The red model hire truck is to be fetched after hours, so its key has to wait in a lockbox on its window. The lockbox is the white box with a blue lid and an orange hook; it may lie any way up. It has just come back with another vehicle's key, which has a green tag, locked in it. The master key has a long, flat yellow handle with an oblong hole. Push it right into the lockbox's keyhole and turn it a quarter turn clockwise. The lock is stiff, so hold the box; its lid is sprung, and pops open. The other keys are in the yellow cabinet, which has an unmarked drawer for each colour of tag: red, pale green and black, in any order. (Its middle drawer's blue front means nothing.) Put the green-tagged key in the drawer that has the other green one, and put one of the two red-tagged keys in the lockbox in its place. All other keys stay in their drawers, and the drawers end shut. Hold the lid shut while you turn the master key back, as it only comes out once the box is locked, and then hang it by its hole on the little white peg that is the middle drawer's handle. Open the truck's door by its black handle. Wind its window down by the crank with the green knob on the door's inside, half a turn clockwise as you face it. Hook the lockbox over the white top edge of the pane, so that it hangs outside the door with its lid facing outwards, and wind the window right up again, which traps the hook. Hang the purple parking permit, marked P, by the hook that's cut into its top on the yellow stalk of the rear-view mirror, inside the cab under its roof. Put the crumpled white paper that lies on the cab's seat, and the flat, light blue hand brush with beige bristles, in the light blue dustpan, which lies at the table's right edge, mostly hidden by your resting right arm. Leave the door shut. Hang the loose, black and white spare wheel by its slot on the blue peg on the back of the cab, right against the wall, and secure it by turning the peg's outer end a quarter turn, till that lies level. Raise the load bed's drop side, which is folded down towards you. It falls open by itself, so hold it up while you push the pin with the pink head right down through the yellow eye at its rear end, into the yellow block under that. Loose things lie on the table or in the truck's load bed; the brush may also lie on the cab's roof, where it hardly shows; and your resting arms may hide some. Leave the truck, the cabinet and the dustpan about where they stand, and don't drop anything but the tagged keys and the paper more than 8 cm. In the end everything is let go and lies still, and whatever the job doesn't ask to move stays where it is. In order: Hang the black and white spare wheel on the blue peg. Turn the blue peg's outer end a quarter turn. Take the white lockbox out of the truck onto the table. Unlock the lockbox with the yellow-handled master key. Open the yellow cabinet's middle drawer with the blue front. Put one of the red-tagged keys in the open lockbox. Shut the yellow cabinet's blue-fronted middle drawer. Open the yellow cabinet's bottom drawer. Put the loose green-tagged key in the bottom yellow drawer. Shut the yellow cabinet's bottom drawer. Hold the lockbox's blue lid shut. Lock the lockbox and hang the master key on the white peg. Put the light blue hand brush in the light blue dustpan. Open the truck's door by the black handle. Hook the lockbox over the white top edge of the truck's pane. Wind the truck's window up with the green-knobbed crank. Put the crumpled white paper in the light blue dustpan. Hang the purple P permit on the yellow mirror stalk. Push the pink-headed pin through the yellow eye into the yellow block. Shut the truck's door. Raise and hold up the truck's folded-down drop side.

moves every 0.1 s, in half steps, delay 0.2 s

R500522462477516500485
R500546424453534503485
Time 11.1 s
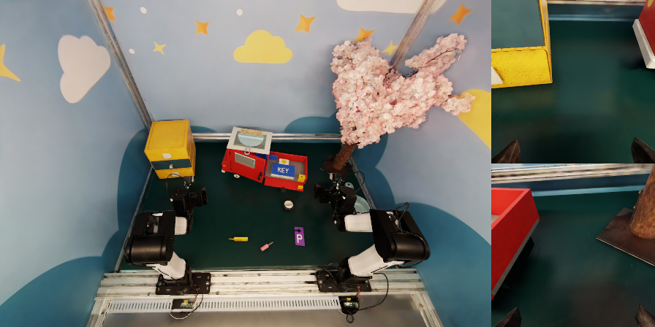C551 R599706382498539592600504501091 L443708380502541591600496500091

R468534396449534506492
R449522383453532509500
R440522378457528509500
R443524375458530505500
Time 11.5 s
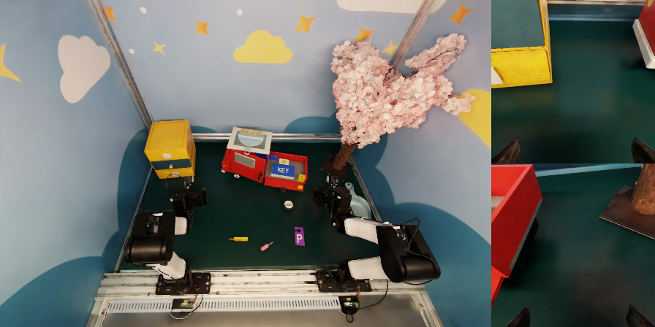C551 R592706374502552585600505495076 L443708380502541591600496500091

R418510411463520498500
R391486448469512492500
R382494481474510489500
R391520492475512487500
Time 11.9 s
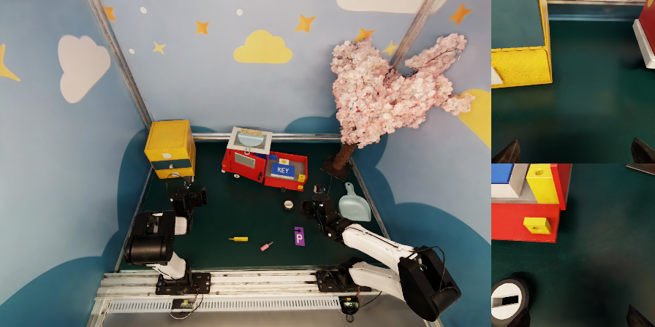C551 R574707358501567574600506493076 L443708380502541591600496500091

R434540488479516488500
R466536488484516492500
R494510494494514498500
R503494503500512500500
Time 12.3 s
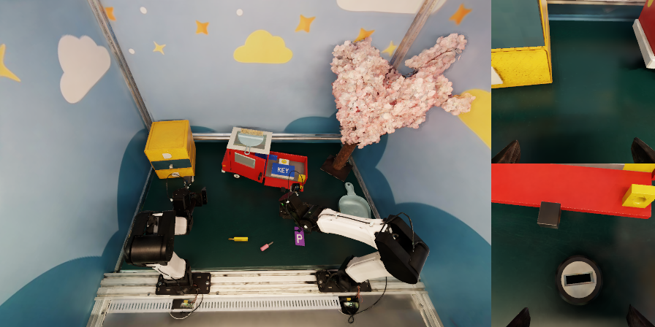C551 R553711356503577563600500495076 L443708380502541591600496500091

R504486506504510499500
R504486506505508498500
R504486508505506498500
R504486508505506498500
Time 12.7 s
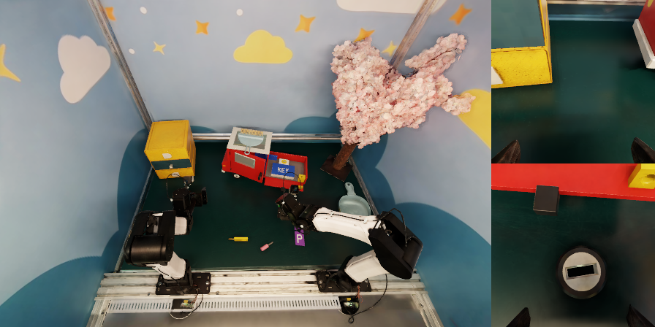C551 R553713354505579561600500492076 L443708380502541591600496500091

R504488508505504498500
R503494503
hold
hold
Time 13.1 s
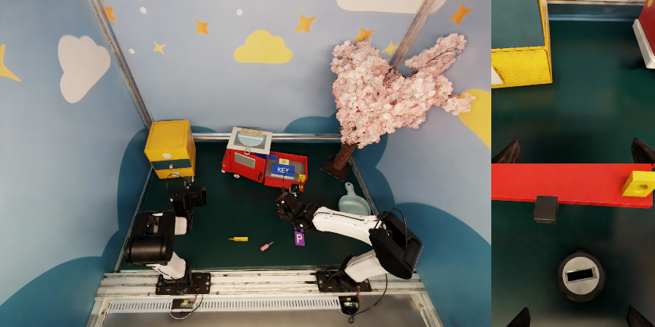C551 R553712355506578562599500490076 L443708380502541591600496500091

hold
hold
R501516511497498501500
R502530524497496501500
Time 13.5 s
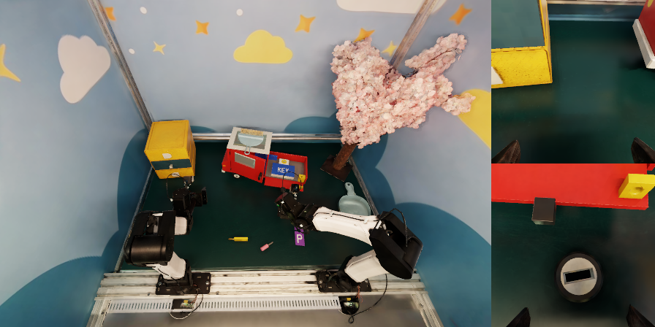C551 R553711355508577563599499489076 L443708380502541591600496500091

R502540532497494501500
R502542532499492504500
R497536527499490504500
R495526515499490504500
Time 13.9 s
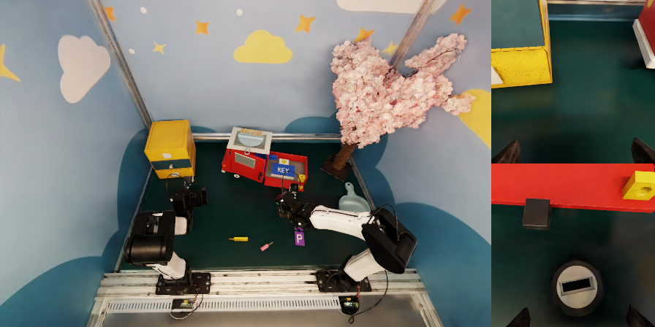C551 R554715359509578563599498488076 L443708380502541591600496500091

R494524511499490504500
R495524509497490503500
R499528508497492503500
R502530507495492502500
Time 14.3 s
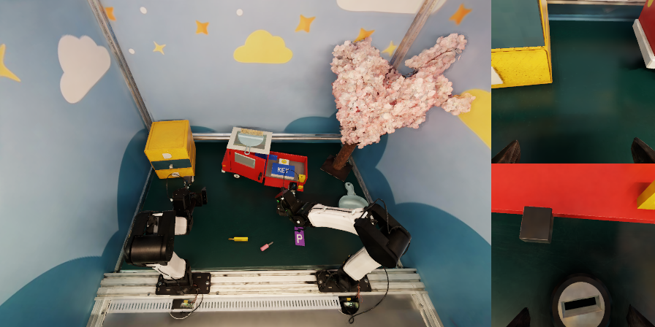C551 R554718362507577564600498491076 L443708380502541591600496500091

R500528506497492503500
R500528506495492502500
R499524502495492502500
R501520498495494502500
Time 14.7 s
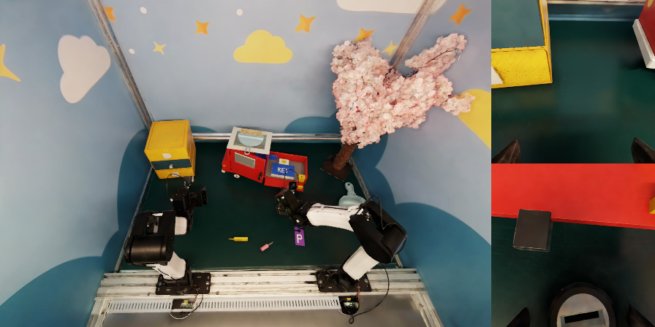C551 R554720364507577563600498492076 L443708380502541591600496500091

R499514497497494503500
R499514496497494503500
R500514494497494503500
R502516494495496502500
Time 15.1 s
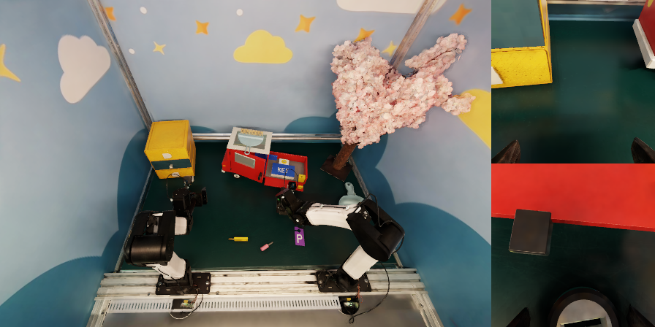C551 R554721365506577563600498493076 L443708380502541591600496500091

R502512494
R499506497
hold
hold
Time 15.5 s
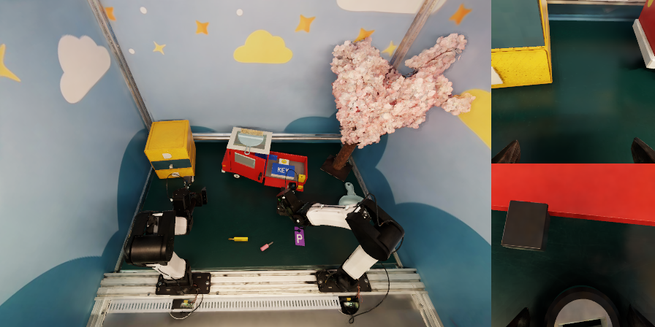C551 R554723364505578562600499494076 L443708380502541591600496500091

hold
R502500501500500500467
R502500501500500500467
R502500501500500500482
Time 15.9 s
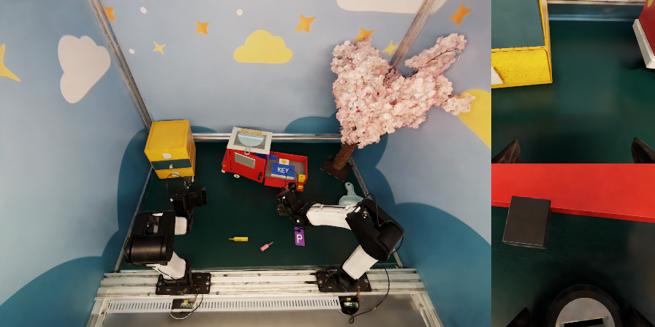C551 R554723364504578562600499495069 L443708380502541591600496500091

R502500501500500500489
R502500501500500500489
R500500500500500500489
hold
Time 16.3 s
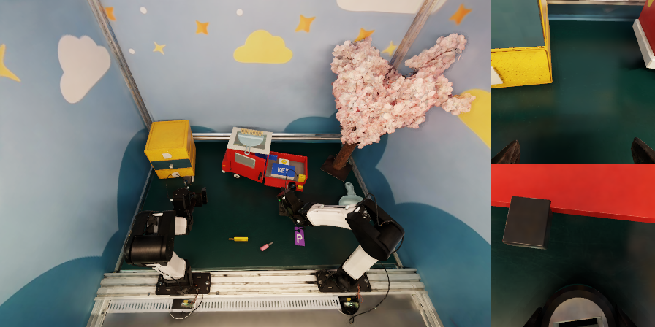C551 R554723364504578562600499495055 L443708380502541591600496500091

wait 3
R501480496
R502460494497502501490
R499430497501508517490
R492400506505514535490
R490388516513524561490
R492394518516528577490
R490400516517526586490
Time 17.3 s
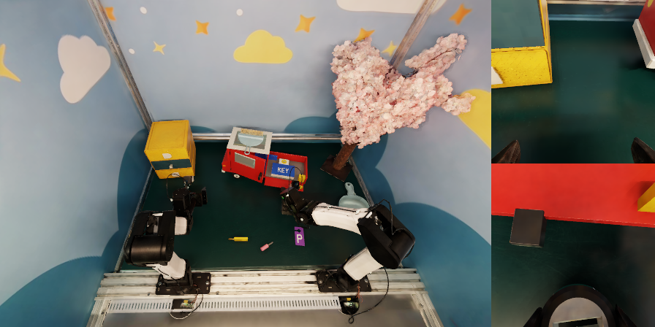C551 R555716363500579561599507491055 L443708380502541591600496500091

R484404509520520589490
R466392518523512594490
R454376529530508599490
R443370542529504601490
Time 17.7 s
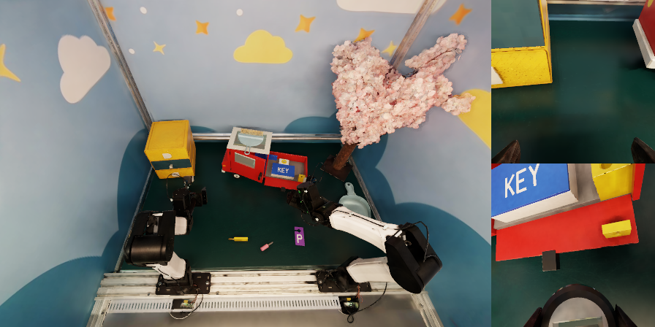C551 R557703365481570568588544479055 L443708380502541591600496500091

R439368549527500602490
R436374565520494602490
R434380577516492603490
R439406604510490596490
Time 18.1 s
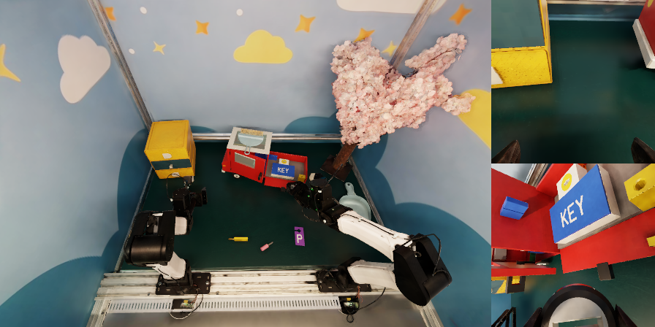C551 R552690370458550576558579480055 L443708380502541591600496500091

R444408627511488592490
R469436652512492578490
R492466660512496563490
R502470625516496546490
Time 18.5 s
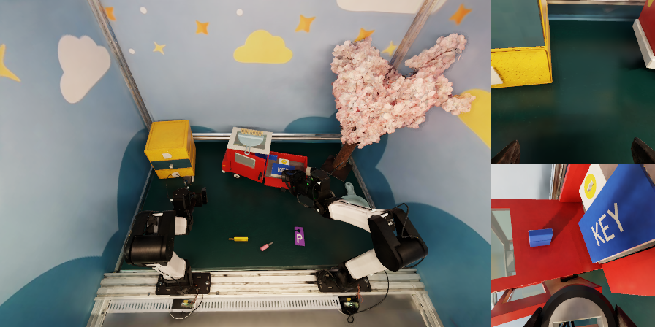C551 R546688387443533575521594474055 L443708380502541591600496500091

R499462589520494534490
R489438545524492523490
R484448522518492515490
R486452510516494510490
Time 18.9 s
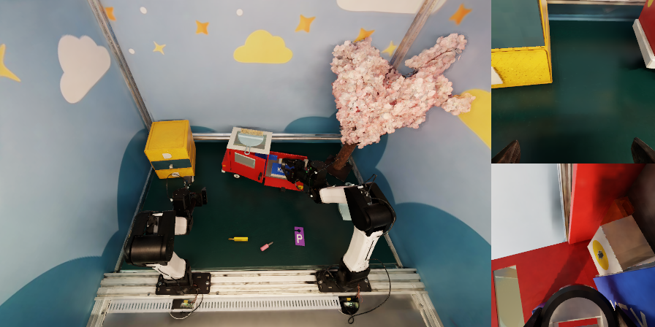C551 R548692405440523577502596473055 L443708380502541591600496500091

R489456509515496507490
R490460509515496507490
R490466509513496505490
R494476506508498503490
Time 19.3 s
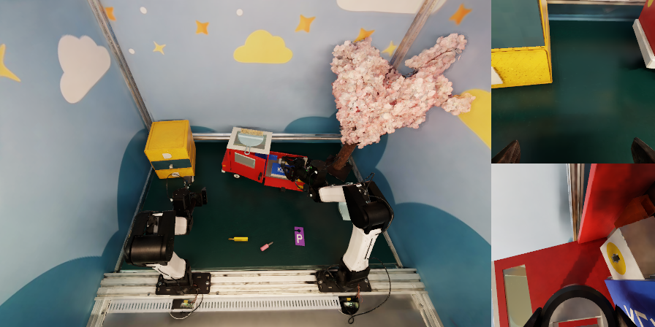C551 R548689407437517576498597477055 L443708380502541591600496500091

R497490503
hold
hold
hold
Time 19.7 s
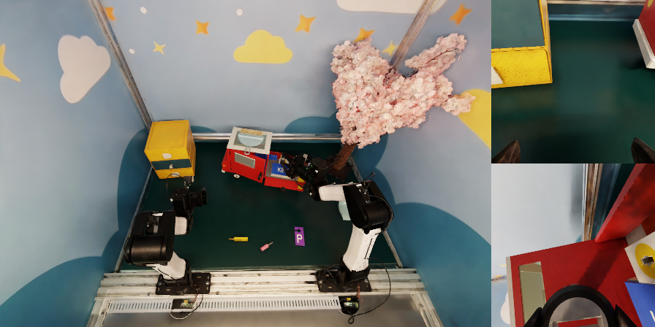C551 R547685408436512576496598482055 L443708380502541591600496500091

R494502500502502501490
R489502501506502502490
R484500503508504503490
R480502502510506501490
R487500502508506501490
R497500503506506502490
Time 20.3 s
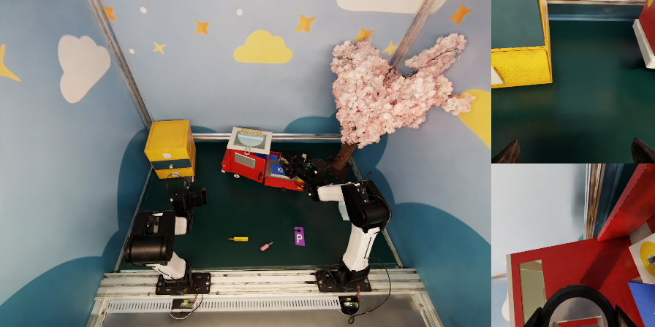C551 R545685408436510576496599484055 L443708380502541591600496500091

R505500504502506501490
R508504503500506500490
R508506503
R506506502
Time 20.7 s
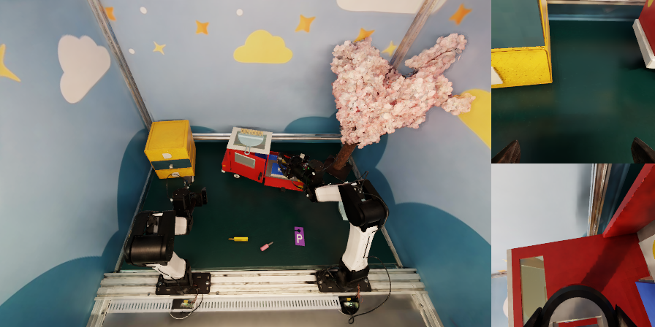C551 R543685408436507576495599487055 L443708380502541591600496500091

R506506502
R504508499
R501508498
R501508498
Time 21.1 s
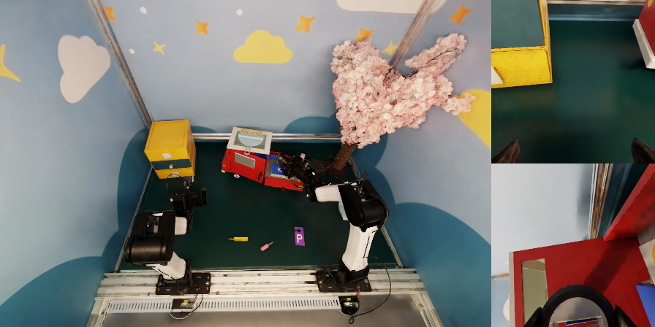C551 R544685409437507578495599487055 L443708380502541591600496500091

R499508496
R499508496
R499506496
R499504497
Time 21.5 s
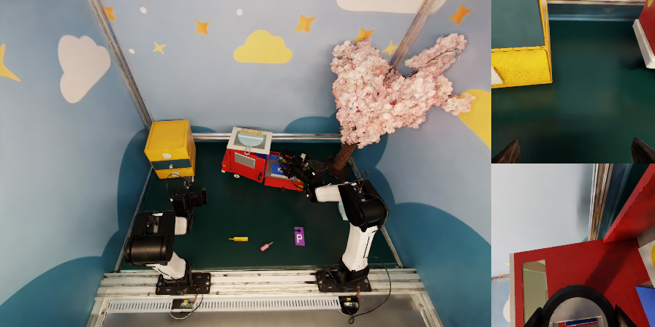C551 R544685409438507578495599487055 L443708380502541591600496500091

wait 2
R496500499
R494500500
R492500499
R493500502
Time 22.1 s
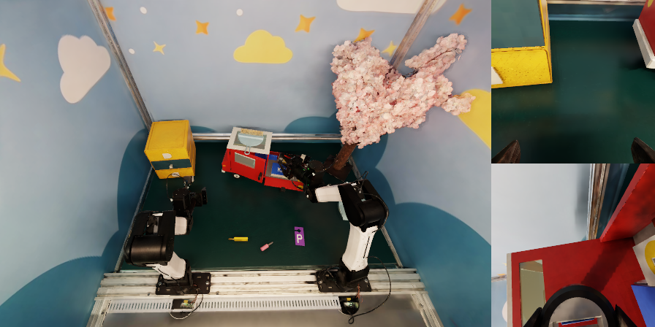C551 R544685408438507578495599487055 L443708380502541591600496500091

R492500504
R492498506
R489496507
R487492508
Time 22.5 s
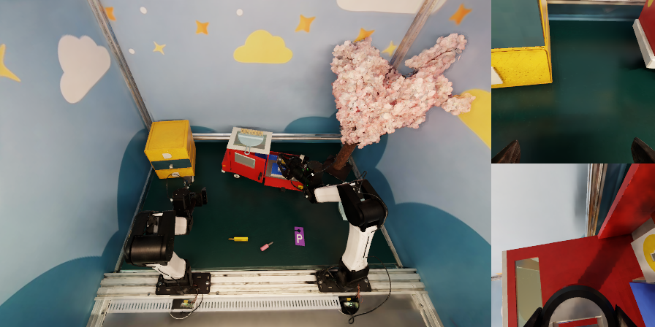C551 R543686408437508578495599486055 L443708380502541591600496500091

R482488511
R475486512
R471484511
R470484509506496500490
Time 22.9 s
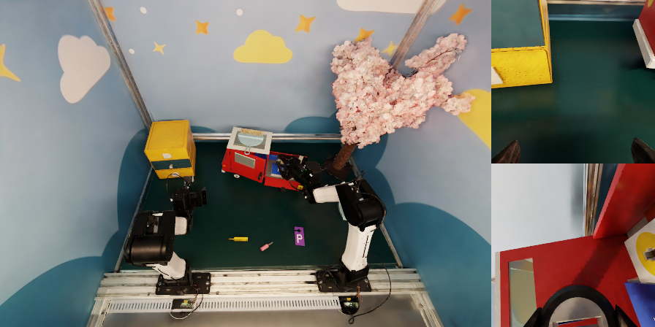C551 R542688408439509579495599485055 L443708380502541591600496500091

R468482506506494500490
R468482506506494500490
R468482506506494500490
R467482504506492500490
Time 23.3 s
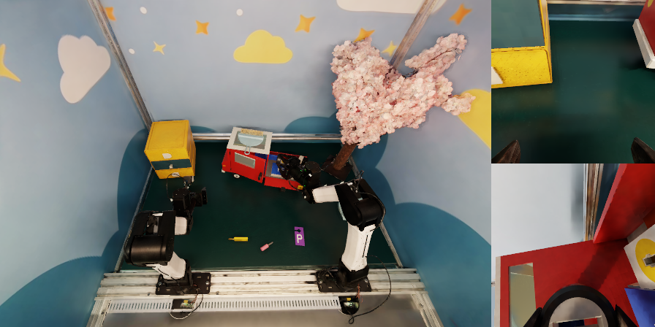C551 R542688409440509580495599485055 L443708380502541591600496500091

R467482504506492500490
R467482504506492500490
R467482504506492500490
R467482504506492500490
R467482504506492500490
R467482504506492500490
R467482504506492500490
R467482504506492500490
R467482504506494500490
R476482502506494500490
R483482501506492500490
R494482498504492499490
R508482496506494500490
R512484496504494499490
R511484493504492499490
R510482495504494499490
R510480497506496500490
R505480498506498500490
R505478498506498500490
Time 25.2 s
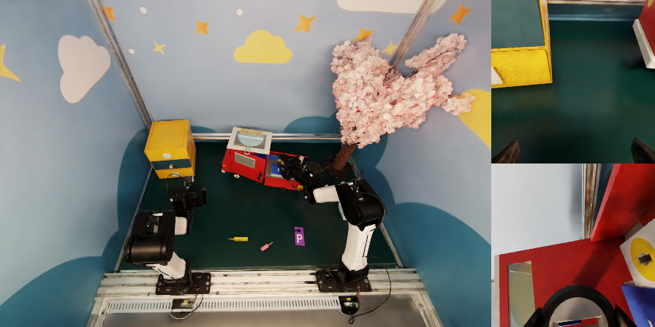C551 R543688408439509578495599485055 L443708380502541591600496500091

R504478499506498500490
R504478499506498500490
R504480499506498500490
R504480499
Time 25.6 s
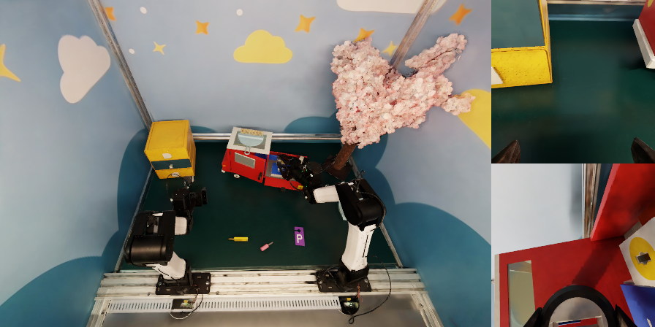C551 R543688408438509578495599485055 L443708380502541591600496500091

R503480499
R501484498
R498488499
R500496500
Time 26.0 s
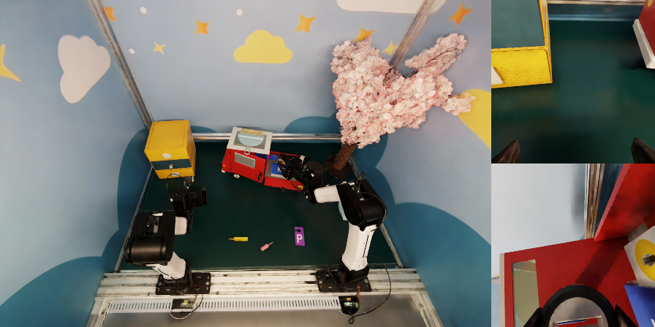C551 R544687408438508578495599486055 L443708380502541591600496500091

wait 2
R499500502
R497498501
R497494501
R495490502
R495488502
R495492502
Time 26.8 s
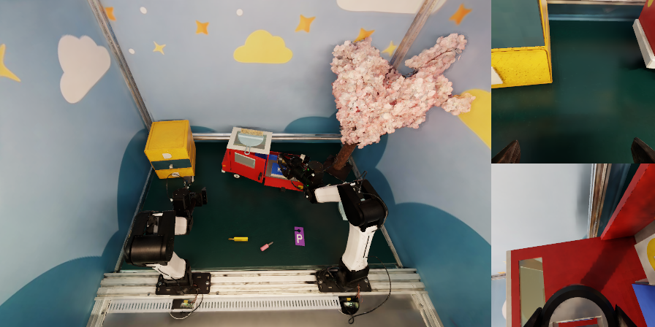C551 R544685408438506578495599488055 L443708380502541591600496500091

R492494504
R489496507
R485498507
R480496510
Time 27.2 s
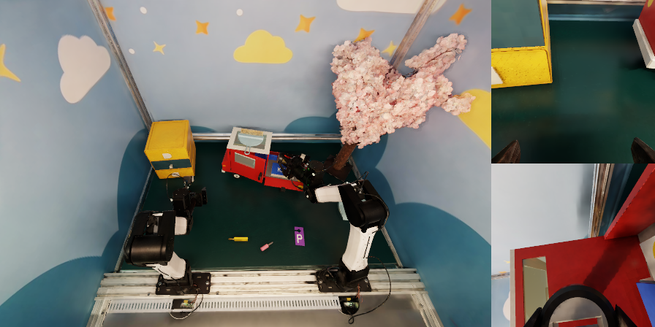C551 R544684408438506578495599488055 L443708380502541591600496500091

R473500512
R468506512
R472510514
R470514513
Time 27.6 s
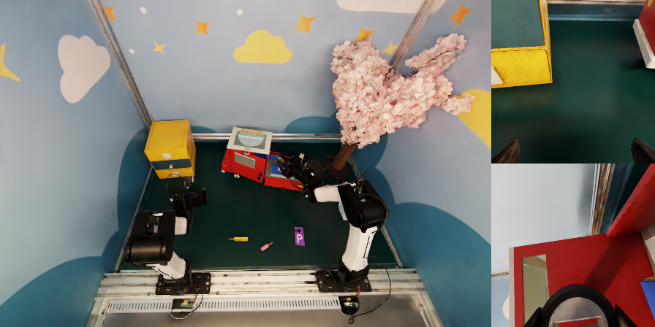C551 R542684408438506578495599488055 L443708380502541591600496500091

R471514511
R470512507
R469514504
R469514504
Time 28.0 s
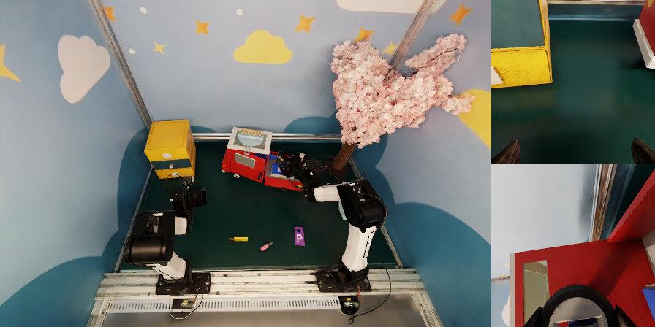C551 R543684409440506580495599489055 L443708380502541591600496500091

R468512502497494501490
R468510495497492501490
R467510493497490501490
R467510493497490501490
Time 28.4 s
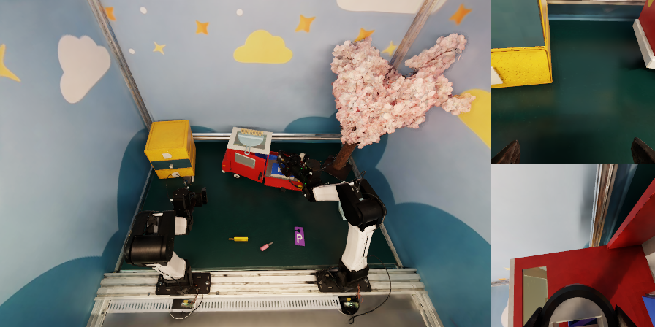C551 R543684411442506581495599489055 L443708380502541591600496500091

R467508493497490501490
R467508493497490501490
R467508493497490501490
R467510493497490501490
R467510493497490501490
R475510492497490501490
R483510488497490501490
R494510485497490501490
R506510483497490501490
R510510482497490501490
R512510483497492501490
R513510486
R515508488
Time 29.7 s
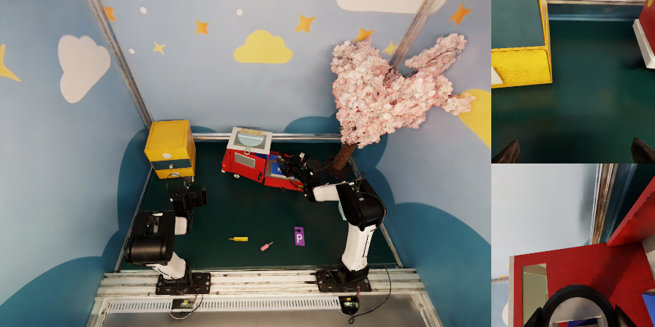C551 R543684410440505579495599489055 L443708380502541591600496500091

R514508490
R513508492
R513508492
R513508492
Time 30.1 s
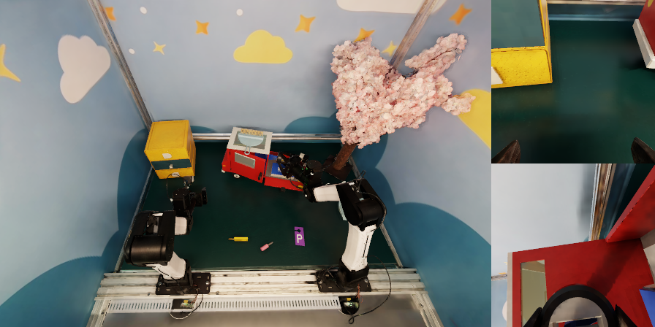C551 R543685409438505578495599489055 L443708380502541591600496500091

R513504494
R513498500
R509492503
R506490502
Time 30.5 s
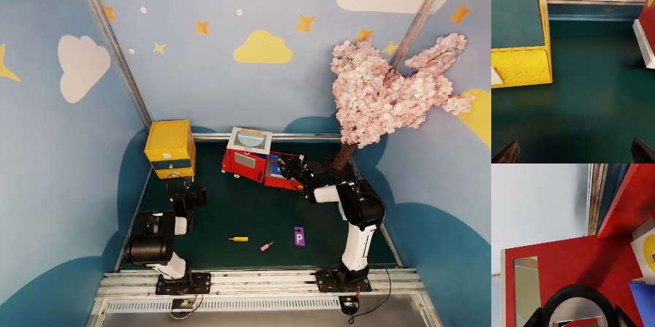C551 R543687408437507577495599487055 L443708380502541591600496500091

R504490501
R504492501
R502494501
hold
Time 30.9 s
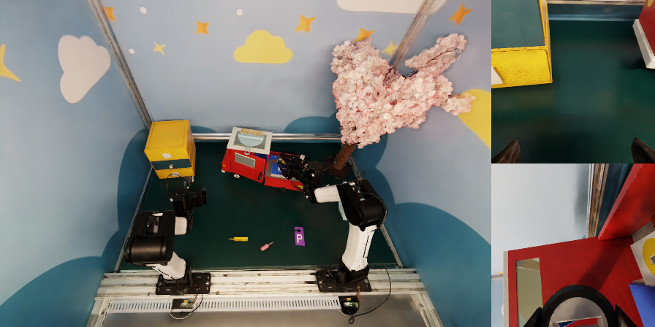C551 R544686408437507578495599487055 L443708380502541591600496500091

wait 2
R499498502
R497498501
R497494503
R497494503
R492494504
R488496504
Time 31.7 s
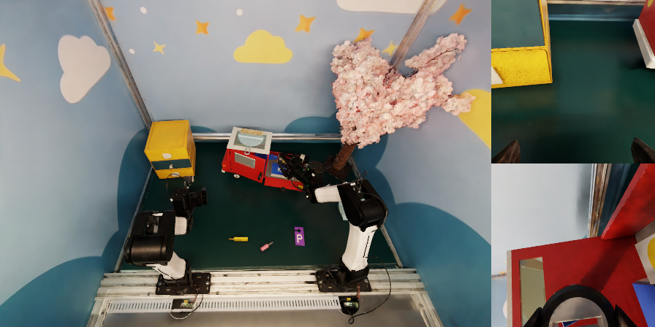C551 R544685408437506578494599488055 L443708380502541591600496500091

R485498507
R482498509
R473500510
R466504512
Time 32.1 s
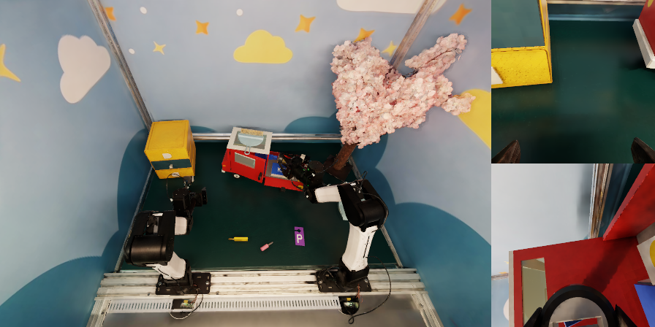C551 R544685408438506578494599488055 L443708380502541591600496500091

R468506512
R473510512
R471512509
R472512507
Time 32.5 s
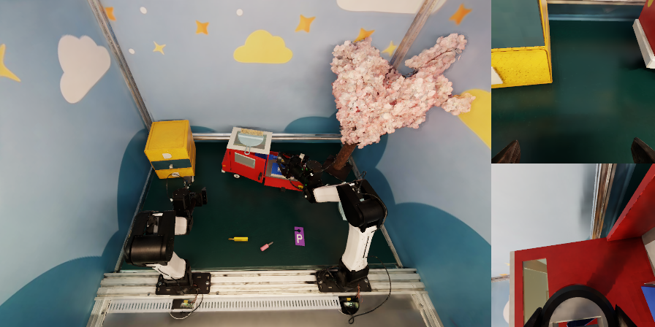C551 R542684409439505579494599489055 L443708380502541591600496500091

R470512507
R470512507
R470512507
R470512502498492499490
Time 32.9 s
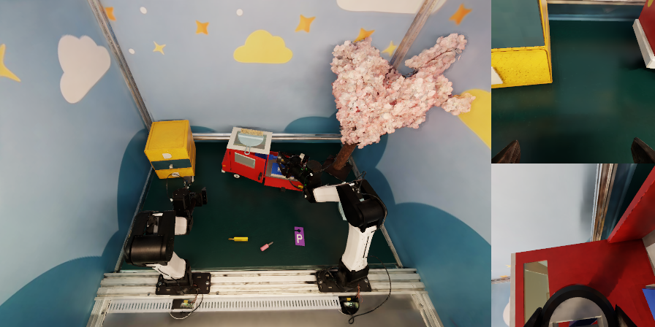C551 R543684409441505580494599489055 L443708380502541591600496500091

R470512496498490499490
R469512492498490499490
R467510491498490499490
R467510491498490499490
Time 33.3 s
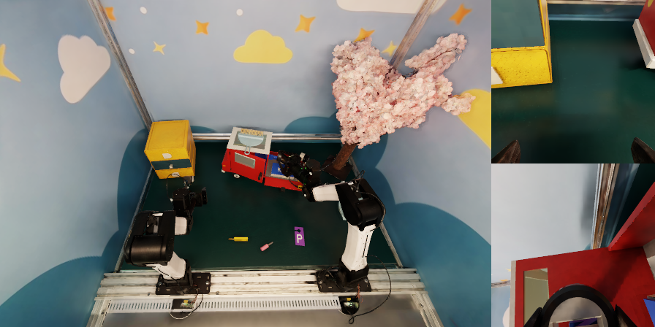C551 R543684411443505582494599489055 L443708380502541591600496500091

R468510489498490499490
R468510489498488499490
R468510489498488499490
R477510488498488499490
R484510486498488499490
R495510484498488499490
R506510481498488499490
R509510480498488499490
R513512479498490499490
R515512482498494499490
R516512484
R517510487
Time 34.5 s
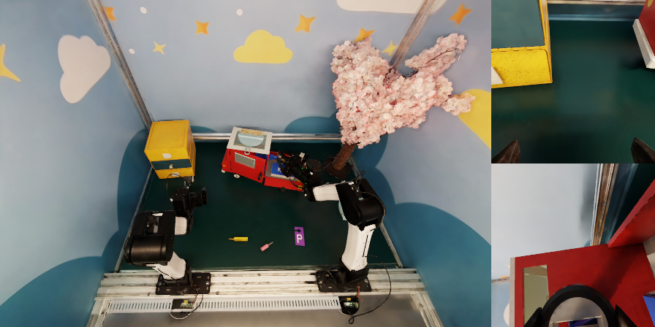C551 R543684411440505580494599489055 L443708380502541591600496500091

R517510487
R517508489
R513504492
R515494499
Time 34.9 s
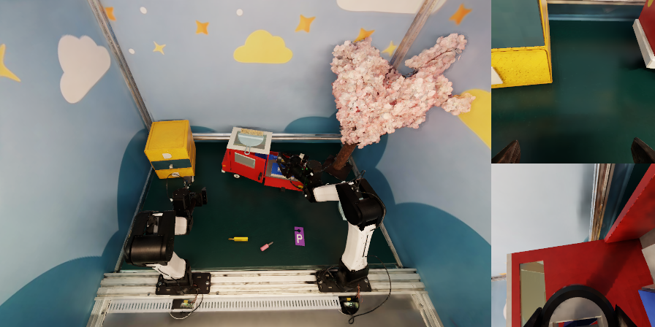C551 R542686409438506578494599488055 L443708380502541591600496500091

R514490503
R512488502
R506486502
R504488501
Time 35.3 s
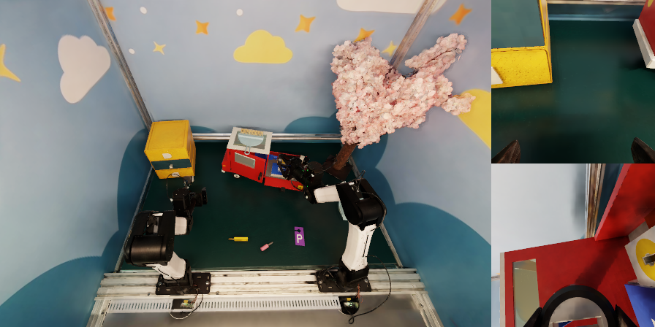C551 R544687408437507578494599486055 L443708380502541591600496500091

R501494503
hold
R499504502
hold
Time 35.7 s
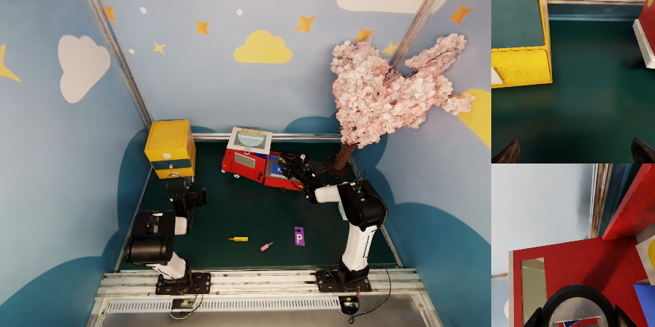C551 R544685408437505578494599488055 L443708380502541591600496500091

R500504500
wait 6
R497502501
R496502501
R493502502
R495500502501500498490
R492502504
R488502504
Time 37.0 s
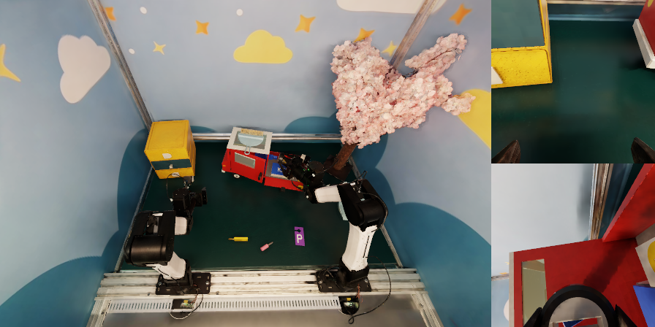C551 R544685408438505578494599489055 L443708380502541591600496500091

R484502505
R479500506
R474502508
R468502512
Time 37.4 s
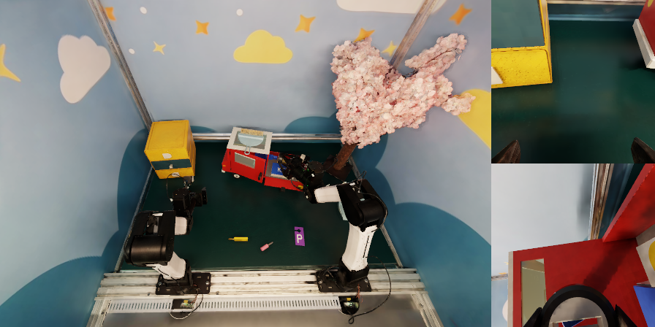C551 R544685408439505579495599489055 L443708380502541591600496500091

R472504514
R473506512
R472508507
R471508505499494502490
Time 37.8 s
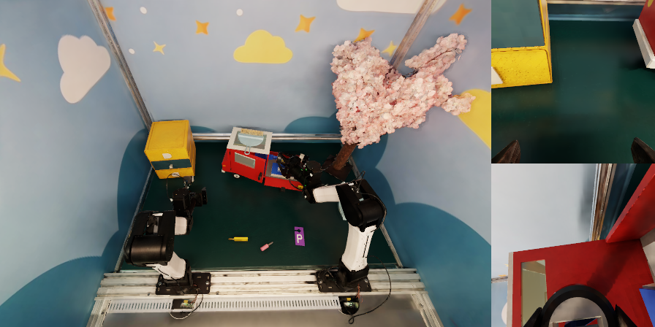C551 R542685409440505580495599489055 L443708380502541591600496500091

R471508505499492502490
R470508502499492502490
R470508502499492502490
R470508502499492502490
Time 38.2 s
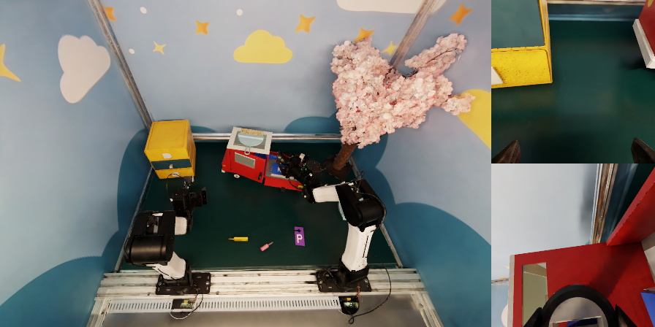C551 R543684410442505581495599490055 L443708380502541591600496500091

R470508500497490501490
R470506496497488501490
R468504493497488501490
R468504493497488501490
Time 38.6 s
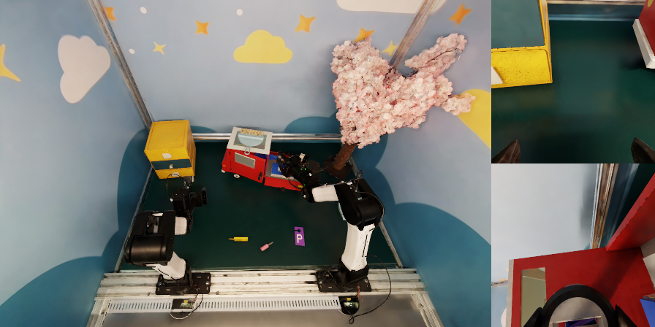C551 R543685411443505582494599490055 L443708380502541591600496500091

R468504493497488501490
R468504493497488501490
R468504493497488501490
R475504492496488501490
R484504490496488501490
R496504486494486500490
R508506484492486499490
R510504482497488490490
R514500484505494480490
R515494486513498473490
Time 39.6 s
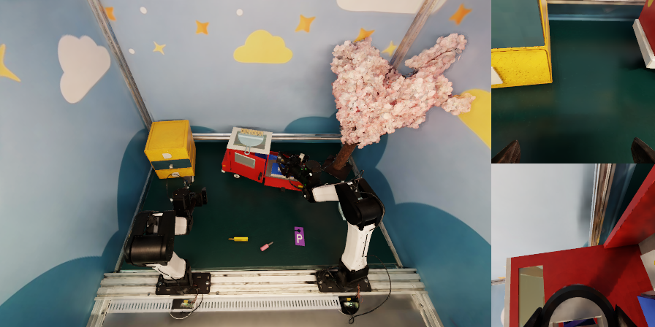C551 R543685411441505581495599489055 L443708380502541591600496500091

R517490487519500468490
R521490488522502465490
R521490488523504463490
R523488489523506463490
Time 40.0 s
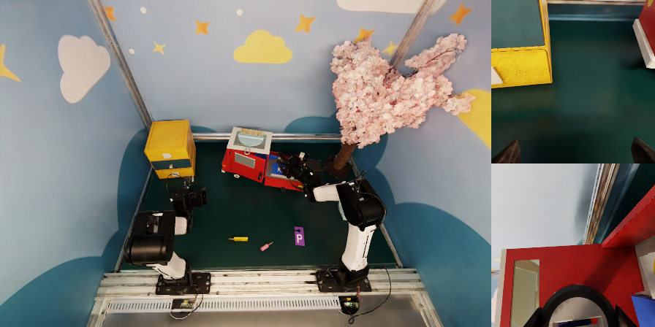C551 R543686410439508579506600495055 L443708380502541591600496500091

R522488491524508462490
R522488493521508469490
R522492493515508475490
R522494493510508484490
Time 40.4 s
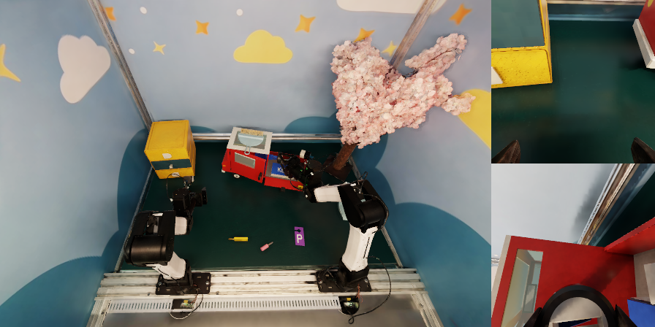C551 R543685409440508580522597507055 L443708380502541591600496500091

R521494494506508489490
R519492494502506494490
R519490494501506496490
R519490494501506498490
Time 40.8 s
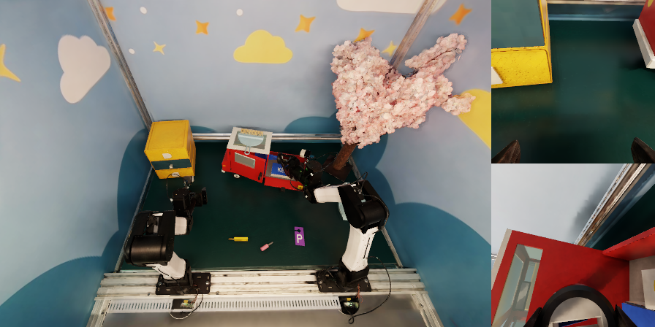C551 R544686409442509581530595511055 L443708380502541591600496500091

R516490497
R513496500
R508504501
R504508499
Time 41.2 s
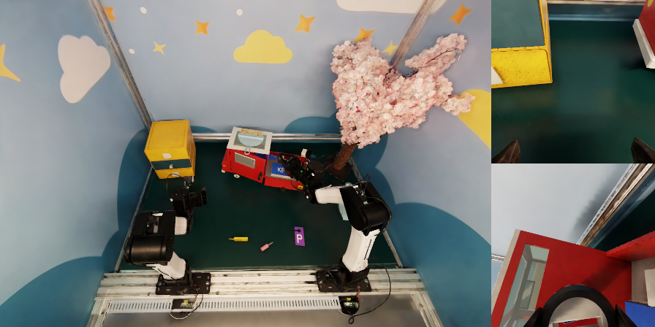C551 R545683408443508582531594512055 L443708380502541591600496500091

R504504501
hold
hold
hold
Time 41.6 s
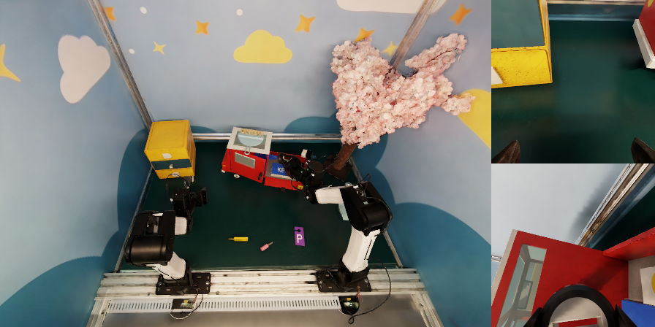C551 R545684407443509582531594511055 L443708380502541591600496500091

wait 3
R497496501506500502490
R493494502509500503490
R490496503513500506490
R489502502513500506490
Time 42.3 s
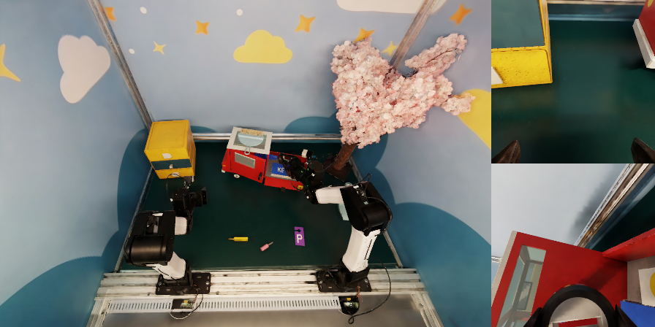C551 R545684408444509582531594512055 L443708380502541591600496500091

R489514502507500504490
R487520502
R483520501
R478520501
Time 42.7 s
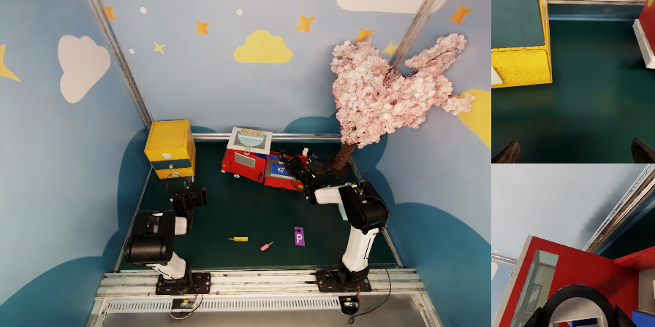C551 R545681409444502583530594518055 L443708380502541591600496500091

R478522501
R482522502
R486520504
R486518504
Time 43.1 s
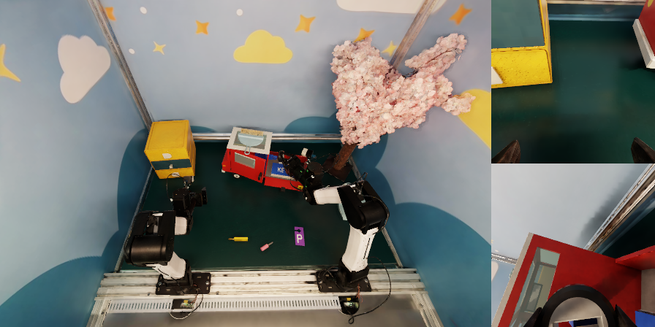C551 R544681408444501583530594518055 L443708380502541591600496500091

R487522506
R489520507
R494512506
R496502507
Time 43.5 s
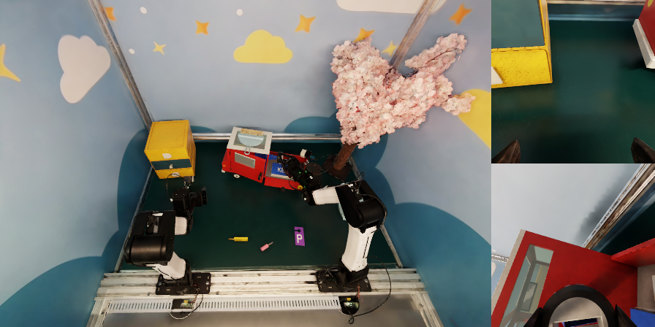C551 R543684408444503583530594517055 L443708380502541591600496500091

R496504505
R496504505
R496504505
R497504503
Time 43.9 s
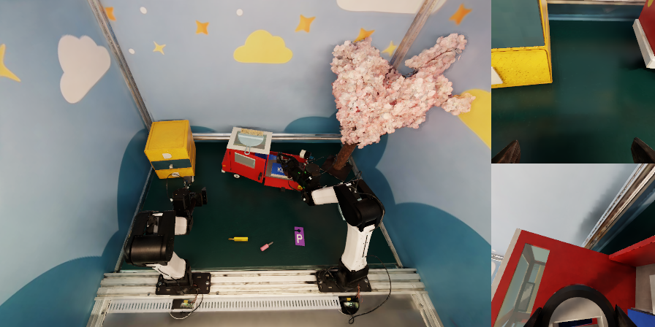C551 R543685409444502583529594517055 L443708380502541591600496500091

R497504503
R497504503
R497504503
R497504503
R497506501
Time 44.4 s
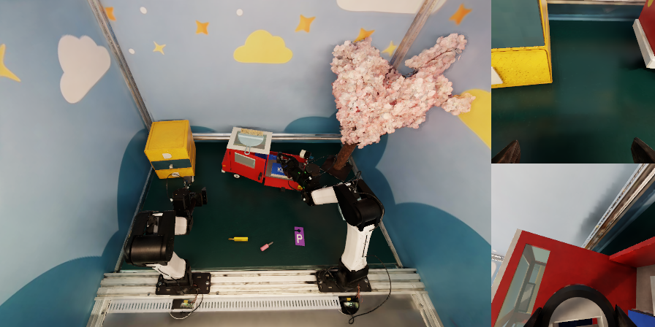C551 R543685409444501583529594518055 L443708380502541591600496500091

R496506499
R496506499
R496506499
R496506499
R497506497
R498508495
R498508493
R499508491498496499490
R499508491
R499508491
R497508490
R492508491
R490508492
R487508494
R487508494
R487508494
R487508494
R489508494
R489508494
R489508494
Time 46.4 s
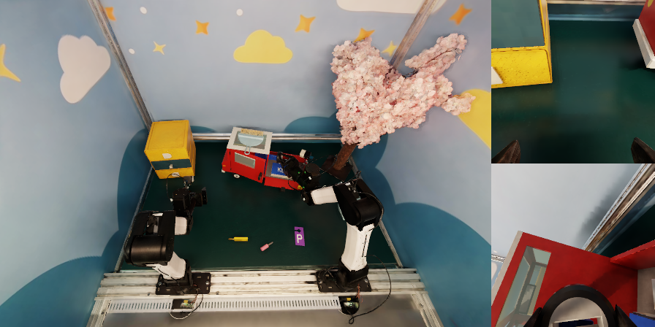C551 R543684409445501583529594518055 L443708380502541591600496500091

R489508494
R489508494
R489508494
R489508494
R489508494
R490508492
R489508494
R494518494485498499490
R496530494472498501490
R499528496463498502490
R501524496459498503490
R500524494455498502490
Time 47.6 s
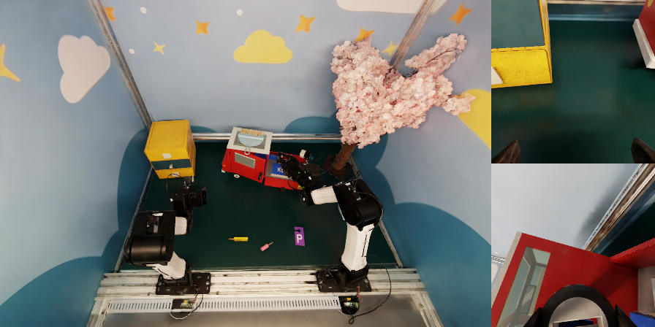C551 R543685409445502583527595516055 L443708380502541591600496500091

R500524494455498502490
R500514494461498502490
R499502496467496504490
R498502493474496502490
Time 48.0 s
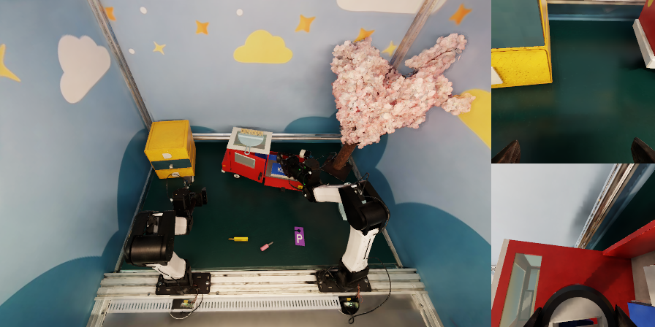C551 R543685409445513582524597501055 L443708380502541591600496500091

R498502493476496502490
R499502491483496501490
R499500491487496500490
R497502490492494499490
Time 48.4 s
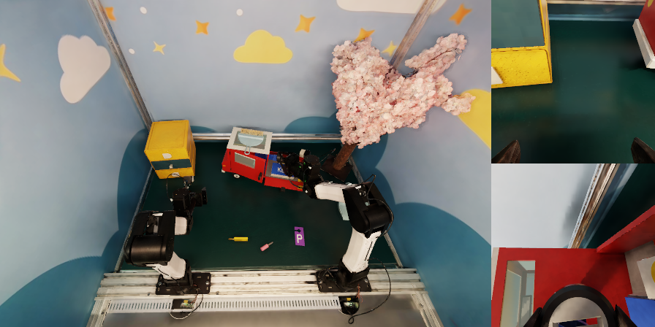C551 R543685410445521581522597491055 L443708380502541591600496500091

R494502492494494500490
R492502491494494500490
R492502493494494500490
R492502493494494500490
R492502493494494500490
R492502493494494498490
R492502491494494498490
R492502491494494498490
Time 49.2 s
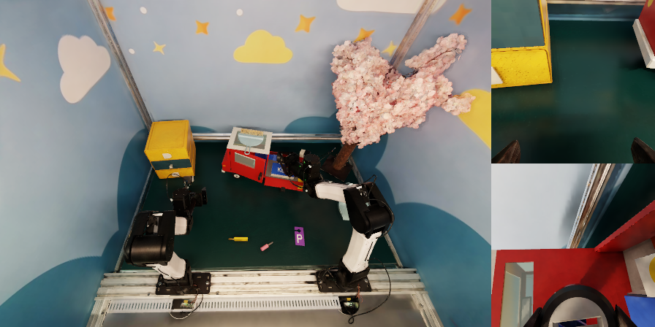C551 R543685410445522581522597488055 L443708380502541591600496500091

R492502491494494498490
R492502491494494498490
R492502491494494498490
R492502491494494498490
R492502491494494498490
R492502491494494498490
R492502491494494498490
R492502491494494498490
R491502490494492500490
R491500489494490500490
R490500486492488499490
R491500484491486501490
R491500484492488499490
R491500484494488500490
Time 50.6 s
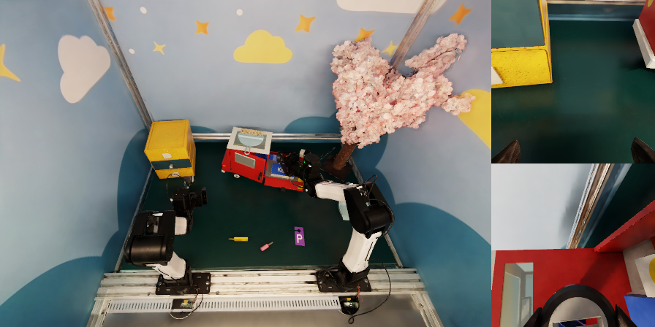C551 R543685410445523580522597488055 L443708380502541591600496500091

R490498486494490500490
R490498486494490500490
R488496485496490501490
R488498485496490501490
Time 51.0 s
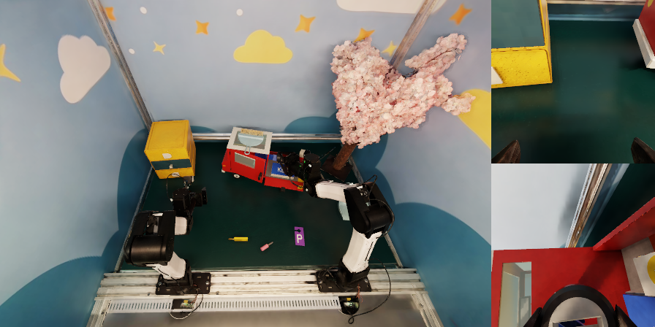C551 R543685410444523580522597487055 L443708380502541591600496500091

R489498488497492501490
R489498488497492501490
R489498488497492501490
R491498490500494500490
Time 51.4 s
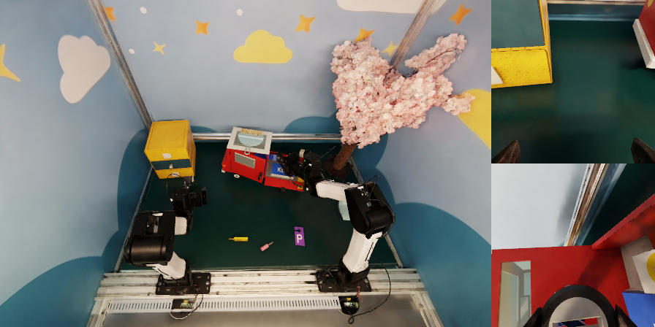C551 R543685410443525579522596486055 L443708380502541591600496500091

R490498492
R489498494
R489498494
R491498495
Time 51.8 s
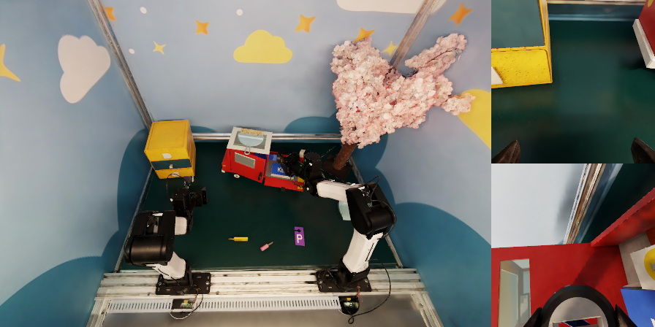C551 R543685409443526578522596484055 L443708380502541591600496500091

R491498495
R491498495
R491498495
R491498495
R491498495
R491498495
R491498495
R498498495502496501490
R501498496
R511510493492498504490
R518520489486498504490
R520522490475502506490
R523522493468504506490
R524522498460508505490
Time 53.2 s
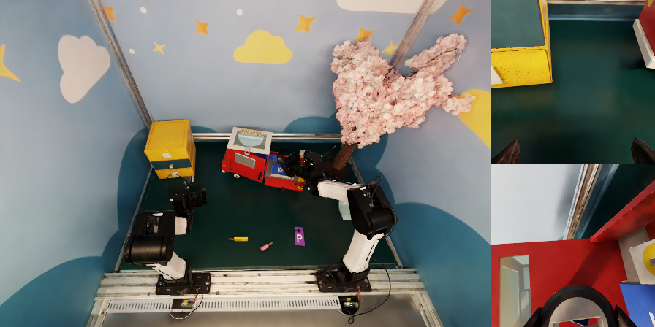C551 R543685408439527575521596483055 L443708380502541591600496500091

R525518506456512506490
R527514509456514506490
R528512510456514506490
R530502517463514504490
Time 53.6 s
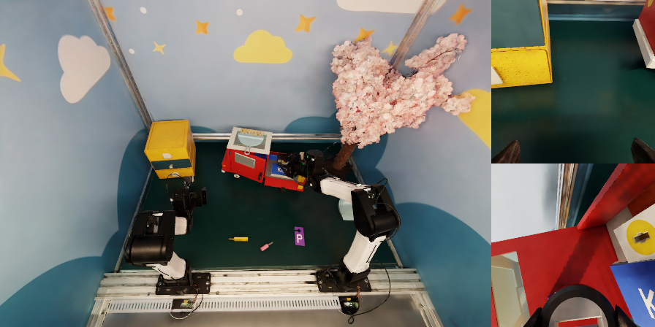C551 R543686405436536568518593468055 L443708380502541591600496500091

R531492525471516505490
R531492527478516503490
R531494532485518501490
R530494536494518500490
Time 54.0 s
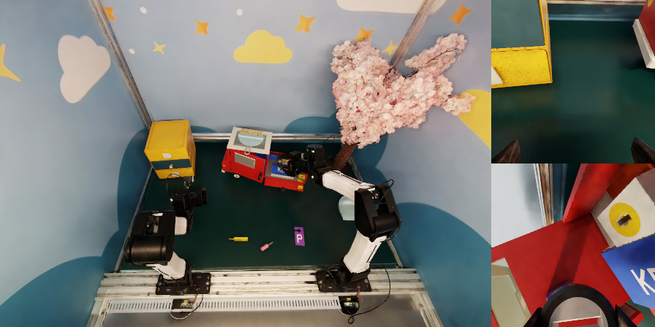C551 R543685404433546559515586450055 L443708380502541591600496500091

R529494539501518498490
R523494544505518498490
R521496545506518496490
R518496546508518496490
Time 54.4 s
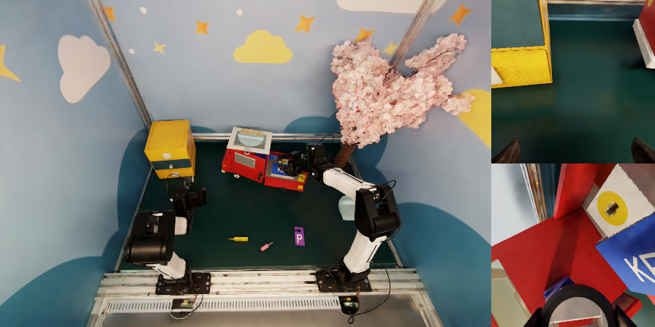C551 R542685403433549555513582444055 L443708380502541591600496500091

R518496546508516494490
R518496546510516495490
R518496546510516495490
R518496546510516495490
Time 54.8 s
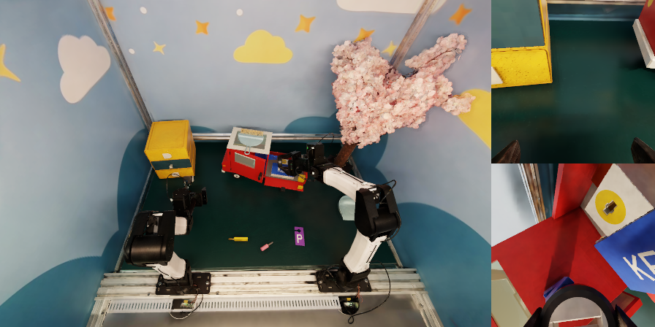C551 R542685402433550555513581442055 L443708380502541591600496500091

R518496546510516495490
R518496546512516496490
R518496546512516496490
R518496546512516496490
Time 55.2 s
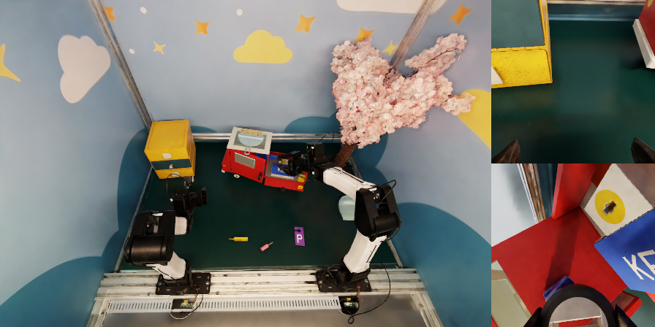C551 R542685402433550555513580442055 L443708380502541591600496500091

R518496546512516496490
R518496546512516496490
R517496544512516496490
R518496540510516495490
R516496539510516495490
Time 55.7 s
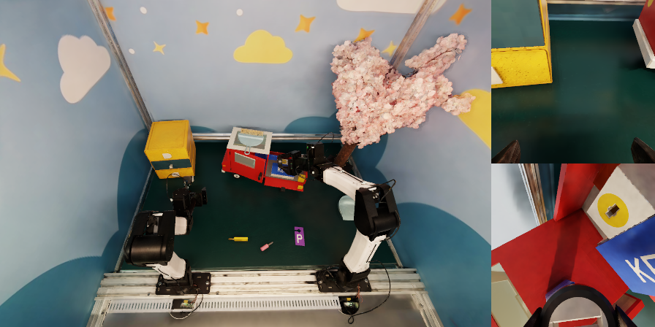C551 R543685403433550555512581442055 L443708380502541591600496500091

R517496537510514495490
R517496537511514493490
R517496537511514493490
R517496537511514493490
R517496537510514495490
R517496537510514495490
R517496537510514495490
R517496537510514495490
R517496537510514495490
R517496537510514495490
R521496532510514495490
R523496527510514495490
R528496522511514493490
R532496517510514495490
R530496517510514495490
R534496512510514495490
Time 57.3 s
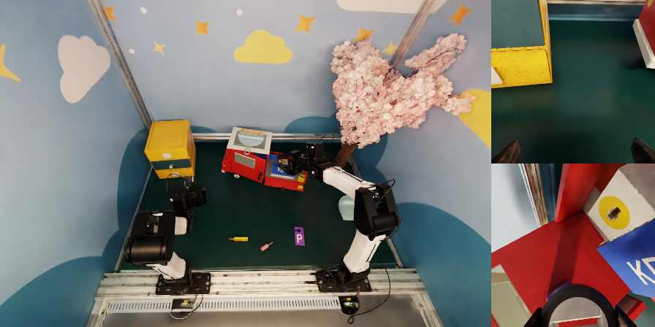C551 R543685404433550555512581442055 L443708380502541591600496500091

R539492509509514492490
R539484515511516493490
R541474522515518493490
R545472528515520493490
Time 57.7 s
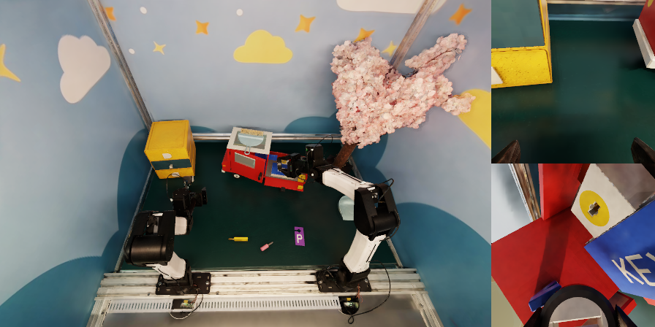C551 R542688402432550553512580441055 L443708380502541591600496500091

R549472531516522491490
R551472536518524491490
R553472537516524491490
R549476536516522491490
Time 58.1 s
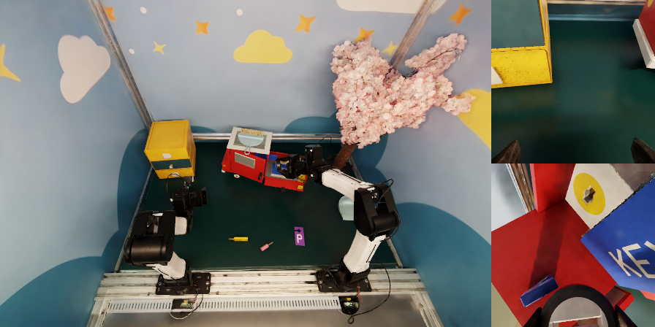C551 R541688400430550551513579440055 L443708380502541591600496500091

R545484534513522492490
R537494529509518492490
R523504518504512493490
R511506510500508494490
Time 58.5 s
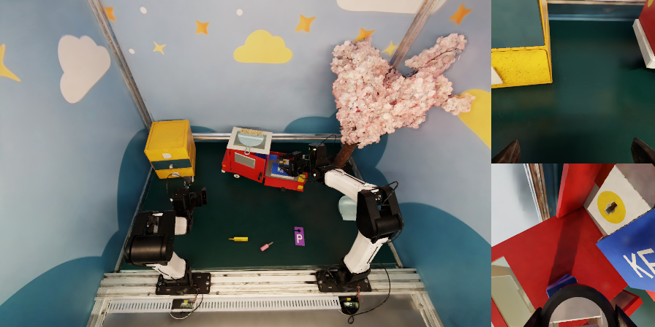C551 R544684403433547558511583445055 L443708380502541591600496500091

R505506504
R502506501
R498504499
R497504497
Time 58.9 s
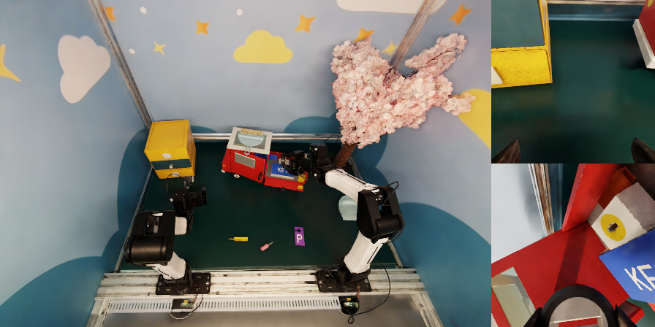C551 R547684404437548561511583446055 L443708380502541591600496500091

R497502497
R497502497
R497502497
hold
hold
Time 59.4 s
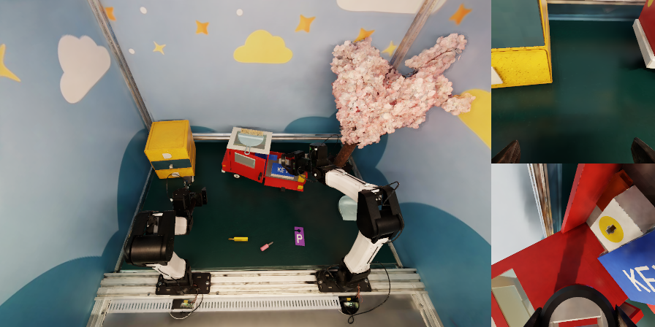C551 R547685404438549561511583446055 L443708380502541591600496500091

hold
hold
hold
R500498506513500500490
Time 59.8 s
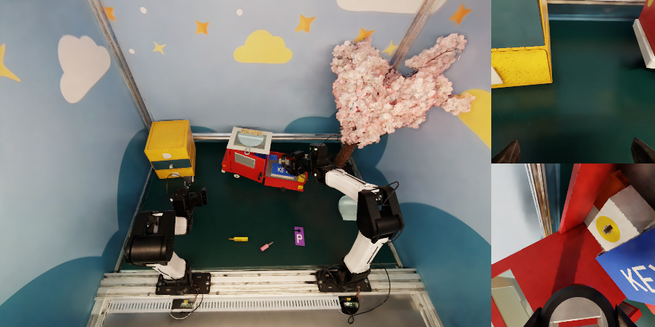C551 R547685404438549561511583445055 L443708380502541591600496500091

R499498510523500500490
R500500513534498499490
R500500513540498499490
R501492517545500498490
R499488521547500499490
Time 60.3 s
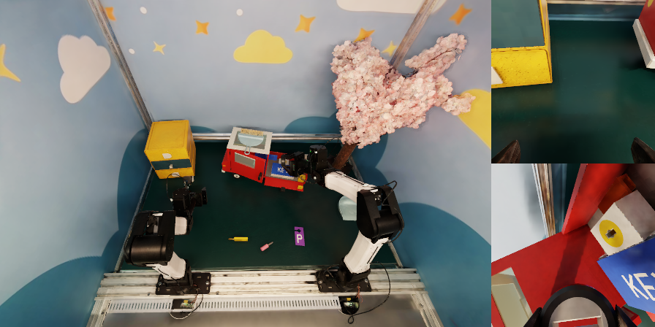C551 R547686404437544564512587452055 L443708380502541591600496500091

R493488521542500500490
R487494519534500499490
R482504515522500499490
R478510509513500500490
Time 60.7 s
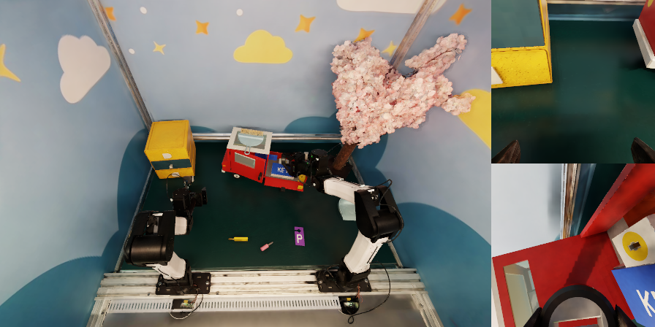C551 R547684406437531571512594470055 L443708380502541591600496500091

R479514506506500500490
R485518506
R492518504
R498518506
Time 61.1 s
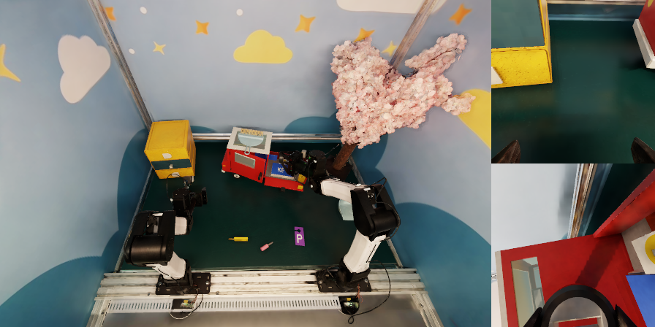C551 R544683408437526573513596476055 L443708380502541591600496500091

R498516506
R497518503
R497518503
R497516503
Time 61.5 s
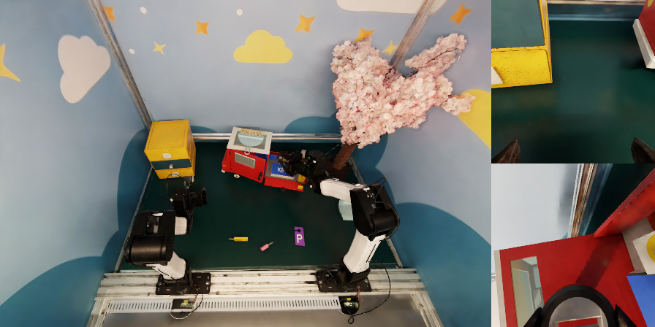C551 R544683408437526573513596477055 L443708380502541591600496500091

R498512499
R498506499
R499504497
R501504498
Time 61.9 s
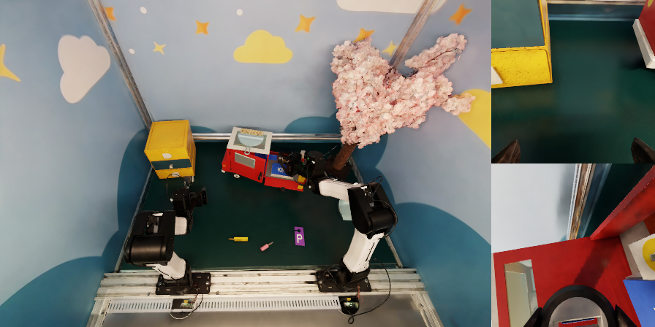C551 R544685408437526574513597477055 L443708380502541591600496500091

R501506498
R501504498
R501504498
hold
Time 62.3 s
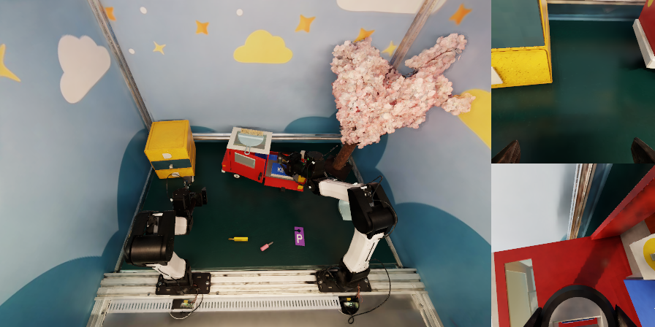C551 R544685408437525574513597477055 L443708380502541591600496500091

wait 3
R497502501500502500490
R497502503500504500490
R492502504
R490500503
R492500504
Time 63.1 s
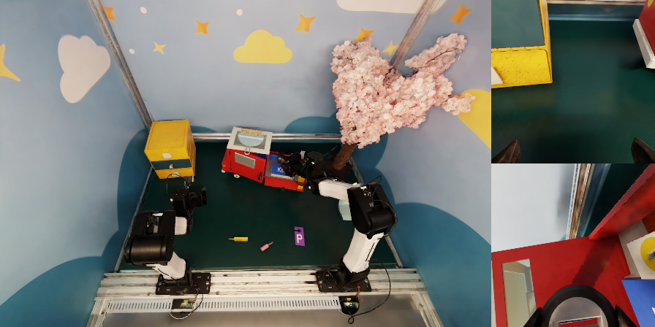C551 R543685408438526574513596477055 L443708380502541591600496500091

R492502504
R492502504
R493502502
R494502500
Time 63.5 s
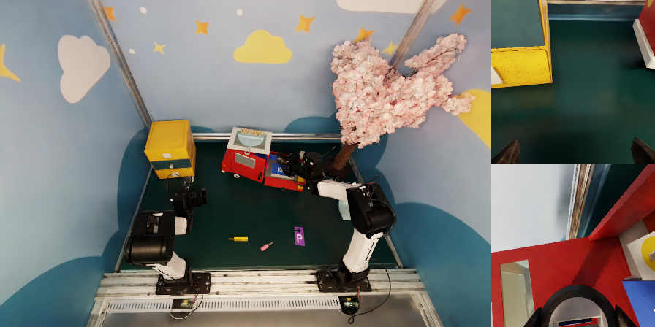C551 R543685409439526575513597477055 L443708380502541591600496500091

R494502500
R494502500
R494502500
R494502500
R494502500
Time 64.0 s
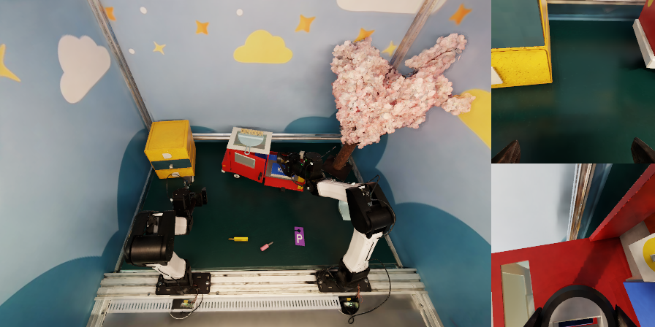C551 R543685409439525575513597478055 L443708380502541591600496500091

R494502500
R494504500
R496502501
R496502501
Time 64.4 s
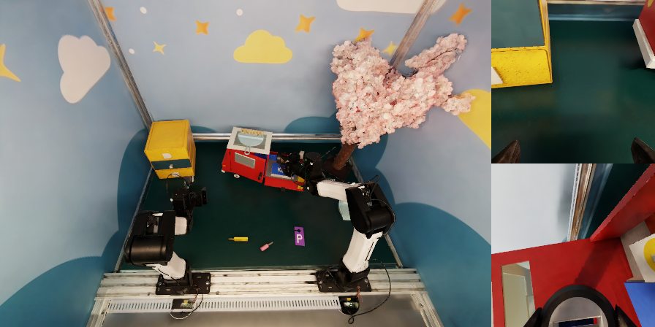C551 R542685409440525576512597478055 L443708380502541591600496500091

R496504499
R496504499
R497504497
R497504497
R499502497
R503502497
R505500498
R507498498
R505494498
R505492498
R507492498
R505492498
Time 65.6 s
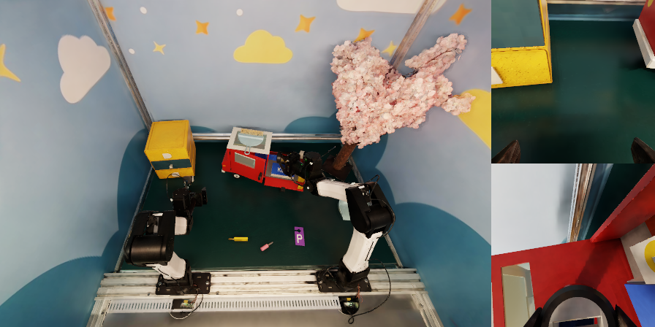C551 R543685409440525576512597477055 L443708380502541591600496500091

R503492499
R501492498
R498492499
R494492498
R496492499
R496492499
R496492499
R496492499
R496492499
R496492499
R496492499
R496492499
R496492499
R496492499
R496492499
R496492499
R496492499
R503492497498500499490
R510492497494500500490
R515494494493500502490
R521494494491500501490
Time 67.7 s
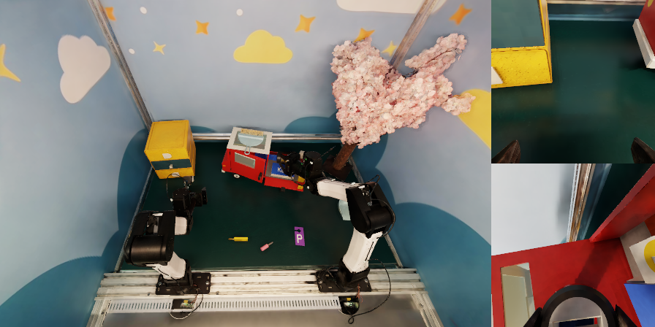C551 R543685409439526575512596477055 L443708380502541591600496500091

R526494492491502501490
R530494491489502501490
R533494490491502501490
R530492491493502502490
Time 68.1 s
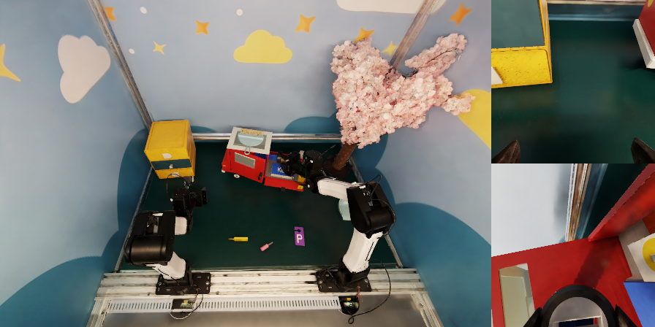C551 R543685409438528574512596474055 L443708380502541591600496500091

R526490492
R523480495
R523470500506504502490
R523466501508504503490
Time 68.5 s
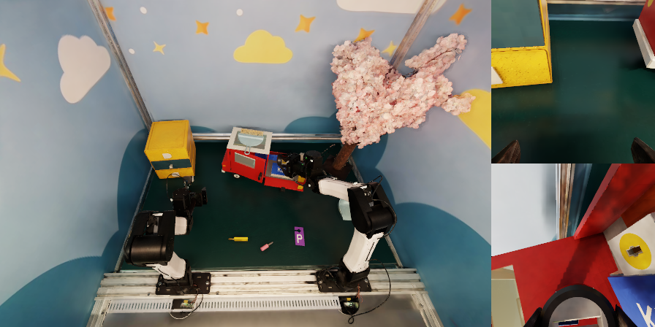C551 R543689408438533571513594467055 L443708380502541591600496500091

R522466503509504503490
R518468502509504503490
R508478501508502503490
R500488500
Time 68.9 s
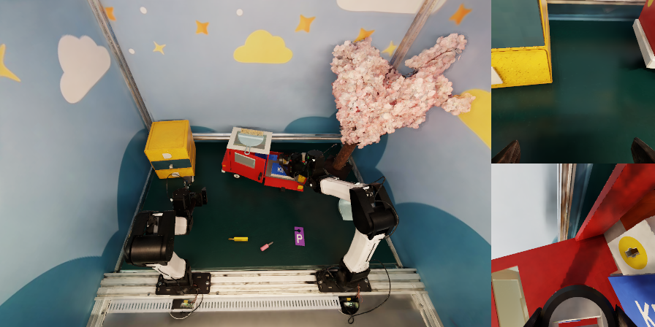C551 R545687408438533571513594467055 L443708380502541591600496500091

R497494501
hold
R495498502
R491500501
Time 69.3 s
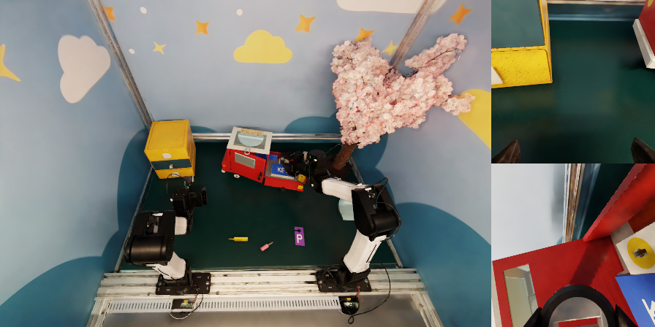C551 R546685408439531573511595470055 L443708380502541591600496500091

R489502502
R488502504
R485504506
R484504505
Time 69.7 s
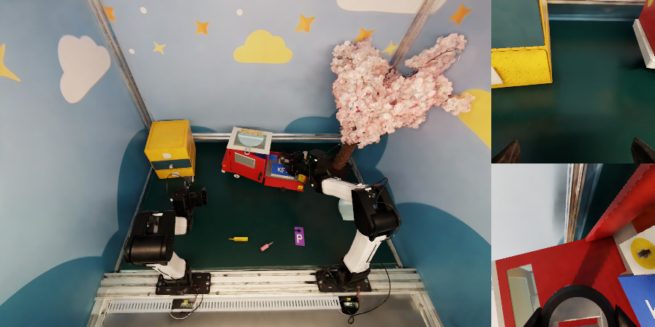C551 R546684408439530573511595470055 L443708380502541591600496500091

R487504506
R491504508
R495504509
R495504509
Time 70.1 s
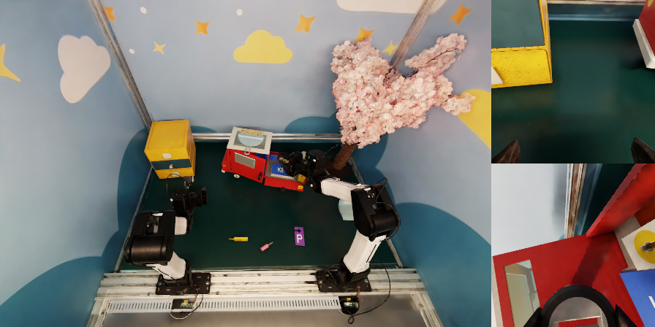C551 R545684407438530572511595470055 L443708380502541591600496500091

R495504509
R497504509
R499506508
R500510506
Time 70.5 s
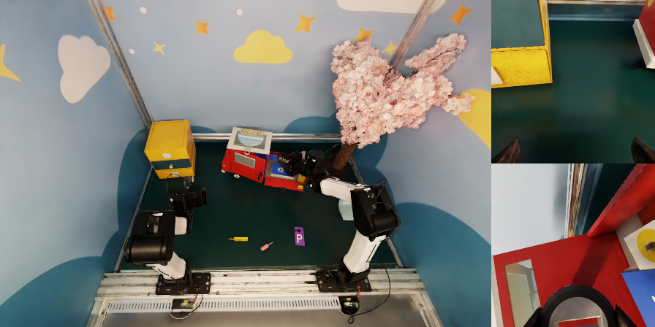C551 R544684408438529573511595471055 L443708380502541591600496500091

R499508502
hold
hold
hold
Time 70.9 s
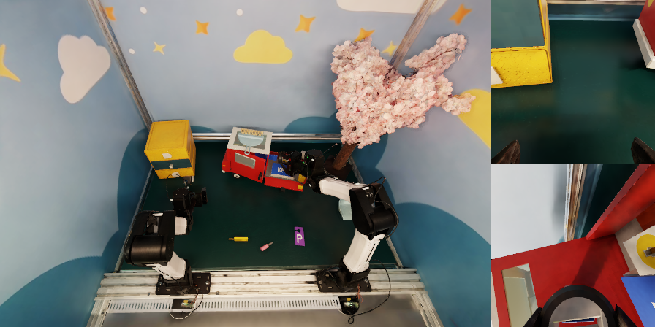C551 R544685408439530573511595470055 L443708380502541591600496500091

R500500500494500500490
R501500498489500502490
R499502497484500503490
R500508494480500504490
R501510492476500502490
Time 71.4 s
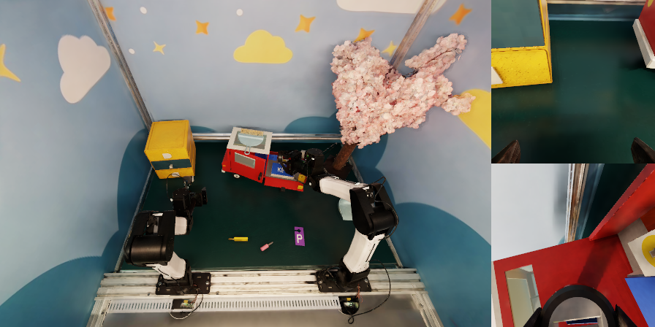C551 R544684409439530573510595469055 L443708380502541591600496500091

R501510490476498502490
R501510490480498502490
R504510489487498502490
R502510488489498501490
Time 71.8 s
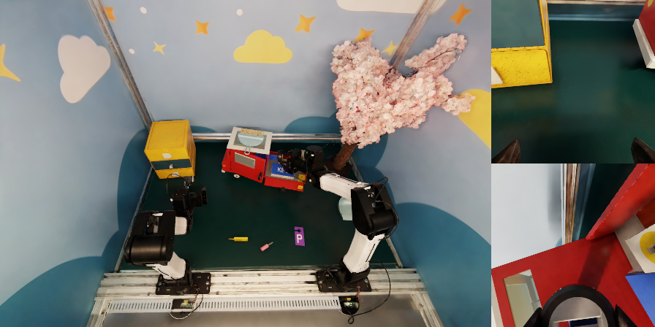C551 R544683410439535571509592463055 L443708380502541591600496500091

R501506490493498502490
R501504490494498500490
R501500492
R500498494
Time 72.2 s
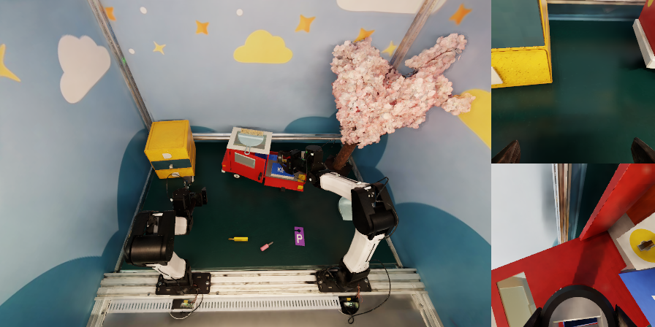C551 R544685409439538570509591458055 L443708380502541591600496500091

R499494496
R501490498
R500490500
R500490500
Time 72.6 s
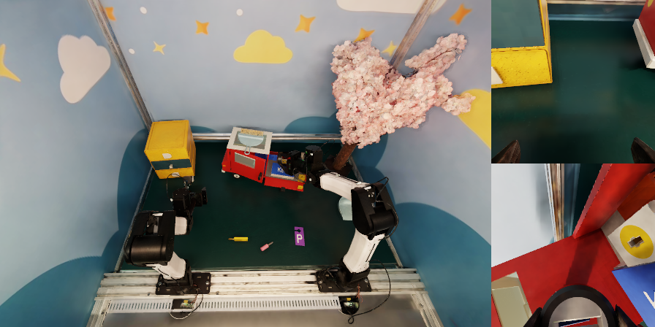C551 R543686408439540568509589456055 L443708380502541591600496500091

R500490500
R500490500
R500490500
R502494501
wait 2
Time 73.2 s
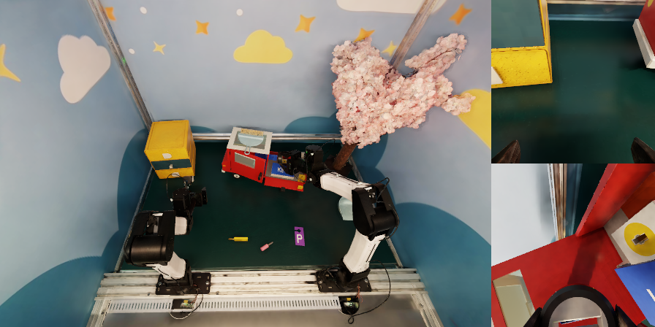C551 R543685408438539568509590457055 L443708380502541591600496500091

hold
R497502501
R493502502
R492502504
R492502506
R490502505
R487504506
R492506506
R494508506
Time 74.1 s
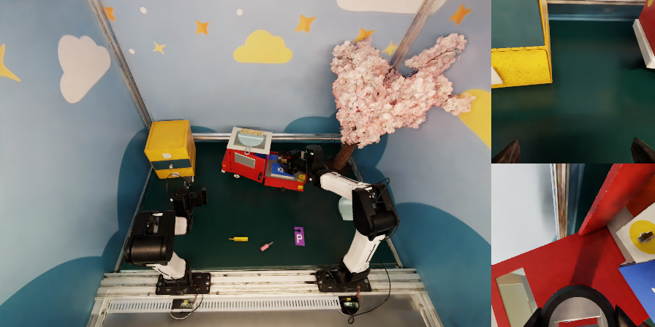C551 R543684408438539568509590457055 L443708380502541591600496500091

R494508504
R496510505
R494510504
R494510504
R494510504
R496510505
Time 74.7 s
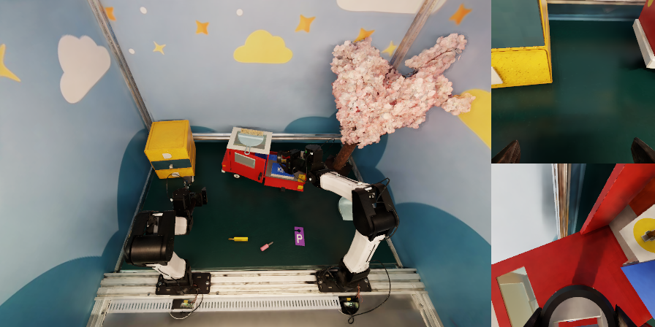C551 R542684408438538569509590458055 L443708380502541591600496500091

R497512503
R497512501
R498512499
R500508500
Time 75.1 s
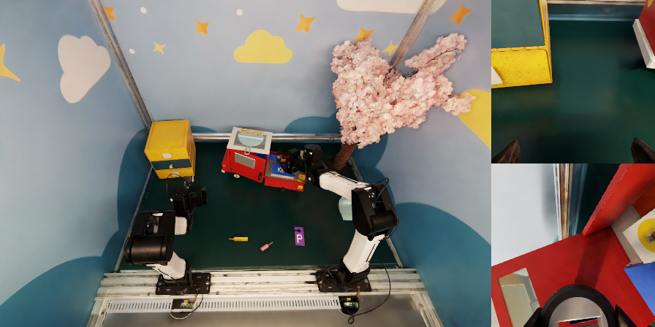C551 R542683409439538569509590458055 L443708380502541591600496500091

R502506501
hold
R502504501
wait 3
R501504498
R501504498
R501506498
R499508497
R499508497502500507490
R496508499502502511490
R494508498504504514490
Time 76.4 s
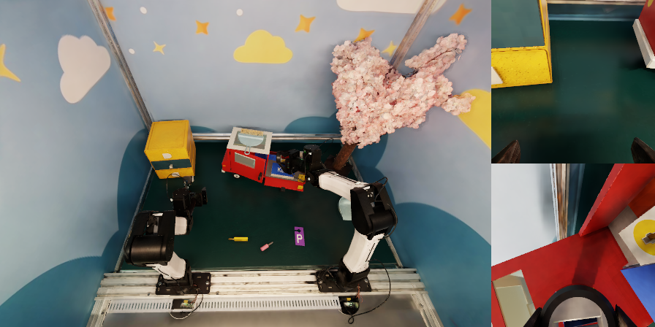C551 R542684409439539569509590457055 L443708380502541591600496500091

R492508499503506516490
R490508499502506518490
R487508500502506518490
R483506501504506518490
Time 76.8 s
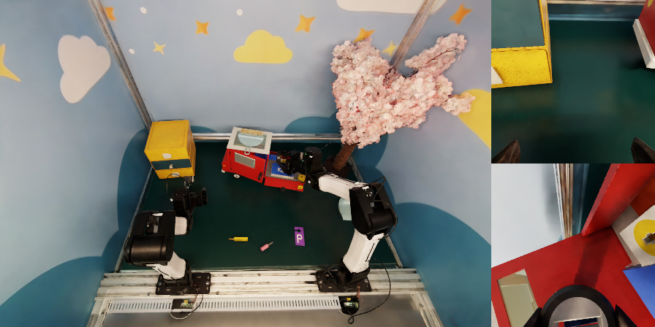C551 R542684409438534571504591459055 L443708380502541591600496500091

R478506501507506517490
R472504501509504518490
R468504502509504518490
R466502499508502513490
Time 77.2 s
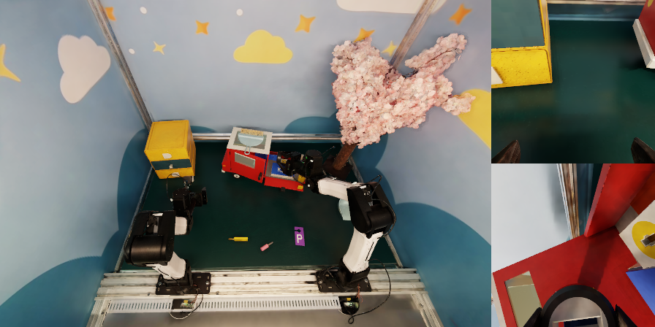C551 R542685409438527574494592461055 L443708380502541591600496500091

R465498492506498508490
R462494483502492505490
R460494480501490503490
R460494480501490503490
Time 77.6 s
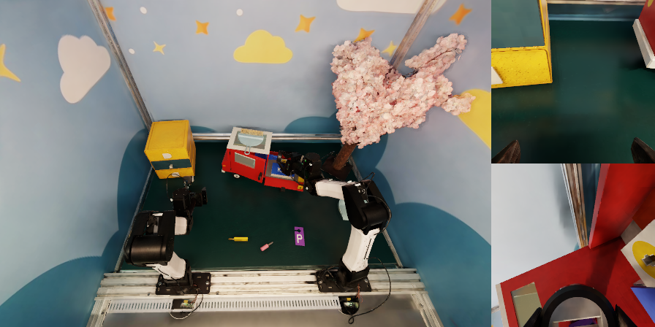C551 R543686412441522578487593464055 L443708380502541591600496500091

R460494480501490503490
R460494480501490503490
R460494480503490503490
R460494480503490503490
R462494481501490503490
R462494481501488503490
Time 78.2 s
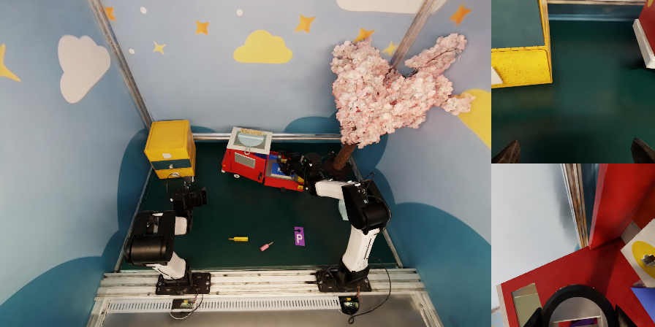C551 R543686412442521579486592465055 L443708380502541591600496500091

R462494481501488503490
R462494481501488503490
R500500500500500500490
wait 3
R503496497504496495490
R510492495510492491490
R517490493513488486490
R522486491516486484490
R522486491520490484490
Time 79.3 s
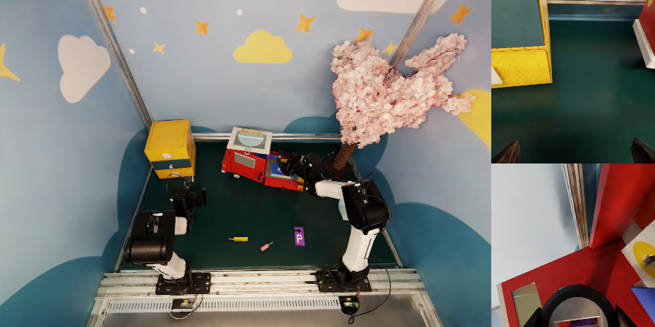C551 R543686412441521578488593466055 L443708380502541591600496500091

R523484489526492486490
R525484489530498487490
R526484492534502488490
R527484496537504489490
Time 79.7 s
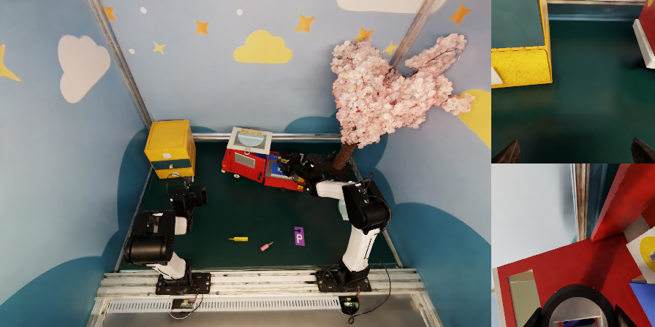C551 R543686410437518575495596473055 L443708380502541591600496500091

R526484498537506489490
R523490500537506489490
R524490498537506489490
R522486497537506489490
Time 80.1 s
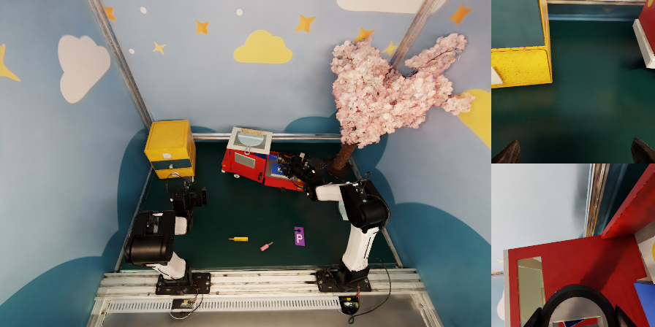C551 R543685408436509576499599487055 L443708380502541591600496500091

R523486495537506491490
R522484497537506491490
R520488496537508491490
R516496501528508493490
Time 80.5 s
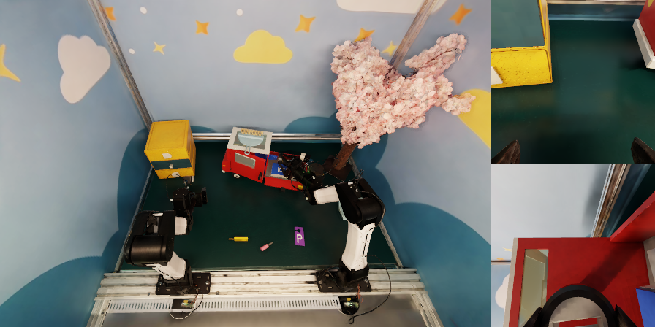C551 R543685407436499577502600503055 L443708380502541591600496500091

R514502503519508494490
R515500505512506496490
R509498505508506496490
R506496508505506498490
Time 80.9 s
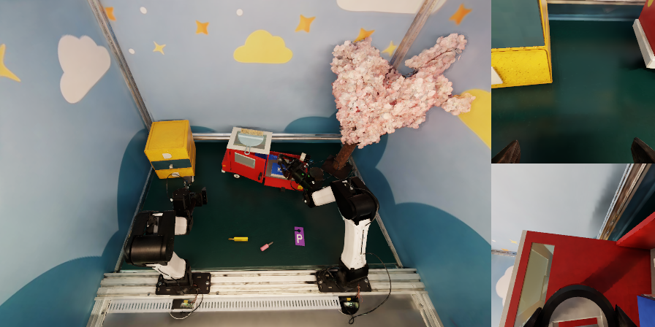C551 R544685407436491576504599514055 L443708380502541591600496500091

R501498509505506498490
R500496513503508497490
R507496515503508497490
R508494513503508497490
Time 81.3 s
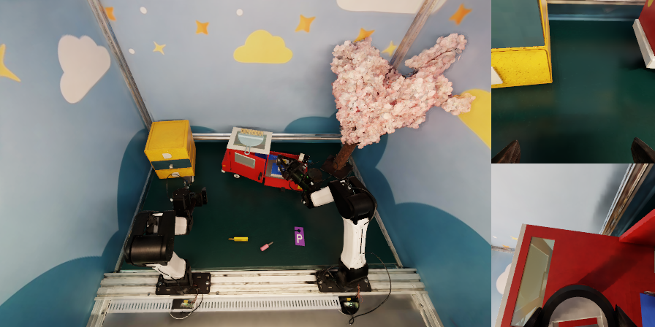C551 R542686406435490575504599516055 L443708380502541591600496500091

R506496513503506497490
R507496511503506497490
R507496511503506497490
R507496511501506496490
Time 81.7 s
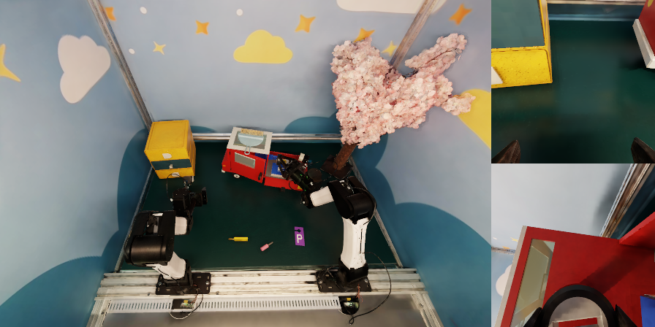C551 R542686407436490576504599517055 L443708380502541591600496500091

R506496508
R506498506
R505500504
R505500504
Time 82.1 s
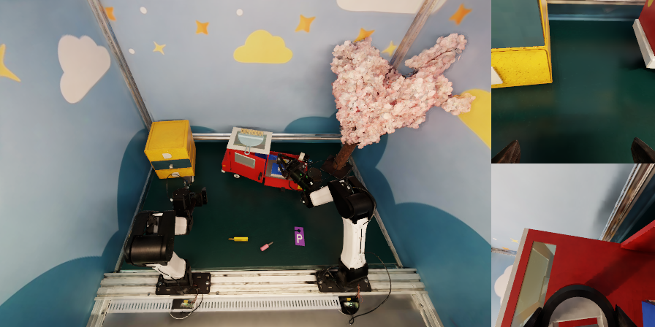C551 R542685408437489577505598518055 L443708380502541591600496500091

R504498501
R504496501
R504494501
R503492499
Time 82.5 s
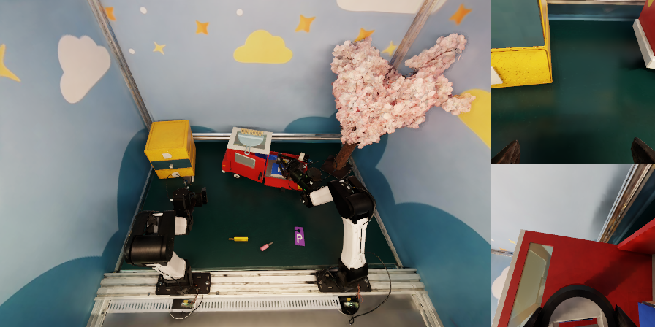C551 R542686408438490577506598517055 L443708380502541591600496500091

R503492499
R503494499
R503494499
R503494499
R502492501499500502490
R502490501495500502490
R504490501493500502490
R504490501490500503490
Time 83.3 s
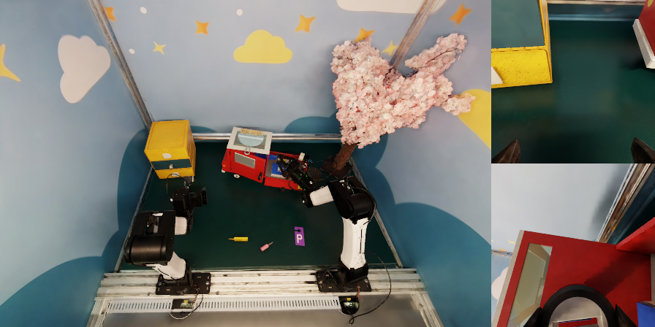C551 R542686408438491578506598516055 L443708380502541591600496500091

R502498501492500504490
R499504502492500504490
R501508503
R503506503
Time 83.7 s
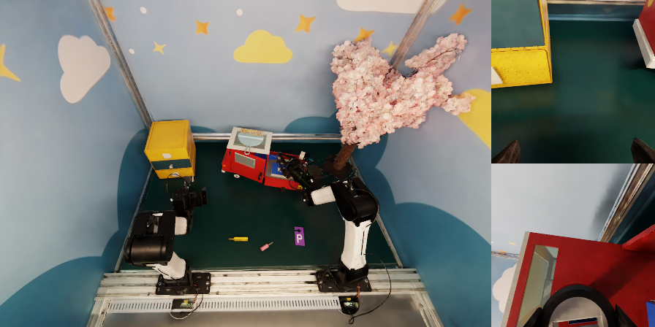C551 R542684408438492578506599514055 L443708380502541591600496500091

hold
hold
hold
R497502501
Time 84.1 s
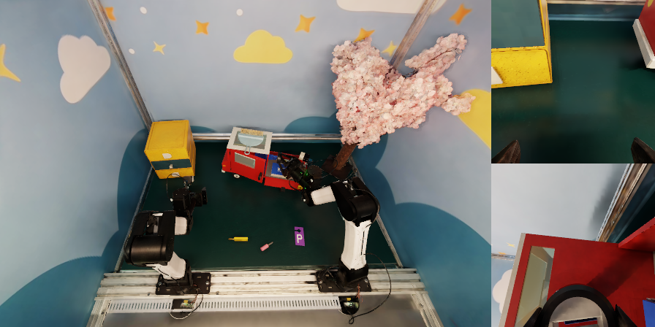C551 R542684408438494578505599512055 L443708380502541591600496500091

hold
R496502501
R497504503
R495504502
R495504502
R495508502
R494508500
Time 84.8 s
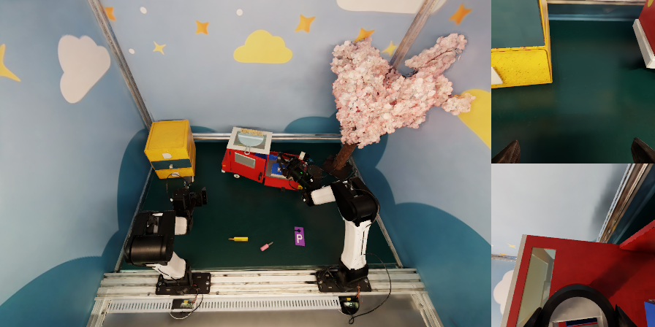C551 R542684408438493578504599512055 L443708380502541591600496500091

R494508500
R494510500
R496510501
R496510501
R496506499
R496504499
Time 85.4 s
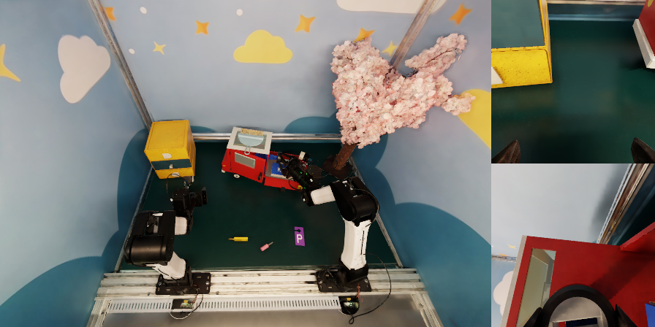C551 R542684409439493579504599512055 L443708380502541591600496500091

hold
hold
hold
hold
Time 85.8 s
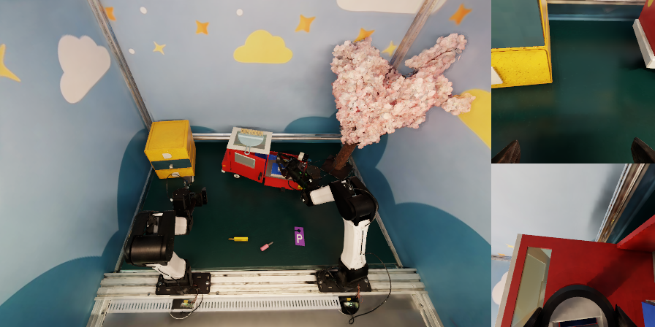C551 R542685409438494578504599512055 L443708380502541591600496500091

hold
R498498499
R498498499
R496498501
R492498499
R489498501
R489498501
R491498501
R496498501
R496498501
hold
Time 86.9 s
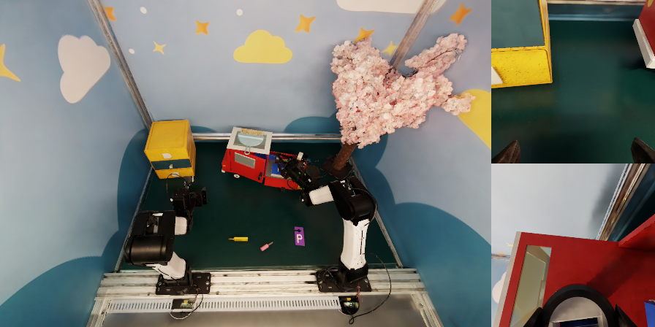C551 R540685409438493578504599512055 L443708380502541591600496500091

hold
hold
hold
hold
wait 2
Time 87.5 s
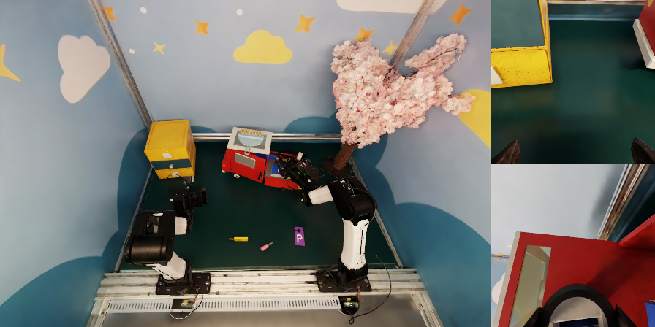C551 R540685409438493578504599512055 L443708380502541591600496500091

hold
R498498499501498503490
R496498501
R496498501502498505490
R496498499504498508490
R496498499503498510490
R498498499501498509490
R498498499501496509490
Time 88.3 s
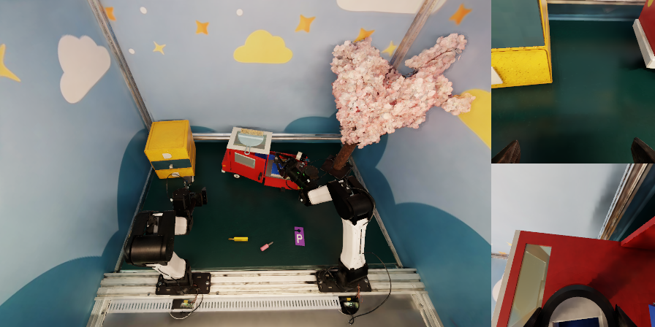C551 R539685409438492578504599513055 L443708380502541591600496500091

R498498499501496509490
R498498499501496509490
R499498497499498508490
R499498497499498510490
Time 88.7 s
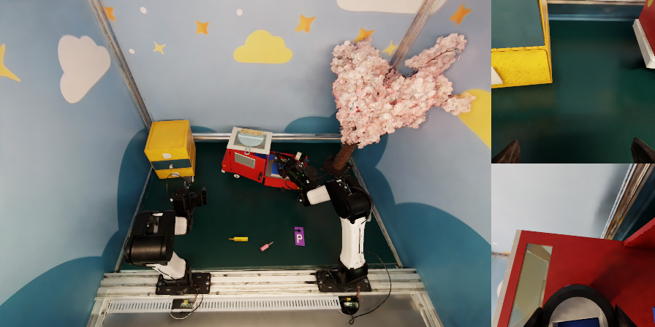C551 R538685409437490577501599514055 L443708380502541591600496500091

R499498497495498509490
R499498497493498508490
R499498497489498507490
R499498497487498508490
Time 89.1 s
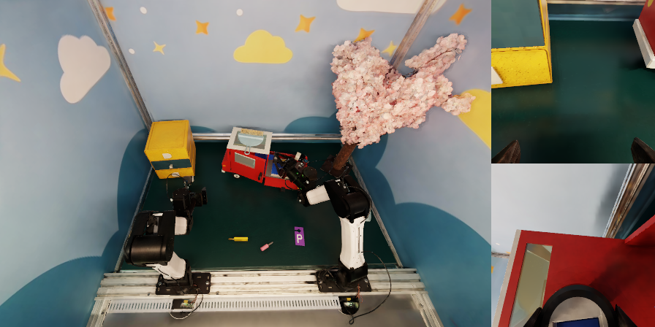C551 R538685409437488577499599514055 L443708380502541591600496500091

R499498497483498507490
R501498498483498507490
R501498498480500504490
R501498498480500504490
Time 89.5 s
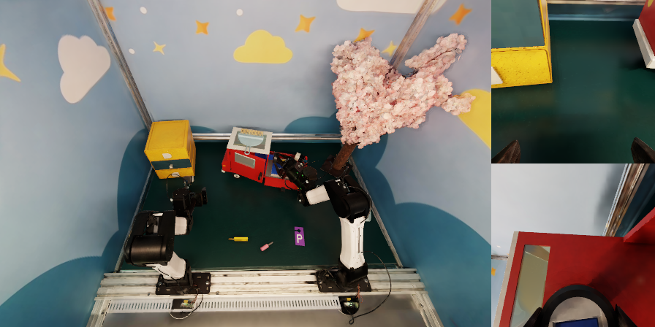C551 R538685409437489577496599510055 L443708380502541591600496500091

R501498498480500504490
R501498498479500506490
R501498498479500506490
R503498497479500506490
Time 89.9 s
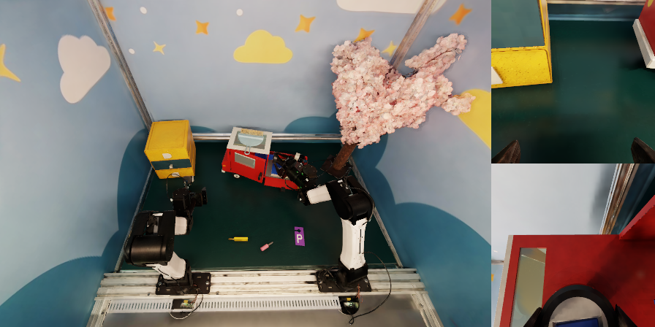C551 R537685409437494577495600504055 L443708380502541591600496500091

R503500497479500506490
R503500497479500506490
R503498497484502505490
R503498497487502502490
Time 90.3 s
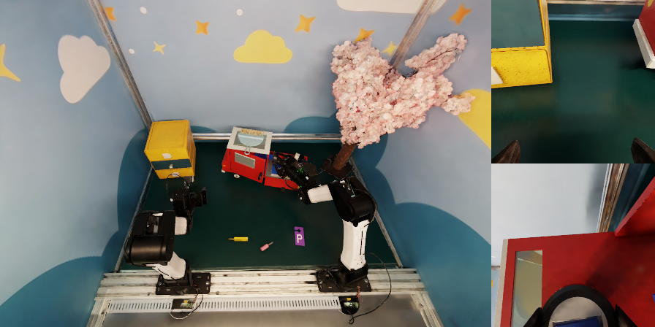C551 R537685410437498577493600497055 L443708380502541591600496500091

R503498497489502502490
R503498497491500501490
R503498497493500502490
R503498497493500502490
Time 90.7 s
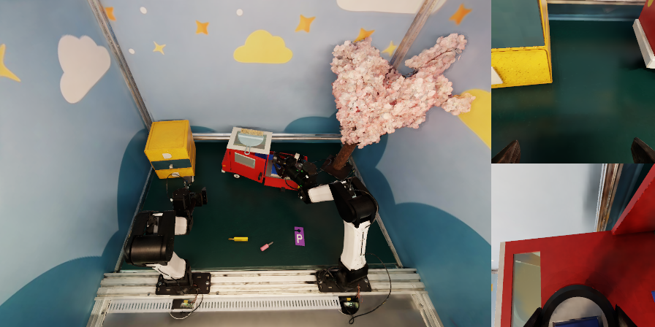C551 R537685410437500578493600494055 L443708380502541591600496500091

R503498497
R503498497
hold
hold
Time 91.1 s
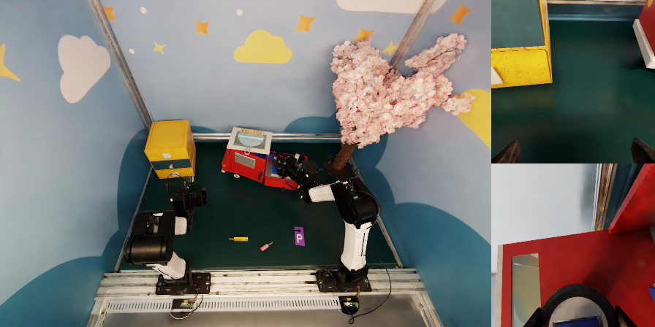C551 R537685409437503578492599490055 L443708380502541591600496500091

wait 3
R498498499
R494498498
R492498499
R490498499
R485496499
R481496500
R477496500502498501490
R472496501
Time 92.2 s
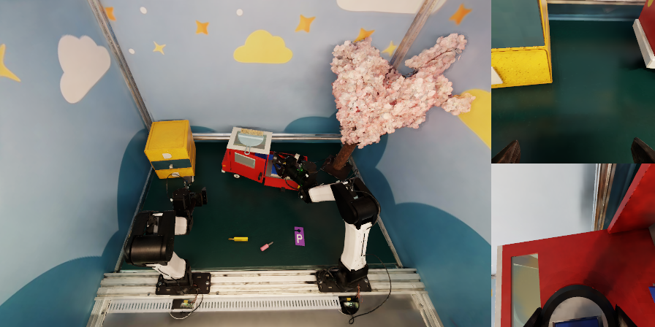C551 R537685409437503578492599490055 L443708380502541591600496500091

R468496502
R463496502502494501490
R461498502502492501490
R460498501504492501490
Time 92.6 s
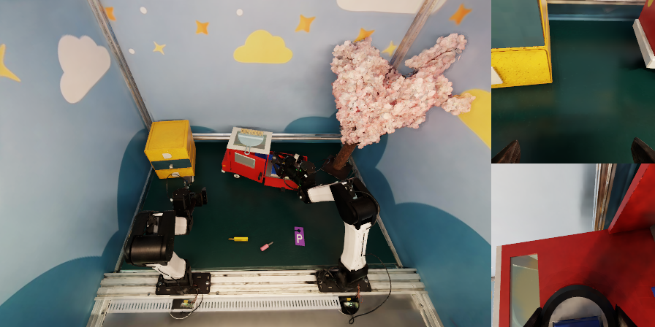C551 R536685410439503579492599490055 L443708380502541591600496500091

R461498502504492501490
R466498501506492500490
R468498500506492500490
R468496500506492502490
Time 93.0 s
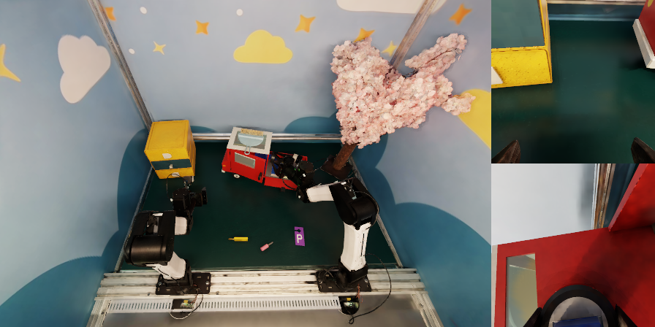C551 R535685410439504579492599489055 L443708380502541591600496500091

R468496500506492502490
R468496500506490502490
R475498498506492500490
R482498498504494501490
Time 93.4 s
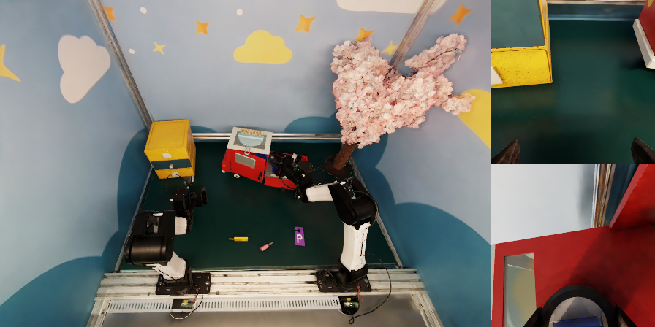C551 R534685410439504579492599489055 L443708380502541591600496500091

R489498496504494501490
R489498496502494501490
R489498496
R489498496
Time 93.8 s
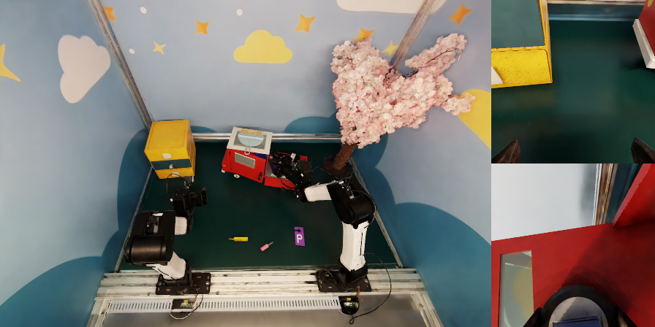C551 R532685410438503579492599490055 L443708380502541591600496500091

R489498496
R489498496
R489498496
R489498496
R489498496
R489498496
R489498496502496501514
R489498496502496501508
R491498497502496501505
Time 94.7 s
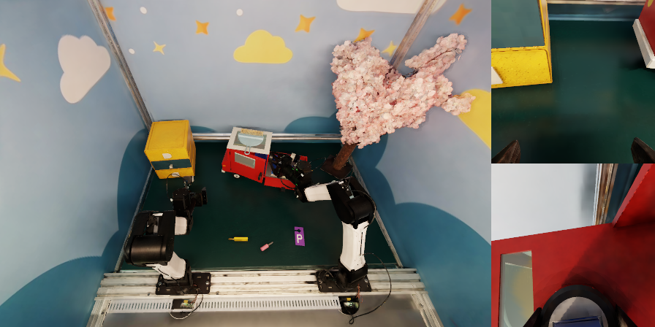C551 R532685410438503578492599490057 L443708380502541591600496500091

R496504499
hold
hold
hold
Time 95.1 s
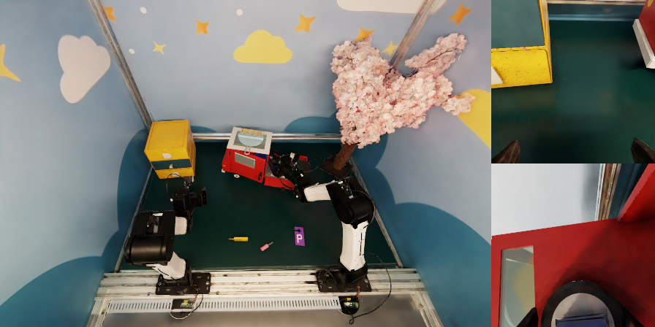C551 R531685410437502578492599491063 L443708380502541591600496500091

R504502499
R511502499
R513502498
R520502498498502499500
R525504500
R530504500
R529504501
R529504501498506499500
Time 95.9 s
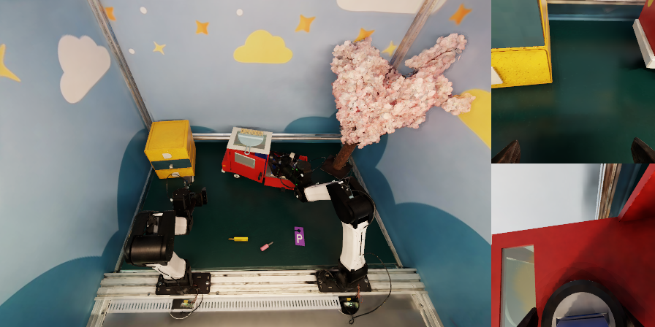C551 R531684410436501577492599491063 L443708380502541591600496500091

R529506501498508499500
R528506503498508499500
R528506503498508499500
R528506503498508499500
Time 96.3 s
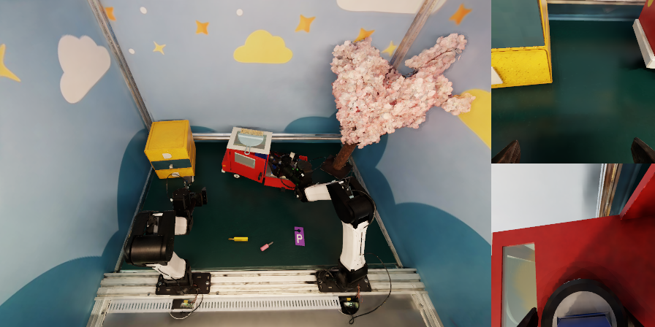C551 R531684410435501576492599492063 L443708380502541591600496500091

R527506503498508499500
R524506504496508499500
R521506505496508499500
R517502506496508499500
R511500504
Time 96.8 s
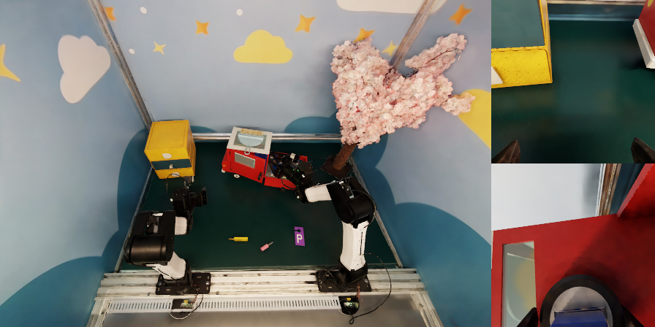C551 R532685409435500576492599492063 L443708380502541591600496500091

R506498502
R506502502
R503504503
R501504503
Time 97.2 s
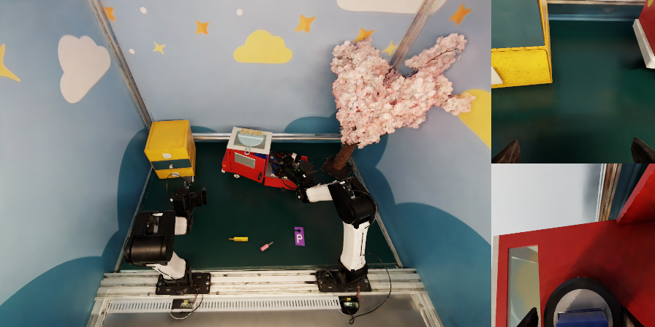C551 R533684409436501577492599492063 L443708380502541591600496500091

hold
hold
hold
R498500499500498500480
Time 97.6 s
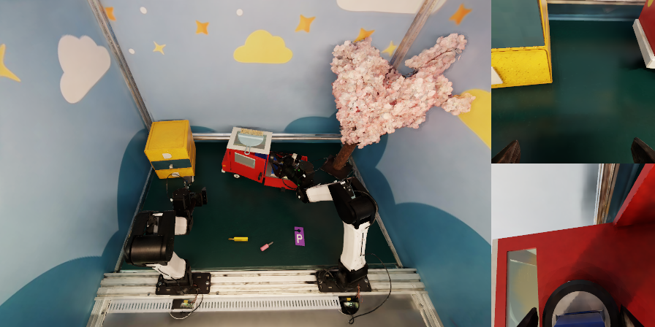C551 R534685409437502578492599491063 L443708380502541591600496500091

R498498499500498500480
R498498499500498500488
R498496499502498501488
R498496499502498501488
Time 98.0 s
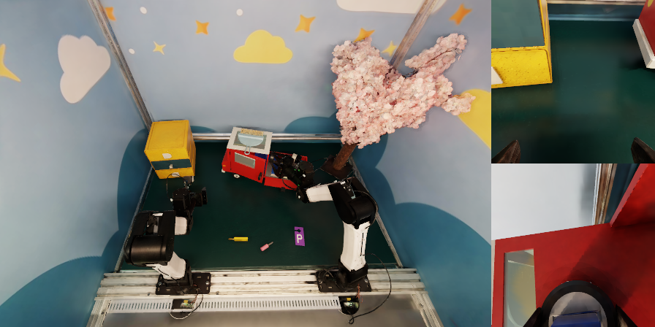C551 R534685409437503578492599490056 L443708380502541591600496500091

R498496499
hold
R500496500
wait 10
R494498500
R487498500
R487498500
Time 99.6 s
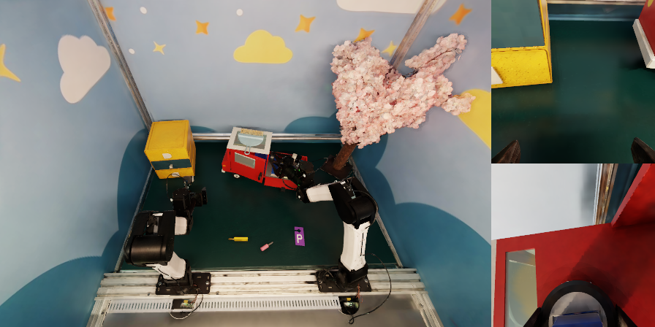C551 R534685409437502578492599490056 L443708380502541591600496500091

R483498501500498500490
R478498501
R478498501
R478498501
R483498501
R485498501
R487498502
R491498501
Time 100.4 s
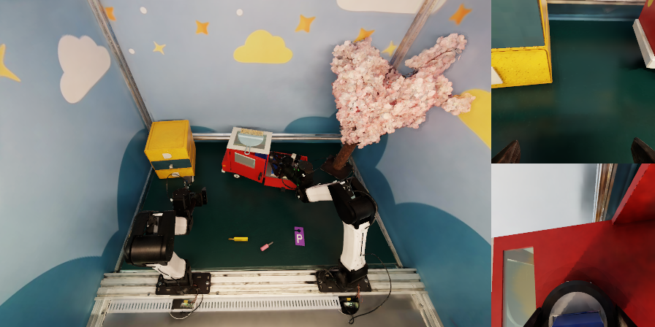C551 R533685409437503577492599490056 L443708380502541591600496500091

R493498502
R496498501
R496498501
R496498501
R496498501
R496498501
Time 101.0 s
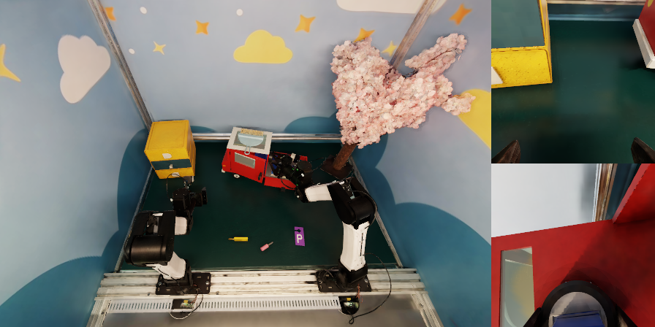C551 R532685410437503578492599490056 L443708380502541591600496500091

R494498498
R496498499
R496498499
R496498499
R496498499502498501517
R496498499502498501517
R496500499502498501513
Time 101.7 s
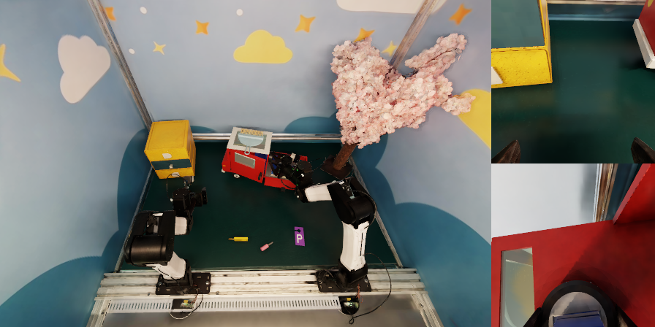C551 R532685410437503578492599490057 L443708380502541591600496500091

R501512496
R503512497
R501512496
R501512496
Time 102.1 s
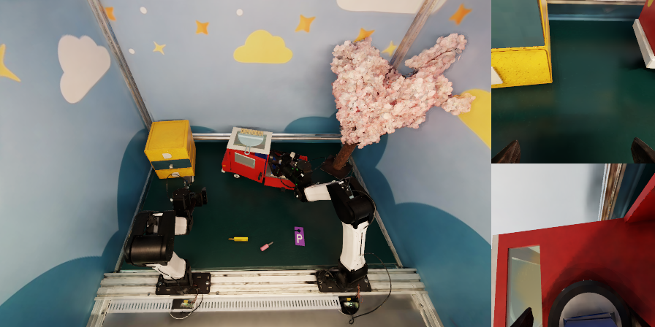C551 R531683410437500578491599493071 L443708380502541591600496500091

R501512496
R501512496
R501512496
R501512496
R501512496
R501512496
R501512496
R501512498
R503510499
R503510499
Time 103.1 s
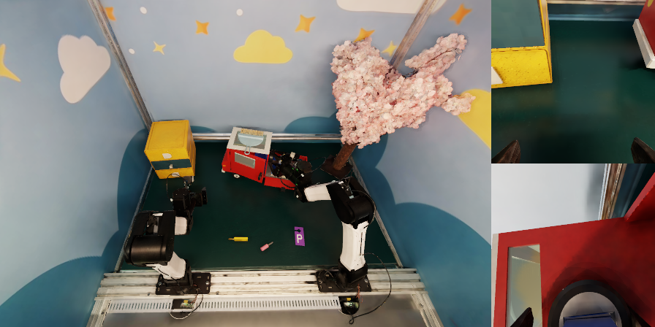C551 R531683410437500577491599493071 L443708380502541591600496500091

R502510501
R502508501
R501506503
R501506503
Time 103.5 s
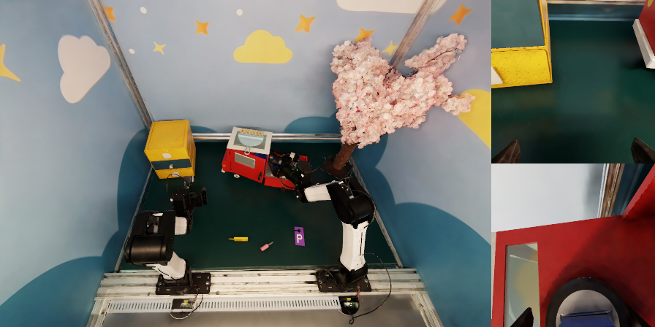C551 R531684410436500577491599493071 L443708380502541591600496500091

R501506503
R502506501
R501506503
R503502503
hold
R503498503
R503496503
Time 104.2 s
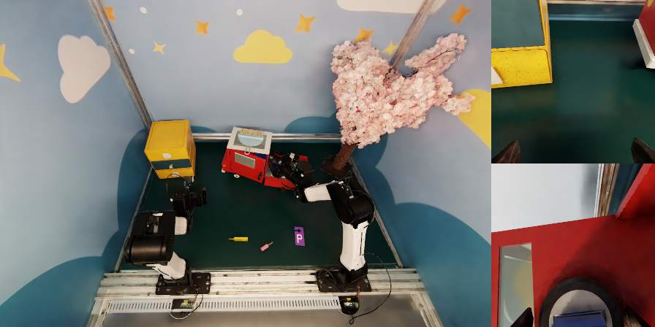C551 R531685409436502577492599491071 L443708380502541591600496500091

R503496503
R522496499
R540496495
R551492467504498495500
R559478444507494492500
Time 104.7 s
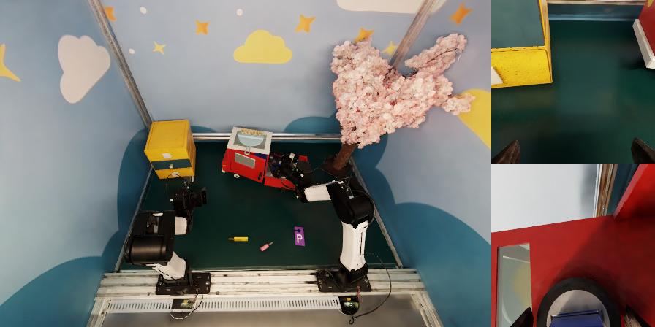C551 R531686409435503576492599490071 L443708380502541591600496500091

R539466405519488475500
R510452379534480461500
R495432397555478449460
R493420426570480444460
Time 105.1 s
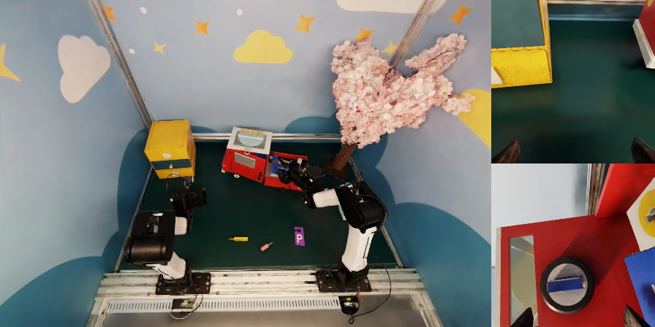C551 R540687400434506575498600490071 L443708380502541591600496500091

R505428468578488440473
R515444488576494437494
R519456500576498437500
R525458506577500435500
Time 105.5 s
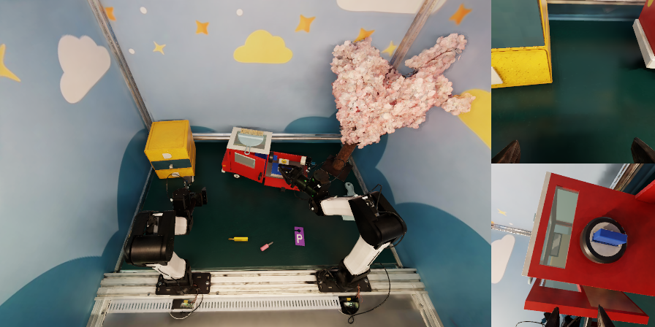C551 R540678389429503570523595520028 L443708380502541591600496500091

R523460506579500434500
R518464504580500432500
R508478507579498430500
R504492514577498429500
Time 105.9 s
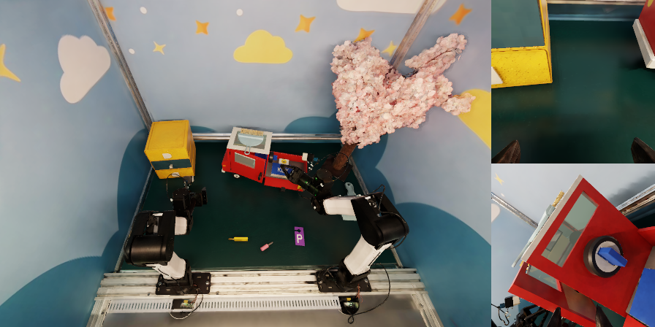C551 R543678390429503570546577544027 L443708380502541591600496500091

R497514546577500429500
R495536576575502428500
R498530582564502442500
R502512568553502457500
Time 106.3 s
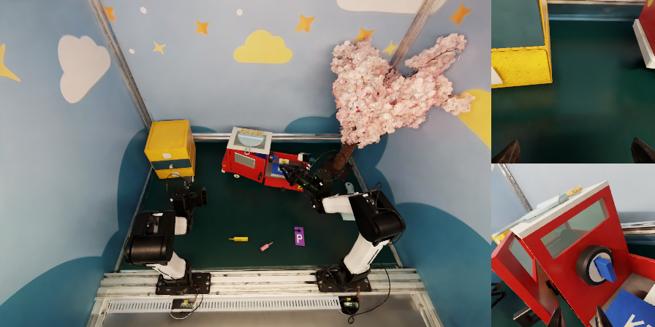C551 R543681392428504569565541565027 L443708380502541591600496500091

R505482542542502476500
R504468525532502488500
R504468512521502494500
R506470508516502497500
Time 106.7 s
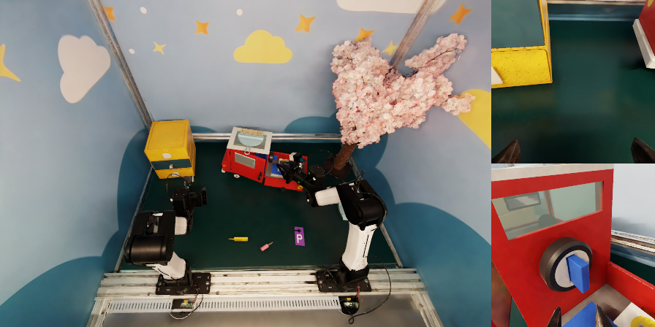C551 R542690403429507570571509570027 L443708380502541591600496500091

R506472508513502498500
R506472508511502499500
R506476508508502501500
R504480506506500500500
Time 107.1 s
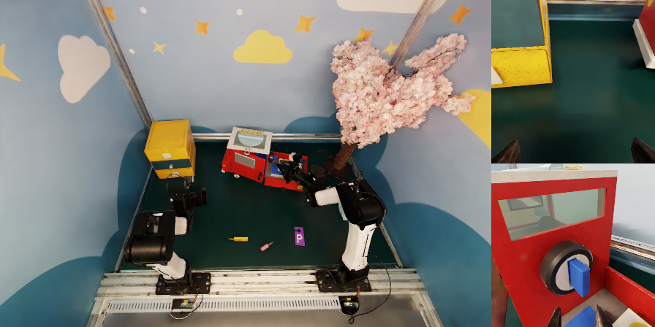C551 R542689403429505571571503571027 L443708380502541591600496500091

R503486503
R500490500
R498492499
R499494497
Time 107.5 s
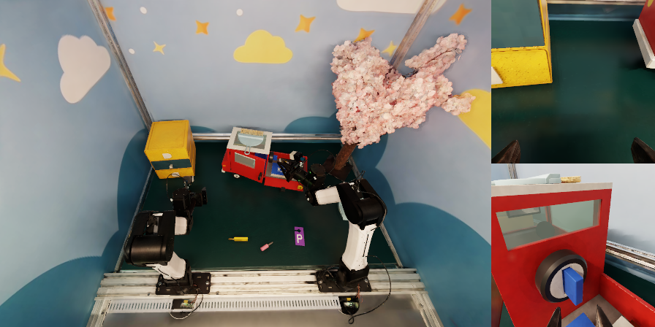C551 R543687405430503571571501570027 L443708380502541591600496500091

R499494497
R499494497
R499494497
R498496499
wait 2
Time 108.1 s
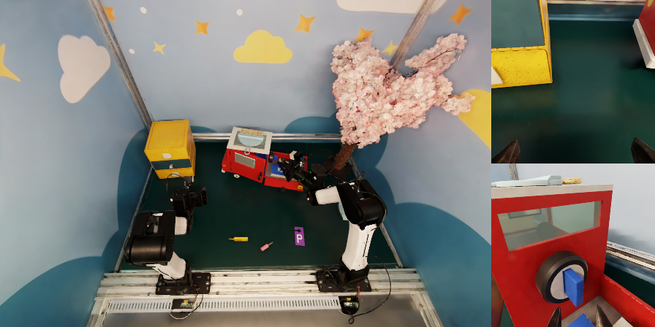C551 R543686405429503571571501571027 L443708380502541591600496500091

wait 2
R492500506
R483500511501500503500
R472500520503500503500
R465508528503500503500
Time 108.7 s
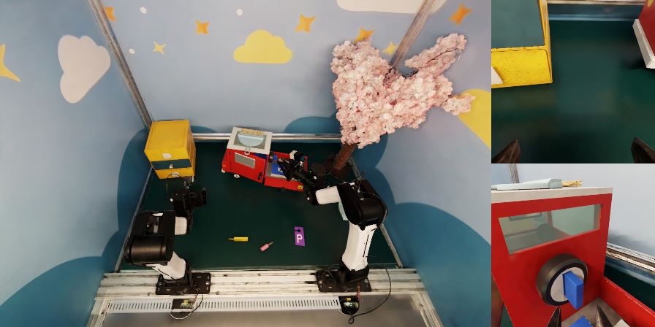C551 R543685405429502571571500571027 L443708380502541591600496500091

R464524524
R474536521
R489540513493502502500
R495536509493504502500
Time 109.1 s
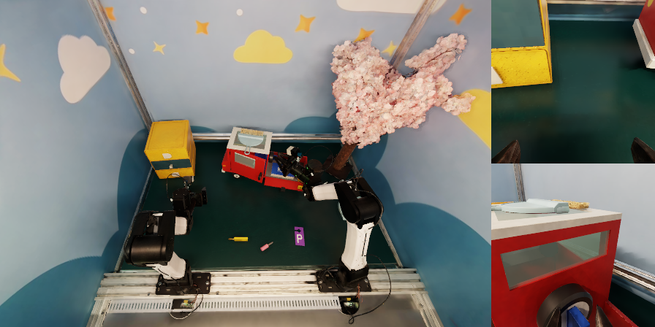C551 R539681408428497569569498572027 L443708380502541591600496500091

R496536507493502502500
R496536505491502501500
R496536505492502499500
R496536505492502499500
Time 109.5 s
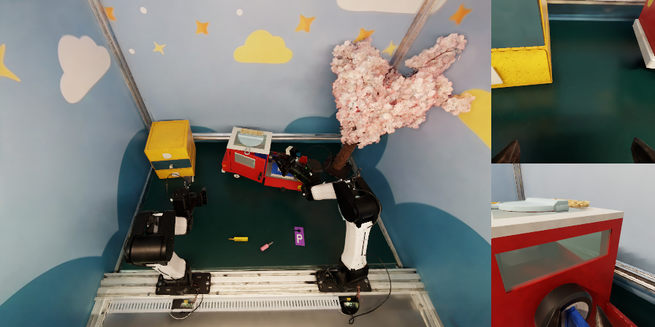C551 R538681409428497569569498572027 L443708380502541591600496500091

R496532505494502500500
R495522502
R494508498
R494498498
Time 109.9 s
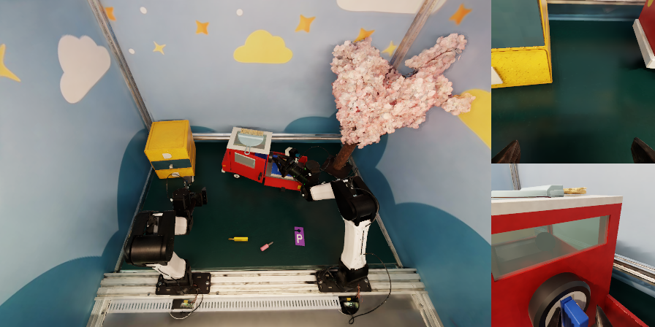C551 R538685410429499570570499571027 L443708380502541591600496500091

R495496496
R495496496
R495496496
R495496496
R495496496
R495496496
R497496497
R497496497
R497496497
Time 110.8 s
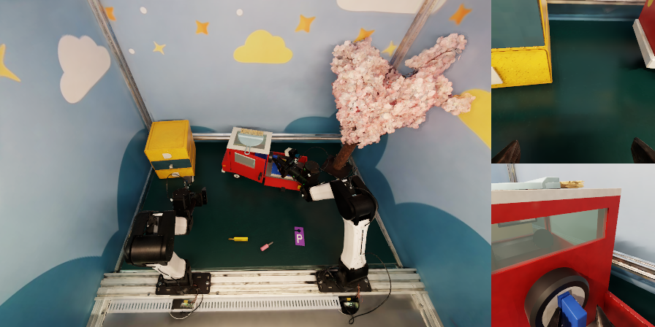C551 R538686410430500571571500570027 L443708380502541591600496500091

R497496497500498500490
R497496497500498500490
R501496498500500500495
R504498501
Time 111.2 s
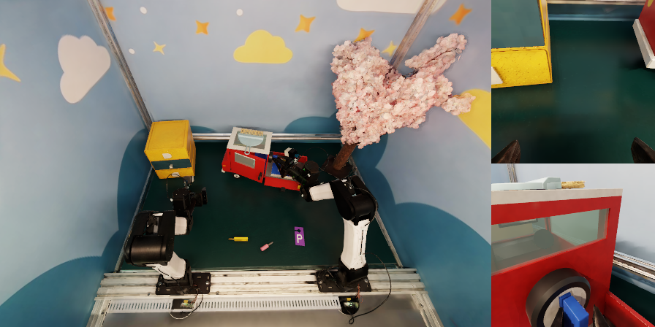C551 R538686410429499571571500571022 L443708380502541591600496500091

R504498501
hold
R502498501512502489500
R502498501522502480500
R502498501538502464500
R502498501548502453500
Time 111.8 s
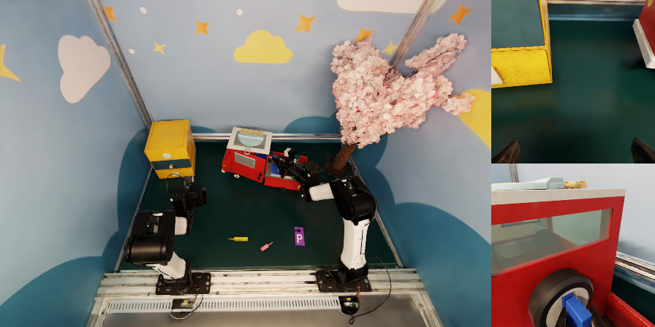C551 R537686410429499570570498571017 L443708380502541591600496500091

R502498501557502443500
R502498501561504438500
R502500501564504437495
R502500501564504435495
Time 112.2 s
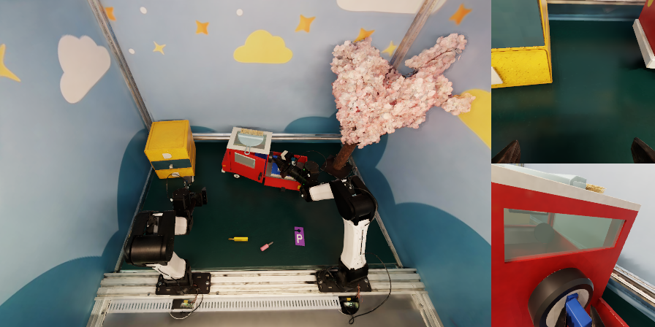C551 R537686410429499570569476569017 L443708380502541591600496500091

R502500501564504435494
R502500501564504435504
R502500501564504435490
R501500503564504435490
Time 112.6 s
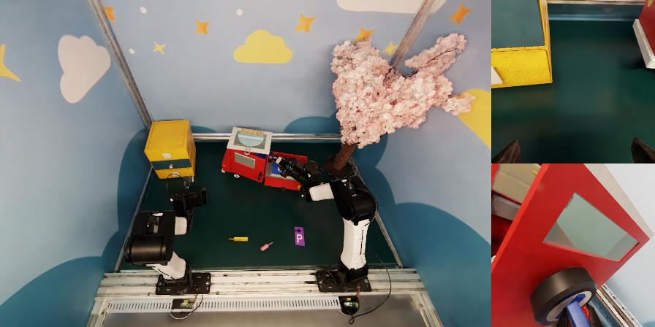C551 R538686410429499570555436555016 L443708380502541591600496500091

R501500503564504435490
R501500503564504435490
R501500503562504437490
R501500503561506438490
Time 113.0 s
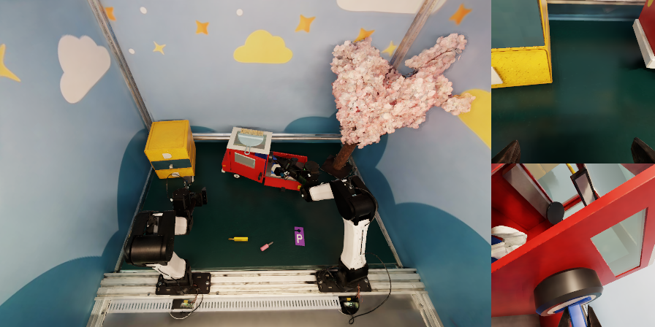C551 R538685410429499570532411532013 L443708380502541591600496500091

R503500503551504450504
R503500503539504460500
R503498503525504475500
R503498503515502486500
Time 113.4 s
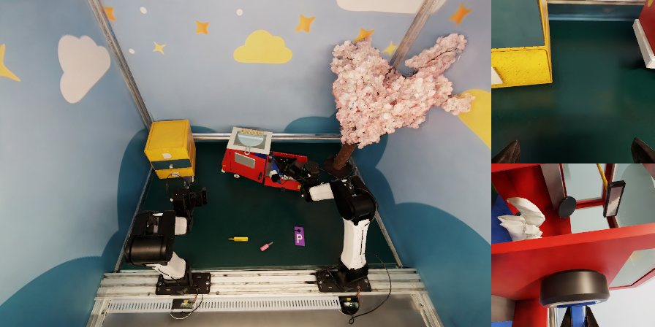C551 R538685410429499570506400505010 L443708380502541591600496500091

R503498503507502492500
R503498503504502495500
R503498503
R503498503
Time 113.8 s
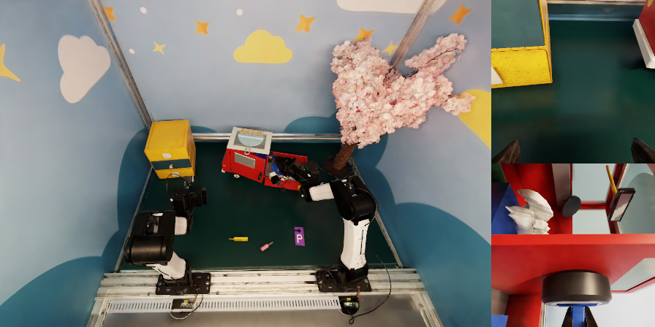C551 R538685410429499570499400498009 L443708380502541591600496500091

hold
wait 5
R501498503501502498525
R501500503501502498525
R504498501499502502516
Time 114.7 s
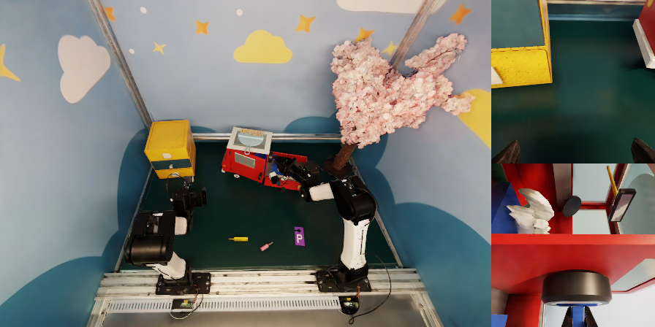C551 R537685410429500570497400497014 L443708380502541591600496500091

R504490501
R504488501
R504488501
R513488494
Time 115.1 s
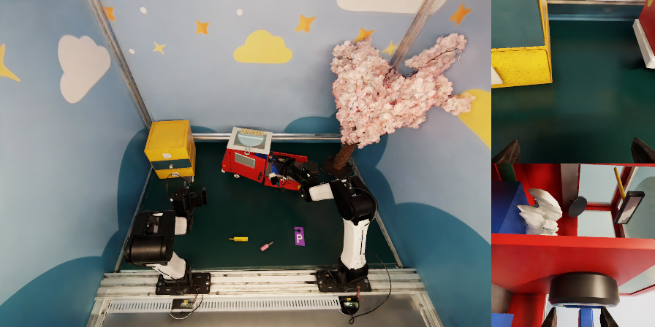C551 R537686410429502570495400497034 L443708380502541591600496500091

R520490486500502506500
R532490473500502506500
R545496462
R541500465
R538500475
R528498486
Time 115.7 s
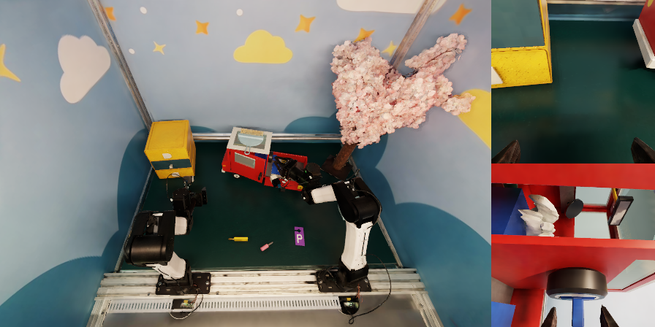C551 R539685406429501571495400497034 L443708380502541591600496500091

R518498489500498506500
R514500490500498506500
R513502492498498506500
R515504493498498506500
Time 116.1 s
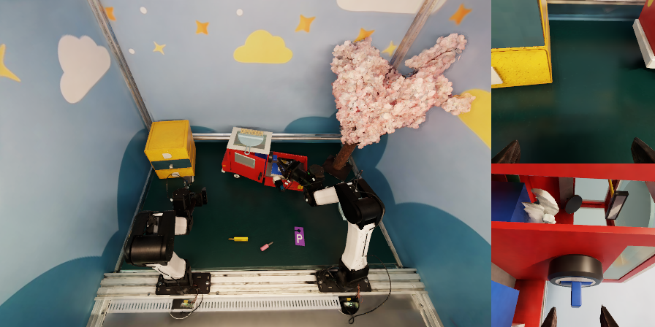C551 R542685405430501572495400496034 L443708380502541591600496500091

R515504493496498505500
R513504494496498505500
R506502496
hold
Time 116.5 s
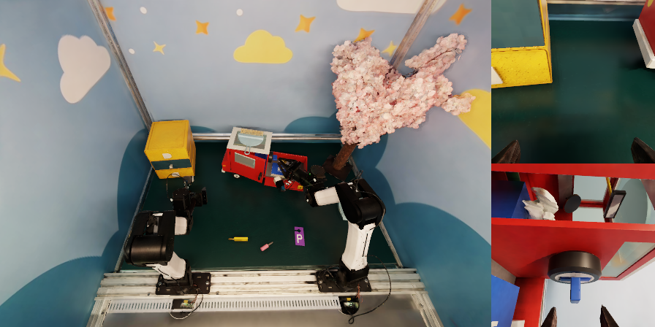C551 R543685404430500571496400495034 L443708380502541591600496500091

hold
hold
hold
hold
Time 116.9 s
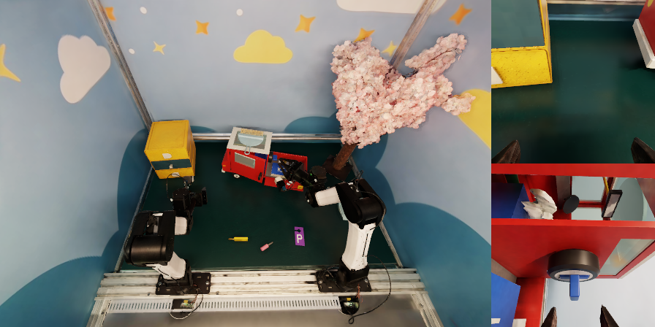C551 R543685404429499571498400496034 L443708380502541591600496500091

R499518497471504509540
R498534493445504519540
R500528487427508528535
R503520484419514534515
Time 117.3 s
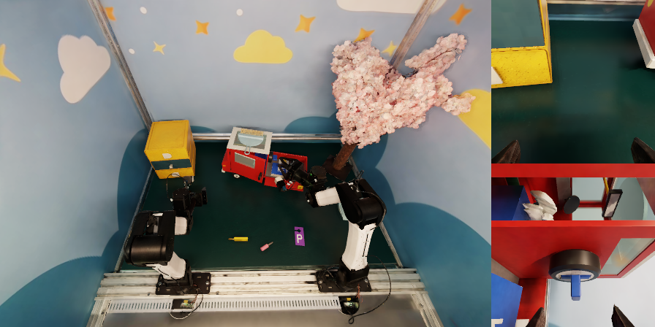C551 R544685403429501571500400501063 L443708380502541591600496500091

R508512484419520538508
R508518484419522540500
R515520488423526541500
R522518491426530544500
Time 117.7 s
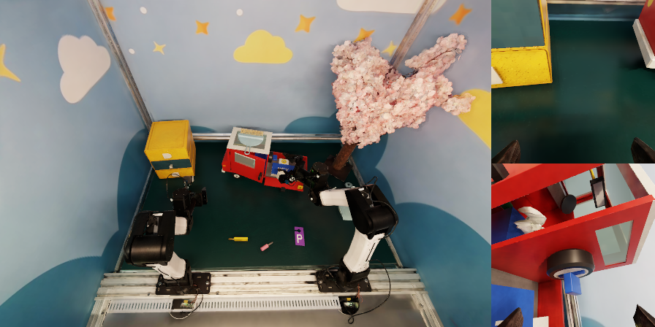C551 R544683401431510572515405528087 L443708380502541591600496500091

R527514494427534547500
R531512496429536548500
R534514501430538550500
R537512504431540553500
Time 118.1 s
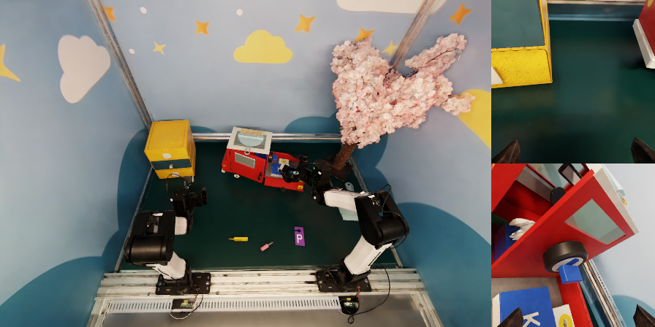C551 R548681399437520575542428555087 L443708380502541591600496500091

R537512508430542556500
R540506514432544557500
R542502519434546558500
R540504518434546558500
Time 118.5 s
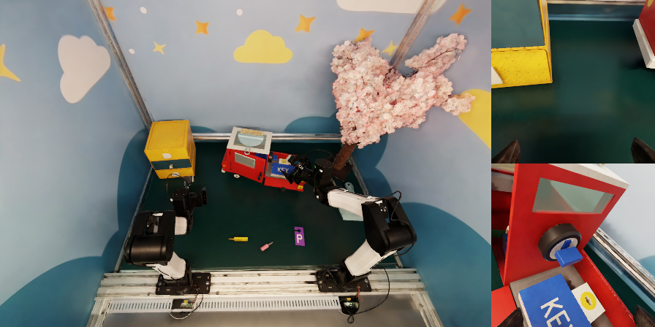C551 R552683398444531577567462564087 L443708380502541591600496500091

R535510514432546557500
R532512511432544557500
R529514508431542555500
R527518507431540553500
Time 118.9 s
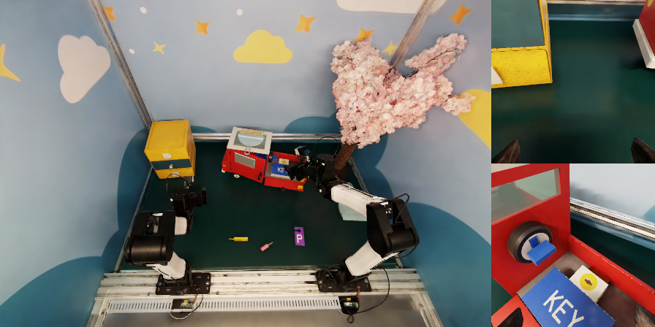C551 R557684400451541577585503553087 L443708380502541591600496500091

R522524503430540550500
R516534501427538547500
R510546495423536546500
R509552492421534545500
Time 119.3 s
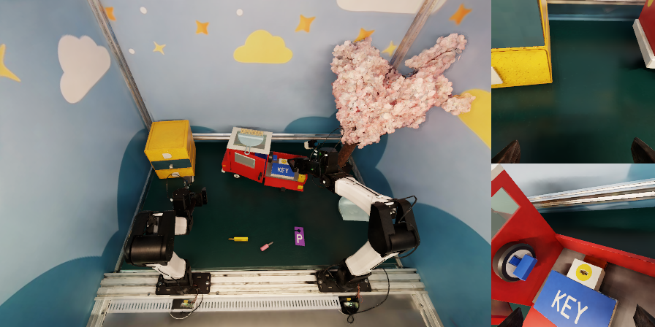C551 R561682401454550573588538528087 L443708380502541591600496500091

R507552485419534544500
R504548482418534542500
R499542478419536540500
R496540473417536539500
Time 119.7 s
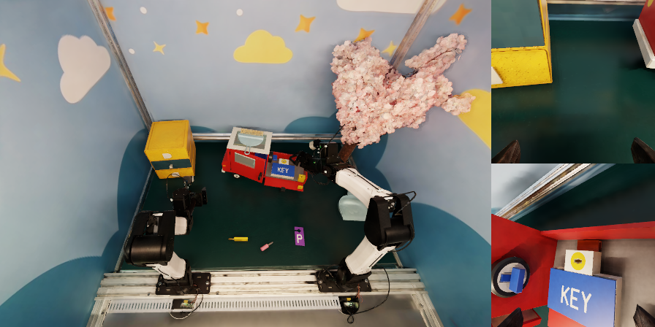C551 R563685401454563563579562496087 L443708380502541591600496500091

R496540469416538535500
R499540466415540532500
R498540463414544528500
R498538461415546526500
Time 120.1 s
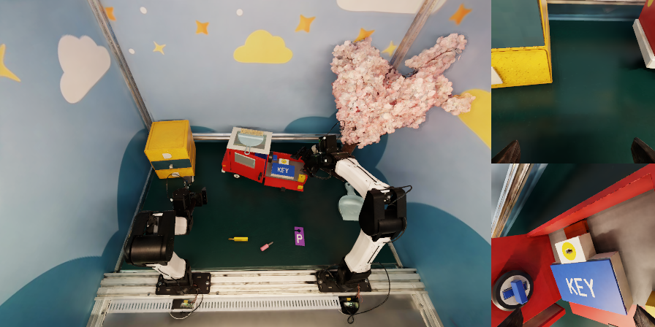C551 R562686401451573548561568460087 L443708380502541591600496500091

R498536461415550520500
R500534462416552516500
R501534465419556508500
R503534465423560501500
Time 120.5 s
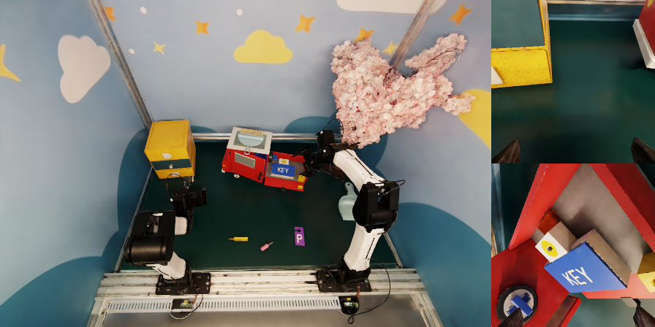C551 R562688399451580533540554426087 L443708380502541591600496500091

R506536470429564493500
R509538473432568481500
R501536484444562477500
R496532492456556474500
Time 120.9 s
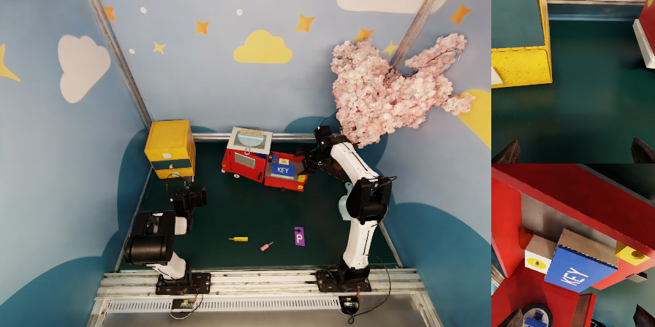C551 R562688399455587522512530405087 L443708380502541591600496500091

R503532492464546475500
R511532491470538475500
R518534485475526479500
R517534480480514483500
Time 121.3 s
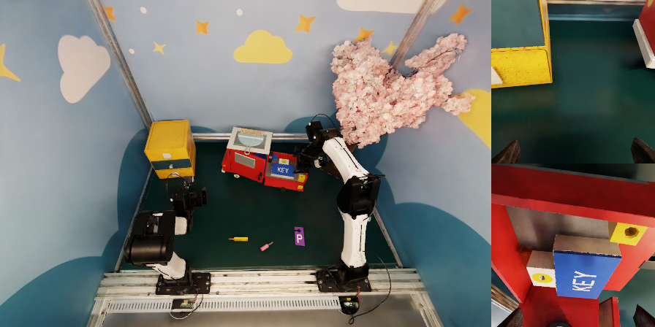C551 R560688401465592519490517402087 L443708380502541591600496500091

R512532479484506486500
R506530481485502489500
R505530480486498491500
R505530480486498491500
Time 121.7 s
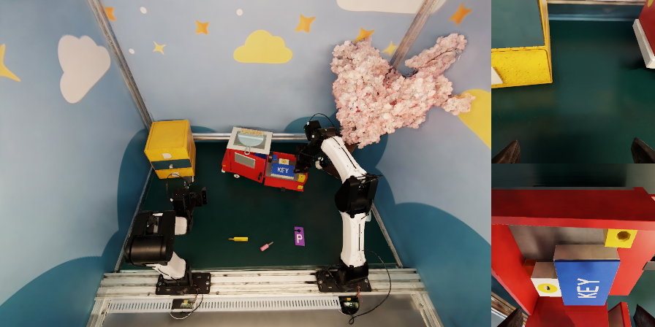C551 R562689402472594519479513403087 L443708380502541591600496500091

R503526484488498492500
R502520488492498493500
R502510494495498496500
hold
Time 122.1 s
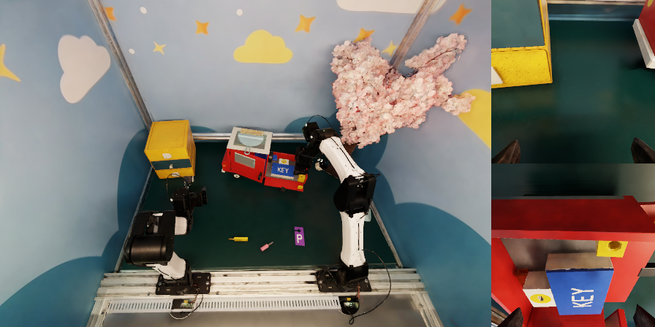C551 R562691400475595515479510403087 L443708380502541591600496500091

R501494503
R501496503
hold
hold
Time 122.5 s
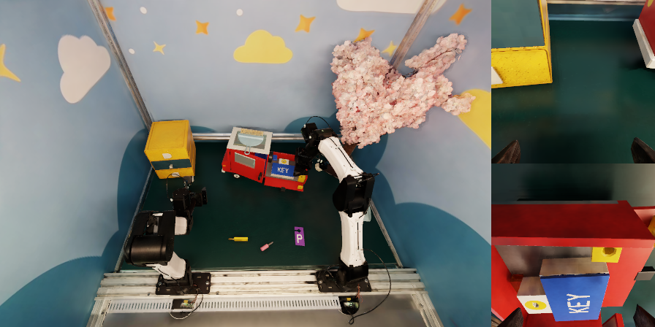C551 R562693399476596513480508402087 L443708380502541591600496500091

hold
R496518505
R492534510503498499500
R494534506
R491540508
R489538509
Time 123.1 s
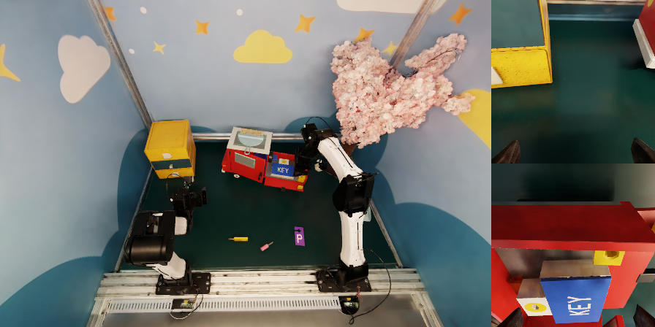C551 R562694400476596513480508402087 L443708380502541591600496500091

R489540509
R489534507
R492530506503500499500
R492526506
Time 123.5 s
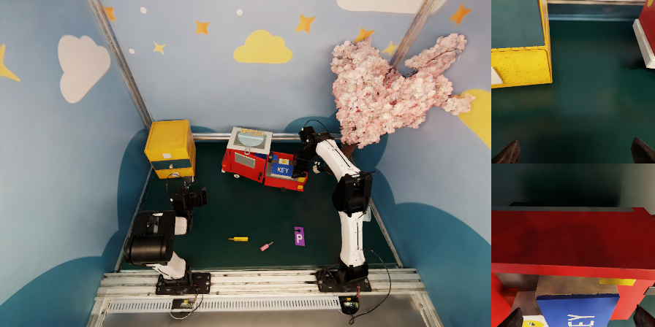C551 R561699401477596513481509402087 L443708380502541591600496500091

R492526504
R492522506
R492524504
R493526502
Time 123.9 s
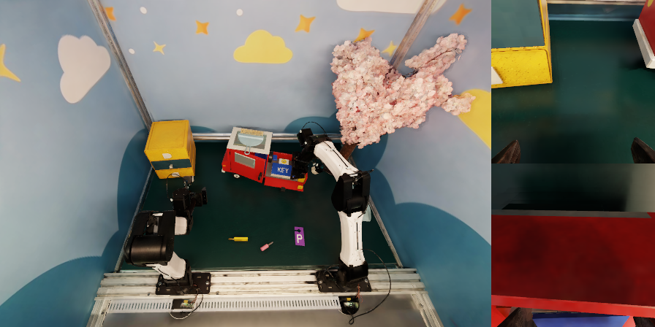C551 R560702401477596514481510402087 L443708380502541591600496500091

R494522500
R494518500
R495516496
R495514496
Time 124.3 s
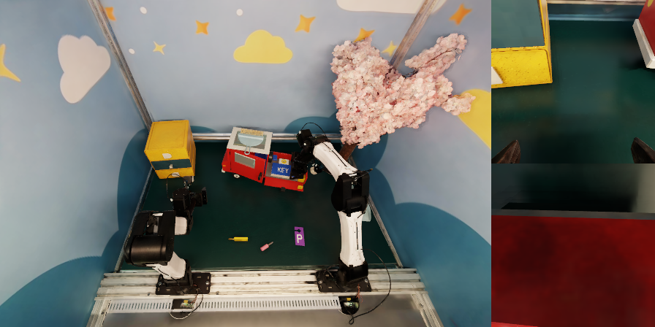C551 R560704402477596515481511402087 L443708380502541591600496500091

R495514496
R498514495
R497512497
R499508497
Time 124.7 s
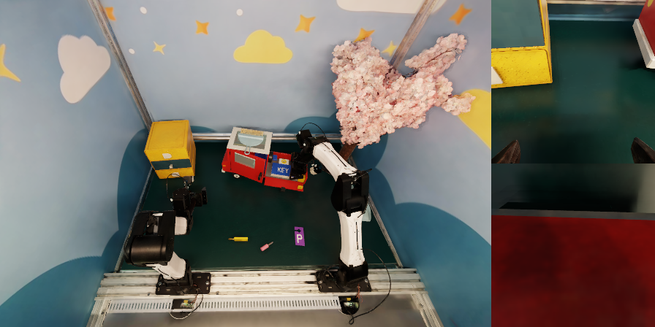C551 R560704402477596515482511402087 L443708380502541591600496500091

hold
hold
R500498500500500500469
R500498500500498500469
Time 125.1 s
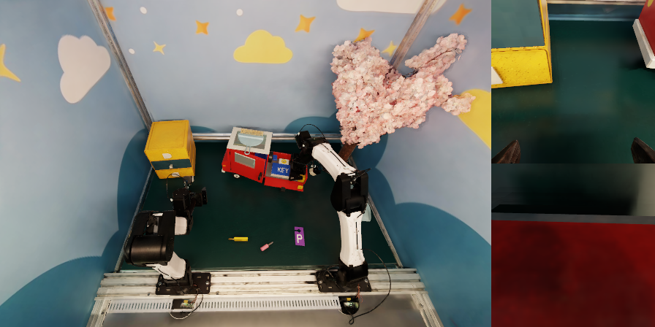C551 R559706402477596514481510402087 L443708380502541591600496500091

R500498500500498500483
R500498500502498501489
R500498500500498500489
R500498500500498500489
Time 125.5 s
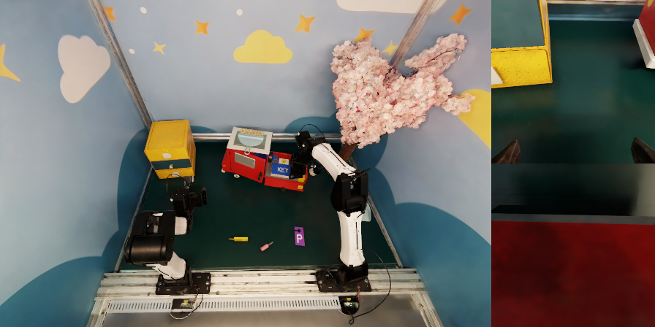C551 R559706402477596514481510402068 L443708380502541591600496500091

hold
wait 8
R504482495
R508468490
R523442470498494499490
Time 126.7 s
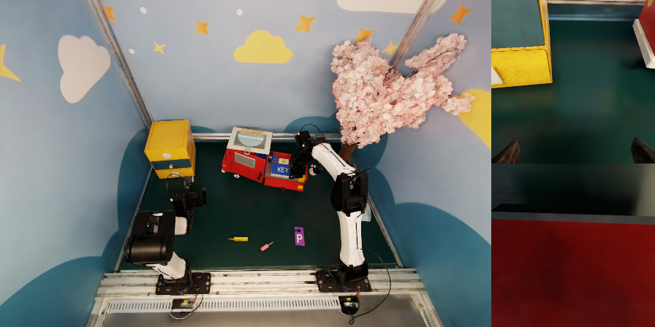C551 R559706402477596514482510402068 L443708380502541591600496500091

R540418452498490499490
R552402410497476501490
R565388378497466503490
R548392358497450501490
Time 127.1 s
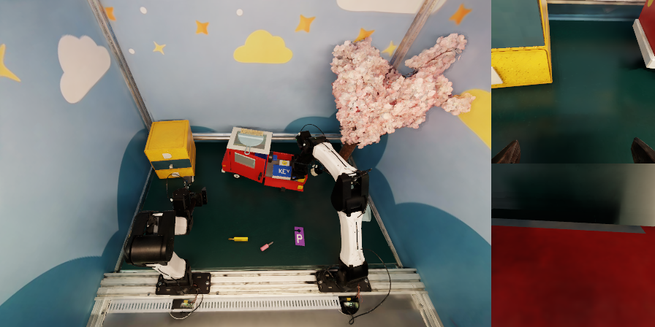C551 R560705399478597510486507401068 L443708380502541591600496500091

R539410348495438496490
R513442367496428492490
R486466385496418492490
R465478410501414492490
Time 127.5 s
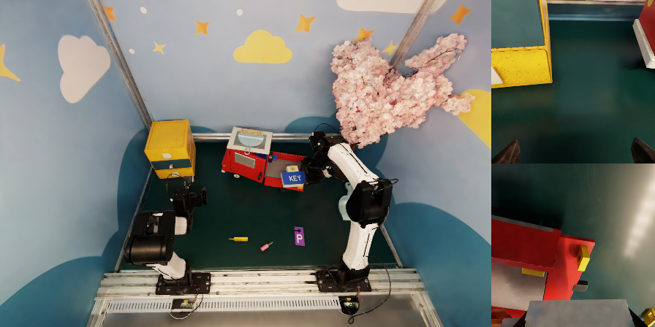C551 R569691379477597501510504401068 L443708380502541591600496500091

R455480421503412492490
R457476433507412492490
R461474440507414492490
R466472444510416491490
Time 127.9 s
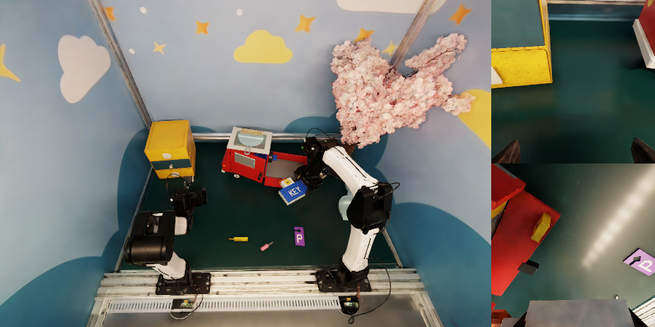C551 R562690366484598490552500414068 L443708380502541591600496500091

R469470447511416491490
R474464451513416492490
R478460452513416492490
R489456452513416492490
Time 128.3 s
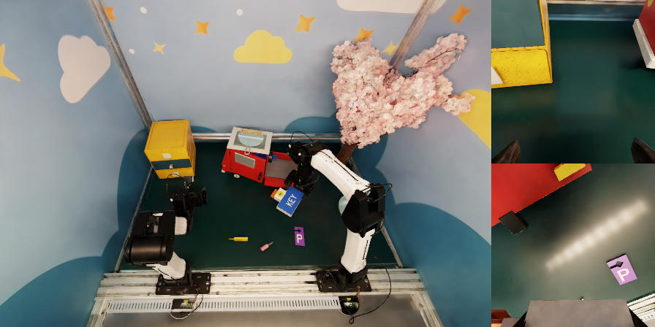C551 R554690359494599487584498445068 L443708380502541591600496500091

R495454452513416492490
R506450451513414492490
R515452448513414492490
R527458446509414492490
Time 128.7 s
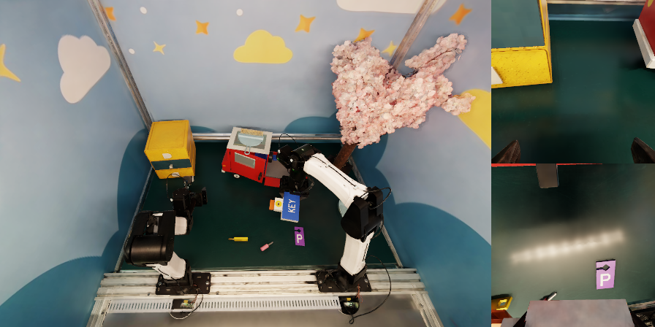C551 R550688354501600491598497480068 L443708380502541591600496500091

R533462448507414492490
R533472454503414492490
R531482460499412491490
R514502471492412491490
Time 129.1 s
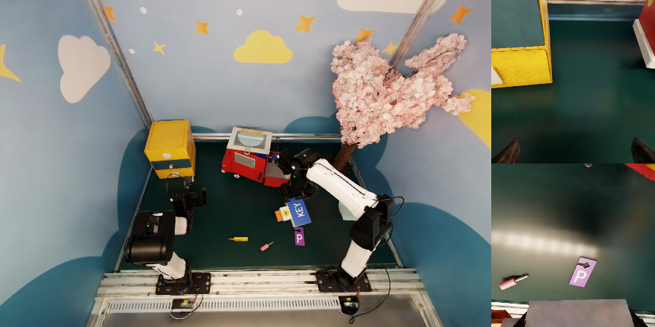C551 R551683347507600498596494529068 L443708380502541591600496500091

R500518481488412492490
R469546498481412494490
R444576510475414492490
R417604520472424490490
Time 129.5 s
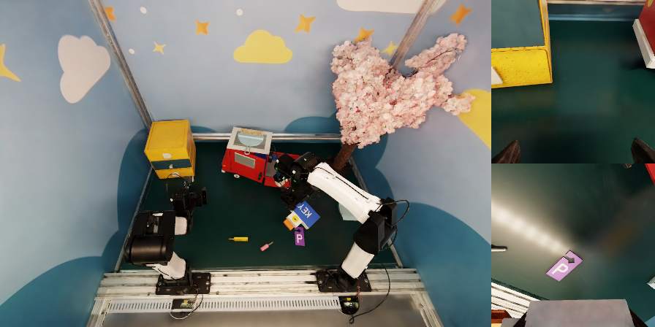C551 R552683344510599499578493562068 L443708380502541591600496500091

R401608525474432495490
R399604518478442501490
R404604510480450502490
R429578497483464501490
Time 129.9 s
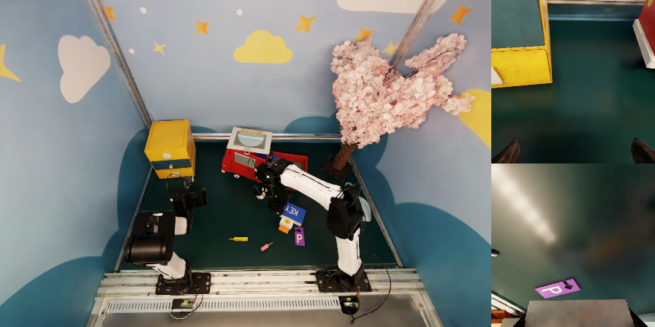C551 R539702348521597489543501590068 L443708380502541591600496500091

R450556491487476502490
R479518488491488501490
R492494491495496502490
R501486492
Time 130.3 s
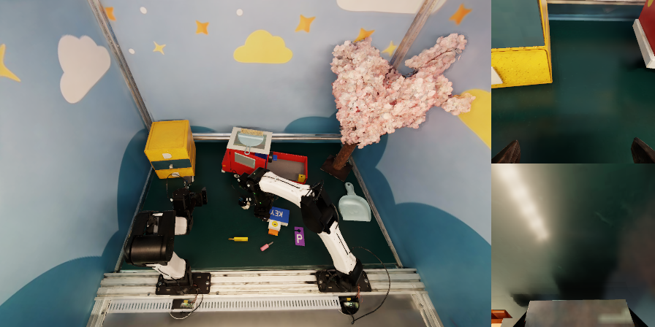C551 R528718350525596486524507597068 L443708380502541591600496500091

R504486489
R505488487
R505488487
R505488487
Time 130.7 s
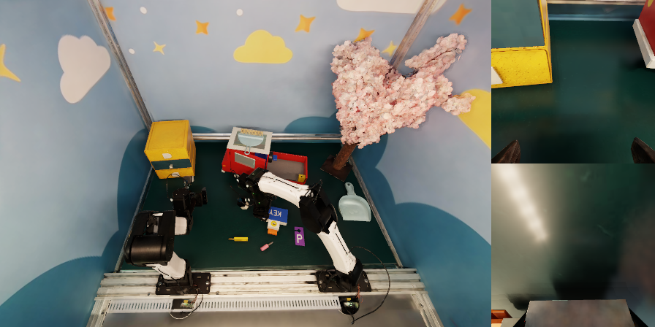C551 R527718350524596487522508597068 L443708380502541591600496500091

R506488489
R505488491
R504490493
R503490497
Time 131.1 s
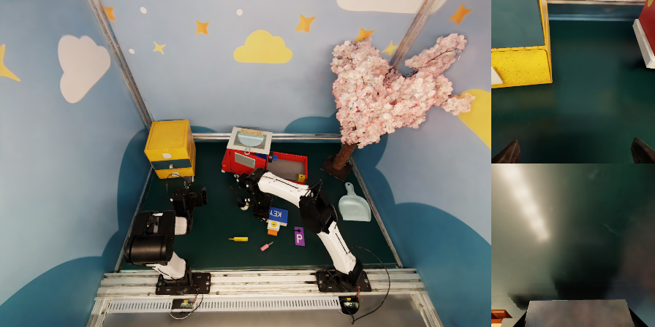C551 R527718349524596486522509597068 L443708380502541591600496500091

R502490501
R500492500
R500492500
R499494502
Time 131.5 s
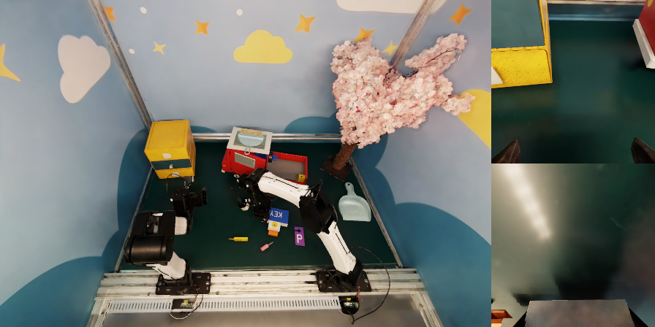C551 R527718349525596484523510597068 L443708380502541591600496500091

hold
hold
hold
R500510500
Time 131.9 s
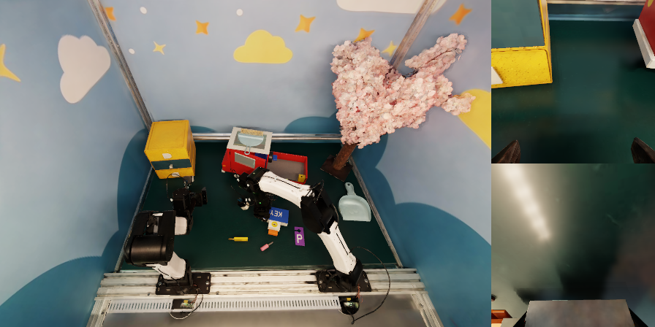C551 R527717349524596485523510597068 L443708380502541591600496500091

R502518501
R500530500
R499538504
R494536506
R494532506
R494526506
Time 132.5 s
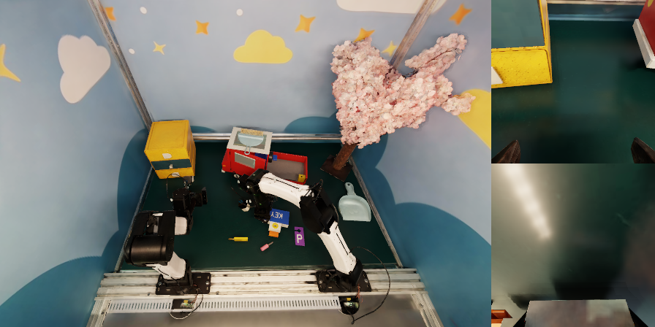C551 R528719348525596484523510597068 L443708380502541591600496500091

R496522505
R496518505
R496518505
R497518503
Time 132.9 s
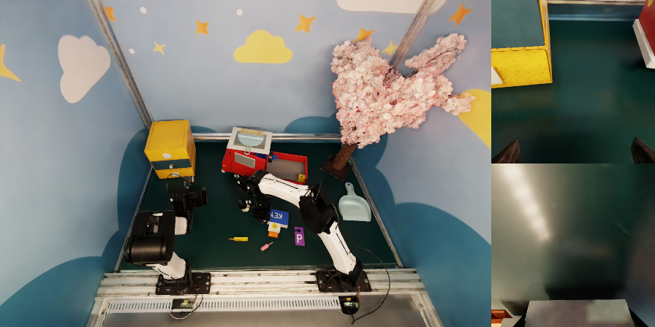C551 R528721348524596485523510597068 L443708380502541591600496500091

R497518503
R499516504
R499516502
R502514501
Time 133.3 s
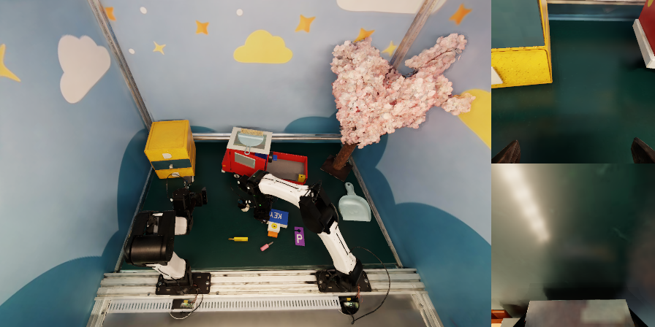C551 R527721349523596485523509597068 L443708380502541591600496500091

R503514499
R503512499
R503506499
hold
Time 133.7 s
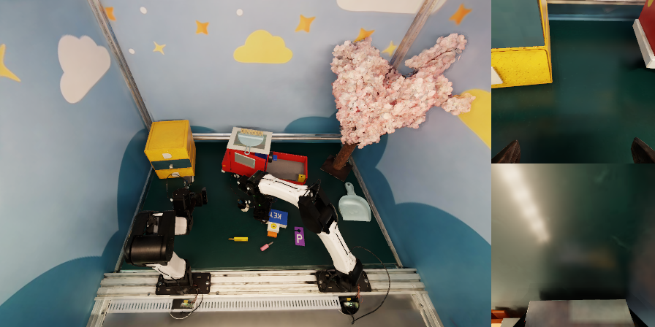C551 R527722349523596485523509597068 L443708380502541591600496500091

hold
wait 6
R502502501499500497520
R500502500498500499520
R499500502500500500515
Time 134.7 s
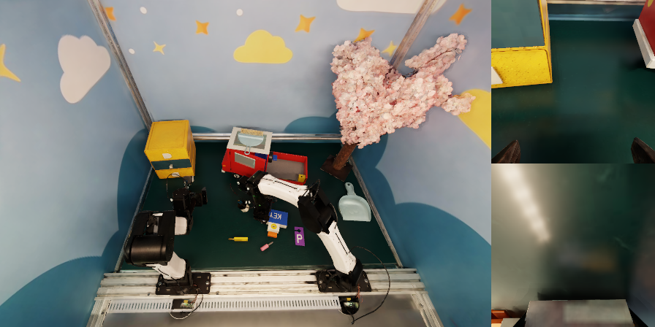C551 R527722349523596485523510597068 L443708380502541591600496500091

R494502504
R494502504
R494502504
R494502504
R494502504
R494502504
R496502505
R496502505
R496502505
R494502504
R494502504
R495502502
R497502503
R497500503
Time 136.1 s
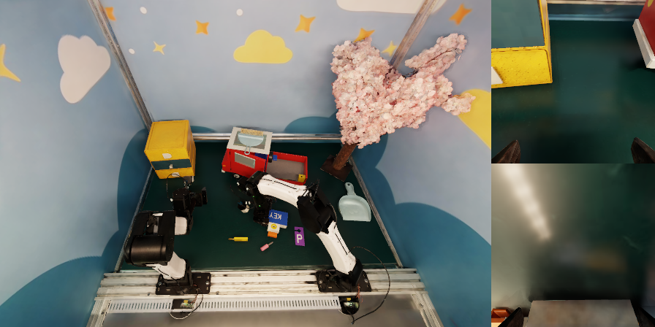C551 R527722348525596484523510597087 L443708380502541591600496500091

R492476506 L517526470478514514475
R487450508 L536552438457530526475
R487418519508512507500 L555544419449544538487
R501392517513524513500 L570532412448552541500
R567386483516542514500 L576522412449556544500
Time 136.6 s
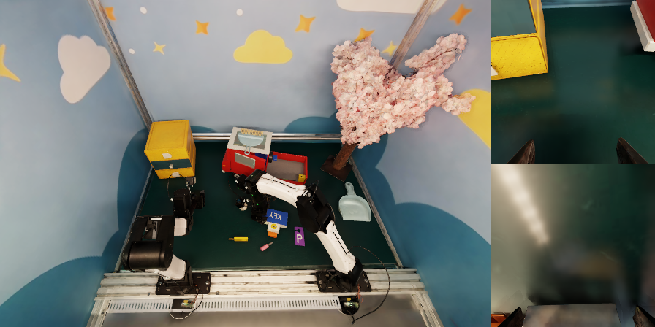C551 R525722350523596486523509597087 L444710377503547588600501497067

R622378457520556517500 L575518411449558544500
R662374426522562522500 L570520406448556546500
R655384424528562529500 L563520403448556548500
R636408417533562534500 L561516402447554550500
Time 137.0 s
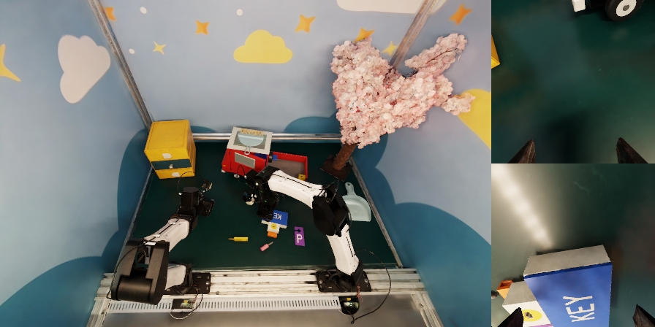C551 R535710348516598490540503592087 L459710365516566573591518464067

R623426417536562538500 L554512402449554550500
R607436422540564543500 L552508404449552550500
R595436427543564546500 L548514402448552552500
R565448444535552539500 L546516402446552553500
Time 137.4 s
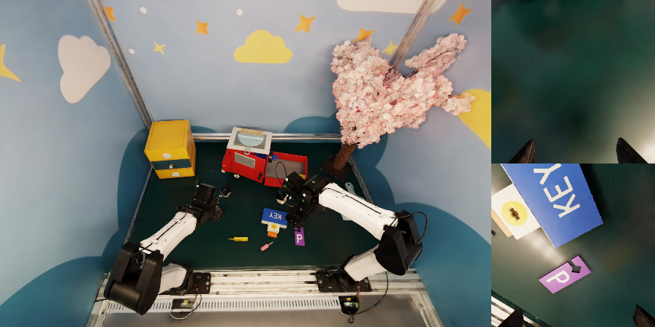C551 R559697334499600505566496575087 L473709354520583553571525434067

R543462460525540532500 L544514403448552554500
R518484477509524518500 L542510402448552554500
R510498484501514509500 L539506403450552555500
R505498487500506506500 L550504414455552550500
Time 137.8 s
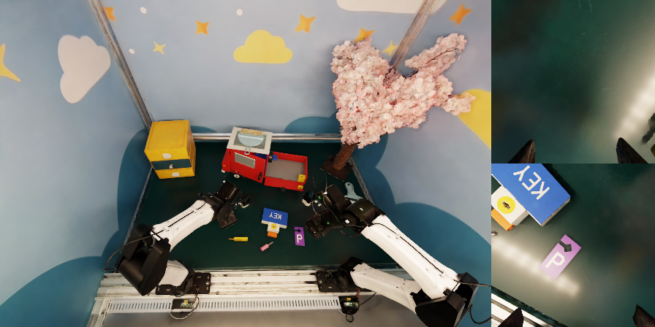C551 R570689327485595527583497555087 L486709342512595529542522412067

R504498489501504504500 L561502428461550546500
R504498489 L539500441468538538500
R504498489 L513498449474528533500
R503496491 L481498458478516526500
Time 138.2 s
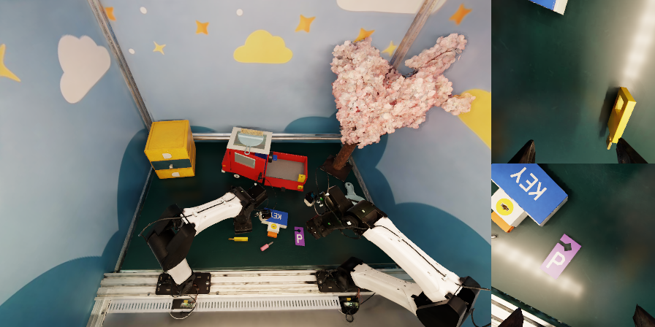C551 R571689326485595527585499553087 L501709333499599511511511401067

R503496492 L470496469484508522500
R502500494 L470498477488504517500
R504502495 L475500481489502515500
R503502497 L478500484491502514500
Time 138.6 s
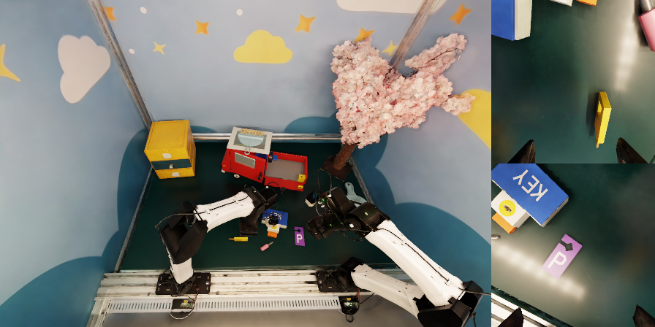C551 R571688325483594529585500552087 L504709329493600506502506400067

R503500497 L479500487492502512500
R501500498 L483500488492502510500
L486500491496500507500
L492500493
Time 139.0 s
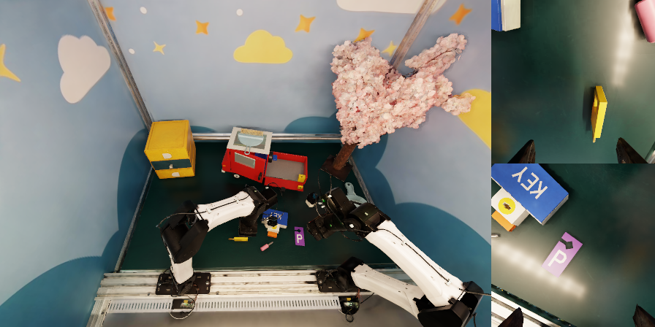C551 R571688325483595528586500552087 L502709328489599503502503400067

L495500496
hold
hold
hold
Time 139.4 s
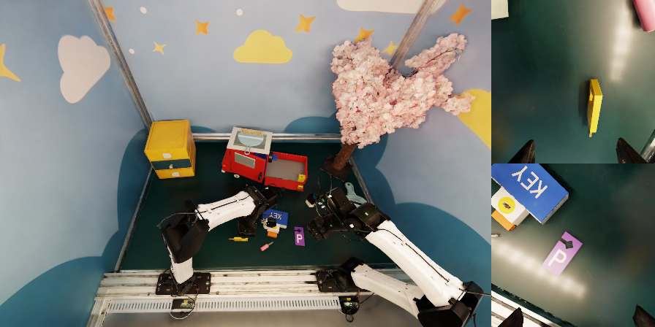C551 R571688325483595528586500552087 L500709327486599501501501400067

hold
L498518499
L494534498500502500500
L492544497
L496536499
L501532503
L503530503
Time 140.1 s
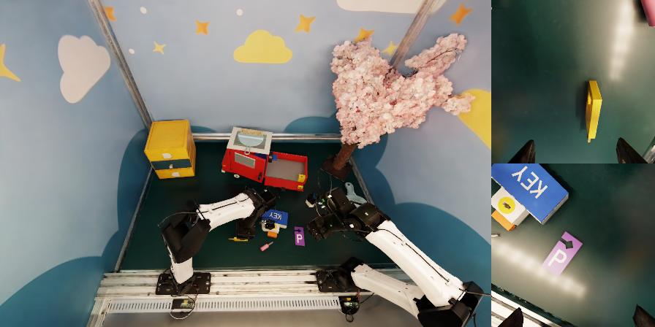C551 R571688325483595528586500552087 L499712326485599501501501400067

L499532502
L497530501
L497528501
L498528499
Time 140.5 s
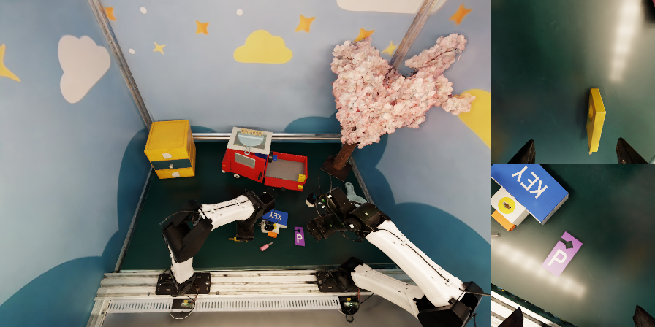C551 R571688325483595528586500552087 L499716326486599501501501400067

L498528499501504498500
L500522500
L499516502
L501512503
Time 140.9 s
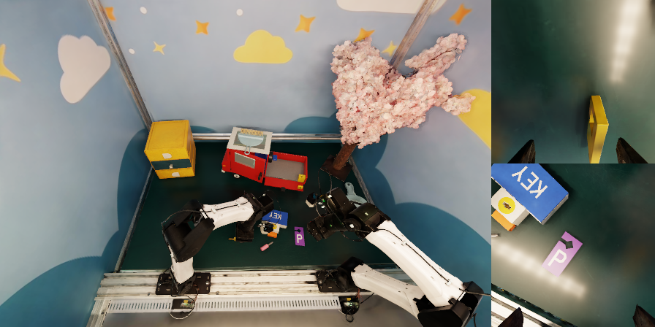C551 R571688325483595528586500552087 L498719326486599501500501400067

L500510500
L498510499
L496510499
L496508499
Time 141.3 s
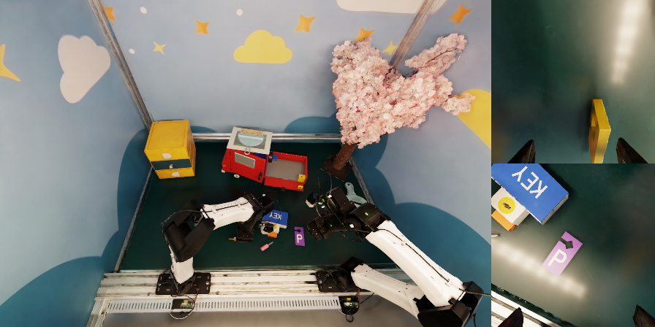C551 R571688325483595528586500552087 L499719326487599502500502400067

L498506499
hold
hold
L500500500500500500461
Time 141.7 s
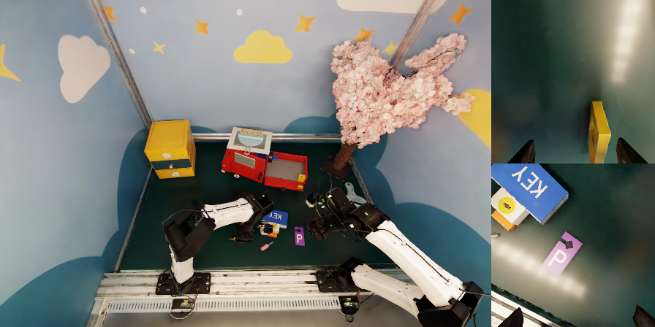C551 R571688325483595528586500552087 L498720326487599502499501400067

L498500499499500502461
L498500499499500502479
hold
hold
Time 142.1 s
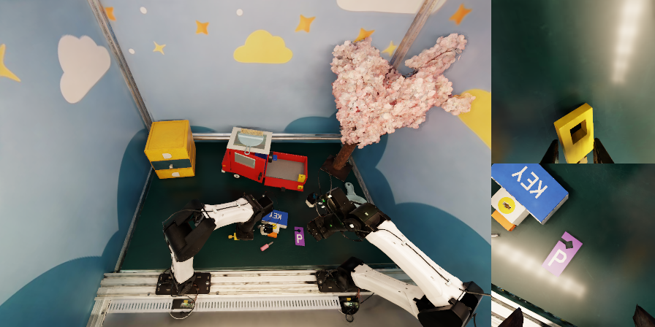C551 R571688325483595528586500552087 L498721326487599502499502400028

hold
hold
hold
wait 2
L504486499500500500524
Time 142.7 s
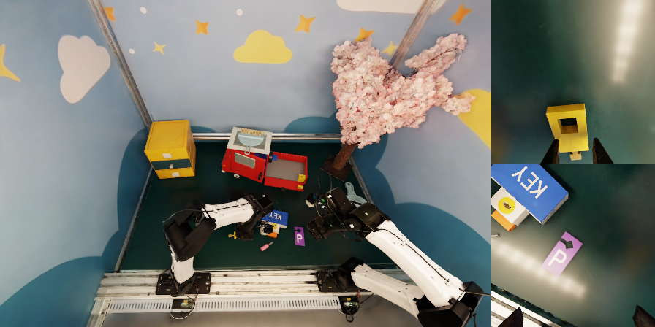C551 R571688325483595528586500552087 L498721326486599502499501400028

L510476501501500498524
L514466503501500498514
L518460504
L513468500
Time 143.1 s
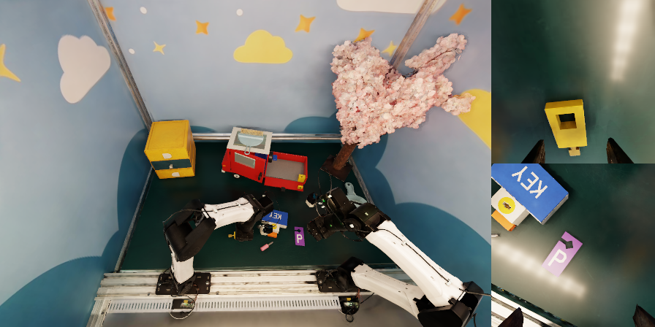C551 R571688325483595528586500552087 L498720326485599501499501400051

L507480498
L504488495
L505490498
L507492498
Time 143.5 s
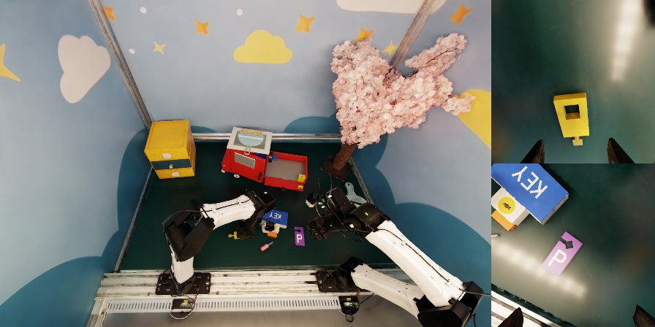C551 R571688325483595528586500552087 L499716327486599501499501400052

L509492499
L508492501
L506492502
L504492501
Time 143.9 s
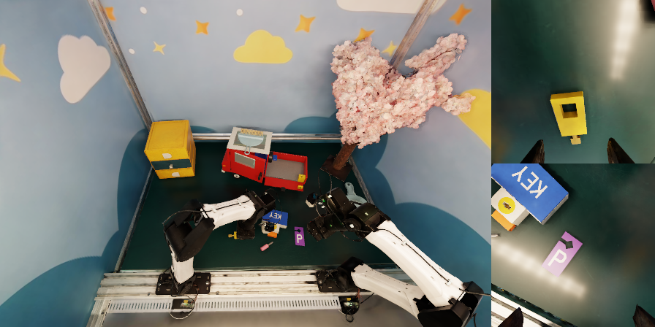C551 R571688325483595528586500552087 L499716326485599501498500400052

L502494501
L502494501
L502494501
L502496501
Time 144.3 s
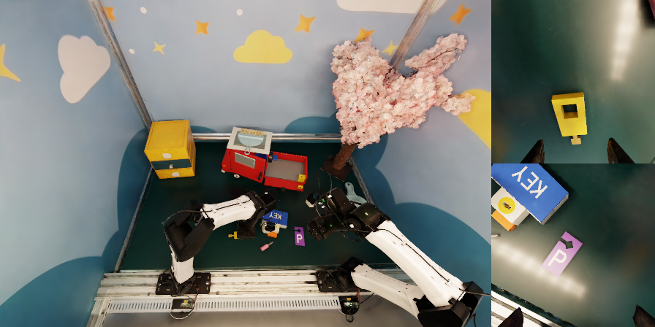C551 R571688325483595528586500552087 L499716326485599501499501400052

hold
hold
hold
hold
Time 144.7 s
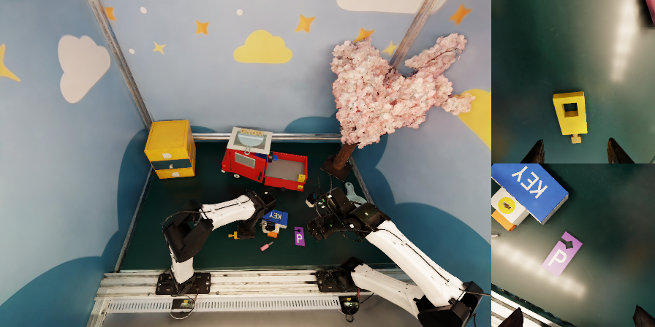C551 R571688325483595528586500552087 L500715326486599502499501400052

L497516501501496498500
L497530503501492498500
L494540504501490498500
L493536502500492500500
L494536500500492500500
L493536502498492499500
L489540501497492501500
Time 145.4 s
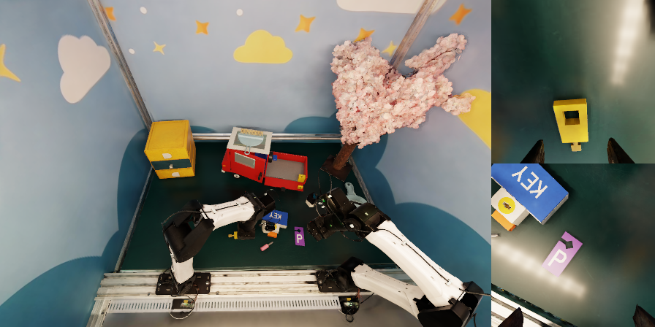C551 R571688325483595528586500552087 L500717326488599503502503400052

L489540501497492501500
L489542501497490501500
L489542501496490501500
L489540501495492502500
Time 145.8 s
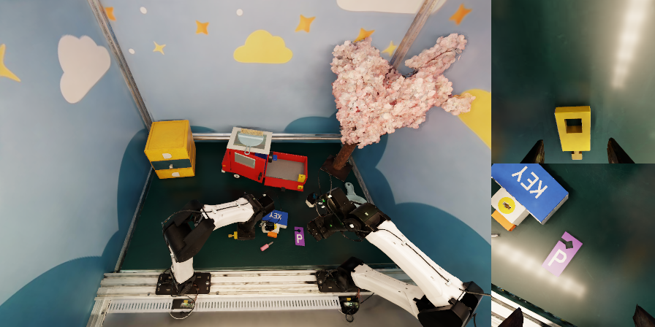C551 R571688325483595528586500552087 L500719327489599504504504400052

L490536499495494502500
L491532495494496504500
L487532494494496504500
L487530494492498504500
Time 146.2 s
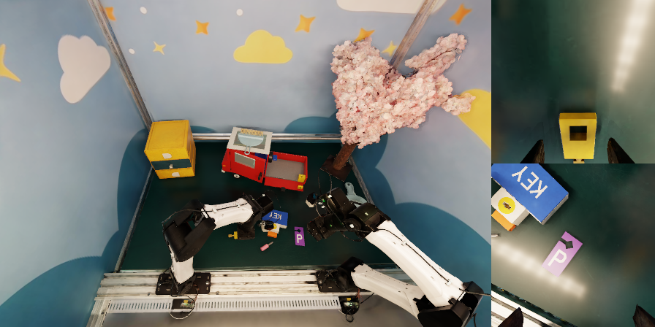C551 R571688325483595528586500552087 L500721328490599505507505400052

L488530492492498506500
L489524494494498504500
L495514496
L499504497
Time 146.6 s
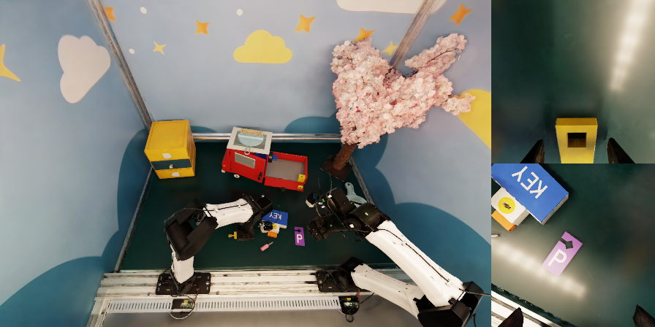C551 R571688325483595528586500552087 L499724327488599503508504400052

hold
hold
L500498500500500500466
L500500500500500500466
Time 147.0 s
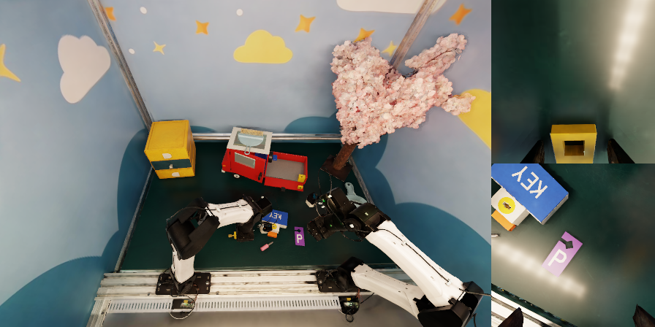C551 R571688325483595528586500552087 L499725327488599502508503400052

L500498500500500500481
L500498500500500500489
L500498500500500500489
L500498500500500500489
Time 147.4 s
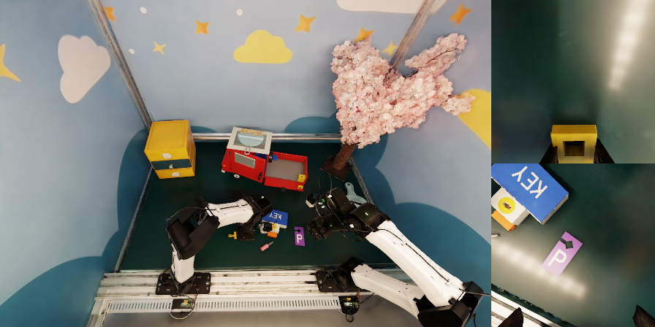C551 R571688325483595528586500552087 L499725327488599502508503400029

L500498500
L500498500
L500500500
hold
R447500533508490532460 L500478500
R393500565516480565460 L500456500
R364520589520474585460 L515428518519492494490
R353532598519468593460 L534402537541486486490
R364558583509470585461 L548402540559480476490
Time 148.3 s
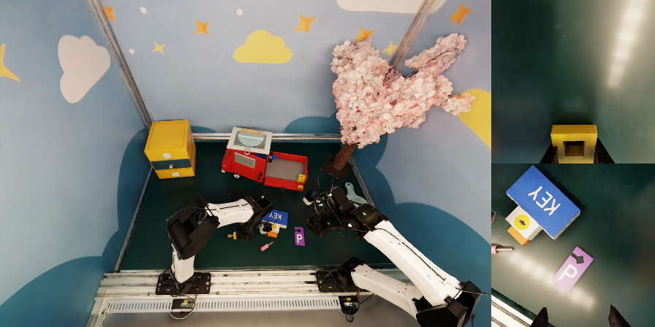C551 R565691329469590530584512553043 L498724326487599501509502400029

R378570568503472579482 L555414536570476469490
R406556546500478561500 L552434539572468463490
R430536533501484547500 L545448547571460459490
R452496528509490535500 L545448562570452450490
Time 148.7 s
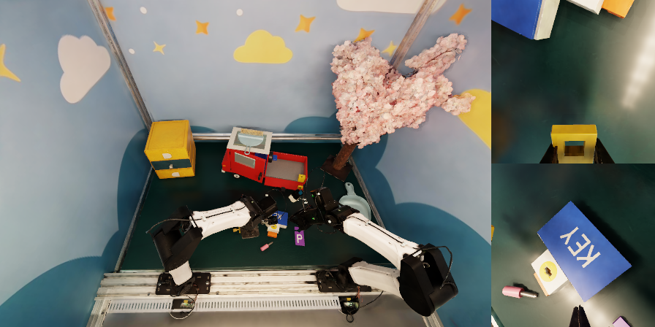C551 R549708338438576520570542558000 L505711330497597524518524405029

R468482521511492525500 L553440573571450442490
R482482511507496515500 L559428575569450433490
R490492503503496510500 L566422573569452428490
R494498498500498506500 L570416566569454422490
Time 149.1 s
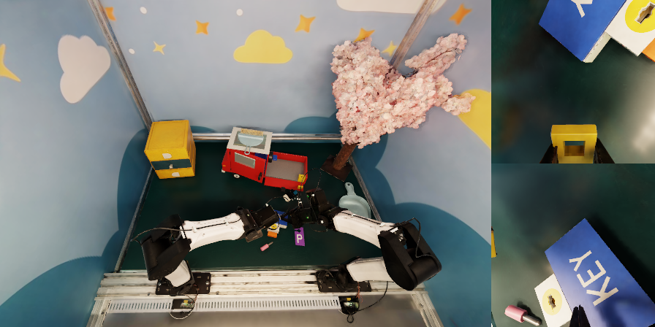C551 R542711342427565518561551561000 L509709335506586550541544420029

R497500497498498506500 L572410561568456419490
R497502497 L575408547565456414490
R499504497 L574408536562458411490
R501504498 L571424520554458409490
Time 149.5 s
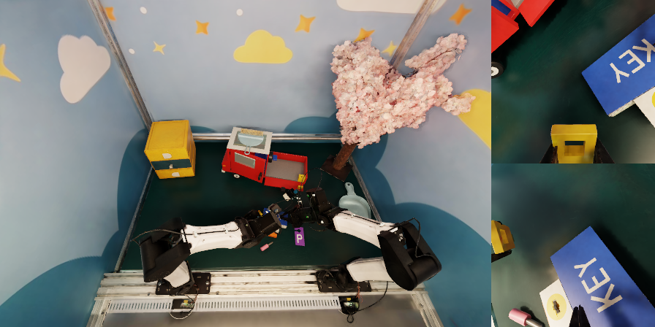C551 R541710342425563519559552562000 L517703342517566573567547443029

L563440507546458408490
L553464493537464417490
L544484483529468427490
L528486486521472439490
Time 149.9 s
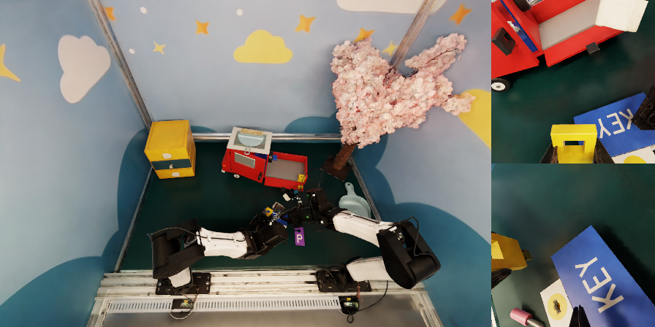C551 R541710342424562518558553562000 L528698343523541588588530463029

L515482493518476447490
L504470501514480458490
L501468504513484468490
L499472504510488478490
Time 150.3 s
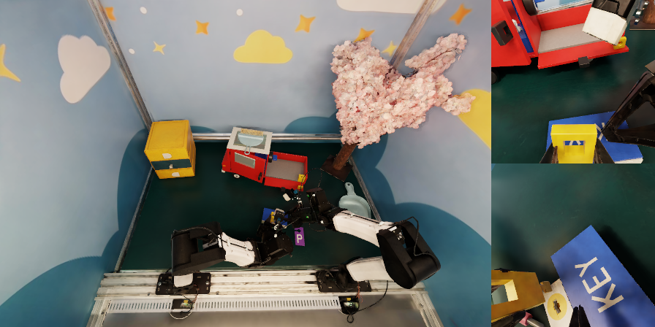C551 R541710342424562518558553562000 L533701340523529593595512473029

L497480501507492485490
L497484501506494489490
L497486501507494492490
L498488499506494494490
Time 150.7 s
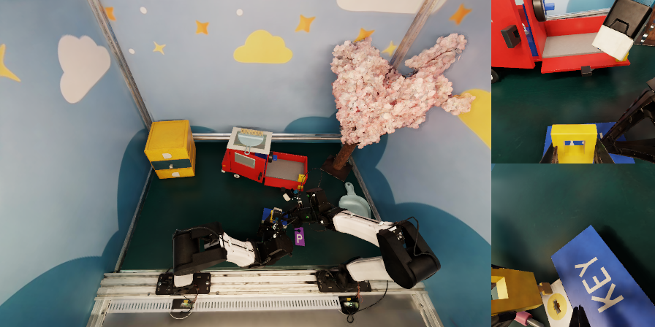C551 R541710342424562518558553562000 L533698341522526594597505476029

L499492497504496495490
hold
hold
hold
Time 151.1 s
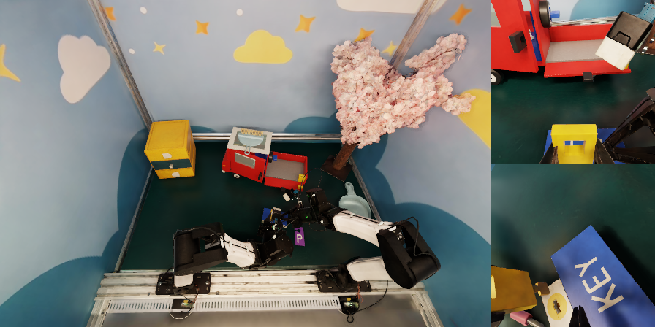C551 R541710342424562518558553562000 L533697341520522595598502479029

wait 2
R501508498 L504506495
R503514499 L507512492
R504522499 L511518487
R503524503 L514520484
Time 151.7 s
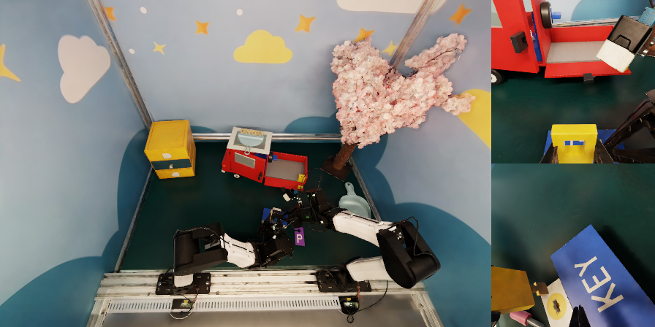C551 R541711341424563517558553562000 L533697341520522595598501479029

R502524505503500503500 L513514487
R500522506505498504500 L511506491
R499514508507498504500 L510496497
R501516504506498502500 L508492501
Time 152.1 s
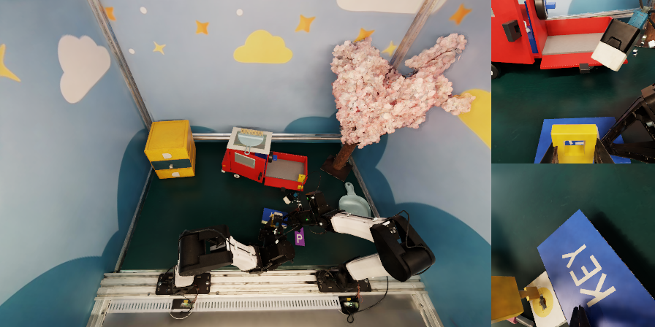C551 R542716341425564517559555559000 L534701338520523595598503478029

R503516499 L510490501
R505514498 L510490501
R506514494 L510492501
R506516494 L510492501
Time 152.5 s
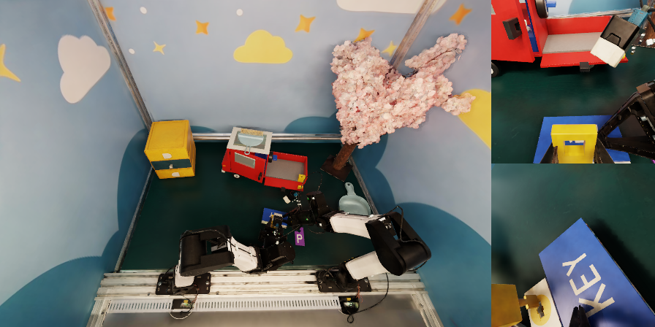C551 R542716342422560518556555562000 L534701338520523595598503479029

R506516494 L508492501
R506516494498500495500 L504496501
R506514494498500495500
R506514494496502494500
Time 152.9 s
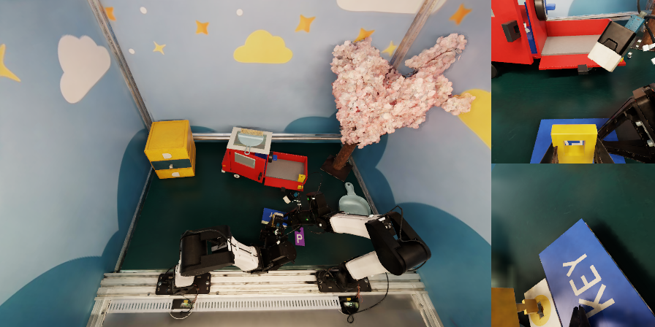C551 R541716342422559518556554563000 L535700338520522595598501479029

R507514492496502494500
R506514494495502496500
R506512494495502496500
R506512494493502496500
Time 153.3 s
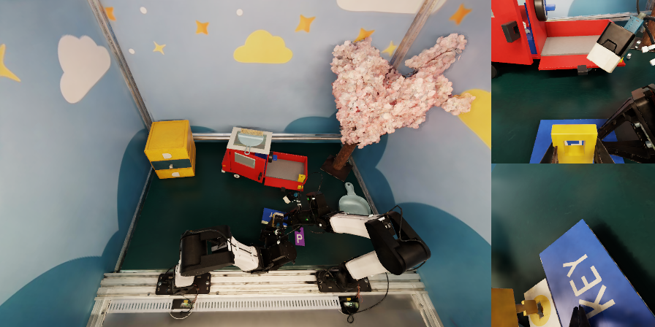C551 R541716342421559518555554563000 L535700338520522595598501479029

R506512494493502496500
R506512494493502496500
R506512494495502496500
R506512494495502496500
R506512494493502496500
R506512494493502496500 L501502496
R506512494493502496500 L504502495
R506512494495502496500 L504504493
R506512494495502496500 L504504489500498500490
R506512494493502496500 L503504491
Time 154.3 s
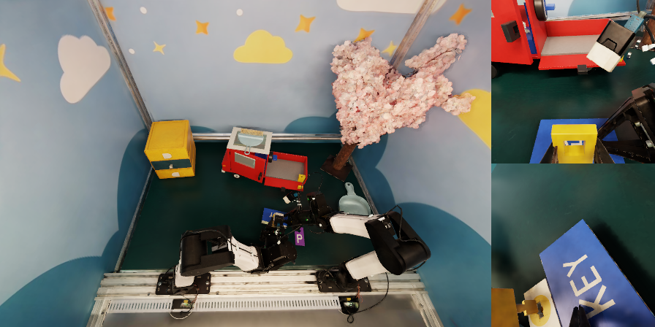C551 R541716342421559518555554564000 L535700338520522595598502479029

R506512494493502496500 L500502494
R506512494493502496500 L498502499
R506512494495502496500 L496502501
R506512494495502496500 L497502501
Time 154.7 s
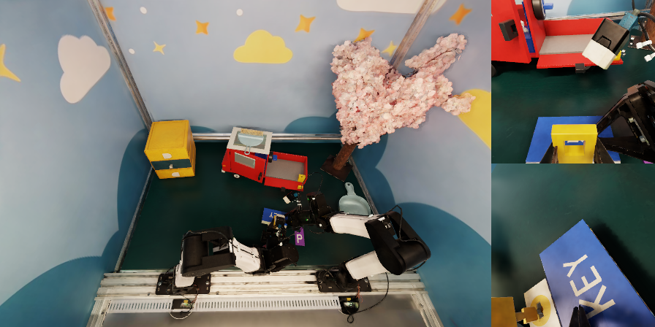C551 R541716342421559518555554564000 L536701336520522595598502479029

R506512494493502496500 L497504501
R506512494493502496500 L497504501
R506512494493502496500
R506512494493502496500
R506512494493502496500
R506512494495502496500 L498504499
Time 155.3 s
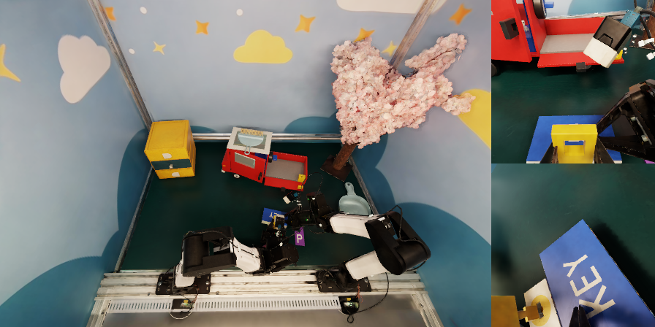C551 R541716342421559518555554564000 L536701337519522596598502480029

R506512496495502496500 L498506499
R506512494495502496500 L498512499
R506512494493502496500 L498514499
R506512494493502496500 L496520499
R506512494494502494500 L497526497
R506512494493502496500 L497526497
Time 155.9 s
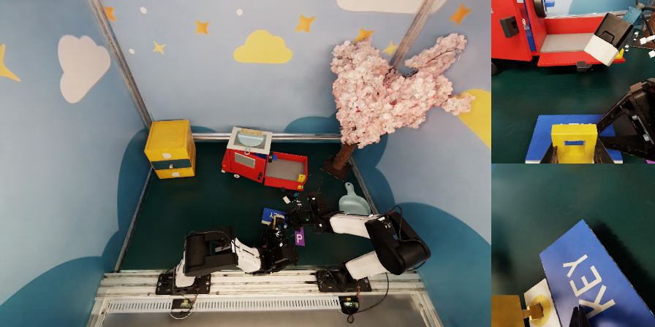C551 R541716342421559518555554564000 L536702337519522596598502480029

R506512496495502496500 L497520497
R506510496495502496500 L497510497
R506512496495502496500 L499506497
R506512494493502496500 L499506497
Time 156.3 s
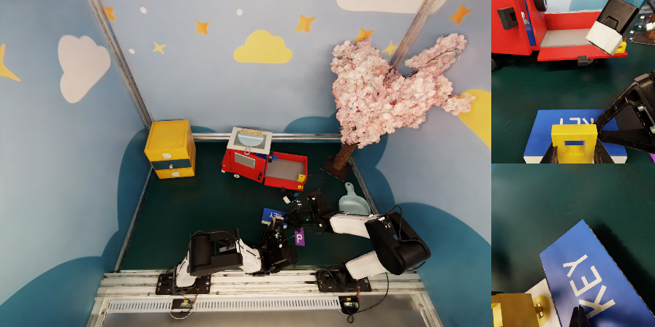C551 R541716342421559518555554564000 L536705337518522596598502481029

R506512494494502494500 L499506497
R506512494494502494500 L499506497
R506512494493502496500 L499504497
R506510496495502496500 L499504497
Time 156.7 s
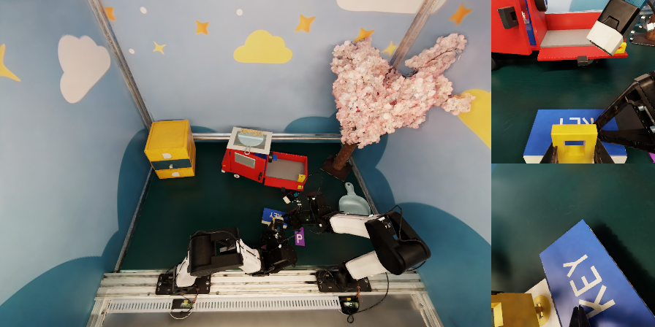C551 R541716342421559518555554564000 L535705337519522596598502481029

R506510496495502496500 L501504498
R506510496495502496500
R506512496495502496500
R506512494493502496500
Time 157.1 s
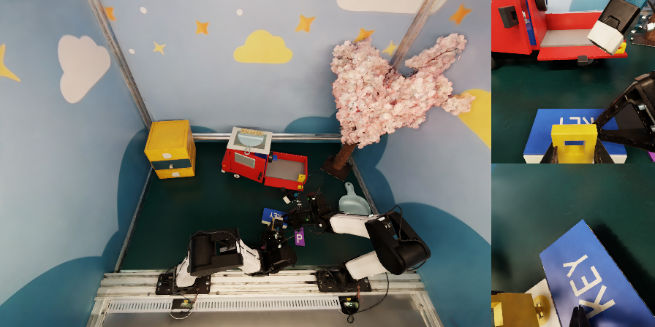C551 R541716342421559518555554564000 L535706336519522596598501480029

R506512494493502496500
R506512494493502496500
R506512494493502496500
R506512496493502496500 L500508500
R506512496495502496500 L500512500
R506510496495502496500 L500516500
R506512496496502494500 L499516502
R506512494494502494500 L499508502
R506512494494502494500 L499508502
R506512496494502494500 L521498494499526496490
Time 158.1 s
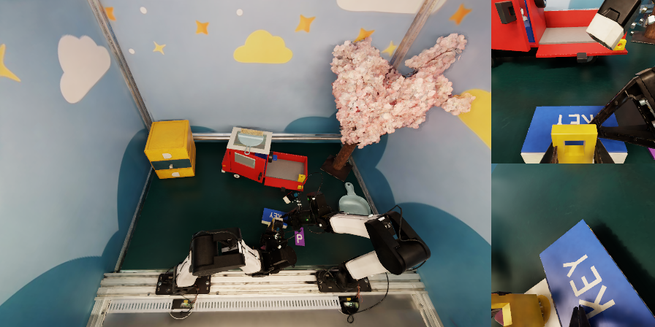C551 R541716342421559518555554564000 L536707336519522596598501480029

R506510496495502496500 L540490488499552489490
R506510496495502496500 L539488484499572489490
R506510496495502496500 L539490477499586491490
R506512496493502496500 L539492473498594493490
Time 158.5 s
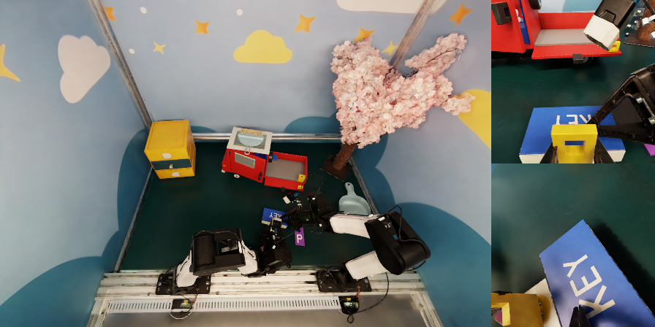C551 R541716342421559518555554564000 L535707336527520594596499472029

R506512496494502494500 L536494468499596496490
R506512494493502496500 L534498463501596498490
R506510496495502496500 L531502460501598498490
R506510496495502496500 L525504458498596499490
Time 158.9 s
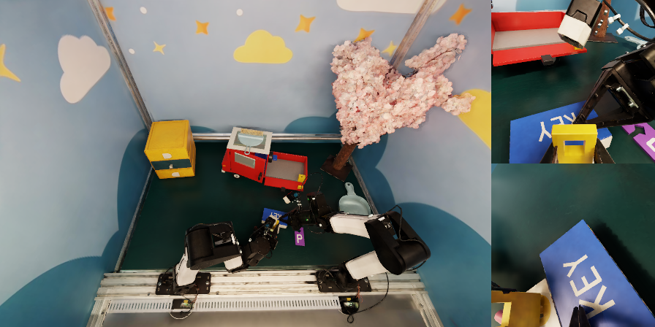C551 R541716342421559518555554564000 L536707336559520578580494441029

R506510496493502496500 L520510454498596499490
R504512495493502496500 L516512453498594499490
R504510495493502496500 L510516453496594499490
R504510495495502496500 L507518454496592501490
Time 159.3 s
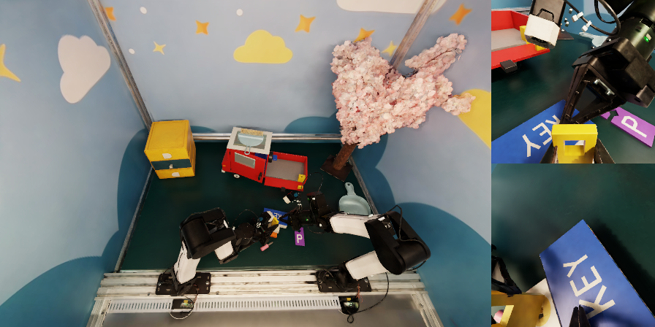C551 R542716342421559518555554564000 L536707335584519550553491415029

R504510495493502496500 L503520454494592500490
R504510495493502496500 L498522455491590501490
R504512495493502496500 L494524456491588501490
R504510495493502496500 L497520472492580499490
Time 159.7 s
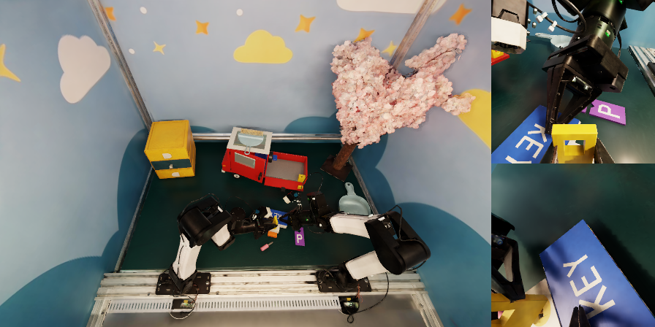C551 R542716342421559518555554564000 L536707335597516516518489402029

R504510495493502496500 L498514487494572498490
R504510495493502496500 L499510491496554499490
R504510495495502496500 L500508494499538497490
R506510496495502496500 L500508494501522498490
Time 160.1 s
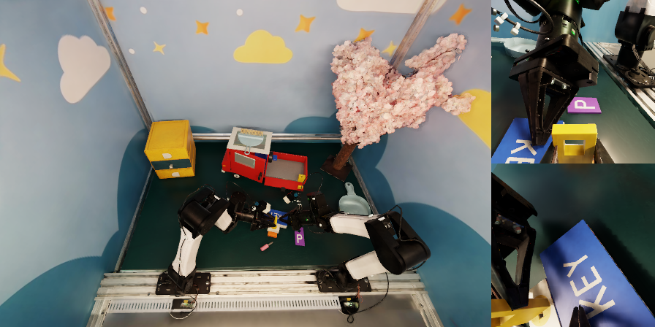C551 R542716342421559518555554564000 L536707335597513480481487403029

R504512495493502496500 L501508496501512498490
R504512493493502496500 L501508496502506501490
R504512493493502496500 L501508496
R504512493493502496500 L501508496
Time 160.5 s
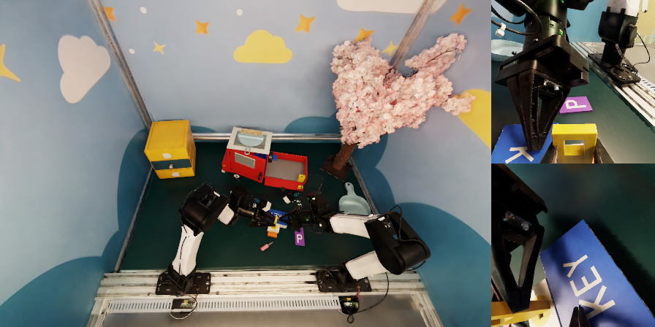C551 R542716342421559518555554564000 L536707334595511469471487405029

R504512493493502496500 L501508498
R506512494493502496500 L503508499
R504512493493502496500 L503508499
R504512493493502496500 L501508498
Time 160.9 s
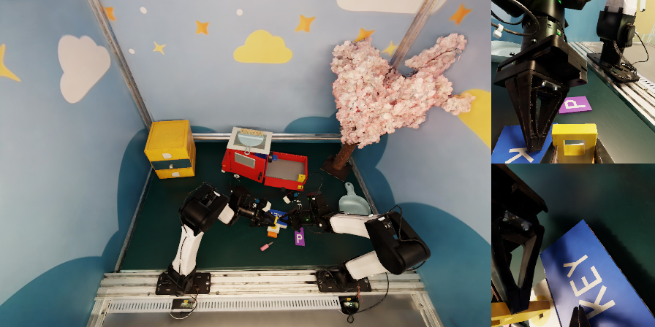C551 R542716342421559518555554564000 L536707334594511468470488405029

R504512495493502496500 L501506498
R506512496493502496500 L501506498
R504510495493502496500 L501506498
R504510495493502496500 L501506498
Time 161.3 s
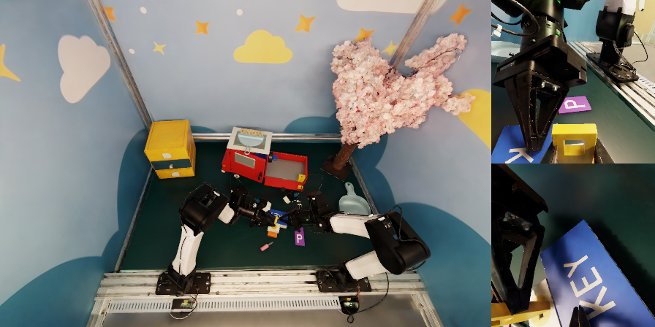C551 R542716342421559518555554564000 L536707334594511468469489406029

R504510495493502496500 L501506498497500501524
R504510495493502496500 L501506498497500501524
R504510495493502496500 L500504500499500502516
R504510495493502496500 L500488506
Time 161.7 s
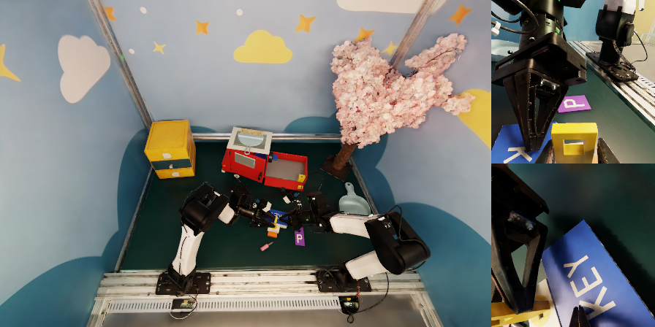C551 R542716342421559518555554564000 L536707334594512468469488406035

R504510495493502496500 L501482509506498494500
R504510495493502496500 L501482509506498496500
R506510496493502496500 L502482507506498496500
R504510495493502496500 L501482504504500495500
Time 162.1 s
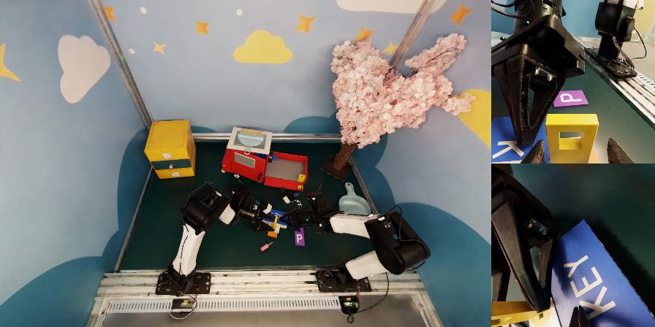C551 R542716342421559518555554564000 L536710333593513467469485406052

R504510495493502496500 L501482503
R504510495493502496500 L501484503
R504510495493502496500 L501486503
R504510495493502496500 L500490500
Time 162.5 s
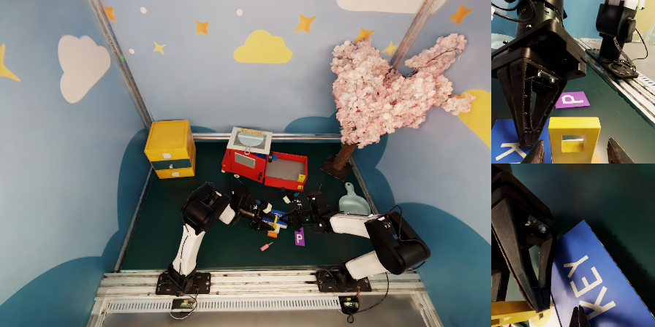C551 R542716342421559518555554564000 L536709333594513467469486406052

R504510495493502496500 L500496500
R504510495493502496500
R504510495493502496500
R504510495495502496500
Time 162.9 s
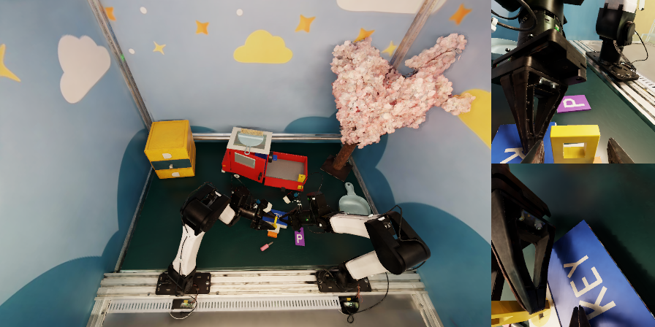C551 R542716342421559518555554564000 L536708334594512468469487406052

R504510495493502496500
R504512495493502496500
R506512494493502496500
R506510496493502496500
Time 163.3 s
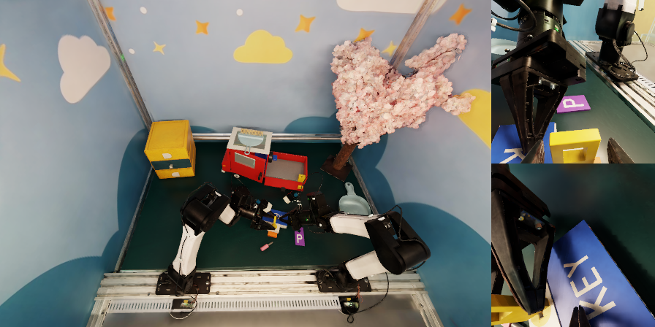C551 R542716342421559518555554564000 L536708333594512467469487406052

R504510495493502496500
R504510495493502496500 L468514495494502506500
R504510495493502496500 L436528491487506513500
R504510495493502496500 L413514515487492521500
R504510495493502496500 L405494531488478530500
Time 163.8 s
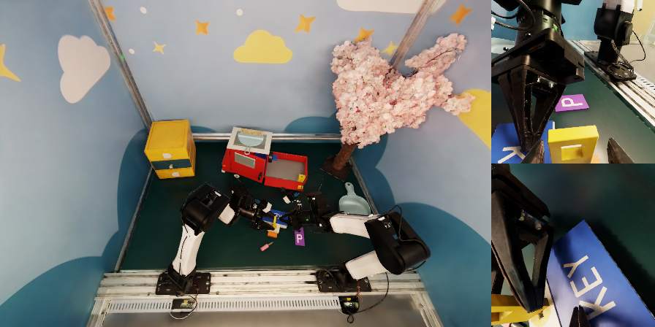C551 R542716342421559518555554564000 L534708334593512466468486406052

R520500473487498494500 L426478488492466544500
R536488451481492494500 L447478438491458558500
R559460457484498492500 L468506428491448564484
R568432474489502494500 L481534458489438568484
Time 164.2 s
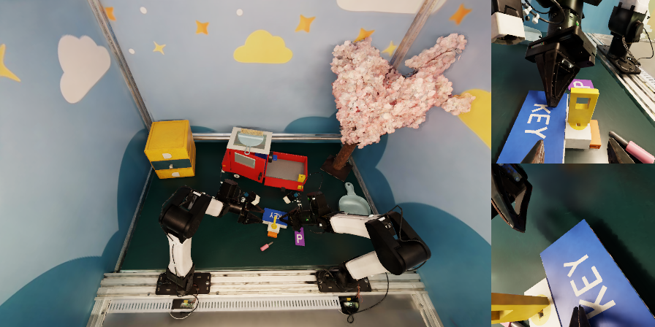C551 R542716342421559518555554564000 L523705340595520477480481404052

R569406513506516489500 L489558515491420564492
R565382550525524483500 L491566545491410563500
R562374572539534473500 L491556558497400554500
R565376581543544466500 L491538564505396546500
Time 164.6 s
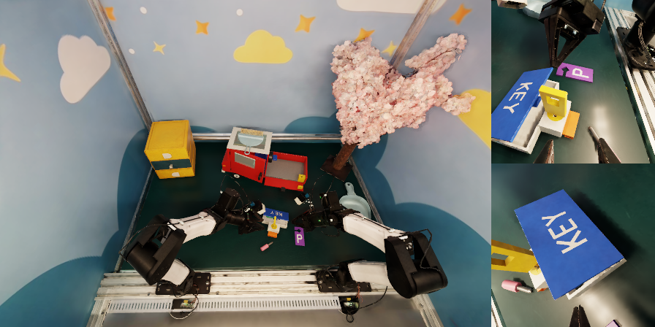C551 R555711338429568519565553555000 L522701330588547502511483402036

R568378586547550461500 L485514552514392532500
R572372592550556460500 L478492541522390522500
R556364591550552466500 L468470519529392508500
R544356587551546473500 L459458503535392497500
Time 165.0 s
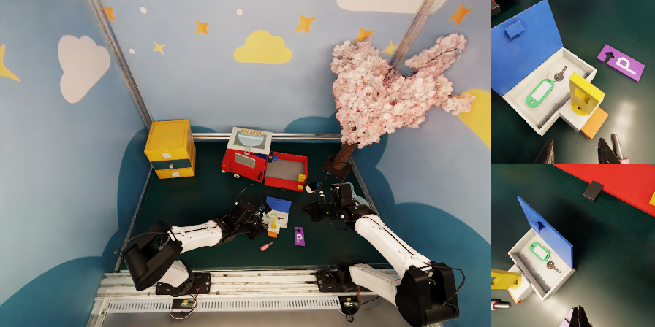C551 R566697348450575543583528548000 L525707332568564535551491415036

R530372574544536481500 L464460500541396484500
R524388559539530490500 L472468503544400475500
R513412542530520498500 L501502511545414479500
R504428531524512504500 L531526508544426483500
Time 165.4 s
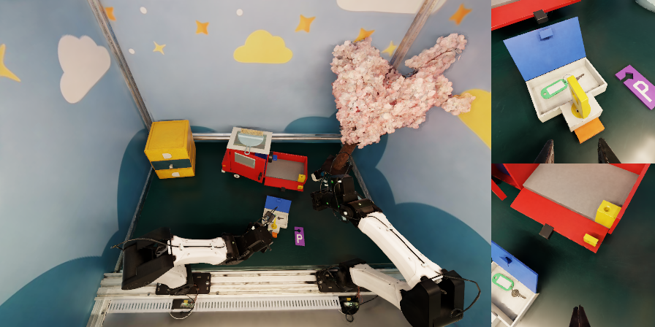C551 R573686358474574562594504534000 L526703327549556566580501440036

R494434525522506510500 L538524513538442481500
R487432525521502512500 L529512514534454480500
R485432525523502512500 L504492518527466482500
R483430524523500514500 L492484518521474488500
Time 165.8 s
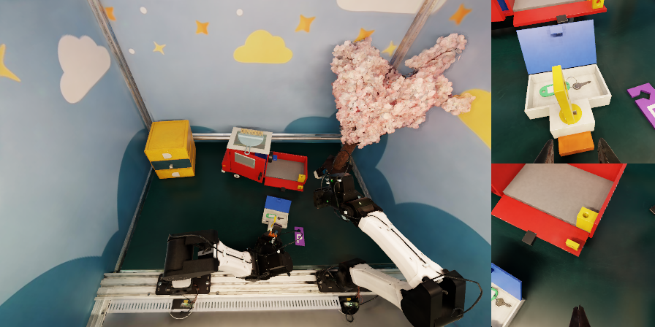C551 R576684359483574565596498528000 L533710325530543585593505464036

R484438522521500512500 L483486513515482494500
R488452517518500510500 L484492509513486500500
R490470509512498508500 L485496507512490502500
R494486504505498504500 L487498506511490504500
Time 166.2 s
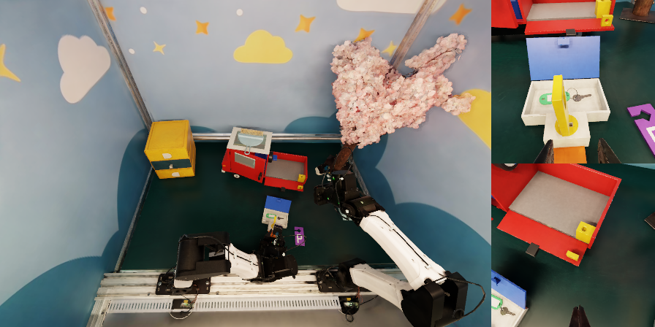C551 R575679361481569570596499527000 L535708327525535590596499473036

R496496501 L488500504509492505500
L489502502504494506500
L493500502
L496502499
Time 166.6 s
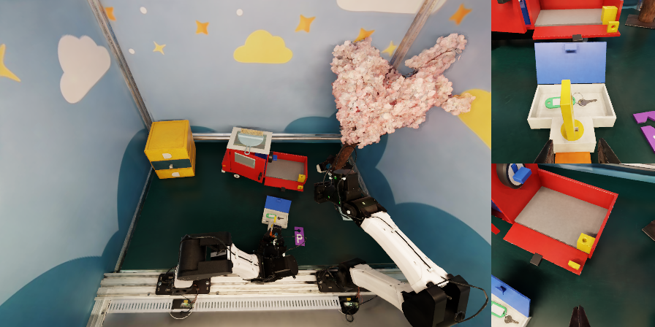C551 R574676363480566573596499527000 L534708328522532592597500476036

L499502497
L499504497
hold
hold
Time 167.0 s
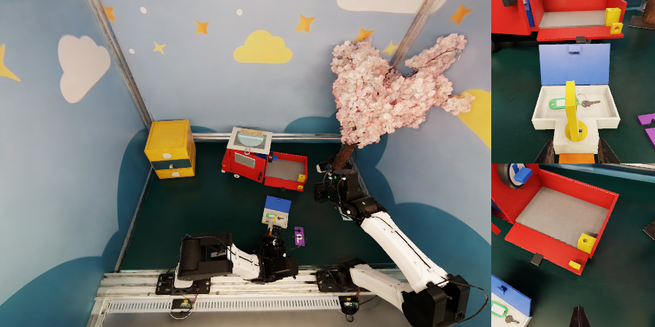C551 R574676362480566572596500527000 L533707328520531593598501478036

hold
hold
L506508515499500497500
L507512528498500495500
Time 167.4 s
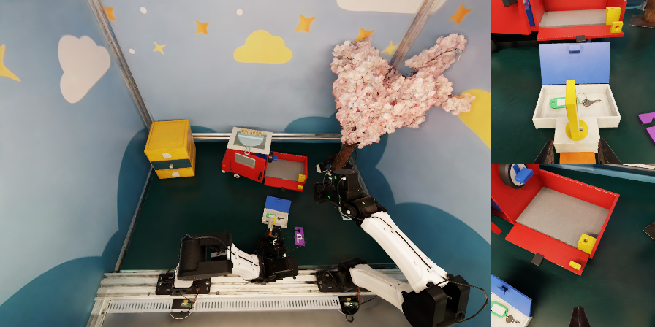C551 R574676362479566573596500527000 L533708328520531593598502478036

L512514534496500492500
L509510529498500493500
L511508523498502493500
L513508517498504493500
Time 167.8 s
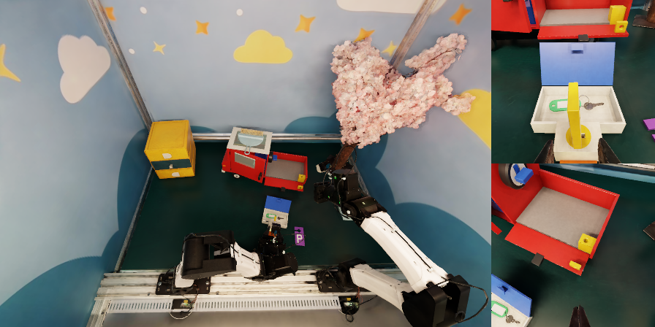C551 R574676362479566573596500527000 L533709331519531593598501480036

L512508521498504495500
L509508522498504495500
L510508520498504495500
L511508518498504495500
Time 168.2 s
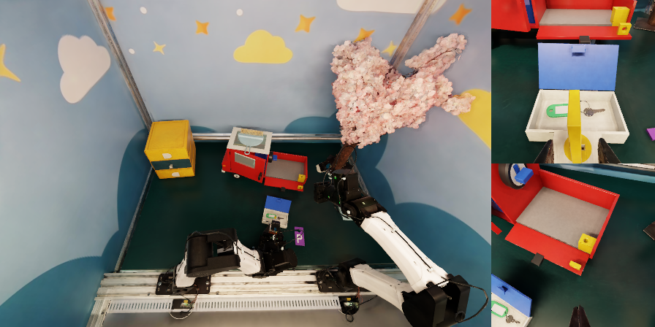C551 R574676362479566573596500527000 L534710334519531593598497481036

L509508516497504497500
L509506511
L508502507
L509500505
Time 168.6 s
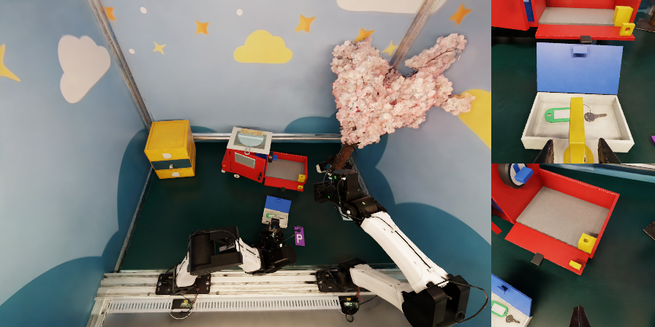C551 R574676362479566572596500527000 L534712336519531593598496481036

L507500504
L507500504
L505500504
L503502503
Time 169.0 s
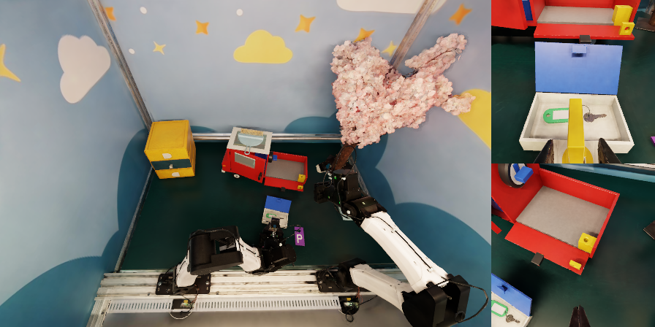C551 R574676362480566572596500527000 L535712337520532593598495480036

hold
hold
hold
hold
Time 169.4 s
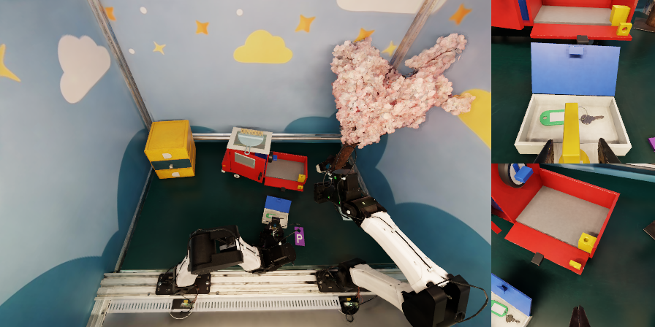C551 R574676362480566572596500527000 L535712337522532592598495479036

L498500499500500500464
L498500499500500500464
L498500499500500500485
L498500499500498500494
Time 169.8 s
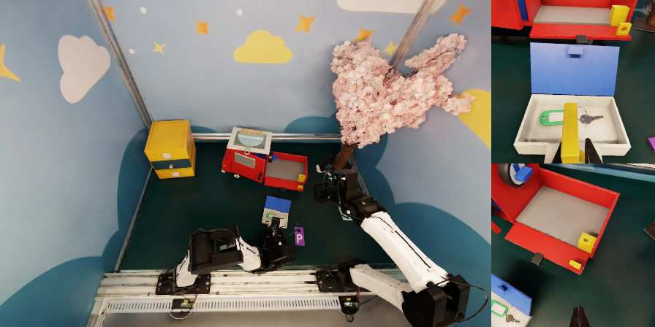C551 R574676362480566572596500527000 L536712337522532592598494479011

L496500499500498500494
L498502499500498500494
hold
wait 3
L494490498500500506493
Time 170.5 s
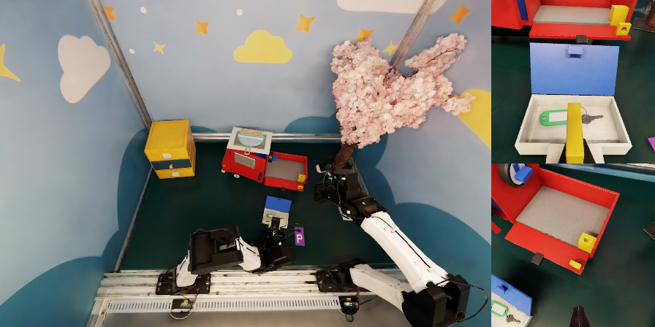C551 R574676362480566572596500527000 L536712337522532592598494479008

L488480498498500512493
L501460490494514517493
L515440482489528520493
L481438481480548527493
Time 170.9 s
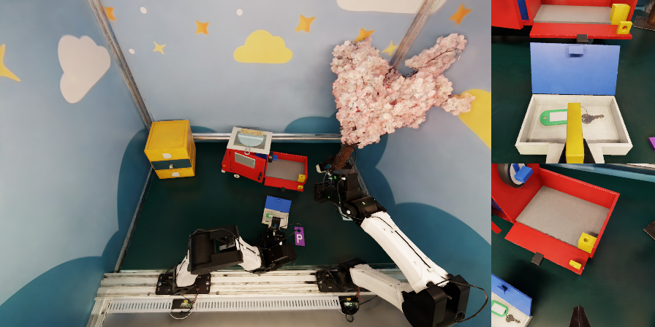C551 R574676362480566572596500527000 L535712337521533592598497479008

L440444484474564533493
L405462493473572543493
L401478498473576548493
L418488493472582550493
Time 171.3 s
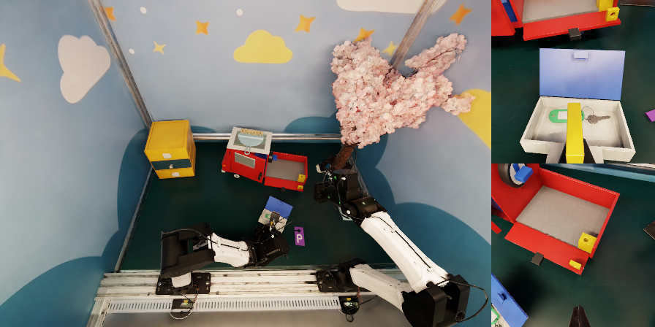C551 R574676362480566572596500527000 L531706335530545584593506464008

L425494485472588550493
L422490480473592548493
L419484477473594548493
L415470484472594545493
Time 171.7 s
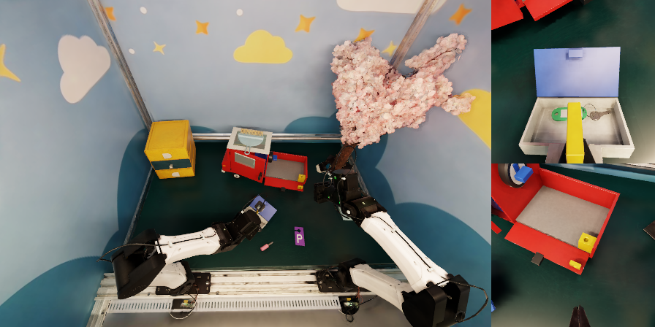C551 R574676362480566572596500527000 L509704339537569563574519435008

L408466486470592545493
L398460495468588544493
L398460503467586542493
L394464508466586539493
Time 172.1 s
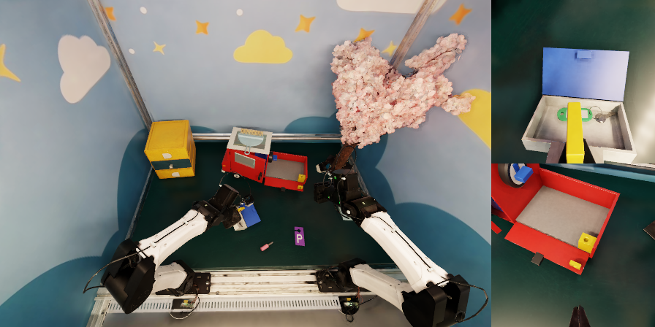C551 R574676362480566572596500527000 L493701343535584541549521415008

L391466509464586536493
L388468513470574538493
L386466518475564542493
L428470501488556549493
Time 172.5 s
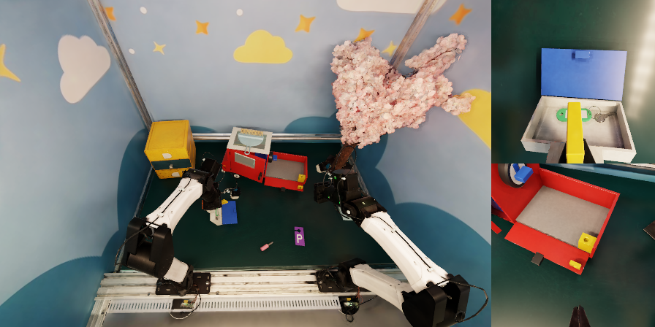C551 R574676362480566572596500527000 L471696351519597512512510401008

L470474483496552556493
L511482468505548559493
L529484470509546560494
L525484477517538561494
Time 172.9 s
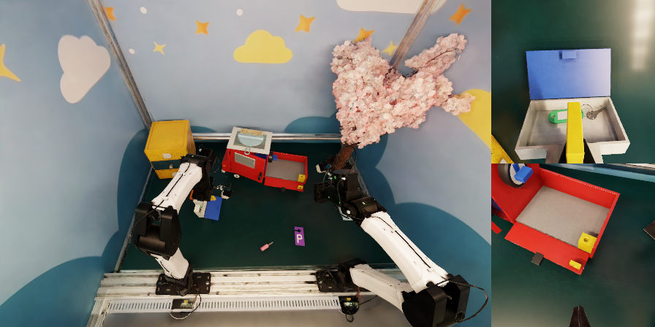C551 R574676362480566572596500527000 L461694355495600505485504401008

L515488480523532563494
L506490475529528565494
L503490473533526564493
L501486477538526562493
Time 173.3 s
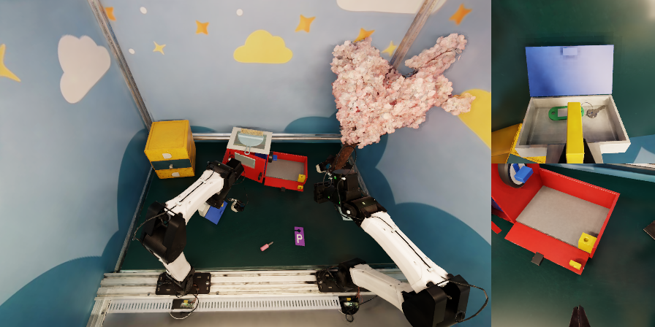C551 R574676362480566572596500527000 L469693351470594518459504409008

L504482482544526557494
L499486485549526555493
L495490484553526554493
L489502475548530552493
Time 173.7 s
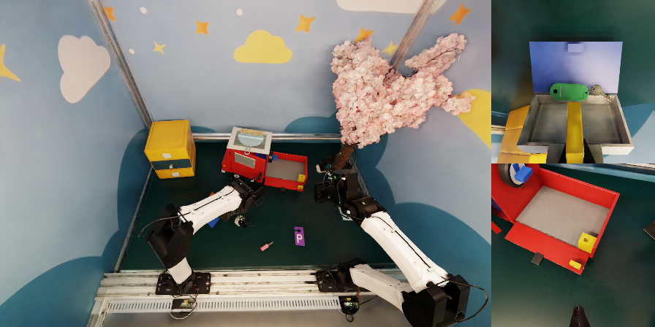C551 R574676362480566572596500527000 L473694345451578538442503419008

L489510471540534551493
L488504479535528541493
L490492492531520532493
L492482504526512517493
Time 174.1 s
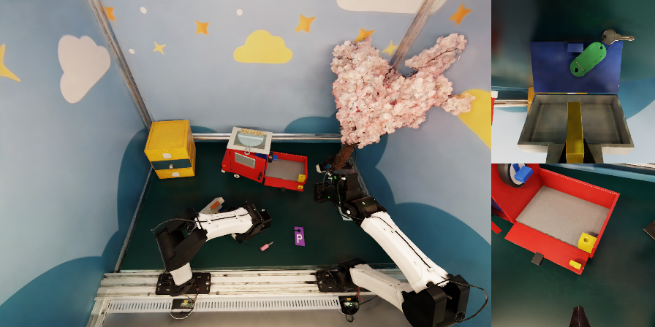C551 R574676362480566572596500527000 L473699339443556560428500431008

L491478508517508512493
L490464505511506510493
L490450503507504511493
L489438502507504511493
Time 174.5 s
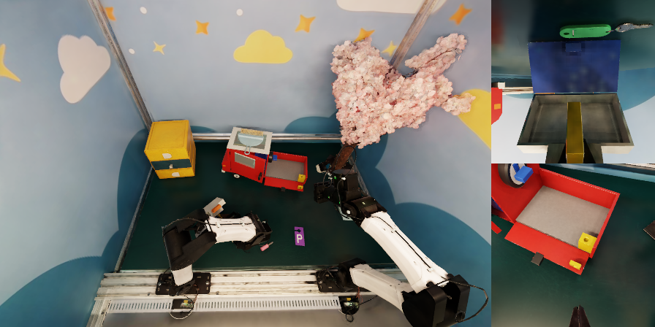C551 R574676362480566572596500527000 L473699339443547567424502435008

L490426503505504510493
L489434502505504510493
L485444499505506510493
L484456499505506510493
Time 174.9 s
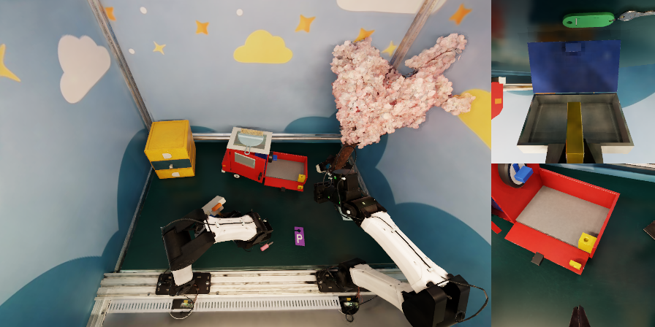C551 R574676362480566572596500527000 L474696339443546568425502434008

L484462499505506510493
L485464499505504510493
L485464499505504510493
L485468499503504510493
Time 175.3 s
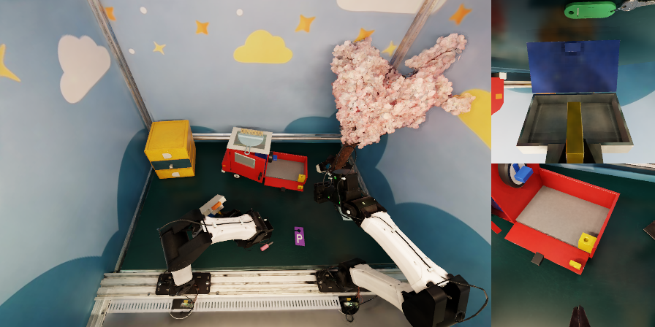C551 R574676362480566572596500527000 L474694339443546568425503434008

L490478499502504507493
L494488500500502506493
L498498499
hold
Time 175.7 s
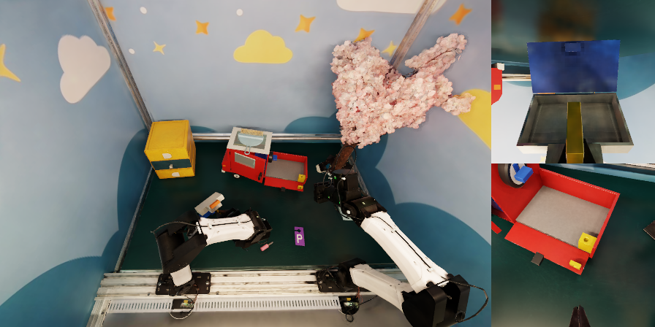C551 R574676362480566572596500527000 L472690339442543570424502436008

L503504499
L502504501
L502504501
L502504501
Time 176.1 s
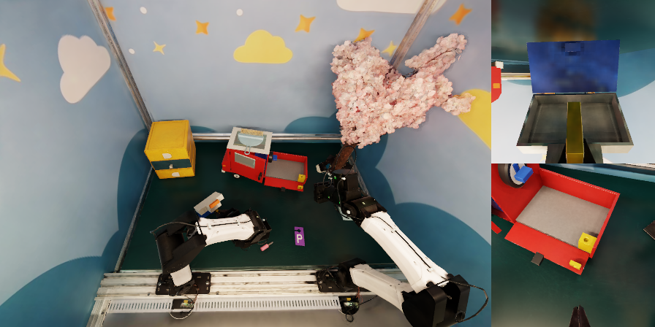C551 R574676362480566572596500527000 L472689339442542570423500436008

L502504501
L502504501
L502504501
L502504501
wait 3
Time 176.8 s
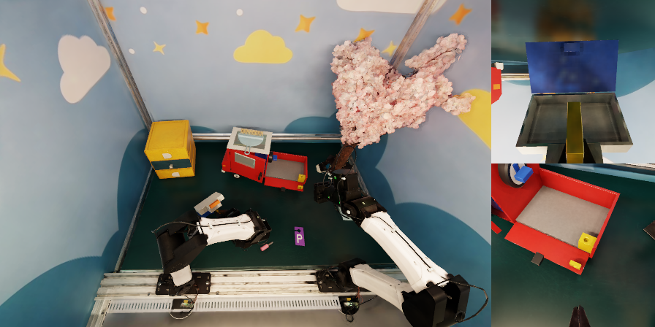C551 R574676362480566572596500527000 L472690339442542570423500436008

L502512501484492486493
L500522500467486472493
L497518508456476455493
L494510513452468443493
L497500516450466435493
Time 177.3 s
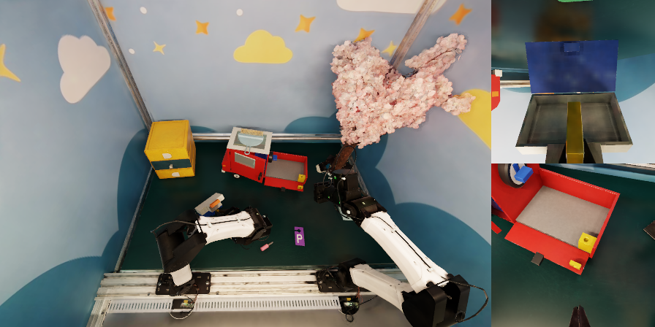C551 R574676362480566572596500527000 L472691340441550564426498433008

L502502513451468433493
L509502518457468428493
L516500527462466426493
L535490535486464423493
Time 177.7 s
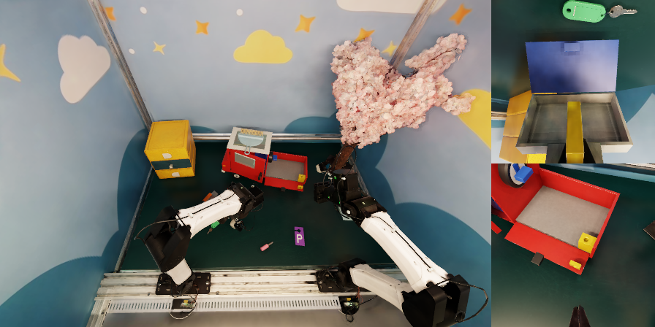C551 R574676362480566572596500527000 L468691344447576537443501418008

L552486539504462425493
L583490511528468429493
L608484492549470430493
L614476482564466431493
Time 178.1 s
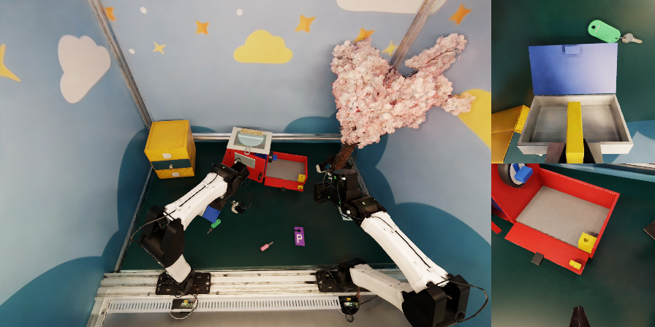C551 R574676362480566572596500527000 L468688350465591523462508408008

L608468482569460428494
L594470498569450426493
L585472510568444424493
L585472516566442419493
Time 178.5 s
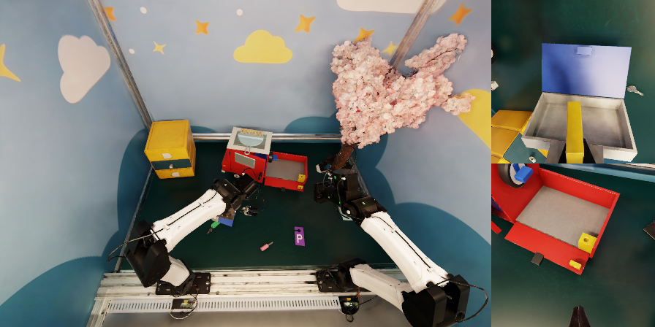C551 R574676362480566572596500527000 L482688343485589542479539410008

L589468518563442414493
L598466516559446406493
L602464516556448399493
L610466512549452392493
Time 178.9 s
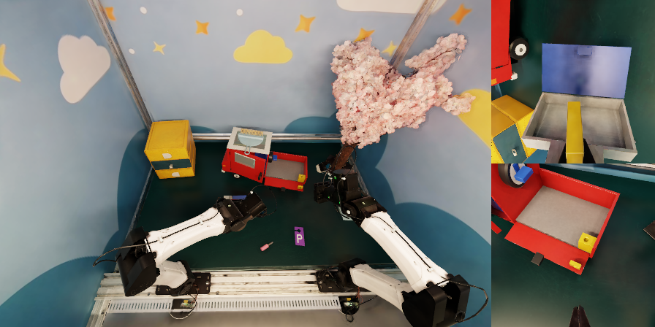C551 R574676362480566572596500527000 L491689341493579560506561421008

L616464508543454386493
L623466504536458381493
L628474501528462381493
L627486499522464381494
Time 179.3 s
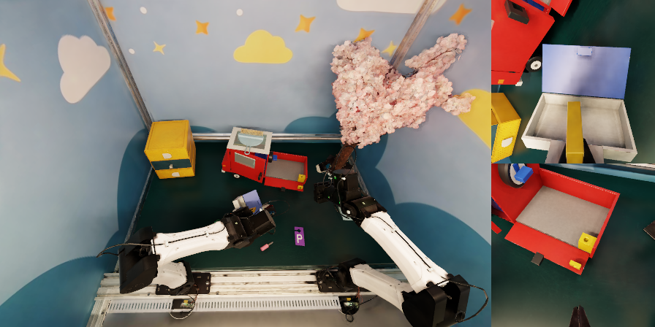C551 R574676362480566572596500527000 L505690339507564577547566441008

L624488496518464379493
L614490499515462376493
L607492503515460376494
L590508509513460388494
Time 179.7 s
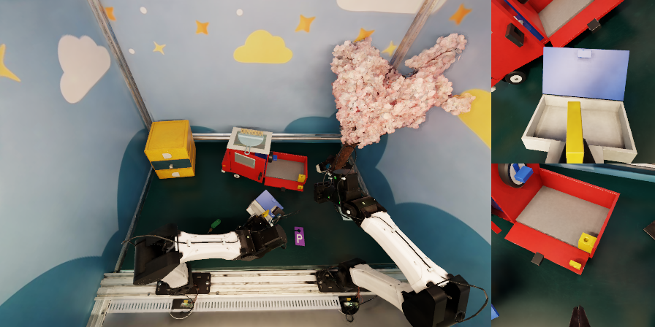C551 R574676362480566572596500527000 L521695336519552584578544455008

L576522511513462401494
L551528511510470421493
L534528512509478437494
L522516510509486450493
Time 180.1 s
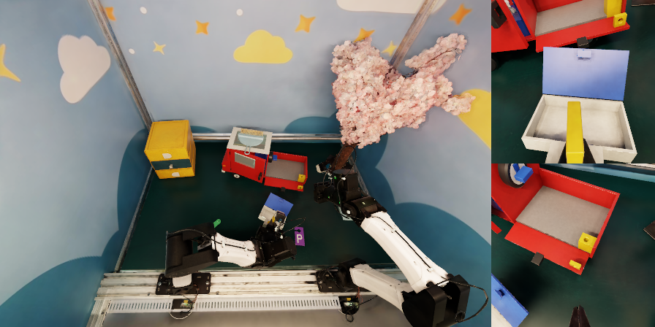C551 R574676362480566572596500527000 L532705336520541589594516471008

L516518508507492460493
L513514505507496468493
L514508503505498472493
L513502500501500477493
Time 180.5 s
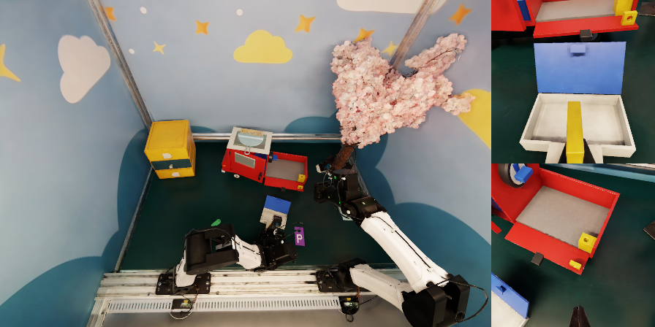C551 R574676362480566572596500527000 L534711337518536591597505478008

L511502498499502483493
L510504495497504484493
L510504495497504484493
L510504495496504486493
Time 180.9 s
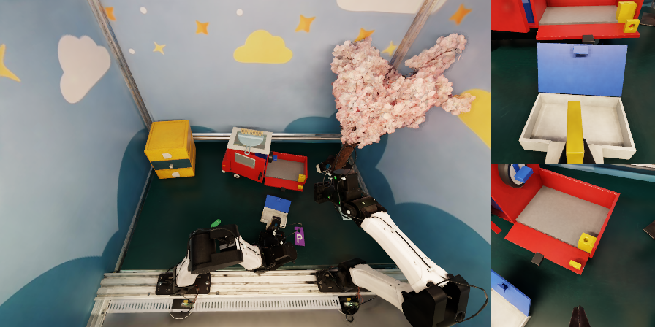C551 R574676362480566572596500527000 L534712338518532593598501481008

L510504495498506487493
L512504496498506489493
L512502496497506490493
L512502496498506493493
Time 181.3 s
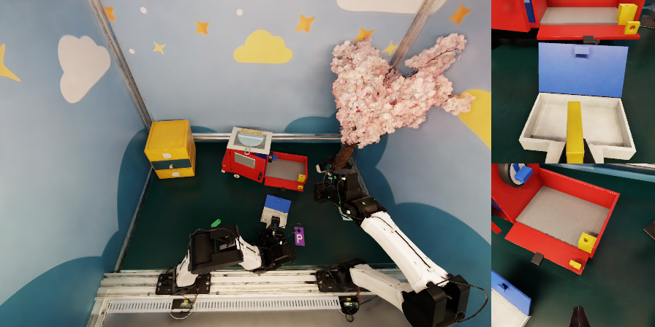C551 R574676362480566572596500527000 L534712338518532593598499482008

L510502497498504495493
L507502498
L505502498
L503502497
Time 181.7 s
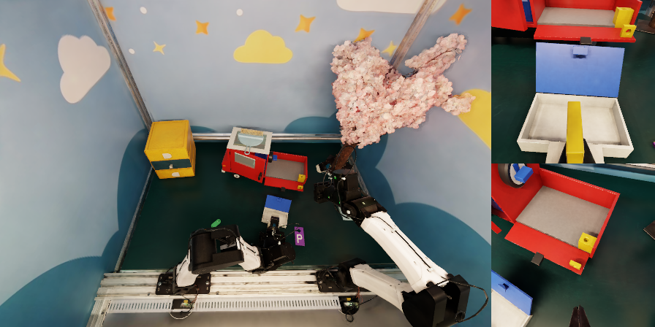C551 R574676362480566572596500527000 L535712338520531593598494481008

hold
L501502498499502502528
L503502499499502502528
L500500500499500502521
L494496504
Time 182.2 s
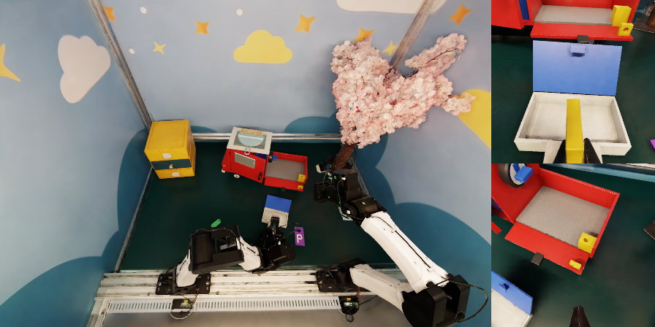C551 R574676362480566572596500527000 L536712337522532592598494479023

L494494504
L494492504
L496492505
L496492505
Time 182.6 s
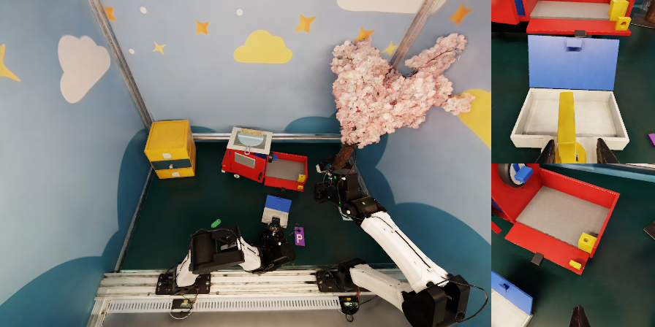C551 R574676362480566572596500527000 L536713337523533591597494478034

L496490505
L499490504
L499492502
L502492501
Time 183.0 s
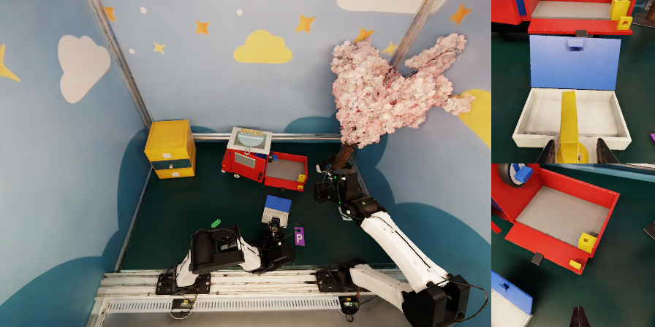C551 R574676362480566572596500527000 L535713337522533592597495478034

L502492501
L504494501
L504494501
L502494501
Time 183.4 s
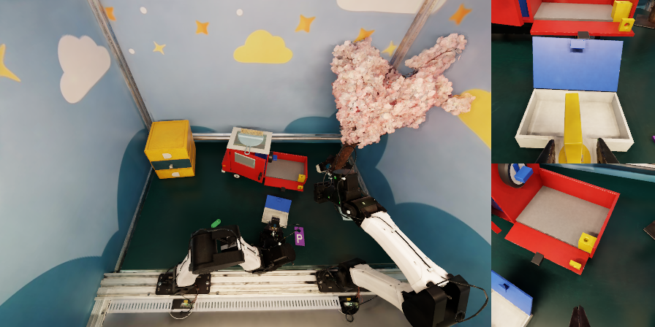C551 R574676362480566572596500527000 L535713337521533592598495479034

L502496501
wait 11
L486502474498500506500
L472504450496500511500
L450486435490506518500
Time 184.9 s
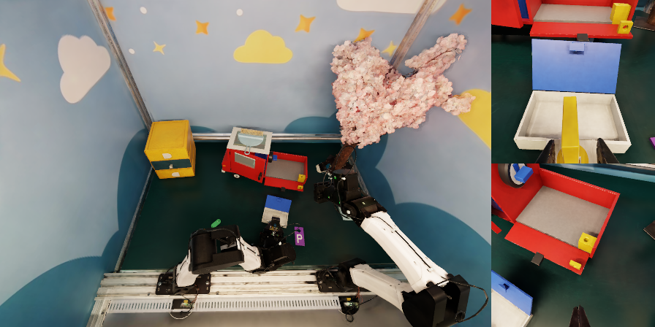C551 R574676362480566572596500527000 L535712337521533592598495479034

L428476433484512522500
L383472460476514526500
L357478481471518528500
L339502494467520529524
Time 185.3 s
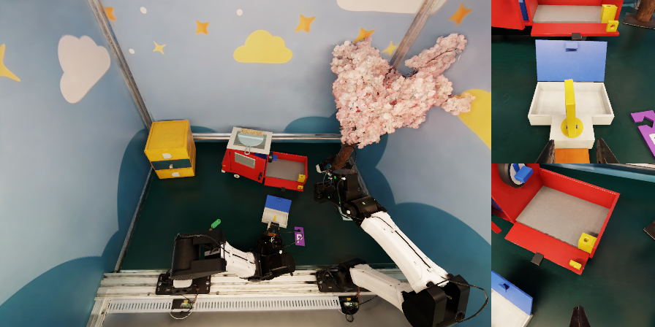C551 R574676362480566572596500527000 L533707328525535590597495474034

L342520499464522530524
L350526525470510526512
L359520549476496519500
L371514574483484520500
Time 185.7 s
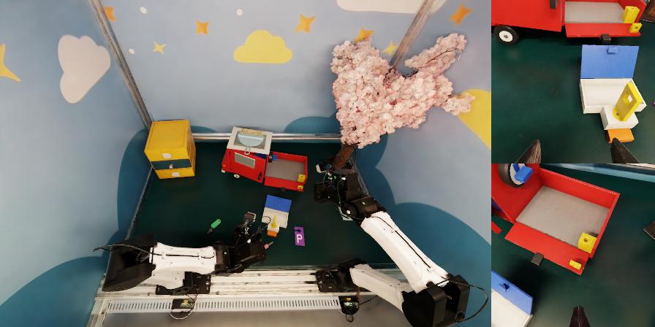C551 R574676362480566572596500527000 L507696329530547583595492470058

L387506584487480521500
L395504580490480524500
L399490573493482521500
L402478559498490518500
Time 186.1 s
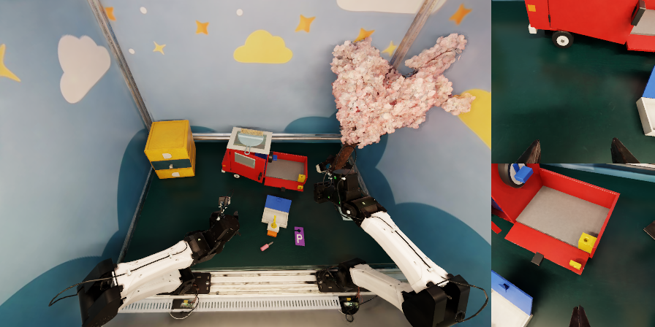C551 R574676362480566572596500527000 L486693342516551584599492486058

L399474548499496515500
L396466539503498510500
L394458538508498507500
L396444551513498505500
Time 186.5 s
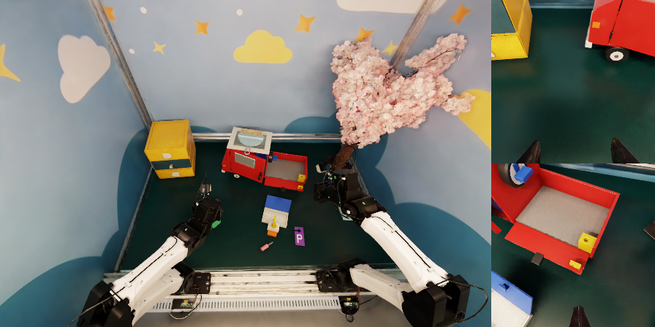C551 R574676362480566572596500527000 L463690354496553585600500505058

L401430568518500502500
L415422596523508501500
L427418617525514502500
L435428630526520505500
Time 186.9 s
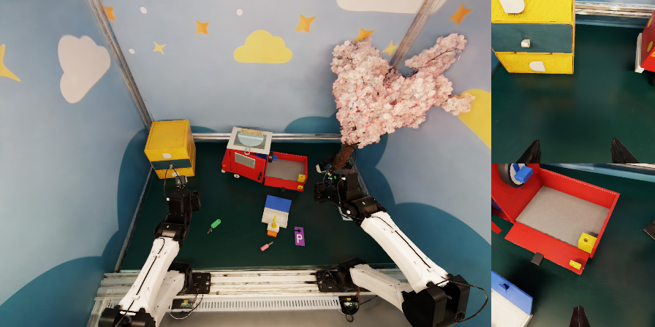C551 R574676362480566572596500527000 L440682361483548586598500519058

L435436634525522506500
L424458630523518506500
L414480627518512504500
L432494600515512505500
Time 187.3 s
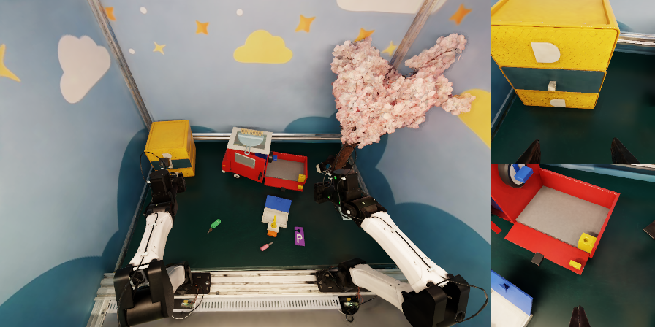C551 R574676362480566572596500527000 L424675379483543589598499519058

L455494576515514505500
L486486546513514505500
L500480532513512505500
L506484521509510503500
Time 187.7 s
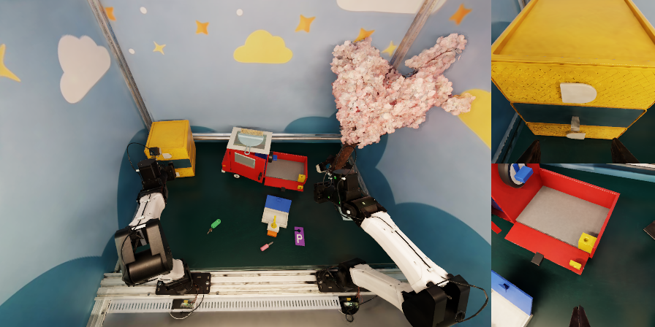C551 R574676362480566572596500527000 L412677393483540590598499519058

L503492516508508503500
L503496516506508502500
L503496516506508502500
L502500513504506501500
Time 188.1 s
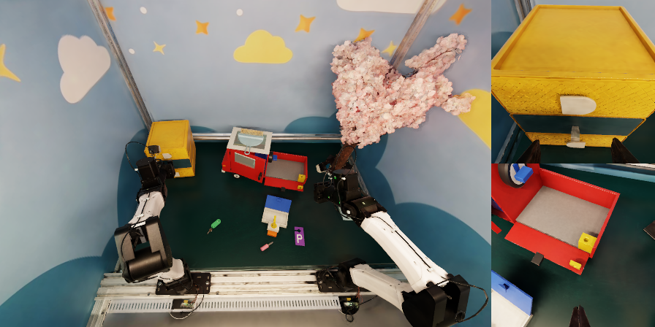C551 R574676362480566572596500527000 L412675394485537592599499517058

L499500508
hold
hold
hold
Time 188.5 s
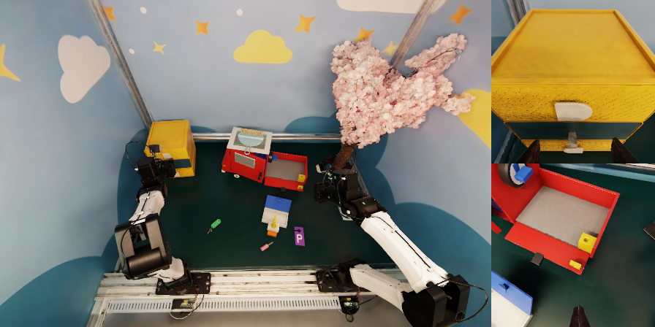C551 R574676362480566572596500527000 L413675396487536593599499514058

hold
L499504497
L499504497
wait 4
L499510515
L497514527
L497516535499500502500
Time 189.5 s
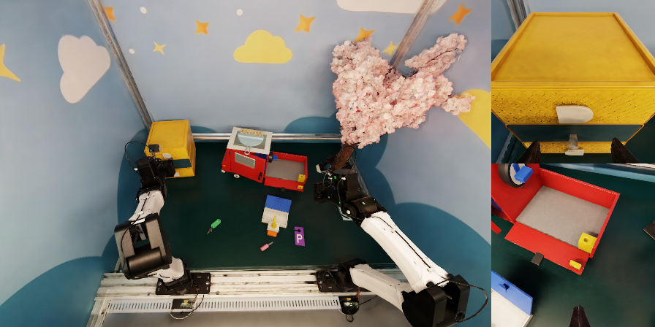C551 R574676362480566572596500527000 L412674396487535593599499514058

L499506527
L499498523
L500494523505500504500
L502496526505500504500
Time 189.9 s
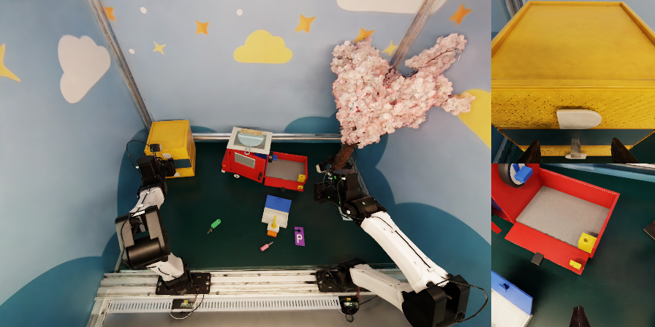C551 R574676362480566572596500527000 L411678400488537592599499514058

L502500524
L503500522
L500498523
L501496522
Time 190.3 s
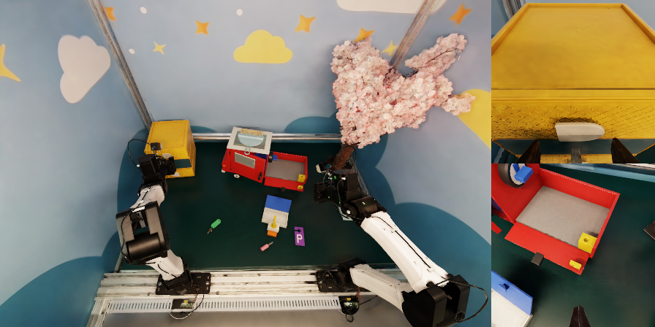C551 R574676362480566572596500527000 L411679403488536592599499513058

L503496516
L503494510
L504494506
L504494506
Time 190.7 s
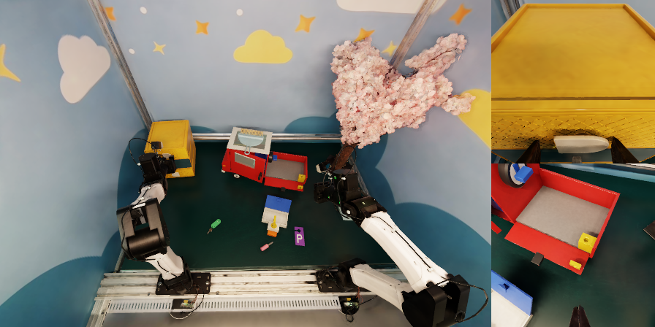C551 R574676362480566572596500527000 L410679405488536593599499513058

L504494506
L504496506
L501496504
hold
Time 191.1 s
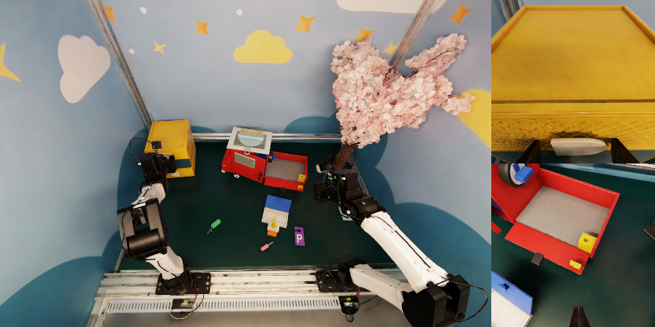C551 R574676362480566572596500527000 L411679405488535593599500513058

hold
L498500499499500502466
L498500499499500502466
L498500499500498500482
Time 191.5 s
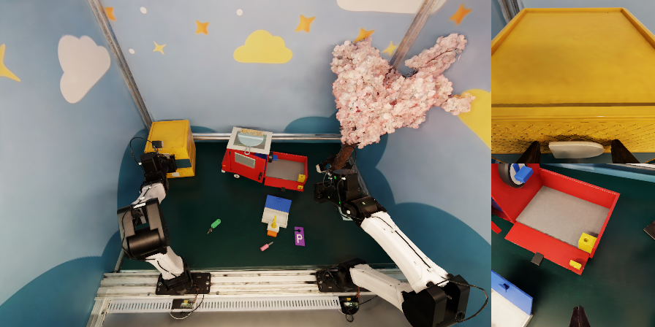C551 R574676362480566572596500527000 L411678406488535593599500513050

L498500499499498502489
L496500499499498502489
L498500499499498502489
hold
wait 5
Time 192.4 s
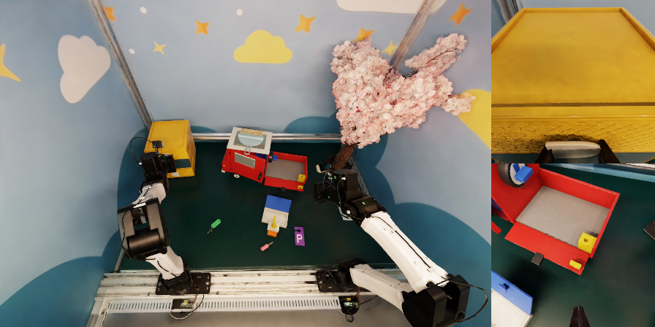C551 R574676362480566572596500527000 L411678406488535593599500513036

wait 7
L499500472
L504500444
L509502404
L515502376
L517506364498504499490
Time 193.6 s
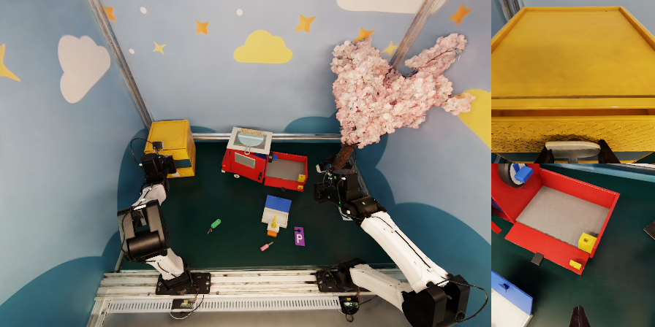C551 R574676362480566572596500527000 L412678402487535593599500514036

L520510361496508499490
L517506364498506499490
L514500365500504500490
L513500394
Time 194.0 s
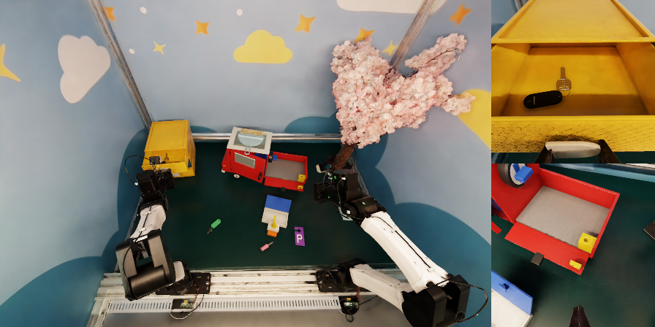C551 R574676362480566572596500527000 L415678382486535593599500514036

L509500423
L505500460
L503502480
L502502488
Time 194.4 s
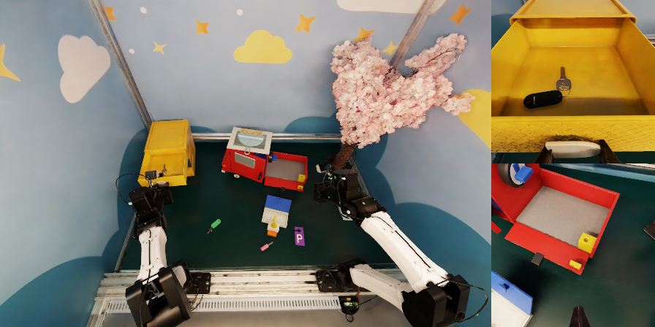C551 R574676362480566572596500527000 L416678366487536592599500514036

L501502490
L501502490
L503502491
L503502492
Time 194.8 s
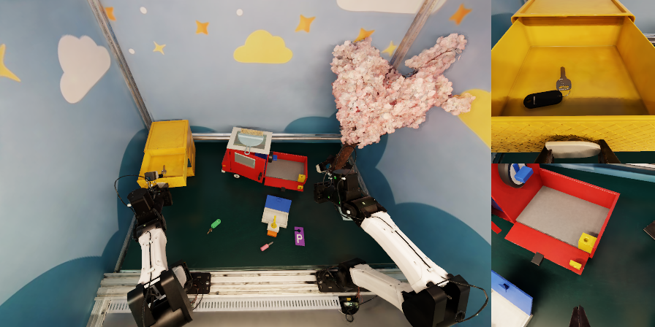C551 R574676362480566572596500527000 L416678365487536592599500514036

L503500497
hold
hold
L504498501
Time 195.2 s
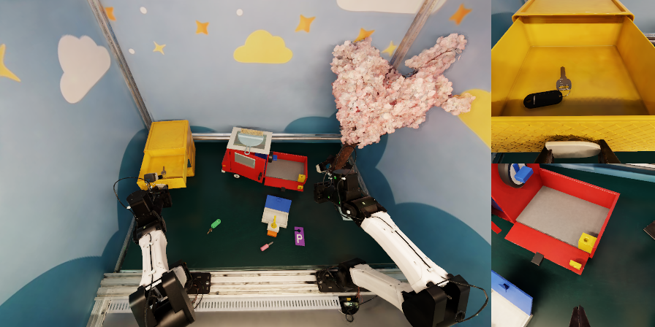C551 R574676362480566572596500527000 L416678364487535593599500514036

L504498501
L504498501
L504498501
L504498501
L504498501
hold
L499496527
L494494555504500501490
L488494591
L487494614502500501490
L485494624
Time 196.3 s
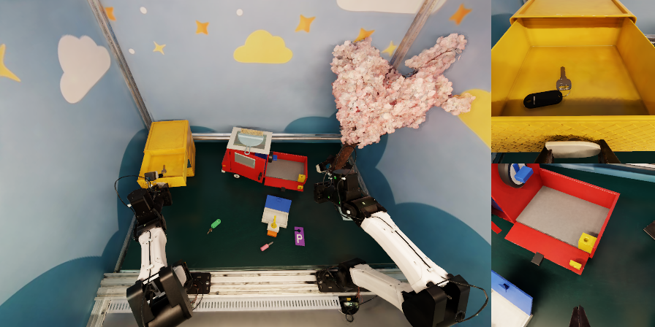C551 R574676362480566572596500527000 L415679368487535593599500513036

L485496626
L487496626
L486498628
L487498606
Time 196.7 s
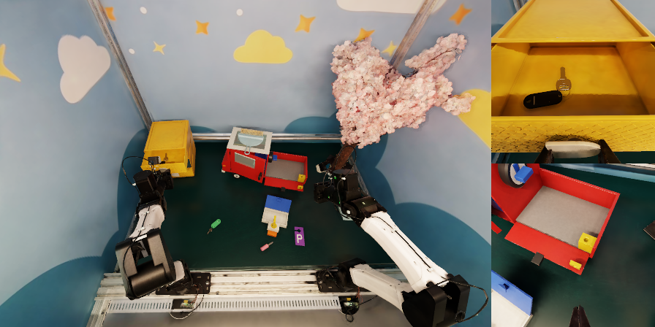C551 R574676362480566572596500527000 L413679387488535593599500513036

L490498585
L492500554
L495500539
L495500526
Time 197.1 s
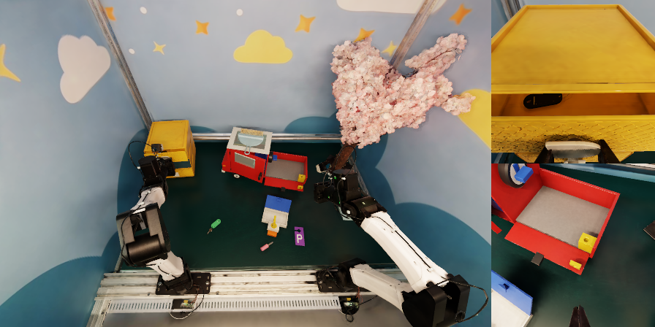C551 R574676362480566572596500527000 L412679402488535593599500513036

L495500520
L496500518
L497500516
L497500516
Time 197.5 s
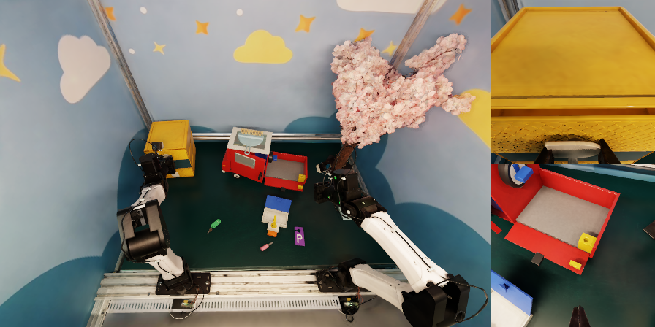C551 R574676362480566572596500527000 L411679404488535593599500513036

L498500512
L497500508
hold
hold
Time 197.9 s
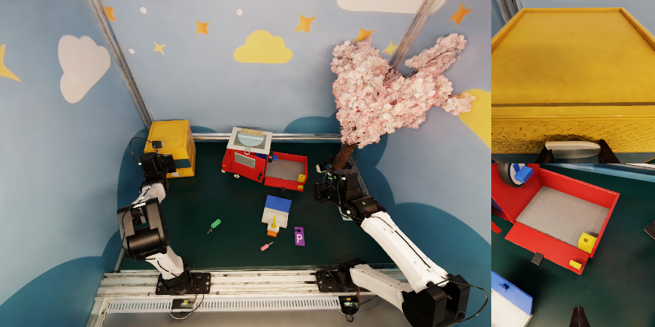C551 R574676362480566572596500527000 L411679406488535593599500513036

hold
hold
L498500499500498500523
L498500499500498500523
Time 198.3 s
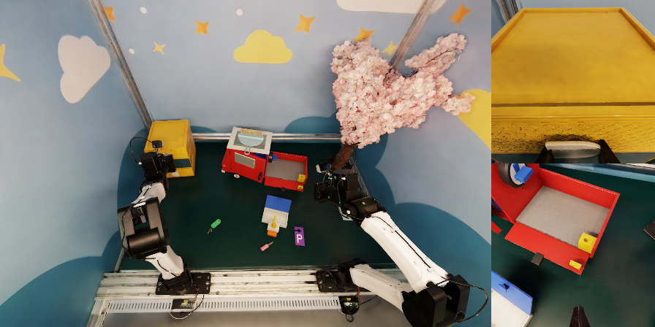C551 R574676362480566572596500527000 L411679406488535593599500513036

L500502500499500497516
L509502499500504494500
L511502499500504494500
L509502499500504494500
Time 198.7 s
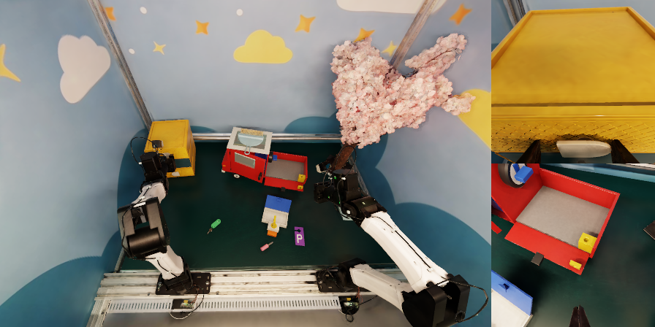C551 R574676362480566572596500527000 L409678406484534593599503515057

L509504499500504494500
L509502499500504494500
L506504500
L504504499
L503504499
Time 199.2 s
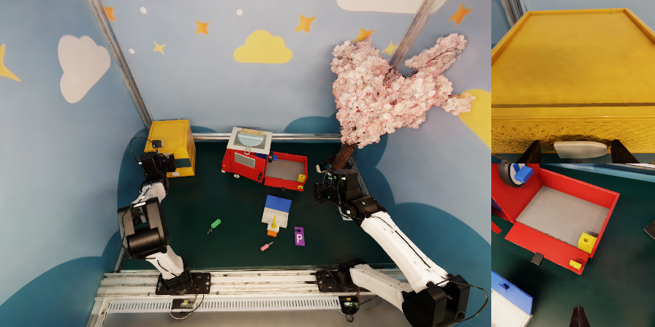C551 R574676362480566572596500527000 L410678406485534593599502515057

L501504498
L499504497
L499506497
L499504497
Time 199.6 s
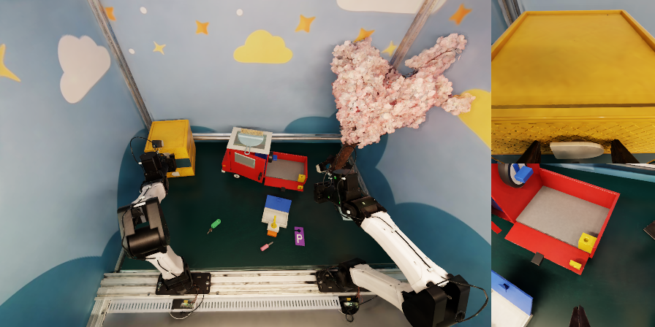C551 R574676362480566572596500527000 L411678406487534593599501513057

L499504497
L499504497
L499504497
L499504497
L503484480503500503500
L505462460509500505500
L509524437499500502500
L509584423491500497500
L502602439489500496500
L498588457491500497500
L497534484501500503479
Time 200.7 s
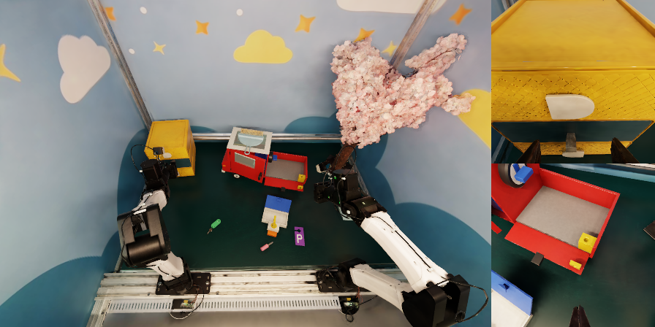C551 R574676362480566572596500527000 L413685398488537592599499513057

L497506497507500504479
L496496499507500504488
L497500497
L498508495
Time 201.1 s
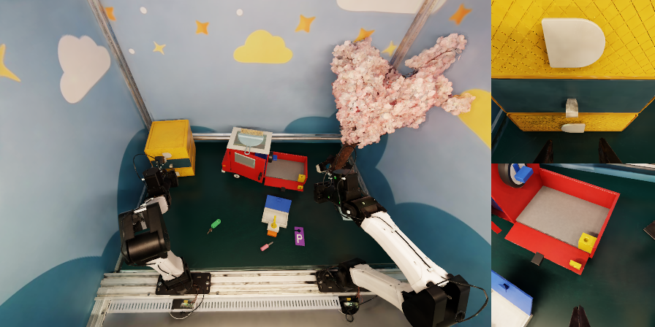C551 R574676362480566572596500527000 L413692394488540591599498514037

L498510493
L498510493
L497506497
L496502499
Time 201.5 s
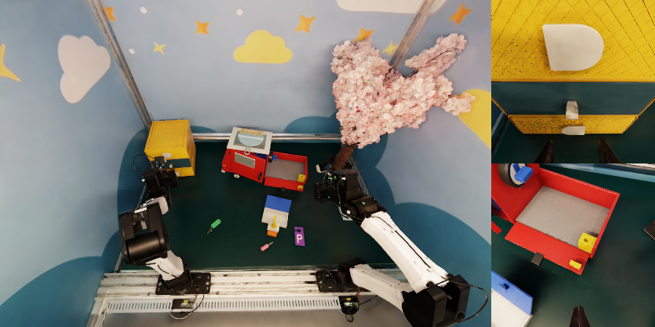C551 R574676362480566572596500527000 L413692394488538591599499514037

hold
hold
hold
hold
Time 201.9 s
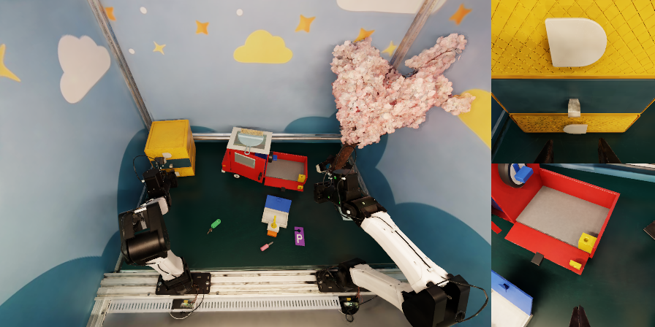C551 R574676362480566572596500527000 L412692394487538592599500514037

L499506516
L496510530
L495510540499500502500
L496492537
L496478537509500505500
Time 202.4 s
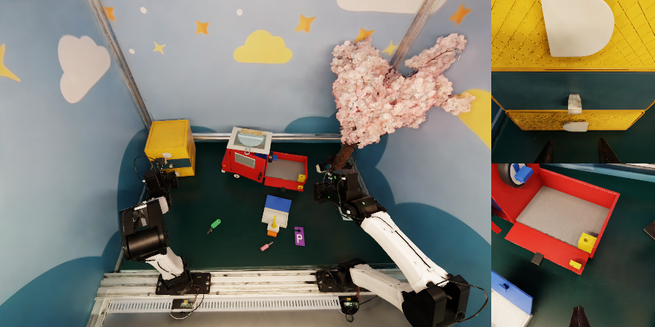C551 R574676362480566572596500527000 L412696395488541590599499514037

L497476535509498505500
L496482537507498504500
L497484533507498504500
L497482533507498504500
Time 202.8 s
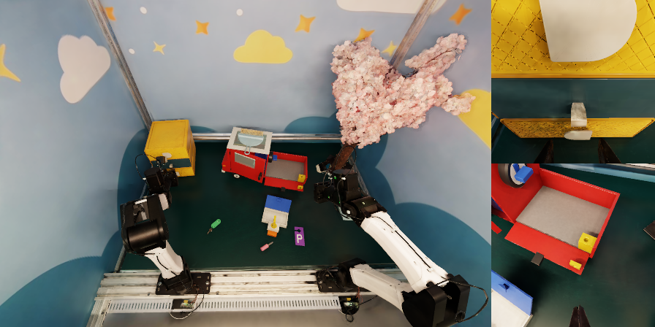C551 R574676362480566572596500527000 L411697399488541591599499513037

L496482530507498504500
L497482533507498504500
L497482527505498504500
L499480521505498504500
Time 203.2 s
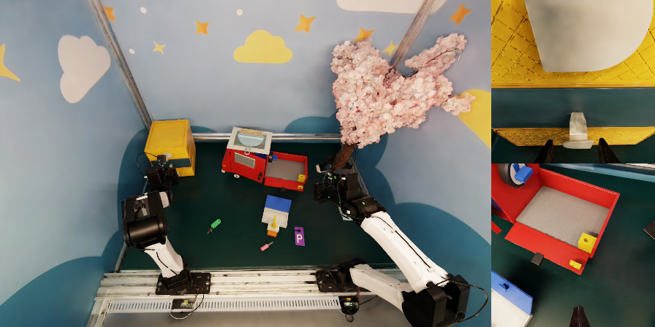C551 R574676362480566572596500527000 L411698402488540591599500513037

L499478516505498504500
L499480515505498504500
L499480515505498504500
L499480515505498504500
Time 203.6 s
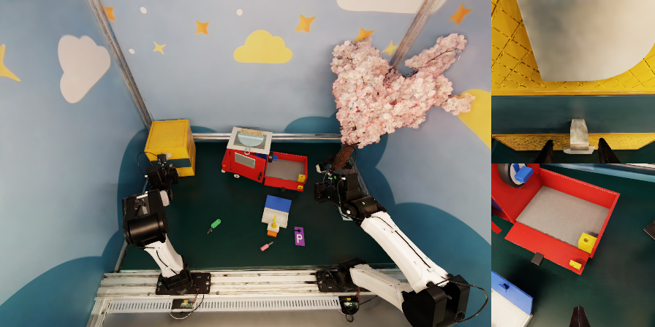C551 R574676362480566572596500527000 L411698403488540591599500513037

L500482513
L500490506
hold
hold
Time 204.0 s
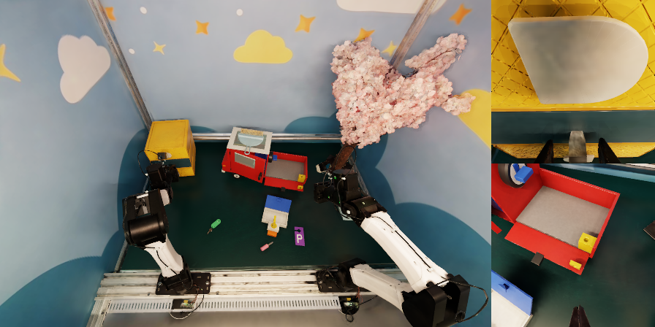C551 R574676362480566572596500527000 L411696404487537592599501514037

L500502500500500500464
L500502500500500500464
L500502500500500500485
L498502499500500500489
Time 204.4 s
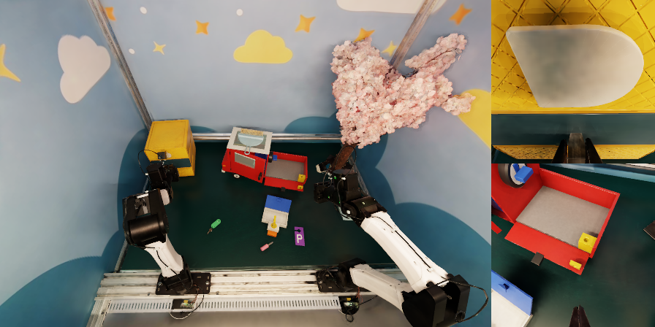C551 R574676362480566572596500527000 L411696405487537592599501514016

L498502499500500500489
L498500499500500500489
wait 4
L505502474
L508502446
L513502405
L517504377
L519504365
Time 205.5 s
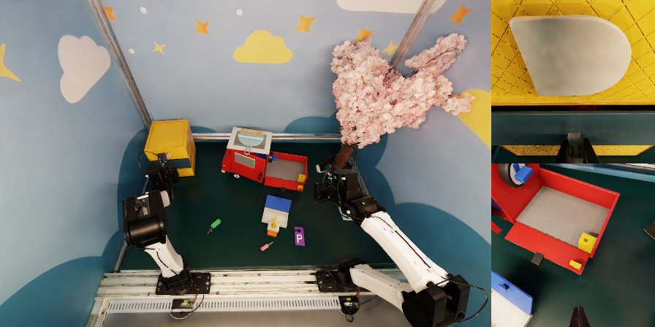C551 R574676362479566572596500527000 L411696401486536592599501514013

L519504365
L518504367
L517502369
L515502395
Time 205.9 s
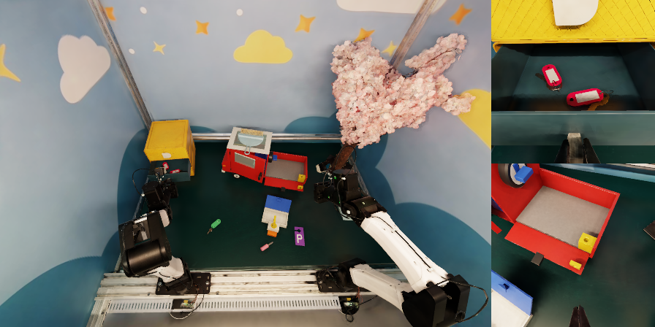C551 R574676362479566572596500527000 L413696383486536592599501515013

L512502422
L508502458
L505502479
L504502489
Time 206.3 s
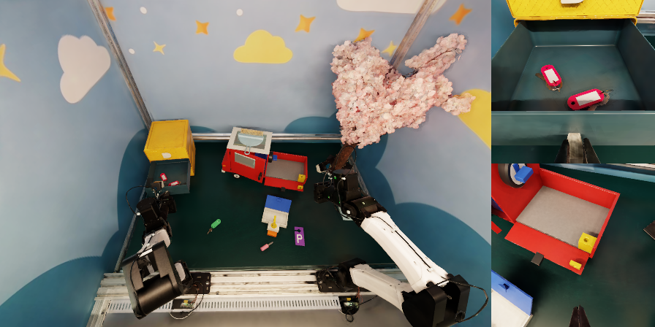C551 R574676362479566572596500527000 L415696365486536592599501515013

L504502489
L504502489
L504502489
L505502491
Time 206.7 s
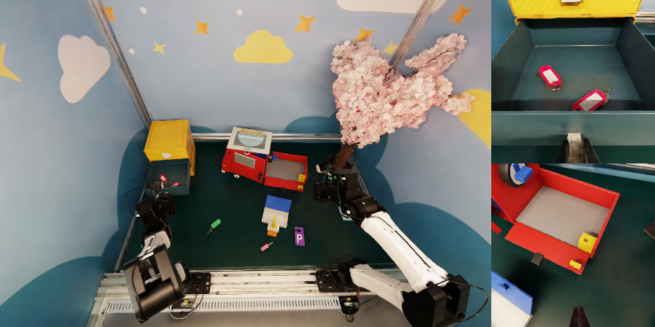C551 R574676362479566572596500527000 L415696364486536592599501515013

L504502495
L503502497
L503502499
L503502499
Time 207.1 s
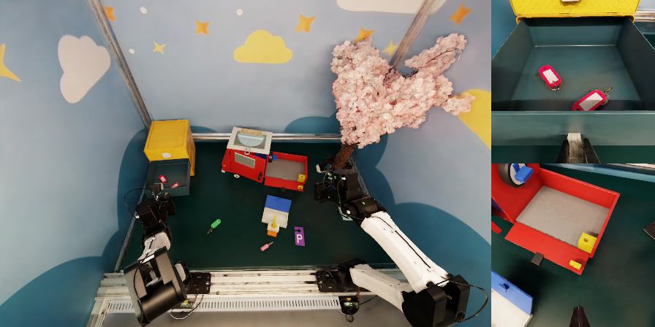C551 R574676362479566572596500527000 L415696363486537592599501515013

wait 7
L502502501498502499523
L502502501498502499523
L502498501500500500518
L497496501
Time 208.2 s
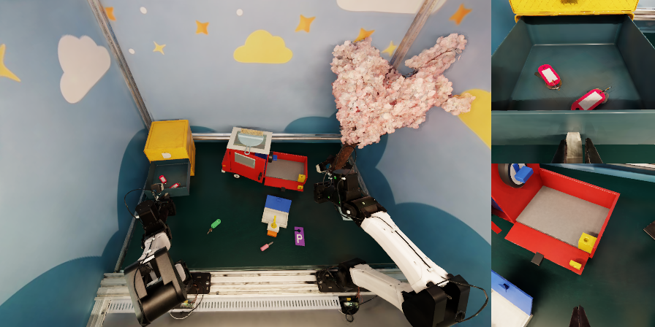C551 R574676362479566572596500527000 L416696363487537592599501513025

L495496502
L496498501
L496498501
L496498501
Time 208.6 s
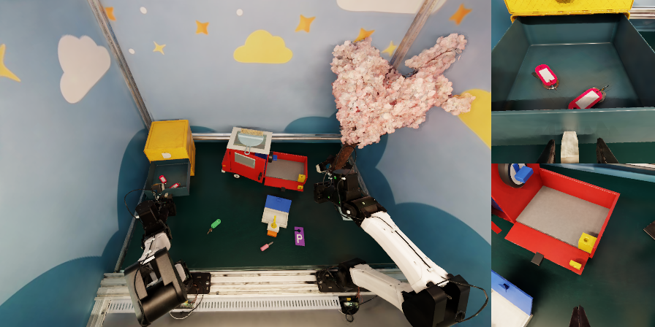C551 R574676362479566572596500527000 L416696363488537592599502512034

L496498501
L497498501
hold
hold
hold
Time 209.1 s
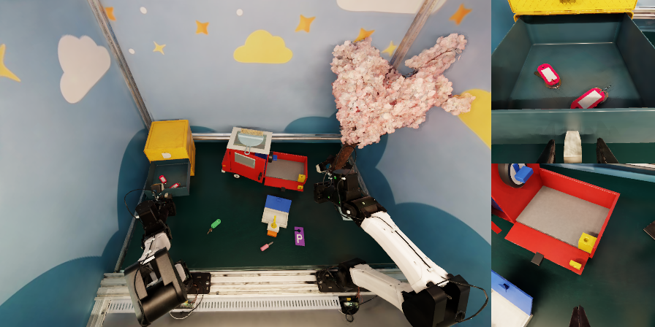C551 R574676362479566572596500527000 L416696363486538592599502514034

hold
hold
L500516464486490487500
L499534428472478471500
L493486447469466462500
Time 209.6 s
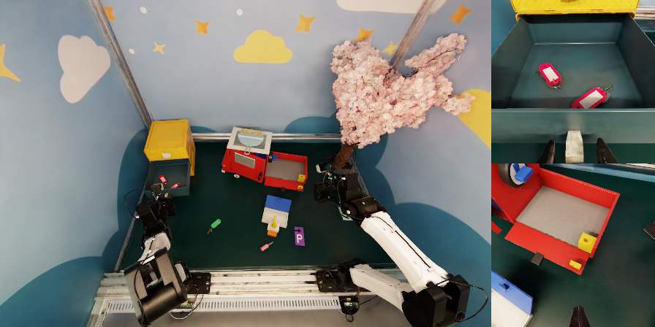C551 R574676362479566572596500527000 L415696363486538591599501515034

L484446478467458455500
L477446513455452451500
L473468524448448448500
L470516513435440448500
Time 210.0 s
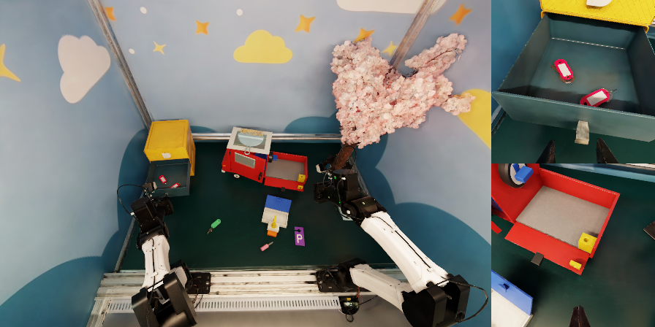C551 R574676362479566572596500527000 L413686360479546586595490529034

L468538500428434450500
L470514513440436465500
L469486536453442478500
L467520561458450486500
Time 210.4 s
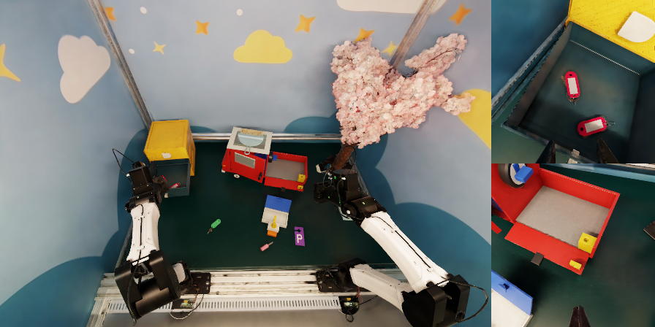C551 R574676362479566572596500527000 L409680368473566570584480551034

L463562576460454488500
L470606557463466492500
L481616536468476493500
L488584511480484497500
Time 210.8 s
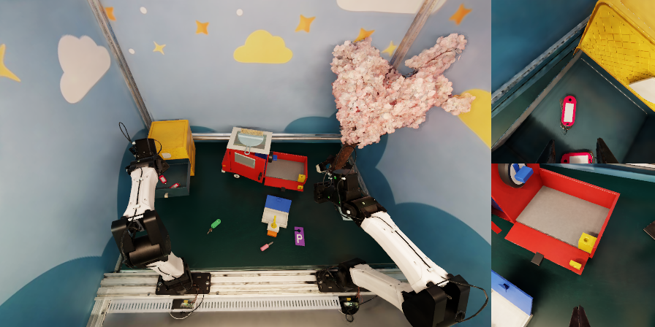C551 R574676362479566572596500527000 L404677383466578552567483572034

L490546509491490501500
L491520508497494503500
L494512504
L496516499493498502500
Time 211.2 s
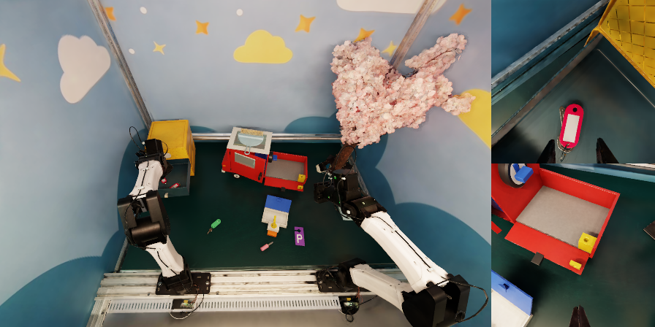C551 R574676362479566572596500527000 L402692388464585539560489579034

L498518495491498501500
L498518495491498501500
L498518495491498501500
L498514495494500500500
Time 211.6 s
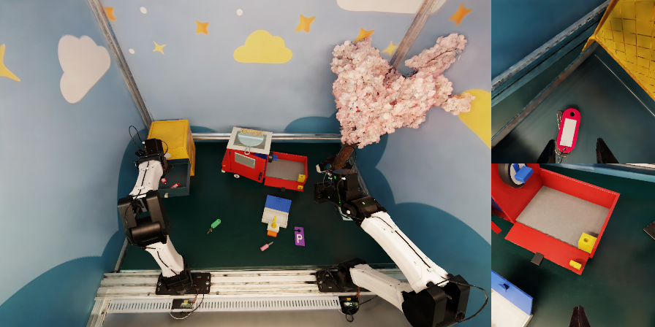C551 R574676362479566572596500527000 L402692389463584540559488580034

L498508495
L499500496
L499500496
hold
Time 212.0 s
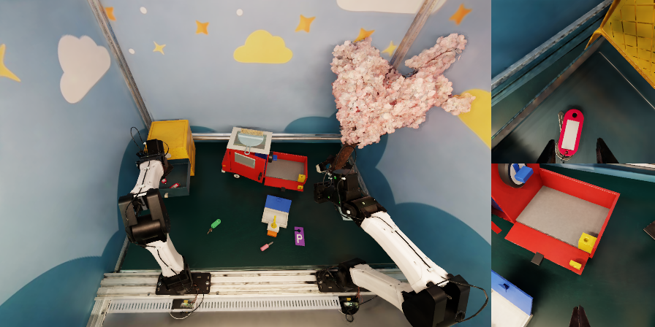C551 R574676362479566572596500527000 L401694389463585538559490580034

hold
hold
hold
hold
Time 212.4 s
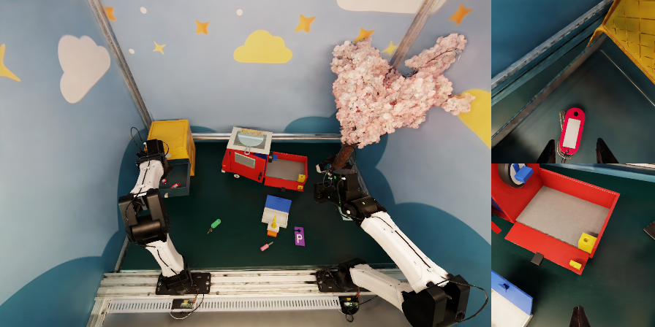C551 R574676362479566572596500527000 L402694389463585537559491580034

L500514500500500500500
L502528501
L503538499500498500500
L503540497
L498540499
L497534503
L496534505
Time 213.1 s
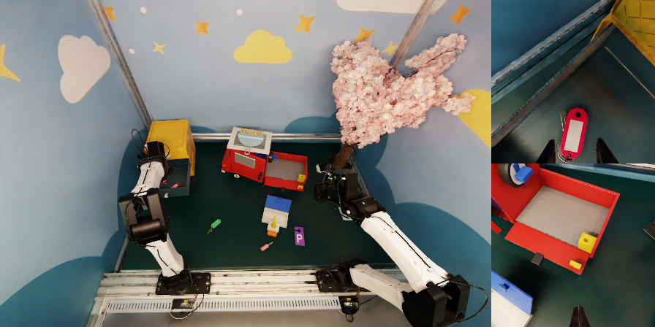C551 R574676362479566572596500527000 L401697388463585537559491580034

L497536503
L495536502
L495536502
L496530499
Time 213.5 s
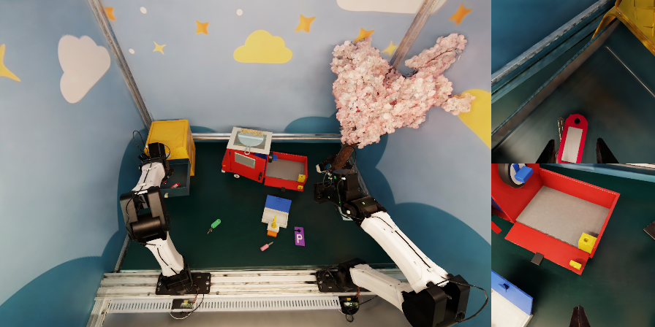C551 R574676362479566572596500527000 L401699389463585537559491580034

L499524497
L501520496
L501518496
L501518496
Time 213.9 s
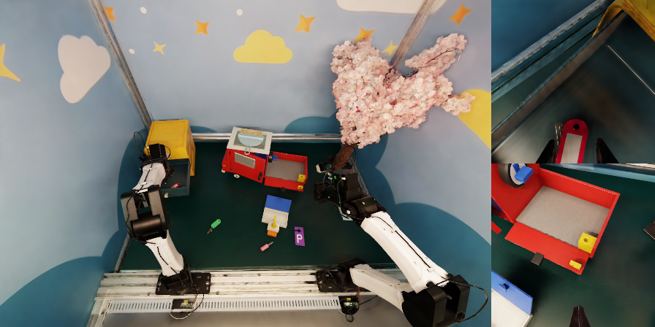C551 R574676362479566572596500527000 L401701390463585537559491580034

L500518494
L499516496
L501510498
L500504500
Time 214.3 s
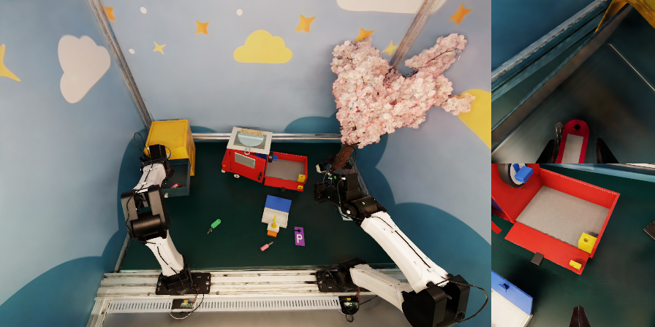C551 R574676362479566572596500527000 L401703390463585537559491580034

hold
hold
L501502498498498499476
L501502498498498499476
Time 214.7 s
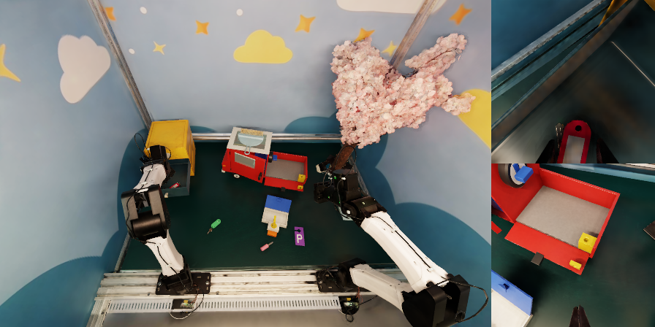C551 R574676362479566572596500527000 L401703390463585537559491580034

L501502498498498499487
L501502498498500499490
L501502498498500499490
L501502498498500499490
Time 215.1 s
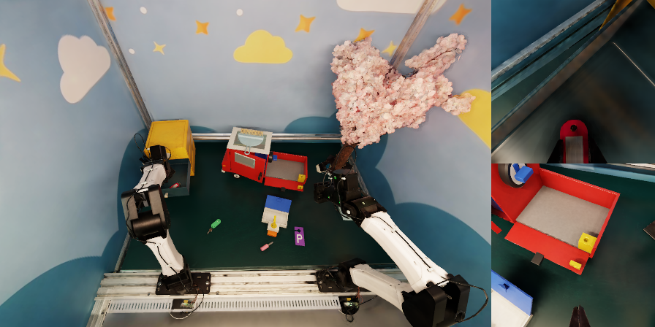C551 R574676362479566572596500527000 L401703390463585537558491581021

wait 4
L503486491494500498490
L506472483492500497490
L507438479496502499490
L508406482504502501490
L534384482510514501490
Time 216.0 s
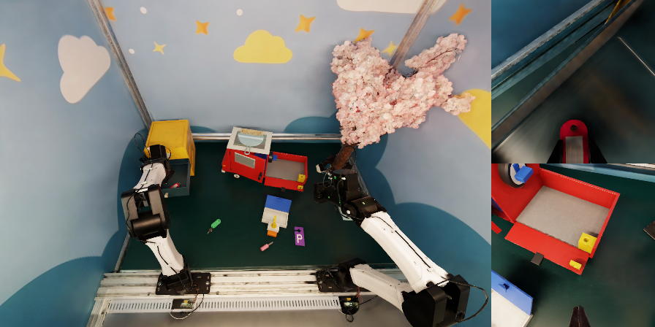C551 R574676362479566572596500527000 L401703389463587534558493581021

L559368482514526503490
L606382487513550500490
L642406498509572499490
L664436497506584496490
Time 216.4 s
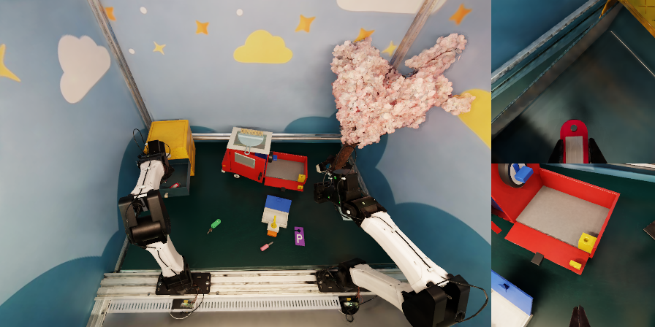C551 R574676362479566572596500527000 L406693384465588533562495578021

L669452488503588492490
L665464474501590490490
L665470463502590488490
L661476455501590485490
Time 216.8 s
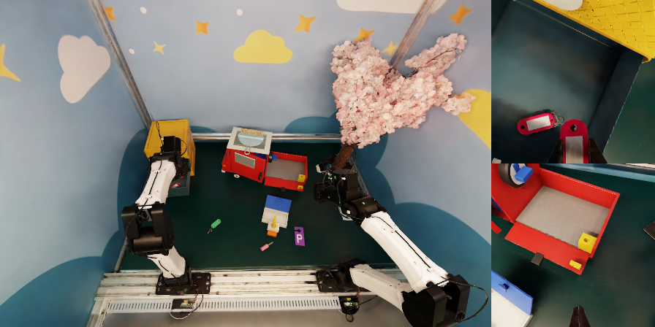C551 R574676362479566572596500527000 L427685385480588542584493554021

L658478452501590484490
L652482450504590482490
L647488447505588480490
L643492445506588481490
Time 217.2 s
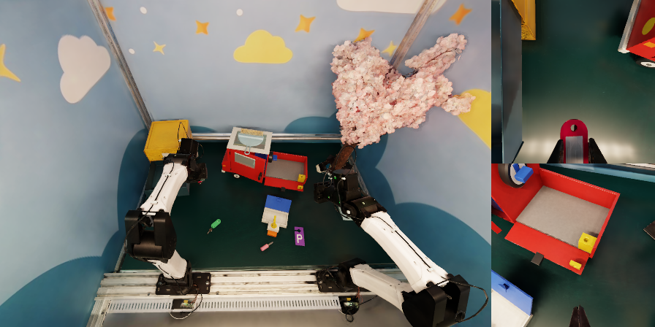C551 R574676362479566572596500527000 L455685378507591540599489509021

L638492448507588479490
L635494451510590478490
L632502454510590476490
L633516457510590476490
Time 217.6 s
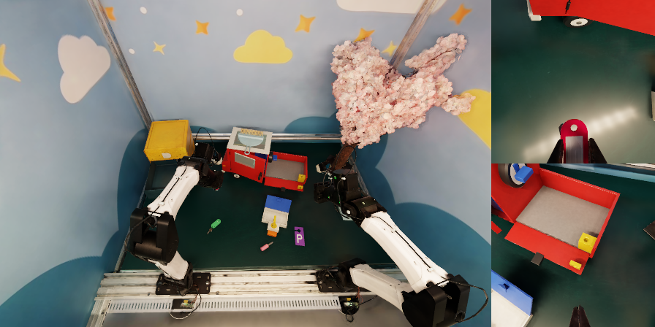C551 R574676362479566572596500527000 L476687370528591530593481469021

L634524459511590474490
L637524462514590471490
L641522465518588466490
L647520465522586461490
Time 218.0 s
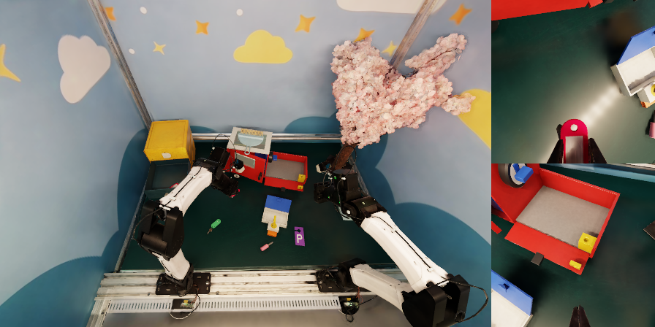C551 R574676362479566572596500527000 L495692363544589514571474434021

L653516466524586455490
L655518462521580452490
L656518458519576451490
L627504467517560455490
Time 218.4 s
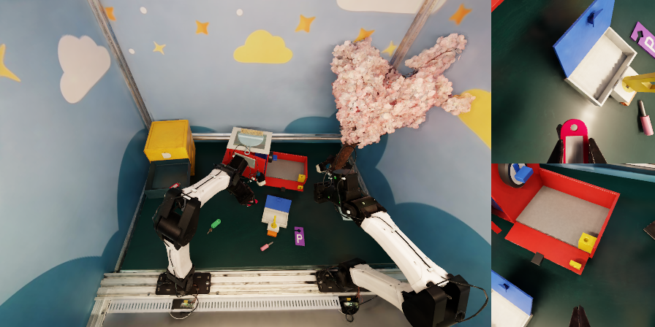C551 R574676362479566572596500527000 L515703355555583493536469412021

L601488477516546459490
L562470492514528465490
L540460505512516470490
L527460507508510475490
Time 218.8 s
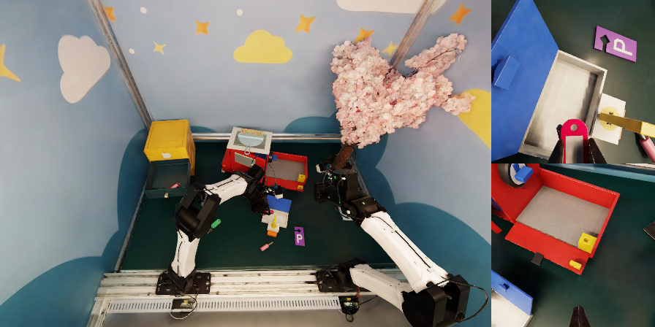C551 R574676362479566572596500527000 L531710347561576479507468405021

L522464503507508479490
L520466503505508480490
L520466503505508480490
L516470501503506484490
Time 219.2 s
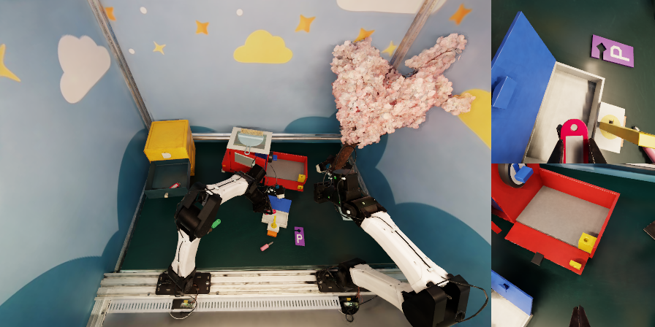C551 R574676362479566572596500527000 L533709348564574479503470405021

L511476504504504489490
L506482502503502492490
L501486503
L499490502
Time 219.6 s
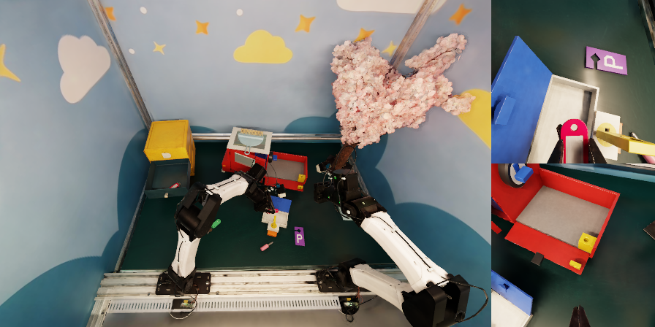C551 R574676362479566572596500527000 L535707348568570477498471404021

L499492504
L499492504
L499494502
L498494499
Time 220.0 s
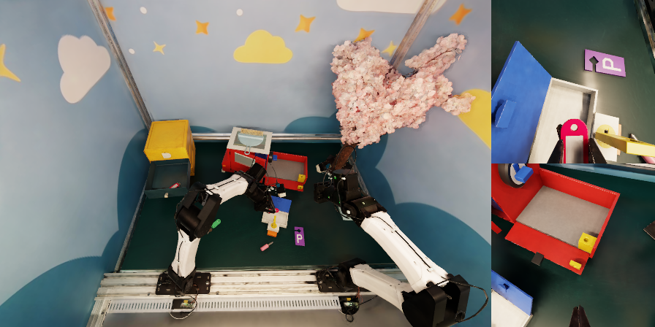C551 R574676362479566572596500527000 L535706348569569477498471404021

L498496499
hold
hold
L498504499
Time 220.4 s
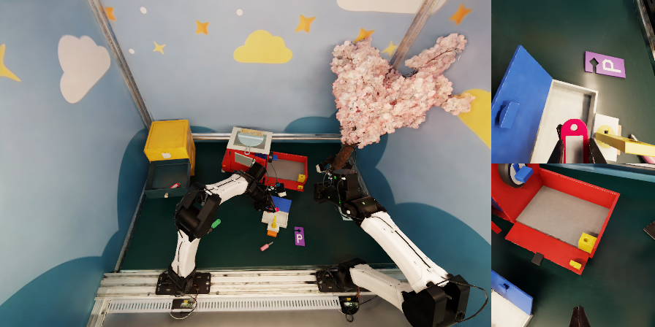C551 R574676362479566572596500527000 L536706348569569478497471404021

L498504499
L498504499
L498504499
L498504499
L498504499
L502516501501500503490
L506528502504500501490
L511546499
L514566496503502503490
L510568495
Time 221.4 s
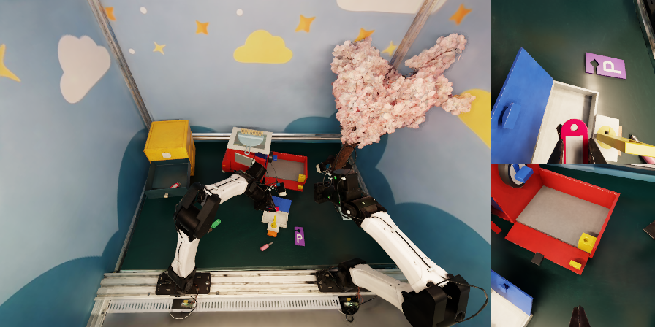C551 R574676362479566572596500527000 L536705348569569478497472404021

L510566495500502506490
L506558494498500506490
L503550492498500506490
L501544492496500507490
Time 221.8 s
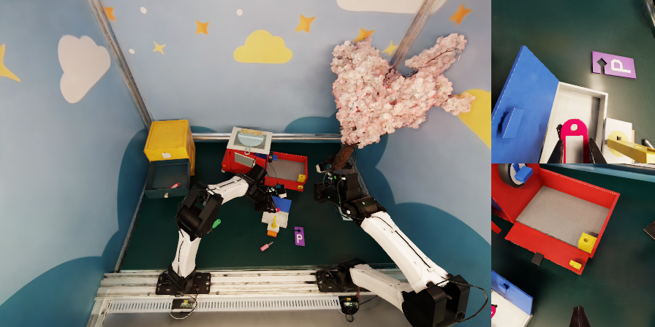C551 R574676362479566572596500527000 L537709349570569480497476403021

L501542492496500507490
L501542490496500507490
L501542490496500507490
L499538491494500506490
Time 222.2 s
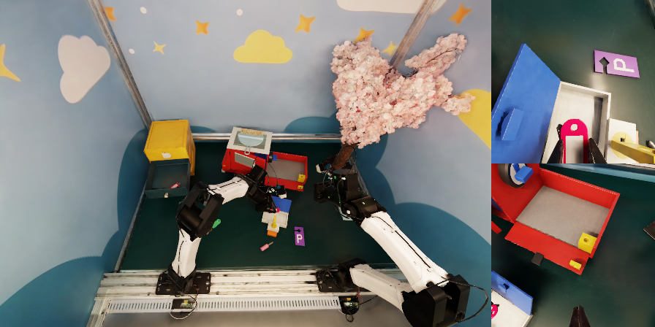C551 R574676362479566572596500527000 L537710350570569481497477403021

L498524493496500505490
L498508499
hold
hold
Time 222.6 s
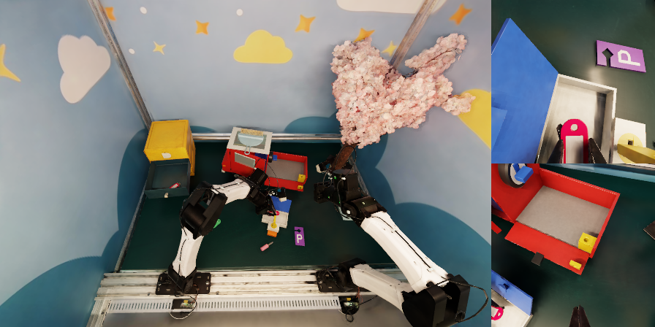C551 R574676362479566572596500527000 L537715348568570479497474403021

hold
hold
L500498500500500500514
L500498500500500500512
L500498500500500500509
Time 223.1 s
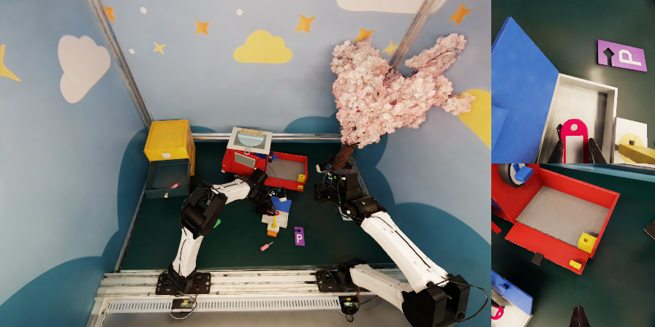C551 R574676362479566572596500527000 L537715348568570480497475403021

hold
hold
hold
hold
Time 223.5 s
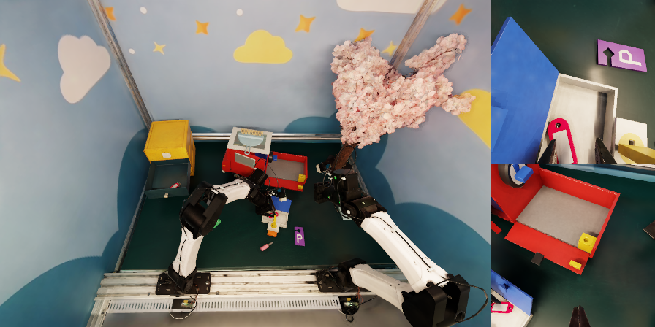C551 R574676362479566572596500527000 L537715348568570480497475403032

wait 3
L494476500
L489456502497500501500
L463432515502486507500
L444408529509476511500
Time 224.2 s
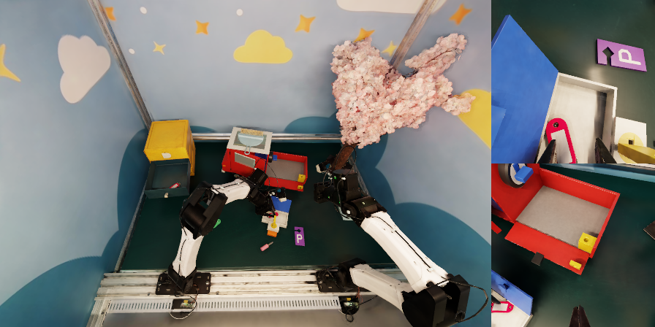C551 R574676362479566572596500527000 L537715348568571479497474403032

L400406534513458513500
L366424528511446517500
L341458514507438517468
L338476510507434517468
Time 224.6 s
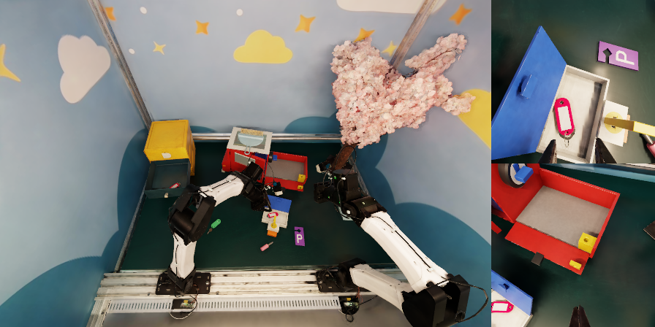C551 R574676362479566572596500527000 L528704351566574489510477403032

L341484514511430510488
L344480519517428506500
L346478526525424500500
L346474530532424498500
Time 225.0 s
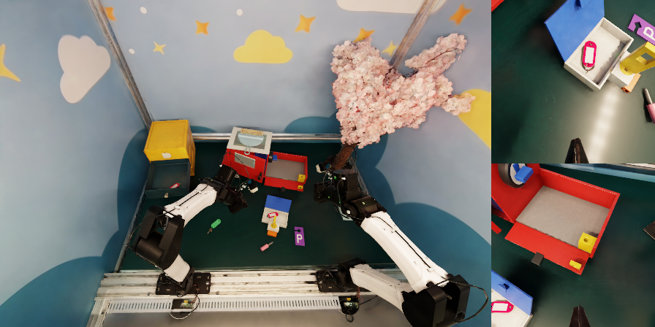C551 R574676362479566572596500527000 L505701350560579509539481410000

L347476533536422500500
L350474538540422501500
L351472540541422503500
L350472542541422503500
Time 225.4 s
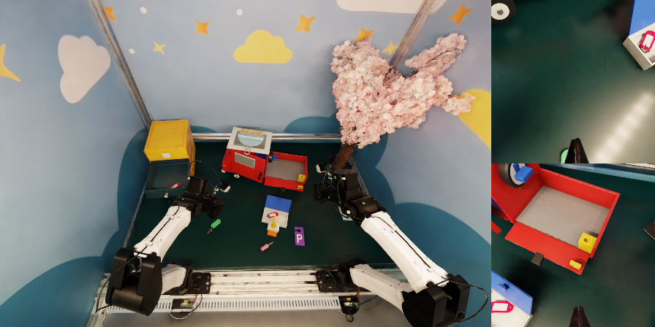C551 R574676362479566572596500527000 L476699351547576544575492434000

L348470543539420503500
L346470543537418504500
L348468543535418501500
L349468541535420501500
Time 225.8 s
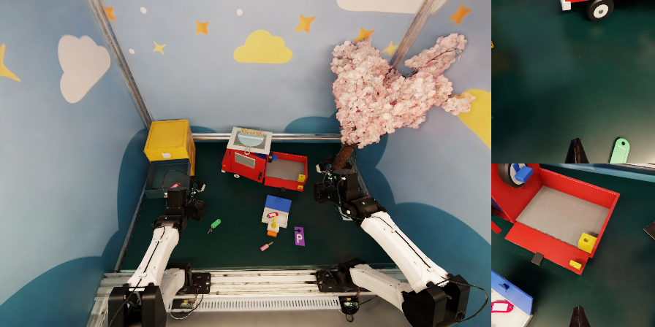C551 R574676362479566572596500527000 L453698355522568570595501469000

L379466558534438501500
L409466575533456503500
L442470601530474504500
L457462621532484505500
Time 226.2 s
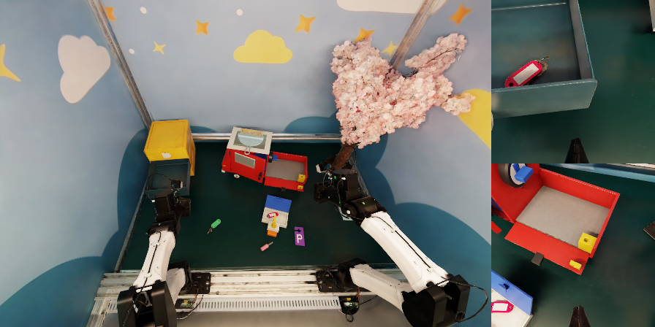C551 R574676362479566572596500527000 L433698360494561579600503505000

L464452638536490506500
L468442650538494507500
L472442651538496507500
L474448650535496508500
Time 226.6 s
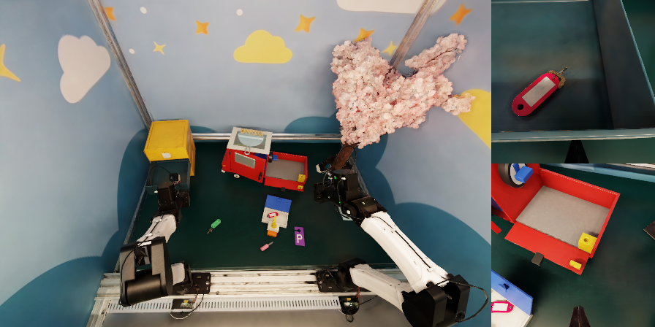C551 R574676362479566572596500527000 L428703374490560579599501512000

L474448643537496508500
L476446640537496508500
L478446609533496507500
L482448583530496506500
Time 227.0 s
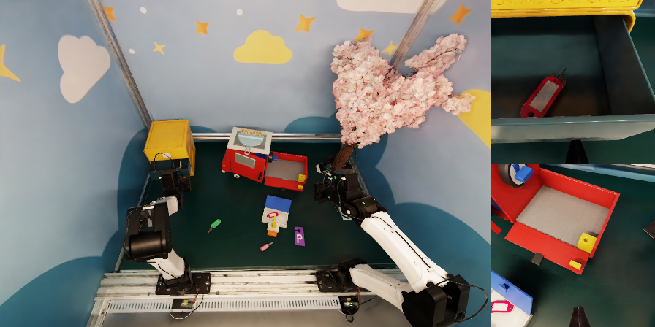C551 R574676362479566572596500527000 L426703392489554583599501512000

L486450554526496505500
L488458542520496503500
L489464532518496504500
L491466527516496503500
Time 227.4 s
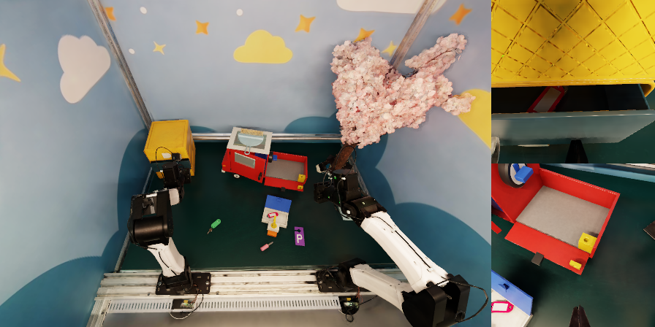C551 R574676362479566572596500527000 L424701404489547587599502512000

L490468522516496503500
L490468522514496503500
L490470522513496505500
L491470520513496505500
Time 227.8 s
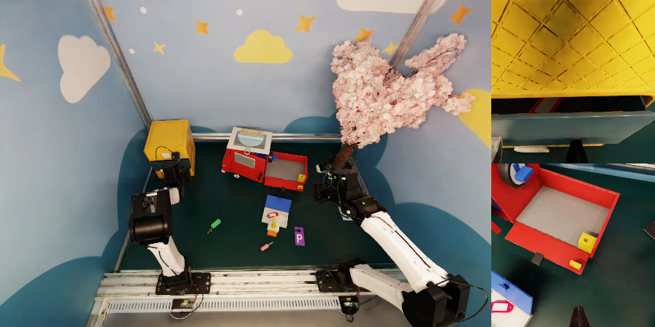C551 R574676362479566572596500527000 L424701405488546588599501512000

L492472518511498504500
L494480513509498503500
L497488508
hold
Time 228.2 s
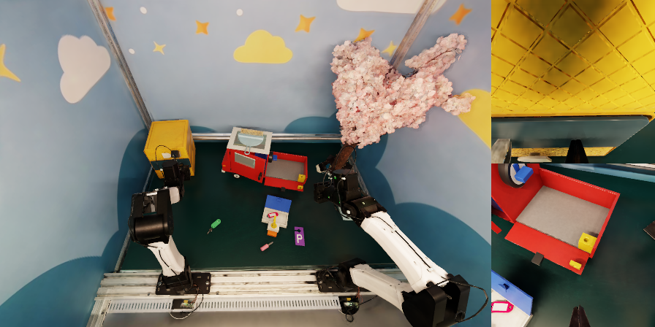C551 R574676362479566572596500527000 L423698407487543590599502513000

hold
hold
hold
L505480487506504500500
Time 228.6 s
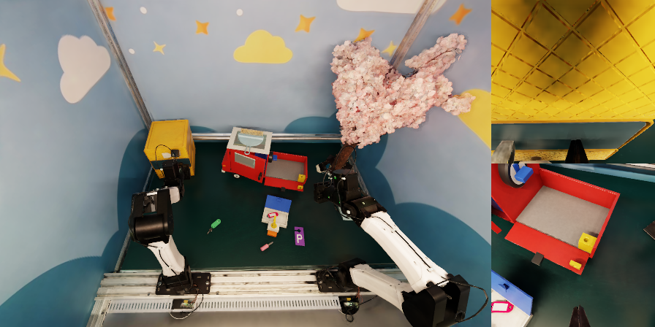C551 R574676362479566572596500527000 L423697408486541590599502514000

L511462474513506500500
L493498434510502497500
L474540396502498494500
L445576407491494495500
L426590439487492495500
L452560486491502497540
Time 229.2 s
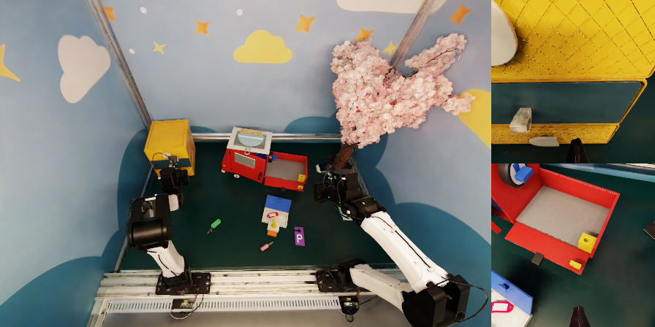C551 R574676362479566572596500527000 L422698401486537592599502515000

L484550505491514497540
L508526507494518498540
L513506506498516499519
L510506497496512499511
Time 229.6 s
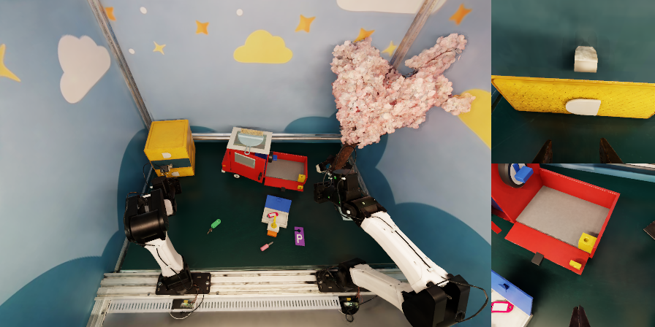C551 R574676362479566572596500527000 L411710395482543589598500520043

L507510492494508498500
L505512491494508498500
L506514489494506498500
L505514491494506498500
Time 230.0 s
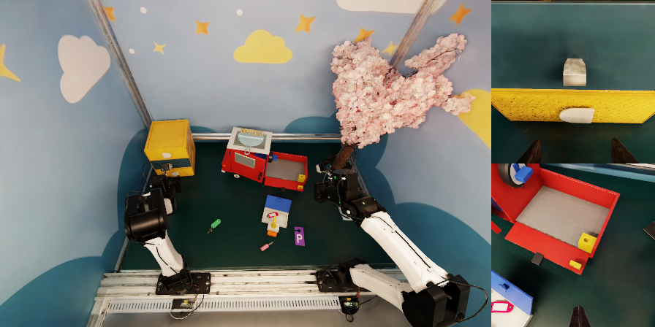C551 R574676362479566572596500527000 L412709396485541590599500516057

L507514492494504498500
L505514491494502498500
L503512492
L502510494
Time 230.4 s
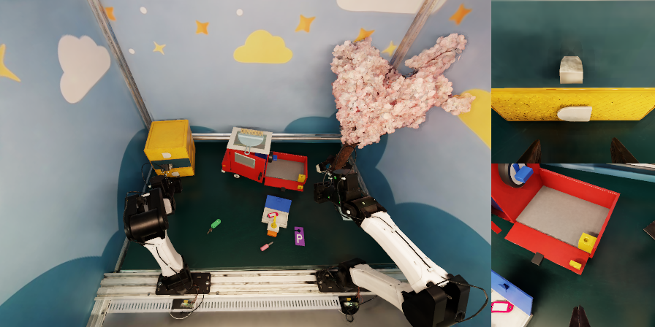C551 R574676362479566572596500527000 L412709396487542590599500514057

L500506494
L499504496
L499504496
hold
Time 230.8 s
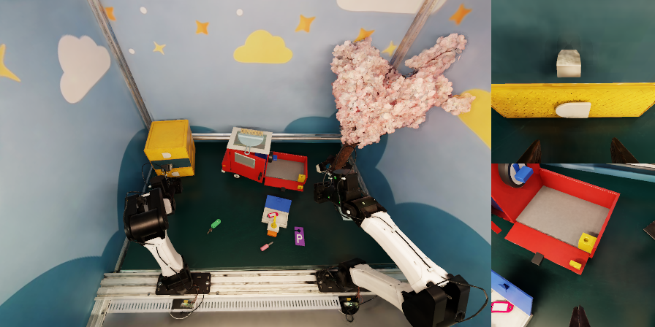C551 R574676362479566572596500527000 L413710396488543589599500514057

hold
hold
hold
hold
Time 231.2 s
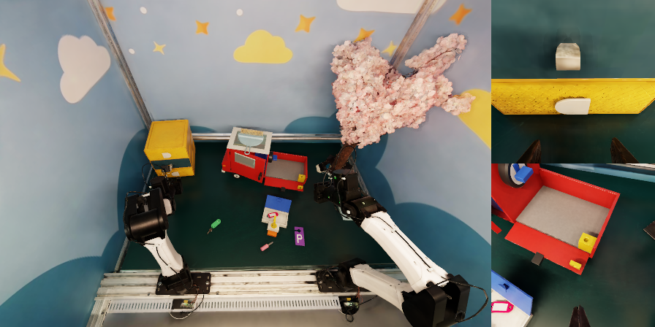C551 R574676362479566572596500527000 L413711395488544589599499514057

L496504518
L493510532501500503500
L492514542
L493504538
L494494536507500504500
L494490536507500504500
L495492539507500504500
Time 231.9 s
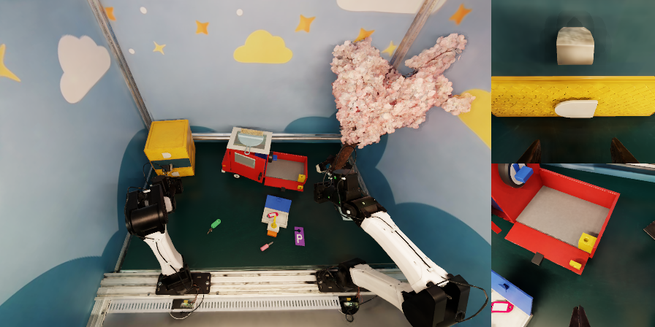C551 R574676362479566572596500527000 L412715398488546588599499514057

L496494537506500506500
L497494533506500506500
L499494534506500506500
L499494534507500504500
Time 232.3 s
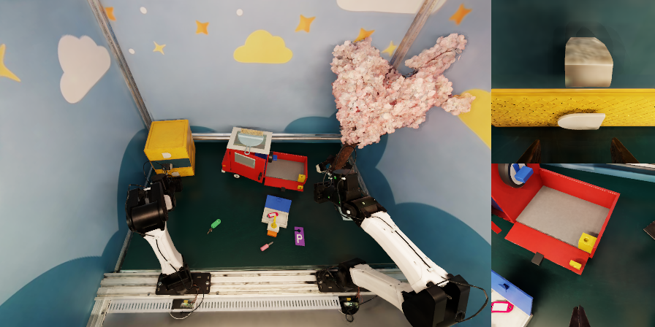C551 R574676362479566572596500527000 L411715401488545588599499514057

L499490529507500504500
L500488523507500504500
L502486520507500504500
L502486520507500504500
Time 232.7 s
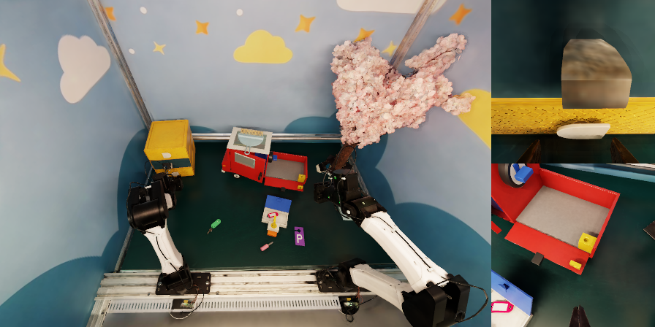C551 R574676362479566572596500527000 L410717403487545588599500514057

L502488520505500504500
L502488518505500504500
L501490515
L501494509
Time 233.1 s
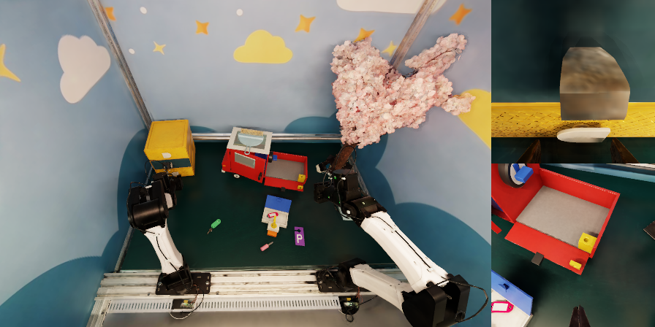C551 R574676362479566572596500527000 L410716404487544589599501514057

L499498504
hold
hold
L500500500500502500466
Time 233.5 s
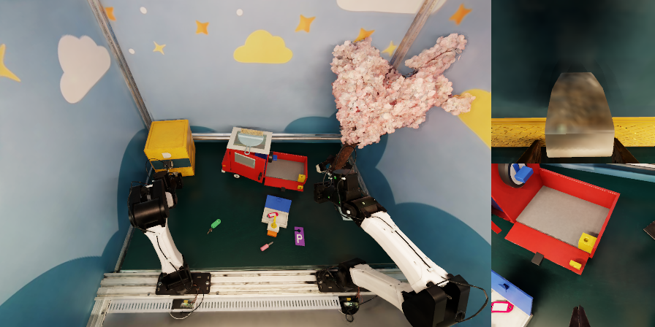C551 R574676362479566572596500527000 L410715406486543589599502514057

L500500500500500500466
L500500500500500500482
L498500499500500500488
L496500499500500500488
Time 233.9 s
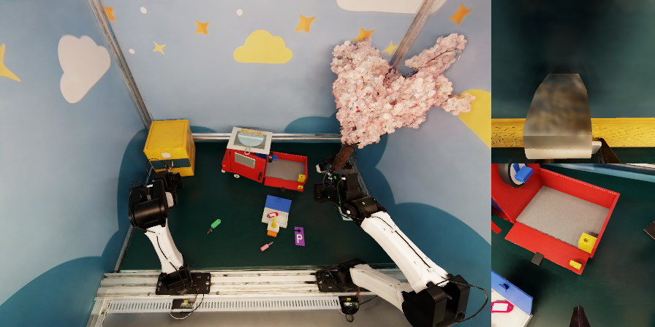C551 R574676362479566572596500527000 L411715406487543590599501514036

L498500499500500500488
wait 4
L505498474
L507498448
L511500405
L515502376
L517502364
L516500366
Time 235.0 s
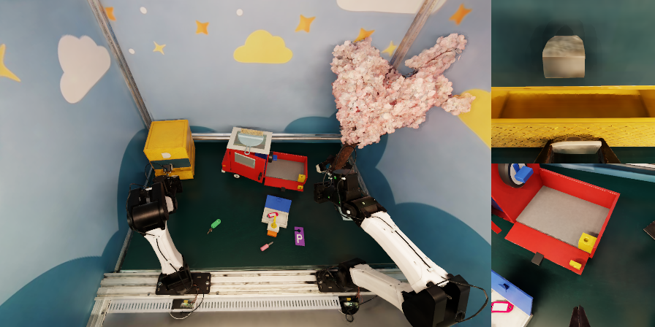C551 R574676362479566572596500527000 L411715400487542590599501514036

L516500366
L518500367
L515500395
L511498424
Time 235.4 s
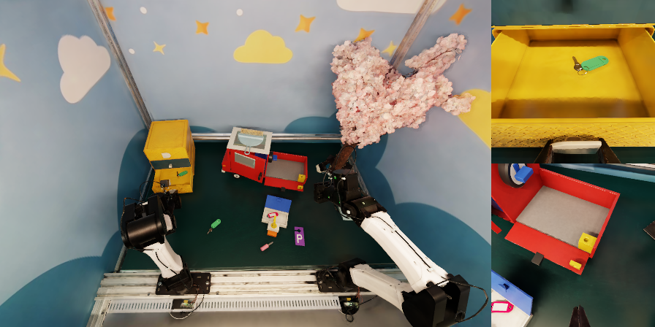C551 R574676362479566572596500527000 L414715376487542590599501514036

L508498458
L504498476
L503498484
L505498487
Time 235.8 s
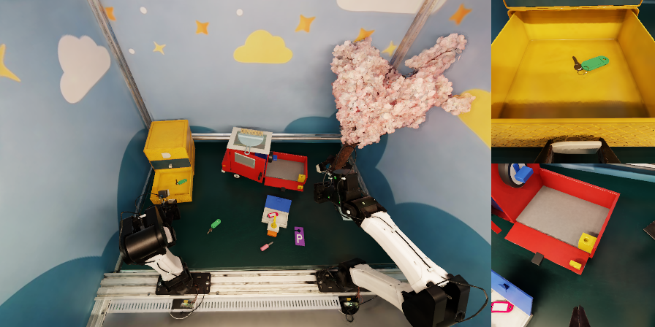C551 R574676362479566572596500527000 L415715366487542590599501514036

L504498489
L505498487
L503498491
L502498494
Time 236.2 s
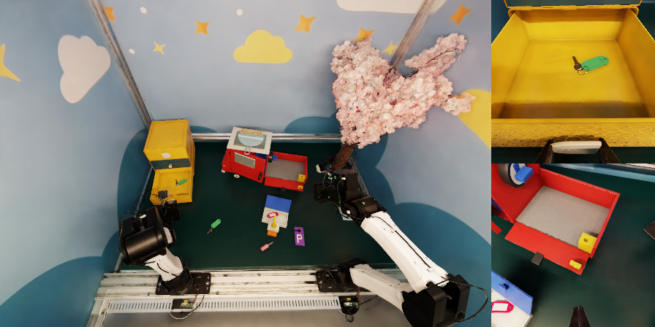C551 R574676362479566572596500527000 L415715365487542590599501514036

hold
hold
hold
L502500501500500500521
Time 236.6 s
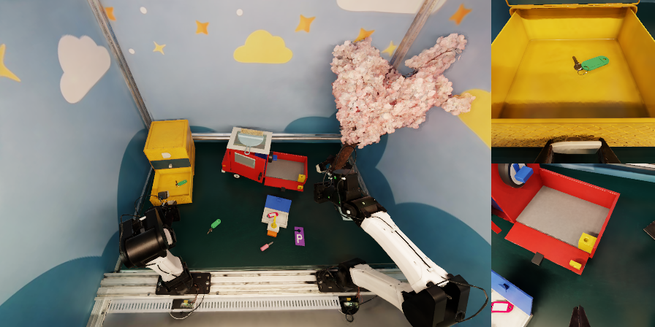C551 R574676362479566572596500527000 L415715364487542590599501514036

L502500501500500500521
L502498501500500500516
hold
hold
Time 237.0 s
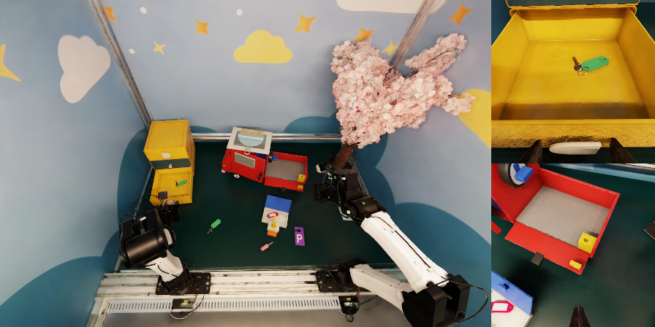C551 R574676362479566572596500527000 L415715364486542590599502514056

L503504499
L501504498
L501504498
L500504500
hold
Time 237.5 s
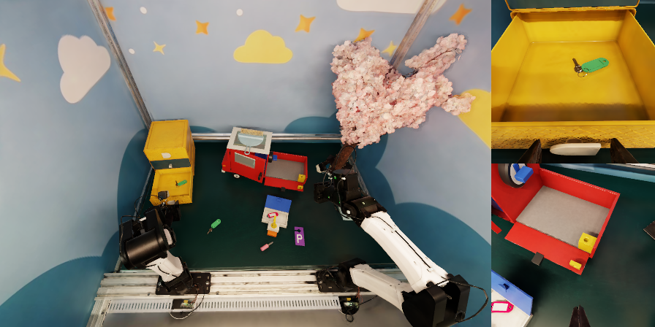C551 R574676362479566572596500527000 L415714364486542590599502514056

hold
hold
L519526462483506494500
L539552422464512488500
L573536415458530494500
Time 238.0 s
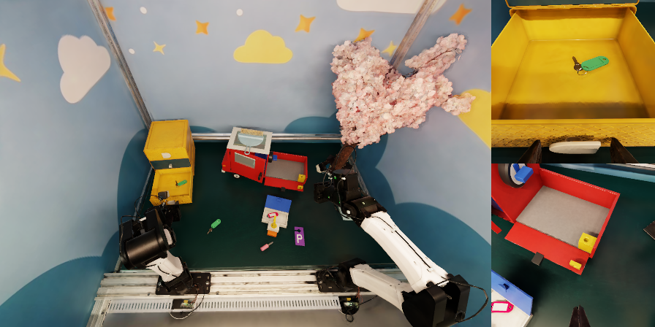C551 R574676362479566572596500527000 L416715364487543589599502514056

L597518425457546502500
L616506438456558506500
L623508443451562509500
L621510442446562509477
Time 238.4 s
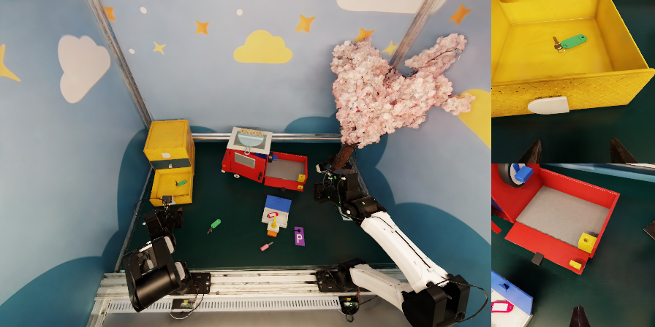C551 R574676362479566572596500527000 L424714355496553585600505502056

L618508439446562511477
L613508435445560513487
L608504437447558514500
L608494450454558516500
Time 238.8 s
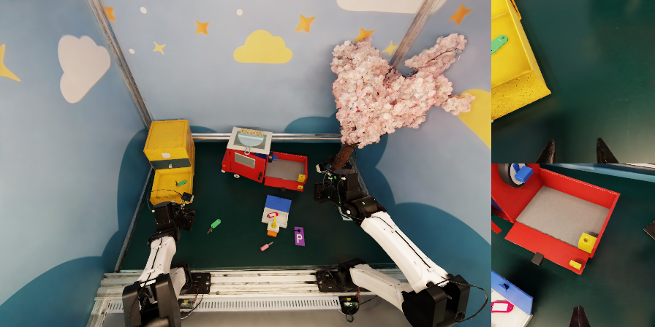C551 R574676362479566572596500527000 L444710350519568571594508467034

L608488463461556516500
L583514467466544514500
L555540470471532511500
L521552475480516510500
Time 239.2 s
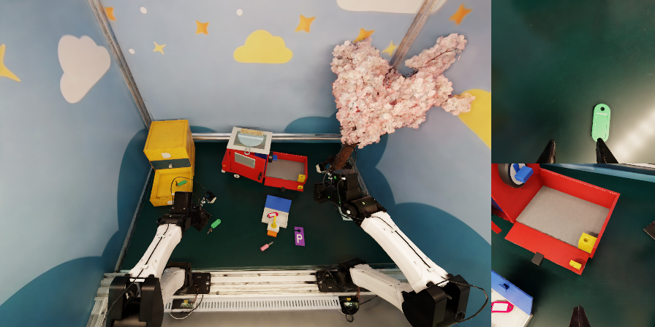C551 R574676362479566572596500527000 L464707344535581547576504436034

L505544485489508507500
L498526493496504505500
L497518497
L500512500
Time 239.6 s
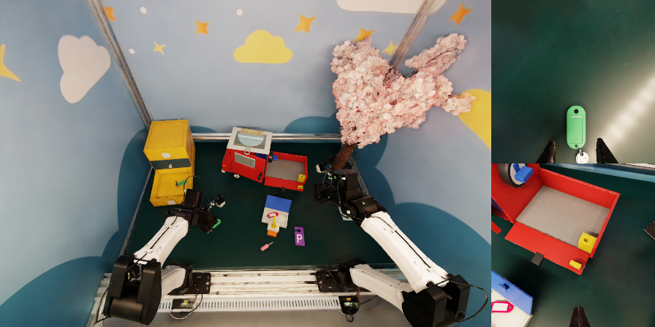C551 R574676362479566572596500527000 L469713341536586535570500429034

L498510499
L499510497
L499510496
L499510496
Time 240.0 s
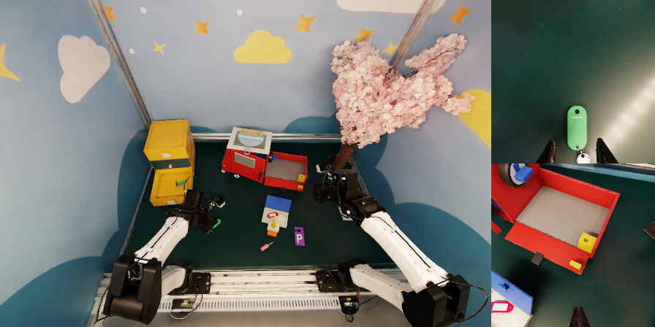C551 R574676362479566572596500527000 L469714341536586536570501428034

L499506496
L501504498
hold
hold
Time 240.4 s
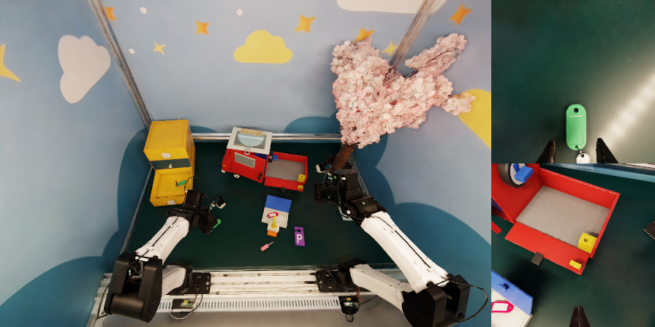C551 R574676362479566572596500527000 L469715341535587535569501428034

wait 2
L502516501
L502528501
L504536501
L502526505
L506516513
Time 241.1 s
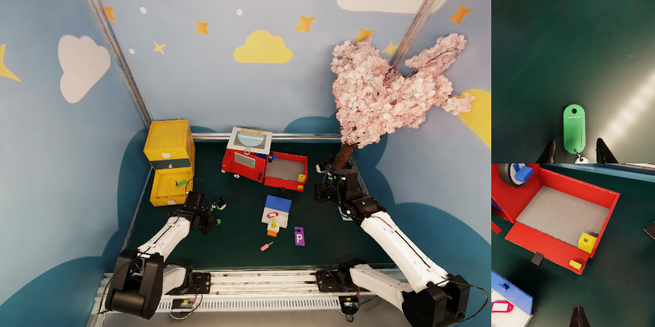C551 R574676362479566572596500527000 L469718340535588533569500427034

L506510515
L508512513
L506514513
L507514511
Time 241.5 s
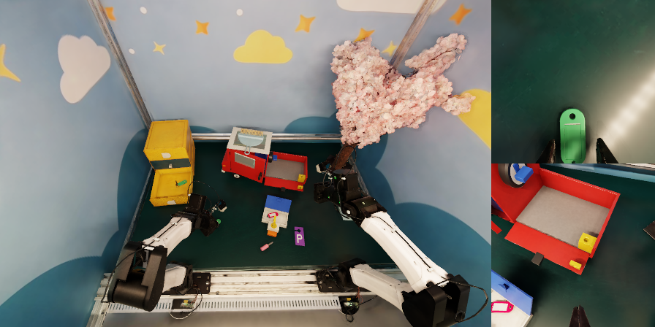C551 R574676362479566572596500527000 L469722340535588533568501427034

L505514510
L503508510
L502504507
hold
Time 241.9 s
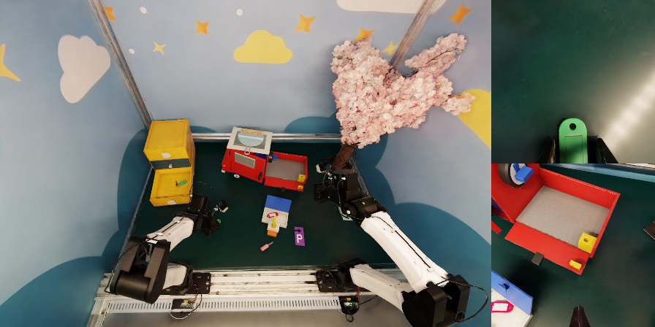C551 R574676362479566572596500527000 L470724341535587534567502426034

L499504497
L499504497
L499504497
L499504497
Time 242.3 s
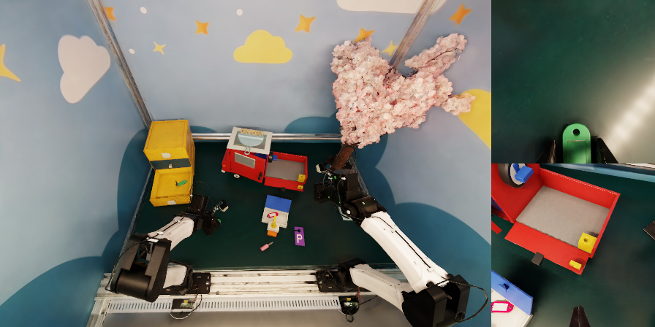C551 R574676362479566572596500527000 L471724342535587535568502426034

L499504496
L499504496
L499504496
L499504496
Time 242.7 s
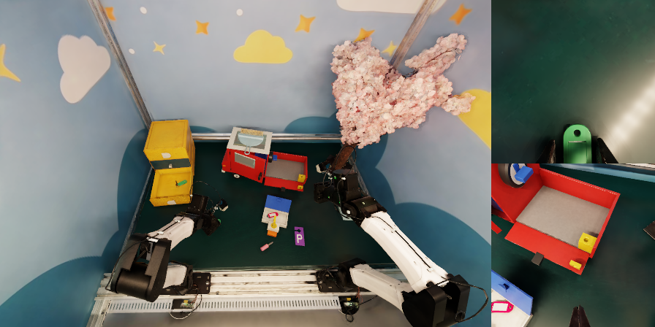C551 R574676362479566572596500527000 L471724342535587535569502427034

L498504495
L498504495
L499504496
L499504496498502499477
L499502496498502499477
L498504493496502501487
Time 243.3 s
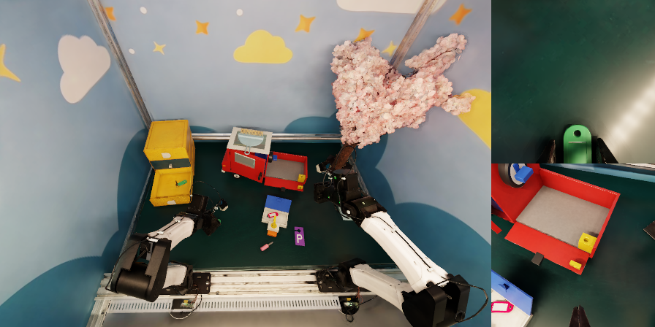C551 R574676362479566572596500527000 L471724343535587536569502428028

L500502494496502501490
L500502494496502501490
L500502494496502499490
L500502494
L501502496
L501502496
L501502496
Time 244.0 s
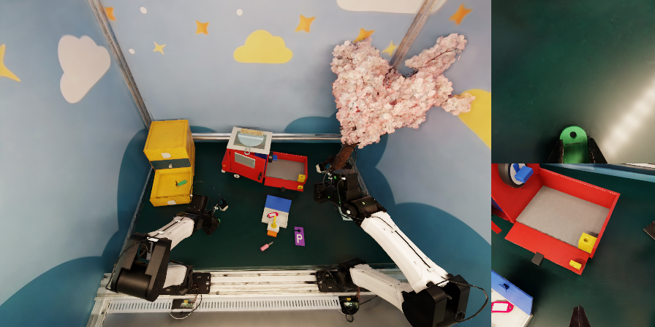C551 R574676362479566572596500528000 L471724343535586536569502427021

L501500496
L501502496
L501502496
L501502496
L501502496
L501502496
L501502496
L501500496
L501500496
L498486480491500501490
L495472465482500502490
L498440470486506504490
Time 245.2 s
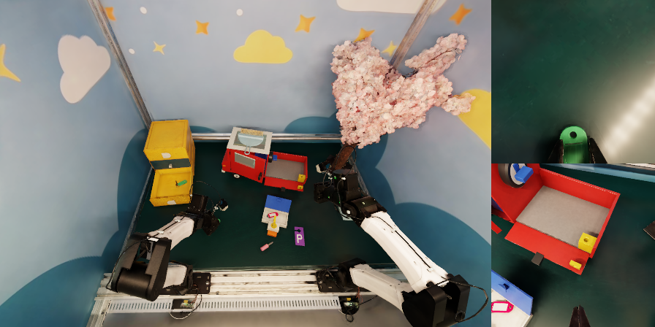C551 R574676362479566572596500528000 L471724343536587535568501427021

L500406487497510501490
L484376541511510499490
L466360581520506498490
L440366602519504500490
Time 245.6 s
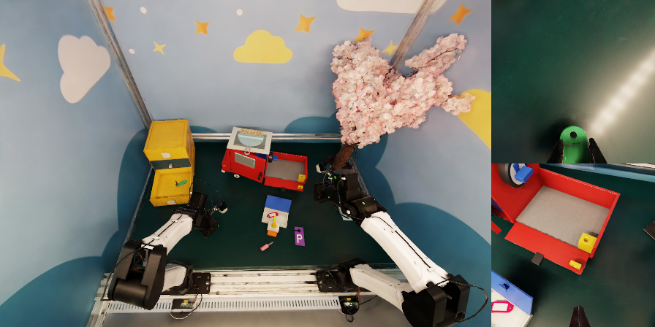C551 R574676362479566572596500528000 L469718336534591523567494426021

L429380603516506501490
L417400603514508503490
L407408606516508503490
L396426608516508503490
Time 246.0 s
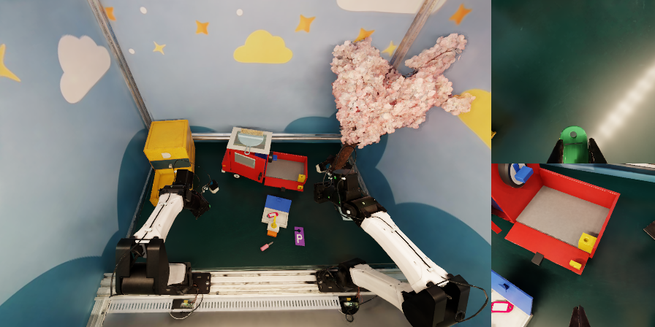C551 R574676362479566572596500528000 L459700352533590528568498427021

L389440610516508503490
L386468605515514501490
L386488600515518501490
L390516594517520499490
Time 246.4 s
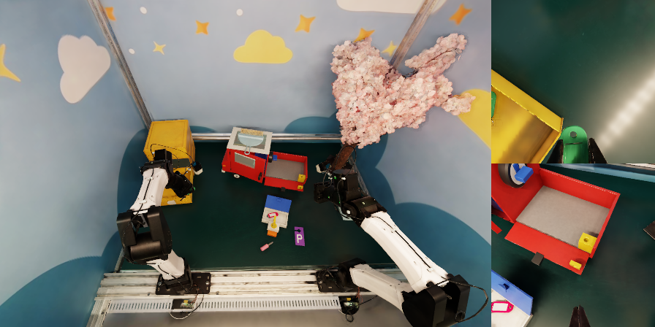C551 R574676362479566572596500528000 L441693369533590529569498428021

L394532595522520499490
L433544568521518501490
L465550547521514501490
L494550523518510502490
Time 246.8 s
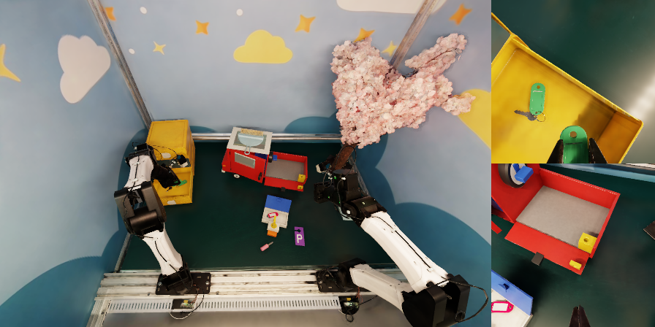C551 R574676362479566572596500528000 L425699381536589527565497424021

L502554518516506501490
L499546523514504503490
L493530532518502504490
L492506537520502505490
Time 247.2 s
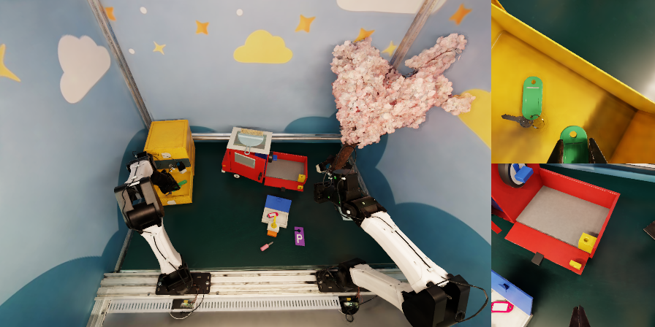C551 R574676362479566572596500528000 L421711381539589525562495422021

L493492533520502505490
L493484532518502504490
L495484528516502503490
L495486526514502503490
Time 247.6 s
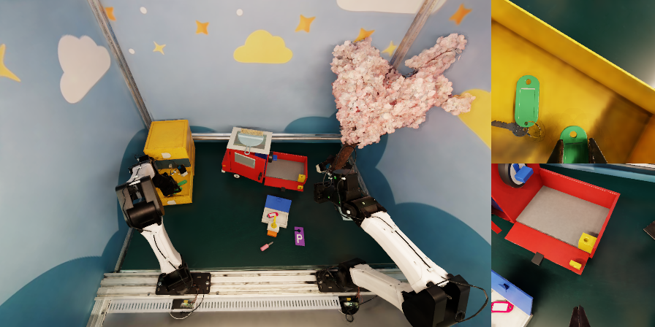C551 R574676362479566572596500528000 L421716382539588526562496422021

L495486526514502503490
L497486522512500502490
L497488516510500501490
L499490510506500502490
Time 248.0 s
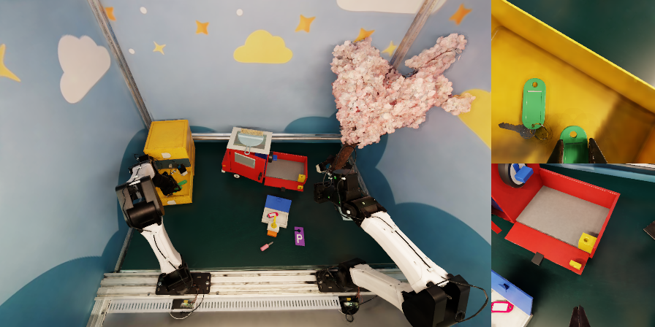C551 R574676362479566572596500528000 L421716383539588528562498421021

L500490506
L499492502
L499492502
L499492502
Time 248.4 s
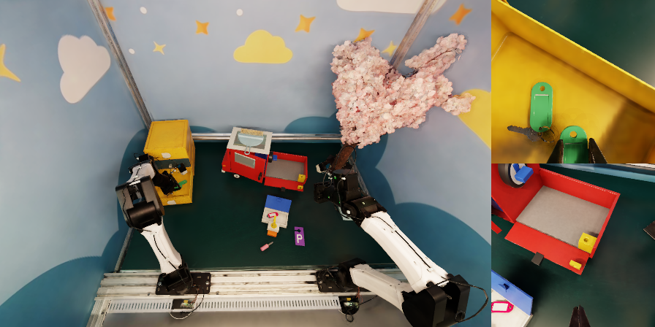C551 R574676362479566572596500528000 L421716385538587531561501421021

L499492502
L499492502
L497492501
L497492503
L497492501
L497492501
L497494501
L497494501
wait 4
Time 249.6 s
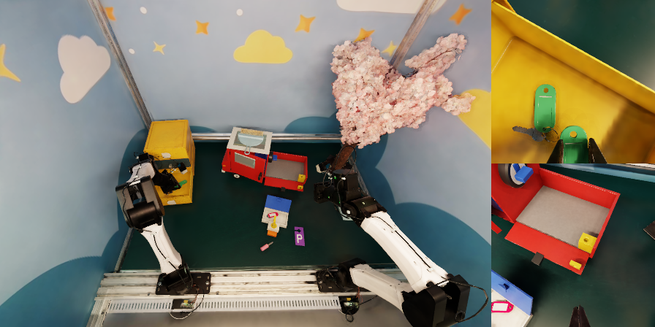C551 R574676362479566572596500528000 L421715385538587531561502421021

hold
L499502497500500500514
L498502499500500500512
L500502500500500500509
hold
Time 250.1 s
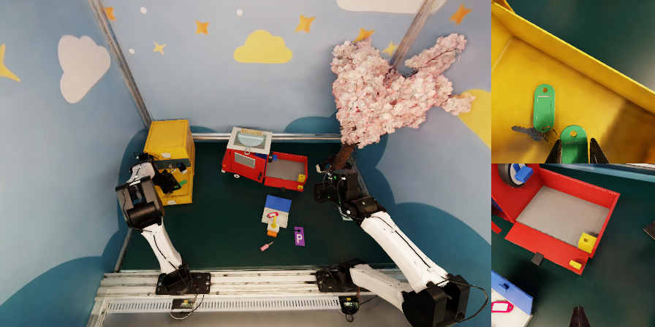C551 R574676362479566572596500528000 L421715385538587531561502421028

hold
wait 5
L500476500
L501450498
L494416500504478499500
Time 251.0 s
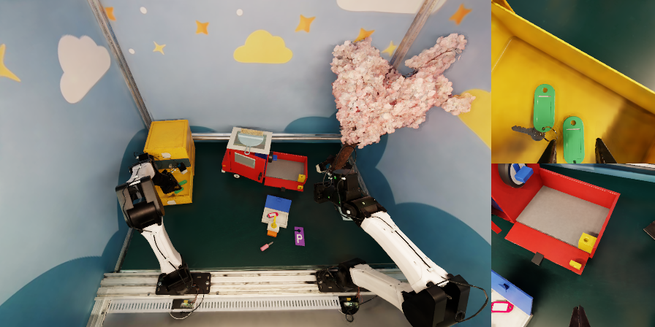C551 R574676362479566572596500528000 L421715385538587531561501421032

L487392500509454499500
L485402470511432498500
L484430442510420495500
L472462427515410494468
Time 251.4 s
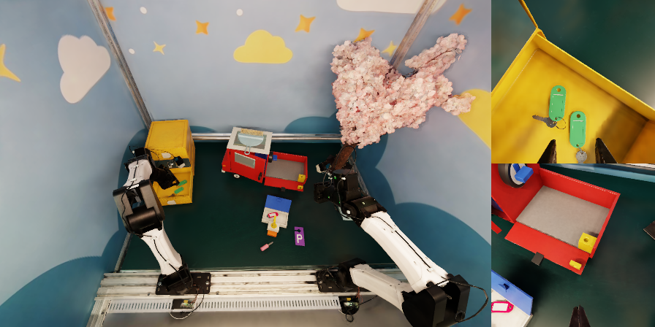C551 R574676362479566572596500528000 L420701386534586539569506428032

L456472436523406500468
L457478454544404502487
L460476468562406504500
L496518475569420496500
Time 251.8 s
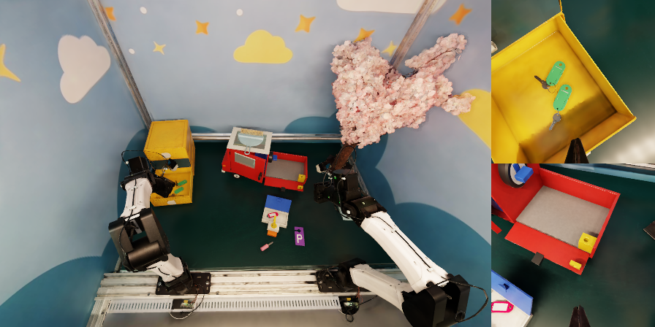C551 R574676362479566572596500528000 L420693371515582555592509462000

L527550482574432487500
L540578507559450482500
L530578529545460479500
L494522587542470489500
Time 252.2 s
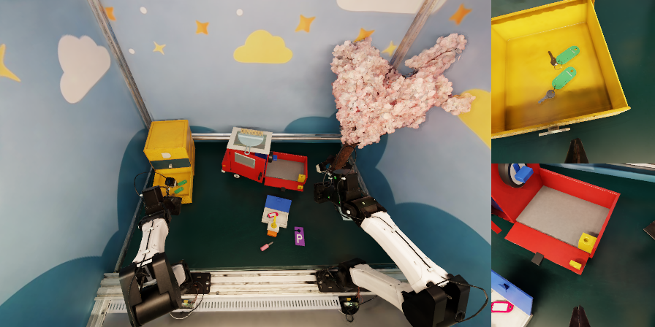C551 R574676362479566572596500528000 L423701361494568573599512496000

L474484620541478497500
L466462643542484502500
L466456655539490505500
L469458659538492507500
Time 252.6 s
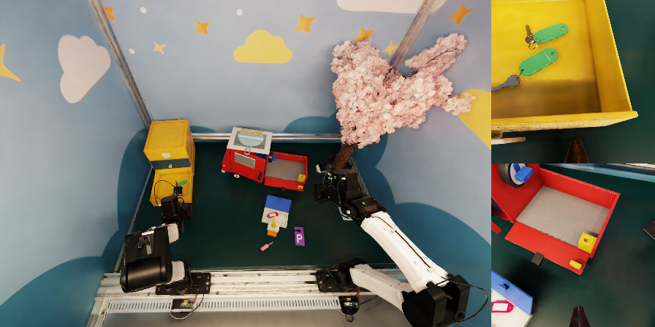C551 R574676362479566572596500528000 L429718366492563577600502510000

L472462657536494506500
L474466652536494506500
L474470645533494507500
L479474611530494506500
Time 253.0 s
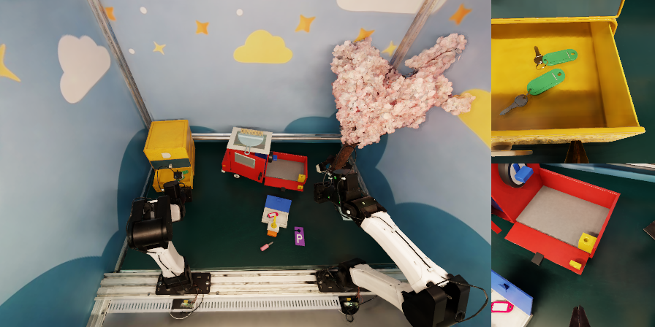C551 R574676362479566572596500528000 L426717389490554583599501512000

L482478576523496506500
L487484544518496504500
L490492530511496504500
L490498522509496503500
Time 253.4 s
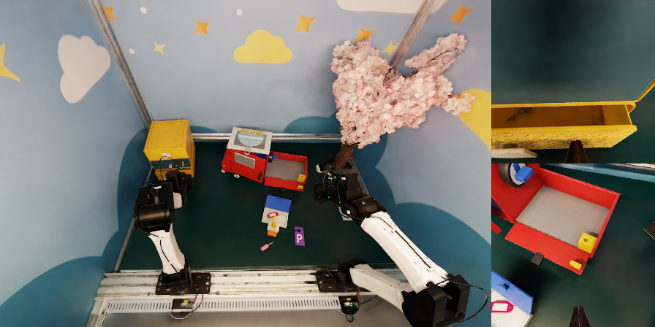C551 R574676362479566572596500528000 L424714404489545588599501512000

L492500518509496503500
L493502515508496503500
L494502513508496503500
L492502512508496503500
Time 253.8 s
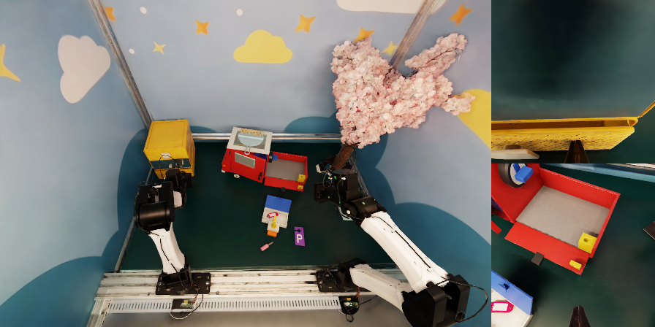C551 R574676362479566572596500528000 L424713406489544589599501512000

L492502512508496503500
L494500511506496502500
L495496509
L498492506
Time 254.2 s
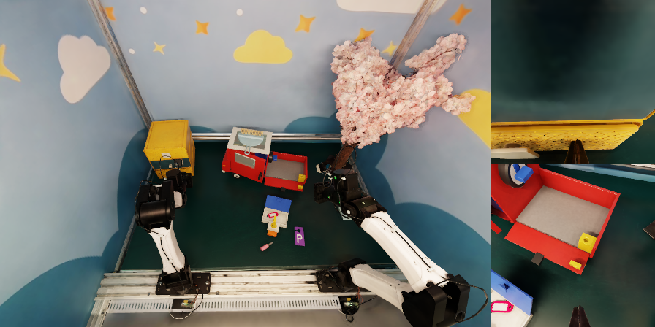C551 R574676362479566572596500528000 L423714407488543590599502512000

L499494504
hold
hold
hold
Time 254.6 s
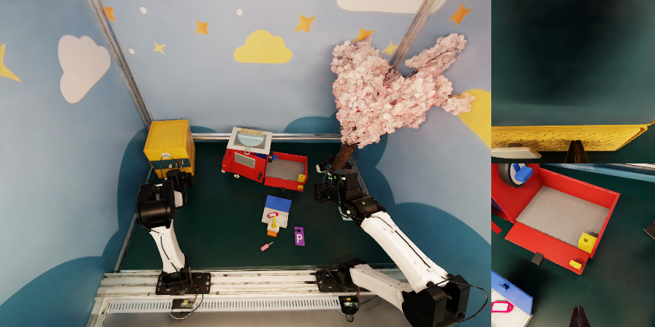C551 R574676362479566572596500528000 L423714408487542590599502514000

R459502514492478510500 L515496480500508500500
R420506525485456520500 L529496457497518497500
R390522558480442533500 L571494427495538496500
R376530578481438542500 L608490406494558494500
R388566555482442547500 L635480402498574495500
R399590523483444549500 L649482403500584494500
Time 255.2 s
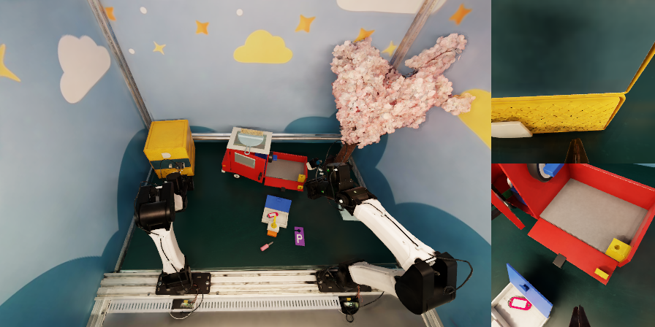C551 R564681368462571560590512543000 L427715401494543590600500507000

R427620473476452545500 L656488401498588493540
R452646443467462535500 L656494395496590492540
R469620441471470528500 L656494390496590492538
R476576452483476524500 L653496385494590492513
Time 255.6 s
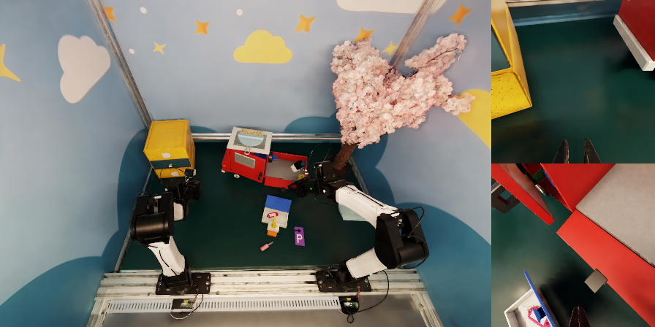C551 R552696373439568540575533557000 L444711391522541588597497477014

R482530471496482518500 L652500383494590492507
R485508482500488513500 L647500383492588491500
R491500490501492511500 L642500379493586489500
R492502491497494508500 L639498378493586489500
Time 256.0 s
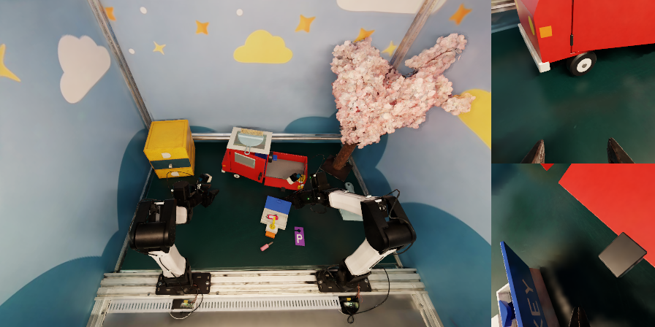C551 R549713365429566524565548559000 L466708379557538573580496440052

R496506488496494507500 L637492378493588489500
R496508486494496504500 L634486379493590489500
R498508489495496502500 L629488377493588489500
R499506491 L623498373488588492500
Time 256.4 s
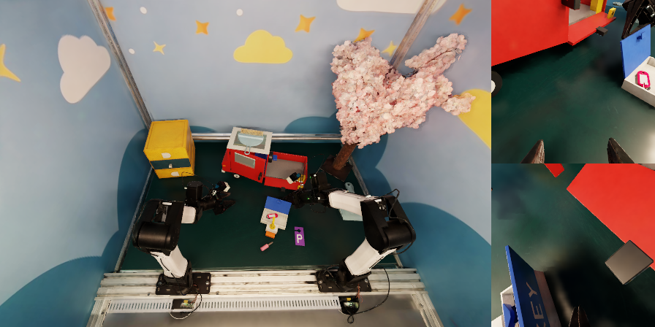C551 R548712365427564524562549561000 L491707363585536539544493410052

R500506494 L619502380485582493500
R500504494 L618498394487578494500
R501502496 L587496413487562494500
R501502496 L557498426487548495500
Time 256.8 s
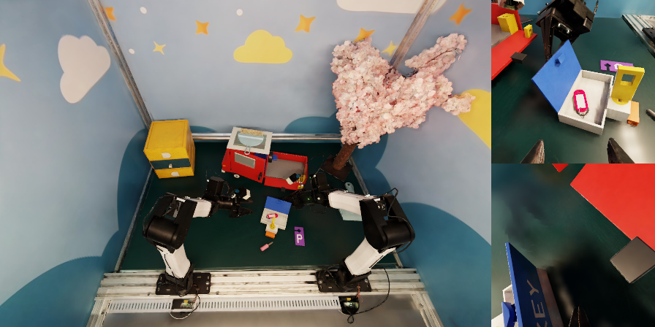C551 R548713364425563522561550562000 L514704350595533501502496400052

L516504440484530497500
L496506454482518498500
L488506462484512499500
L488504466483510501500
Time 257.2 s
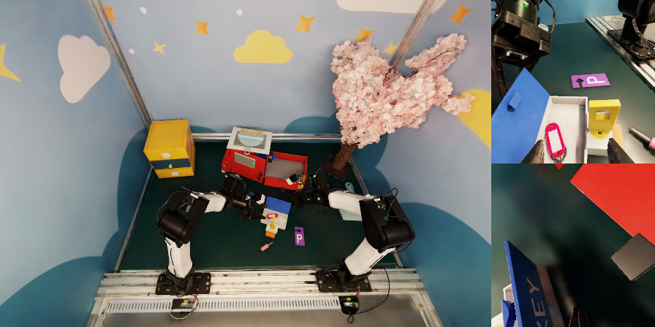C551 R548713364426563521561551561000 L525703343593531481480498402052

L489504469484508499500
L489502469484508499500
L490502473485506499500
L491504478487504502500
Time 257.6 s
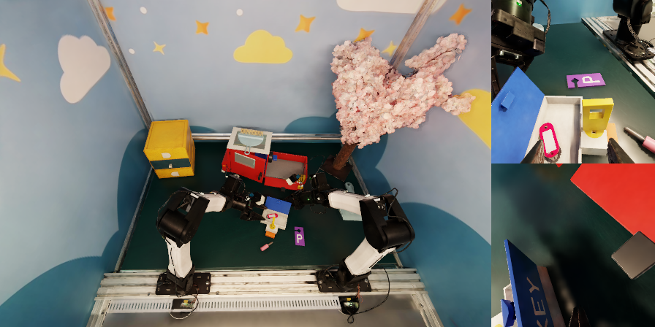C551 R548713363426564521561551561000 L525703342593530478478496402052

L493506485490502503500
L495506490495500502500
L496504494
hold
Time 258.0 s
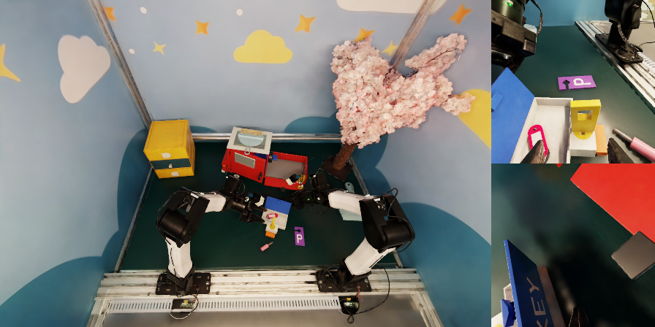C551 R548713363426564521561551561000 L524703339592529474476491403052

hold
L501496504
L501496504
L501496504
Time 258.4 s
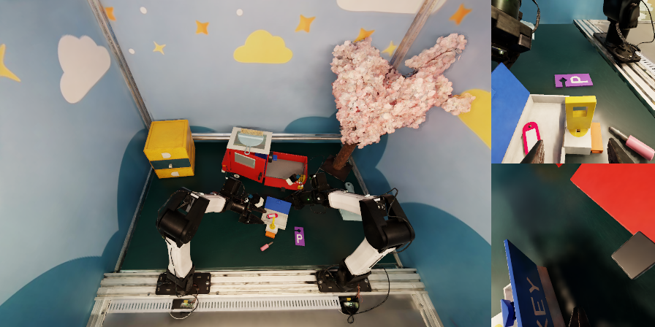C551 R548713363426564521561551561000 L524704338592529474476490404052

L501496504
L501496504
L501496503
L501496503
L501496503
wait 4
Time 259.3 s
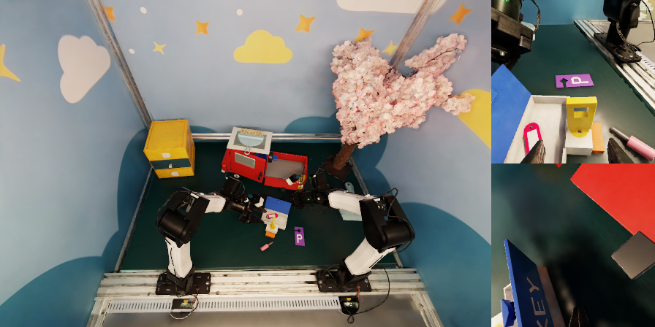C551 R548713363426564521561551561000 L524703339592529474476491403052

hold
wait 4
R496490488506504502500
R494482475509510503500
R489470458513512505500
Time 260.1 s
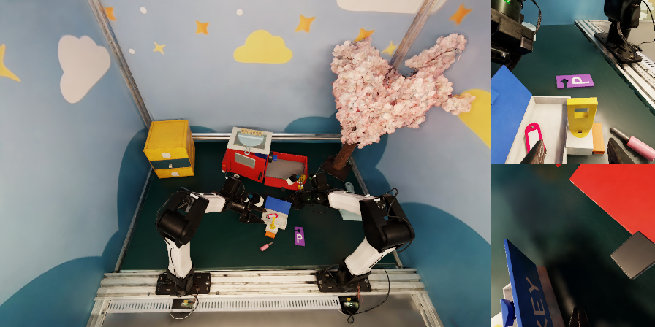C551 R548713363426564521561551561000 L524703339592529475476491403052

R481460451513510506500
R476464454511508506500
R474474453507508504500
R472494457507508504500
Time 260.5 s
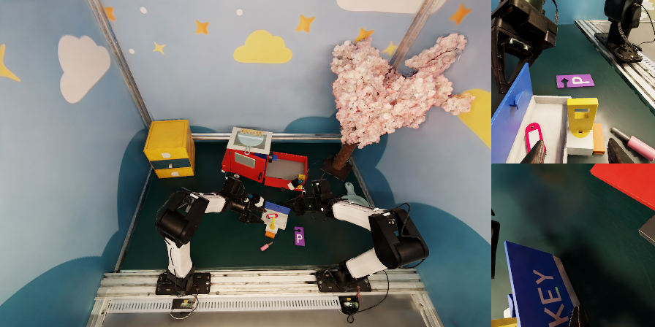C551 R547709355426562527563548561000 L524703339592529475476491403052

R473506461509508505500
R482538460504506501500
R487558458498504499500
R495554471496504499500
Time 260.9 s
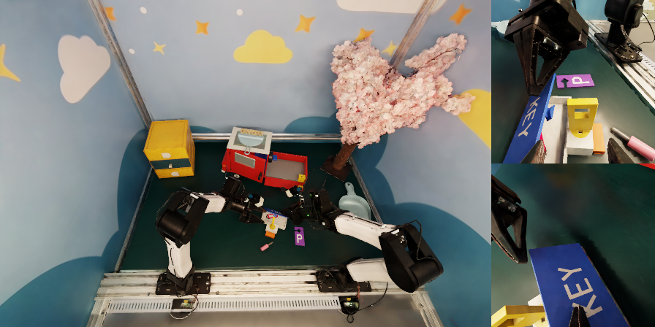C551 R543708347425560529562547562000 L524703339592529475476491403052

R499546485497506497500
R502526501499506497500
R502522501
R504522499
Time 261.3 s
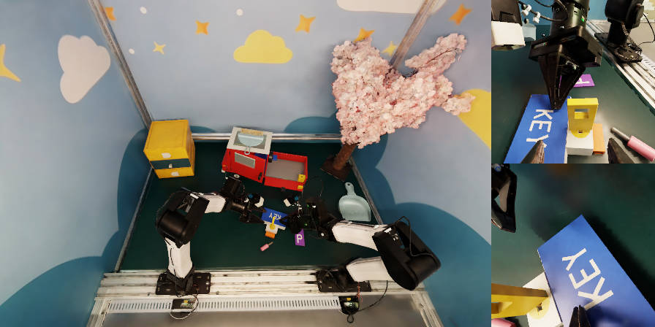C551 R541716340426561528563548561000 L524703339592529475476491403052

R506522496495504496500
R506520494495502496500
R506522494495502496500
R506522494495502496500
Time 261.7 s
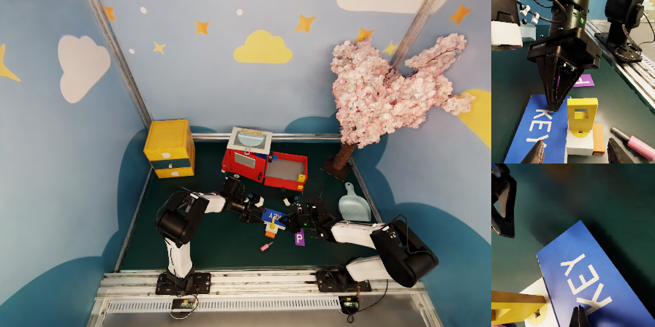C551 R541716341426560530563548561000 L524703339592529475476491403052

R506522494495502496500
R507520492494502494500
R508520490492502493500
R506520487491502495500
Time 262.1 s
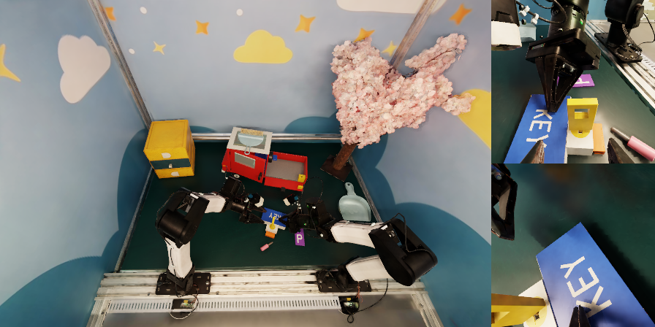C551 R541716342425559531563548561000 L524703339592529475476491403052

R506520487491502495500
R506518487491502495500
R506518487492500493500
R506518487492500493500
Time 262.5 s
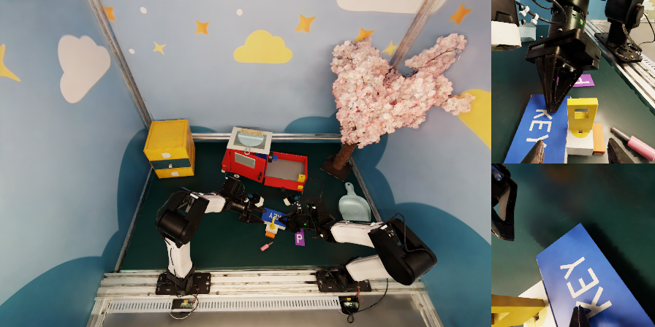C551 R541716342425559531563548561000 L524703339592529475476491403052

R506516489494500494500
R506516489494500494500
R506516489493500496500
R506516489493500496500
R506516489494500494500
R506516489494500494500
R506516489494500494500
R506516489493500496500
R506516489493500496500
R506516489493500496500
R506516489494500494500 L515508493499500497500
R506516489494500494500 L530514487
R506516489493500496500 L537516485499498496500
R508516490493500496500 L532512494
R506516489493500496500 L527516503501494496500
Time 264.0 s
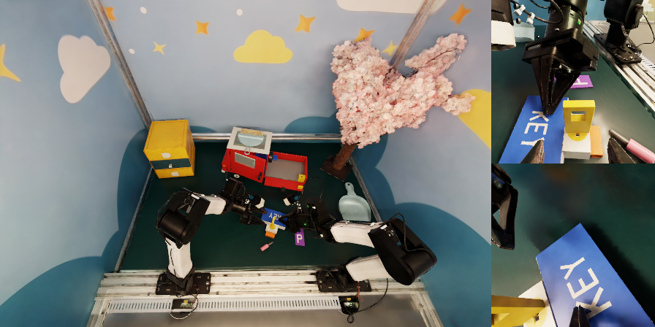C551 R540716342425559531563548561000 L525704338592528475476490403052

R506516489494500494500 L523518506501494498500
R506516489494500494500 L522522503
R508516490493500496500 L523522500499496497500
R506516489493500496500 L522522499
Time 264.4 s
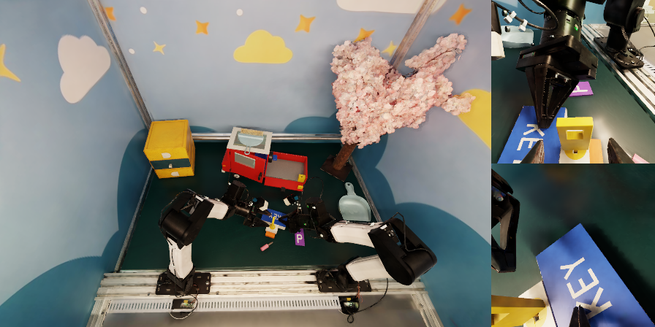C551 R540716342425559531563548561000 L529704335593526475476492403052

R506516489493500496500 L519524500
R506516489493500496500 L519520500
R506516489494500494500 L516518503
R506516487494500494500 L511518504
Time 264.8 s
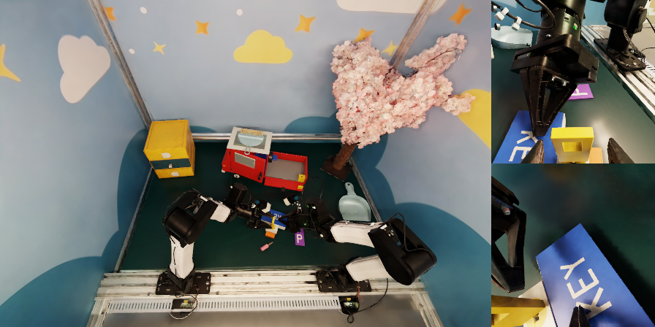C551 R540716342425559531563548561000 L532705334594525475477492403052

R506516489494500494500 L507518504
R508516490493500496500 L504518506
R508516490493500496500 L503518503
R506516489493500496500 L503518503
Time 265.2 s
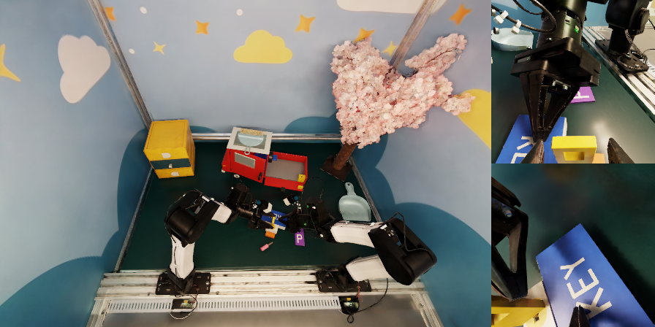C551 R540716342425559531563548561000 L533705334594525476477493403052

R506516489493500496500 L501516503
R506516489494500494500 L502510501
R506516487494500494500
R508516490494500494500
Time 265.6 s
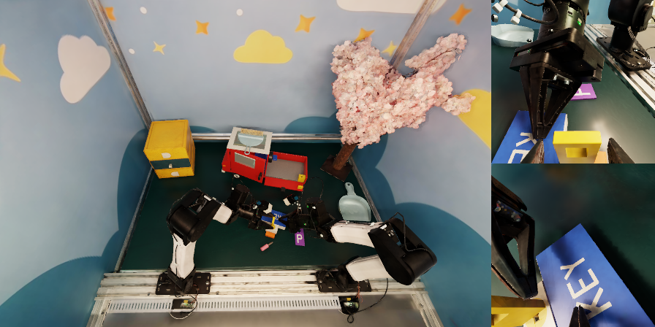C551 R540716342425559531563548561000 L534707334594525476478492403052

R508516490493500496500
R508516490493500496500
R508516490494500494500
R506516489493500496500
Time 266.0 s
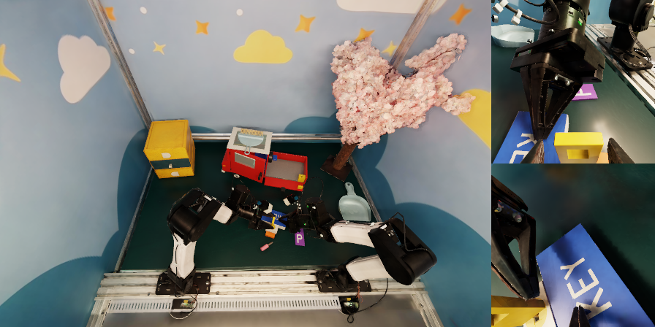C551 R540716342425559531563548561000 L534707334594525477478492403052

R506516489493500496500 L500500500500500500466
R506516489493500496500 L500500500500500500466
R508516490494500494500 L500500500500500500481
R508516488494500494500 L500500500500498500488
R508516490493500496500 L499500502500498500488
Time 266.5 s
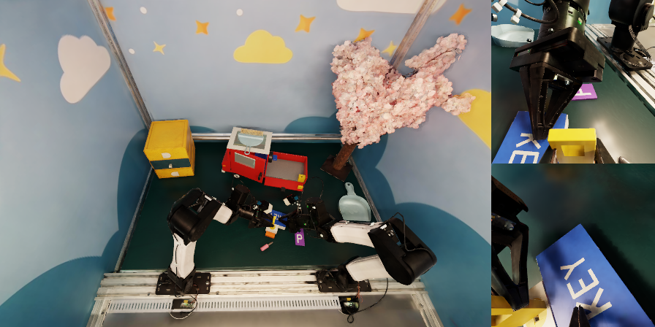C551 R540716342425559531563548561000 L534707334594525477478492403030

R508516490493500496500 L500500500500500500488
R508516490494500494500
R506516487494500494500
R506516487493500496500
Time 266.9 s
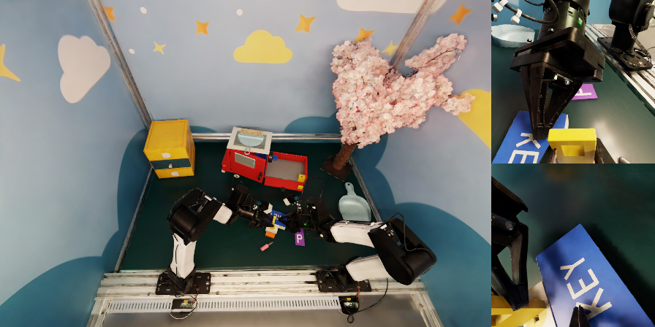C551 R540716342425559531563548561000 L534707334594525477478492403030

R508516490493500496500
R508516490493500496500
R506516487494500494500
R506516489494500494500
R508516490493500496500
R508516490493500496500
R506516487494500494500
R506516489494500494500
R508516490494500494500
R508516490493500496500
R508516490493500496500 L504500520504476506490
R508516490494500494500 L506502538511450510490
R508516490494500494500 L506498538513432513490
R506516489493500496500 L506494538514418513490
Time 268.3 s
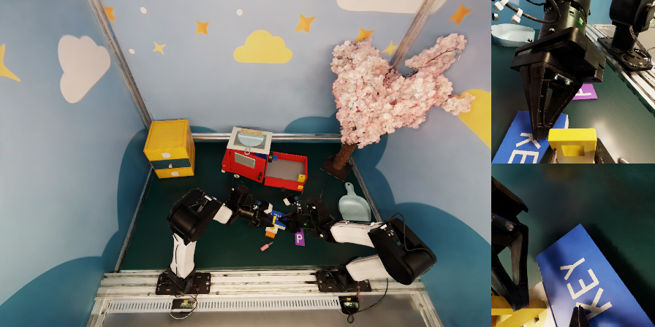C551 R540716342425559531563548561000 L534707334594526479480491402030

R508516490493500496500 L499496540511412510490
R506516487493500496500 L492500544508408507490
R506516487491500495500 L483502545505406504490
R506516487491500495500 L474506544503404503490
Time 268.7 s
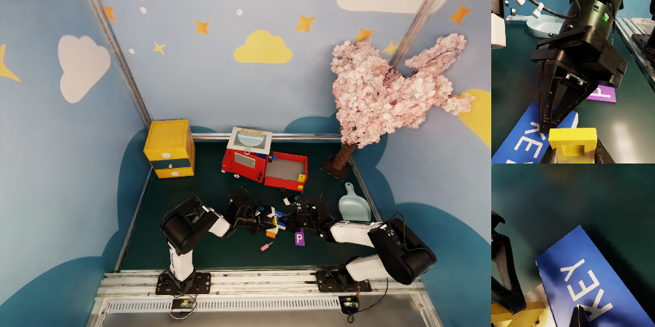C551 R540716342425559531563548561000 L535708334594532508510496401030

R508518484491500495500 L467510542501402504490
R508520482489500494500 L461512540501402504490
R509524480488500492500 L456516536500404506490
R512526479488500492500 L451518532500406506490
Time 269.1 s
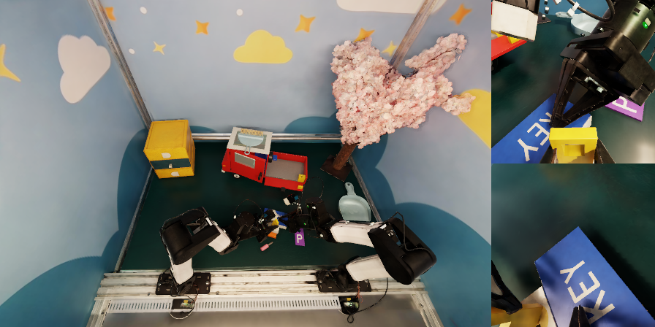C551 R541716342426559532563547561000 L536708335585533542545500410030

R512526479488500492500 L448522529499408508490
R511526480488500492500 L445524526499408508490
R511524480488500492500 L442528522501408511490
R511524480488500492500 L439530517500410513490
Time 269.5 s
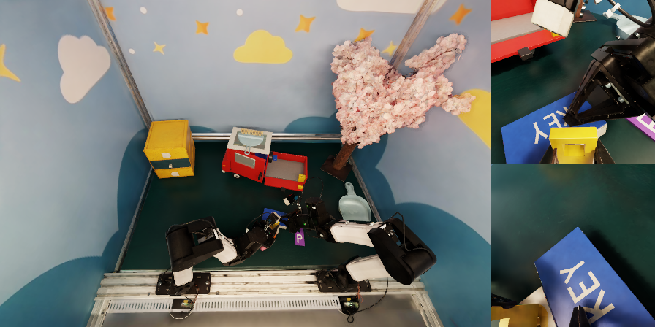C551 R540716342426559532563547561000 L536708335563533570574502432029

R511524480488500492500 L453522514502418511490
R511524480488500492500 L468514508504426508490
R511524480488500492500 L477510507504444506490
R511524480488500492500 L485504507504460501490
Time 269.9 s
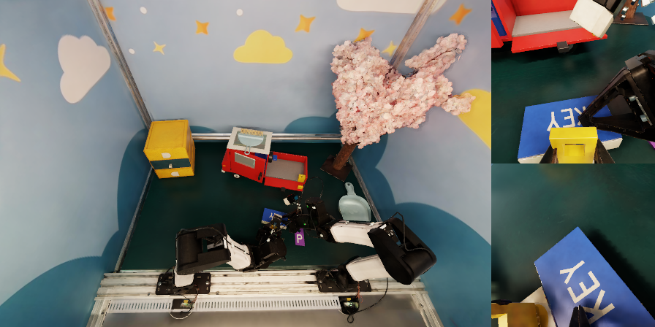C551 R540716342426559532563547561000 L536708336533533588593504464029

R511524480488500492500 L484504509503474497490
R511524480488500492500 L485506507501484496490
R511524480488500492500 L492502506502498494490
R511524480488500492500 L500498506500512494490
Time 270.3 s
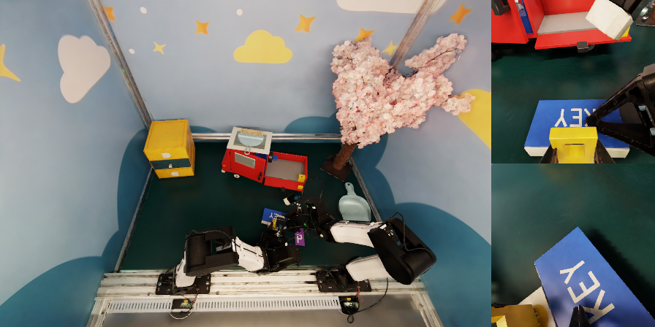C551 R540716342426559532563547561000 L535708336516532593598507481029

R511524480487500494500 L494500506501516496490
R511524480488500492500 L489502509498516499490
R511524480488500492500 L489502509497512501490
R511524480488500492500 L489504507497508501490
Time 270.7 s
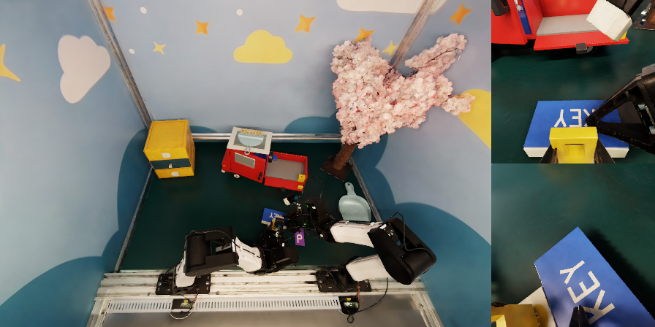C551 R540716342426559532563547561000 L535708336520530593597504477029

R511526480488500492500 L489504507
R511524480488500492500 L489504507
R511524480488500492500 L489502507
R511524480488500492500 L487502506
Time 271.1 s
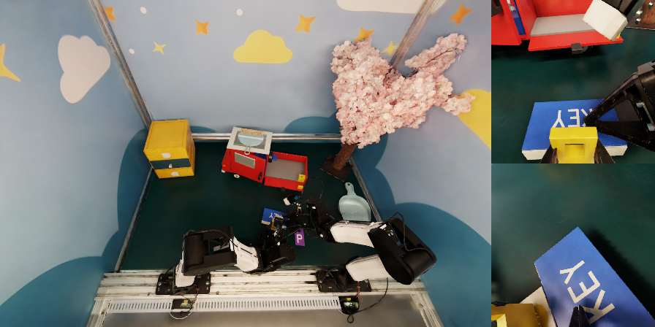C551 R540716342426559532563547561000 L535708336524531592596504473029

R511524480488500492500 L489502507
R511524480488500492500 L490504505
R511524480488500492500 L490504505
R511524480488500492500 L490502505
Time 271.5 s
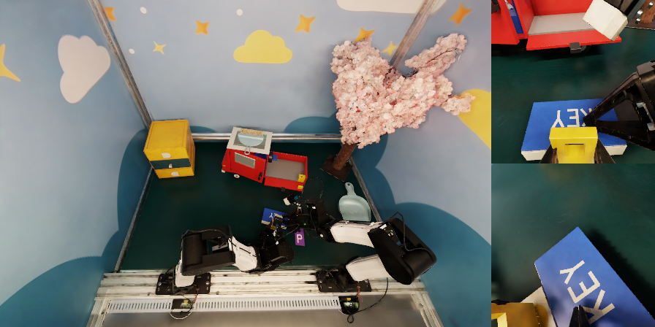C551 R540716342426559532563547561000 L535708336526531591596503472029

R511526480488500492500 L492502506502498505490
R511524480488500492500 L492504504502496505490
R511526480488500492500 L492504504502496505490
R511524480487500494500 L492502504
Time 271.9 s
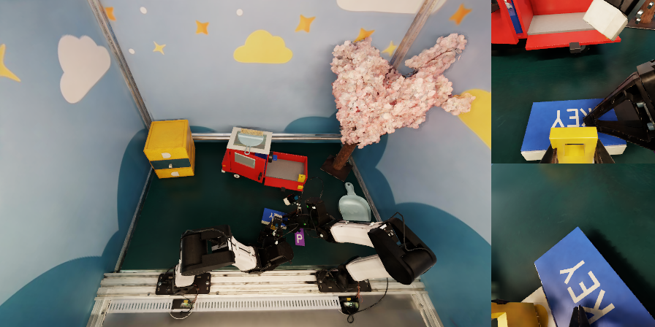C551 R540716342426559532563547561000 L535708336527532591596502471029

R511524480488500492500 L492502504
R511524480488500492500 L492502504
R511524480488500492500 L492502504
R511524480488500492500 L492502504
R511524480488500492500 L492502504
R511524480488500492500 L494502504
R511524480488500492500 L495500502
R511526480488500492500 L495500502
R511526480487500494500 L495500502
R511524480487500494500 L497500501
R511524480488500492500
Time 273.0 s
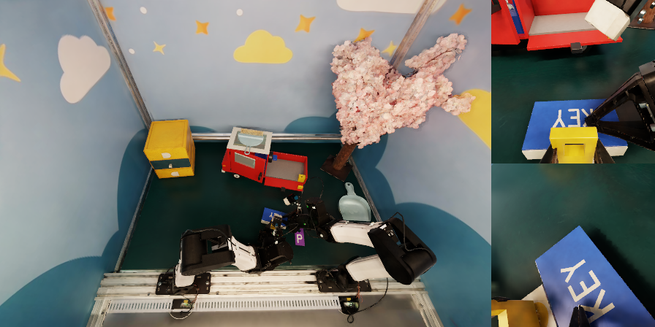C551 R540716342426559532563547561000 L535708336526532591596503472029

R511524480488500492500
R511524480487500494500
R511524480487500494500
R511524480487500494500
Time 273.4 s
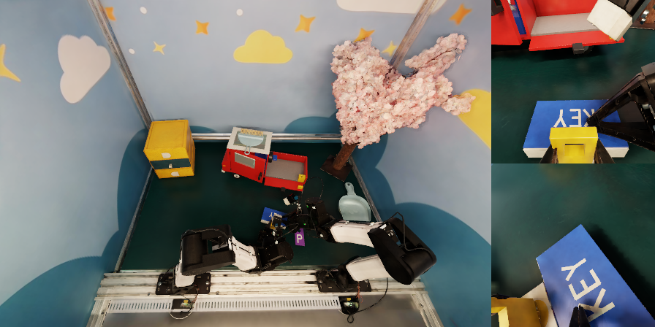C551 R540716342426559532563547561000 L534708337525531592596504473029

R511524480488500492500 L503494499
R511524480488500492500 L503488499
R511524480487500494500 L503478499
R511524480487500494500 L503468499498502499490
R511524480487500494500 L504456499
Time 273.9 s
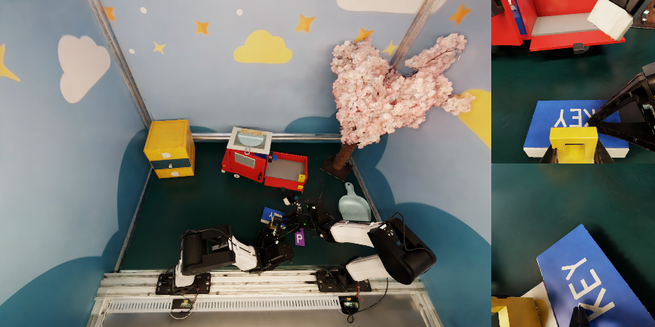C551 R540716342426559532563547561000 L534708337524531592596504473029

R511524480488500492500 L504444499498502495490
R512524483488502492500 L509440499499504491490
R514526484488502492500 L511438499500504487490
R518528485486504491500 L513440498503502486490
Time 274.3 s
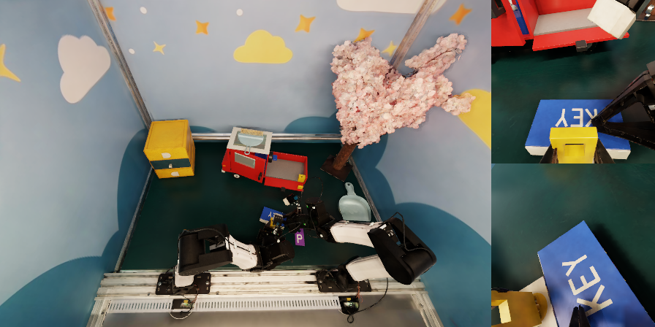C551 R540716342425558531562548562000 L533707337522534591596510473029

R520530486487504489500 L515442499503502484490
R518530485487504489500 L518444498504502482490
R518530485487504489500 L518444498505502480490
R518530485487504489500 L518444498505502480490
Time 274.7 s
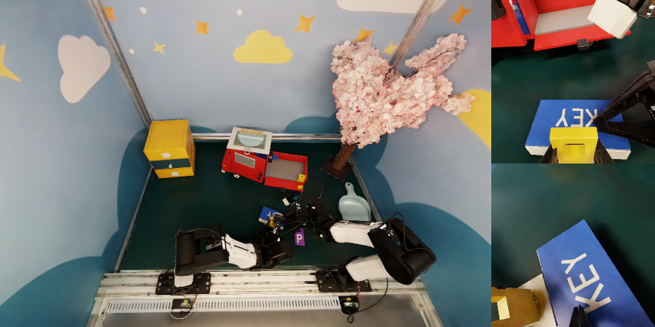C551 R539716342424558530562548562000 L532706337522536591595512473029

R520530486487504489500 L518444498505502480490
R520530486487504489500 L519446500505502480490
R520530486489506490500 L520452498505502480490
R517526487491504490500 L522464499503500480490
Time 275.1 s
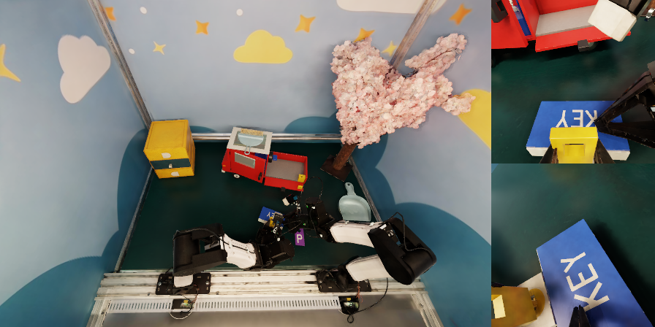C551 R539716341424558530562548562000 L532705337522536591595512472029

R517524489491504490500 L524486498499504485490
R517524489491504490500 L522510493494506492490
R517524489491504490500 L516520491493508496490
R517524489491504490500 L514522490494508500490
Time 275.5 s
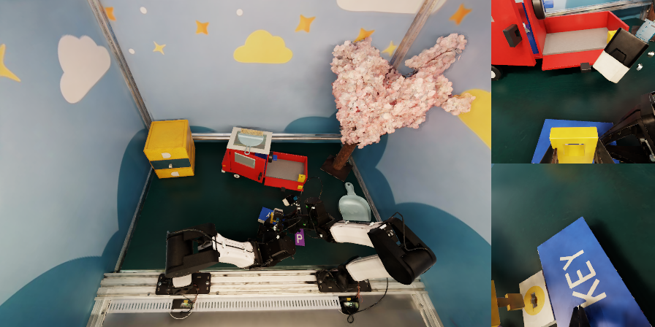C551 R540716341425559530562549562000 L533697338521530593597507475029

R517524489491504490500 L511522491494506500490
R517524489491504490500 L507522492495504502490
R517524489491504490500 L504518495
R517524489491504490500 L501508498
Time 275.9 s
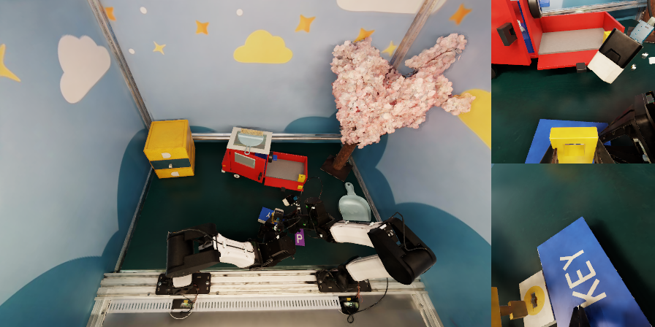C551 R540716341425559530562549562000 L534698338524531592596504474029

R517524489491504490500
R517524489491504490500
R517524489491504490500
R524514474486500491500 L478486507499496502490
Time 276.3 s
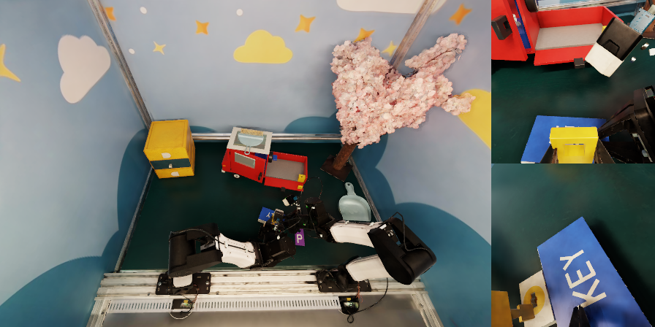C551 R540716341425559530562549562000 L535699338524532592596504473029

R532504460480498489500 L461472516499492502490
R533466471489498494500 L416472537500484500490
R528428493504500501500 L373472556501476496490
R515418507510498508500 L343486569501470498490
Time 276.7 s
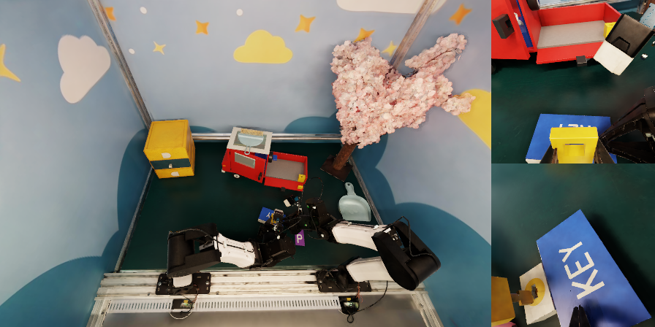C551 R542716339427562528564549559000 L532698338523533592596505474029

R500410523521496513500 L343492571501470498490
R485412537526494517500 L357492567501476498490
R476416540530492519500 L364490566503478497490
R470418545532490519500 L368488565503482497490
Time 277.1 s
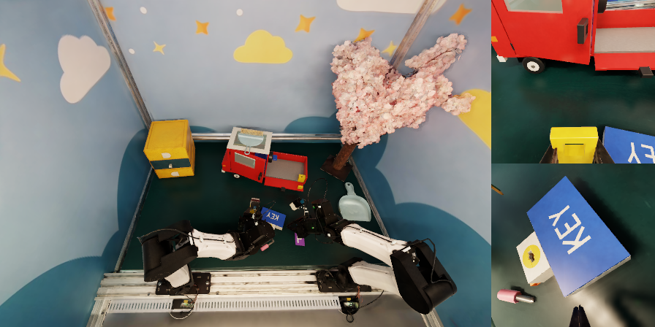C551 R549716333432569523569550552000 L511697348509533594599505489029

R468416550535492522500 L372488566503484497490
R467414552537492523500 L372486566505484498490
R467414554537492523500 L374486567505484498490
R470420551535494522500 L372486564507484498490
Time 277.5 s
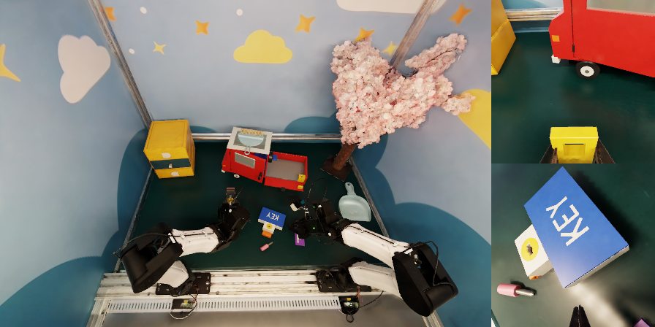C551 R550716332433571521570550551000 L486698360493535593600504506029

R476438540530494519500 L372484564507482498490
R485462526521496512500 L369484563506482500490
R490478516513498506500 L368488565506480500490
R494486513509500503500 L369490568504480501490
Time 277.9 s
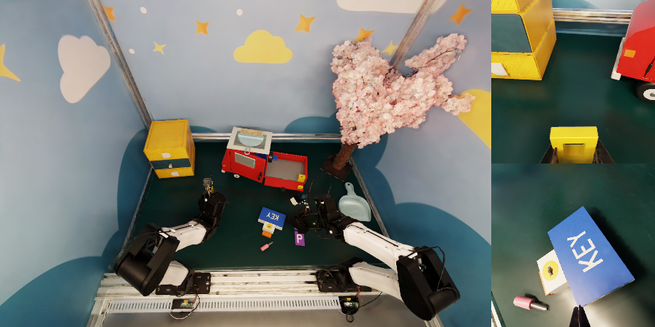C551 R547707337427563526564550559000 L459698372475535590597502525029

R497492509506502502500 L371482574508482501490
R498496506 L374474578510484501490
L374474580510482501490
L395474578509488503490
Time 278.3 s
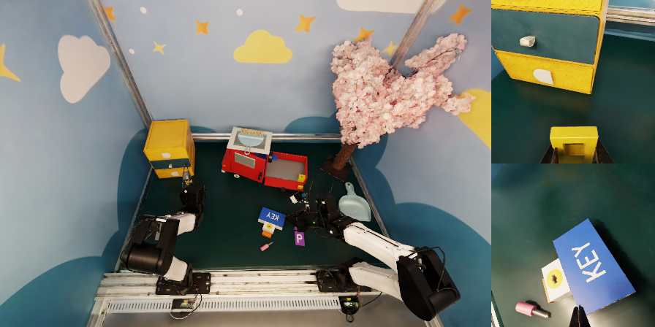C551 R546705338425560529562548561000 L434700381460538583591503542029

R503504499 L416474579509494503490
R503504499 L450478561509502503490
R503504499 L472480545507504504490
R503504499 L489482526507506504490
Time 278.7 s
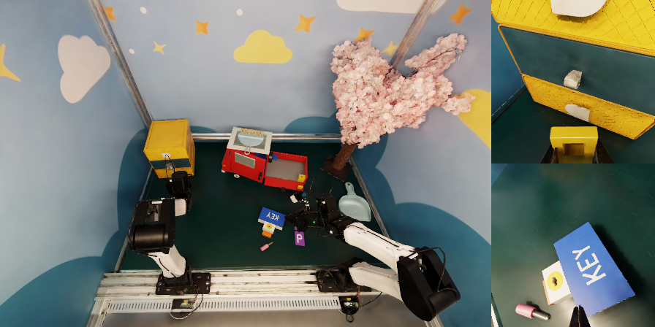C551 R545705339425559529562548562000 L416700393452538579586501552029

R504506499 L496480518507504504490
R504506499 L494482511507504504490
R503504499 L495482509507502504490
R501504498 L493482508507502504490
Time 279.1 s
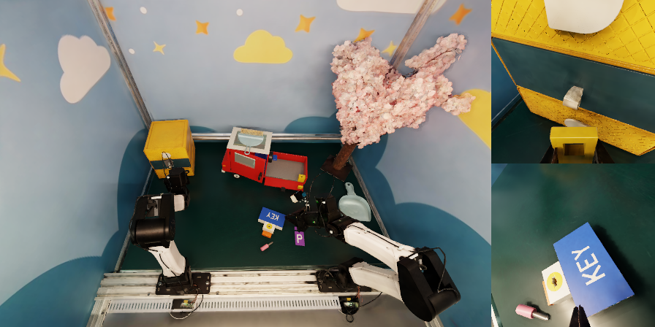C551 R546705339425559530563548561000 L414700396453538580586501551029

R501504498 L493480508507502504490
L493482508507502504490
L498486506
L499490504
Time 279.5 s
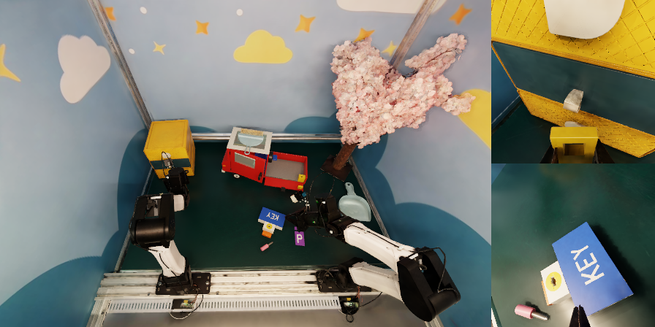C551 R546705339426560530563548561000 L414699397453536580587501550029

L499496502
hold
hold
hold
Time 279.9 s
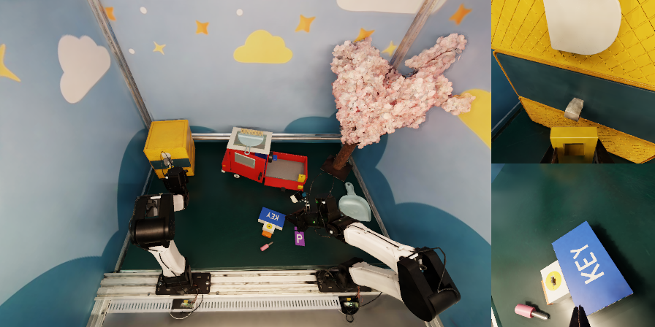C551 R546705339426560530563548561000 L413697398453534581587501550029

L498502506
L494502511502498501490
L492502518505498504490
L489502520507500504490
L492498516507504504490
L495492513505508504490
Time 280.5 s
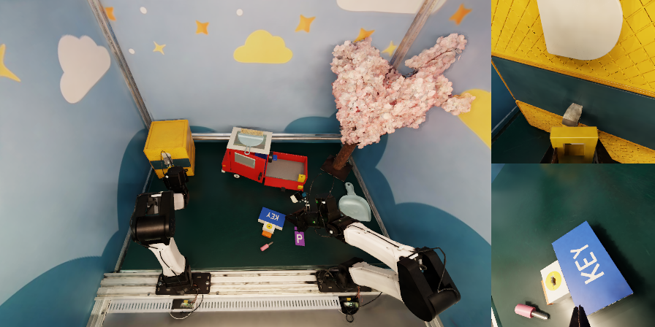C551 R546705339426560530563548561000 L413698399453533582587501550029

L502488511504518501490
L509490511504528501490
L510496508502536501490
L513498505500542500490
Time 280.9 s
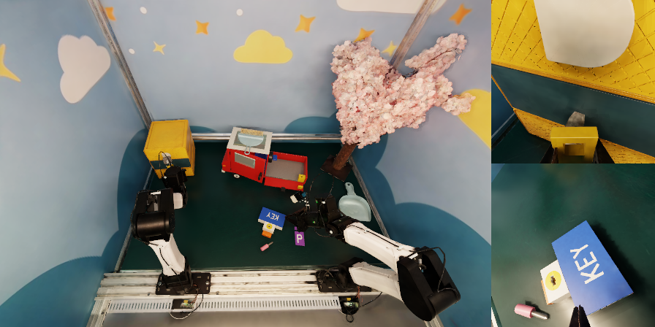C551 R546705339426560530563548561000 L411698401454531583588502548029

L506500500500538500490
L498502495500532500490
L500500494500526500490
L502500494499520502490
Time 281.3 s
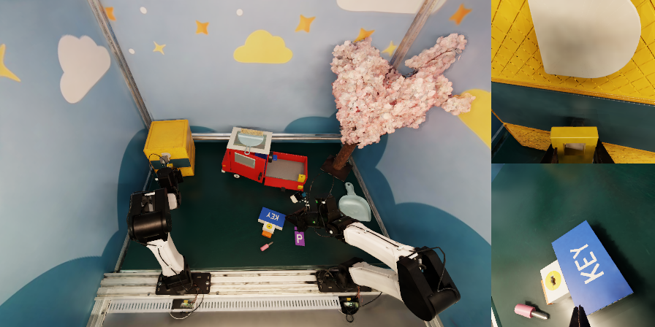C551 R546705339426560530563548561000 L410697403468530590594501533029

L502502494499512502490
L502500494499506502490
L502502494
L499500496
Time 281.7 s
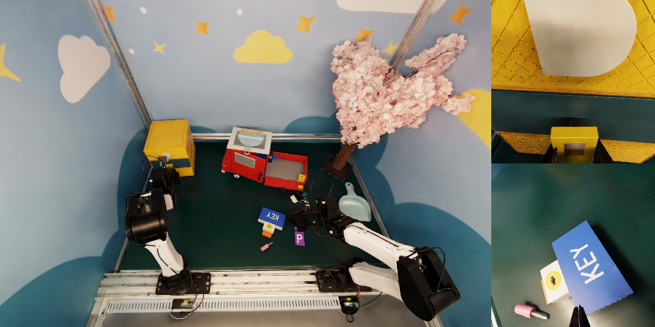C551 R546705339426560529563548561000 L410697403479530593598501522029

L499502496
L499502496
L499502496
L499502496
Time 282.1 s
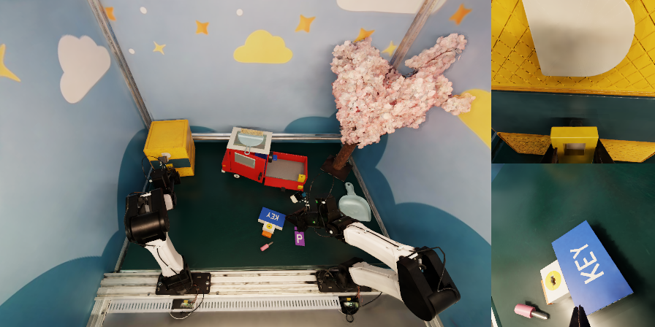C551 R546705339426560529563548561000 L410697402480530593598501521029

L499502496
L499502496
L499502496
hold
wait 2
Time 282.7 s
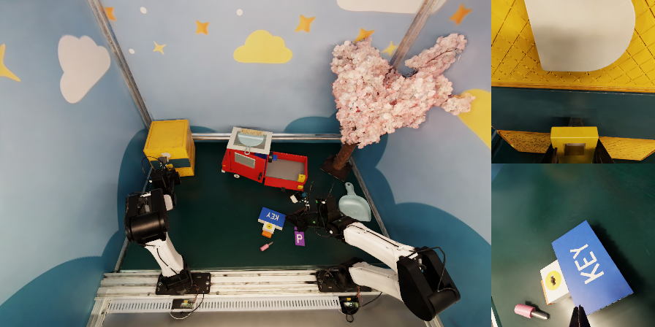C551 R546705339426560529563548561000 L410698402480531593598501521029

hold
L500496506500502500490
L501496511500504500490
L499498515500506500490
L499502521502506501490
L499506521
L500510519
L499508515
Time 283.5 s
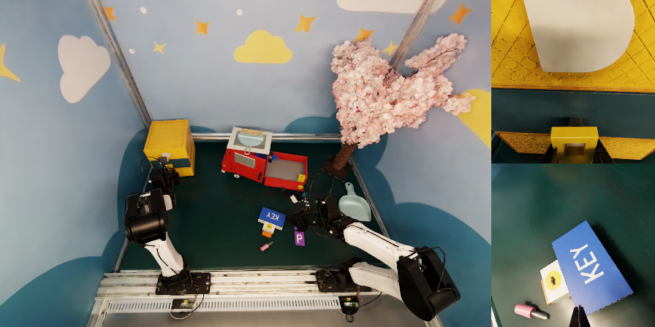C551 R546705339426560529563548561000 L410698402481530593598501519029

L500504513
L500500513
L500500513
L500502513
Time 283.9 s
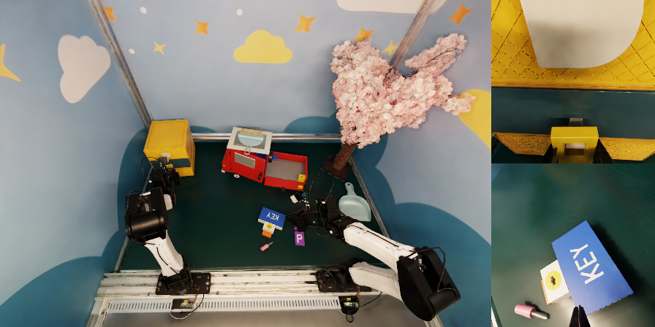C551 R546705339426560529563548561000 L410699403482531593598501519029

L500502513
L501500511
L502500507
L501498504
hold
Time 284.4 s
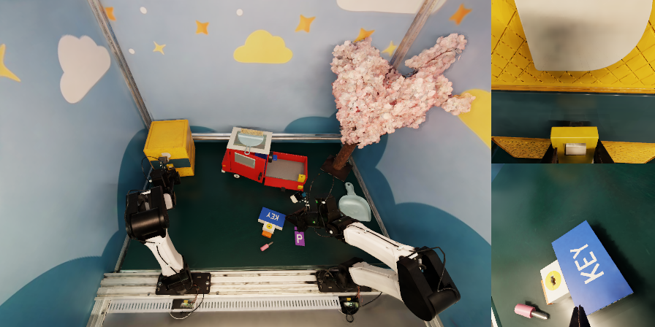C551 R546705339426560529563548561000 L410699404482530594598501519029

hold
hold
hold
L502500501498502499518
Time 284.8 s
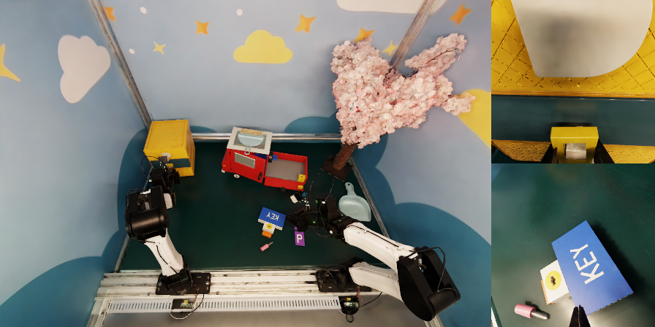C551 R546705339426560529563548561000 L410699404482530594598501518029

L502500501498502499518
L502502501498500499513
L501506496
L501506496
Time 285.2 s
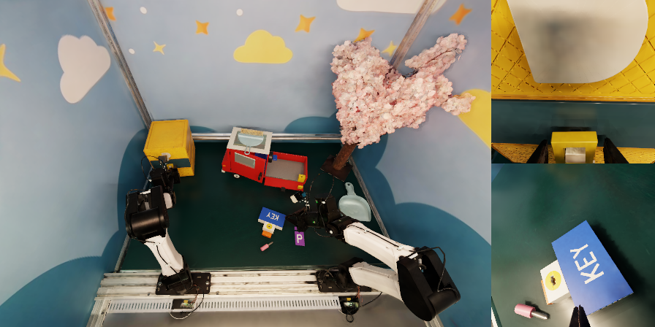C551 R546705339426560529563548561000 L410698405483529594598501518045

L501506496
L501508496
L501506496
L501504496
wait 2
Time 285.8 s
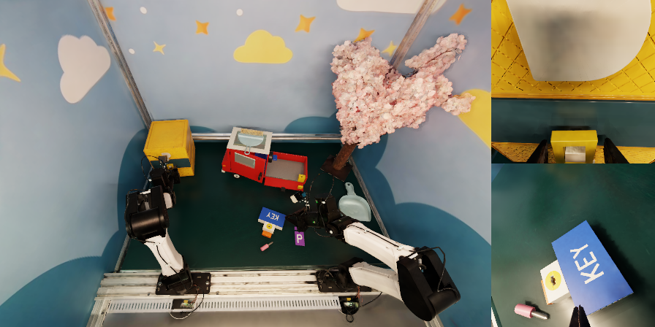C551 R546705339426560529563548561000 L410699405483530594598501518046

hold
hold
R497484539510528491540 L506494477
R495468576520558479540 L508486456
R470432602534572476531 L511476438
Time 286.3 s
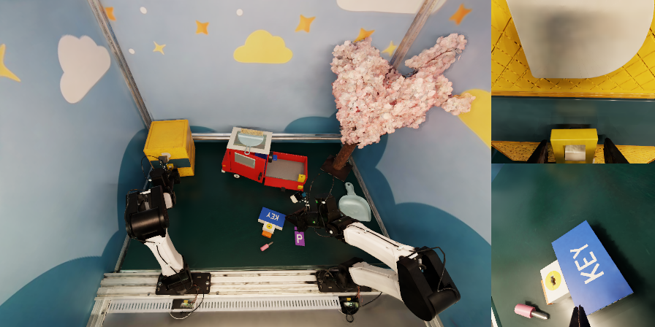C551 R546706339426561530564548560007 L410699404483531594598501518046

R453402619544578477507 L509460437506500502500
R447390624548582478500 L501462460508500503500
R452392621548584476500 L500478481
R456396616547586474500 L499490496
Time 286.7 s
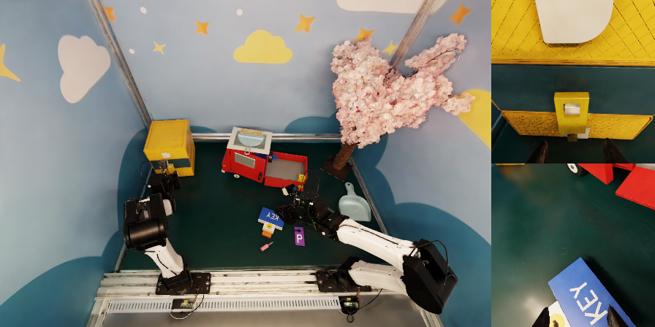C551 R535697349442563552580532550045 L412698395482532593598501519046

R459398609548586470500 L501496496
R463402602547586467500 L501496496
R470404595546584465500 L501496496
R458400593543578472500 L501494498
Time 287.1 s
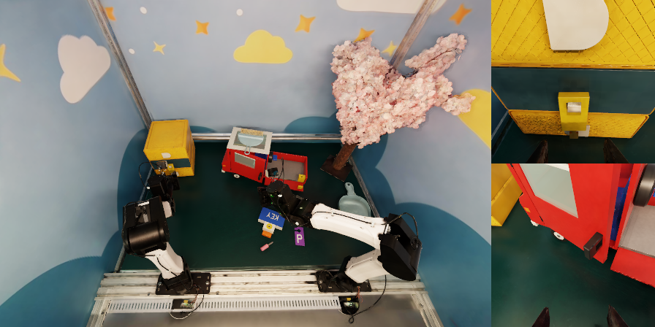C551 R518681365470552580595513527045 L412696394482531593598501519046

R441396592541570480500 L500490500
R455418569533556484500 L499490502
R476444545526544486500 L499490502
R512480515515532482500 L499492502
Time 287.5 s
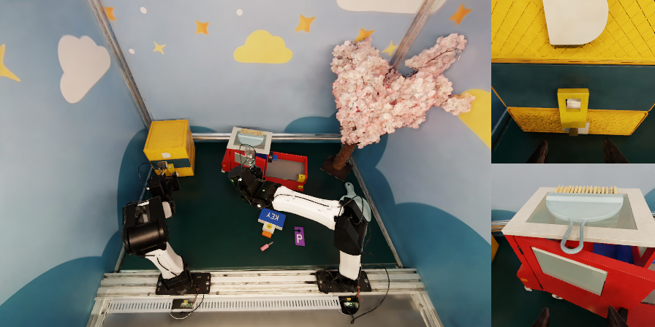C551 R504667380498537593600504500045 L412697394483531593598501518046

R522494503508522484500 L499494502
R525504496503516486500 L499494502
R516502495503512491500 L499496502
R512502496503510492500 L499496502
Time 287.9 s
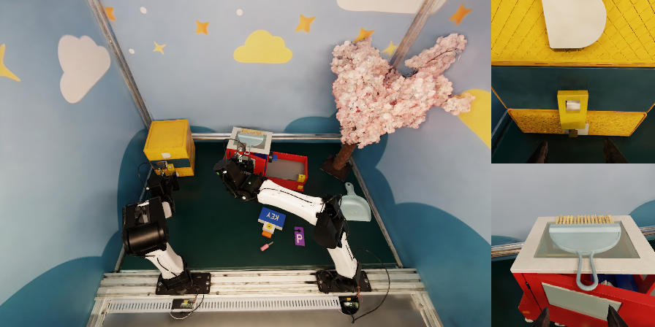C551 R499660387513527595599501486045 L412696394483531594598501518046

R510504497503508492500
R507504498502506494500
R505502498
hold
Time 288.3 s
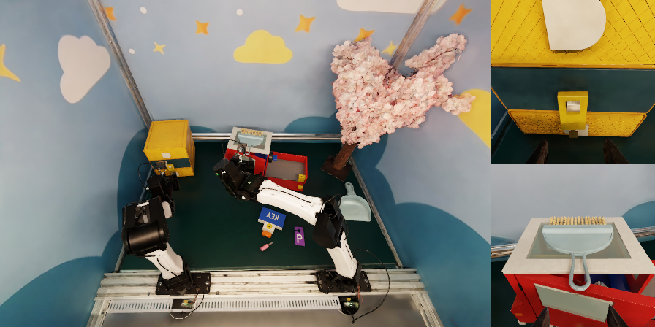C551 R500660386517526595598499483045 L412696394483530594598501518046

hold
hold
hold
R501504522
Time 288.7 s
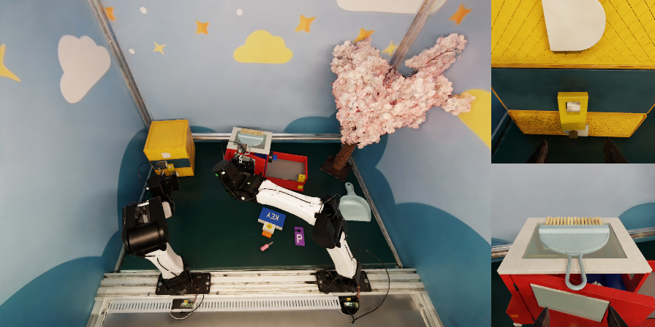C551 R501660386519525595598497481045 L412696394483530594598501518046

R502506537499498502500
R503508547499496504500
R502506543499496504500
R503502541499494504500
R497500535499494504500
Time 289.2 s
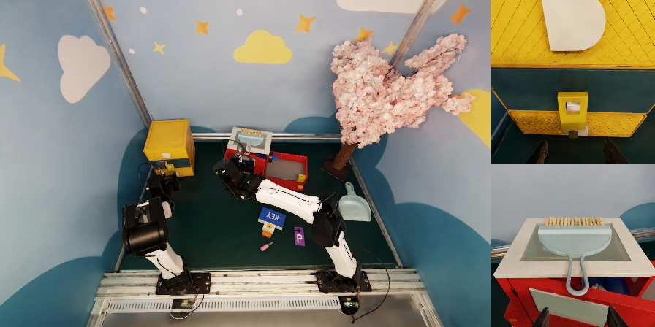C551 R501661389520525595598497480045 L412696394483530594598501518046

R493502532499492504500
R494504530499494504500
R496506530497494501500
R496506530497494501500
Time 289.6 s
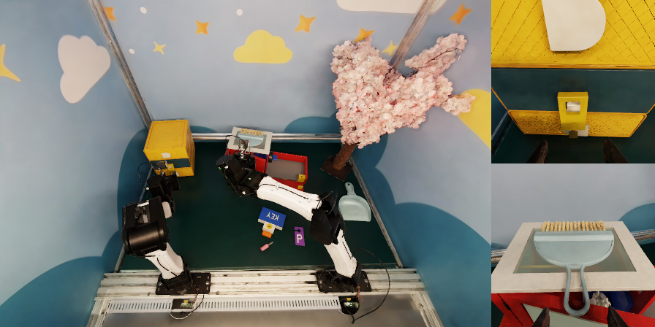C551 R502661393519525595598498480045 L412696394483530594598501518046

R496506530499494502500
R498504525499494504500
R496502518499494504500
R495502513499494504500
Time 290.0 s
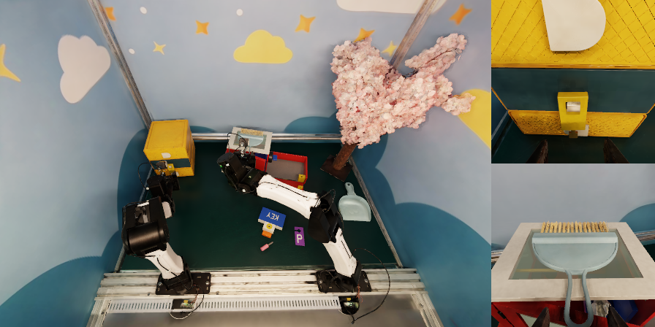C551 R503662396519526595598498481045 L412696394483530594598501518046

R494500511499494502500
R494500511499494502500
R496502511
R497502509
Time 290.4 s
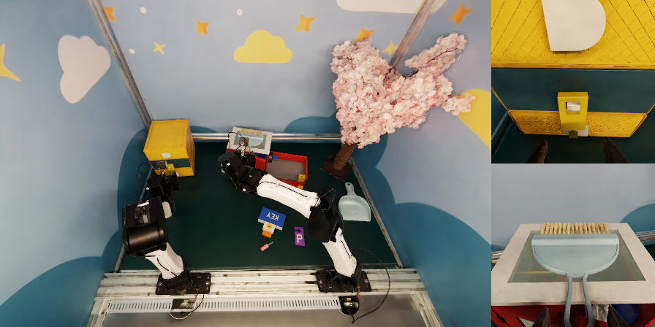C551 R502662397519526595598498481045 L412696394483530594598501518046

R499504508
R499504502
R498504499
R499504497
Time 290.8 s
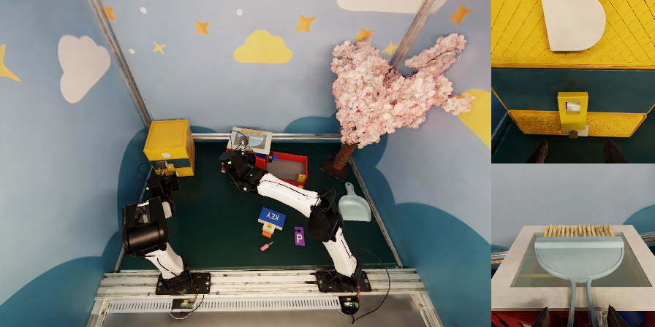C551 R502662398517526595599499483045 L412696394483530594598501518046

R501504498
R501506498
R501504498
R501504498
hold
R501502498500500500465
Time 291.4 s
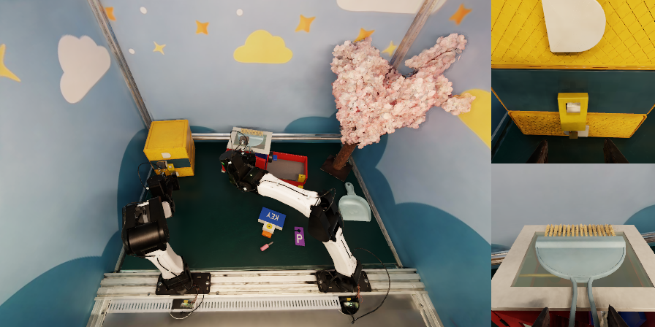C551 R502662398516526595599499483045 L412696394483530594598501518046

R501502498500500500465
R501500498500500500480
R501498498500500500490
R501498498500500500490
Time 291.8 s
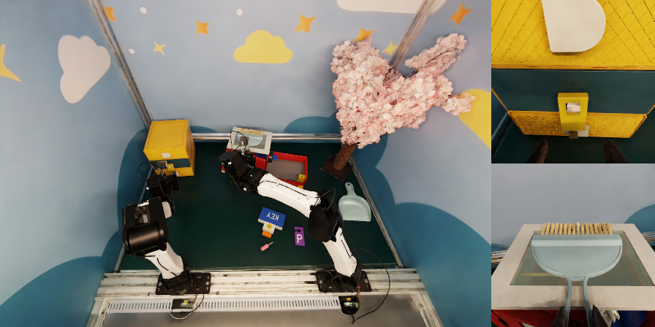C551 R502663398516526595599499483021 L412696394483530594598501518046

R500498500500500500490
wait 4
R501484492498502499490
R501468484
R518440479500504500490
R532418475502506505490
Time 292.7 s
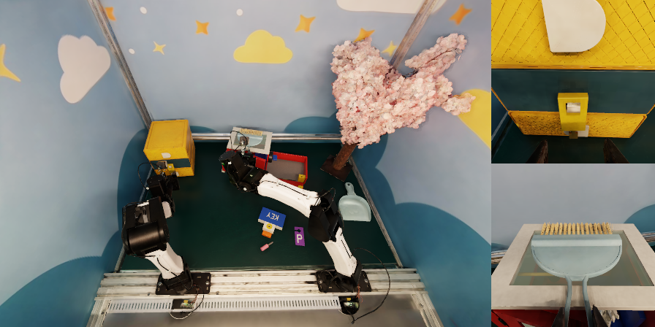C551 R502662398517527595599498483021 L412696394483530594598501518046

R579412472505514510490
R627400469509520516490
R662412464511526518490
R678432468511532518490
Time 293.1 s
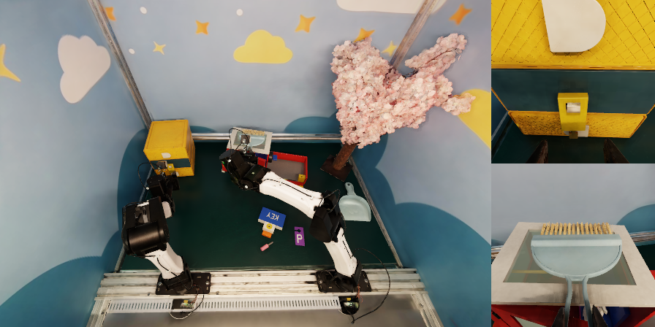C551 R506659395518530594598495482021 L412696394483530594598501518046

R670476467507536515490
R653514459502534511490
R634554446497536508490
R626574439496538505490
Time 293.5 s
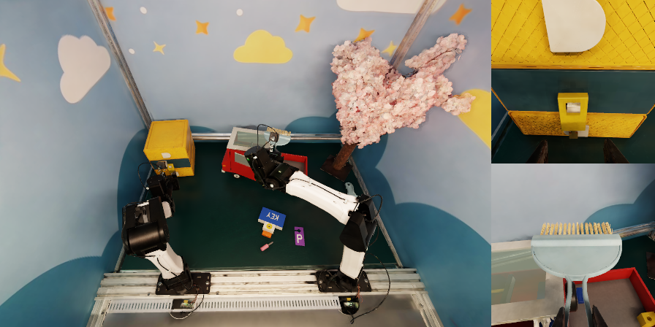C551 R529652391527530591596500471021 L412696394483530594598501518046

R606582437502540507490
R590588434504540506490
R574572424515536511490
R564556416526534515490
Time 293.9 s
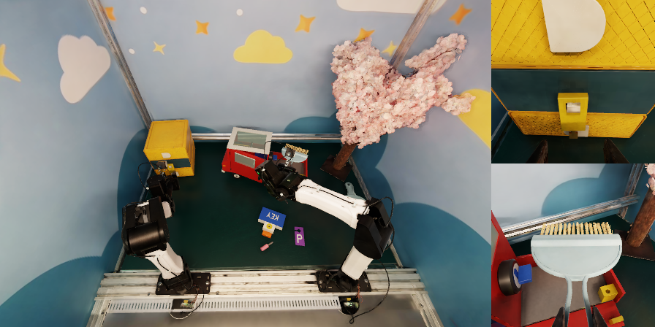C551 R549670381543537582589496455021 L412696394483530594598501518046

R588528422538538526490
R612496432551544536490
R639490452550550534490
R651502465542554525490
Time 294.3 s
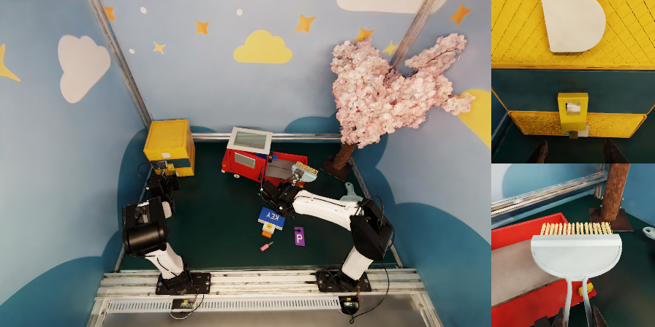C551 R557685370552538577583500444021 L412696394483530594598501518046

R646532469525554508490
R637554469511550498490
R627564463499546489490
R625574456487544483490
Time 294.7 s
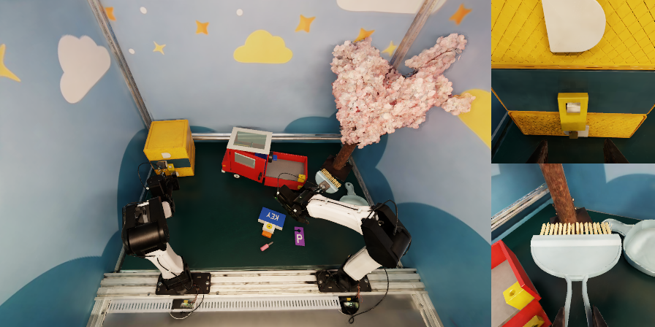C551 R582691363567536565561523424021 L412696394483530594598501518046

R620578446477544480490
R614578437470542477490
R590558442471532480490
R565540450475524485490
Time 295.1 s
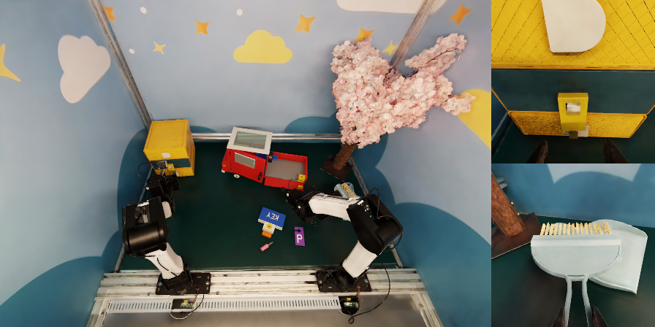C551 R602705357583536542541512410021 L412696394483530594598501518046

R534512469486512491490
R519500481490506492490
R511494485492502493490
R511492485490502492490
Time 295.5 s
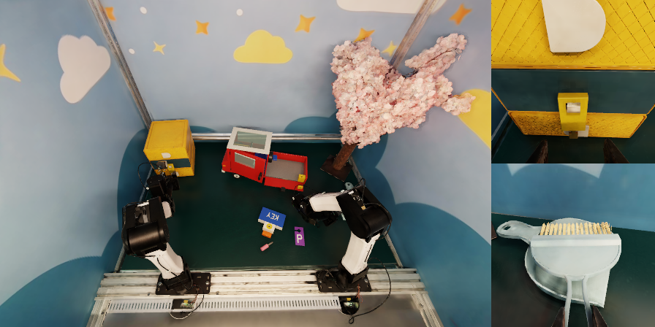C551 R611712352589535528530502404021 L412696394483530594598501518046

R511494485490502492490
R511494487490502492490
R508494488492500493490
R504494493496500494490
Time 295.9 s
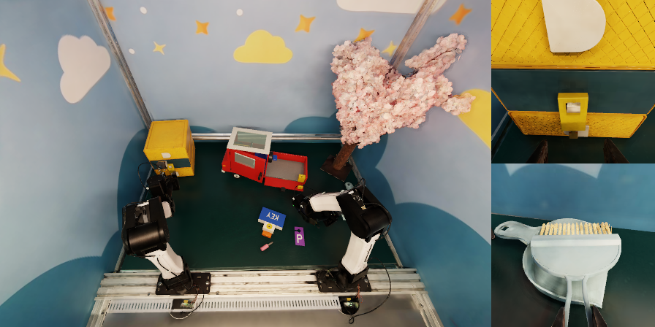C551 R611712351590535527529501404021 L412696394483530594598501518046

R503494497
R502494501
R501496503
R501496504
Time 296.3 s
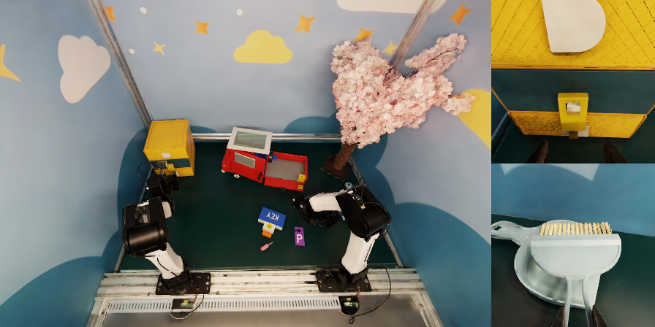C551 R612712349590534526528498404021 L412696394483530594598501518046

R501496504
R499496504
hold
hold
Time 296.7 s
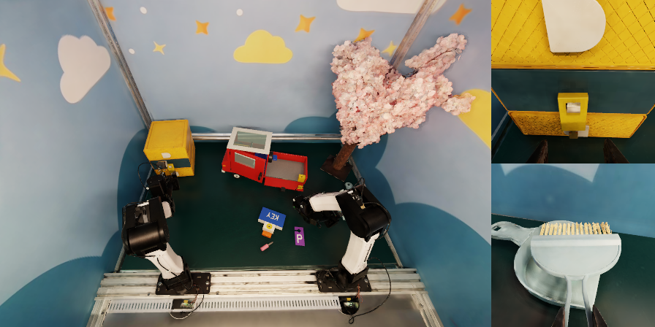C551 R612712349591534526528497404021 L412696394483530594598501518046

hold
hold
hold
R499506502
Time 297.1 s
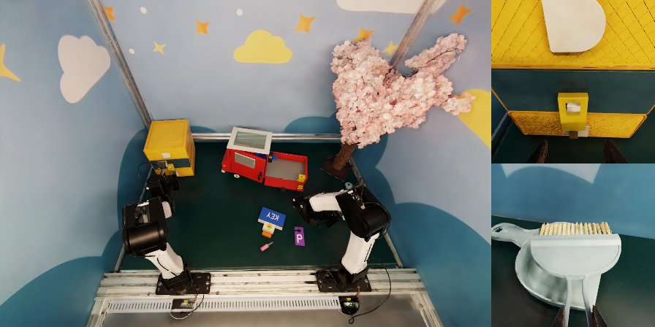C551 R612711349591533526528498404021 L412696394483530594598501518046

R499514502
R502522501
R501530503
R504534501
R504536501
R504528501
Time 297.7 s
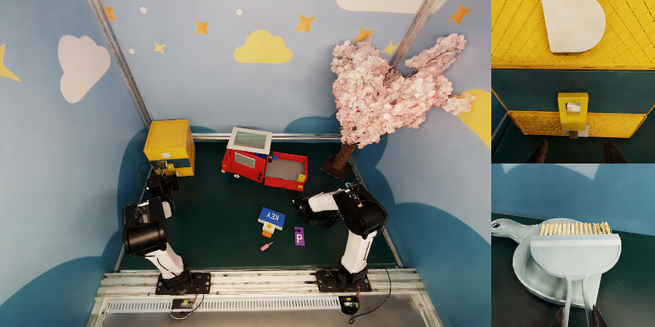C551 R612714350591533526528497404021 L412696394483530594598501518046

R503522503
R501512503
R502508501
R502506501
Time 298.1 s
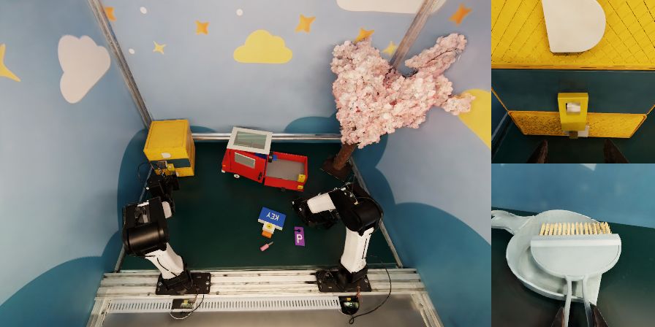C551 R613718350591533526528498404021 L412696394483530594598501518046

R503506499
R503504499
R503504499
R503504499
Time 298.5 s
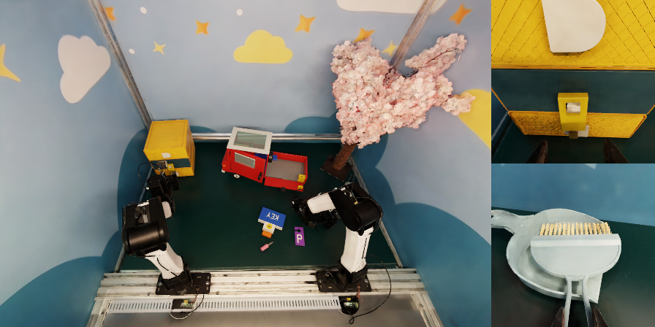C551 R613719350591533526528499404021 L412696394483530594598501518046

hold
R500502500498500499516
R500500500500500500516
R500500500500500500512
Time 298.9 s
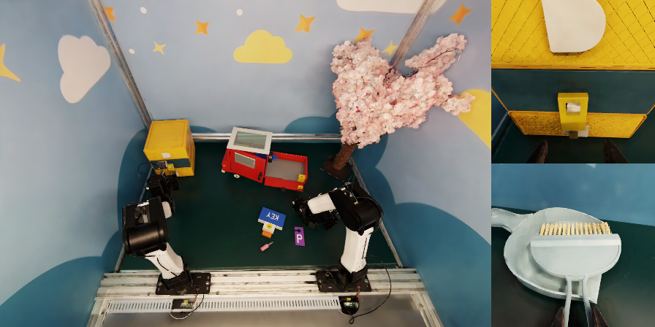C551 R613719350591533526529498404022 L412696394483530594598501518046

hold
hold
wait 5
R491490489495500502500 L530502487496498494489
R484478480490498503500 L561506476493498489489
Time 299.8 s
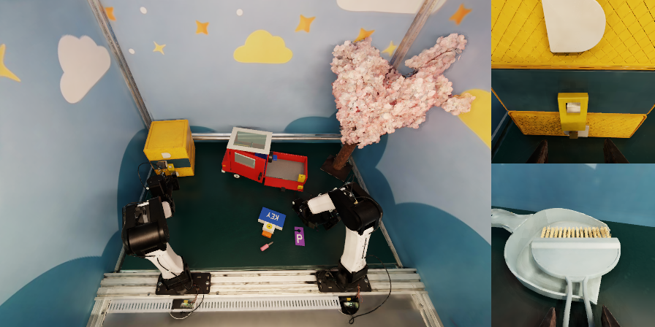C551 R613719350591532527529498404036 L412696394483530594598501518046

R465462484493494508500 L609512465486502485494
R449452493500490513500 L639524458479506482500
R452456498504492514500 L648528464473512487500
R464466494501496511500 L646530467469516492500
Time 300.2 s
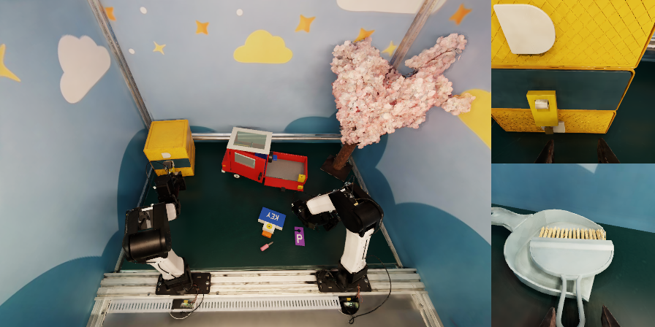C551 R612717348591532527530493405036 L420694393485531594599499516036

R482484490497502508500 L641530472466520499500
R491492490497504508500 L639520476465524503500
R494494494500504506500 L636506474468526506500
R493496496500502506500 L634500467470526507500
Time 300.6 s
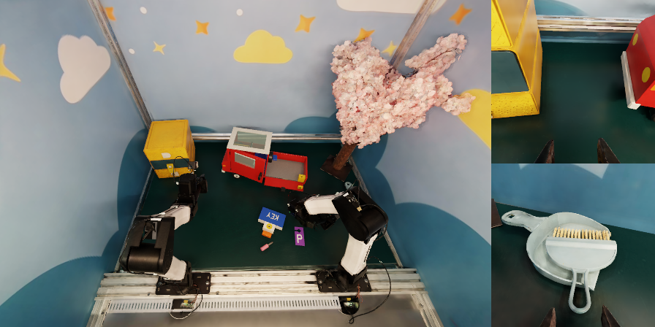C551 R606711348588535532535495407036 L452695389503542591600496499036

R492496497502502507500 L631508450469524511500
R492496499502502507500 L629516438468522512500
R492496499502502507500 L626518429467522516500
R494496500 L621516425466520518500
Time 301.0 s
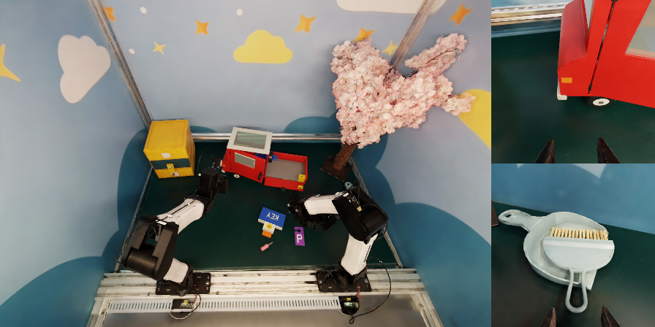C551 R606711348588536531535495406036 L478692385518552584598498480036

L630492453471520516500
L639478484477518513500
L604488504479512512500
L564506505481506513500
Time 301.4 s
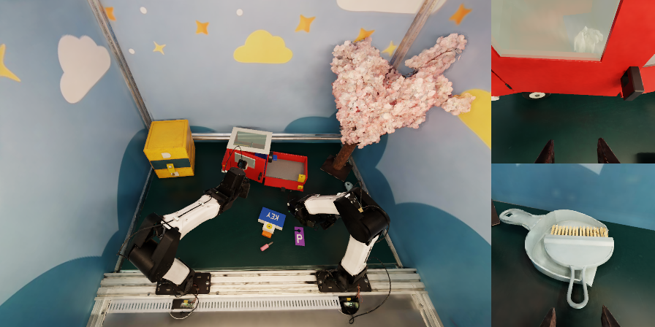C551 R605711347588538530534496406036 L504687377529560574593500463036

L515528494482500515500
L492538493485496514500
L486536491488496511500
L489530496490496509500
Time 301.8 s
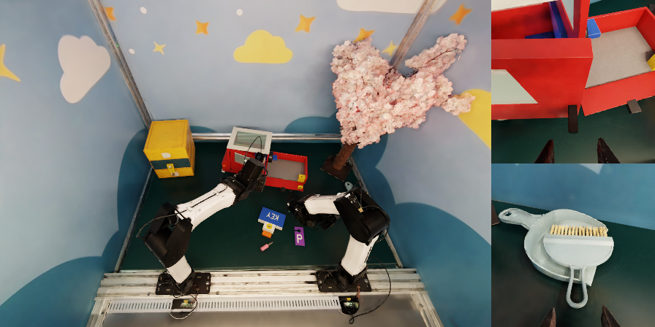C551 R605711347587538530534496406036 L518682379533563570591500458036

L491526497491496508500
L492524497494496506500
L494520498494496504500
L496512501
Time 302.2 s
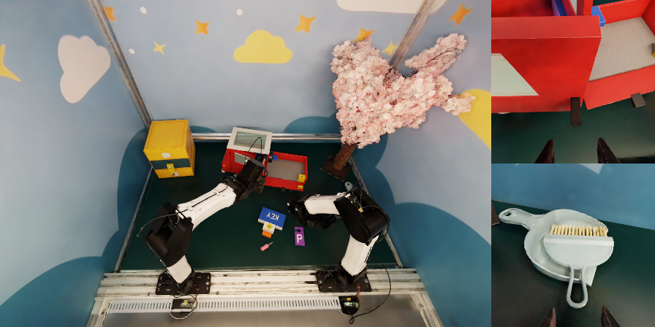C551 R605711347587538530534496406036 L517684378531566569591501458036

L497506501
hold
hold
L502496501
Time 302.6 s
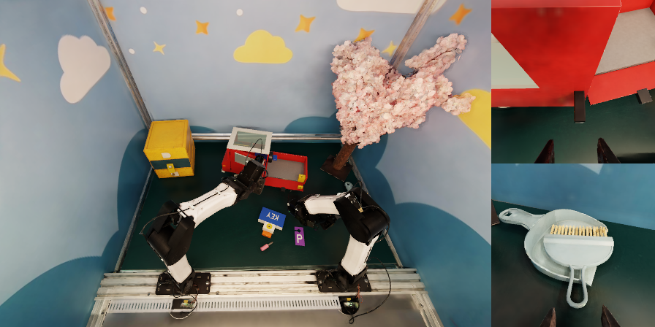C551 R605711347587538530534496406036 L516687378528568567592502460036

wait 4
L509510511
L514518522
L518524527503500499500
L514516522
L513508519505500498500
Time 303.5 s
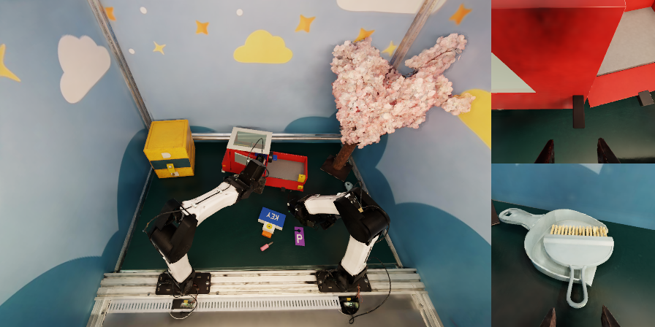C551 R605711347587538530534496406036 L517687379528569567592502460036

L512500521508500496500
L514500522508500496500
L512504521505500498500
L512504521
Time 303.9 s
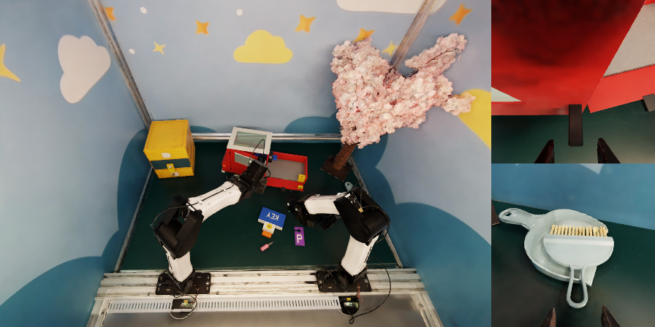C551 R605711347587538530534496406036 L519691381528569567592502460036

L510506520
L507510517504500499500
L502512511
L500512506
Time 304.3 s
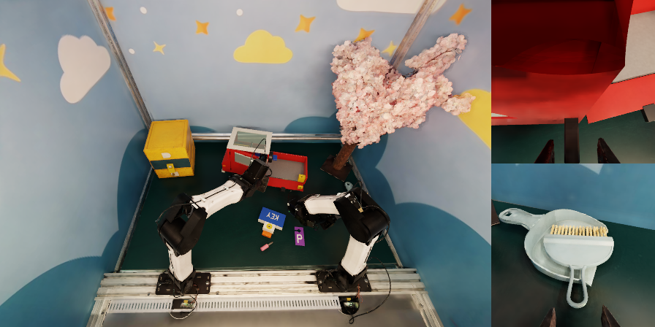C551 R605711347587538530534496406036 L521691384528567568592501460036

L499512504
L497512503
L497512501
L497512501
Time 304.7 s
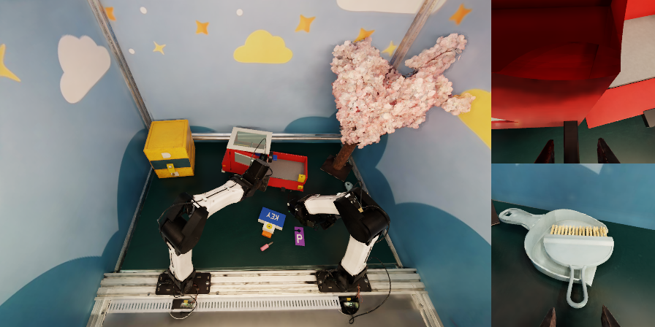C551 R605711347587538530534496406036 L521692385529566569592501461036

L496512499
L494512498
L495510496
L495510496
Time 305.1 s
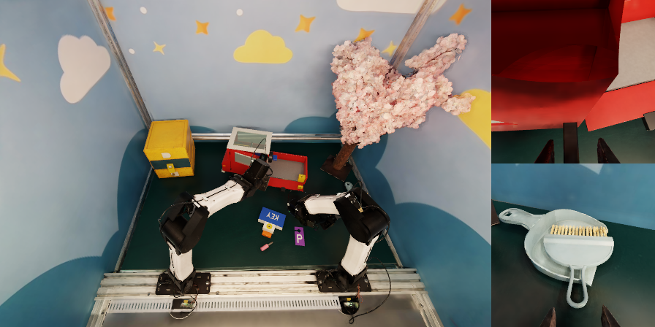C551 R605711347587538530534496406036 L522692385529565570592501461036

L495510496
L496510494
L496510494
L496510494
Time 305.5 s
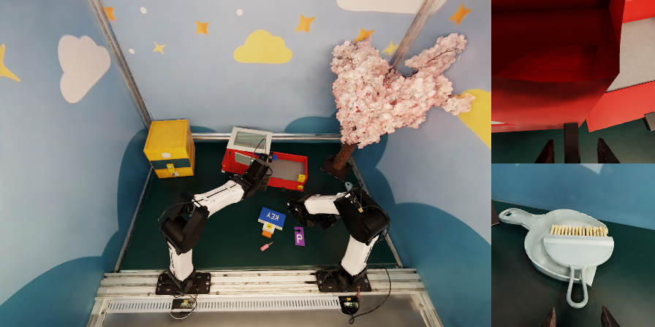C551 R605711347587538530534497406036 L521692386529565570592502460036

L496510494495500502465
L496510494495500502465
L496510494495500502486
L498510495497500503491
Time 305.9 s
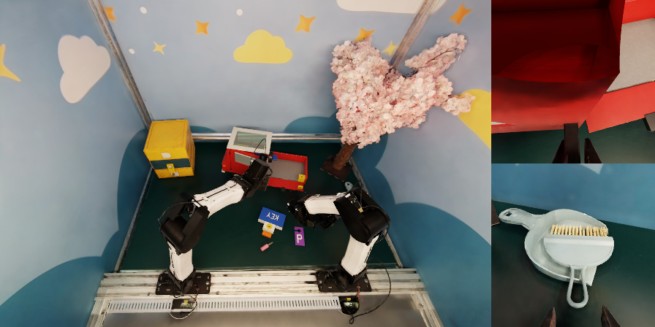C551 R605711347587538530534497406036 L521692386529565571592502461013

L498510495496502505491
L498508495496502505491
L496508494
L498508495
L498508495
L499506497
L499506497
L499506497
L499506497
L499504497
L499504497
L499504497
L499504497
L499504497
L499504497
L500506468497532503491
L500506439499562504491
L475510407496588505491
L454514387496604505491
L437518381496612507491
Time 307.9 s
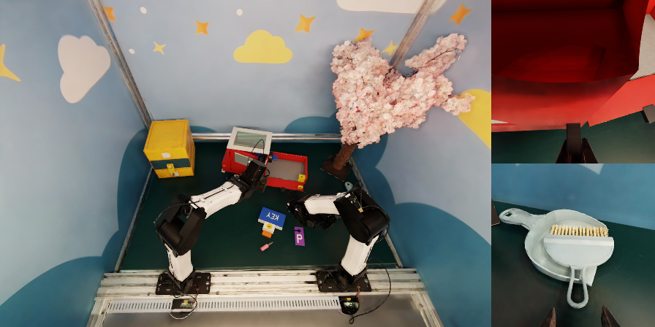C551 R605711347587538530534497406036 L519692383535565568589501454010

L424524381496612507491
L413524388496610507491
L407526388496606507491
L406522398496602507491
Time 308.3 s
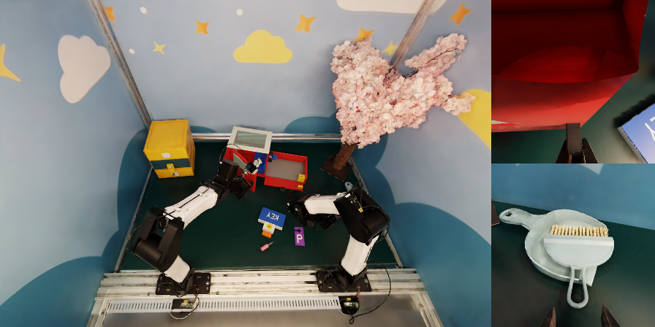C551 R605711347587538530534497406036 L506691371561565545559500419010

L404514410494596506491
L409508446496586505491
L409504475497576503491
L432504489499556502491
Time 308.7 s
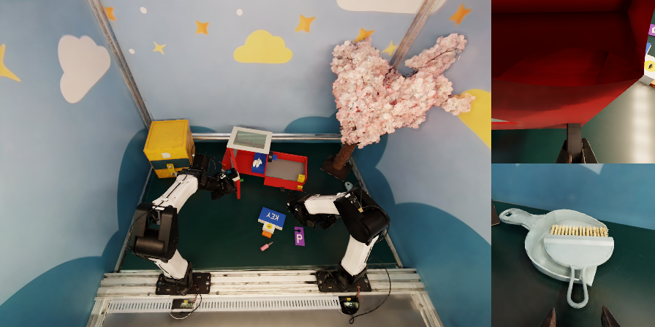C551 R605711347587538530534497406036 L488691364574565514518501402010

L451506502501540503491
L479506499503520503491
L493506496501510503491
L502506494
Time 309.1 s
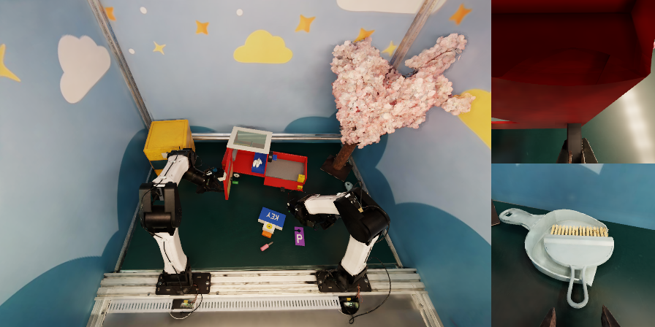C551 R605711347587538530534497406036 L476691365575565492490500401010

L504506495
L504506495
L504506495
L504506495
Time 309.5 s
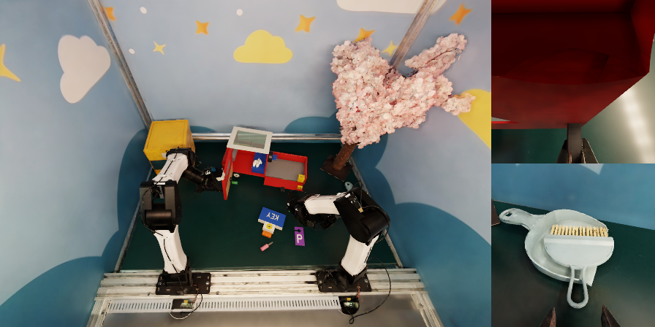C551 R605711347587538530534497406036 L475691365575565491488500401010

L506506496
L506506496
L504506495
L504506495
L504506495
L504506495
L504506495501502503529
L504506495501502504529
L503504499502500505522
L499502515509498505500
L495498520509496503500
L495498521509496503500
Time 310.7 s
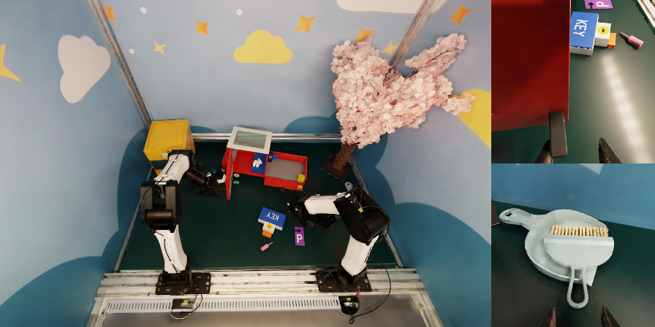C551 R605711347587538530534497406036 L476692362575564486485496401038

L498494518508496501500
L501488515507496498500
L502486511505496498500
L502486507
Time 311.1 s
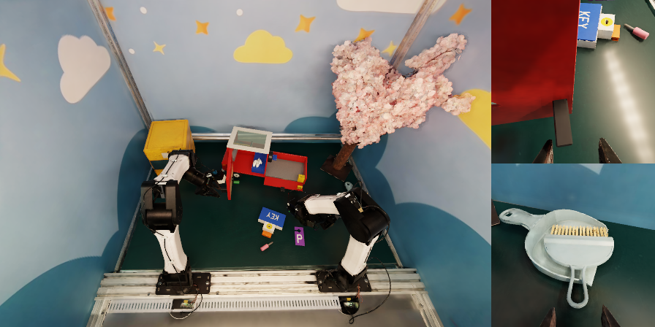C551 R605711347587538530534497406036 L475694363573567488485499401038

L503486503
L503486503
L504486501
L504488501
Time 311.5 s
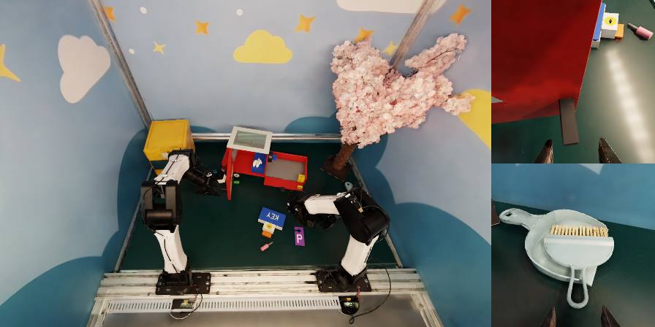C551 R605711347587538530534497406036 L475694364573568489486499401038

L504492501
L504494501
L502496501
hold
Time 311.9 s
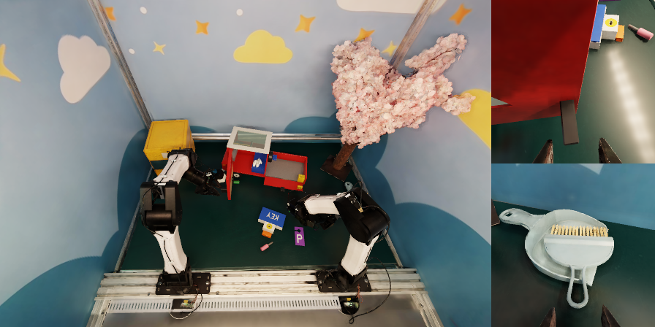C551 R605711347587538530534497406036 L475693364573567490486500401038

hold
hold
hold
R477492511490478499500 L482484498
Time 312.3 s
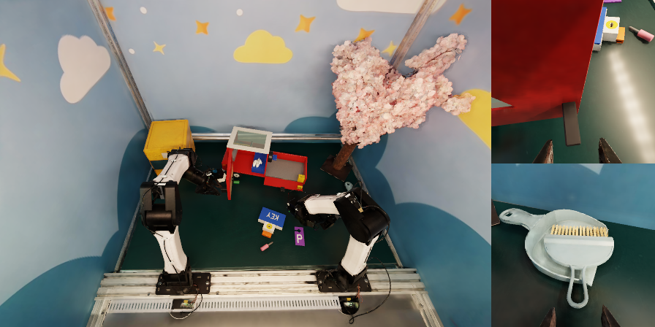C551 R605711347587538530534497406036 L476692364574567491487501401038

R455486521479456499500 L465468499496500499500
R434470520476434502500 L468428489506502500500
R425460515474422502500 L477402475512502502500
R420458513474416502500 L501386441516502503500
R413462515472414503500 L517372419521502507500
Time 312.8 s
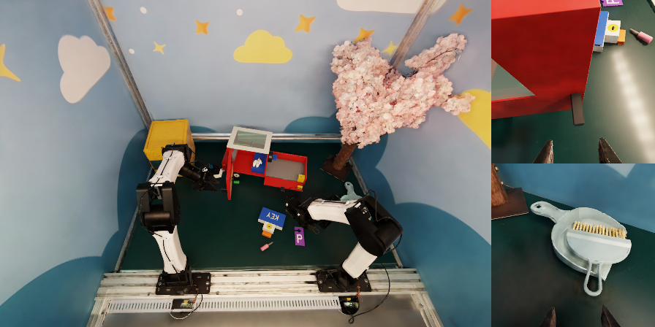C551 R599708349580541543550494413036 L472686366574567493488504401038

R406470515470412502500 L531398390515502511540
R403474513470408502500 L542434371503502516540
R397476511471406505500 L555506369485510520532
R393474510473402506500 L561558381471514524512
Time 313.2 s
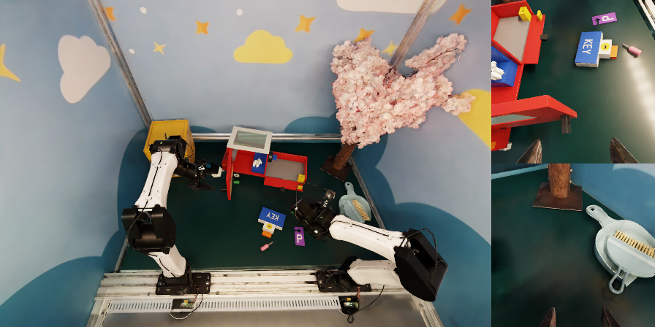C551 R587696350552548571583489446036 L476663354573568504486521403066

R385472508475400506500 L571594402468522527506
R382470504476400509500 L576606420472526526500
R380458506479400512500 L584602438483528524500
R379442507482400517500 L593598449491528520500
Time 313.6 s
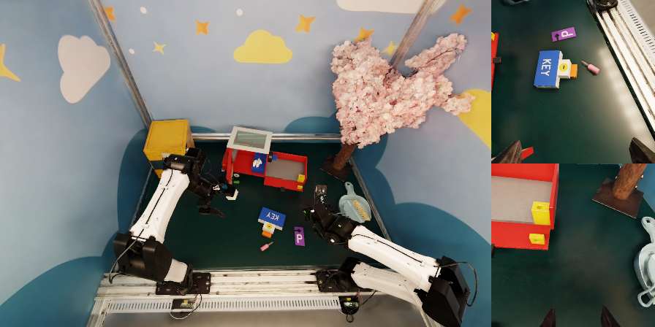C551 R575690350518559579598487488036 L489666331567573486471509405088

R390430513487410519500 L600600473495528520500
R402426520491420520500 L606612492494526519500
R418442517494436517500 L594622540493510521500
R429460510495446513500 L582622576498498518500
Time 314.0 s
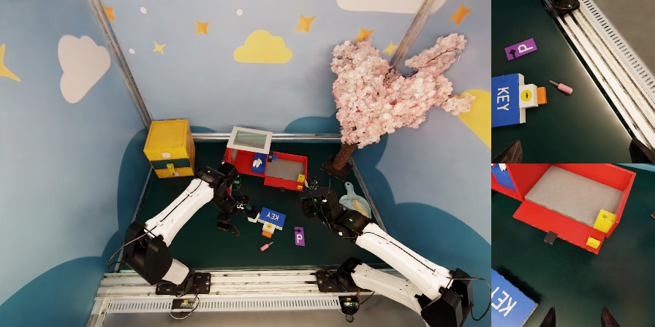C551 R563682352484566573596493527036 L505678318557575467450499413088

R445478500498460512500 L561610618506484515500
R460484501501474511500 L545600640511478510500
R469484504502482511500 L522598651511472510500
R474482508503488510500 L503600658511470510500
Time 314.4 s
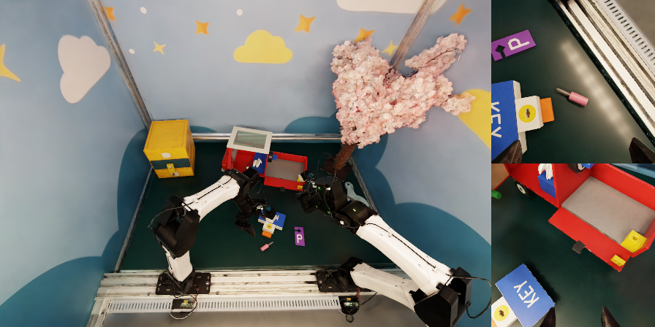C551 R557677353469568566589496545036 L516693324549577460448489415088

R475482511505490510500 L495586627509474510500
R477482511505492510500 L491572596508482509500
R481482513505494510500 L494550555508490509500
R485482512506496508500 L495536532506494508500
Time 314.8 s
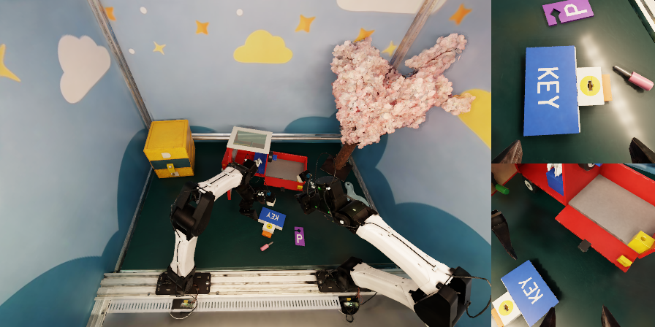C551 R556678352465569564587498550036 L519706346553579470462491408088

R490484509506498506500 L495532520504496508500
R494492504 L492532516502498507500
L492532516502498507500
L493532515502498507500
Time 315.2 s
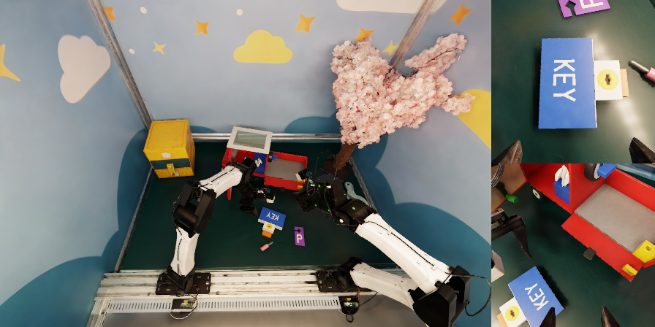C551 R554676354462567564586500552036 L519707350554580473464492407088

R503504499 L493528515502498507500
R503504497 L494520511502498505500
R503504497 L496510505
R503504497
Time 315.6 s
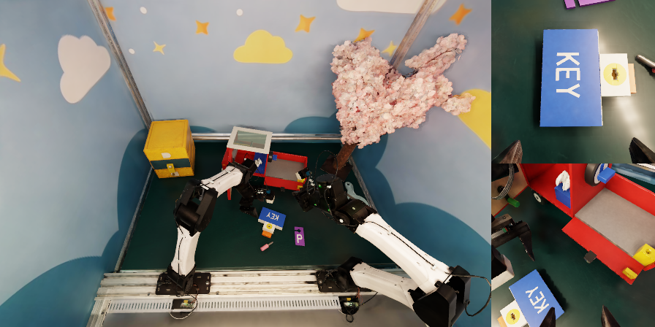C551 R553675354461565565586500552036 L519710351552581473465492407088

R503504497
R503504497 L499500496
R503504497 L499500496
R501504496 L499500496
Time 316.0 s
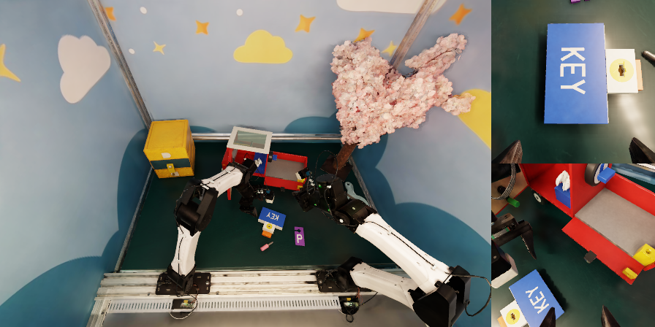C551 R553675354461565565586500552036 L519711352551582475466493406088

R501504496 L499500496
R501506498 L499500496
R501506498 L499500496
R501506498 L499500496
R501506498 L499500496
R501506498 L507516492
R501506498 L517530487498502499500
R501504498 L524540485
L528544486499502496500
L528552480
L519554475494504500500
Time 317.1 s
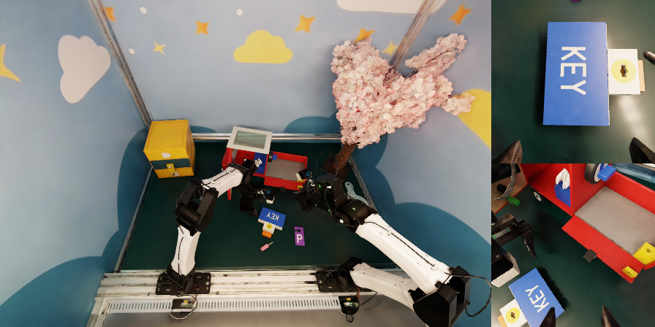C551 R554675354461566565586500552036 L519712353552582476467494406088

L515562467489504502500
L513568462486504504500
L512574460484504505500
L512578458484506505500
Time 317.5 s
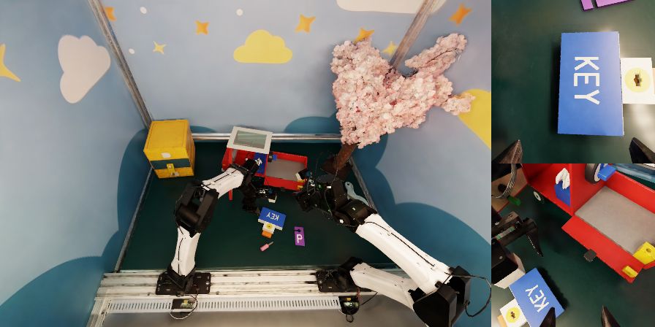C551 R554675354461566565586500552036 L522711354555581481467500405088

L511582455481506506500
L510588451480506508500
L507588449478506507500
L500588449478506509500
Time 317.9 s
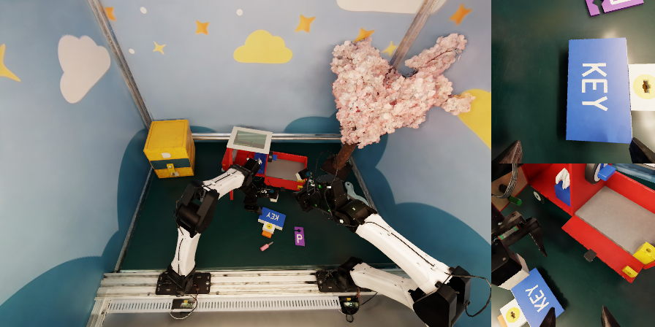C551 R554675354461566565586500552036 L525711356557580483467503405088

L496588450478506509500
L496588450477506511500
L496588450477506511500
L494588449477504511500
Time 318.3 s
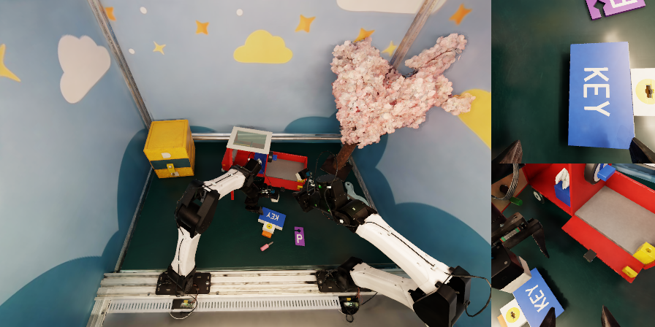C551 R554675354461566565586500552036 L526711355558580484467504406088

L493586453477504511500
L500500500500500500500
L500500500500500500500
L494492504
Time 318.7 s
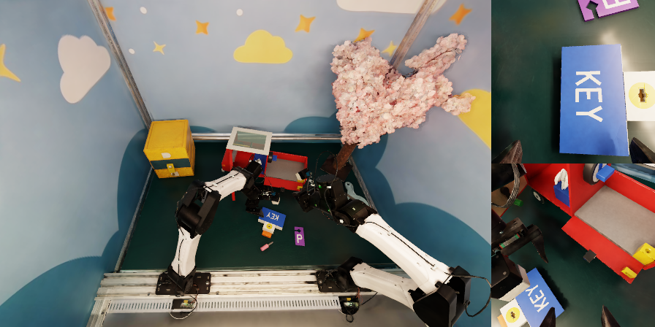C551 R554675354461566565586500552036 L526712353557580482466503406088

L492500499
L485496501
L480492502
L482492502
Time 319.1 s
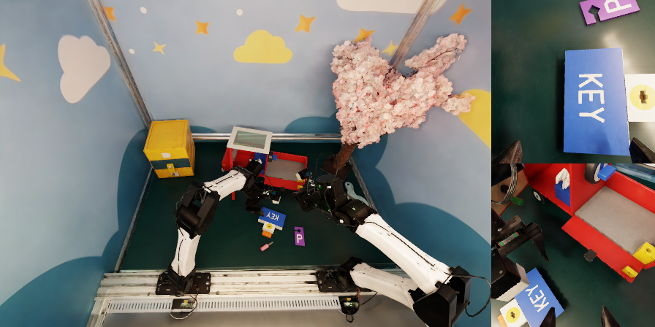C551 R554675354461566565586500552036 L527710354558580483466505406088

L486492504
L489490507
L493490508
L492490510
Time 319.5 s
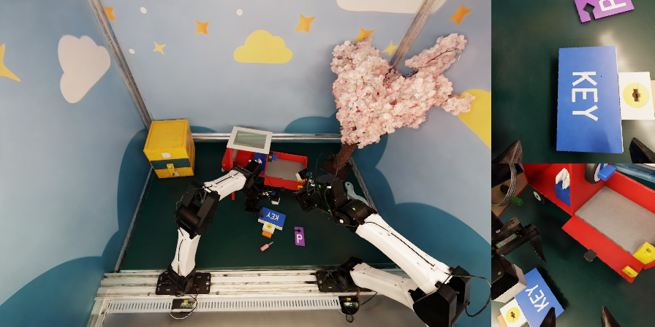C551 R554675354461566565586500552036 L526711352556580481466502406088

L494490511
L494490511
L498488512
L499488515
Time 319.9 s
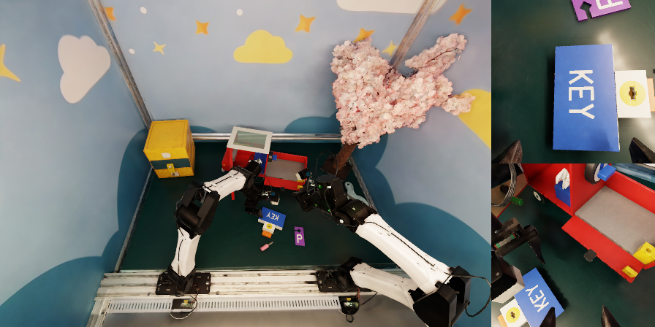C551 R554675354461566565586500552036 L525711352555581479465500406088

L501488515
L504488514505498498500
L506488508
L506488506
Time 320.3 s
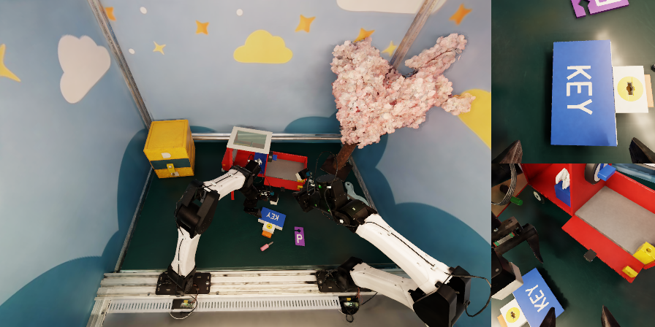C551 R554675354461566565586500552036 L524711352555581479465499406088

L507488504
L512470496
L517452487
L521428488507486504500
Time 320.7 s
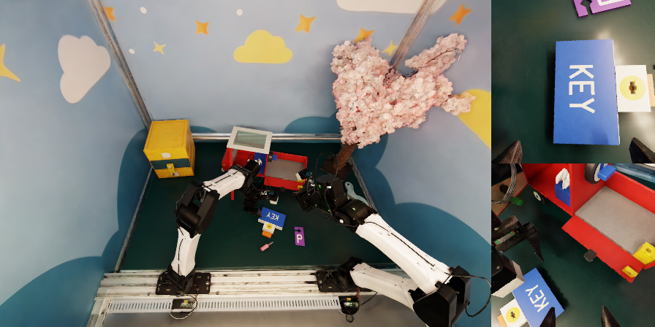C551 R554675354461566565586500552036 L524711352555581479465500406088

L522408491511470510500
L497394490516448514500
L472384497522432516500
L442384497520418515460
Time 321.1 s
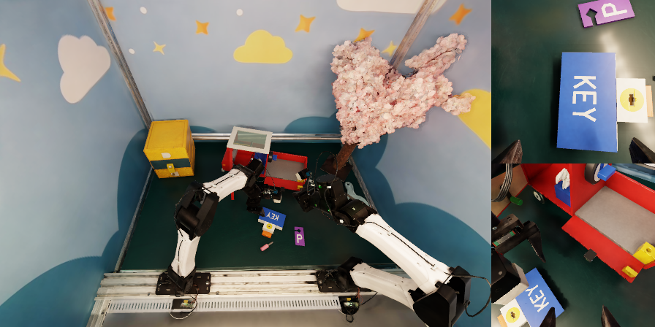C551 R554675354461566565586500552036 L527708352555582482469500405088

L427394498516410516460
L419402496511406510466
L414406492511406506487
L408414484508404501493
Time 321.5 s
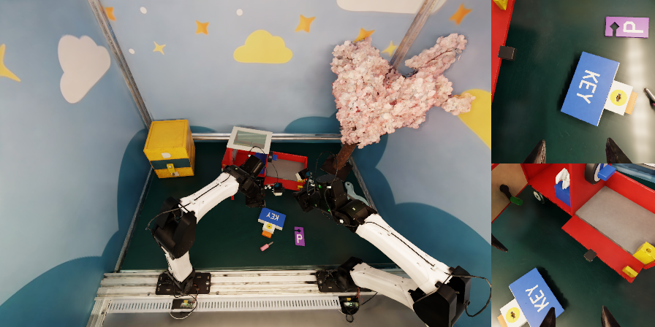C551 R554675354461566565586500552036 L521688351550586510505509401046

L406416485510404495500
L406430489513402487500
L408440496517402482500
L417456508520404477500
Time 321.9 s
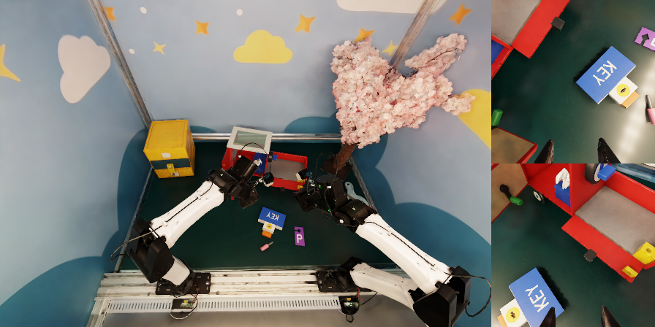C551 R554675354461566565586500552036 L510675349541585534546513412036

L425464521526406473500
L437474538532406469500
L442478546539408467500
L447478556545410467500
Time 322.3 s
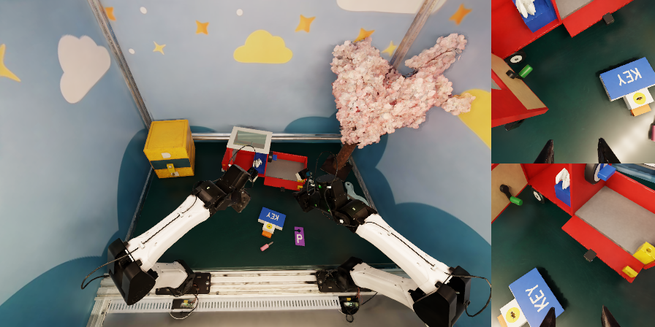C551 R554675354461566565586500552036 L499672348528580553579513440036

L448474559551410467500
L456472555550420472500
L460470548548430476500
L467464542542444481500
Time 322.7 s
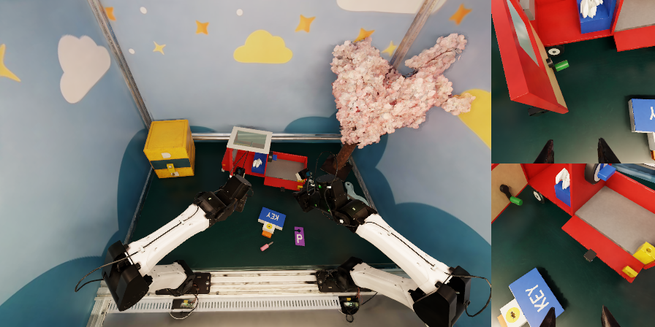C551 R554675354461566565586500552036 L492675354510570571596511475036

L468466533537452485500
L474466521529466489500
L479468512522476493500
L483476507516484495500
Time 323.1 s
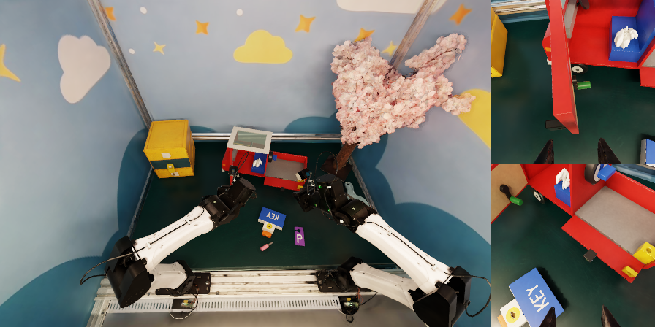C551 R554675354461566565586500552036 L489674359498559580600507498036

L486480504514488496500
L489480502513490498500
L487482502513490498500
L489484501511492499500
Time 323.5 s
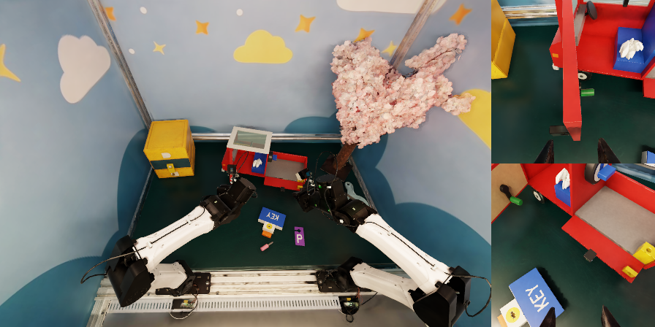C551 R554675354461566565586500552036 L488672361494556583600505504036

L490488499507494498500
L494486500505496498500
L496488499
L499494497
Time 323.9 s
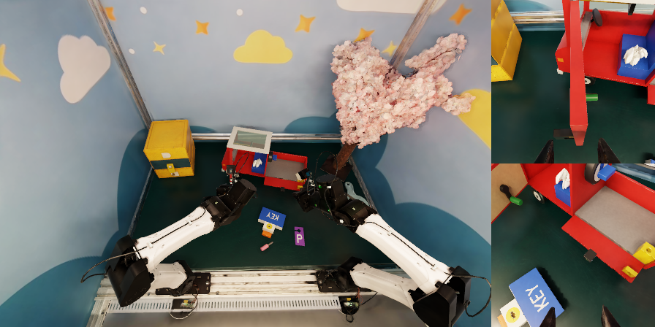C551 R554675354461566565586500552036 L487671361491552585600505508036

hold
hold
hold
hold
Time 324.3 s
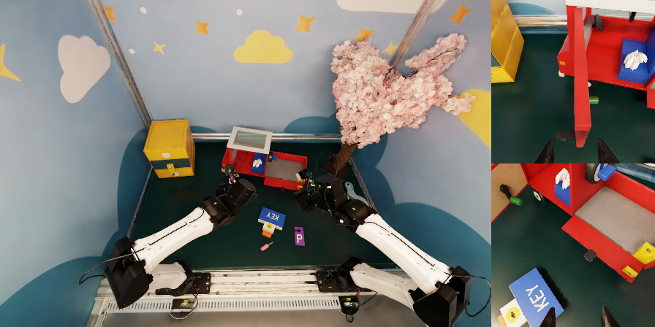C551 R554675354461566565586500552036 L487670361490551585600504509036

L507504515503504497500
L518508529506506494500
L512528540503504497500
L505548546499502502500
L510552544496508505500
L520542534495514502500
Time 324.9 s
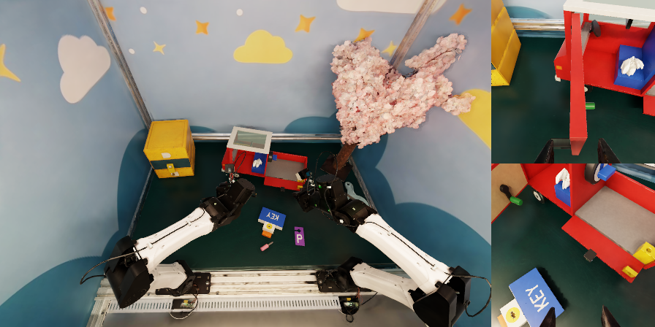C551 R554675354461566565586500552036 L487671364492549587600500509036

L520520522497528501481
L515510511498540499481
L496508505497548501490
L485498499500552500500
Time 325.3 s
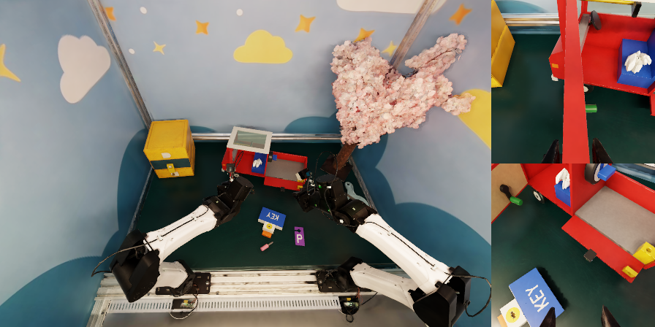C551 R554675354461566565586500552036 L488678368495550586600502505023

L465490505503544499500
L452490511504536499500
L466492512504530501500
L486492510504528501500
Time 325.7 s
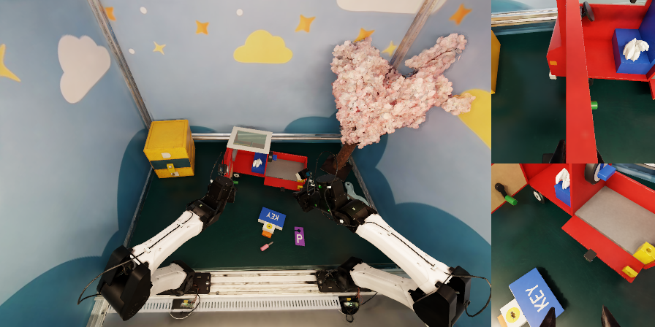C551 R554675354461566565586500552036 L482679368508552585600501490018

L509494505504526501500
L514494503504520499500
L514494503504514499500
L512492502503510499500
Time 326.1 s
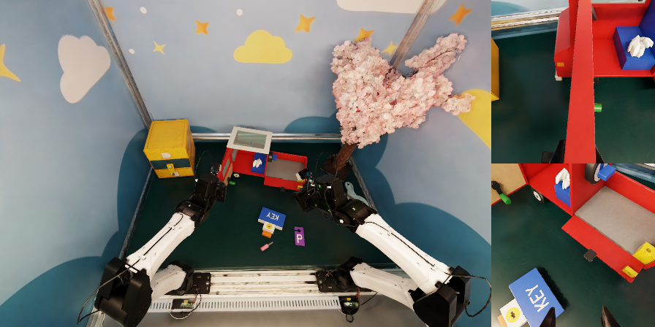C551 R554675354461566565586500552036 L475679369515552584598501482018

L509492503503508499500
L509492503503508499500
L507492504504506499500
L504492506
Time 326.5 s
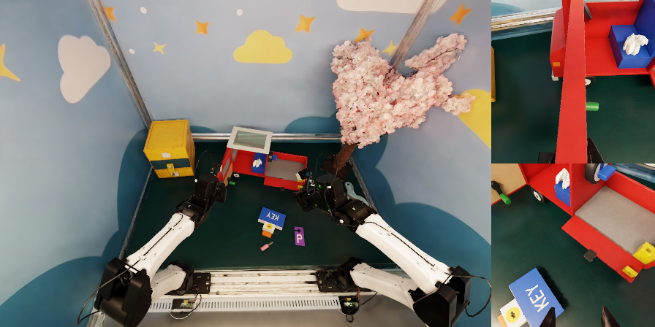C551 R554675354461566565586500552036 L476679369518552583598501478018

L503494503
L501496503
hold
L500500500500500500521
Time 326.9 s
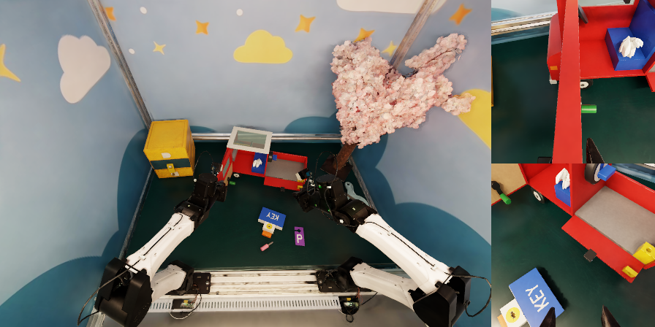C551 R554675354461566565586500552036 L477678369520551584597501476018

L500500500500500500521
L500500500498500499511
hold
hold
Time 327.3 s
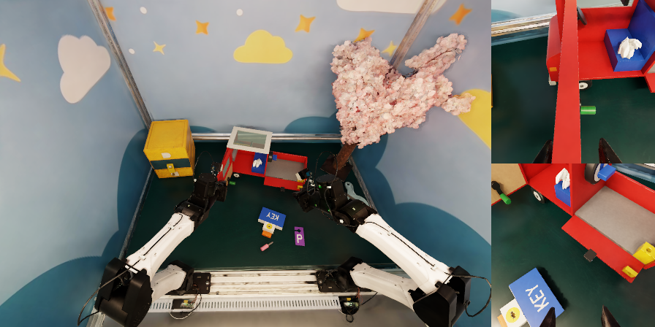C551 R554675354461566565586500552036 L477678370520551584597501476038

hold
L493498485497498501500
L489496471495496502500
L488480456497498501500
L489468446500498500500
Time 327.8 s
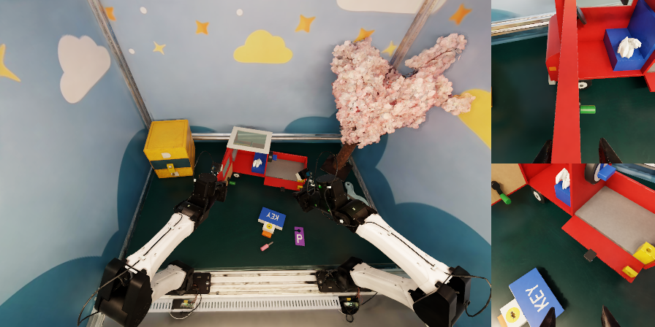C551 R554675354461566565586500552036 L477678369521551584597501476038

L489476452
L492490461496496501500
L493506478493494502500
L494510487491494501500
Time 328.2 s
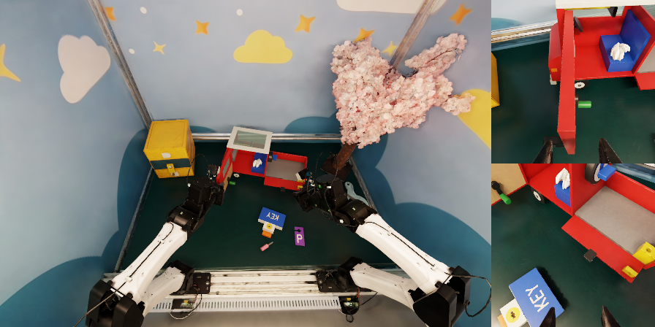C551 R554675354461566565586500552036 L475671362522548585597501475038

L494506494495496502500
L495502496
hold
hold
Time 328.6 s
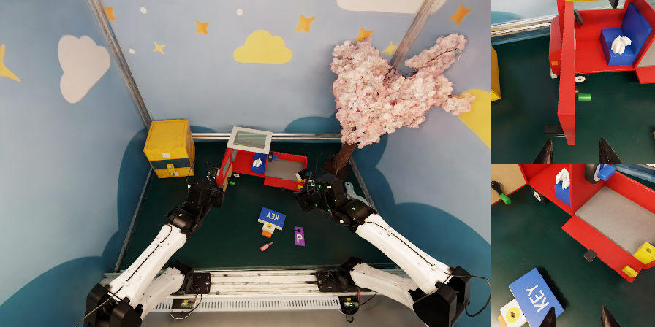C551 R554675354461566565586500552036 L475672361521550584597501475038

L498496499
L500494500
L500494500
hold
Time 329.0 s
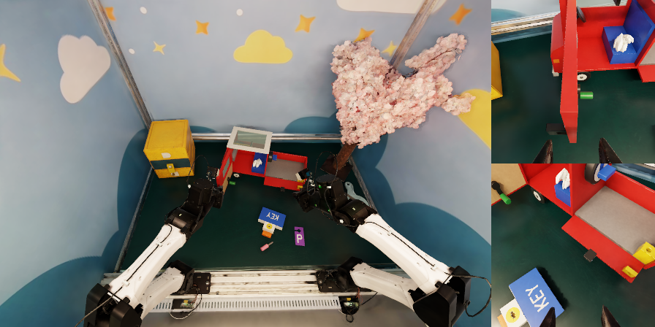C551 R554675354461566565586500552036 L474673360519551584597502476038

hold
hold
L513482487493514508540
L525466477486528516540
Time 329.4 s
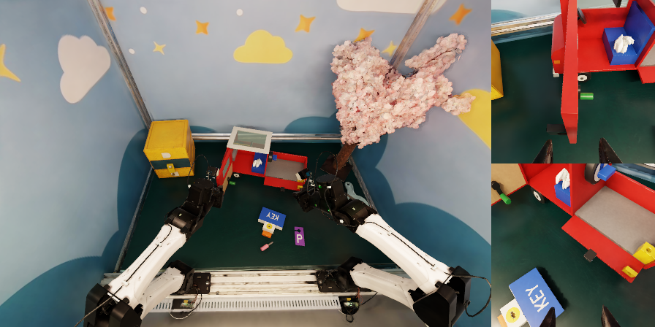C551 R554675354461566565586500552036 L474672360519551584597502477038

L555430493488546521532
L579420510489558526512
L597476518482570534506
L602530516476578538500
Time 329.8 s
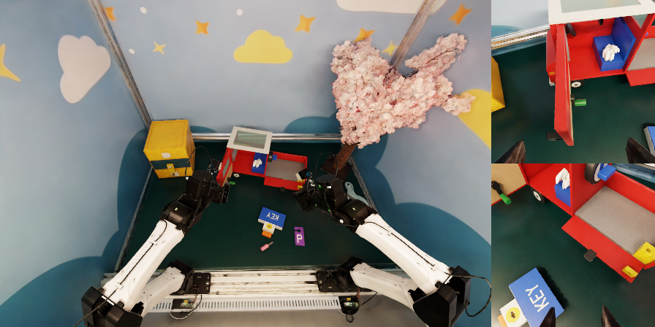C551 R554675354461566565586500552036 L478660361525552582594505467085

L597580499473582542500
L593594487472586539500
L584580470476588532500
L579564461479590525500
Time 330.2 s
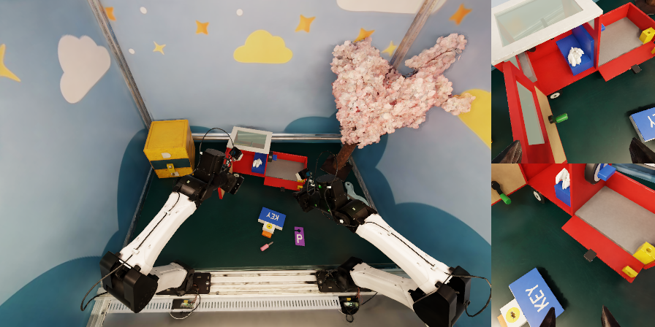C551 R554675354461566565586500552036 L493660366540564565577515438088

L570550450483592518500
L565546444483592513500
L562552443482590509500
L561558445481588506500
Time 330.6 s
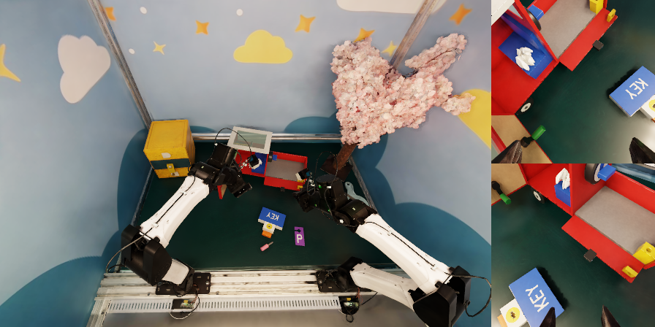C551 R554675354461566565586500552036 L503667363552575541545517412088

L557590450475584504500
L553616455472580503500
L546642459470572500500
L539654460472566497500
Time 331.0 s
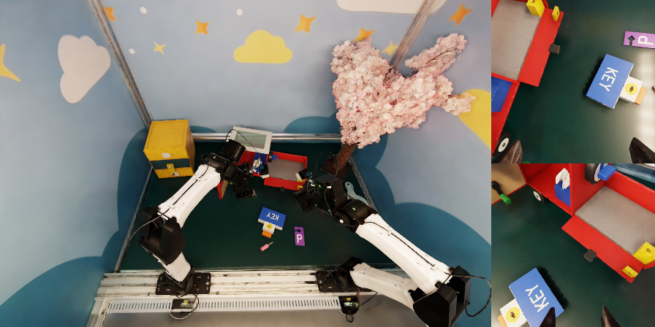C551 R554675354461566565586500552036 L511673359559579517512513402088

L530654462473556493500
L524658462475550492500
L515630461478538490500
L511602461482528492500
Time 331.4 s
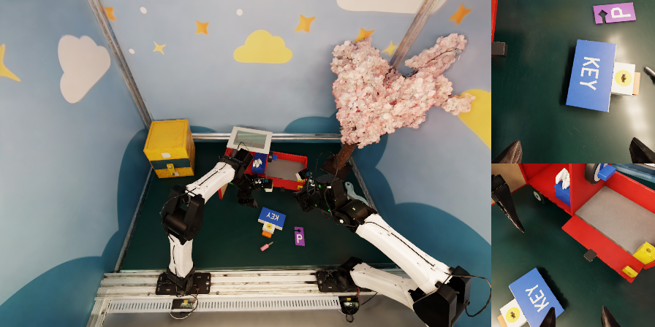C551 R554675354461566565586500552036 L517698357556582487479499402088

L507556467486518491500
L506530470489512490500
L504520470486510491500
L501522466483508494500
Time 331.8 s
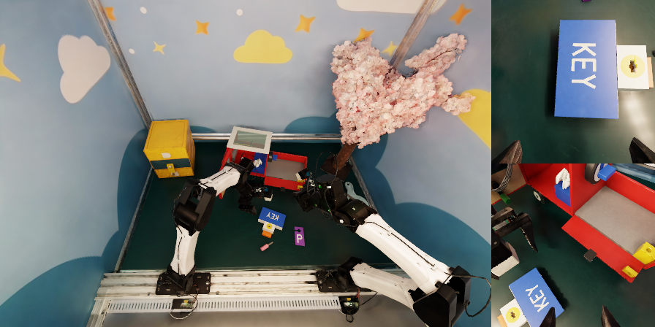C551 R554675354461566565586500552036 L518711355555581479469496405088

L499522466482506496500
L499522466482506496500
L496522469484504499500
L495516477487502500500
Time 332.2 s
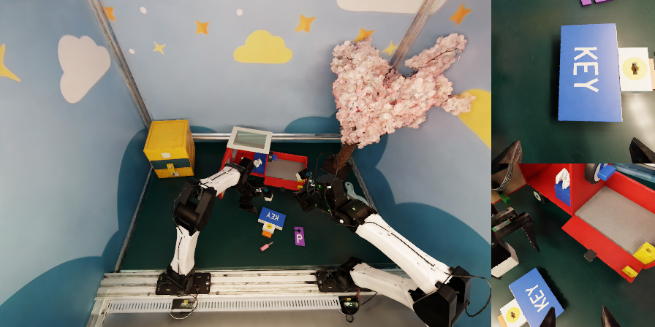C551 R554675354461566565586500552036 L519711355557579478466498406088

L496506486492502499500
L498500493
hold
hold
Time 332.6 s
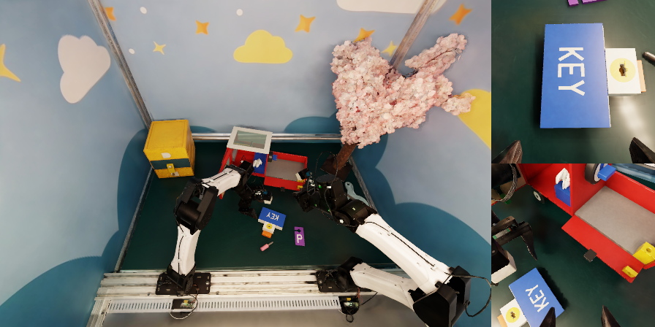C551 R554675354461566565586500552036 L519714352557577472465493407088

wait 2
L511516498
L519526494
L524532491
L521526494
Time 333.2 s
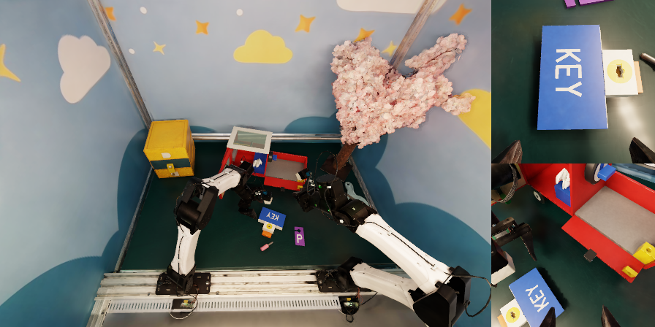C551 R554675354461566565586500552036 L519714351557577471464492407088

L520518503
L519514506504494499500
L517516506504494499500
L516518501
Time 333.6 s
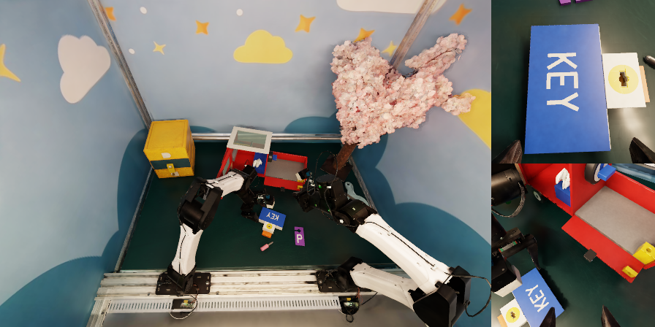C551 R554675354461566565586500552036 L522718349556577470463491408088

L516518503
L516518503
L513516505
L511512506
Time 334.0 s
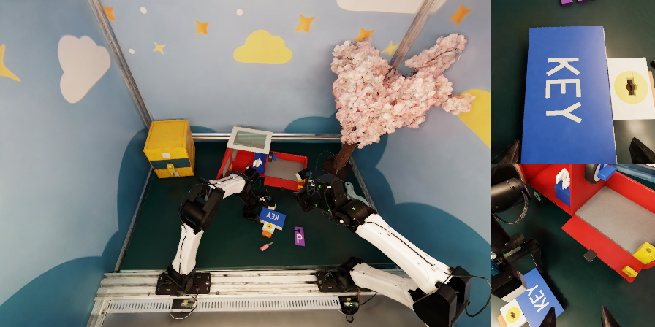C551 R554675354461566565586500552036 L524721348557577471463492407088

L508508507
L504504508
L504504508
L502504505
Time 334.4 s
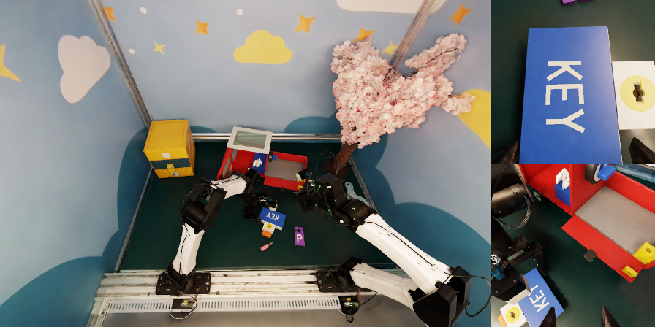C551 R554675354461566565586500552036 L525722348557577471463492407088

L502504505
L502504505
L501502504
L499502504
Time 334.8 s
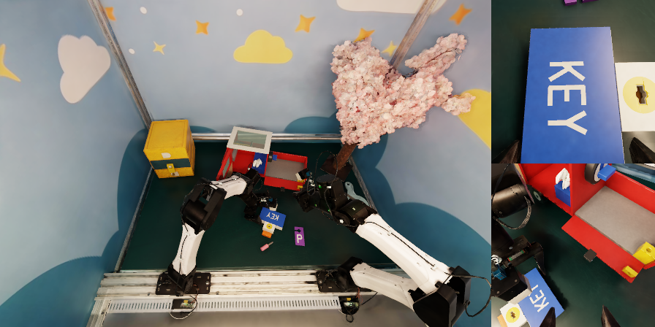C551 R554675354461566565586500552036 L525722348558577472464492407088

L497502503
hold
L497500501499500502468
L500500500500500500468
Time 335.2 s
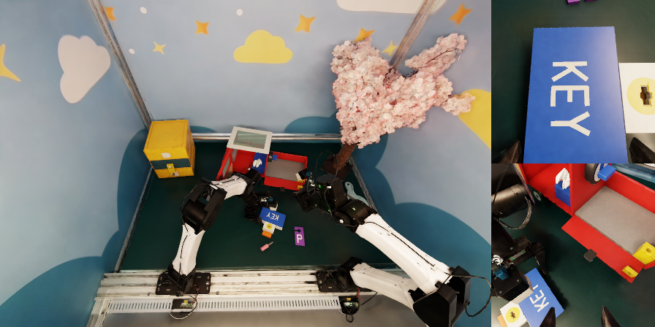C551 R554675354461566565586500552036 L525722348557577472465493407088

L500498500500500500483
L499498502500500500489
L500498500500500500489
L500498500500500500489
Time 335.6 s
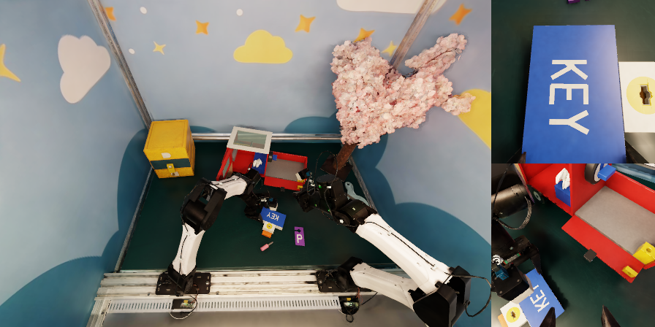C551 R554675354461566565586500552036 L525722348557577473465493407068

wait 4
L494478492494500504490
L487458483489500507490
L483420475487496508490
L484386473485492506490
L477346463487486502490
L473314455488482498490
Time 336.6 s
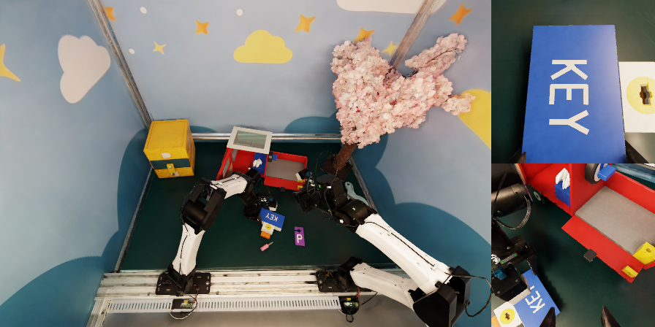C551 R554675354461566565586500552036 L524721347554579469466487407068

R459490520513484511508 L466304444489478494490
R419480540526470524508 L462310437490476492490
R388502555529458527505 L455324434491474489490
R373526556526450528500 L452330437494472485490
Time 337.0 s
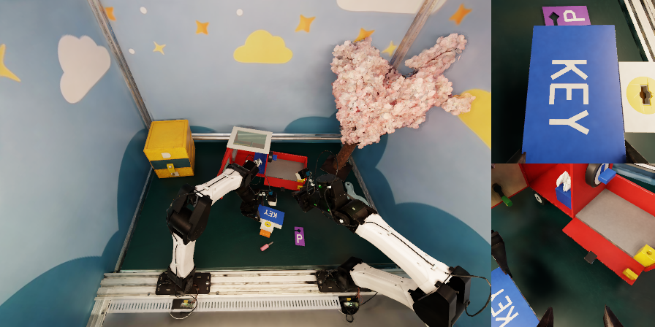C551 R552675355458563565585500553041 L519699340553579470474481405068

R366538552527446526500 L449330438494462479490
R363532548528444529500 L449328438494454475490
R362528546530444529500 L458324469503444459490
R364526545530444531500 L467322497514438446490
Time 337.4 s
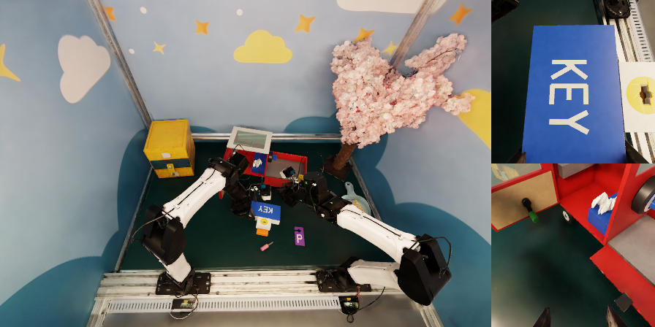C551 R535684364440554558572504570044 L510675333559578480489483402068

R364522545530444531500 L480334542526442435490
R363512548531444534500 L491342577536446430490
R367514554530450531500 L493350607545454429490
R373528556526454528500 L491350626554460429490
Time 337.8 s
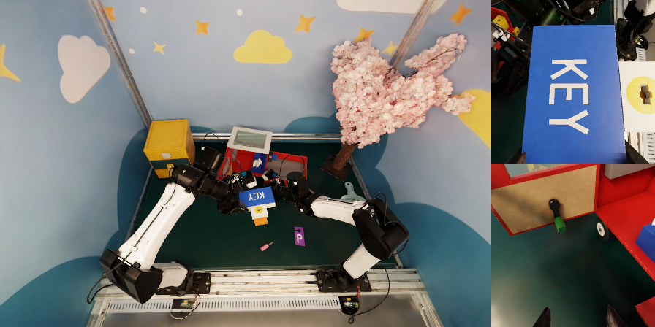C551 R517697372422545544552507585044 L502653333574566508519491402068

R400524540522462522500 L476348631557466431490
R425514523517468518500 L465342628564470431490
R457494502513478513500 L446358617556472435490
R472486497511484510500 L430378605550476439490
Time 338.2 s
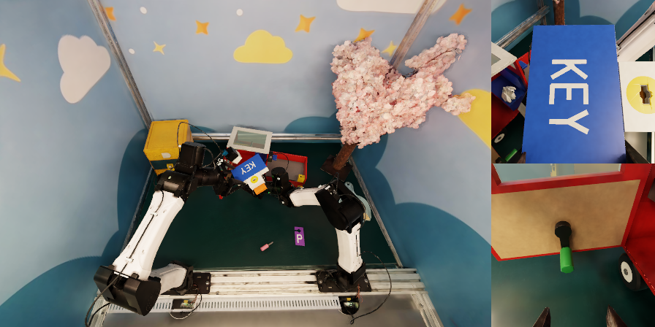C551 R500705382411533531534504594044 L497642353582543538545495411068

R484492492506490506500 L412422591530478443490
R488502492503492503500 L403464581510482444490
R490506492501494503500 L401510561491484451490
R489508494 L406534546483486458490
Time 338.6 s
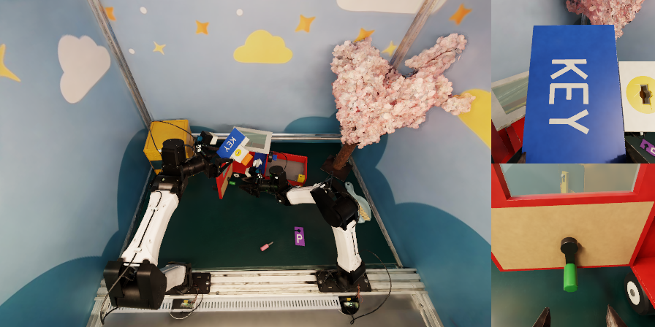C551 R496703383408527527529502596044 L483638372579518559561487422068

R491508495 L427534522476492458490
R495506496 L443528506471498456490
L461524495467502455490
L469524492462504455490
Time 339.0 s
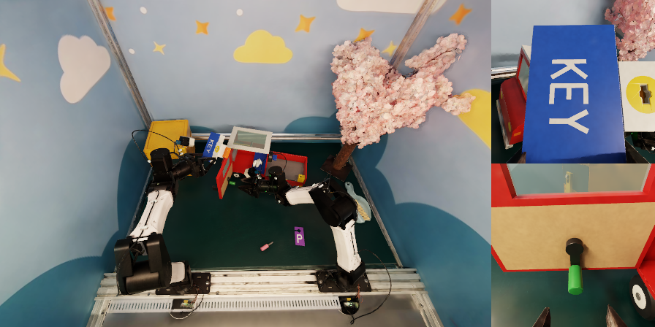C551 R495704382407526525527501596044 L468652381574516566565458437068

L480524491459506452490
L484526490456508449490
L492522491457512447490
L496514492459516446490
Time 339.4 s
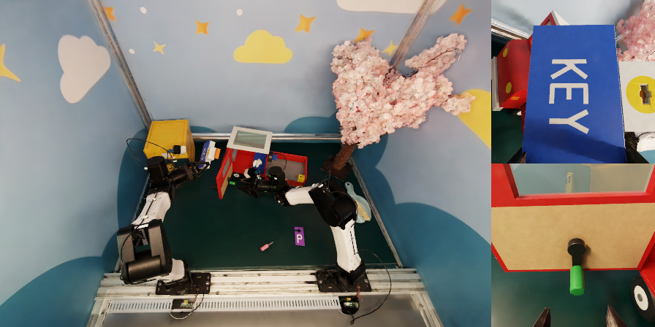C551 R495704382407526525526501597044 L461666381576518563550422462068

L503512499468520451490
L506514502475522456490
L515542499481526464490
L523566495483528469490
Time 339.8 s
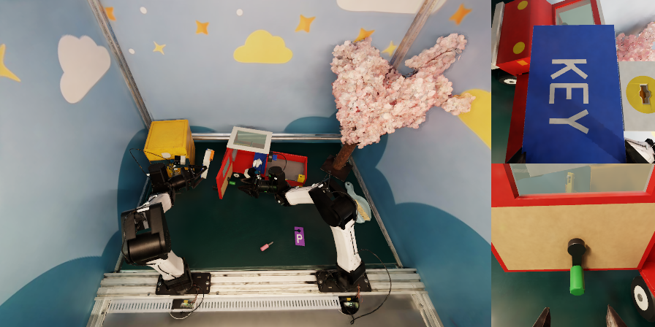C551 R495704382407526525526501597044 L459677382582515555523403492068

L526556492493524478490
L522534493503520486490
L518488491520516496490
L510462495531512502490
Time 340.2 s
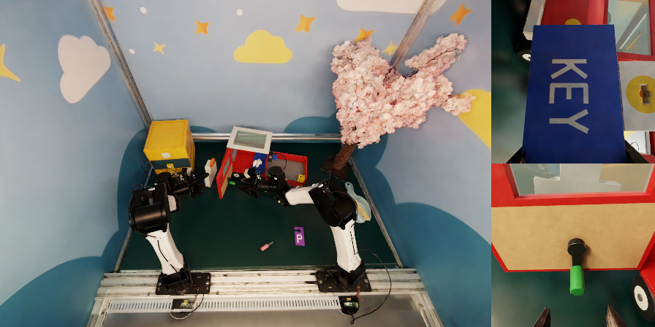C551 R495704382407526525526501597044 L461695383588510546502401517068

L506454496532508507490
L503460497529506508490
L503466497525506506490
L503468499525506506490
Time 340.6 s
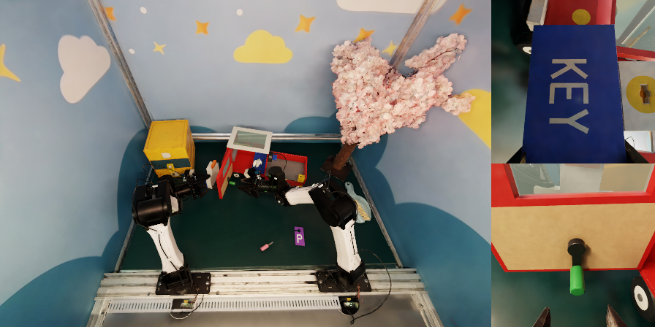C551 R495704382407526525526501597044 L463696382590507543499401517068

L503468499523504506490
L502472501520502505490
L501478503515500505490
L501482504509500503490
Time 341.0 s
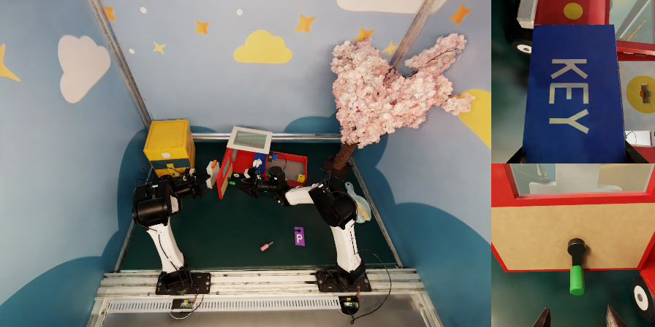C551 R495704382407526525526501597044 L463694381591505542500401512068

L499486504506500502490
L499492504
hold
hold
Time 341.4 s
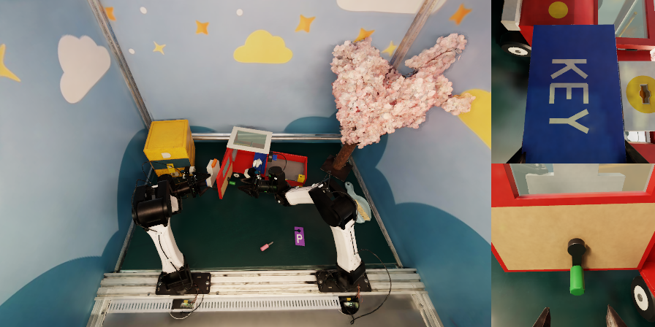C551 R495704382407526525526501597044 L463692381591505541502400507068

hold
R485504506
R472506507502500501500
R463508509
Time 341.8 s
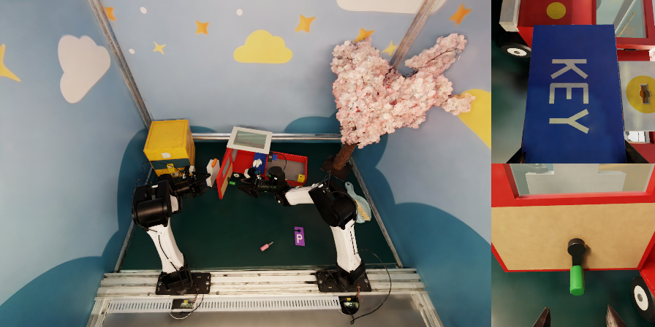C551 R495704382407526525526501597044 L463692382591504541502400506068

R472508503501498503500
R475504504
R480500508
R478496509
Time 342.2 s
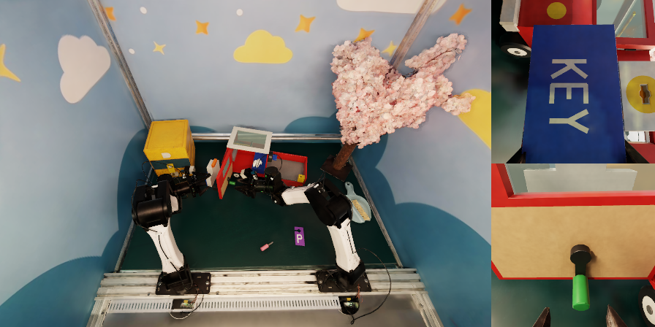C551 R491706382406526524525501597044 L463692382591504541502400506068

R477496507
R475498504
R477500507499500504500
R481502506
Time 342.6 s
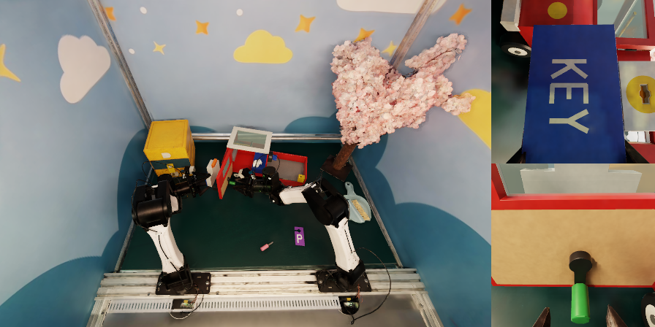C551 R488706383406525524524499597044 L463692382591505541502400507068

R488502504
R493500502
R493496502
R493496502
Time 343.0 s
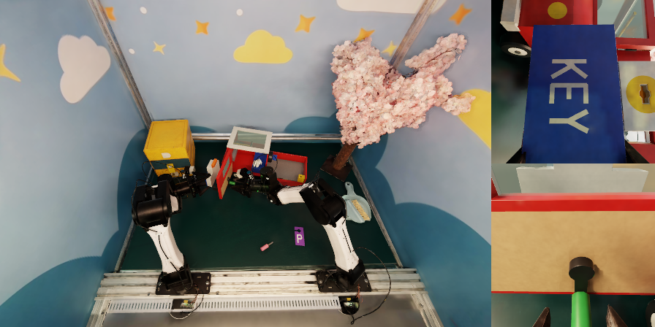C551 R486707384406525523524500597044 L463692382591505541502400507068

R493496502
R493496502
R497496503
hold
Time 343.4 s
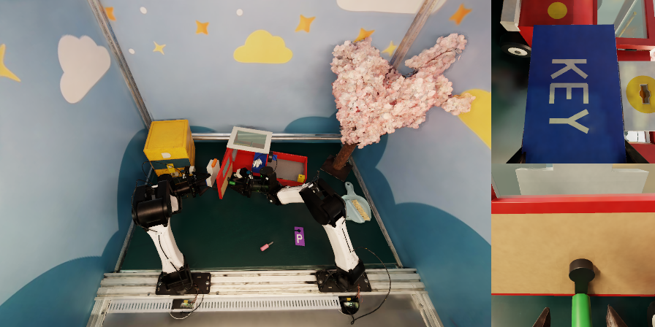C551 R486706384406524523524501597044 L463692382591505541502400507068

hold
hold
R500500500502500501462
R500500500502500501462
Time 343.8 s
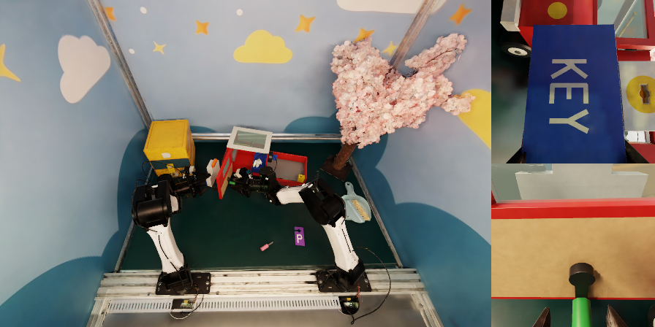C551 R485706384406524523524501597044 L463692382591505541502400507068

R500500500500500500481
R501502498500500500492
R501500498500500500492
R501502498500500500492
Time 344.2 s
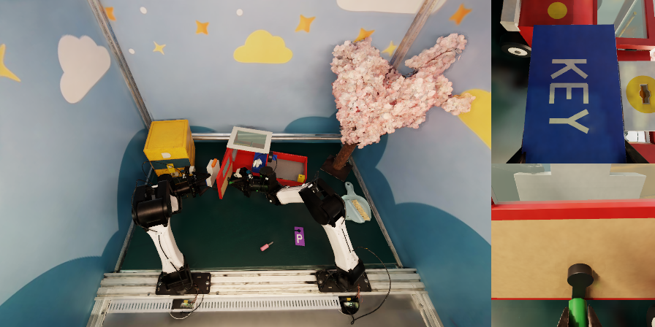C551 R485706384406524524525501597014 L463692382591505541502400507068

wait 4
R485504463497486501490
R471508429493470502490
R459510402489460502490
R448512373487448502490
R446486374496450507490
R443460377504450512490
R441434381511452517490
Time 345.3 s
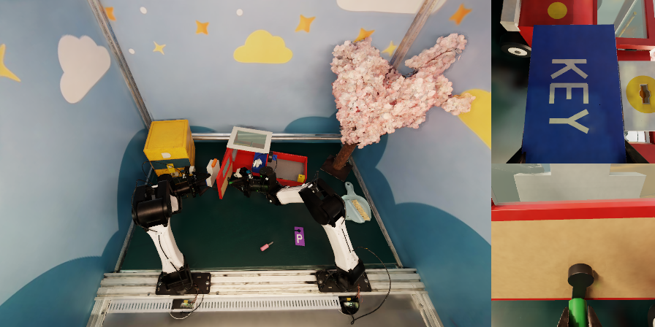C551 R485706384406523524525502597014 L463692382591505541502400507068

R441408387518456521490
R444384398525460525490
R446360410532464530490
R451340426537470534490
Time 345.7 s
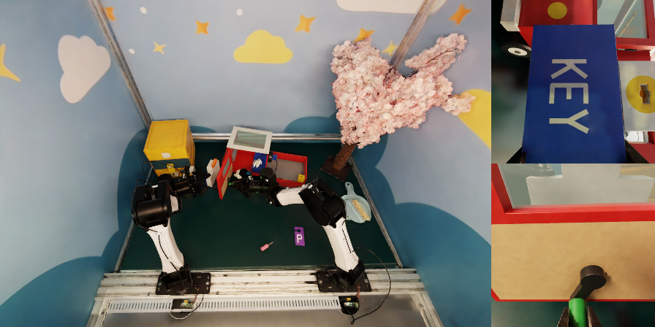C551 R485705382405523523524501597014 L463692382591505541502400507068

R455318438543476536490
R463302454548482540490
R470286469552488541490
R479278487554494541490
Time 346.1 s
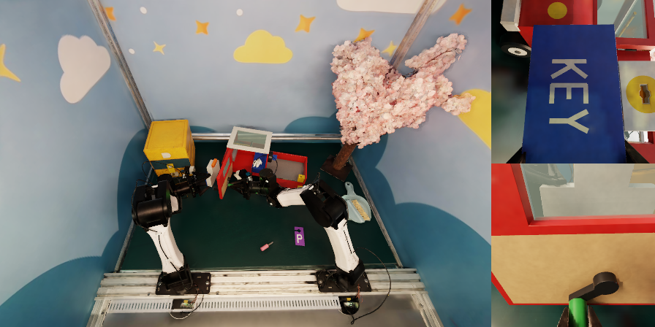C551 R484703379405522522523502597014 L463692382591505541502400507068

R489270502555500542490
R497272522556508540490
R508276539556514540490
R517306550548518533490
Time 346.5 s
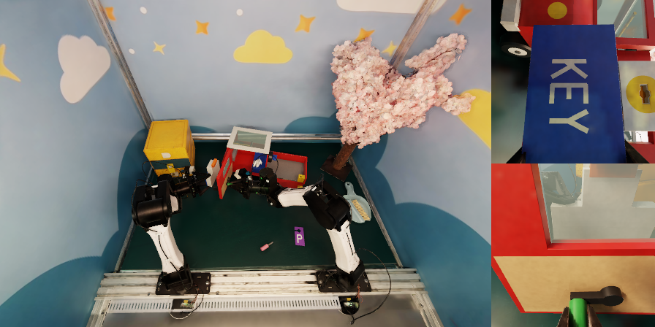C551 R484697378405520523524500597014 L463692382591505541502400507068

R522332546540516526490
R527350551533518522490
R533370560526520515490
R533398558518516510490
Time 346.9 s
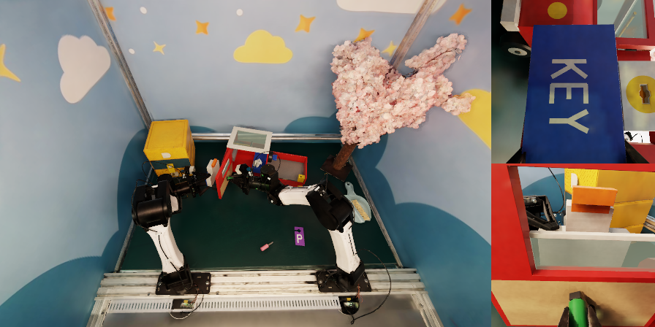C551 R484692382406517529529494596014 L463692382591505541502400507068

R534424556509516503490
R532448549504512501490
R530470542499510497490
R525484532496504494490
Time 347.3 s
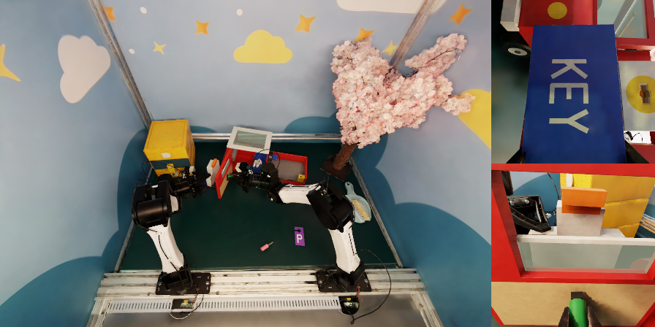C551 R484692384406518530530495595014 L463692382591505541502400507068

R521498526490502492490
R511500510490496492490
R501502496492492493490
R501502496494496494490
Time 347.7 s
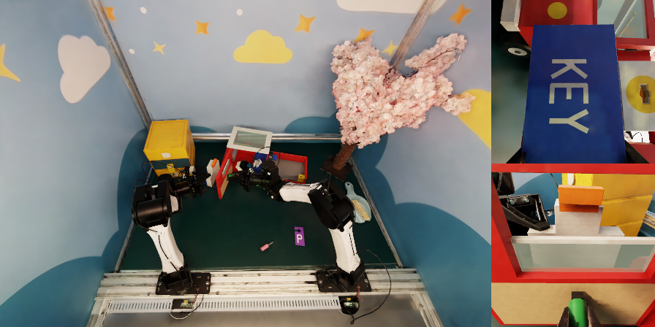C551 R485692384406520527527497596014 L463692382591505541502400507068

R501502498494498494490
R504502501496500494490
R505502504496500494490
R503502503496500494490
R504502501496500494490
R504502501496500494490
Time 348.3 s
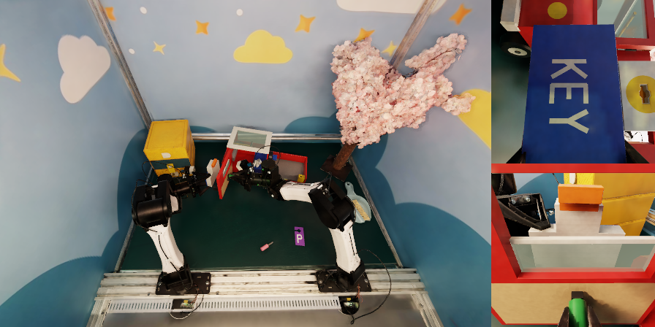C551 R485692384406521525526499597014 L463692382591505541502400507068

R504502501496500494490
hold
hold
hold
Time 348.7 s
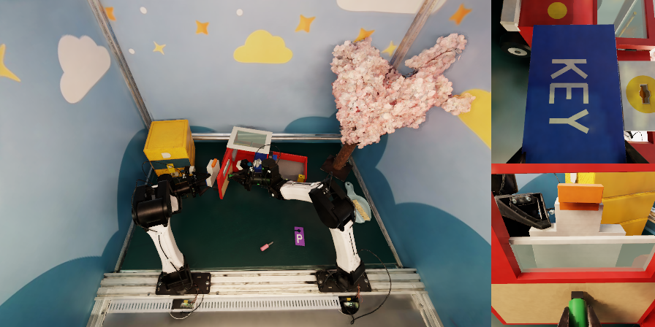C551 R486692385405521524525500597014 L463692382591505541502400507068

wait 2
L515500499502500501490
L530500500504500501490
L552500497505500504490
L566500493507500504490
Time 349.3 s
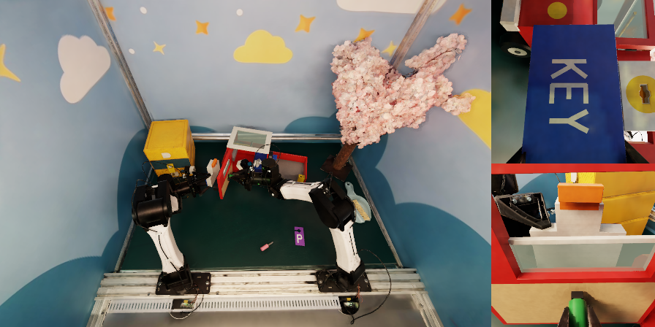C551 R486692385405522524524500597014 L464692382591505541502400506068

L558504490
L544508496501500503490
L523512500
L513510498
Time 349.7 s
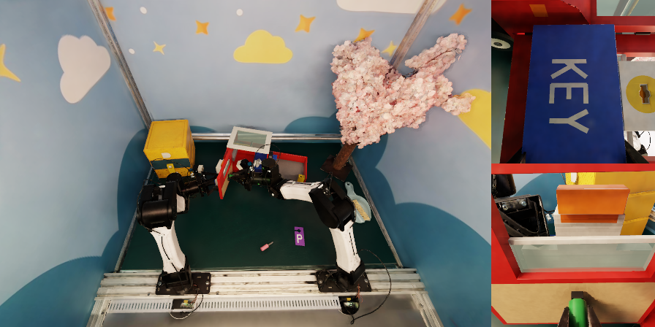C551 R486692385405522524524500597014 L474691381592505539504400503068

L510510497
L508510496
L504510493
L504510493
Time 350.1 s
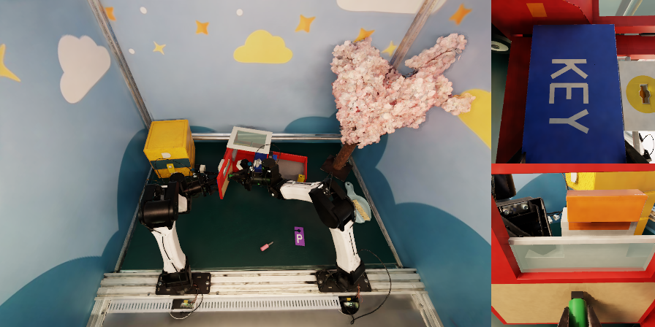C551 R486692385405522524524500597014 L476691382591505540504400503068

L504510493
L504510493
L504510493
L504508493
L504504495
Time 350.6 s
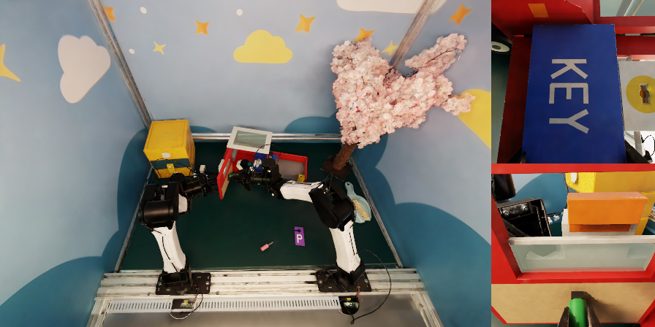C551 R486692385405522524524500597014 L476691382591505541505400503068

L503502497
L503502497
L503502497
L503500497
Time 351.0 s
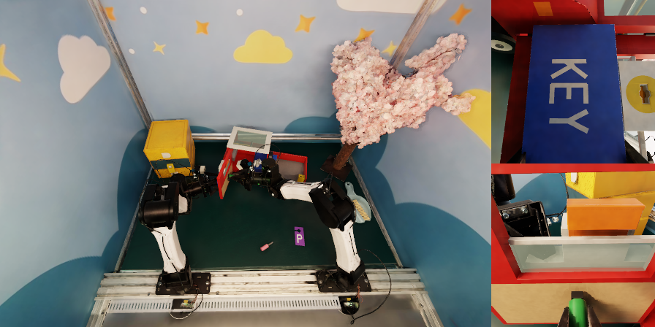C551 R486692385405522524524500597014 L476692381591506541505400503068

L503500497
L503500497
L503500497
L503500497
L503500497
hold
L501506496
L501512498
L501518498
L500526500
L500534500
L497540501500500500490
L497536501
L497528501
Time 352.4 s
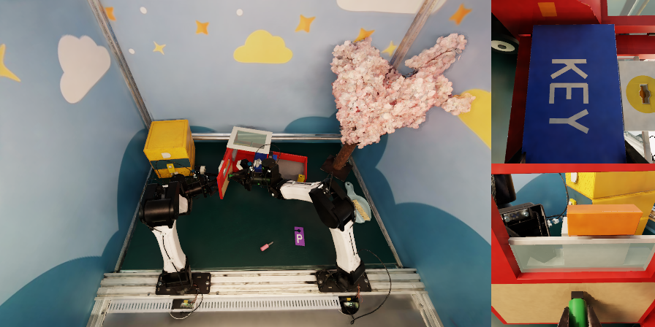C551 R486692385405522524524500597014 L476693381591506541505400503068

L497520501
L497518501
L497518501
L497518501
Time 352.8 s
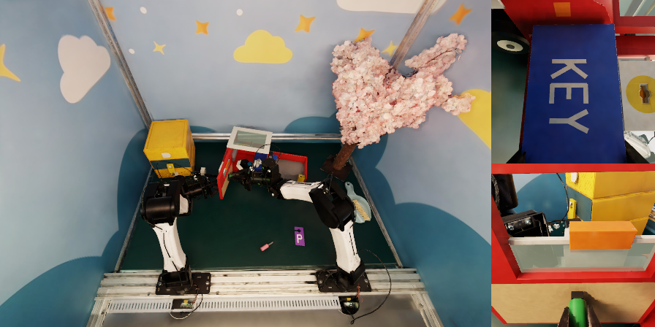C551 R486692385405522524524500597014 L476696381591506541505400503068

L497514501
L497506501
L498506499
L498504499
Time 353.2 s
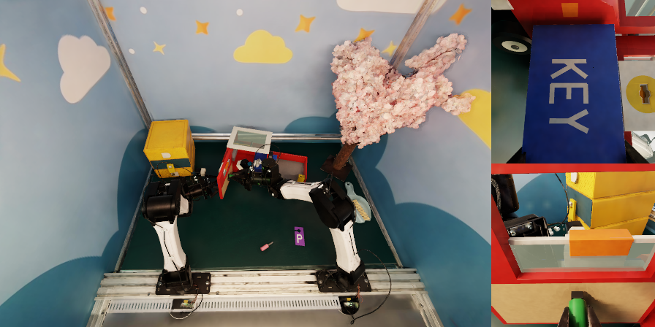C551 R486692385405522524524500597014 L476697382591505542505400503068

L498504499
L498504499
L498504499
L498504499
L498504499
L498504499
L498504499
hold
L498504499498500499520
L500504500498500499520
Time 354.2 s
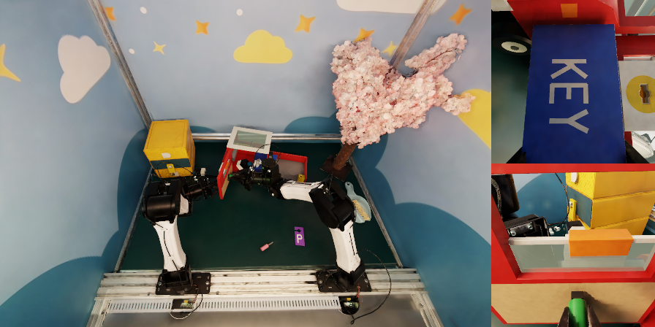C551 R486692385405522523524500597014 L476697382591505541505400502068

L499502502496498499515
L497498508498494499500
L496496507498494499500
L496496507498494499500
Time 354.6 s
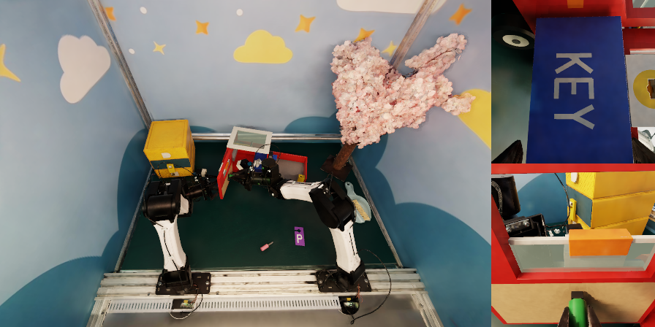C551 R486692385405522523524500597014 L476698380592505539505400502087

L496496507498494499500
L497496508498494499500
L498496506
L499496504
L499496502
hold
L500496500
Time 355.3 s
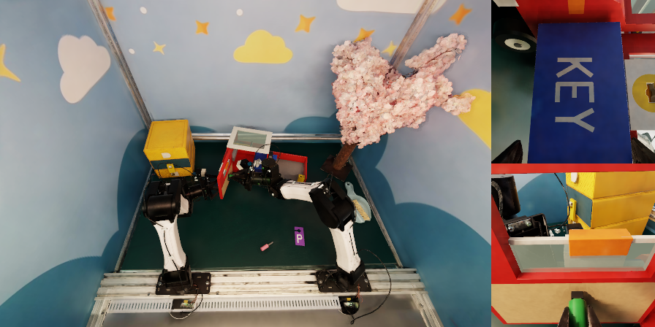C551 R486692385405522523524500597014 L476698381591506541505400503087

L500494500
L501494498
L501494498
hold
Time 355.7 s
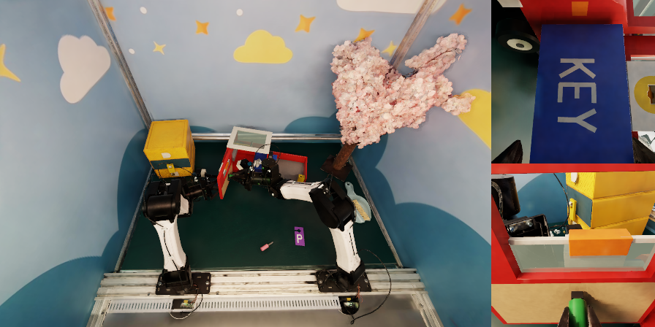C551 R486692385405522523524500597014 L476699381591506541504400504087

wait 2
R485506463494486498490 L485500493
R468510426488470498490 L471500486
R458514399486462497490 L453498478
R446516372482450498490 L438496472
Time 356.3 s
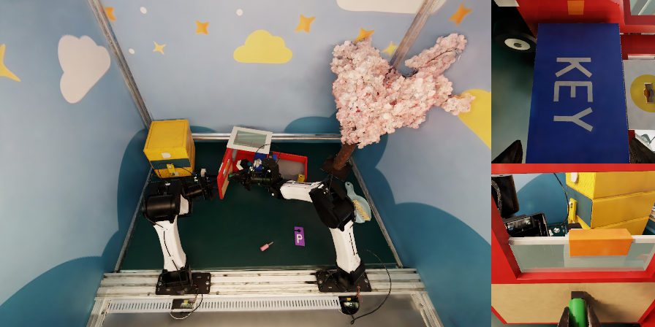C551 R486692385405522523524500597014 L475698381591506541504400504087

R453544366475452492490 L448494474
R457570359467456485490 L466496476504506501500
R465594355462460481490 L487500481504508501500
R470620352458464475490 L496502486504508501500
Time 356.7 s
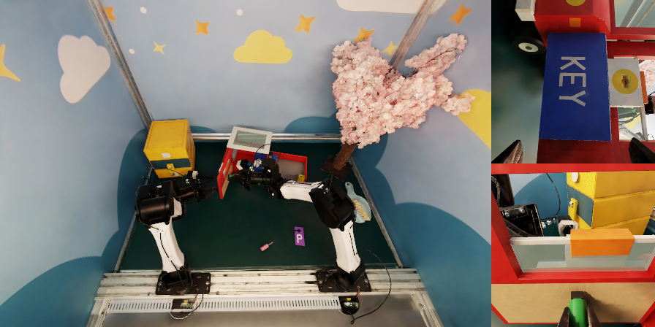C551 R486692384405522523524501597014 L466697379590505544504400505087

R479638362455470470490 L499502491504506501500
R489652376454476467490 L498502493
R501654397457484466490 L498502495
R510650408458486467490 L498502495
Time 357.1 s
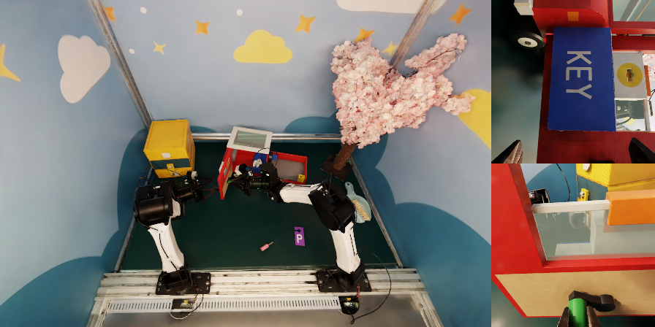C551 R485695379405525519521504598014 L466697377590505542504400505087

R520658416459492465490 L497504497
R530670426458496462490
R538674439458502462490
R546678450456506462490
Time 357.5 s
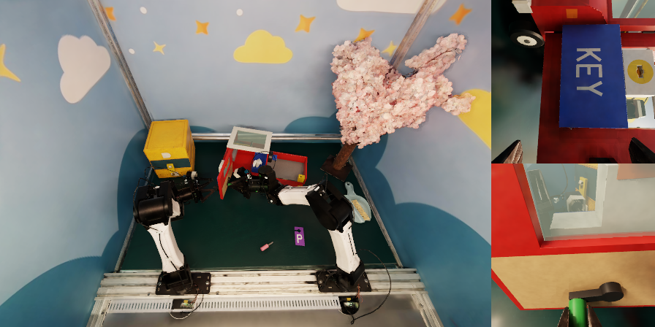C551 R484700378406528521524504597014 L465697377591505541504400503087

R554674466458512462490
R560670480460516463490
R565660497463520466490
R566652510469524468490
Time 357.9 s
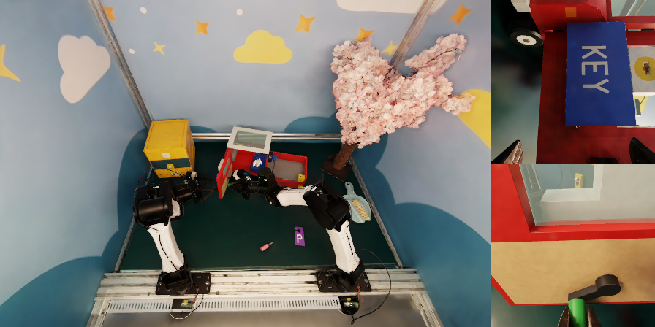C551 R484703379407528525526501597014 L465697376591505541504400503087

R568632525473526474490
R566612542480528478490
R560584548486524485490
R553558554491522490490
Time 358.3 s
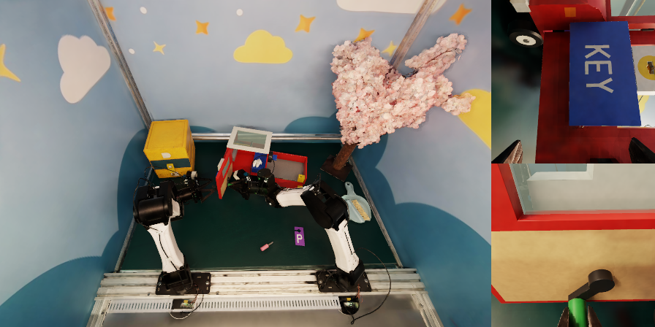C551 R484704380408527527528499596014 L465697376591505541504400502087

R544536551495518496490
R536516550499512502490
R528504543501508504490
R519494536504502506490
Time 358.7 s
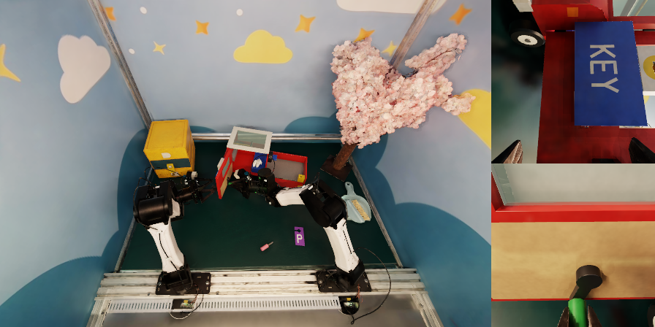C551 R484706383408526528529499596014 L465697376591505541504400503087

R510496514501496504490
R499500496499492504490
R499500496501494504490
hold
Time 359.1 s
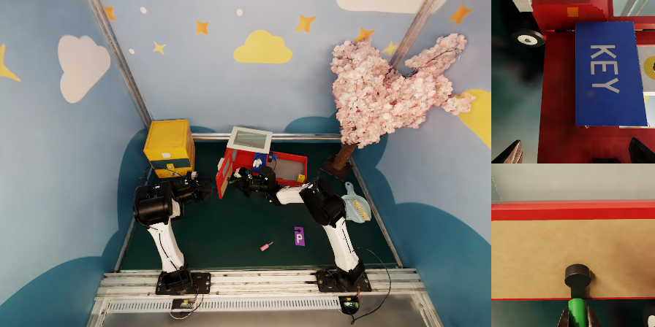C551 R485706384407525526527499596014 L465697376591505541504400503087

hold
hold
R500500500501496504537
R500500500501496504537
R500500500499498502526
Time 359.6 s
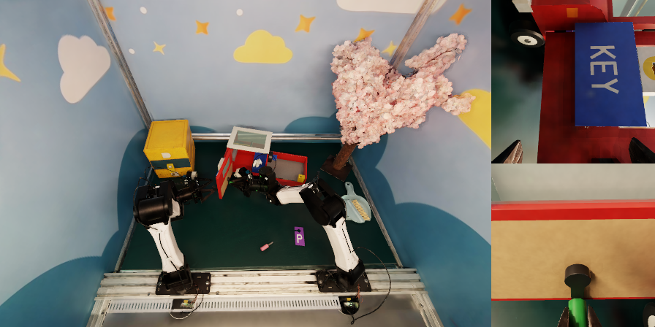C551 R485706384407525526527499596019 L465697377591505541504400503087

R502494501
R501490503
R501492503
R501492503
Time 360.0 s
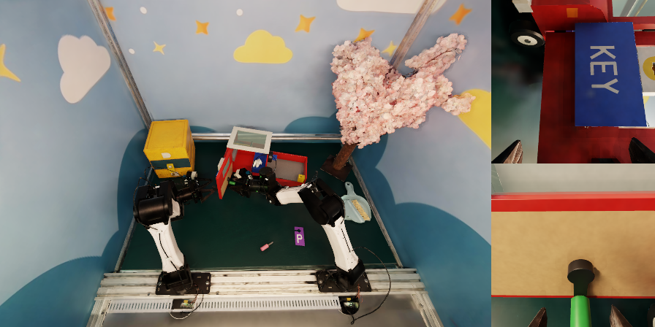C551 R485707384406524524525500597049 L465697377591505541504400503087

R501492503
R501492503
R501492503
R501492503
R499492502
R500492500
R500494500
R500494500
R500494500
R500492500
R500494500
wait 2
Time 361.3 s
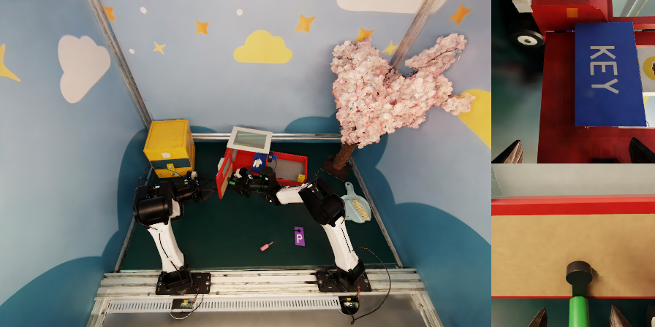C551 R485706384406524524525500597049 L465697377591505541504400503087

hold
R501504498
R501504498
R501504498
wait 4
R525494500506504500500
R552486501511508499500
R579476516523526495500
R590462539536544493500
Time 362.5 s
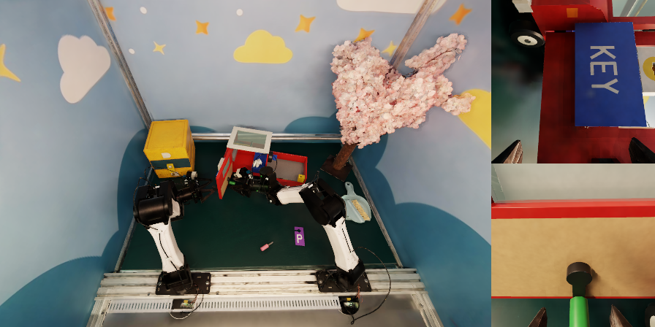C551 R487706384406524525526500597049 L465697377591505541504400503087

R580454550542562495500
R567456552541574497500
R557464545527582507517
R549468529518586517517
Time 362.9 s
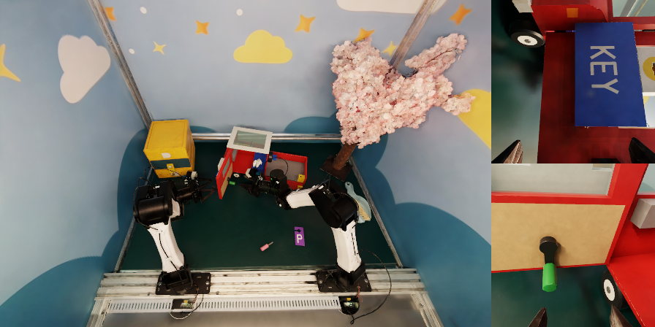C551 R500703387415524547545488588049 L465697377591505541504400503087

R547472518508588526509
R552472515504592533500
R559474518502594530500
R564486516500596525500
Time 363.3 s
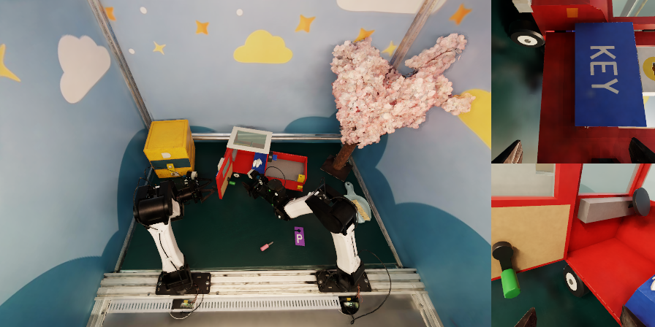C551 R504701389438518576575484564066 L465697377591505541504400503087

R568494512501598515500
R565494514504600508500
R544498515502590505500
R527508513501580503500
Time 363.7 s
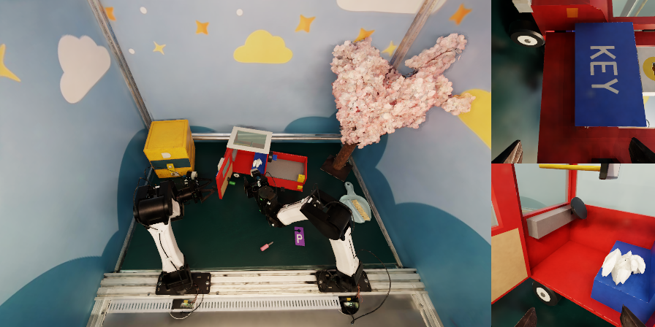C551 R509697389468511594594493533066 L465697377591505541504400503087

R520520511499564502500
R518528508498550499500
R520538503495534496500
R517540499494520494500
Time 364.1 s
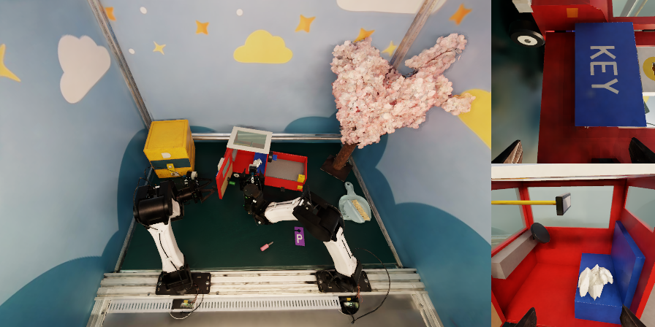C551 R510689392505505600600500495066 L465697377591505541504400503087

R510540497494512492500
R501536498496506492500
R498536499496504492500
R496536499496502492500
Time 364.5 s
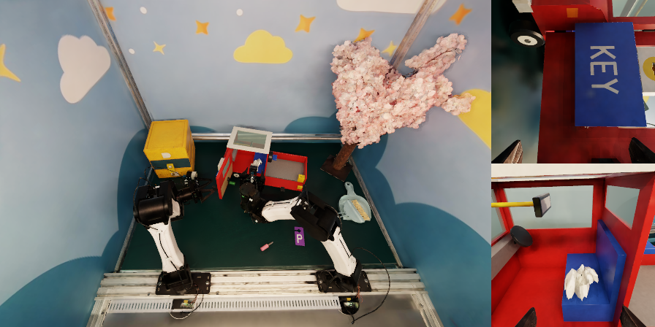C551 R513690393518505598598501482066 L465697377591505541504400503087

R496528499496502494500
R494512498
R496500501
hold
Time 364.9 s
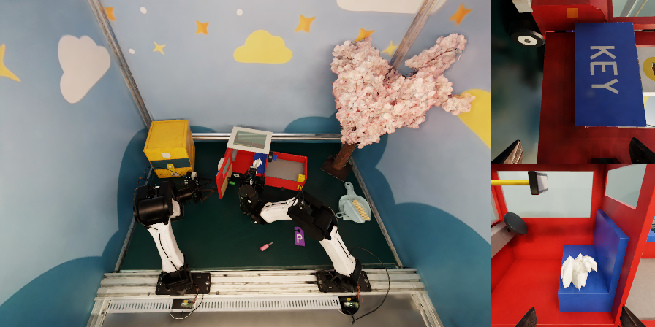C551 R513694393520506598598498480066 L465697377591505541504400503087

hold
R502506501
R502504501
R502504501
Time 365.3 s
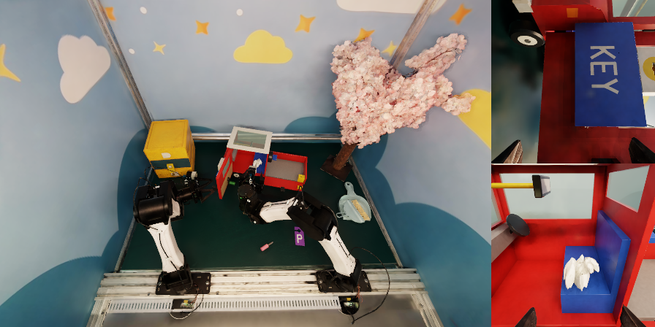C551 R512694393520506598598498480066 L465697377591505541504400503087

hold
R506506527504510501489
R507508549508520503489
R506506551508520503493
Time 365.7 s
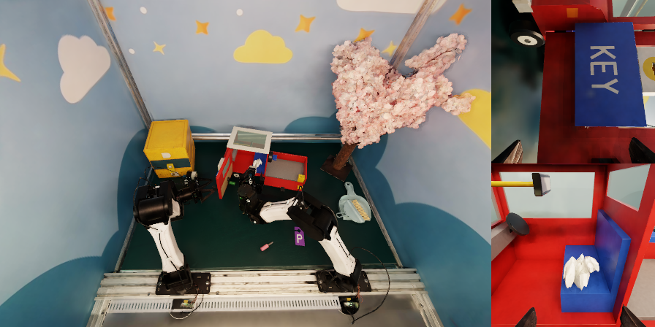C551 R512694393520506598598498480064 L465697377591505541504400503087

R521498549506518500500
R528490543504512499500
R522484541504508501500
R514488528
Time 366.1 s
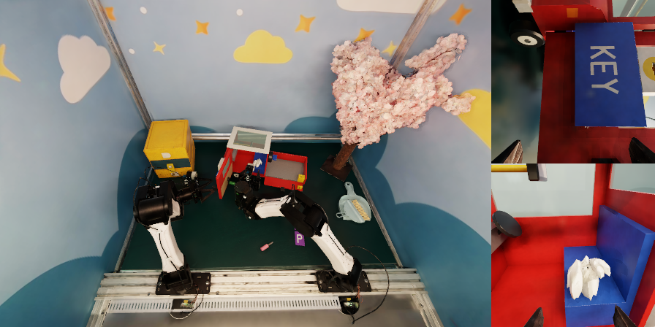C551 R512697400528504596596499472055 L465697377591505541504400503087

R511494525
R507498522
R507500523
R508500526
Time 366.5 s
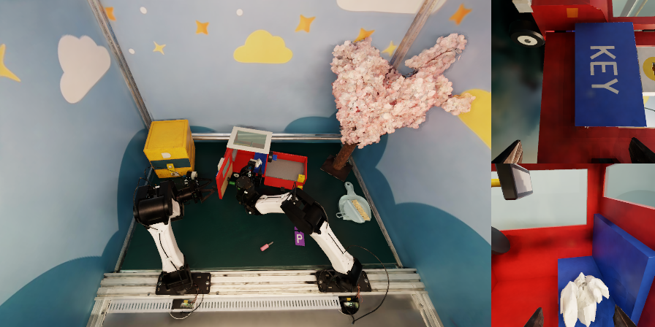C551 R514695404531503595595501469055 L465697377591505541504400503087

R507500528
R506500527
R503500522
R501500517499496496500
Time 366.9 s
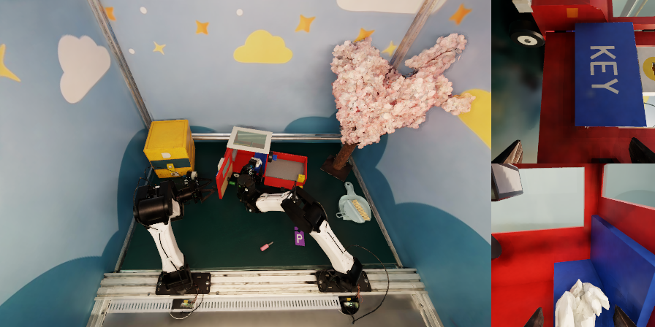C551 R516695407533503594594501467055 L465697377591505541504400503087

R498498512499496496500
R497498509
R497496508
R497496508
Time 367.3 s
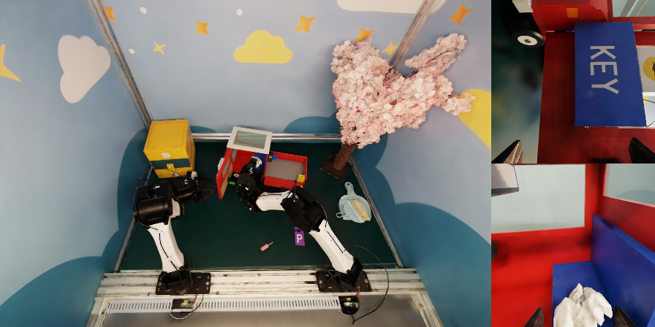C551 R516696408533503594594501467055 L465697377591505541504400503087

R499496508
R500496506
R501498504
hold
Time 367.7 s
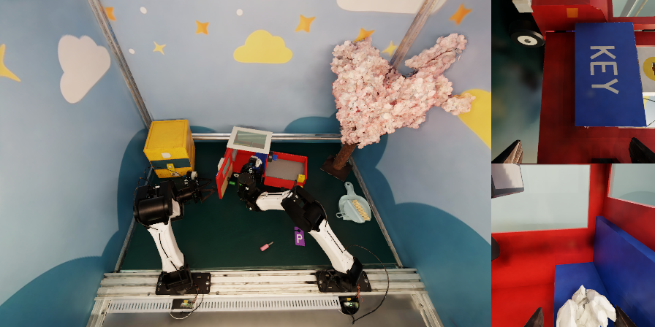C551 R516696409531503595595499469055 L465697377591505541504400503087

hold
R499498497501500503460
R501498498501500503460
R501498498501500503464
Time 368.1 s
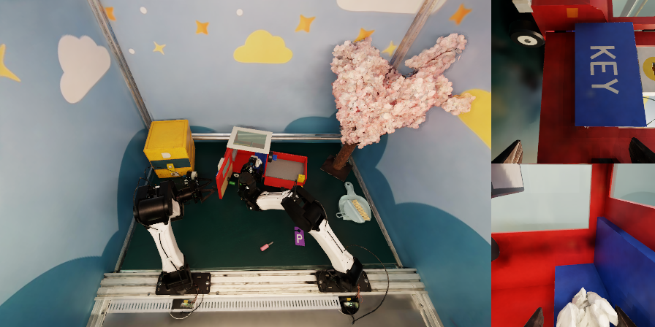C551 R516696409531503595595499469046 L465697377591505541504400503087

R499500497500500500472
R501500498500500500472
R499500497500500500472
hold
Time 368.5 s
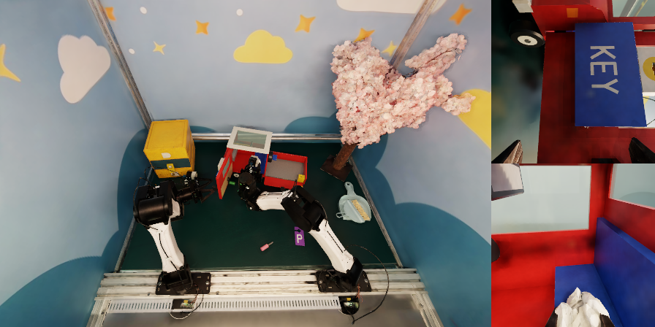C551 R516695409531503595595499469029 L465697377591505541504400503087

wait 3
R498492487 L498476506486502497469
R496486473 L494454511473502493469
R478492433490496486473 L491400520475502494483
R457498397478492471473 L490356522486502497500
R444456386469480456473 L494338517488500498500
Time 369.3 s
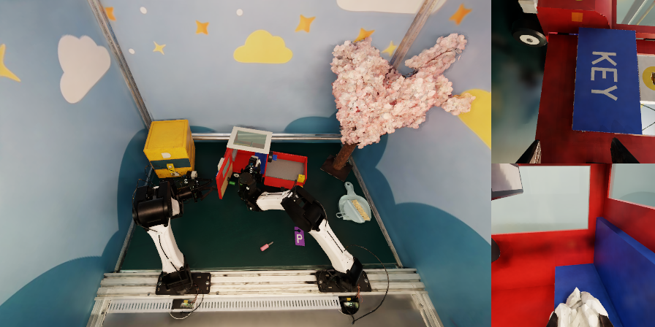C551 R516696408531503595595500469028 L465695378591506541502401511057

R444414397461470447490 L500342506484498497500
R478372408460468444490 L508356507477490499500
R504348413459466446490 L514364513474482502500
R535362398459468446490 L538372530476474509500
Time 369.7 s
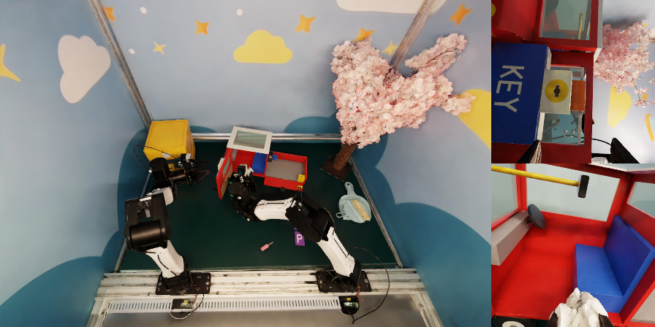C551 R505690391519511598596479484028 L463668383591507542503401510057

R549394381459466442490 L562380540478472514500
R561420371462470445490 L597426550475474519500
R579432368466474450490 L615466554471474524500
R595432382479482474490 L629516537466478531500
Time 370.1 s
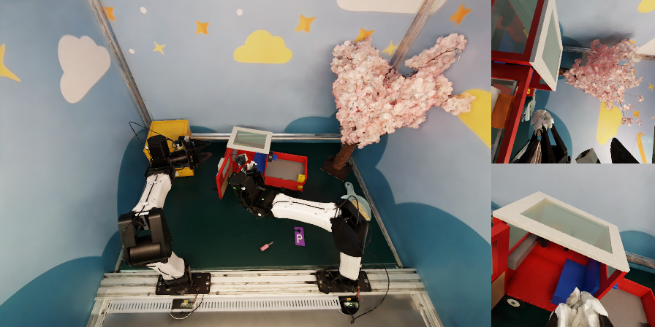C551 R508662377507523597592460503028 L470645390586513550506401516057

R601428395490490499490 L635554527462480536500
R618470451497506520490 L629578493462484542500
R626508501501518534490 L624576466465490547500
R634552548497524533490 L610562432472496550500
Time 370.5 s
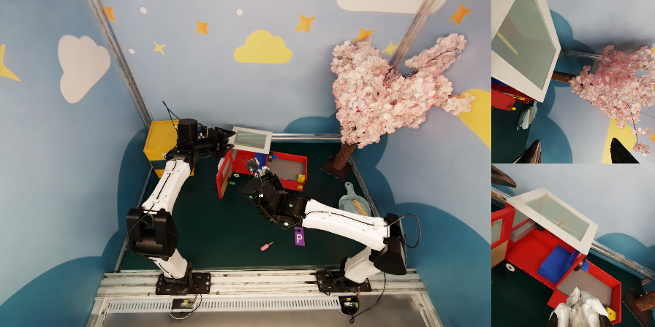C551 R520648360498530595587454516028 L494642395580530551518406528057

R629562574495524534490 L600550410478500552500
R622550569492516535490 L580546383481506555500
R620540556492506535490 L563544369483510557500
R623536531487496533490 L538538357486514561500
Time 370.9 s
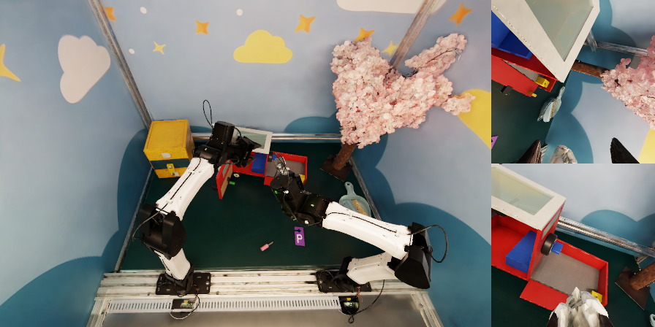C551 R543658367509534594593463505028 L517650384572554543539416539057

R623540512481490530490 L519534346489516562500
R614550482476480526490 L494530337493520565500
R605562458471474524490 L473522332495524566500
R588578422466466526490 L451506333500528568500
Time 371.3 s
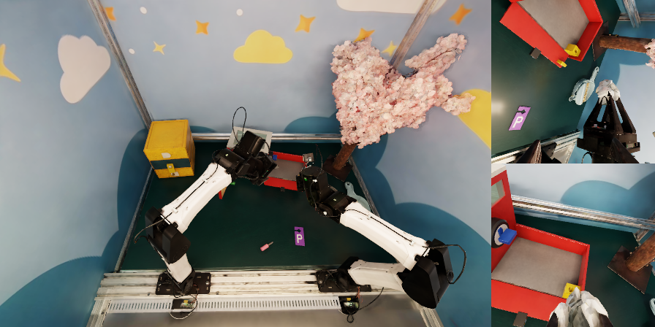C551 R567666374510543590598478500028 L529655361560574531563433538057

R570584399463460529490 L438496335507532568500
R532580374468450540490 L448498349512538565500
R503574360473444548490 L460504362515542562500
R519560376495460547490 L494536399515542562500
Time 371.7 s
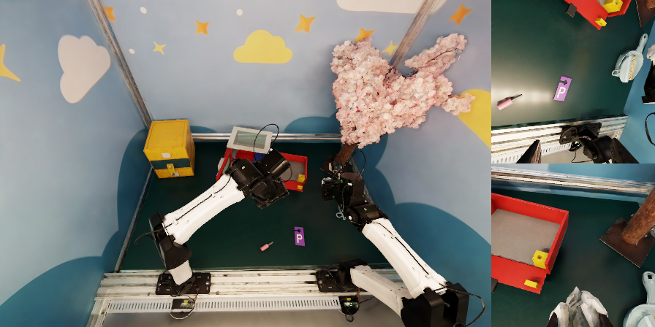C551 R589675365498556583599493507028 L530657335540589522586455524057

R550548397512482544490 L525576432514538566500
R590550452516504529490 L553616476511528561500
R609548503516514514490 L563630502512520553500
R610542548513514494490 L564622522512514538500
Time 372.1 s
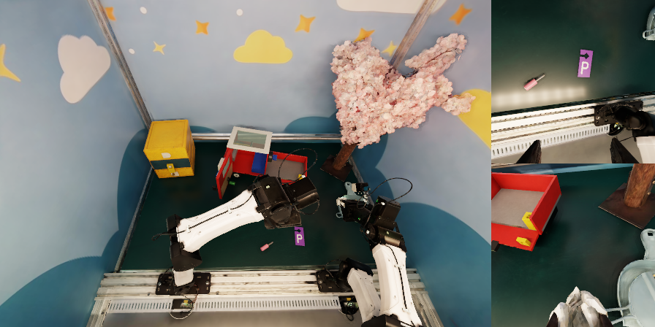C551 R602684349485557581599512510028 L534658318526594521596473502057

R622532569514518477490 L572610531513510523500
R629518582517524463490 L573608535512508515500
R640510586520532454490 L575614534511506512500
R626524577517532457490 L567624533509506511500
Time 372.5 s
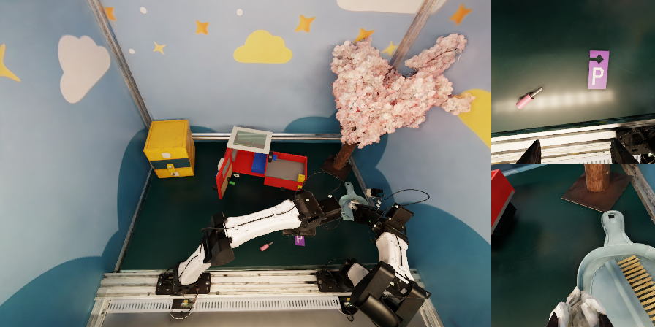C551 R623697352493557582598519495028 L549684320504597522600497494057

R607536570514530465490 L561630533509504511500
R566546543508520477490 L540604526508504509500
R534554518504514489490 L529570520506502506500
R515534505505508491490 L513526511507502504500
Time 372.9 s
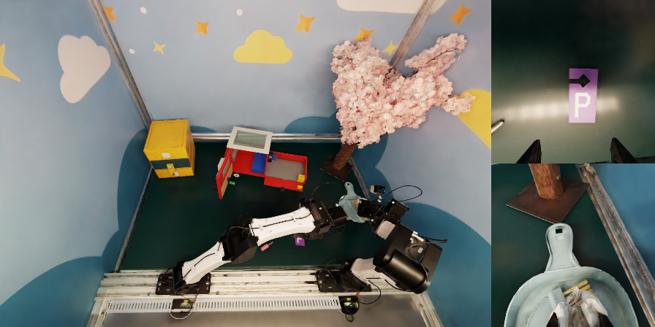C551 R639709362512557581598505483028 L561707325500597524600501493057

R506520502506504494490 L504500508506502502500
R504504501506504494490 L492492504505502504500
R499504497 L487496502504502506500
R497504497 L485496501504502508500
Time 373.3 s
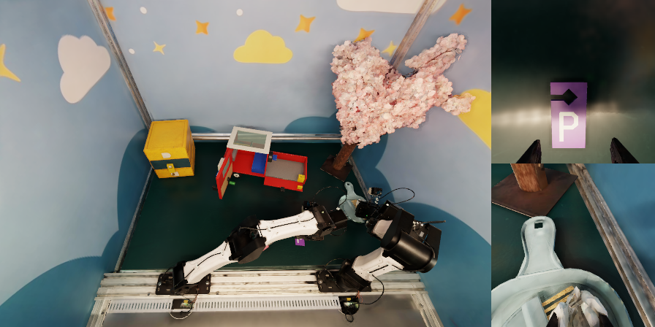C551 R642715364517555582598501479028 L565713326501597525600501493057

R495504496 L483496501503502510500
R495506496 L482496498503502510500
R495506496 L486496497502502507500
R495504496 L491496497
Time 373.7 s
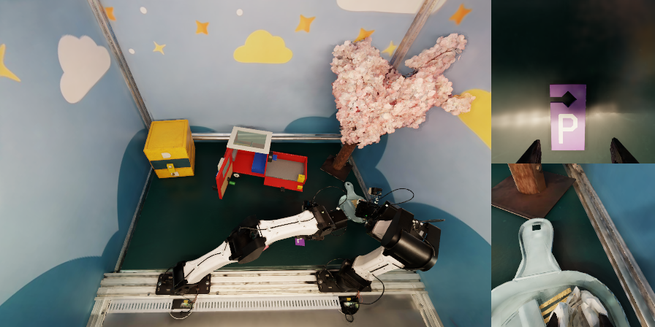C551 R643715364518554582598500478028 L565713327501596526600501493057

R495504496 L494496498
R497504497 L497498497
R497504497 L498498499
R497504497 L498498499
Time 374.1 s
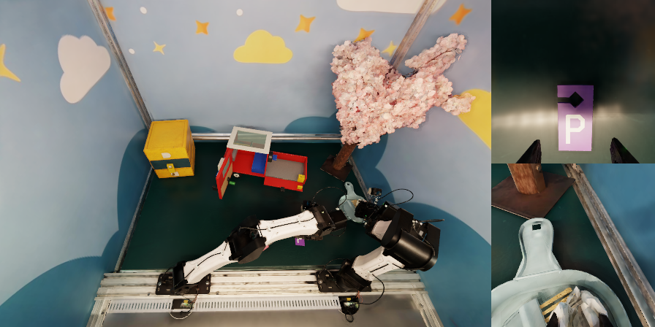C551 R643715364519553582597500478027 L563713327499596527600504492057

R497504497
R497504497 L501496498
R497504497 L503494499
R497504497 L503492499
R497504497 L502492501
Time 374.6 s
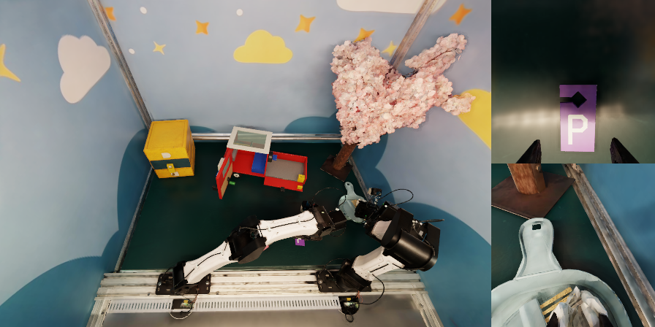C551 R642715364519553582597500478027 L563714327498596527600505492057

R497504497 L502494501
R499504497 L502494501
R499504497 L503494499
R499504497497498501528 L503494499
R499504497497498501528 L502494501
R498502499497498501524 L502494501
R504490506
R508484509506500496500
R509482511506500494500
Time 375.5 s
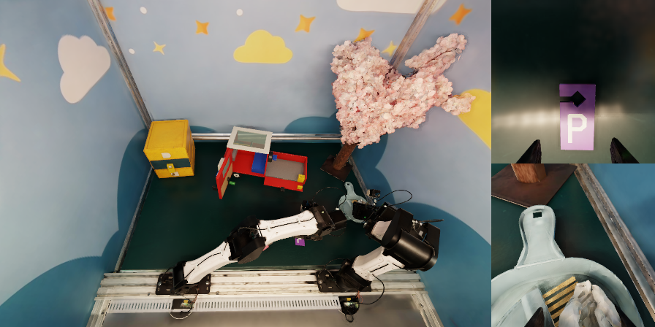C551 R641718362517557580597502478054 L563713327498596527600504492057

R507482511506498494500
R508482509506500494500
R508484509506500496500
R506486508505500498500
R506488506
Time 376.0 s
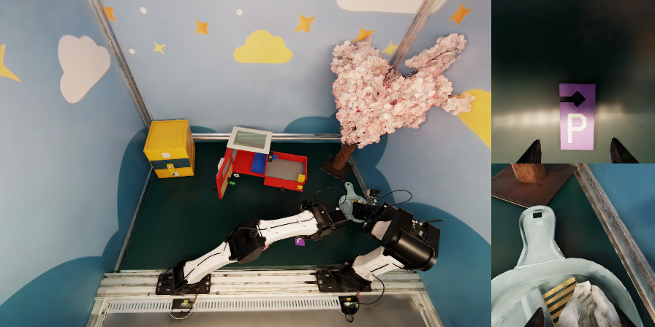C551 R641718362517557580597502478054 L563713327498596527600504492057

R504490506
R502492505
R499496502
hold
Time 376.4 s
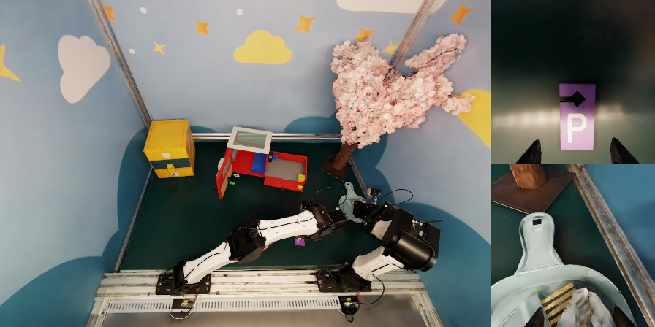C551 R642716363518555581597501478054 L563713327498596527600504492057

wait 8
L502522501498502499500
L504538501
L504550501497504501500
L504542499
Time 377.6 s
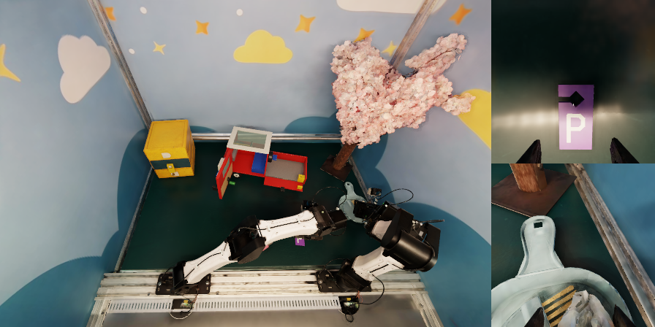C551 R642715364518554582598501478054 L563713327499596527600504492057

L506538502
L502542505
L499546504
L498544506
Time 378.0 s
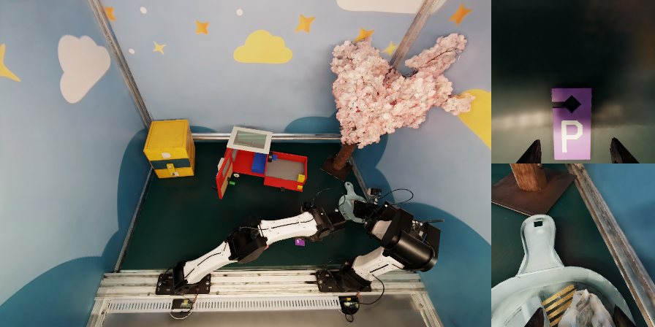C551 R642716364518555582598501478054 L564717327500596527600503491057

L496546507
L494548506
L493550508
L493544508
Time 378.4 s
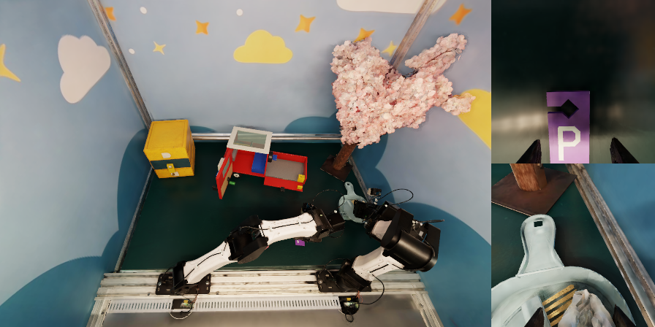C551 R642716364518555582598501478054 L565719327501596527600502490057

L492542506
L490540503496502505500
L490538503496502505500
L489536502496502505500
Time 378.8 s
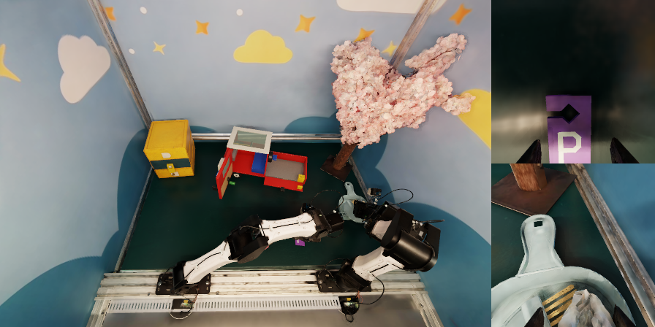C551 R642716364518555582598501478054 L565720328501596527600501490057

L492530504
L492526504
L497518503
L496516499
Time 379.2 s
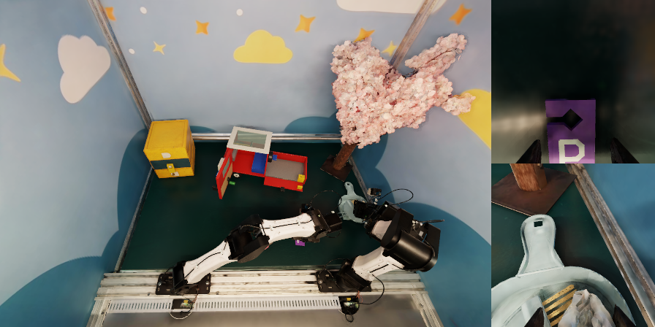C551 R642716364518555582598501478054 L564723328501596526599502490057

L497514497
L497512497
L496510499
L498508499
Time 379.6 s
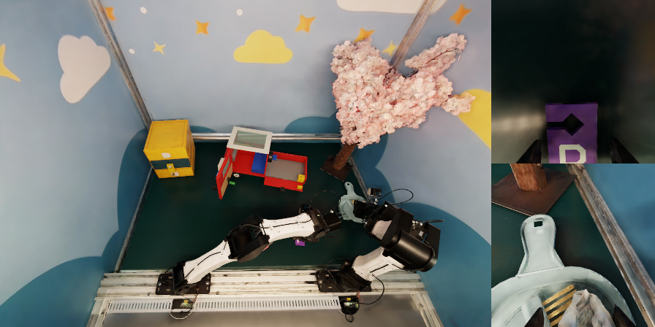C551 R642716364518555582598501478054 L564724328501597526599502489057

L498506499
hold
hold
L500500500499500502471
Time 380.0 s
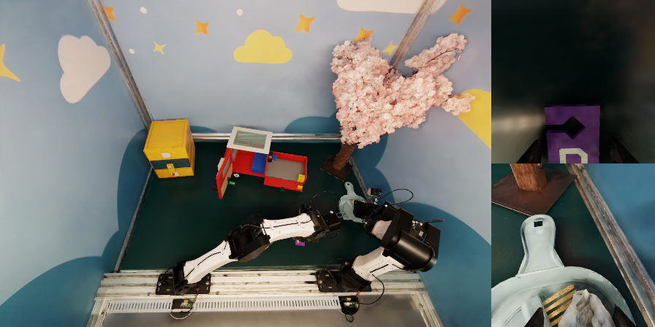C551 R642716364518555582598501478054 L564725328500597526599502489057

L501498498499500502471
L498500499499500502485
L498500499499500502490
L498500499500500500490
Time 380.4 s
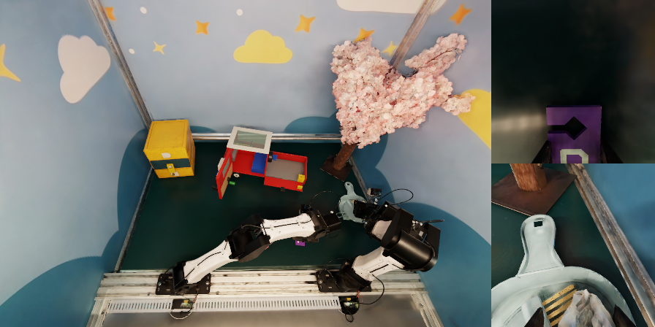C551 R642716364518555582598501478054 L564725328500597526599503489039

L498498499500500500490
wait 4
R487498481492498506500 L497480497
R473494461485496512500 L495460496499500504490
R464466450486496516500 L482428496495500502490
R462450445488496521500 L475402498492502497490
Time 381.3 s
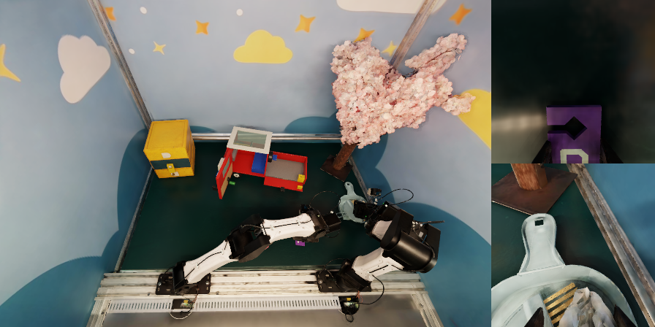C551 R641715363517556581598502478054 L564725328500597526599503489039

R430448457488488536500 L445394524492500491490
R401452475488478549500 L425374553494498481490
R366468490484468564475 L439352591507496468490
R344478500481462574475 L477344619519498458490
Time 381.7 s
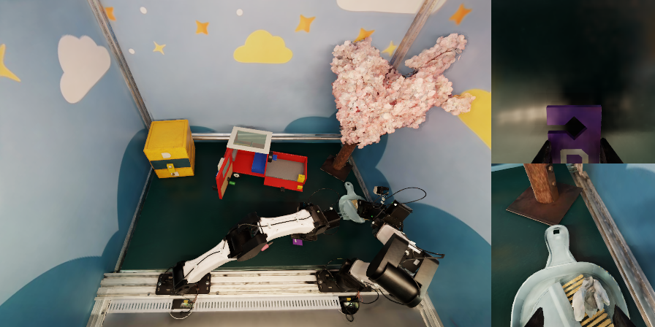C551 R637701358512556582598507480054 L557718328495598520599507489039

R330482501481458580487 L520346621532518450490
R330476503481460582500 L544354612538540450490
R334468505482460583500 L542378607536546455490
R338460510485460581500 L530396603532546460490
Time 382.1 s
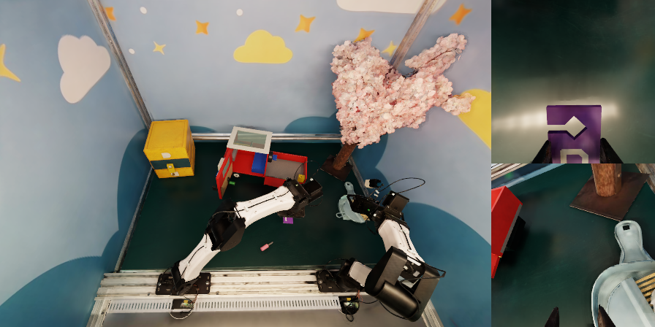C551 R619694360484558580595532496030 L549702344505597524600496493039

R343456514487460582500 L527418625529528463490
R346450519487460580500 L533434644527516463490
R347456516488460574500 L540440624524506466490
R349464510485458569500 L543458597522502472490
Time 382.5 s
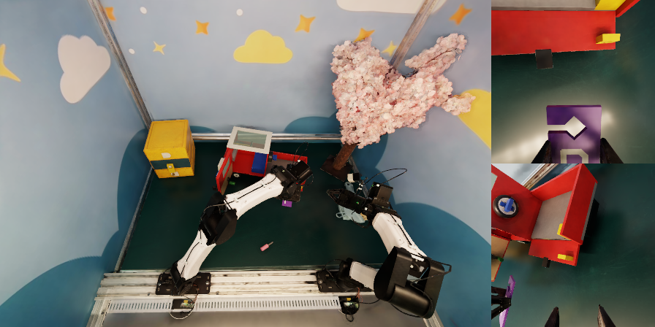C551 R590688362443548567572568513030 L550693363525592531595483474039

R382482500486466554500 L534474550515504482490
R416502493485474539500 L532472524511504485490
R458506492490486524500 L531464515511504485490
R482504496495494513500 L528458516512504483490
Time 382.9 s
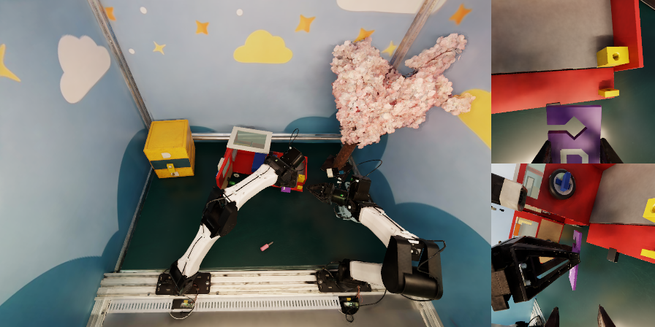C551 R567683363418530549544588519030 L551691376531588537594478474039

R491506495497496508500 L528460516511504485490
R492512493497496503500 L527462513511504485490
R492516493497496503500 L523464512511502487490
R494518494 L516476510507500492490
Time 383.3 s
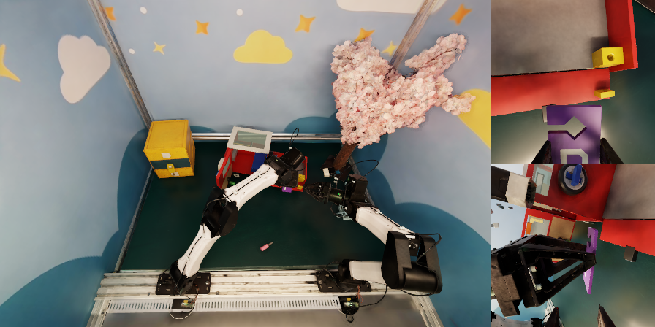C551 R565682364415525547537591518030 L553690377534587537593476473039

R496516494 L509482505504500495490
R497510497 L504488501
hold
L498504495
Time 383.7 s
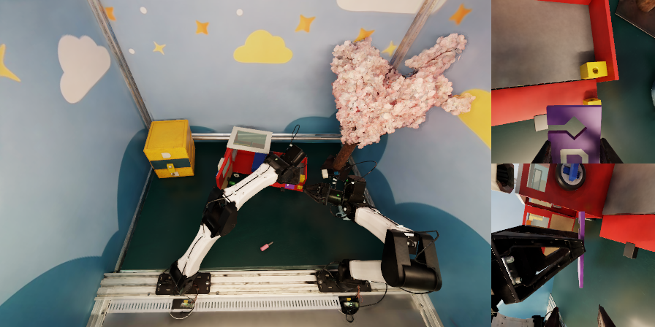C551 R564683363414525546536592517030 L555687379538584540592473471039

L498504495
L498504495
L497506497
L497504497
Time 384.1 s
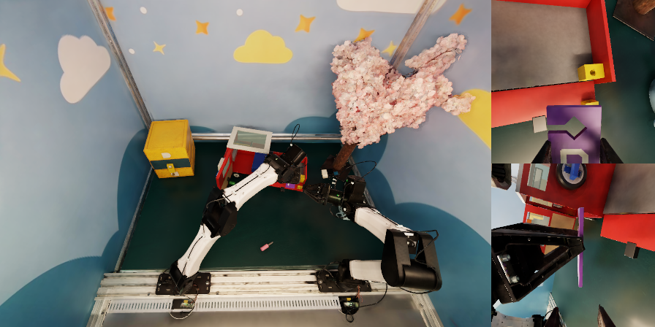C551 R564684363414524545535592518030 L555686379538583540591472471039

L497504497
L497504497
L497506497
L496504499
R487506513 L496504499
R474510521499500502500 L496504499
R469510530
R484502528502506501500
R490496528504508499500 L499496502
R491494527504508499500 L499494502
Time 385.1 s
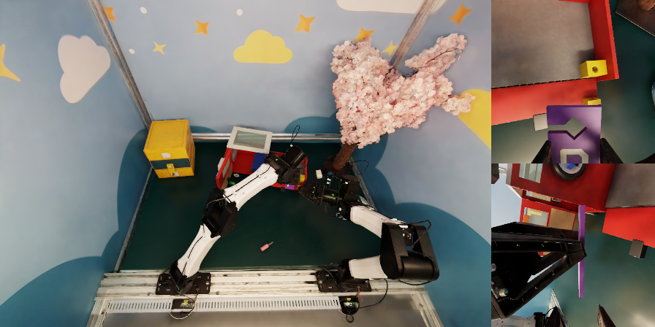C551 R559686363412524541533593517030 L555687378537584540592473471039

R487498525504508499500 L500494500
R490498524504508499500 L499494502
R492496525504508499500 L499494502
R492498523504508499500 L502494501
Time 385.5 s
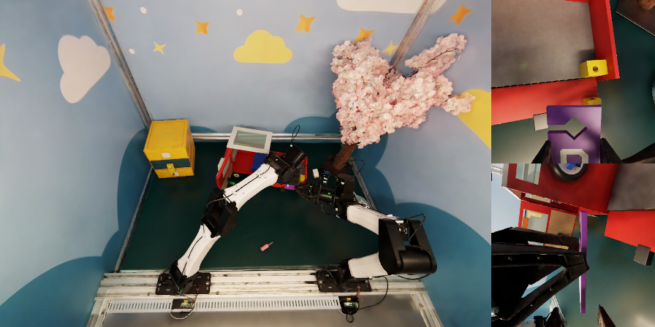C551 R556687366412523542533593517030 L555687378537584540592473471039

R490500522503508497500 L502494501
R495498521503508497500 L500496500
R500496519503508497500 L501494503
R506492519504508499500 L501494503
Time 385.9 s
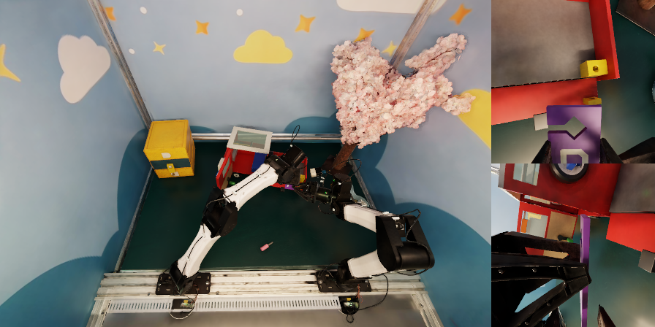C551 R554687367412523542533593517030 L555687378537584540592473471039

R507492517504506499500 L502494501
R505492516504506499500 L502496501
R506492515505506498500 L501494503
R506492513505506498500 L501494503
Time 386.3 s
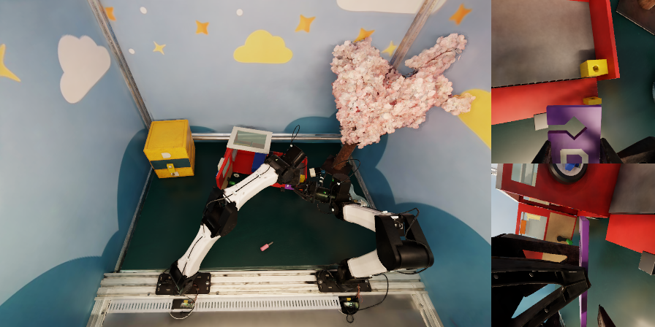C551 R553688367413523543533593516030 L555687378537584539592473471039

R504492512 L502496501
R503490510
R502492505
R501492504
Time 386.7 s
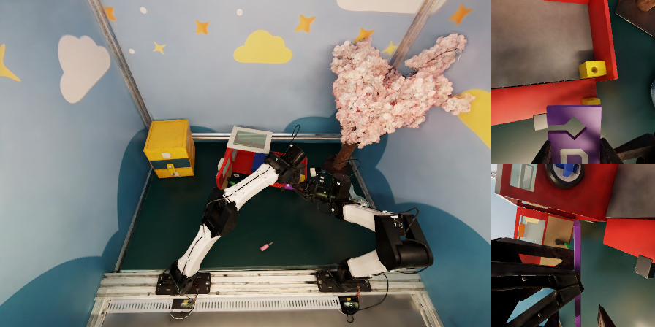C551 R554688368414524545534593516030 L555687378538584540592473471039

R501492504
R501492504
R501492503
R499494502
R498494499
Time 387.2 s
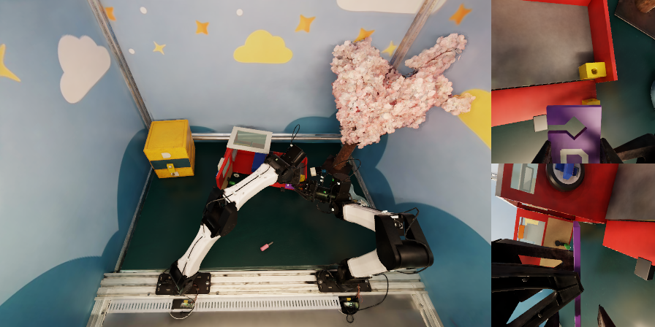C551 R554688369414524545534592516030 L555687379538583540592473471039

R498494499
R500494500
R500494500
R500494500
R498494499
R498494499
R498494499
R500494500
R500494500502498501470
R500494500502498501470
R499502496500498500488
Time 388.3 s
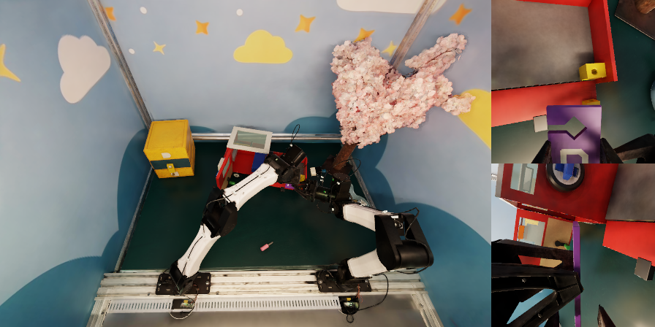C551 R554687369414524546534592517021 L555687379538583540592473471039

R498502495 L500504500
R498502495 L498506499
R498502495 L500504500
R498502495 L500506500
R498502495 L500506500
R498502495 L500504500
R498502495 L500504500
R498502495 L500504500
R498502495 L500504500
R498502495 L500504500
R499502496 L500504500
R498500495 L500504500
R498502495 L500504500
R498502495 L500504500
R498502495 L500504500
R499500497
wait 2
L499502502500500500518
L499502502500500500518
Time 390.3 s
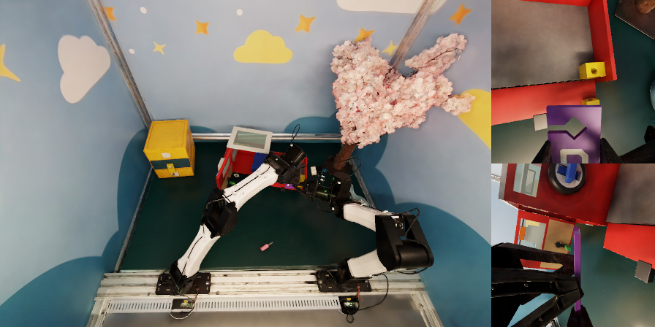C551 R554687370414524546535592517003 L555686379538583541592472472039

L499502502502500501513
R506512508492508499498 L501500504
R507514511490512499498 L501502504
R507514511490512499498
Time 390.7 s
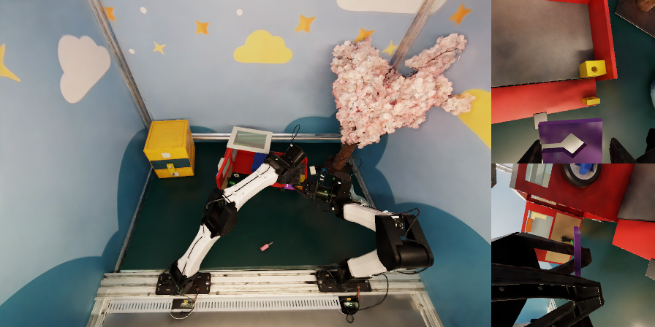C551 R553685368412521542532592523003 L555686378537584540592473471055

R507514511491510497498
R508512509492508497498
R506510506494506498498 L486482487499502502500
R503506503494504498498 L472462471497504503500
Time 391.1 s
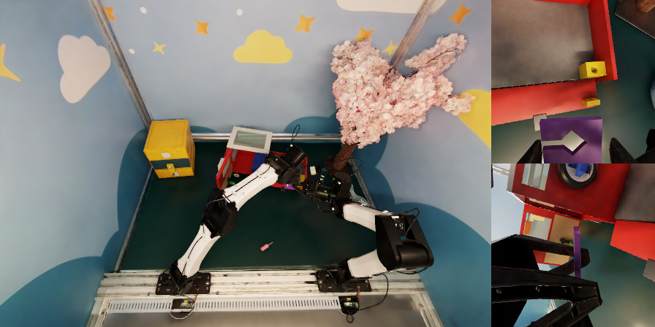C551 R553686369413522544533592520003 L555687378538583540592473471055

R501504503 L450424462500514506500
L429382453504522508500
L410342467512528502500
R498496499 L396318490518530496500
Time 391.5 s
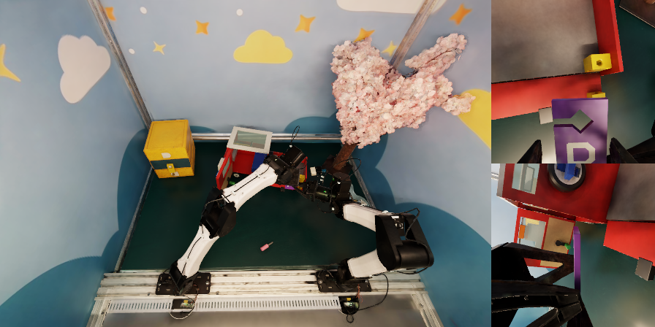C551 R554687369414524545535592516003 L552686376536585538592476468055

R486480478511500498498 L380316504523536493484
R472464459519500494498 L372328499525544494484
R459444427537506489498 L365356486525550496491
R459434410549510487498 L365372480525552494500
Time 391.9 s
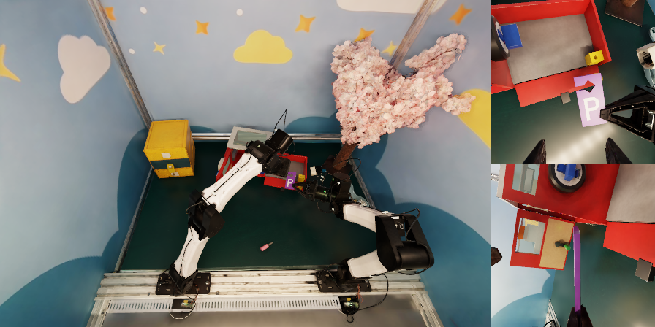C551 R553686368414524546535592518003 L538664376541583538586478454045

R470450397562518485498 L354402488525544494500
R480462396571524484498 L345430496523534493500
R501528466551534469498 L341474501516526497500
R520578541530546455498 L346500505511520498500
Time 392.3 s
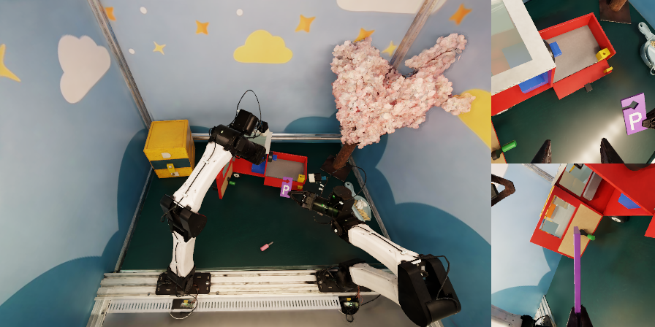C551 R544676350415515550539582542003 L514649378549578538576482438040

R530622605511552438498 L356522502511522499500
R529648613502550427498 L362530495513524500500
R503626596511534419498 L376530481523544501500
R482590589524522417498 L386526470533562503500
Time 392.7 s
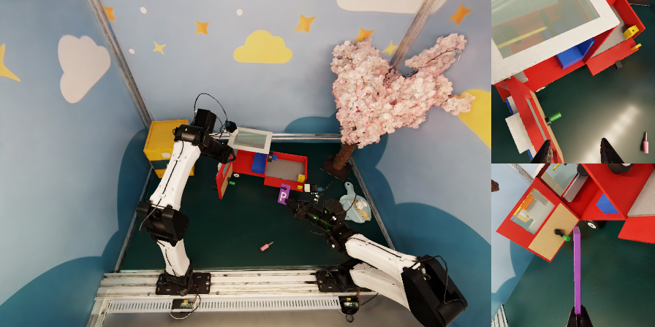C551 R544691351429528564563566541003 L485655382549579536574484435040

R452556572538512420498 L400528466544576496500
R436538557546506421498 L409534463550582490500
R410494541557502431498 L440546471554576472500
R392458537565502440498 L470560483555570455500
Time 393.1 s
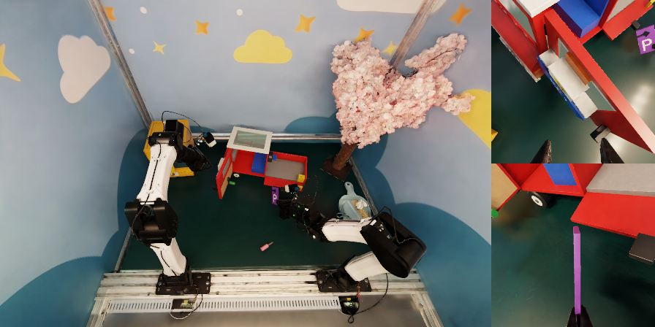C551 R537710361449551570586532539003 L462666380555578531558491419040

R385416539569508458498 L503594478539552441500
R388394544570516473498 L522612472525536432500
R404382558568528492498 L529580472519520439500
R415380568564536505498 L529538484522508448500
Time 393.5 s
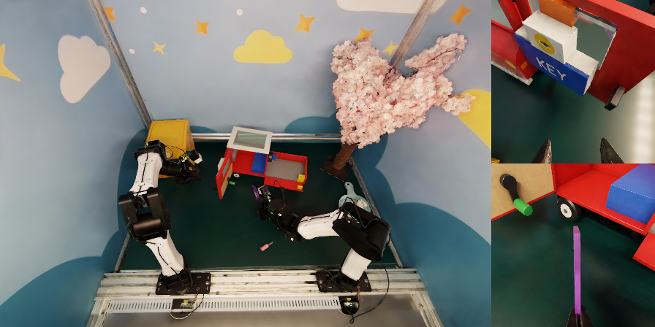C551 R515705364457541581587495549003 L454682375576561523531497405040

R442392595559544518498 L519494500522502465500
R463402614555550529498 L511472506518498477500
R500442637547552531498 L503468510512498483500
R531476652537552529498 L502474505505496485500
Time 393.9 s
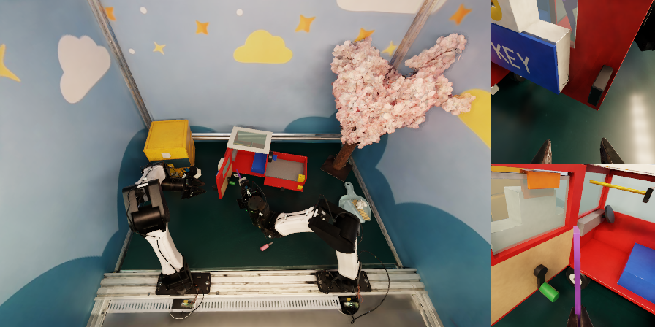C551 R497689375467511594593485534003 L458694370588544520524496403040

R554496626526544522498 L501476503500496487500
R556502591520534517498 L502478501498496489500
R537498540513518511498 L500482500497496490500
R514496513508508507498 L501486498496498492500
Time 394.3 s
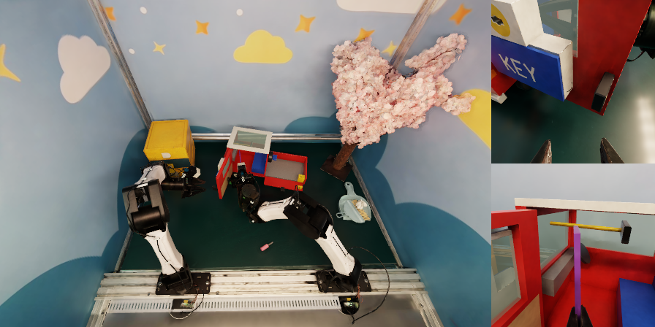C551 R498685398491491599599495509003 L458692372589540522524500403040

R504500501 L501490498
R501506503 L502494501
R499510502
R499510502
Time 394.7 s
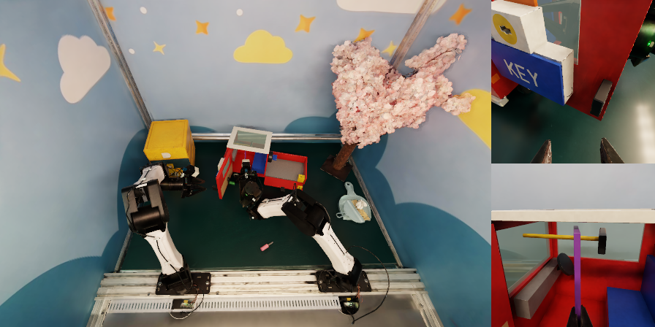C551 R501684401497486599600499503003 L458690371590537522525498403040

R499512502
R499512502
R499508502
hold
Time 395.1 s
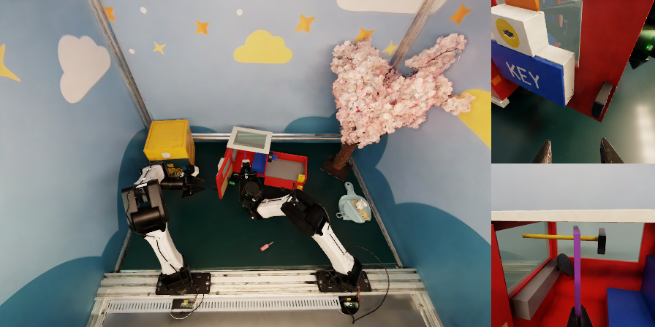C551 R501684401497486599600499503003 L458690372590536522525498403040

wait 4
R502500507
R502500513502498501498
R503498522503498503498
R503500528503496503498
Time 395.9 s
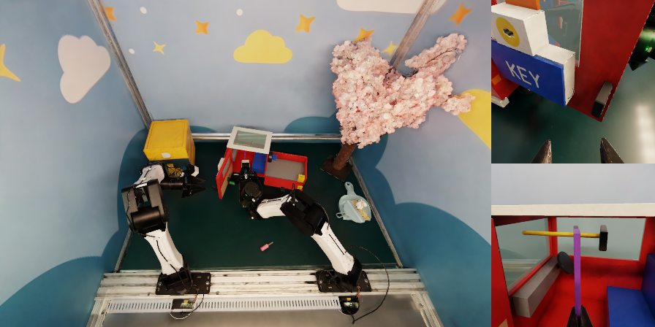C551 R501684401497486599600498503003 L458690372590536522525498403040

R505500529
R502500524503494503498
R497502514501494503498
R494504506501494503498
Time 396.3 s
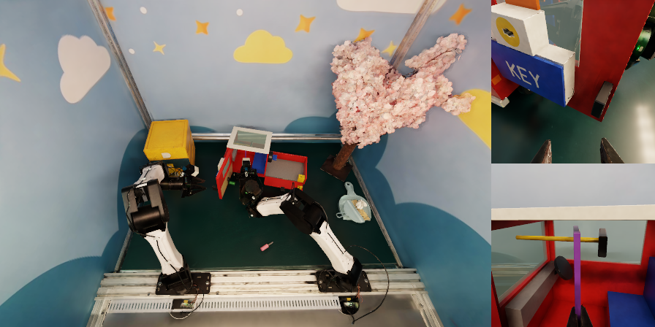C551 R502684405498484599600500502003 L458690372590536522525498403040

R494504504
R495502502
R495500502
R495498502
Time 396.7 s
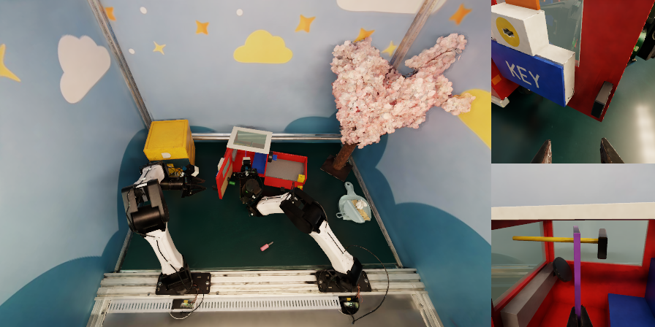C551 R502684405498484599600500502003 L458690372590536522525498403040

R497500503
hold
hold
hold
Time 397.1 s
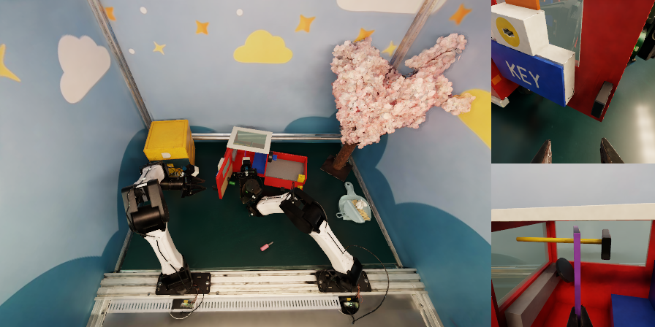C551 R501684405496483599600500504003 L458690372590536522525498403040

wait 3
R501498503
R502498505
R504498508
R504498508
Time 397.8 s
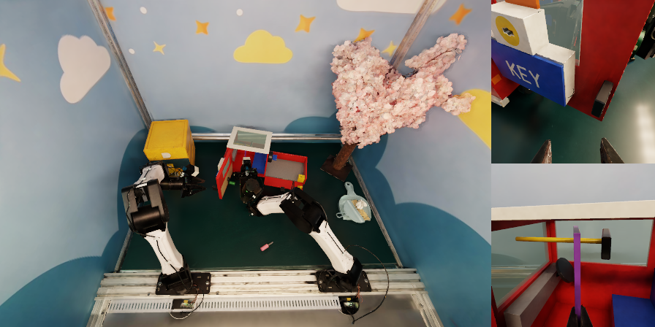C551 R501684406496483598600501505003 L458690372590537522525498403040

R501500509
R499502510
R498504512
R499506516
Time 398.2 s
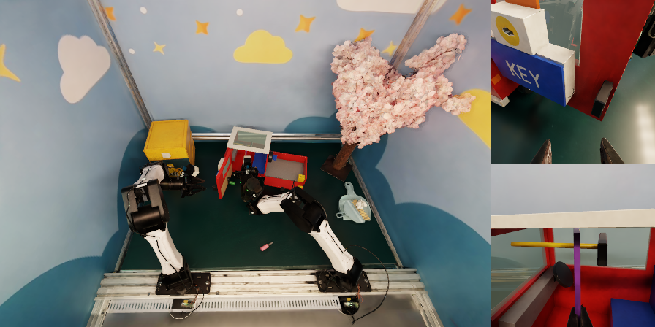C551 R502683407496482598600502504003 L458690372590537522525498403040

R499506523
R501506528498502495498
R505506529496502494498
R511506529496504492498
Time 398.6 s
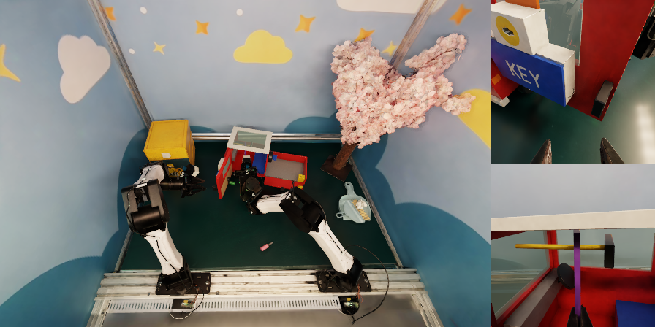C551 R501683408495482598600503505003 L458690372590537522525498403040

R516508527494506492498
R518510527494506492498
R521510526494506492498
R521510526494506492498
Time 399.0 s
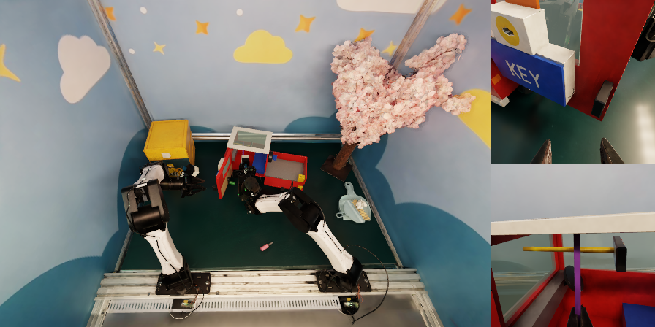C551 R499683408494480598600504507003 L458690372590537522525498403040

R523510527494506492498
R523510527494506492498
R521510524494506492498
R523510525494508494498
R523512525494508494498
R523512525494508494498
R523510525494508494498
R523512525494508494498
R523510525494508494498
R524512523492506493498
R526514522490506492498
R527518520491506490498
R527520520489506490498
R529522520489506490498
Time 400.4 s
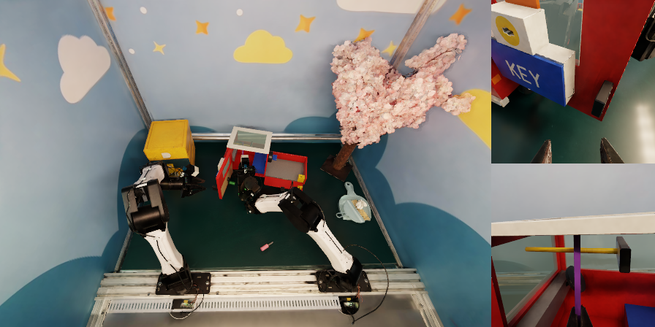C551 R498683408493480598600504508003 L458690372590537522525498403040

R529524520489506490498
R529524520489508490498
R531524521489508490498
R531524521489508490498
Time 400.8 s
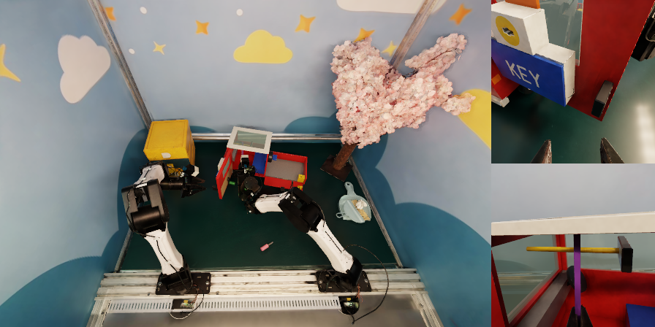C551 R498683408492481598600504509003 L458690372590537522525498403040

R531524521489508490498
R531524521489508490498
R531524521489508490498
R531524521489508490498
R531524521489508490498
R531524521489508488498
R531524521489508488498
R531524521489508488498
R531524521489508488498
R531524521489508488498
R531524521489508488498
R531524521489508488498
R500500500500500500498
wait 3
R503500497
R503500491
R510504489497502497498
R517506489495504496498
R523508487492506493498
R527500488492508493498
R525498488492508493498
R525492489494508494498
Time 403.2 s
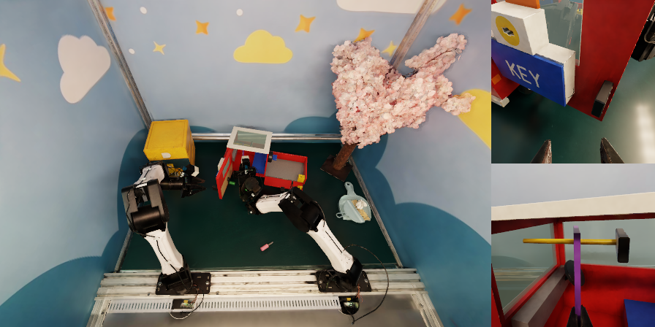C551 R499685408492482598600503509003 L458690372590537522525498403040

R522482493497508497498
R520476492498508499498
R517474493498508499498
R519474494498508499498
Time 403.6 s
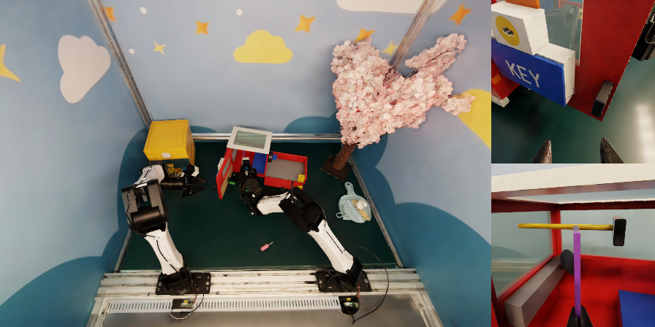C551 R500688407492485599600500508003 L458690372590537522525498403040

R519474494498508499498
R519474494498508499498
R516474495499508502498
R512478496503506503498
R510484497503506503498
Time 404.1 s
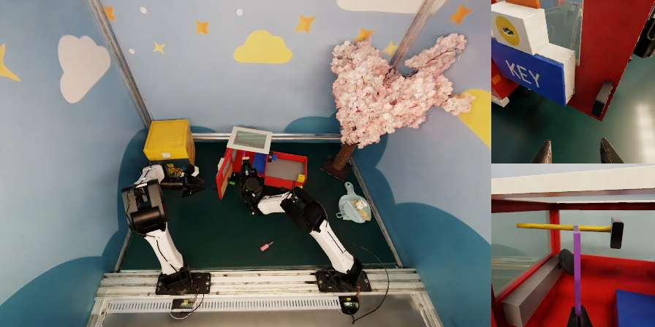C551 R501687407492487599600498508003 L458690372590537522525498403040

R507490498
R505492498
R503494499
R501494498
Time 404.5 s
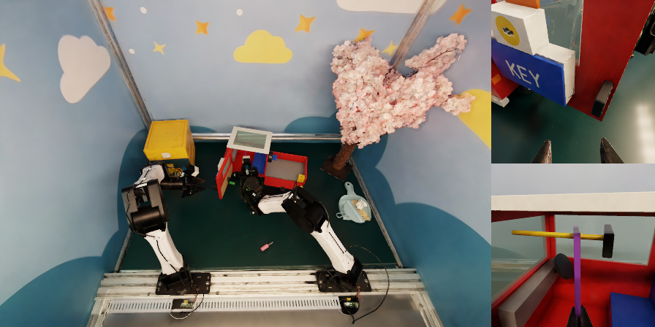C551 R502685407495487599600498505003 L458690372590537522525498403040

R500496500
hold
hold
R494500500
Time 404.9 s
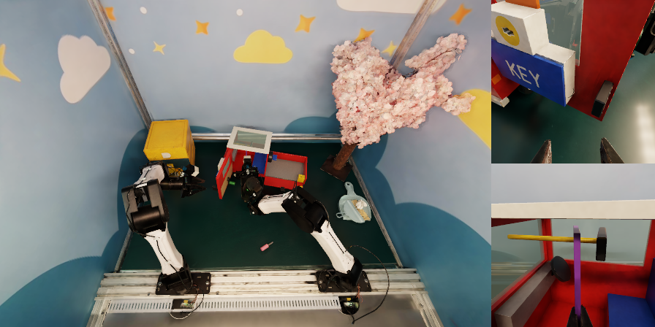C551 R503685407496486599600499503003 L458690372590537522525498403040

R490502499
R486504497499494497498
R487504495499494497498
R487504495498494499498
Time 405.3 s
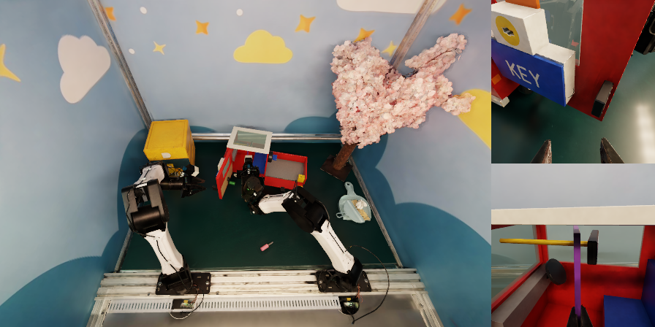C551 R504684407498486599600500502003 L458690372590537522525498403040

R488506498
R490506499
R490506505
R493506508
R494506513
R493506515
R495506515
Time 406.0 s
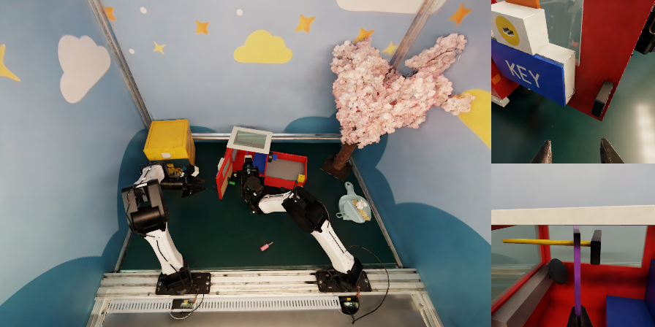C551 R503684407497486599600500503003 L458690372590537522525498403040

R497506514
R500506513
R501508511
R499508508
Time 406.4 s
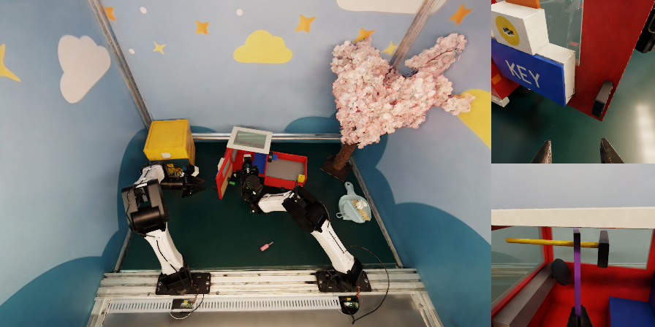C551 R503684408495487599600499504003 L458690372590537522525498403040

R501508509
R499510508
R500510506
R501510504
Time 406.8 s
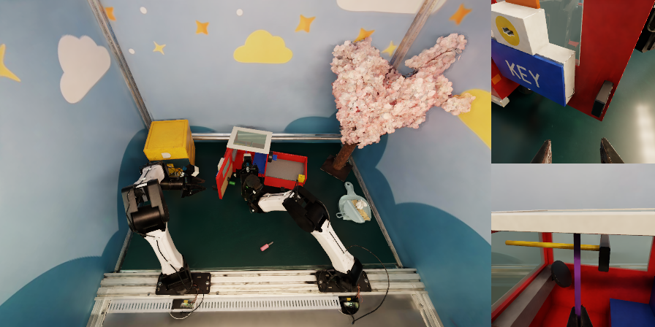C551 R502684409496487599600500504003 L458690372590537522525498403040

R499510502
R500510500
R499508497
R499506497
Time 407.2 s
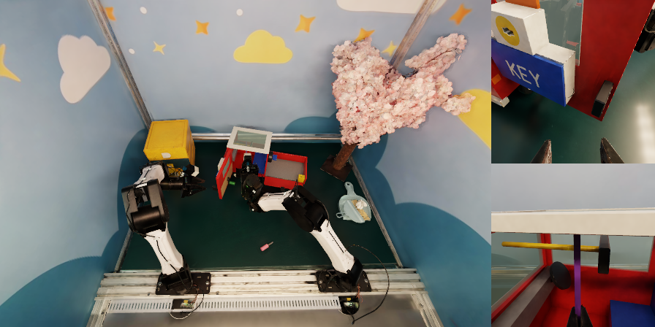C551 R503684410496486599600500504003 L458690372590537522525498403040

R499506497
R499506497
R499506497
R499504497
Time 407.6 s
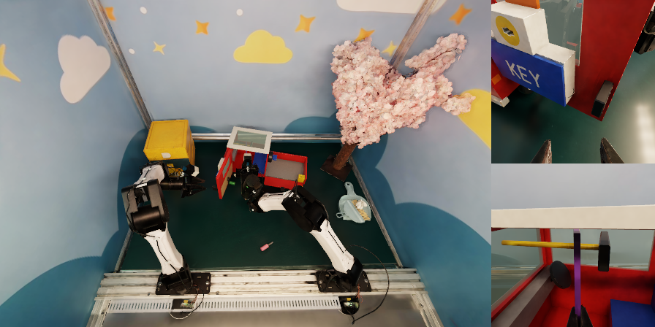C551 R503684410496486599600501504003 L458690372590537522525498403040

R499504497
R501504498
R500504500
R500504500
R500504500
R500504500
R501504504
R501504509
R499506516
R499504523
R499508527
R501510528
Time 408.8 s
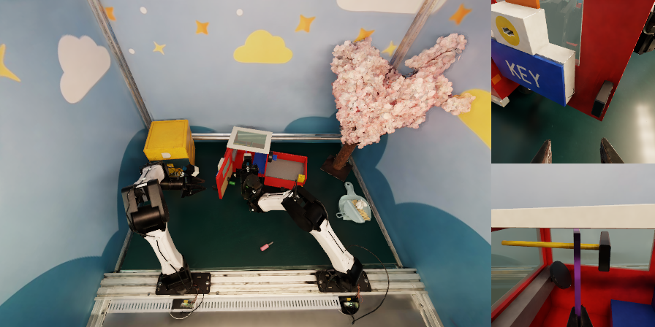C551 R502684410496486599600501504003 L458690372590537522525498403040

R500512519
R498506512
R499504508
R499506508
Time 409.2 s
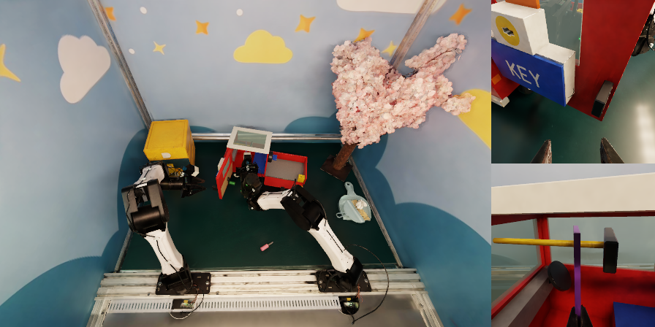C551 R502685413496486599600501504003 L458690372590537522525498403040

R499504508
R499504508
R499506508
R499504508
R501506509
R502506507
R502506505
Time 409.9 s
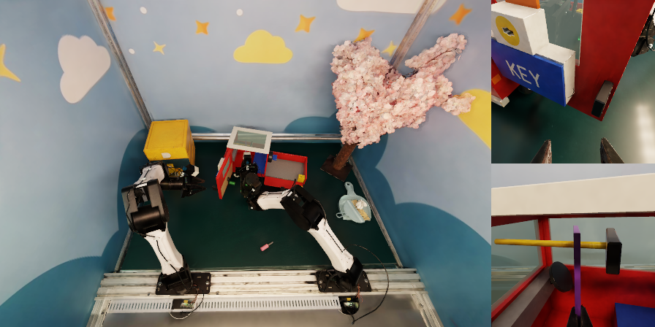C551 R502685413496485599600501505003 L458690372590537522525498403040

R505506504
R505506504
R505508504
R505508504
R505506504499502497518
R503506503499502497518
R504504501499502497514
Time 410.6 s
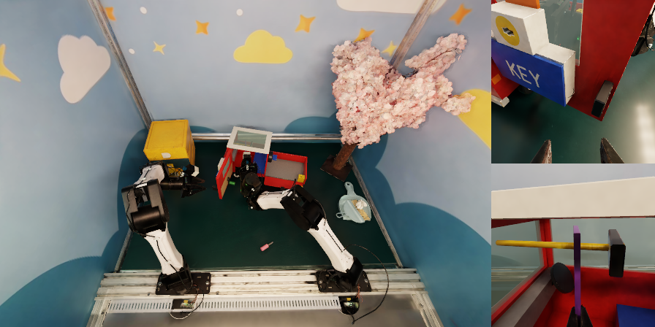C551 R502685413495485599600501505005 L458690372590537522525498403040

R496488492
R489474488506498506500
R491474489508498507500
R493474489506498506500
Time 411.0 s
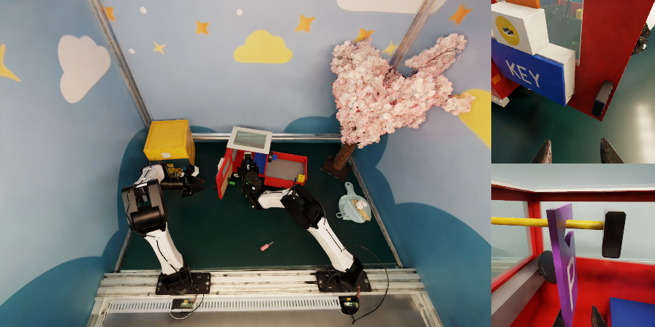C551 R504690416497489599600497503020 L458690372590537522525498403040

R493476489506498506500
R496480492505500504500
R499484497
R502488501
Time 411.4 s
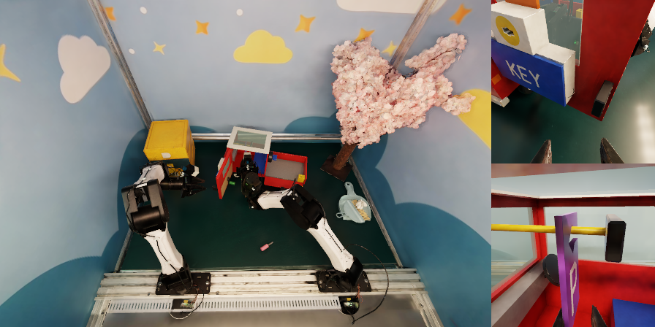C551 R503688415496488599600499504020 L458690372590537522525498403040

R502490501
R502492501
R502492501
R502492501
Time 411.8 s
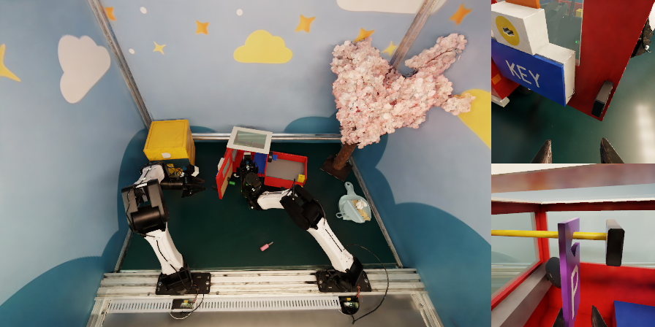C551 R503687414496486599600500504020 L458690372590537522525498403040

R502494501
R502494501
R502494501
R502494501
R502494501
R502494501
R502494501
R500494500
R501494484
R503496465
R504506440
R497518421
R497522429
R500520445
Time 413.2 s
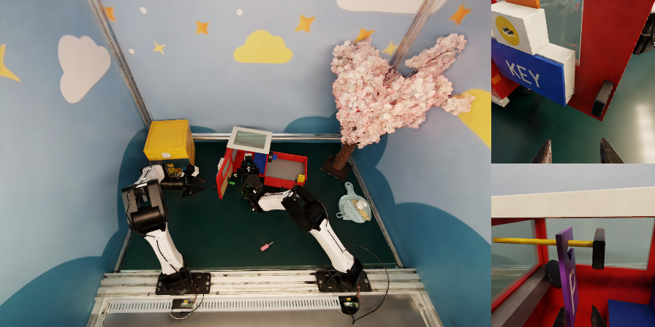C551 R504685411497486599600500503020 L458690372590537522525498403040

R507512473
R509508486
R508508494
R506514496
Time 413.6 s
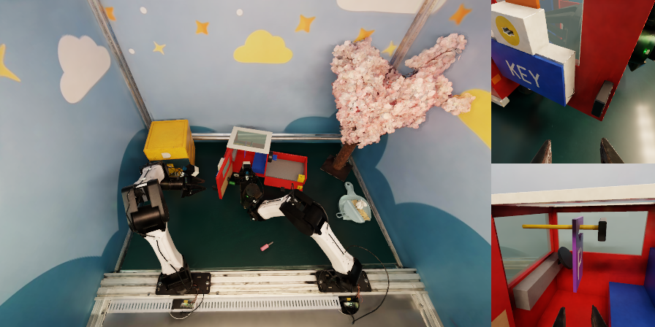C551 R502686401495485599600500505020 L458690372590537522525498403040

R505516498
R505516498
R503516497
R503512499
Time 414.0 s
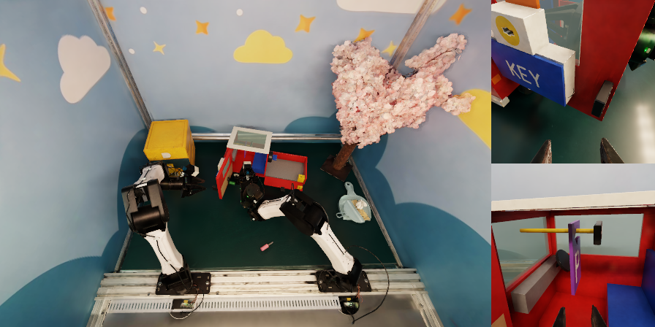C551 R502686401496485599600501504020 L458690372590537522525498403040

R500506500
R500504500
hold
hold
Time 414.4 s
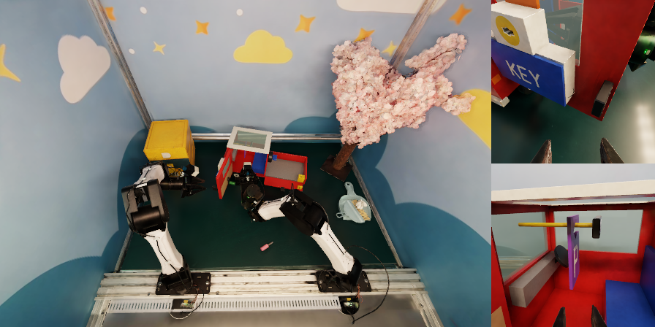C551 R503687400496486599600500504020 L458690372590537522525498403040

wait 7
R494522481489486482520
R488540460479472461520
R493544434470462445511
R493530422467454440500
R496522412466452438500
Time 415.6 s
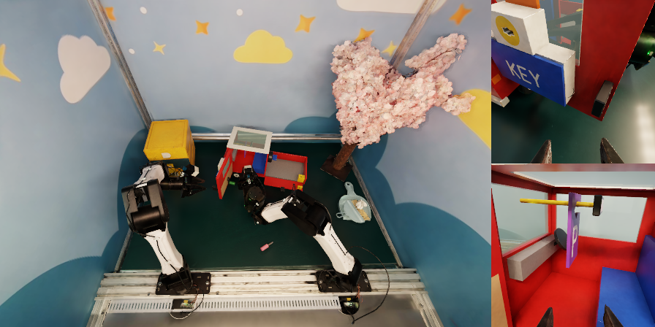C551 R505693396490494599599489510039 L458690372590537522525498403040

R494528405464450437500
R498544400461448434500
R501558397459448429500
R509564393457450428500
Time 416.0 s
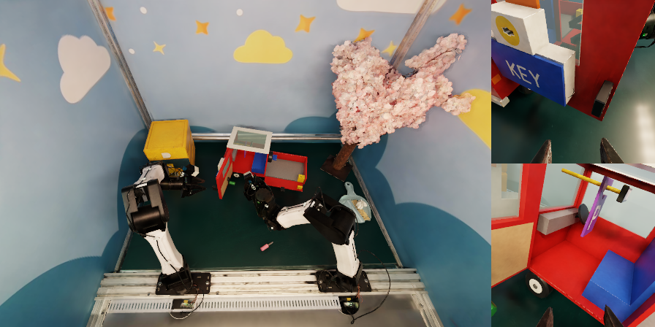C551 R508693383471515594588465533040 L458690372590537522525498403040

R514566391457450428500
R520568386457450428500
R527570384457450428500
R532568382456452426500
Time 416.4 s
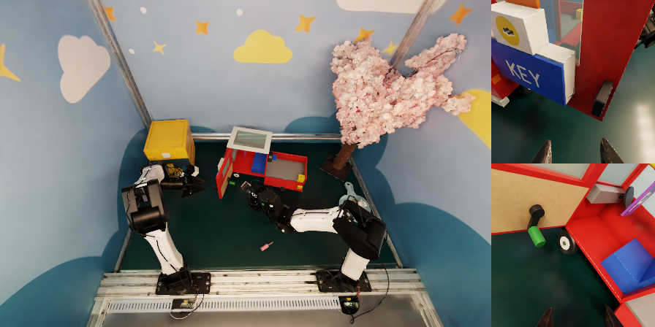C551 R510695371459538583567450555040 L458690372590537522525498403040

R534562381455452428500
R533546384456452430500
R532530388459452433500
R534522389459452433500
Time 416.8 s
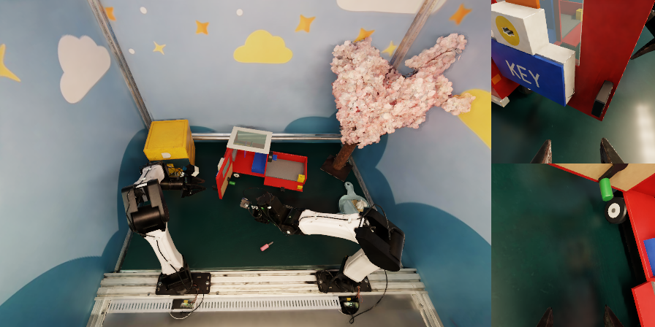C551 R514703353461568562530446579040 L458690372590537522525498403040

R538522388459454433500
R540522389460454431500
R544530390459454429500
R546538389457454426500
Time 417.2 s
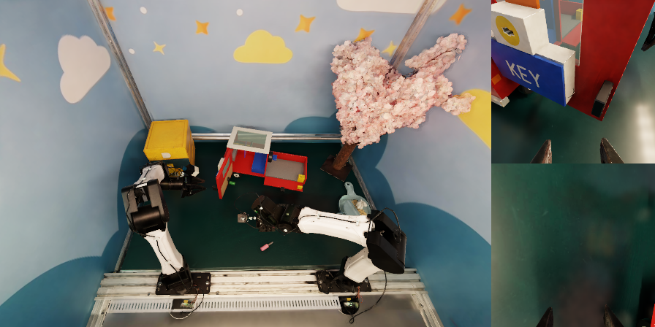C551 R516703340471586542497455589040 L458690372590537522525498403040

R551540388456456424500
R538534395460458431500
R522530404464462437500
R525524420471470448500
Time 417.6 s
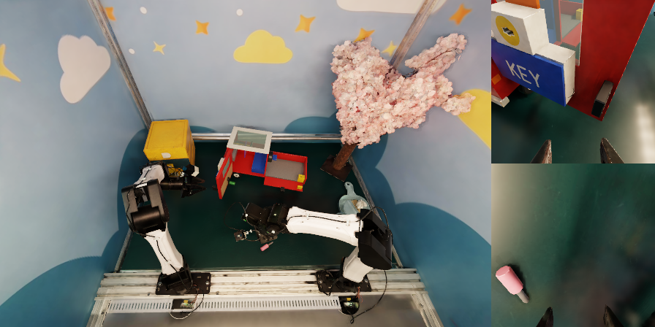C551 R517705326491597524466475590040 L458690372590537522525498403040

R533520435475476456500
R541512455480486466500
R535506472486492474500
R526504479489496482500
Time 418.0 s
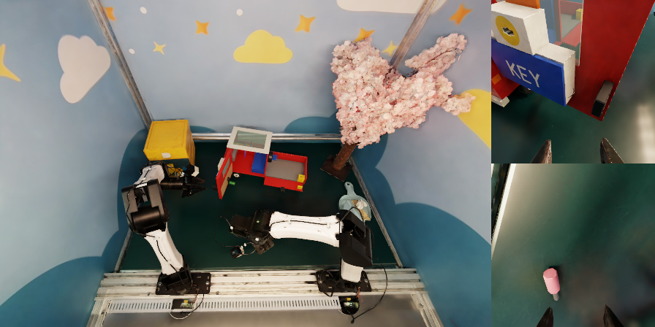C551 R516709316507599514448492585040 L458690372590537522525498403040

R520504484491498484500
R518504485490498486500
R518504485490498486500
R515504486491498489500
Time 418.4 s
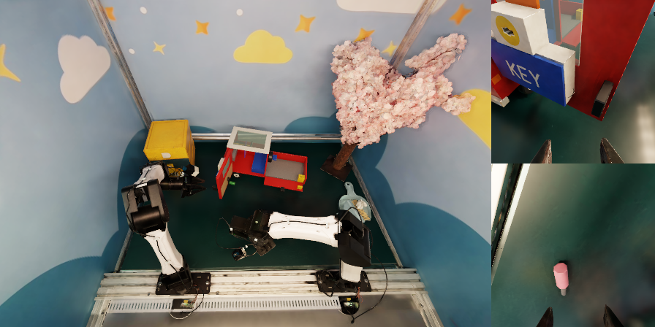C551 R518708315511599512447495585040 L458690372590537522525498403040

R515504488494500492500
R509502492498500495500
R503500497
hold
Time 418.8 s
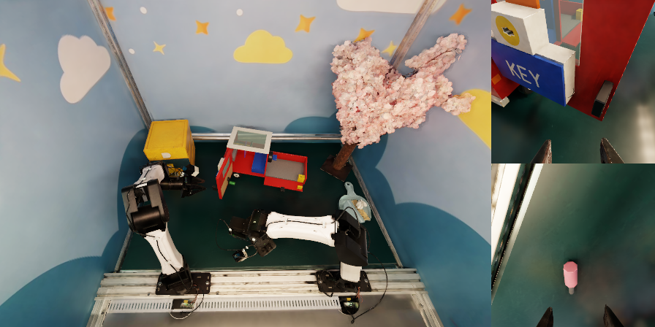C551 R519709314515598509446500584040 L458690372590537522525498403040

hold
hold
hold
R503520499
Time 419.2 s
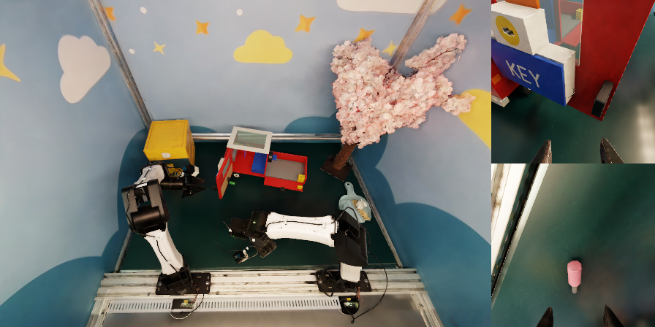C551 R520709313516598509446502584040 L458690372590537522525498403040

R507540498499502502500
R508542496
R510546497
R504542501
R504544501
R504536501
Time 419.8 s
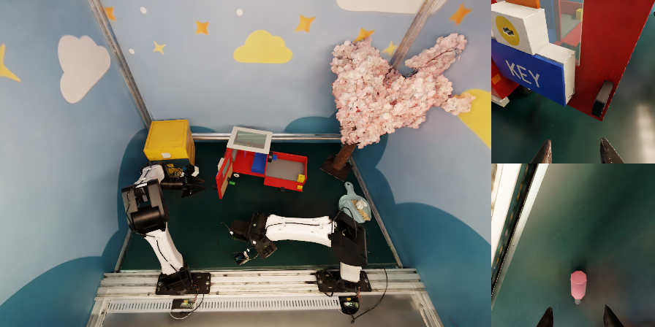C551 R521714312516598508446502584040 L458690372590537522525498403040

R503530503
R505526504
R508528503
R508530501
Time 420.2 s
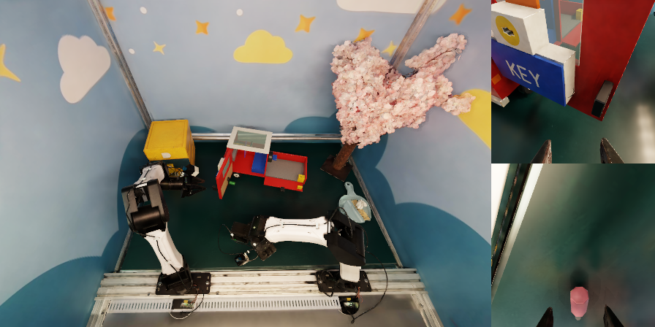C551 R521718312516598508446502584040 L458690372590537522525498403040

R508530501
R509530503
R508524503
R508518503
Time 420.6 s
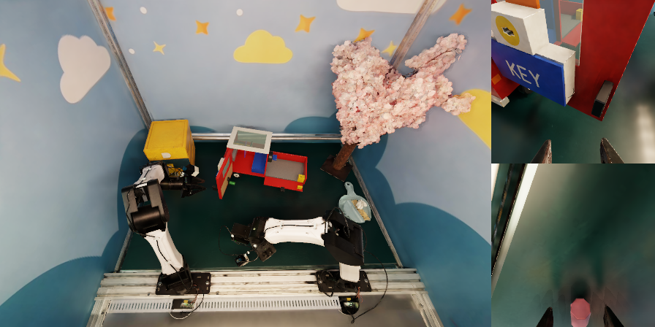C551 R521721312515598508446501584040 L458690372590537522525498403040

R508512503
R510510501
R510510501
R510508501
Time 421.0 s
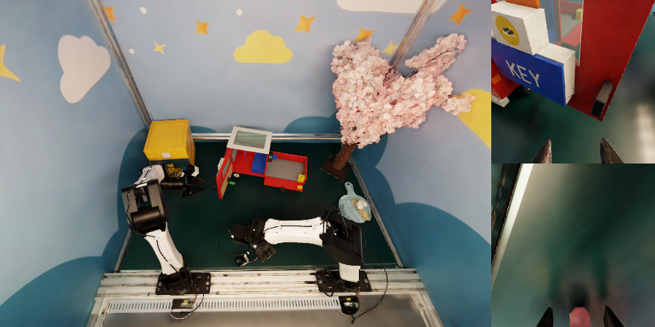C551 R521722312515599509446501584040 L458690372590537522525498403040

R505504504
hold
hold
hold
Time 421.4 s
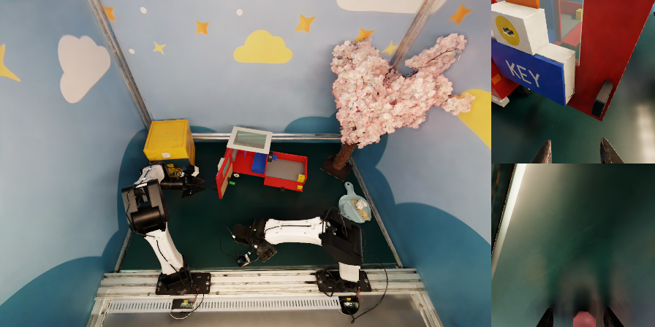C551 R522724313516598508446502584040 L458690372590537522525498403040

R500500500499502502466
R500500500499502502466
R503498497498500499484
R503494497498500499493
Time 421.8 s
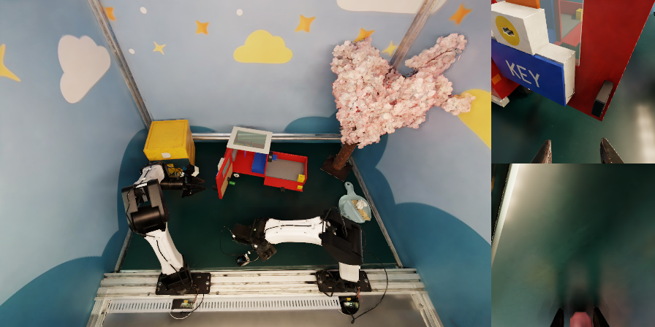C551 R522724313515599509446501584018 L458690372590537522525498403040

R503494497498502499493
R503494497498502499493
R503494497
R503494497
R503494497
R503494497
R503494497
R501494496
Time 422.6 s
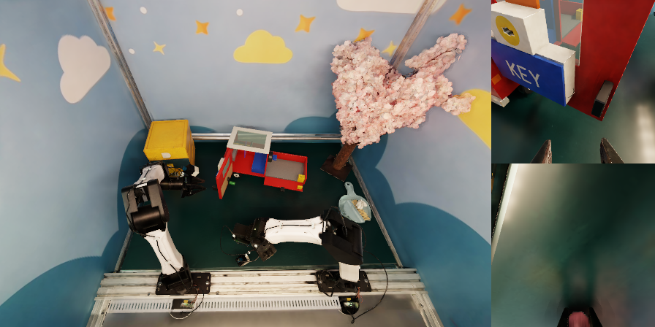C551 R522724313515599508446501584014 L458690372590537522525498403040

R498494499
R496494501
R495494502
R495494502
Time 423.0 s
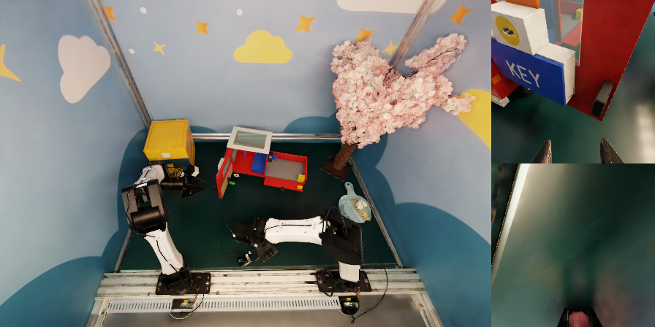C551 R523724312516598506447503585014 L458690372590537522525498403040

R495494502
R495494502
R495496502
R495496502
R497496503
R497498503
R497498503
R497500501
R497500501
R497478501 L512502508504496501500
R497456501 L525506519508492503500
R493430521509510511490 L549506517508490503500
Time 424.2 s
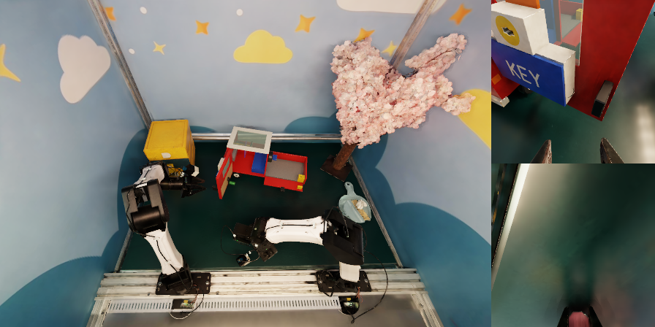C551 R523723312516599507447503585014 L458690372590537523525498403040

R495416540517522518490 L566492516512490502500
R506428570520542528490 L573480514516486503500
R516444596521558537490 L573476516516480503500
R523462613521566543490 L569476513512474502500
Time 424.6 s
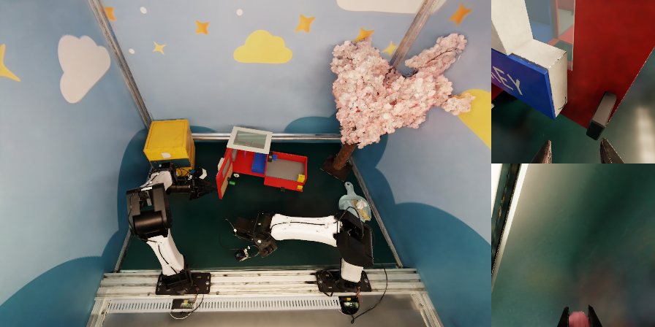C551 R520714314509599510450496586014 L465694371590538523527496404040

R525474614520568547490 L568474517513468500500
R519476612519566551490 L568474523513464500500
R513472616519566555490 L567472531515460501500
R514466621522564560490 L567468546515456499500
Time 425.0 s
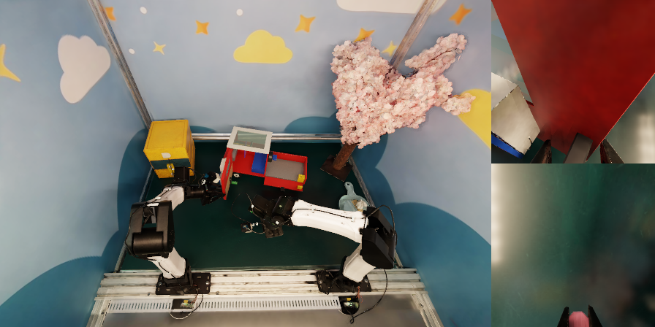C551 R526703332492597521487478597014 L480695366587539530534495406040

R513460623524564561490 L565466556518454498500
R517456624527562564490 L565464569518446498484
R519450625529560565490 L566462579518438498484
R529444626532558566490 L563466587516428497492
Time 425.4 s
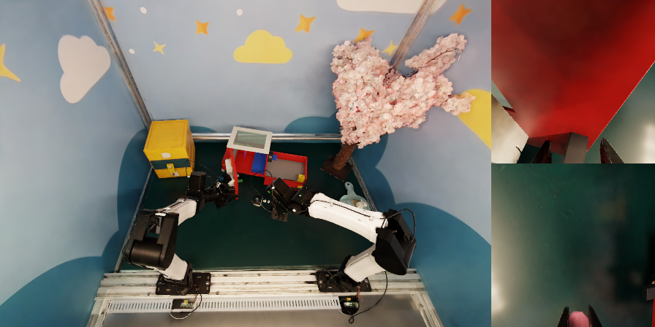C551 R532698350478590537528469591014 L494697366581542540547495412037

R535436626536558567490 L556472595515418494500
R545430623542556569490 L547472603514408496500
R551426619544554570490 L542462612518404496500
R563420614548552571490 L547448617522408493500
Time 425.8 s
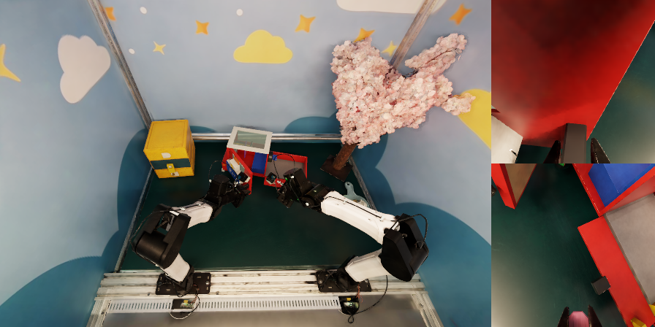C551 R541692367471576558563470571014 L508700372566547558567498426025

R570414610549548574490 L549444618523414489500
R594432595548546565490 L528448603523426489500
R614450581542544557490 L508454583518436489500
R596460558535532546490 L494460568516446491500
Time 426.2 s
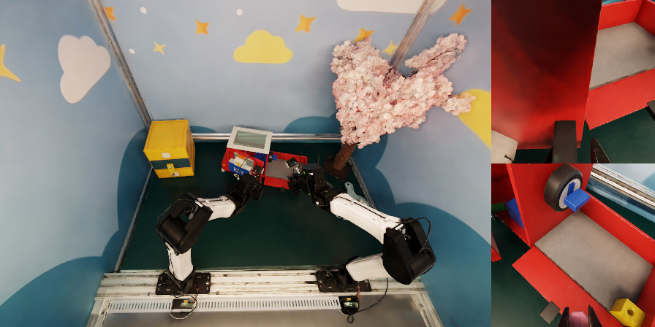C551 R552686381472559576586480547014 L520699384544546577586502449025

R568460542532522536490 L498460563516454491500
R526460528527508526490 L497462552515462493500
R501470517522500516490 L494466542513468494500
R492478512516498510490 L491470527511476493500
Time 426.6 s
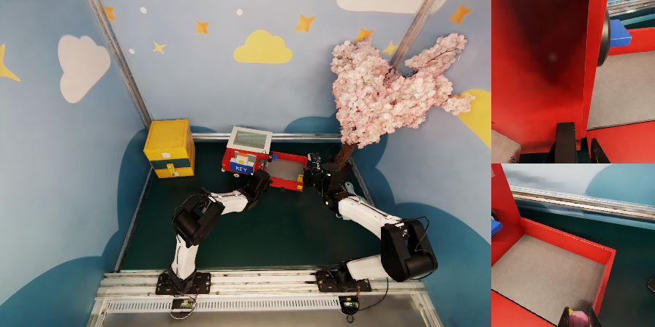C551 R571684391481543588597495523014 L524697393526543587595503470025

R495488509513498506490 L490472522511482493500
R496492507511498506490 L492472518511486493500
R496494507509498505490 L494472517513488494500
R498496506507498504490 L497472516513490494500
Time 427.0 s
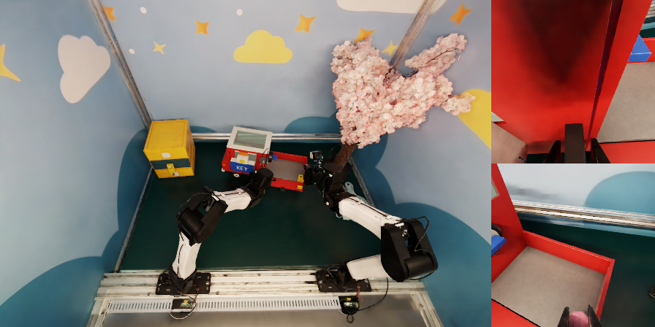C551 R571680392479537590597499523014 L524697397518542589598504479025

R498494506508500503490 L497472516511490493500
R501498504 L499474515511492493500
R501502504 L502474513511494493500
L502476511509496492500
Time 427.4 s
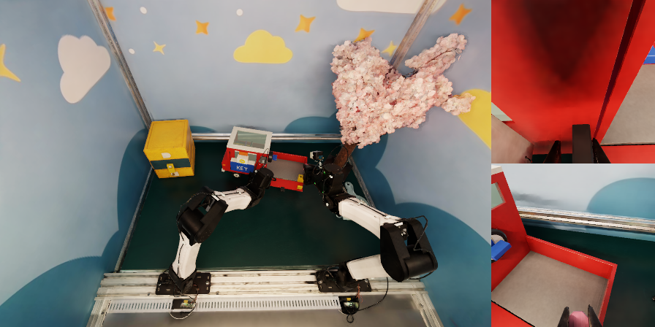C551 R571680392478534591597500524014 L523696397515541590598505481025

L505476510509498492500
L506476508507500492500
L506476508507500492500
L506478508507500492500
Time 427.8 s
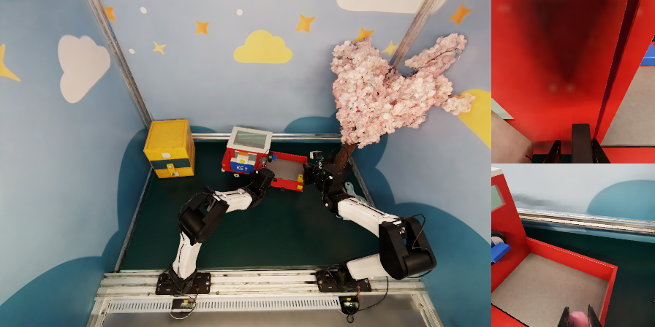C551 R571680393478533592597500524014 L523696397513540591598505483025

L506478508506500494500
L506478508506500494500
L506478508506500494500
L506480508506500494500
L506478508506500494500
L506478508506500494500
L506478508506500494500
L506478508506500494512
L506480508506500494512
L508480509506502494508
L513480506505506491500
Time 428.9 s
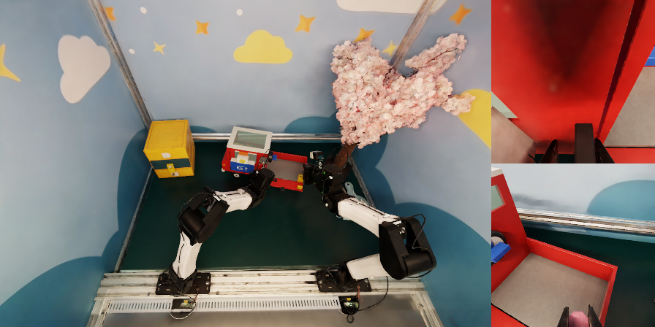C551 R571680393478533592597500524014 L522696397511540591599506485032

L515480507505506491500
L515480507505506491500
L515480507505506491500
L515480507505506491500
L511474491505506491500
L508466475505506491500
L502458450505506491500
L497448427505506491500
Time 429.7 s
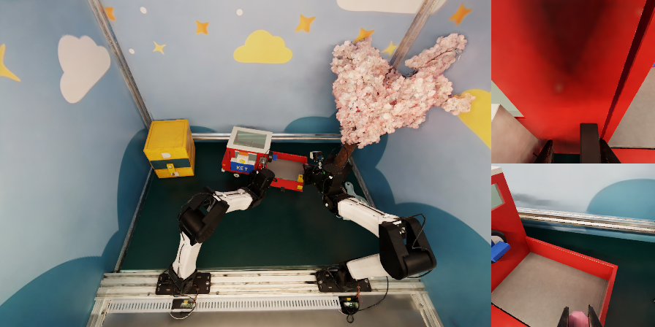C551 R571680393478533592597500524014 L521696397510540591599507486037

L493458422501506496500
L484492429492504506500
L477534450484502516500
L473562461480500523500
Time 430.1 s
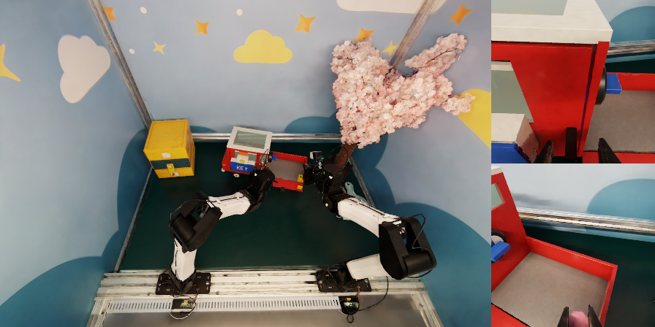C551 R571680393478533592597500524014 L524684393516530594599497484037

L471566467480500523500
L473564468480500523500
L473564468480502523500
L475562468480502523500
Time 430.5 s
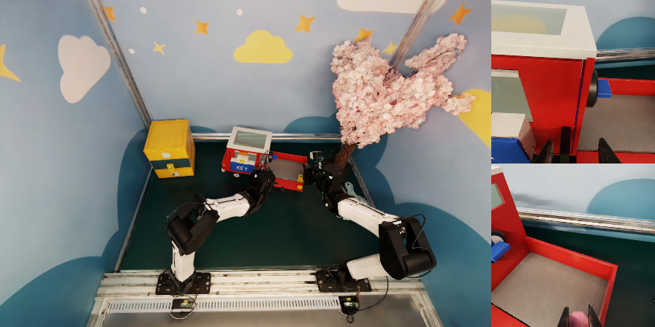C551 R571680393478533592597500524014 L525680390517527595598494484037

L477554473482502521500
L483538482485502518500
L488526485489502513500
L493522489492502512500
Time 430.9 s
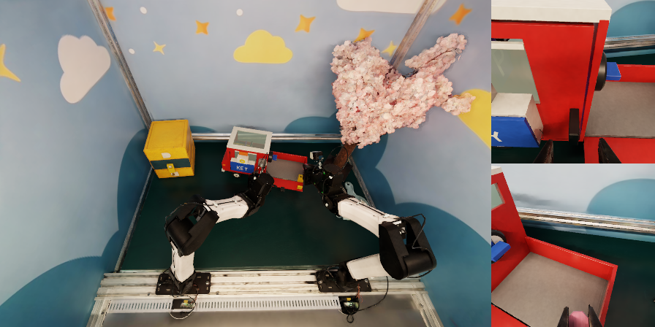C551 R571680393478533592597500524014 L522685388516532593599498484037

L496520492493502508500
L499514496496502507500
L501508498
L503504499
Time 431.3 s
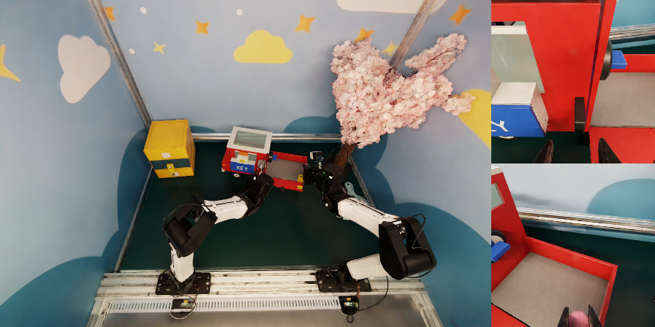C551 R571680393478533592597500524014 L521687387514536592599501484037

hold
hold
hold
L513502486512514489463
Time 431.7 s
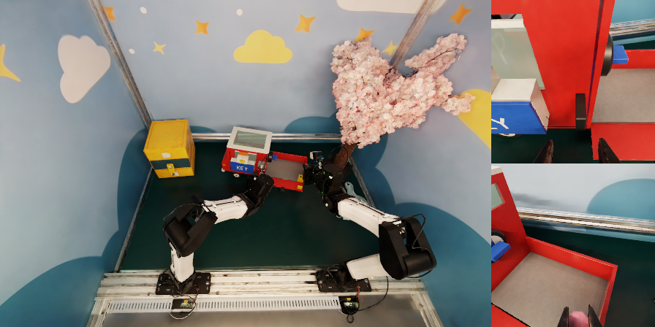C551 R571680393478533592597500524014 L520688386514537592599503484037

L524502472524528479463
L534542463525538481484
L550562466525542483500
L569590490518538489500
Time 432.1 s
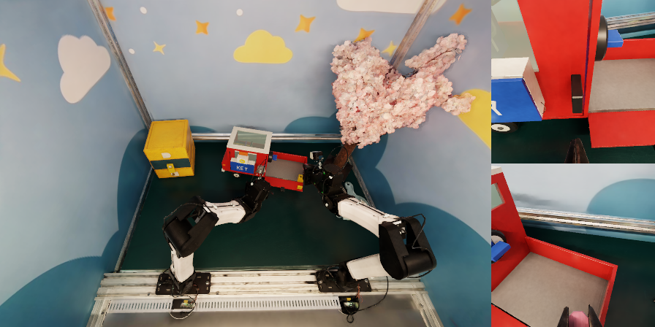C551 R571680393478533592597500524014 L520694382521535591597502477000

L577626503511534498500
L571594509510528497500
L565542514512524489500
L554482516517516482500
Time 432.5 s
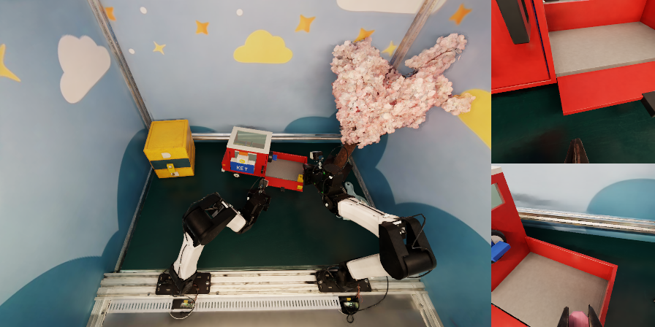C551 R571680393478533592597500524014 L526710379535532588592502462000

L541464516517510482500
L524478510511506487500
L513496506506504494500
L511502506504502495500
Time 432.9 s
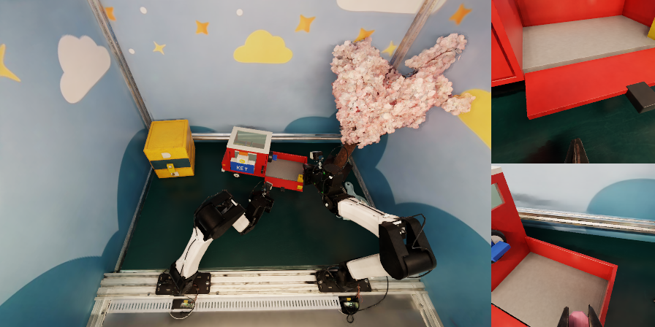C551 R571680393478533592597500524014 L533716380544528585589502454000

L508506507
L506506506
L505500504
L501496503
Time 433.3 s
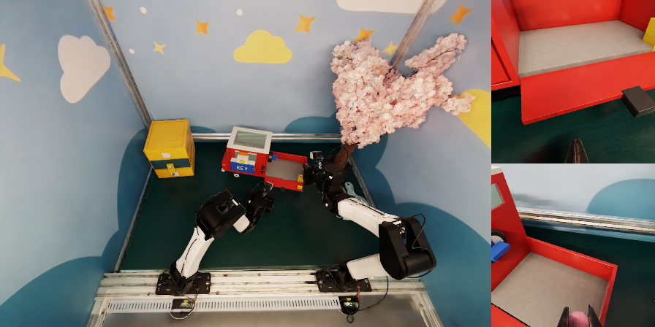C551 R571680393478533592597500524014 L534716380545526585588501453000

L501496503
hold
hold
hold
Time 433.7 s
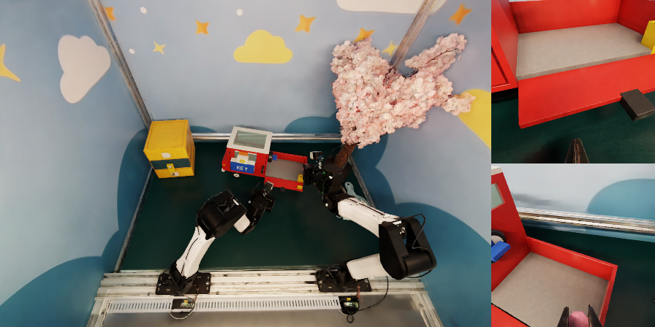C551 R571680393478533592597500524014 L534715380546525585588500453000

L498504499
L498504499
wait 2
L504506514
L507510528
L512512540502500501500
L508516545
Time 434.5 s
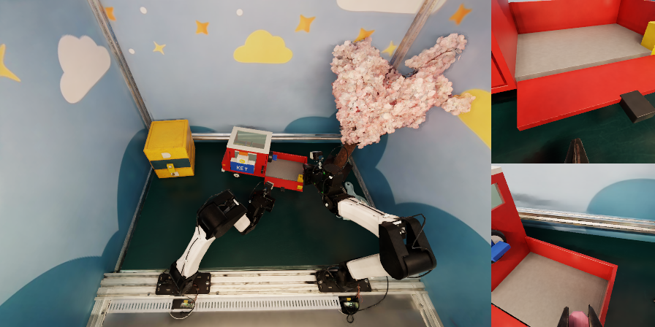C551 R571680393478533592597500524014 L535715381546524585588500452000

L500514532
L497510516
L497494503
L497480501
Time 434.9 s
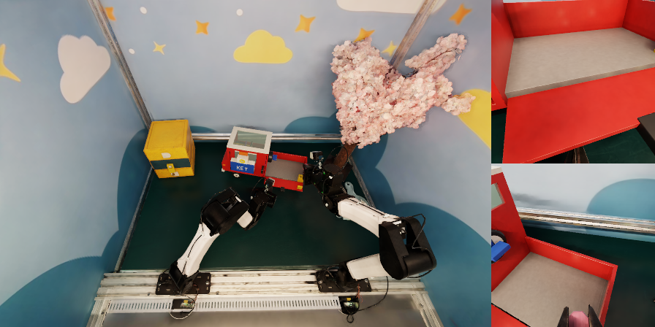C551 R571680393478533592597500524014 L537717387546523586588499453000

L501466498498506506500
L508446494498514506500
L509422505499520502500
L506410515502524501500
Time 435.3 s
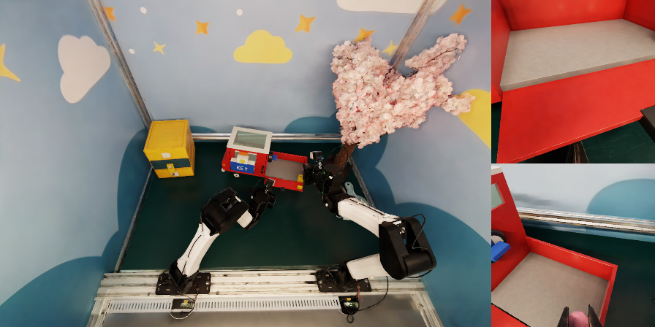C551 R571680393478533592597500524014 L538718386547526584587501451000

L499410535504522499500
L496404556508516494500
L501412553509514492500
L504426537508512494500
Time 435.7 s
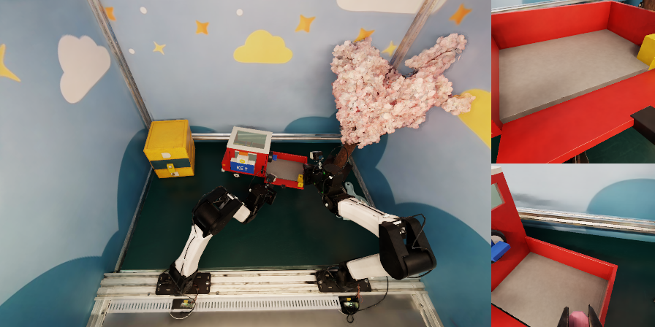C551 R571680393478533592597500524014 L539712387555529579582501443000

L504440518508508496500
L502442513510504497500
R500504500 L499444510510502495500
R498508499502498501490 L498446512510500495500
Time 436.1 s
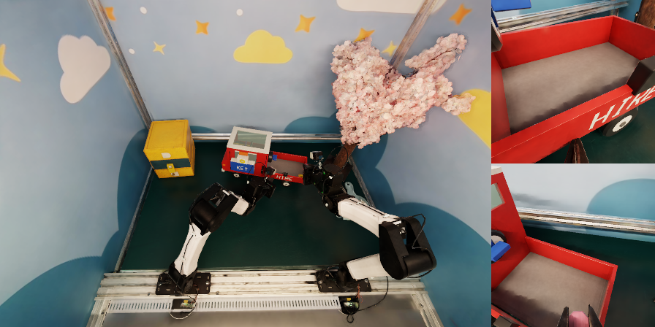C551 R571680393478533592597500524014 L539708393559528575579499438000

R498520499 L496446511508500494500
R496530499 L496446511508498494500
R495536496 L497448509508498494500
R495530496502498501490 L499458508508498496500
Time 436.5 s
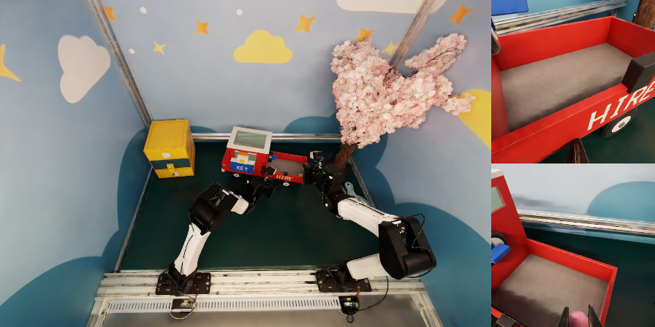C551 R571680393478532592597500524014 L539707393560528575578500437000

R497516497 L497476508505498498500
R498508499 L497488508
R499506497 L497492508
R499508497 L497492508
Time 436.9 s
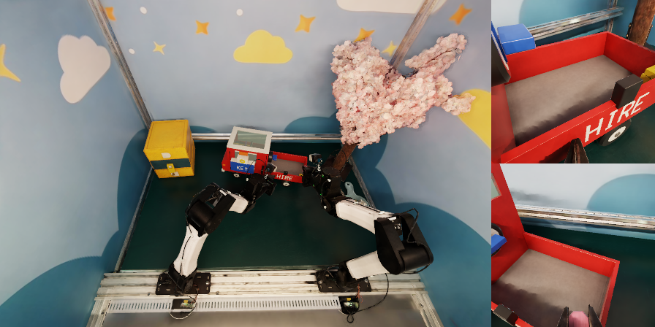C551 R571684393478532592597500524014 L540702393561526575577500436000

R499510497 L497492508
R499512497 L497492508
R499512497 L497492508
R499510497 L497492508
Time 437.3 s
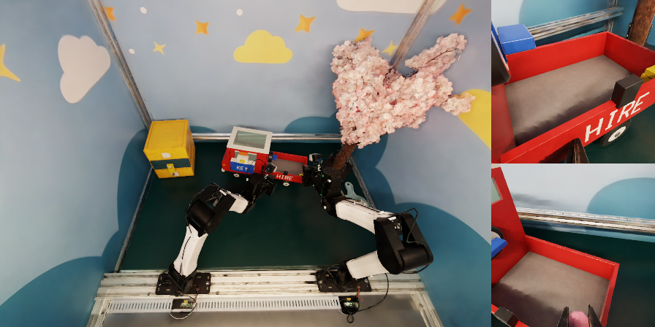C551 R571683393478530593597500523014 L540702393561526575577500436000

R499504497 L497492508
L497492508
L498492506
L497492508
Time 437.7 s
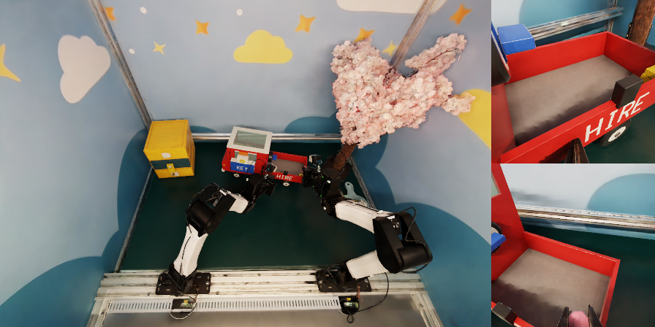C551 R571685393478531592597500523014 L540702393561526575577500436000

L497492508
L497492508
R498500499502498501490 L497492508
R499500497504496501490 L497492508
R497500497506496502490 L497492508
R496504499506496502490 L497492508
R497506501 L497492508
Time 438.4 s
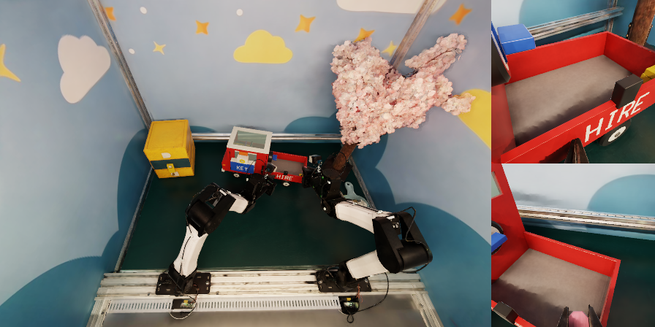C551 R570685392477530592597500524014 L540702393561526575577500436000

R497510503 L497492508
R499512504 L497492508
R499518504 L498492506
R499526504 L497492508
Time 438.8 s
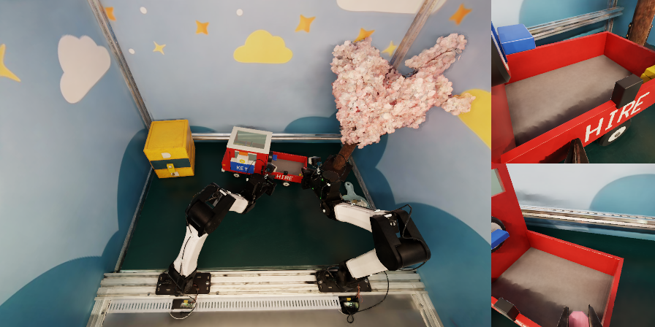C551 R570686392476528593597500525014 L540702393561526575577500436000

R499526502 L497492508
R497528501 L497492508
R497528501492498499490 L497492508
R497528501490498499490 L497492508
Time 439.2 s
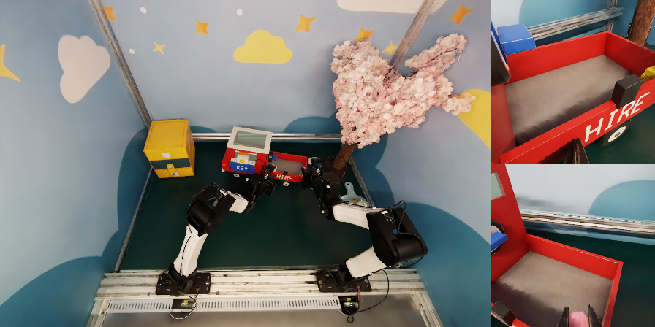C551 R570686393476525594597499525014 L540702393561526575577500436000

R496530499490498499490 L497492508
R496530499490498499490 L497492508
R497532497488498498490 L497492508
R497532497488498498490 L497492508
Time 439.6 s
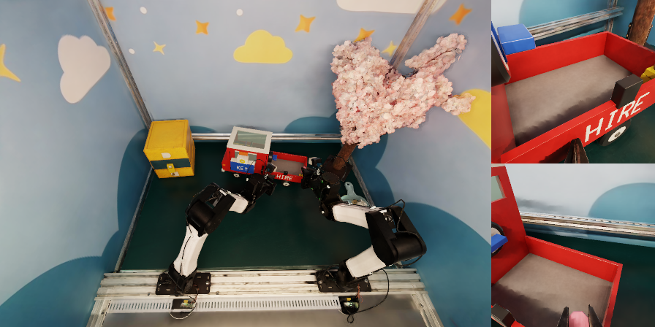C551 R570686393476523594597499525014 L540702393561526575577500436000

R497530497488498498490 L497492508
R497530497488498498490 L497492508
R499530496488498498490 L497492508
R499530496488498498490 L497492508
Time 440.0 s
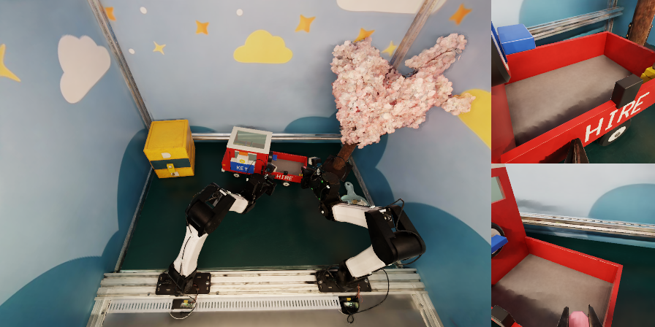C551 R570686394476523594597499525014 L540702393561526575577500436000

R500530494488500498490 L497492508
R500528494488500498490 L497492508
R500526494490500499490 L497492508
R502524494490500499490 L498492506
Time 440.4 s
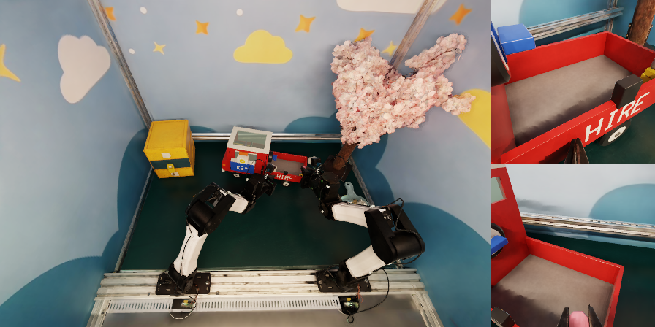C551 R570686394475523594597499525014 L540702393561526575577500436000

R503524492490500499490 L497492508
R501526492490500499490 L497492508
R501524492490500499490 L497492508
R501524492492500499490 L498492506
R503524492492500499490 L497492508
R501524492492500499490 L497492508
R501524492492500499490 L497492508
R501524492490500499490 L497492508
R503520492492500499490 L498492506
R503518492492500499490 L498492506
R501512490492500499490 L497492508
R501506490492500499490 L497492508
R502502488492500499490 L497492508
R502496488492500499490 L497492508
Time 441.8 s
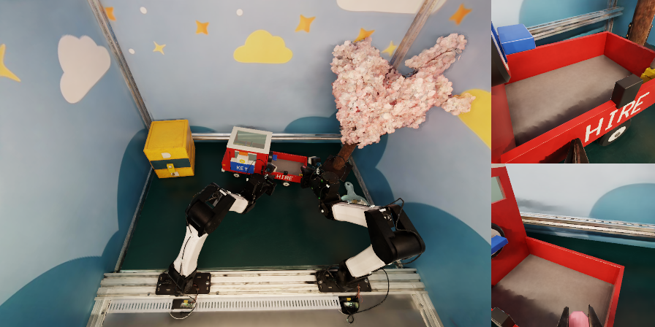C551 R570686394475523594597499525014 L540702393561526575577500436000

R501496490494500498490 L497492508
R503494492 L497492508
R504492495 L498492506
R504492495 L497492508
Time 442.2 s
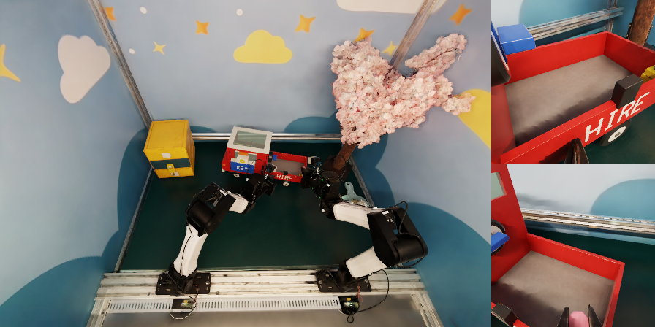C551 R570686393475526593597500526014 L540702393561526575577500436000

R502492494 L497492508
R499482497 L497492508
R501480498 L497492508
R501480498 L497492508
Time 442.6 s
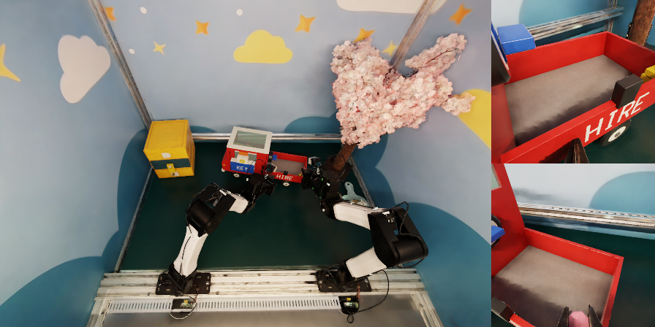C551 R571688393476529592597500525014 L540702393561526575577500436000

R501480498 L497492508
R501480498 L497492508
R499480497 L497492508
R501480498 L497492508
R501480498 L497492508
R499480497 L497492508
R499480497 L497492508
R501486498 L497492508
R501492498 L497492508
R500500500 L497492508
R500506500 L497492508
R499510497506500502490 L497492508
R500508494506500502490 L497492508
R500508494506500502490 L497492508
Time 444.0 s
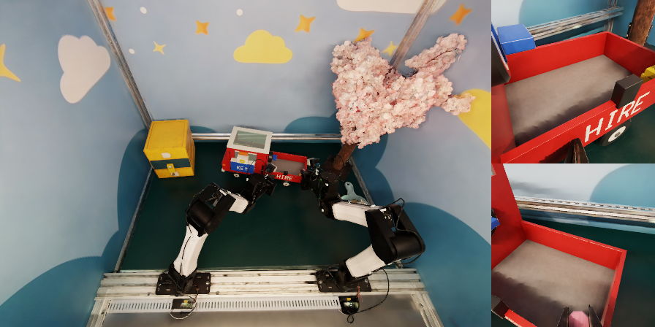C551 R571692393476532592597500525014 L540702393561526575577500436000

R501510492504500501490 L497492508
R501508492 L497492508
R500510494 L497492508
R500510494 L497492508
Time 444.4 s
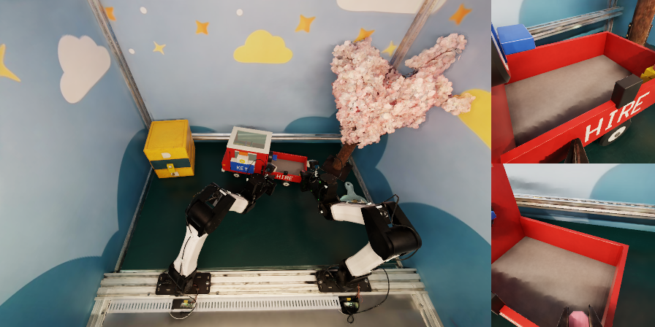C551 R571694393476531592597500525014 L540702393561526575577500436000

R500510494 L497492508
R500510494 L497492508
R500510494 L497492508
R500510494 L497492508
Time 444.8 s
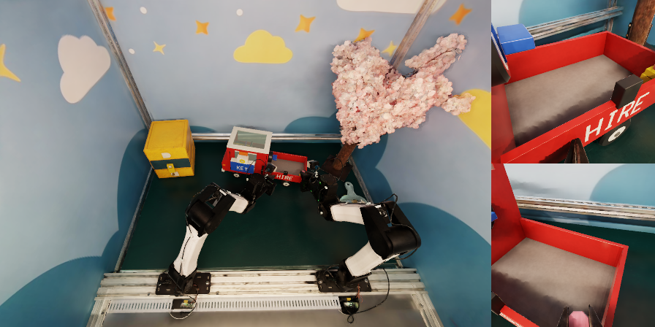C551 R571694393476529592597500525014 L540702393561526574577500436000

R500510494 L497492508
R500510494 L497492508
R500510494 L497492508
R500510494 L497492508
R500510494 L497492508
R500510494 L497492508
R500510494 L497492508
R500510494 L497492508
R500510494498500499522 L497492508
R500510494498500499522 L497492508
R499506496500500500517 L497492508
R506498500 L497492508
R508498501 L498492506
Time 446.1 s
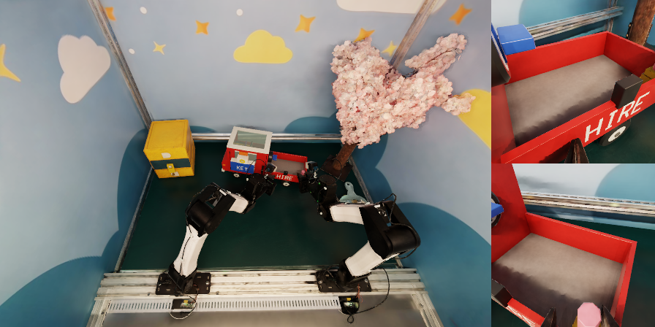C551 R569695392473531591596500528035 L540702393561526574577500436000

R508498501 L497492508
R506500500 L497492508
R506500500 L498492506
R506500500 L498492506
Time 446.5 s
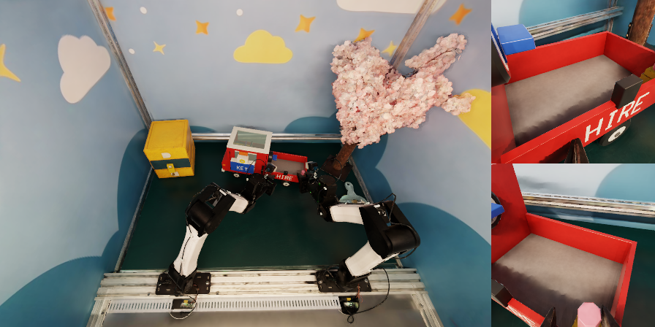C551 R569695392473530591596500528035 L540702393561526574577500436000

R506498502 L497492508
R506498502 L497492508
R506500502 L498492506
R506500502 L497492508
R504498501 L497492508
R504498501 L498492506
R504498501 L498492506
R504498501 L497492508
R506500502 L497492508
R504500501 L498492506
R506492496 L483484488
R508484490 L468474470
R508478484 L443462443
R506472481500502500500 L430468415
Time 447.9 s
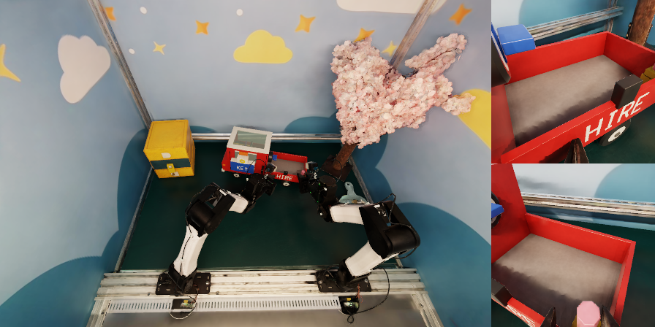C551 R569695392474530592596500528035 L540702393561526574577500436000

R505474466496498501500 L448502411492504504500
R506474451494496500500 L469532424489508509500
R506442439503496503500 L488556447486508510500
R505394442521496507500 L498572457483510513500
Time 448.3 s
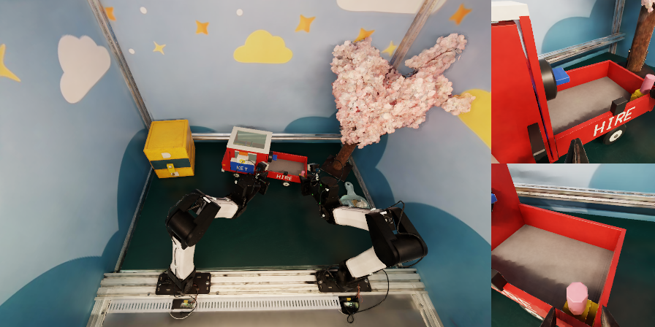C551 R572697387478538590597499524035 L528686387559515580580501441000

R499356472537494510500 L502572463483510513500
R493358489540494512500 L504568463483510511500
R490392505535494510500 L504568463483510511500
R485412512531492508500 L504568463483510511500
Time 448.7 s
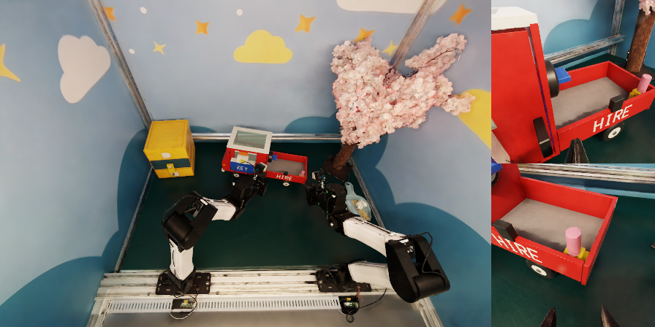C551 R576695375479545587597499523035 L527685385558515580581501441000

R483410520533492509500 L506558470484508509500
R483400526537492510500 L507540479489506507500
R482396528539492511500 L509528486492506506500
R482394528540492512500 L506522489492504504500
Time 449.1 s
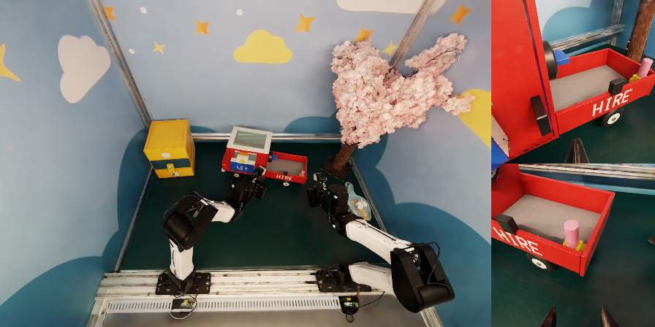C551 R576696372480548586597499523035 L526690383558520579580501440000

R482396528539494511500 L502518494495502502500
R482404528537494508500 L501512498
R487422527531496508500 L500508500
R488440521523496506500 L500506500
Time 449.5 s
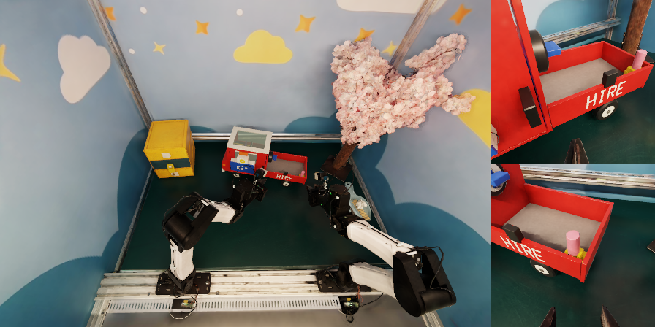C551 R576692373478543588597500524035 L527693381560523577579501438000

R493458515518498504500 L500504500
R495474509512500502500 L500504500
R499486504506500500500 L500504500
R499494502 L499504502
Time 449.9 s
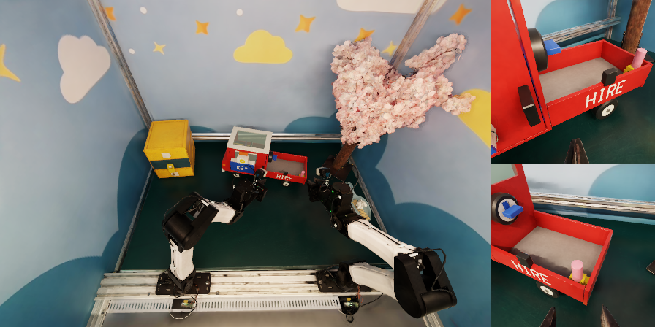C551 R575684375476534591597500526035 L527693381560523577579501438000

L499504502
hold
hold
hold
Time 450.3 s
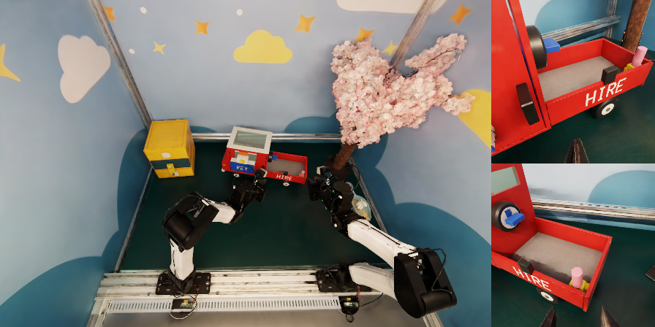C551 R574683376476531592597500526035 L527693381560524576579501438000

hold
R503504499
R501504498
R501504498
R501504498
R501504498 L499498502500500500540
L499498502500500500540
L499498502500500500526
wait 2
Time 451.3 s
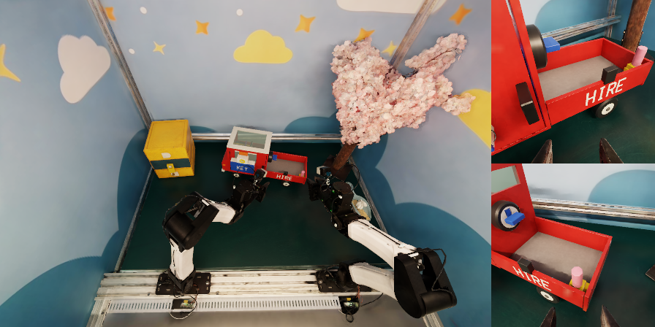C551 R574683376476532592597500526035 L527694381560524576579501438039

hold
hold
hold
hold
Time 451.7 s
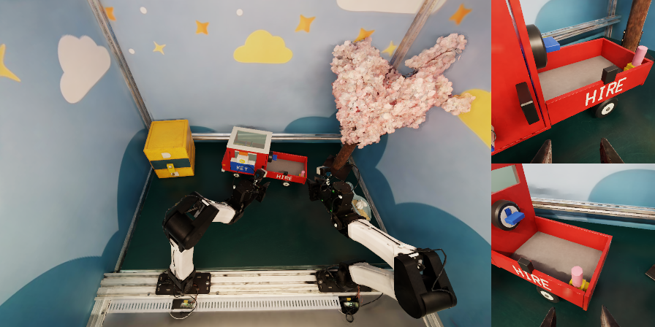C551 R574683376476532592597500526035 L527694381560524576579501438040

hold
hold
L502496501
L502496501
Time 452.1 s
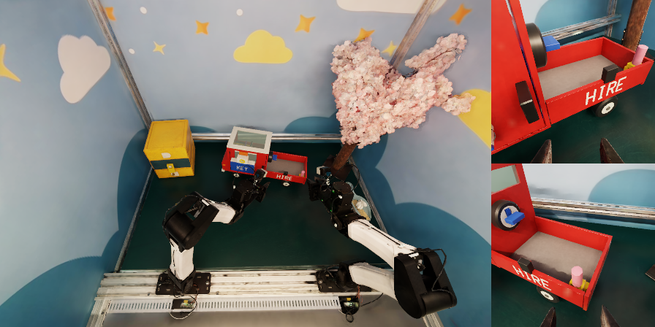C551 R574683376476532592597500526035 L527694381560524576579501438040

L502496501
L502496501
L502496501
hold
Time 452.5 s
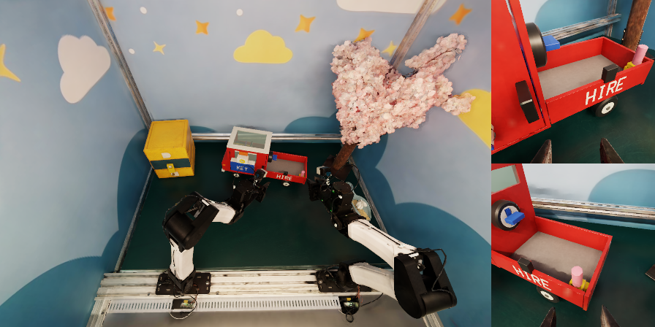C551 R574683376476532592597500526035 L527694381560524576579501438040

hold
hold
hold
hold
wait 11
done
